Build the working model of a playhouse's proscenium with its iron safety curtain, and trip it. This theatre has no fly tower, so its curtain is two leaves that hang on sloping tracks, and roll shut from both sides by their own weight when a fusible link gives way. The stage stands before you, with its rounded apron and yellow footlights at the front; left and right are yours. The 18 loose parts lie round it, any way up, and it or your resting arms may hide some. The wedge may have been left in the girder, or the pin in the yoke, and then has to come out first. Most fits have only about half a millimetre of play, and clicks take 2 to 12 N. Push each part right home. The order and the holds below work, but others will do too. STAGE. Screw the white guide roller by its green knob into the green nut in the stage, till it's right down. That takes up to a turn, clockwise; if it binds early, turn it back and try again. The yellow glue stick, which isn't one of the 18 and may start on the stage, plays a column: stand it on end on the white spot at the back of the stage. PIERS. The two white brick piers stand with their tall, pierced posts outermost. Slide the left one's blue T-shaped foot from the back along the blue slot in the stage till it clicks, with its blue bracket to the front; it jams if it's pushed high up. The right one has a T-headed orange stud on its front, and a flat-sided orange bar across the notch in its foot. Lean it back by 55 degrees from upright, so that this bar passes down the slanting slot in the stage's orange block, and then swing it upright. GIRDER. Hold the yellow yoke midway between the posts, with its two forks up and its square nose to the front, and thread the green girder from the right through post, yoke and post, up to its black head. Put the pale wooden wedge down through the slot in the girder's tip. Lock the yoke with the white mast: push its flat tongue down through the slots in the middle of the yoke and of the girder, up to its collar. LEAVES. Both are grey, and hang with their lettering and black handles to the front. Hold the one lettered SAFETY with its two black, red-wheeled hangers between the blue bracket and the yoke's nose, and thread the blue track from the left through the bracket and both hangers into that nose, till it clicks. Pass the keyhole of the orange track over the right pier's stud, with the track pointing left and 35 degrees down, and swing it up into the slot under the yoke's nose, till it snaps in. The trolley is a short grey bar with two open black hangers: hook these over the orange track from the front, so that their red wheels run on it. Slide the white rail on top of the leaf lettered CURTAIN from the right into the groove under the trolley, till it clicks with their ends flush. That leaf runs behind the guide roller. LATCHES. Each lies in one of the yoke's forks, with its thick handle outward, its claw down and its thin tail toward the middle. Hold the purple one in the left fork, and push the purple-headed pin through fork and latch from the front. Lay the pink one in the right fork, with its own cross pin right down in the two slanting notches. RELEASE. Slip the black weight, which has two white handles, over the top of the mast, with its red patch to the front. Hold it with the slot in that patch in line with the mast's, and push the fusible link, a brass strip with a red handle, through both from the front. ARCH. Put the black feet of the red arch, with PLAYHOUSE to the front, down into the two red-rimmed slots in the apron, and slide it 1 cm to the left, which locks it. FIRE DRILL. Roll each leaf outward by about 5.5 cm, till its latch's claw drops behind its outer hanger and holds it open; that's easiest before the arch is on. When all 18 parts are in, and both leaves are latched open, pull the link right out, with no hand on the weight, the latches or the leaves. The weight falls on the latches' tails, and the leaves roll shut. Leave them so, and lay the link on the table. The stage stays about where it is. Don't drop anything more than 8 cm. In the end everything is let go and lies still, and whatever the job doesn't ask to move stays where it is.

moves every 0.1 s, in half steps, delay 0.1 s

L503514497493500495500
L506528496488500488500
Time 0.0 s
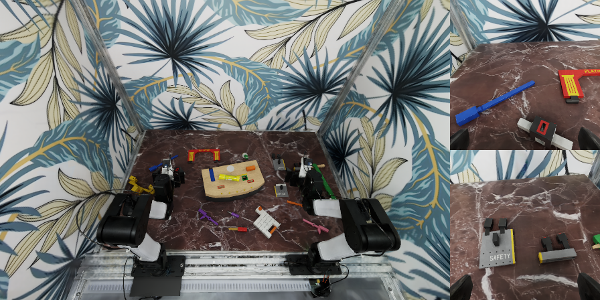C551 R593695377505538592600503493096 L437694376486527595599510511096

L522542505475498472500
L538548518468498458500
L566534539457496441493
L584526544450494427493
L595518531440488421487
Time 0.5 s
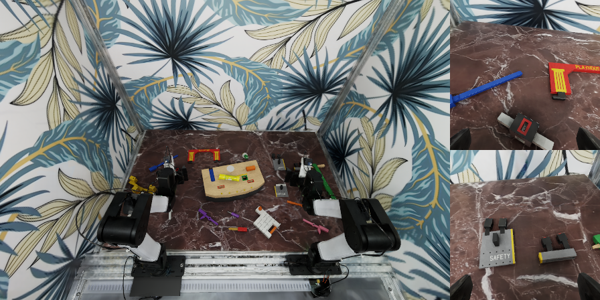C551 R593695377505538592600503493096 L443697381492541591599492512091

L600520509430482419491
L600518479420476421486
L598510458415470423491
L593504437408460429486
L594500425403452431491
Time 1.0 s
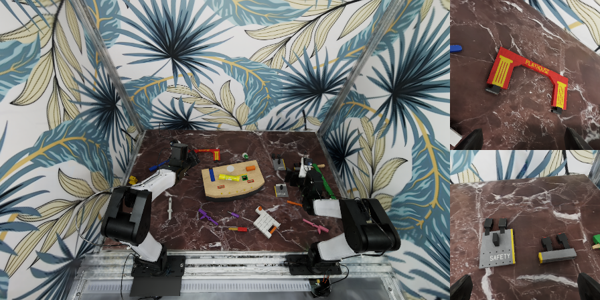C551 R593695377505538592600503493096 L463689388511566574583453529070

L597512413394442438486
L597524404386434446490
L592528395381426459495
L588524387381424470500
L576512391393428481500
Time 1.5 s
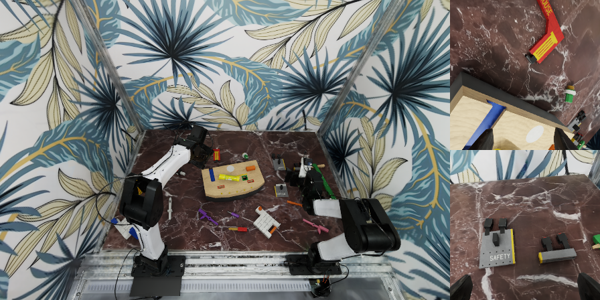C551 R593695377505538592600503493096 L484685383524588541552452571054

L567502398406434491500
L541502413426450500500
L522504431445464503500
L500508444460476507500
L492510458471486507500
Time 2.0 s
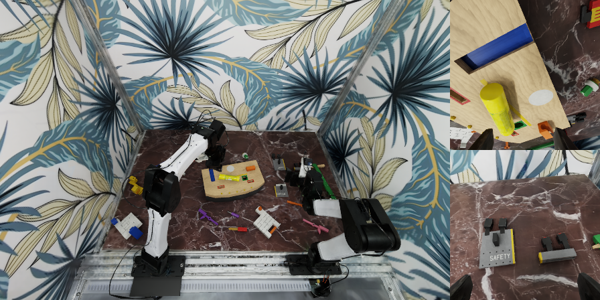C551 R593695377505538592600503493096 L500683372526596507519487597054

L490510468480492507500
L492508473483496504500
L493510475485496505500
L494508478485498505500
L495508481488498504500
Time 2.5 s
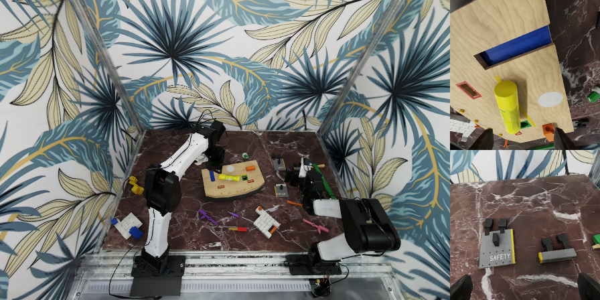C551 R593695377505538592600503493096 L499684370525597502515494599054

L497506486492500503500
L498502490
L498500495
hold
hold
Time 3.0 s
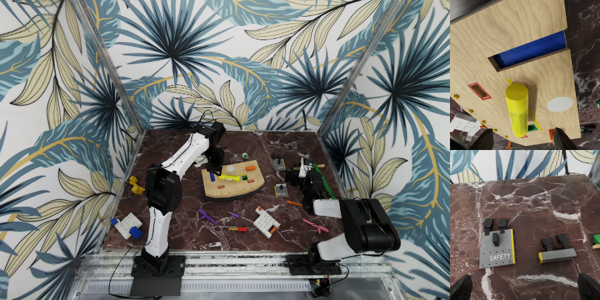C551 R593695377505538592600503493096 L498684368523597498514499599054

hold
L504498512510500498500
L508496523519498497500
L508492516530498495500
L507480505539498495500
L502466496542498494487
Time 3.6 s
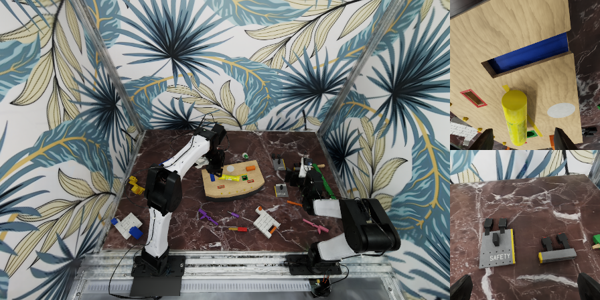C551 R593695377505538592600503493096 L499688367524597500515497599054

L501456503540498493487
L500462511535496495492
L496476509528496496500
L496484505522496498500
L495482507519498497500
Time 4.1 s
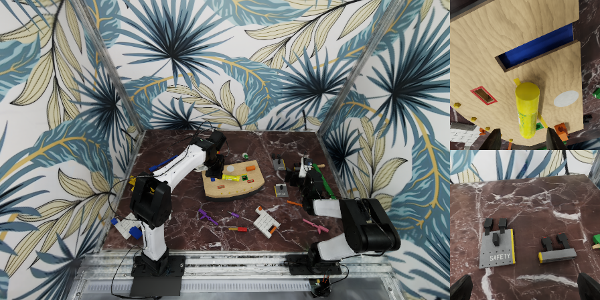C551 R593695377505538592600503493096 L499686363526596512515483597041

L495476507519498497500
L495476507519498497500
L494478504518498499500
L495476507516498498500
L497476512516498498500
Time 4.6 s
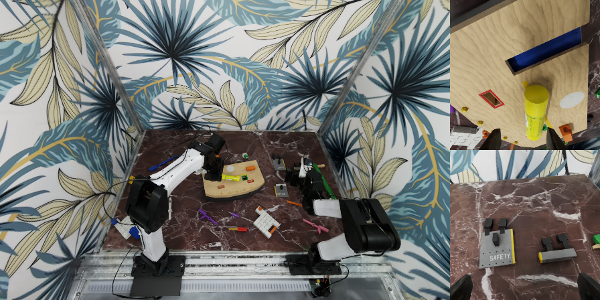C551 R593695377505538592600503493096 L498687361526595515515481597041

L496478514513496499500
L495478511513498499500
L495478511512498498500
L496480509510498498500
L499486508507498499500
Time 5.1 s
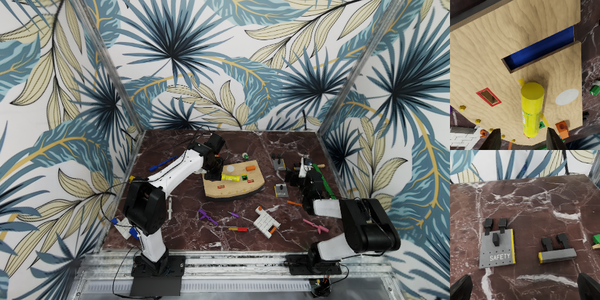C551 R593695377505538592600503493096 L498685361526595519514477596041

L498496504
hold
L498504499
hold
hold
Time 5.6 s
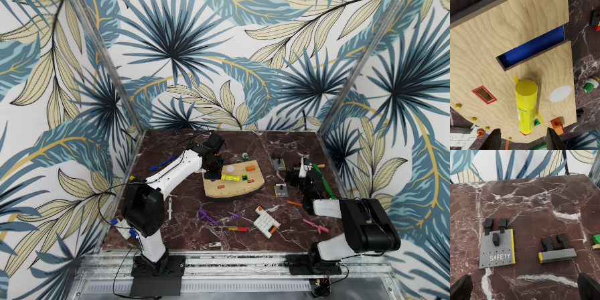C551 R593695377505538592600503493096 L498684362526594522514474596041

hold
L508518508
L515532515503500499500
L515532515
L515544515
L514548512
L513552510
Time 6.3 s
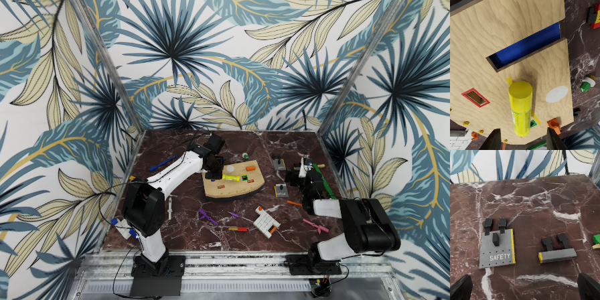C551 R593695377505538592600503493096 L499686364528593524513471595041

L512552507494500504500
L512544507494500504500
L510542506495500502500
L509540504
L508540501494502504500
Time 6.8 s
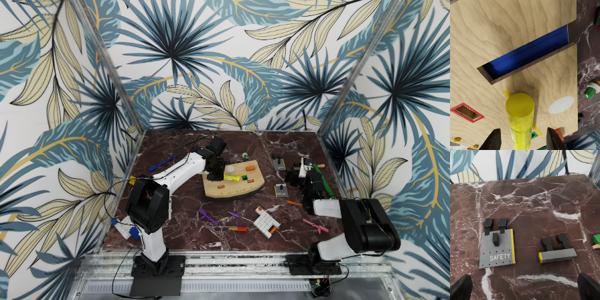C551 R593695377505538592600503493096 L501690365527593524513472595041

L506542500494502504500
L506538500494502504500
L504532500494502504500
L504528500494502504500
L504526500494502504491
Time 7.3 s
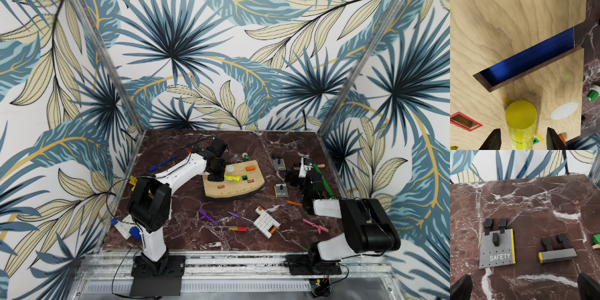C551 R593695377505538592600503493096 L501693365527593523513472595041

L504526500494502504491
L504524500495502502495
L504520500
L504508502
hold
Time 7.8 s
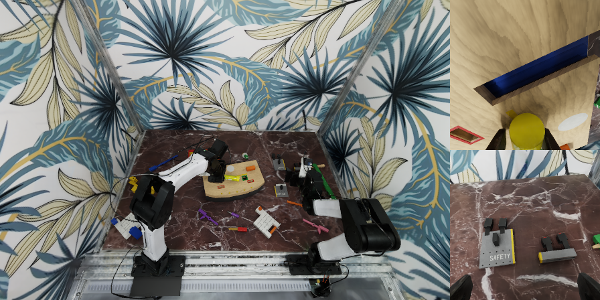C551 R593695377505538592600503493096 L501696365526594521513475596033

L503498499500500500468
L503498499500500500468
L503498499500500500476
L500498500500500500476
L499498502500500500476
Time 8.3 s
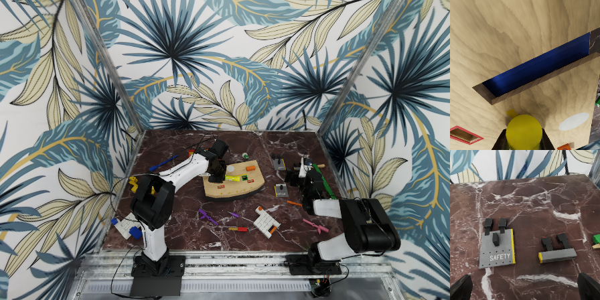C551 R593695377505538592600503493096 L502696365526594521514475596025

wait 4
L497496497
L496492494497502501490
L503476499503510499490
L511458505509518495490
L527450518522542490490
L537444526533562483490
L544448534550586480490
L549448544564602477490
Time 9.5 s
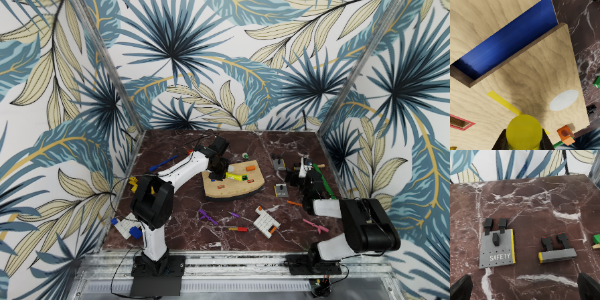C551 R593695377505538592600503493096 L505692366532592522531468590025

L545448549579610477490
L542450546587614478490
L538450538596612482490
L537440537605612481490
L533436531615606483490
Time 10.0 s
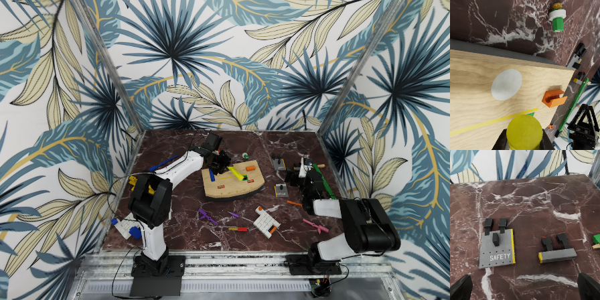C551 R593695377505538592600503493096 L511687374558577528567436538025

L527432529622602484490
L521430522627596486490
L516420518632594486490
L512418514635586487490
L506420507638582486490
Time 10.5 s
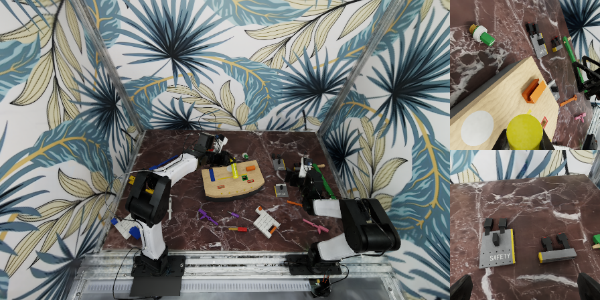C551 R593695377505538592600503493096 L514681379579554529561434456025

L501428498633572488490
L496432494626564488490
L494440493609552489490
L492448492595542490490
L493468491571530491490
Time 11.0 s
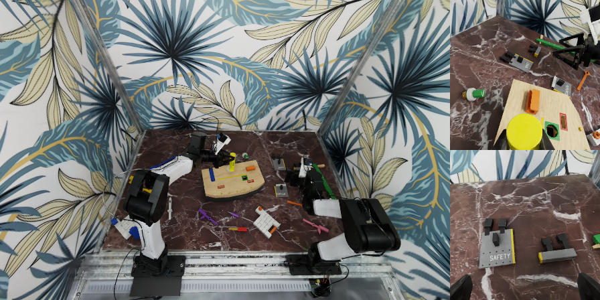C551 R593695377505538592600503493096 L513675380591533525533478408025

L493488491551522493490
L496502490533516494490
L497510492522512494490
L496512494515508495490
L496508494510508496490
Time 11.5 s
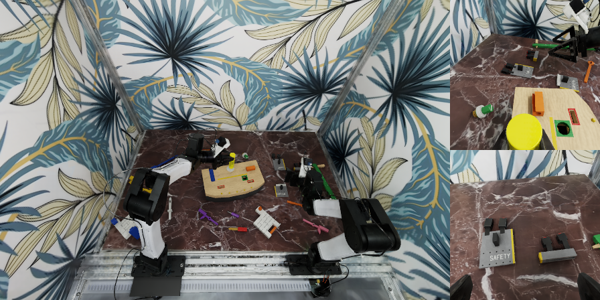C551 R593695377505538592600503493096 L513675380593527523525498403025

L495498496511506494490
L495492496511506494490
L493492495511506494490
L494494493509506495490
L494494493509506495490
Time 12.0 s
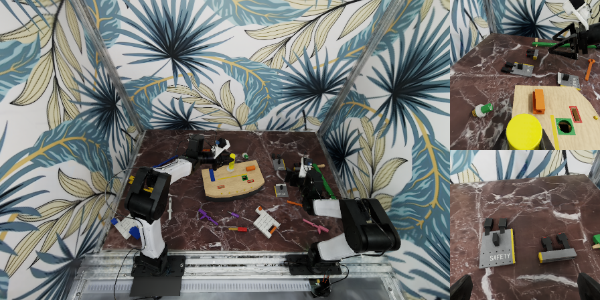C551 R593695377505538592600503493096 L513677380594527522524499403025

L496494494506504496490
L497492497506504496490
L501492498
L500494500
hold
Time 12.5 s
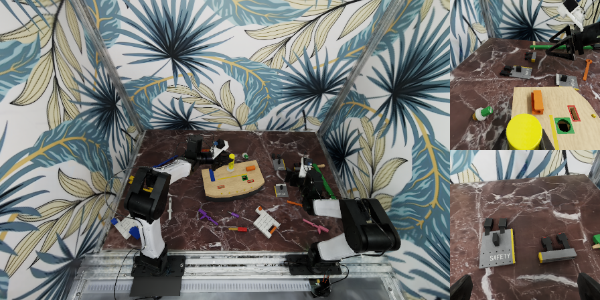C551 R593695377505538592600503493096 L512676379595524521521502402025

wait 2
L497506501
L497512503499498502490
L497514503
L497518503500498504490
L497522503
L497528503497498503490
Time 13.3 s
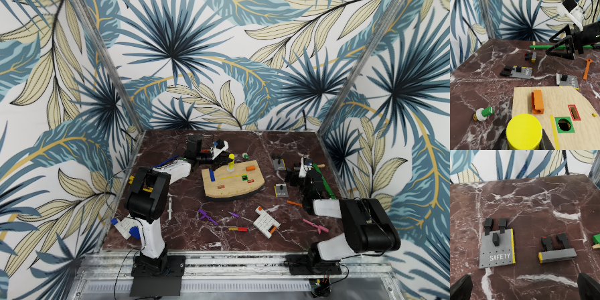C551 R593695377505538592600503493096 L512676379595523521521503402025

L497530503495496502490
L498524504497496503490
L498516504
L500508504
L500510504
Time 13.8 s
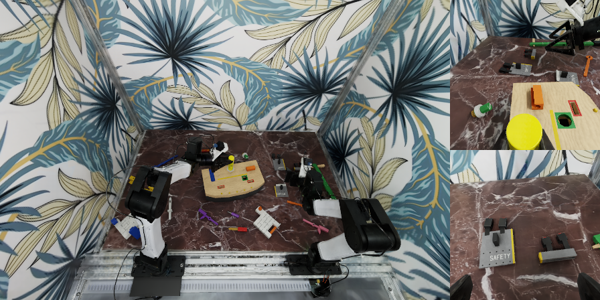C551 R593695377505538592600503493096 L511679379595524521521502402025

L500510504
L500510504
L500510504
L498508504
L499508502
L499508502
L499508502
L499508502
L500508500
L500508500
L500508500
L500508500
L500500500500500500490
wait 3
L500500500500500500514
L500500500500500500511
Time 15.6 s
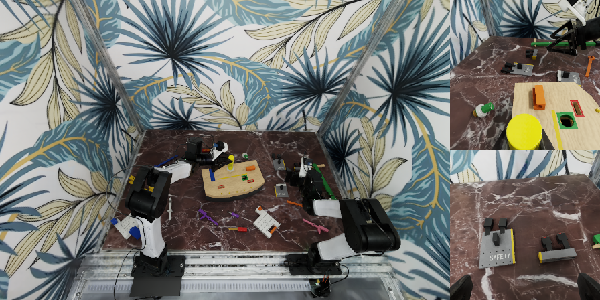C551 R593695377505538592600503493096 L511679379595524522522503402025

R499506497496500500500 L500500500500500500510
R499512497494500500500 L500494494
R491522507486496498500 L496484490501506498500
R483528521478494500500 L490484487501506498500
R462526555470488498500 L473480487499504497500
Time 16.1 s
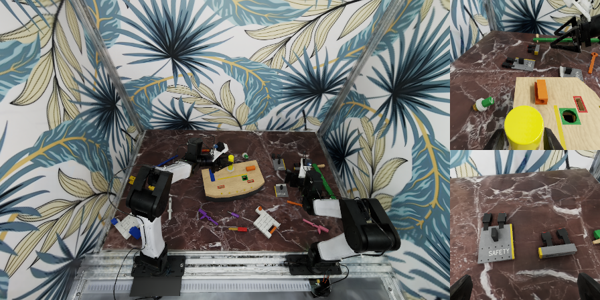C551 R593697377505542590600503493096 L511682379594527523523501403036

R444520583465484496500 L455474488496500498500
R426518595461480495486 L432474496481488499500
R419524590455478494486 L419468501470478498500
R414534570449476492483 L398474511450460496500
R413538557446476490490 L379486521432444497500
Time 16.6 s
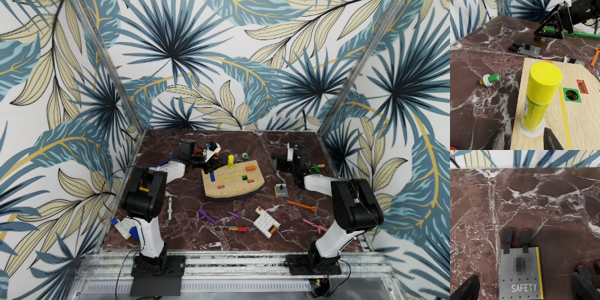C551 R581697397498557582600501502081 L500685380590533528533489406036

R411540536446474490486 L360502519415426497500
R409540525444474489490 L349512515406416496500
R408540507444474488485 L346510501405410493500
R408538496444474488490 L346508490407406489500
R410538477443474485485 L348504473410402488500
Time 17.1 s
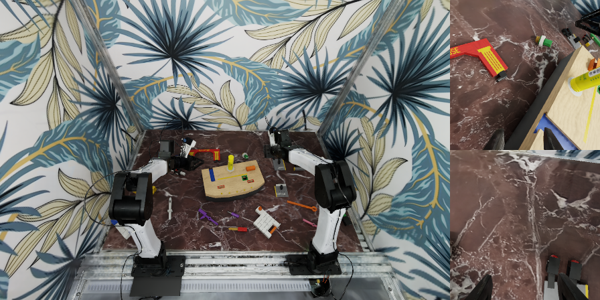C551 R562698411490576565598498517058 L471692384572554545570448451036

R414536466443474485490 L349500463412400487500
R420534453446474484495 L354496445417398487500
R424530444446474484500 L356492435419396486500
R430528440452476484500 L363488417421392487500
R434522444460478486500 L371484405423390487500
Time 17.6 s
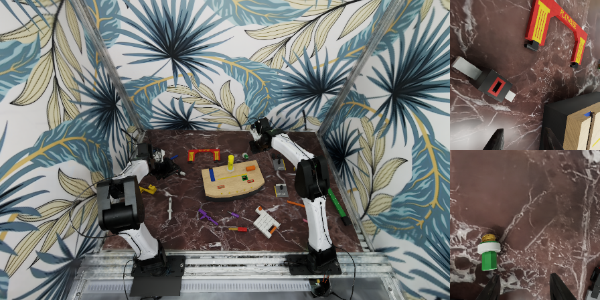C551 R543699412487589543595498532046 L441699375545577544571439534036

R457524447468484489500 L381480390423388487504
R474522454475488492500 L390476378425386488500
R494522463479492493500 L405470365426386491500
R500518474484496496500 L415466352425384493500
R500516485490496498500 L430458341424384494500
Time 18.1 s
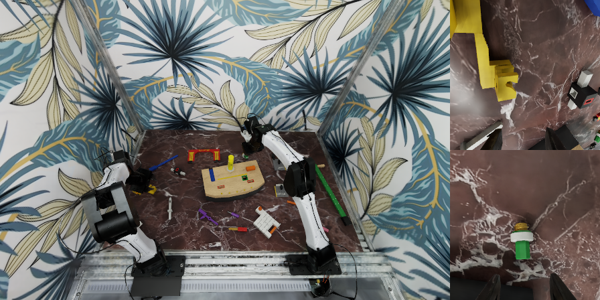C551 R536700407488594531592498540046 L418700355525593526521469592039

R499516487493496497500 L442454333424382496500
R498516488493496497500 L460446327424384496500
R498516488493496497500 L472440324425386499500
R498514490494496500500 L485434338433398500500
R496510494 L495434352440410503500
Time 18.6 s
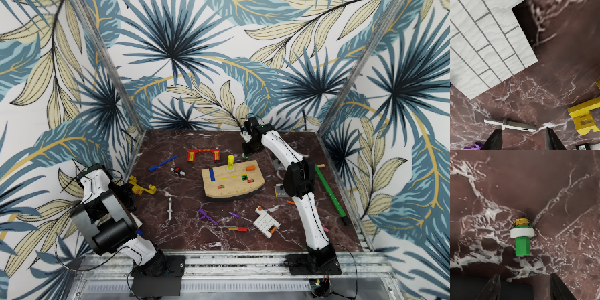C551 R536701406489595529591498541046 L405696326519598497453512588039

R495502496 L505442389455434503500
L510450420467454501500
L514460452480472500500
L513466469487484501500
L512470477491490501500
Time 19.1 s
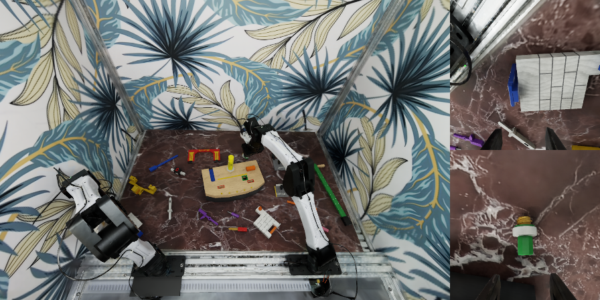C551 R536702405489596527591499542046 L403691312521596483427527563039

L510470480495492502500
L510472482496494500500
L509472484496496500500
L508476486
L509484489
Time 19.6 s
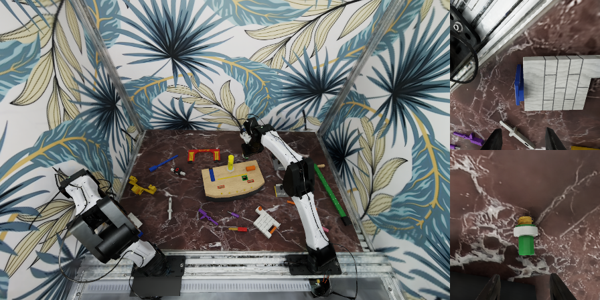C551 R535702405488596527591499542046 L403689310521596481425528560039

L508492490
L504498495
hold
hold
hold
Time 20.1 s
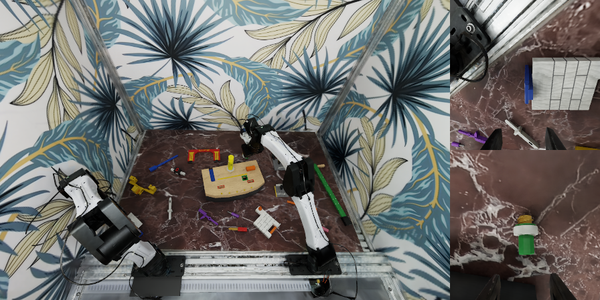C551 R535702405489596527591499542046 L405687309522595480425530559039

R501496503
R501496503
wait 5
R500506511504500502500
R500516520507498503500
R497532523506498502500
R498538521
R497528518
R498538514
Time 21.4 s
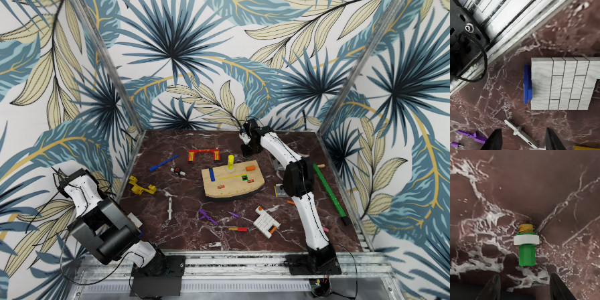C551 R535704406487595529590499543046 L405687309522595480425530559039

R501548509
R501554507
R502552505
R503548503
R503544503
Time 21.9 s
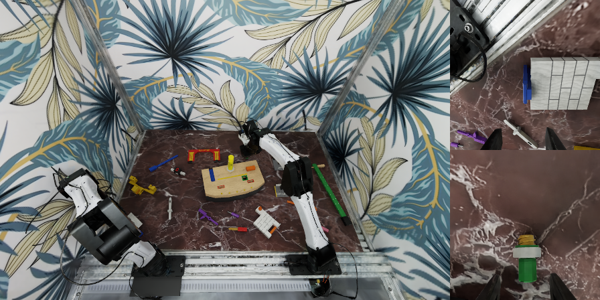C551 R533708409486594531590499543046 L404687309522596480425529559039

R503538503
R503538503
R504540502494500498500
R504536502494500498486
R504532500494500498486
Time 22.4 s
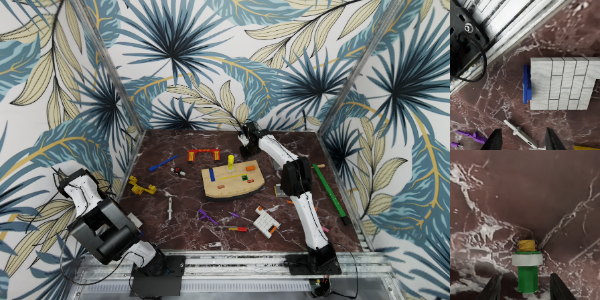C551 R533711409487594531590499543043 L404687309522596480425529559039

R506526502496500498492
R506518502
R504516502
R504518502
R504516502496500498491
R504514502498500499491
R504508502498502499495
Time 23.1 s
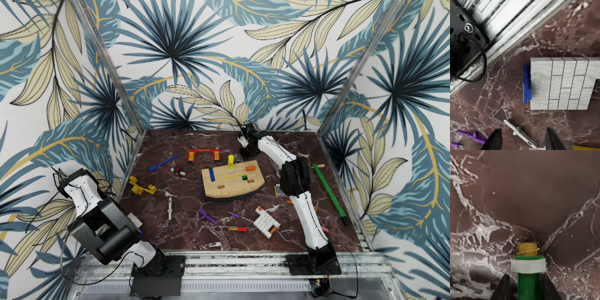C551 R533714409487595529590499543027 L404687309522596480425529559039

R504494502
R501492503
R501492503
R500492500502500501475
R501496498500500500475
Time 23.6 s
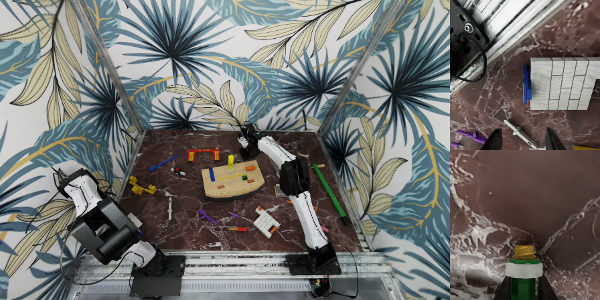C551 R534715409487595529590499543025 L404687309522596480425530559039

R501498498500500500483
R501500498500500500483
R501500498500500500483
hold
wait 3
R502500494
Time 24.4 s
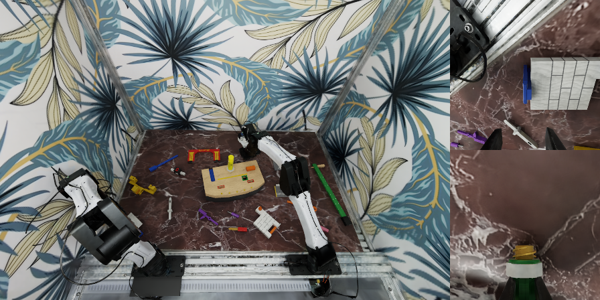C551 R533715409487595529590499543018 L404687309522596480425530559039

R503498493496500498490
R505490489
R506482485494502500490
R509460473490506502490
R511438463487510505490
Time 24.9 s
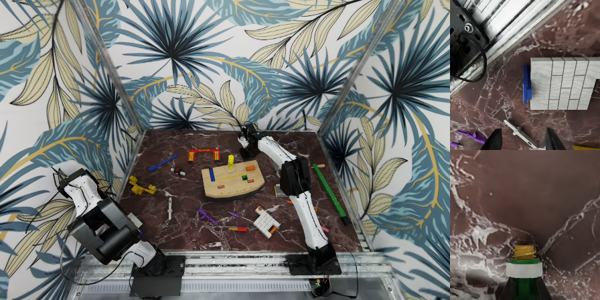C551 R534715409487595529590499543018 L404687309522596480425530559039

R519400443481520514490
R525364430481530520490
R532330409478538528490
R536318398476544531490
R534330388473548534490
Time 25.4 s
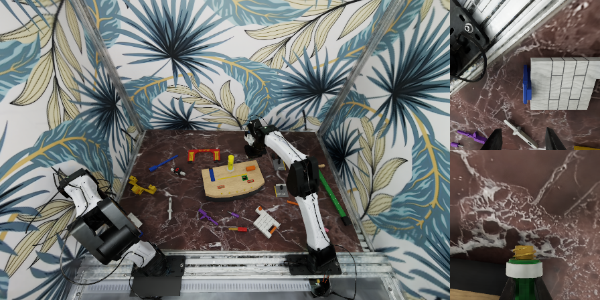C551 R538703399485597519594509532018 L404687309522596480425530559039

R532348381468550534490
R520384385460558539490
R510406394455564544490
R495452418443574548490
R485486437433582552490
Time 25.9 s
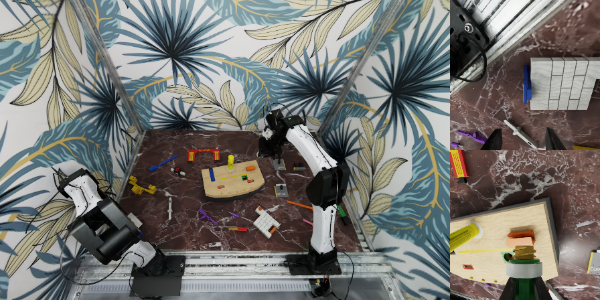C551 R545675379467594510594534492018 L404687309522596480425530559039

R477512458422588552490
R473524467415590553490
R471516477416590550490
R474516480415586547490
R478510484420574540490
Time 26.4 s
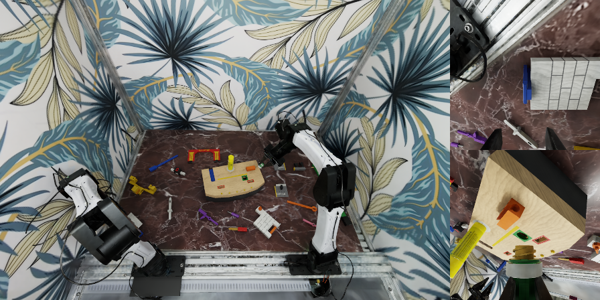C551 R544682370443582490561534429018 L404687309522596480425530559039

R482506490428564537490
R485506494445548529490
R487514495456536523490
R486516496470522515490
R488516497480514511490
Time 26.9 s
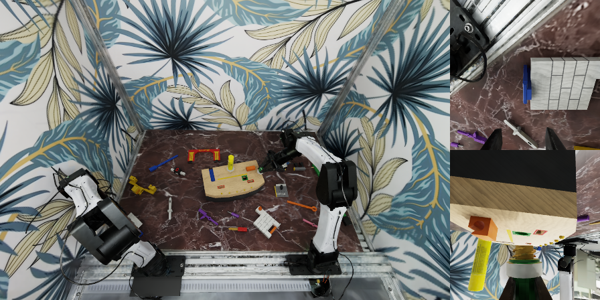C551 R543686367427567486528510405018 L404687309522596480425530559039

R489512500485508509490
R492510499489504506490
R494504500491502505490
R494504500491502505490
R494504498491502505490
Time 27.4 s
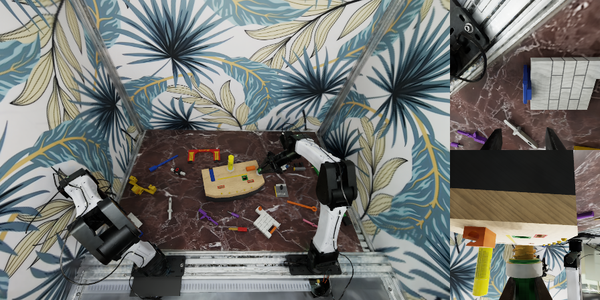C551 R542688367425565486524507403018 L404687309522596480425530559039

R494504498491502505490
R494504498491502505490
R497504497492502503490
hold
hold
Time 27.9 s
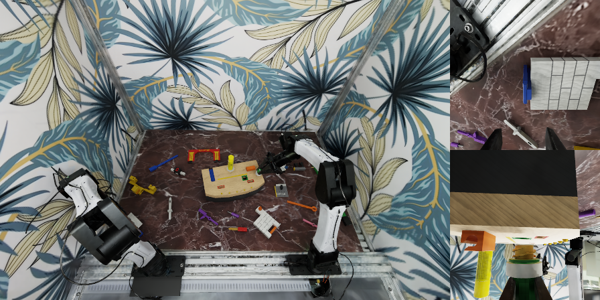C551 R541689367424563485523505403018 L404687309522596480425530559039

hold
hold
hold
hold
hold
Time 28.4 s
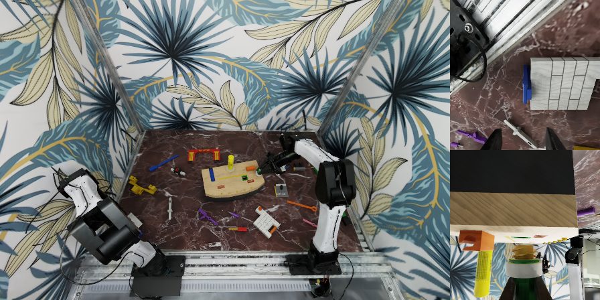C551 R541688366424563485523504403018 L404687309522596480425530559039

R500504500
R501508498498498499490
R501512498
R501516498496500498490
R501518498
R502518496
R503516499
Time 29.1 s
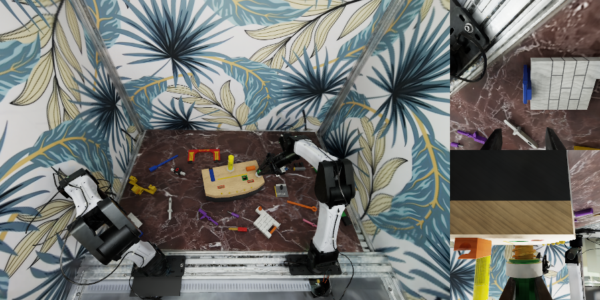C551 R541690366424563483523501403018 L404687309522596480425530559039

R501510503
R500506504
R500506504
R500506504
R500506504
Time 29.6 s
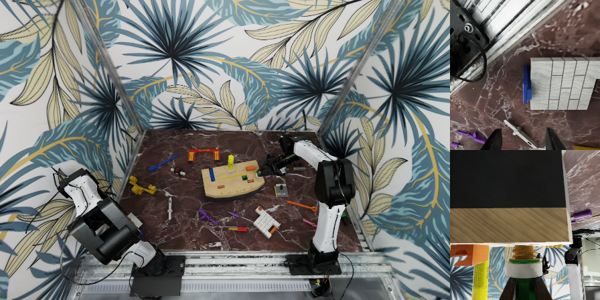C551 R542691365424563483523501403018 L404687309522596480425530559039

R501504503
R499504502
hold
hold
hold
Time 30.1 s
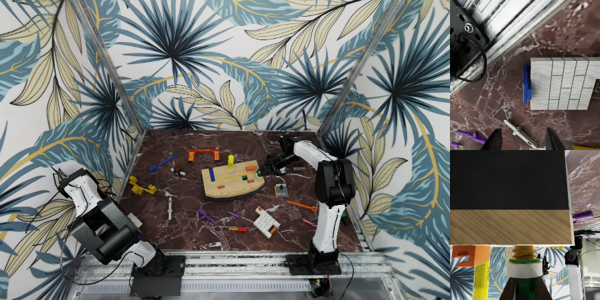C551 R542691366424563483523501403018 L404687309522596480425530559039

R500502500500498500514
R500500500500498500514
R502500496498498499513
R504498495
R515492491499494497500
R522488488498492495500
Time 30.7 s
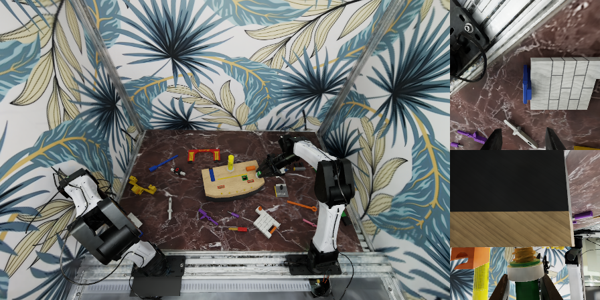C551 R542692365424562483523501403030 L404687309522596480425530559039

R537474489507482488500
R546462493519472480500
R549442503540450471500
R547432507555432462500
R536446502564414455505
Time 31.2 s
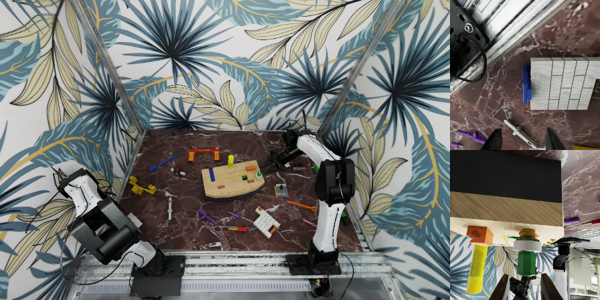C551 R548685368431570482536511407030 L404687309522596480425530559039

R528468490565404449505
R509502473560392445505
R500524474557386441500
R497530481555386441500
R494524493555386441500
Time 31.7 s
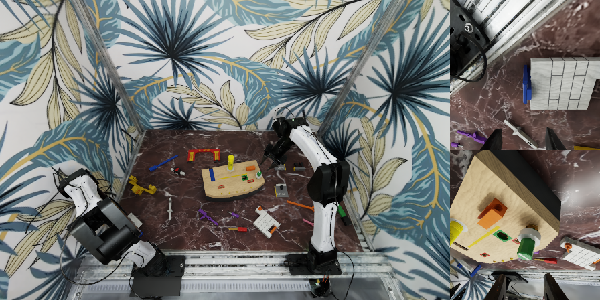C551 R548681368459590484580526446036 L404687309522596480425530559039

R493514501550396447500
R490506502545406454500
R498496506535432467500
R503490508528452475500
R510480513521472485500
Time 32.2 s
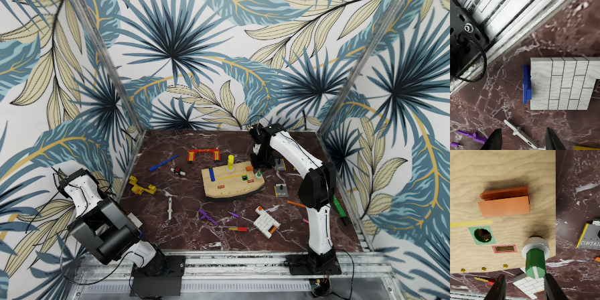C551 R542687365494600493599506512036 L404687309522596480425530559039

R512476512517484490500
R511476509513490495500
R508476506512492496500
R507476505512494496500
R507476505512496498500
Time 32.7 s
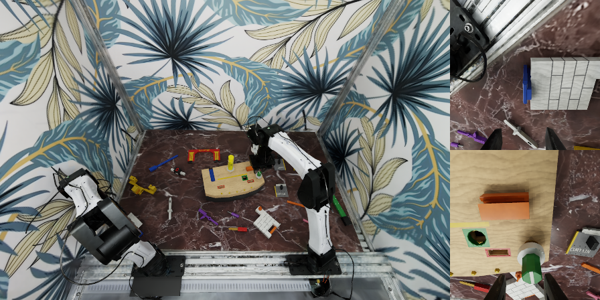C551 R543687366499600496598502519036 L404687309522596480425530559039

R505474504510496498500
R502476501509498499500
R500484500
R498492499
hold
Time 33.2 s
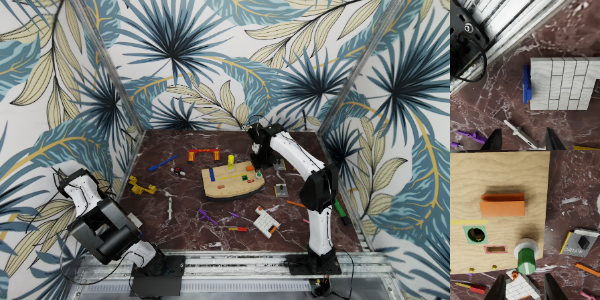C551 R544684367500600501598500521036 L404687309522596480425530559039

hold
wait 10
R499514502499496502500
R501524503499492502500
R501522503501492503500
R500518504501492503500
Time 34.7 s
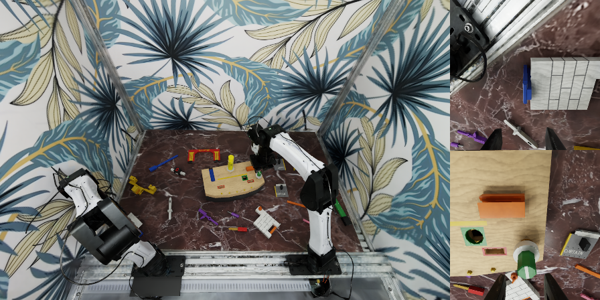C551 R544686367501600501597499522037 L404687309522596480425530559039

R500510506503494503500
R500508506503496503500
R503508503
R503508503
R503504503
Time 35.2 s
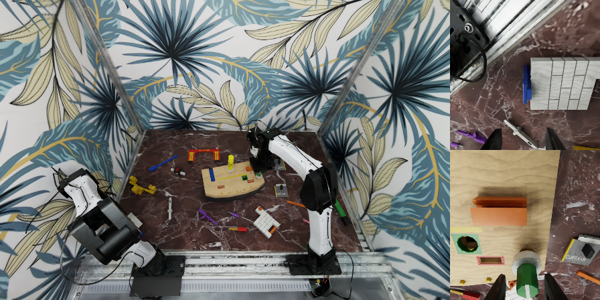C551 R544691367501600500597499524037 L404687309522596480425530559039

R503500503
R503498503
R504494502502498501496
R504490502
R503486503
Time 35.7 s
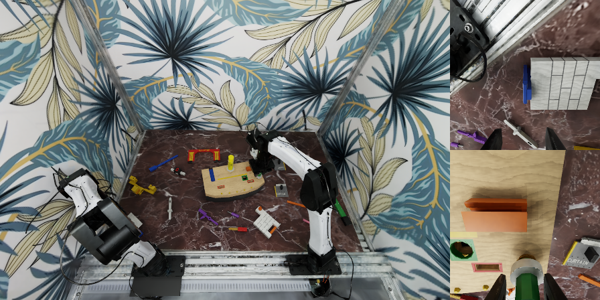C551 R544693366501600500597499525035 L404687309522596480425530559039

R501486503
R501486503
R501486503
R501486503503498503490
R501486503503500503490
R501488503503500503495
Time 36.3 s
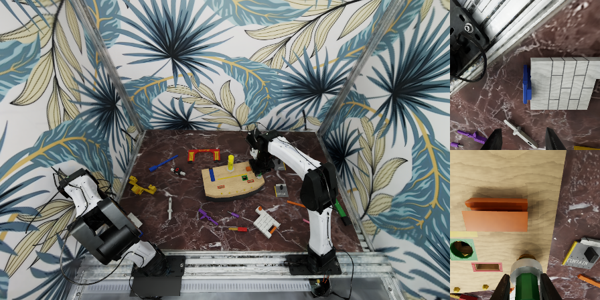C551 R544693366501600500597499525027 L404687309522596480425530559039

R499488502
R499492502
hold
R500500500500500500475
R501502498500500500475
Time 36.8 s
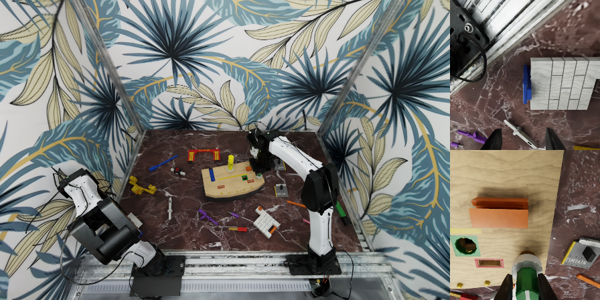C551 R544691367500600501597499526021 L404687309522596480425530559039

R500502500500500500482
R500502500500500500483
R500502500500500500483
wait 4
R502500496498500499490
R505498493496500498490
R497488492496498498490
R489478491496496498490
R458472496498490499490
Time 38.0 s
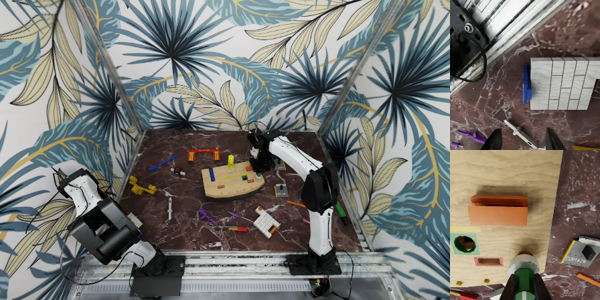C551 R544690366501600501597499526018 L404687309522596480425530559039

R437476500500484500490
R440494494497484497490
R446522490492486494490
R461534490490490492490
R462532497492490492490
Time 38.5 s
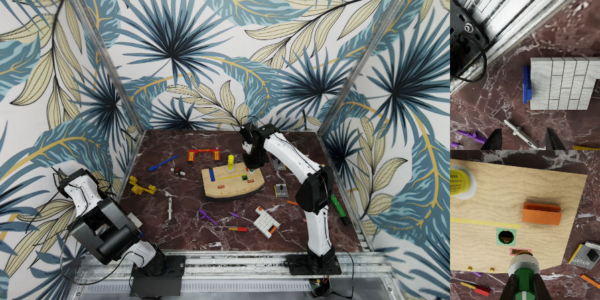C551 R534682367497600506594501533018 L404687309522596480425530559039

R468526498493492495490
R470530498495494496490
R477538497493494495490
R479542498494496493490
R484548498494496493490
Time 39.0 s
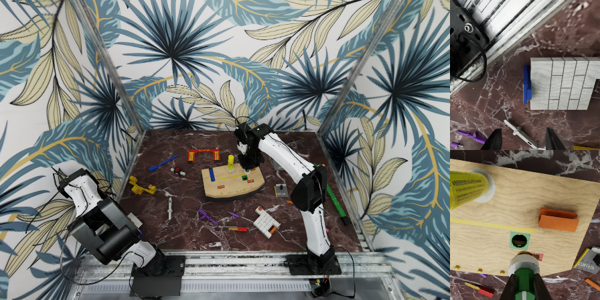C551 R530683367497600506593501537018 L404687309522596480425530559039

R488548497494496493490
R491552496492498494490
R493550495492498494490
R493546495493498495490
R495542496494498493490
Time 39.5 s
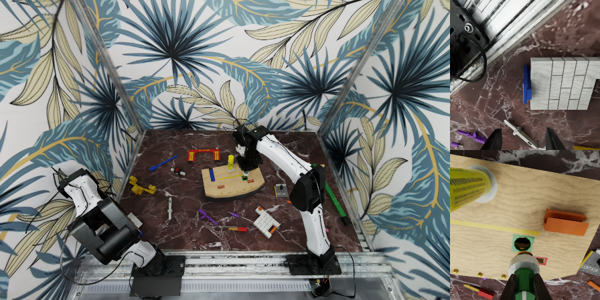C551 R529685367497600505593501538018 L404687309522596480425530559039

R494536498494498493490
R494528500495498496490
R492528499495498496490
R492528499495498496490
R494528498495498496490
R496524498495498496490
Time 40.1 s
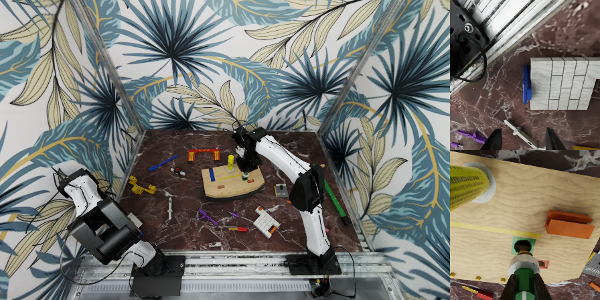C551 R528688366498600504592500538017 L404687309522596480425530559039

R498514499
R500504500
hold
hold
hold
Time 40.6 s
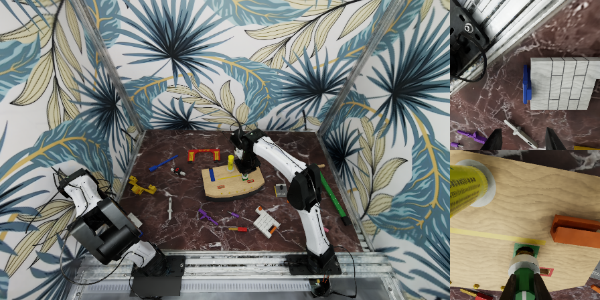C551 R528691366499600502592500539017 L404687309522596480425530559039

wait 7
R503502499
R502504501
R502506501
R502508501
R502508501
R502510501
R502514501
R502516501
R502518501
R502520501
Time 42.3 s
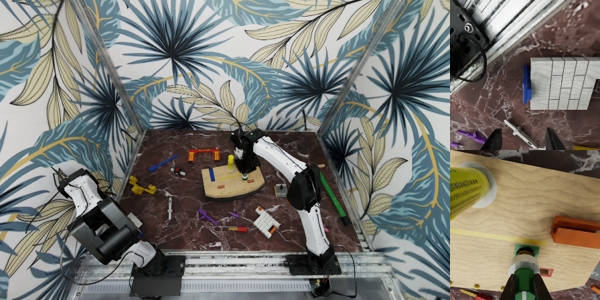C551 R528691366499600502592500539018 L404687309522596480425530559039

R503522499
R504524495
R504520495
R500500500500500500490
hold
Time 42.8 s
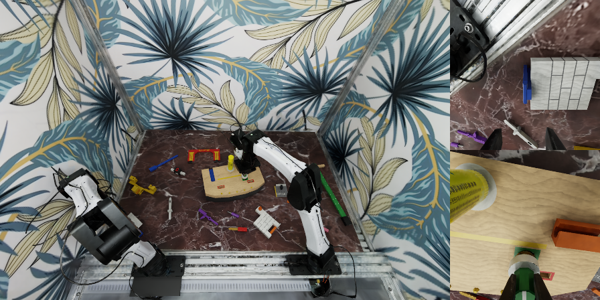C551 R527691367499600503592500539018 L404687309522596480425530559039

hold
hold
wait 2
R500494500
R500488500
R503488499
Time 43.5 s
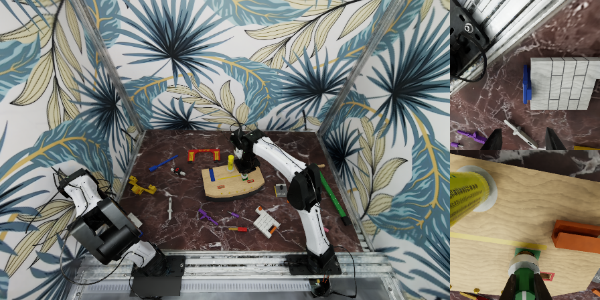C551 R527691367498600503592500539018 L404687309522596480425530559039

R506492496
R508500492
R507504494
R507504494
R507504494
R504500495
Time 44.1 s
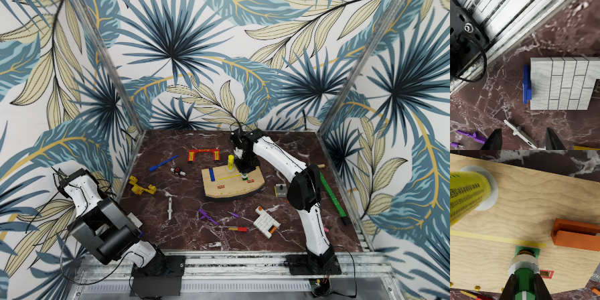C551 R527691367499600503592500539018 L404687309522596480425530559039

R504500495
R503498497
R503498497
R503496497
R503494499
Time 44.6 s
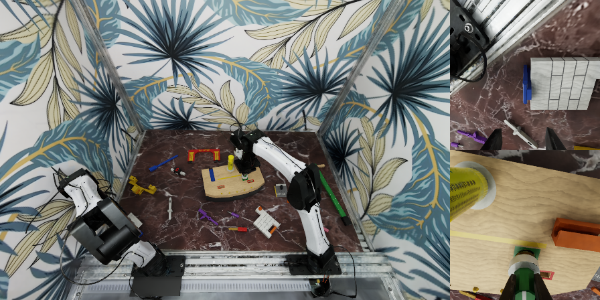C551 R528692366499600502592500539018 L404687309522596480425530559039

R503492499
R502492501
R502492501
R502492501
R502492501
R502492501
R502492501
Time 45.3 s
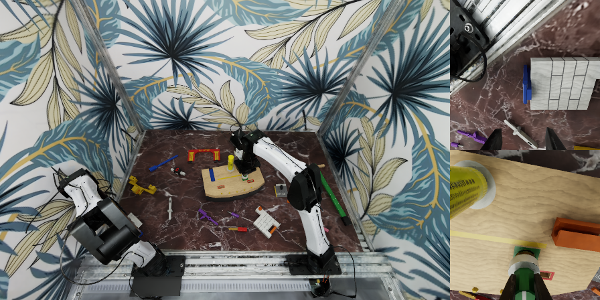C551 R528692366499600503592500539018 L404687309522596480425530559039

R502494501
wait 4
R500500500
R499502502
R499506502
R499508502
R499512502
R499514502
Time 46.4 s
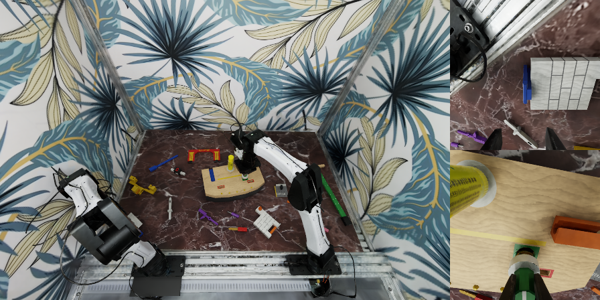C551 R528691366499600503592500539018 L404687309522596480425530559039

R499516502
R497516501501500498490
R499518502
R499518502
R501518503
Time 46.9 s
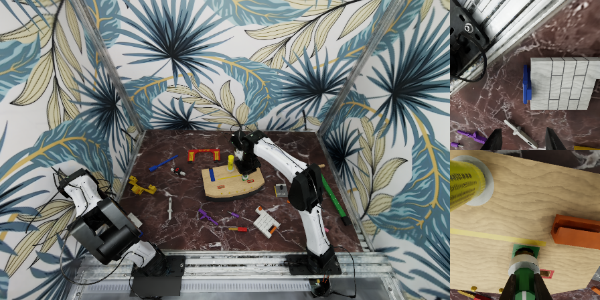C551 R528692366499600502592500539018 L404687309522596480425530559039

R501518503
R501518503
R501518503
R501518503
R500500500500500500490
hold
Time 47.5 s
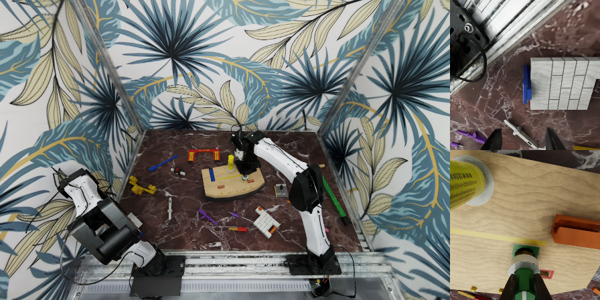C551 R528692366499600503592500539018 L404687309522596480425530559039

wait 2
R500502500497544501490
R498504499493590501490
R498504499494616504490
R497504503494624504490
R495506502495624502490
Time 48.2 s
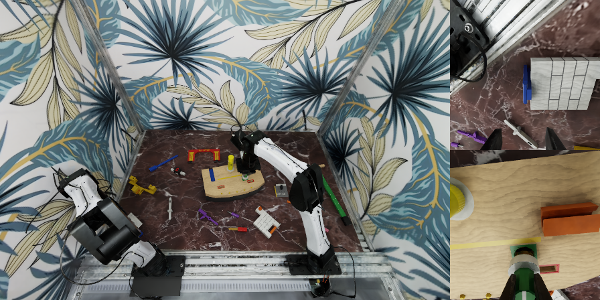C551 R528692365499600503600501506018 L404687309522596480425530559039

R495506502497626503490
R495506502497626503490
R497508503495626502490
R497508503495624502490
R497510503496624500490
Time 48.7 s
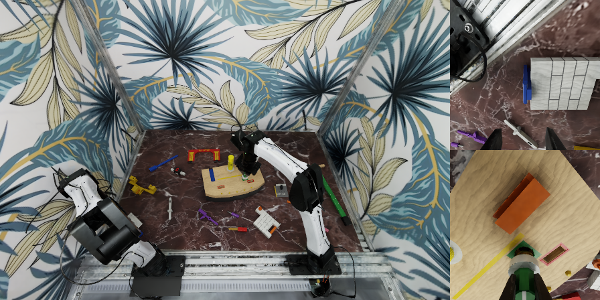C551 R528692365499600502578502438018 L404687309522596480425530559039

R497510503496614500490
R497510503496602500490
R497512501496570498490
R497512501496544498490
R497512501497524497490
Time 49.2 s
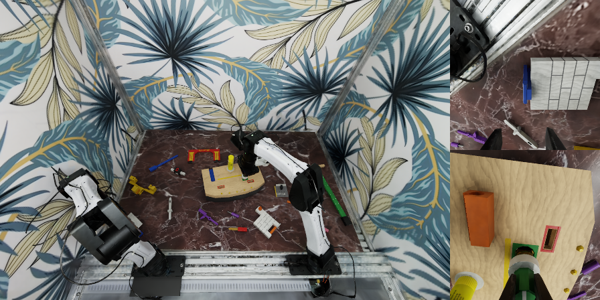C551 R527691365499600502534502406018 L404687309522596480425530559039

R497512501497514497490
R497512501497508497490
R497512501497506497490
R497510501
R498510499
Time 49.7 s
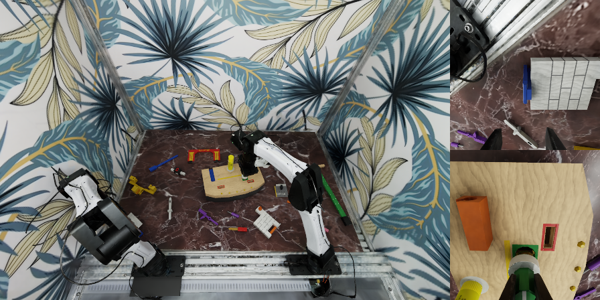C551 R527692365499600501524502403018 L404687309522596480425530559039

R498508499
R498508499
R498508499
R498508499
R498508499
R498506499
R497506501
R498504499500498500517
R500502500500500500517
R500498500500470500515
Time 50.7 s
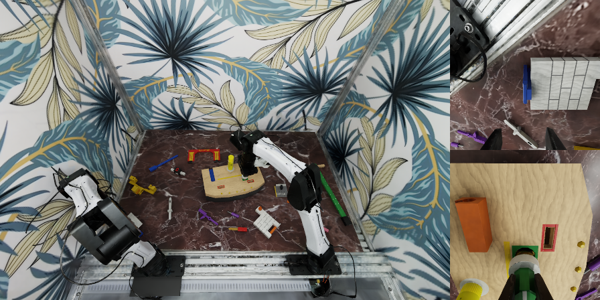C551 R527692365500600501523501403026 L404687309522596480425530559039

R503486499500440500500
R503478497502414501500
R505476498502400501500
R505476498502394501500
R505476498502390501500
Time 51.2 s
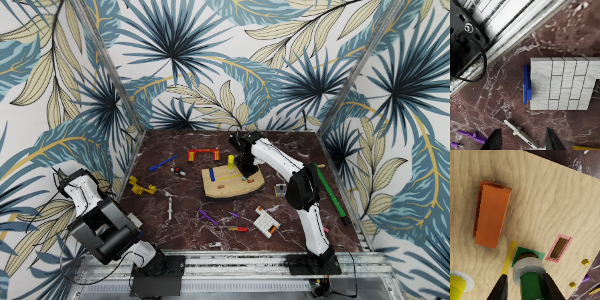C551 R527694365501600501557500418033 L404687309522596480425530559039

R505476498504388502500
R505476498504388502500
R506476496504388502500
R506474496504388502500
R506478496504388502500
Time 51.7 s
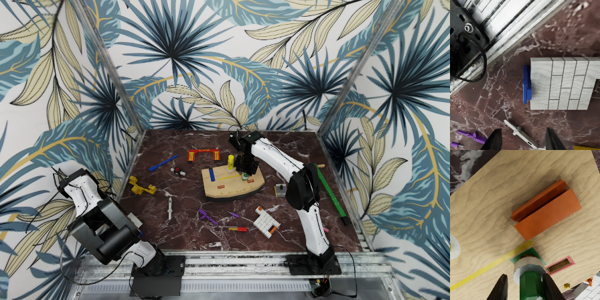C551 R527694366501600501595500469033 L404687309522596480425530559039

R505482498503388503500
R506482496503418503493
R506482496502448505493
R505480498502472505500
R505478498502484505500
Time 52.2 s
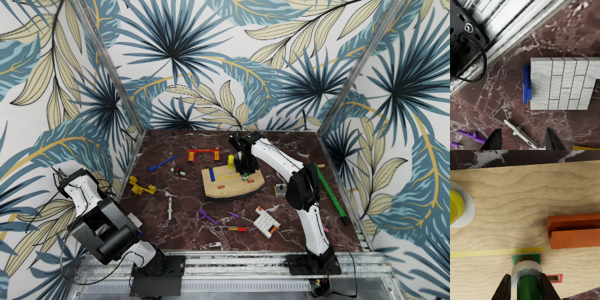C551 R527694366501600502598499518027 L404687309522596480425530559039

R506478496502492505500
R505478498501496507500
R503478497502498505500
R502478496
R501478498
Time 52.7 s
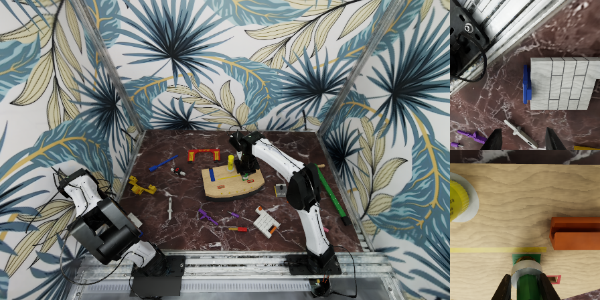C551 R528694366501600502597499524027 L404687309522596480425530559039

R503480499
R502486501
R503494499
hold
hold
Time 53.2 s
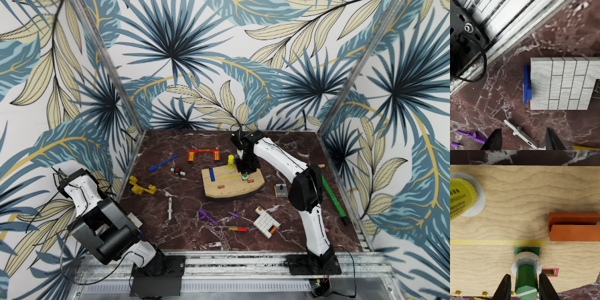C551 R528691366498600503597501524027 L404687309522596480425530559039

R501502498498500499473
R501502498498500499473
R500502500498500499481
R500502500498500499481
R500502500498500499481
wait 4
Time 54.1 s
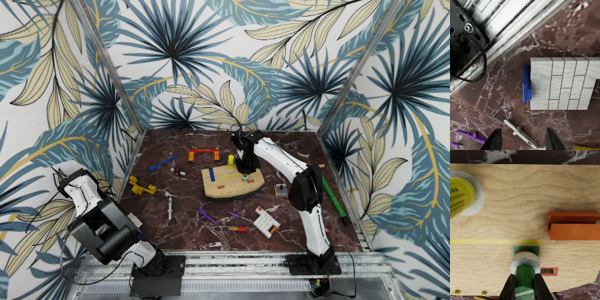C551 R528691366498600503597501524019 L404687309522596480425530559039

R500504500
R499506502
R499506502
R498506504
R498506504
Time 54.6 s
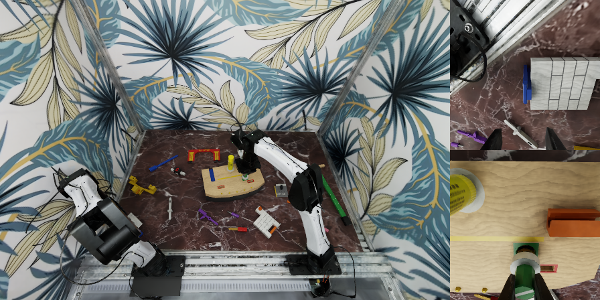C551 R528691366499600502597501524019 L404687309522596480425530559039

R498506504
R498506504
R498506504
R498506504
R498506504
R498506504
R499506502
R500506500
R500506500
R500506500
R500506500
R500506500
R500504500
R500506500
R500504500
R500504500497540501490
R500502500497580501490
R500502500497604501490
R499504497497614501490
R499504497497614501490
R498504495497614501490
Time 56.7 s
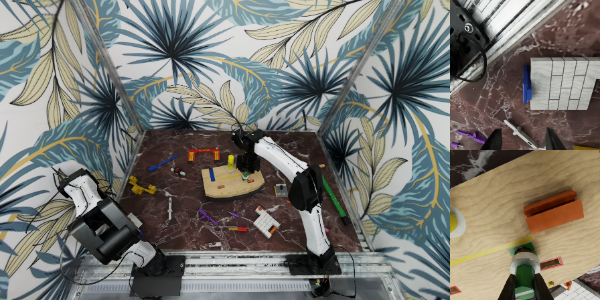C551 R528691366499600502598502480019 L404687309522596480425530559039

R500500494496614500490
R500500494496614498490
R500500494496614498490
R500502496498614499490
R500502496498602499490
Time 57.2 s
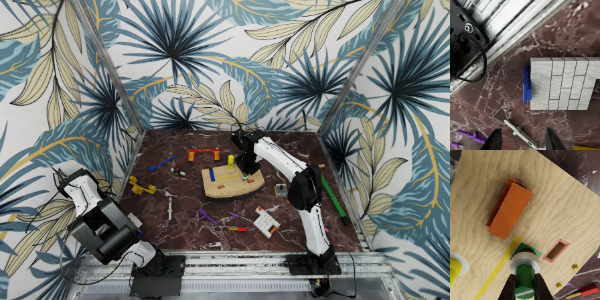C551 R528691366499600501565501424019 L404687309522596480425530559039

R497502497498592499490
R498500495498564499490
R497500497501540498490
R495500496501522498490
R495500496501512498490
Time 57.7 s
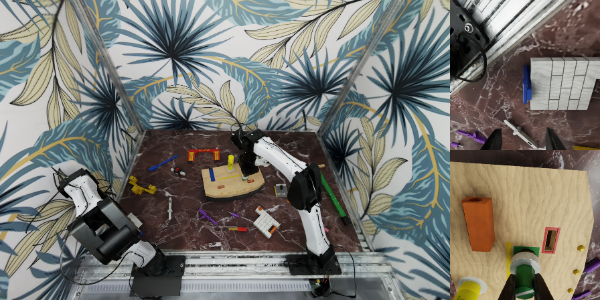C551 R528692365500600501528501404019 L404687309522596480425530559039

R497500497501508498490
R495500496
R497500497
R497500497
R496500498
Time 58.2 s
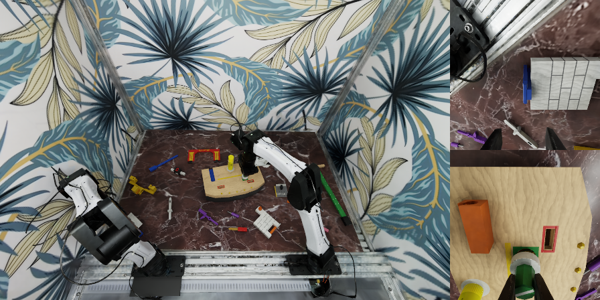C551 R528692365501600501523501403019 L404687309522596480425530559039

R496500498
hold
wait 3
R496500498499498502515
R498500499500498500515
R498496499500468500514
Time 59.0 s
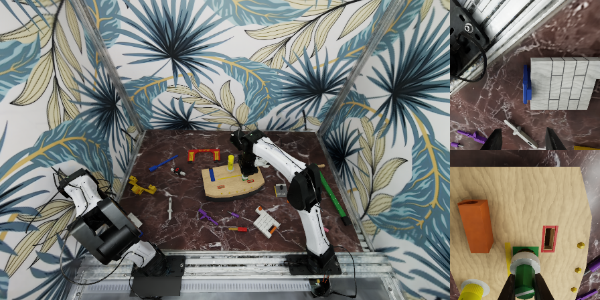C551 R527692365501600501523501403026 L404687309522596480425530559039

R503482497500440500500
R509474499502414501500
R509474499502402501500
R511474500502394501500
R511474500502392501500
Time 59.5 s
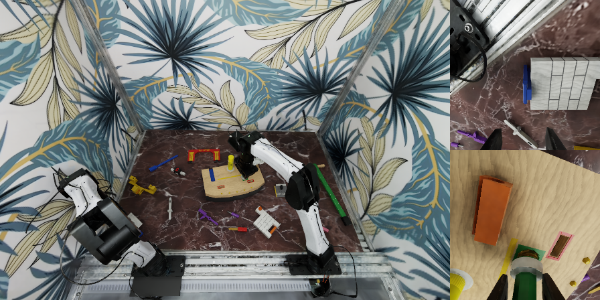C551 R526694365501600500557500418033 L404687309522596480425530559039

R513474501504390502500
R512474503504390502500
R512474503503388503500
R510474502505388504500
R509478504505388504500
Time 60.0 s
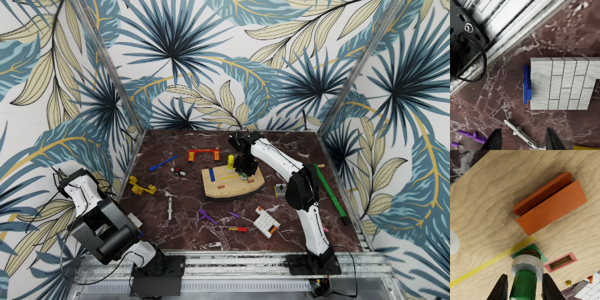C551 R526694365500600500595500470033 L404687309522596480425530559039

R510482506507390505500
R508482506504420506494
R509482504504450506494
R508482501502474505495
R506482500502486505500
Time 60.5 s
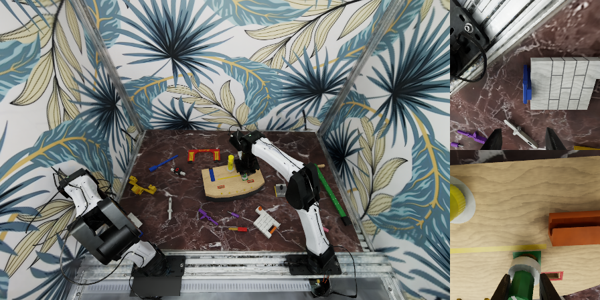C551 R527694366500600500598500518028 L404687309522596480425530559039

R506482500502492505500
R506482500502494505500
R504482500
R501480498
R501480498
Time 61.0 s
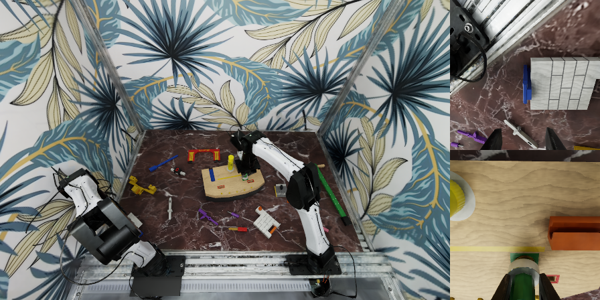C551 R528694366499600499597501524027 L404687309522596480425530559039

R502480501
R504484502
R504490502
R504496502
hold
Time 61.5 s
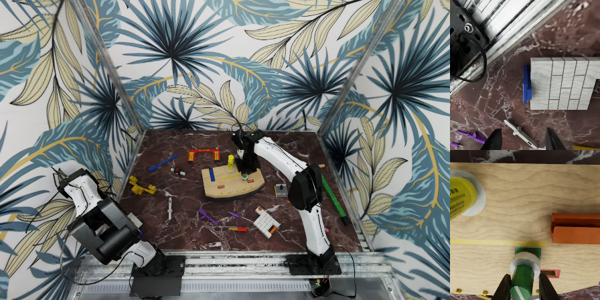C551 R528692366496600501597504525027 L404687309522596480425530559039

hold
R502500501501502498472
R502500501501502498472
R502500501501502498481
R502500501501502498481
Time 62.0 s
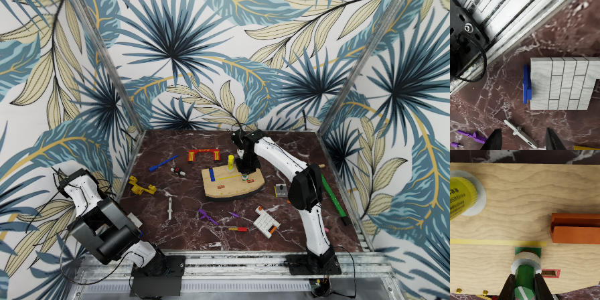C551 R528692366496600501597504525020 L404687309522596480425530559039

R502500501501502498481
hold
hold
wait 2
R500502504498540504490
R500504506499582508490
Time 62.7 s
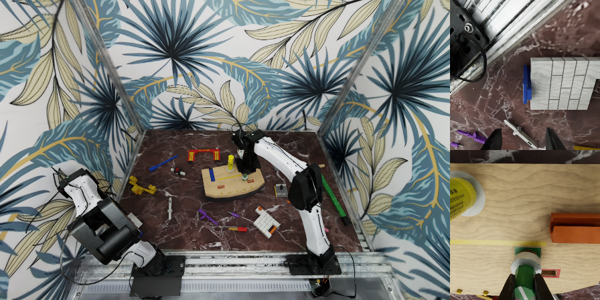C551 R528692366496600501597503524020 L404687309522596480425530559039

R500506506499604508490
R498506504499610508490
R497506503500610506490
R499506502500612504490
R499506502498612504490
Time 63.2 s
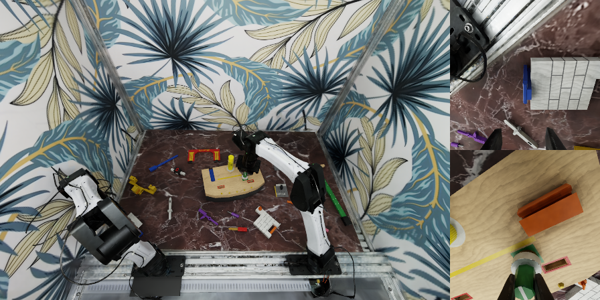C551 R528692366495600503594505465020 L404687309522596480425530559039

R502506501498612504490
R502506501499610502490
R501506498500610500490
R499506497500598500490
R498506499500588500490
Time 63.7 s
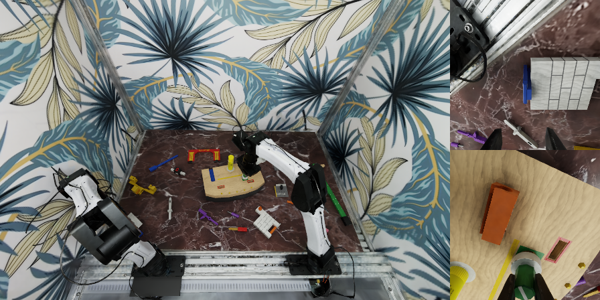C551 R528692366497600505552505415020 L404687309522596480425530559039

R498506499500560500490
R498506499501536498490
R498506499501518498490
R496506498501508498490
R496506498
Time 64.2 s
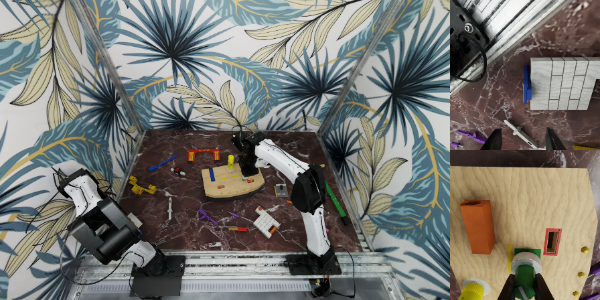C551 R528692365499600505524505403020 L404687309522596480425530559039

R496506498
R496506500
R496506500
R496506500
R496506500
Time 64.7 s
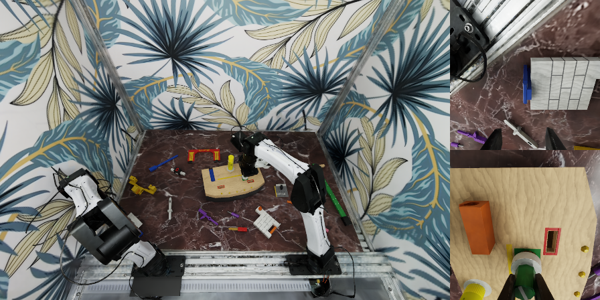C551 R528692365500600506522506403020 L404687309522596480425530559039

R497506501
R497506501
R497506501
R497506501
R498506499
R498506499
R498504499
R499504497
R499504497
R499504497
R499504497
R499504497
R498504499
R500504500
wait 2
R500502500500500500515
R500502500500500500515
R498498499498470499513
R502494494497440497500
R504492495498416495500
R506488496498402495500
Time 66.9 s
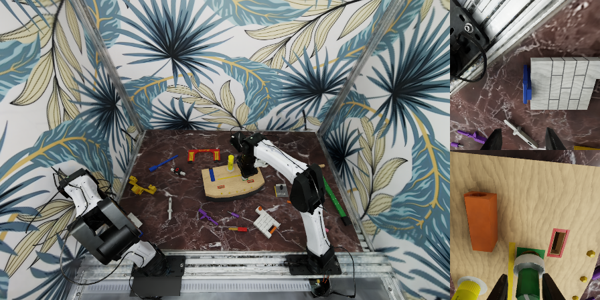C551 R527694366498600506537506407033 L404687309522596480425530559039

R508486497500396496500
R507486499499392497500
R507486499501392498500
R508484501501392498500
R510486502501392498500
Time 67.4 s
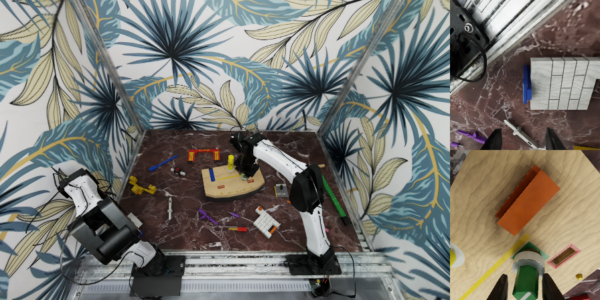C551 R526694365497600503580504441033 L404687309522596480425530559039

R509484504502390501500
R510490502502390501500
R508492501503390503500
R507492503503420503494
R507490503502452501494
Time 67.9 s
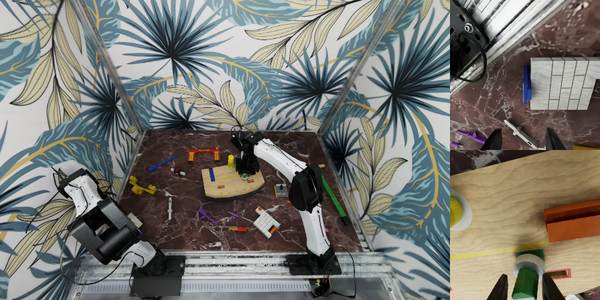C551 R527694365495600501600505507032 L404687309522596480425530559039

R507490503502476501500
R507490503500488500500
R507488505
R507488503
R505488504
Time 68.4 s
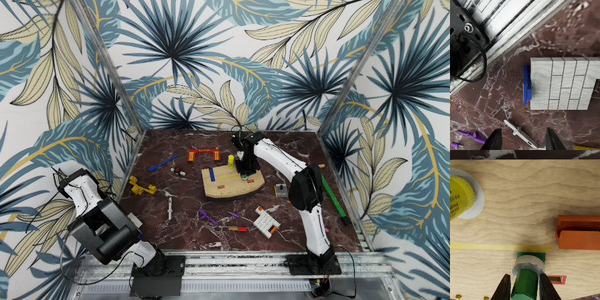C551 R527694365495600500597505523028 L404687309522596480425530559039

R504490502
R502492501
R500496500
R500496500
hold
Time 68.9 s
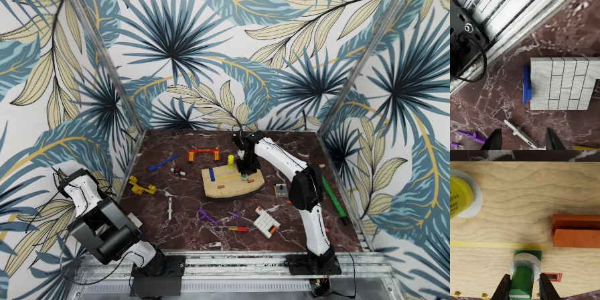C551 R528693366495600499597505524028 L404687309522596480425530559039

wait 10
R499498502502502501472
R499498502502500501472
R499498502502500501480
R499498502502500501480
R500498500502500501480
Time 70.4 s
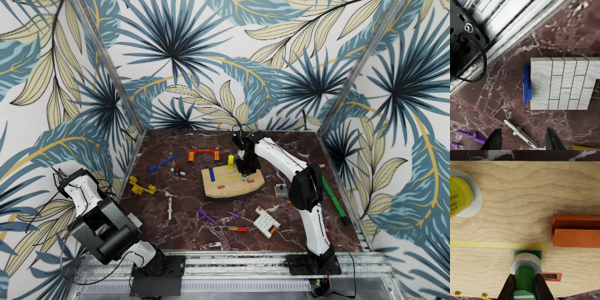C551 R528693366495600499597505524020 L404687309522596480425530559039

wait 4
R499502502499538502490
R498504504498574504490
R498506504498596504490
R498506504498602504490
R499506502499602502490
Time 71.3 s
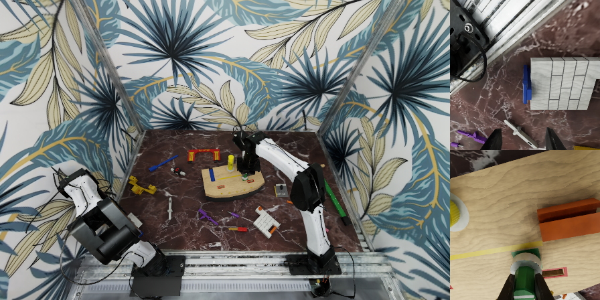C551 R528694366494600501600506493020 L404687309522596480425530559039

R499506502497602501490
R501506503497604501490
R502506501498604499490
R500506500498596499490
R500506500501590498490
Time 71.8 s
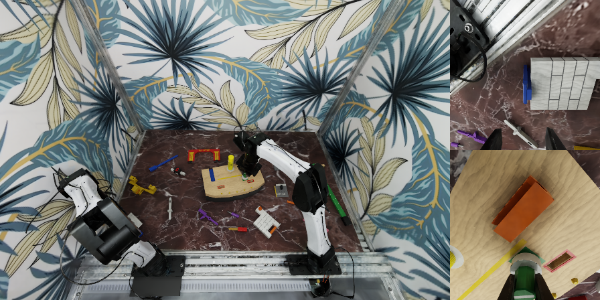C551 R528694365494600503577507437020 L404687309522596480425530559039

R500506500502572496490
R500506500502560496490
R500506500502548496490
R501506498502544496490
R501506498502540496490
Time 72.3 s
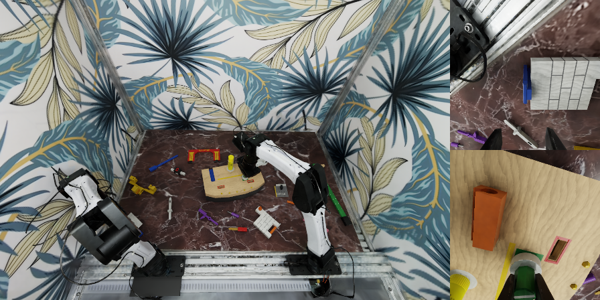C551 R528694365495600505548506412020 L404687309522596480425530559039

R500506500502538496490
R500506500500534496490
R498506499500530496490
R498506499502520494490
R497504501502512494490
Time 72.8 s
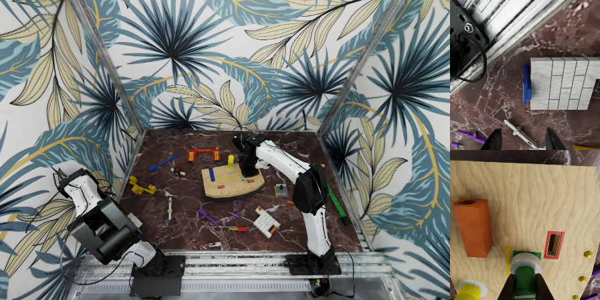C551 R527694365496600505527506404020 L404687309522596480425530559039

R497504501502506494490
R497504501
R497504501
R497504501
R497504501
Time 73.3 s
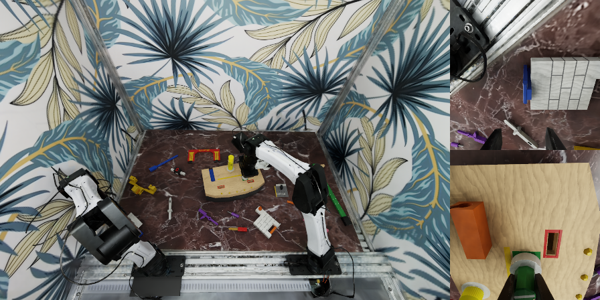C551 R527694365497600506521506402020 L404687309522596480425530559039

R497504501
R499504502
R497504501
R499504502
R499504502
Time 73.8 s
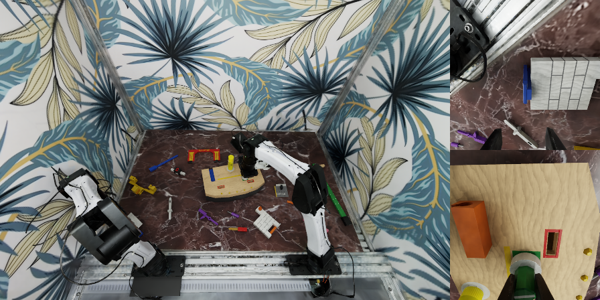C551 R527694365499600507521507403020 L404687309522596480425530559039

R499504502
R497504501
R499504502
R499504502
R499504502
R499504502
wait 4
R500502500500500500515
R500502500500500500515
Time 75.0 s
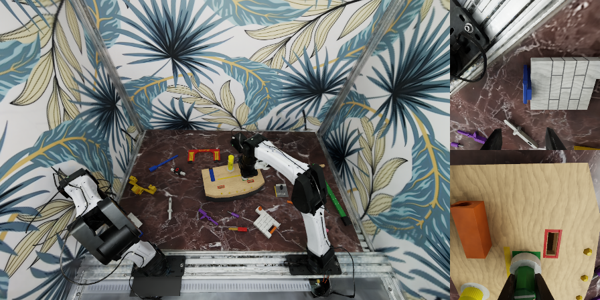C551 R527694365499600506521506403020 L404687309522596480425530559039

R500498500498470499513
R502494494495440496500
R505494493496414494500
R506496490494400493500
R508496490496394494500
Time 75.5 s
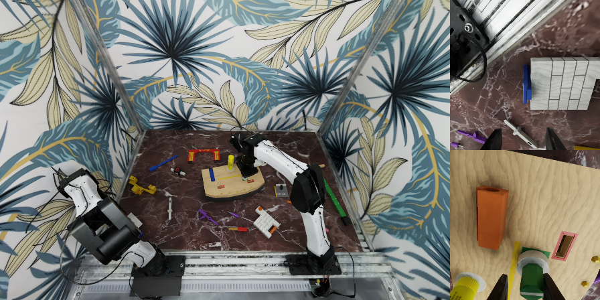C551 R526694366498600507545508411033 L404687309522596480425530559039

R506496490495390496500
R506496492497390497500
R507496494496390498500
R507498494496390498500
R507498494496388498500
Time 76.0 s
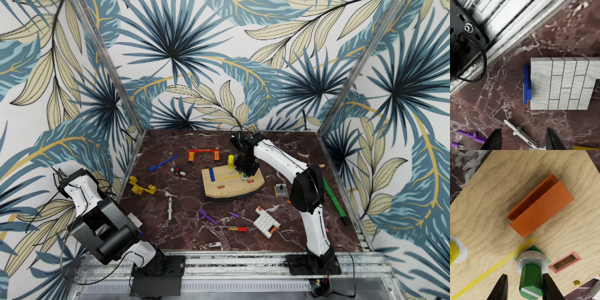C551 R526694366496600505590505456033 L404687309522596480425530559039

R508502492497388501500
R506506490497388501500
R506506490497418501494
R506506490496448500494
R506506490495474502500
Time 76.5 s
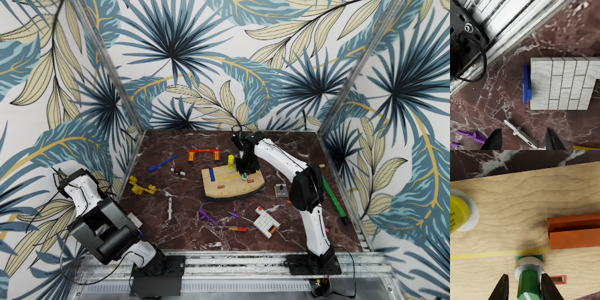C551 R527694367495600504599504514030 L404687309522596480425530559039

R506504490493486501500
R506504490493492501500
R506504490493496501500
R506504492493498501500
R506504492
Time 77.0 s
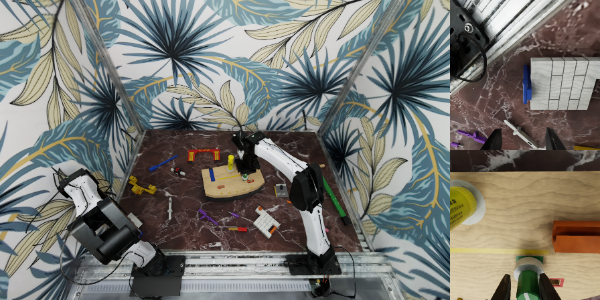C551 R527694367494600503597505522028 L404687309522596480425530559039

R504504491
R502504494
R502504496
hold
R500502500500502500472
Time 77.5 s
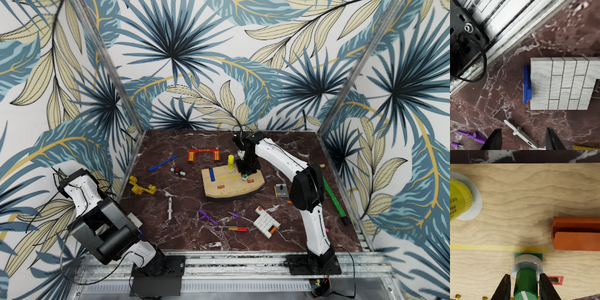C551 R527694366494600500597506523028 L404687309522596480425530559039

R500502500500502500472
R498500499500500500481
R497500501502500501481
R497500501502500501481
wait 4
R498502504501520498490
R498502504502538496490
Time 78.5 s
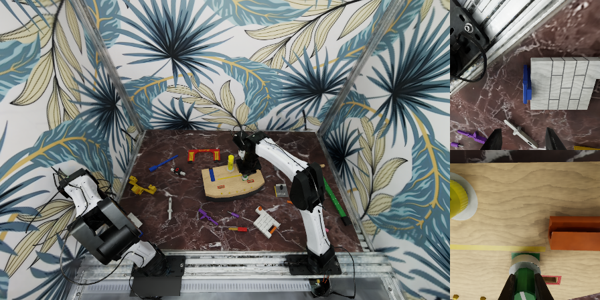C551 R528694366494600500597506522019 L404687309522596480425530559039

R498502504501550498490
R498502504501554498490
R497504503501554498490
R497504503501554498490
R497504501503554499490
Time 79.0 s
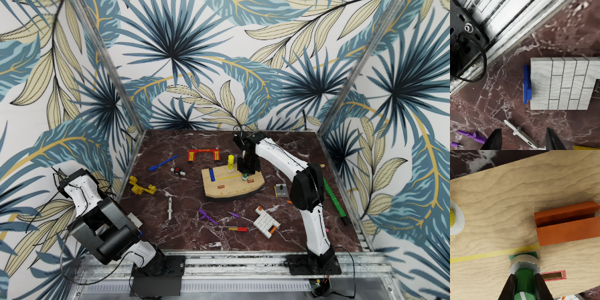C551 R528694366495600500600505496019 L404687309522596480425530559039

R497504501503554499490
R499504502502556501490
R499504502500560500490
R500500500500500500490
R500500500500500500490
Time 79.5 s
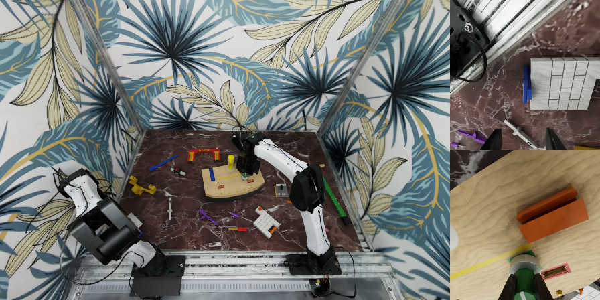C551 R528694366497600502597503475019 L404687309522596480425530559039

hold
hold
R497500501501498503514
R497500501499498502511
R500500500499498502510 L499500502504508500500
R503496499501500498500 L497502503505516498500
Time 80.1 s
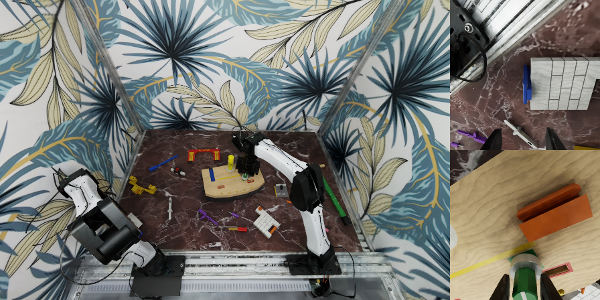C551 R528695365496600501597504475030 L404687309522596480425530559039

R507486499 L493508506511540494500
R509476495500502496500 L490514509517560490500
R508460497 L486526512522588483524
R506442502503502499500 L483536515526608478524
R501442507 L483542515529622473540
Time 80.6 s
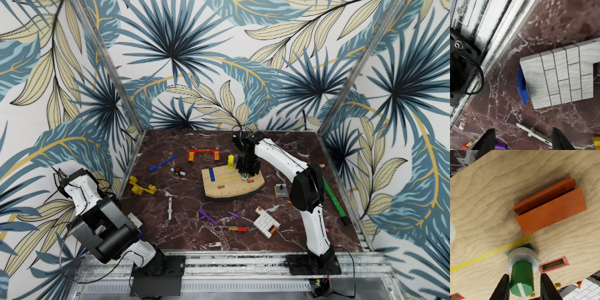C551 R528692365496600500597504475030 L404689310521596480448528581056

R503452503504502500500 L482544516531630472533
R506472500 L483544515534630471520
R507486499 L483546515534630471500
R504488500 L486544512531616472500
R503488503 L487542510529602473500
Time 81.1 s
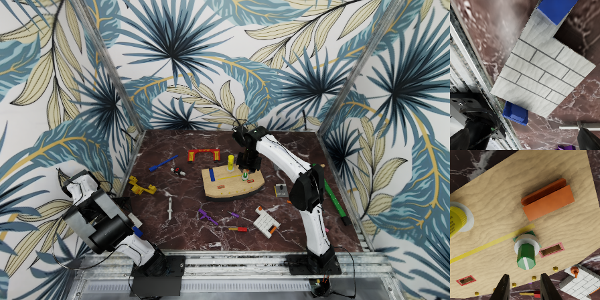C551 R528686365495600501597505475030 L402696311524595479522516596095

R502488505 L491532507521574481500
R502488505 L493524506516552487500
R502490505 L494516504512530492500
R503496503 L497512503508516497500
R504498502 L497510503505508498500
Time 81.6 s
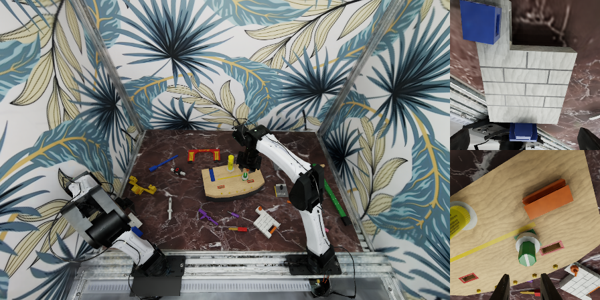C551 R528685365495600502597505475030 L401700312526594479559502581095

R503500503 L497510503
L497508503
L497508503
L497508501
L499506502
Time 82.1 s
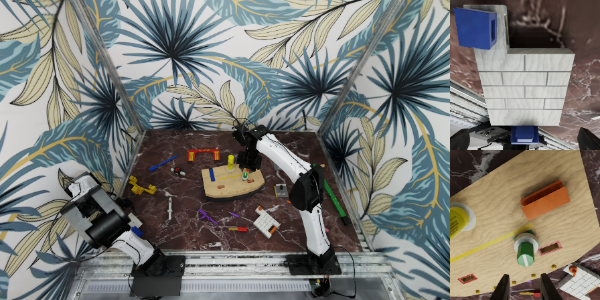C551 R528685366496600502597504475030 L400700312525595479561501579095

hold
hold
hold
hold
L498516504
L496532505502500501500
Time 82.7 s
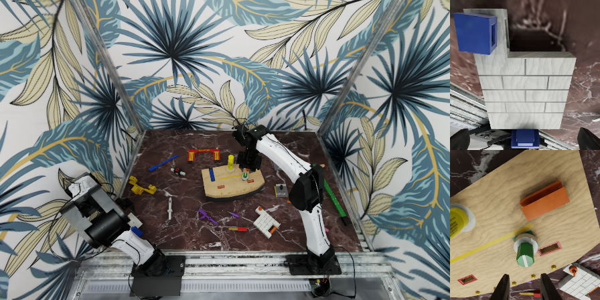C551 R528685366496600502597504475030 L400701312525595480561501579095

L496532505
L496532505
L493526506
L496524505
L498522504
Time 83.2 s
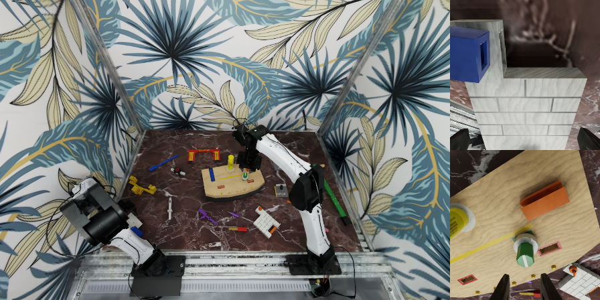C551 R528685366496600502597504475030 L400707312526594479561501579095

L499520502
L499520502500500500500
L499514502
L499512502
L502510501
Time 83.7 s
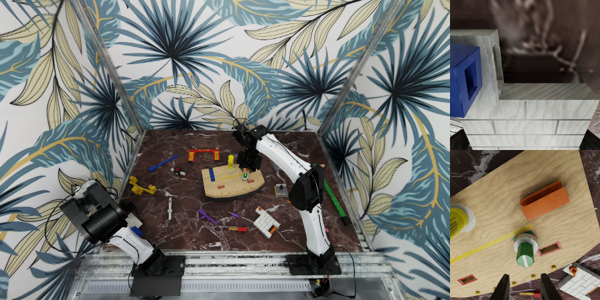C551 R528685366496600502597504475030 L400711312526594479561501579095

L502508501
L500504500
L499502502500500500492
L499502502500500500492
L500500500500500500495
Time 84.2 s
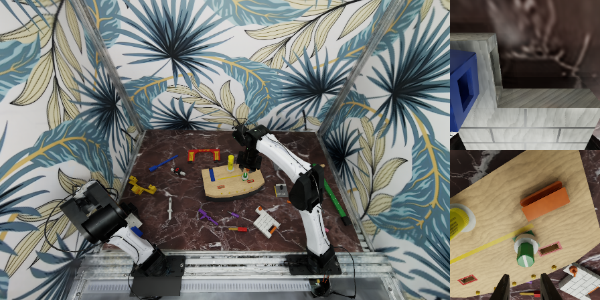C551 R528685366496600502597504475030 L400712312526594479561501579090

hold
hold
hold
L500500500500500500460
L500500500500500500460
L500500500500500500460
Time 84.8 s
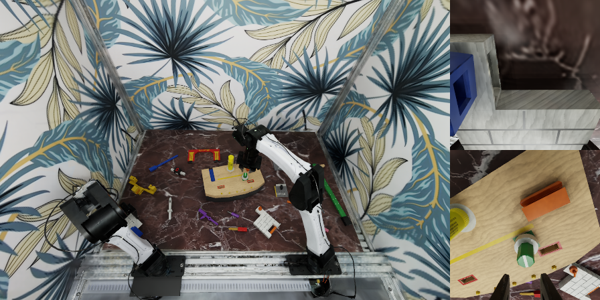C551 R528685366496600502597504475030 L400712312526594480561500579080

L500500500500500500460
L500500500500500500460
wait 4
L503498499
L503498497499500497490
L506490496
L508484492497500497490
L502472496498502504490
L496460498500504511490
L481452529508520532490
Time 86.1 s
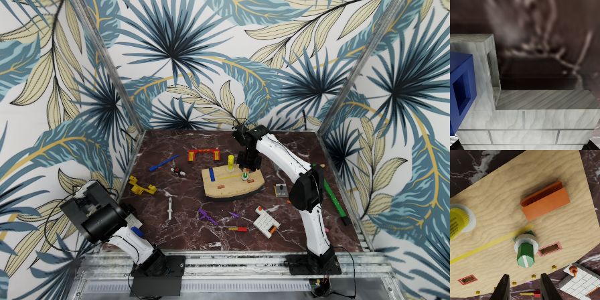C551 R528685366496600502597504475030 L401712311526594479561501579080

L469446559516532550490
L473438606527550570490
L474434641537558583490
L491420661549558585490
L504410666559552583490
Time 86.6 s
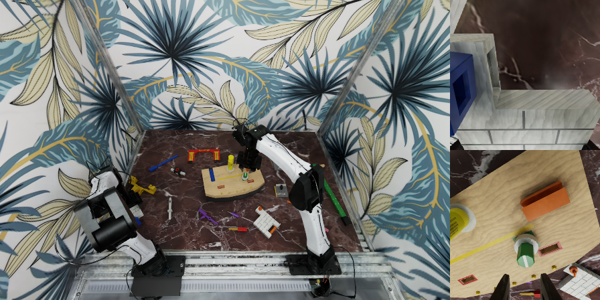C551 R528685366496600502597504475030 L401703327492599490580512558080

L522396659567542573490
L535384654572536567490
L546384649575528555490
L552384650578524546490
L551410647574516535490
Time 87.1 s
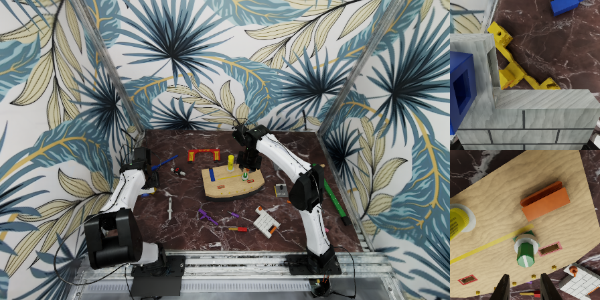C551 R528685366496600502597504475030 L411691351463589527590527535080

L549428646571512527490
L550444640567508521490
L552460635562506517490
L556464621559504514490
L559456613559504509490
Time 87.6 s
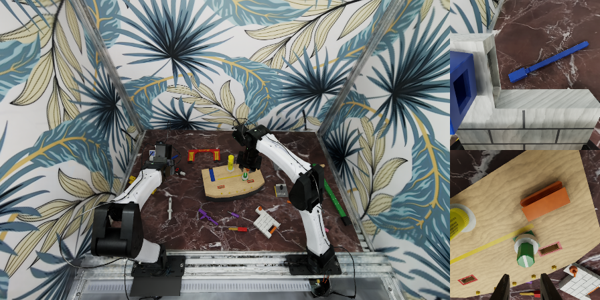C551 R528685366496600502597504475030 L426687375459569559591531528080

L561448603560504508490
L561446597560504506490
L564446585559502503490
L567448578558502501490
L569446568556502500490
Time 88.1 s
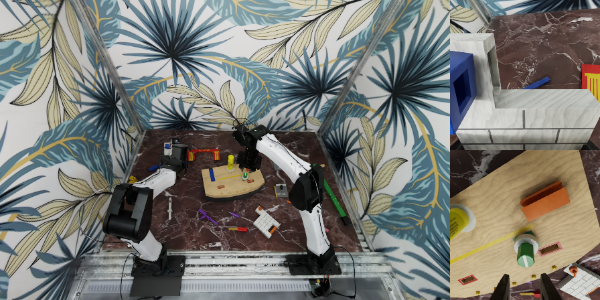C551 R528685366496600502597504475030 L439689389462555575592528526080

L572446561555502497490
L570446551554502496490
L570448545554502495490
L565448536551500491490
L563448531550500490490
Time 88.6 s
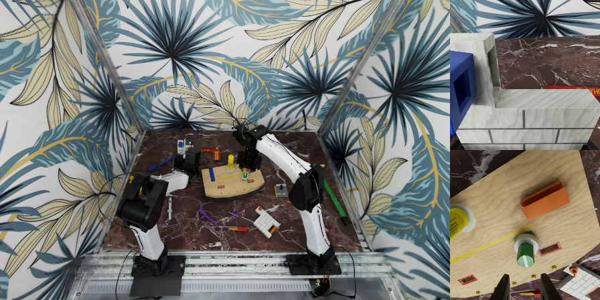C551 R528685366496600502597504475030 L454691396468541585594524524080

L560446523548500490490
L557446519548500490490
L555448514544498488490
L552450511542498487490
L547450507540498487490
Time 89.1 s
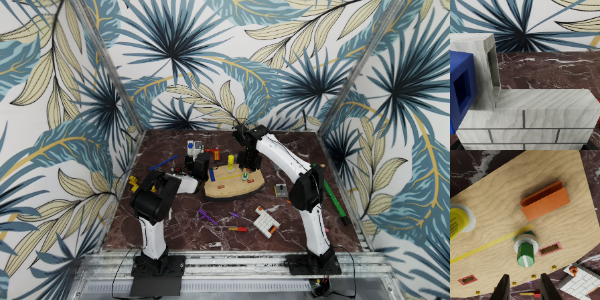C551 R528685366496600502597504475030 L466692398473529592596518523080

L542450503538498486490
L537454500537498485490
L536456498535498484490
L534456497532498485490
L534456497532498485490
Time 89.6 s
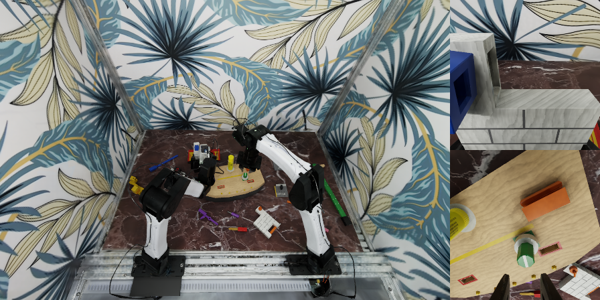C551 R528685366496600502597504475030 L473693397476521595597513522080

L532456496530498485490
L528458494530498485490
L525460493528498486490
L524464490526498485490
L522466483523498486490
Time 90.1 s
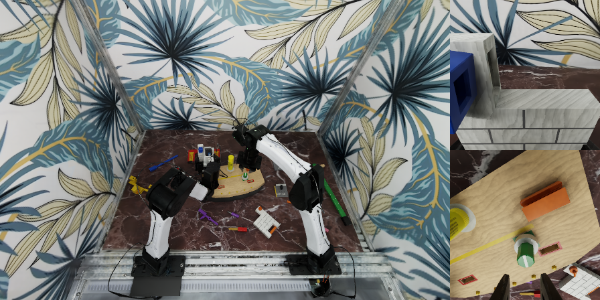C551 R528685366496600502597504475030 L479693396478514597597508521080

L521470476522498488490
L518472473519498491490
L515476474516498492490
L512476481514498493490
L508478486512498492490
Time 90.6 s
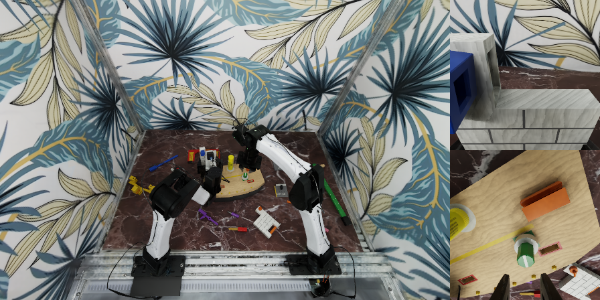C551 R528685366496600502597504475030 L482692391479510597598505521080

L508478492511498494490
L507478494511498494490
L507478494509498493490
L506478496509498493490
L506478496509500493490
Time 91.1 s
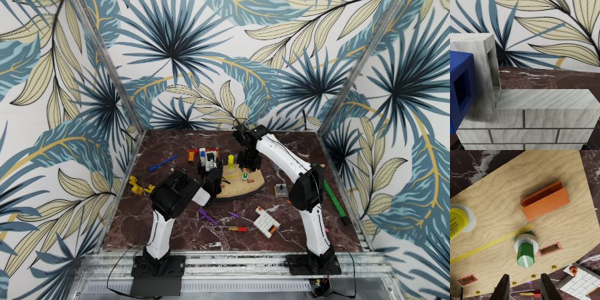C551 R528685366496600502597504475030 L482692391478509597598505521080

L506478496509500493490
L503478499509500493490
L501480503509498495490
L499484502506498496490
L499488502
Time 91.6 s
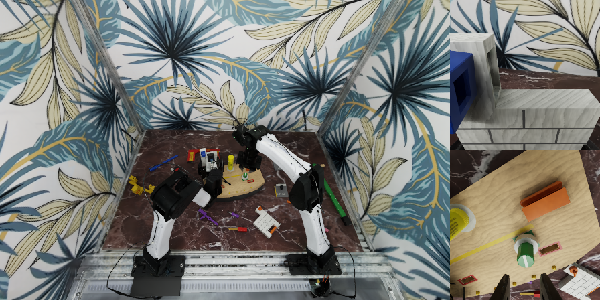C551 R528685366496600502597504475030 L483691390479507597598502521080

L501494503
L501494503
L503494503
L503496503
L503496503
L501496503
L501496503
L502496501
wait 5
L502498496
L500498494
L501496492
L499496491
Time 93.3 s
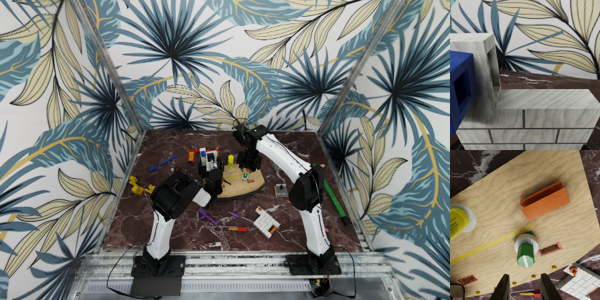C551 R528685366496600502597504475030 L483690390478506597598501522080

L498496490
L496498488
L495498485
L494500484
L494500482
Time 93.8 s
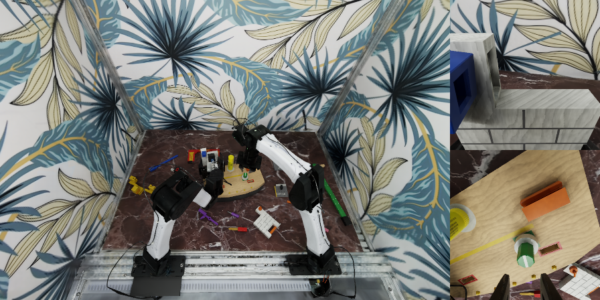C551 R528685366496600502597504475030 L484689389479506598598501521080

L492500484
L494500484
L494500484
L494500482
L494500484
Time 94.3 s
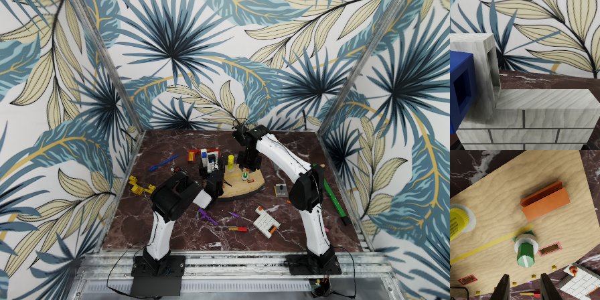C551 R528685366496600502597504475030 L485689388479506598598502521080

L500500500500500500490
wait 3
L500500504
L498498510
L497498512
L492502508501498498490
L488506502
L487508499
L489508495
L489508495
L489508495
L489508495
L489508495
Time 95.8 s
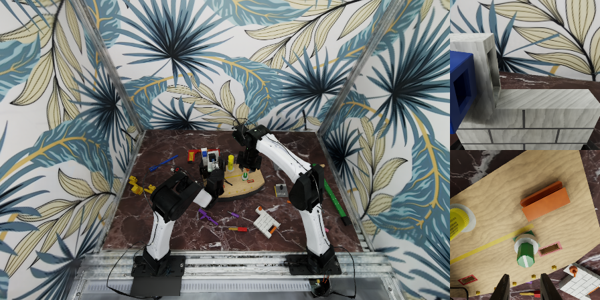C551 R528685366496600502597504475030 L485688389479505598598501521080

L490506498
L491504501
L495500502
hold
hold
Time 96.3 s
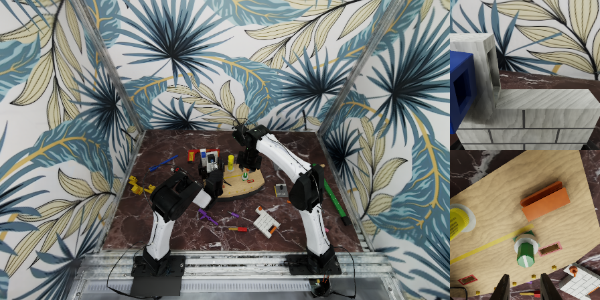C551 R528685366496600502597504475030 L484689388478505597598501522080

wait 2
L498502499
hold
L498502495
L500500494
L501500492
L503498493
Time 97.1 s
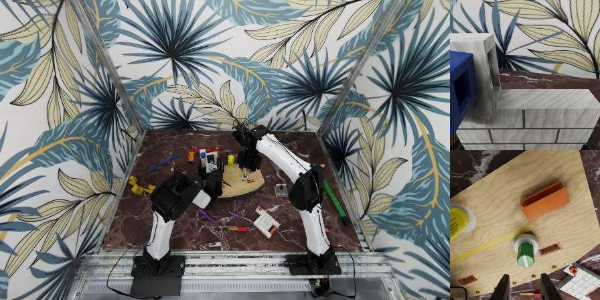C551 R528685366496600502597504475030 L483690388478506597598501522080

L506496492
L506496490
L500500500
L500500500
hold
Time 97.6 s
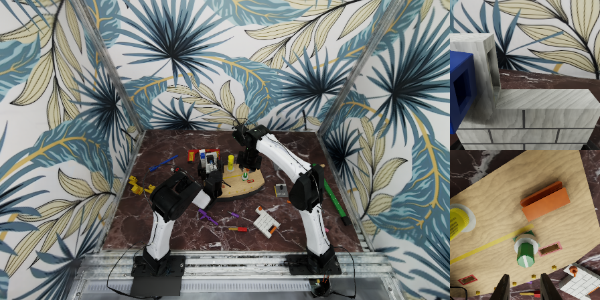C551 R528685366496600502597504475030 L483690388478506597598500522080

L505500498
L505502498
L503502503
L502504510
L505500509
L507496509
L511496505
L512498503
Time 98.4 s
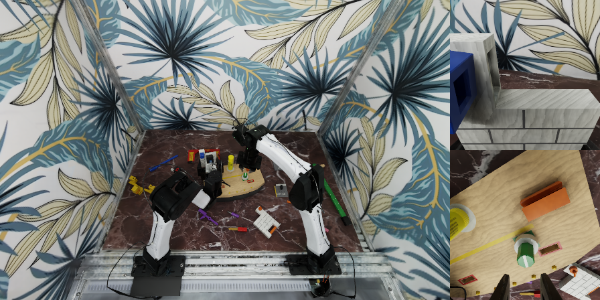C551 R528685366496600502597504475030 L482690388478505597597500522080

L510498502
L512498503
L512498503
L512498503
L512498503
L510500502
L506500502
L504502500
L504504500
L504504500
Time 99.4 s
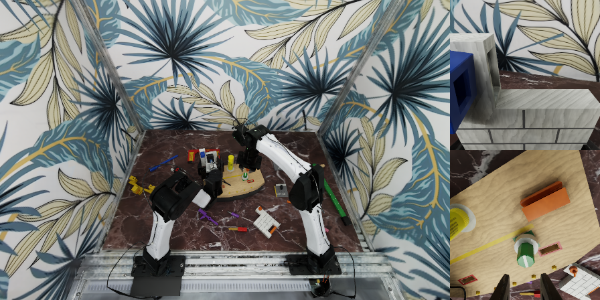C551 R528685366496600502597504475030 L483689389478505597598500522080

hold
hold
hold
hold
hold
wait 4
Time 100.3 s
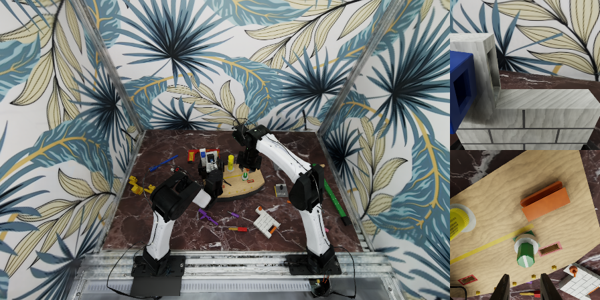C551 R528685366496600502597504475030 L484689389478505597598500522080

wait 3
L498498499
L496498498
L496498494
L497498492
L498500490
L498500488
L497500486
L494498484
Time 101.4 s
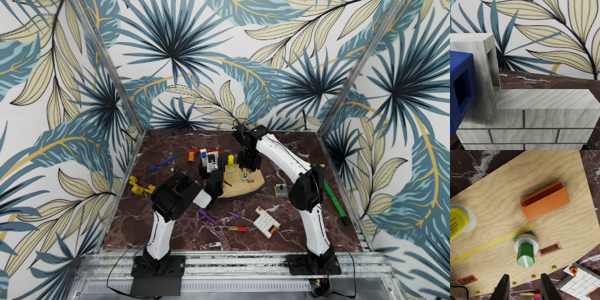C551 R528685366496600502597504475030 L484690388479506598598500521080

L492500484499500502490
L500500500
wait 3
L498500506500500500490
L497498512
L497498512
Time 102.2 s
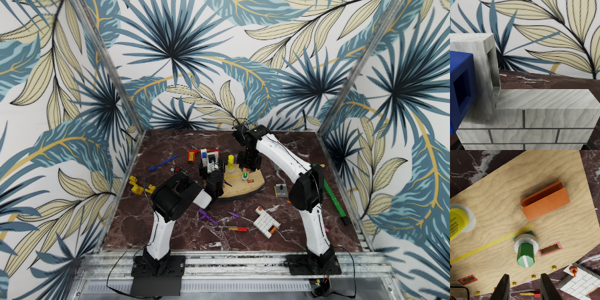C551 R528685366496600502597504475030 L485689388479505598598501521080

L491500507
L484502502500498500490
L484504502
L485504500
L486504496
L486504496
L486504496
L486504496
L486504496
L487502499
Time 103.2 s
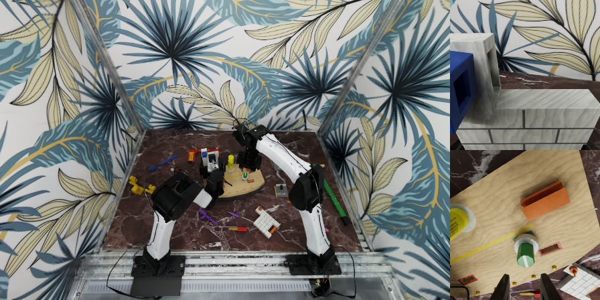C551 R528685366496600502597504475030 L485689388479505598598501521080

L491498501
L495496502
L498496499
hold
hold
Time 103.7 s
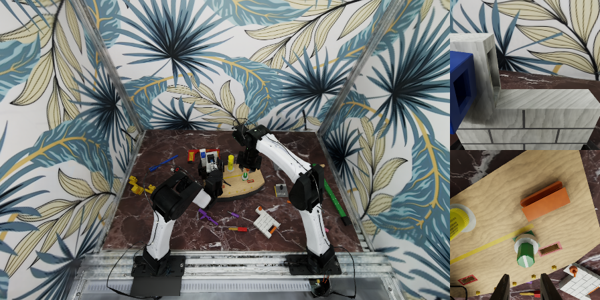C551 R528685366496600502597504475030 L483690388478505597598501522080

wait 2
L500496500
L498494499
L499494497
L500494494
L500492494
L501492492
L504488491
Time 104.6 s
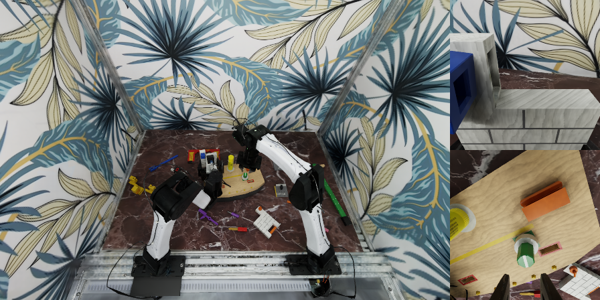C551 R528685366496600502597504475030 L483691388478506597598502522080

L506488490
L500500500500500500490
L500500500
hold
L505500498
L503500503
L502502510
L505494509
L507488509503500497490
L508488506
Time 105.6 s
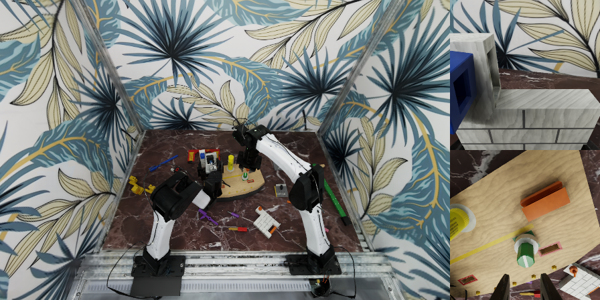C551 R528685366496600502597504475030 L483691388478506597598501522080

L509490504
L509490504
L509490504
L509490504
L511490505
L509490504
L507492503
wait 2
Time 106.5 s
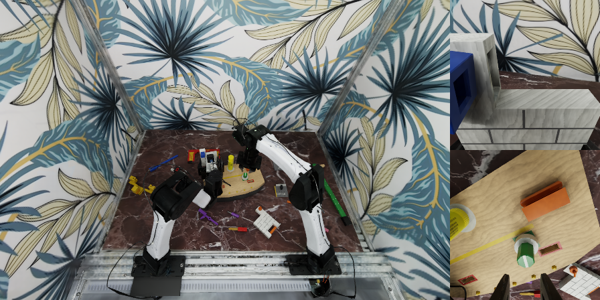C551 R528685366496600502597504475030 L483689389478505598598500522080

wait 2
L501502498497502501490
L500502496
L500502494
L499502491
L500502489
L501502487
L500502485
L498502484
L494502482
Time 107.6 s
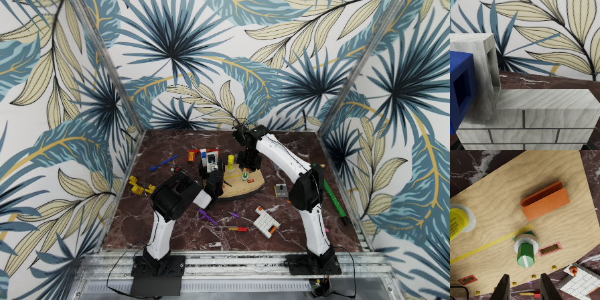C551 R528685366496600502597504475030 L485689388479505598598500521080

L500500500500500500490
hold
L499500502
hold
L500500504
L499500508
L497502512
L495506513
L491508507
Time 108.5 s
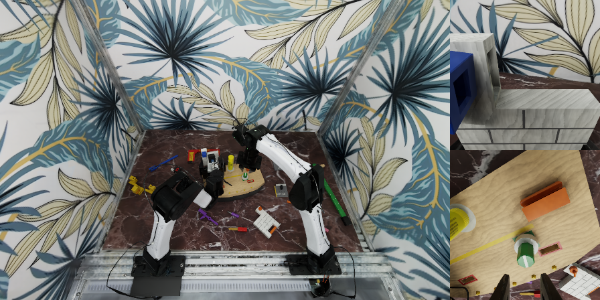C551 R528685366496600502597504475030 L485688389480504598598499520080

L483510504495498502490
L482512501495498502490
L486512498
L488510497
L488510497
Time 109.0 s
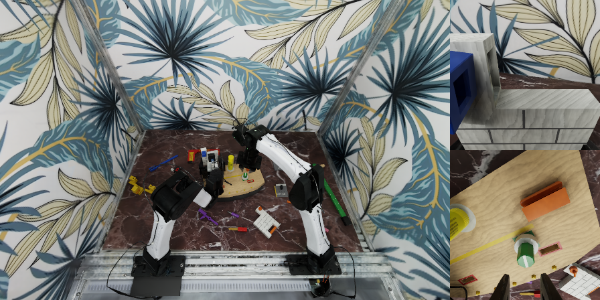C551 R528685366496600502597504475030 L485688389479504598598499521080

L488510497
L488510497
L488510497
L488510497
L490506498
L496500500
L500496500
L502494501
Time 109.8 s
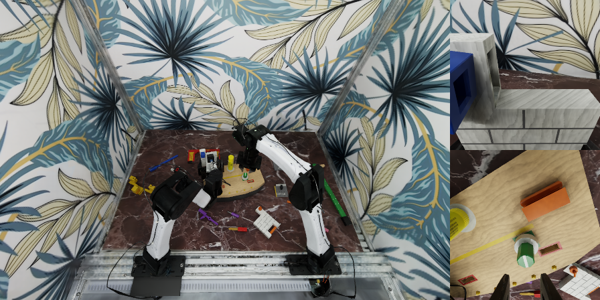C551 R528685366496600502597504475030 L483690389479506597598501521080

L500494500
L500494500
L500494500
L500496500
hold
hold
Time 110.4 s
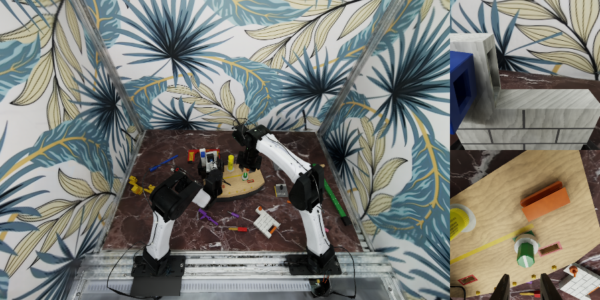C551 R528685366496600502597504475030 L483689389479506598598500521080

hold
L501500498
L502500496
L500500494
L500498494
L502496494
L503496497
L505496498
L505498498
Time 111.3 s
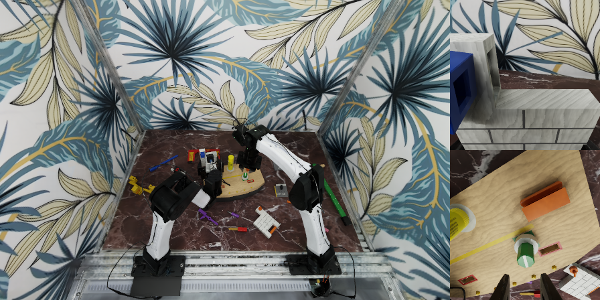C551 R528685366496600502597504475030 L483689388479506598598501521080

L505498498
L503498497
hold
L503498497
L502498494
L502500494
L503500493
L503498493
L501498492
L500498494
L500498496
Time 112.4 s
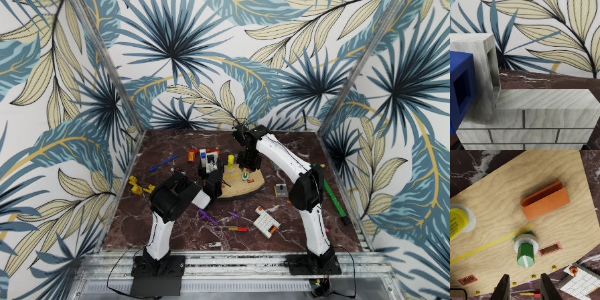C551 R528685366496600502597504475030 L484689387480506598598501520080

L499498497
L499498497
hold
hold
hold
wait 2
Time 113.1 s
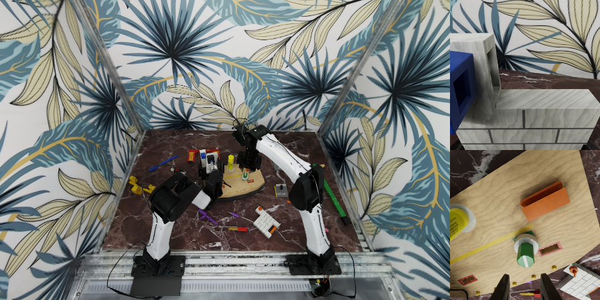C551 R528685366496600502597504475030 L484689387479506598598500521080

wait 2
L500502494
L503504488
L502504484
L501504487
L501506487497498503490
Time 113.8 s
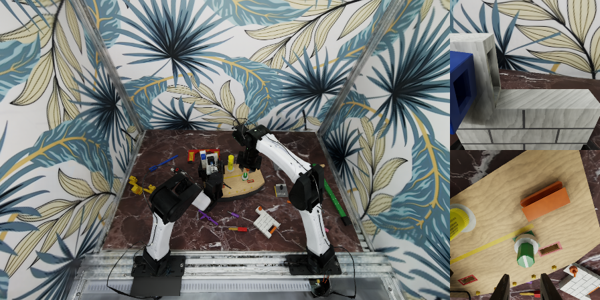C551 R528685366496600502597504475030 L484689385479505598598500521080

L502506486
L503508482
L503508488
L502508484
L505508478
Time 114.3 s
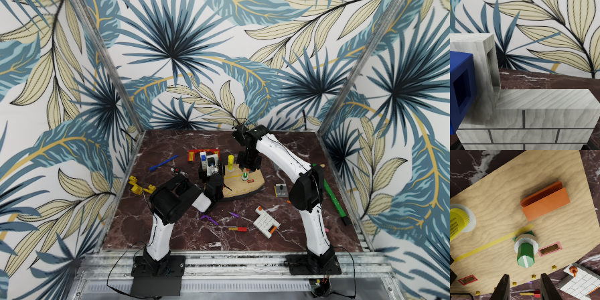C551 R528685366496600502597504475030 L484689384479505598598499521080

L500500500500500500490
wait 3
L502502494
L503504488
L505506483499500502490
L506506481
L506508474497500503490
L508508471
L510510465496500505490
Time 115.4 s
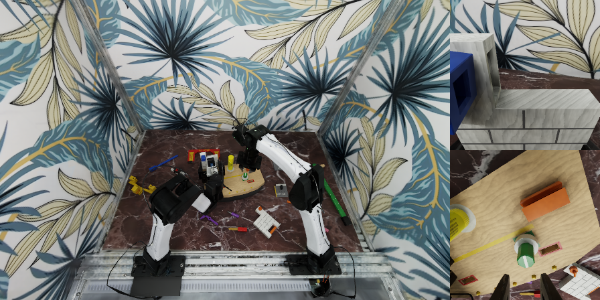C551 R528685366496600502597504475030 L484689383479505598598499521080

L510512465
L511512463
L512512462
L512512466
L509510473
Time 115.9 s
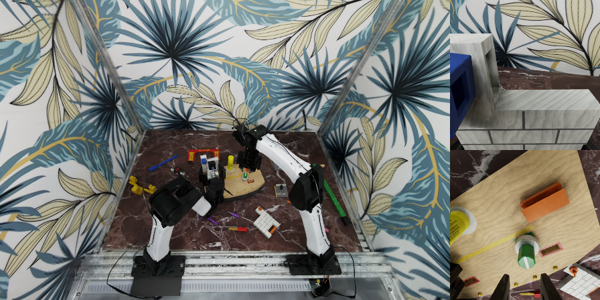C551 R528685366496600502597504475030 L485689379478505598598501522080

L510510472
L510510472
L511510468
L512512462
L513512460
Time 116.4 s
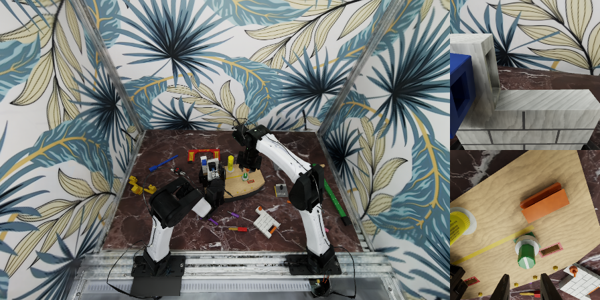C551 R528685366496600502597504475030 L485689378478505597597501522080

L500500500500500500490
L500500500
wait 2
L507506499496508500490
L510512496492514503490
L508512497487510501490
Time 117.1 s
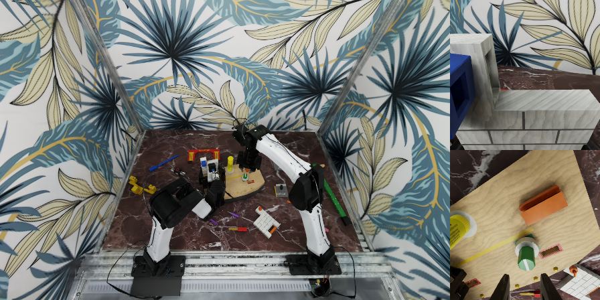C551 R528685366496600502597504475030 L485689376476505597597501524080

L505514498480504500490
L503514497485498500490
L504512495490492502490
L506510492500492504490
L506508490508492506490
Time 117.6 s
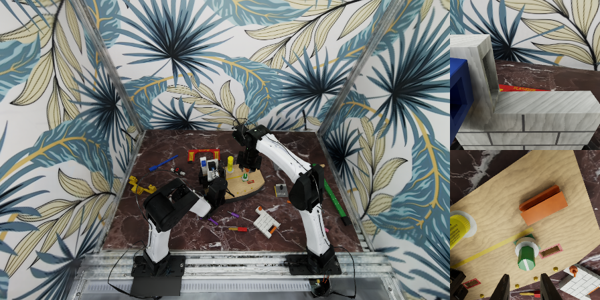C551 R528685366496600502597504475030 L485689376476510596597501524080

L505508493513500505490
L506506496513508505490
L507506499505514504490
L509508499497520503490
L508512501488516502490
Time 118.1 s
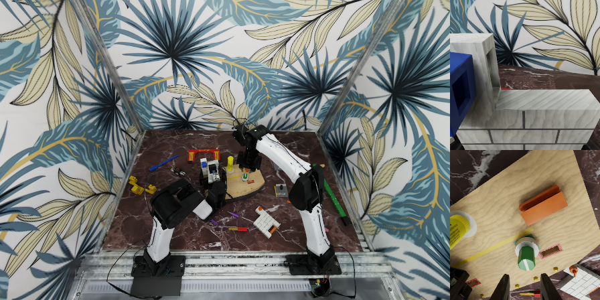C551 R528685366496600502597504475030 L485689375475504597597501525080

L506514502480510500490
L506512500488504502490
L506510496496500505490
L505510498
L507510499
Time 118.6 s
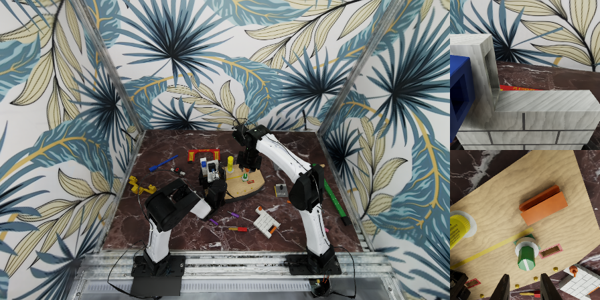C551 R528685366496600502597504475030 L485689375476508597597500524080

L507510499
L507510499
L507510499
L505510498
L504510500
L506508502
L506508502
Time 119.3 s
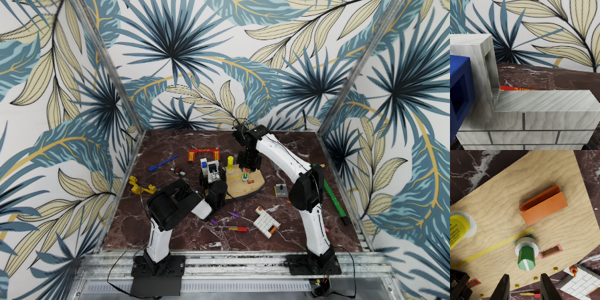C551 R528685366496600502597504475030 L485689375475507597597501525080

L506508502
L504508502
L504508502
L504508502
L504508502
L504508502
L504510495
L506512490495502502490
L506514485494502504490
L507514483494502504490
L508516480494504504490
L511516474492504503490
L513518469491504505490
L513518469491504505490
L500500500500500500490
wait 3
L502506494496506500490
L505510493491514501490
L505512493487510499490
L502512494481506499490
L500512494483498499490
L500512494489490500490
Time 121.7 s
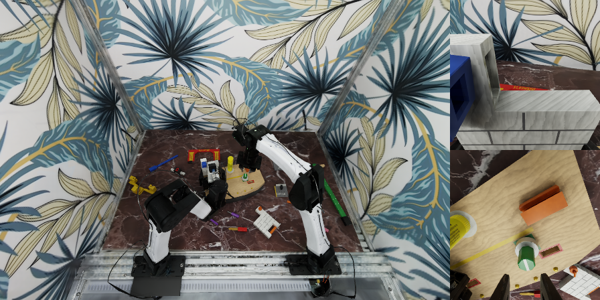C551 R528685366496600502597504475030 L485689375475510596597501525080

L499508491499490502490
L501506487507492505490
L504506486511502505490
L506506485513508505490
L507506488504514502490
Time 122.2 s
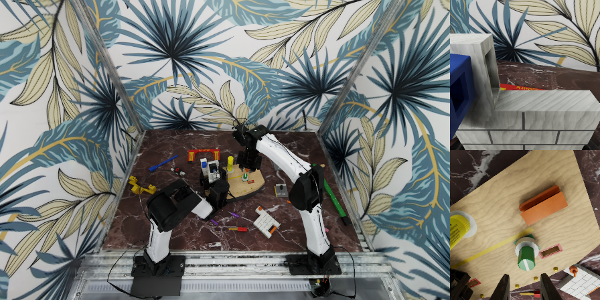C551 R528685366496600502597504475030 L485689374473507596596501527080

L504508491495518502490
L505510493486516498490
L505512493479512498490
L503512493485504500490
L503510488495500502490
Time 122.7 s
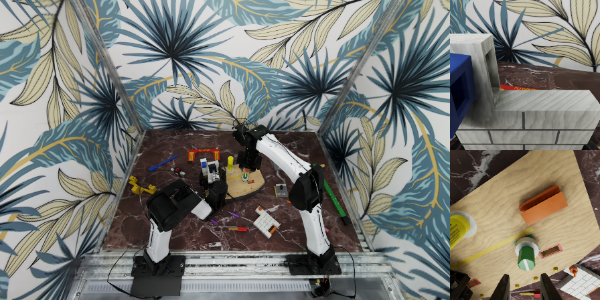C551 R528685366496600502597504475030 L485689374475508596597501525080

L503508488
L503508488
L503508488
L501508492
L500508494
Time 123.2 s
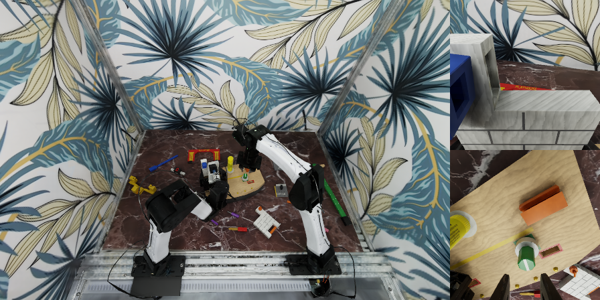C551 R528685366496600502597504475030 L486689374474508596597501526080

L500508494
L500508494
L500508494
L502508496
L501508498
L501508498
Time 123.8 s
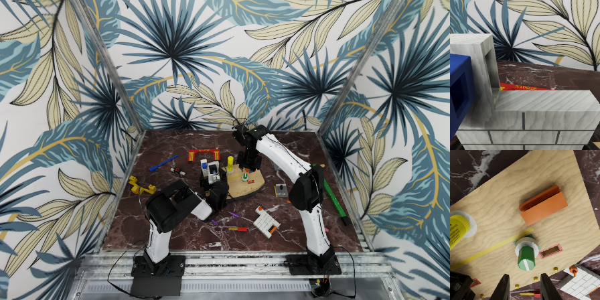C551 R528685366496600502597504475030 L486689373474508596597501526080

L501508498
L501510492
L504510486
L505512483494502504490
L505512483494502504490
L506514481494502504490
L508514482494504504490
L508514480494504504490
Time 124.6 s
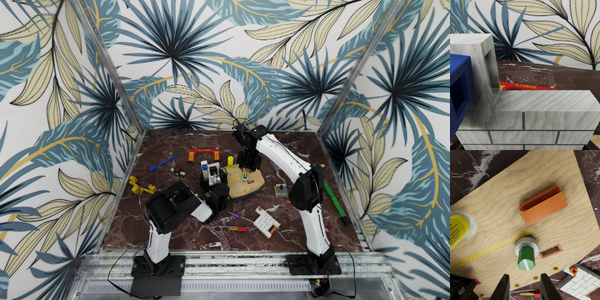C551 R528685366496600502597504475030 L486689371474508596597501526080

L510514482494504504490
L510512480497504503490
L510512476
L510512482497504503490
L509512484495504502490
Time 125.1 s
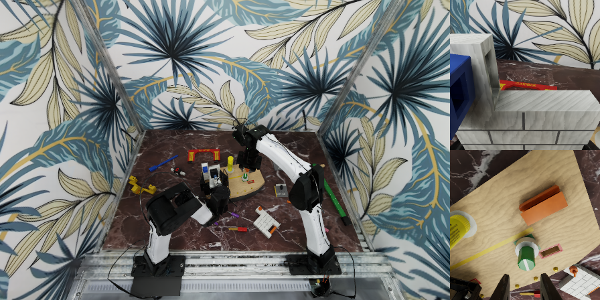C551 R528685366496600502597504475030 L487689368474507596597501526080

L509512484494504504490
L510512487494504504490
L508512490495504502490
L508512492495504502490
L508512492495504502490
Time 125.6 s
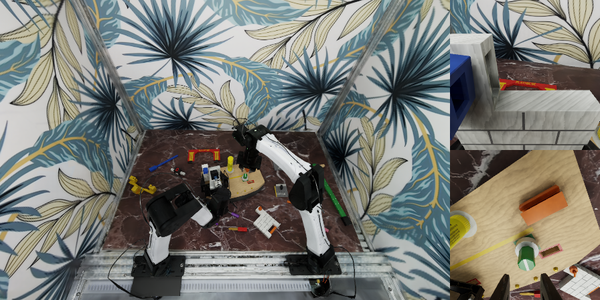C551 R528685366496600502597504475030 L487689367474507596597501526080

L508512492495504502490
L508512492495504502490
L508512492495506502490
L507512494495506502490
L508512490495504502490
L509512489495504502490
L510510487495504502490
L511510485495504502490
L513512484494506504490
L515514485493508506490
L518518482493508506490
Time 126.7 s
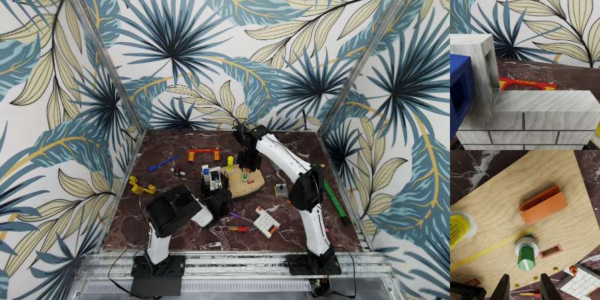C551 R528685366496600502597504475030 L488689366474507596597501526080

L522522479492510508490
L522520479492510508490
L522520479492510508490
L515516485493508506490
L509510489495504502490
L505506493497502501490
L499502497498500499490
hold
L501502498
L499504497
L499504497
L499504497
L501504498
L501504498
L500504496
L501502498497500501514
L501502498497500501511
R501500498500494500500 L500504496497500501510
R502500496500490500500 L488494502502492496500
R503502477497474497500 L486488498504490495500
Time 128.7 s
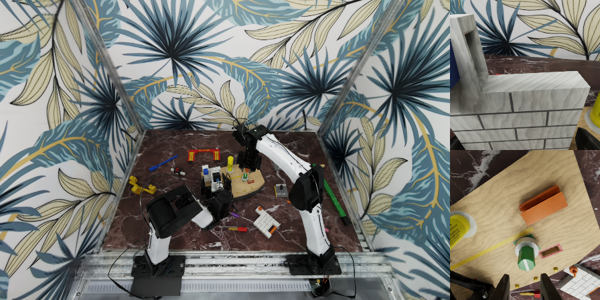C551 R528685366496600502597504475030 L489691364477510597597504522091

R506506459494458493500 L484486491504488495500
R518510416487432490526 L488484476503488497500
R523502382483410489526 L491482464503488499500
R528500360483396493540 L491472455500490504500
R533504360484392498540 L490462450499490508500
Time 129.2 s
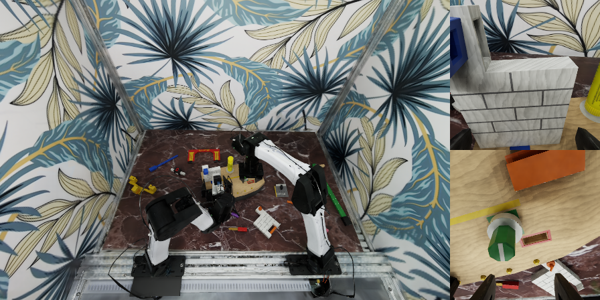C551 R532691352505599491600495506061 L491692360478511597598504521091

R544530369481400499528 L475432455498490510500
R549554382479408498508 L465400459500488506500
R551566400479426498500 L463386469494498508500
R550564412481438499500 L469392476486508514500
R531538446490458502500 L483416495469528522500
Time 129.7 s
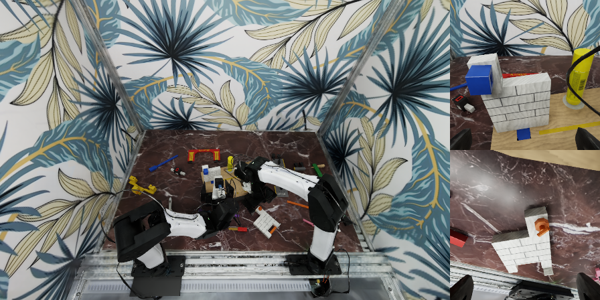C551 R544701325519596478582497558094 L492679350485515598599510513091

R516516472498472506500 L497434507454544526500
R500500494503482508500 L496450505441558527500
R499494497504488506500 L490460498435566527500
R502492496501492503500 L484466480431568519500
R502492494501494503500 L484470465432570513500
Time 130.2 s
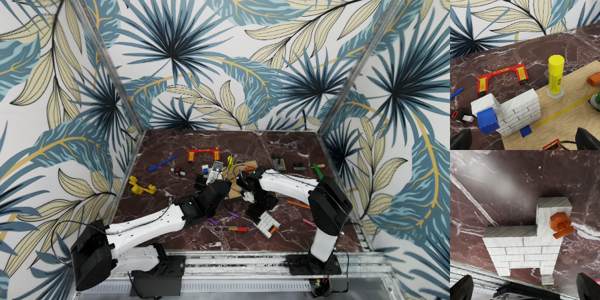C551 R546705321521595477573500568094 L493666350513543589596517478091

R503492493502494501500 L479462461443560502500
R502492494502494501500 L476450460453550493500
R502492494 L479448467472534490500
R503494497 L483444478485522489500
R505496498 L488454488497512492500
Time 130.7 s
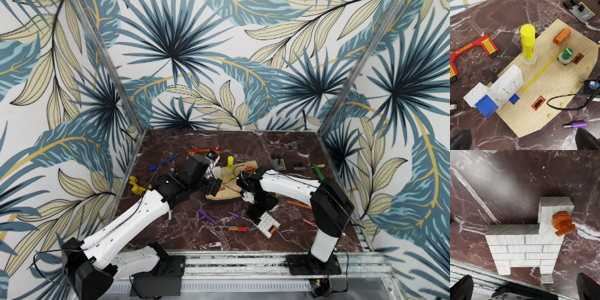C551 R546705320521596479572500569094 L489662346535570563585504448091

R503498497 L487458501507504494500
R503500497 L486456514513498495500
R503500497 L485454520515496495500
R503500497 L484452524518494494500
L483450525519492495500
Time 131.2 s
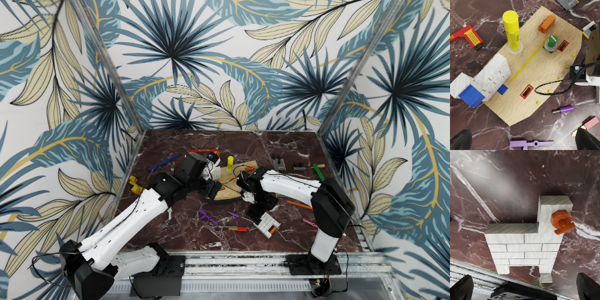C551 R546704320521596479571500570094 L490662341541574553580498440091

L486452522518492494500
L492462518515496495500
L496480516510496498500
L495496511
L498502506
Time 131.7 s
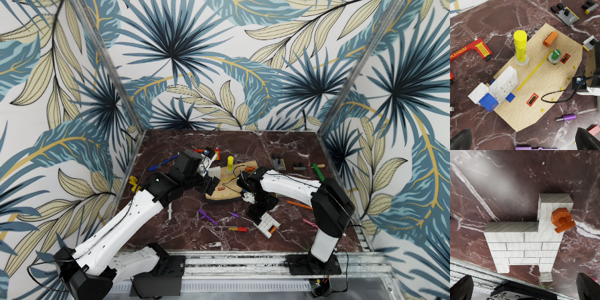C551 R547704320521595479571500570094 L488656344542569559581500442091

L499504502
L500504500
L500506500
L501506498
L501506498
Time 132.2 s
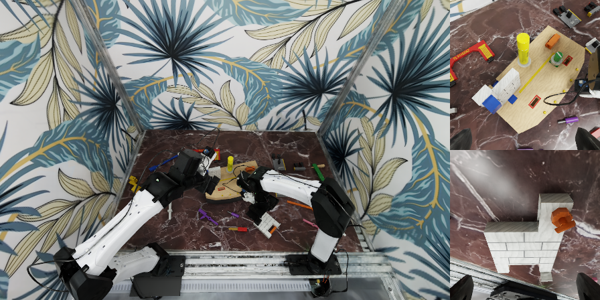C551 R547704320521595479571500570094 L488655344541568560582501443091

L501506498
L501506498
L501506498
L501506498
L501506498
L501504498
L501506498
L501506498
L501504498
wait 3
R501520498501500503500
R501538498
R497536501
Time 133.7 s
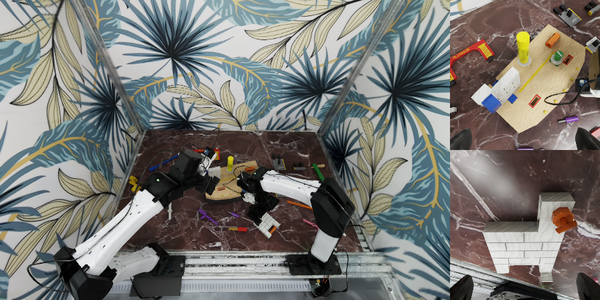C551 R548705319522595478571500570094 L488656344541569560582501443091

R493534506504500506500
R493534506504500506500
R497536501
R497532501
R494528504
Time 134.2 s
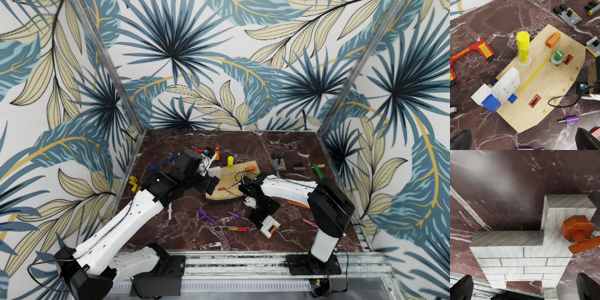C551 R549711318522595478571500570094 L488656344541569560582501443091

R495526502
R495524502
R497524501500500500500
R497524501
R497520501
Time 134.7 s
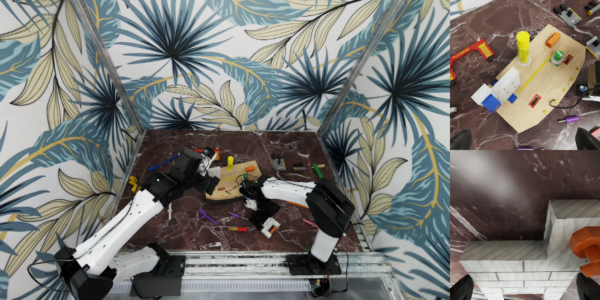C551 R550714317521595479571500570094 L488656344541569560582501443091

R497518501
R497514501
R495514502500500500491
R497514503498500499491
R497512503498500499495
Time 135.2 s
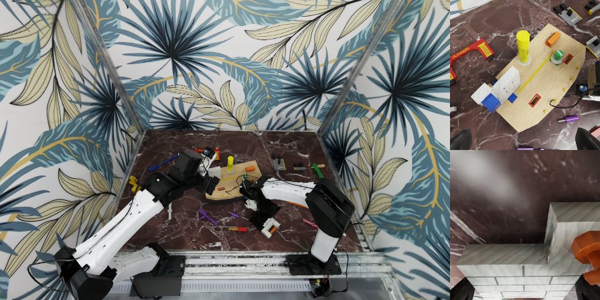C551 R550715317521595479571500570089 L488656344541569560582501443091

R497512501
R497508501
R497502503
R497500501500500500460
R498500499500500500460
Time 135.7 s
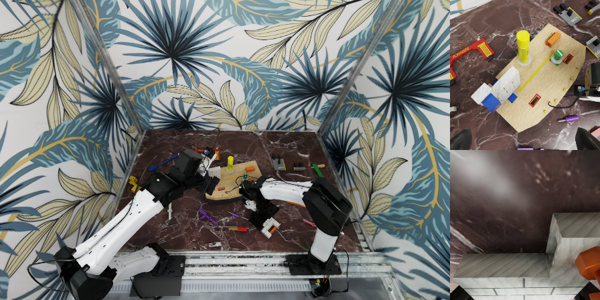C551 R550717317522595478571500570083 L488656344541569560582501443091

R497500501500500500460
R499498502500500500460
R499498502500500500460
R497498501
R497500501
R499500502
R499500502
R500498500
R501496498
R504490495498500499490
R507482494497500497490
R507462494498502499490
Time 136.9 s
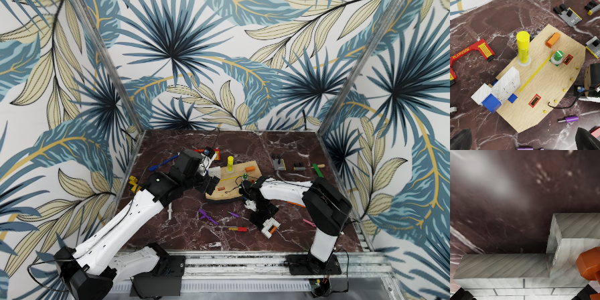C551 R550717317522595478571500570080 L488656344541569560582501443091

R509444495500504500490
R519420495508510508490
R529396497518516514490
R531384509526522520490
R532388518528526520490
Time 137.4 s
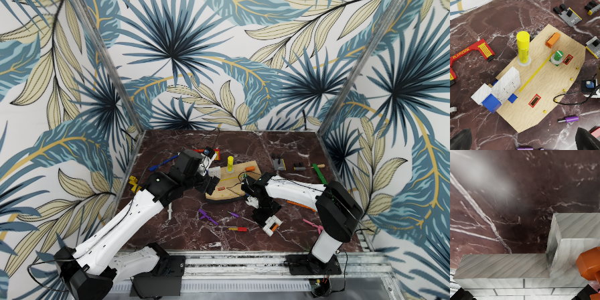C551 R550706318516597483573500568080 L488656344541569560582501443091

R507406551525526517490
R480416585526526515490
R455424624530526517490
R446434640529526514490
R450442650528526512490
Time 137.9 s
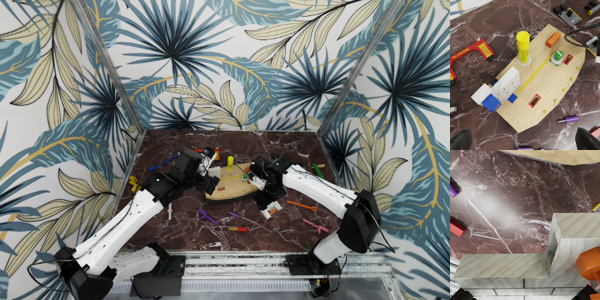C551 R546688333501600499583500556080 L488656344541569560582501443091

R455444655530526512490
R463442660531528513490
R469442663533530514490
R474446665535530515490
R479452665535530515490
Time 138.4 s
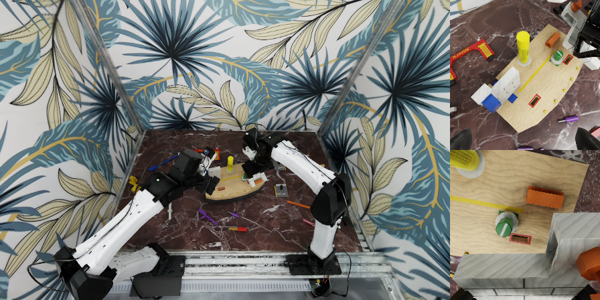C551 R536679364494598517590499543080 L488656344541569560582501443091

R485478645530526512490
R488498632526522511490
R491522598517518507490
R488532580513514505490
R491524559511510505490
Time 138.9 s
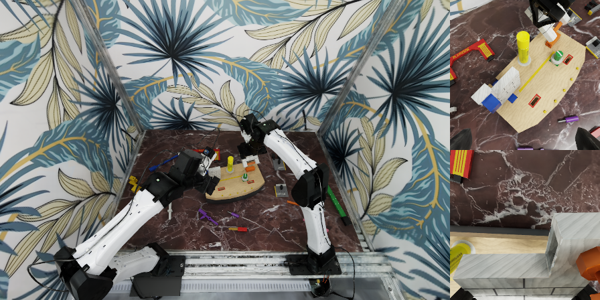C551 R532680386492596528595499532080 L488656344541569560582501443091

R493510547513508505490
R496492540515508506490
R498480536515508506490
R501480535515508506490
R501480533515506506490
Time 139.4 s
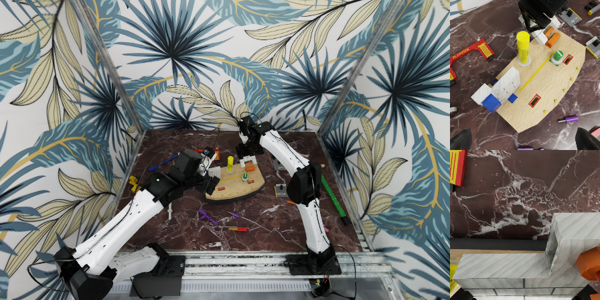C551 R530686391492596528595499530080 L488656344541569560582501443091

R503484529515506506490
R502484527515506506490
R504492517513506505490
R508492508511506505490
R510486502511506505490
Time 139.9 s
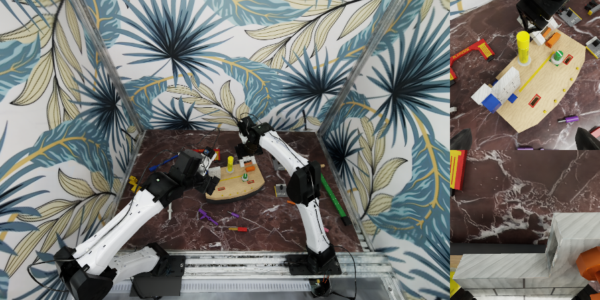C551 R530690391492596528596499529080 L488656344541569560582501443091

R511468500515506506490
R512466496513506505490
R512468496509506504490
R512468498507506503490
R514470497506506502490
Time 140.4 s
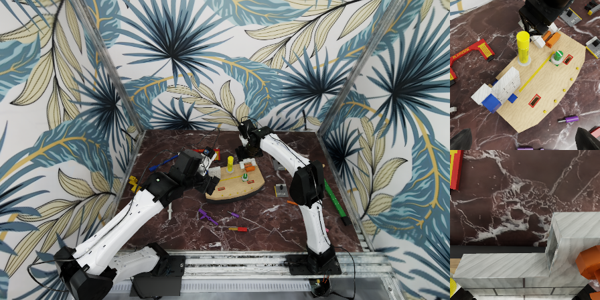C551 R530691391491595530596500529080 L488656344541569560582501443091

R514470497506506502490
R514470497506506502490
R512470496506504502490
R507474499506502502490
R504484500
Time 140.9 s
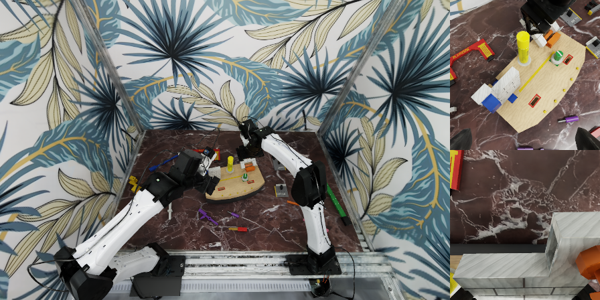C551 R531690391491595531596500528080 L488656344541569560582501443091

R502494505
R498500510
R497500512
R495498511
R495498511
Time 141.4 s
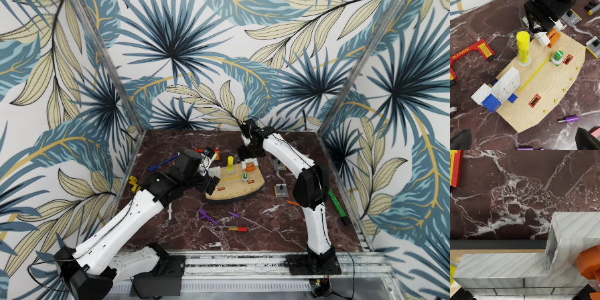C551 R532688389491595531596500527080 L488656344541569560582501443091

R494498508
R495498507
R498500506
hold
hold
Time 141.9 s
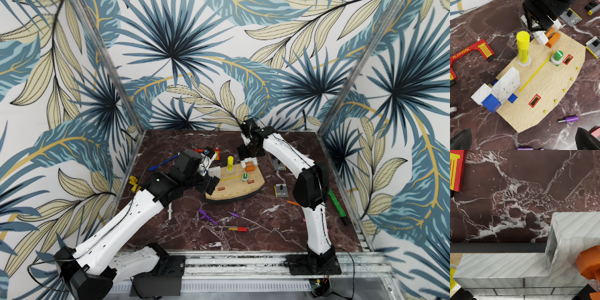C551 R532687390491594533596500527080 L488656344541569560582501443091

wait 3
R501502503503500499490
R500504500
R502506496
R503510488
R506512481496500498490
R506504481496500498490
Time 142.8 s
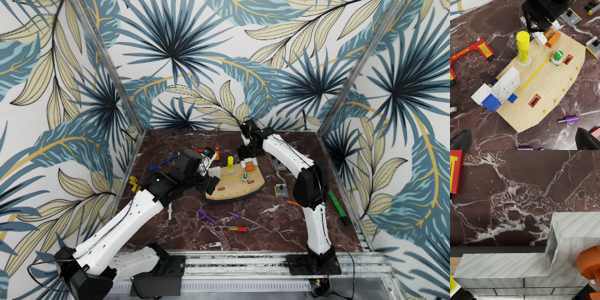C551 R532689391491594534596500527080 L488656344541569560582501443091

R503496482496500498490
R503494482
R503496482
R507496479
R507498477
R507498477
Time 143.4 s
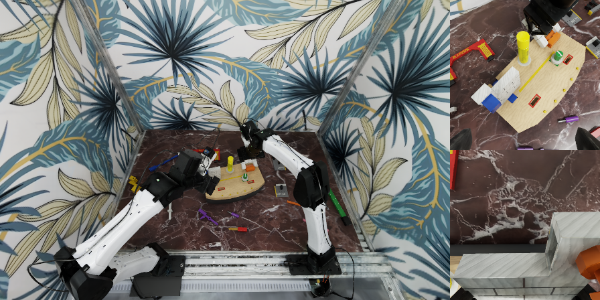C551 R532691390492594533596499527080 L488656344541569560582501443091

R507498477
R507500477
R509500478
R508500480494500498490
R507500483494500498490
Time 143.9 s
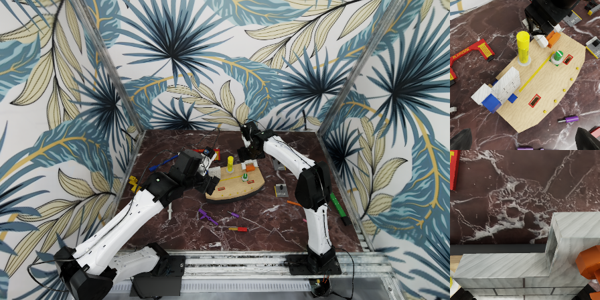C551 R532690390491593534597500526080 L488656344541569560582501443091

R504500484494500498490
R500500500500500500490
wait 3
R499500502
R498498504
R500496506
R499494508
R499488508
R497484507
R496490505
R498498506
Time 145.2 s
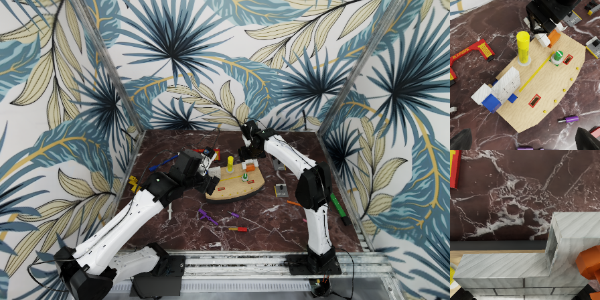C551 R533688389491594533597500526080 L488656344541569560582501443091

R497502507
R494502508
R496502509
R496502509
R496502509
R496502509
R495502507
R497502507
R497502507
R496502505
R498502506
R498502506
R498502506
R498502506
R498502506
R498502506
R498502506
R498502506
R498502506
R496502505
R497502503
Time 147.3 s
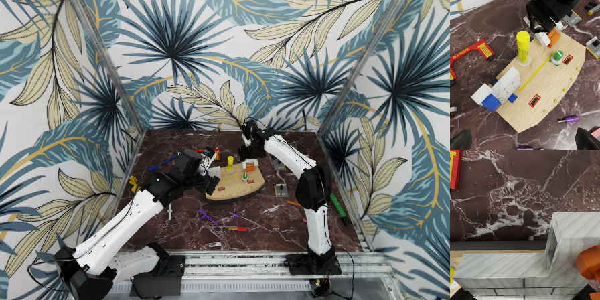C551 R533688389491594534597500526080 L488656344541569560582501443091

R497504501
R497504501
R497504501
hold
R498504499
R499506497496500498490
R495510496
R495510496
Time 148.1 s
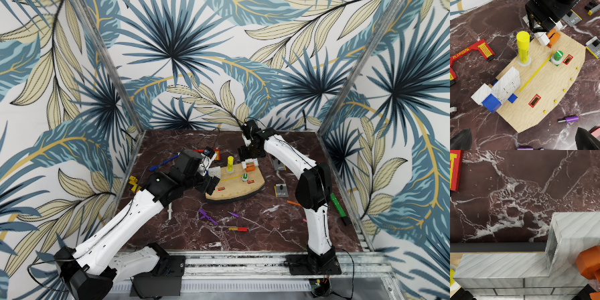C551 R533688390491594534597500526080 L488656344541569560582501443091

R496508494
R501500492
R506498492496500498490
R503498493498500499490
R501498492500500500490
R503498493
R503498493
R503498493
R503498493
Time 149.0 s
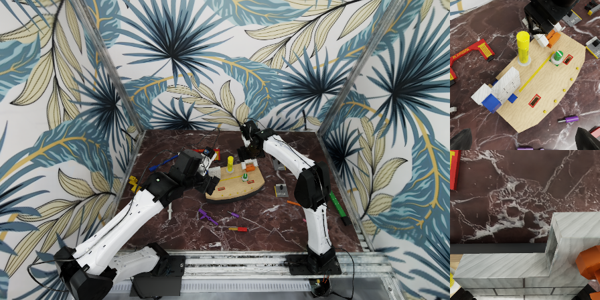C551 R532689390491594534596499526080 L488656344541569560582501443091

R503496493
R503494493
R503490493
R503486493
R501488492
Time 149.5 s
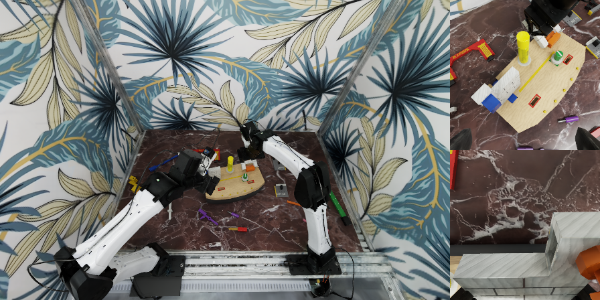C551 R532691390492594534596499526080 L488656344541569560582501443091

R503488493
R501492492
R501496492
R501502498
R499504502
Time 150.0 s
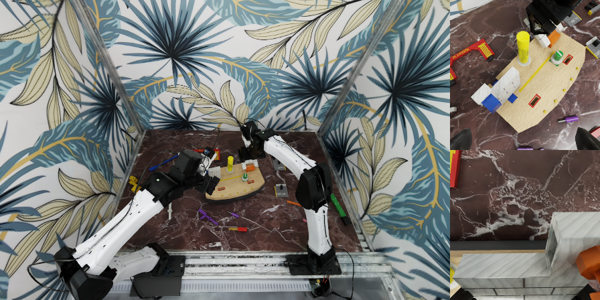C551 R533689389492594534596499526080 L488656344541569560582501443091

R499504502
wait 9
R502506496498500499490
R503510493494500500490
R504512491
R501510492
R503512493496500498490
R505514489
R505518483
R503516482
R503508488
R504506491
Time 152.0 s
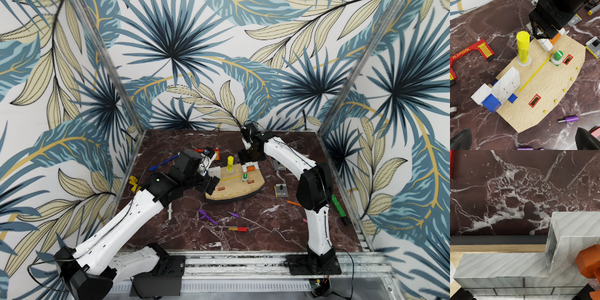C551 R533691386492595531596499526080 L488656344541569560582501443091

R504510486498500499490
R504510486
R504510486
R505510487
R505510487
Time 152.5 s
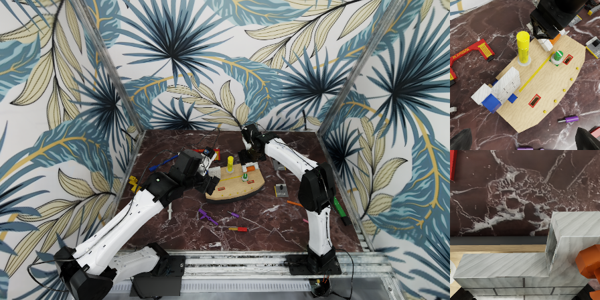C551 R533691386491594533596500526080 L488656344541569560582501443091

R505510487
R505510487
R504510486494500498490
R503510488
R502510490
R502510490
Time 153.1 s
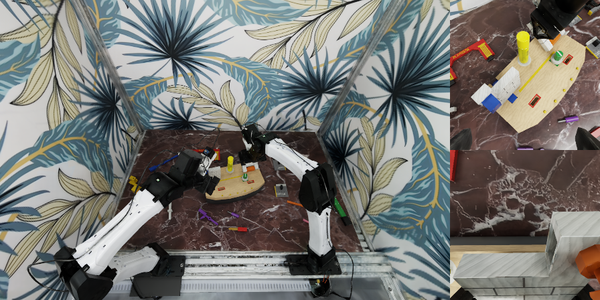C551 R533691386491594534596500526080 L488656344541569560582501443091

R502508490
R500500500500500500490
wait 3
R502504496498500499490
R504508491496500498490
R505512487493500497490
R507516483491500496490
R508522480490500494490
R508520480490500494490
R509520478493500495490
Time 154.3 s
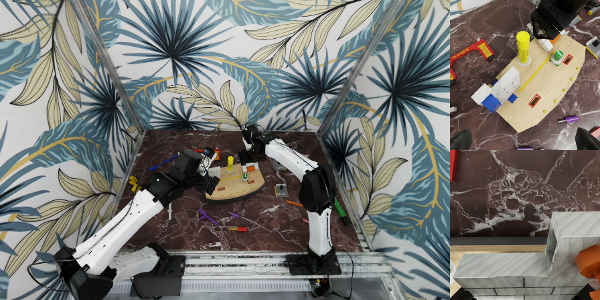C551 R533691386491593535596500526080 L488656344541569560582501443091

R509520478499500497490
R510518476503500497490
R512518477503500497490
R512520477503500497490
R510520476503500497490
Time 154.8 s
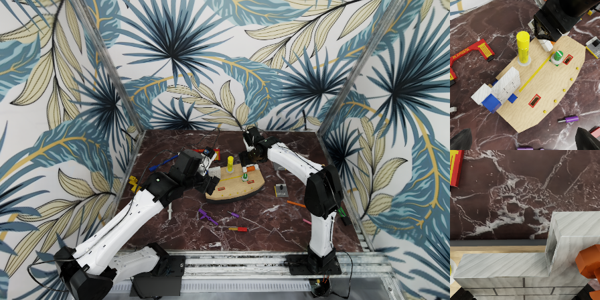C551 R533690386489591541597500526080 L488656344541569560582501443091

R510520476505500498490
R512520477503500497490
R510522476503498497490
R510522476503498497490
R512522477506498496490
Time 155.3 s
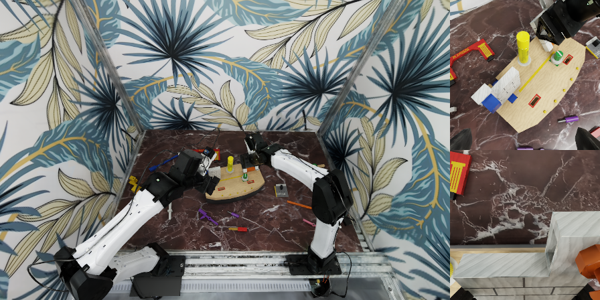C551 R534689385486584552597500526080 L488656344541569560582501443091

R510524476506498496490
R509524478504498495490
R509524478504498495490
R507522483503498497490
R505518487505498498490
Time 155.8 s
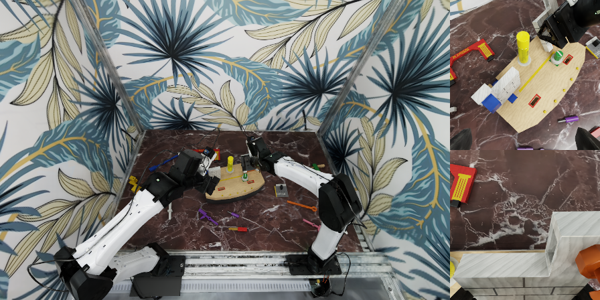C551 R534688384484577561597500526080 L488656344541569560582501443091

R503514493505498498490
R501510498507500499490
R500508500505500498490
R499504502509500499490
R498498504510498502490
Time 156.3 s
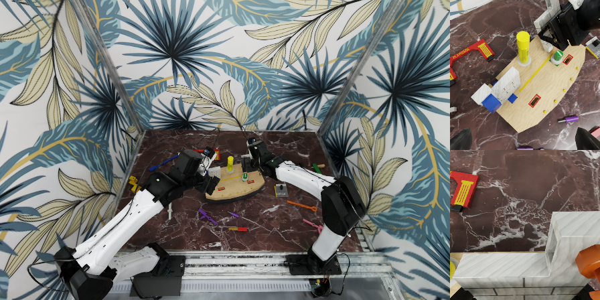C551 R534688384483573566597500525080 L488656344541569560582501443091

R498494506514498504490
R496488509516498504490
R495484511517500505490
R494478515519500506490
R493472517521500507490
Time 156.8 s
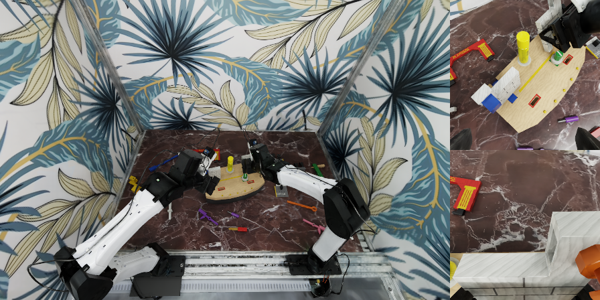C551 R534688383481569570597500526080 L488656344541569560582501443091

R492470518521500507490
R494468515528500510490
R494464510538502512490
R495462507546502515490
R495460507548502514490
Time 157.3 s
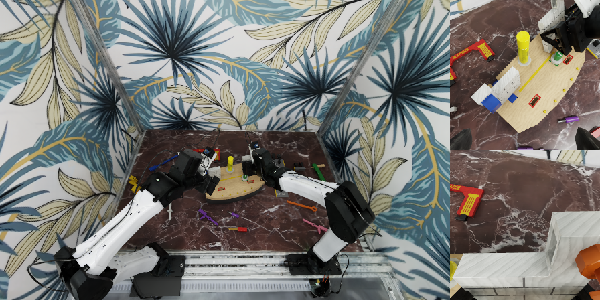C551 R535687382479560577597500526080 L488656344541569560582501443091

R496460505548502514490
R497460503548502516490
R495460507538500514490
R498458506538500514490
R500500500500500500490
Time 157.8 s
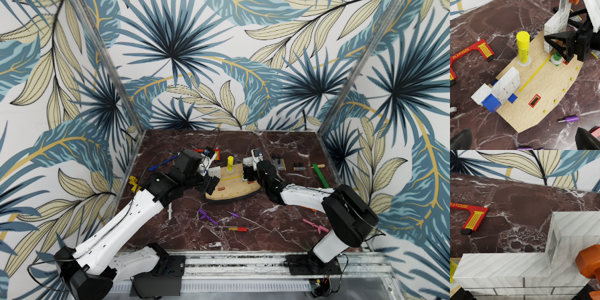C551 R535686380476541588597500526080 L488656344541569560582501443091

R500500500500500500490
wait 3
R501506498496500498490
R502510496
R502516494493500495490
R503520493492500494490
R504524491490500494490
R505530489488500493490
R506536485487500490490
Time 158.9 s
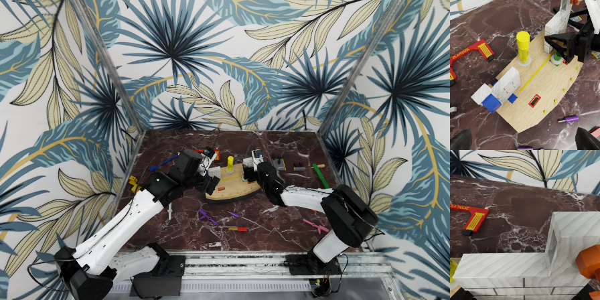C551 R535686380476540588596500526080 L488656344541569560582501443091

R507540483485498489490
R508546482483498489490
R508552480482498486490
R512556477480500485490
R513562475478500484490
R513562475478498484490
R511556479480498485490
R508550480484498487490
R510546482486500488490
R508540486488500488490
R505536487490500492490
R505530489492500492490
R503524493496500494490
R502518494
R502518496498500495490
R502514496502500496490
R502508496505500498490
R501502498509500499490
R500496500513502501490
R500500500500500500490
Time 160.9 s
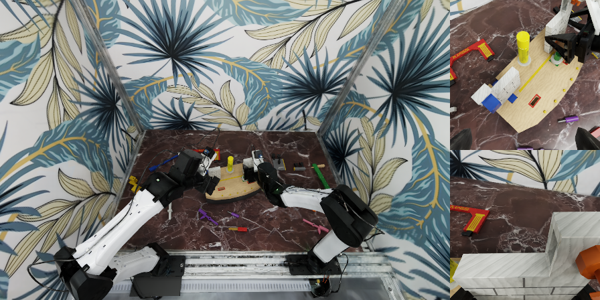C551 R535686380476538589596500526080 L488656344541569560582501443091

hold
hold
hold
hold
R501504498
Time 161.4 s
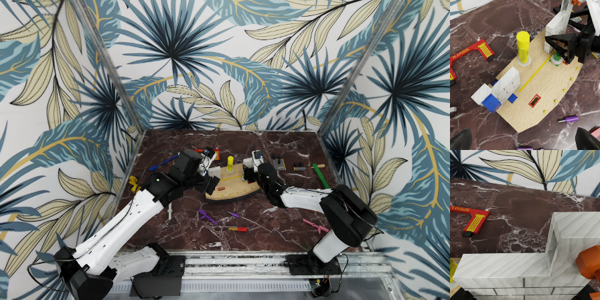C551 R535686380476538589597500526080 L488656344541569560582501443091

R502510496497500497490
R505516493495500496490
R506522492492500494490
R505526489490500492490
R505530487490500492490
R508536486489498491490
R509542484485498489490
R510548480484498487490
R511552479482500486490
R514558478480500485490
R514564476479500483490
R514568471477498482490
R515574469475498481490
R516580468474498480490
R517582466472498480490
R515576469475498481490
R514570471477498482490
R513564475479498483490
R512560477483498484490
R510554480484500487490
R510548482488500488490
R509544484489500489490
R505538487491500490490
R505538487491500490490
R505532489495500491490
R504526491499500493490
R503520493502500496490
R505516493503500497490
R504510495505500498490
R502504496507502499490
R503498499508502501490
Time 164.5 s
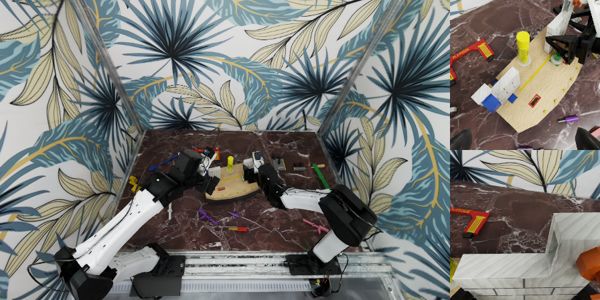C551 R535686379475535590596500526080 L488656344541569560582501443091

R502492501510502502490
R500486504514502504490
R500480506516502504490
R499476508517502507490
R498468510518502508490
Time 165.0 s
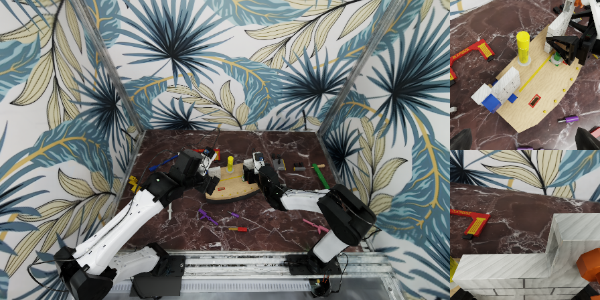C551 R535686379475533591596500526080 L488656344541569560582501443091

R498468510518504508490
R499474508518504508490
R500478506518504508490
R500484504517502505490
R499488502516502504490
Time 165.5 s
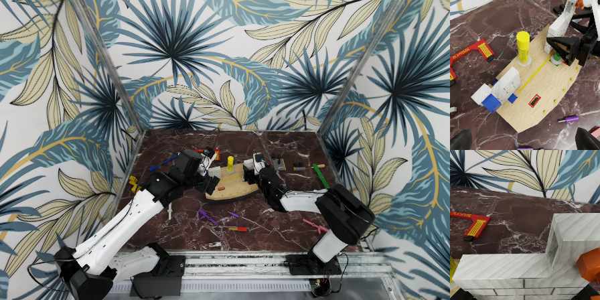C551 R535686379475530592596500526080 L488656344541569560582501443091

R500494500516502504490
R503500499514502504490
R500500500512502503490
R502500501507502503490
R502500501506502502490
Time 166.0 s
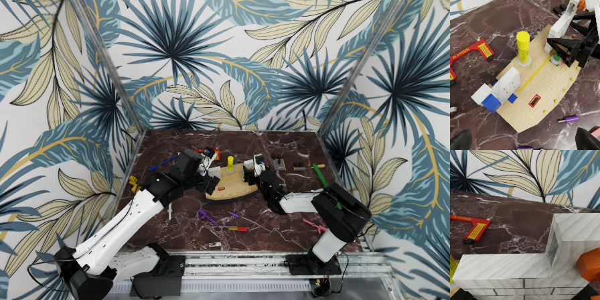C551 R535686378475525593597499526080 L488656344541569560582501443091

R502500501506502502490
R502500501506502502490
R502500501506502502514
R502500501506502502511
R503500499506502502510
R501492503507502503500
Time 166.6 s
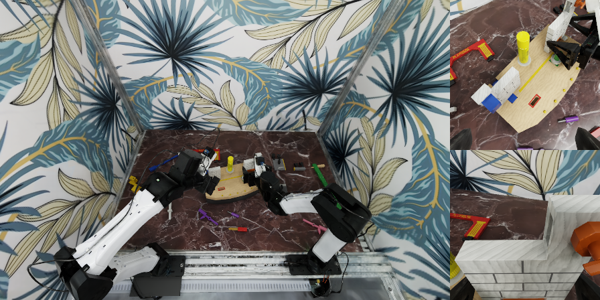C551 R536687377475526593597499526091 L488656344541569560582501443091

R506492492506502500500
R508492480503504499500
R519500465498502490500
R530508454492502484500
R567512454486506472500
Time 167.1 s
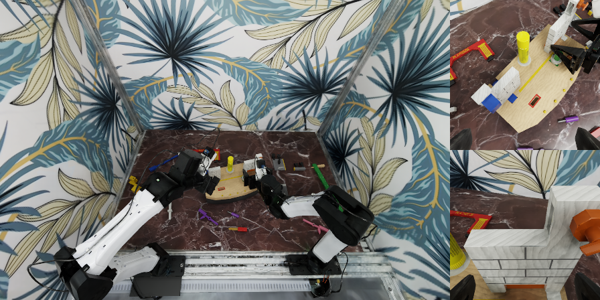C551 R537687373475526593596499526091 L488656344541569560582501443091

R595514460479510461500
R635518457473516452500
R660520454470520448500
R664516441470520448500
R656518429467516449500
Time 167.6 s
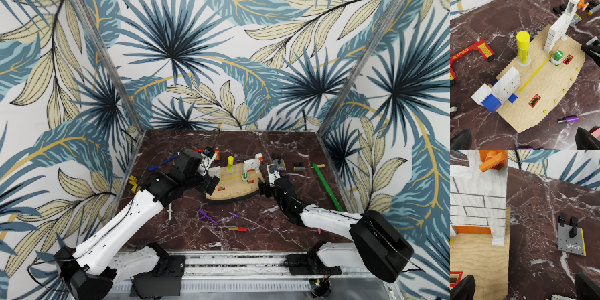C551 R558690363490544589596481520091 L488656344541569560582501443091

R645528424460512451493
R642534425455508451493
R642540440443508455486
R643540454433506459490
R644530462425506471485
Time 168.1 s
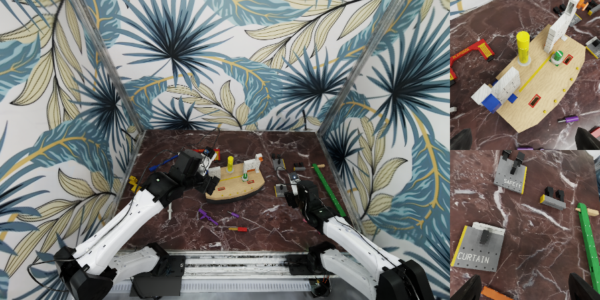C551 R590696349518566573590459516078 L488656344541569560582501443091

R640512472425504482490
R634510459426500500485
R628508447430498512490
R618504430438500528494
R611502421447500539500
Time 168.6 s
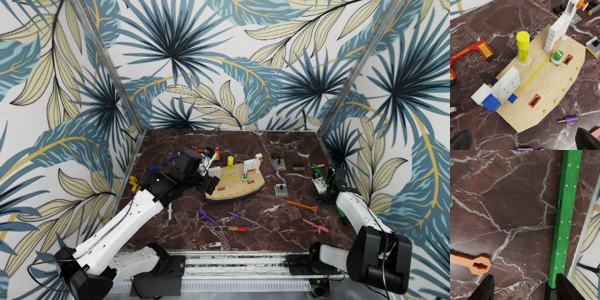C551 R622703338529592526591465523057 L488656344541569560582501443091

R599498420463504543500
R591494423473508543500
R559492447488504534500
R537488470496500524500
R512486492503494514500
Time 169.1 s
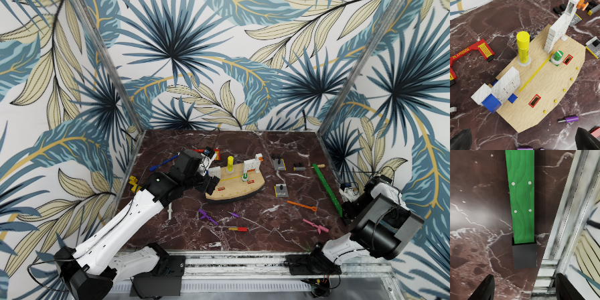C551 R643706321508600498599492515056 L488656344541569560582501443091

R506486507505492509500
R508486512507494505500
R512486514508496501500
R512486514508498501500
R514486514509498499500
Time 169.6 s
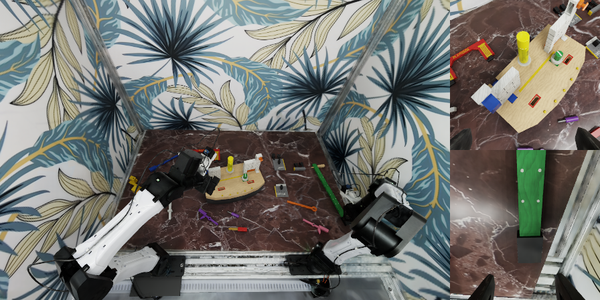C551 R642706319503600497598498518056 L488656344541569560582501443091

R512488514507500499500
R507494509
R502498505
hold
hold
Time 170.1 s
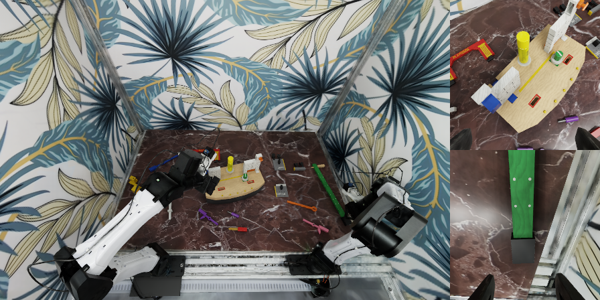C551 R644704321503600501598497518056 L488656344541569560582501443091

hold
R507518505
R510536506503500497500
R510536506
R506540502
R501540498
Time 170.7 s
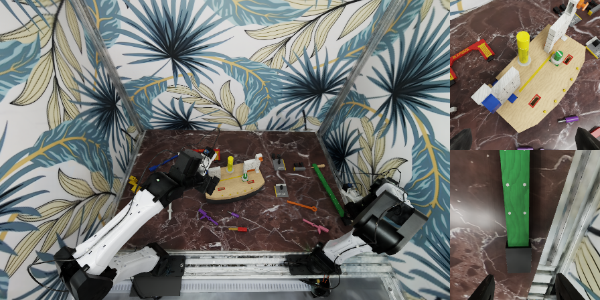C551 R645707322503600501598496518056 L488656344541569560582501443091

R497542497
R495538496
R497532497498500499500
R497530497
R494528493
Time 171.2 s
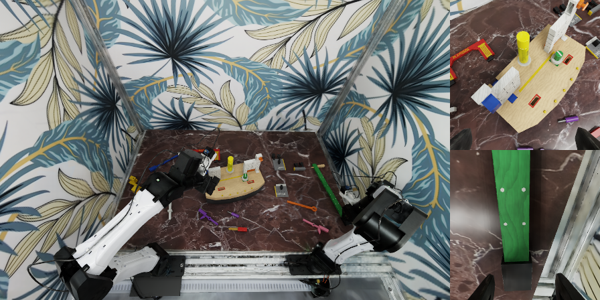C551 R645713322504600502598496518056 L488656344541569560582501443091

R490528492497500503500
R489528491
R490524492
R490518492497500501487
R492512492497500501487
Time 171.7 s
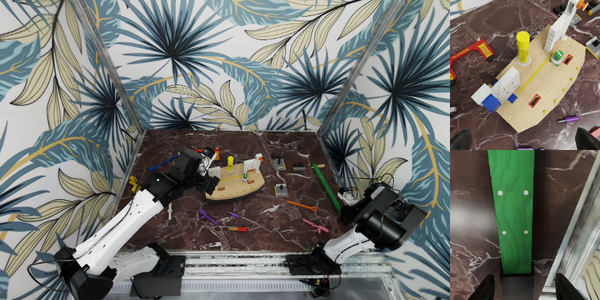C551 R645716322503600501598497518053 L488656344541569560582501443091

R492512492497500501492
R492512492
R492512492
R492510492
R495506496499500502490
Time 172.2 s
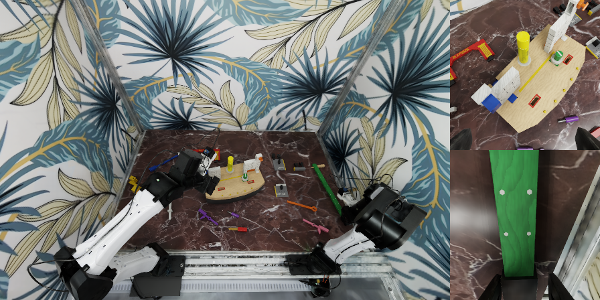C551 R644717321503600501598497518043 L488656344541569560582501443091

R498502499500500500490
R500500500500500500495
hold
hold
hold
R498500499500500500466
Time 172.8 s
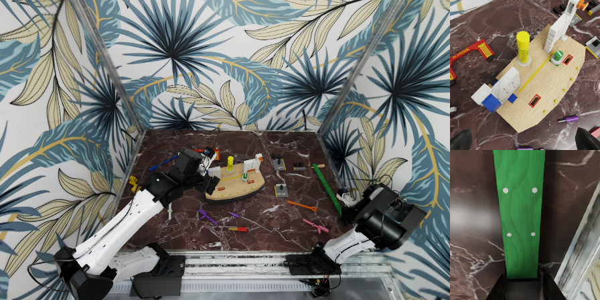C551 R644717321502600501598498518034 L488656344541569560582501443091

R498500499500500500466
R500500500500500500473
R500500500500500500472
R500500500500500500472
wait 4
R497498497497500501490 L518488510505504493500
R494496493 L533476520512508486500
R494484498499500502490 L571468536520518472500
R497472501502498501490 L605466550527528461500
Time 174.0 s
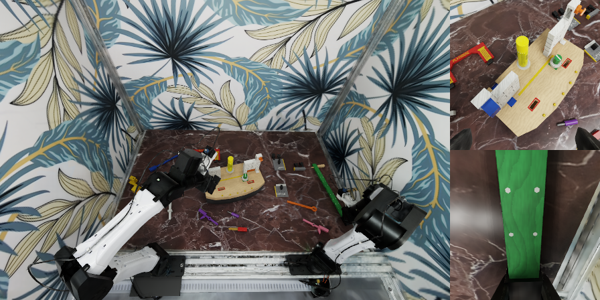C551 R644717321502600501598498518028 L490654346544566561582500442091

R503458519512496496490 L637476551532542455472
R511444537523492492490 L661482546538552451472
R518436562538486486490 L665476526544560447464
R521434580552480480490 L663466510550564443479
R520434593559474477490 L642466488552564444489
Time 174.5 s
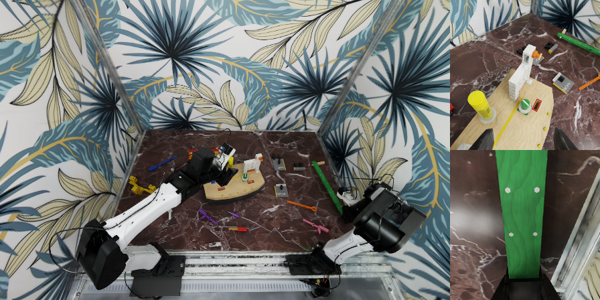C551 R643714323503600507598496521028 L514657354571544555564491424048

R516436596563470474490 L625470470553564446500
R508434594563468474490 L594484457545556456500
R505428597564466472490 L573492450538548466500
R503418597567464469490 L546486458530534474500
R501410596568462468490 L528482468523524481500
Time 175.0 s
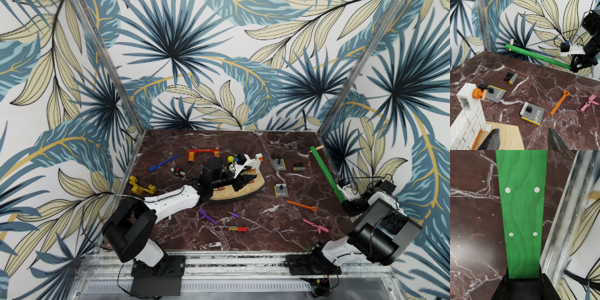C551 R644708334510594534593479530028 L532662351592518536537493407043

R497404590567460465490 L515482480516516487500
R494398586566460462490 L510488487512510492500
R488392582565458460490 L506498490506508496500
R484386576565458460490 L506506492504506500500
R478382569563456457490 L504510491
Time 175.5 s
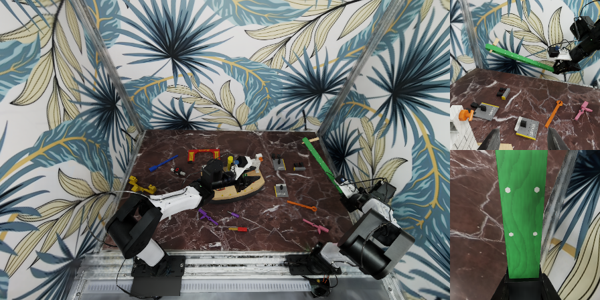C551 R642698345513577562581455538028 L536658348596507529529499404043

R474378563563456457490 L503510493
R468374556562456455490 L502510494
R465370553561456452490 L502508494
R465370553563458448490 L502504496
R466372551563458444490
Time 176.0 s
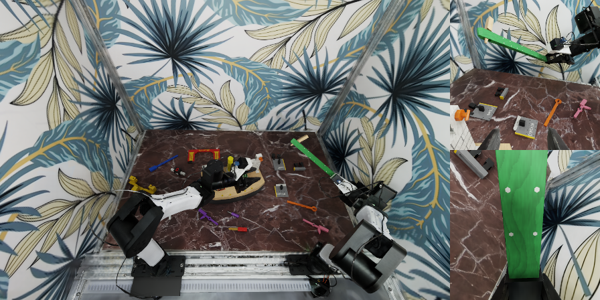C551 R636683353509551586559428537028 L536660347596507527527500404043

R468388556563458444490
R470398561561458443490
R467410564560458445490
R465422563557460446490
R457430551557460448490
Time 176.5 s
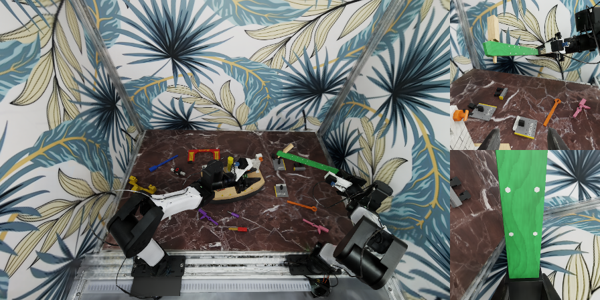C551 R630674363497525597532408525028 L536660347596507526526501404043

R452432543557462448490
R450442531552466454490
R449452524546470458490
R461456516537478468490
R472456510530484474490
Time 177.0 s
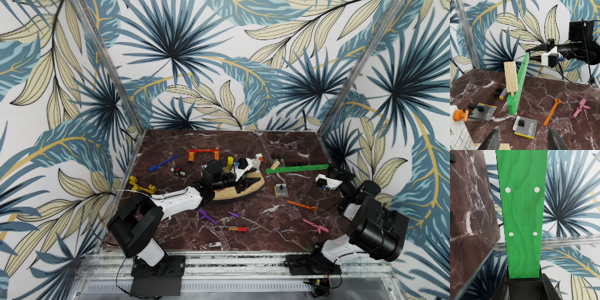C551 R622674370480508598510401510028 L536660347596507526526501404043

R485456505526490480490
R490458502520494484490
R493466501515496489490
R495470502512498492490
R495472502511498494490
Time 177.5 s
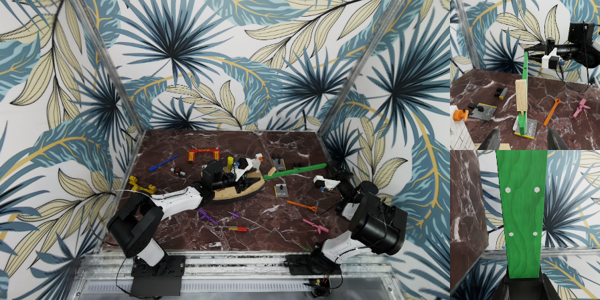C551 R620672371476502597503400503028 L536660347596507526526501404043

R495472502511498494490
R497476501509498495490
R499482502506500496490
R500486500
R502488501
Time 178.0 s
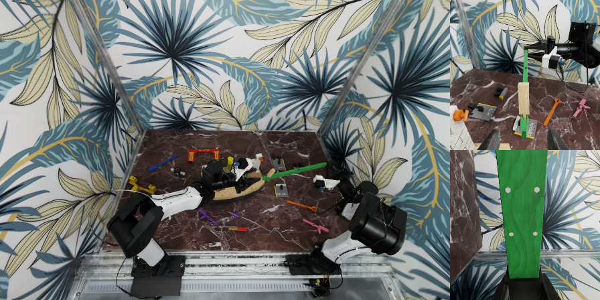C551 R619670371474500597500400500028 L536660347596507526526501404043

R502490501
R502492501
R502492501
R502494501
R502496501
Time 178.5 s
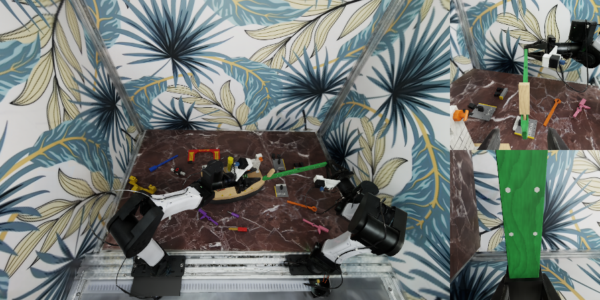C551 R619669371474499597499400499028 L536660347596507526526501404043

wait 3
L522502509
L541504515498500499500
L542502518
L544494519
L537486520502496494500
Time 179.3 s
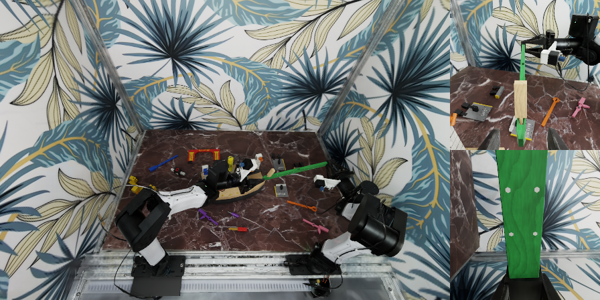C551 R619669371474499597499400498028 L541663347596509524525499403043

L540482519502496494500
L536486517502498494500
L530484517502498494500
L526482515502498494500
L525482513502498494500
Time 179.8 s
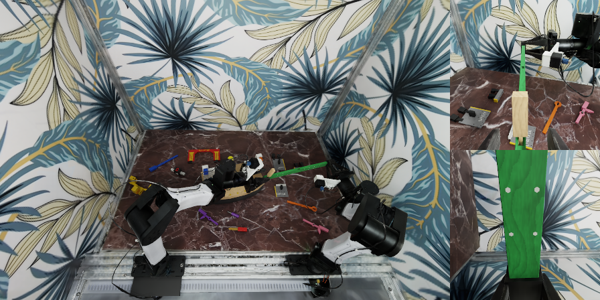C551 R619669371474499597499400499028 L547663349596509525525499403043

L521482511502498494500
L521484511
L522484514
L521484513
L515484511502500494487
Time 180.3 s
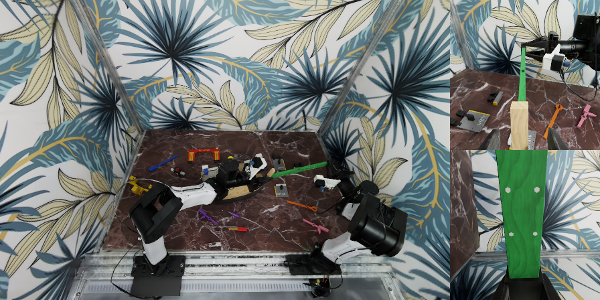C551 R619669371474499597499400499028 L550663350597509525525499403043

L510486508502498496487
L510484508502498496492
L510484508
L510484508
L506488507
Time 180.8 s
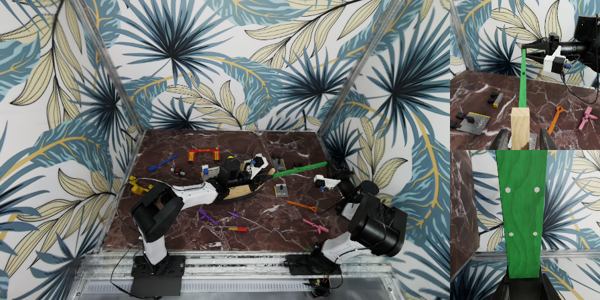C551 R619669371474499597499400499028 L551662350596508525525500403029

L503496503501500498491
L502498501501500498491
L502498501501500498495
hold
L500496500
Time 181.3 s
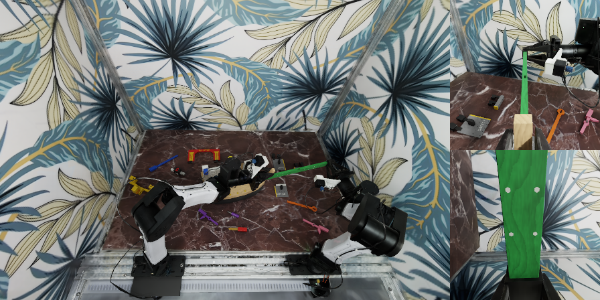C551 R619669371474499597499400499028 L551662351596507525525499403021

hold
L500498500500500500479
L500498500500500500479
L500500500500500500488
L500500500500500500488
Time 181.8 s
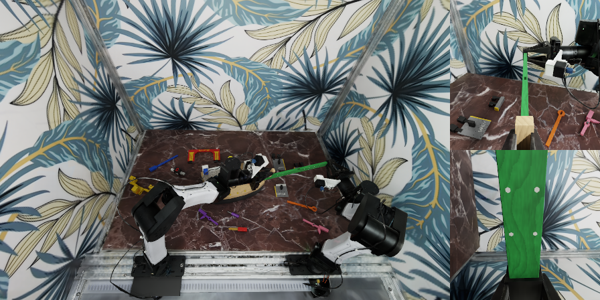C551 R619669371474499597499400499028 L551661351596507526526500403013

L500500500500500500488
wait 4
L500494500
L503488499499500502490
L503488499
L503482499
L503480497
L502476496
L502476494
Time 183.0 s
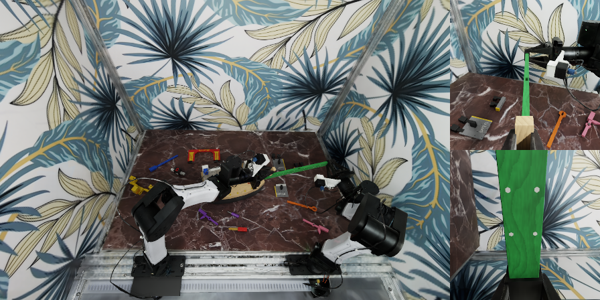C551 R619668371475499597500400499028 L552660352596508526526499404013

L500476494
L500472494
L501466492
L499466491
L499460491
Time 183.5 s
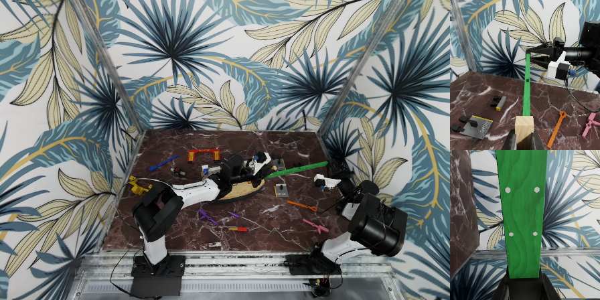C551 R619668371476499597500400499028 L553660353596509527527499404013

L500454489
L502450490
R496498500 L500450489
R496498500 L500446489504502495490
R496498500 L501442487505502493490
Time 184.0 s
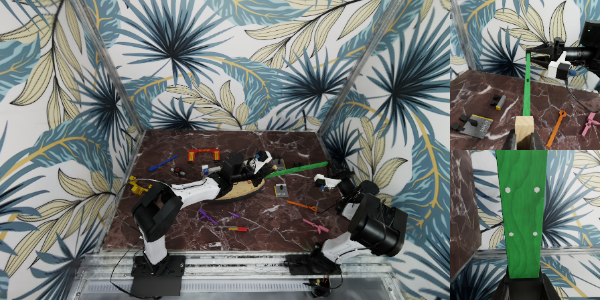C551 R620669371476499597501400500028 L553659353596511526527498404013

R496498500 L501436487506502492490
R496498500 L501432487506502490490
R496498500504496495490 L501434487506502490490
R496498500504496495490 L501434487507502488490
R496496500504496495490 L501436487507502488490
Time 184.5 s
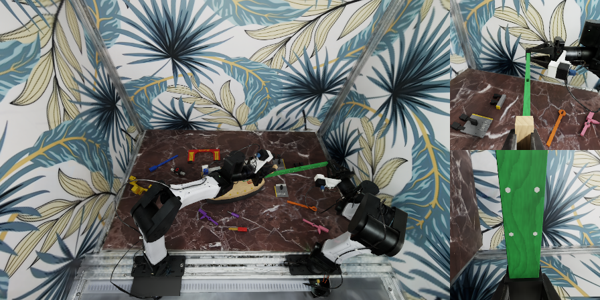C551 R620669371476499597503400500028 L553658353596513526527498404013

R496494498504498495490 L500434489508502486490
R496492498502498494490 L500432489508502486490
R496494498502498494490 L500432489508502486490
R496494498 L499434491508502486490
R496496498 L500438494510502487490
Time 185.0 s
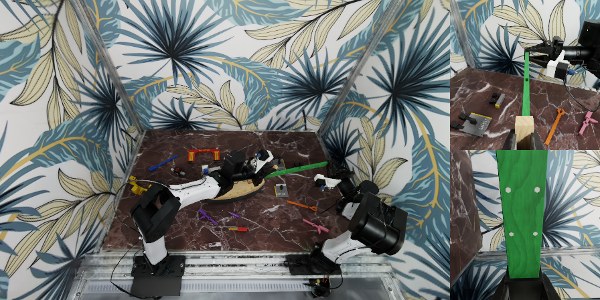C551 R620669371475499597503400500028 L553658353596514526526497404013

L500500500500500500490
R501500498502502494490 L500500500
R501500498502502494490
R501500498502502494490
R501500498502502494490 L496494498502500494490
R501500498502502494490 L494490498503500488490
R501500498502502494490 L494490500503500488490
R501500498502502494490 L492488499504500486490
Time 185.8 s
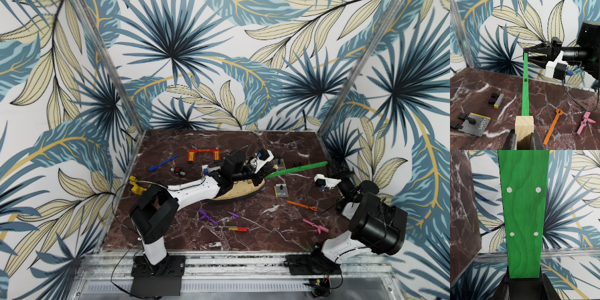C551 R619669371474498597503400499028 L553657352596514525526497404013

L490484498502500486490
L490478498502500486490
R501504498 L490472498501500487490
R501504498 L490466498501500487490
R501504498 L490462498501500487490
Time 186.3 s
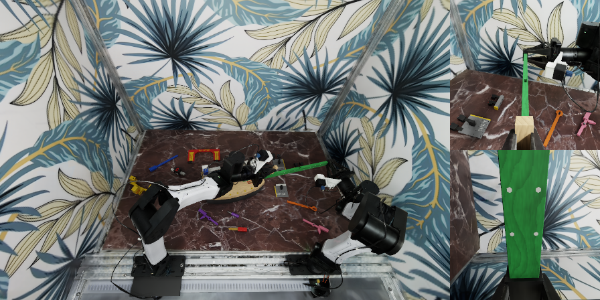C551 R619668371474498597502400498028 L553657352596512525526497403013

R503504499 L492458499501500487490
R503504499500502496490 L491456501501500487490
R503504499500504494490 L493452501503500488490
R504504500500504494490 L493446501504500486490
R504504500500504494490 L495442502504500486490
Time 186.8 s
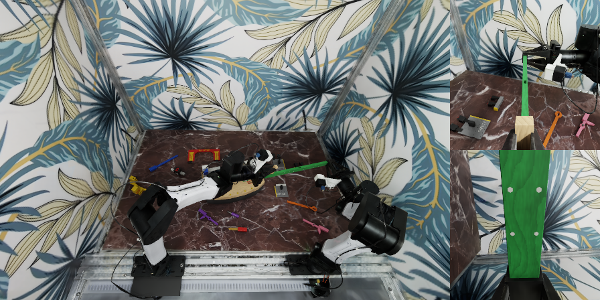C551 R619668371473498596504400499028 L553656351596512525526497403013

R504504500500504494490 L494442504504500486490
R506504500500504494490 L494444504504500486490
R506504500501504492490 L495446502504500484490
R506504500501506492490 L495446502504500484490
R506504500501506492490 L494446504504500484490
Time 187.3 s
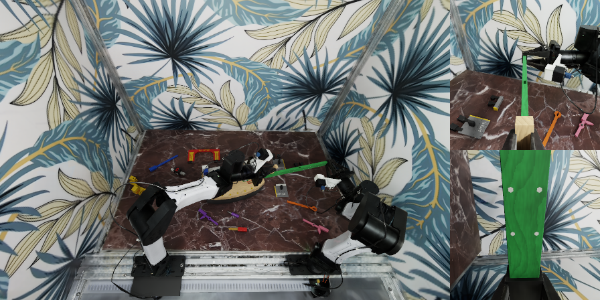C551 R618668371473498596504400499028 L553655351596513525526497403013

R507504499501506492490 L494448504504500484490
R507504499502506490490 L496454505505500487490
R509504499501506487490 L497460501505500489490
R509504499501506487490 L499466502505500489490
R509504499502506486490 L499474502504500491490
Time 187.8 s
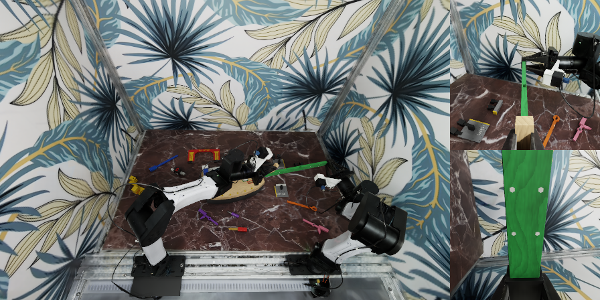C551 R618668371472498596508400500028 L552651351596510525526496404013

R509502499504506484490 L499478502505500493490
R509502499505506483490 L499486502506500496490
R509500499506506481490 L500488500
R509500499507506479490 L500492500
R509500499507506479490 L500500500500500500490
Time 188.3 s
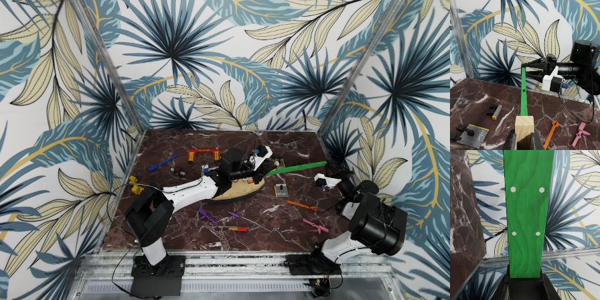C551 R618669371472499596510401502028 L552649351597507525526495403013

R509500499507506479490
R511500500507508479490
R511500500507508479490
R511500500507508479490 L500510500503500499490
R511500500507508479490 L500520500
R511500500507508479490 L500534500
R509502499507508477490 L500550500
R509500499508506475490 L500560500
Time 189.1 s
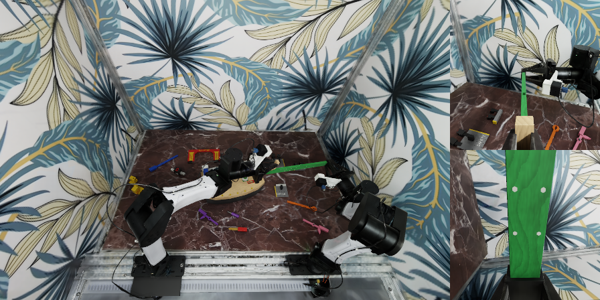C551 R618669371472499596512401502028 L552647351597504525526496403013

R509500499506506474490 L500572500500500506490
R511502500506508474490 L500580500499500508490
R511502500506508474490 L502586501497500512490
R511504500506508474490 L504592502495500513490
R511504500506508474490 L503598503494500515490
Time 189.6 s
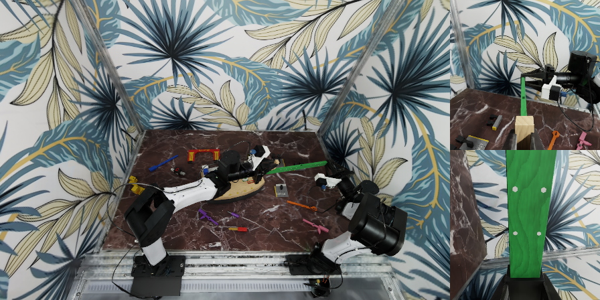C551 R618668371472498596512401502028 L552646351597498525525496403013

R511504500506508474490 L503606503493500517490
R513504501506508474490 L505612504492500520490
R513504501506508474490 L505614504491498522490
R513504501506508474490 L505616504490498524490
R514510502499510497490 L508644508483498534490
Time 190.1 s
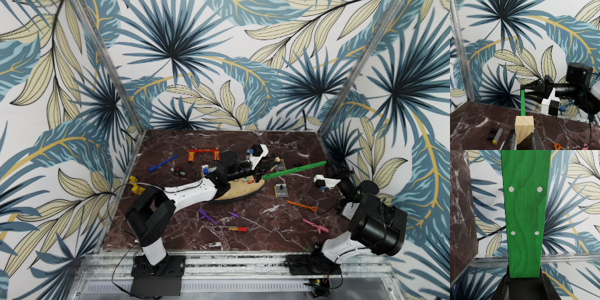C551 R617667371471497596501400498028 L551641350596489524524499403013

R516514502492510514490 L510672508475498544490
R514516502490508520490 L511688511471498549490
R513516501489508521490 L512694512469496552490
R511516500490506520490 L512694512468496551490
R509514499490504518490 L512686512468498550490
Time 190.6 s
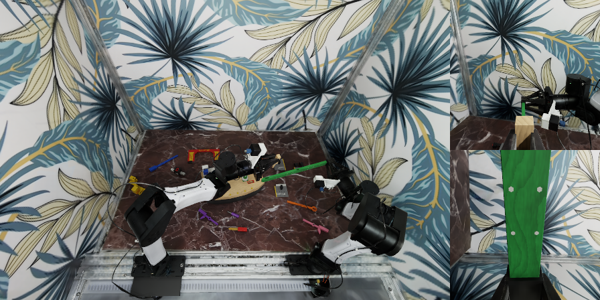C551 R618667371472497596493400495028 L551637350596482523524503403013

R504510500492502514490 L511660511470498546490
R502506501496500509490 L504616506475498535490
L499570502481498525490
L497548501484498517490
L498546499484498517490
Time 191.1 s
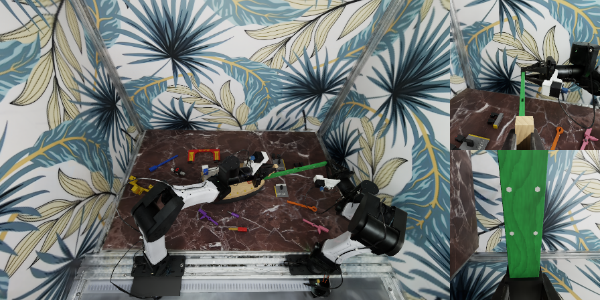C551 R618669371474498597498400498028 L552653351597496524524500403013

L498544499485498515490
L498542499485500515490
L496536500488500514490
L498532499488500512490
R498500499498500506490 L499528497491500511490
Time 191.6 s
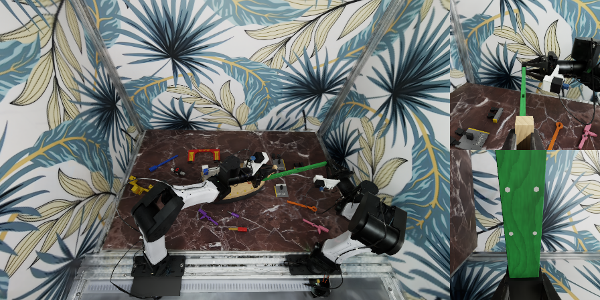C551 R618669371474498596496400497028 L552656351597500525525498403013

R498500499497500507490 L499524497492500508490
R500500500497500507490 L500520500493500506490
R500500500497500507490 L500516500496500505490
R502498501497500507490 L500514500
R502498501498500506490 L500512500
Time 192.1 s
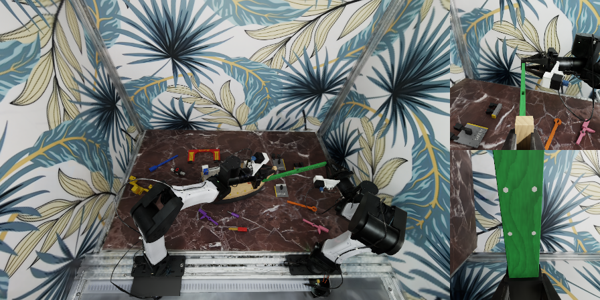C551 R618669371473498596496400497028 L552657351597503525525497403013

R502498501498500506490 L500512500
L500512500
R502496501 L500512500
R502494501 L500514500
R502494501 L500514500
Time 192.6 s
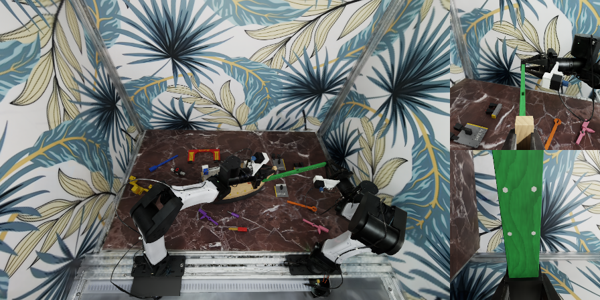C551 R618670371473499596498400498028 L552656351597503525525497403013

R502494501 L500516500
R502494501 L502516501
R502494501 L502518501
R502494501 L501518503
R502494501 L501518503
R502494501 L502520501496500505490
R502494501 L500522500493500506490
R502494501 L500516500492500508490
R502496501 L498510499492500508490
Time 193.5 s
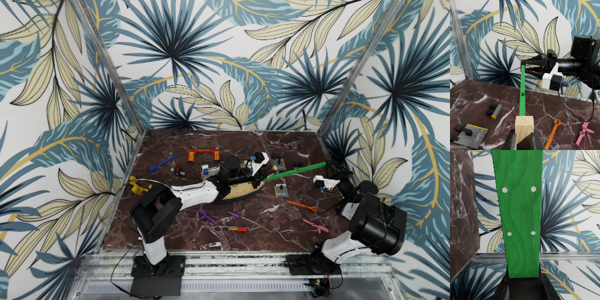C551 R618669371473499596499400498028 L552656350597502525525497403013

L496498500492500510490
L493488501492500510490
L486488512489496515490
L479490519487492521490
L455500555483482530490
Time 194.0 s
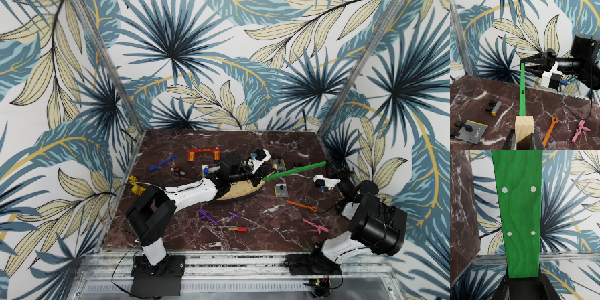C551 R618668371472498596502400499028 L551653350596509525526494404013

R502502501502502494490 L432510584482472538490
R502502501501502492490 L396514613478460547490
R496502498503500488490 L374510619479456550490
R494502498506500481490 L364478602483460547490
R494502498507498479490 L358466586486464544490
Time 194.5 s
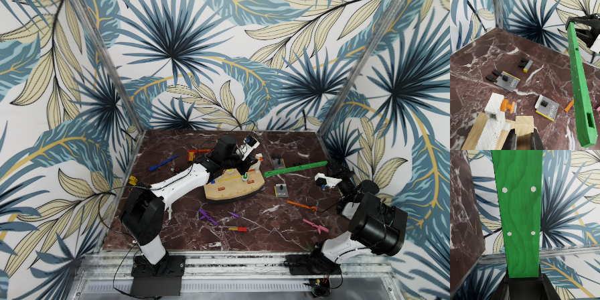C551 R619669371474499597509400501028 L534659367581543540549489413013

R494502498506498481490 L348468558481466544490
R494502498506498481490 L339474539479468545490
R494502498504498484490 L340470520479472541490
R494504498503498488490 L344462511482474538490
R494506498500498494490 L362468509487478531490
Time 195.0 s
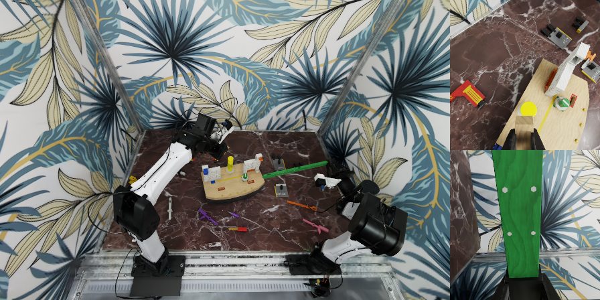C551 R619668371474498597503400499028 L504656376554571546569493428013

R494506498 L377478514494480526490
R494506498 L402528522495484522490
R496506498 L418568531495486517490
L430604532496490516490
L436620529496490514490
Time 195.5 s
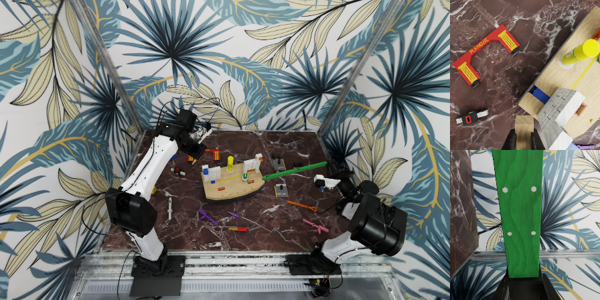C551 R619668371474498597499400498028 L476663373528589536580499441013

L438620528502492512490
L441614527507492509490
L445606523508492508490
L447598517510492506490
L456580516512494503490
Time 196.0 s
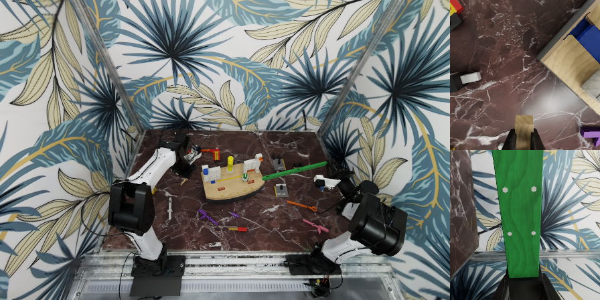C551 R619669371474498597499400498028 L460694363514597518584498446013

L462568514512494503490
L474546526517496501490
L483534534520496500490
L493526543523498497490
L498524547523498497490
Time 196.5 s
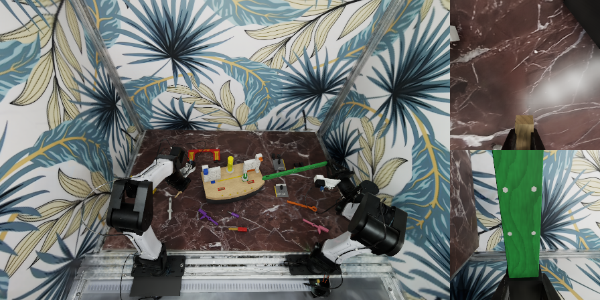C551 R619669371474498597499400498028 L452709355508599510586498448013

L501522548522498494490
L503520549520498493490
L504512552520498493490
L505506550520498493490
L507498551522498494490
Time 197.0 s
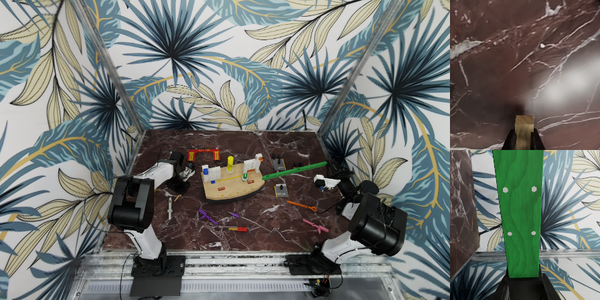C551 R619669371474499597500400499028 L451714354507599510586499449013

L507494551522498494490
L507492551520498493490
L507492551520498493490
L508492549520498493490
L507492546519498495490
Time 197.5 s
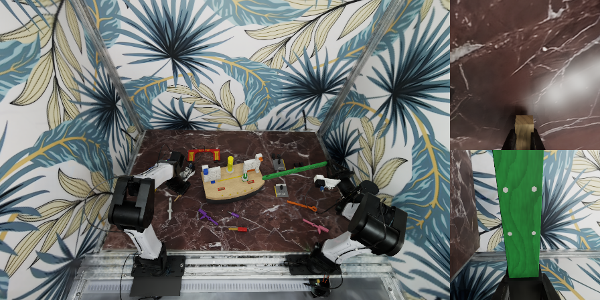C551 R619669371474499597500400499028 L451715354507599511586499449013

L507492540515498495490
L507492531512498496490
L506492522509498495490
L505492515506500496490
L503492508
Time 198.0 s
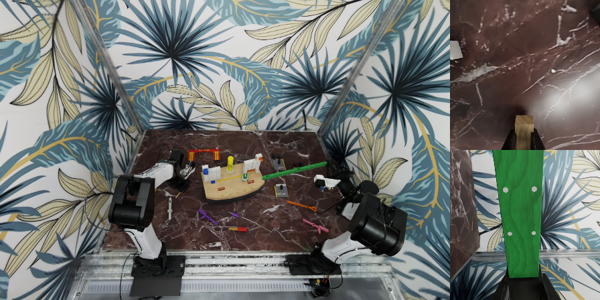C551 R619669371474499597500400499028 L451715359509598518586501449013

L503494503
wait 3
L500504500
L499510502
L499512502
L500516500
L500522496
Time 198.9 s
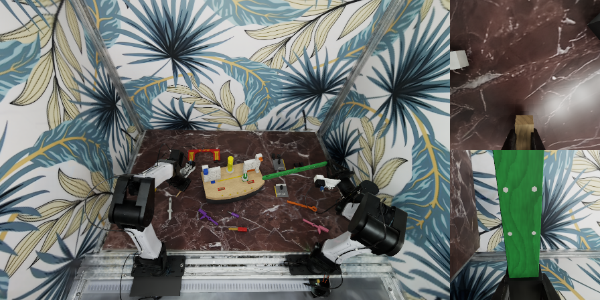C551 R619669371474499597500400499028 L452714361510598519586501449013

L499522493497500501490
L500522489
L499522487495500502490
L498520484493500501490
L498520484493500501490
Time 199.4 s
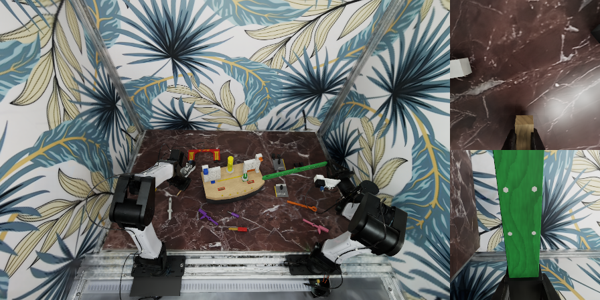C551 R619669371474499597500400499028 L452715362510597521586502449013

L498518484493500501490
L498518484495500502490
L498516484
L498510488
L500500500
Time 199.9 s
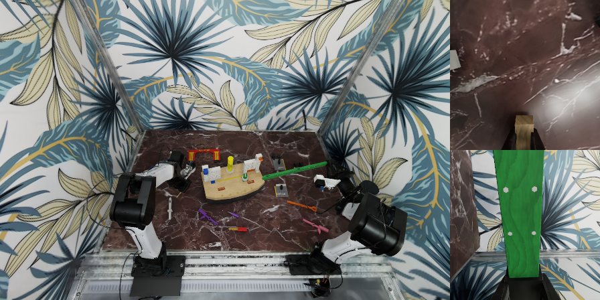C551 R619669371474499597500400499028 L452717360510598519586501449013

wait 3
L500500500500500500514
L501500498500500500511
L500498496497500501509
L499496491
L496484488496500500500
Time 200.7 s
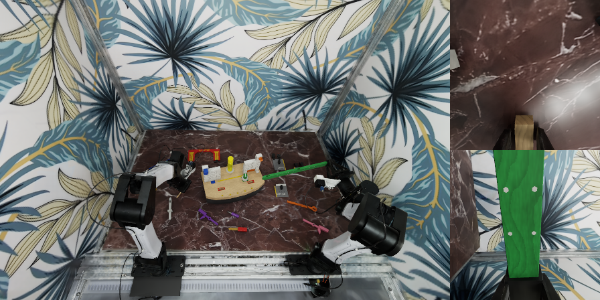C551 R619669371474499597500400499028 L452717360510598519586501449024

L495472487
L493454486
L491436490502502501500
L477420497502502505500
L465416501501504509500
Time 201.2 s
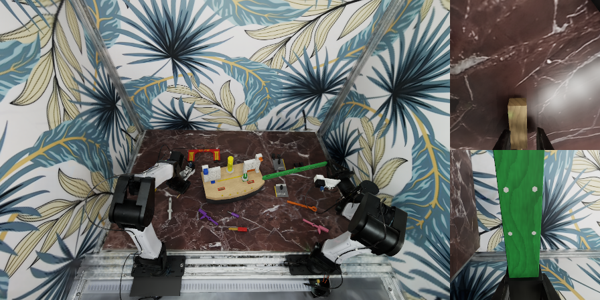C551 R619669371474499597500400499028 L451714357509599513586499449024

L423428507491500516508
L388442508482498523508
L352452505472496525523
L337468495461496527519
L331476475454498522510
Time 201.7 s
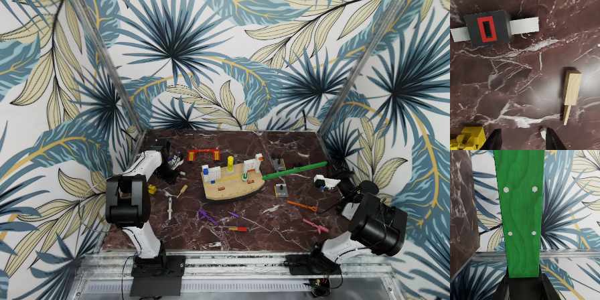C551 R619669371474499597500400499028 L437703362502599511588503453040

L333474463453500519500
L347472456457500515500
L361472453461500510500
L404478455470502505500
L436482460475504503500
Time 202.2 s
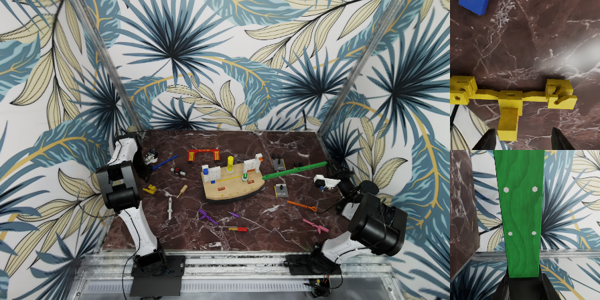C551 R619669371474499597500400499028 L402700362490599487592504460050

L473486467483506499500
L490488478487506499500
L496490483492504499500
L495490487494504500500
L494490489496502500500
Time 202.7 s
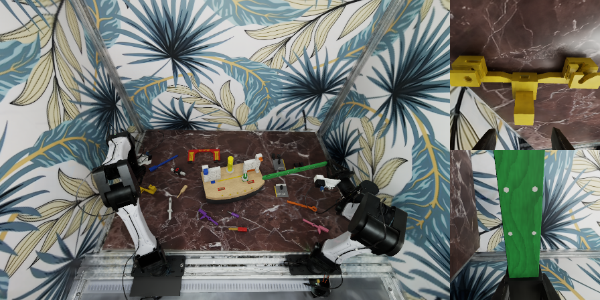C551 R619669371474499597500400499028 L397699359490598481591501459050

L494492489
L493492491
L495494491
L497496497
hold
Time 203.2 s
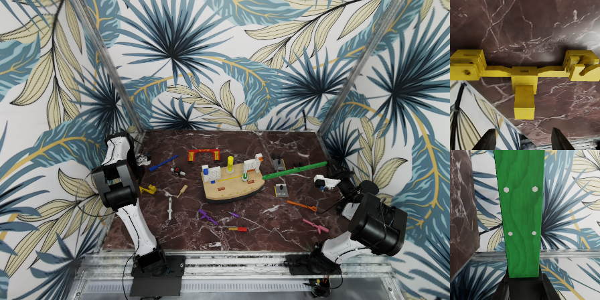C551 R619669371474499597500400499028 L396698357490597479591500458050

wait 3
L497518503501502503500
L493534501503502503500
L493536501
L493542497
L492538499
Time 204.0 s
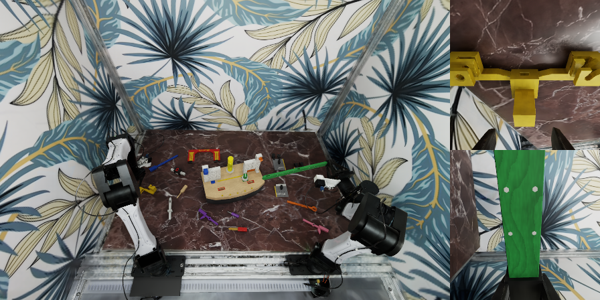C551 R619669371474499597500400499028 L396701357489597478591501458050

L493538495
L496534494
L495528496
L495524496502500501500
L495520496
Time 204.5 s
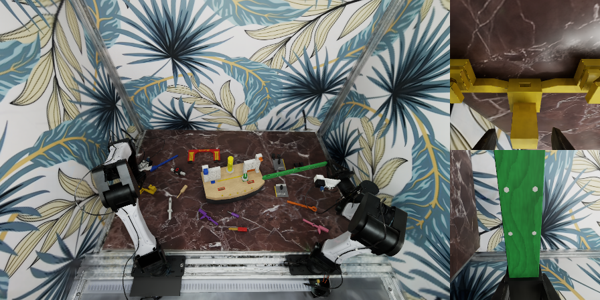C551 R619669371474499597500400499028 L395706355489597479590501457050

L496520494
L499524491498500499500
L501518492498500499487
L500514496500500500487
L500514494500500500493
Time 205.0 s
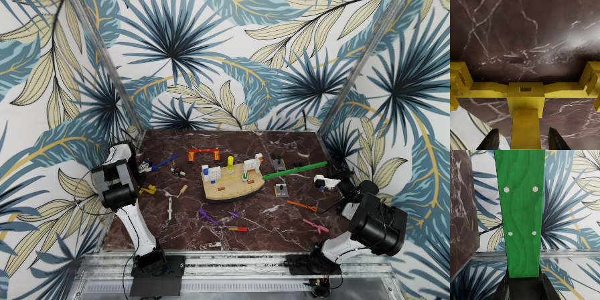C551 R619669371474499597500400499028 L395708355489597479590501457041

L500514494
L500512494
L500510496
L500506496500500500491
L500502500500500500491
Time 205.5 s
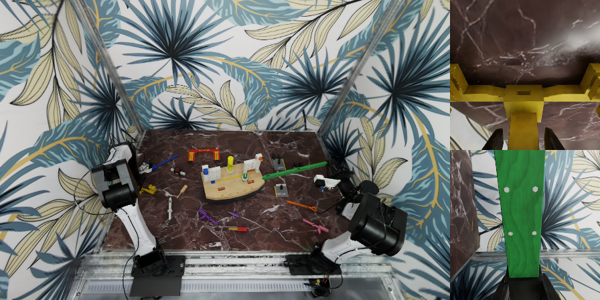C551 R619669371474499597500400499028 L395710354489597478590501457036

L500500500500500500495
hold
hold
hold
L500500500500500500471
L500500500500500500471
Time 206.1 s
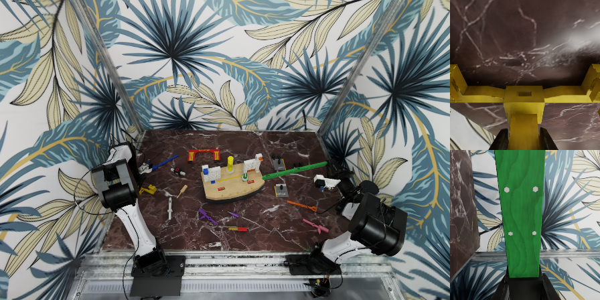C551 R619669371474499597500400499028 L395710354489597478590501457025

L500500500500500500479
L500500500500500500479
L500500500500500500479
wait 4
R496498498500498500490 L501498498
R493498497502494501490 L502498496
R504496484502492501490 L502490494496498498490
R513496473502492501490 L504484491
R546496463501498503490 L504466495498494506490
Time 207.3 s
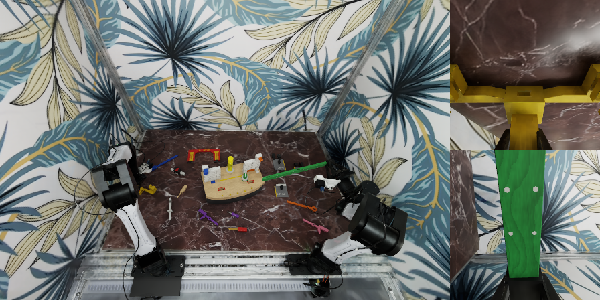C551 R619668370472498596499400498028 L395710354489597478590500457022

R570496458498506504490 L504450502500490511490
R563496489498504504490 L528428527507486525490
R549494529500502504490 L552412548514486534490
R523494568 L595398564525488543490
R510498584500496506490 L621390568535488547490
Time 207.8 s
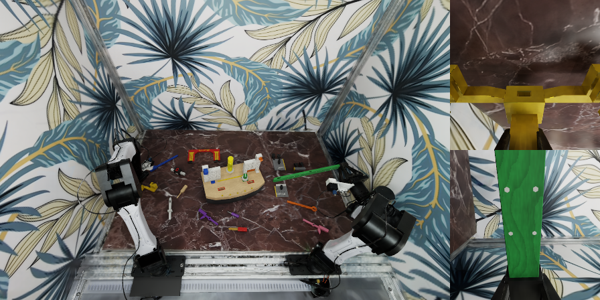C551 R630666367476497597499400497028 L399704357481595477591509460022

R501500585 L631384559545484547490
R505502582498502506490 L630384552552482546490
R507508572498506506490 L627384538559478540490
R506510568496506505490 L627382529565478536490
R507512561496506505490 L628380516574478526490
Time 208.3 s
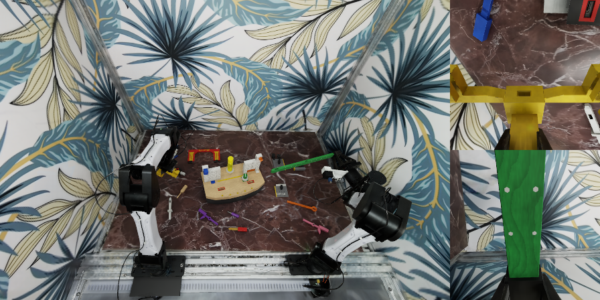C551 R628665380471496596499400495028 L426690367459591497585537463022

R507510557496506505490 L629376508578480520490
R506510552497506503490 L629372498583480509490
R503512549497506503490 L628372490586480501490
R502512546497506501490 L628370484593478489490
R501512544499506502490 L627368482598476478490
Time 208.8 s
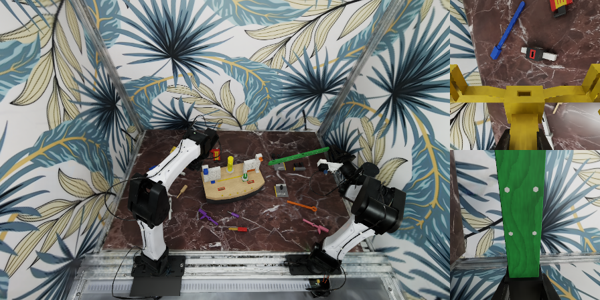C551 R626665390471496596501400496028 L460672367451580533582556486022

R502510542 L630382480606472460490
R503510540 L631396483611468447490
R503506538 L633432482606470438490
R504506536 L637466479598474432490
R502508536 L640498487577484439490
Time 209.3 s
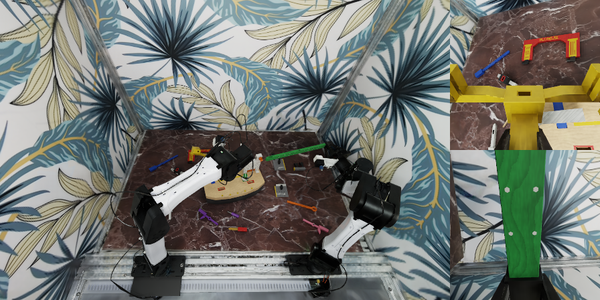C551 R624666396471496596501400496028 L489660360463563568592536517022

R501508535500504500490 L644512497562492446490
R499514532 L648528508546500457490
R498518530 L651554507535508469490
R501526524 L640562498526512478490
R501530518 L628558490520512482490
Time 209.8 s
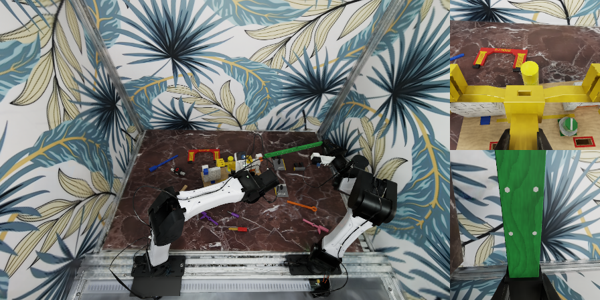C551 R622668400471497596502400497028 L516671356478552583598510520022

R505522515 L592534493519508486490
R505514513503502497490 L564514497518504488490
R504508510 L540486504516500487490
R504504510 L526472506515498489490
R502504510 L519472506515498491490
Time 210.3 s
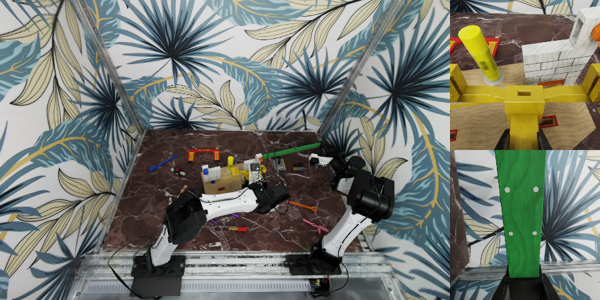C551 R622671401472497596503400498028 L529681354485551585599506513022

R502504510 L517472505514498493490
R503504508 L516474504514498493490
R503502508 L516474504514498493490
R503498508 L514478504511498494490
R502494505 L510484502508498497490
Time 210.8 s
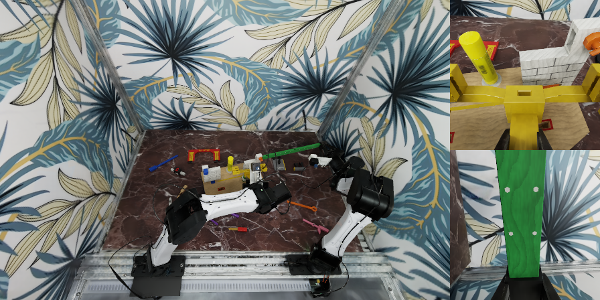C551 R622672401472497596502400498028 L530679354486548587599503514022

R501496503 L504492502
hold
L498504499
L498504499
L498504499
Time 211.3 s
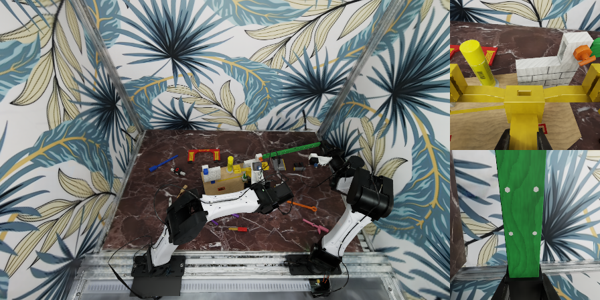C551 R622671402472496596501400496028 L532677355486545588599502515022

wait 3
R501504498496502500490
R499506497494502500490
R497504497494502500490
R496500494
R494494493
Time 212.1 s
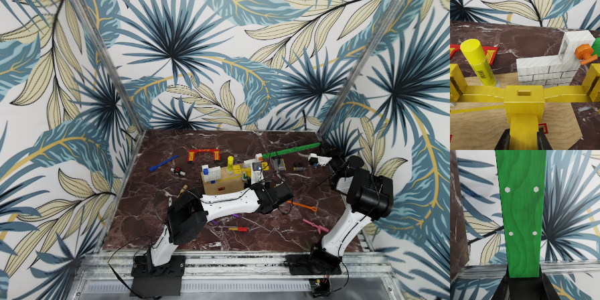C551 R622673402473498596501400498028 L531678355486545588599502515022

R492492492
R490490492
R489490491 L502500501
R488490488
R488488488
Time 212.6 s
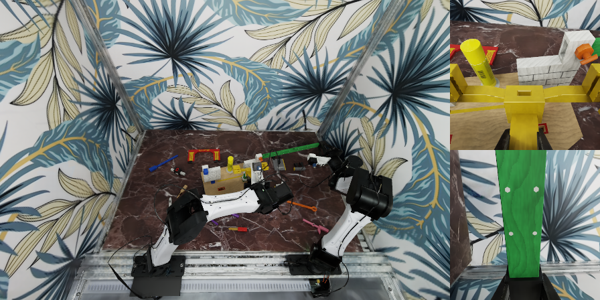C551 R622674402473499596501400499028 L531678355486545588599502515022

R488486488
R489480489
R488480486
R486478488
R486480488
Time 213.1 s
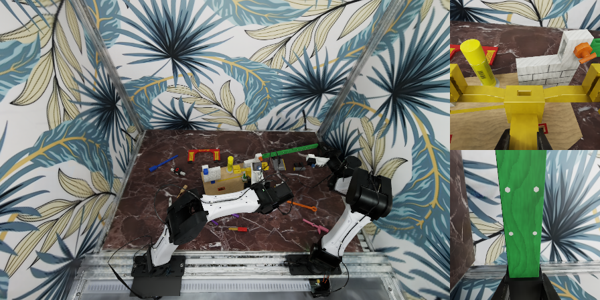C551 R621675402474500597501400500028 L531678355486545588599502515022

R487478490
R488478488
R488478488
R488478488
R489480491
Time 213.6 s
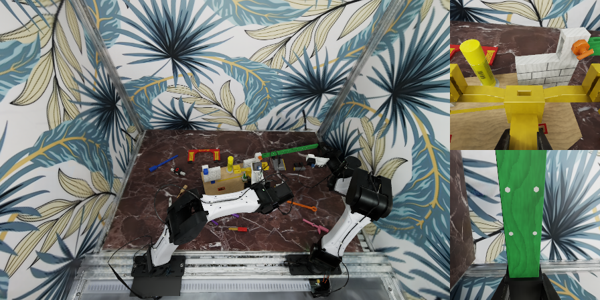C551 R621674401476500597501400500028 L531678355486545588599502515022

R489488495
R489498495
R490504498496496505490
R490504498496496505490
R500500500500500500490
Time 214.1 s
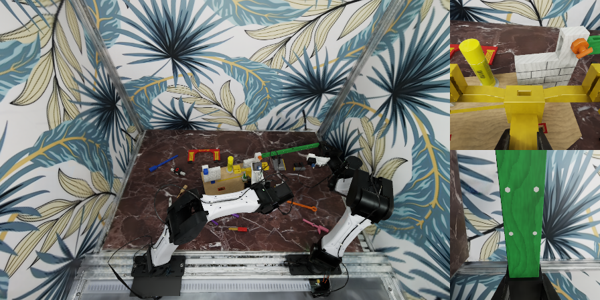C551 R621672401476499597498400498028 L532678355486545588599502515022

R500500500
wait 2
R504500502500500500490
R506500502
R509500504500498500490
R512500503
R513498505499496502490
R515494506499494502490
R512494507 L498500499
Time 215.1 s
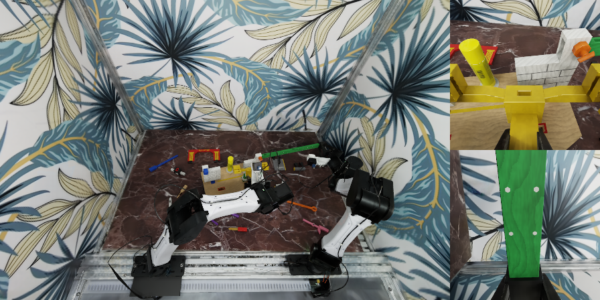C551 R621672400476500597499400500028 L532678355486545588599502515022

R508494508
R515498506
R515498506
R515498506
R515498506
R515498506
R515498506
R515498506
R513500505
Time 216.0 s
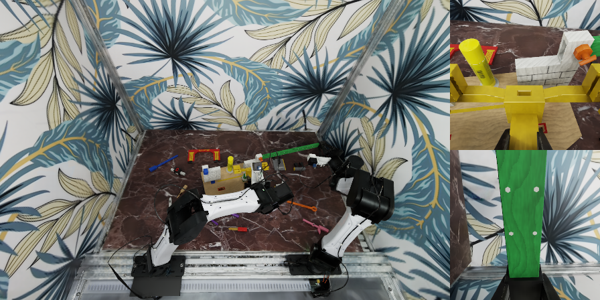C551 R620671401472500596501400500028 L532678355486545588599502515022

R511504505
R509508504
R510510502
R508510501
R508510501
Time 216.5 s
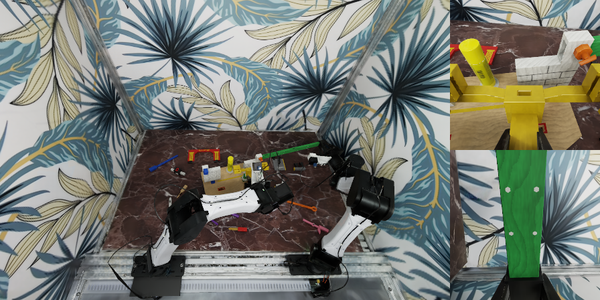C551 R620670401472499596499400498028 L532678355486545588599502515022

R506508502
R504506502
R504502502
hold
hold
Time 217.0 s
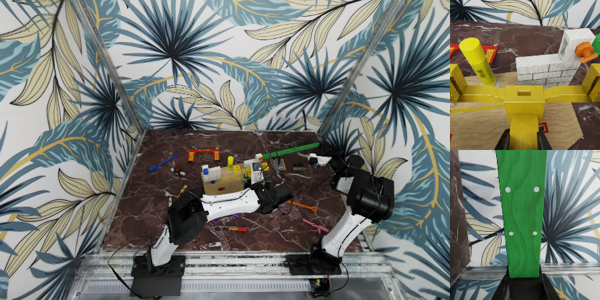C551 R621672401472500596500400500028 L531678355486546588599503515022

hold
R503500499
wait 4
R501500498501502498490
R501500498499504497490
R497500497
R493500495
R489500495
R485500494
R484500491
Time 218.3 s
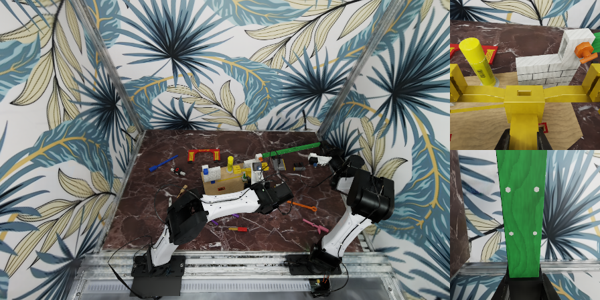C551 R622672402475500597499400500028 L531678355486546588599502515022

R482500490
R480496492
R480492492
R477490493
R475488492
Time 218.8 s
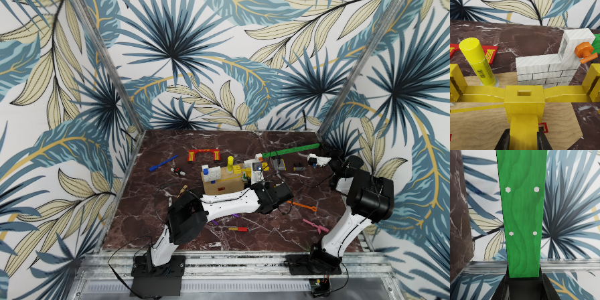C551 R622673401476501597500400501028 L531678355486546588599502515022

R477486493
R480484492
R484482491
R484482491505496498490
R484482491505496498490
R484482491505496498490
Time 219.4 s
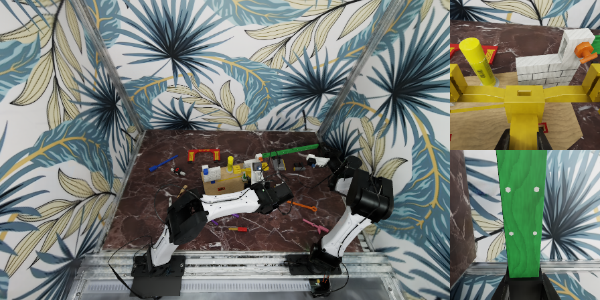C551 R621674401476502597500400502028 L531678355486546588599502515022

R485480494505496498490
R486480496505496498490
R487486499
R487494499
R487500499
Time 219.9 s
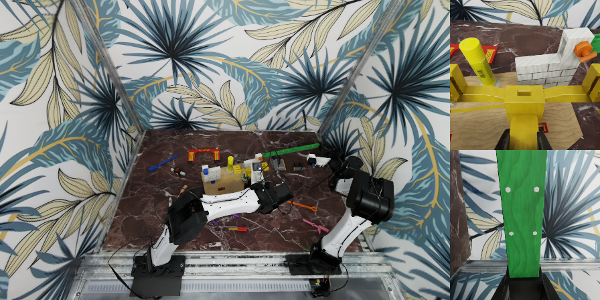C551 R621672400477500597498400500028 L531678355486546588599502515022

R489502500
R489502500
R489500500
R489500500
R489500500
R489500500
R489502500
R496500500
R500500500499498502490
R506500502
R510500502500500500490
R512502503
R514502504498498499490
R515502506497496501490
R516500509497494501490
R514500508
R511504505
R512510503
R512510503
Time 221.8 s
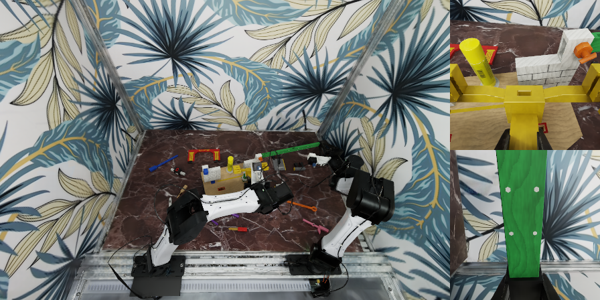C551 R621670401476499597498400499028 L531678355486546588599502515022

R513512501
R513510501
R513510501
R512510503
R512508503
R512508503
R512512503
R516514502
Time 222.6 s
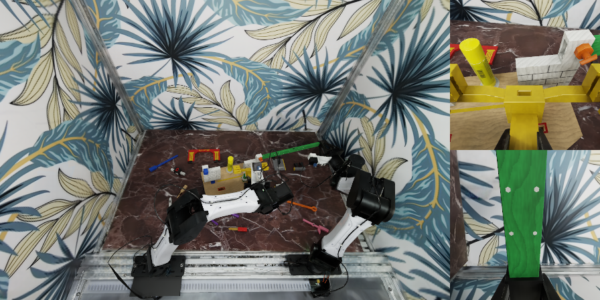C551 R620670401472500596499400499028 L531678355486546588599502515022

R514512504
R510510502
R510504502
R510502502502506496490
R510500502502506496490
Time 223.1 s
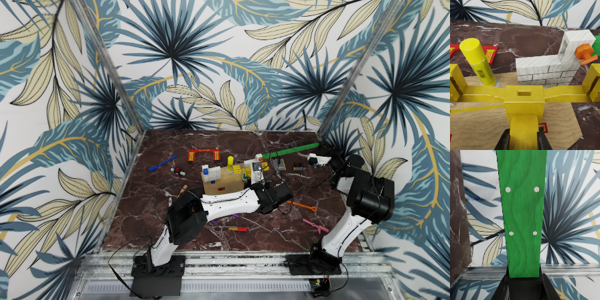C551 R620672401472501596500400501028 L531678355486546588599502515022

R510500502502506496490
R508498501502504496490
R508498501
R508498501
R506498500
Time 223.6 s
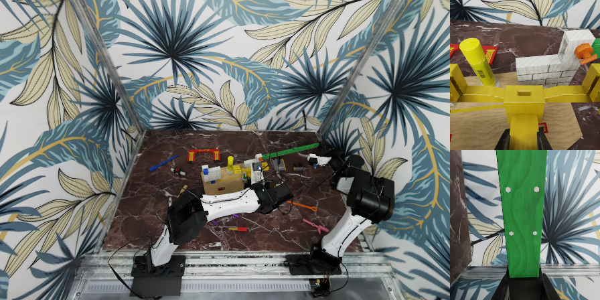C551 R621672401472501596499400501028 L531678355486546588599502515022

R504498502
hold
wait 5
R499500497499502502490
R499500497
hold
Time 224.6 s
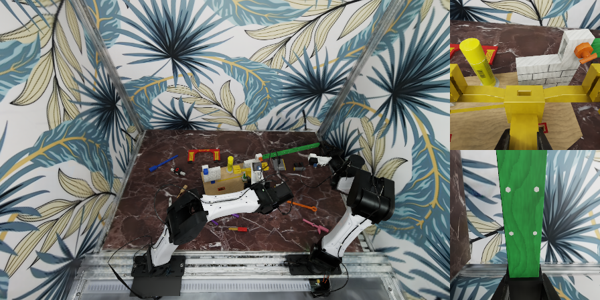C551 R622672401473501596498400500028 L531678355486546588599502515022

hold
R496500498
R496500498
R497500497
R497500497
R497500497
R496500498
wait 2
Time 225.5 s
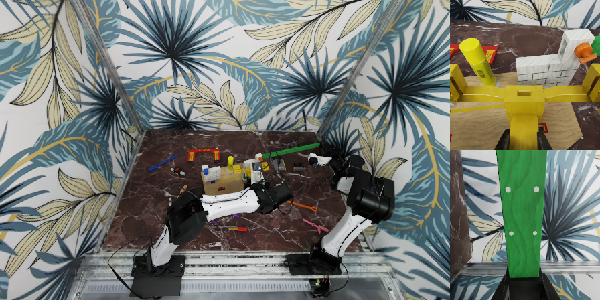C551 R622672401474501597499400501028 L531678355486546588599502515022

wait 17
R500500500
R498498499 L500500500503500499490
R496498498 L499500502
R494498498 L499498502
R494500498 L501494503
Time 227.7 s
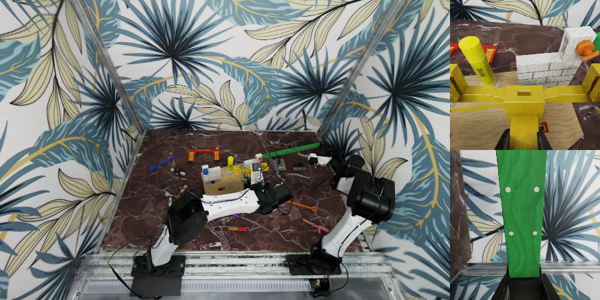C551 R622672401474501597499400501028 L531679355486546588599502515022

R494502500 L502492501
R492502499 L501492503
R489502500 L499492502
R487500499 L499494502
R487498499 L500496500
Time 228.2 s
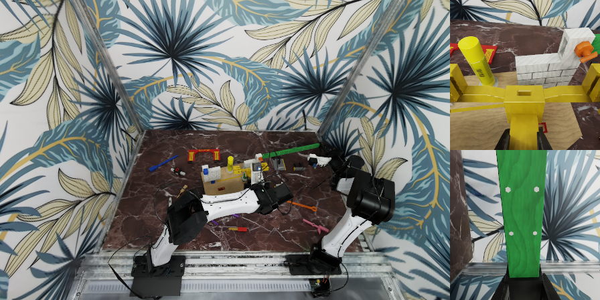C551 R621672400474502597500400501028 L531678355486545588599501515022

R489498500
R489498500
R491498501
R494498500
R496496500
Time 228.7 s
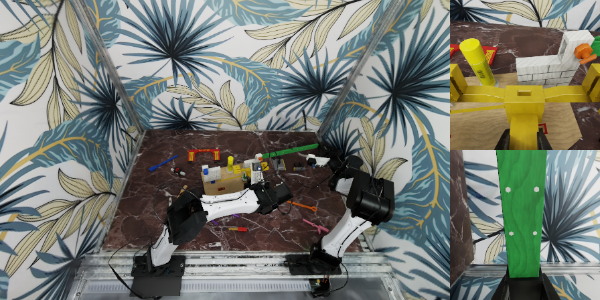C551 R620672400474502597500400502028 L531678355486545588599501515022

R495496502
R496496500
R497496501
hold
hold
hold
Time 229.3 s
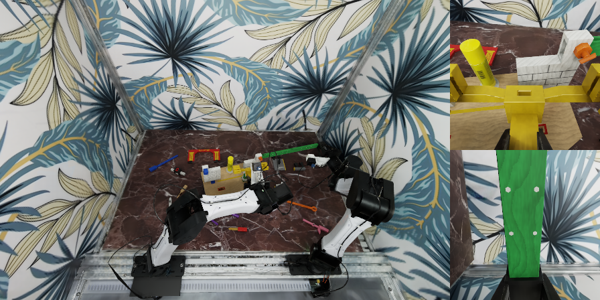C551 R619672400474502597500400502028 L531678355486545588599501515022

hold
hold
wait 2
R496502498501498498508 L495496502503498499508
R492502499 L490494502506498500500
R488502497 L485490505509496499500
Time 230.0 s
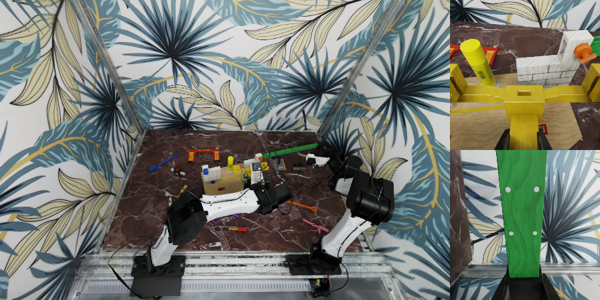C551 R619671400474501597499400501028 L531678355486544589599501515022

R486502496 L482488506509496499500
R484502498 L480488507511496500500
R486500496501496498500 L480488507511496500500
R488500497 L479488504511494500500
R488500497 L480488507511494500500
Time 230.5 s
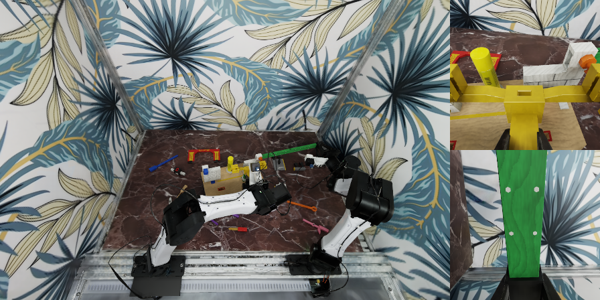C551 R617672400473501596500400501028 L529676355485540590599501516022

R486502496 L480488507511494500500
R484502496 L476492505509494499500
R486500496501496498500 L474492504508496501500
R486500496 L474494506508496501500
R484500496 L473494508508494501500
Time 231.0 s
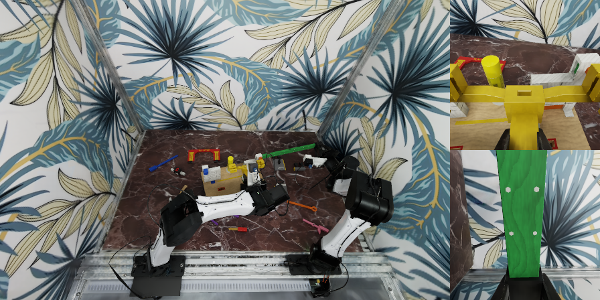C551 R615672399473501596500400501028 L526674355483534592598500519022

R483500495 L473494508508494501500
R483502495499496497500 L473496508508494501500
R482502497499494497500 L471498507506494502500
R480502496498494499500 L473496508506494500500
R482504497498494499500 L475496507506494500500
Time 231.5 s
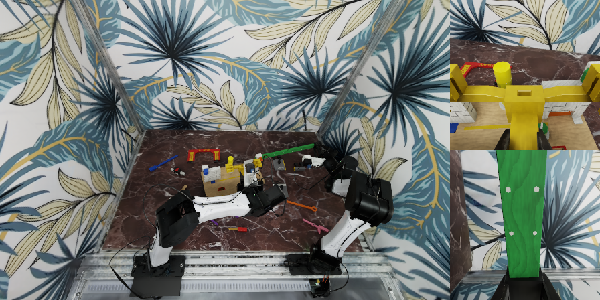C551 R614671399473500596499400500028 L523673356480530593598500521022

R481506494498494499500 L474498506506496500500
R479506493498494499500 L475498507506496502500
R477506493 L473498508506496502500
R474504494498494499500 L475496509508494501500
R474504496498494499500 L474498506506494500500
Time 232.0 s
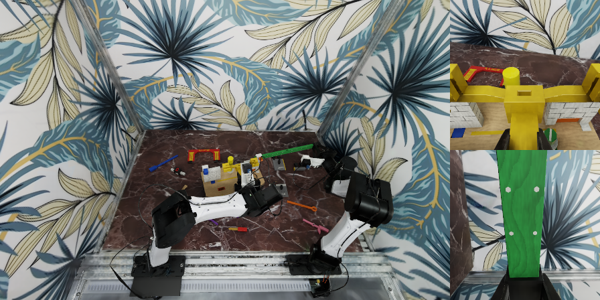C551 R613671399473501596499400500028 L520672356479527594598500522022

R472502495500494500500 L475498509506496500500
R473504493 L474500511504496502500
R473504493 L473500513
R476502494 L478500512504496500500
R474502494 L479504513
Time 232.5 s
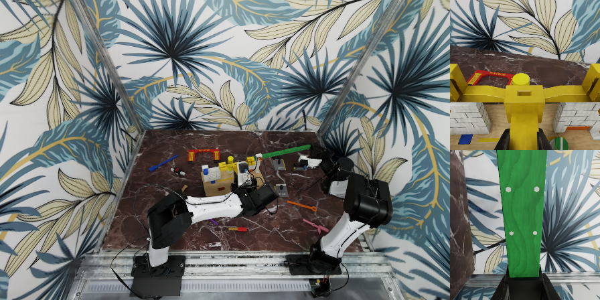C551 R609672398473501596500400501028 L516671357477524594597500524022

R474502494 L481506514
R473502491 L482506516
R476500494 L483504515
R476500494 L485504515
R474502494 L485506515
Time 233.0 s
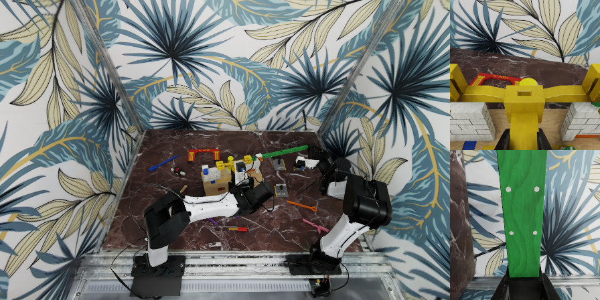C551 R606672397472501596500400501028 L513671359475522594597501525022

R474502494 L485508515
R477502493 L488508514
R476500494 L488508512
R479502493 L488510514
R476502494 L486512514
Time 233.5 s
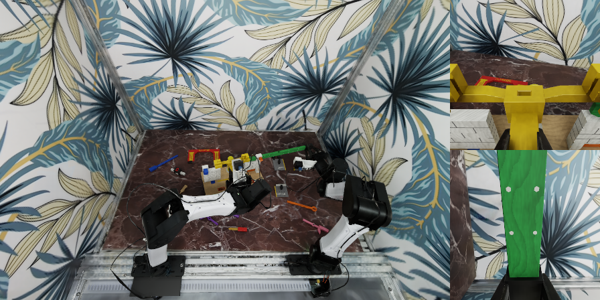C551 R602672396472501596500400501028 L511671361474521594596501526022

R479502493 L488514514
R477502493 L494514510495504496500
R477500493 L499516508495504496500
R474502494 L501518507495504496500
R478502495 L501518507495504496500
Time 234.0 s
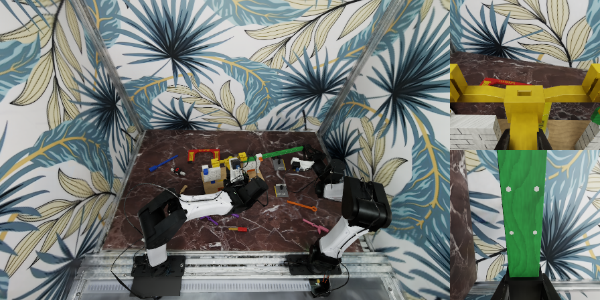C551 R600672395472501596500400501028 L508671363473520594596501528022

R478502495 L502520505495504496500
R479502493 L502524505494504498500
R477502493 L502526505494506498500
R479502493 L502526505494506498500
R478502495 L502528505494504498500
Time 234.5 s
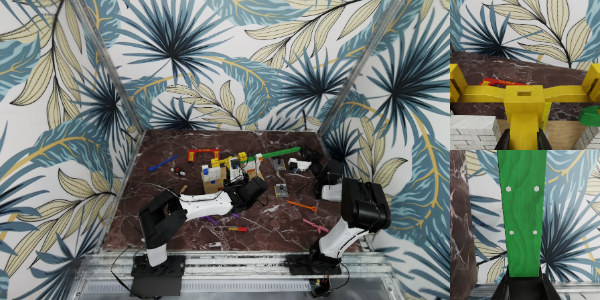C551 R596672394472501596500400501028 L508671363473520594596501528022

R476502494 L502526505494504498500
R476502494 L502526505494504498500
R479502493 L502528505494504498500
R481500494 L502528505494504498500
R479500493 L502530505494504500500
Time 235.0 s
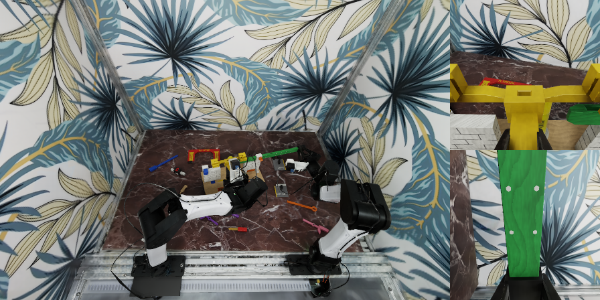C551 R593672393472501596500400501028 L508672363473519594596501528022

R476502494 L502530505494504500500
R479502493 L502532505492504499500
R479502493 L502532505494504500500
R479502493 L502532505494504500500
R476502494 L502532505494504500500
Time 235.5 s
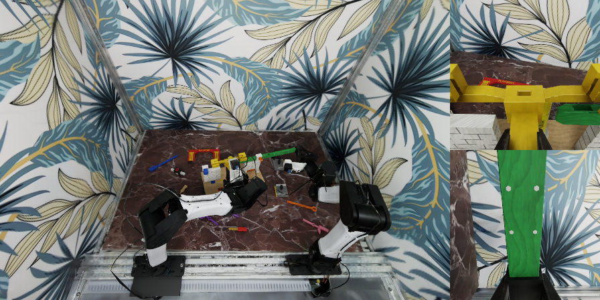C551 R590671393472501596499400501028 L508672363473519594596500528022

R476504494 L502530505492504499500
R479504493498496499500 L503528503494504500500
R479502493 L506522502494504500500
R483502495 L504520500
R486504496 L504512502
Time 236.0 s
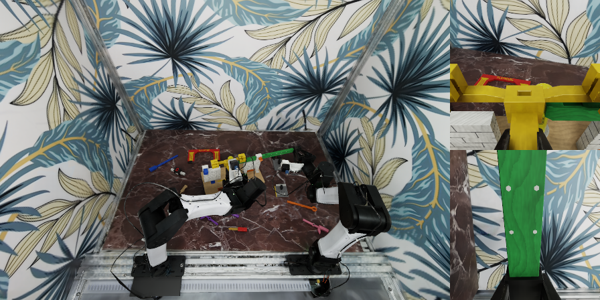C551 R587671392472501596499400501028 L508674363474522594596500526022

R492506499 L500504500
R493506497
R493506497
R493506497
R494506498
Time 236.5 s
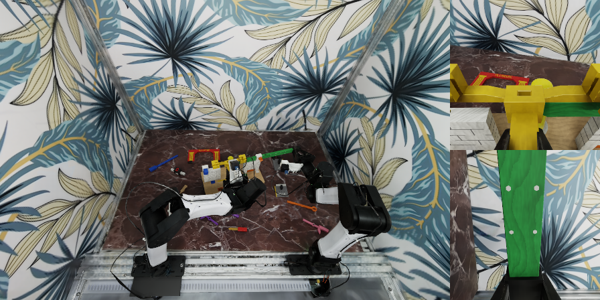C551 R586671392472501596499400500028 L508676363475523594597501525022

R494506498
R494506498
R494506498
R494506498
R494506498
R494506498
R494506498
R494506500
R494504500
R496504500
R496504500
R496504500
R496504500
R496504500
R496502498
R496504498
R496502498
R496502498
R496502498 L499500502
R496502498 L499502502498500499500
R496502498 L503502503
R496502498 L506502502
L507500503
L509500504
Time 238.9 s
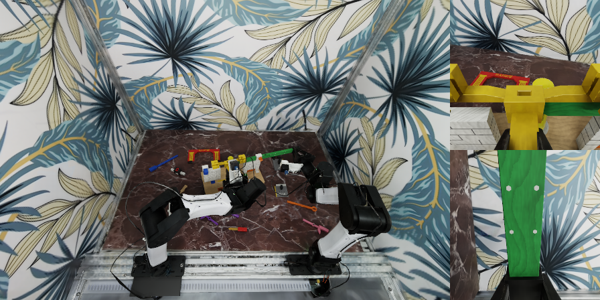C551 R586671392471501596499400501028 L508676363475523594597500526022

L512500503
L516500504
L517500505
L519502506
L519502506
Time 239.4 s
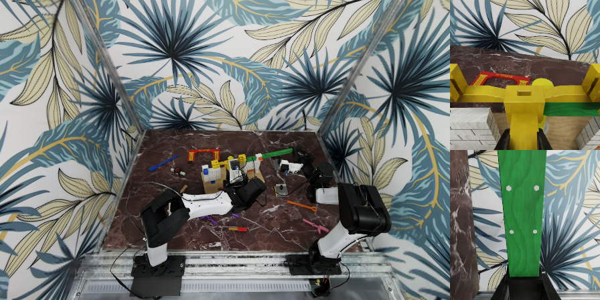C551 R586671392471501596499400501028 L508676364474524594597501526022

L519502506
L520500504
L522500505
L520500504
L518502503
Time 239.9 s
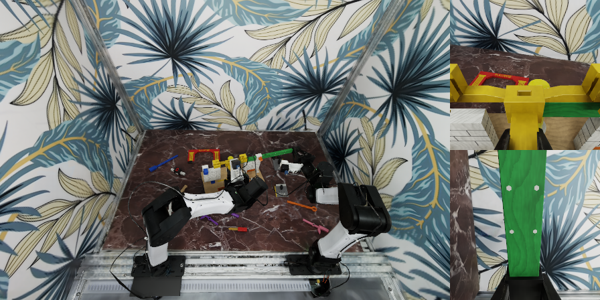C551 R586672391471501596499400501028 L509676364474524594596501526022

L518502503
L521500502
L521500502
R504500502 L521502502
R504500502 L520502504
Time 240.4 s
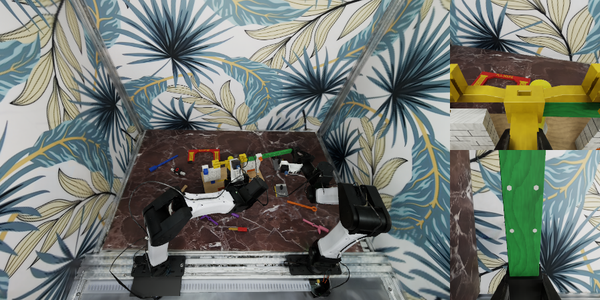C551 R585672391469502595499400501028 L509676364473523593596502528022

R504500502 L500500500500500500500
R504500502 L500500500
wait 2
L506498500499512497500
L512496503497522497500
L516494502497526497500
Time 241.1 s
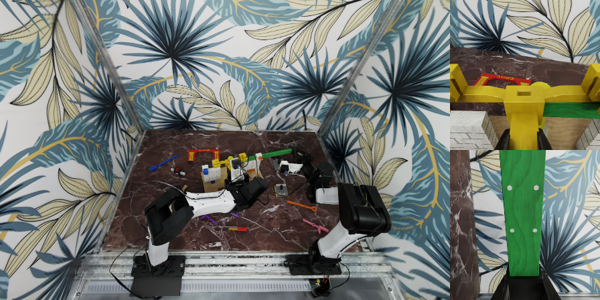C551 R585672391470502595499400501028 L509676365472522594596502528022

L512494498494530498500
L509496495493530497500
L507496494493528497500
R504498502 L513498495494524498500
R506500502 L517498496497516497500
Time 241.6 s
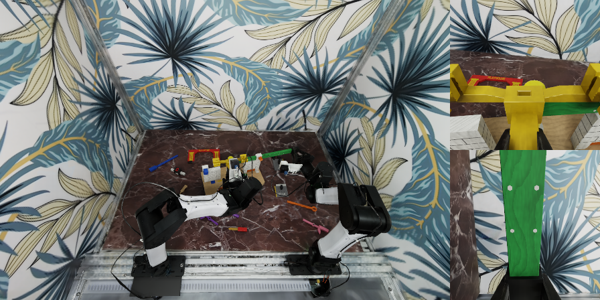C551 R585672391469502595499400501028 L509676365483524596598501517022

R506500502 L517496496497514497500
R506500502 L519496497497512497500
R504500502 L522496498497512497500
R504500502 L526496500497512497500
R504500502 L530496500497512497500
R504500502 L534496501497512497500
L536498502497512497500
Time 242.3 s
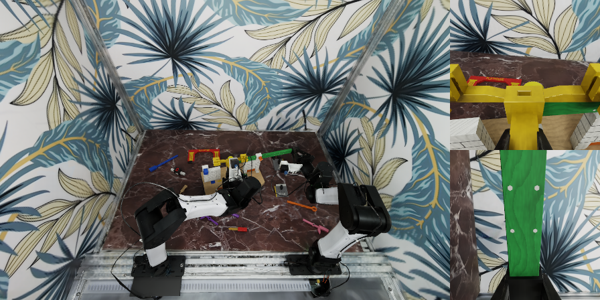C551 R585672391470502595499400501028 L510675365484524596599502516022

L539498501497512497500
L541498500497512497500
L545498501498512495500
L548500500496514494500
L500500500500500500509
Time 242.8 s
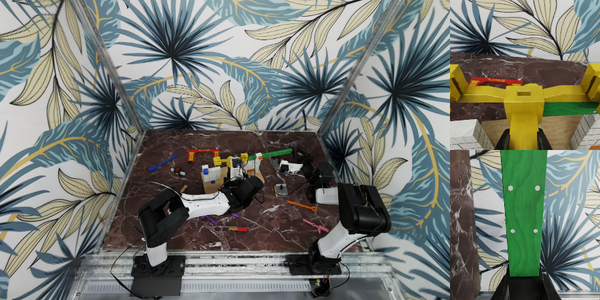C551 R586672391471502596499400502028 L510675366481523595598503519022

L500500500500500500500
hold
L504502500
L504502500
L504502500
L504502500
L504502500
hold
L504502500
hold
L504502500
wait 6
L504502500
hold
hold
L505502498
L507502494498500499500
L508502492498498499500
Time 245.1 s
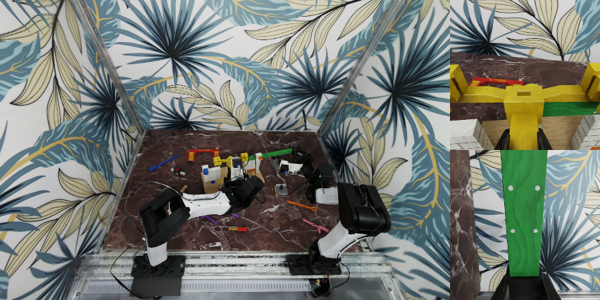C551 R586672391471502596499400502028 L510675366480522595598504520022

L508504490498496499500
L508504490500494500500
L506504490
L506504492
L503502493
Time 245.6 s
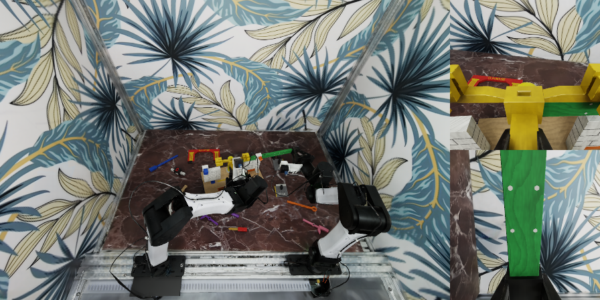C551 R585672391470501595499400501028 L512675366478523595598503522022

R506500502 L505502493
R506500502 L505502493499502502500
R506500502 L505502493
R506500502 L507502494
R506500502 L507502494
R506500502 L507502494
R506500502 L505502493
R506500502 L505502493
R506500502 L505502493
R506500502 L504502495
R506500502 L504502495
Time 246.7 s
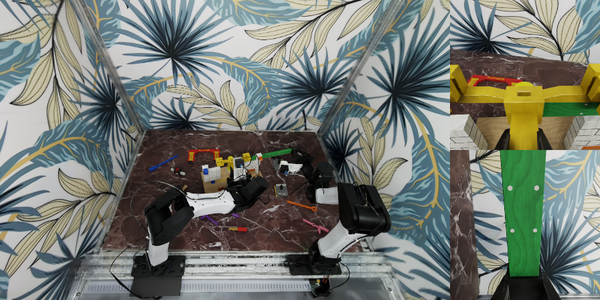C551 R585672391469501595499400501028 L513675366478523595598502522022

R506500502 L503502497
R504500502 L503502497
hold
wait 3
R493500497500492500514
R483500493500486500514
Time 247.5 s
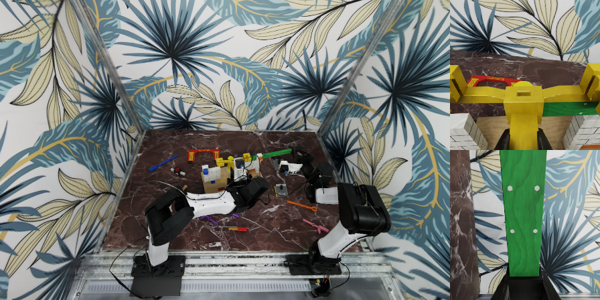C551 R585672391469502595499400501030 L513675365478523595598503522022

R486500498500476500509
R491502505499468502500
R502504512499472502500
R511512511497478501500
R510512506497484501500
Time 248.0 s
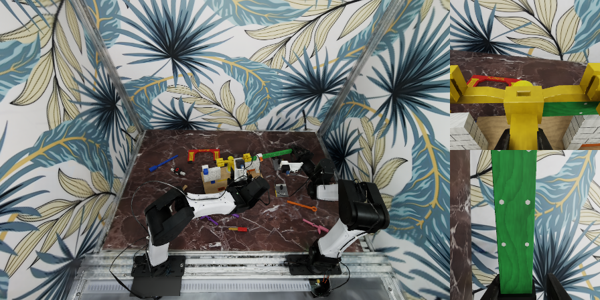C551 R582670393457500590498400499041 L513675365478523595598503522022

R510510506497486501500
R513510505497490501500
R514512504497492503500
R513512499
R512512498497498503495
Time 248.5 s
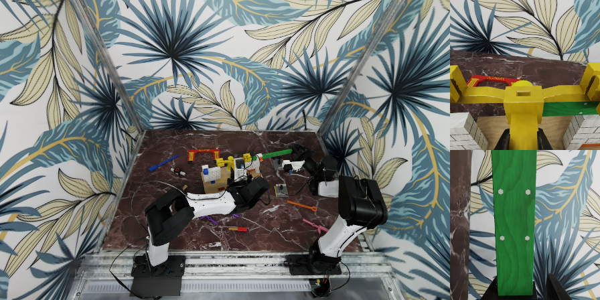C551 R583670395451500587498400499041 L513675365478523595598503522022

R512510498497500503495
R512510498497500503495
R512508498
R512508498
R507504499
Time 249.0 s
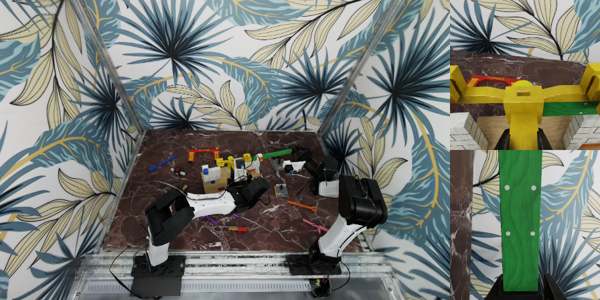C551 R583671394450500586499400499036 L513675365478523595598503522022

R503502499499500502495
R500500500500500500495
R500500500500500500495
R500500500500500500495
R500500500500500500495
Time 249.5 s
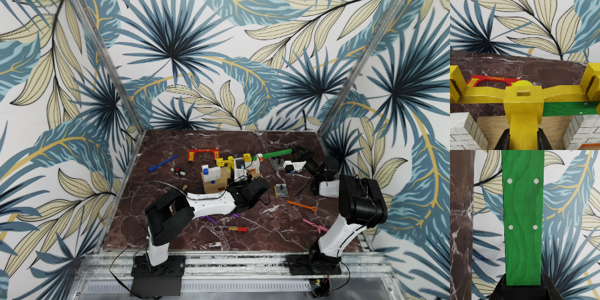C551 R584672394450501586499400500029 L513675365478523595598503522022

R500500500500502500495
R500500500500502500495
R500500500500502500495
R500500500500500500508
hold
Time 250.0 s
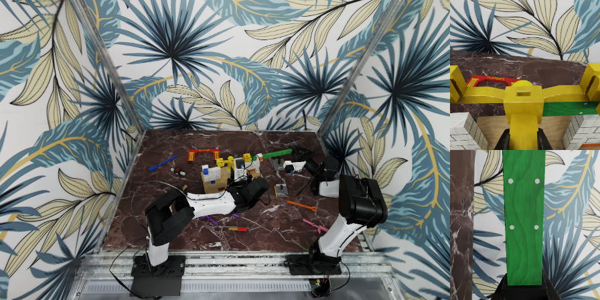C551 R584672394450501586499400500028 L513675365478523595598503522022

hold
hold
R500500500500500500506 L500500500500502500514
L502502501500502500510
L498500499503502499500
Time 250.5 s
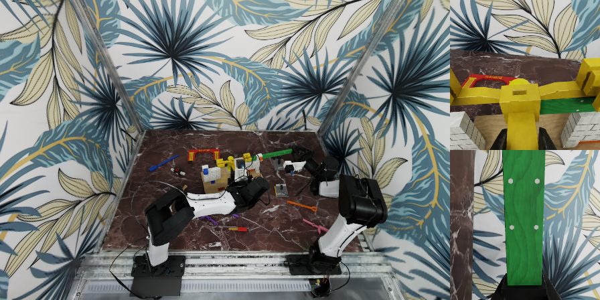C551 R584672394450501586499400500028 L514676365480524595598503519031

L494498500504502500500
L494498500505504498500
R499500502501498498500 L497492501504506495500
L501484503505506493500
L501478503506506492500
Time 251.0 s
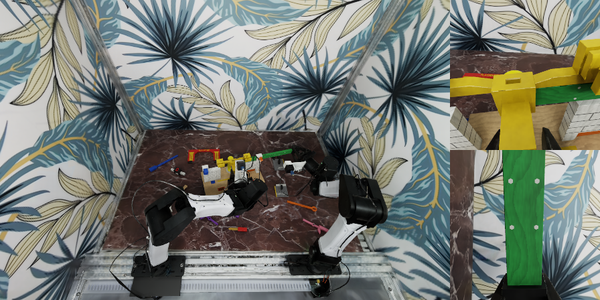C551 R584672394450501586499400500028 L515679365484524596599505515033

R494500500 L498476504506504492500
R488500497501496498500 L498476504506504492500
R483502495 L499474502504502491500
R481502494499494497500 L499474502504502491500
R477502493499494497500 L499474502504502491500
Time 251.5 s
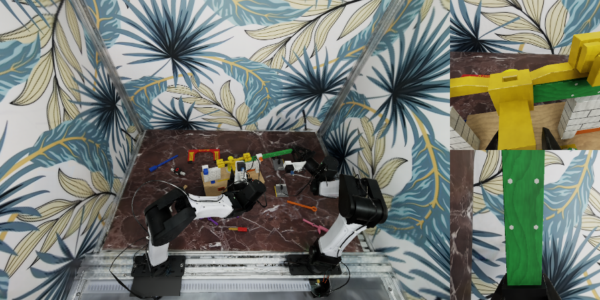C551 R584672394450500586499400500028 L515679365486523596599505513033

R472502490499492497500 L499474502504500491500
R466502488501490498500 L499478502505500493500
R462502486501490498500 L498488504
R460502486501488498500 L497498503
R461504484499490497500 L496506500
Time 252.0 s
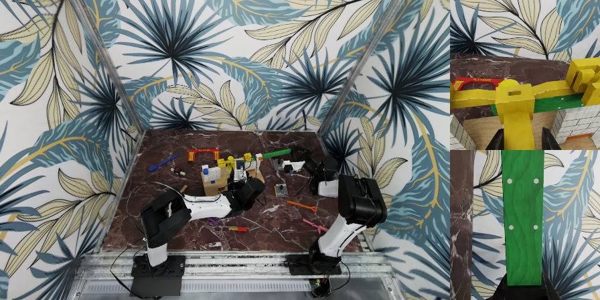C551 R582671395449500586499400500028 L516675365490522597599499511033

R462504482499490497500 L494510500
R460506481499492497500 L494510500
R463506480499492497500 L494510500
R461504479499492497500 L494510500
R461504479499492497500 L494510500
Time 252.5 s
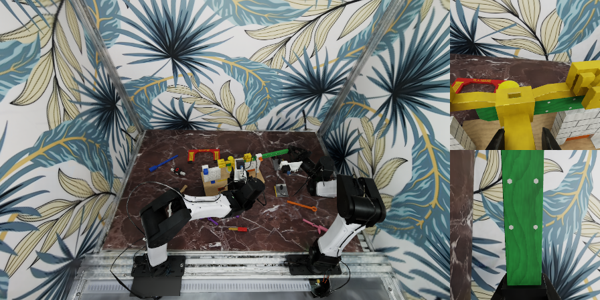C551 R579672394448500585500400500028 L516675365489522597599499511033

R462504477499494497500 L496510500
R464504478497494497500 L496508500
R464506478497494497500 L498508499
R465506481497494497500 L498508499
R465506481496494498500 L500506500
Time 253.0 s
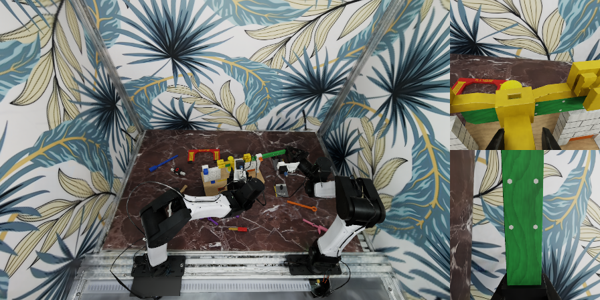C551 R575671393447500585499400499028 L515675365488522597599500512033

R465506479496494498500 L500506500
R465506479496494498500 L502504501
R465506479497494497500 L503504499
R464506478497494497500 L503504499
R465506479497494497500 L503504499
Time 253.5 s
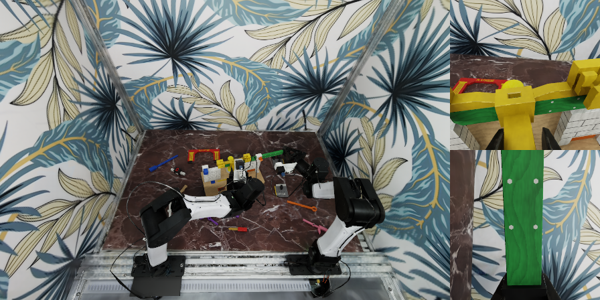C551 R572671392447500585500400499028 L515675365488522597599501512033

R465506479496494498500 L504504500
R465508479496494498500 L504504500
R467508480496494498500 L504502500
R465508479497494497500
R465508479497494497500
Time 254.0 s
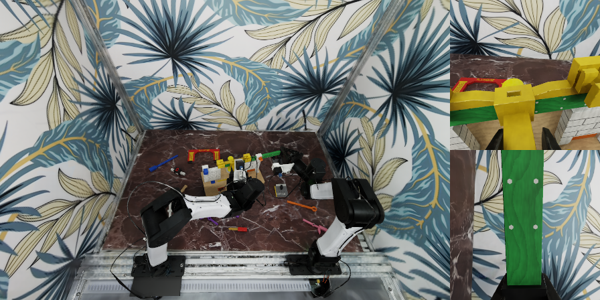C551 R569671392447500585500400499028 L515676365488522597599501512033

R465506479497494497500
R466508477496494498500
R466508477496496498500
R468508478496496498500
R465508479497494497500
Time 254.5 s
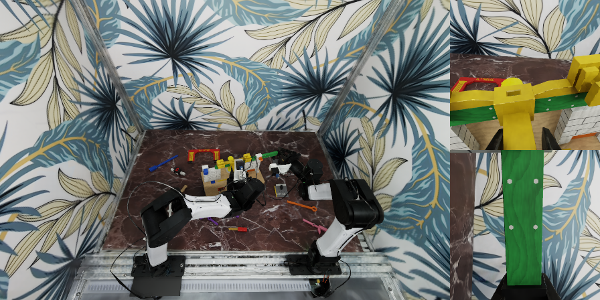C551 R566671391447499585500400499028 L515676365488522597599502512033

R467508480497494497500
R470508479497496497500
R468510478494496498500
R462510477494494498500
R462510477494492498500
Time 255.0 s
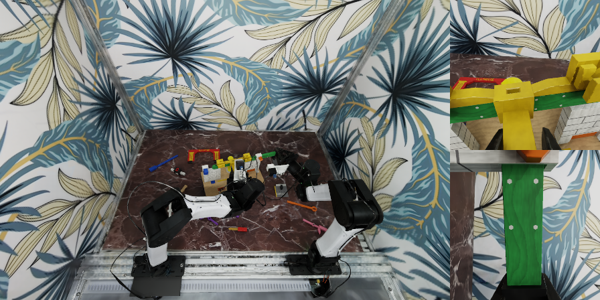C551 R563671390448499585500400499028 L515676365488522597599502512033

R470510479495494496500
R474510478495494496500
R471510477495494496500
R472512480494494498500
R472512480494496498500
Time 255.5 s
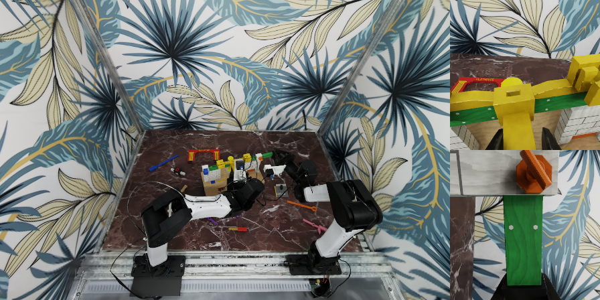C551 R559671389447500585499400499028 L515676365488522597599502512033

R474512480494496498500
R472512480494494498500
R468514478494494498500
R464508476496492498500
R461504475499490497500
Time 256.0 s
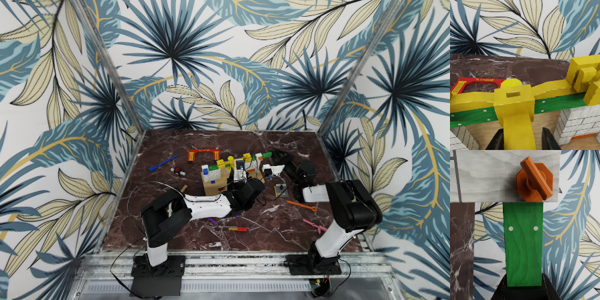C551 R559671389449500586499400499028 L515676365488522597599501512033

R461502475499488497500
R455502473499486497500
R452502469499484497500
R449502468499482497500
R447502467499480497500
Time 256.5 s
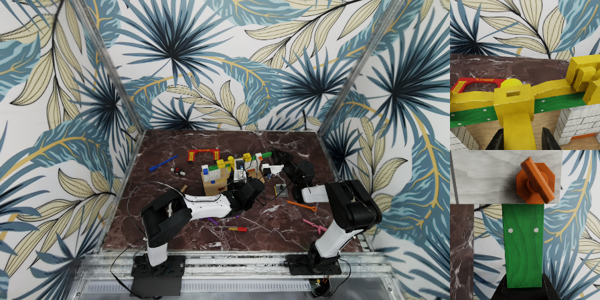C551 R559671390452500588499400499028 L515676365488522597599501512033

R452502469499482497500
R458502471499484497500
R463502474499486497500
R469502476499488497500
R472502478499490497500
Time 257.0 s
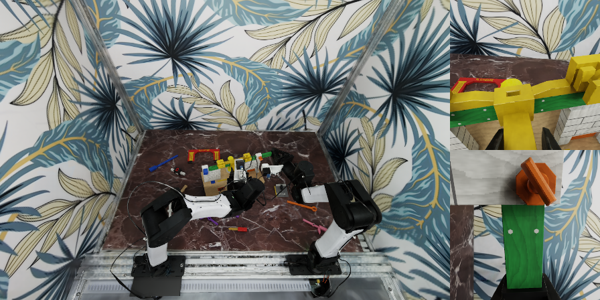C551 R559671390453500588499400499028 L515676365488522597599501512033

R478502480499492497500
R484502482499494497500
R488502486499498497500
R490502487
R490502487
R490502487
R490502487
R490502487
R490502487
R490502487
R489502489
R490502492
R490504494
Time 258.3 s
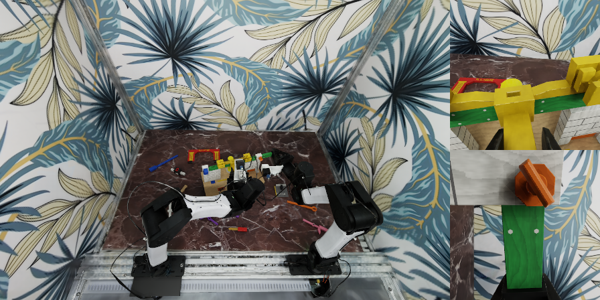C551 R559671389455500589499400499028 L515676365488522597599501512033

R490504494
R490502494
R491504496
R491502496
R491502496
R491504496
R491504496
R493502497
R493506497
R492508494499496502500
R492510494498496504500
R492512494498496506500
R491512496498496506500
R488514497498496506500
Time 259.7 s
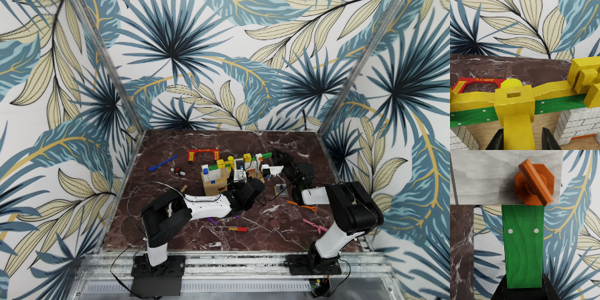C551 R559671388455500589499400499028 L515676365488522597599501512033

R486514496496496505500
R484512496496496505500
R482512497497496503500
R480510496497496503500
R480510496497496503500
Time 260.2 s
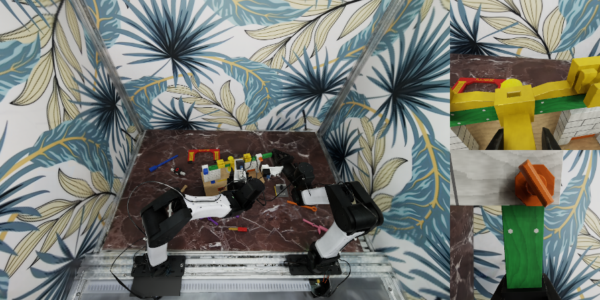C551 R559671388455499589499400499028 L515676365488522597599501512033

R478508495497496503500
R488506497
R505506504
R515506506
R515506506
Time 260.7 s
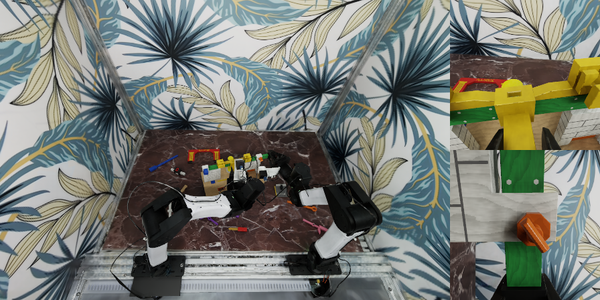C551 R554671387451500587500400499028 L515676365488522597599501512033

R515506506
R515506506
R515506506
R512506507
R512506507
R512506507
R510504506
R508506506
R508504506
R508504506
R507504503
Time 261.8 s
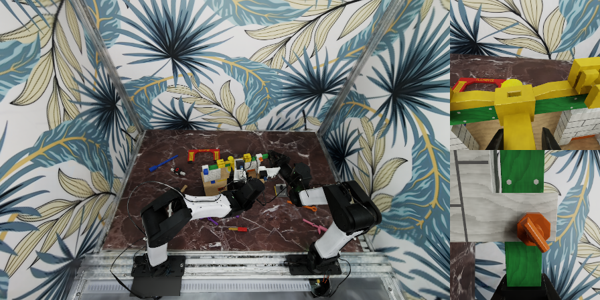C551 R554671387451499587500400499028 L515676365488522597599501512033

R507504503
R507504503
R507504503
R507504503
R506504502
R506504502
R504504502
R504504502
R504504502
R504504502
R497504501498502499490 L497500501
R492504499 L496500500
R486502496 L496500500
R480502496 L494500498
R482502497 L494500498
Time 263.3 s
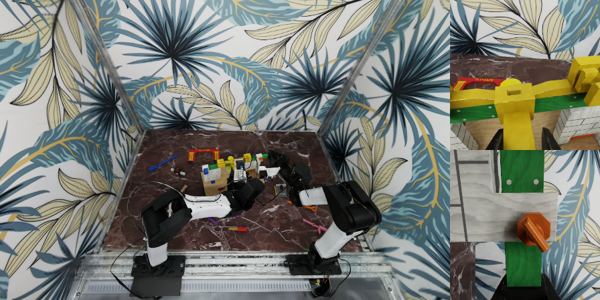C551 R554671387451499587500400499028 L515676365488522597599501512033

R476500494 L494500498
R471500492 L494500498
R469498491 L494500498
R463500489 L494500498
R458500487499494497490 L496498498
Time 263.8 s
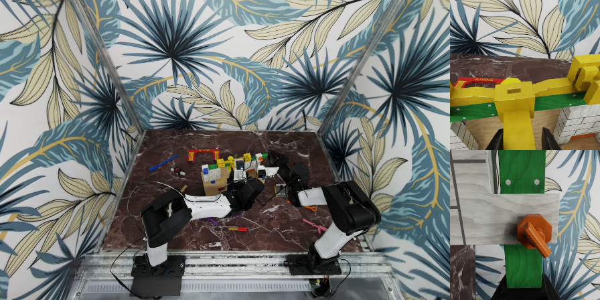C551 R554671387455499589500400499028 L515676365488522597599501512033

R456500486499492497490 L496496498
R452500484499490497490 L498494499
R449500483499488497490 L498494499
R500500500500500500490 L500500500500500500500
hold
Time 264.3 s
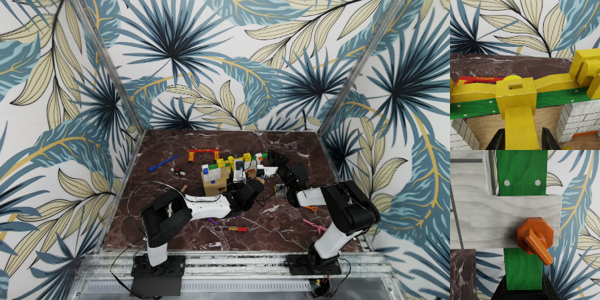C551 R554671388459499591500400499028 L515677365488523597599502512033

hold
R491500496
R491500496
R491500496
R493500497500498500514
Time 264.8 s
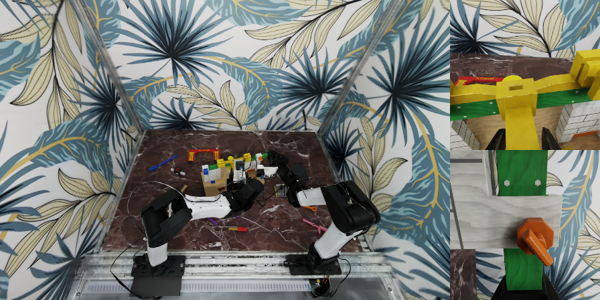C551 R554671388459499591500400499028 L515677365488523597599502512033

R493498497500498500511
R494498493502498501508
R497486492
R499486476506494500500
R499488461504490500500
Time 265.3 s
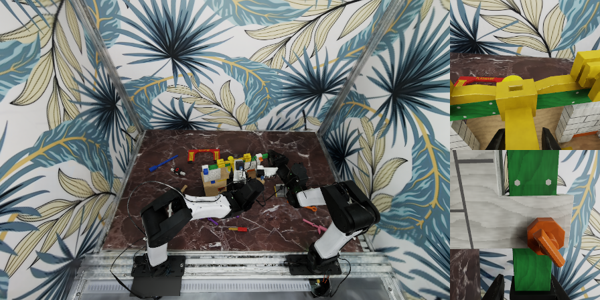C551 R554673387459501591500400501039 L515677365488523597599502512033

R498488443504478500500
R493490434503466497500
R504492434503454497500
R514492436503446497500
R520490458503444497500
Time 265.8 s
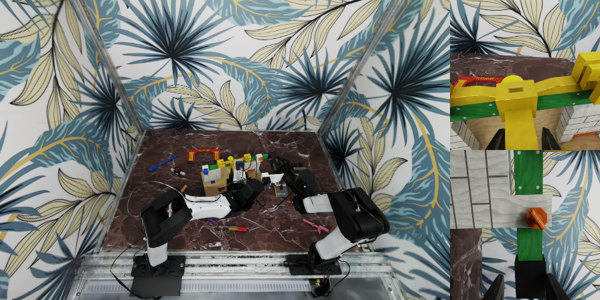C551 R557674378447502585501400503039 L515677365488523597599502512033

R517470481512444498500
R500456506517450501490
R490458524518460499490
R485464526516470498494
R487466525516478498500
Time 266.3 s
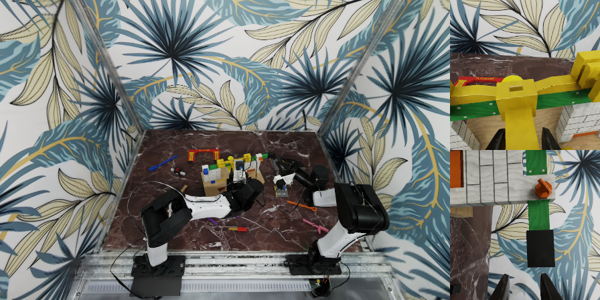C551 R563676379429503570501400506030 L515677365488523597599502512033

R493468523516484498500
R499468523516490498500
R499468517514494497500
R501468518514494497470
R500468520514494497470
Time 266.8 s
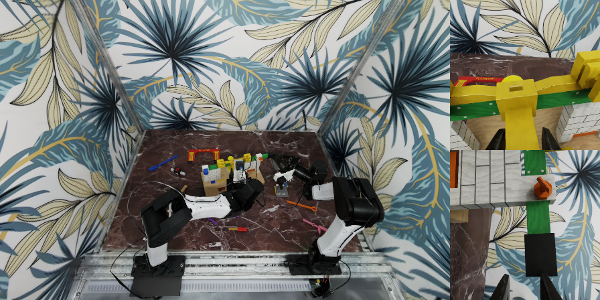C551 R562675382424502565501400505020 L515677365488523597599502512033

R503470525516496498489
R502472522516496498500
R502472516516496498500
R500466511517498496500
R501462509519498497500
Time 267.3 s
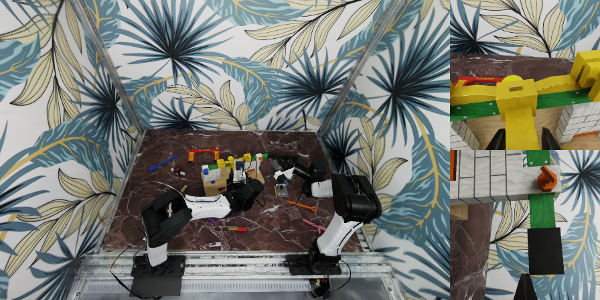C551 R562676384423503563502400506000 L515677365488523597599502512033

R499462508519498497500
R499462508519498497500
R500466506517498496500
R501474503512500496500
R500484500510500498500
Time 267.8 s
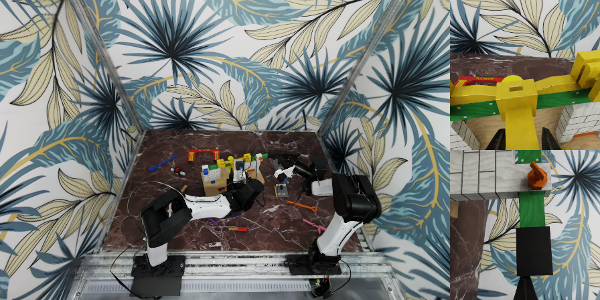C551 R562674386422501563501400503000 L515677365488523597599502512033

R500488500507500499500
R500488500
R500492500
R500494500
R500494500
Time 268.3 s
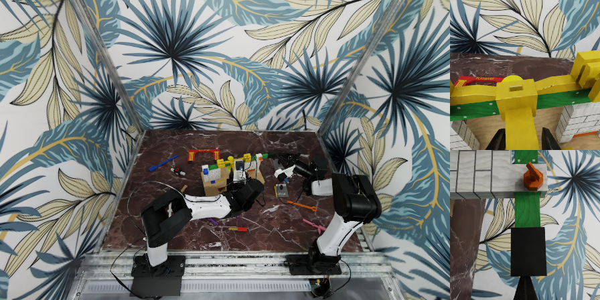C551 R562672386422499562500400499000 L515677365488523597599502512033

R500494500
hold
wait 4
R499502497500504500500 L500498500
R495504496 L497498501500498500500
R490504494 L497496501
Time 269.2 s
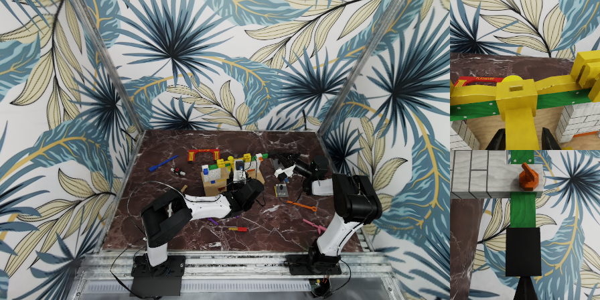C551 R562671386422498562500400498000 L515677365488523597599502512033

R487508490 L497496501
R481512488498500499500 L497494501
R478514486 L499492502501496498500
R479514487 L499492502
R478514484497496501500 L498490504
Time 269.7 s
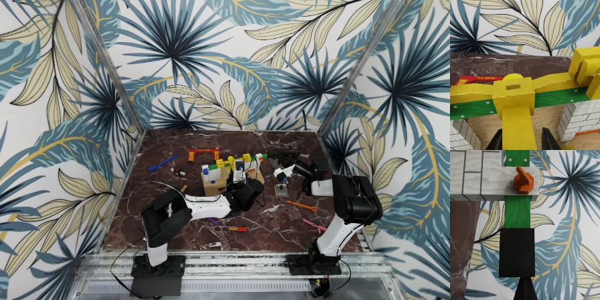C551 R561670385423498563500400496000 L514678364488523596599503512033

R476514484 L500486504503496497500
R471514481496494500500 L502484505504496495500
R469516481496492500500 L502486505504496495500
R469516481496494500500 L501490503
R471516481496496500500 L499494502
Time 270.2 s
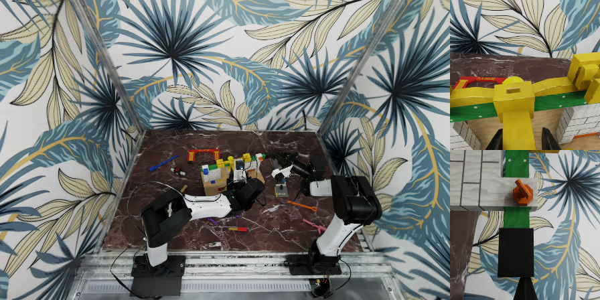C551 R559670385422497563500400495000 L515676365487523597599502513033

R473516482496496500500 L499496502
R473516482496496500500
R473514482
R475516483
R473514482
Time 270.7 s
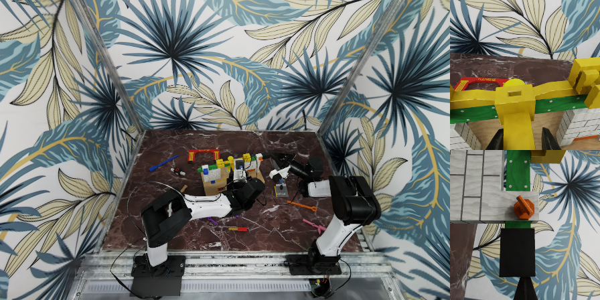C551 R556670384422497562500400496000 L515676365487522597599501514033

R472516484496500500500
R476516484
R485514489496502500500
R490514492
R494514493496502500500
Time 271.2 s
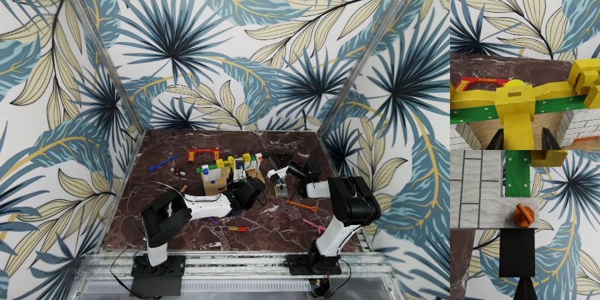C551 R554670384423497564500400496000 L515676365486522597599501514033

R494514493
R492514492
R493514491
R493514491
R493514491
R493516491
R492512492
R493508495
R493506495
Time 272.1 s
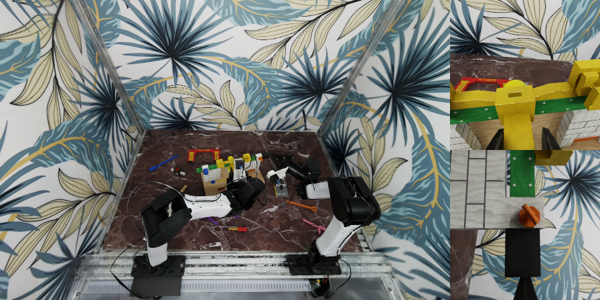C551 R554671384424498565500400497000 L515675365486522597599501514033

R493504495
R493504495
R493504495
R493504495
R495504496
R495504496
R495504496
R495504496
R495504496
R495504496
R495504496
R495504496
R495502496
R495502496
R497502497 L500502500499500502509
R495502496 L500502500499500502509
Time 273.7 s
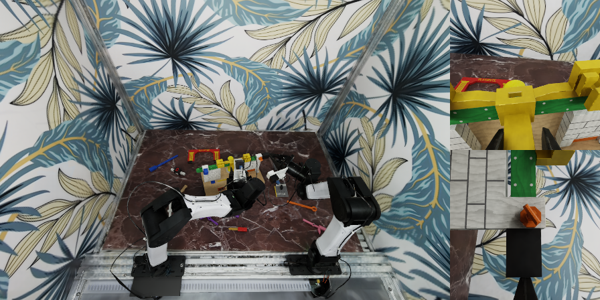C551 R554671383425498566500400497000 L515675365486522597599501514034

R495502496 L496502498499500502505
R496502494 L495504496
R502502490 L495504487498498504500
R510502487 L492502477
R512502486 L493498460497496507500
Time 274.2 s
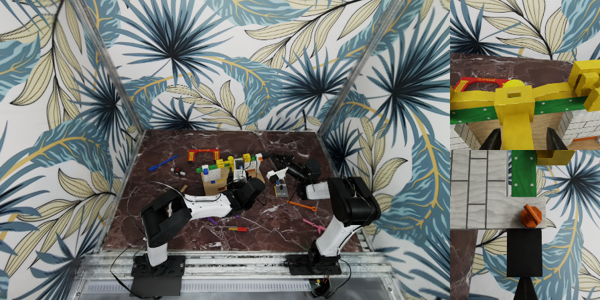C551 R554672383425498566500400497000 L515676365487522597599501514041

R516500487500498500500 L494492448495498511500
R515494491 L495460446493500517500
R513490495 L493426454494502519500
R513486499 L477388482487504527500
R521484511504510500500 L461372501479508539500
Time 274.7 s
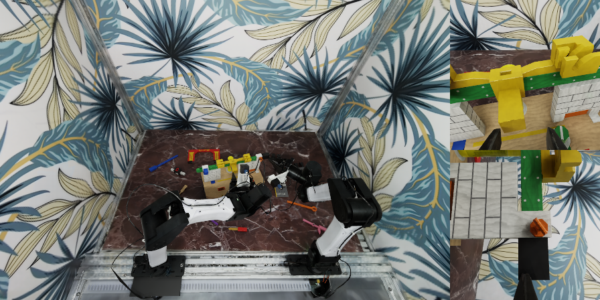C551 R554674379422500562500400500000 L517676358488527596599508510041

R529484519506514500500 L425390529459512557500
R528486520504516500500 L389420549441516575500
R525492519503514499500 L355454552425522581500
R519492517503512499500 L343476538413528579500
R512494512502508501500 L352520518403534566500
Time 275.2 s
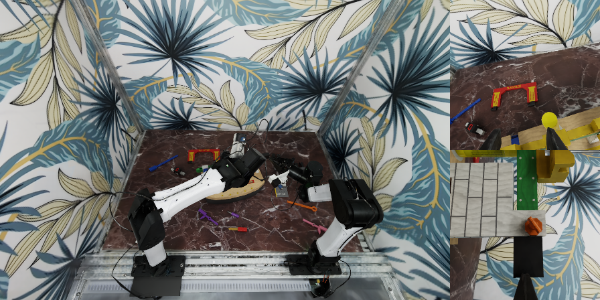C551 R555672379422499562500400498000 L504650370483545588594533501041

R507498509 L364554508395536554500
R504498506 L378610501385536536500
R500498504 L387642496378536523500
L385644489384530502500
L386626487396522485500
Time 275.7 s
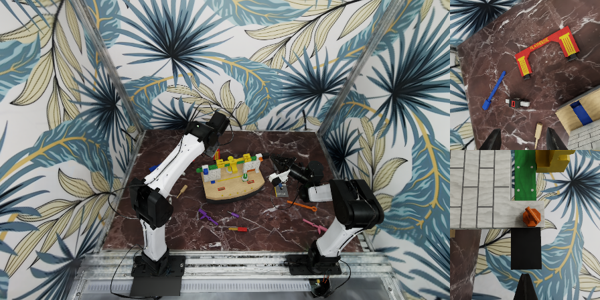C551 R556672380424499565500400498000 L475659381478582552585543468041

L402618474412514476500
L421618465426508474500
L458634430433508483500
L478646406437510491500
R498504499 L495642387442510498500
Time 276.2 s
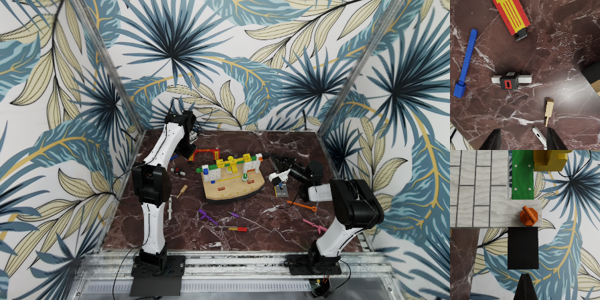C551 R556671380424498565500400497000 L454683380488599508588515455041

R498504499 L494626389450508501500
R498504499 L494584415467506501500
R498506499 L495548439478504502500
R498504499 L499516465489504500500
R498504499 L502502475492504499500
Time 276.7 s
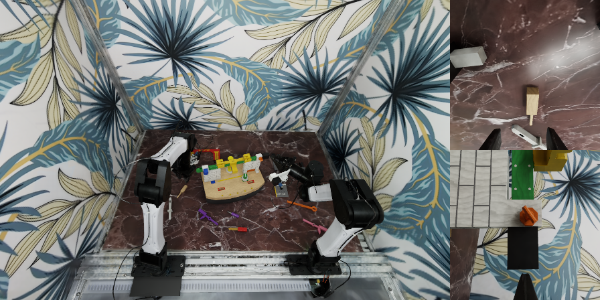C551 R556671380424498565500400497000 L452705364487598483587503450041

L502496475492504499500
L500494474492504499500
L501494472491504501500
L499494471489504500500
L500490474491502501500
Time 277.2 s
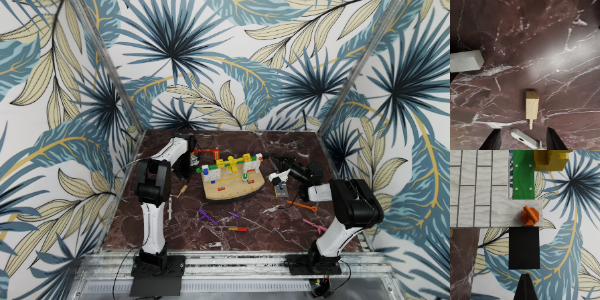C551 R556672380424498565500400497000 L452706364487598483587503450041

L500488480494502500500
L500490485
L499490491
L502492496
L500496500
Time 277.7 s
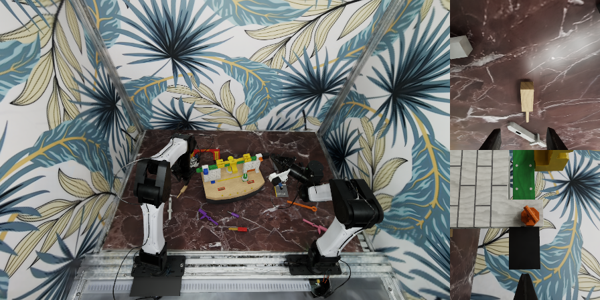C551 R556672381424498565500400497000 L452705361487597480586501449041

hold
hold
hold
L501522503502498501500
L501540503504498500500
L500538504506496500500
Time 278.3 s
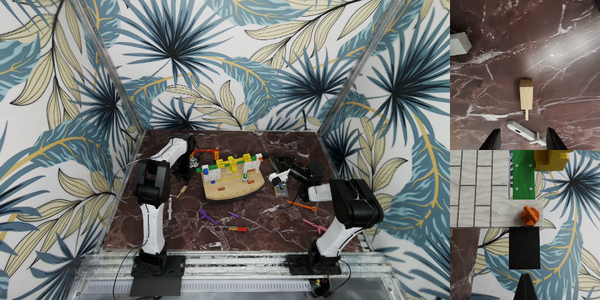C551 R556672381424498565500400497000 L452705360487597479586500449041

L501538509507496499500
L501532513509496499500
L500532511507496499500
L499530508506496500500
L498526510506496500500
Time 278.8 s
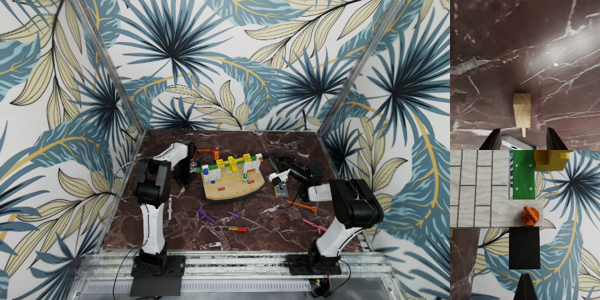C551 R556672381424498565500400497000 L452712358487597478586500449041

L496526509
L496522509
L495522507504496502500
L496522505
L495518507
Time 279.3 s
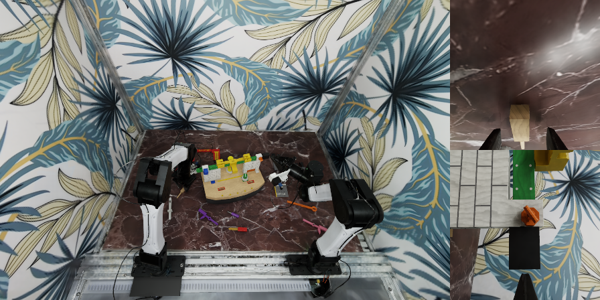C551 R556672381424498565500400497000 L451715357487597479586500449041

L495516507502498501488
L496510509504498502488
L498510510502498501493
L496510509
L496508509
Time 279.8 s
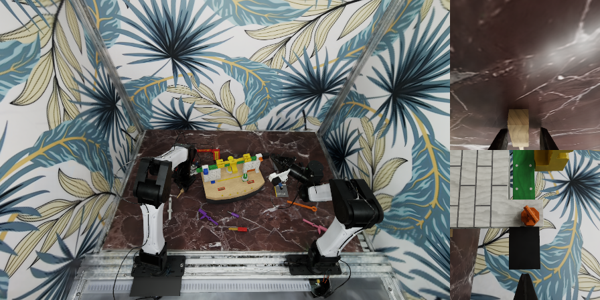C551 R556672381424498565500400497000 L451716357487597479586500449030

L499508508
L497508507502498501491
L498508506501498503491
L498508504499498502495
L497506501
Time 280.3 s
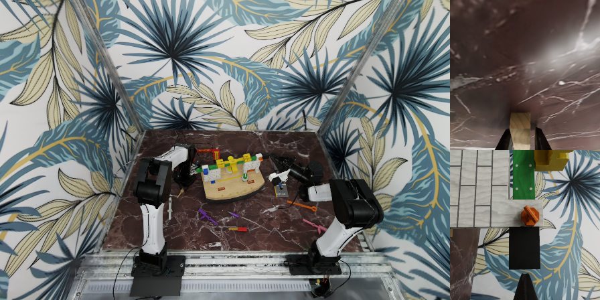C551 R556672381424498565500400497000 L452716358488597480586501449021

L498504499
L499502502
L499498502500498500479
L499498502500498500479
L498500499500500500488
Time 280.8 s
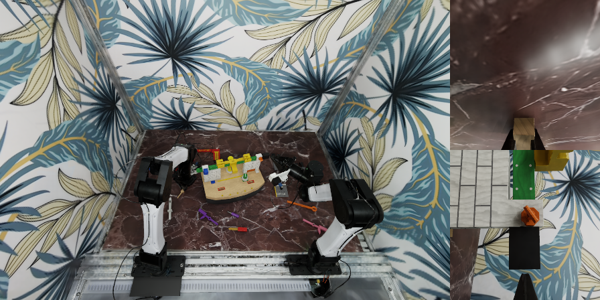C551 R556672381424498565500400498000 L452717358488597480587501450013

L499500497500500500488
L499500497500500500488
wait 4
R504504500489502506500 L498496495498500499490
R507508499477502514500 L498494490496500500490
R506506490454508528500 L505480487493502495490
R504502480435514540500 L512468486494506489490
R482508460416522551500 L524440488496510468490
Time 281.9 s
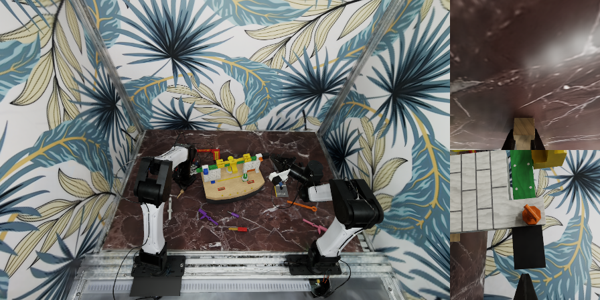C551 R556673381424500565505400506000 L451717358487597479587501450013

R460516446404528559500 L538412498501514446490
R435536434396530563500 L539366510519518419490
R428552433391536563500 L540330519534522399490
R415542439398536562500 L537302520551526393490
R402526444409536562500 L537290520564530393490
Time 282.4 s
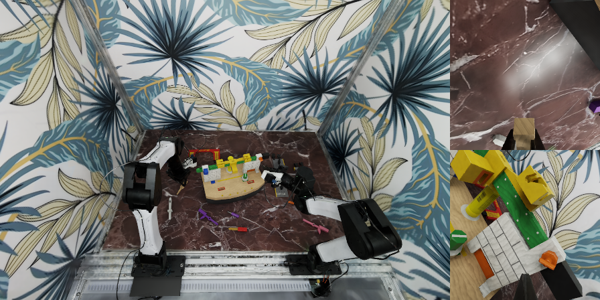C551 R545675369429513569537424553000 L453705358516597481582476448013

R388502442417532563500 L535292519580532403490
R380484439423530565500 L533292520589530412490
R375464456427528567500 L539308527596526425490
R368450478429526570500 L544320534601524436490
R369468508430526564500 L573358528595528444490
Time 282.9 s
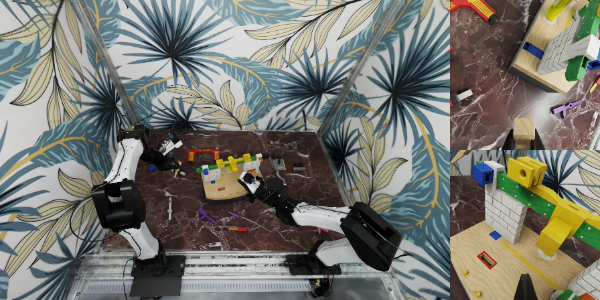C551 R514678352427526563561483578000 L453668364566573520559467426013

R370496521429522557500 L594392520586532449490
R399506523444518541500 L602422506571534456490
R425502519458514532500 L603430498565534460490
R460490512477510523500 L589432490556532465490
R479482509489508515500 L574432483550528469490
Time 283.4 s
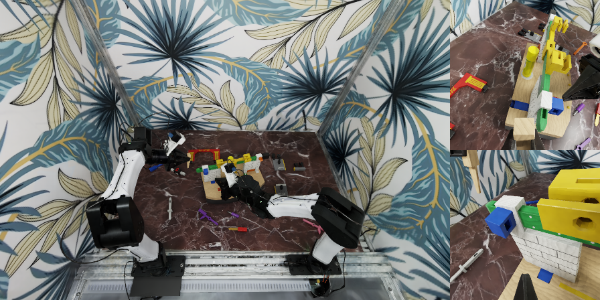C551 R491680354425529560566527570000 L467658365584544531541485410013

R491482505496504509500 L559438483543524475490
R494480504501504507500 L549448481537522479490
R493480501502502505500 L537464483531518483490
R493480501502502505500 L528478484525516487490
R493482501 L521486485520512489490
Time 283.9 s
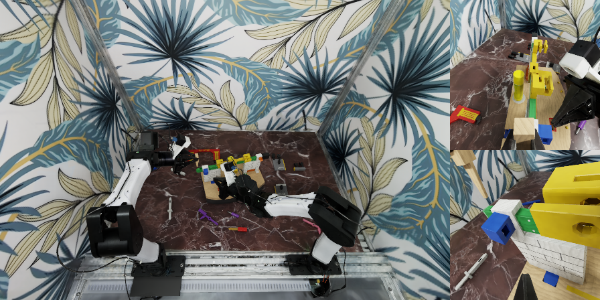C551 R490680354426529560567533567000 L475655363591531529532494405013

R497486503 L519490486517510490490
R499492502 L518484488516510492490
R500494500 L516478487516510494490
R500494500 L516472487514510493490
R500494500 L516472487514510493490
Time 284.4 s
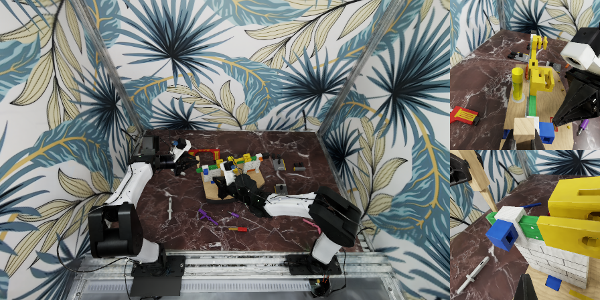C551 R490679355426528561567533566000 L475659363591529529532495405013

R500494500 L516472487514510493490
R500494500 L517472485514510493490
R500494500 L517472485514510493490
R500494500 L517472485514510493490
R500494500 L514472488511510494490
R500494500 L511476489509508495490
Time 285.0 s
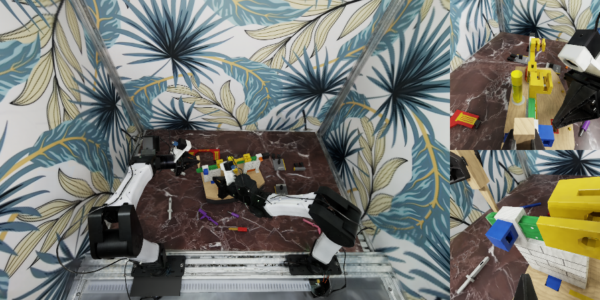C551 R490679355426528561567533566000 L476658362592528528530498405013

R500496500 L508486492504506495490
R500494500 L503492499
R500496500
R500496500 L498502506
L498502506
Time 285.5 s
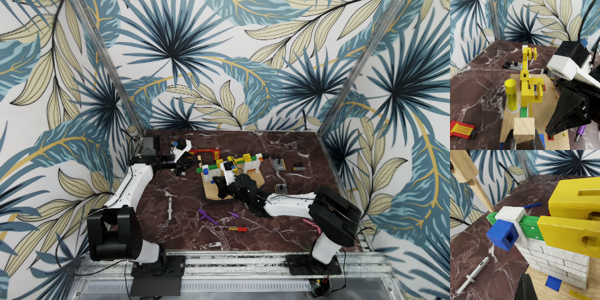C551 R489679355426528561567533566000 L478655361594524525526499404013

L498502506
L498502506
L498502504
L497502503
L497502503
L498502504
L498502504
L498502504
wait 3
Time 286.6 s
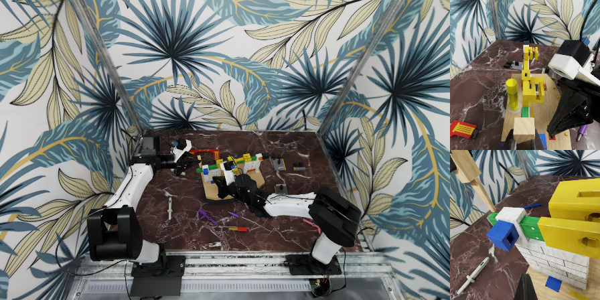C551 R489678355426528561567533567000 L478655361593524526527500404013

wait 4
L500502500
L500504500503502499490
L498506499
L499510497
L501512498
L502514496
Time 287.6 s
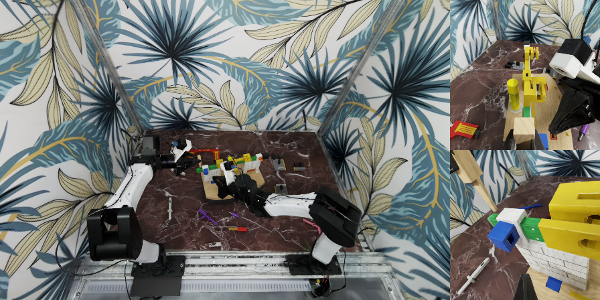C551 R489678355426527561567533567000 L478655361593524526527502404013

L502516496
L502520494
L502522494
L500524494
L500524494
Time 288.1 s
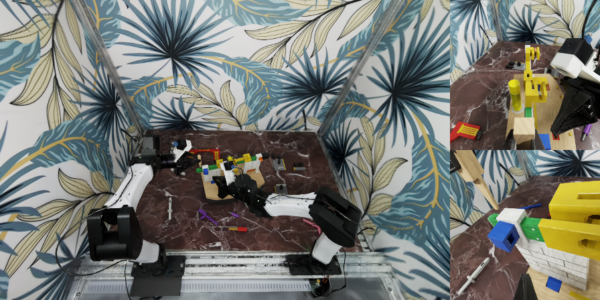C551 R489678355426527561567533567000 L478655362593524527527503404013

L500526494
L500526494
L502524494
L502520494
L502520494
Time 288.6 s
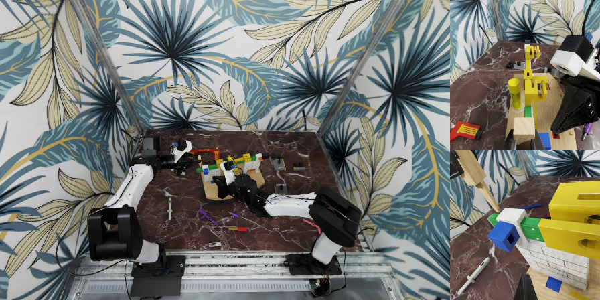C551 R489678355426527561567533567000 L478656361593524527527504404013

L500520494
L500520494494502498490
L500518494
L502512496
L501510498
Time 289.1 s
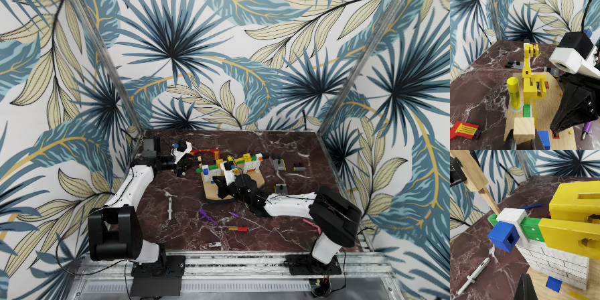C551 R489678355426527561567533567000 L478657361594523526526504404013

L501510498
L499510497
L500500500500500500490
L500500500500500500490
L499490502
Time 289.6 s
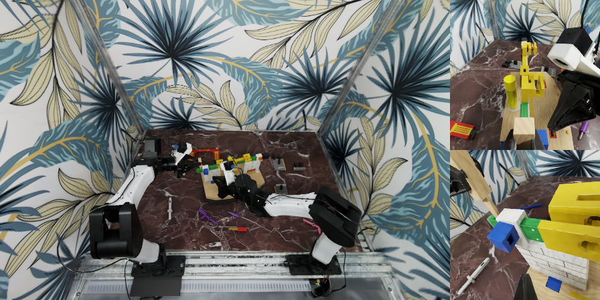C551 R489678355426527561567533567000 L478659361594523525525501403013

L500490500
L500490500
L499496502
L498500504
L498506504506498502490
L498504506506498502490
L498504506506498502490
L498506506506498502490
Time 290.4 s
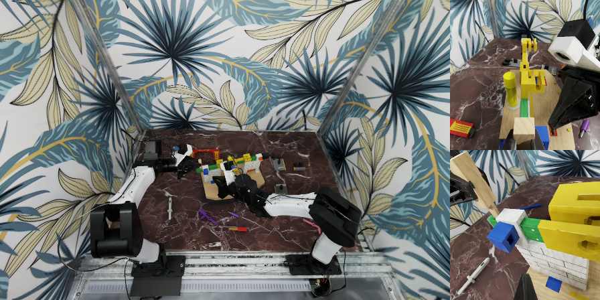C551 R489678355426527561567533567000 L478661361594523525525501403013

L498510506506498502490
L498506506506498502490
L498506506
L498506504
L497508503
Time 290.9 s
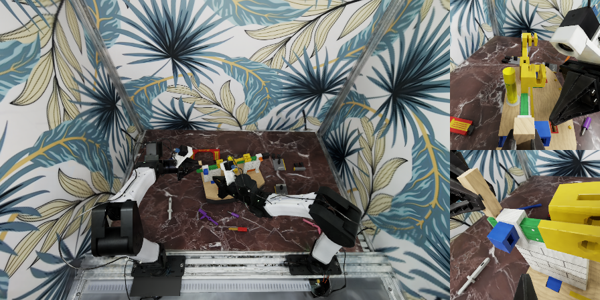C551 R489678355426527561567533567000 L478664361594524525525501403013

L497506503
L497506503502498501490
hold
hold
hold
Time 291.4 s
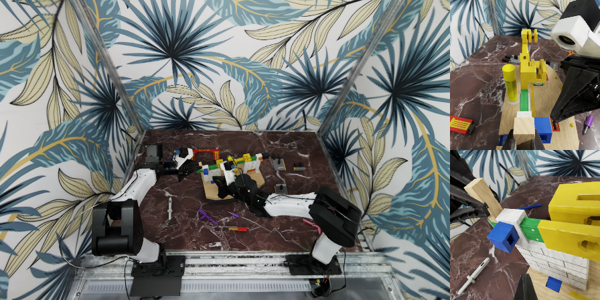C551 R489678355426527561567533567000 L478666360594524525525503403013

hold
L497502501
L497504501
L497506501497498503490
L497510503496496505490
L495512502493496506490
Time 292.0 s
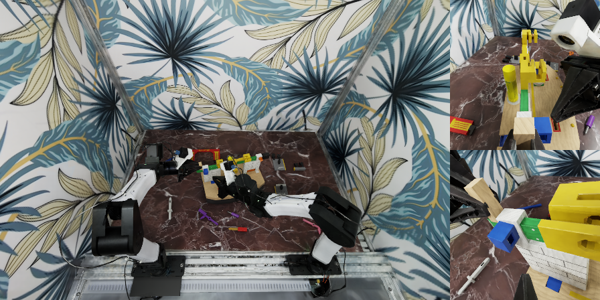C551 R489678355426527561567533567000 L478666361594523525525503403013

L494516504492494508490
L494522504491494507490
L492526503490492509490
L492526503490492509490
L492526503490492509490
L495516502493494506490
L497508503496496505490
L497502501499498502490
L499496502
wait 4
L500496500502500501514
L501492498504502500511
L499492493503502499509
L498488488505506498500
L488482486508506497500
L478476486510506498500
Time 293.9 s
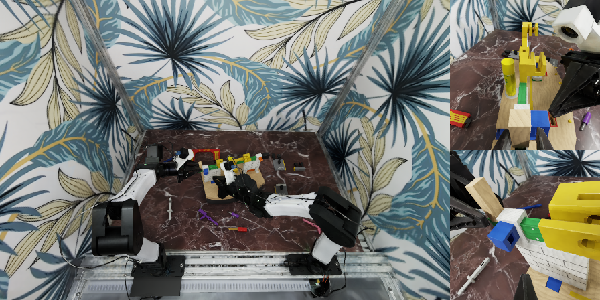C551 R489678355426527561567533567000 L477668359593527526527499404024

L468470489508504497500
L467466491506504496500
L468478493487498501500
L470494494469492507500
L471514492443482517500
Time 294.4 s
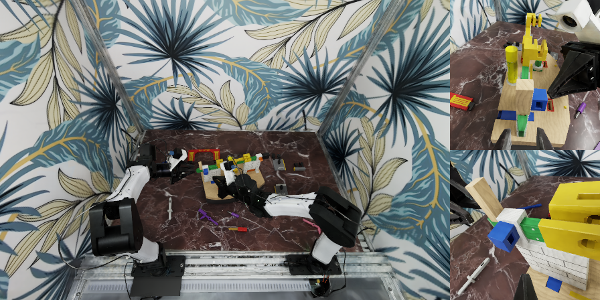C551 R489678355426527561567533567000 L470668358591532527531493405024

L469528491426472527500
L464546487411462536506
L459558483402452542506
L451578471397446548508
L446592462398440553505
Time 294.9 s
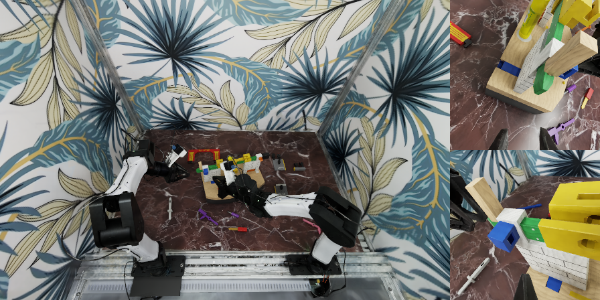C551 R489678355426527561567533567000 L462677356575563521554460426030

L435596453403436561507
L428594448408432570500
L420578447418432576500
L416568447427432580500
L420550453442442577500
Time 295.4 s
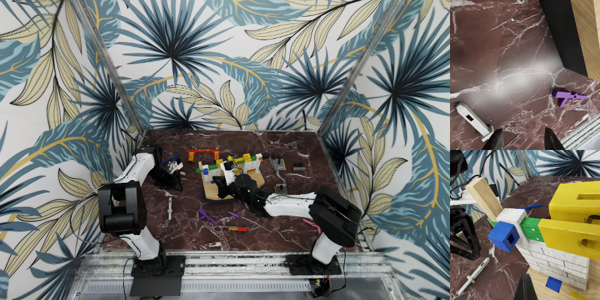C551 R489678355426527561567533567000 L449696345537592493590462481038

L428538459453450571500
L448520474469464554500
L467508486482474538500
L484498498492484520500
L495494502498492510500
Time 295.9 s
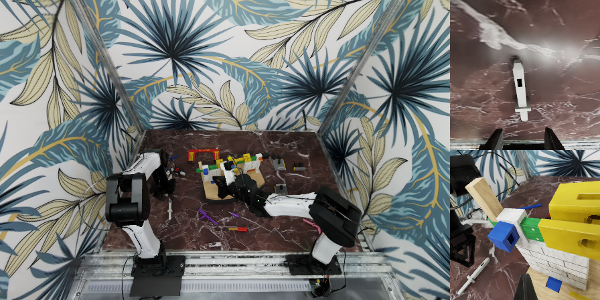C551 R489678355426527561567533567000 L438704338506596473599497511038

L502494505
L506494507
L508494508
L510494506
L508494506
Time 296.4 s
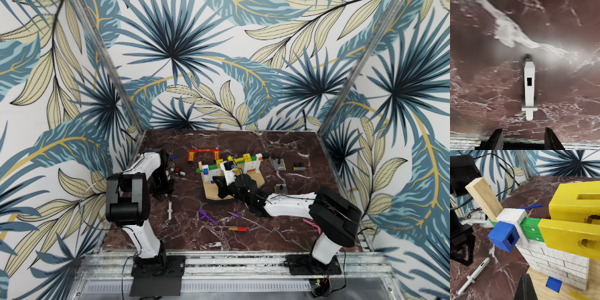C551 R489678355426527561567533567000 L437704338503596472599501513038

L507496503
L506498502
L504500502
hold
hold
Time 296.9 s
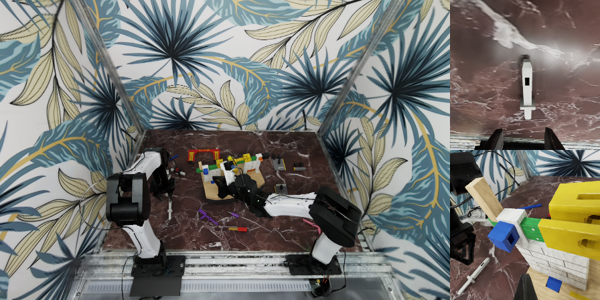C551 R489678355426527561567533567000 L437703338503596473599501513038

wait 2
L504520502503498499500
L504540500
L504542500
L503546493
L502542494
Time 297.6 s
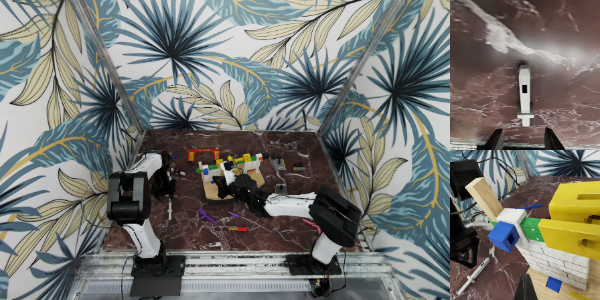C551 R489678355426527561567533567000 L438707338504596472599500514038

L501538492
L503534493
L502530494502498501500
L502528494
L500526494
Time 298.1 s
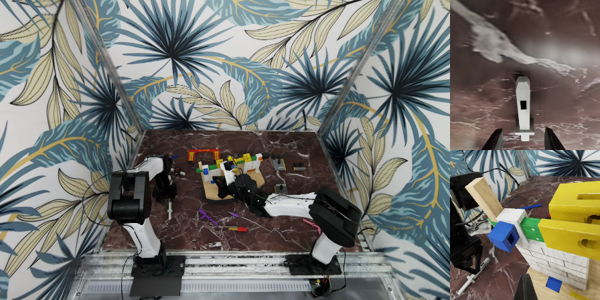C551 R489678355426527561567533567000 L438712336504596472599500514038

L500526489
L501526487498500499500
L500520489
L500516494500500500487
L500512494500500500487
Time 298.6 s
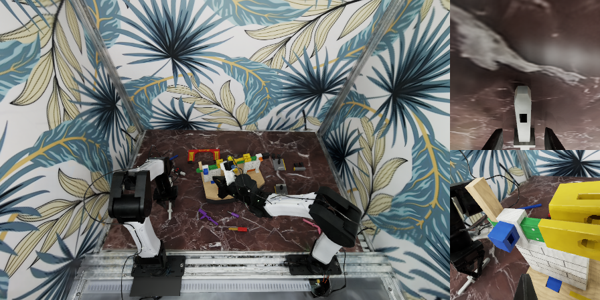C551 R489678355426527561567533567000 L439715335504596472599500515035

L500510494500500500493
L500508494
L500508494
L500506496
L501504498502500501491
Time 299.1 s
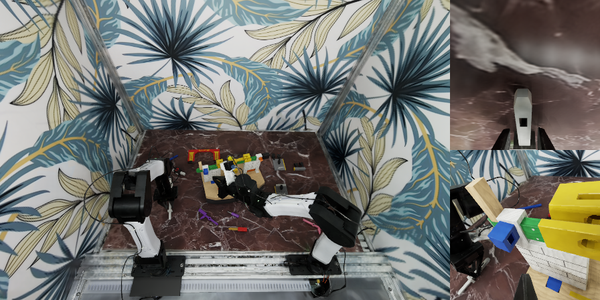C551 R489678355426527561567533567000 L439716334504596471599500515026

L500502500502500501491
L500500500502500501495
hold
hold
hold
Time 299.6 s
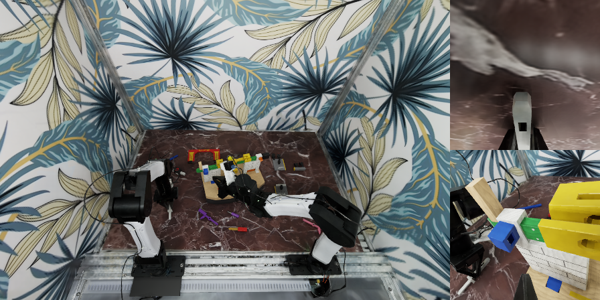C551 R489678355426527561567533567000 L439716334504596472599500515017

L500498500500500500483
L500498500500500500483
L498498499500500500492
L500498500500500500492
L500498500500500500492
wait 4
R500506496500498496500 L499496497
R501512492499494493500 L498494495498500499492
R515508489496490488500 L499484491496500500491
R529504488497486481500 L498472488
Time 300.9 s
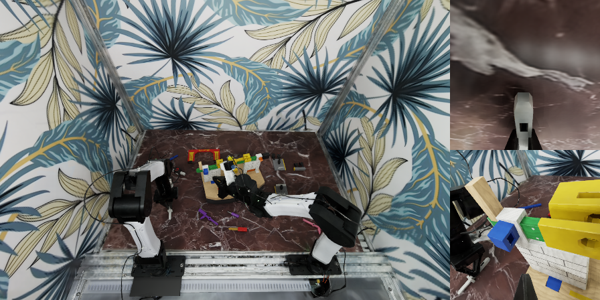C551 R489678354425528560567533567000 L439716334504596471599500515010

R553488483498482480500 L495452502498502506491
R570480482497480477500 L492434518502502510491
R580482469497476475500 L494412556513506516491
R581488458496470474500 L496400576521510522491
R574508453494462472500 L502382594528512527491
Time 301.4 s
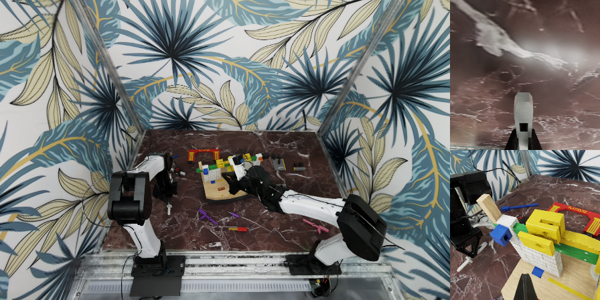C551 R501669354423532556564528572000 L439707339500597474599503513010

R569524455494456472500 L505372597531514530491
R562550476491450475500 L509360593534512532491
R556566491488446478500 L513360583534510532491
R556564511486448488500 L515358573537506531491
R552556522484448496500 L516358570539504531491
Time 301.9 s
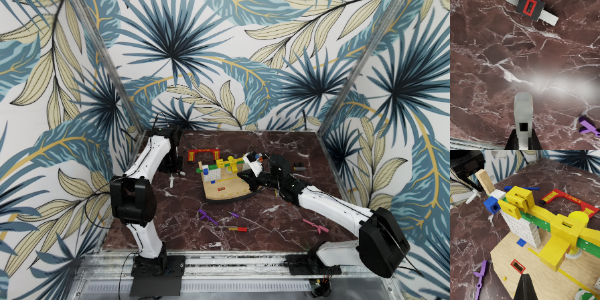C551 R517670354419542540552523582000 L445679360486599503599514506010

R549540523488456504500 L524364577550502530491
R547528522490464509500 L533370587561498530491
R529516503494472510500 L559406592567498530491
R513508495494478508500 L582436599573496528491
R497506486495482507500 L605470592572496524491
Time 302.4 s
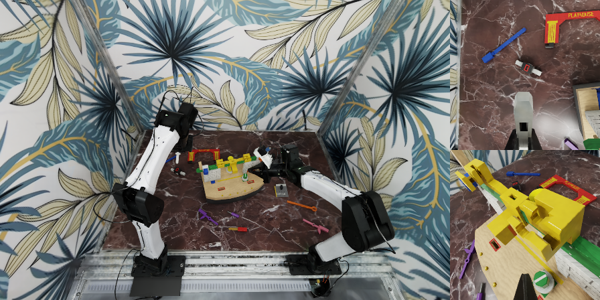C551 R529677363414543526540528587000 L456653373474588539597525507010

R491506485496484505500 L617482588577494519491
R491508490495488502500 L616482570576492510491
R493510491493490501500 L612470558577490502491
R494510493493492501500 L600460542574488494491
R494510493493494501500 L588454528571488491491
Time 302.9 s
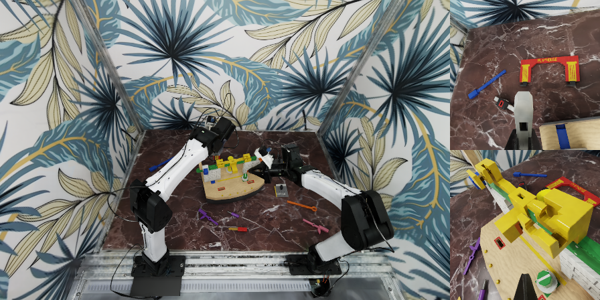C551 R529676362412541523536527589000 L479655380470570565594532509010

R496510494493494501500 L573454517564488488491
R498504495 L563452509558488485491
L552446505554488484491
L546444500551488482491
L536446496544488482491
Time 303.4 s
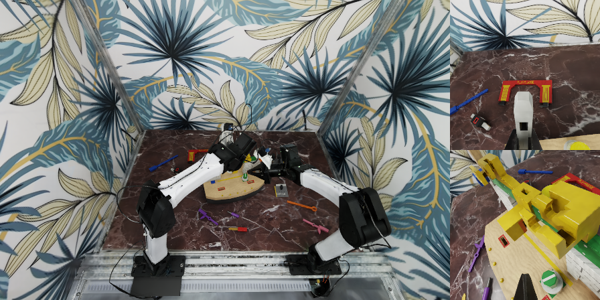C551 R528677361411541518532531589000 L498655379472549583595526517010

L531448493543488481491
L525450491538488481491
L522454490536490482491
L520454489533490483491
L517458490531490483491
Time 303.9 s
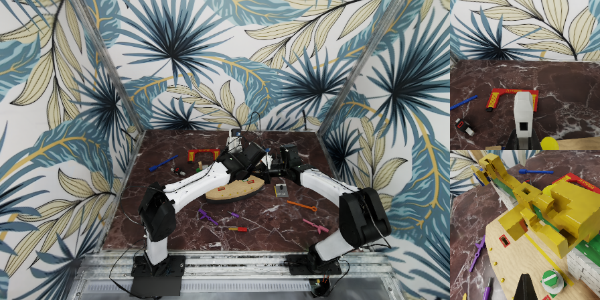C551 R528677361411541518532531589000 L506653376474538589596518520010

L515456491531490483491
L511460489528490484491
L511460489527490483491
L511458489527490483491
L509462489525492482491
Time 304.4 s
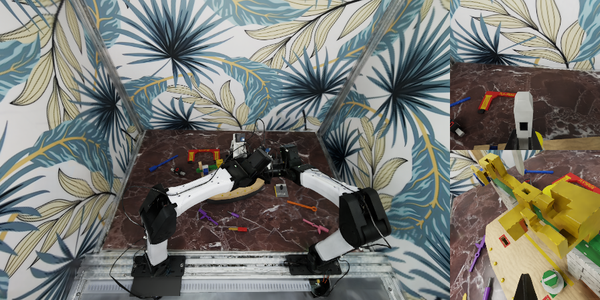C551 R528677361411541518532531589000 L510652373476531592597511522010

L509470489524492484491
L503480493521492485491
L502488496519492486491
L496494500515492489491
L493494501515492491491
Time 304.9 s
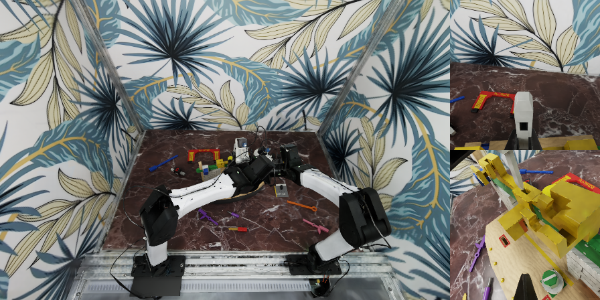C551 R528677361411541518532531589000 L513654370477527593597507522010

L495488502515492491491
L495488502512494492491
L495488502509494493491
L497488503509496495491
L497488503506496496491
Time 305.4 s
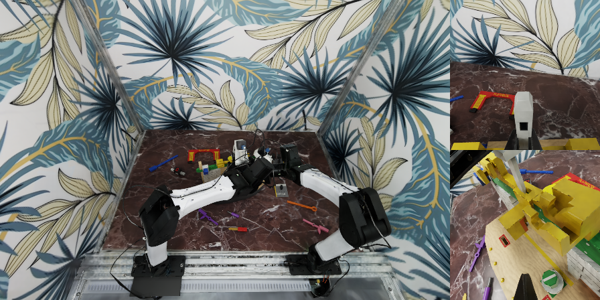C551 R528677361411541518532531589000 L512655370476525594597505524010

L497488503506496496491
L497488503506496496491
L497488503506496496491
L497488503506496496491
L497490503505496498491
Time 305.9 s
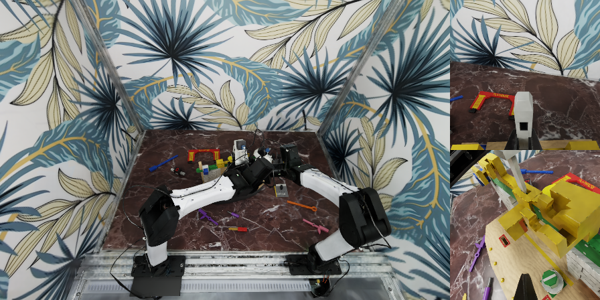C551 R528677361411541518532531589000 L512655370476525594597504524010

L497492501
L497494501
hold
hold
hold
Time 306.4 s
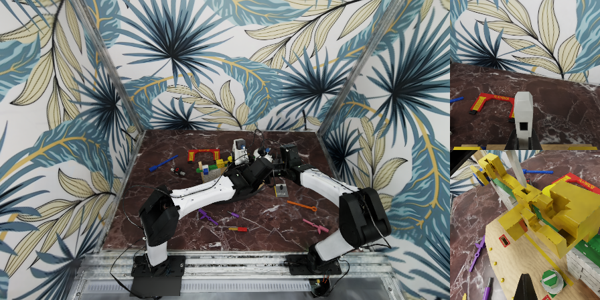C551 R528677361411541518532531589000 L512654370474523594597502526010

hold
L500502500
L500504500501500498491
L501506498
L501510498
L498512499
L500512500
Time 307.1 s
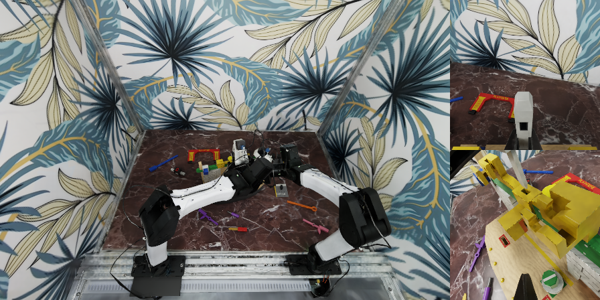C551 R528677361411541518532531589000 L512654371474522594597502526010

L500514500
L501514498
L501516498
L501516498497502501491
L502514501
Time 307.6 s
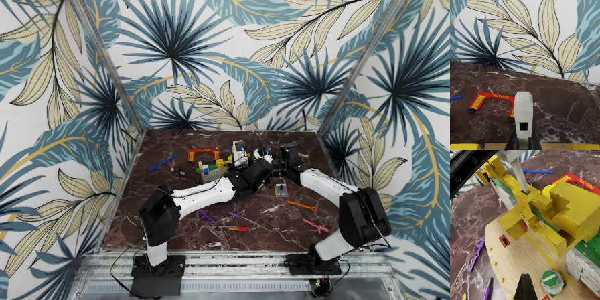C551 R528677361411541518532531589000 L512656370474522594597501526010

L502516501
L502516501
L503516499
L503516499
L503516499
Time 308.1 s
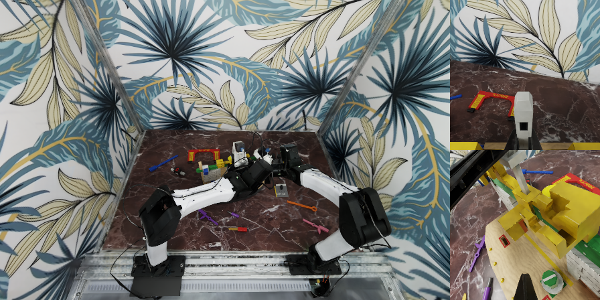C551 R528677361411541518532531589000 L512657370474522594597501526010

L503516499
L503514499
L502512501
L502512501
L502512501
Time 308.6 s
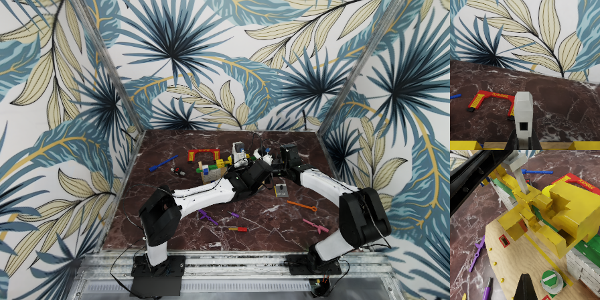C551 R528677361411541518532531589000 L512657370474522594597501526010

L504510500
L503508499
L503508499
L502508501
L502506501
L502504501
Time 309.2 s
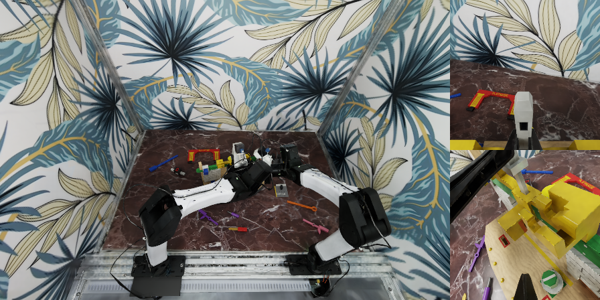C551 R528677361411541518532531589000 L512658370475523594597501526010

L503504499
L503504499
L502504501
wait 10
L502508501499500502509
L504514502
L504516502500500500500
L504522502
L504526502
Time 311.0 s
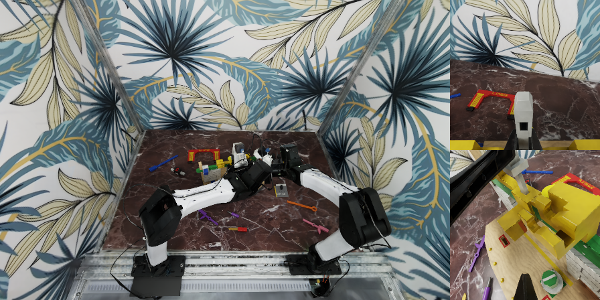C551 R528677361411541518532531589000 L512659370475523594597501525010

L504524502
L501520503
L501522503504498500500
L499520502
L499520502
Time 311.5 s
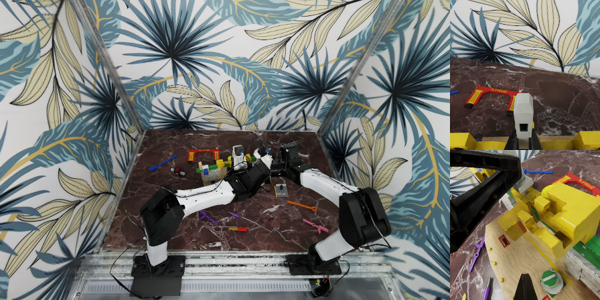C551 R528677361411541518532531589000 L512663370476524594597502524010

L498516504
L499510502
L499508502
L499508502
L499508502
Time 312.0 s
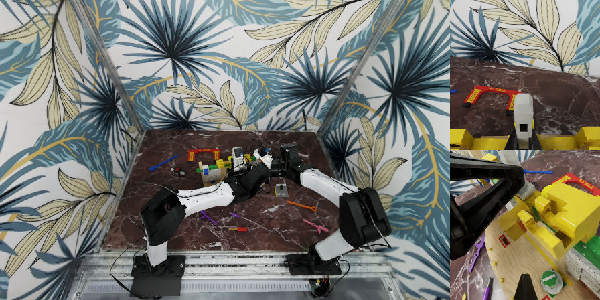C551 R528677361411541518532531589000 L512664370476523594597501524010

L499508502
L499508502
L499508502
L499508502
L500508500
L500506500
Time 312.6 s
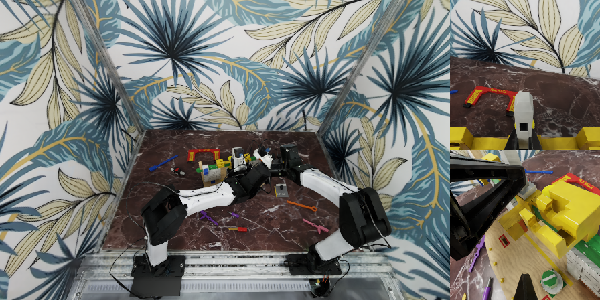C551 R528677361411541518532531589000 L512664370475521594597501526010

L500506500
L500506500
L500506500
L501506498
L501506498
L500506500
L500506500
L500506500
L501506498
L500506500
L500506500
R500502500 L500502500499500502514
L500500500499500502511
R503508503497506497500 L496494498500498500505
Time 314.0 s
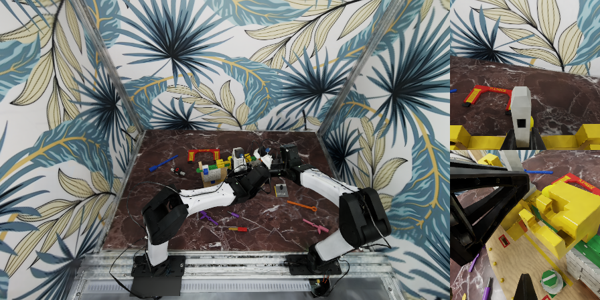C551 R528677361411541518532531589000 L513666370476522594597501525018

R508514506495510491500 L493494497
R528518512489526480500 L494492489
R546518515483538469500 L492494482498496504500
R583490515484562456500 L494490467498496506500
R612458517487578449500 L495488455496496509500
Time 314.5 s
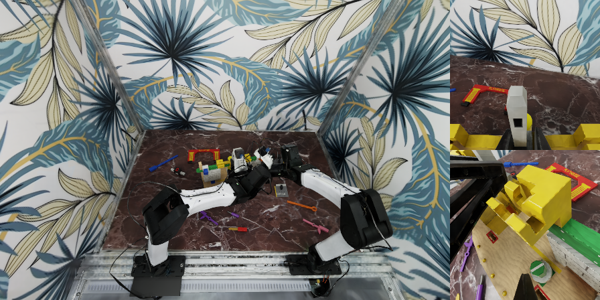C551 R532680363418550527546530583000 L513666370475522594597500526021

R641430505495590446500 L505468452495500511500
R660422491496596446500 L513444458499500508500
R659434471496590453500 L523384481505496498500
R651446459495584459500 L527344498509494493500
R618466461495564470500 L516322504512492492508
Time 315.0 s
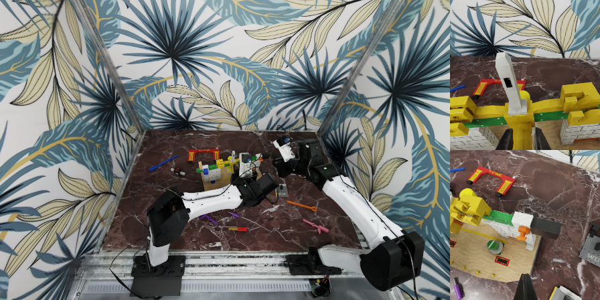C551 R555661364457565562586509550000 L517663363476527593597512522021

R590478466496548479500 L499320502510492496508
R557494478495530485500 L483328493508494501509
R536502487493518491500 L472332488507494503500
R520502493496512494500 L461346484505498504507
R513500495497508497500 L455358483503500503500
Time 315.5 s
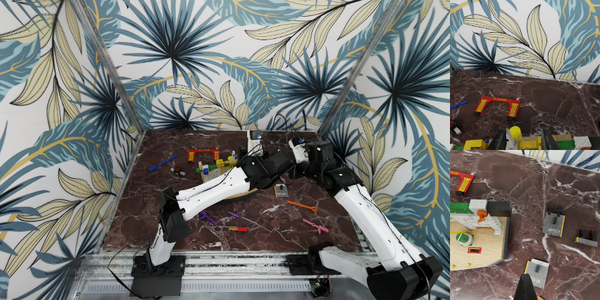C551 R568656359479569569595500530000 L521634365476526593597507523033

R510498498499506497500 L446408505491504511507
R507498499 L441450527481506520500
R503496497 L428512563466506534507
L419550590459508541500
L412574596452512543500
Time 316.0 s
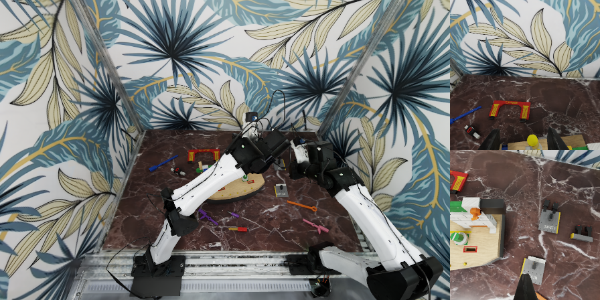C551 R570657359482570569596499527000 L513627370476536590596520518044

L414578592449516539500
L414574586450522531500
L414576581452526527500
L405574571452530521500
L403568570455532514500
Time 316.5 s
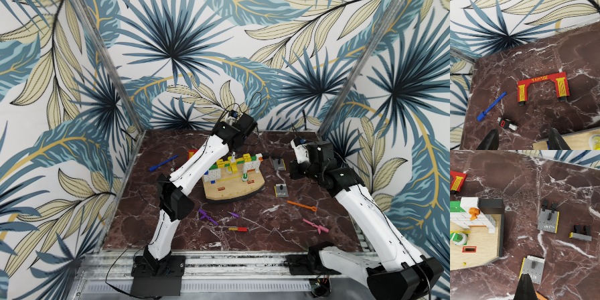C551 R570656359482570569597499526000 L493651388467563571587549497045

L402566563458534506500
L401564560460536503500
L396566552462540497500
L394564547464542492500
L389564536469546485500
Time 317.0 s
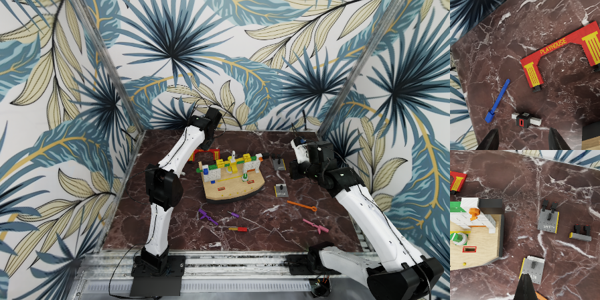C551 R570656359482570569597499526000 L468672397473584546582545465045

L388560534474548480500
L386556524481550473500
L386550519487552469500
L384546508496552464500
L384542503504554458500
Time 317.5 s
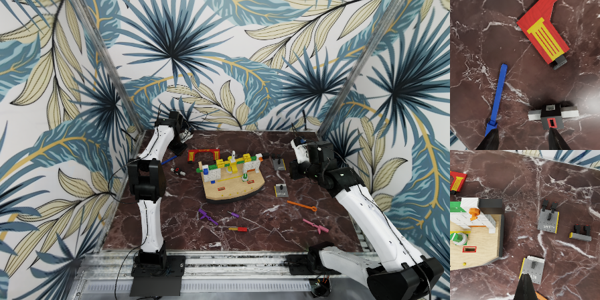C551 R570656359482570569597499526000 L440692397495597524577519439045

L380536491516552457500
L374530484526548454500
L378522475532538459500
L383512475537530463500
L419498486536522476500
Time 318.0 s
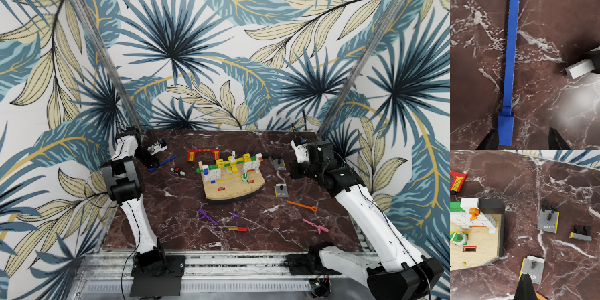C551 R570656359482570569597499526000 L411706388528594521568497427045

L451486499532518485500
L481474514526516494500
L501468524522514498500
L501468524519508501500
L499470523516506504500
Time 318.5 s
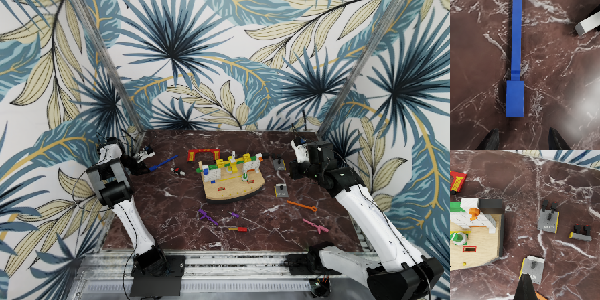C551 R570656359482570569597499526000 L402709384539588527563496422045

L498470521514504504500
L496470520514504504500
L497470518511502505500
L495472517511502505500
L494472515509500504500
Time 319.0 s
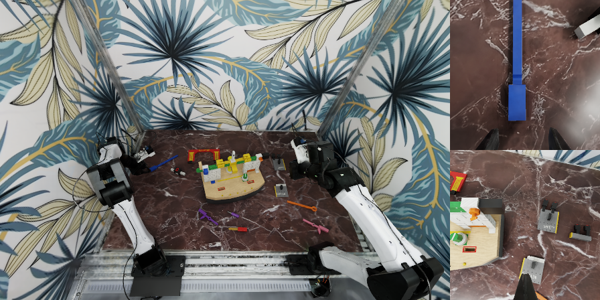C551 R570656359482570569597499526000 L402709384540587529562498421045

L495474511507500503500
L497478507506500502500
L498482504
L499486502
L500490500
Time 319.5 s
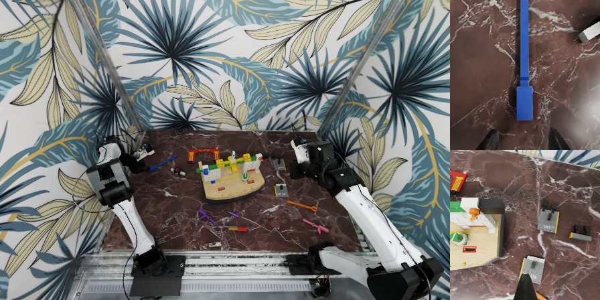C551 R570656359482570569597499526000 L401707386539587531561501421045

L501496498
hold
L501504498
L501504498
L501504498
hold
L501504498
L501504498
L501504498
L501504498
L501504498
L506520507499498502500
L511534515
L511536515
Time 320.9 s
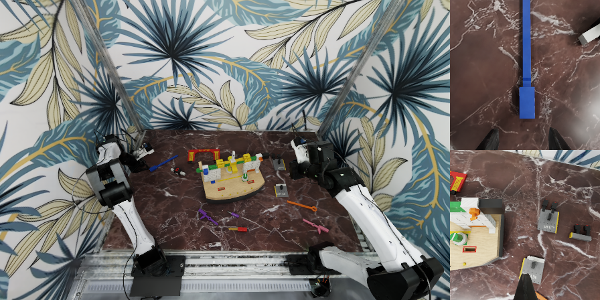C551 R570656359482570569597499526000 L401705387538586533561503421045

L512544514
L510552508496496500500
L509558504494494500500
L510560502492496499500
L508558501492496499500
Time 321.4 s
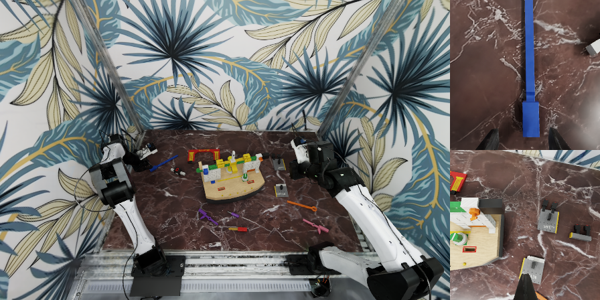C551 R570656359482570569597499526000 L404708390538586535560506421045

L506558500490496498500
L506558496490496498500
L507560494488496497500
L508560492488496497500
L506556492488496497500
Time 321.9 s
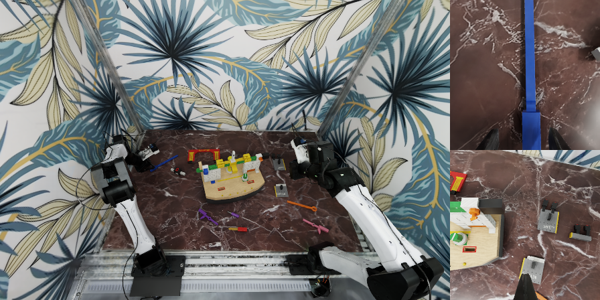C551 R570656359482570569597499526000 L406710391538586535560506420045

L504552491488496497488
L502546490489496500488
L502544490489496500493
L502544490489496500500
L502542490489496500500
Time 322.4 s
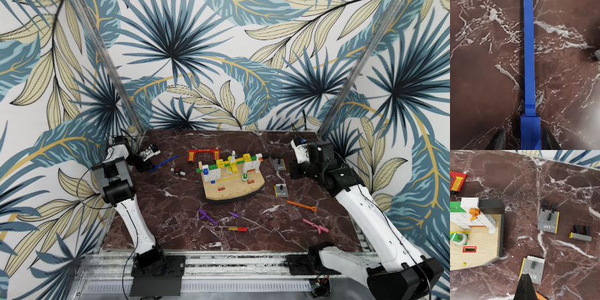C551 R570656359482570569597499526000 L406712391538586535561506421034

L499538491489496500500
L499528493493498501491
L497512497497498501491
L498500499499500502495
hold
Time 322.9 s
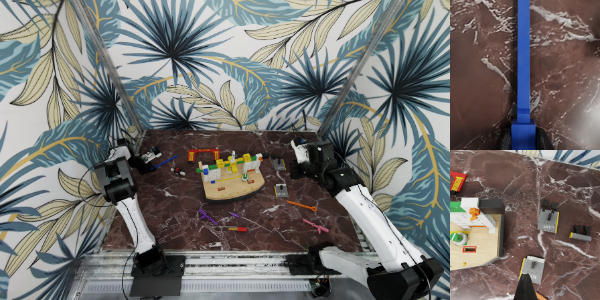C551 R570656359482570569597499526000 L407717390538587531562501421025

hold
hold
L497498501501500503475
L497498501501500503475
L498498499500500500483
L498498499500500500483
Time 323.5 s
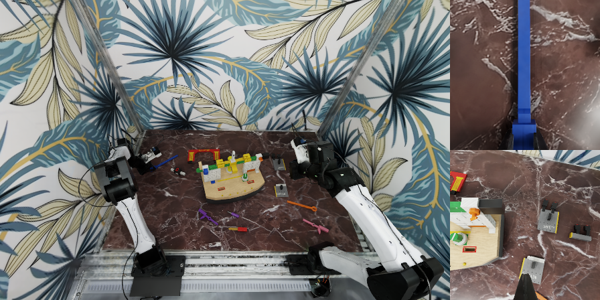C551 R570656359482570569597499526000 L407717390538587531562501421018

L498498499500500500483
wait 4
R502502501 L499498497
R501504498496500498500
R502510505490502498500 L502492494498500499490
R505514515484502498500 L503486493
R506524542472506495514 L502472494
R509536560462508493507 L502458496
R509536545466508492500 L502458496
R511548541466508494500 L501454503
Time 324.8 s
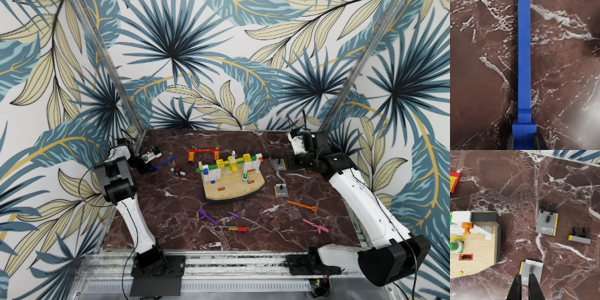C551 R569656366485575565597499525009 L407717390538587530562500421018

R514552538464510493505 L501454509506502500490
R516548546464510493505 L502452512509502499490
R519562549461512495510 L501454513509502499490
R522574542459512494508 L501456513511502500490
R523572538459512494505 L500456515511502500490
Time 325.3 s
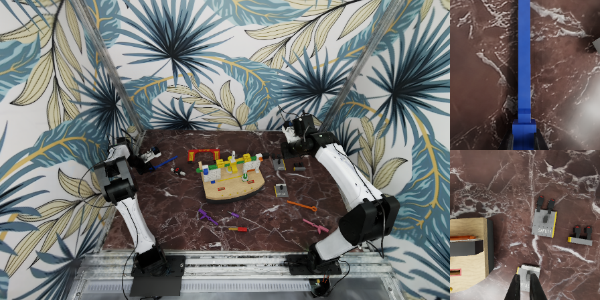C551 R570663380491586550598499520013 L406716388538589527562498422018

R524580536459512494507 L501458513511502500490
R526586530457512493507 L503458514511502500490
R529592529457512495500 L503458514512502498490
R531598524457512495500 L503460514512502498490
R532602518457512495500 L502466512510500498490
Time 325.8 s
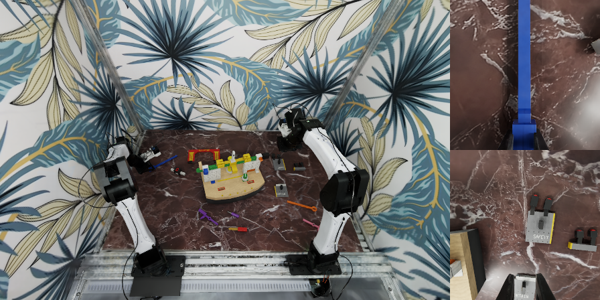C551 R572676392496594535599499515022 L406714389537589528562499422018

R531602509458512496500 L505480509506502496490
R527582498465510496500 L507496503
R525576493468508498500 L506504500
R524568490471508497500 L505510498
R523564492473508497500 L503510497
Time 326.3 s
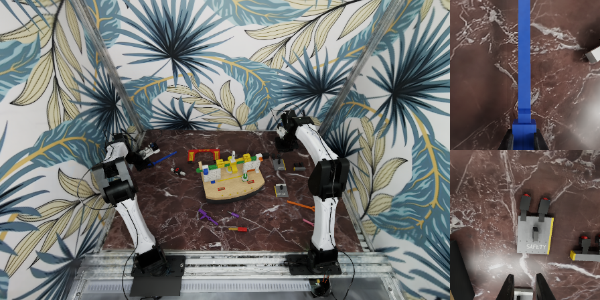C551 R576689399499598521599499511022 L406709391538587532561503421018

R522564490473508497500 L501510498
R521560485475508498500 L501510498
R520554482475506498500 L499510497
R519546480477506497500 L501510498
R517544479479506498500 L501510498
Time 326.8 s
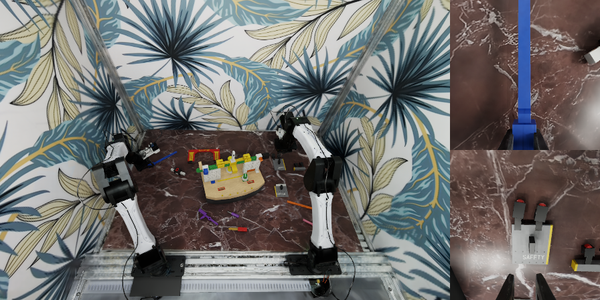C551 R577696402500599516600499509022 L407709391538587532561502421018

R516544476479506498500 L501510498
R517546479479506498500 L499510497
R519548480479506498500 L499510497
R518544477479504498500 L501510498
R515538474481504499500 L501508498
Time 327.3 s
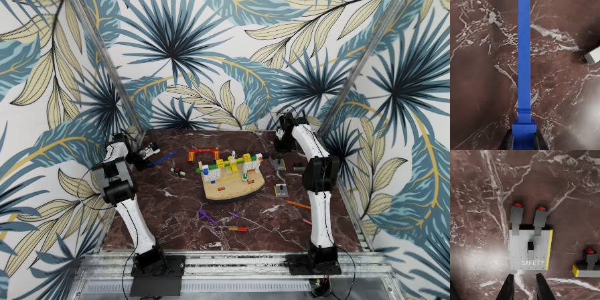C551 R578698403500599514600499508022 L407709391538587532561502421018

R514530476481504499500 L501508498
R513528475483504499500 L501506498
R513528475483504499500
R513532473481504499500
R513530475483504499500
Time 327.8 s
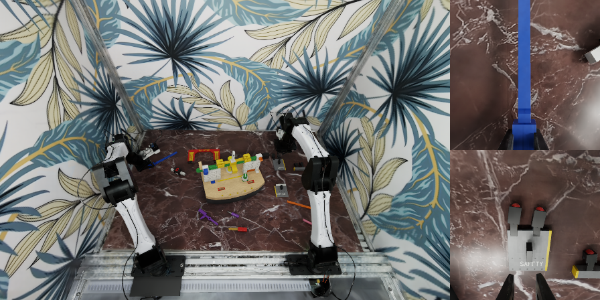C551 R578699403500599513600499508022 L407710390538587531561502421018

R508524482487502499500
R502510490494502500500
R497498497
R496496498
R497496501
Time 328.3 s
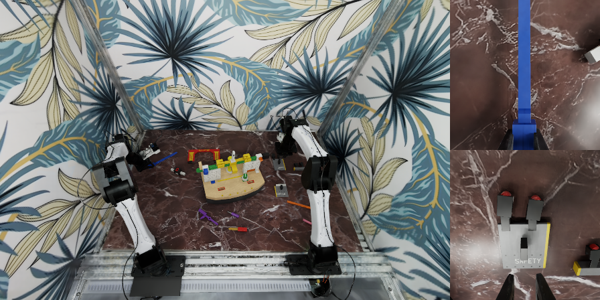C551 R580703400501600506600499506022 L407710390538587531561501421018

R497496501
R498496504
R499496502
R499496502
R499496502
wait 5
R499516508504500500500
R499532513506498500500
R499532513
R499526513
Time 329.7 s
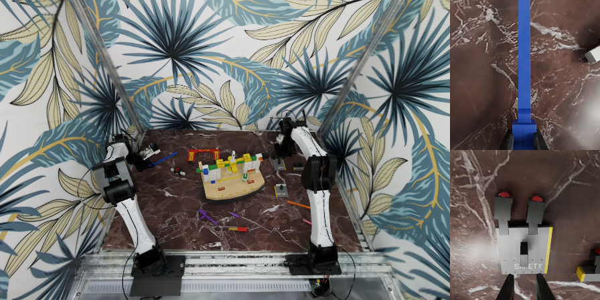C551 R580707399501600505600499505022 L407710390538587531561501421018

R498520514506500500500
R500526506
R501522503
R499524502
R500520500
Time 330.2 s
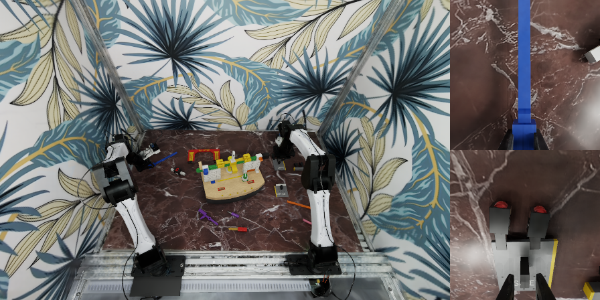C551 R580712400501600506600499505022 L407710390538587531561501421018

R499516502
R500516500500498500500
R501516498
R501512498
R502510496
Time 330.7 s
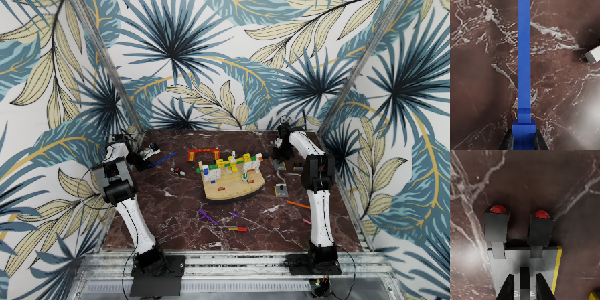C551 R580714401501600507600499505022 L407710390538587531561501421018

R501506498498500499492
R501504498498498499492
R499504497498498499495
hold
hold
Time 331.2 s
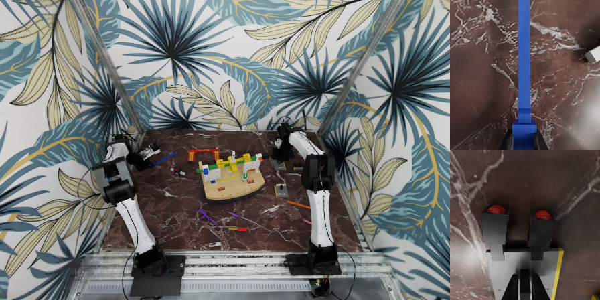C551 R580715400501600506600499505015 L407710390538587531561501421018

hold
R500504500500500500485
R500502500500500500485
R500502500500500500493
R501504498498500499493
R501504498498500499492
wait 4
R501498498 L497486507509502504490
R502494496497500501492 L496474516518504508490
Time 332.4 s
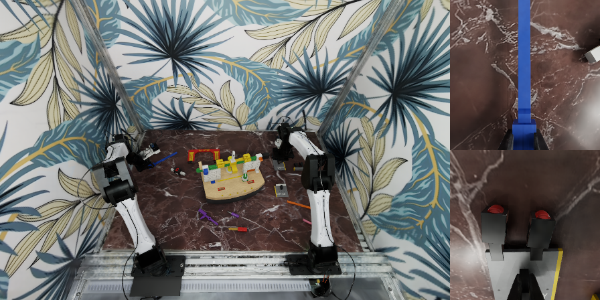C551 R580715400501600506600499505008 L407710390538587531561501421018

R501478509505498498492 L504432512533510514490
R501462524512498496492 L508382512550514521490
R482434553534494492492 L516332504566518528490
R470410576551490487492 L521306502577522532490
R436378586572486483492 L531312489581524534490
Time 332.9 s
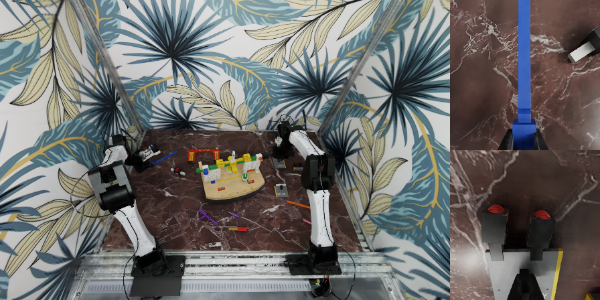C551 R580713404502599511600497506008 L409700387533584543557519420018

R409340592589482483492 L539328479579526533490
R394302583601482486492 L546350467577526534490
R391278584610486492492 L549356462576528536490
R403272566611494499492 L553364455579528539490
R411272547610498502492 L556368450581528540490
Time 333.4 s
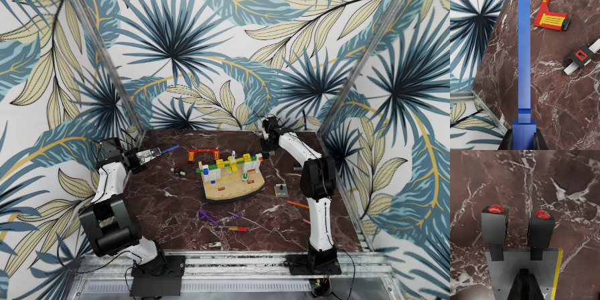C551 R562697413506588547597485516008 L415675378525568569541557429018

R420270521605504509492 L558382444582526543490
R425258503604506515492 L560394440583526545490
R435250479605508524492 L559424438580524547490
R445244460604510531492 L557446435578524548490
R462248434599512539492 L555474436570520545490
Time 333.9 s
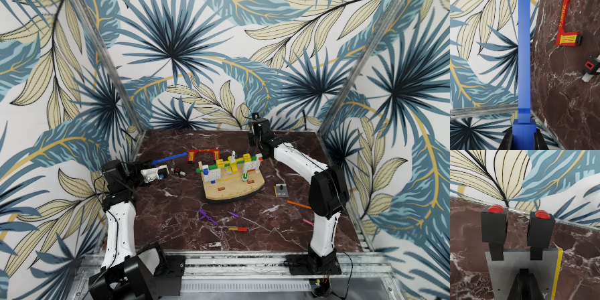C551 R542666413500550587597479512008 L428662361523537590513590459018

R476250418596514545492 L552488437567518543490
R489274398587514547492 L542492451556514537490
R498294384579514550492 L534490460548512531490
R486340379559508544492 L520476478538510523490
R471380377547504539492 L514472488530506517490
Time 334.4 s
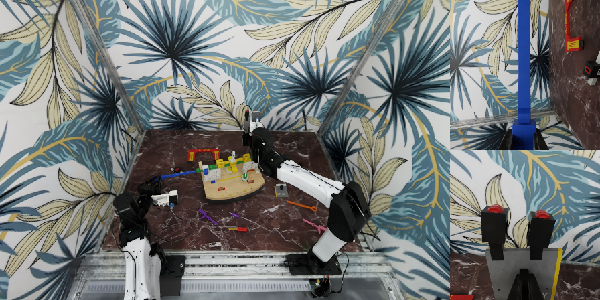C551 R532639399496513599599491505008 L436668349525517595494599484018

R445424377530498528492 L506468496523504512490
R427458379518494520492 L503464499520502510490
R422476374512490514492 L499468502516498509490
R426484371508488512492 L499472502514496508490
R432488372507488514492 L505474504514496508490
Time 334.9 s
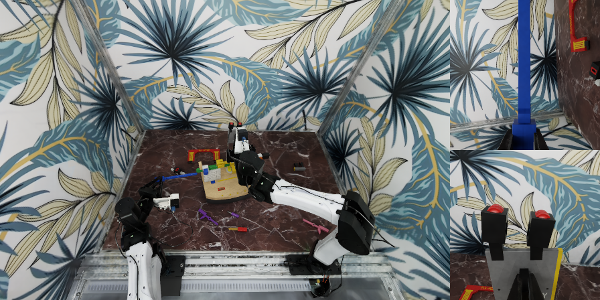C551 R514633376487500599599499513008 L437668347527511596489599492018

R438484372508488518492 L513478505514496508490
R449508399509490521492 L518480508513498505490
R457538426508494523492 L521478507513498505490
R473588467507500520492 L512476507513496505490
R480620490506504518492 L508474506514494504490
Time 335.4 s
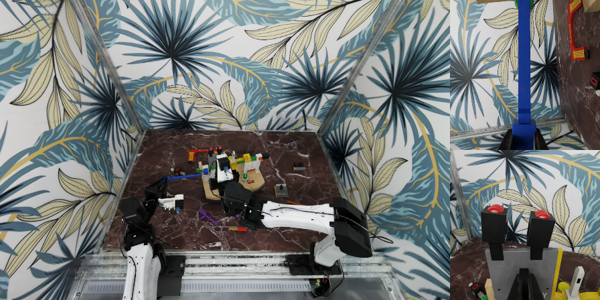C551 R495641351473499596596499527008 L443668347531511595487599493018

R501636498506504518492 L498474506512494503490
R511630494507504520492 L494472504512494503490
R528616490508502518492 L492472503512494503490
R538604488506502518492 L492472503512494503490
R537560489506502518492 L492472503512496503490
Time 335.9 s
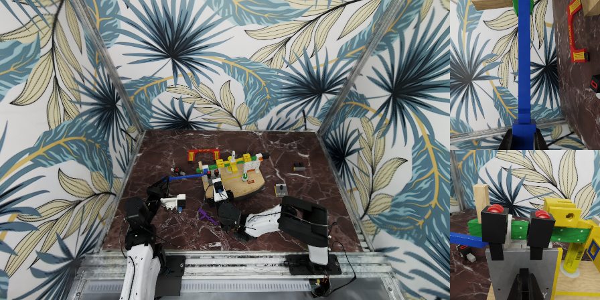C551 R494679350474503596596492527008 L444669348530511595487599493018

R529522493507502520492 L495472502512496503490
R519490495507502520492 L497474503512496503490
R517490496505502515492 L497478501510498502490
R514488497502502510492 L497484501506498500490
R513488499503502508492 L497492501
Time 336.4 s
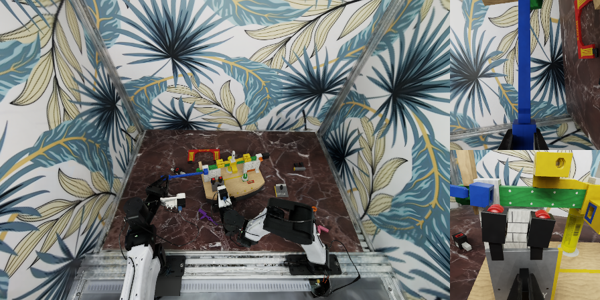C551 R497686349474501596596496526008 L444666348528507596486599497018

R512488498503502508492 L500496500
R512488498503502508492
R511488500501502507492
R506488500501502507492
R504490500
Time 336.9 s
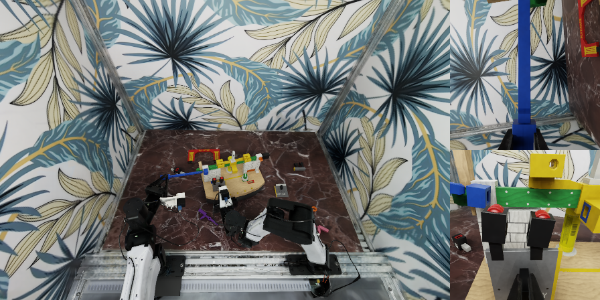C551 R498686349474500597596497526008 L443665348528506596485599498018

R502490501
R502492501
R502494501
R500496500
R500496500
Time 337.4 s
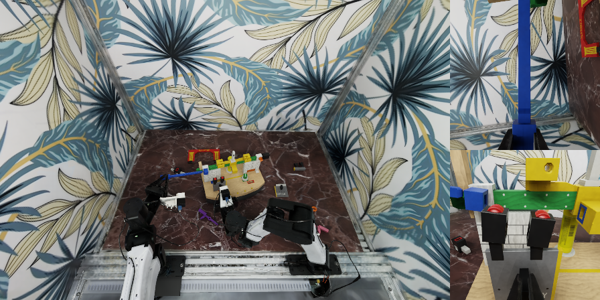C551 R498686349474499597597498526008 L443665348528506596486599498018

R500494500
R500496500
R500496500
R500496500
R500496500
R500496500
R500496500
R498496499
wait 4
R500500500 L499500502498500499490
L499504502494498498490
R500496500 L499502502
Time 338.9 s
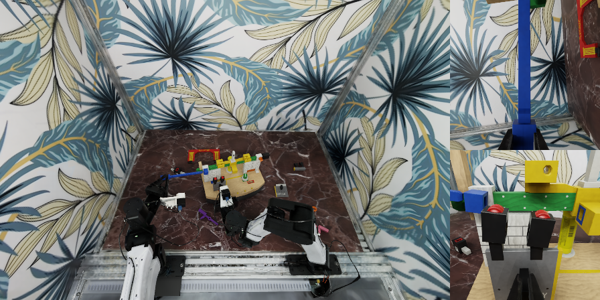C551 R498685349474499597597499526008 L444666348528506596486599497018

R500494500 L501500503
R500496500
hold
hold
hold
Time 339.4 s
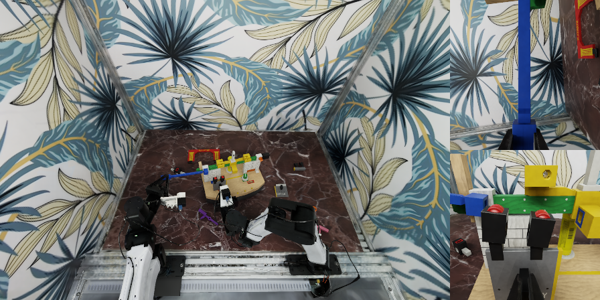C551 R498684349474499597597499526008 L444666348527508596487599495018

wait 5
L500502500497502501490
L501504498
L501504498
L503506497
L503504497
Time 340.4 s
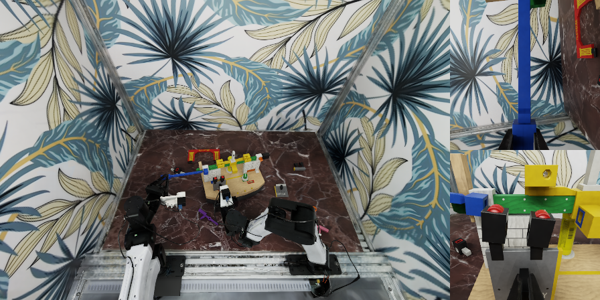C551 R498684349474499597597499526008 L444666348527509596487599494018

L503504497
hold
hold
hold
L501504498
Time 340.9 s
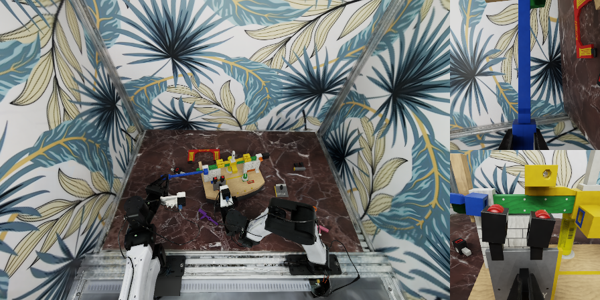C551 R498684349474499597597499526008 L444666348527509596487599494018

L501506498
L501506498
L501506498
L503506499
L503506499
L503506499
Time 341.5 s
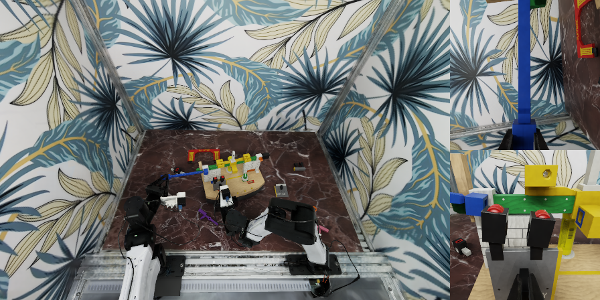C551 R498684349474499597597499526008 L444665348527509596486599495018

L500506500
L501506498
L500504500
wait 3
L500498500
R499502497 L500496500
L502496501
L506496502
L506496502
L505496504
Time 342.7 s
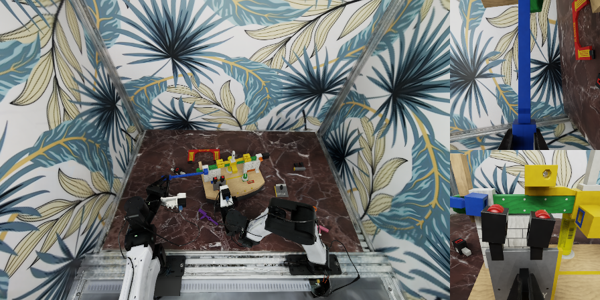C551 R498684349475499597597499525008 L445666348528509595486599494018

L503496503
L506496502
L507498503499500497490
L509498504
L507498503
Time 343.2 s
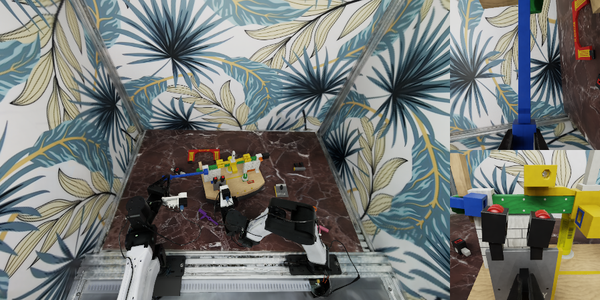C551 R498684349475499597597499525008 L445666348527510596486599494018

L506496500
L506496500
L506496500
L504496500
L504496500
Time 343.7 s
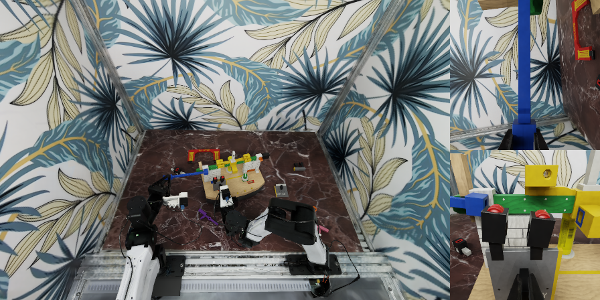C551 R498684348475499597597499525008 L446666349527510596486599494018

L504496500
L504496500
L502496501
L502496501
L503494499
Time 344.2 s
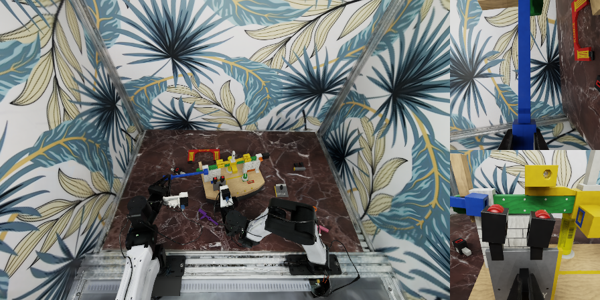C551 R498684348475499597597499525008 L446667349527510596487599493018

L502494501
L502494501
L502494501
L503494499
L503494499
L503494499
L503494499
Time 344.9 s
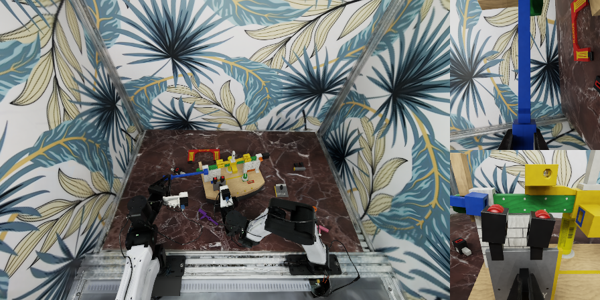C551 R498684348475499597597499525008 L446667349527511596487599493018

L503494499
L502496501
L502496501
L503496499
L502496501
L502496501
L502496501
R504500506499500502508 L506496500502502501508
R506500511 L510496502
R508500516501498503500 L514496504
R510500517 L516496504
R512502518 L509496504
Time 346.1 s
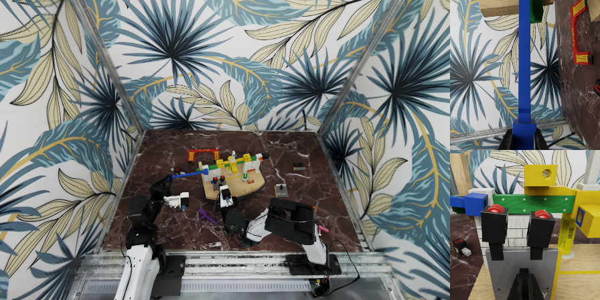C551 R498684349475498597597499525008 L447667349529511595487599493018

R514504519 L507498503
R513506516 L507498503503500499500
R515506517 L509498504
R515506517 L512500503
R514504519 L512500503
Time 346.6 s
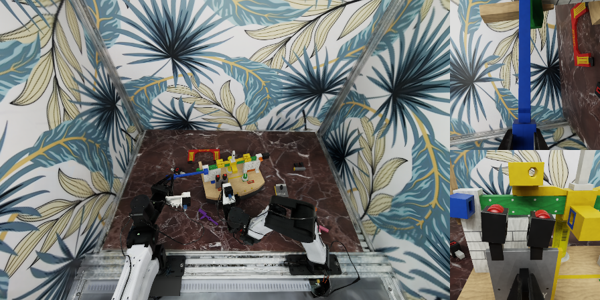C551 R501685352475498597597499525008 L449667349529511595487599493018

R511504515498496499500 L512500503
R508502516 L514500504
R506502516 L516500502
R507500520 L518502503
R506502518 L516502502
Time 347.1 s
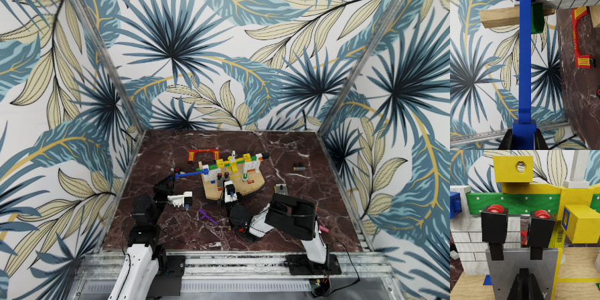C551 R503686354475498597597499525008 L450667350528510595486599493018

R503502519 L516502502
R500502520 L518502503
R500502522 L519502501
R499502519 L514502502
R496500520 L514502502
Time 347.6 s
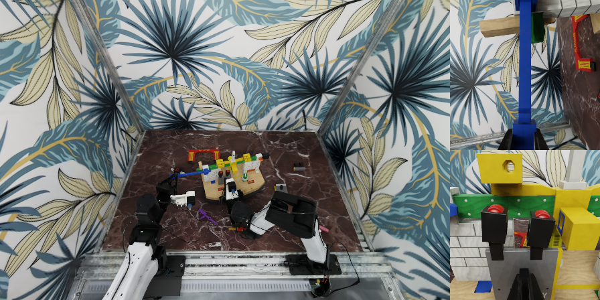C551 R504686357475498597597499525008 L453667350528510595486599493018

R493500521 L516502502502502496500
R494498524500500500500 L519502501
R495500522 L517500501
R495500517 L519500501
R495498517 L521500502
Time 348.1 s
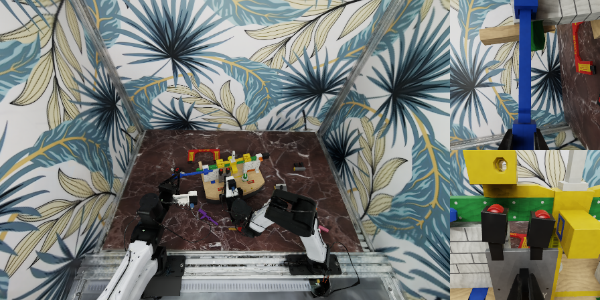C551 R504686360476498597597499524008 L455667351529511595485599493018

R496496516 L521500502
R496496516 L523502503
R495498511 L523502503
R495498511 L521502502
R496498509 L514502502
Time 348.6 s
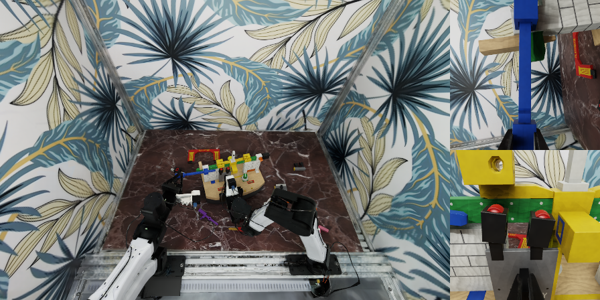C551 R504686361476498597597499524008 L458668352529511595485599493018

R496498509 L510502502500498496500
R497498507 L506502500
R496498505 L504502500
hold
hold
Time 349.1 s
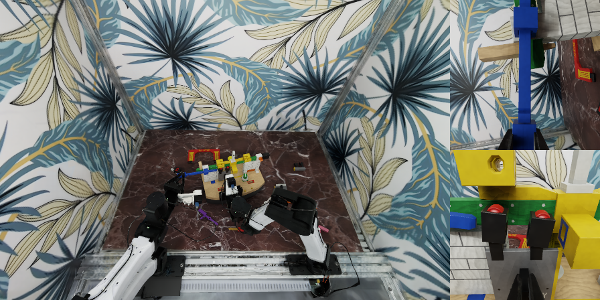C551 R504686362475499597597499525008 L459668352529511595486599493018

hold
hold
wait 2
L506500500502502496500
R502500501 L513500499500506496500
R501500503 L515500500500508496500
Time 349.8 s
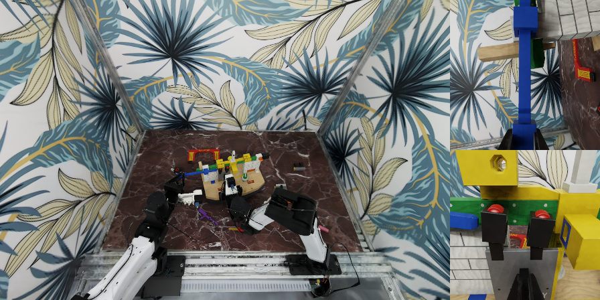C551 R503686362475499597597499525008 L459668352528511595486599493018

L517500501502508496500
L518500499501508498500
R501498503 L518498499501508498500
L516500498
R501500503 L513502499
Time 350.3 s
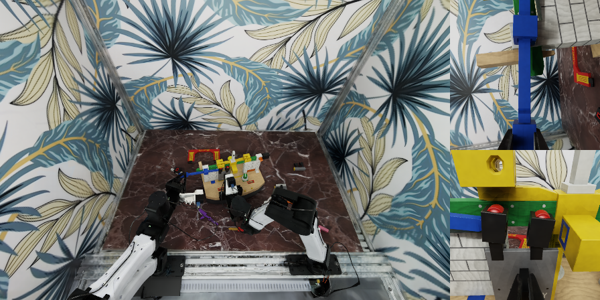C551 R504686362475499597597499525008 L461669353530511595488599492018

L515502500
L515502500
L516502498
L516504498
L514504497
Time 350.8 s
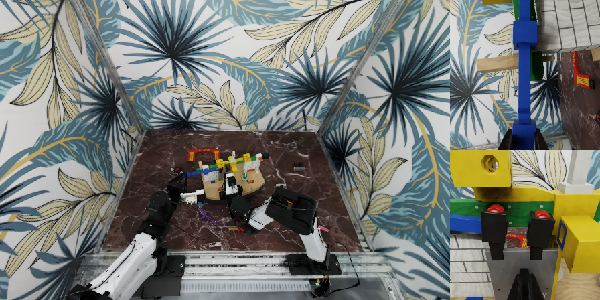C551 R504686363475499597597499525008 L462669353530511595488599492018

L514502497
L512500496500506500500
L512500496500506500500
L512502496500506500500
L512502496500506500500
L512502496500506500500
L512502496500506500500
L517502501
L523500503
L525498502
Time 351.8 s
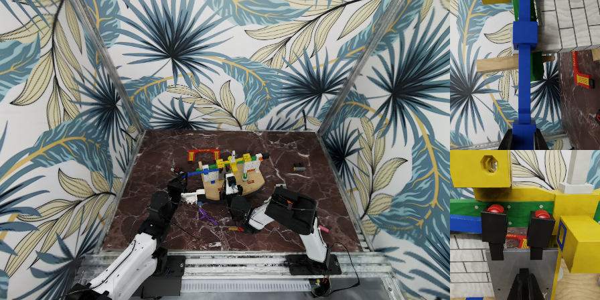C551 R504686363475499597597499525008 L462669353529511595488599492018

R498500499 L530496502503506499500
L530496500503508499500
L530496502501508498500
R501502498 L530498502500508500500
R501502498 L530502502498506499500
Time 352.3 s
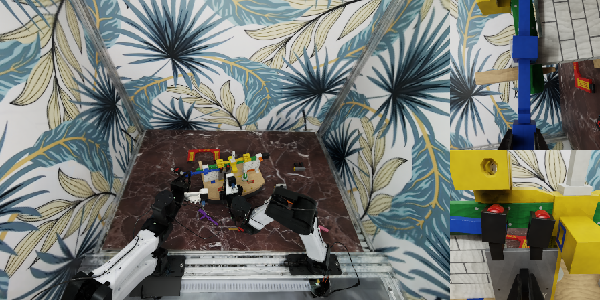C551 R504686363475498597597500525008 L465669354529511595488599492018

L530504500497508501500
R495500496 L529504499498508499500
R492498494 L526504500498508499500
R490498494500494500500 L527502498498508499500
R488498493500492500500 L527502498498510499500
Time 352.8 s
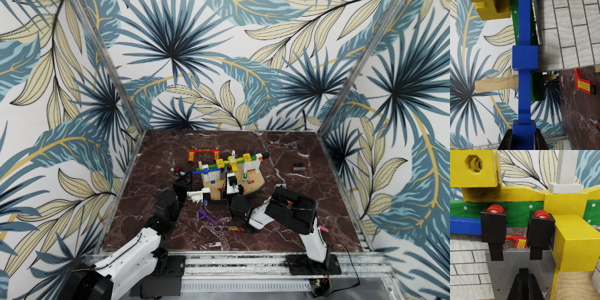C551 R506686363479499598598500521008 L467670355528511595488599493018

R488498493500492500500 L527500498498510499500
R488498493500492500500 L529500499498512499500
R488498493500492500500 L529496499499512497500
R488498493500492500500 L530494500501510498500
R488498493500492500500 L536494502501512498500
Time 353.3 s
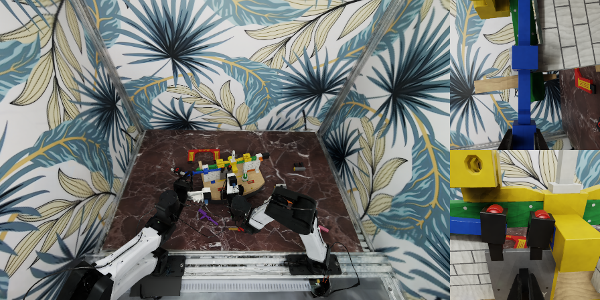C551 R506686363479499598598500521008 L467670355526510596487599493018

R486498492500492500500 L542494503501512498500
R500500500500500500500 L500500500500500500500
L500500500
L500506500
L500506500
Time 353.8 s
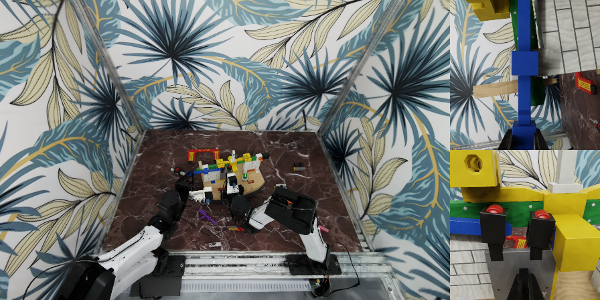C551 R506686364479499598598500521008 L468670356525510596488599493018

L500506500
R498500499 L505506498497504501500
R496502498 L510506496497506503500
R496502498498498499500 L516508492497508503500
R496502498 L519508491497510503500
R494502498 L521508491497510503500
R493502495 L523508492497510503500
R492502494497496497500 L525508493497510503500
R490502494497496497500 L526510494497510503500
R488500493497496497500 L528508494497512503500
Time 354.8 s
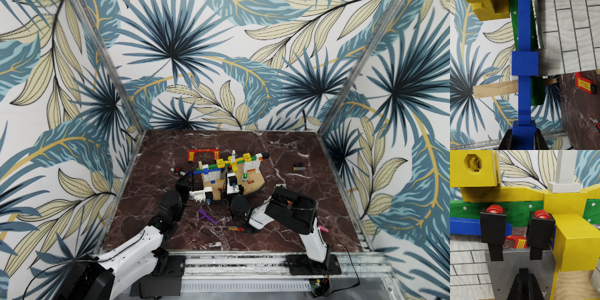C551 R506686364479499598598500521008 L468670355524510596488599493018

R486500492495496496500 L530510495495512502500
R486500492497494497500 L530508495497512501500
R489500491497494497500 L531506498497512501500
R500500500500500500500 L500500500500500500500
hold
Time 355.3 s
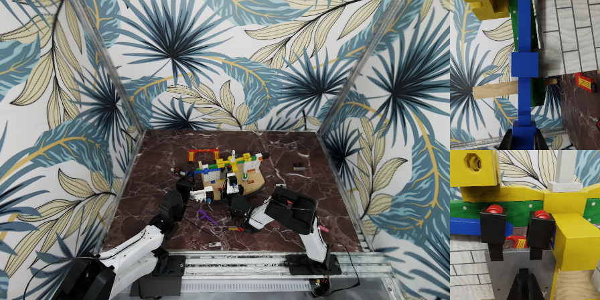C551 R506686364479499598598501521008 L468670356523510597488599493018

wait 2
R498500499 L510502498499506502500
R496500498 L516502494497508501500
L521504491497512501500
R497500497 L527504492497514501500
R495498496498498499500 L527504492497514501500
R494496493 L527504492497514501500
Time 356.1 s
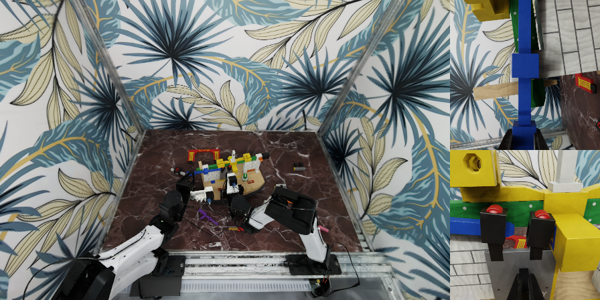C551 R506686364479499598598501521008 L468670355523510597488599493018

R492498494497496497500 L526504494497514501500
R490498494497496497500 L526504494497514501500
R488498493495496496500 L526504494497512501500
R486498492495494496500 L528504494497512501500
R486496492495494496500 L528504496497510501500
R486496492497494497500 L529504497497512501500
R486496492497494497500 L529506497497512501500
R487496490497494497500 L530506495497512501500
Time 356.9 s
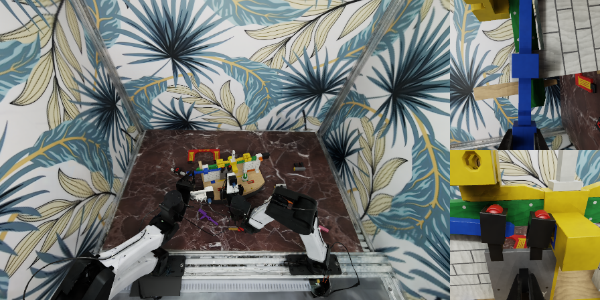C551 R506686364479500598598501521008 L468670355522510597488599493018

R486496492497494497500 L530506495497512501500
R486496492497494497500 L530504495497514501500
R487496490497494497500 L530506495497514501500
R487496490497494497500 L530506495497514501500
R486496492499494497500 L530506495497514501500
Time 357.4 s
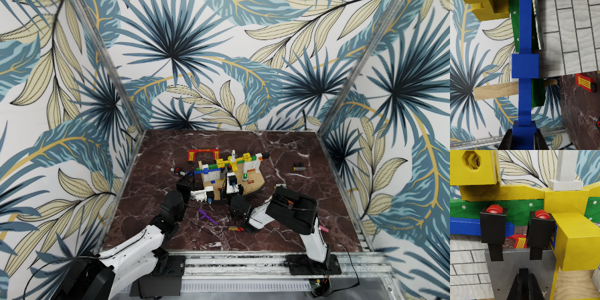C551 R506686364479500598598501521008 L468670355522510597488599493018

R488496493499494497500 L530506495497514501500
R488496493499494497500 L530506495497514501500
R487496490499494497500 L531506493497518501500
R487494490499494497500 L531506489498520499500
R488494488499494497500 L532506490498520499500
R489494489499494497500 L532506490498520499500
R489494491 L532506490498520499500
R488494493 L532506490498520499500
R488496493 L532506490498520499500
R487496495500496496500 L532506490498520499500
R485498494 L532506490498520499500
R486500492 L532506490498520499500
R486500492 L532506490498520499500
R487500490500494496500 L532506490498520499500
R488500488500494496500 L532506490498520499500
R488500486 L532506490498520499500
R488498486 L532506490498520499500
R488496486 L532506490498520499500
R489494489 L532506490498520499500
R489494489500496496500 L532506490498520499500
R489496491500494496500 L534506491498520499500
R487498490500494496500 L534506491498520499500
R487498490500494496500 L531506493498518499500
R487498490499494497500 L528506494498514499500
R487496490500494496500 L530506495498514499500
R487496490500494496500 L530506495498514499500
R489498491 L530506495498514499500
R489498491 L530506495498514499500
R489498491 L530506495498514499500
R489498491 L530506495498514499500
R489498491500494496500 L528506494498514499500
R489498491500494496500 L528506494498514499500
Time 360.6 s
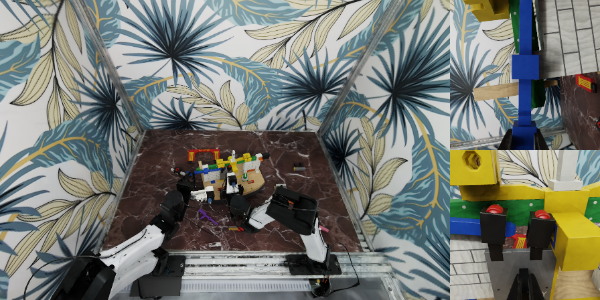C551 R506686364480501598598501520008 L468670356522510597488599493018

R489498491 L528506494498514499500
R489498491 L528504494498514499500
R489498491499496497490 L522504494498512499490
R489498491 L516504494498510499490
R489498491 L511504494498508499490
R488498493500494496492 L505504493500506500490
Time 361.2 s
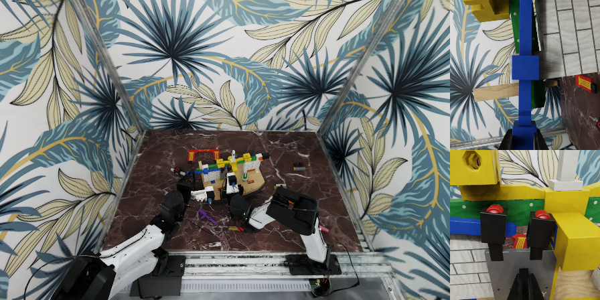C551 R506686363480501598598501520008 L468670356522510597488599493018

R490498494500494496492 L500502494
R490498494500496496492 L495502496500502500490
R489498495 L493502495
R491498496 L491502496
R493498497 L491500496
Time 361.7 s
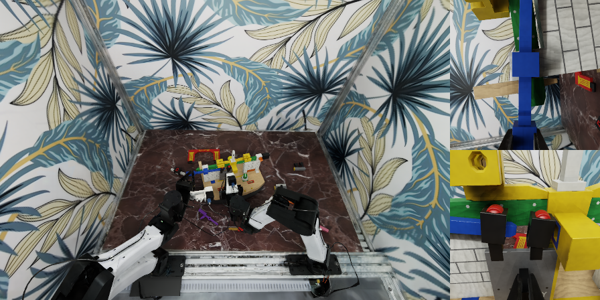C551 R505686363479501598598500521008 L468670355522510597487599492018

R494498498 L491500496503500499490
L496502498
L501504498
hold
hold
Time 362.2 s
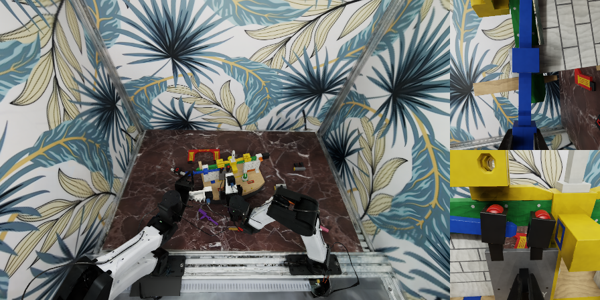C551 R505686363479502598598499521008 L467670355522511597487599492018

hold
hold
R498500499502498501508 L505502498501504498508
L512504496501506498500
L519504495501510498500
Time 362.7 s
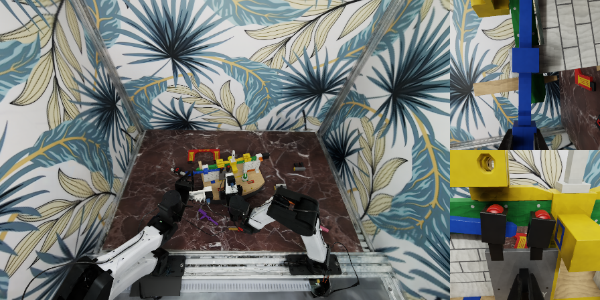C551 R505686363479502598598499521008 L467670355522511597487599492018

L524504495501514498500
L525504493501514498500
L526504494501514498500
L528504494501514498500
R496500498 L530504495501514498500
R497500497 L532504496501514498500
R497500497 L532506496501514498500
R496500498 L535504495501514498500
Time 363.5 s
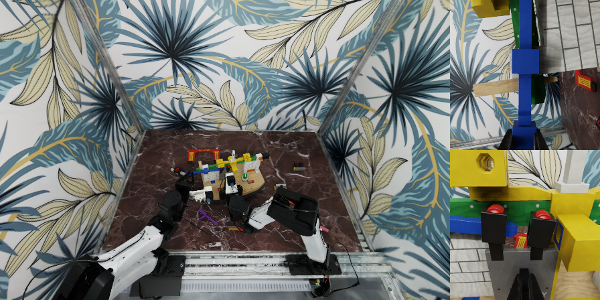C551 R505686363479502598598498521008 L467670356522510597488599492018

R500500500500500500500 L500500500500500500500
L500500500
hold
hold
hold
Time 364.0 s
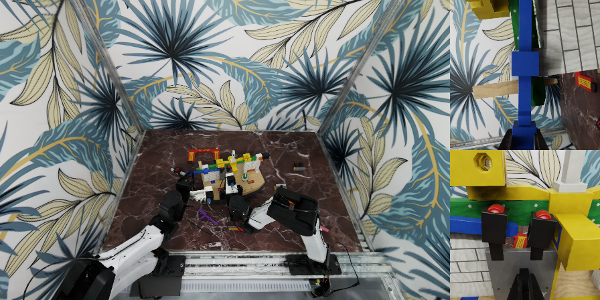C551 R505686363480502598598498520008 L468670356522510597488599493018

L512504496499506497500
L522510494500512496500
L522510494500510496500
L524508490500508496500
R496500498502496501500 L524506488499506497500
R496500498 L524502490497508501500
R494500498 L523500492497510503500
R494498498501494503500 L523500497497514503500
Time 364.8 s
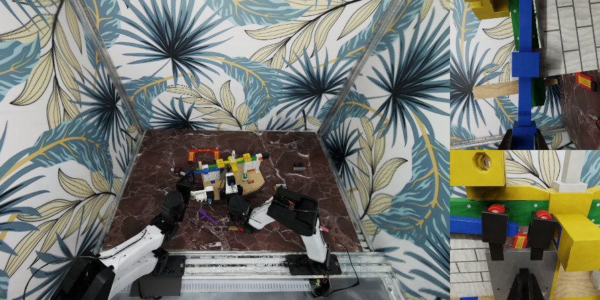C551 R505686363480502598598498520008 L468670355521510597488599493018

R494498498501494503500 L524500499497516503500
R494498498501494503500 L523504501498518499500
R494498498501494503500 L523506501499518497500
R494498498501494503500 L525508497500516496500
L524510495500512494500
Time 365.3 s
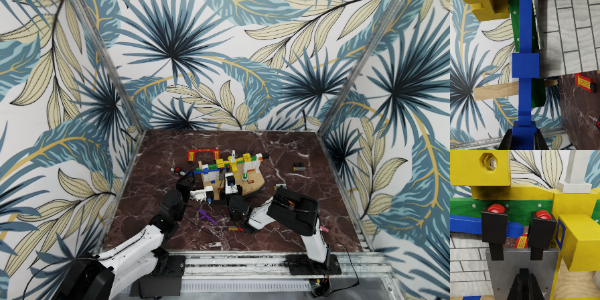C551 R504686362477502597597498523008 L469670356524511597487599492018

R509502504 L516508494502504496500
R513504505 L515506491502500496500
R511504505 L512504492501502498500
R516504504499506502500 L508502497500504500500
R516504504499508502500 L508502497
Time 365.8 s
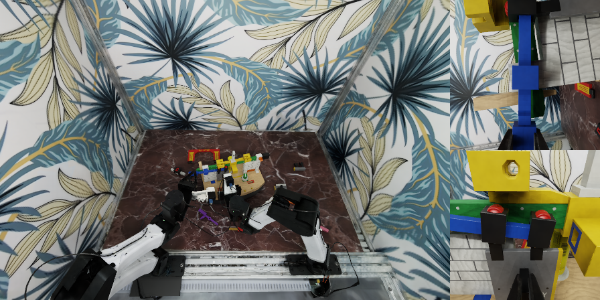C551 R502685362474501596596498526008 L470670355525511596488599492018

R516504504499508502500 L508502497
R516504504499508502500 L508502497
R516504504499508502500 L508502497
R514504504499506502500 L508502497
R512504503 L508502497
R510504502 L508502497
R508502501 L508502497
R508502501 L506502496
R506502502 L506502496
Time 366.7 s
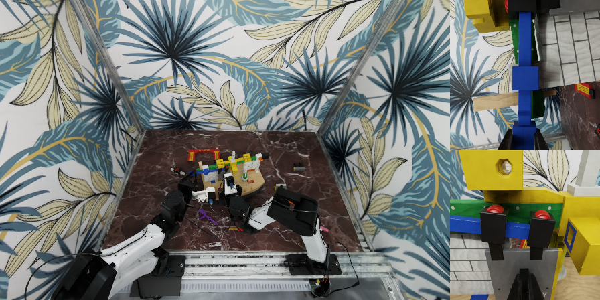C551 R503686362475501597597498525008 L471670355525511596488599492018

R504502502 L506502496
L506502496
L506502496
L506502496
L506502496
L506502496
L506502496
L506502496
L512502496
R500500500 L519502497500508500500
L525502497501510498500
R500498500502500501500 L529502497501510498500
L531500498499512497500
R497498501 L534500497498512499500
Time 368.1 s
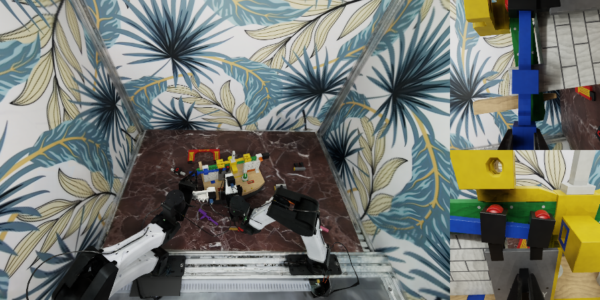C551 R504686362477501597597499523008 L471670356526510596488599493018

R499498502 L538502497498514499500
R502500501 L542504498498514499500
R502500501 L547504496496516498500
L542504494496516498500
R494500498502494501500 L540504493496516498500
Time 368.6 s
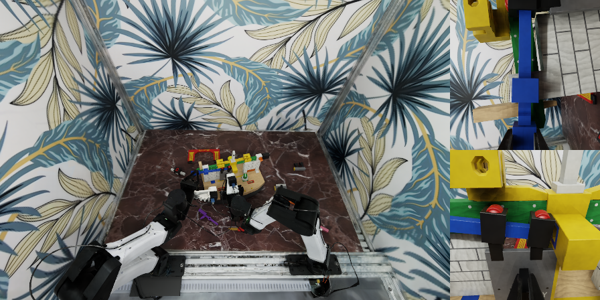C551 R506686363478501598598499522008 L473670357527510596488599493018

R493500497502494501500 L540504493496516498500
R493500497502494501500 L542504494496516498500
R492500499503494499500 L544504494496516498500
R492500499501494498500 L545504495496516498500
R500500500500500500500 L500500500500500500500
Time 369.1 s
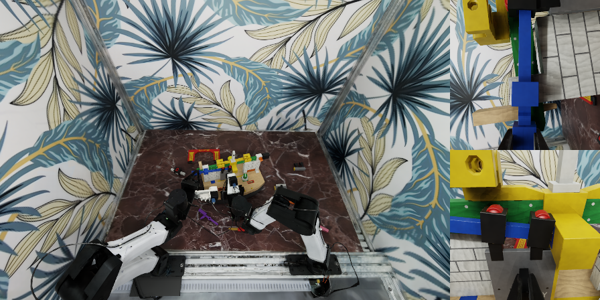C551 R506686363478500598598500522008 L474671357527510596488599493018

L500500500
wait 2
R499500502 L512506496499504497500
R501500503500498500500 L522510494498506495500
L520510493498506495500
R498500499 L521508491497504497500
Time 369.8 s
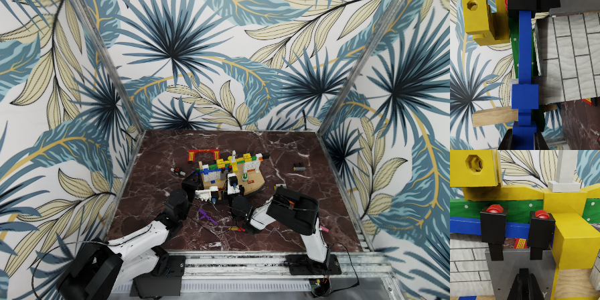C551 R506686363478500598598500522008 L474671357527510596488599493018

L520506489496502498500
R494502498501496498500 L520502489497504503500
R494500500 L521500491496506505500
R492500499 L521498496496510505500
R490498498500496500500 L522498498496512505500
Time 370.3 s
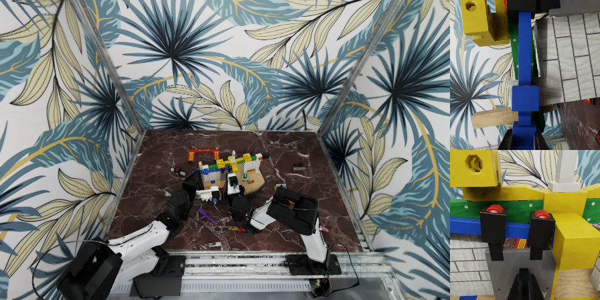C551 R506686363477500597597500523008 L474671357525511596488599492018

R492498499 L522502500497514501500
R494498500 L522504500499516497500
R494500500 L520508498500514496500
R494498500 L522510494500510494500
R494500500 L523508492500506496500
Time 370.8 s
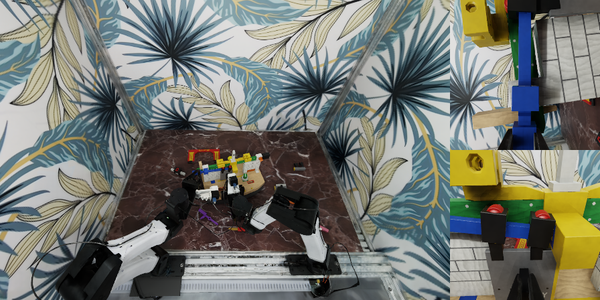C551 R506686363477500597597500523008 L474671357526511596488599492018

R496500500 L524508488499504497500
R496500500 L521506491498506499500
R496500500 L519504495497508501500
R496500500 L519504495497508501500
R496500500 L519504495497508501500
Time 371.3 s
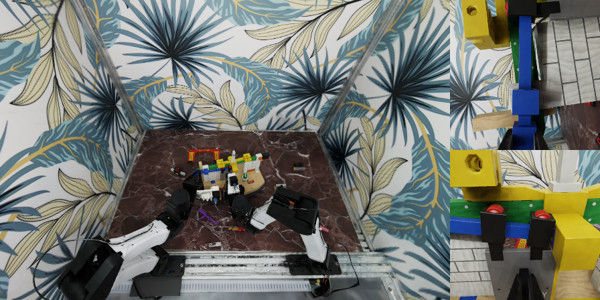C551 R506686363476500597597500524008 L475671357526511596488599492018

R496500500 L519504495497508501500
R496500500 L519504495497508501500
R496500500 L519504495497508501500
R496498498 L519504495498508499500
R496498498 L519504495498508499500
L518504494498508499500
L517504496498508499500
L517504496498508499500
L517504496498508499500
L517504496498508499500
L517504496498508499500
L517504496498508499500
L517504496498508499500
L517502496498508499500
L517502496498508499500
L517502496498508499500
L517502496498508499500
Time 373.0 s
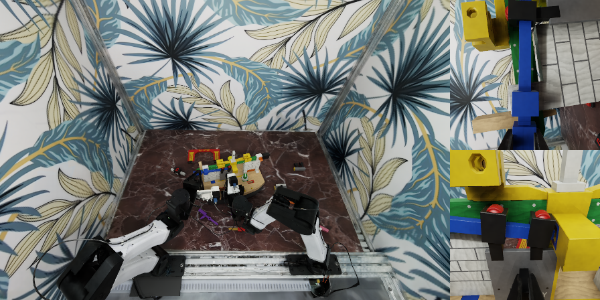C551 R506686363475500597597500525008 L475671357526511596488599492018

R506500502 L517502496498508499500
R504500502 L517502496498508499500
R504500502 L517502496498508499500
R508500501 L527508492496514500500
R512502503 L535512489496520500500
R512502503 L540514487493524501500
R512502503 L543510485496524500500
R510502502 L547504485496526498500
R510502502 L550498484497528497500
R508502501 L550498484498528495500
R506502500 L549502486497524497500
R504500500 L546506489496522498500
R503500499 L548506490496522498500
R503500499 L548506490496522498500
L547506487496522498500
L545506486496522498500
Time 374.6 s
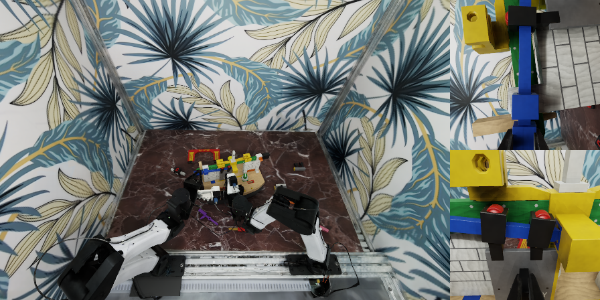C551 R505686363475500597597500525008 L476671357527511596488599492018

L542504487496520498500
L542504487496520498500
L542504487496520498500
L542504487496520498500
L540504487496520498500
L540504487496520498500
L540504487499520497500
L540506487499520497500
L540504488498520499500
L538504488498518499500
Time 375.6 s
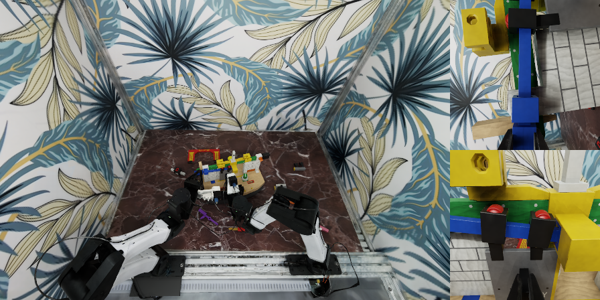C551 R505686363475500597597500525008 L476671357527512595488599491018

L537504489496516498500
L536504491496516498500
L541506491496516498500
L543506490496518498500
L551506487496522498500
L557506483496526498500
L554506484496526498500
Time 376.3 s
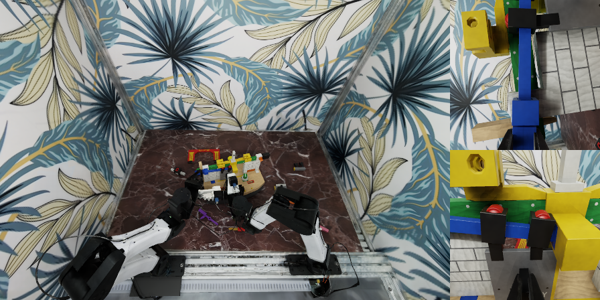C551 R506686363477500597597500523008 L477671357527512595488599491018

L553506483496526498500
R496500500 L545506486496522498500
R496500500 L540504488496518498500
R496500500 L534504491496516498500
R496500500 L530504491498514499500
R496500500 L525504493498510499500
R496500500 L519504495498506499500
L515504495
L517504496
L517504496
L517504496
L517504496
L517504496
L517504496
L517504496
L517504496
L517504496
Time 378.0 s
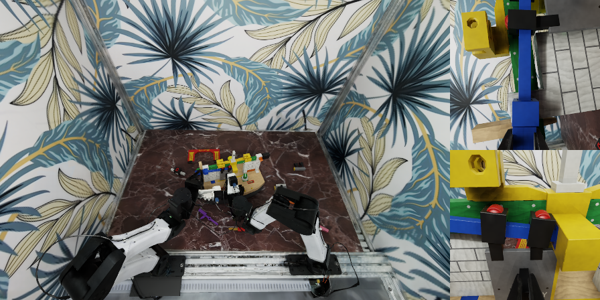C551 R505686363476500597597500524008 L477671357527512595488599491018

L517504496
R504502500 L517504496
R504502500 L515504495
R504502500 L515504495
R504502502501502498514 L510502498500504500514
R502500501500500500514 L503502499500502500511
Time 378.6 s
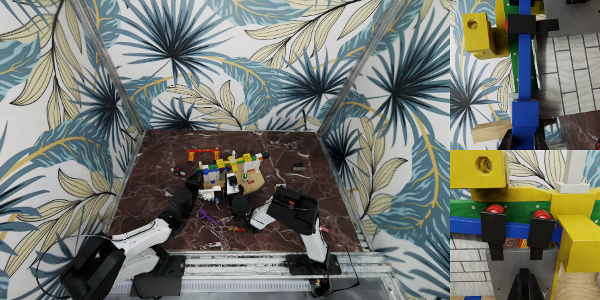C551 R505686363475500597597500525010 L478671357529512595488599491020

R502500501500502500509 L496504500499496502506
R505500504 L473508508498484504500
R507498505 L462510508498478506500
R509500504 L455512503497476507500
R512500503 L452514491495476507500
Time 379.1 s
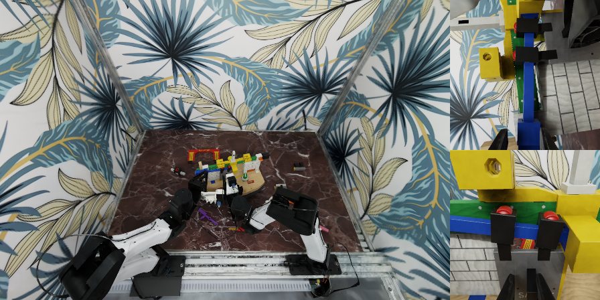C551 R504686362473500596596500527021 L483671355538512592489599492029

R513498501 L446518479492474508500
R516502487501506498500 L442534472486474507500
R521504476500506496500 L439556470475472507500
R521516461498504480500 L436558477461466499500
R522524453495502465500 L435552484452464491500
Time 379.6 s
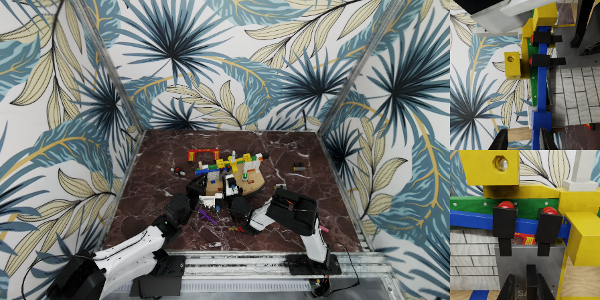C551 R503687360473500596596499527021 L483667348542511590494599491029

R514512456496498442500 L434518487444458474500
R509496463497496425500 L433484489441454460500
R514474476495494418500 L429472494434448444500
R523472486491494412500 L423486498426444439500
R545478497483500415500 L418516514413436433500
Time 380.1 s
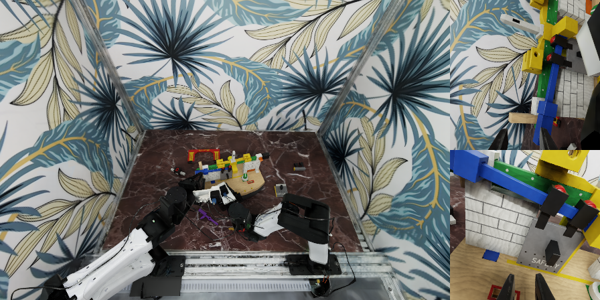C551 R502687352469513594588467534021 L480657345540524588525590464029

R558484502479502422500 L417536528406428430500
R581492503473504426500 L419544538405422428500
R599496502471504429500 L422552537405418428500
R628510499467502428500 L419540533416418432500
R646522492465500429500 L419524529429418438500
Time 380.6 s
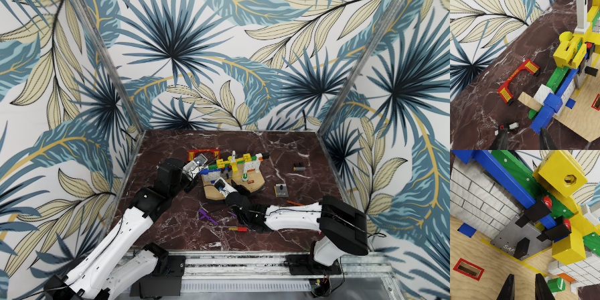C551 R509681352476533591570441540021 L473655351532550581571544445029

R669544480459498427500 L425518523447430456500
R680564469455496425500 L435522516460442472500
R687582446448492426500 L444530505471460492500
R687590431445490429500 L449528503481470503500
R679584414442488437500 L451524503489476511500
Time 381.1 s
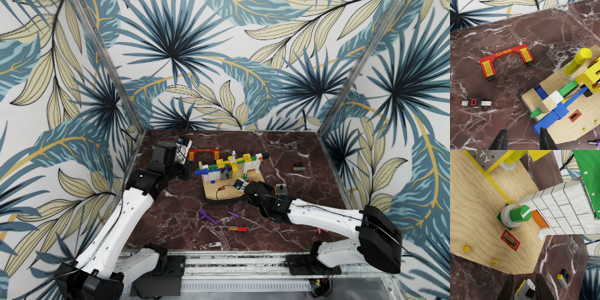C551 R540687350496561579541429557021 L468654356529564571593497465029

R671578402440488442500 L450522505492478514500
R649568404436490451500 L449520507495480517500
R631562405432492456500 L449520507494480519500
R599546435427496463500 L454516507497482518500
R573530461424498470500 L463510506499484517500
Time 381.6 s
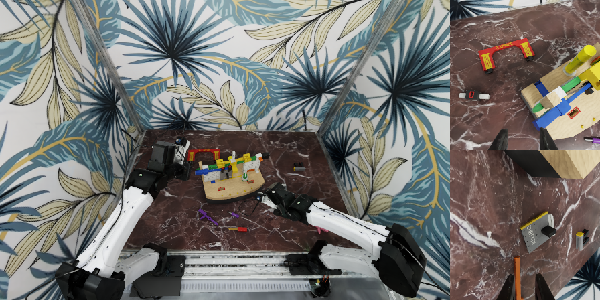C551 R568699338515583553521444580021 L466656356527567569595494468029

R546514498423504481500 L469504507503488514500
R534508517424506490500 L478502506502492512500
R535512519430510497500 L485500505503494508500
R536516517435512499500 L492500503502498505500
R533514499448508500500
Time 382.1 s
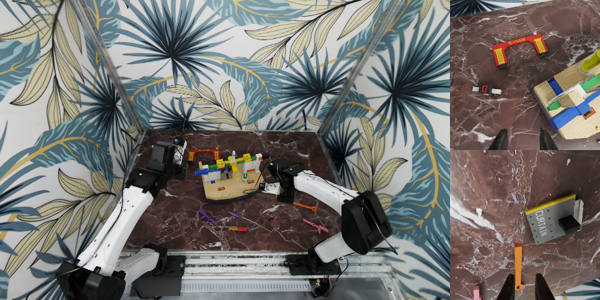C551 R575703346525596515525479595021 L462657356519569570597499474029

R527508487461504501500
R521500470472500499500
R516494468479500498500
R513494469484500498500
R514494471486500498500
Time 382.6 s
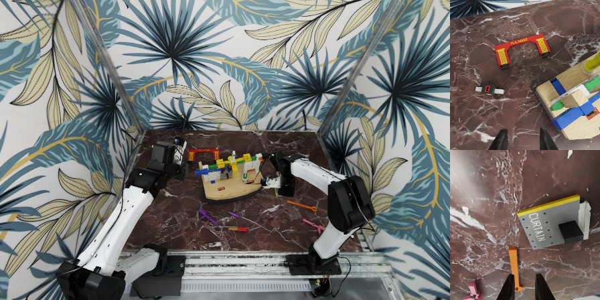C551 R577705349523597500528493596021 L461657356518569570597501474029

R515496474486500496500
R515496474488500497500
R514496478491500496500
R509496484493500497500
R506498490
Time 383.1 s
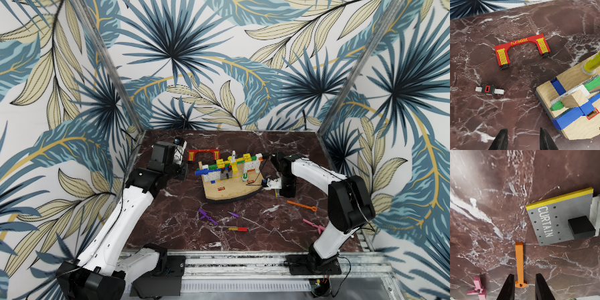C551 R578705346524597495528498596021 L461657356518569570597501474029

R505498493
hold
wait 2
R504518506504500502500
R507534509507500503500
R505536509507500503500
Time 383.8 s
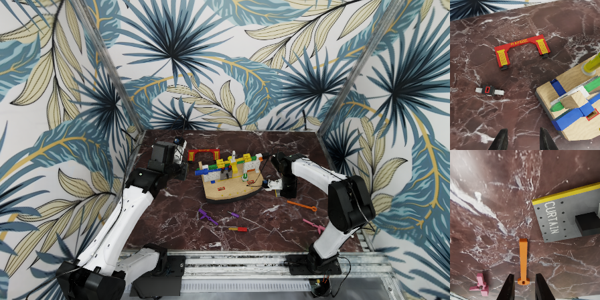C551 R579705345525597494528499596021 L461657357518569570597501474029

R506540507
R503536508
R505538504504500500500
R504534502
R503532503500500500500
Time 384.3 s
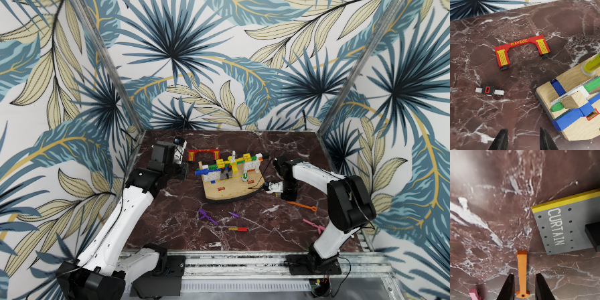C551 R581711345524597496528497596021 L461657357518569570597501474029

R506532502
R506530500
R506530496
R505528493498500499500
R504524495
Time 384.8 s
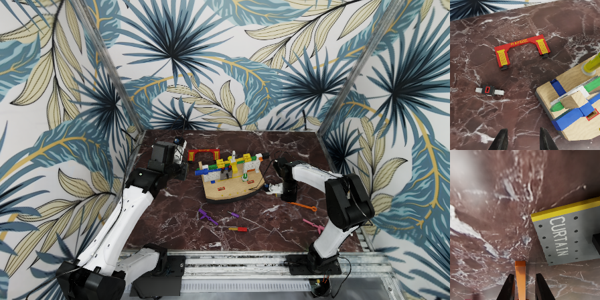C551 R582714345524597495528498596021 L461657357518569570597501474029

R503520497
R501516498498500499495
R501514498498500499495
R502512496
R501506498
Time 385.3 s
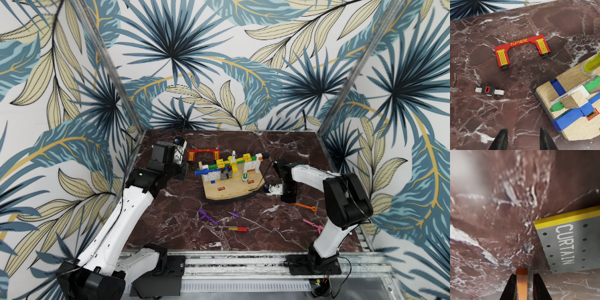C551 R582717344524597494529498596017 L461657357518569570597501474029

hold
hold
R500500500501500498483
R500500500501500498483
R500500500500500500491
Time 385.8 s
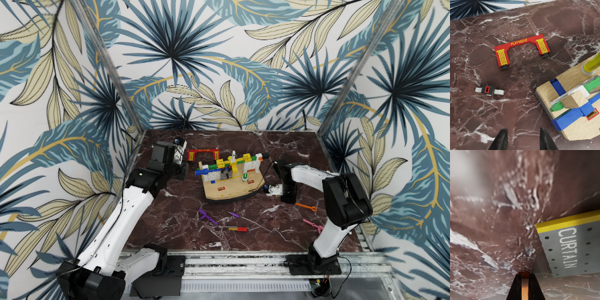C551 R582717344524597495529498596009 L461657357518569570597501474029

R501500498500500500492
R501500498500500500492
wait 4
R500498496498500499492 L508494501499498491500
R501498492 L518490503501498483500
R499488493496498500492 L545470512499500461500
R497480492495498502492 L568452520501500442500
R480460502501494513492 L600418526495504418500
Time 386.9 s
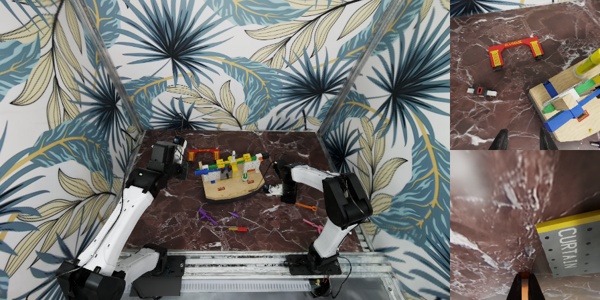C551 R582717344524597494528499596009 L464656357525567570596492474029

R464442518509492525492 L622386534494506400500
R435408547527484548492 L639358526486514388505
R412380570544480566492 L644348513478522382505
R403350576555470577492 L641342490465536386505
R397334576564464581491 L635338472458546389500
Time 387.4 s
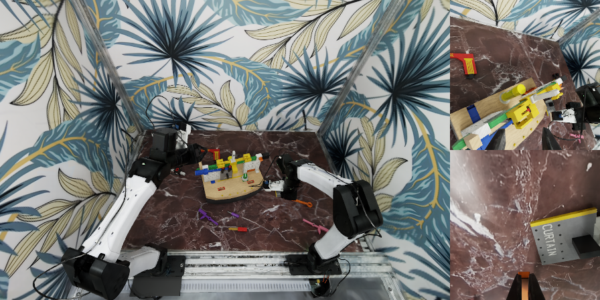C551 R575707348505600504523495597009 L485638362562547563574438474034

R399320566570456577491 L621340455450556401500
R403310555574452572491 L606348443449562414500
R410294545581448566492 L582372443455558436500
R414282540587446562491 L561398447464552452500
R411274532593444556491 L538432462476536470500
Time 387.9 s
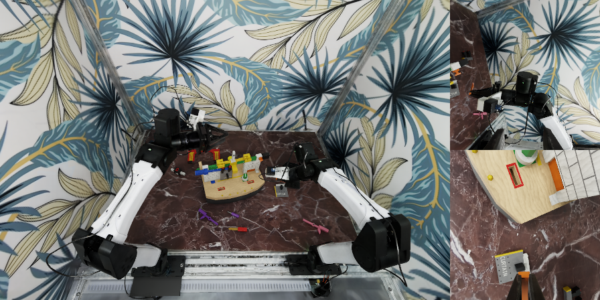C551 R560678356460584536509465593009 L505613356593517532523404484035

R406270528599442552491 L523456475485524483500
R393278518605436548492 L515472485493514491500
R383280510608434547492 L510478491498510495500
R376284485611428544491 L509482495500506496500
R378288460613426545492 L507484499
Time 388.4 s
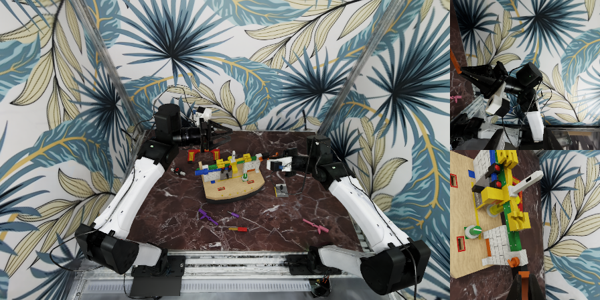C551 R546650361430549551499427569009 L507608353597510520512401491035

R393298429612428543491 L507486499
R408308405613428541491 L506488500
R429330390604436537491 L504494500
R445350384595442533491
R467386404574458525492
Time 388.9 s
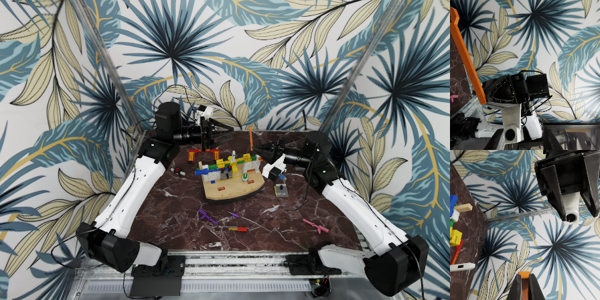C551 R524621350404503527502401515009 L508606352598508518510401490035

R482410423557470519492
R496434448540482514491
R501450461528490512492
R503458471520494508492
R504462476517496507491
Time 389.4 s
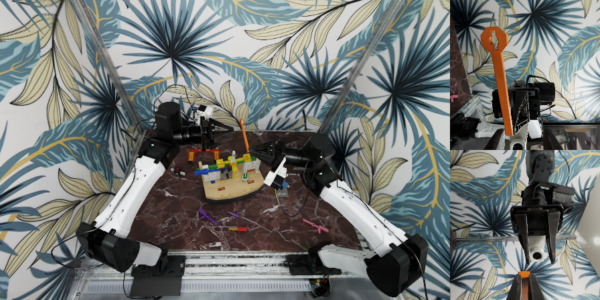C551 R520612342401491512508401494009 L508606352598508518510401490035

R504462476517496507491
R504462476517496507491
R504466480515498506491
R504474486509498504491
R502484494
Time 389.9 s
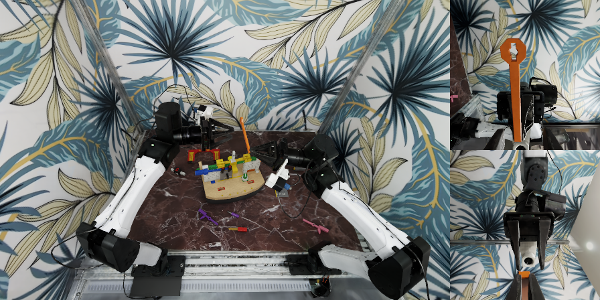C551 R520609339401489509510401489009 L508606352598508518510401490035

R500492500
R499494502
R499494502
hold
hold
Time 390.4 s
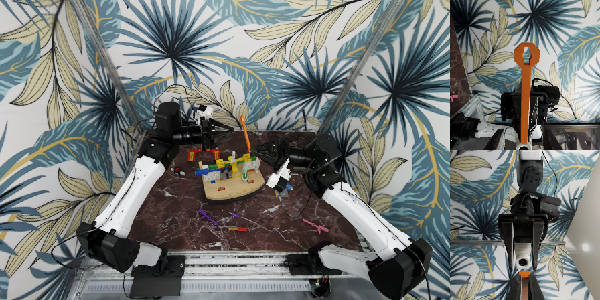C551 R520607338401487508512402487009 L508606352598508518510401490035

R498504504
R498506504
R498506504
R498506504
R498506504
R498504504
R498504504
R498504504
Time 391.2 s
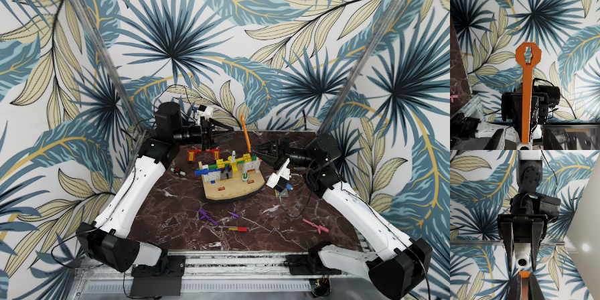C551 R520607338401487508511402487009 L508606352598508518510401490035

hold
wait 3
L506502502
L511500505502498501500
L517500507
L518498510
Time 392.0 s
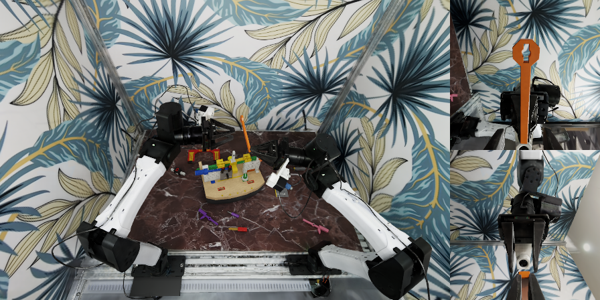C551 R520607338401488508511401487009 L510606352598509517510401491035

L515494511504496500500
L513490510507494499500
L514488508507494499500
L514488508507496499500
L516490509505496498500
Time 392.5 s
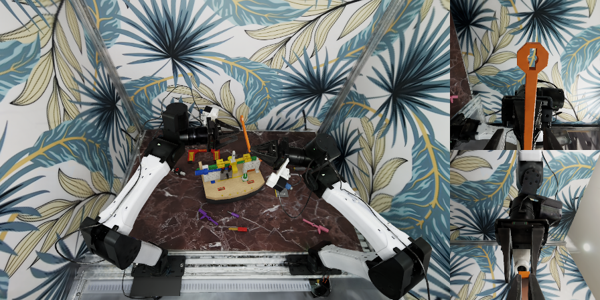C551 R520607338401488508511401487009 L513607353598509518511401491035

L516490509
L514490508
L513488505
L515488506
L515488506503498499500
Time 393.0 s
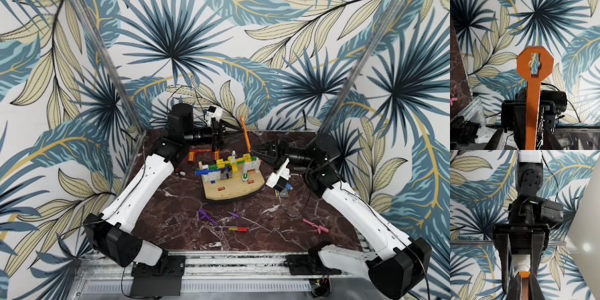C551 R520607338401488508511401487009 L516608353598510518512401490035

L513488505
L510490506
L511492505
L509492504
L505490504
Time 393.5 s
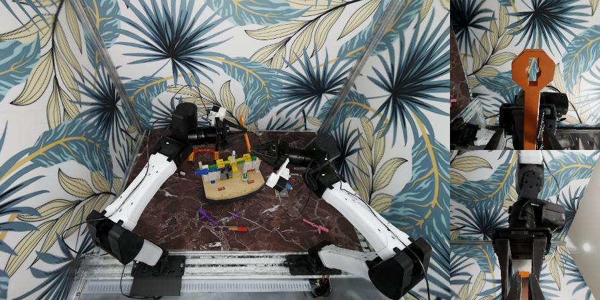C551 R520607338401488508511401487009 L519608354598510517512401489035

L500490504
L498488504
L498488504
L498488504
L498490504
L499496502
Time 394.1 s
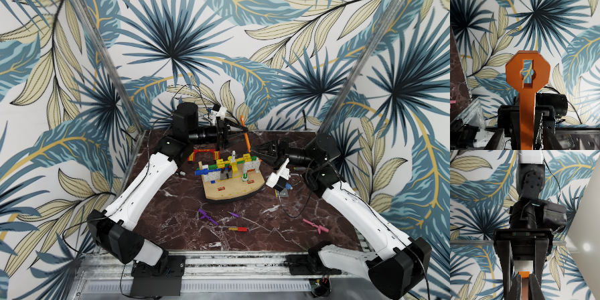C551 R520607338401488508511401487009 L520607354598509518511401489035

hold
hold
hold
L500500500500502500481
L500502500500502500481
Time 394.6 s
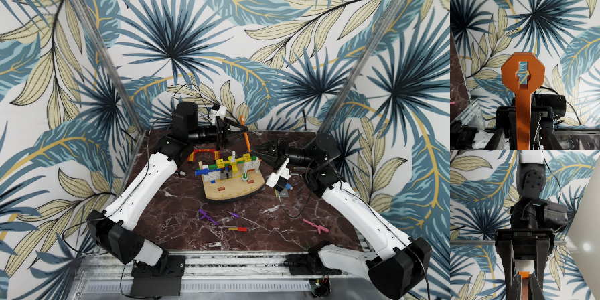C551 R520607338401488508511401487009 L520607354598509519511401489031

L500502500500502500489
hold
hold
hold
L500498500500502500483
L501500498500502500483
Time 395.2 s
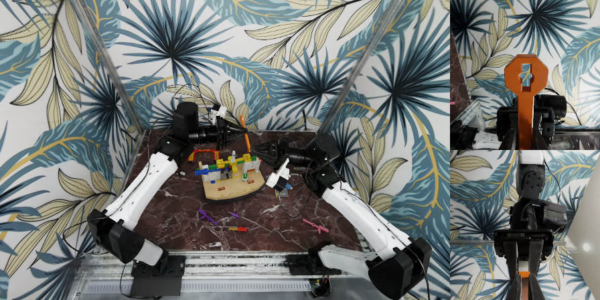C551 R520607338401488509511401487009 L520607354598509519511401489013

L501500498500502500492
L501500498500502500492
L501500498500500500492
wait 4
R501500498502500501514
R501500498500500500511
R501500498500500500509
R502502496
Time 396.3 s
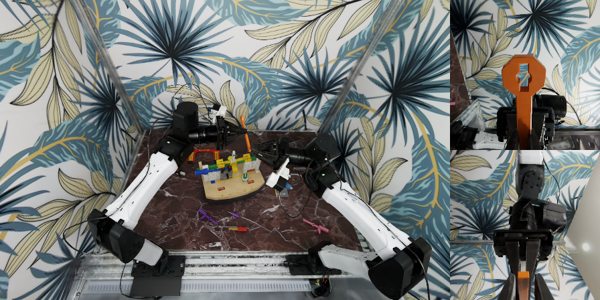C551 R520607338401487509512402487020 L520607354598509519511401488009

R508502492500496500500
R513502490
R530504491497496501500 L498500506504496500492
R544508493494498500500 L497500512510492502492
R555512508478508502500 L503500534530482506492
R558514518464514502500 L510502554547470511492
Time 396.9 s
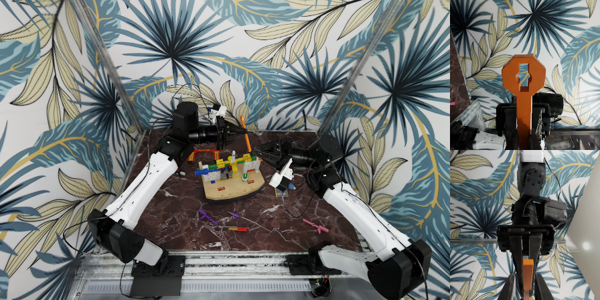C551 R524609339401487510511401488020 L520607355598509520511401487009

R557524545439526507500 L526506582574456520492
R559534570416538510500 L540510601592444530492
R565550592395550517500 L544512612604434541492
R573562604383562520500 L538508616611428551492
R588572602380570528500 L526500608613422560492
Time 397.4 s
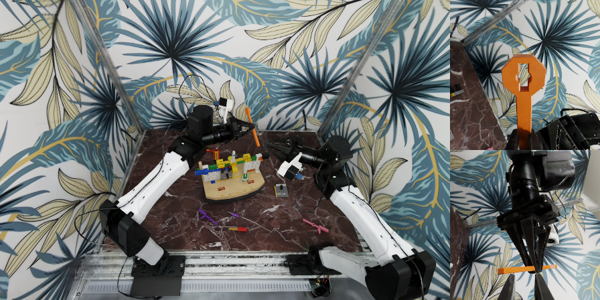C551 R534612349405490530515402516020 L527611365591509541528414458009

R599578596379576530500 L514492601612418569492
R614580580386582535500 L504492584604414578492
R624582567389588536500 L495492569595412583492
R632588547397594539500 L484498550583408591492
R639588530401598541500 L475502535573404595492
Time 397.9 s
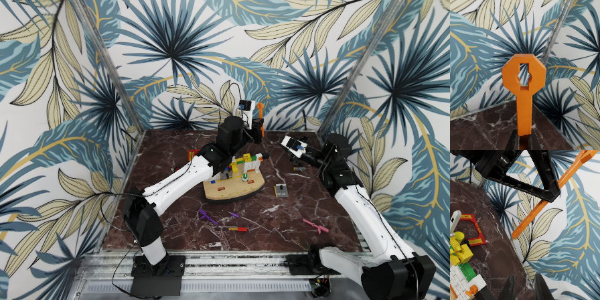C551 R552628368429514569547436561020 L537616379564504577574469440009

R647592507409602542500 L465510511557402602492
R652590490414608540500 L460516492545400605492
R650584467424608537500 L455526464527402607492
R646574451432608532500 L454534444514404606492
R629556446446596525500 L463548428501414591492
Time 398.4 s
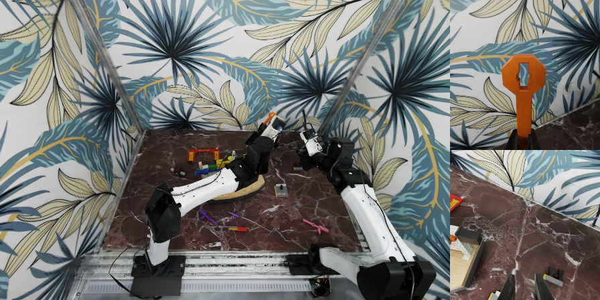C551 R581649370478553582593485535020 L539622377516497599589544488009

R610542444459584520500 L474560422494424578492
R574522457475560513500 L484590439490440554492
R547508470485540509500 L494616458489456537492
R525496482495522507500 L492650482491470522492
R515486491500514504500 L494672493493480517492
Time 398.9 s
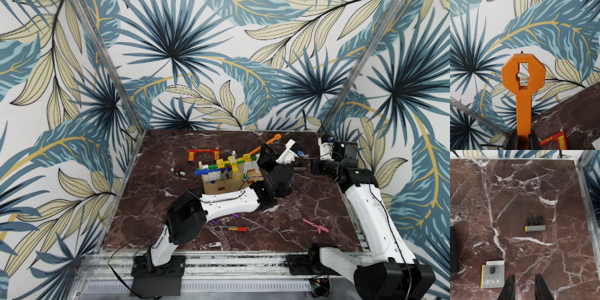C551 R597658362504570571600497497020 L540637365483496598565575514009

R510484496503510503500 L488674497495486511492
R508482497503506503500 L486666496497492507492
R507480499503504503500 L479638493498494506492
R507480499505504504500 L477614493497496503492
R504482500506504502500 L477588497
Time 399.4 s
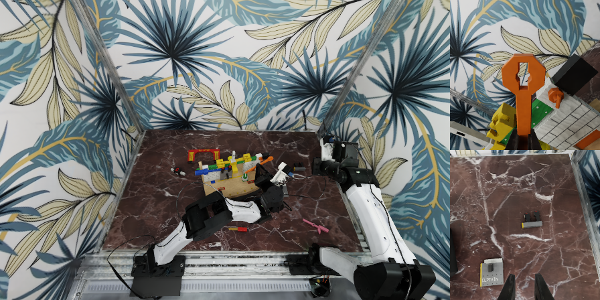C551 R599658361507571570600497493020 L539669364478498598557581515009

R500492500 L478572500498498504492
R498494499 L480554511
R498494499 L480546522
R498496499 L481532531498496506492
L482524534498498506492
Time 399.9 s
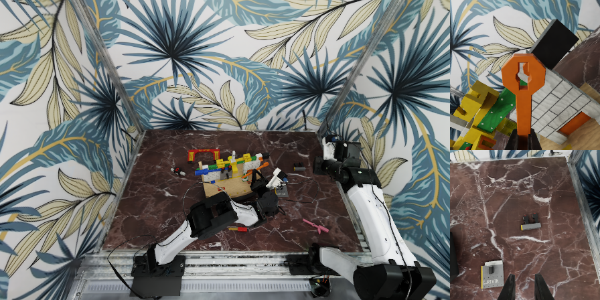C551 R599657361507570571600499491020 L536677364477498597557581515009

L487522525498500506492
L495522517497500507492
L498522510497502507492
L499520508497502507492
L499520508497502507492
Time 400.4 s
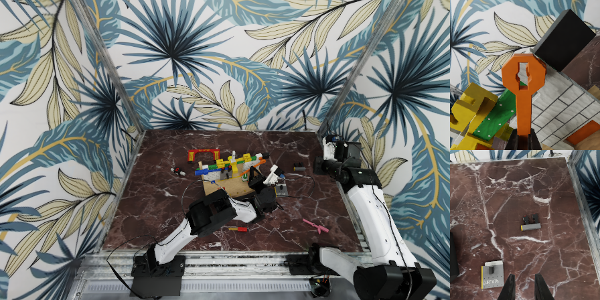C551 R599656361507570571600499491020 L534678368476497597557580516009

L497520507497500507492
L497520507497500507492
L497520507497500507492
L498520506497500507492
L498518504498500506492
L500512500
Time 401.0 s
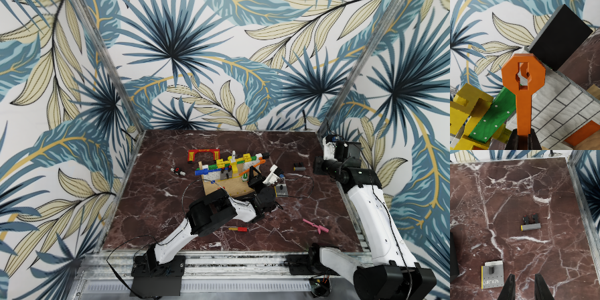C551 R599656361507570571600499491020 L534679369476498597556581516009

L500506500
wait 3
L496500498
L494500500500502500492
L496500500
L497494501
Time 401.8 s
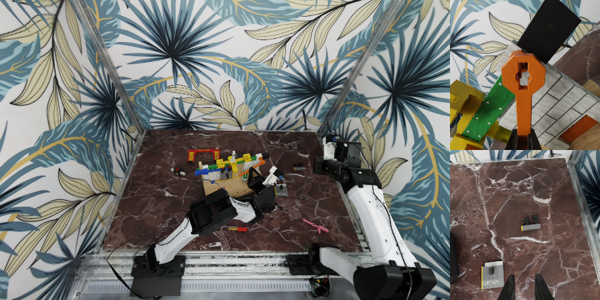C551 R599656361507569572600499491020 L533681368477498597554583515009

L499488502
L499488502
L499488502
L497488501
L498488499
L498488499
L500488500
L500488500
L500488500
L500488500
L500488500
L500490500
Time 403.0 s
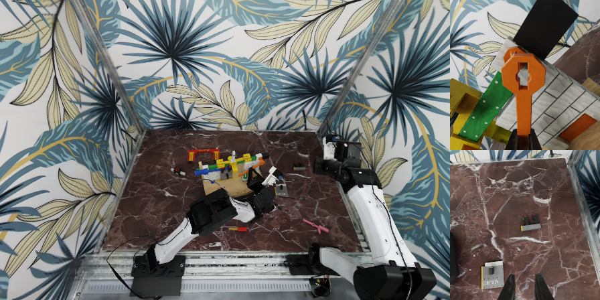C551 R599656361507569572600499491020 L533682369477498597554583514009

L500494500
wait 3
L500500500
L499498502
L498498504
L500498506
L499498508
L498498510
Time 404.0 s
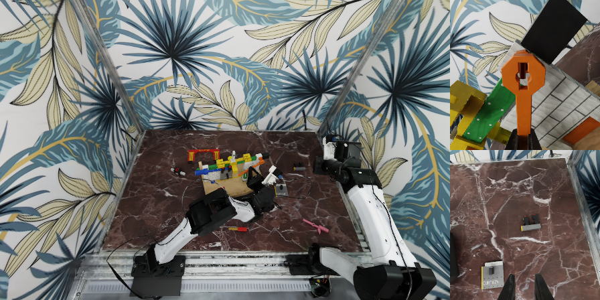C551 R599656361507569572600499491020 L533681369477498597555582515009

L499498508
L501498509
L500498506
L500496506
L500496504
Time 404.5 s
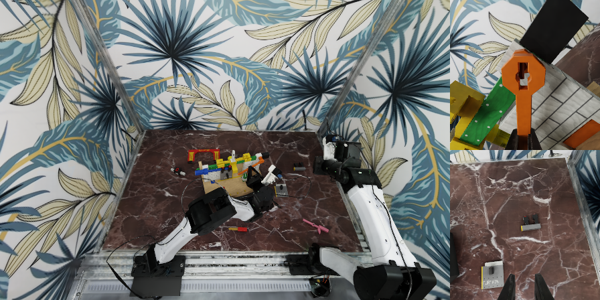C551 R599656361507570571600499491020 L533681370477498597555582515009

L500496504
L500496504
L500496504
L500498504
L501496503
L501498503
hold
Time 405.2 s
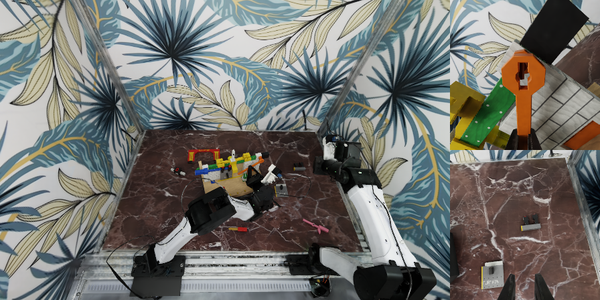C551 R599656361507570571600499491020 L533681371477498597555582515009

hold
hold
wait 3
L500512494497500503492
L501520487496500505492
L502526486493500506492
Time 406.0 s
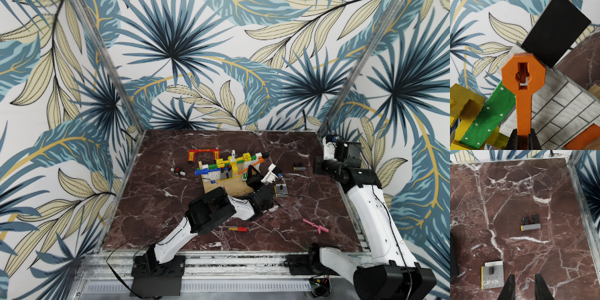C551 R599656361507570571600499491020 L533680371477498597555582515009

L502512484492498503492
L502498486491498501492
L498498488493496501492
L499500493
L499502493
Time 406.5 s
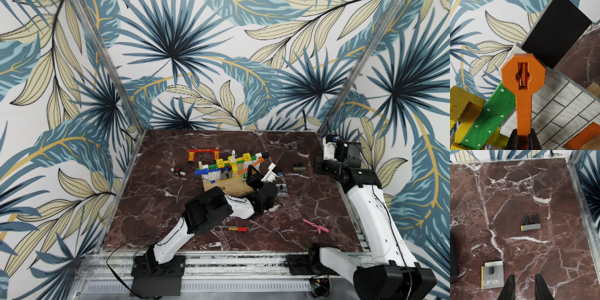C551 R599656361507570571600499491020 L533680371477501597555582512009

L499502491
L500500489
L502500490
L499500491
L499500491
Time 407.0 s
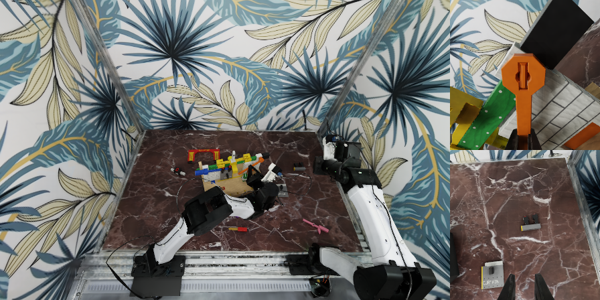C551 R599656361507570571600499491020 L533680371477502597556582512009

L499500491
L499500493
L500500496
hold
hold
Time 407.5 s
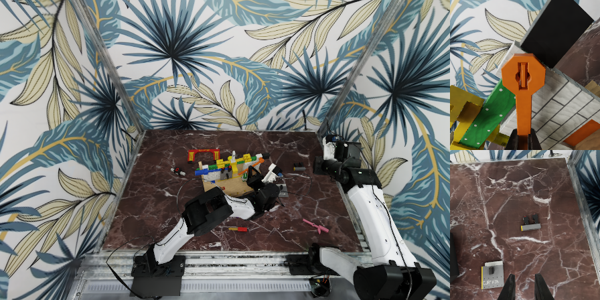C551 R599656361507570571600499491020 L533680370476502597556582512009

hold
L496500505502500501492
L494502510506500502492
L491502516508500501492
L494504515508500497492
L496506516507502494492
L495506517507502494492
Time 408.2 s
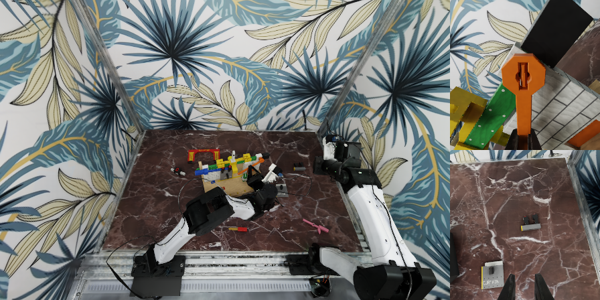C551 R599656361507570571600499491020 L533680370476500597552584513009

L495506517506502492492
L496508516506502492492
L496508516506502492492
L496508516506502492492
L496508516506502492492
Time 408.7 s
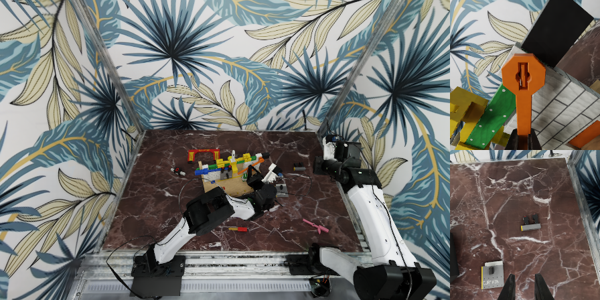C551 R599656361507570571600499491020 L532680371476500597552584513009

L495506513505502493492
L496506509
L498506506
L496506505
L494504504
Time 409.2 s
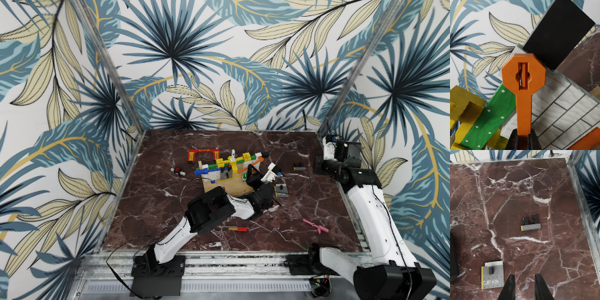C551 R599656361507570571600499491020 L532680372477498597555582515009

L495504502
L495504502
L495504502
L495504502
L497504503
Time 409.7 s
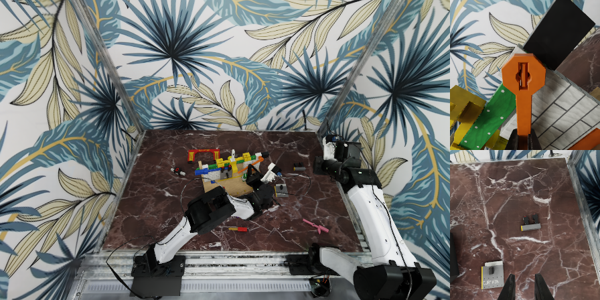C551 R599656361507570571600499491020 L532680372477498597556582515009

hold
L499504497
L500504496
L500504496
L500502496
L500504496
L500502496
L500502496
L499502497
L499502497
L496502500496496500492
L491502505492494499492
L485500509489492500492
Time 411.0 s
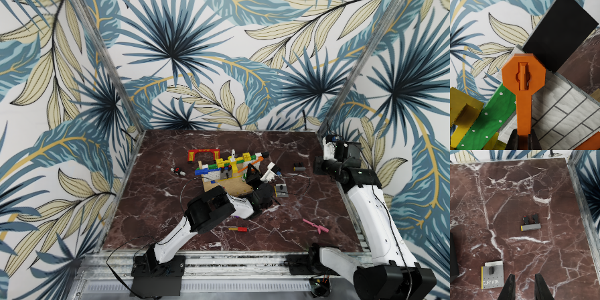C551 R599656361507570571600499491020 L532680373478498597556581515009

L485500509490492502492
L486498507494494504492
L486498507496494505492
L486498507496496505492
L486498507497496507492
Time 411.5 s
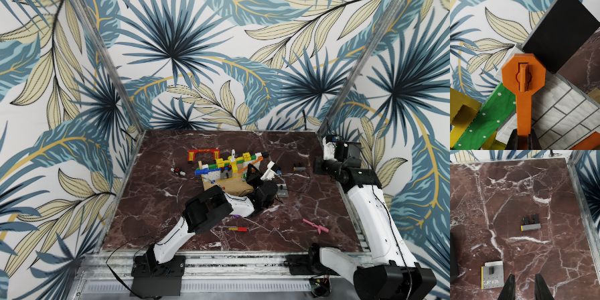C551 R599656361507570571600499491020 L532681373476501597558580513009

L486498507497496507492
L486498507498496506492
L487498505498496506492
L489498506498496506492
L489500506
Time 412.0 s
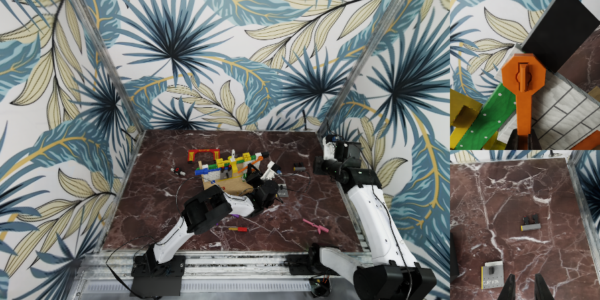C551 R599656361507570571600499491020 L532680373476502597557581512009

L489500506
L489500506
L489500506
L492500503498496504492
L493498501498496506492
L491498501495496511492
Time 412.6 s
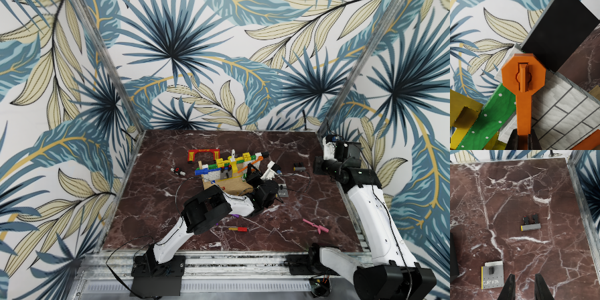C551 R599656361507570571600499491020 L532680373476503597556582512009

L490496502496496514492
L488494502495498517492
L488494502494498519492
L488494502493498521492
L488492502495500522492
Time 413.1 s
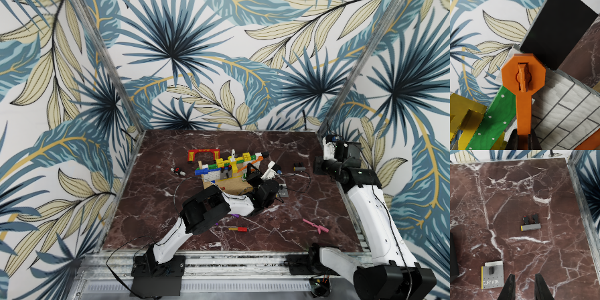C551 R599656361507570571600499491020 L531679373476503597549587510009

L494492500495502522492
L497492497495502522492
L497494497493502521492
L496492498494502519492
L496494498495502517492
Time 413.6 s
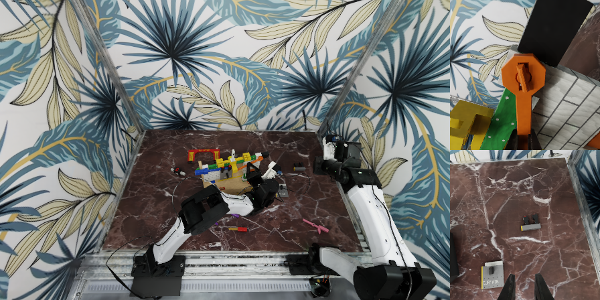C551 R599656361507570571600499491020 L531677373475503597538592507009

L496494498496502516492
L499496497498502510492
L499498497498502506492
hold
hold
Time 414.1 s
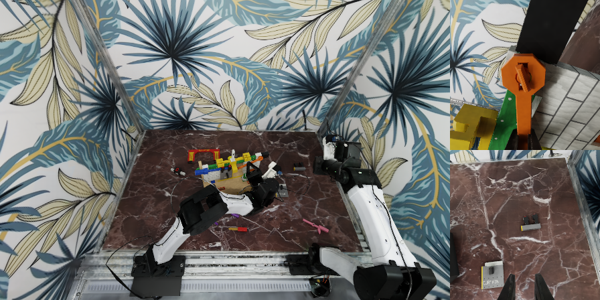C551 R599656361507570571600499491020 L530676372475503597532595505009

hold
hold
hold
L500496500504502500492
L500490500508500501492
L502496501508500501492
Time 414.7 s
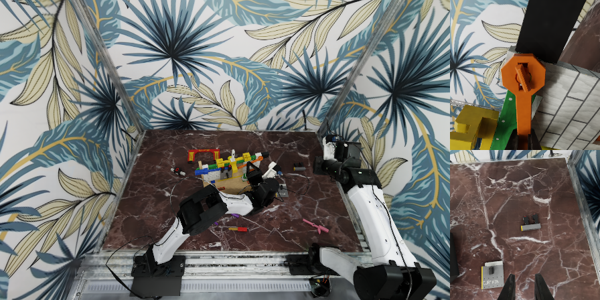C551 R599656361507570571600499491020 L530676372476503597529596504009

L502504501510500498492
L504506502509500493492
L504506502508500492492
L504506500506500492492
L504506500506500492492
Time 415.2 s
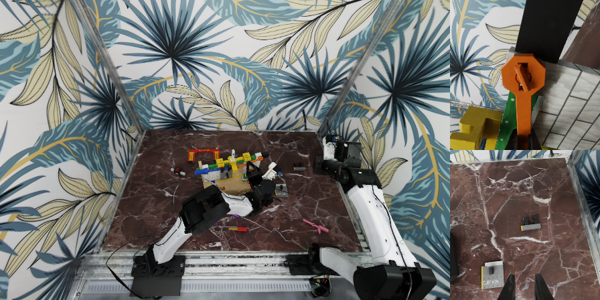C551 R599656361507570571600499491020 L530676373475500597525597506009

L504506500506500492492
L504506500506500492492
L504506502506500492492
L504506500504500491492
L503506499504500491492
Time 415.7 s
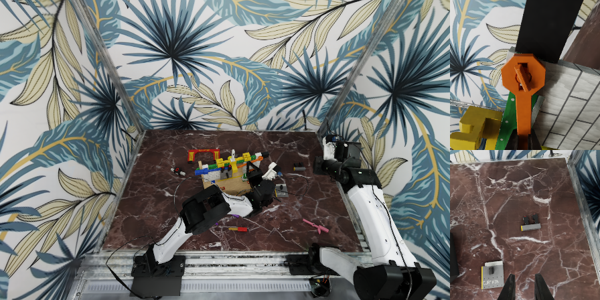C551 R599656361507570571600499491020 L530676373475500597525597506009

L504506500504500491492
L502502501503500499492
L502496501500500506492
L500492500499500513492
L500488500498500516492
L500486500496500520492
L498484499494500524492
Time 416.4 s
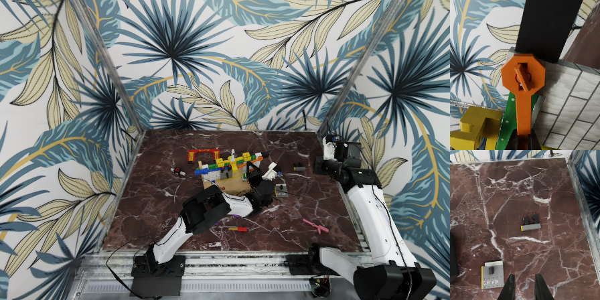C551 R599656361507570571600499491020 L530675373475500597524597506009

L497484501494500524492
L498484499496500520492
L500486500496500516492
L500488500498500510492
L499490502499500508492
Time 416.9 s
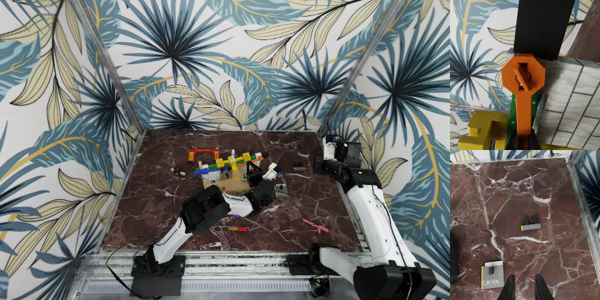C551 R599656361507570571600499491020 L530674372475499597515599505009

L500490500500500506492
L499492502
L499492502
L500494500
L500494500
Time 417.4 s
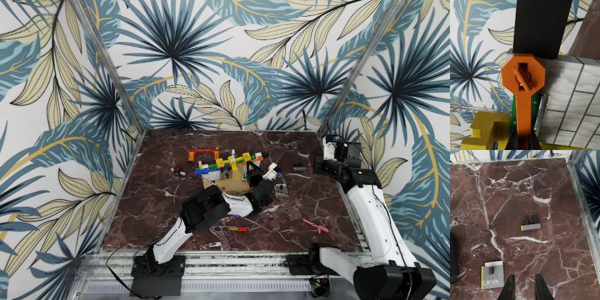C551 R599656361507570571600499491020 L530674372475499597512599504009

L500494500
L500496500
L500496500
L500496500
L502496501
L502496501
L500496500
L502496501
L500496500
L500496500
L502496501
L500496500
L500496500
L502496501
L502496501
L502496501
L502496501
L500496500500500500514
R500502500497500501500 L500498500500500500511
R501506498494498500500 L499498497501498498509
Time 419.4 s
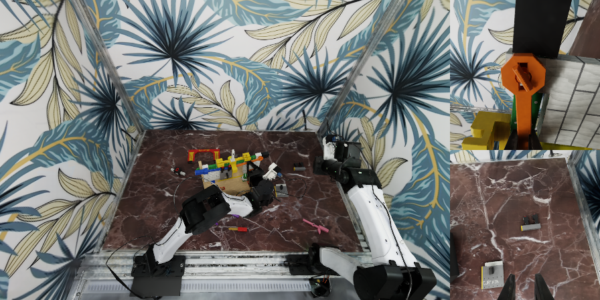C551 R599656361507570571600499491020 L528673373473499596511599504015

R501510498489498500500 L513500490
R502522516479496498500 L521500476500506500500
R508526534470496498500 L524498464500508500500
R512534555462494497524 L533498453500510500500
R514544560458494497524 L538498445503512499500
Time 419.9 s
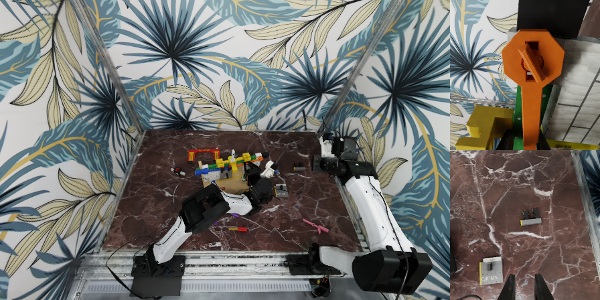C551 R599660364507577564600498492025 L525673373467500594511599504020

R512540544464494498513 L542500446502516501500
R513548536464494498524 L543500444503518497500
R515552532463494500524 L549500440504520495500
R515550537466494499513 L551502439504520495500
R513564536461492499524 L548502447504520495500
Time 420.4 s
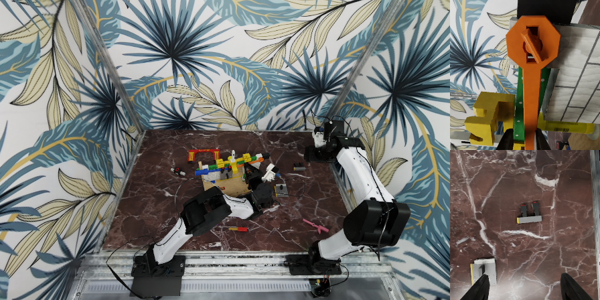C551 R602669376506589545600496496066 L526673367466500594510599503020

R512572529459492500524 L543506459503520499500
R513570527461492501513 L534512471502518505500
R515578521460494503500 L532514476501518507500
R515582515460494503500 L530516480501518507500
R514582514462494503500 L533518479501518507500
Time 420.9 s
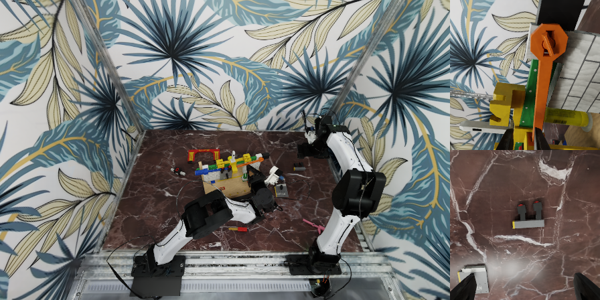C551 R604683386504597525600496500089 L528671364467500595514599505020

R509562504469494502500 L533518479501518509500
R506556496473494502500 L532518481501518509500
R507546494475494503500 L531516483501516507500
R507544499478496502500 L526510489502514505500
R507546499480496502500 L518508499501508503500
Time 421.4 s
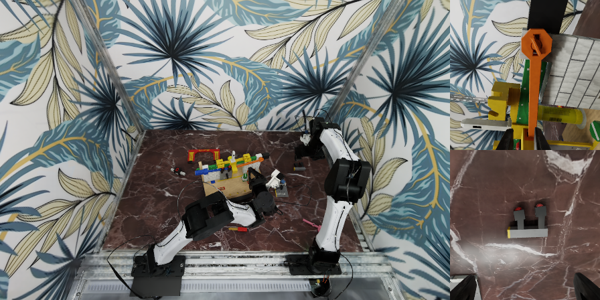C551 R606694390503599512600497503089 L530672361472500596513599504020

R506544490480498502500 L507512503
R507536488481498503500 L503512503
R506526490484498502500 L501512503
R506526492486498503500 L499512502
R505526489486496503500 L499508502
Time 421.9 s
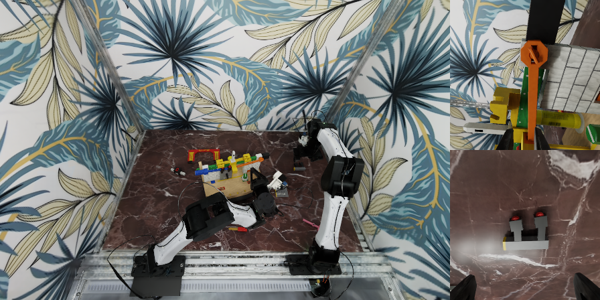C551 R607700392502600506600498503089 L532672361475499597512599504020

R503530488484496502500 L497504501
R503530488484498502500
R503524488486498503500
R502518484488498502500
R502512484488498502500
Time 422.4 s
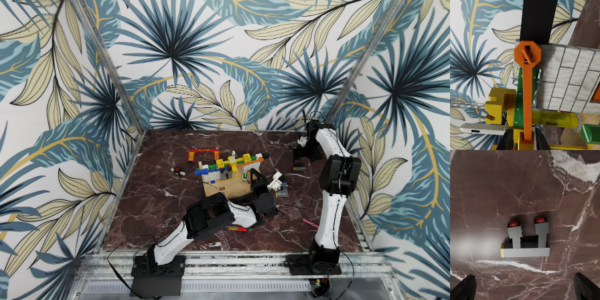C551 R607703393502600504600498504089 L532673361475499597511599504020

R502512484488498502500
R502512484488498502500
R502512484488498502500
R502512486491498501500
R500508489493500501500
R500504494
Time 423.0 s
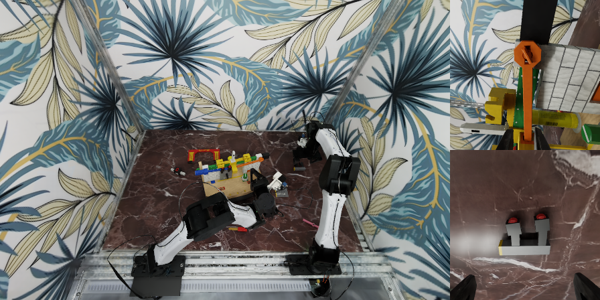C551 R607704391501600500600499505089 L532673361475499597512599504020

hold
hold
hold
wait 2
R499518508504500500500
R499534513507500499500
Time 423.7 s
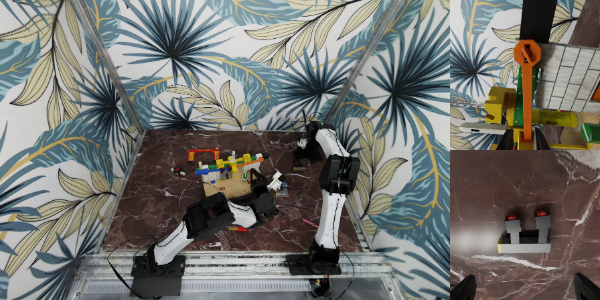C551 R607705390501600499600499505089 L532673361475499597512599504020

R500536511
R500540506
R500534506
R499536502
R498534499500500500500
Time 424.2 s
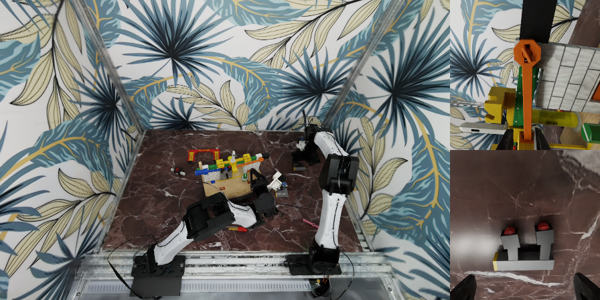C551 R607711391501600500600499505089 L532673361475499597512599504020

R497528501
R497526501
R497528497
R497530492
R497530492496500500500
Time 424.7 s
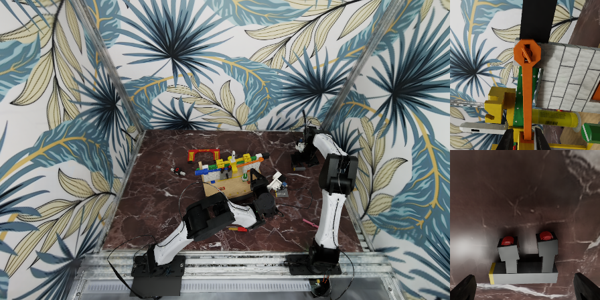C551 R608714391502600501600498505089 L532673361475499597512599504020

R499524493497500501488
R498518495497500501488
R497512497500500500493
R498512495
R498512495
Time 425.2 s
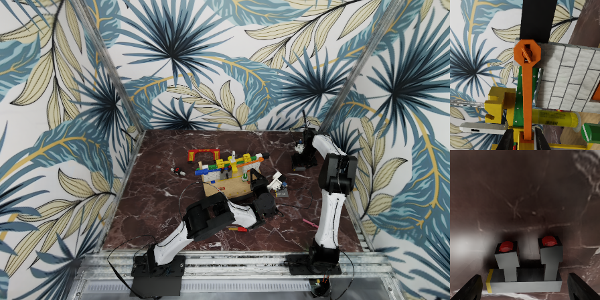C551 R607716391501600500600499505078 L532673361475499597512599504020

R498510495
R497504497500500500490
R498500499500500500490
R498500499500500500494
hold
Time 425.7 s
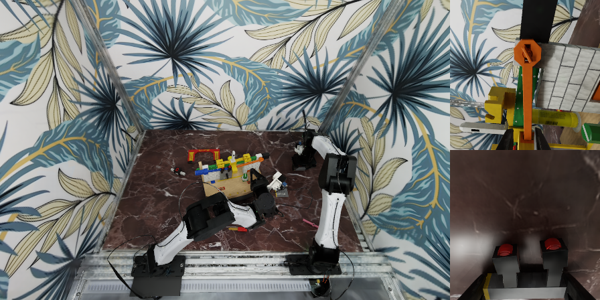C551 R607718390501600500600499505069 L532673361475499597512599504020

hold
hold
R498498499500500500460
R500498500500500500460
R500498500500500500460
R500498500500500500460
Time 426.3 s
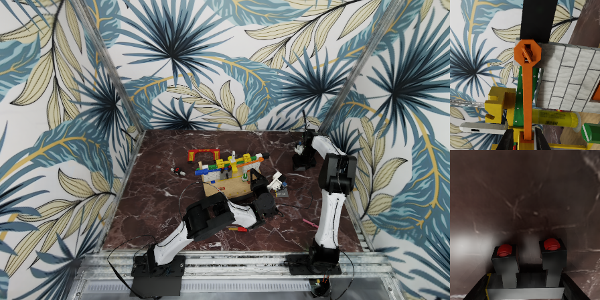C551 R607718390501600500600499505062 L532673361475499597512599504020

R500498500500500500460
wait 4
R499498497 L502500501500502500500
R500498496497500501490 L504502500
R500490496 L509492495499510497500
R500484496 L511480489500516494500
R499466508504500495490 L507448473498528484500
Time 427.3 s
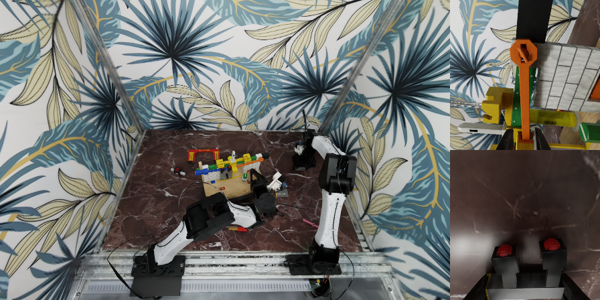C551 R607718390501600499600499505062 L532674361475500597510599503020

R497448523514500493490 L508416456497538471500
R471420533530494485490 L503410447488550460500
R442394541544486477490 L498424447480556455500
R401366530562480472490 L475468483460554451500
R378354523574476473490 L455508514443552450500
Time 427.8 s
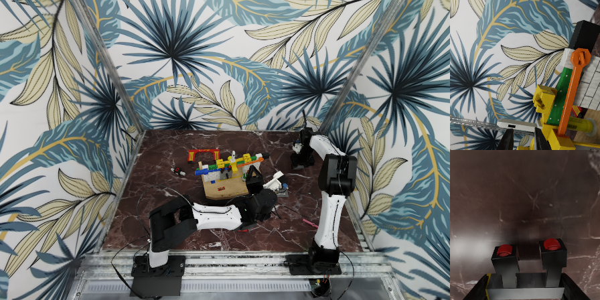C551 R602711390506600506599493510062 L530655353500505600531595496020

R376360500581480477490 L420540530420540443500
R386368493584484481490 L388558529401526437500
R398378479587488489490 L372564485389512430500
R404382471588490496490 L370564443380504424500
R415388456590494507490 L384548410387494422500
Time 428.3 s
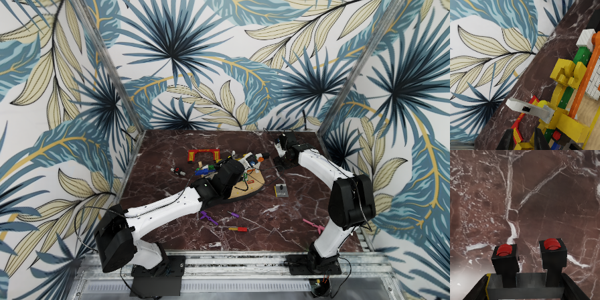C551 R575691380512588545594475525062 L508654360525540588561565454020

R423386451592496514490 L392530396396486426500
R434392444591496525490 L427518405421486441500
R440394440592496534490 L455510421439488455500
R439402459587498545490 L486506446460494472500
R434404477582498552490 L496504468475496483500
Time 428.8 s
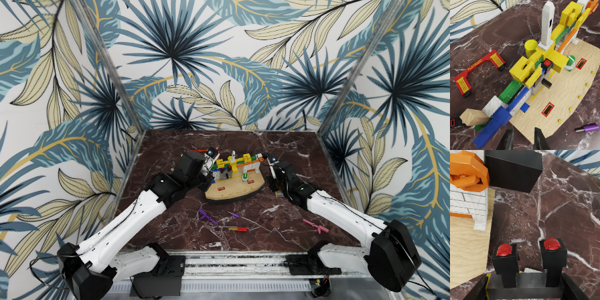C551 R559681361497561579592470526062 L488657347538566565581511442020

R421410517575500555490 L502498486487498490500
R414416540570500555490 L500490494492498492500
R411422552564502555490 L499488497496498494500
R412430545559500555490 L500486500498498495500
R422438530554500553490 L499488502
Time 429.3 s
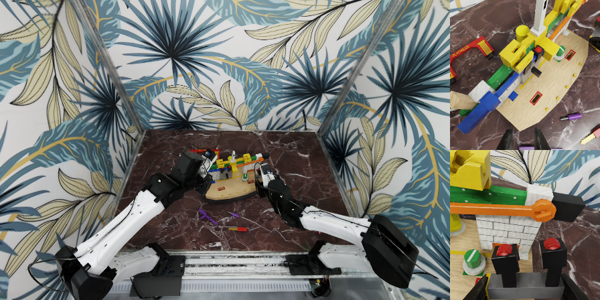C551 R543680361481533593595481526062 L488658344540570559581502442020

R432444517550498551490 L499492502
R450452510542498546490 L499496502
R460458507534498538490
R474452515527502533490
R482452523523502527490
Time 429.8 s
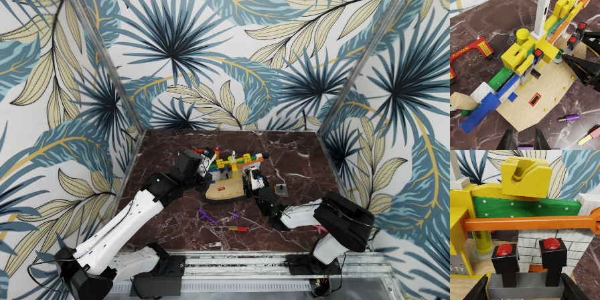C551 R531683364473516595595490528062 L487657344541569559582501443020

R488450530520504524490
R489446537519504523490
R491446531518504520490
R494452526515504517490
R494458515513502516490
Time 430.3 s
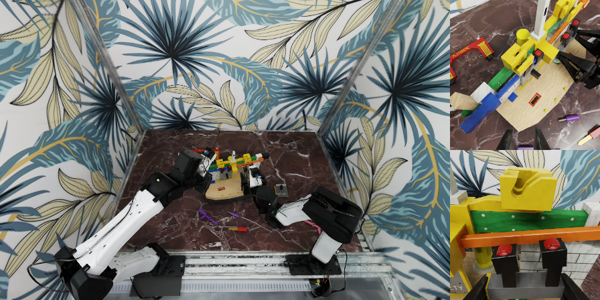C551 R529683367474510596596494527062 L488657344541569559582501443020

R493462512512502514490
R495462511512502514490
R495462511512502514490
R495464511512502514490
R495464511512502514490
R496466509510500513490
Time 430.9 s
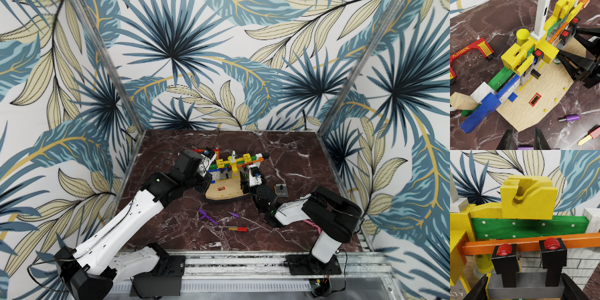C551 R528681368474508596596496527062 L488657344541569559582501443020

R500474504507500509490
R501484503504500506490
R500490500
R498494499
hold
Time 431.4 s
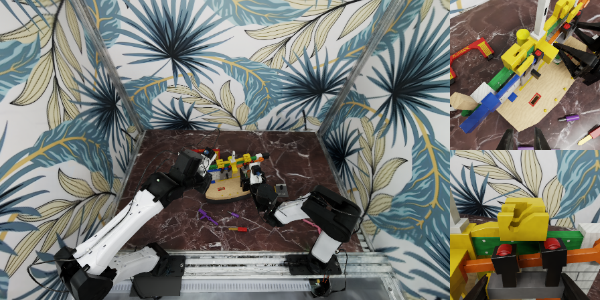C551 R528678369474504597597499526062 L488657344541569559582501443020

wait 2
R498500499502502501490
R497502501
R498502504
R500508506
R500508506
R497508507
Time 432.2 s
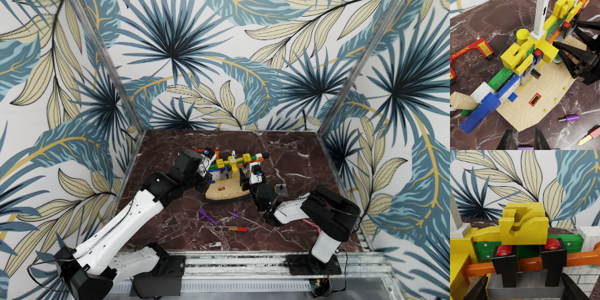C551 R528677370474502597597500526062 L488657344541569559582501443020

R499506508
R499506508
R499508508
R498508510
R497508512499504497490
R500500500500500500490
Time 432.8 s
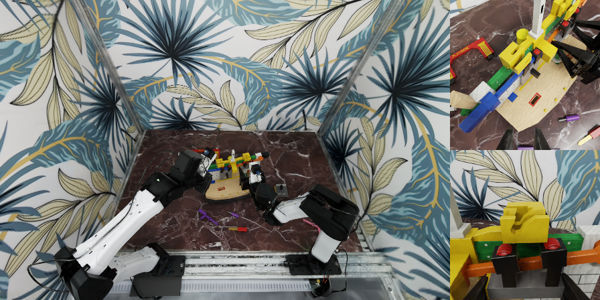C551 R527677370474502597597500526062 L488657344541569559582501443020

hold
R501500498
R502500496
R502500494
R503500493
R506500492
R506500492
R508502490
R508500490
R511504485
R512508481
R513510479499502497490
R512506481
R509504484497502497490
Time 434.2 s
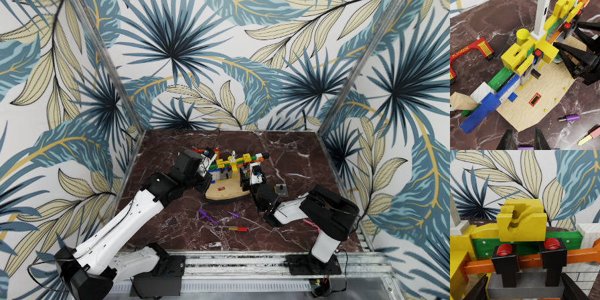C551 R528678369474502597597500526062 L488657344541569559582501443020

R509500489
R508504492
R507510494495504496490
R507510494495504496490
R507510494497504497490
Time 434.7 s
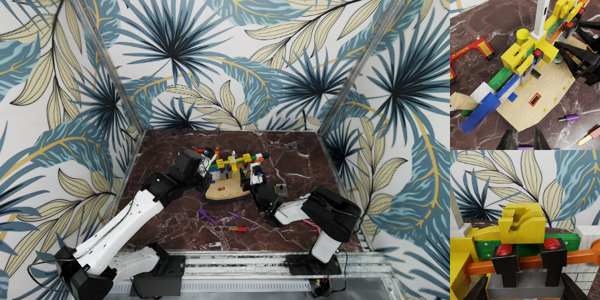C551 R528677369474502597597501526062 L488657344541569559582501443020

R507510494
R507508494
R505508493
R505508493
R505508493
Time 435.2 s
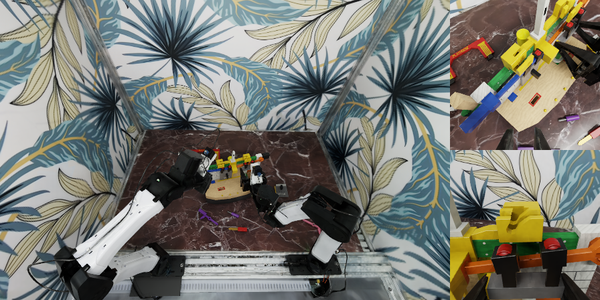C551 R529677369475502597597501525062 L488657344541569559582501443020

R506508496
R503506497
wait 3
R499500497
R497500497
hold
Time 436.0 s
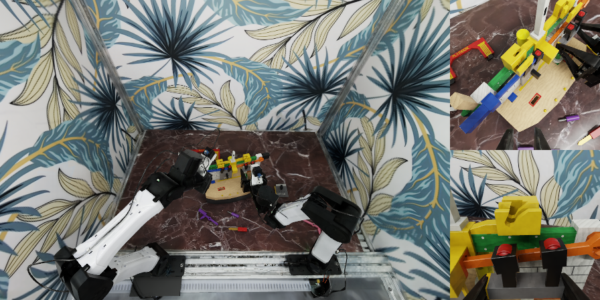C551 R529678368476503597597500524062 L488657344541569559582501443020

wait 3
R499500502501500498490
R498500504
R497500507
R496502509
R495502511
R495502513
R494502515
R493502517
R490502518
R490502518
R492506520
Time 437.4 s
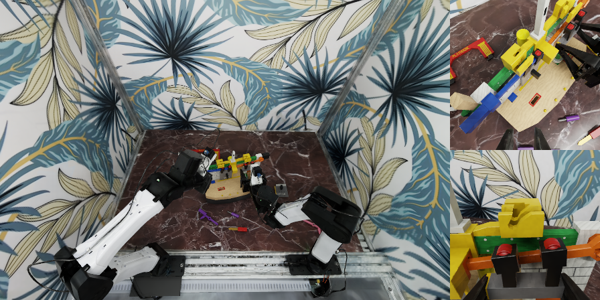C551 R529677368476503597597500524062 L488657344541569559582501443020

R492508520
R492510520
R490510520
R490512518
R490512520
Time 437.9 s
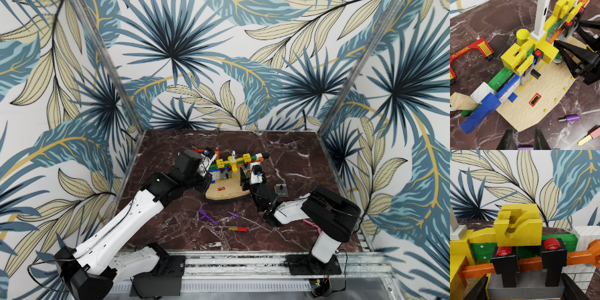C551 R529677369477502597597500523062 L488657344541569559582501443020

R490512518
R489510515
R490510513
R490510513
R500500500500500500490
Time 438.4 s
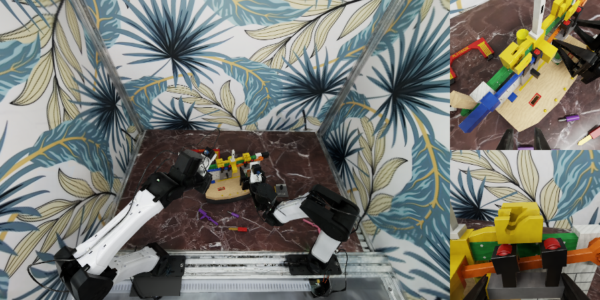C551 R528677370477502597597500523062 L488657344541569559582501443020

R500500500
R501500498
R502500496
R504500495
R505500493
R505500493
R506500492
R506500490
R508500490
R508498490
R508498492
R506496492
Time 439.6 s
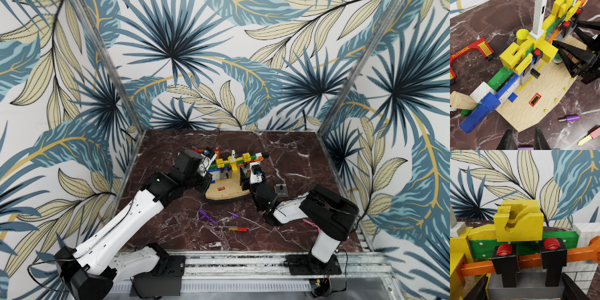C551 R529678370477503597597500523062 L488657344541569559582501443020

R506496492
R508496486
R508498482
R504496484
R500498489502498501490
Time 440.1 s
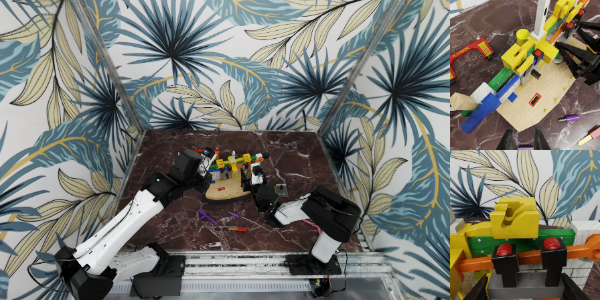C551 R529678368476503597597500524062 L488657344541569559582501443020

R500498494
R499496497
R497494501
R497492501
R497492501
R497494501
R497492501
R499492502
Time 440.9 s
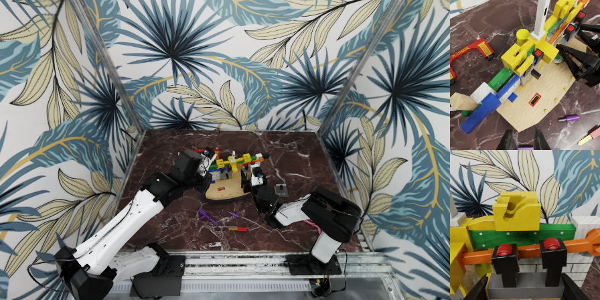C551 R530679368476504597597499524062 L488657344541569559582501443020

R499494502
hold
hold
hold
R500504500
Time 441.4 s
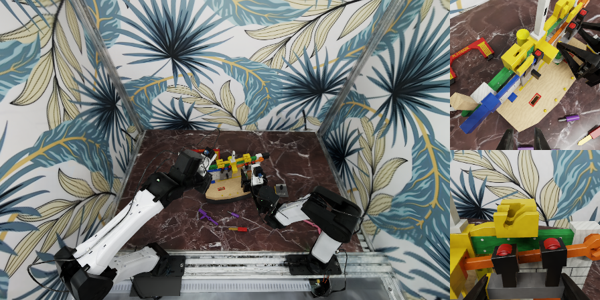C551 R530677368476502597597500524062 L488657344541569559582501443020

R500504500
R500506500
R499504502
R500504500
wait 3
R498500499
R496502498499500497490
R496502498
R496502498
R496502498
R496502498
R496502498
R496502498
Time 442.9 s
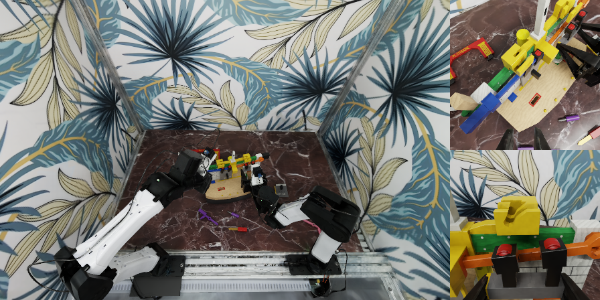C551 R529678368476502597597499524062 L488657344541569559582501443020

hold
hold
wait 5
R499498502
R498498504
R498498506
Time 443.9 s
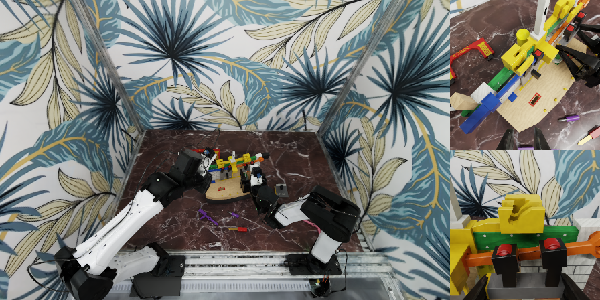C551 R529678368475503597597499525062 L488657344541569559582501443020

R498500506
R499502508
R499506508
R501506509
R500506511
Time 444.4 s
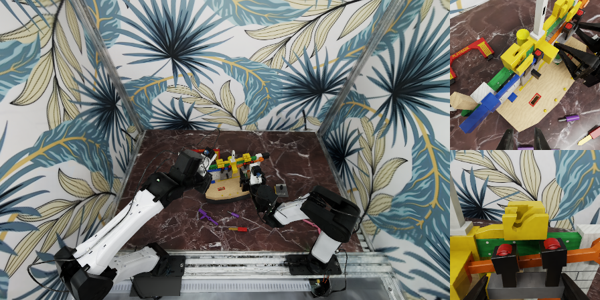C551 R528677369475502597597499525062 L488657344541569559582501443020

R502506512
R500506511
R500508511
R502508512
R502508512
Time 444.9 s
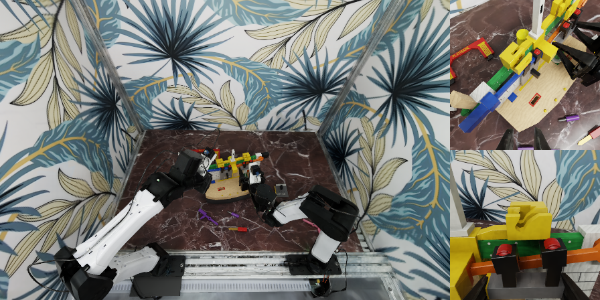C551 R527677369475502597597500525062 L488657344541569559582501443020

R500500500500500500490
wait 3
R502502496
R501504492
R506506492
R511510494498498499490
R512510496
R511510500
R509506499
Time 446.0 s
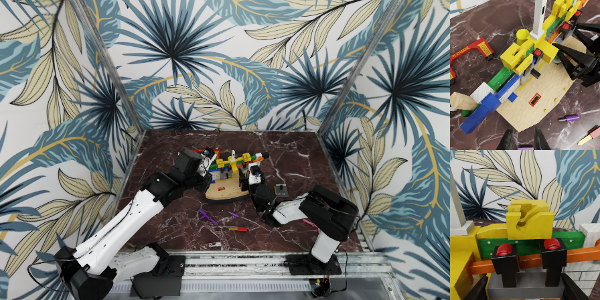C551 R527677369476502597597499524062 L488657344541569559582501443020

R507504499
R505504498
R505506498
R505506498
R505504498
R506506496
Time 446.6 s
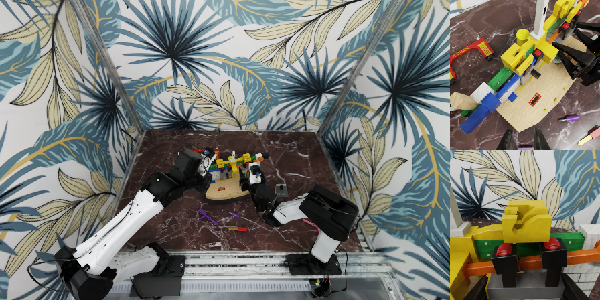C551 R528678369476503597597499525062 L488657344541569559582501443020

R504504495
hold
R500494500
R500494500
R500494500
R500494500
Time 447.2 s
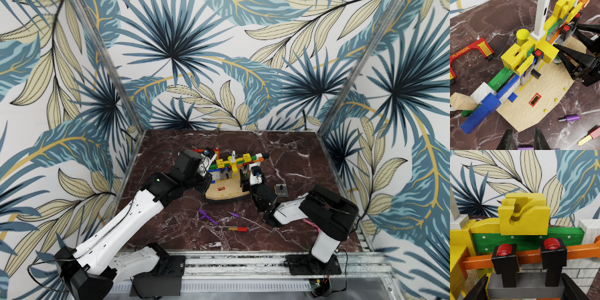C551 R528679369475504597597499525062 L488657344541569559582501443020

R500496500
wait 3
R500496500499502502490
R500496504
R500496506
R499496508
R496496509
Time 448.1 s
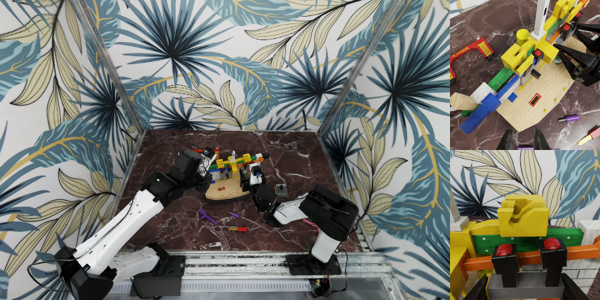C551 R528679369475503597597499525062 L488657344541569559582501443020

R497496512
R496496514
R494496515
R491498516
R491500516
R492504514
R492504514
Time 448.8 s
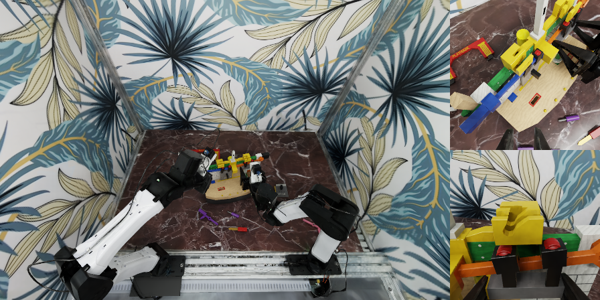C551 R529677370476502597597500524062 L488657344541569559582501443020

R491504511
R491504511
R492504510
R492504510
R492504508
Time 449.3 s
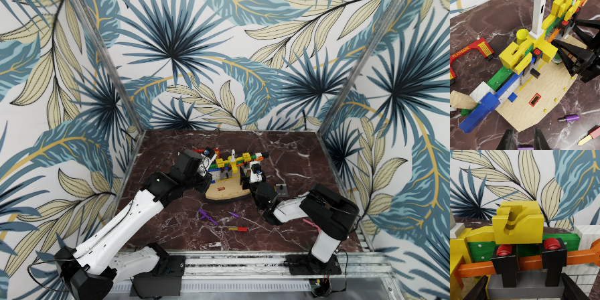C551 R528677371476503597597500524062 L488657344541569559582501443020

R495502507
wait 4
R498498499
R498498504
R497498507
R497498507
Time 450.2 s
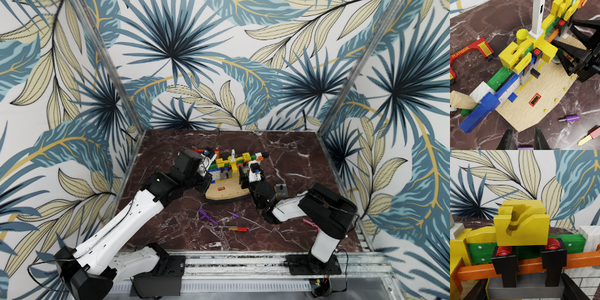C551 R528678372476503597597500524062 L488657344541569559582501443020

R498496504
R499496502
R499496502
R499496502
R499496502
R499496502
R499496502
R499496502
R500494500504500502490
R500496500
R500500500
R500500500500500500490
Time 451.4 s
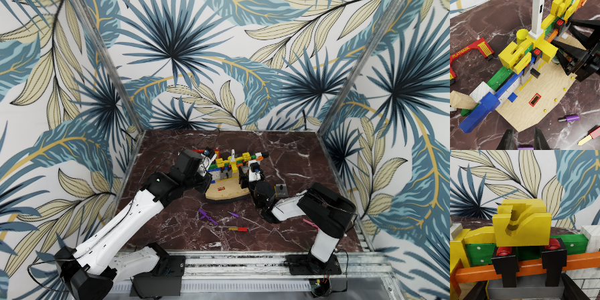C551 R527678373476503597597500524062 L488657344541569559582501443020

hold
R501500498
R502500496
R502500494
R503500493
R504500491
R506500490
R507500488
R508500486
R509500484
R510500482
R510500480
R511500483
R512498486503502499490
R514496488
R512500486
R512502486
R512504486
R512506486
R512510486
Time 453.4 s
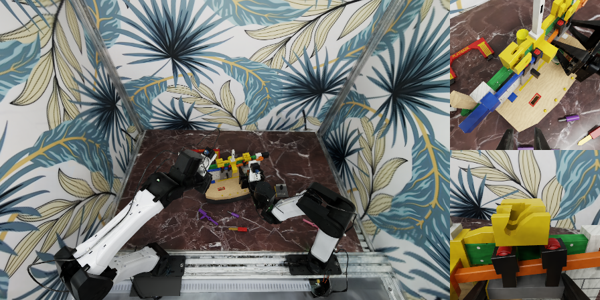C551 R527678372476503597597500524062 L488657344541569559582501443020

R511514485
R511514485
R511512485
R512512486
R512512486
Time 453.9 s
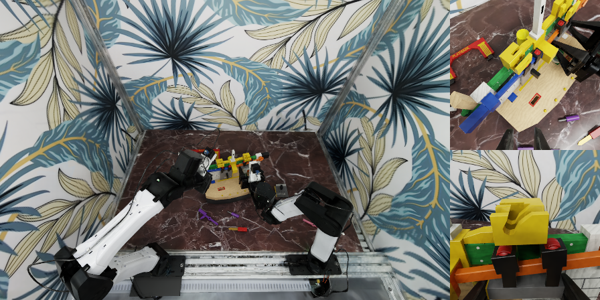C551 R527678372476501597597501524062 L488657344541569559582501443020

R512512486
R511512485
R511510489
R505506493
R504506495
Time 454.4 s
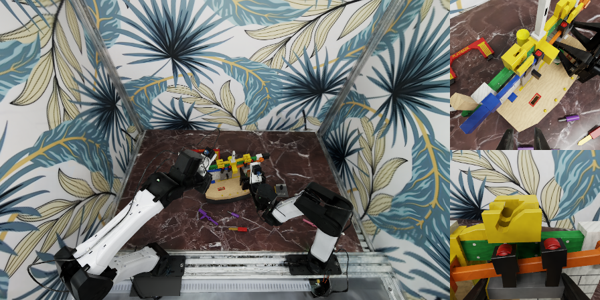C551 R529679371476501597597502524062 L488657344541569559582501443020

R504508495
R500500500500500500490
hold
hold
hold
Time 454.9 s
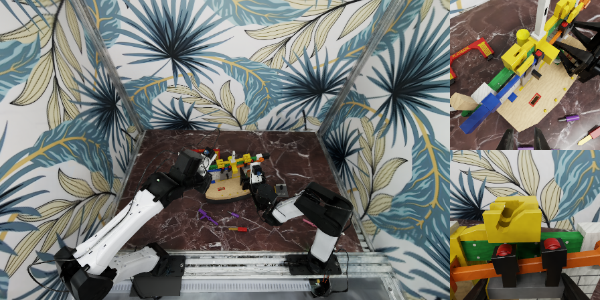C551 R529679371476500597597501524062 L488657344541569559582501443020

R500502500499502497490
R498502499
R496498498
R494494498
R494496498
R495500496
R495502496
R495506496
R500500500
hold
R499500502
R498500504
R498500506
R498500506
R498502506
R497504507
R497506507
R497508507
R497508507
R497510507
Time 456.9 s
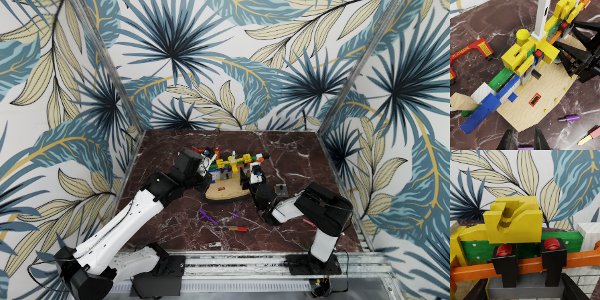C551 R529679371476501597597500524062 L488657344541569559582501443020

R497510507
R497508507
R497508507
R497508507
R498506506
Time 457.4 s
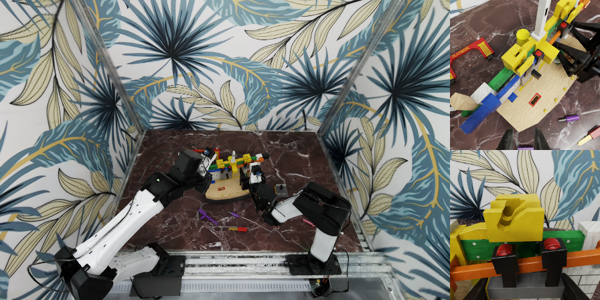C551 R528680372476501597597500524062 L488657344541569559582501443020

R498502504
hold
hold
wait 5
R499500502500500500514
R499500502500500500512
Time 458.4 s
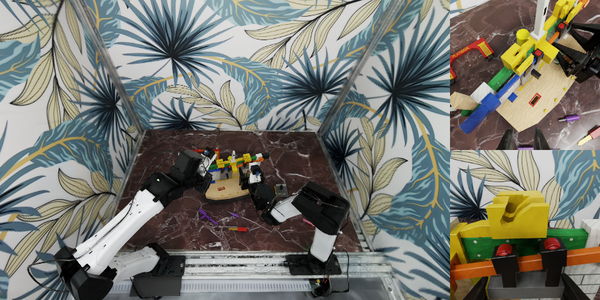C551 R528680372476501597597500524062 L488657344541569559582501443020

R502498501502500501511
R503494497
R508494486501502503500
R511496474
R515514459493500495500
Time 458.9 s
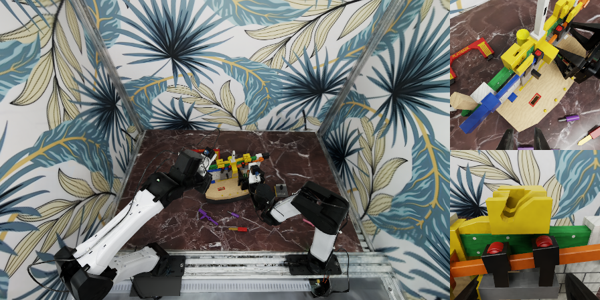C551 R528681372476502597597499524073 L488657344541569559582501443020

R516526446489500491500
R514528452480500485500
R513530464474500480500
R520532474462502476500
R525538476456504471500
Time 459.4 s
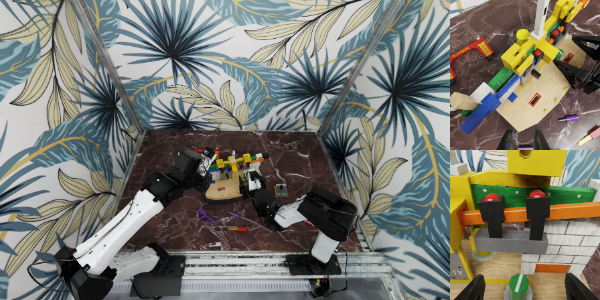C551 R529687365476513596596492526073 L488657344541569559582501443020

R529538471450502468500
R534536466447500467500
R541526465442494472492
R542514468439490475492
R549478481438490487486
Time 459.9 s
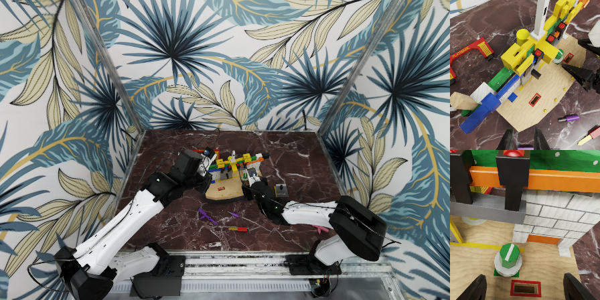C551 R534691361481546587594481530069 L488657344541569559582501443020

R550452490439490496490
R557428487445492507486
R559420479449492513491
R559448473452496512486
R556472476453500509491
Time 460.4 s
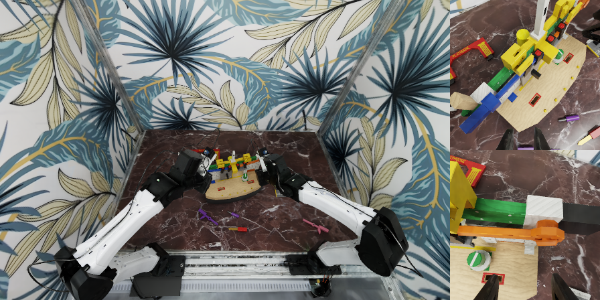C551 R545677366480568570594492534047 L488657344541569559582501443020

R553518483450506501486
R551550493447510497491
R554576501443514496486
R561582499443518496491
R570578493439524496495
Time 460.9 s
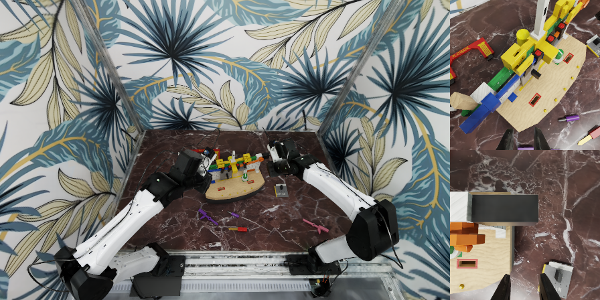C551 R558682368487587548597500526026 L488657344541569559582501443020

R574574488436526497500
R571572471426526495500
R566572456418526494500
R545562449419518492500
R529550447421514491500
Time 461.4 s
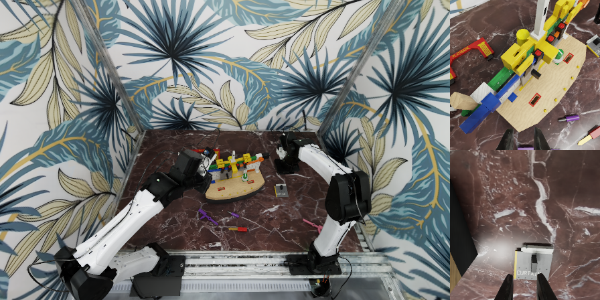C551 R573698370497599511600502508024 L488657344541569559582501443020

R513528449440508494500
R507512453454506496500
R504496454470504498500
R504490465480504500500
R502492470487504501500
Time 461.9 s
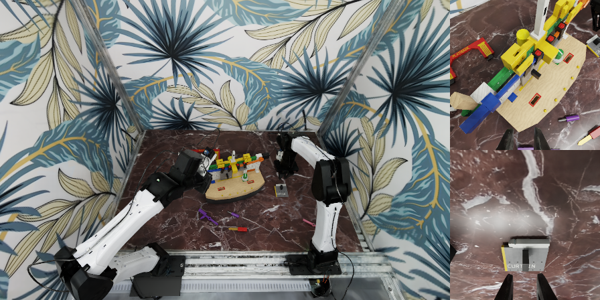C551 R576704367502599483600499504024 L488657344541569559582501443020

R501494477488504502500
R500494480491504501500
R500494480491504501500
R500494485491504501500
R500496489
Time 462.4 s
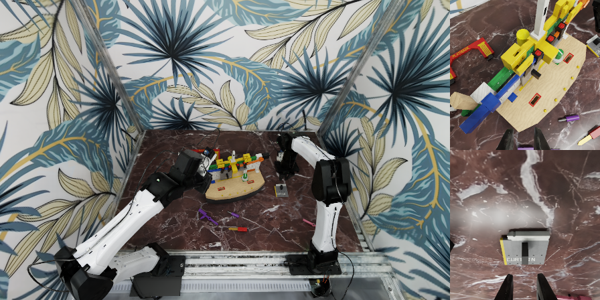C551 R576704365501598480600499503024 L488657344541569559582501443020

R500498494
R500502496
hold
hold
hold
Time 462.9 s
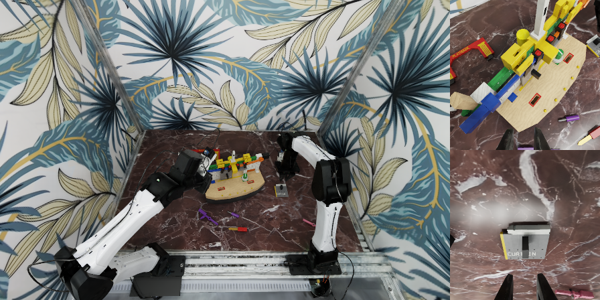C551 R576703364501597478600500502024 L488657344541569559582501443020

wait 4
R499522502504498500500
R499540502506498500500
R499540502506498500500
R499536502506498500500
R498530506508498501500
R500530500506498500500
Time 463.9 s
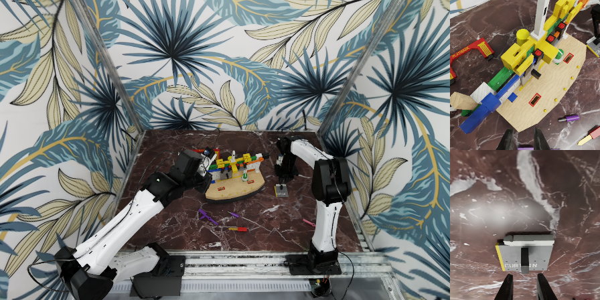C551 R576709363501597477600500502024 L488657344541569559582501443020

R499526497
R499520502
R499518502
R499514502504498500500
R498514499
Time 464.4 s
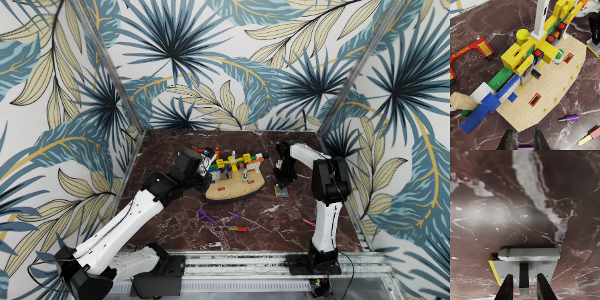C551 R576714361501597477600500502024 L488657344541569559582501443020

R499514497
R500514496
R501508498
hold
R499502502503498499490
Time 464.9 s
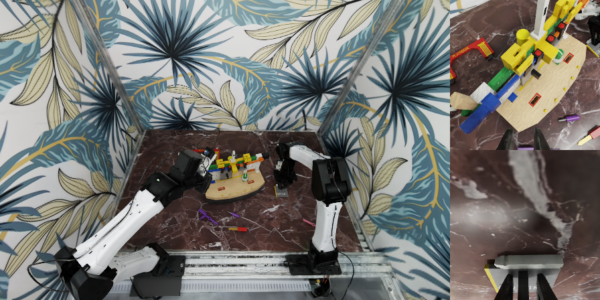C551 R576716360501597477600500502024 L488657344541569559582501443020

R500502500503498499490
R500502500502498501494
hold
hold
hold
R500500500500500500486
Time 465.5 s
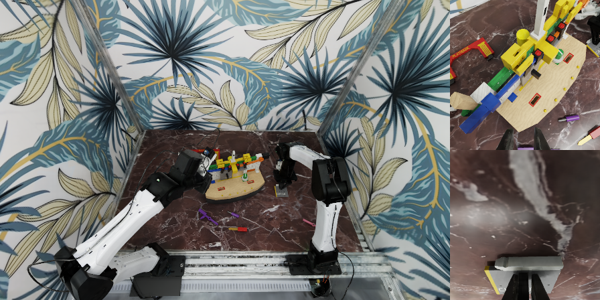C551 R576716361501598478600500502014 L488657344541569559582501443020

R500500500500500500485
R499500502500500500493
R500500500500500500493
R500500500500500500492
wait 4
R499496497
R500490494498500499492
R501474498501498498492
R500460504505498498492
R494430510519492495492
R484400517535488493492
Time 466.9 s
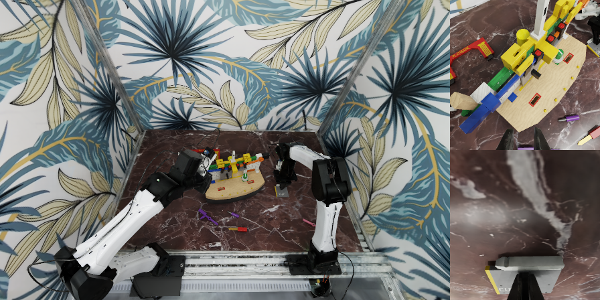C551 R576716360501597478600499502008 L488657344541569559582501443020

R470364514556482491492
R463348506569478490492
R461348495577478493492
R464352493580480495492
R467360495584486501492
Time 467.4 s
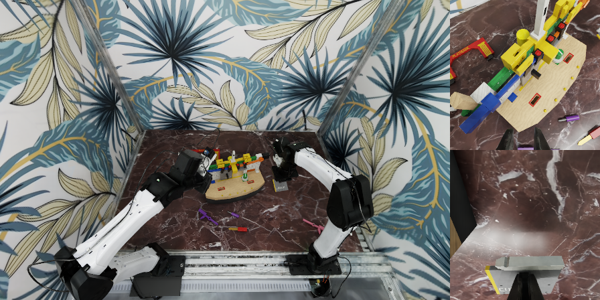C551 R569693358504599512598494516008 L488657344541569559582501443020

R467362501588488507492
R460390522584492511492
R455412540580494516492
R449452559567498515492
R448476567560500517492
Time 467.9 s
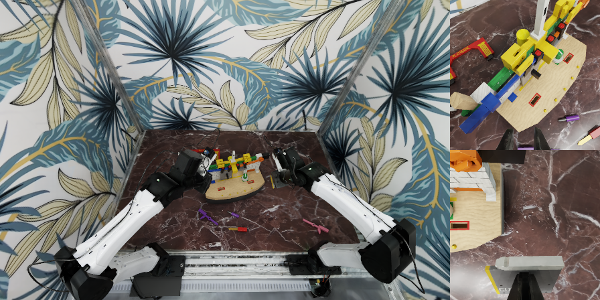C551 R561676355496585553596489525008 L488657344541569559582501443020

R449478570556502517492
R453472567553502518492
R455462561551502519492
R457462556549502518492
R462464549544504519492
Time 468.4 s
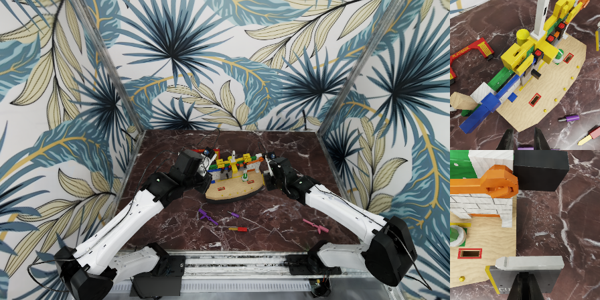C551 R553681360490572569596488526008 L488657344541569559582501443020

R466464544542504518492
R469462539541504517492
R470460535540504519492
R472458532538502518492
R474456530538504518492
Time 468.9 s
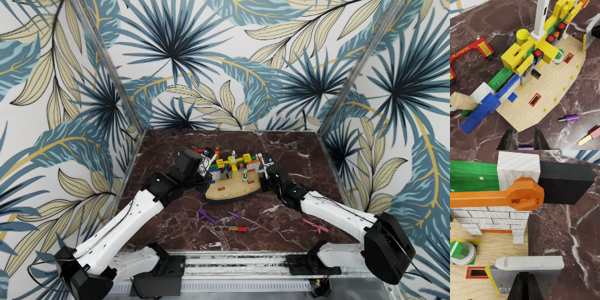C551 R548684363486561578596490526008 L488657344541569559582501443020

R476456527536504517492
R477456523536504517492
R479454519536504517492
R482454518535504519492
R482452516535504519492
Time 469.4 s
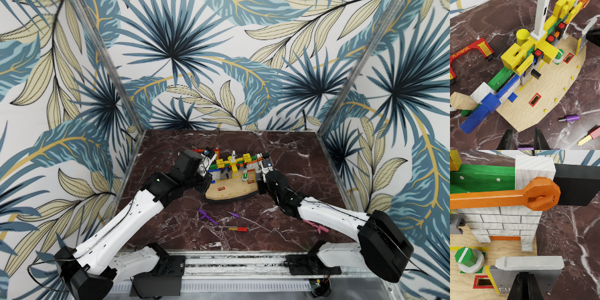C551 R545685363482551584596492525008 L488657344541569559582501443020

R484450517534504518492
R484448513534504518492
R485446511533504520492
R488450508533502520492
R489452506531502519492
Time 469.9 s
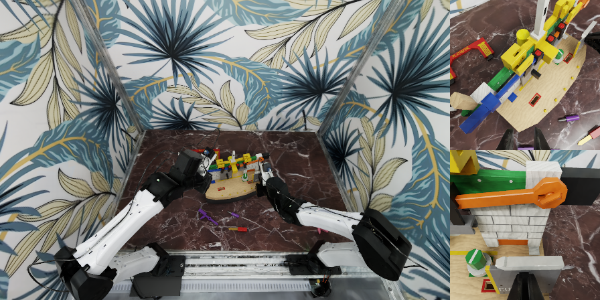C551 R543685362479541589597495525008 L488657344541569559582501443020

R488456514527502518492
R483458521525502517492
R482464534522502514492
R483470541519504512492
R483470545518504510492
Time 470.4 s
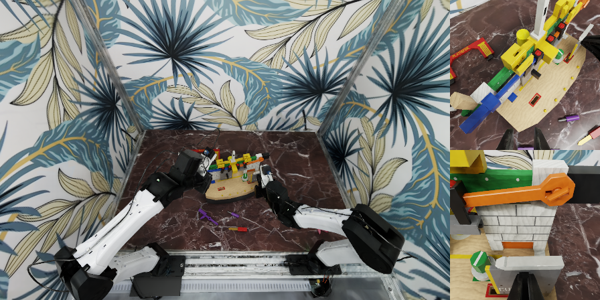C551 R542687363476534591597497526008 L488657344541569559582501443020

R482472549516502509492
R484476550512502507492
R484480543510502506493
R488482530509500504493
R490482524507500503493
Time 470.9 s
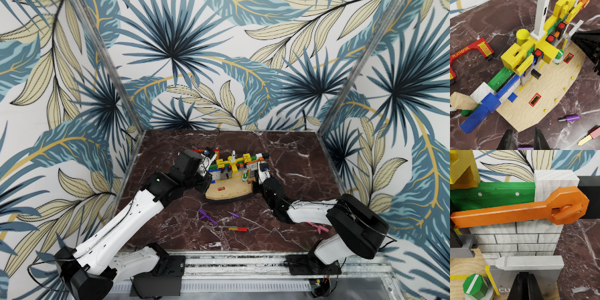C551 R540687369477530593597499524008 L488657344541569559582501443020

R494482519506500502493
R495482517
R495482517
R496482516
R496482516
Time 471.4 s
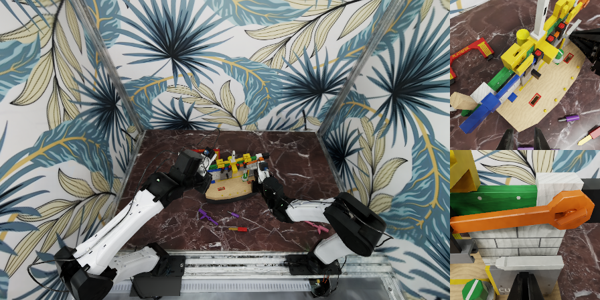C551 R539687370477530593597499524008 L488657344541569559582501443020

R495484513
R494484508506500502492
R496484505505500504492
R497486503505500504493
R497486503505500504492
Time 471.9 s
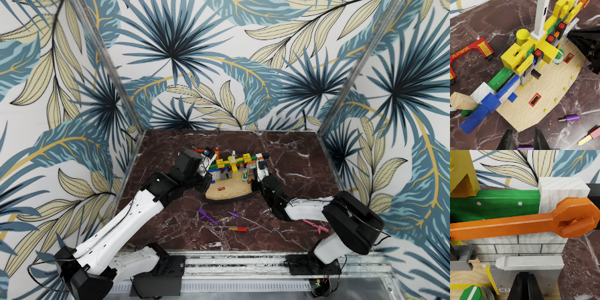C551 R539687371477530593597498525008 L488657344541569559582501443020

R497486503505500504492
R497486503505500504492
R498488504
R499492502
R500494500
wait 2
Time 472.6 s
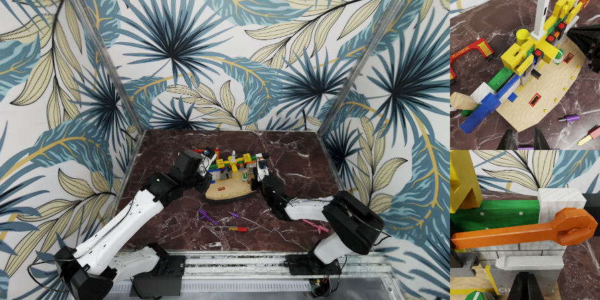C551 R538685371477527593597499525008 L488657344541569559582501443020

hold
R500500500
R498502499
R496504500
R496504500
R494508500
R494510500
R494514500
R494514500
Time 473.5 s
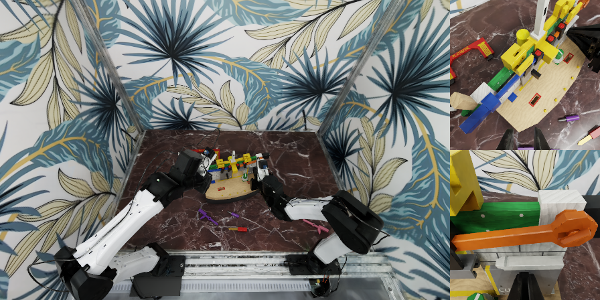C551 R538685372476527593597499525008 L488657344541569559582501443020

R492510499
R492508499
R491506496
R489506495
R489506495
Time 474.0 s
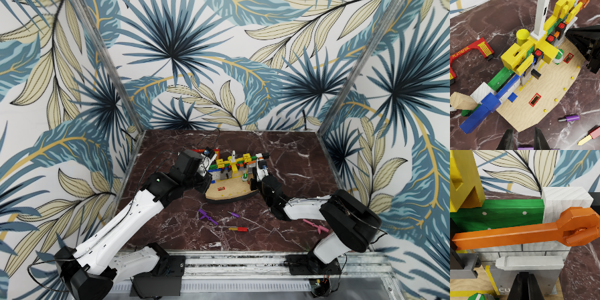C551 R537686372476527593597499525008 L488657344541569559582501443020

R491506496
R493508497
R493510497
R494510498
R496510498
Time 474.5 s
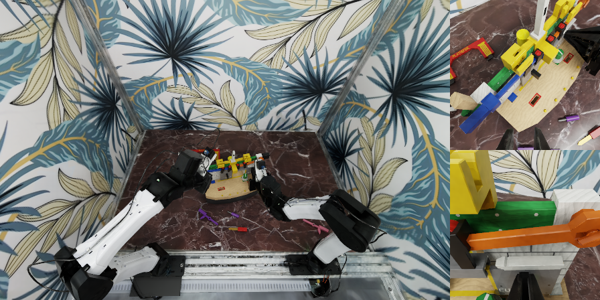C551 R536685371475526593597499526008 L488657344541569559582501443020

R496508498
R499510497
R499510497
R499512497
R501508498
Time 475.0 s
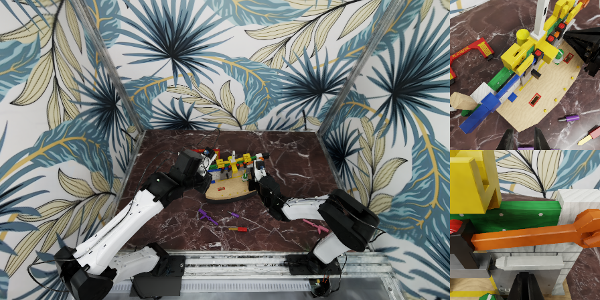C551 R535686371476526593597499525008 L488657344541569559582501443020

R501506498
hold
hold
hold
R494502498498498499509
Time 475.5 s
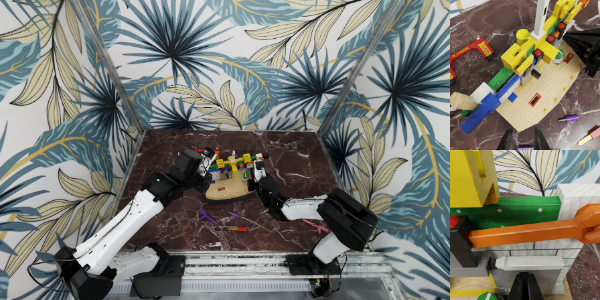C551 R535686371477527594597499524008 L488657344541569559582501443020

R489502495498496499500
R483502495500492500500
R485502494499494502500
R485502494499494502500
R485502494
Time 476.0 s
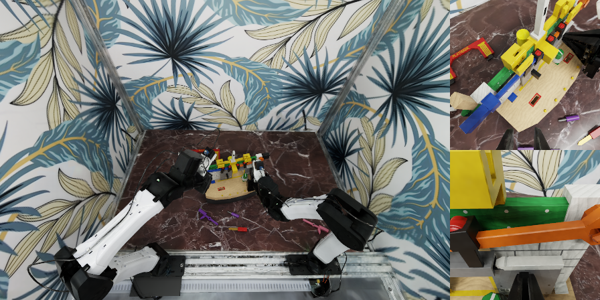C551 R534686371476527593597499525008 L488657344541569559582501443020

R485502494
R487502495
R489502495
R490502494
R490502494
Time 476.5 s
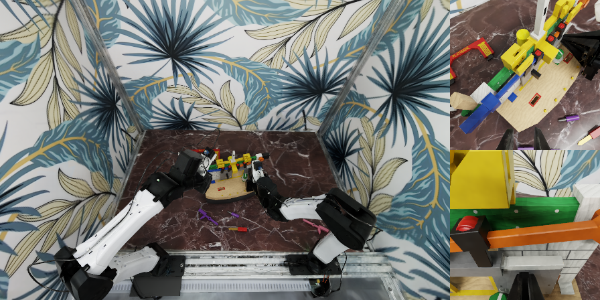C551 R533686371475527593597500526008 L488657344541569559582501443020

R489502495
R483502493
R480502492
R482502492
R482502492
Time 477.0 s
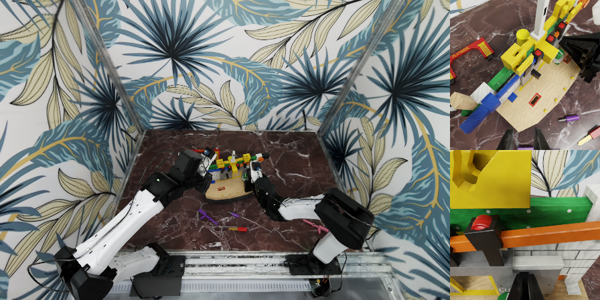C551 R530686370475527593596500526008 L488657344541569559582501443020

R483504493
R483504493
R483504493
R483504493
R485504494
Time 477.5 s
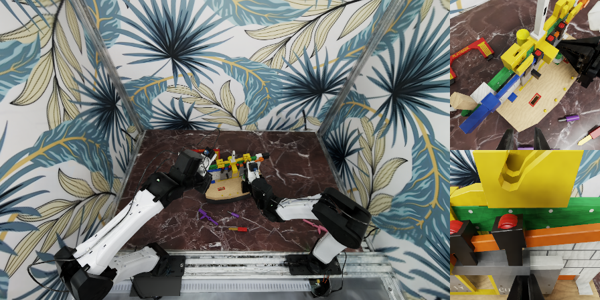C551 R527686369474527593596500527008 L488657344541569559582501443020

R485504494
R485504494
R485504494
R485504494
R484504496
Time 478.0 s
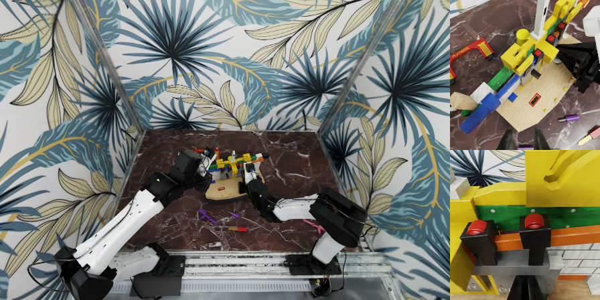C551 R524686368474526593596500527008 L488657344541569559582501443020

R484504496
R486502496
R484502496
R485502494
R485502494
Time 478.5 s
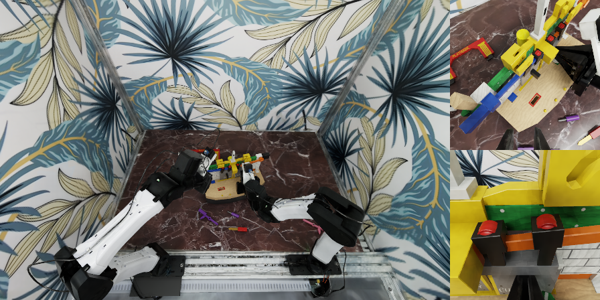C551 R523686368476527593597500525008 L488657344541569559582501443020

R487500495498494499500
R487502495498492499500
R487502495498492499500
R489502495498494499500
R489500495498494499500
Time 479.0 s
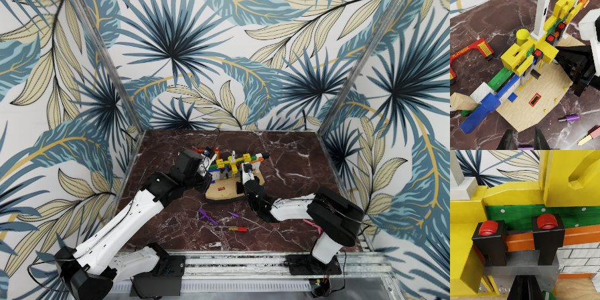C551 R522686368477527594597500524008 L488657344541569559582501443020

R489500495
R491502496
R493500497
R493502497
R493502495
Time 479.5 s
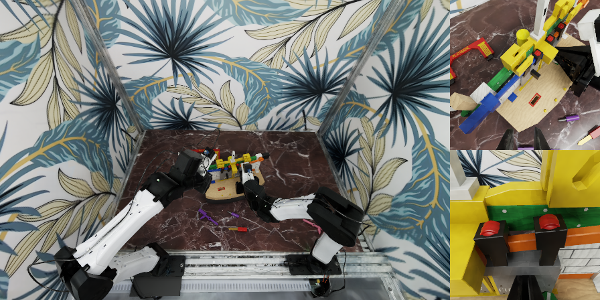C551 R522686368476527593597500525008 L488657344541569559582501443020

R497500497
hold
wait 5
R493500497501496498506
R485500494502494501500
R475500492502490501500
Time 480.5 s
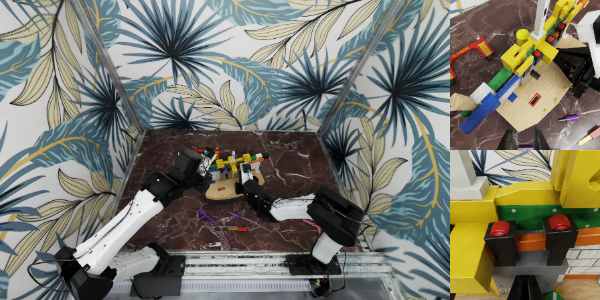C551 R521686367474527593596501527008 L488657344541569559582501443020

R466498488501486503500
R455498483503482503500
R446498478503478503500
R437496474502472505500
R427496467501468507500
R429496468501468507500
R428496470502468505500
R441496475502474505500
R451498482503480503500
R459498485503482503500
R462498488503486503500
R467500491504488502500
R473500493504490502500
R478500495504494502500
R484500498504496500500
R486500498
R486500498
R484500498
R484500498
R484500498
R486500496
R486500496
R487500495
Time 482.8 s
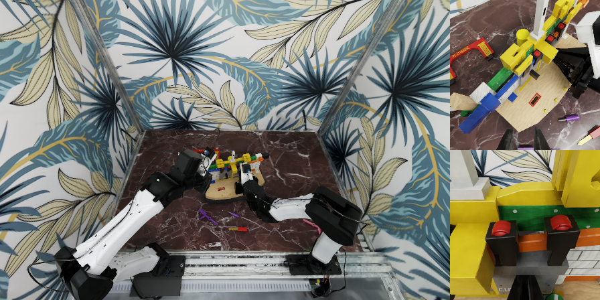C551 R520686368475526593596500526008 L488657344541569559582501443020

R487500495
R487500495
R493502497500498500514
R498502499500500500514 L501502498
R502502501500502500509 L497508492492498499500
R511502505499506502500 L494516484486494496500
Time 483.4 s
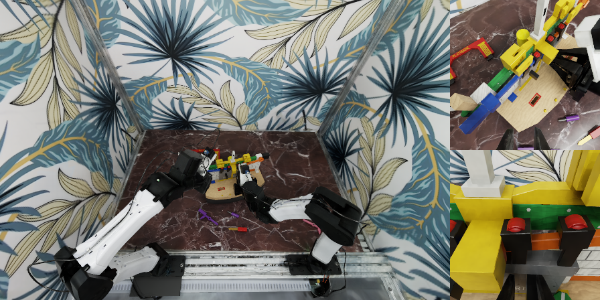C551 R519686367472526593596499529021 L488657344541569559582501443020

R514500497499506502500 L476536470466482494500
R518498488499508502500 L462552456447470491500
R522494472499508502500 L438566441424450485506
R527490457499506502500 L425572430410434482506
R527486455498506504500 L431568432403420477511
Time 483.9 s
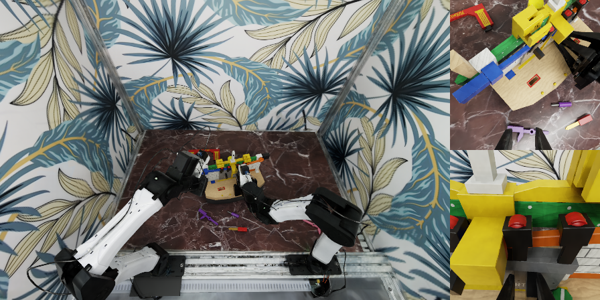C551 R519686365473526593596498529021 L481664339536580548590485458023

R524482462500506506500 L443558433403414472508
R520486478500506506500 L468570458403408472513
R527492492500510506500 L482586480402406474509
R539502505498516504500 L494610498400406480505
R540502508498518504500 L498626506400404484500
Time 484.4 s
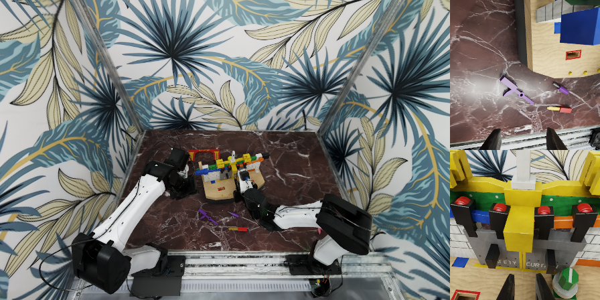C551 R517684358467525591594498535021 L472676334530594518593467518041

R539500510498518504500 L495624496407412489500
R539500510498518504500 L492618488414420494500
R537498509498516504500 L493582480436440497500
R529498508499514502500 L495552481453458498500
R520500508499510502500 L500522478470474498500
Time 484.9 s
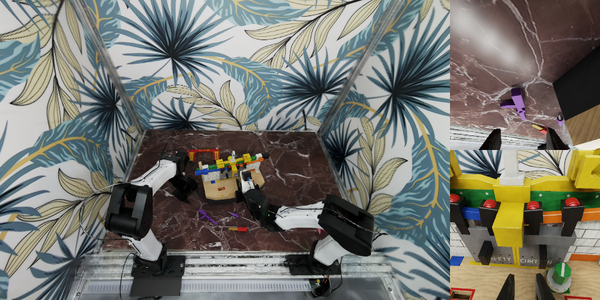C551 R520684357469526592595500532021 L470702337534592482565490575041

R511502505500506500500 L500508478479484498500
R506502502 L498504478483490499500
L497504477483492499500
L497504475485494500500
L496504474485494500500
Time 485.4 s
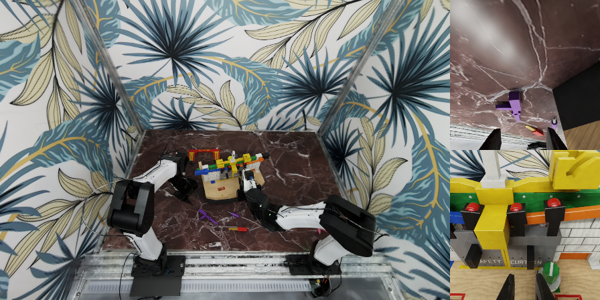C551 R522684358473526593596500528021 L470703338536591481560493580041

L495504476485496500500
L496504479487498501500
L498502484491498501500
L499500491
L500498496
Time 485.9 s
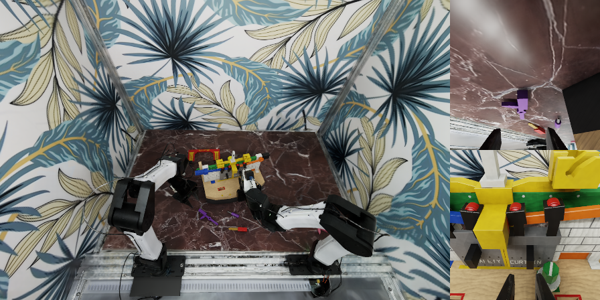C551 R522684358473526593596500528021 L470704335537590476558498582041

hold
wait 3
L509516504
L518532503505500498500
L517532505507500499500
L520536504
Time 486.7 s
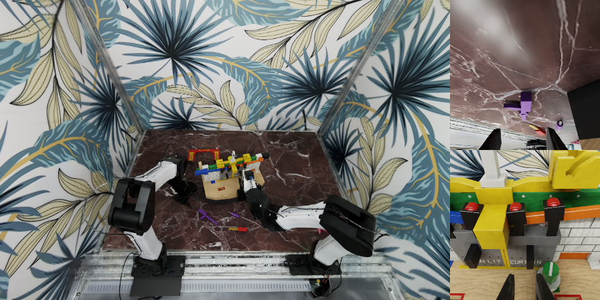C551 R522684358473526593596500528021 L470706333537590475557499582041

L521532507
L520532504504502500500
L518530503
L516526502
L515524500
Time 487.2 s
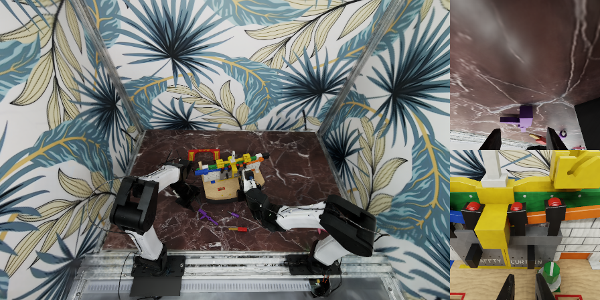C551 R522684358473526593596500528021 L472711332537590476557499582041

L514522502503502499500
L514520502
L513520499500502500500
L512516498500502500487
L510512502500502500487
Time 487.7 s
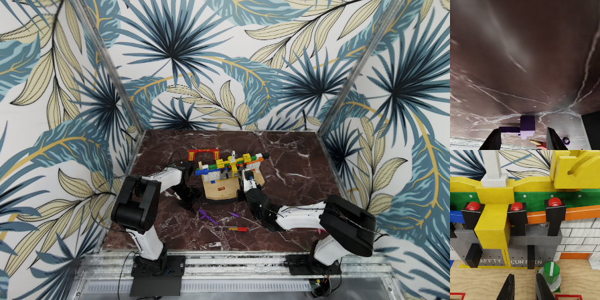C551 R522684358473526593596500528021 L473714331537590476557499582038

L507510503503502499492
L507508503
L507508503
L507506503
L507506503501502498491
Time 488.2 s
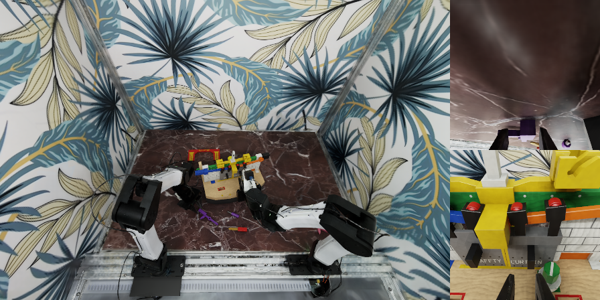C551 R522684358473526593596500528021 L474715331537590476557499582028

L504504502500502500491
L502502501500500500495
hold
hold
hold
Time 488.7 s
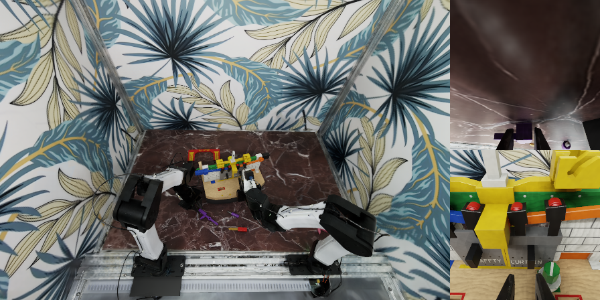C551 R522684358473526593596500528021 L475715331537590476558499582020

L500498500500500500480
L500498500500500500480
L500498500500500500488
L500498500500500500489
L500498500500500500489
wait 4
R494514493494492493500 L499498497
R488526486491484485500 L498496495497500501490
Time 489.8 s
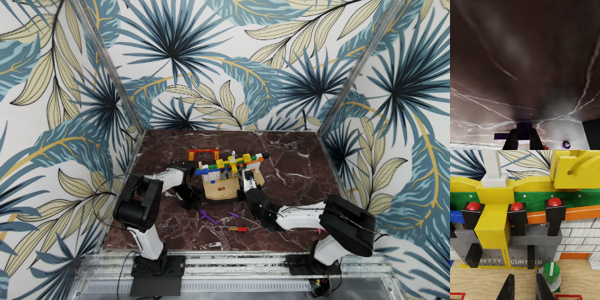C551 R522684358472526593596500528021 L475715331537590476557498582012

R482544464480464470500 L499486493
R483556443471448460500 L497478492
R490552411467428456514 L499464497
R497548384462414456514 L501454507
R506560366462408462513 L502456512505500498490
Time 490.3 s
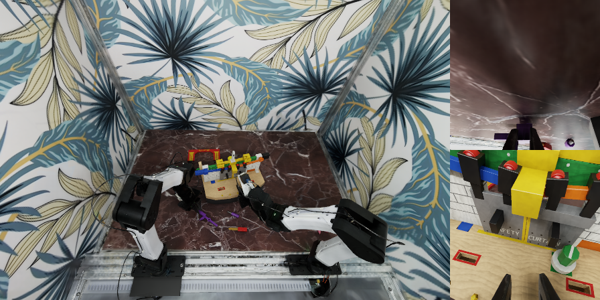C551 R520689351456541580585490552031 L474714330536589474557501582012

R510574357462408467505 L502464510
R518602362460422470500 L501478503
R524616371461434473500 L501484503
R521592403469452481500 L502486505
R516562431479466489500 L501486507
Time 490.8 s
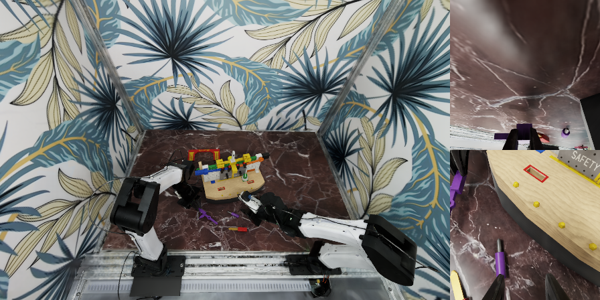C551 R524702329437564544552493585039 L474710330536590474557501582012

R504526460486480496500 L501486507
R499512476492488499500 L501488507
R497506486494492500500 L500492504
R498506488496494498500
R500506489496496498500
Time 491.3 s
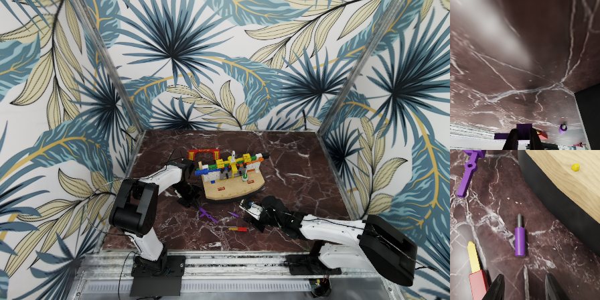C551 R525707324435567534544497590039 L475708331537590475557499582012

R499506491496496498500
R501506492
R501506492
R502504494
R502504496
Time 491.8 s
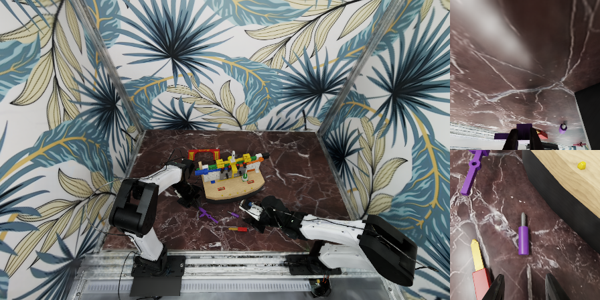C551 R525707323434568532542498591039 L475708331537590475557499582012

hold
hold
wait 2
R485508511501500503500
R470514520503502503500
R467512521505502504500
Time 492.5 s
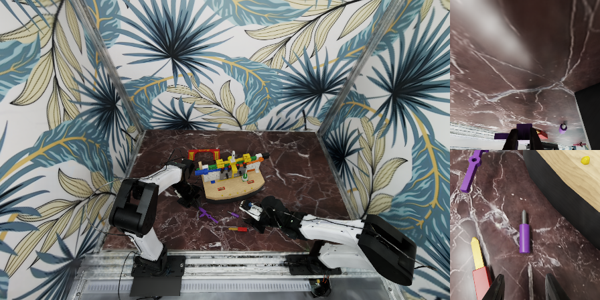C551 R525709323435569531542498591039 L475708331537590475557499582012

R464504524506502507500
R460492529509502510500
R460494529509502510500
R462492528507502509500
R463488526507504509500
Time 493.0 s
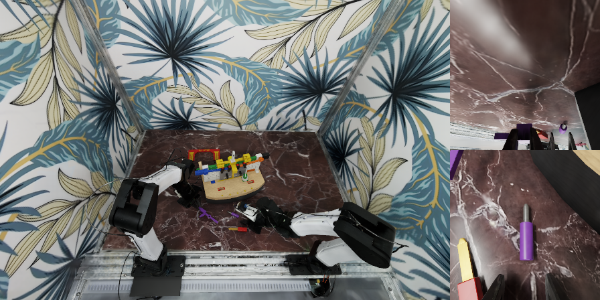C551 R523715323436571529541499591039 L475708331537590475558499582012

R464486524507504509500
R467488523508504508500
R472494521506504507500
R474498522505504504500
R480498518503504503500
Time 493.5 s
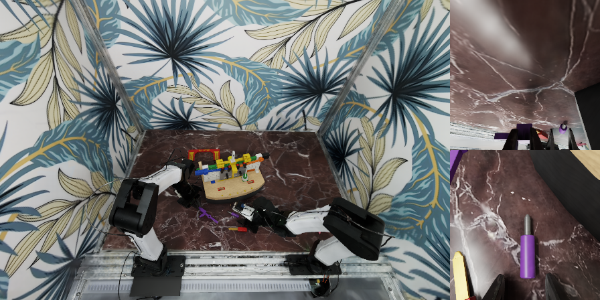C551 R519717325435570530540499591039 L475708331537590475558499582012

R486498514502504501488
R490498509502504501488
R492498510502504501492
R492498510
R492498510
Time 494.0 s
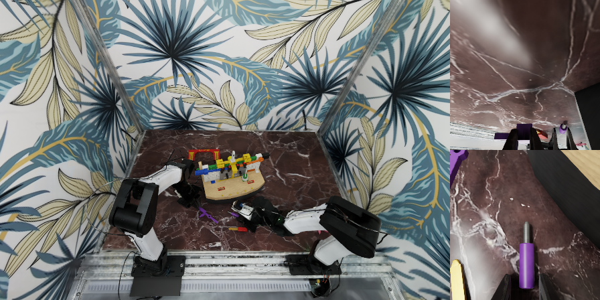C551 R518717326434569530540499591027 L475708331537590475558499582012

R492498510
R495498507500504500491
R498498506500504500491
R499498502500502500495
hold
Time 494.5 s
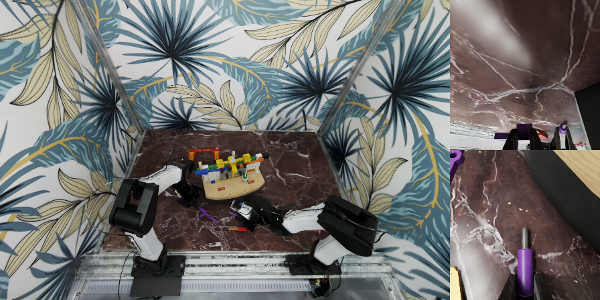C551 R517717326434569531542499591019 L475708331537590475558499582012

hold
hold
R500498500500500500481
R500498500500500500481
R500498500500500500488
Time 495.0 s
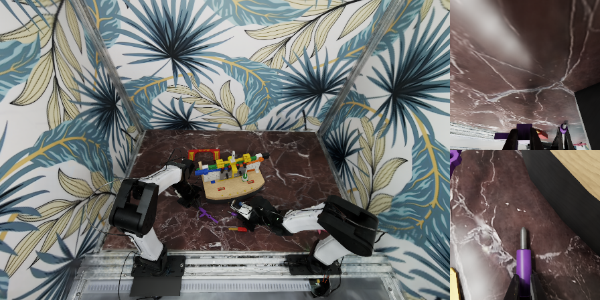C551 R517717327435569532542498591012 L475708331537590475558499582012

R500498500500498500488
R500498500500500500488
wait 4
R503502499 L500500500502502501490
R503504497499500497490 L498500499
R508502492495500496490 L492488503511506500490
R513500490494500493490 L484474506520510500490
R515484491490504492490 L473444517543510501490
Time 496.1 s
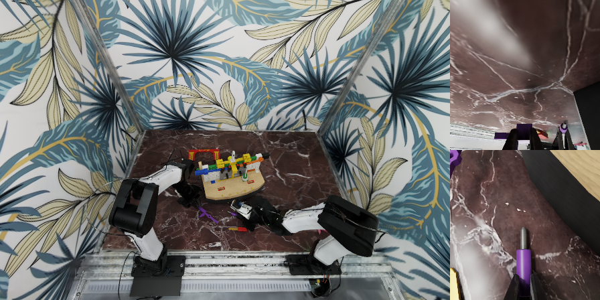C551 R517717327435570532542498591012 L475708331537590476559497581012

R514466493490508494490 L463420526561510504490
R501424509486522507490 L459406537579500507490
R488392523483536519490 L463406547589494511490
R475372539471558533490 L477404551592484508490
R467368547460574544490 L491400559596476503490
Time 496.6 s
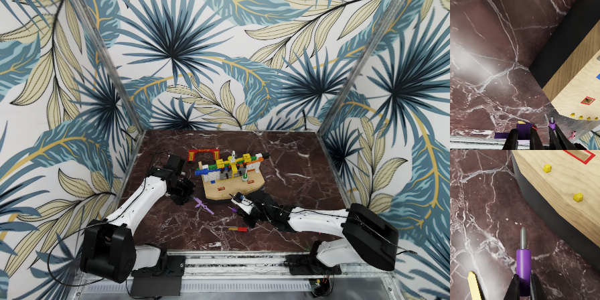C551 R516703328436568534552506585012 L470689336538591517561462570012

R464376550449584555490 L501390555594470492490
R466380551444588561490 L508380549593468480490
R470386546447582565490 L502380542581468473490
R473384543451574564490 L501382535573470470490
R478404536462558555490 L497394529561472469490
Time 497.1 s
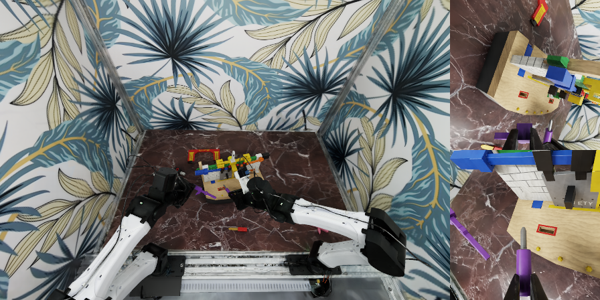C551 R507679337434557548575547548012 L472669340539565565549425544012

R482418532470544546490 L496406520552476470490
R489446532481530531490 L493416517545478471490
R489468537488520519490 L492420514542480472490
R493486538494512510490 L493430517537482474490
R494498541498508504490 L493434521534484475490
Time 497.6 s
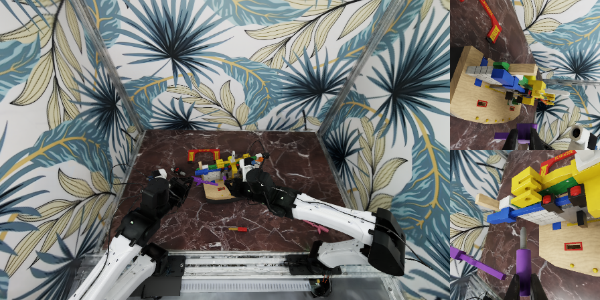C551 R503666342432550555569568523012 L472656340541541582535410527012

R497500533499506502490 L498446530530484480490
R494494524 L504458536525486482490
R493492517 L510466539524488484490
R495492513 L511472541521488485490
R495494511 L512472540521486485490
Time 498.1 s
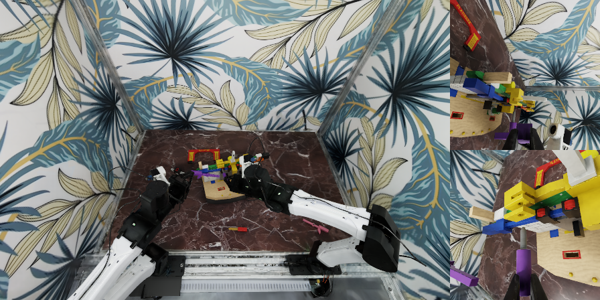C551 R503666346435550556570569519012 L473650343539526588526405517013

R494494510 L511468537521486485490
R495494511 L509466536522486483490
R496494509 L506466537522486483490
R496494505 L507468535523486481490
R495494502 L510470532523486481490
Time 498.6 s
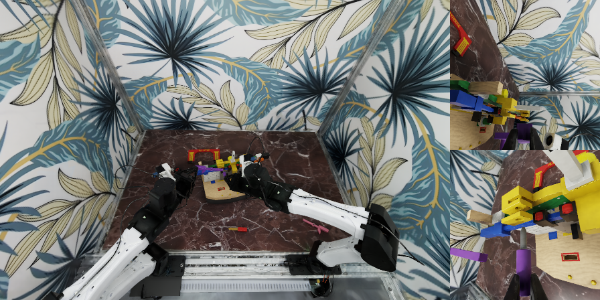C551 R503666347435551557570569519012 L476650349536521591522403513013

R495492502 L512472529523486481490
R497494501 L510470528524486480490
R497496501 L508466527524484478490
L506470526524484478490
L506472522523486477490
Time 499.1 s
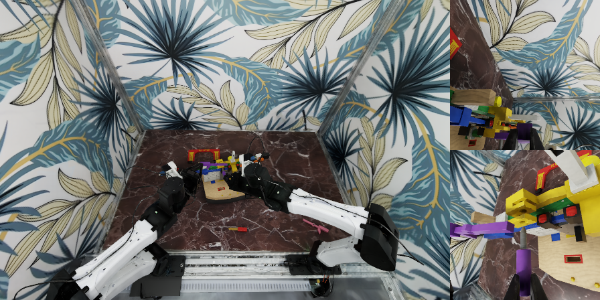C551 R503666347434549557569570519012 L480651354533515593518402509013

L505472519523486477490
L505472515521486476490
L505474513521486476490
L504478510520486478490
L502482510518486477490
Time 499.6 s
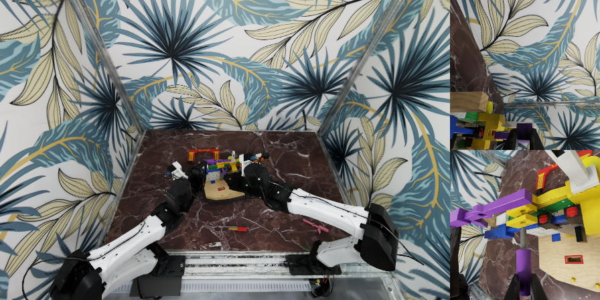C551 R503665347434549557569570519012 L484652357530507595512401504013

L501486507516488478490
L500490504515488480490
L497488501511490483490
L496486500511492485490
L492480499511494485490
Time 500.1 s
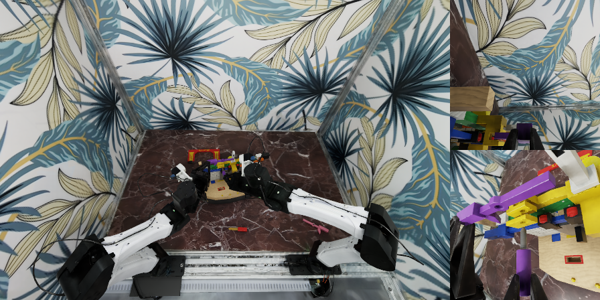C551 R503665347434549557569570519012 L486654358527503596507400501013

L490482498510494487490
L492486499510494487490
L492486499510494487490
L494500500509496489490
L494510500508496490490
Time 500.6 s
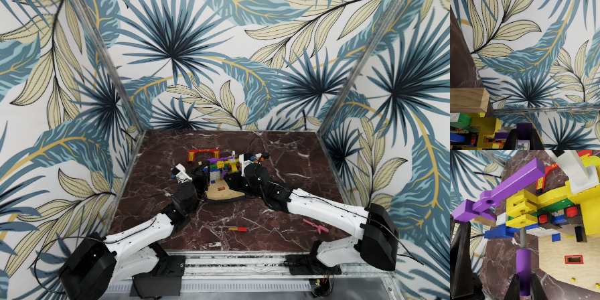C551 R503665347434549557569570519012 L486653358525500597504400499013

L496518500505498493490
L496520500504498495490
L496508498504498495490
L498502499504498495490
L498494499505498493490
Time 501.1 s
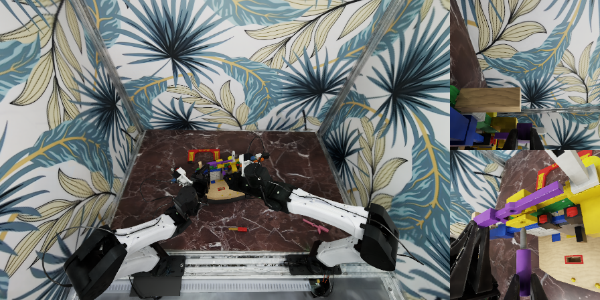C551 R503665347434549557569570519012 L486659358524500597504400499013

L497494501504498495490
L498494499
L496494498
L498494499
L498494499
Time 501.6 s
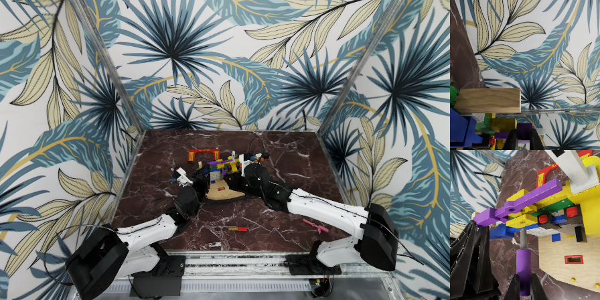C551 R503665347434549557569570519012 L486659358524499597503400499013

L498494499
hold
hold
hold
hold
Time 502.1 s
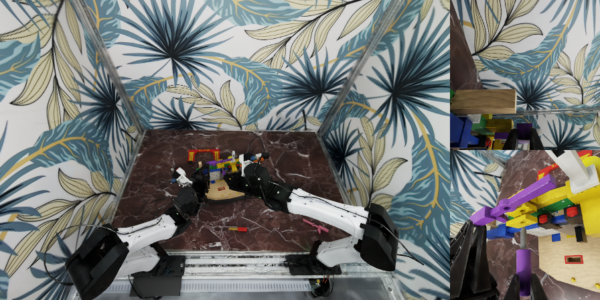C551 R503665347434549557569570519012 L485658358523498597502400497013

L501502498
L501502498500502500490
hold
hold
hold
hold
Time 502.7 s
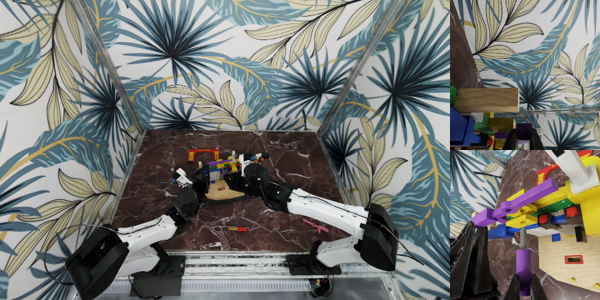C551 R503665347434549557569570519012 L485659358524498597502400497013

L501498498
hold
L501502498
L500504500
L500506500
L502508501
L502510501
L502512501
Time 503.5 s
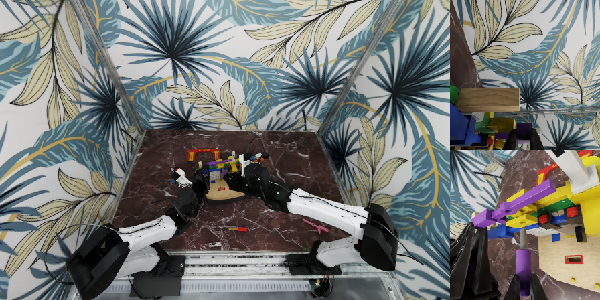C551 R503665347434549557569570519012 L485659358524497597501400497013

L502510501
L504510500
L504510500
L504512502
L502514501
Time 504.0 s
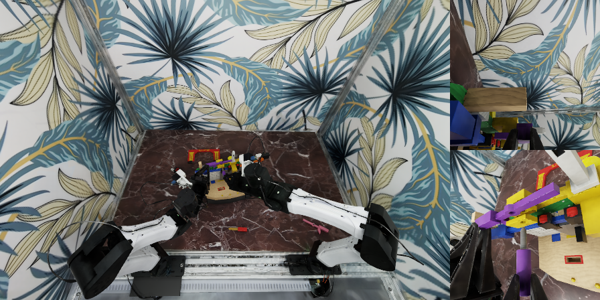C551 R503665347434549557569570519012 L485660358524497597501400496013

L502516501
L502518501
L504520502
L504514502
L504508502
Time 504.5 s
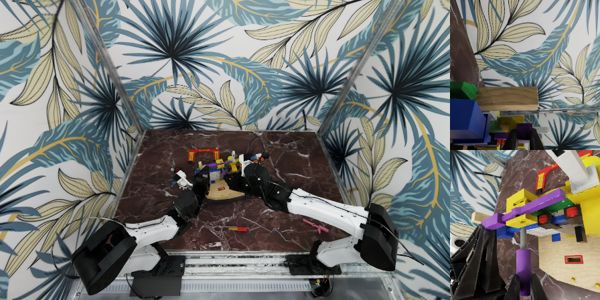C551 R503665347434549557569570519012 L485662358524497597501400497013

hold
L503504499
L502504501
L502504501
L502504501
L503504499
hold
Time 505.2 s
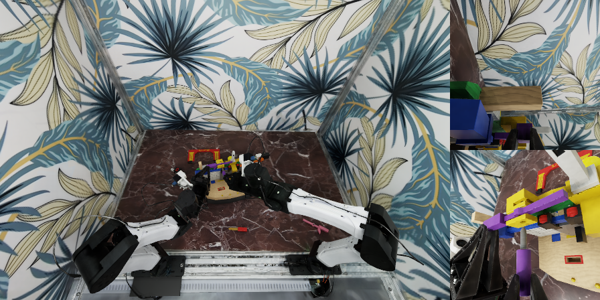C551 R503665347434549557569570519012 L485663358524497597501400497013

hold
hold
L500504500497502501490
L499506502
L500506500
L500506500
L500506500
L500504500
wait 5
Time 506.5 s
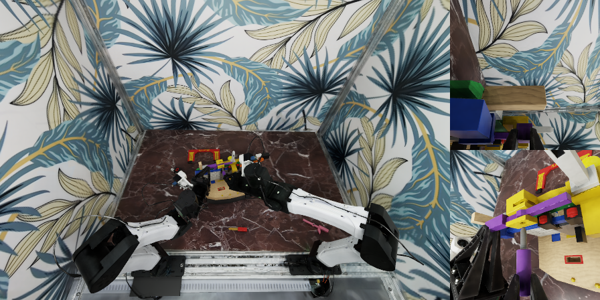C551 R503665347434549557569570519012 L486663358525498597501400497013

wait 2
R500502500502502501490 L498502499
R501502503
R500502504 L498500499
R500502506
R499502508
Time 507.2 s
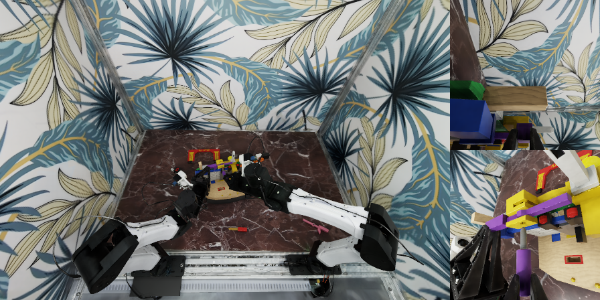C551 R503666347434549557569570519012 L486663358525498597501400498013

R498502510 L497500501500498500490
R497498512504502502490
R496494514
R496490514505502504490
R497486512505502504490
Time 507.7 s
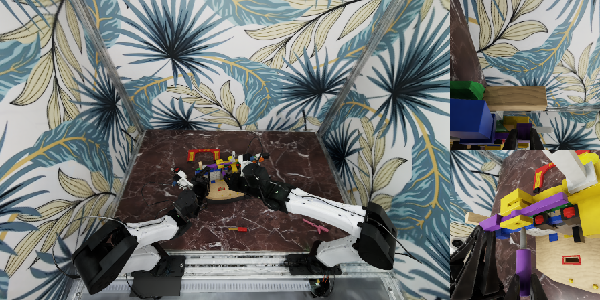C551 R502667348435550557570569519012 L486663358525498597501400498013

R498486514505502504490
R498486514505502504490
R498486516505502504490
R497486518505504504490
R497486518505504504490
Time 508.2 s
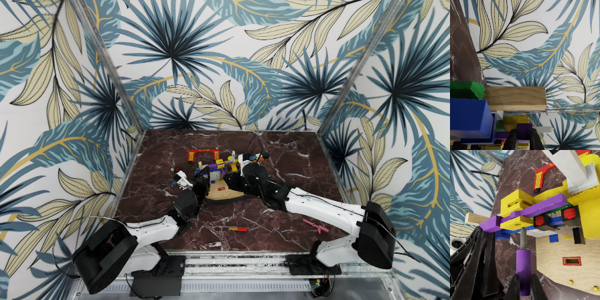C551 R502667348435550557570569519012 L485663358525498597501400498013

R498486521505504504490
R500500500500500500490
L500500500
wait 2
R503498499
R502498494
R503496493 L502502501
R508496492502504501490
R510490491505506504490
R513486490507508505490
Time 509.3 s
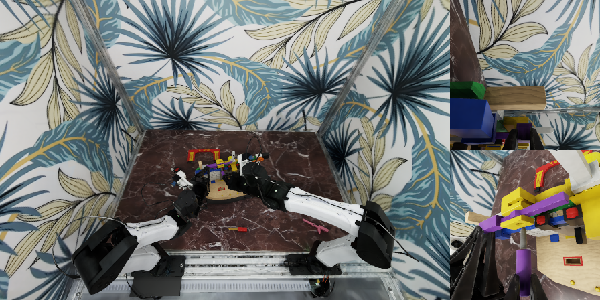C551 R502667348435551556570569519012 L485663358524498597501400498013

R511486494507506505490
R509488499505506504490 L501500503
R506492500503504503490
R507494499
R505494498
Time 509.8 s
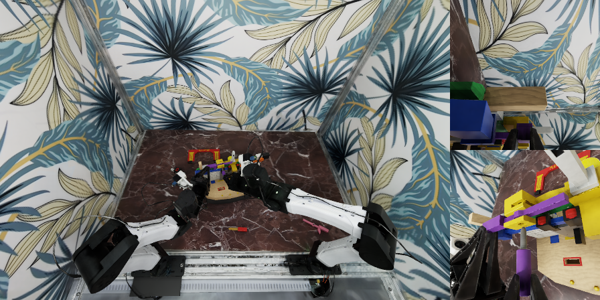C551 R502666348435549558570569519012 L485663358525498597501400498013

R505494498
R505494498
R505496498
R503496497
hold
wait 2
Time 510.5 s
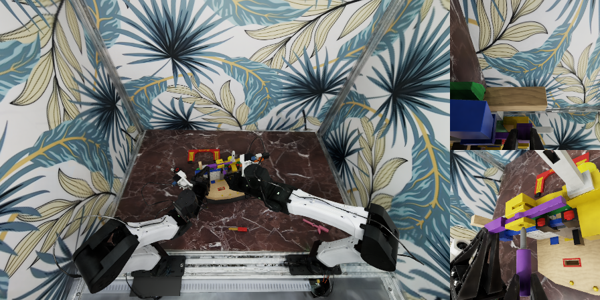C551 R503665348436548559570569519012 L485663358525498597501400498013

hold
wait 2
R499502497 L500500500497500503490
R497504497499500502490
R499504497
hold
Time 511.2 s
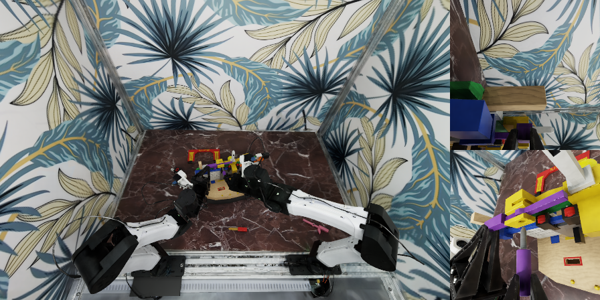C551 R503666348435548559569570519012 L486663358525499597501400498013

hold
hold
hold
hold
hold
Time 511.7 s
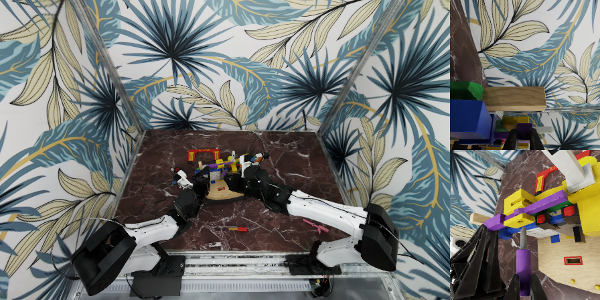C551 R503666347435548559569570519012 L486663358525499597502400499012

R499498502
L498502499497498501490
R498498506
R497498507
R498498510502502501490
R497498512
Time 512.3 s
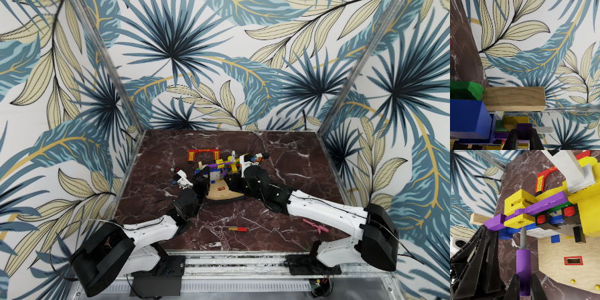C551 R503666347435548559569570519012 L486663358525500597502400500012

R496498514
R496500516
R496500516
R496500516
R496500516
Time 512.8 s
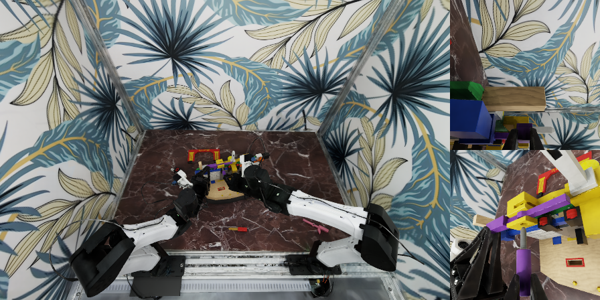C551 R503665348435547560568571519012 L486663358525500597502400500012

R493500517
R492500518
R490498518
R488498519
R488498519
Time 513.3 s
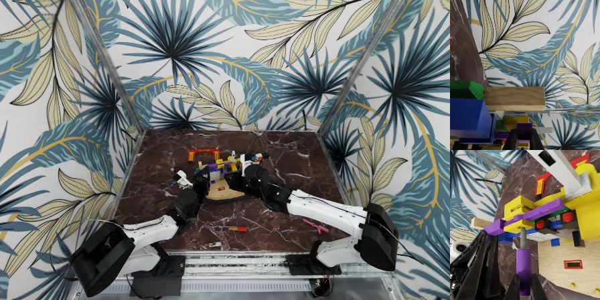C551 R503665349435547560568571519012 L485663358524500597502400500012

R490498518
R491498516
R491498516
R490498518
R492498520
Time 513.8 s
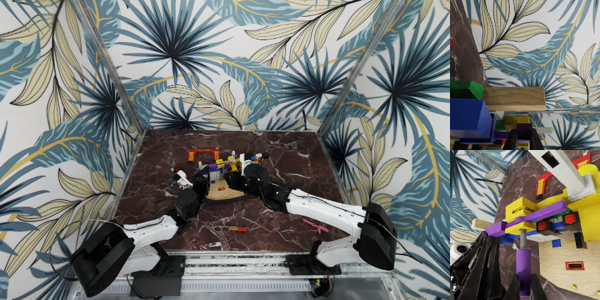C551 R502665350435547560568571519012 L485663358524500597502400500012

R492498518
R494498515
R494498515
R496498516
R496498514
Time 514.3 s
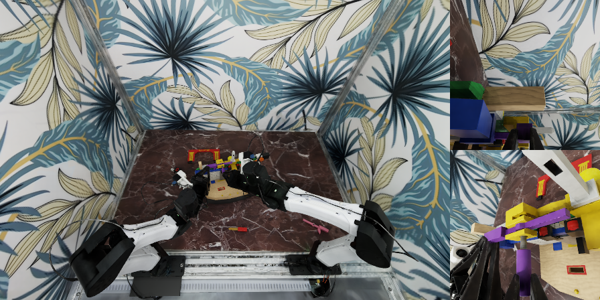C551 R502665351435547560568571518012 L485663358524500597502400500012

R496498514
R496498514
R496498514
R500500500500500500490 L500500500
R500500500
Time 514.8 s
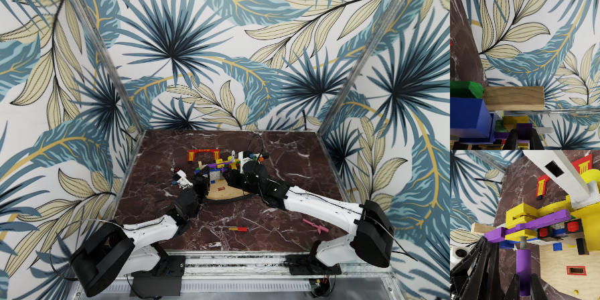C551 R502665351435547559568571519012 L485663358524500597502400500012

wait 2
R505504504501502498490
R508508508503504497490
R502504505503502499490
R497500503504500500490 L502500501
R497496503506500502490
R496490505506502502490
R497488507507502503490 L502502501501502498490
R499486508507502503490
R501488509506504502490
R504490510506504500490
R507494509504504500490
R509500510503504499490
R508502508
R507506505
R505506504503502499490
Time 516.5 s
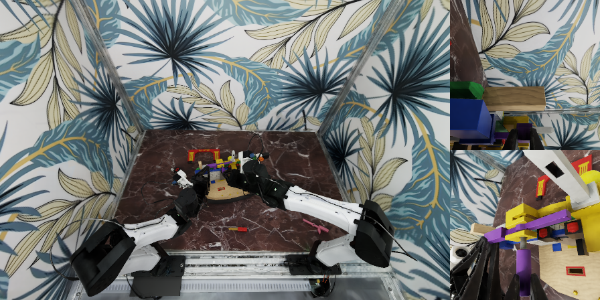C551 R502665352435548559569570519012 L485663358524500597502400500012

R503508503
R500500504
R498494504504502502490
R498488506505502504490
R498488506505502504490
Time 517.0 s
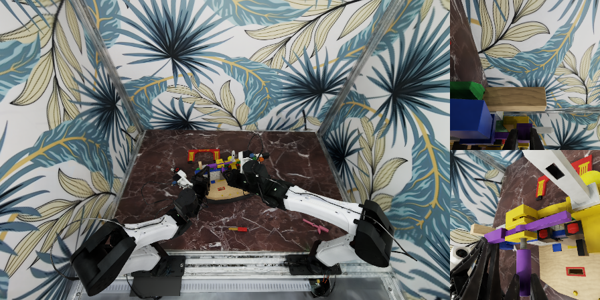C551 R502665352435547559569570519012 L485663358525500597501400499012

R499494508504502502490
R499500508
R499500508
R499498508
R500498506
R500498504
R500498504
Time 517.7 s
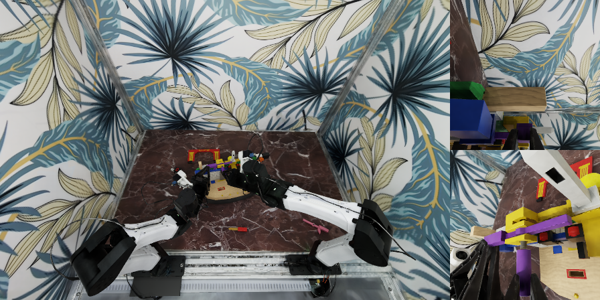C551 R501665352435547560568571519012 L485663358525500597501400499012

R500498504
R500498504
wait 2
R500500500 L502500501500500500514
R500502500 L502500501500500500511
L502500501500500500509
R500502496 L501492498
R500502496 L501492498
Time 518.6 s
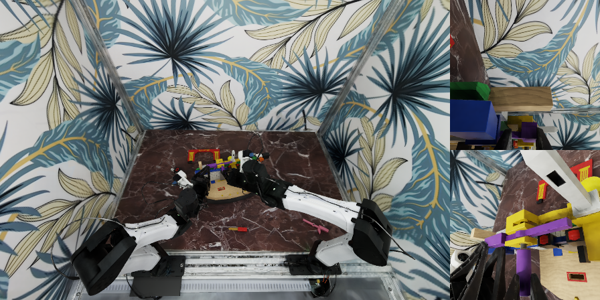C551 R501665353435546561568570520012 L485664358525501597502400501023

R500502496 L501492498
R500502496 L501492498
R500502496 L501492498
R502502496 L501492498
R503502499 L501492498
L501492498
R503502499 L501492498
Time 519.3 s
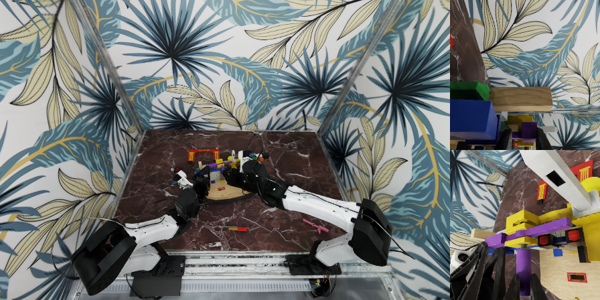C551 R501665353435546561568571520012 L485664358525501597502400501023

L500492500
L500492500
L500492500
L500492500
L500492500
L500494500
L500494500
L500494500
L500494500
L500496500
L499496502
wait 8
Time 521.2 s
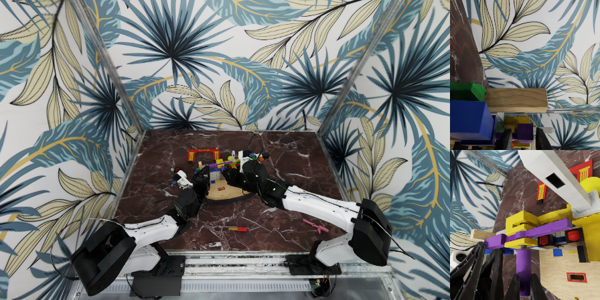C551 R501665353435546561568571520012 L485663358525500597501400500023

R501500503501500498509
R500498506
R498498510502502501500
R496496514
R497498512
R497498512
R495498511
R495496511
R495498511
R495498511
R495496511
R496496509
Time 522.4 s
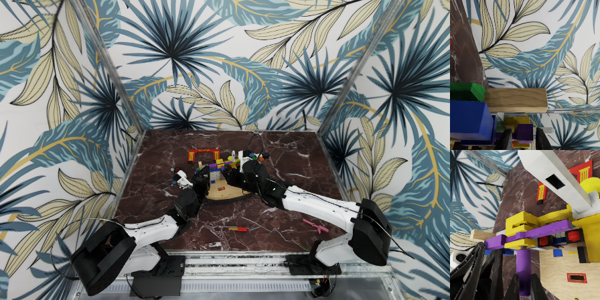C551 R501665354435545561568571520013 L485664358525500597501400500023

R497496507
R498498504
hold
hold
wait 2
R500498500500500500514
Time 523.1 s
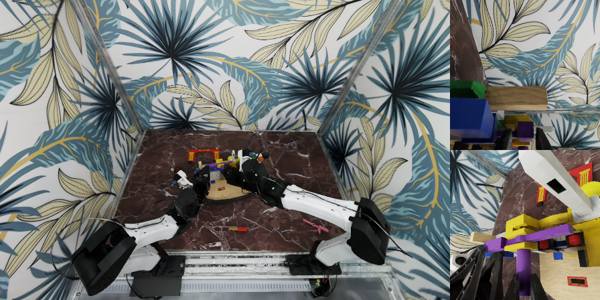C551 R501665355435545562568570520013 L485663358525500597501400500023

R500500500500500500511
R500502496498498499506 L497504497499500502500
R497506486496496498500 L495506496
R504502476497494497500 L492506484498498504500
R513498469498494495500 L488508471
R530496460500492489500 L483508458
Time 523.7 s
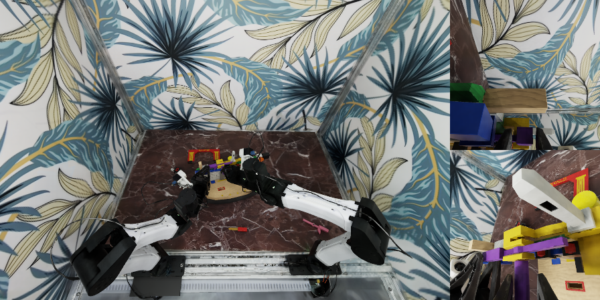C551 R502665356437545564569570519024 L485663358524500597501400499023

R546494457502492484500 L480512448497500503500
R573516470507492468500 L482518456496500505500
R594546487509492452500 L484522465495498507500
R624582509507494431500 L489528480494498508500
R642604518506494418500 L492532488492498508500
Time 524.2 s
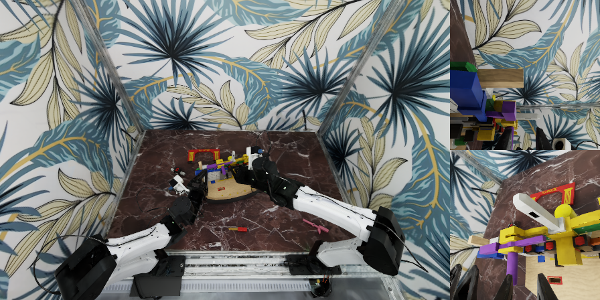C551 R513662356442547567576560524024 L484660350526496597498400497023

R652608509502488412500 L490528492494498508500
R659606499497484410500 L492526492494498508500
R661600483490478409500 L492524492495498507500
R662596470485474411500 L492524492495498507500
R661596452476468412500 L493518495496500505500
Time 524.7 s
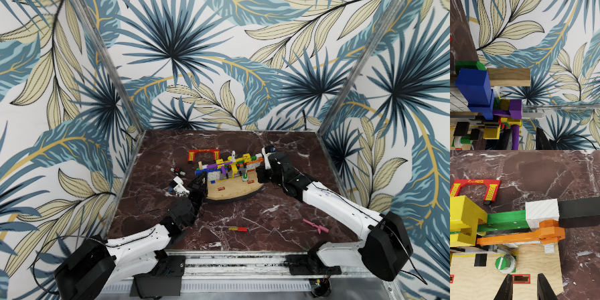C551 R541675364469565569595519525024 L483661350525498597499400498023

R660596439468464415500 L495510496
R655592420460460420500 L498504499
R650588405454456424500
R644582384444452431500
R636578371437450437500
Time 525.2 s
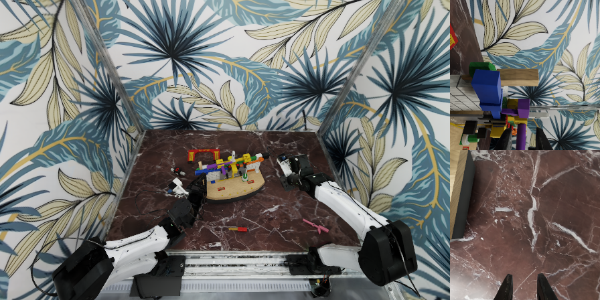C551 R577689360501583555588473539024 L483663349525500597501400500023

R625574353429446447500
R614570337423442455500
R596562321417440470500
R581554313415438480500
R557544318418446494500
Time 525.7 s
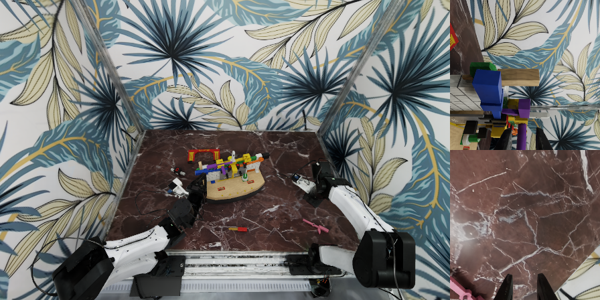C551 R605699339520595525565468569024 L483663349525500597501400500023

R537538325425452503500
R512530358440464509500
R493522387453472513500
R479516420466480514500
R473514439475486513500
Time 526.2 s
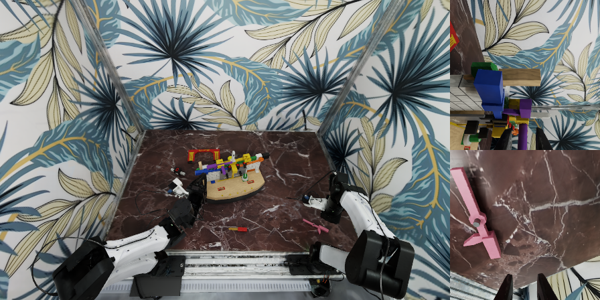C551 R616703320523597500549488586024 L483664349525500597501400500023

R472514447479492513500
R471514449482496512500
R471514449482498512500
R471514449482500512500
R475510457485500511500
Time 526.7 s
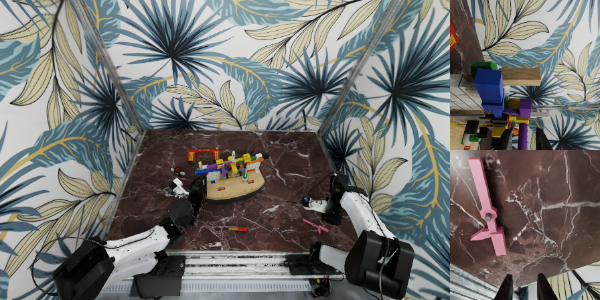C551 R616704317522598497545492589024 L483664349525500597501400500023

R480506470488500508500
R486502481493500506500
R491502490
R493500497
R497500501
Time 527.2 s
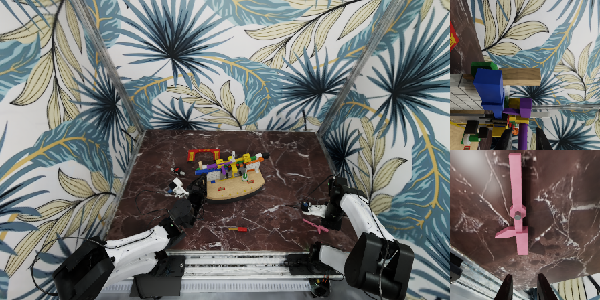C551 R613705312518598491546499589024 L483664349525500597501400500023

hold
hold
hold
R507518509505500498500
R512536514508500497500
R514534514508500497500
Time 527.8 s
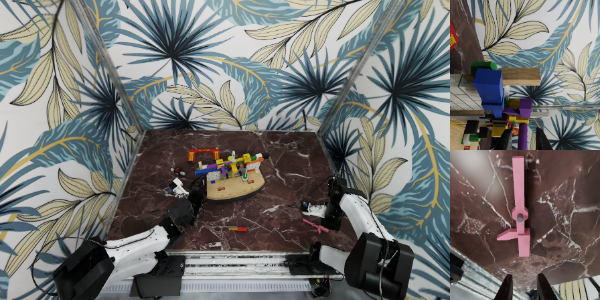C551 R613706312518598491545500589024 L483664349525500597501400500023

R514534514508498497500
R515532515507498499500
R513532510
R512528507
R511524509503498499500
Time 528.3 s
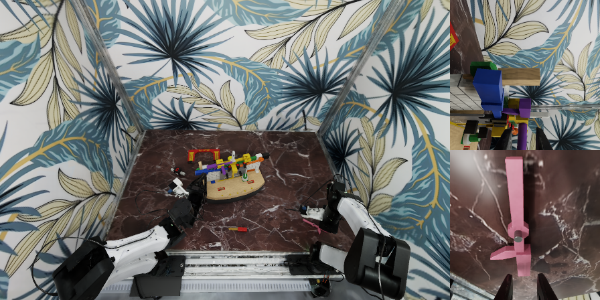C551 R614712312518598493546498589024 L483663349525500597501400500023

R510522506
R509520504
R508520501498500499500
R506520500
R506516500
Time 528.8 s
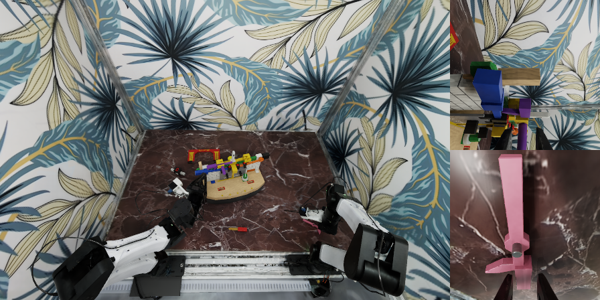C551 R614716312518598493546498589024 L483663349525500597501400500023

R508510501
R507504503
R507504503501500498495
R507504503500498500495
R507504503
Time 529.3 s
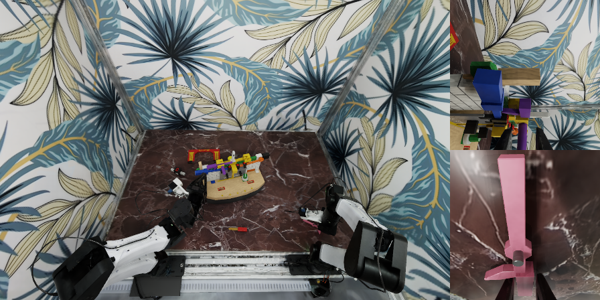C551 R615717311518598493546498589021 L483663349525500597501400500023

R506504502
hold
hold
R500500500500500500480
R500500500500500500480
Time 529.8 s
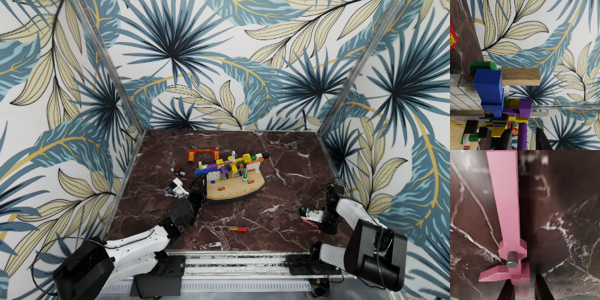C551 R615717312518598493545498589016 L483663349525500597501400500023

R501500498500502500488
R501500498500502500488
R500500500500500500488
hold
hold
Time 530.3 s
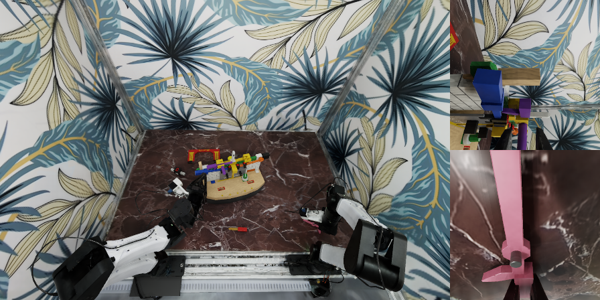C551 R615717312518598493545498589012 L483663349525500597501400500023

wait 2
R498496495497500501490
R496490490496500500490
R503476503500498496490
R510462517506498492490
R522450561524488480490
R528444603538480471490
R517444641553468461490
R505442669562460455490
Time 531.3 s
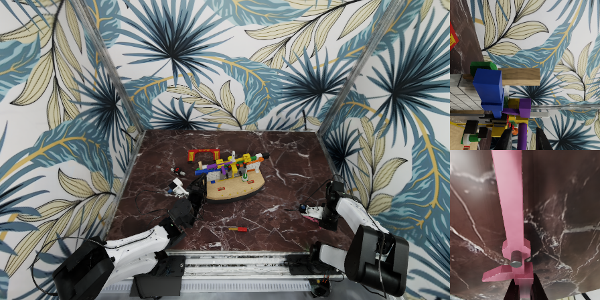C551 R616713318524597502538489592012 L483663349525500597501400500023

R481430685573458455490
R466418690581460458490
R446404677585464464490
R430396662584468470490
R413382641587472478490
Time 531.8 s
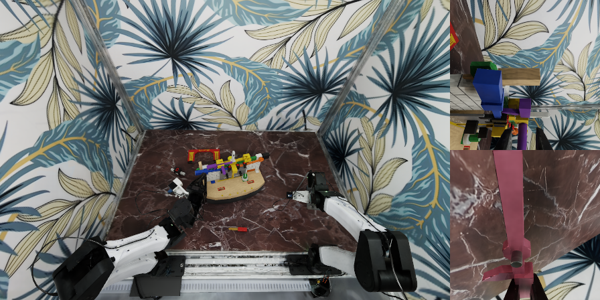C551 R606704348535581547502449586012 L483663349525500597501400500023

R401372628589474485490
R392364602589478494490
R384354586590480503490
R380346558590484512490
R377338540589486520490
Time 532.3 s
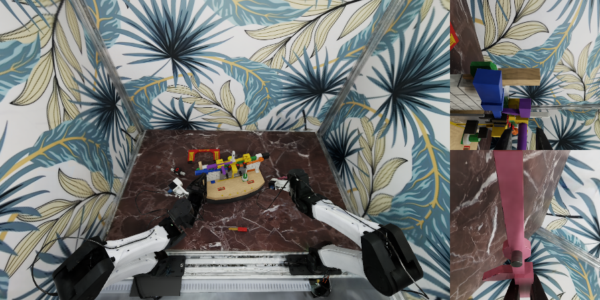C551 R582687366522549584480418553012 L483663349525500597501400500023

R381338511585486531490
R384340493580486538490
R397354483569488542490
R406366480558488542490
R430392507544496536490
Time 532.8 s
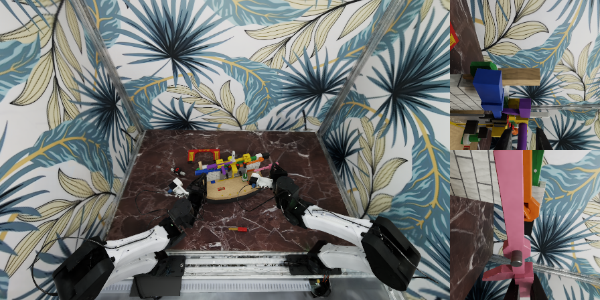C551 R555666366500514599486402514012 L483663349525500597501400500023

R446404536535502530490
R466414555528508527490
R477420555525510523490
R493430538521510522490
R502440527518508518490
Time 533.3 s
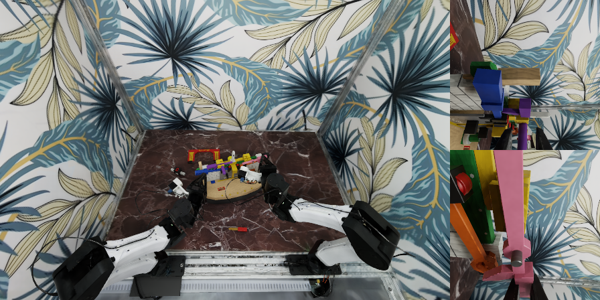C551 R544660372497505600492400504012 L483663349525500597501400500023

R503442514518506518490
R504444510518506518490
R502444510518506518490
R502442512518506518490
R497450512518506518490
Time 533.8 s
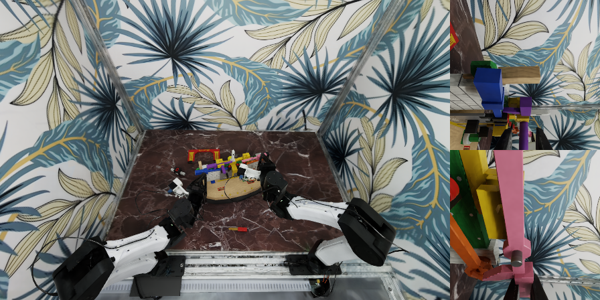C551 R543660374498504600493400504013 L483663349525500597501400500023

R493458512518506518490
R487468510516506518490
R484476508515504515490
R484478506512504514490
R484478506511500511490
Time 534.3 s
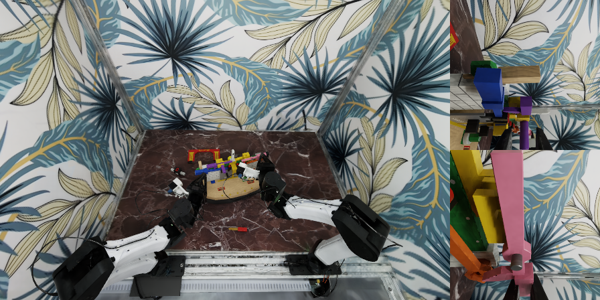C551 R543660374501501600496400501013 L483663349525500597501400500023

R484478506509498510490
R484478506509498510490
R484478506507498509490
R484478506507496509490
R484478506507496509490
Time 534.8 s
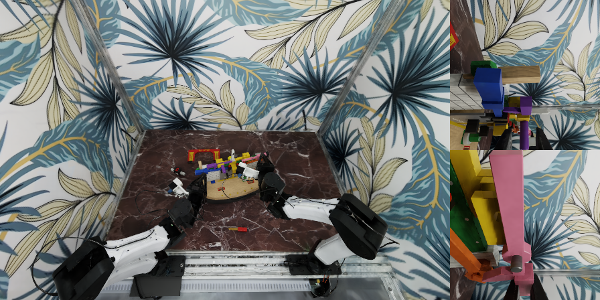C551 R543660374502500600497400500013 L483663349525500597501400500023

R484478506507496509490
R484478506507496509490
R484478506507496509490
R487482505506498507490
R491488505505498504490
R492490503505498504490
R495494502503498503490
R499498502502500501490
R499500502
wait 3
R497496501
R499496502
R499496502
R499496502
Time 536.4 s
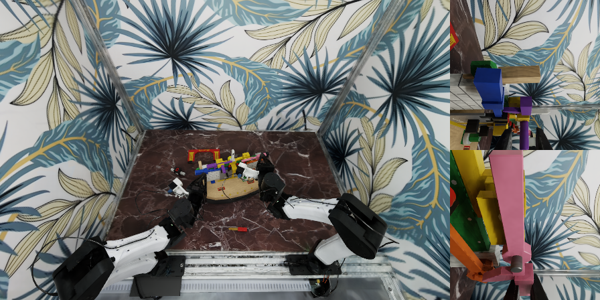C551 R543660374502500600496400500013 L483663349525500597501400500023

R497496501
R500496496
R504494491
R506494490500500500490
R510488487
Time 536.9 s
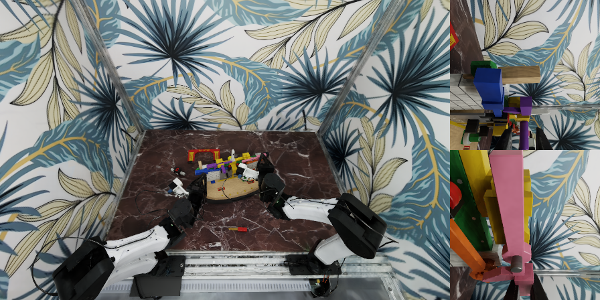C551 R544661374502501600495400501013 L483663349525500597501400500023

R511478483
R512472481504500506490
R513464479506500507490
R510460480507500509490
R510462480507500509490
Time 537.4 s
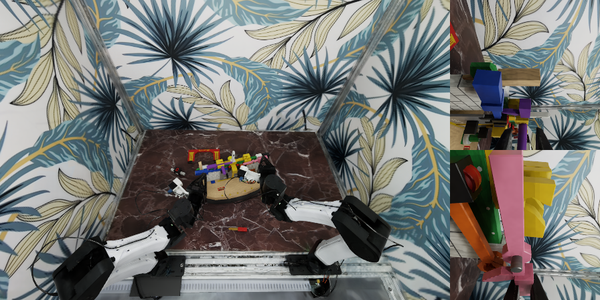C551 R545662372502503600493400503013 L483663349525500597501400500023

R509466484507500509490
R507470488507500509490
R504472491507502509490
R504472491507502509490
R504472491507502509490
R505472493507500509490
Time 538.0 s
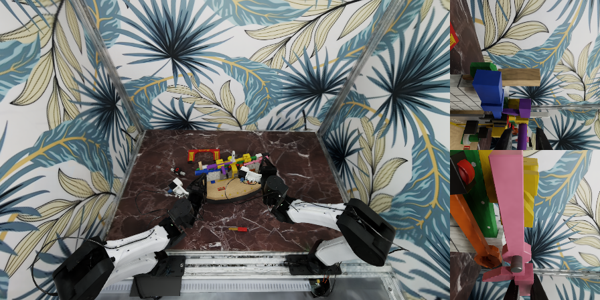C551 R545661371501502600493400502013 L483663349525500597501400500023

R505474493506500507490
R506480496506502507490
R503490497
hold
hold
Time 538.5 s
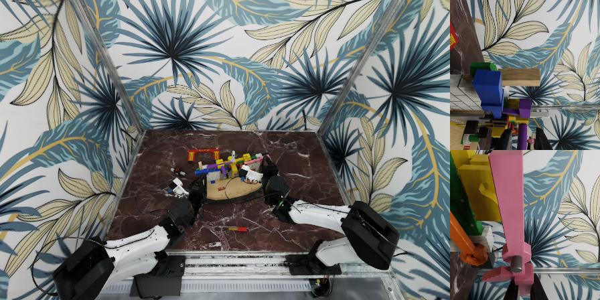C551 R546658370501500600496400500013 L483663349525500597501400500023

hold
hold
hold
hold
hold
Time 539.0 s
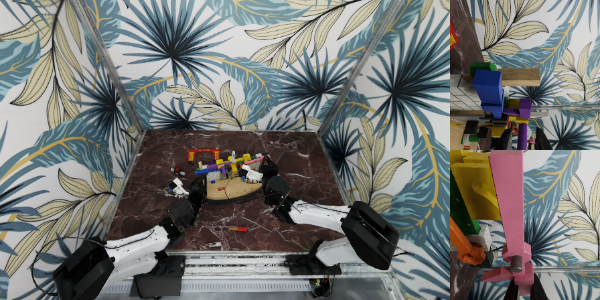C551 R546657370502499600497400499013 L483663349525500597501400500023

R499504502
R499504502
R497504503
R495504502498498499490
R493496512499496502490
R490488520
R488478528503498503490
R485470535503498503490
R488474534
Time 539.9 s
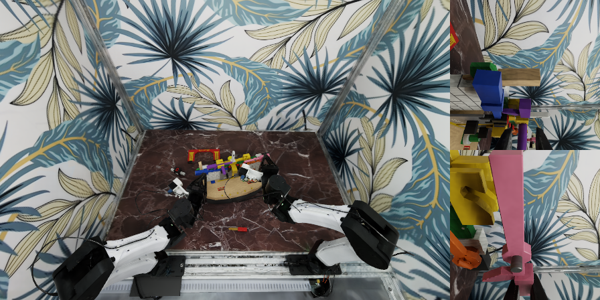C551 R546656370502498600499400498013 L483663349525500597501400500023

R491480527501496503490
R490488518
R490494513
R490492513502498501490
R490490513
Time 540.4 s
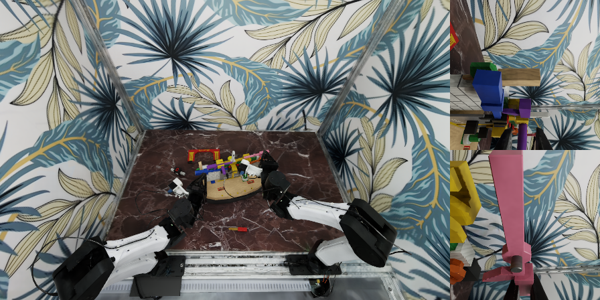C551 R545654373502497600501400497013 L483663349525500597501400500023

R486496514
R482496512
R485494511
R485494509
R482492506
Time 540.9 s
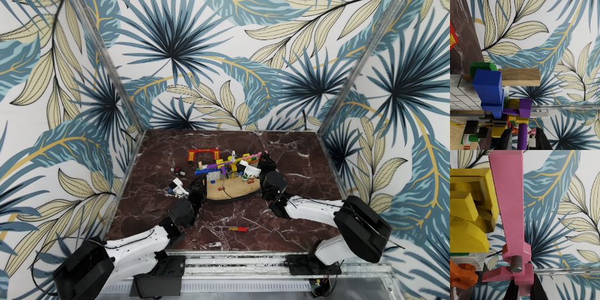C551 R544657374502498600500400498013 L483663349525500597501400500023

R482496506
R484498506
R489496506502500501490
R489496506
R491492505
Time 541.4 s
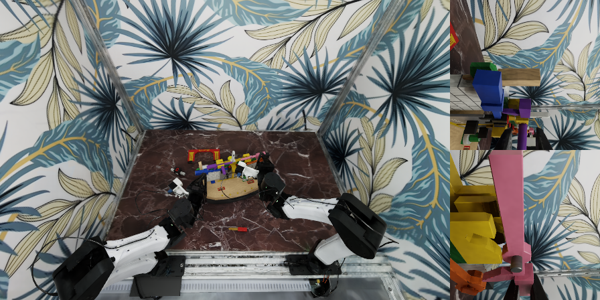C551 R542658374501497600501400497013 L483663349525500597501400500023

R491492505
R493492506
R493492506
R495492507
R493492506
R495492507
R496492505
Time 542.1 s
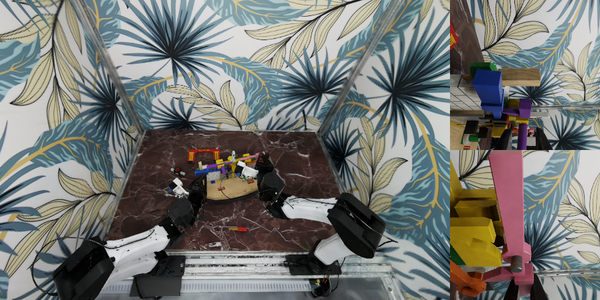C551 R542658374501497600501400497013 L483663349525500597501400500023

R498496504
hold
hold
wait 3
R503500499501504498490
R505500498501508498490
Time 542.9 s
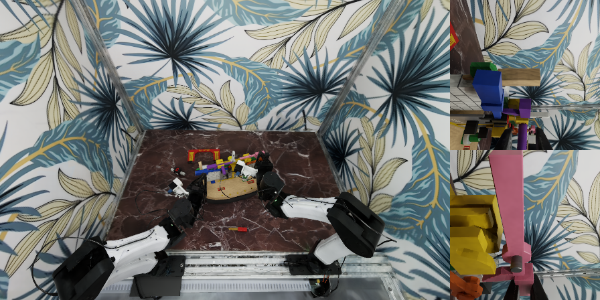C551 R541657375501497600501400497013 L483663349525500597501400500023

R503500497501510498490
R499498497500510500490
R499496497500506500490
hold
hold
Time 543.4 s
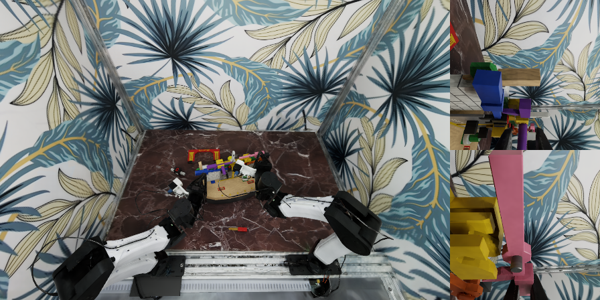C551 R541657375505497600500400497013 L483663349525500597501400500023

hold
hold
hold
hold
hold
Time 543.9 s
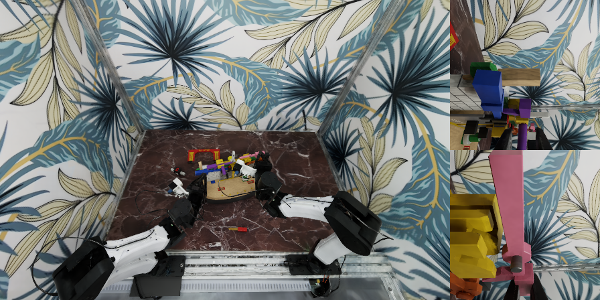C551 R541657375506497600500400497013 L483663349525500597501400500023

R499502497
hold
R499504497
R499506497
R496508498
R496510498
R496512498
R496512500
R496514498
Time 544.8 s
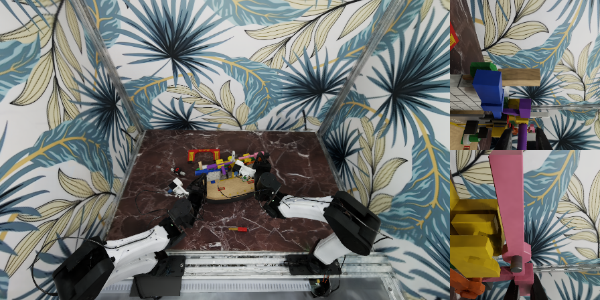C551 R540658374506497600500400497013 L483663349525500597501400500023

R496514498
R496514500
R496516500
R496514498
R496514498
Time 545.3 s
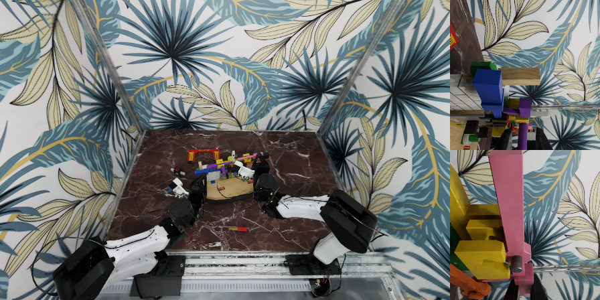C551 R540659374506497600500400497013 L483663349525500597501400500023

R496514498
R496516498
R496516498
R496516498
R496518498
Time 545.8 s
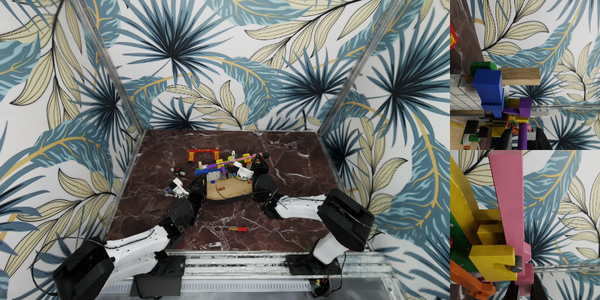C551 R539660374506496600500400496013 L483663349525500597501400500023

R496518500
R496518500
R496518498499498497490
R496516498
R498512499
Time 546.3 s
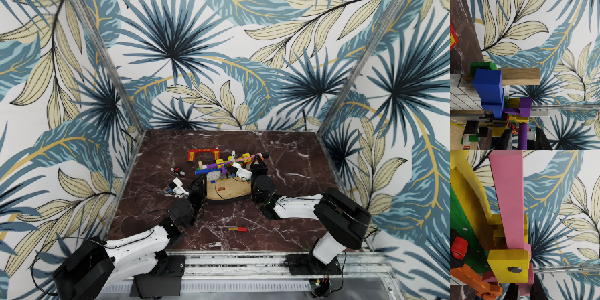C551 R538661374506497600500400497013 L483663349525500597501400500023

R498512499
R498512499
R498512499
R499512497
R501510498
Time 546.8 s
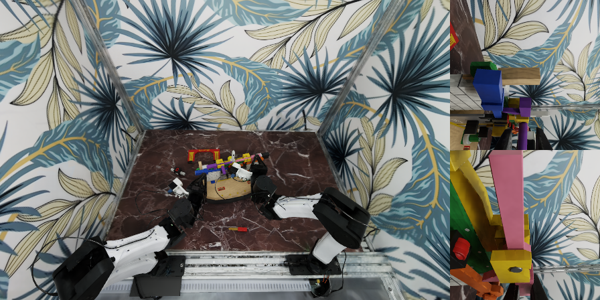C551 R538662374506496600500400496013 L483663349525500597501400500023

R503508499
R503508499
R502508501
R502508501
R502508501
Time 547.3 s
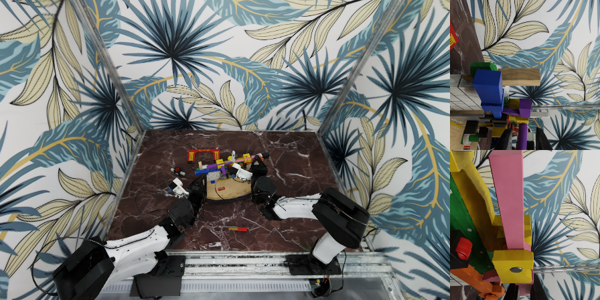C551 R538662373506496600500400496013 L483663349525500597501400500023

R502506501
R502506501
R502506501
R500506500
R500506500
R500506500
R500506500
R500506500
R500506500
R500506500
R500506500
R500500500500500500490
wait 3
R500500500500500500514 L500504500499500502500
R500500500500500500511 L500506500
R503500497500502500509 L500514500494500508500
R503486497505502504500 L500522500488500512500
R502488484505504504500 L503504508484498517500
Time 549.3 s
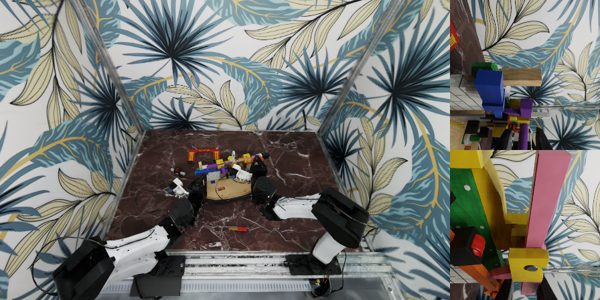C551 R538663373506497600498400497024 L483664349525500597502400500023

R501488472504502506500 L505474515483496519500
R498488458504502506500 L505442535479492524505
R494488448502498505500 L501438550472488530505
R494488452502498505500 L492458560461484540508
R499472465507500509500 L486484564451484549505
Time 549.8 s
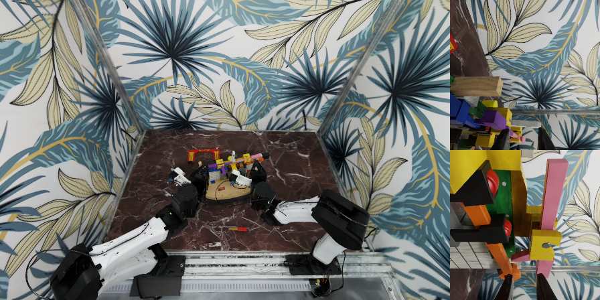C551 R537667367505500600495400500023 L485652355521511597511401509028

R505456483511502515500 L469508559445482553508
R506452490513504516500 L454516552441480553506
R506452492513502516500 L423540544436476555508
R505452493512502518500 L399558540429472557505
R505452493512502518500 L368582531422468556508
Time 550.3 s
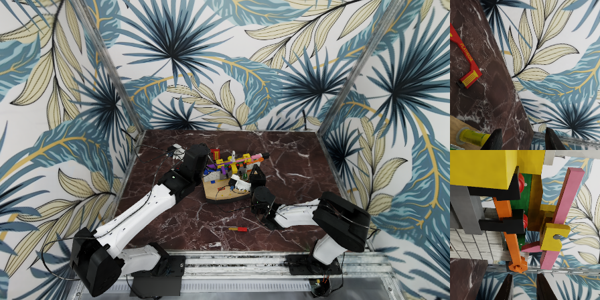C551 R536669365504501600492400501023 L481645370504537593529411534039

R504450495514502519500 L354592522417466552506
R504456495512502518500 L359594510421468545508
R501470498508502512500 L372592505424472537505
R500482500504500506500 L412614502429482531500
R497490501 L446634504431490525500
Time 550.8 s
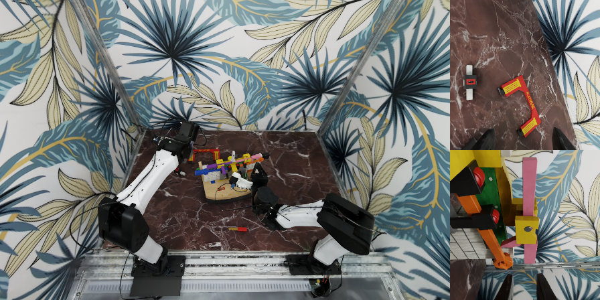C551 R537664364505497600498400497023 L452661382467570563534447578051

R497494503 L477658497432498522500
R497496503 L492668494435502521500
R497496503 L492656488442502519500
R497498503 L491640485449502518500
L492596484462502512500
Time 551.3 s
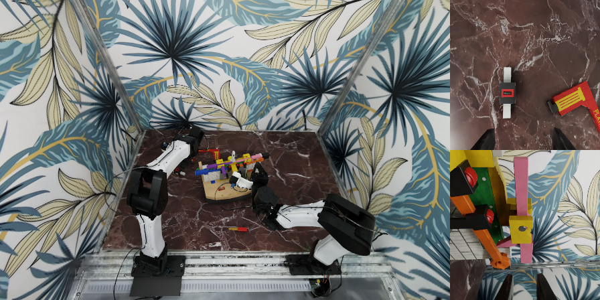C551 R537663364506496600499400496023 L448690384456584533536482592051

L490560483474502511500
L491522485484502508500
L489504489489502506500
L489502489489500506500
L490504487489500506500
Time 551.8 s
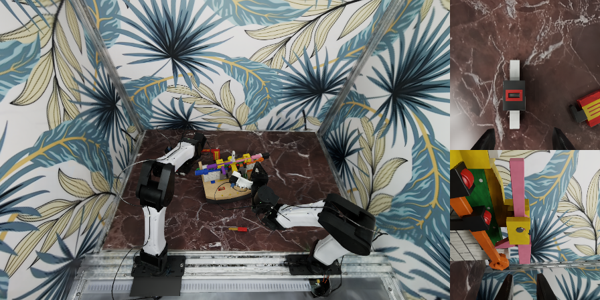C551 R537662364506496600500400496023 L448703384454586523536495593051

L491506485489500506500
L490508483489500506500
L491506485489500506500
L492504488493500506500
L493500495
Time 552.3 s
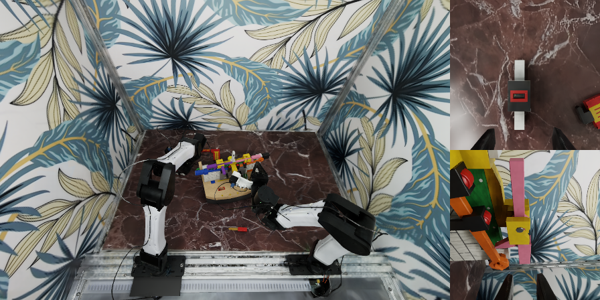C551 R537662364506496600500400496023 L448704383453586520536498593051

L494498498
L496498498
L496498500
L497498501
hold
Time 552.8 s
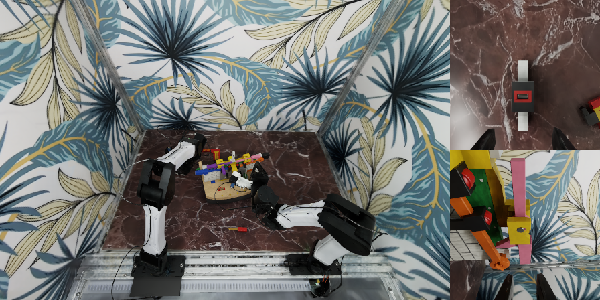C551 R537662364506496600499400496023 L447704382452586518536500593051

hold
hold
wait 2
L493508506
L487518510503502499500
L479530513
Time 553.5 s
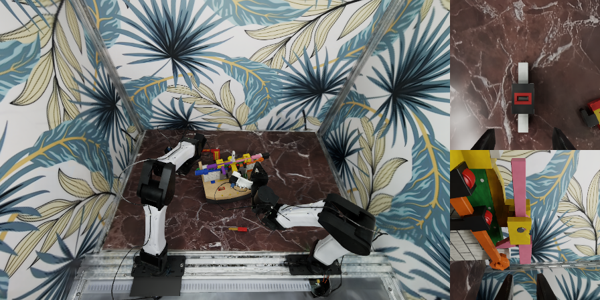C551 R537662364506496600499400496023 L447704382451585519536501593051

L476540510
L485532511
L489532511
L494530510
L491530507
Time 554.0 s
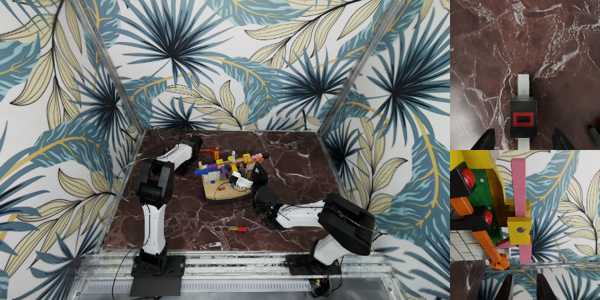C551 R537662364506496600500400496023 L443708383451585520537500593051

L491528507
L491526505498500499500
L491526505
L495522502
L493520501
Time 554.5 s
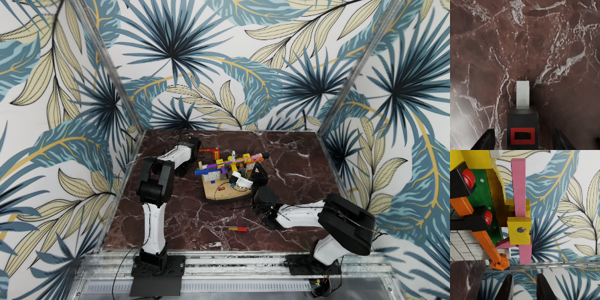C551 R537662364506496600500400496023 L441712384451585519537500593051

L494518500
L494518500498500499488
L496514500498500499488
L500512500498500499493
L500510500
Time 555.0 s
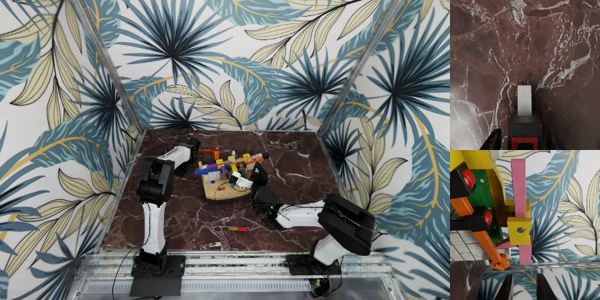C551 R537662364505496600500400496023 L440713384451585519537501593040

L500510500
L500508500
L500508500501500498490
L500506500501500498490
L500504500501500498495
hold
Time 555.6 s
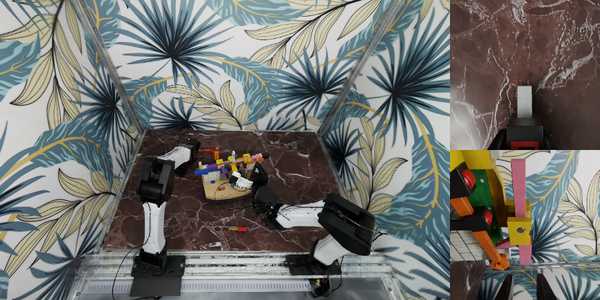C551 R537662364505496600500400496023 L440714384451585519537501593031

hold
hold
L503502499498500499470
L503500499498500499470
L503500499498500499477
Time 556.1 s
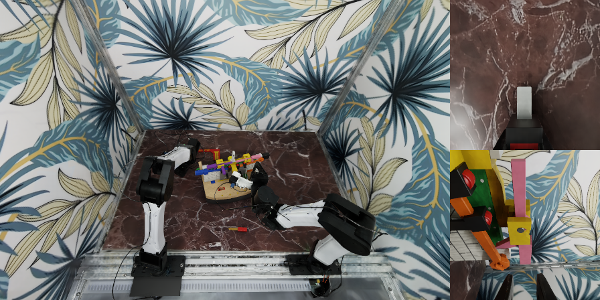C551 R537662364505496600500400496023 L440715384451585519537500593024

L503500499498500499477
L503500499498500499477
hold
hold
hold
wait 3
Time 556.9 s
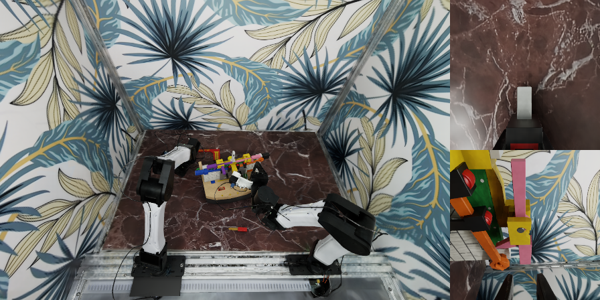C551 R537662364505496600500400496023 L440715384451585519537501593024

R503502499 L501500498
R503502497498504499500 L502500496
R511498483497504497500 L500494494498500499490
R521492470498506495500 L501488492496500500490
R537476437498506495500 L506470492494506500490
R556462408500506496500 L512454498493510497490
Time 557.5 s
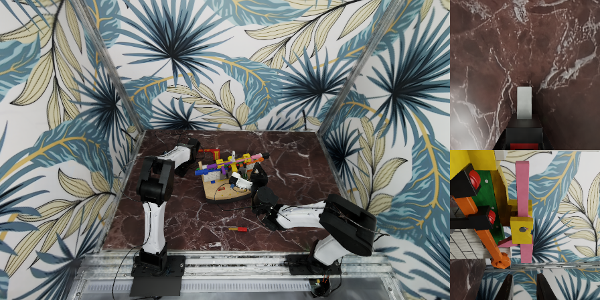C551 R537663363505497600498400497023 L440714384451585518537502593024

R569462392501504498506 L535426519498524495490
R575470393499502497506 L558402537501538492490
R553492409500488500508 L585380546505552489490
R527506425501476503505 L608364547505562487490
R465524444498452504507 L618350539508570486490
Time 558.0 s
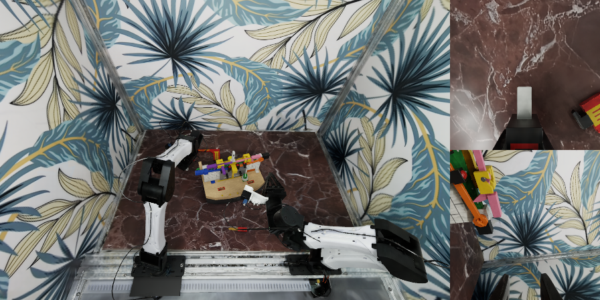C551 R546652342499493600507400493031 L449703388459589521552504585024

R412534457497430507505 L618344528508572486490
R369548456492412510500 L615344511509574489490
R350560450486402512500 L611340499511576489490
R357570442479406509500 L611340484514578493490
R375570437475414509500 L610338470516580492490
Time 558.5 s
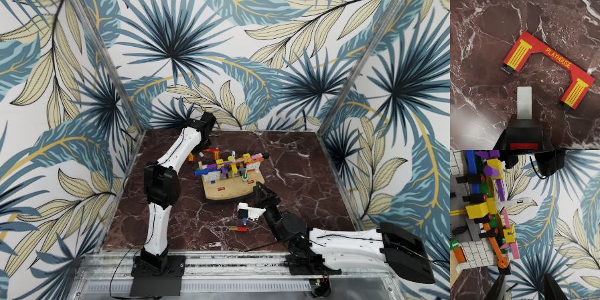C551 R529658335458495591514401501036 L472678394480590538583495555024

R417552446479436509500 L605336455520582493490
R446538458484456506500 L601334445523582492490
R476522475490474504500 L590334429525582493490
R491512485494486504500 L584330418529582493490
R501508492497494503500 L580336412535582493490
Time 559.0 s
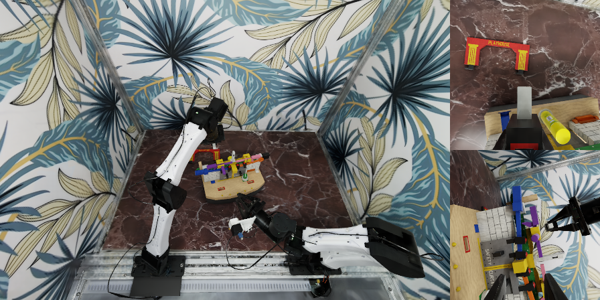C551 R514666327430503572514402517036 L492652386506587549599488509024

R506508496 L580340412541580491490
R508508497 L571374413535574493490
R508508497 L561396415530570495490
R507506499 L545450417516562502490
R506500500 L538486420508558508490
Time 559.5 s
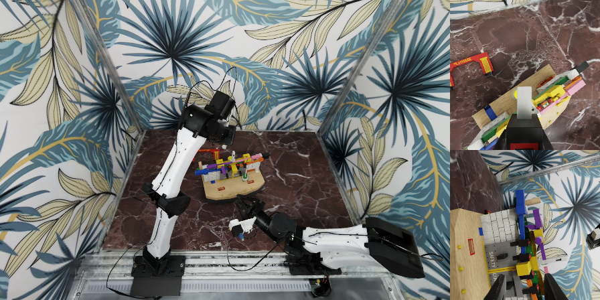C551 R514667327429504570513403519036 L506634370531581550592488463024

R504496500 L528514418503556508490
R502494501 L531516426506556502490
R502492501 L528528423507554499490
R500492500 L526532422509554495490
R500494500 L517542414507554494490
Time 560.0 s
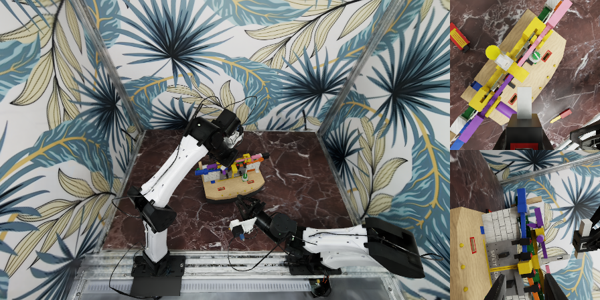C551 R514667327429504570514403519036 L506649351529592526577494437024

L511546411506552492490
L501548414504548491490
L496550416501542492490
L502528442505532487490
L508508464509524484490
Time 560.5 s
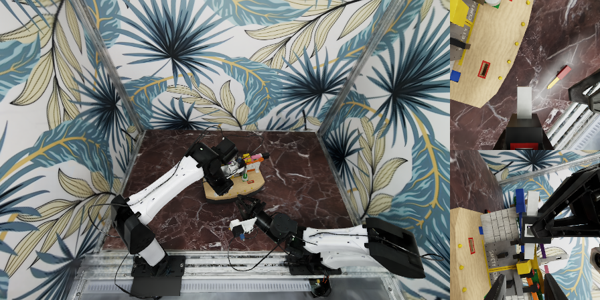C551 R514667327429503570514403519036 L501667331526596507558490419024

L518486488512516481490
L522476500514510482490
L523472503514508482490
L521472502513506484490
L519474501511506483490
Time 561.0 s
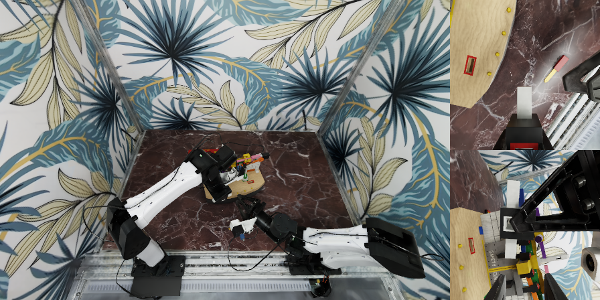C551 R514667327429503570514403519036 L501670328526596505553490416024

L517474501511506483490
L514476502511504485490
L511484500506502490490
L508494501
L504502502
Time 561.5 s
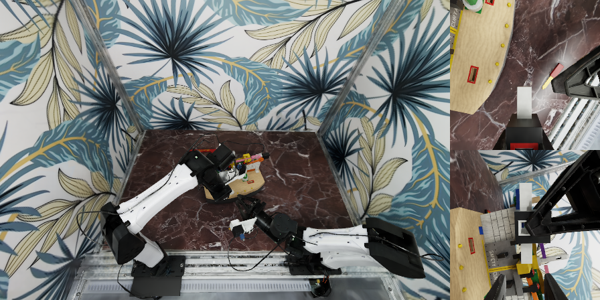C551 R514667327429503570514403519036 L503666328533594509550491414024

L500504500
L500504500
L498504499
L498504499
hold
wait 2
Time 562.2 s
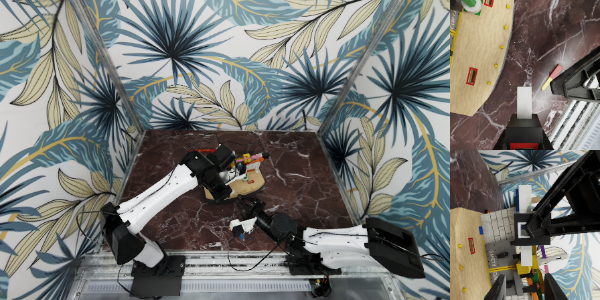C551 R514667327429503570514403519036 L503666328534594509550490414024

hold
R497496503
R491496507502498501500
R485494509
R484494513
R484496508
R484498508
R483504510
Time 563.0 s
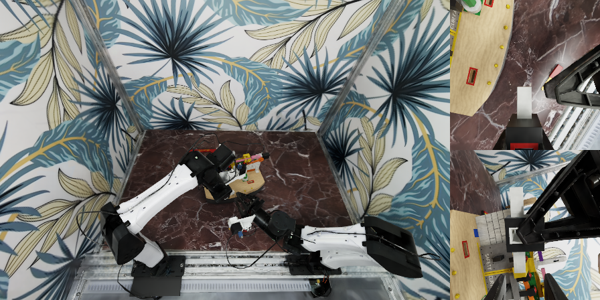C551 R513665328429502571515403518036 L503666328534594509550490414024

R482508512
R481506514
R485502511
R485500511503498499500
R485502511
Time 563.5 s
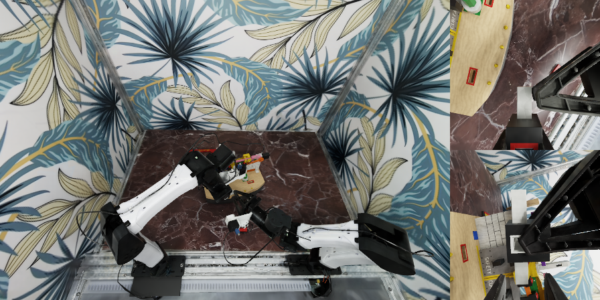C551 R510666331429503571515403519036 L503666328534594509550490414024

R482504512
R483504510
R483504510
R484504513
R484504513
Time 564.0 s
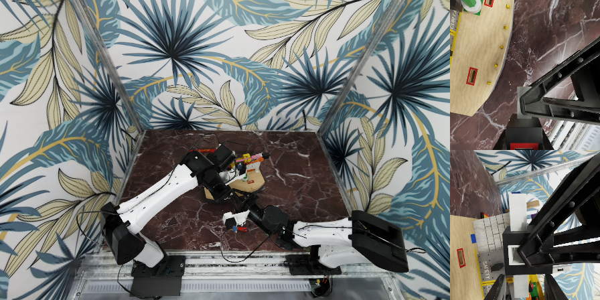C551 R508666333429503571515403519036 L503666328534594509550490414024

R486504512
R485504509
R489504506
R492506503
R493506501
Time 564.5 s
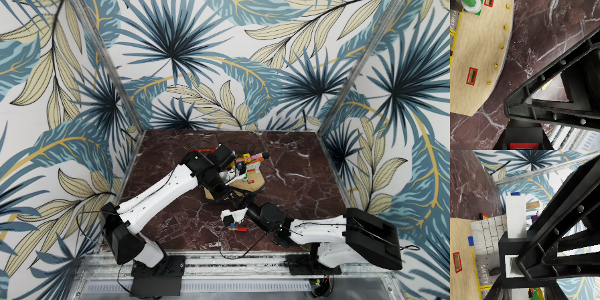C551 R507666335429502571515403518036 L503666328534594509550490414024

R493506501
R495506502
R495506502
R495504502
R496502500
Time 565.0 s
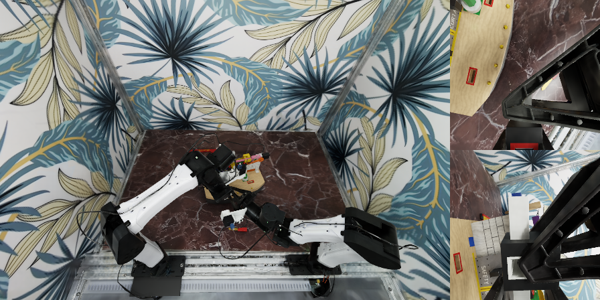C551 R506667335429503570514403518036 L503666328534594509550490414024

hold
hold
hold
hold
R500502500499500497481
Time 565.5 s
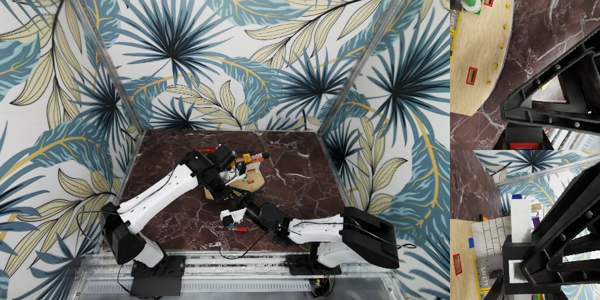C551 R506667335429502570514403518036 L503666328534594509550490414024

R500500500499500497481
R500502500499500497489
R503504499
R503504499
hold
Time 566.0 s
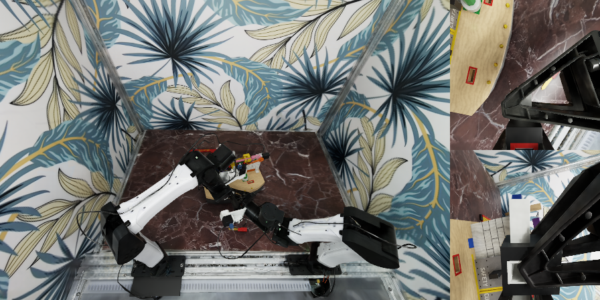C551 R505667335429503570514403518019 L503666328534594509550490414024

R503500499500500500481
R503498499500500500481
R503498499500500500489
R503498499500500500489
R501498498500500500489
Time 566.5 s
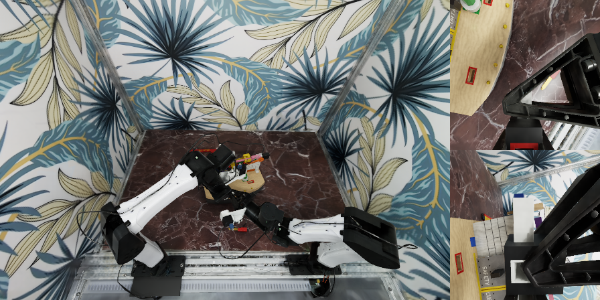C551 R506667335429504570513403518012 L503666328534594508550490414024

hold
hold
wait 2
L499500502502500501514
L499500502502500501511
L498500499499500502510
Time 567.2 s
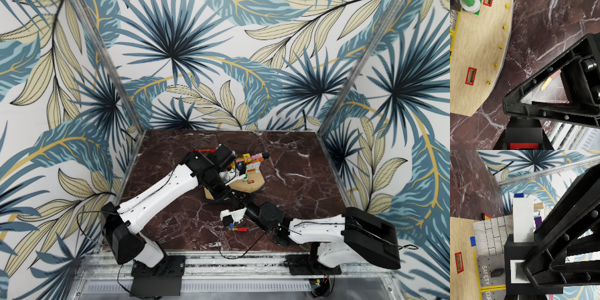C551 R506667335429504570512402518012 L503666328534594509550490414030

L497500497
R502496501 L493494495497502503500
R502496501 L489490491
L489472491496500500500
L492454492497498497500
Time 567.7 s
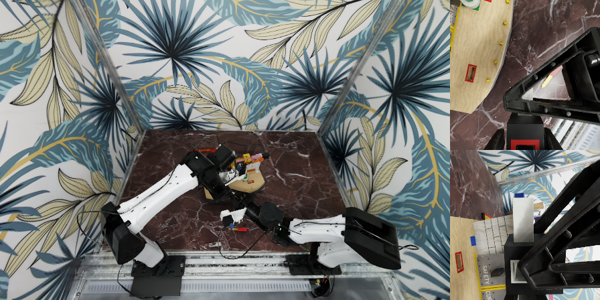C551 R506667335429504570512402518012 L502666327532594508550490414035

R501496503501502503490 L499432493494488482500
R501494503 L501426492490478472500
R507476503510504508490 L489424480480460450500
R511458505517508511490 L478412469474444433500
R530432500531514519490 L473402461469434413500
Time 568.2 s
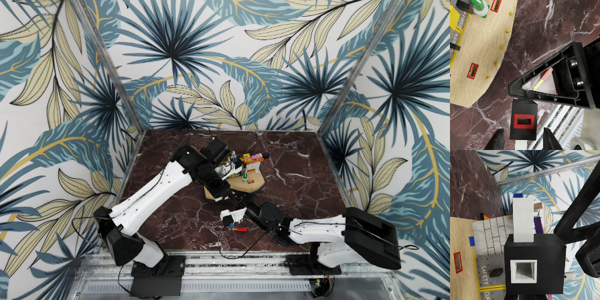C551 R506666335429502570513402517012 L501657327542590509559480422035

R550416495538520523490 L482398460464430400500
R566402488541522526490 L510404476457438395500
R573388487542522529490 L534404492452448391500
R564388492536520528490 L546414504452464402500
R553400498529516525490 L545422506455476412500
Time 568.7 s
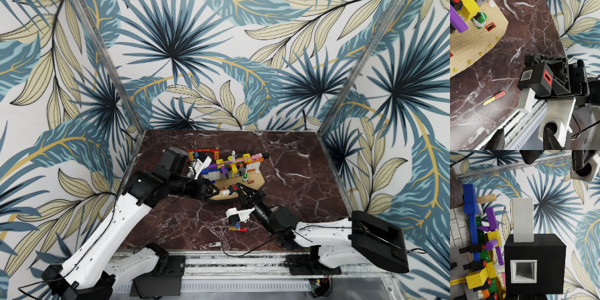C551 R515650334437478574526404494012 L496645322578560520563432462035

R534436501517512516490 L535430504468488432500
R520466504510508508490 L524438499480496450500
R508484506505506504490 L514444497492502466500
R504492506 L508456497501504477500
R504492506 L504468495504504484500
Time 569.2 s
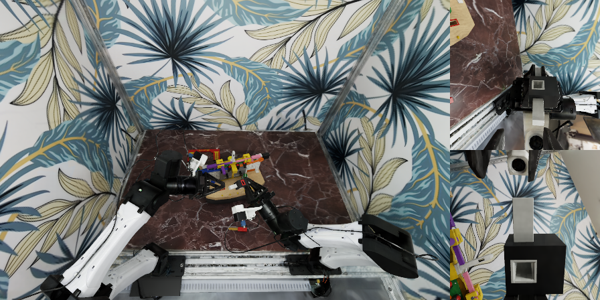C551 R519640333443466574534407483012 L501640323590539520542410485035

R502494505 L500476494505504489500
R502496505 L500478494506504492500
R500496504 L500480494508504492500
R498498504 L500488496504502495500
L501496498
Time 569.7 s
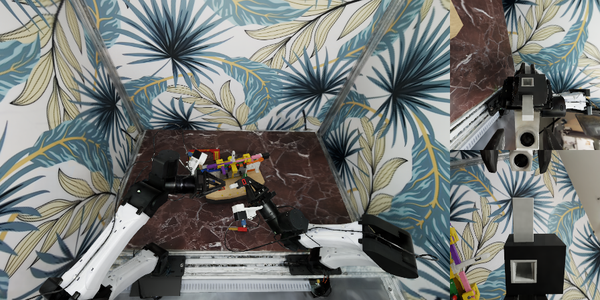C551 R520639333444464575535408482012 L501636322593533519536408483035

hold
hold
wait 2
L505504504
L510504506
L516504509502498501500
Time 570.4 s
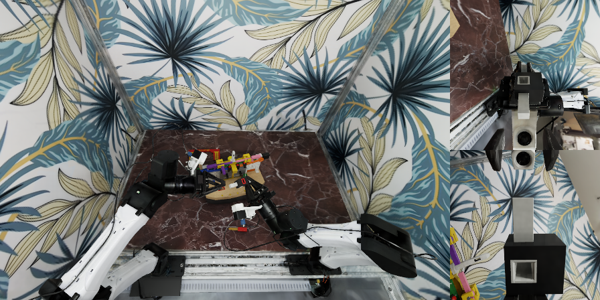C551 R520639333444464575535408482012 L501635322593531519535408483035

L519506512
L521508513501494503500
L518506514501494503500
L518508514501494503500
L519510512
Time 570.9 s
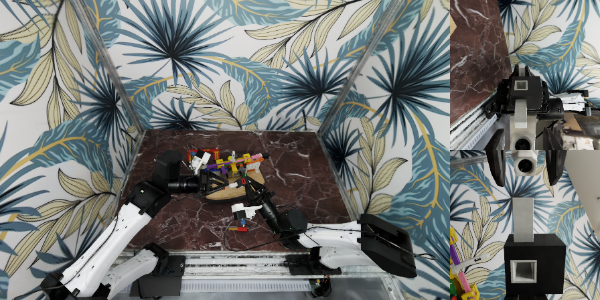C551 R520639333444464575535408482012 L504636323593531519534408482035

L521512511
L521512511
L517508511
L517508511499496502500
L518510510
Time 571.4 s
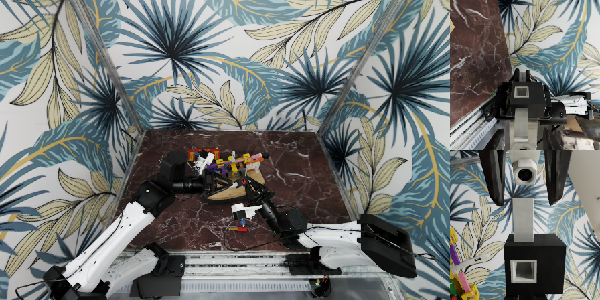C551 R520639333444464575535408482012 L507637323593531519535408483035

L520512508
L518512508
L516510509498498504500
L516510509
L512508507
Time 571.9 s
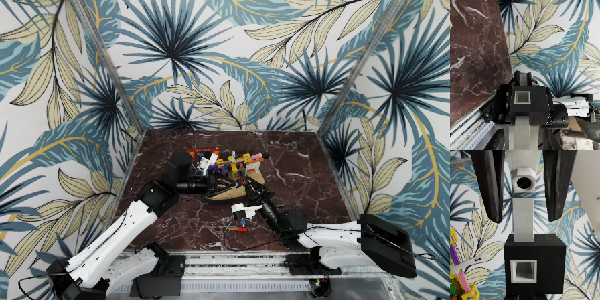C551 R520639333444464575535408482012 L510638324593532518535408484035

L508502506
L507500505
L506500507
L505500504
L505500504
L505500504
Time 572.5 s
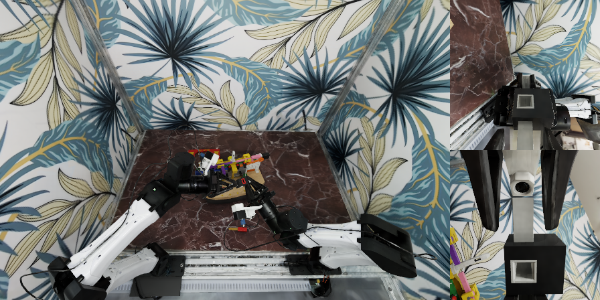C551 R520639333444464575535408482012 L511639324593533518536408484035

L503500503
L501498503
L499496502
L500494500
L500496500
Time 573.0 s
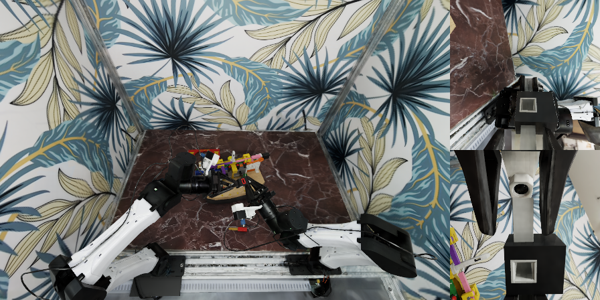C551 R520639333444464575535408482012 L511640324592533519537408484035

L500496500
L500496500
L500496500
L500496500
L500496500
L500496500
L500496500
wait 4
L501500498500502500483
L501500498500502500483
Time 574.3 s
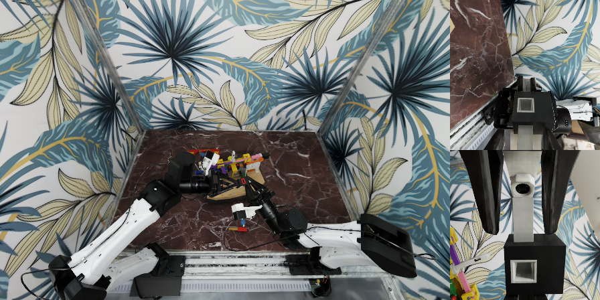C551 R520639334444464575535408482012 L511639324592533519536408484031

L501500498500502500491
hold
hold
hold
L500500500500502500482
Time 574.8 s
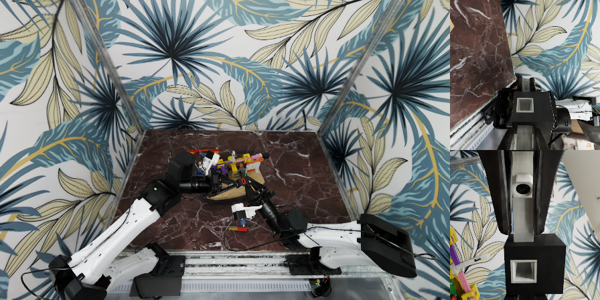C551 R520639334444464575535408482012 L511639324592533519536408484019

L500500500500500500482
L500500500500500500489
L501502498500500500489
L500502500500500500489
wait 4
R502500501500500500514
R502500501500500500511
R505502498500502500509
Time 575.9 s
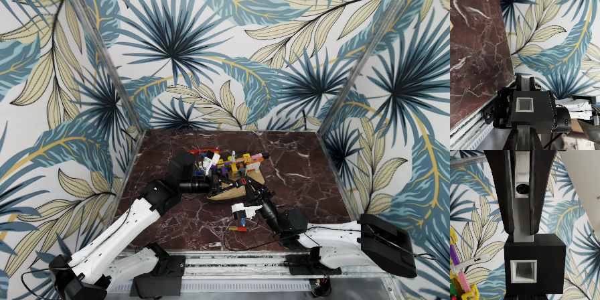C551 R520639334445464575535408482018 L511639324593533519536408484012

R510502496
R517508485
R525516476498504499500
R527530461494498498500
R526542454492494494500
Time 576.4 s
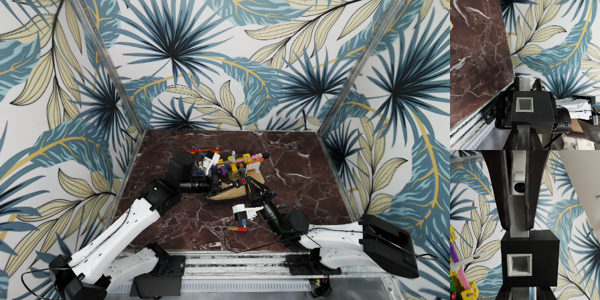C551 R521640332445464575536408482023 L511639324593533519536408484012

R513544453487482495500
R496550453482472492500
R475586468464458483506
R456624481451448473506
R453678489429442464509
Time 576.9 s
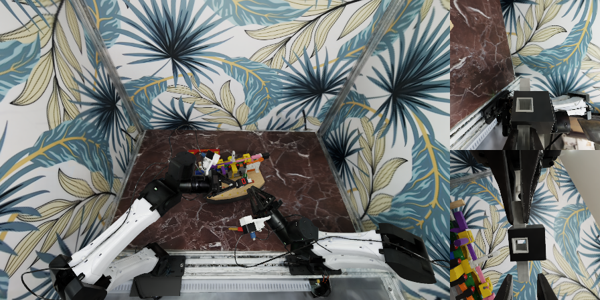C551 R523643324436469570538408494026 L511639324592533519536408484012

R458716491410440456506
R478732474389444460509
R498734458376448465506
R521720435362458473508
R538704420355468478506
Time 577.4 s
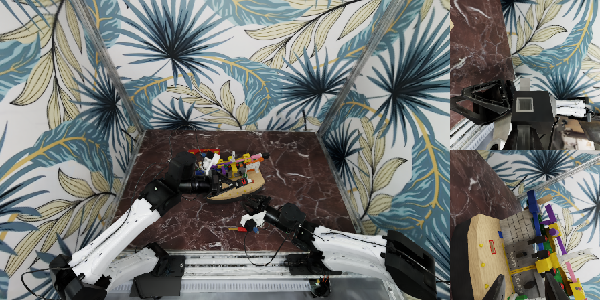C551 R519674328418516555515414548039 L511639324592533519536408484012

R548670405356480486500
R553642399360488492500
R556618402379494495500
R558602409395500497500
R549584419421498497500
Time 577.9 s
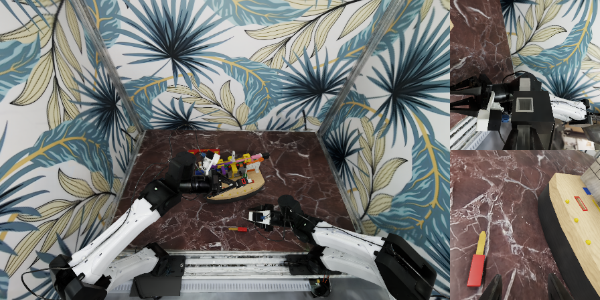C551 R527697321417549528509462592043 L511639324593533519536408484012

R536566429442496498500
R521544444462494497500
R513530453474494500500
R512524462479496498500
R510524465481496499500
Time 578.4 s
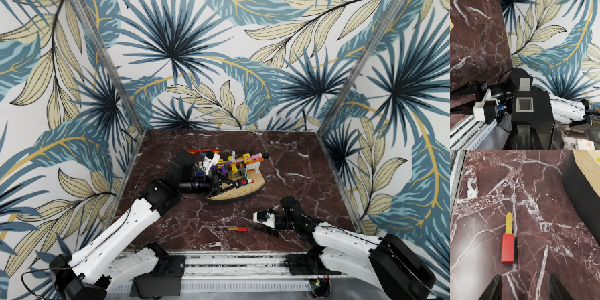C551 R533706314418555515510489599043 L511639324593533519536408484012

R511522468484496498500
R509522469486496498500
R509518473487498499500
R505510483492498499500
R501502492
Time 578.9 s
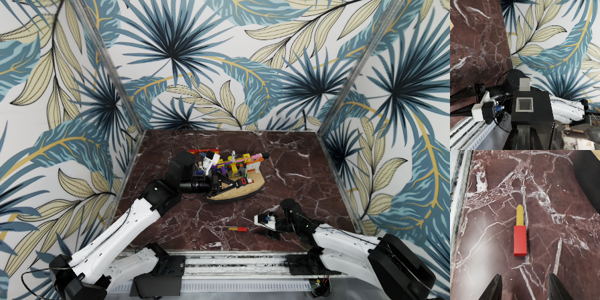C551 R534709311419557510509496599043 L511639324593533519536408484012

hold
hold
hold
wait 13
R479502513505502504500
R463504521508504508500
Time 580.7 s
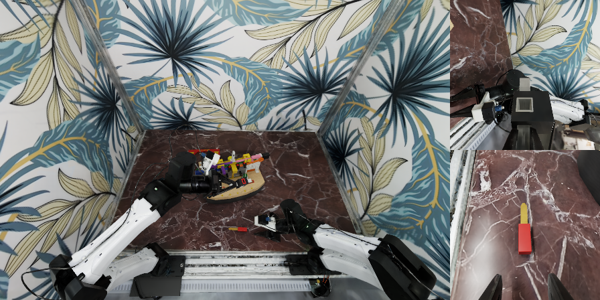C551 R534709310418557509509497600043 L511639324593533519536408484012

R462504523508504508500
R466508520507506505500
R467504521508506506500
R470508515505506504500
R475512513504506502500
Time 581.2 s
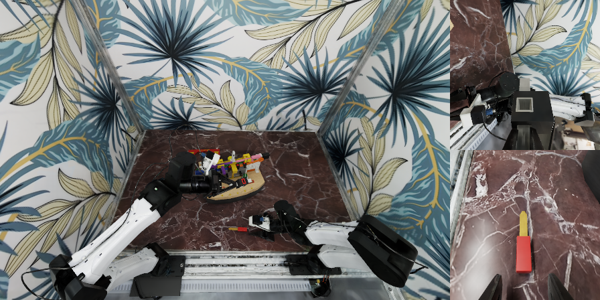C551 R528712311418556508508497600043 L511639324593533519536408484012

R479506515504506502500
R479504513504504502500
R482504512
R483506510
R484510506502502501500
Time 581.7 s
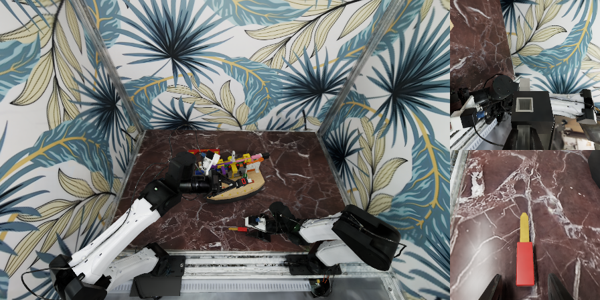C551 R526715311418557508508497600043 L511639324593533519536408484012

R487508505
R490502509502502501487
R492500508502504501487
R495500507502504501492
R496502505
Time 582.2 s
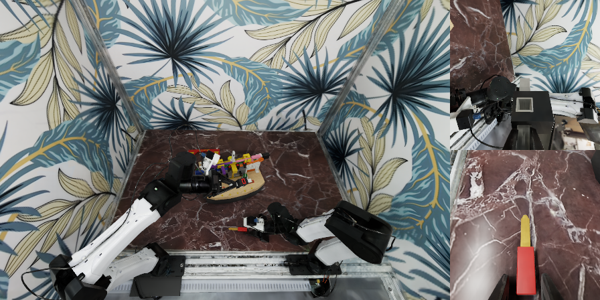C551 R524716311418557508507497600031 L511639324593533519536408484012

R498502506
R498504504
R498502504500502500491
R499500502500500500491
R500500500500500500494
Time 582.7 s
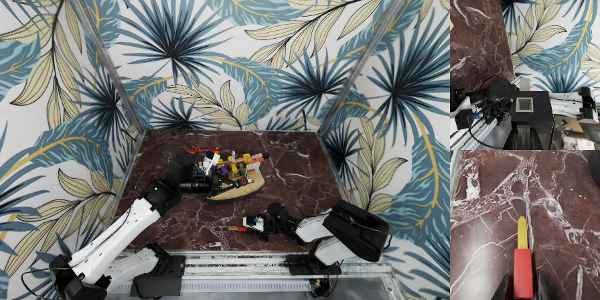C551 R524716311418557509509497600025 L511639324593533519536408484012

hold
hold
hold
R500500500500500500478
R500500500501500498478
R500500500499500497485
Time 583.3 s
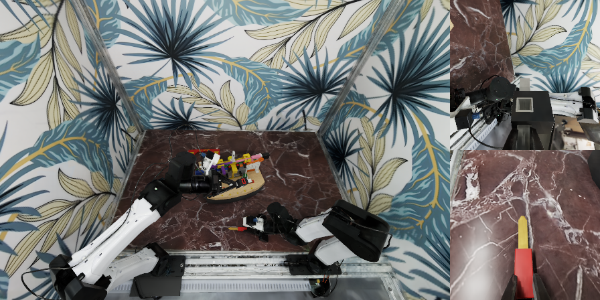C551 R524716311418557509509496600016 L511639324593533519536408484012

R500500500498500499485
R503500499498500499485
hold
hold
hold
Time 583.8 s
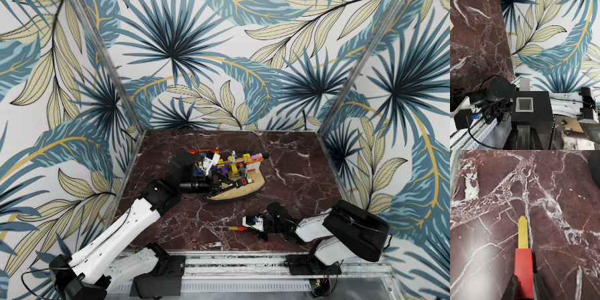C551 R523716312418557509509497600015 L511639324593533519536408484012

hold
hold
hold
R502504496 L500496500511504500490
R503506493497498497490 L502494501519508501490
R506504492495498496490 L504490521544516503490
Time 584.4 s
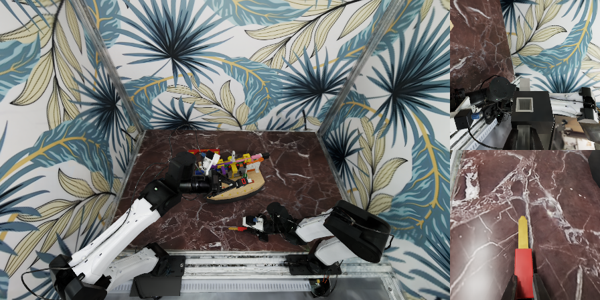C551 R524716311418557509509497600015 L511639324593533519536408483012

R508500490493500495490 L509484541567522506490
R505486498493506497490 L509482582596528510490
R500472504492510499490 L508476610618532513490
R490450528484528508490 L501474628633534514490
R482436549477546514490 L496476633638536517490
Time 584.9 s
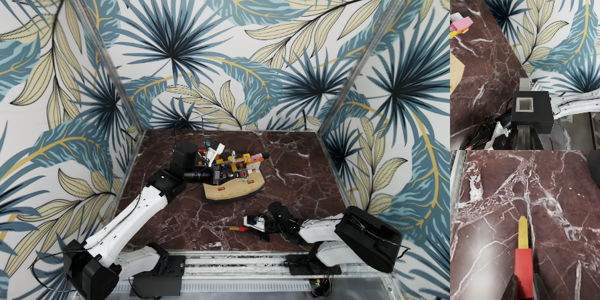C551 R525714311419558509510499599015 L512641334593532520538422450012

R476426568462568528490 L488484627632534516490
R473416580450584537490 L483488623623530517490
R472402588438592554490 L480494600600524514490
R471382596437596569490 L483494582584520511490
R476364594437594584490 L489500552560516508490
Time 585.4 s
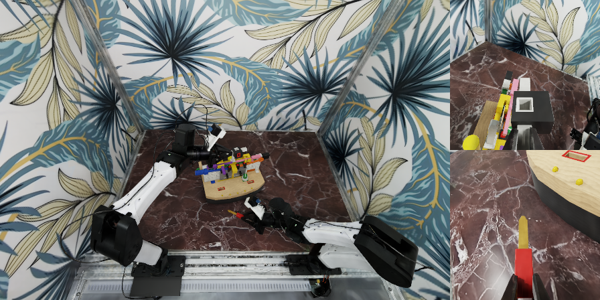C551 R521701322418549530548529583015 L509643362593527526532481407012

R480354589437590593490 L495506533542512504490
R488348580437582604490 L497514518525510502490
R495344574439574609490 L498522510514506502490
R504348562443562611490 L497528507506504502490
R508350553447554610490 L498530506
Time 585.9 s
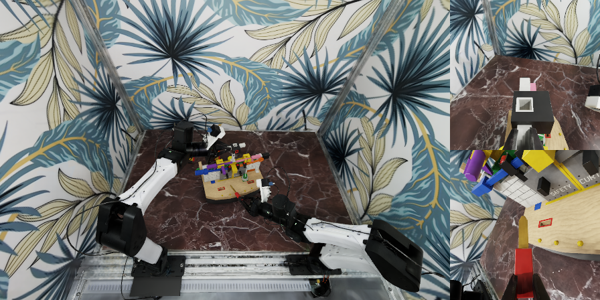C551 R518681334421526556550580533015 L508644367593523527527503404012

R510364543459542598490 L498522506
R508378534468530586490 L498518506
R505406535482522564490 L498518506
R502426536489516547490 L498518506
R500444537498512532490 L496518505
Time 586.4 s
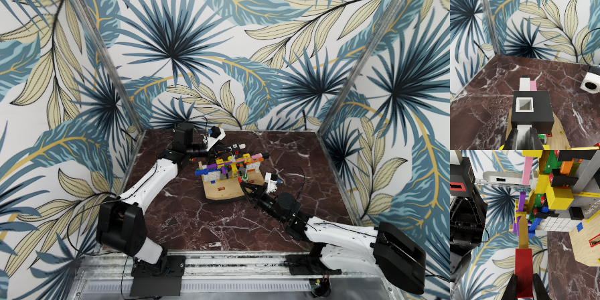C551 R517664340427507568511599502015 L508645367594523527527504404012

R498460540500510520490 L496516505
R501470535504508512490 L497512501
R500472526504506510490 L500506500
R498472514507504509490
R497472512507504509490
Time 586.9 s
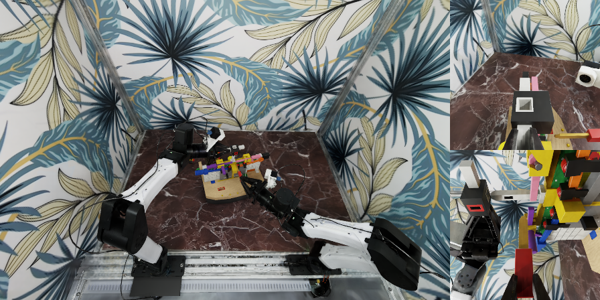C551 R517661344430504571504600498015 L507647368593524526526503404012

R498472510508502508490
R498472510508502508490
R498472510508502508490
R497476507508502508490
R498484504505502504490
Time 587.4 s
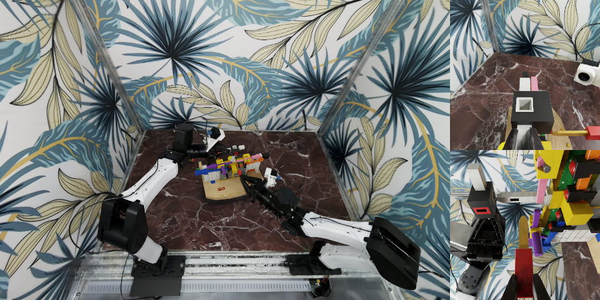C551 R517659345430501572502600500016 L507647368594524526526503403012

R501492503
hold
hold
hold
hold
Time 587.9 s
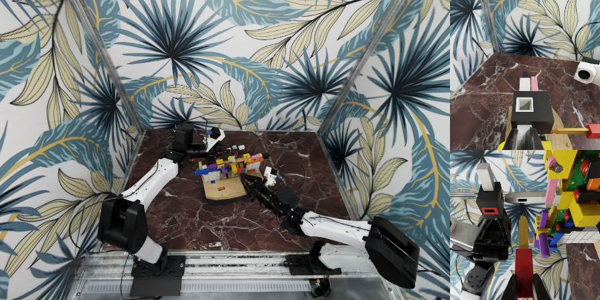C551 R517658346430499572500600501016 L507647368594524526526503403012

L498500499
hold
R500500500502500501490 L498502499
L498504499
R499500502 L498508499
L498510499
R499506502 L497512501
R501506503 L497510501
R501506503 L499508502
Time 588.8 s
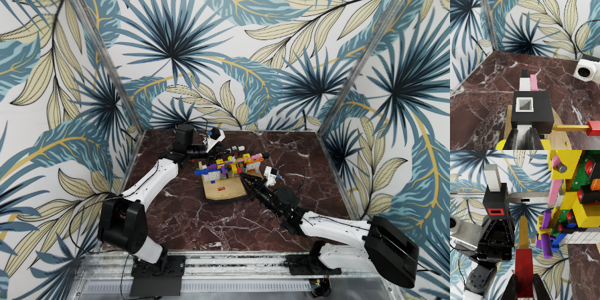C551 R517657346430498572499600502016 L507649368593525526526502403012

R502504501 L499508502
R498506499 L498508504
R498506499 L498510504
R500506500 L499508502
R501504498 L499506502
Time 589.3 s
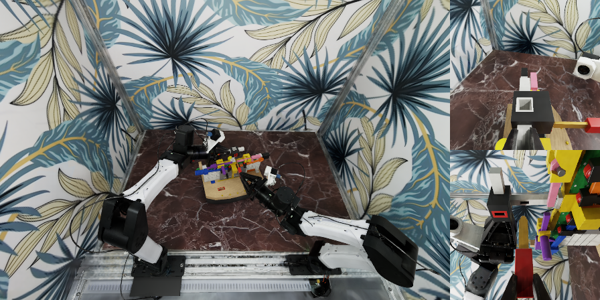C551 R517657346431498572499600502016 L507650368593525526526502403012

L499504502
L497504501
L499504502
L499504502
hold
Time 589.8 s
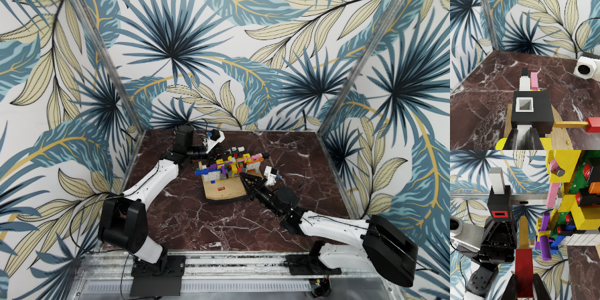C551 R517658346431498572499600502016 L507650368594524526526502403012

hold
hold
hold
hold
hold
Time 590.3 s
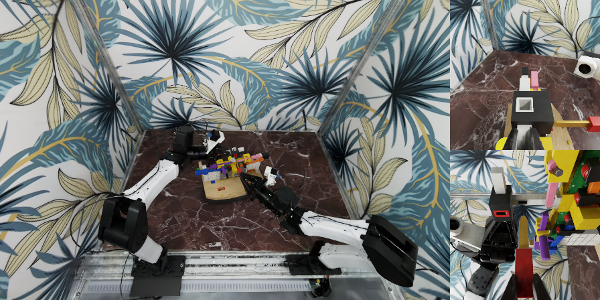C551 R517658346431498572500600502016 L507651368594524526526502403012

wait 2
L500504500
L499510502504500502490
L499510502
L499516502
L499518502
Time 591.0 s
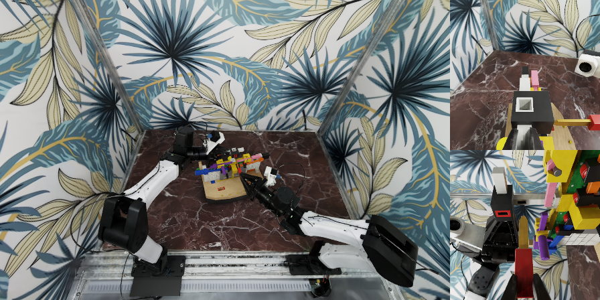C551 R517658346431498572500600502016 L507651368594524526526504403012

R500498500502498501490 L499518502
R500500500 L499518502
L499516502
L499516502
R498498499 L499516502
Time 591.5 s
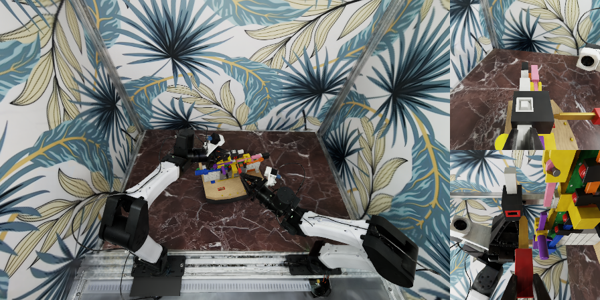C551 R517658346430498572500600502016 L507655368594524526525504403012

L499516502
L500512500
R498504499 L500506500
R500504500
R500506500
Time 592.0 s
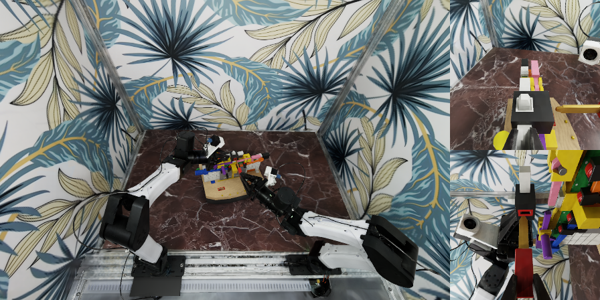C551 R517657346430497571499600503016 L507657368594524526525504403012

R497506501
R497504501
R499504502
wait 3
R497500503
R496500505503502499490
R498498506
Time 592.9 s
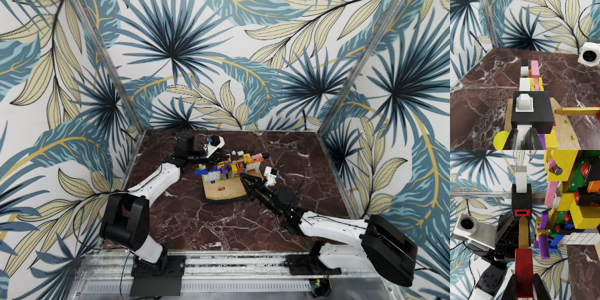C551 R517658346430498571500600503016 L507657368594524526525504403012

R497492507
R499488508
R499486508
R498486510
R498482510
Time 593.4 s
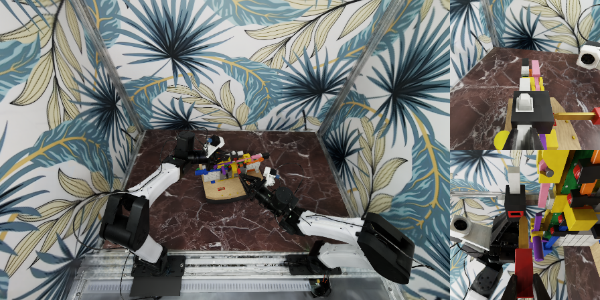C551 R517660347430499572501600503016 L507657368593524526526505404012

R496482509
R497478507
R496478505
R496476505505500504490
R496476505
R496476505
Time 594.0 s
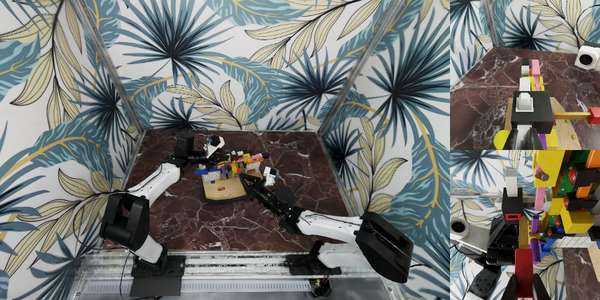C551 R517661348431500572502600502016 L507657368593524526526504404012

R497478503
R497484503
R499490502
hold
hold
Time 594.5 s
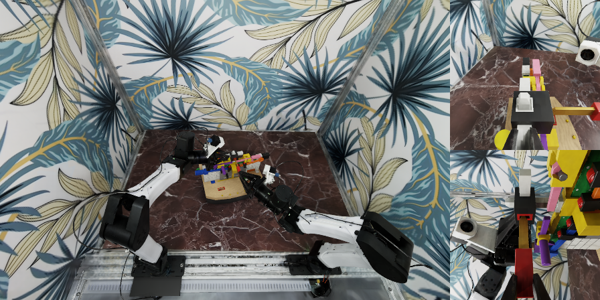C551 R516658348430497572500600504016 L507657368593525527526504404012

hold
R501502503499500502490
R502504505498498504490
R501504507
R500504506
R500502506
R500502506
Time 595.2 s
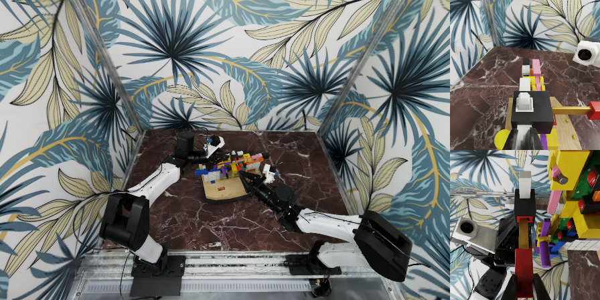C551 R516658349430496571500600505016 L507657368593525527526504404012

R499502508
R499500508
R498500510
R497500512
R498500510
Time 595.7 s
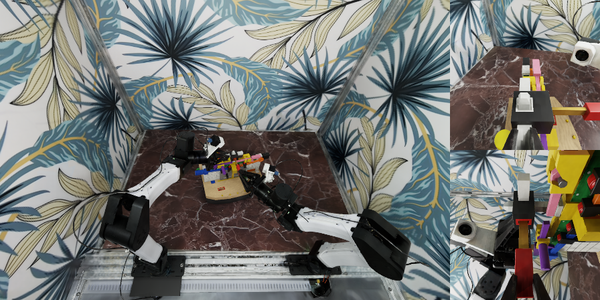C551 R516658350430497571500600505016 L507657368593525527526504404012

R500500506
hold
hold
R500500504497502501509 L500498500498500499509
R499500508
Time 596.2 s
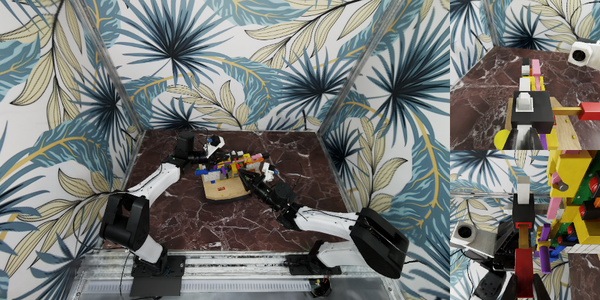C551 R516658351430496571499600504016 L507657368593525526526504404012

R498500510496502500500
R498500510
R499500508
R499502508
R499500508 L499500502
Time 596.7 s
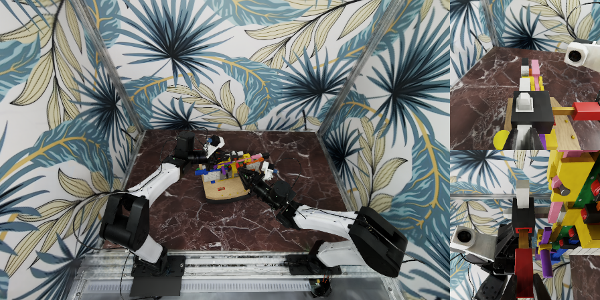C551 R515658352430497571498600503016 L507657368593524526526504403012

R499500508
R499500508
R497500507
R497500507
R499500508
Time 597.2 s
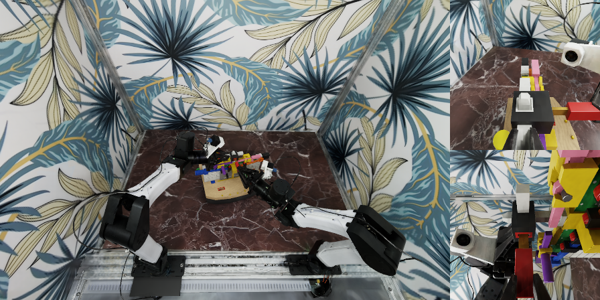C551 R515658354430497571498600503016 L507657368593524526526504404012

R499500508
R498500510
R497500512
R497500512
R500500500 L500500500
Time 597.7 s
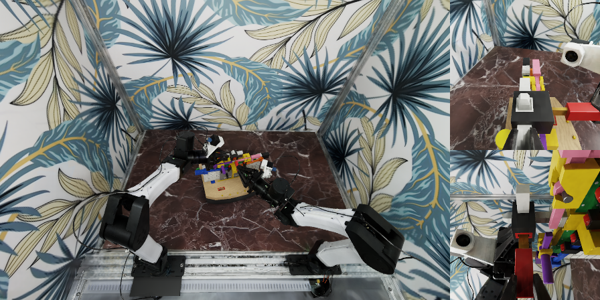C551 R514658354430497571498600503016 L506657369593525527527504404012

R500500500 L500500500500500500500
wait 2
R504506502495502496500
R506512502492502494500
R502504501493500495500 L500500500498500499500
R497498497497500497500
R498494499
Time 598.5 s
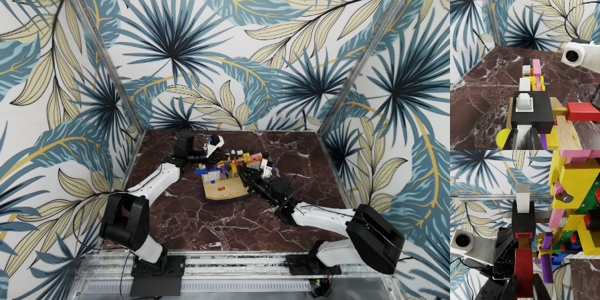C551 R514657355430498571499600502016 L506657369593525528528503404012

R500490500500500500500 L502500501499502497500
R504488502500502500500 L502502501
R506488502 L502502501497502497500
R507492503498504499500
R509496504
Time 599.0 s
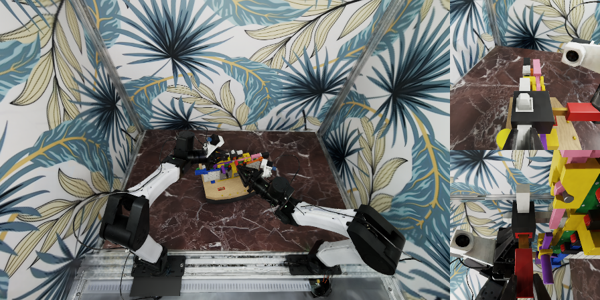C551 R514657355430499571499600501016 L506657369593524527527502404012

R509502504496504498500
R510506502495504496500 L500502506
R507510499495502496500 L498502504
R505514498495500496500 L498502504
R502512496 L498500504
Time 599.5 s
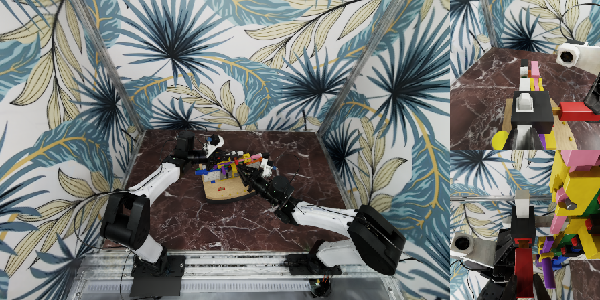C551 R514657355430499571500600501016 L507657368594523525526501403012

R500510494497498497500 L498500504
R500504494498498499500 L498502504
R502498496500500500500 L498500504
R503492497 L498502504
R503492497502500501500 L498502504
R501498498500500500500
R500502500499500497500
R499502502
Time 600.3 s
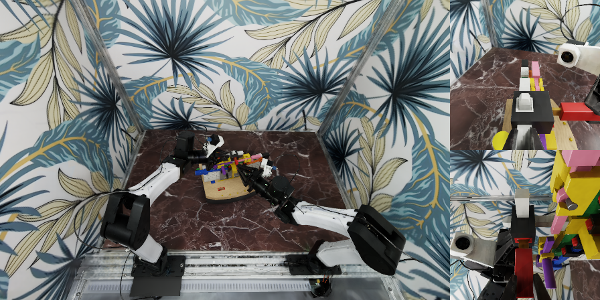C551 R514657355430499571500600501016 L507657368594523525526501403012

hold
hold
hold
hold
hold
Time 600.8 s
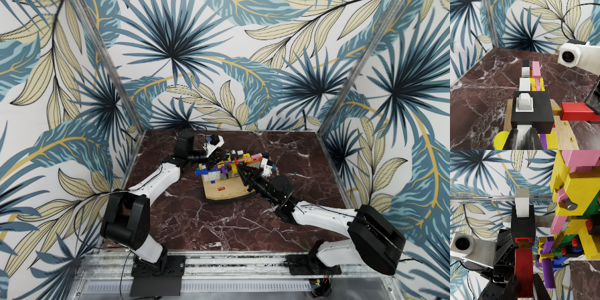C551 R514657356430500571500600500016 L507657369594523526527501404012

R501502503498500499500
R500502504497500501500
R500500506
R501502509
R498502510
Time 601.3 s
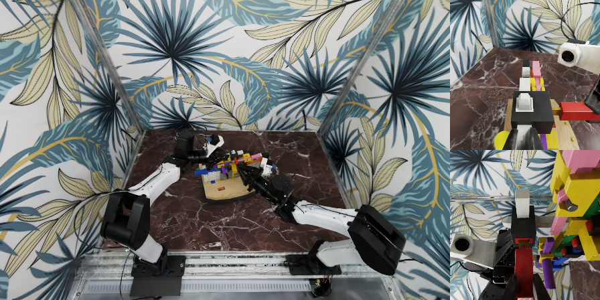C551 R514657356430500571500600500016 L507657369594523526527501404012

R498500510
R498502510
R498500510
R498502510
R497502512
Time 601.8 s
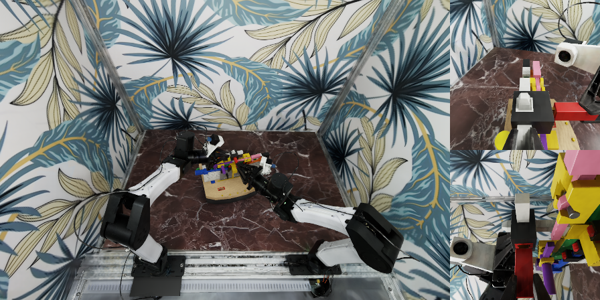C551 R514657358430500571500600500016 L507657369594523527527502404012

R499502508
R500502506
R500502504
hold
hold
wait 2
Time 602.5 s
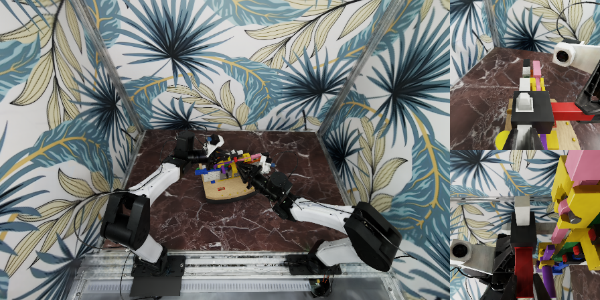C551 R514657359430500571500600500016 L507657369593523527527502404012

hold
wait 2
L502502496
hold
hold
R502500501498502499514 L501502498497502501514
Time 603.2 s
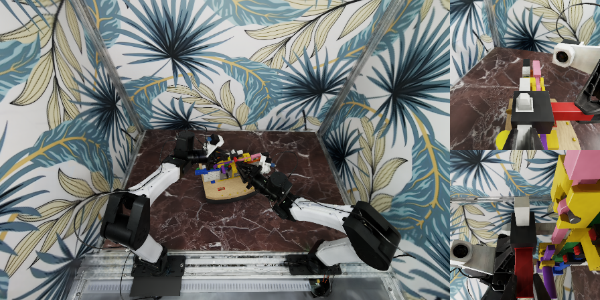C551 R513657359430500571499600499016 L507657369593523527527502404012

R502500501498502499511 L501502498497502501511
R500502500498502499506 L501500498499502502506
R500504496 L500496500
R504506491 L494494498
R508508486 L489492495504502500500
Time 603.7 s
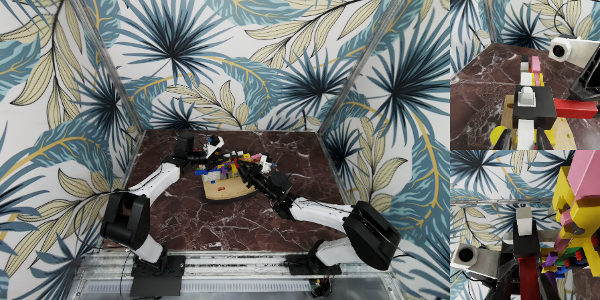C551 R514657360431500572499600499028 L506659368593525525527499404024

R522508474 L472494495498496504500
R534510465496502498500 L453496498493490506500
R547520455494508500500 L431494504481472514500
R553530455489514500500 L419494507472456521500
R544560473482528497500 L402482507465430533500
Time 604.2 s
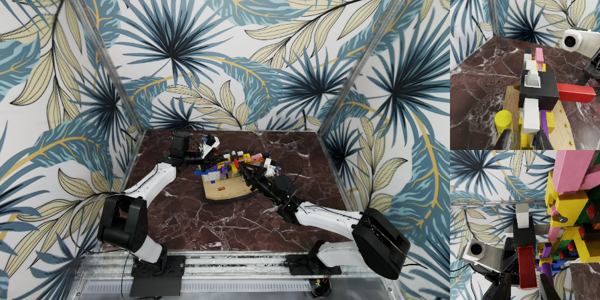C551 R519657356433500574498600498028 L501659367591530528531494405024

R530584485476538494500 L380470508457406541500
R505602504474550489500 L358470493460390544500
R492616518475560487500 L345476476464384545500
R484612517481560483495 L342504458469388543500
R481582514492556488495 L345522446474396541500
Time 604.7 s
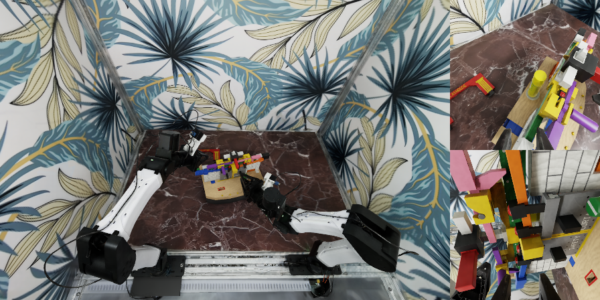C551 R519676353451518586505598483027 L481654365559556558575489435024

R486546512502544496495 L377524453482420532500
R491530511505534498495 L401524461489438526500
R500516520504524500495 L434518481493458517500
R498504525504516502495 L457510493498472510500
R499496528504510502495 L472500499501482507500
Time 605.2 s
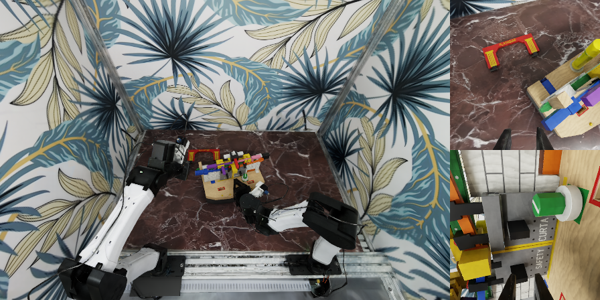C551 R514687356472522593508598479018 L464657356525570567595498468024

R500496526502506501495 L480494500505488504500
R505502519501504498495 L484490502506490502500
R504506512501502498495 L486490503506490502500
R501510503499500497495 L488490504506492502500
R500510500500500496495 L492492503506494502500
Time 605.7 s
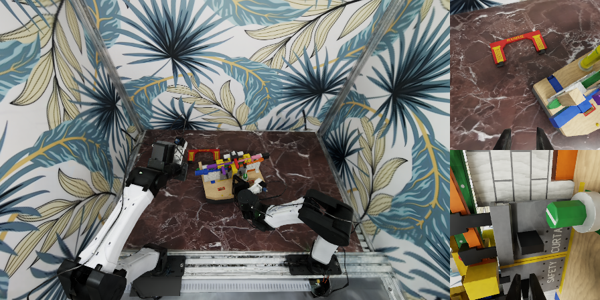C551 R514686361475520595505598481009 L462658356520571568596499473024

R498506499499500497495 L497496503
R498506499 L501498503
R501508498 L503496503
R502510496 L505496504
R502508496 L503496503
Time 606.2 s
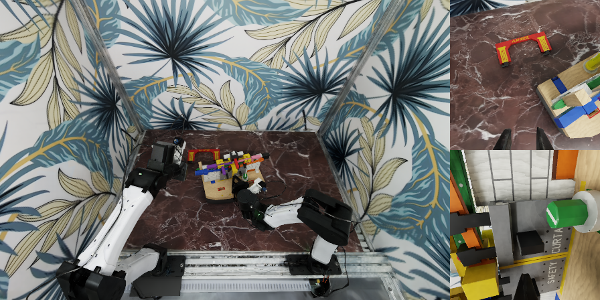C551 R513686361475520595505598481000 L461657356517570569597501475024

R503506497 L503498503
R503506499
R503506499
R503506499
R503506499
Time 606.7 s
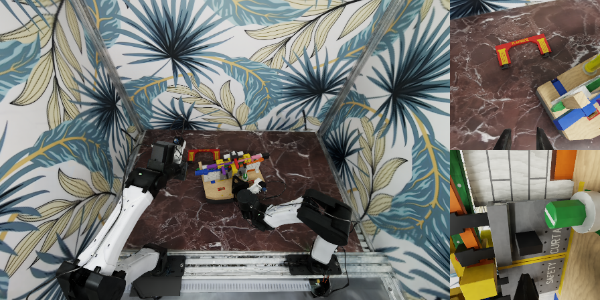C551 R513686361475520595505598480000 L461657357518569570597501475024

R503504499
R503504499
hold
hold
hold
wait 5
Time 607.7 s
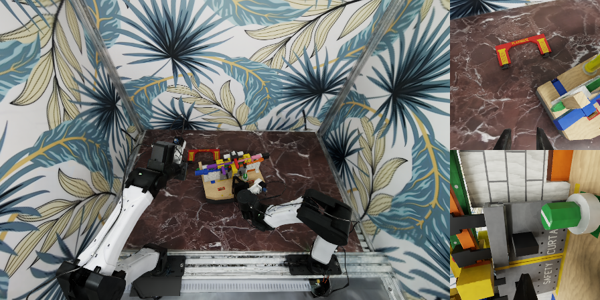C551 R514687361476521595506598480000 L461657357518569570597501475024

hold
R498502514503500499500
R496504531507500499500
R481502525506500500500
R464488513507498503500
R454470502508496508500
R453464498507496509500
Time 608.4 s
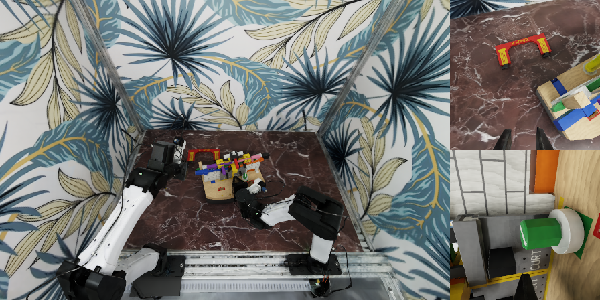C551 R514691364478522595510597479000 L461657357518569570597501475024

R454472496506498507500
R453478493
R449482492
R448482489
R447480491
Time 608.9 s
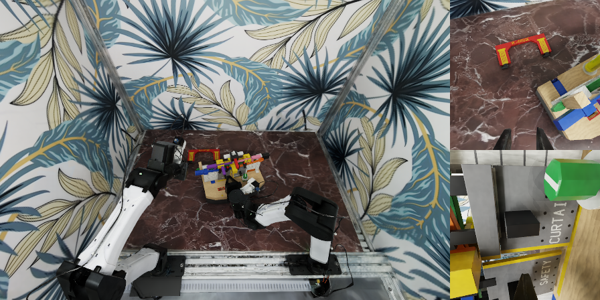C551 R507688362476519595508598482000 L461657357518569570597501475024

R447480491
R456484492
R464486493
R470488494500500506500
R470486494500498506500
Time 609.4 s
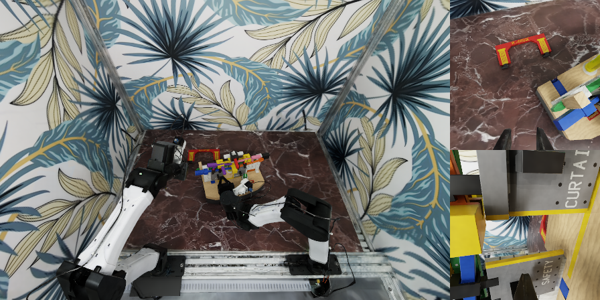C551 R499686361477519595509598483000 L461657357518569570597501475024

R474486496500498506500
R477488497500498506500
R481488499501498507500
R483488499501498507500
R491488501501498507500
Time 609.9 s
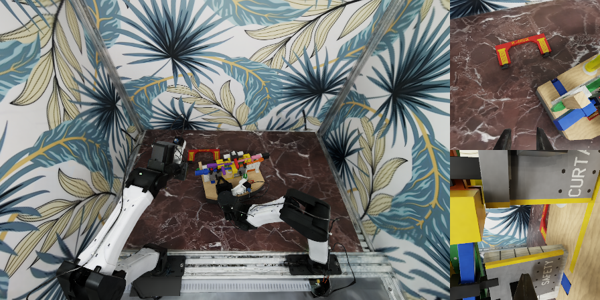C551 R497686360476519595509598482000 L461657357518569570597501475024

R499486502501498509500
R505486504502496510500
R508486506502496510500
R527488509502496510500
R544490514503496508500
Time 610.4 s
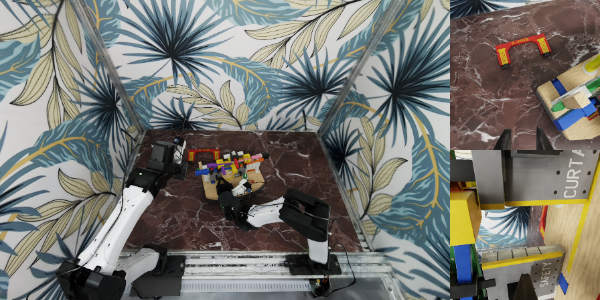C551 R498687360476519595508598482000 L461657357518569570597501475024

R556486517503494508500
R556474517504494510500
R560464518506494511500
R563464520507494509500
R546468515507494509500
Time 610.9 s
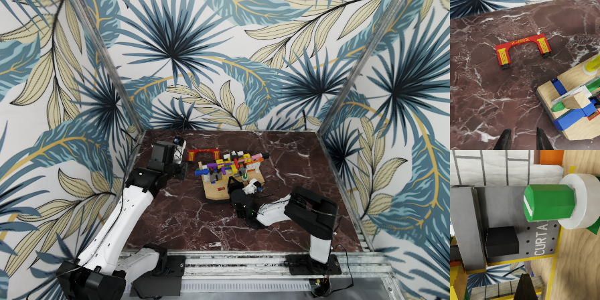C551 R511691363477522595509598480000 L461657357518569570597501475024

R527466509508494508500
R509462504507490509500
R514462502508490508500
R526460506508492508500
R535460510508494508500
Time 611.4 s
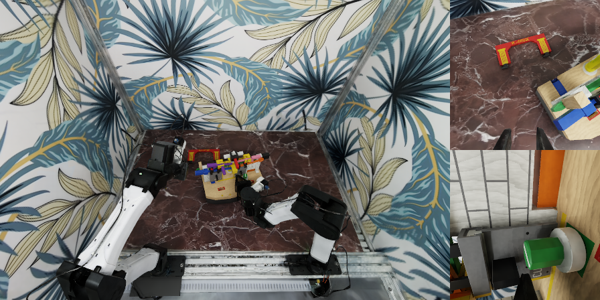C551 R518691365476522595509598480000 L461657357518569570597501475024

R537462511506494507500
R537462511506496507500
R544462514508500506500
R537468511507500505500
R520472504507496505500
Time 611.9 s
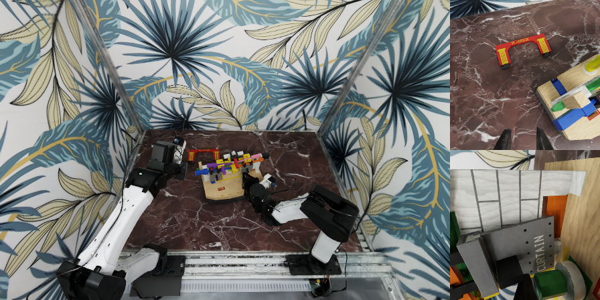C551 R526689368476521595508598480000 L461657357518569570597501475024

R512470503507496505500
R516470504507498505500
R519468506507498505500
R516470504507498505500
R510470502507498505500
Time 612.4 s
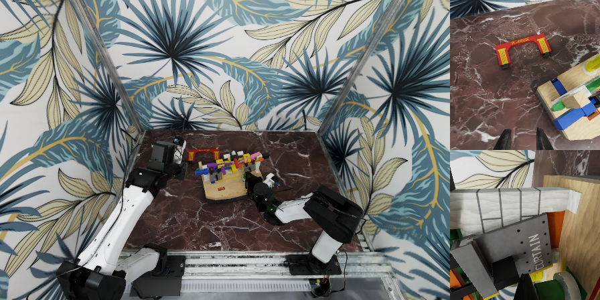C551 R529689369476522595508598480000 L461657357518569570597501475024

R504474500507498505500
R504474500507500505500
R498474499507500505500
R493474497507500505500
R493476497507500505500
R488478497507500505500
R484478498507500505500
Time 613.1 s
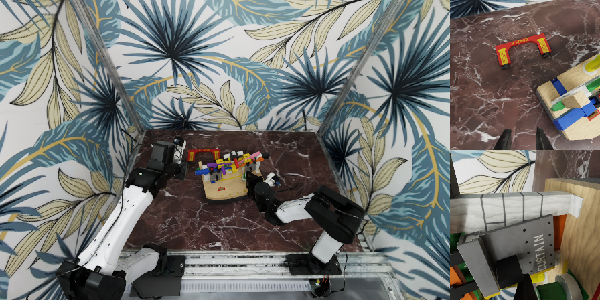C551 R529688369476521595508598480000 L461657357518569570597501475024

R484480498507500505500
R487478501507500505500
R490480504507500505500
R490482504505500504500
R490482504505500504500
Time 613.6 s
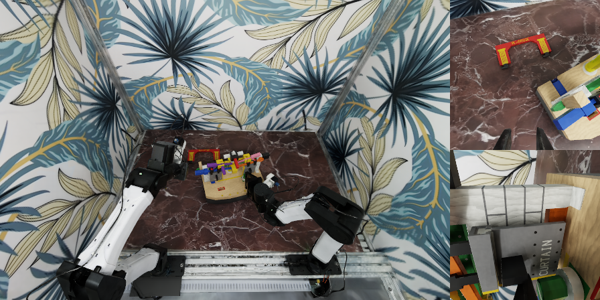C551 R528688368476521595508598480000 L461657357518569570597501475024

R490482504505500504500
R490482504505500504500
R492484503
R495490502
R497496501
R500498500
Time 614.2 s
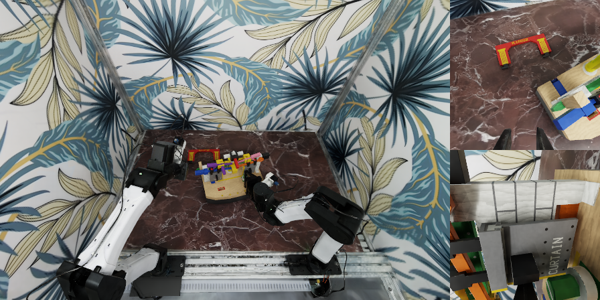C551 R527686368475519595506598482000 L461657357518569570597501475024

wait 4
R504502500
R508500501
R512500503
R514500504
R514500502
R516500502
R515498500
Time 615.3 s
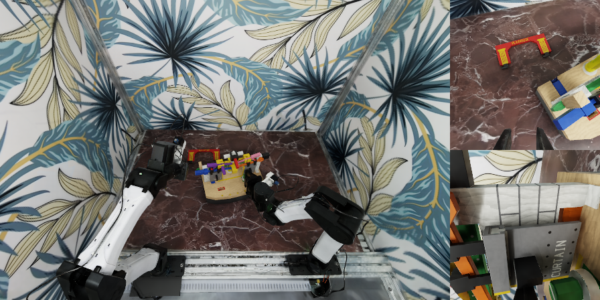C551 R528685369476518595506598483000 L461657357518569570597501475024

R514498497
R512498496
R512498496
R512498496
R510498496
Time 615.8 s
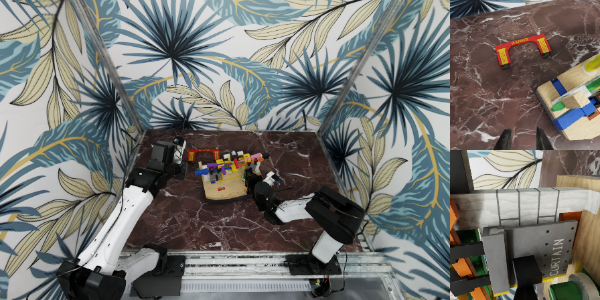C551 R528685369476518595506598483000 L461657357518569570597501475024

R510496496
R508496497
R504498500
hold
hold
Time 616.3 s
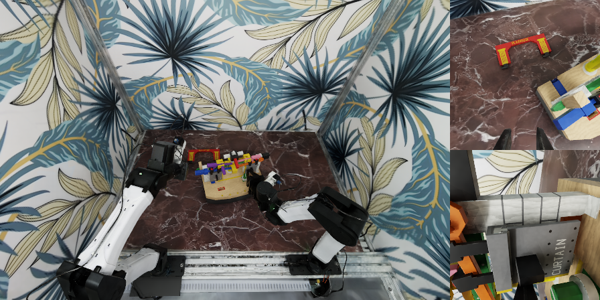C551 R530684369475518595505598483000 L461657357518569570597501475024

R501504498
hold
hold
hold
hold
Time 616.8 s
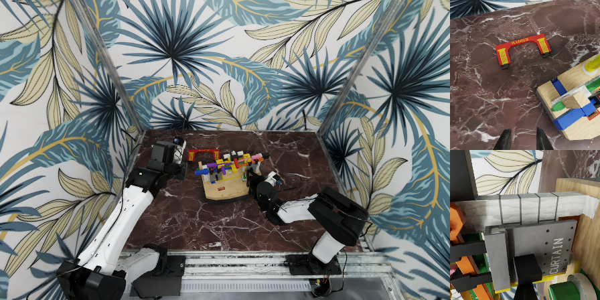C551 R530685369475518595506598483000 L461657357518569570597501475024

R494502498
R488502497
R484504496500502500500
R482506497500504500500
R464510493
R447512491
R435516490498506499500
R435516490498508499500
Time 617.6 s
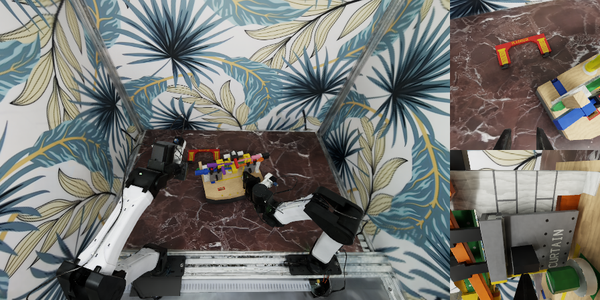C551 R524686366474518595507598483000 L461657357518569570597501475024

R431516489498508499500
R426516486496508498500
R446516490496506498500
R450512490496506500500
R454512490496508498500
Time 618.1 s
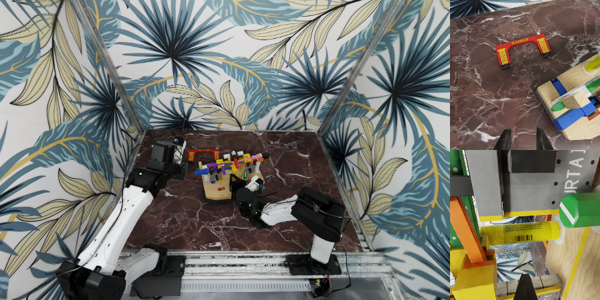C551 R510685363473517595507598484000 L461657357518569570597501475024

R462514493496508498500
R458512491496504498500
R466514492496504498500
R464512493
R463512491
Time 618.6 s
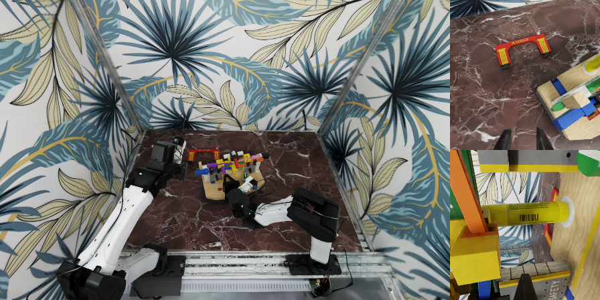C551 R503684362474517595506599484000 L461657357518569570597501475024

R472516495
R480518496
R482518497
R480518496
R476516494
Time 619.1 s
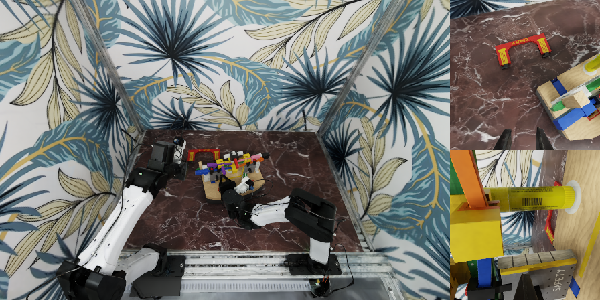C551 R499683361474517595506599484000 L461657357518569570597501475024

R474516496
R474516494497502501500
R480516496
R486518496
R487516499
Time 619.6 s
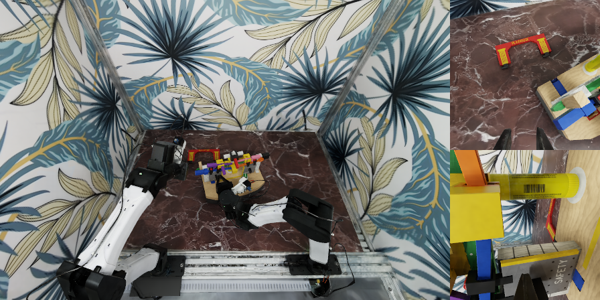C551 R496683360473517595506599484000 L461657357518569570597501475024

R487516499
R487516499
R490514498
R496510498
R498504499
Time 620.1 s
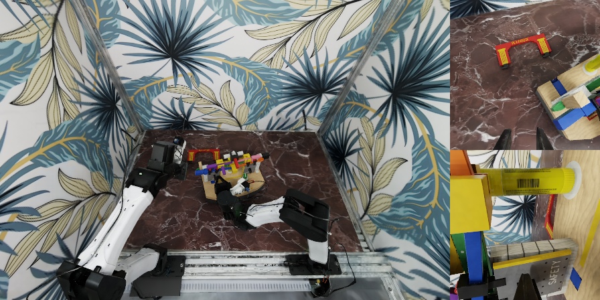C551 R495685360474518595506598483000 L461657357518569570597501475024

R500502500
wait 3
R506500500
R514500504
R514500504
R520502504
R524504504
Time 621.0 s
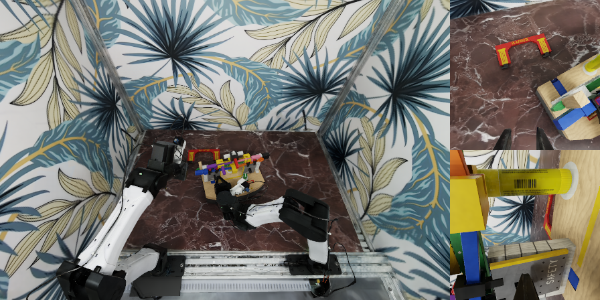C551 R495685360475518595506598483000 L461657357518569570597501475024

R528504505
R527498507
R521490507
R514484504
R510482502
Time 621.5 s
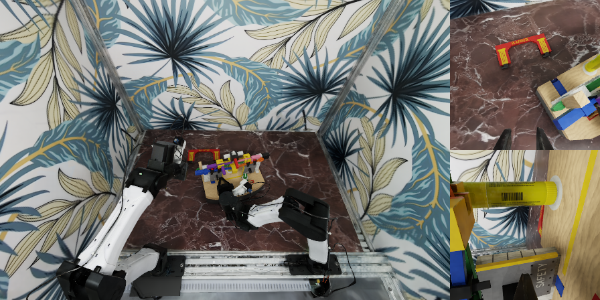C551 R498688360475520595508598482000 L461657357518569570597501475024

R510482502
R510482502
R512482503
R510482502
R506480502
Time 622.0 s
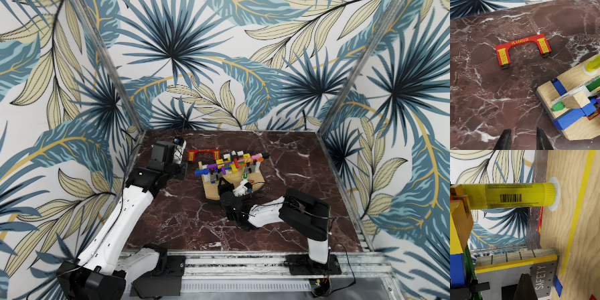C551 R499688360475520595507598482000 L461657357518569570597501475024

R502486501
R500496500
hold
hold
hold
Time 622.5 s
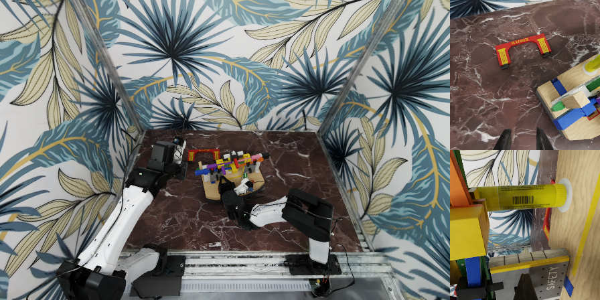C551 R499685360474518595505598483000 L461657357518569570597501475024

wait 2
L499500497
L499502497
R503502499 L498504499496500500500
R505502498501502498500 L498506499492498499500
R509502484 L500508522485496500500
R510500472 L503510540478492502500
R511496463 L502518564471490501511
R506490459 L496528572469486502511
R504488465502502505500 L491528557471486501506
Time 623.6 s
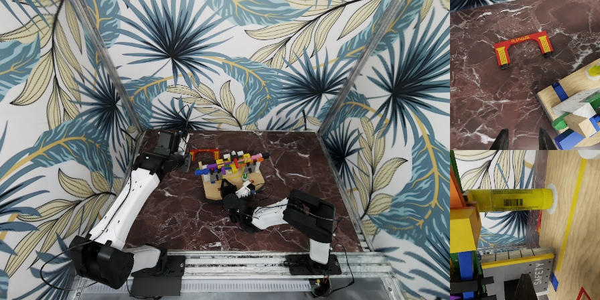C551 R501688357474519595509598482000 L463658365515576563597500477031

R506488476502504505500 L491536553471486501511
R506490485501504507500 L489540552471486501511
R505490489501504507500 L488542554473486502506
R502492490501504507500 L487556553471486501511
R499490491501504507500 L486564548469486502511
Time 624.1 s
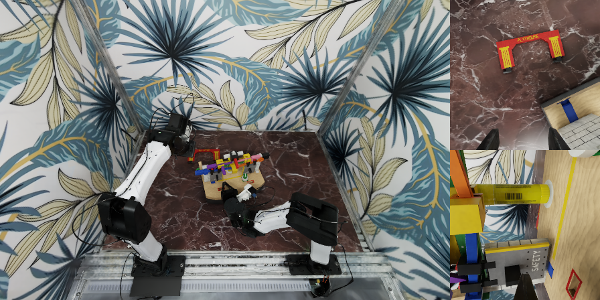C551 R502687353474519595510598483000 L463664380510585551599499483047

R499490493501504507500 L485564550469484502506
R500490496501504507500 L484572548469484502511
R500490496501504507500 L481578540469484502511
R500490496501504507500 L479584535469484502506
R500490496500502506500 L480562518475488503500
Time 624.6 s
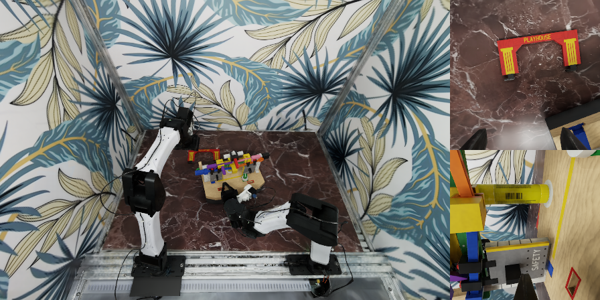C551 R502687353474519595509598483000 L462675393505592538600498491065

R499492497 L481566514475488503500
R500494500 L479570513475488503500
L478582526473486502500
R498504499 L479580515473488502500
R498504499 L478580506473488502500
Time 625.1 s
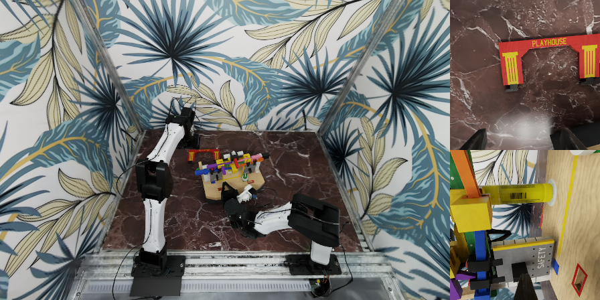C551 R502686353474518595505598483000 L460687401502596529600499496065

R498504499 L480566496477490503500
L483554499482492501500
L482552497482492501500
L483550495482492501500
L483546495484492502500
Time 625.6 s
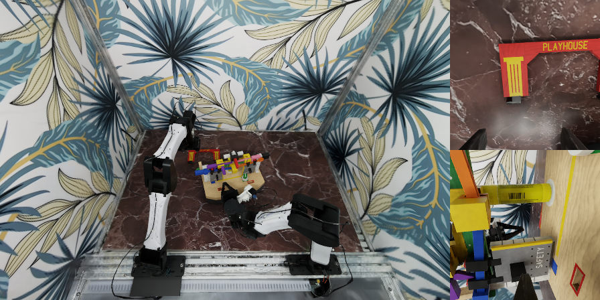C551 R502686352475518595506598483000 L459696404501598522600499499065

L485540489484492502500
L486538488487494501500
L485536489487494501500
L483538489487494501500
L484542491487494501500
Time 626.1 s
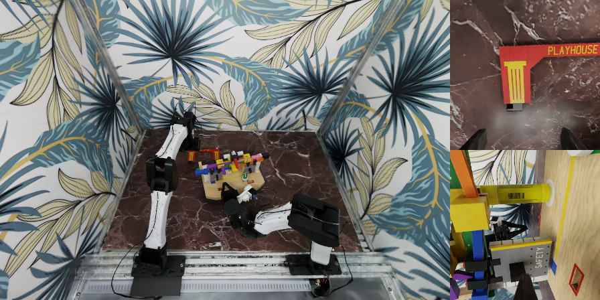C551 R502686352475518595506598483000 L458700405500598520600500501065

L484538487487494501500
L486528488488494502500
L488522486488494502500
L488520486489494500500
L489522485488496502500
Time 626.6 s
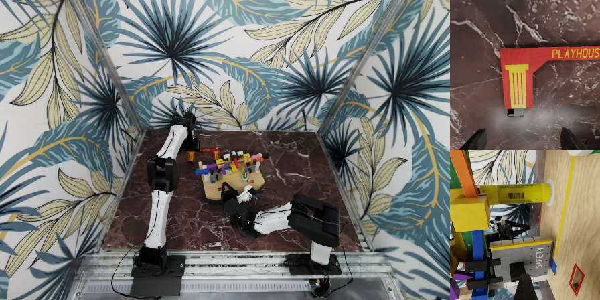C551 R502686352475518595506598483000 L458702406500598519600500502065

L488526482488496502500
L489524485488496502500
L492518488491496501500
L496512490494498500500
hold
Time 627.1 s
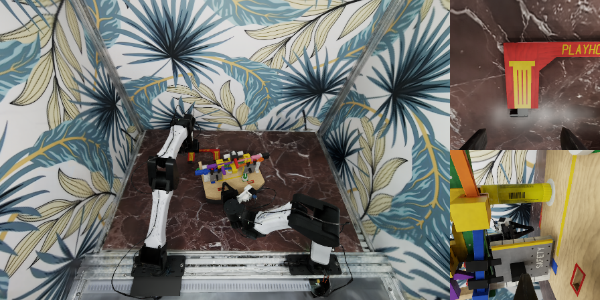C551 R502686352475518595506598483000 L456705404499599514600501504065

L502494501
L502494501
L502494501
L502494501
L502494501
L502494501
L501494503
L501492503
L501492503
L501492503
L501492503
L501492503
L499492502
L499492502
L501492503
L501510509504500500500
L502526516506500500500
L500528515
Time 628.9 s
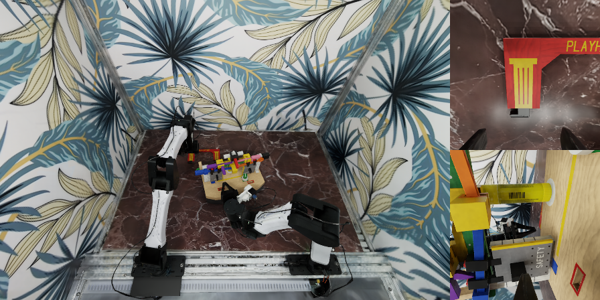C551 R502686352474518595506598483000 L456706404499599513600501504065

L501532513
L500532511
L500538504
L500532504
L500526506
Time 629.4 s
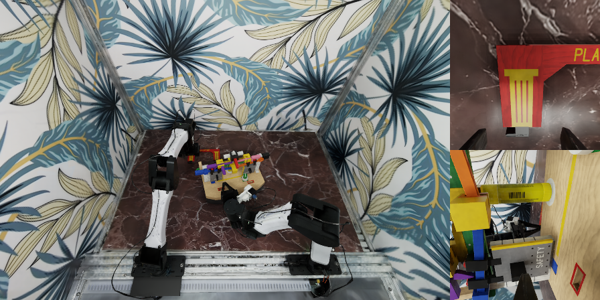C551 R502686352474518595506598483000 L456712405499599514600500504065

L500524504500500500500
L498522504
L497524501
L498528499
L497530497495500502488
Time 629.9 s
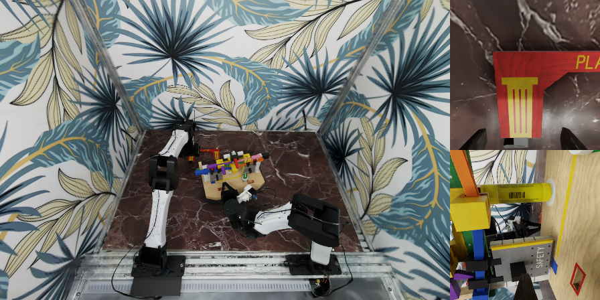C551 R502686352474518595506598483000 L457714406500599515600500504065

L497524497495500502488
L496520498497500501493
L496520498
L497520497
L497520497
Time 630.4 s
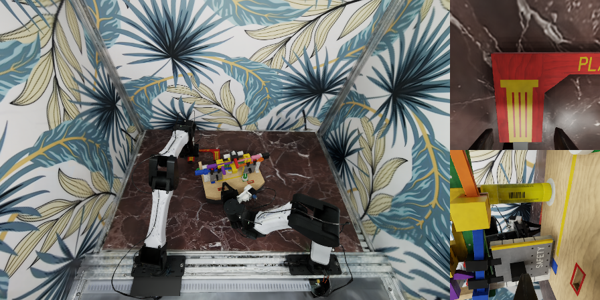C551 R502686352474518595506598483000 L457715406500599515600500504054

L498518495495500502490
L498516495496500500490
L498516495496500500495
L499514497
L497514497
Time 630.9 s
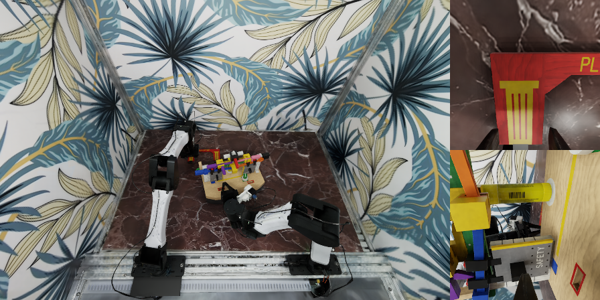C551 R502686352474518595506598483000 L457716406500599515600500504045

L497514497
L497512497497500501460
L499512497497500501460
L504514495496502498476
L511506494
L510506496
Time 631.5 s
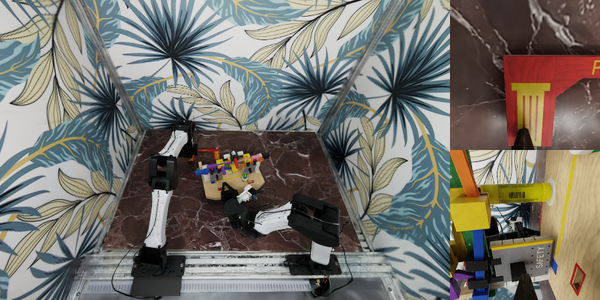C551 R502686352474518595506598483000 L455716406498599515600501505000

L510506496
L510506496
L510506496
L510506496
L510506496
L510506496
L508506497
L506506496
L503506497
L503500497
L505492498
L508490497498500499540
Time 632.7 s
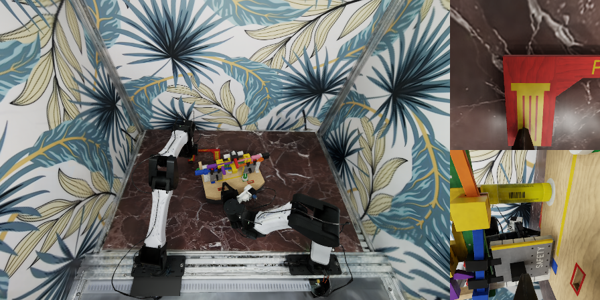C551 R502686352474518595506598483000 L455716406498599515600501505000

L510488496498500499540
L508490497498500499540
L502488496499500502521
L499478502504498502514
L496474505505498504500
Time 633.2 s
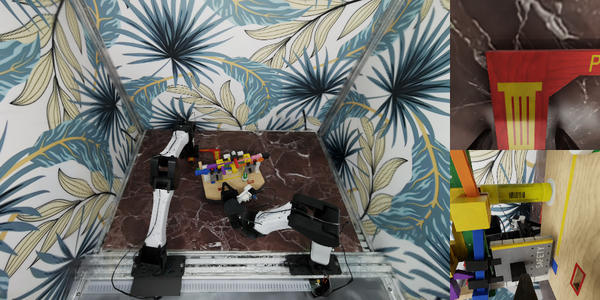C551 R502686352474518595506598483000 L457718405501599512600498504058

L494480504507498505500
L494484504507498505500
L496490505507498505500
L494494504505498504500
L495496502
L495496502
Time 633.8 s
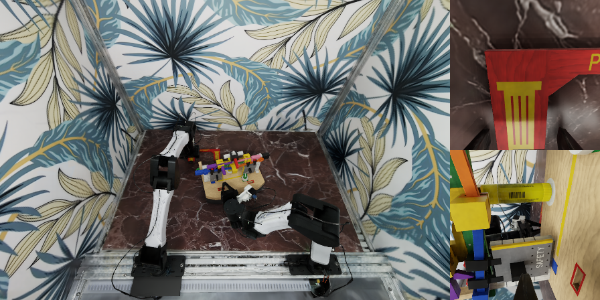C551 R502686352474518595506598483000 L457718405501599512600499504059

L495496502
L495496502
L495496502
L495496502
L495496502
L495496502
L495496502
L495496502
L495494502503498503491
L495492502503498503491
L497492503503498503486
L497492503504498502491
L498492506506498502495
L498492506
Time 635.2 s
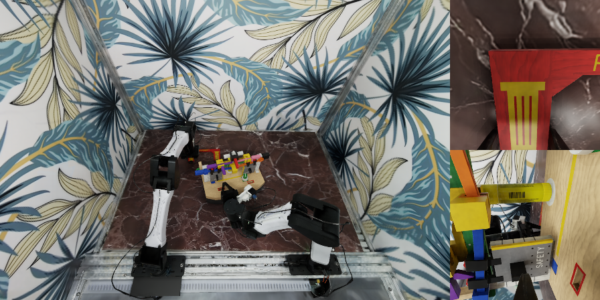C551 R502686352474518595506598483000 L456718405500599512600500504043

L498492504
L498492504
L498492504504498502491
L498492504504498502491
L501492503504498500494
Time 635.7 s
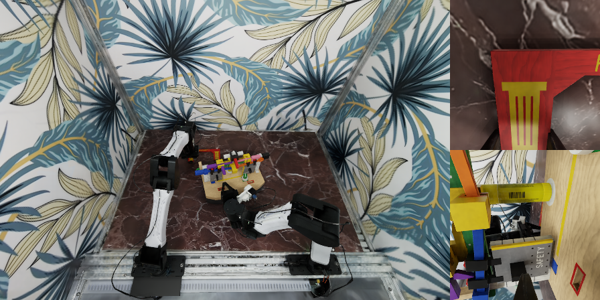C551 R502686352474518595506598483000 L456718405499599512600501504038

L501492503
L501492503
L501492503
L501492503502500501506
L501492503
L501492503
L500492504
L501492503
L501492503
L501492503
L501492503
L501492503
L501492503
L503492503
L503492503
L500492504
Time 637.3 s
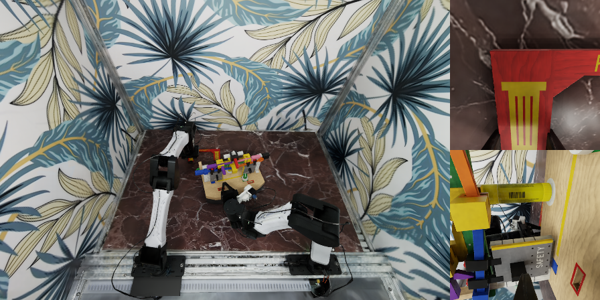C551 R502686352474518595506598483000 L456718405499599513600501504038

L498492504
L498492506
L498494506
L498494506
L497496501
hold
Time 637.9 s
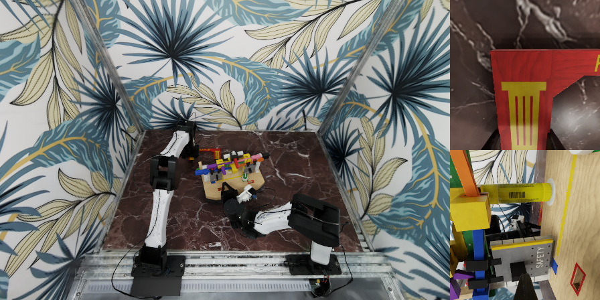C551 R502686352474518595506598483000 L457717406499599513600501503038

hold
hold
L498500499500500500490
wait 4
L500492496
L500484494
L500468489
L501452487
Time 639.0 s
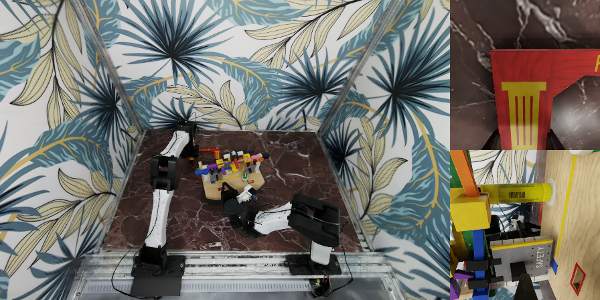C551 R502686352474518595506598483000 L457717406499599513600501504038

L499452491
L500456496
L499464502
L500472504
L500476504
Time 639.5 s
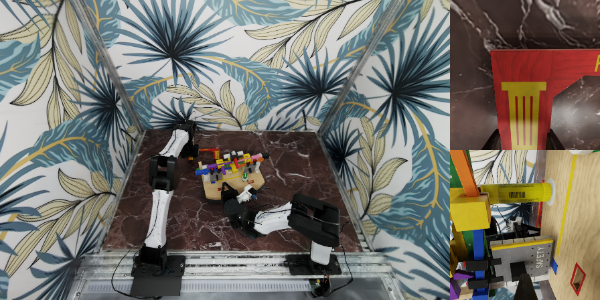C551 R502686352474518595506598483000 L456714404499599512600501504038

L500474504
L500478504
L500480504
L500488504
hold
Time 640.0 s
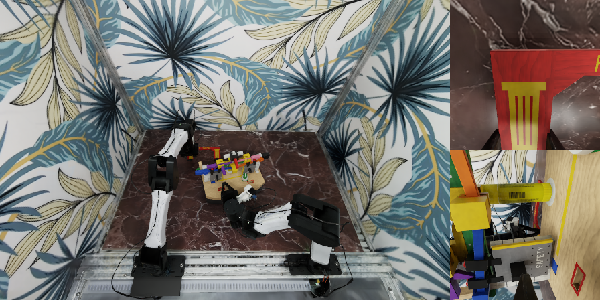C551 R502686352474518595506598483000 L456711404499599514600501504038

L500504500
L501506498
L501506498
L500506500
L500506500
L500506500
L500506500
L500506500
L500506500
L500506500
L501506498
L499508497
L499508497
L499508497
L499508497
R502498501502502501500 L499506502500500500490
R504496502 L501504507504502502490
R515478500504504506500 L512490522514512504490
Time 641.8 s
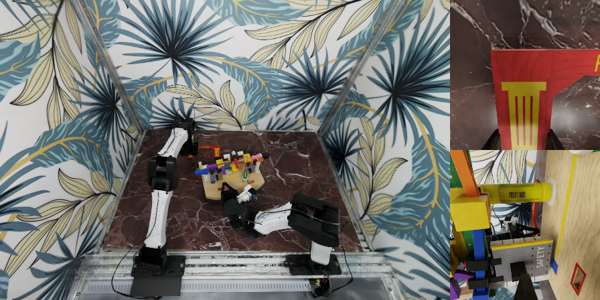C551 R502686352474518595506598483000 L456710405499599515600500504038

R529462497506508511500 L524476536524520506490
R562430491510512522509 L553440550539534510490
R595396486515516532509 L580402562555546514490
R610364492521520543523 L602352567570552514490
R611352503524522551518 L611318570579554513490
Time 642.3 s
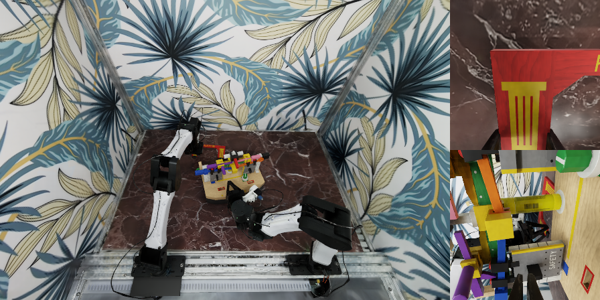C551 R509678350476512596497599487011 L465708409499596527599504489038

R601352527525524554526 L606306562581550514490
R596358545524528551517 L597310554581546514490
R591354551527528550509 L589324537576540516490
R588344550530526552500 L584328527572536515490
R588344539531522550500 L583326519573532511490
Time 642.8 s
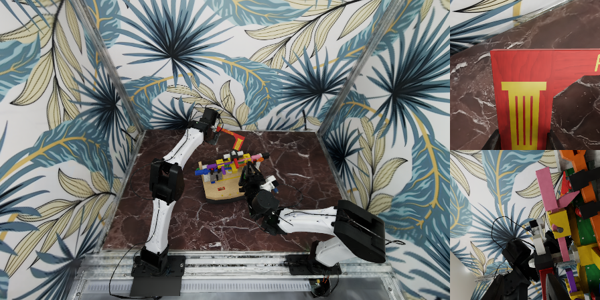C551 R525651357491491599466594505040 L487679415508578562591520463038

R590352529531522545500 L580322512575528507490
R570388514525514534500 L573332502573524507490
R550420506519508523500 L569342496574522505490
R530452500512504514500 L562364487568518503490
R518466499508502508500 L555378482565516501490
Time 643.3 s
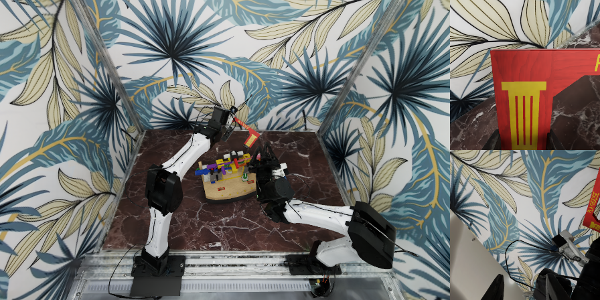C551 R538631364507477597448582523040 L503659413519554582581538455038

R514470497506500507500 L548386479562512498490
R514472497506500507500 L540386478558510496490
R512476496505500504500 L530386474557506493490
R514476497505500504500 L525382471555504493490
R512478498505500504500 L519384469554504490490
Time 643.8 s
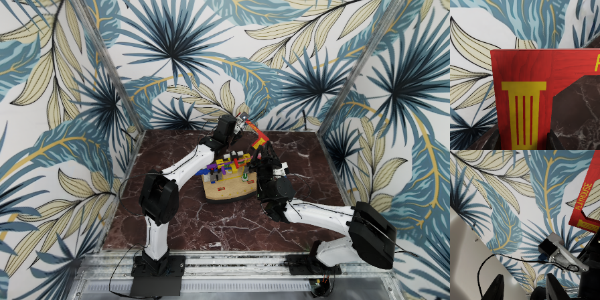C551 R539630364508476597446581524040 L513651407527536589575551457038

R505484498 L517386466550504489490
R498494499 L514392462548502488490
R496500500 L510394461548502490490
R496502500 L508396456546502489490
R496502500 L504398454546500489490
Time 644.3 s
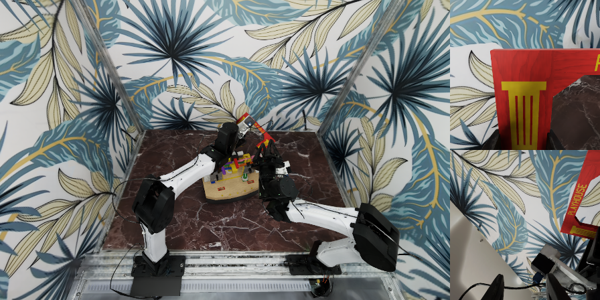C551 R540627363509474596445579526040 L517644401532520593573557463038

L499400452545500486490
L497402449545500486490
L494404448544498484490
L490404446542498483490
L486408444542498483490
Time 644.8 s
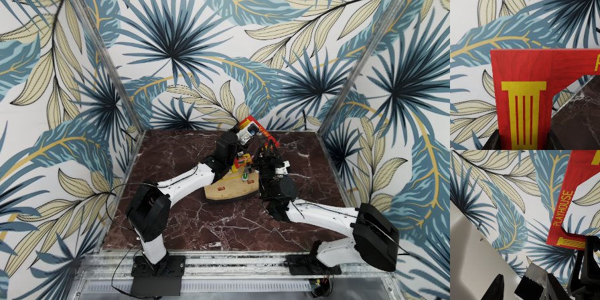C551 R540627363508474596445579526040 L520638393535505593572562470038

L483410443539498484490
L482418445535498484490
L483424447532498485490
L483434458528498486490
L483442467522496488490
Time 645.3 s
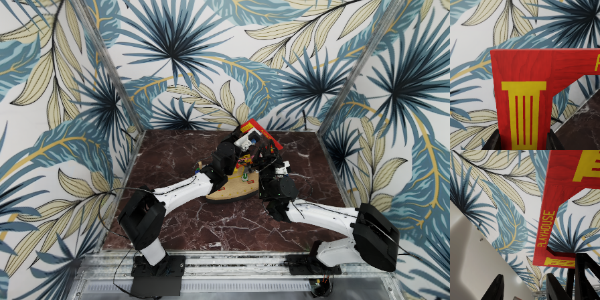C551 R540627363508474596445579526040 L521633383537490592574564477038

L483446478518496488490
L483450484515496489490
L482452486515496489490
L482454486514496488490
L482456486513498490490
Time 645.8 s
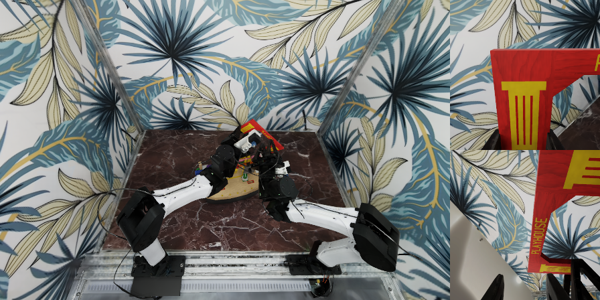C551 R540627363508474596445579526040 L521631382537487592574564479038

L484458487513498490490
L486460488513498490490
L492470492509498493490
L497486497
hold
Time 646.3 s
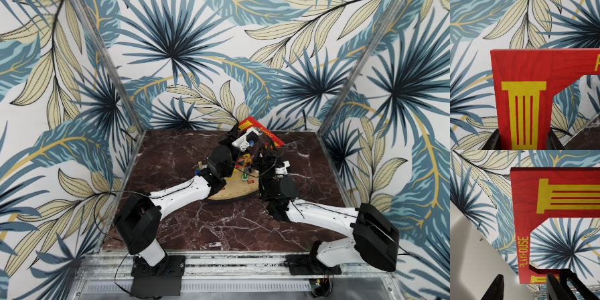C551 R540627363508474596445579526040 L519625380535479591578561484038

L502506501
L502506501
L502506501
L502506501
L502506501
L502506501
L502506501
L502506501
L502506501
L502504501
L502504501
L502504501
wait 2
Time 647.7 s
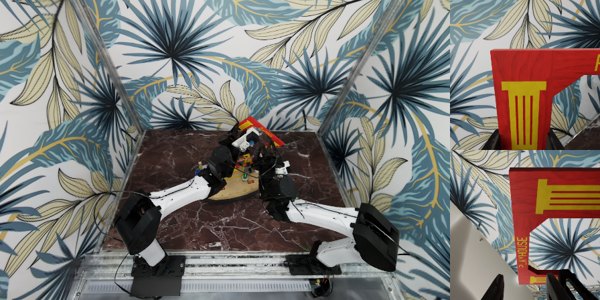C551 R540627363508474596445579526040 L519625380535480591577561484038

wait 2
R500498504
R500494511498498499500
R496492514
R497488518499496502500
R495490513500494504500
R496492514500494504500
R496492516500496504500
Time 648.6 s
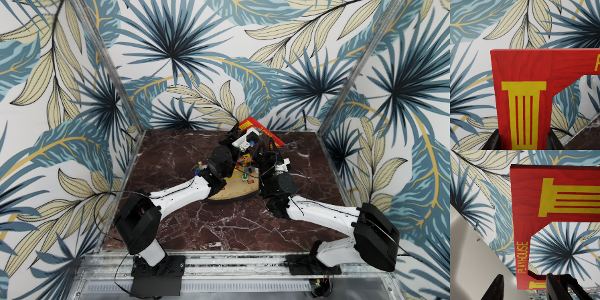C551 R540626366507475597446581525040 L519625380535480591577562484038

R499490517
R499490519
R498492514
R498492514
R500490515
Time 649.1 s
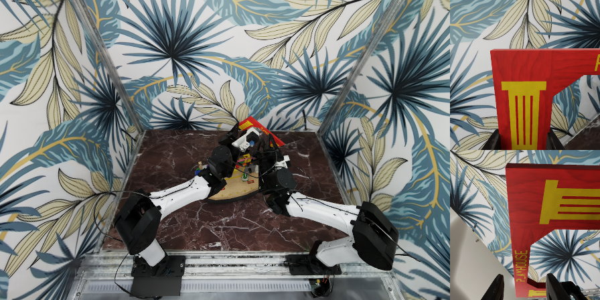C551 R540626369507476597446581524040 L519625380535480591577562484038

R501490518
R500490515
R498490514
R499490517
R500488515502498505500
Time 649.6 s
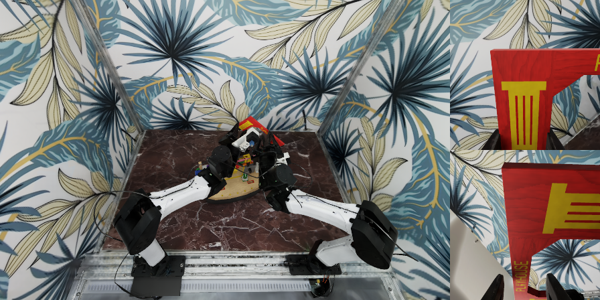C551 R540625372507476597446581524040 L519625380535480591577562484038

R501490513
R500490511
R501492509502498505500
R501492507502498505500
R498494504502498505500
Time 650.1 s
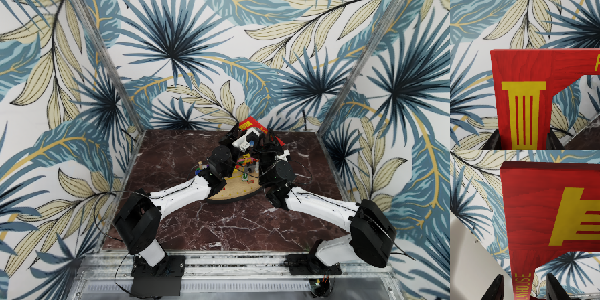C551 R540624374508476597447581524040 L519625380535480591577562484038

R499494502502498505500
R500492500504498506500
R500492500504498506500
R502492501502498505500
R502492501502498505500
R503492499
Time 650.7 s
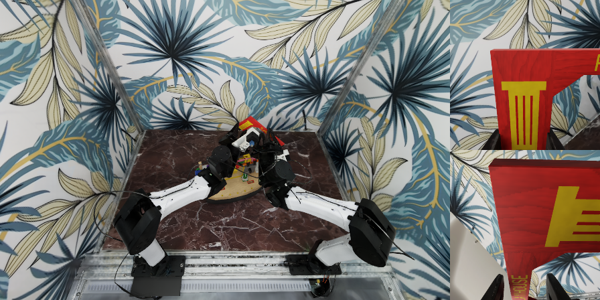C551 R540624374507476597446580524040 L519625380535480591577562484038

R501496498
hold
hold
R501498498500500500481
R501498498500500500481
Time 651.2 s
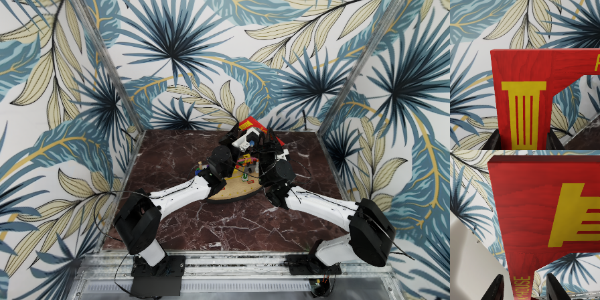C551 R540623375507475597445580524040 L519625380535480591577562484038

R501498498500500500489
hold
hold
hold
R501498498500500500478
R503498499500500500478
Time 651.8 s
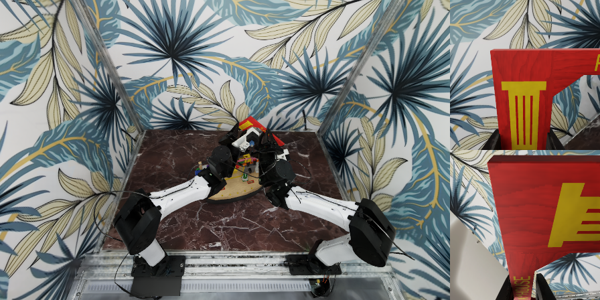C551 R540623375507475597444579524018 L519625380535480591577562484038

R503500499500500500486
R501500498501500498486
R501500498501500498486
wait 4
L499500502500500500514
L499500502500500500511
L496500498500500500508
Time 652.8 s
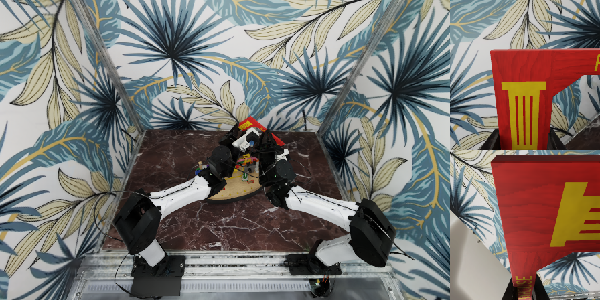C551 R540623375507475597444579525014 L519625380535480592577561484040

L494500493
L491506481
L485512468497500501500
L483532458490504504500
L478538454483506504500
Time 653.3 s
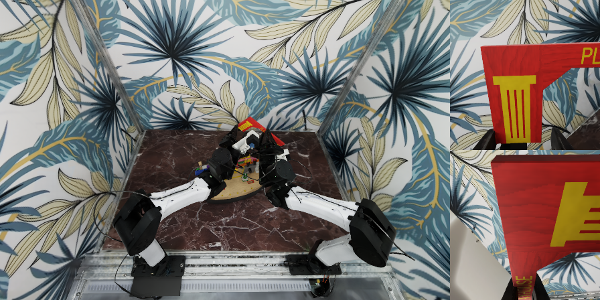C551 R540624374507475597446580524015 L519628378536481592577562483049

R499500497500500500490 L455552473466506503500
R500504496497500497490 L432570496448504504500
R499512471494496489490 L399586508431500499500
R500520448491494479490 L368604514416492498500
R501536409487486469490 L352612492405486488500
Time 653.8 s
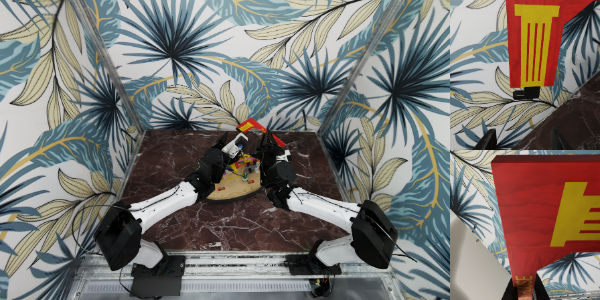C551 R541624372506476597447581524015 L507636376535502594577557470049

R502546386488480462490 L350612465399482482500
R508564378489476459490 L355600433400478474500
R510574383494474458490 L359592406403472468500
R489584413495472459490 L372576390413468466500
R465588440498472458490 L384562384421466465500
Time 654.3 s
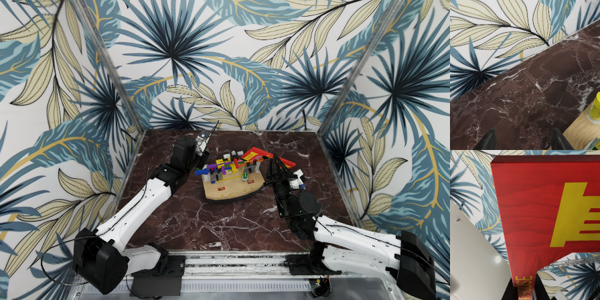C551 R544631347486478597458590514015 L476651372523546586589527462049

R427592483499472456490 L416542400439472470500
R403596509499472456490 L441528417455478477500
R394600530499474461490 L473518441469488485500
R395608534498472462490 L487512460480494490500
R417602533498476469490 L492504473490496494500
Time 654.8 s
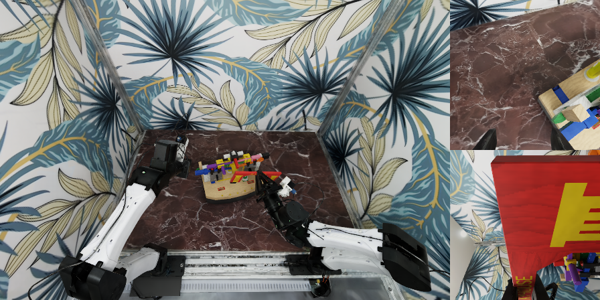C551 R532649344466487593480598506015 L462656360517566573596505473049

R433588526499478476490 L492498482493498495500
R450570520501484483490 L492494484
R463556517501488487490 L493494486
R478528512502494494490 L494492489
R487510510 L497494492
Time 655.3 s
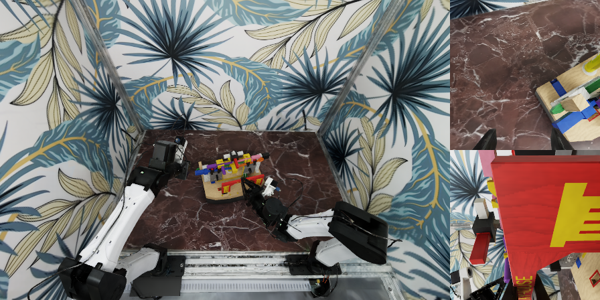C551 R520672349451502587501600499015 L462657357518569570597501474049

R492496510 L499496497
R494496508
R495498511502502501490
R493500512502500501490
R491506522
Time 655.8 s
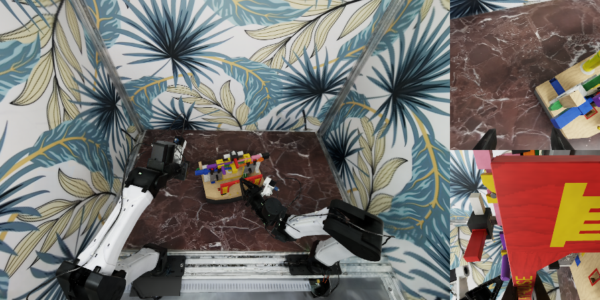C551 R519672349449500586501600500015 L461656356519569570597500474049

R487512531
R486516540
R485512541
R488508538
R489506537503504503490
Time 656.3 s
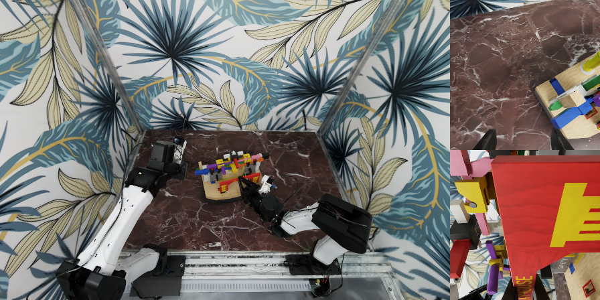C551 R517676354449502586502600499015 L461656356519569570597500474049

R490502528
R493500523
R496498516
R496498514
R497500512
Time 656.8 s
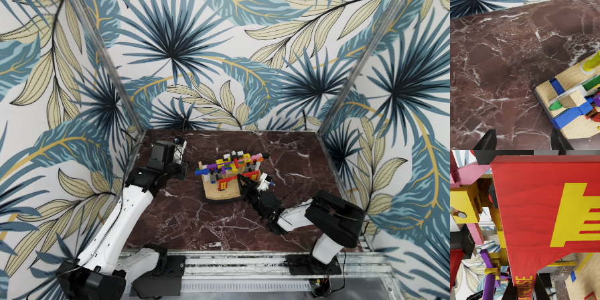C551 R516677357449501586502600500015 L461657356519569569597500474049

R497500512
R497500512
R498502510
R501500509
R502500505
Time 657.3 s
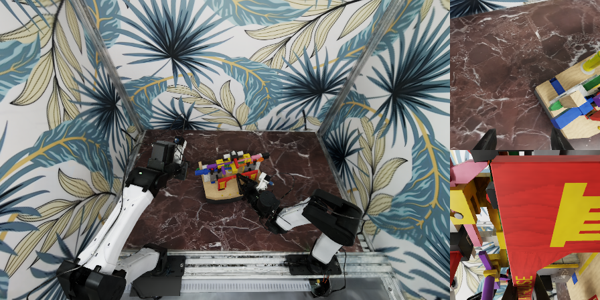C551 R516677357449501586501600500015 L461657356519570569597500474049

R503498503
hold
hold
hold
R502502501
R502502501
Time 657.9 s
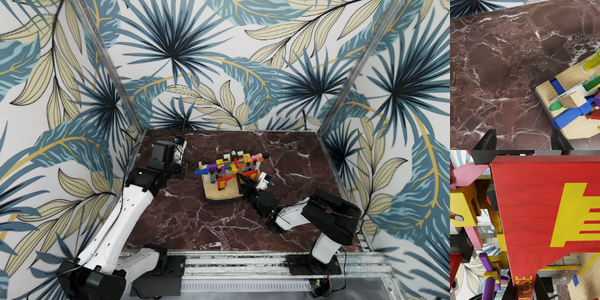C551 R516677358450500586501600500015 L461657356519570569597500474049

R503502499500502500490
R503504499
R503506499
R501510498
R499510497
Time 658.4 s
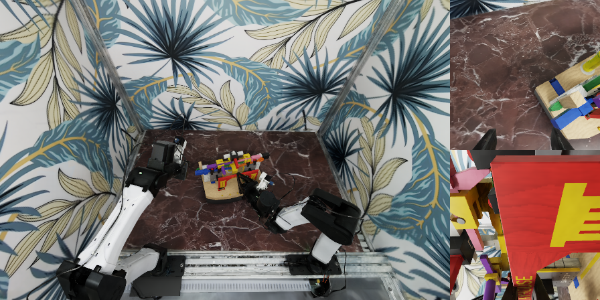C551 R516677358451500587500600500015 L462657357519569570597500474049

R501510498
R501510498
R501510498
R501514498
R501514498
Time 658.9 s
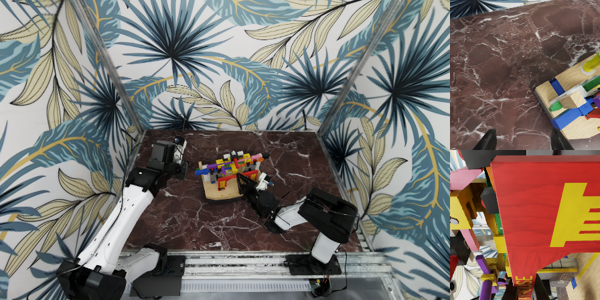C551 R516678358451499587500600501015 L462657357519569570597500474049

R501514498
R501514498
R502516496
R502516496
R502516496
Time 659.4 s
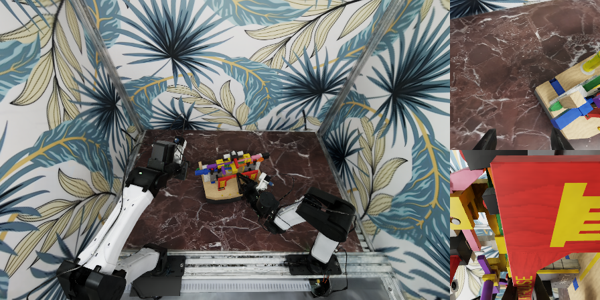C551 R516678359451498587499600502015 L462657357519569570597500474049

R502516496495500496490
R502516496495500496490
R502516496495500496490
R502514496495500496490
R502514496495500496490
R501514498495500496490
R501514498495500496490
R503514499
R503514499
R500500500500500500490
R500500500
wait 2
R498500499498500499490
R498500499497500497490
R499494497
R502486496496500498490
R502490496
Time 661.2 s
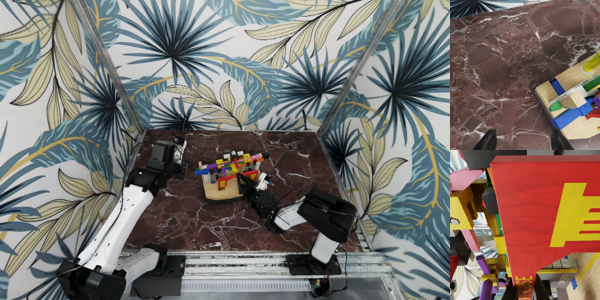C551 R516678358451500587501600500015 L462657357519569570597500474049

R499490497
R499488497
R498488499
R498488499
R498488499
R499488497
R498488499
R498488499
R498488499
R498488499
R498488499
R498488499
R498488499
R500490500
R500490500
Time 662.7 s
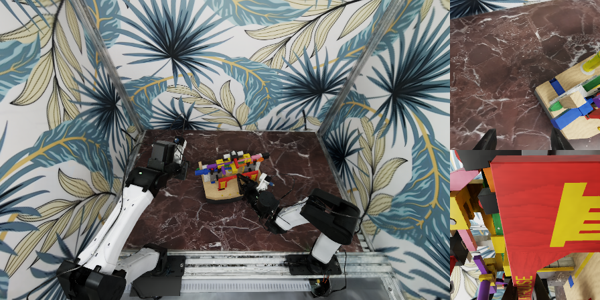C551 R516678358451502587501600499015 L462657357519569570597500474049

R500490500
R500490500
R500490500
R500492500
R500492500
R498492499
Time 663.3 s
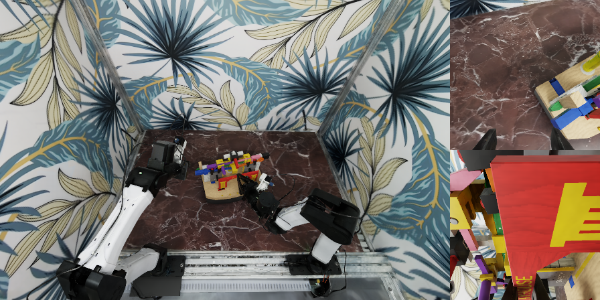C551 R516678358451501587501600499015 L462657357519569570597500474049

R497492501
R497494501
R499494502
R498494499
R498496499
R498496499
R497496501
R497496501
R497498501
R497500501
R497502501
R497506501
R497510501
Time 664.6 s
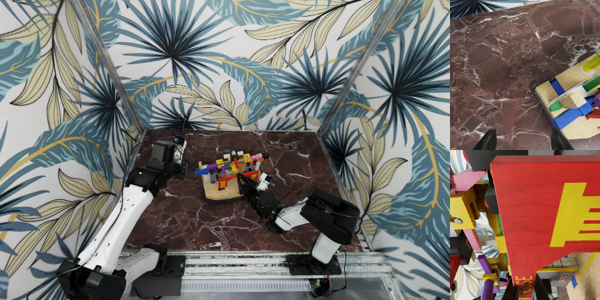C551 R517677358451500587500600500015 L462657357519569570597500474049

R497516503
R497518503
R497520503
R497518503
R497518503
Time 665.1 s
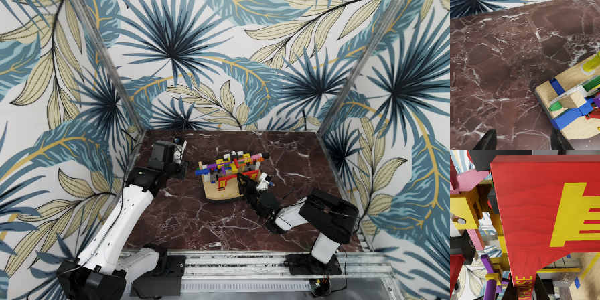C551 R516677358451498587499600501015 L462657357519569570597500474049

R498518504
R499516502
R499506502
R499504502
R499504502
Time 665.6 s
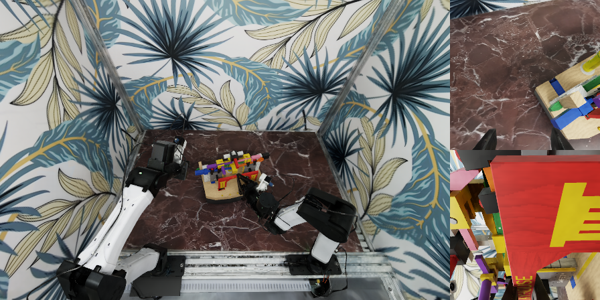C551 R516678358451499587500600500015 L462657357519569570597500474049

R499504502
R500500500
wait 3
R501512498498500495490
R503524497493498491490
R504522495493498491490
R504522495493500491490
R507520499495500491490
R509518504494502493490
R507516505494500493490
R503514503495500496490
R499516502495498496490
R496516500495498496490
R494516500493498495490
R492518499493498495490
R496520498493498495490
R498520499494500493490
R501522498494500493490
R503522497492500492490
R507522499494502493490
R508522501494502493490
R504518500494500493490
R500516500495498496490
R500512500497498497490
R499506502498500499490
R500508500
R500508500
R501508503
R501508503
R502508501
R500508500
R500508500
R500508500
R500508500
R500508500
R500514500498500499508
R500520500
R500524500497500497500
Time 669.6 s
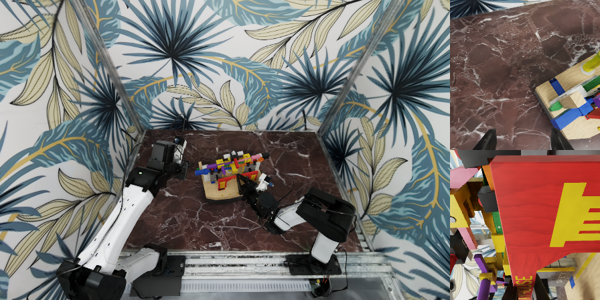C551 R516679358451499587500600501015 L462657357519569570597500474049

R502530501493500495500
R502536501492500494500
R501536498492500494500
R501536498490498492500
R501536498489498491500
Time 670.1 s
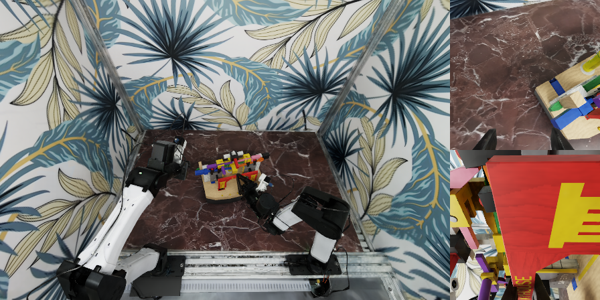C551 R516678358451496587498600504015 L462657357519569570597500474049

R501536498489498491500
R501536498489498491500
R501536498489498491500
R501536498489498491500
R501536498489498491500
R501540498491498490500
R501544498493500491500
R501550498493500491500
R501554498490500487500
R501552498488498486500
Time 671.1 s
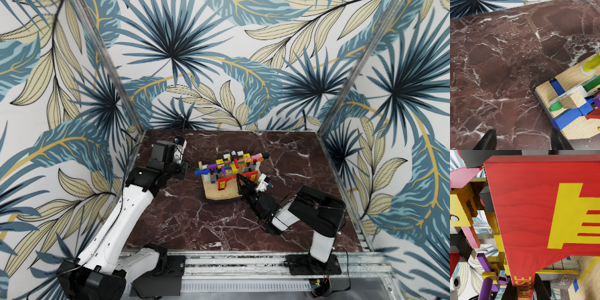C551 R516678358451493587497600506015 L462657357519569570597500474049

R501552498486498486500
R501552498486498488500
R501552498486498488500
R501552498486498486500
R501552498486500486500
R501552498486500486500
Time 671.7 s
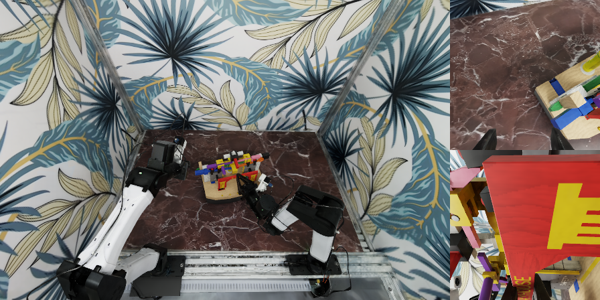C551 R516678358451493587497600507015 L462657357519569570597500474049

R501552498486500488500
R503558499485498485500
R503564497484498482500
R502564496484498482500
R503568497484500480500
R503572497482500480500
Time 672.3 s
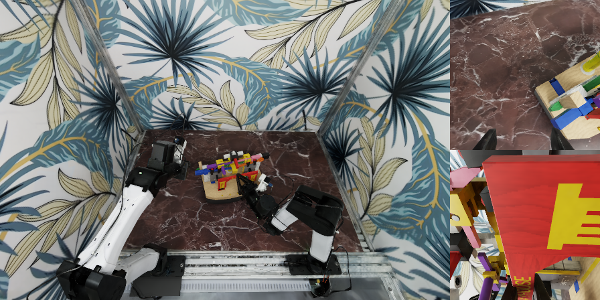C551 R516678358451492587497600507015 L462657357519569570597500474049

R503566497484498480500
R501560498487498484500
R501566498485498483500
R501572498485500483500
R502576496484498482500
R503574493484498482500
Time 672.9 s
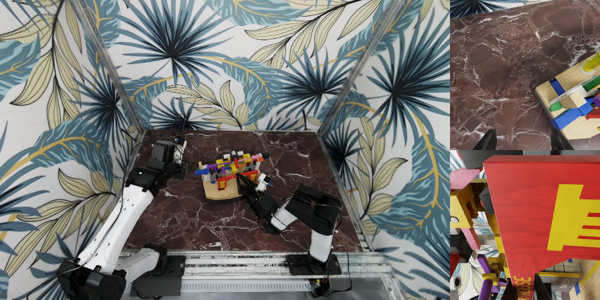C551 R516678359452491587497600508016 L462657357519569570597500474049

R506574492484498482500
R504552491488498486500
R504554491486498486500
R504554491486498486500
R500500500500500500500
hold
R501502498
R502500496
R502500494
R502500494
R503500493496500498500
R504500491493500497500
R505500489491500496500
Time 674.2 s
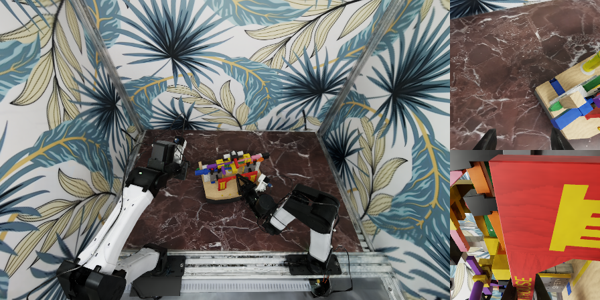C551 R516681359452494587499600506016 L462657357519569570597500474049

R505502487488500497500
R506502485488500497500
R506502485490500498500
R506502485492500499500
R505500487
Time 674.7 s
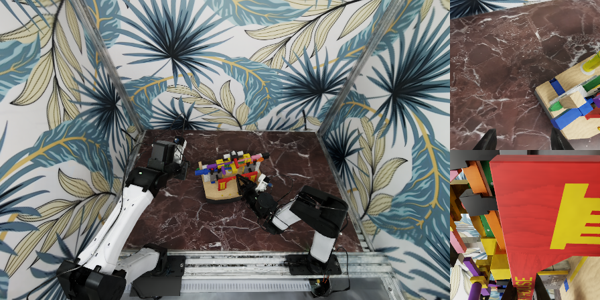C551 R516681359451500587501600501015 L462657357519569570597500474049

R505500487
R505500487
R504500491
R502500494
R502500494
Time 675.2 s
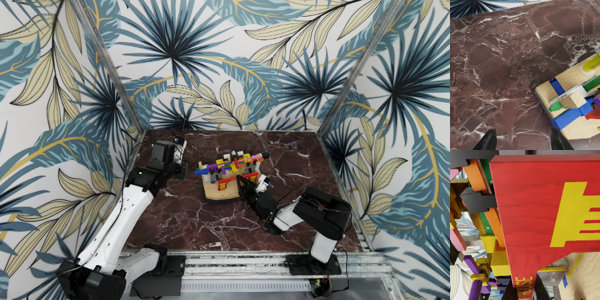C551 R516681358451501587501600499015 L462657357519569570597500474049

R502500496
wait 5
R498502504
R494502504
R492502503
R488502504
R484502502
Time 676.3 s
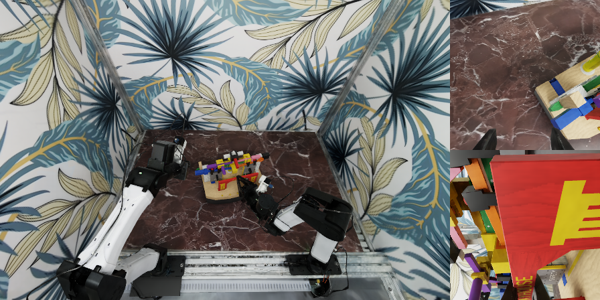C551 R516681357451502587501600499015 L462657357519569570597500474049

R480502500
R476502501
R474502500
R472502499
R468502499
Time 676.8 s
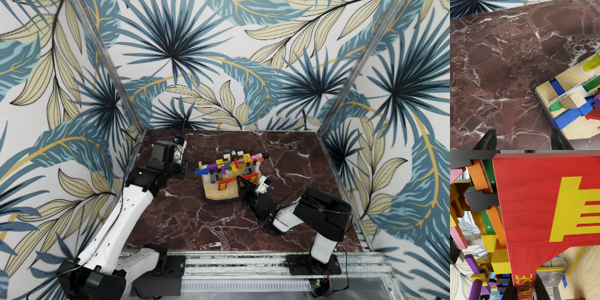C551 R516681357454502589501600498015 L462657357519569570597500474049

R466502499500492500500
R466502499500492500500
R468502498502492501500
R474502500502492501500
R476502501503492499500
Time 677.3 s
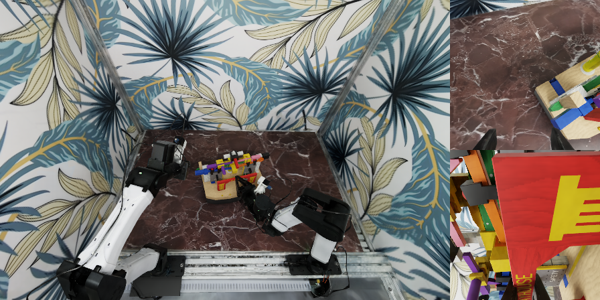C551 R515681357455502589501600498015 L462657357519569570597500474049

R478502500503492499500
R480502500501494498500
R487502499
R487502499
R487502499
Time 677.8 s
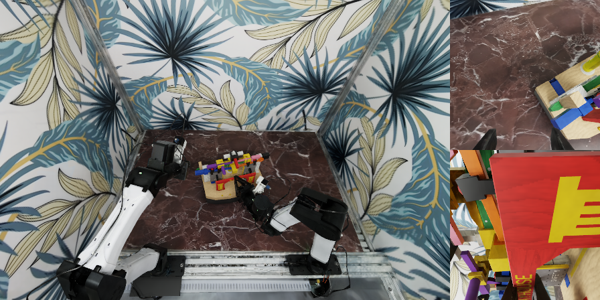C551 R514681357454501589500600499015 L462657357519569570597500474049

R494502498501496498514
R500500496498498499511
R504496495500500500506
R513488501503504503500
R517486496503506503500
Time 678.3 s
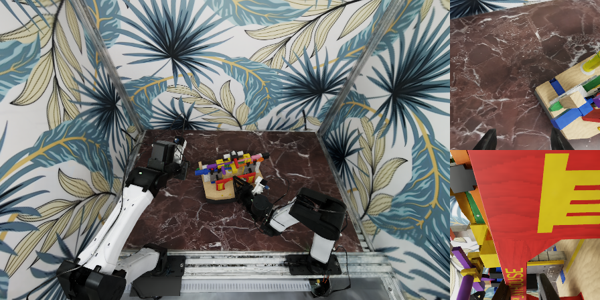C551 R512683357452503588502600497027 L462657357519569570597500474049

R521486491503506503500
R533492479502510501500
R543498470499514497500
R542496468497524492500
R536494472496532490500
R508456475500540494500
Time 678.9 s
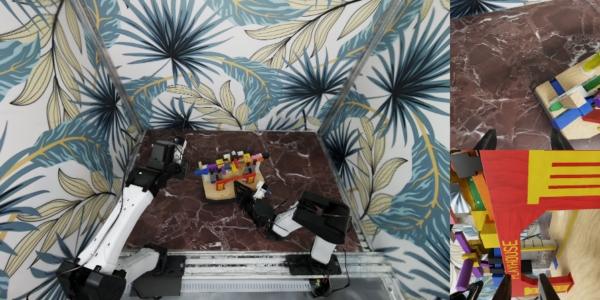C551 R513684351452505587504600496027 L462657357519569570597500474049

R485416479507544503500
R473388482511542511500
R479386483510540513500
R503414497506536507495
R514434508504530506495
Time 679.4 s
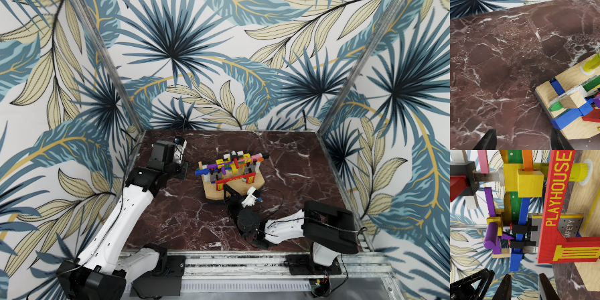C551 R501673341462504592504600497026 L462657357519569570597500474049

R522452524505526504495
R524460532505520504495
R523464533504518506495
R522468531504516506495
R522472531504514506495
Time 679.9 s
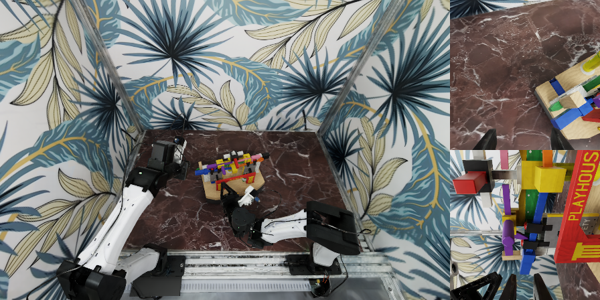C551 R500669342467504594504600497018 L462657357519569570597500474049

R521474533504514506495
R519476532504514506495
R517476531504512506495
R517478527505512504495
R517478522503510503495
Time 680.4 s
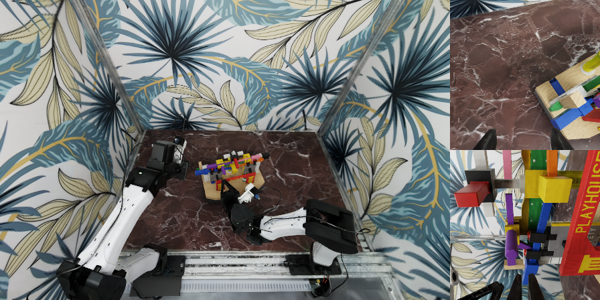C551 R501668346471504595503600497007 L462657357519569570597500474049

R516478518505510504495
R517476516504510506500
R517476516504510506500
R517476516504510506500
R515478515504508506500
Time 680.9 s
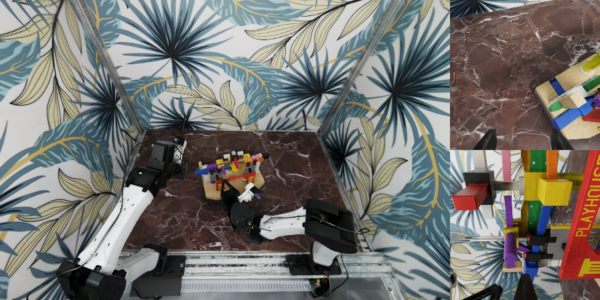C551 R501668347471504596504600497000 L462657357519569570597500474049

R511480509504506506508
R509484504502504505500
R506486500
R504488500
R504490500
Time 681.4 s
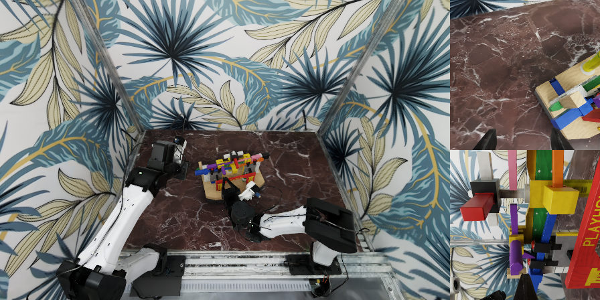C551 R502667348473502596503600498000 L462657357519569570597500474049

R503490499
R503492499
R500494500
hold
hold
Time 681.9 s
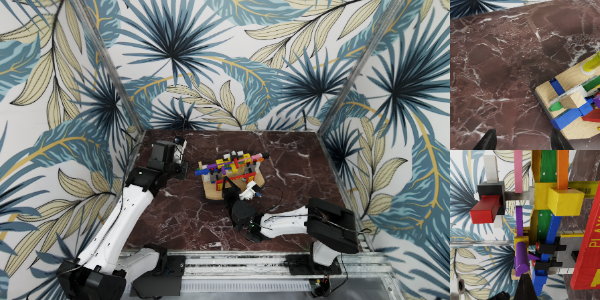C551 R502666348474502597501600499000 L462657357519569570597500474049

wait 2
R498504504
R495504507
R494504508
R493504512
R494508515
R493512517
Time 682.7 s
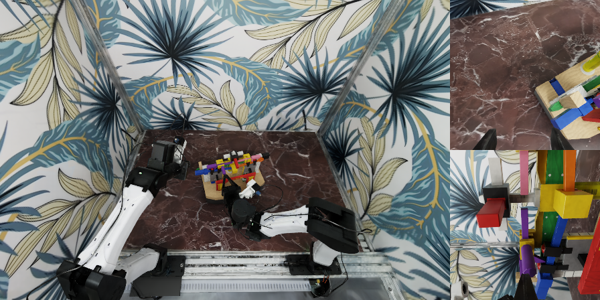C551 R503664350475500597499600499000 L462657357519569570597500474049

R493516512498498495500
R490520504496496494500
R487524499497496492500
R487524499497496492500
R487522499496496494500
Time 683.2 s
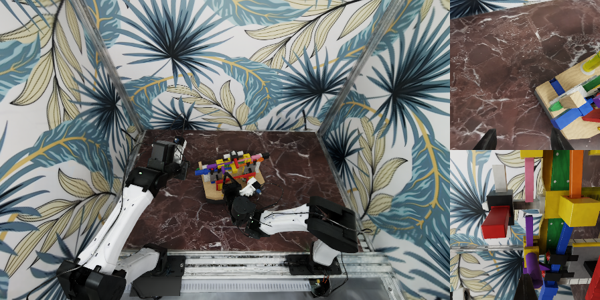C551 R503663352477500597499600500000 L462657357519569570597500474049

R489524500496496494500
R490522498498496495500
R492522499498496495500
R494520500498496495500
R500500500500500500500
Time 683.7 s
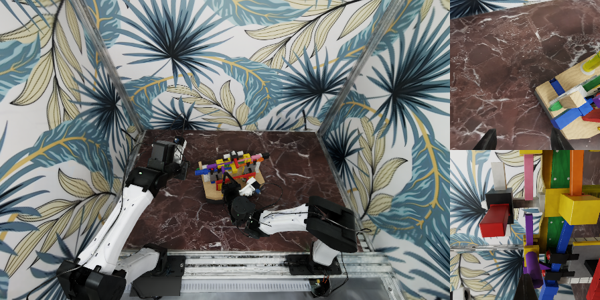C551 R503663352476500597498600500000 L462657357519569570597500474049

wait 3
R501504503
R500506504497500497500
R500510504493500495500
R498514504492498492500
R500516504492498492500
R503516503493498491500
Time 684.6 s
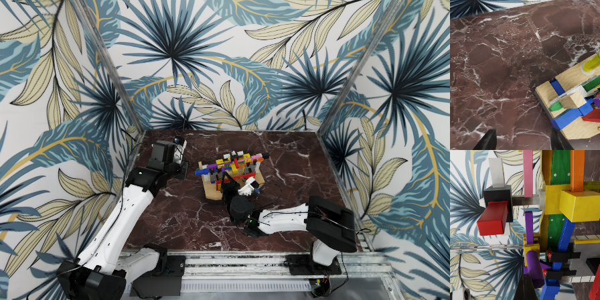C551 R502663352476501597497600499000 L462657357519569570597500474049

R506514502495500491500
R507514503495500491500
R508514501495500491500
R508514501495500491500
R506514500497500492500
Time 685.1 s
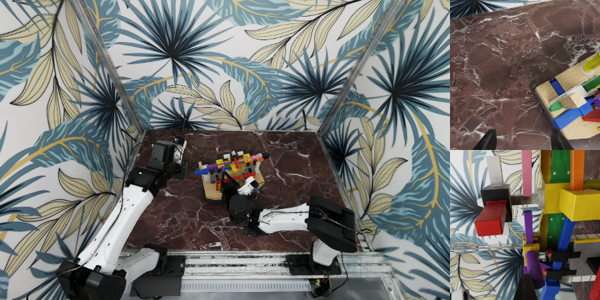C551 R501663352475502597497600497000 L462657357519569570597500474049

R506514500499500493500
R505514498499500493500
R503514497499500493500
R503514497499500493500
R503514497
R505514498
R505514498
R505514498
R505514498
R503514497
R503514497
R505508498
R505504498
R503498497
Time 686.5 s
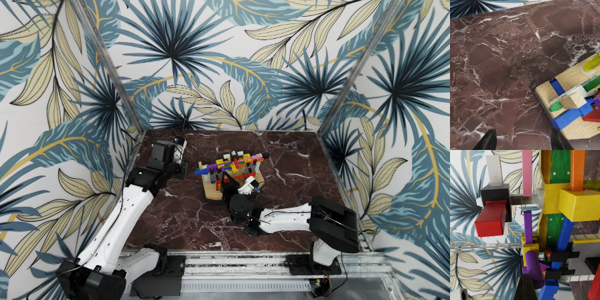C551 R501663352475503597499600496000 L462657357519569570597500474049

R503494497
R504492495
R503490493
R504490486
R505492483
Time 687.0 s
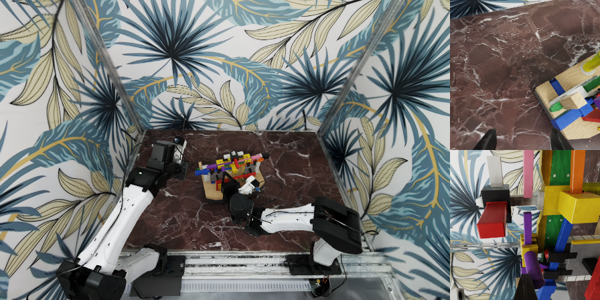C551 R502663352474505596502600495000 L462657357519569570597500474049

R507498483
R505506483
R505506483
R506512485
R505516487
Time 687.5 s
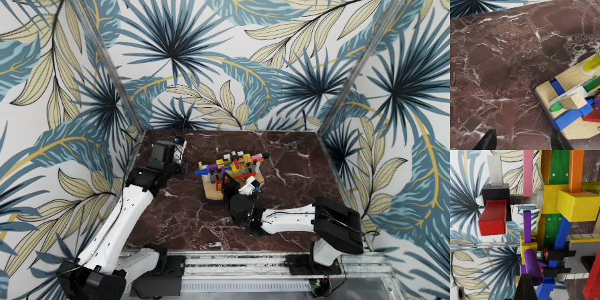C551 R502663351474505596502600495000 L462657357519569570597500474049

R505518489
R504516491
R504516491
R503516493
R503516493
R503516493
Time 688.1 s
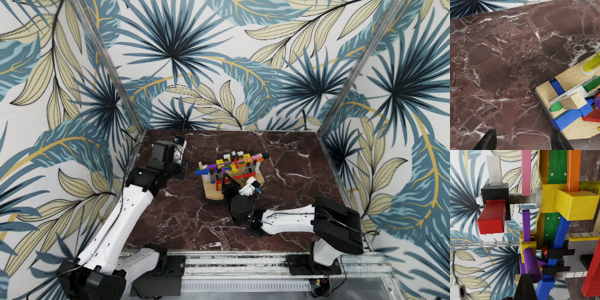C551 R502664351473505596501600495000 L462657357519569570597500474049

R503512493
R502482496503504508500
R501464498505504513500
R501464503505502513500
R499466502505502513500
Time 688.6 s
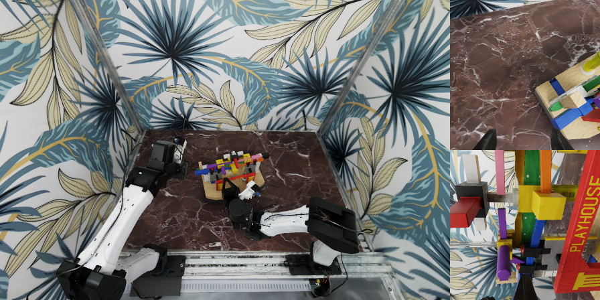C551 R503670349475508596507600493000 L462657357519569570597500474049

R499468502504500510500
R499474502503500508500
R497478501502500505500
R497484501
R499494502
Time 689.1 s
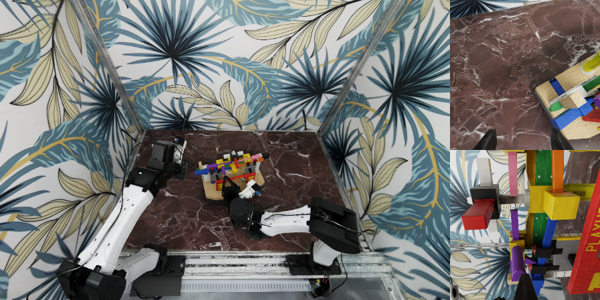C551 R503666350475505597502600495000 L462657357519569570597500474049

hold
R500504500
hold
R500504500
R500504500
hold
R500504500
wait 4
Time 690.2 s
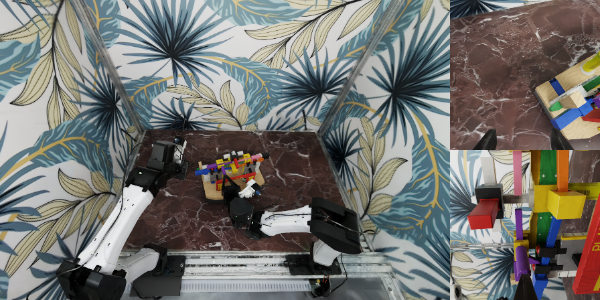C551 R502665350475505597502600495000 L462657357519569570597500474049

hold
R499500502
R498500506
R497498507
R496498509
R494496510
R495498513
R496500514
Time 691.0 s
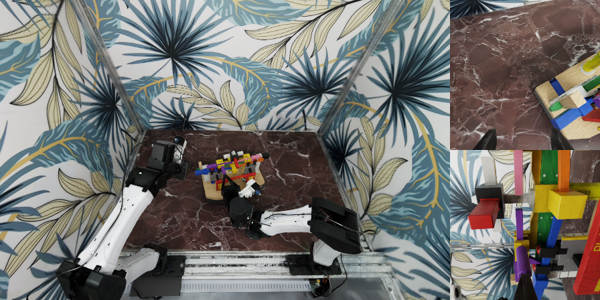C551 R502665350475505597502600495000 L462657357519569570597500474049

R495502511
R492504508
R493504506
R493504506
R493506506
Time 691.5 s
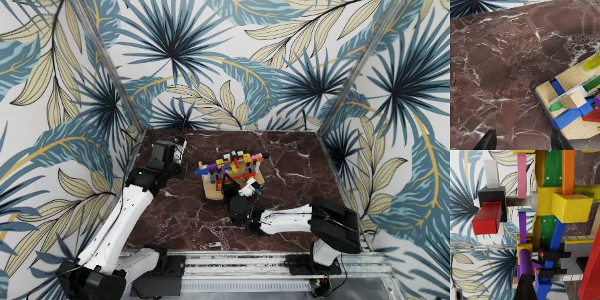C551 R502664351476505597502600495000 L462657357519569570597500474048

R493506506
R494506504
R496508505
R497510503
R497508501
R497508501
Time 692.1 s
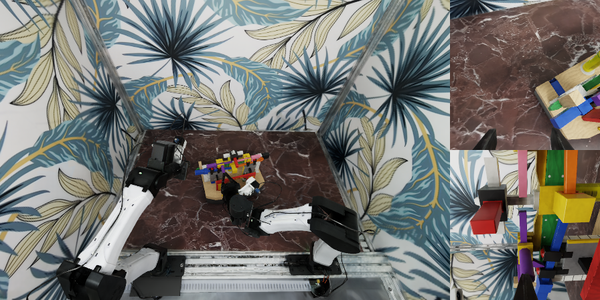C551 R502664352475505597502600496000 L462657357519569570597500474048

R500504500
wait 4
R502500496
R502500494
R503500493
R504500491
R505500489
R507500488
R507500483
R507500483
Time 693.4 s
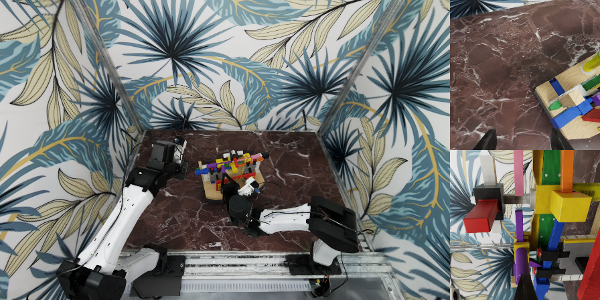C551 R502665352475505597502600495000 L461657357519569570597500474048

R508500486
R509500489
R511500489
R511500489
R511500489
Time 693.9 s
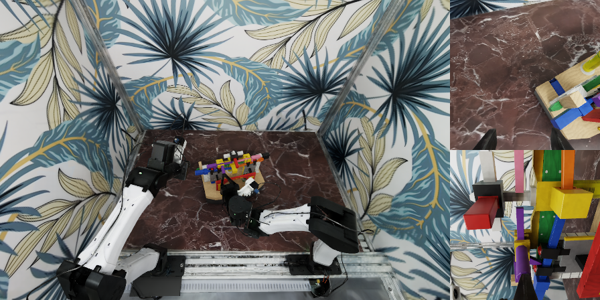C551 R501665351475505597502600495000 L461657357519569570597500474048

R510498491
R509492495
R505490498
R503492499
hold
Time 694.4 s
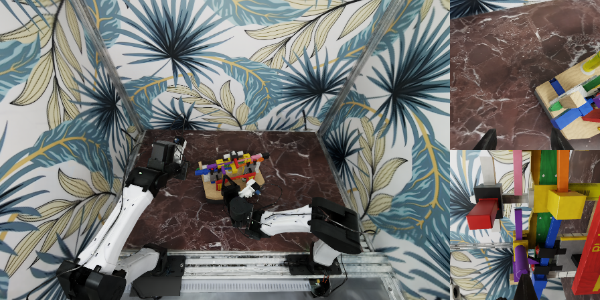C551 R502666350475506597503600495000 L461657357519569570597500474048

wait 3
R500500500
hold
R503502497
R505502493501502498500
R506508481500500485500
R506512470499498471500
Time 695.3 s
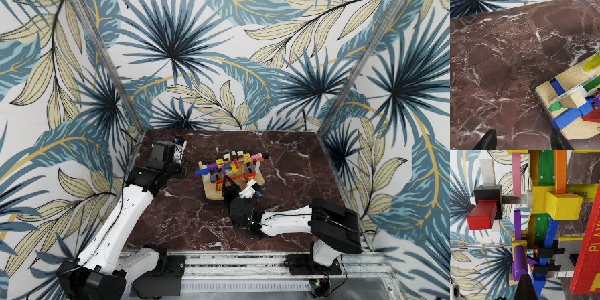C551 R503666349475505597503600495000 L461657357519569570597500474048

R505512472500494444500
R506512481502492418500
R512504496502488390515
R514494508504484372515
R521480511501476362524
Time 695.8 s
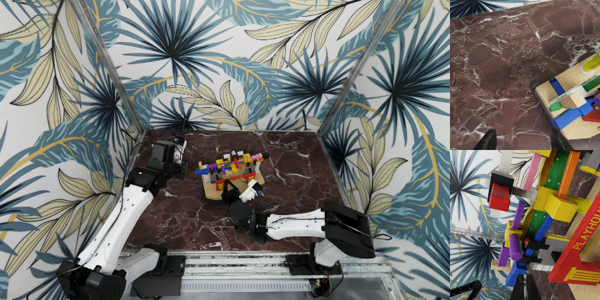C551 R505666345474514596540592498009 L461657357519569570597500474048

R528478512500470355516
R543484511496466355509
R550490510491464355500
R551488508488466374500
R552482506487468391500
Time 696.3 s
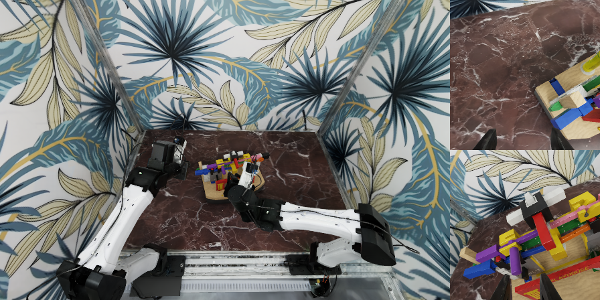C551 R511656347477531592592539510029 L461657357519569570597500474048

R542488503487476421500
R532494501491482444500
R520502500492488466500
R511502500495492481500
R506494502497496492500
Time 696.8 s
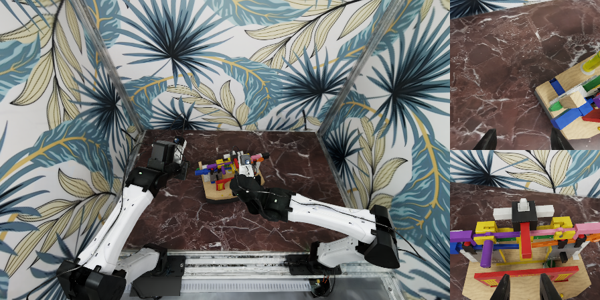C551 R517654348482544588598499521029 L461657357519569570597500474048

R503488503
R502486505
R500484504
R500484504
R499488502
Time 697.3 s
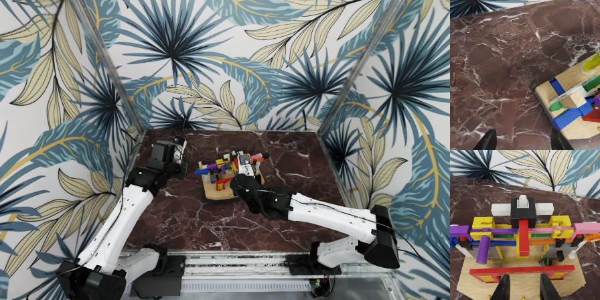C551 R517654348482545587597497522029 L461657357519569570597500474048

R501496503
hold
hold
hold
hold
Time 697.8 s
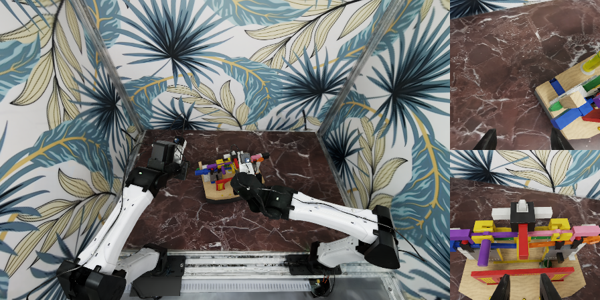C551 R518653348481545587598498522029 L461657357519569570597500474048

R492506514
R487510527500498500500
R484510528
R481516529
R478522528
R480522526
R481524525
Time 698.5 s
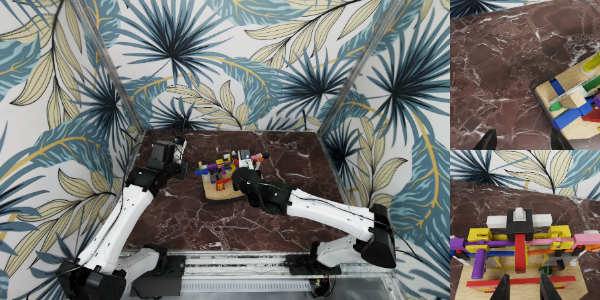C551 R518654352481545587598498522029 L461657357519569570597500474048

R483522521
R484524522
R486524518
R487526516500500496500
R488528514
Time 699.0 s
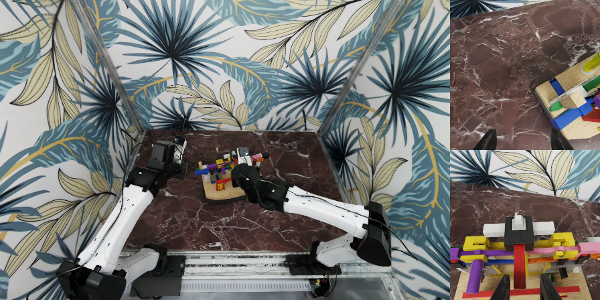C551 R517655356481545587598499522029 L461657357519569570597500474048

R488526512498500495495
R489520511499500497495
R491516507
R489514506
R489514506
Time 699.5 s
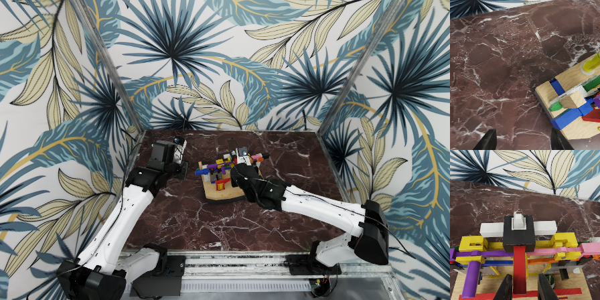C551 R516656357482545587598498522025 L461657357519569570597500474048

R490514504
R491514505499498497491
R495508502499498497491
R497504501500500500495
hold
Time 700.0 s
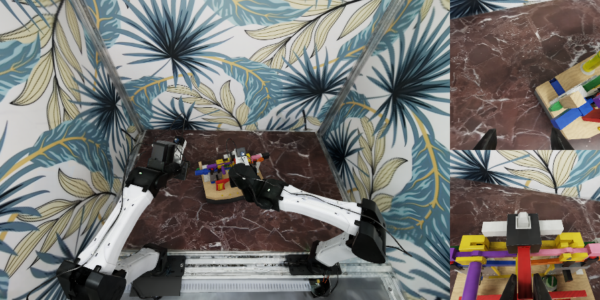C551 R515658358482546587597497522017 L461657357519569570597500474048

hold
hold
R502502501500500500483
R503502499500500500483
R503502499500500500490
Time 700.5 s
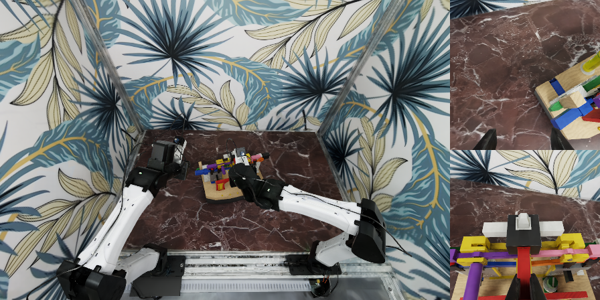C551 R515658358481545587597497522010 L461657357519569570597500474048

R503502499500500500490
R503502499500500500490
R503502499
hold
hold
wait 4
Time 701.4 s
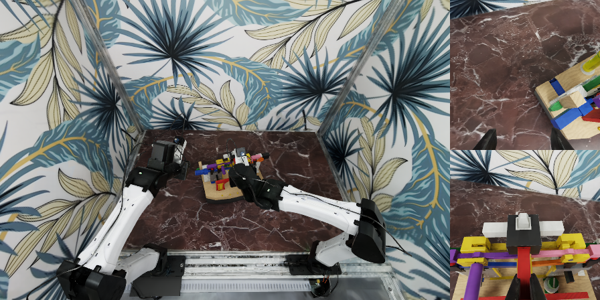C551 R515658358481545587597498522011 L461657357519569570597500474048

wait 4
R505502493
R505504487499502497490
R506504485
R509504484
R511504479
R511504479
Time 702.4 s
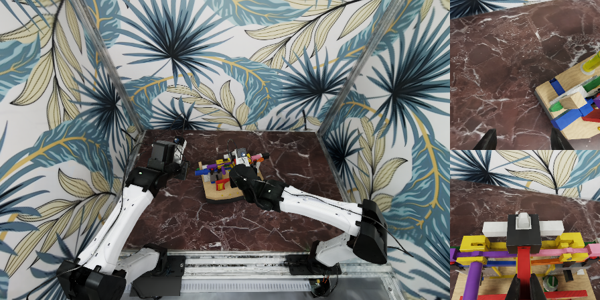C551 R515658357481545587597498523011 L461657357519569570597500474048

R512504477
R512504477
R511504479
R511504479
R511504479
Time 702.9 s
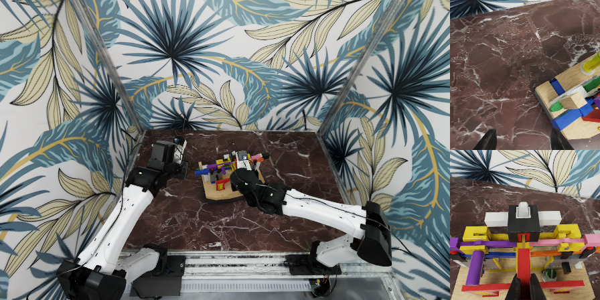C551 R516658354481545587597498523011 L461657357519569570597500474048

R510502480
R510498480
R510488482
R509482484505506504490
R509478484504506506490
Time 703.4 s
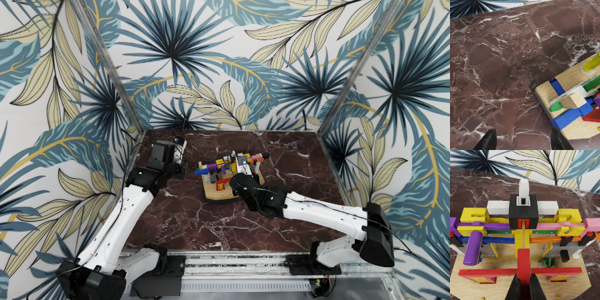C551 R517661351482548586597495524011 L461657357519569570597500474048

R509478484504506506490
R508480486504506506490
R508482486505506504490
R509484484505506504490
R509486484505506504490
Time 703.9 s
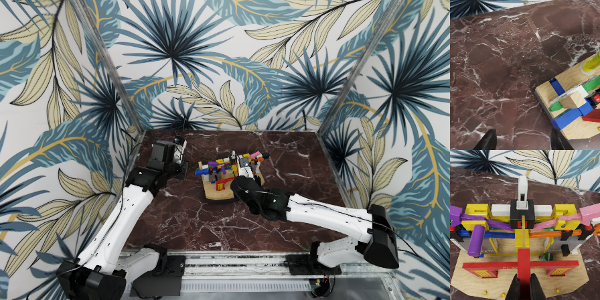C551 R518660348481548586597496524011 L461657357519569570597500474048

R509486484505504504490
R507484483505504504490
R506484485505504504490
R504486491505504504490
R504488495503506503490
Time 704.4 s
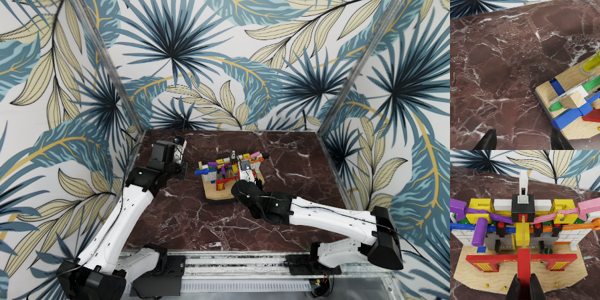C551 R519660345481548586597496524011 L461657357519569570597500474048

R505488498503506503490
R503486499503504503490
R501484498505504504490
R500484500505504504490
R500486500
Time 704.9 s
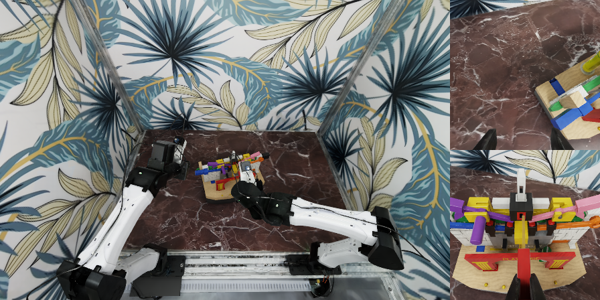C551 R519660344482548586597496523011 L461657357519569570597500474048

R499488502
R499490502
R497490501
R497492501
R497492501
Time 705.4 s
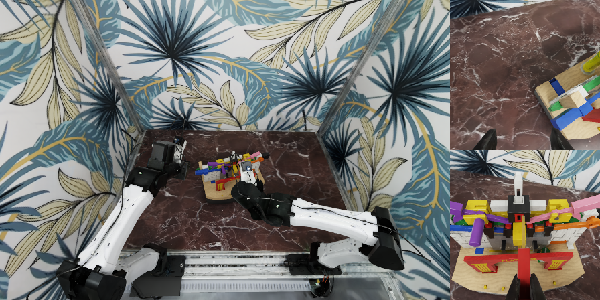C551 R520659344483546587598496521011 L461657357519569570597500474048

R497494501
R497496501
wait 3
R494504498498500504490
R493506495500502506490
R480534474494500508490
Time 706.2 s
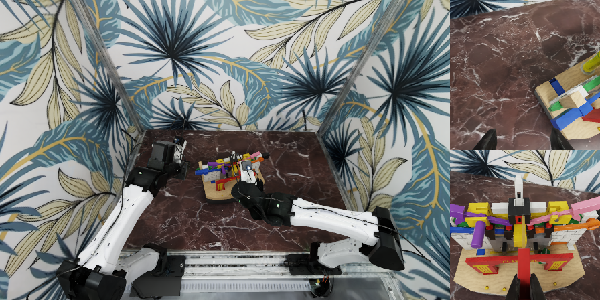C551 R519659344482546587598497521011 L461657357519569570597500474048

R468562456492500510490
R462606430489498506490
R465646414485498500490
R477668404483496495490
R488666400484498496490
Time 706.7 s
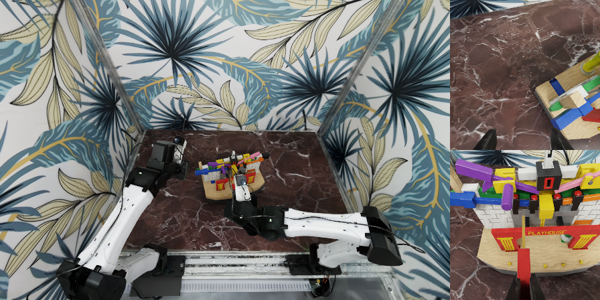C551 R512670332475549584596504526011 L461657357519569570597500474048

R509652402489498495490
R519642404493500497490
R534626419496500494490
R540612430499500493490
R542590452502502494490
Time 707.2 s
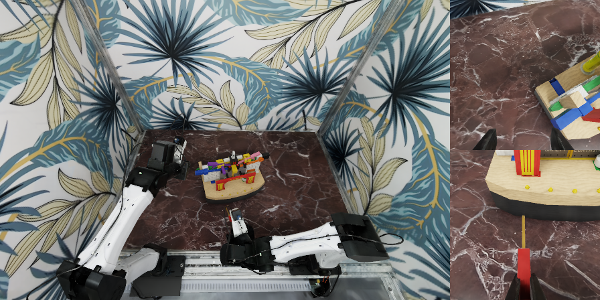C551 R511696310470556577594504534011 L461657357519569570597500474048

R541576465504502495490
R536564482504502495490
R533560494505502493490
R532556502505504489490
R530556506505504487490
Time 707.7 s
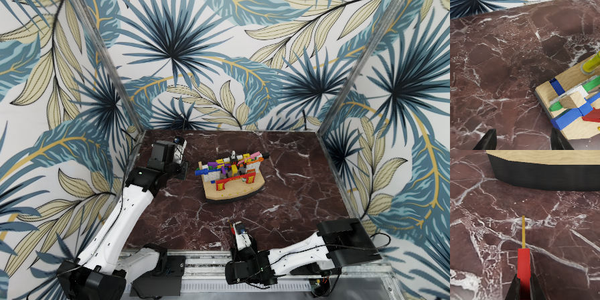C551 R514706303468556576593505536011 L461657357519569570597500474048

R530546506505502487490
R532540507505502487490
R532532507505502487490
R530528506506502485490
R532528507506502485490
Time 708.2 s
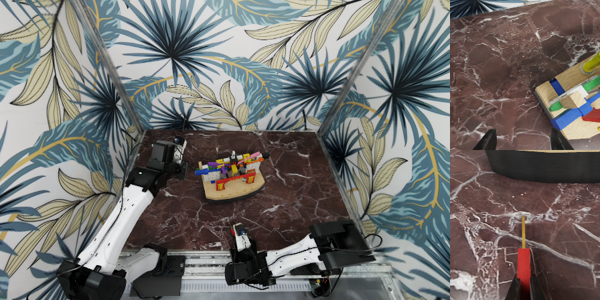C551 R514710303468556576593506535011 L461657357519569570597500474048

R532528507506502485490
R532526507506502485490
R527522507505500487490
R519512506504500491490
R512504503502500494490
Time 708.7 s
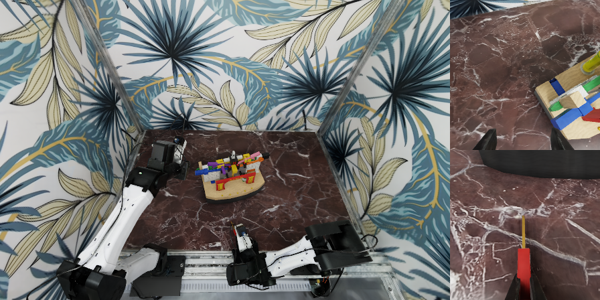C551 R517713303471557577594501535011 L461657357519569570597500474048

R504502502
hold
hold
hold
hold
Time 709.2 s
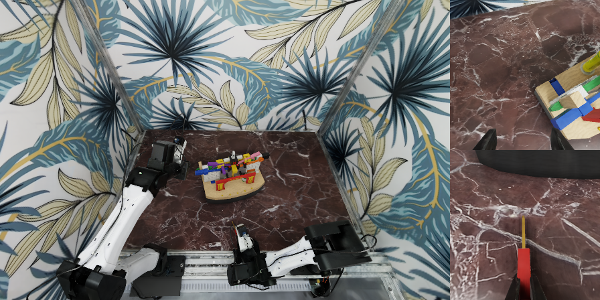C551 R518713304472556578594499534011 L461657357519569570597500474048

hold
R498504499
R496510500501500503490
R494510500
R496512500
R498512499
R500514500501500503490
R498510499
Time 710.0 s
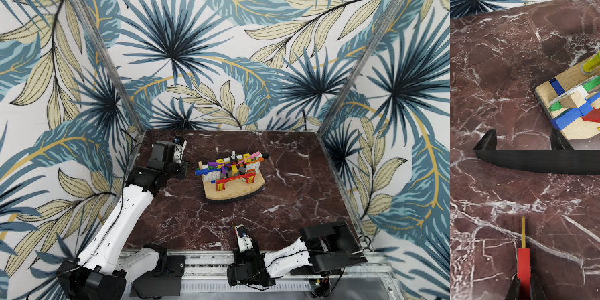C551 R518716304472556578594498534011 L461657357519569570597500474048

R496504498
R496502498
R496502498
R496502498
hold
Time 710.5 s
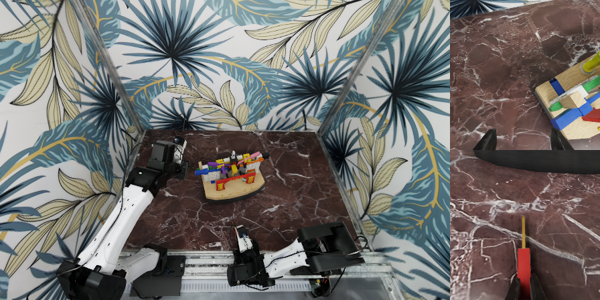C551 R518716304472555579594499534011 L461657357519569570597500474048

hold
hold
hold
R501502498499498497514
R503502499499500497511
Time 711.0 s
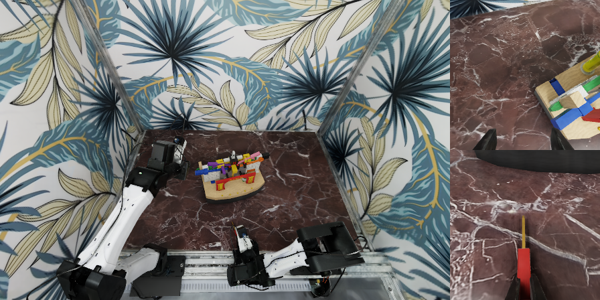C551 R518716304472555579594500534011 L461657357519569570597500474048

R507502499499500497509
R511502500500502496500
R518498492500502496500
R523492486499504493500
R523480475
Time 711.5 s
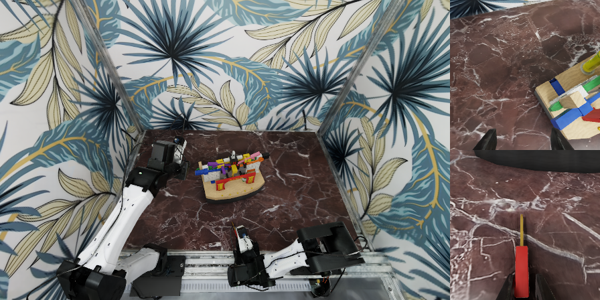C551 R518716303472555579594498534022 L461657357519569570597500474048

R525470467
R518458462499502502500
R512446462502502505500
R506436474505504509500
R505428489510506508500
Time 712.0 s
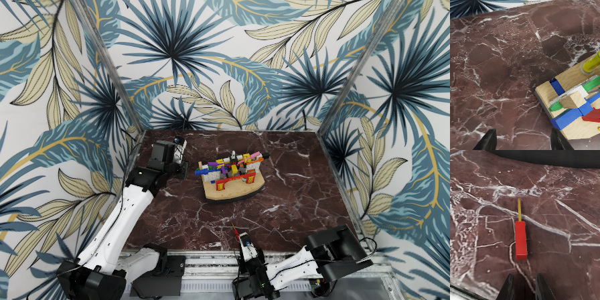C551 R522713296472556578593495537022 L461657357519569570597500474048

R503422503513506510500
R502418510516504509500
R502414512518504510500
R499412513520504510500
R497412512520502510500
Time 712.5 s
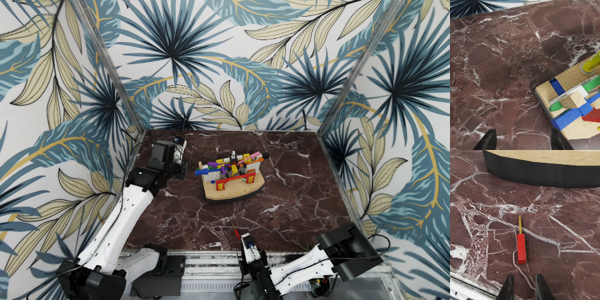C551 R522702295471550582593496535022 L461657357519569570597500474048

R499412513520502510500
R499412513520502510500
R497410512519502512500
R496416509517502511500
R497420507514502512500
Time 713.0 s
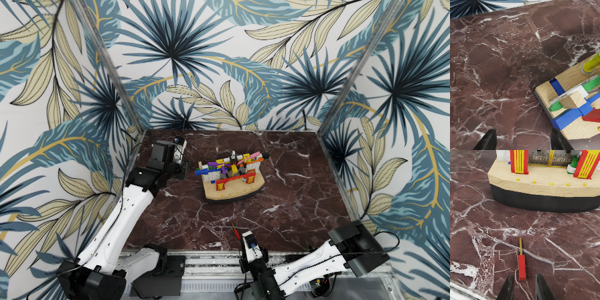C551 R521691296470541586594496535022 L461657357519569570597500474048

R497434507511502511500
R500446506507502509500
R500458506505502509500
R500466504503502508500
R498468504503502508500
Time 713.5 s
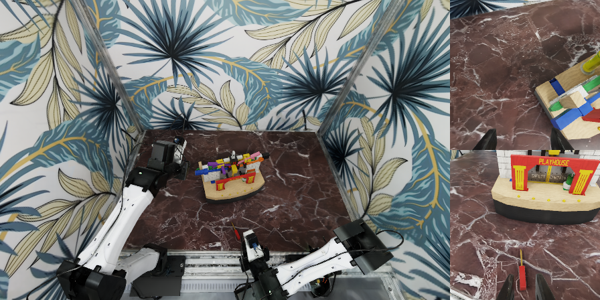C551 R521685297469536588594496535022 L461657357519569570597500474048

R498470504503502508500
R498470504502500510500
R499474502501500507500
R499484502
R500494500
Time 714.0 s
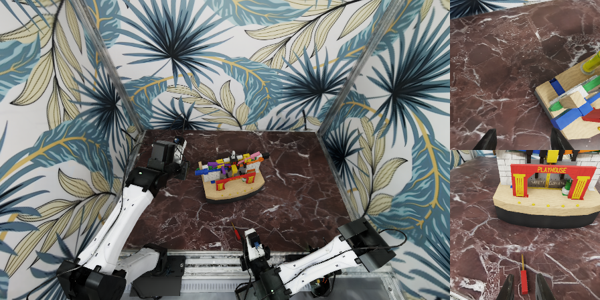C551 R521681297468534588594499534022 L461657357519569570597500474048

hold
hold
hold
hold
hold
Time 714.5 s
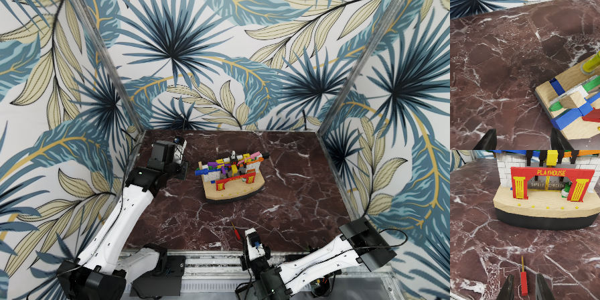C551 R521681297468534589594499534022 L461657357519569570597500474048

hold
hold
hold
hold
hold
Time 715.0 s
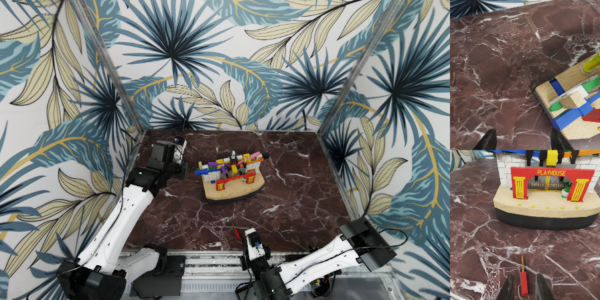C551 R521681297468534589594499534022 L461657357519569570597500474048

hold
hold
hold
hold
hold
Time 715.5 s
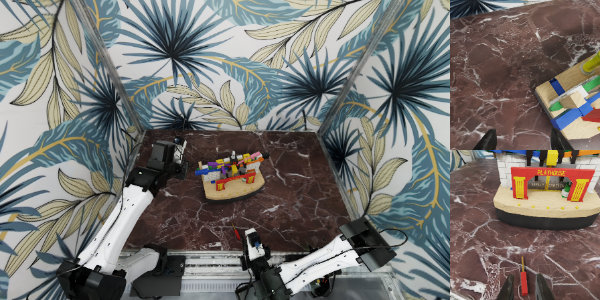C551 R521681297468534588594499534022 L461657357519569570597500474048

done
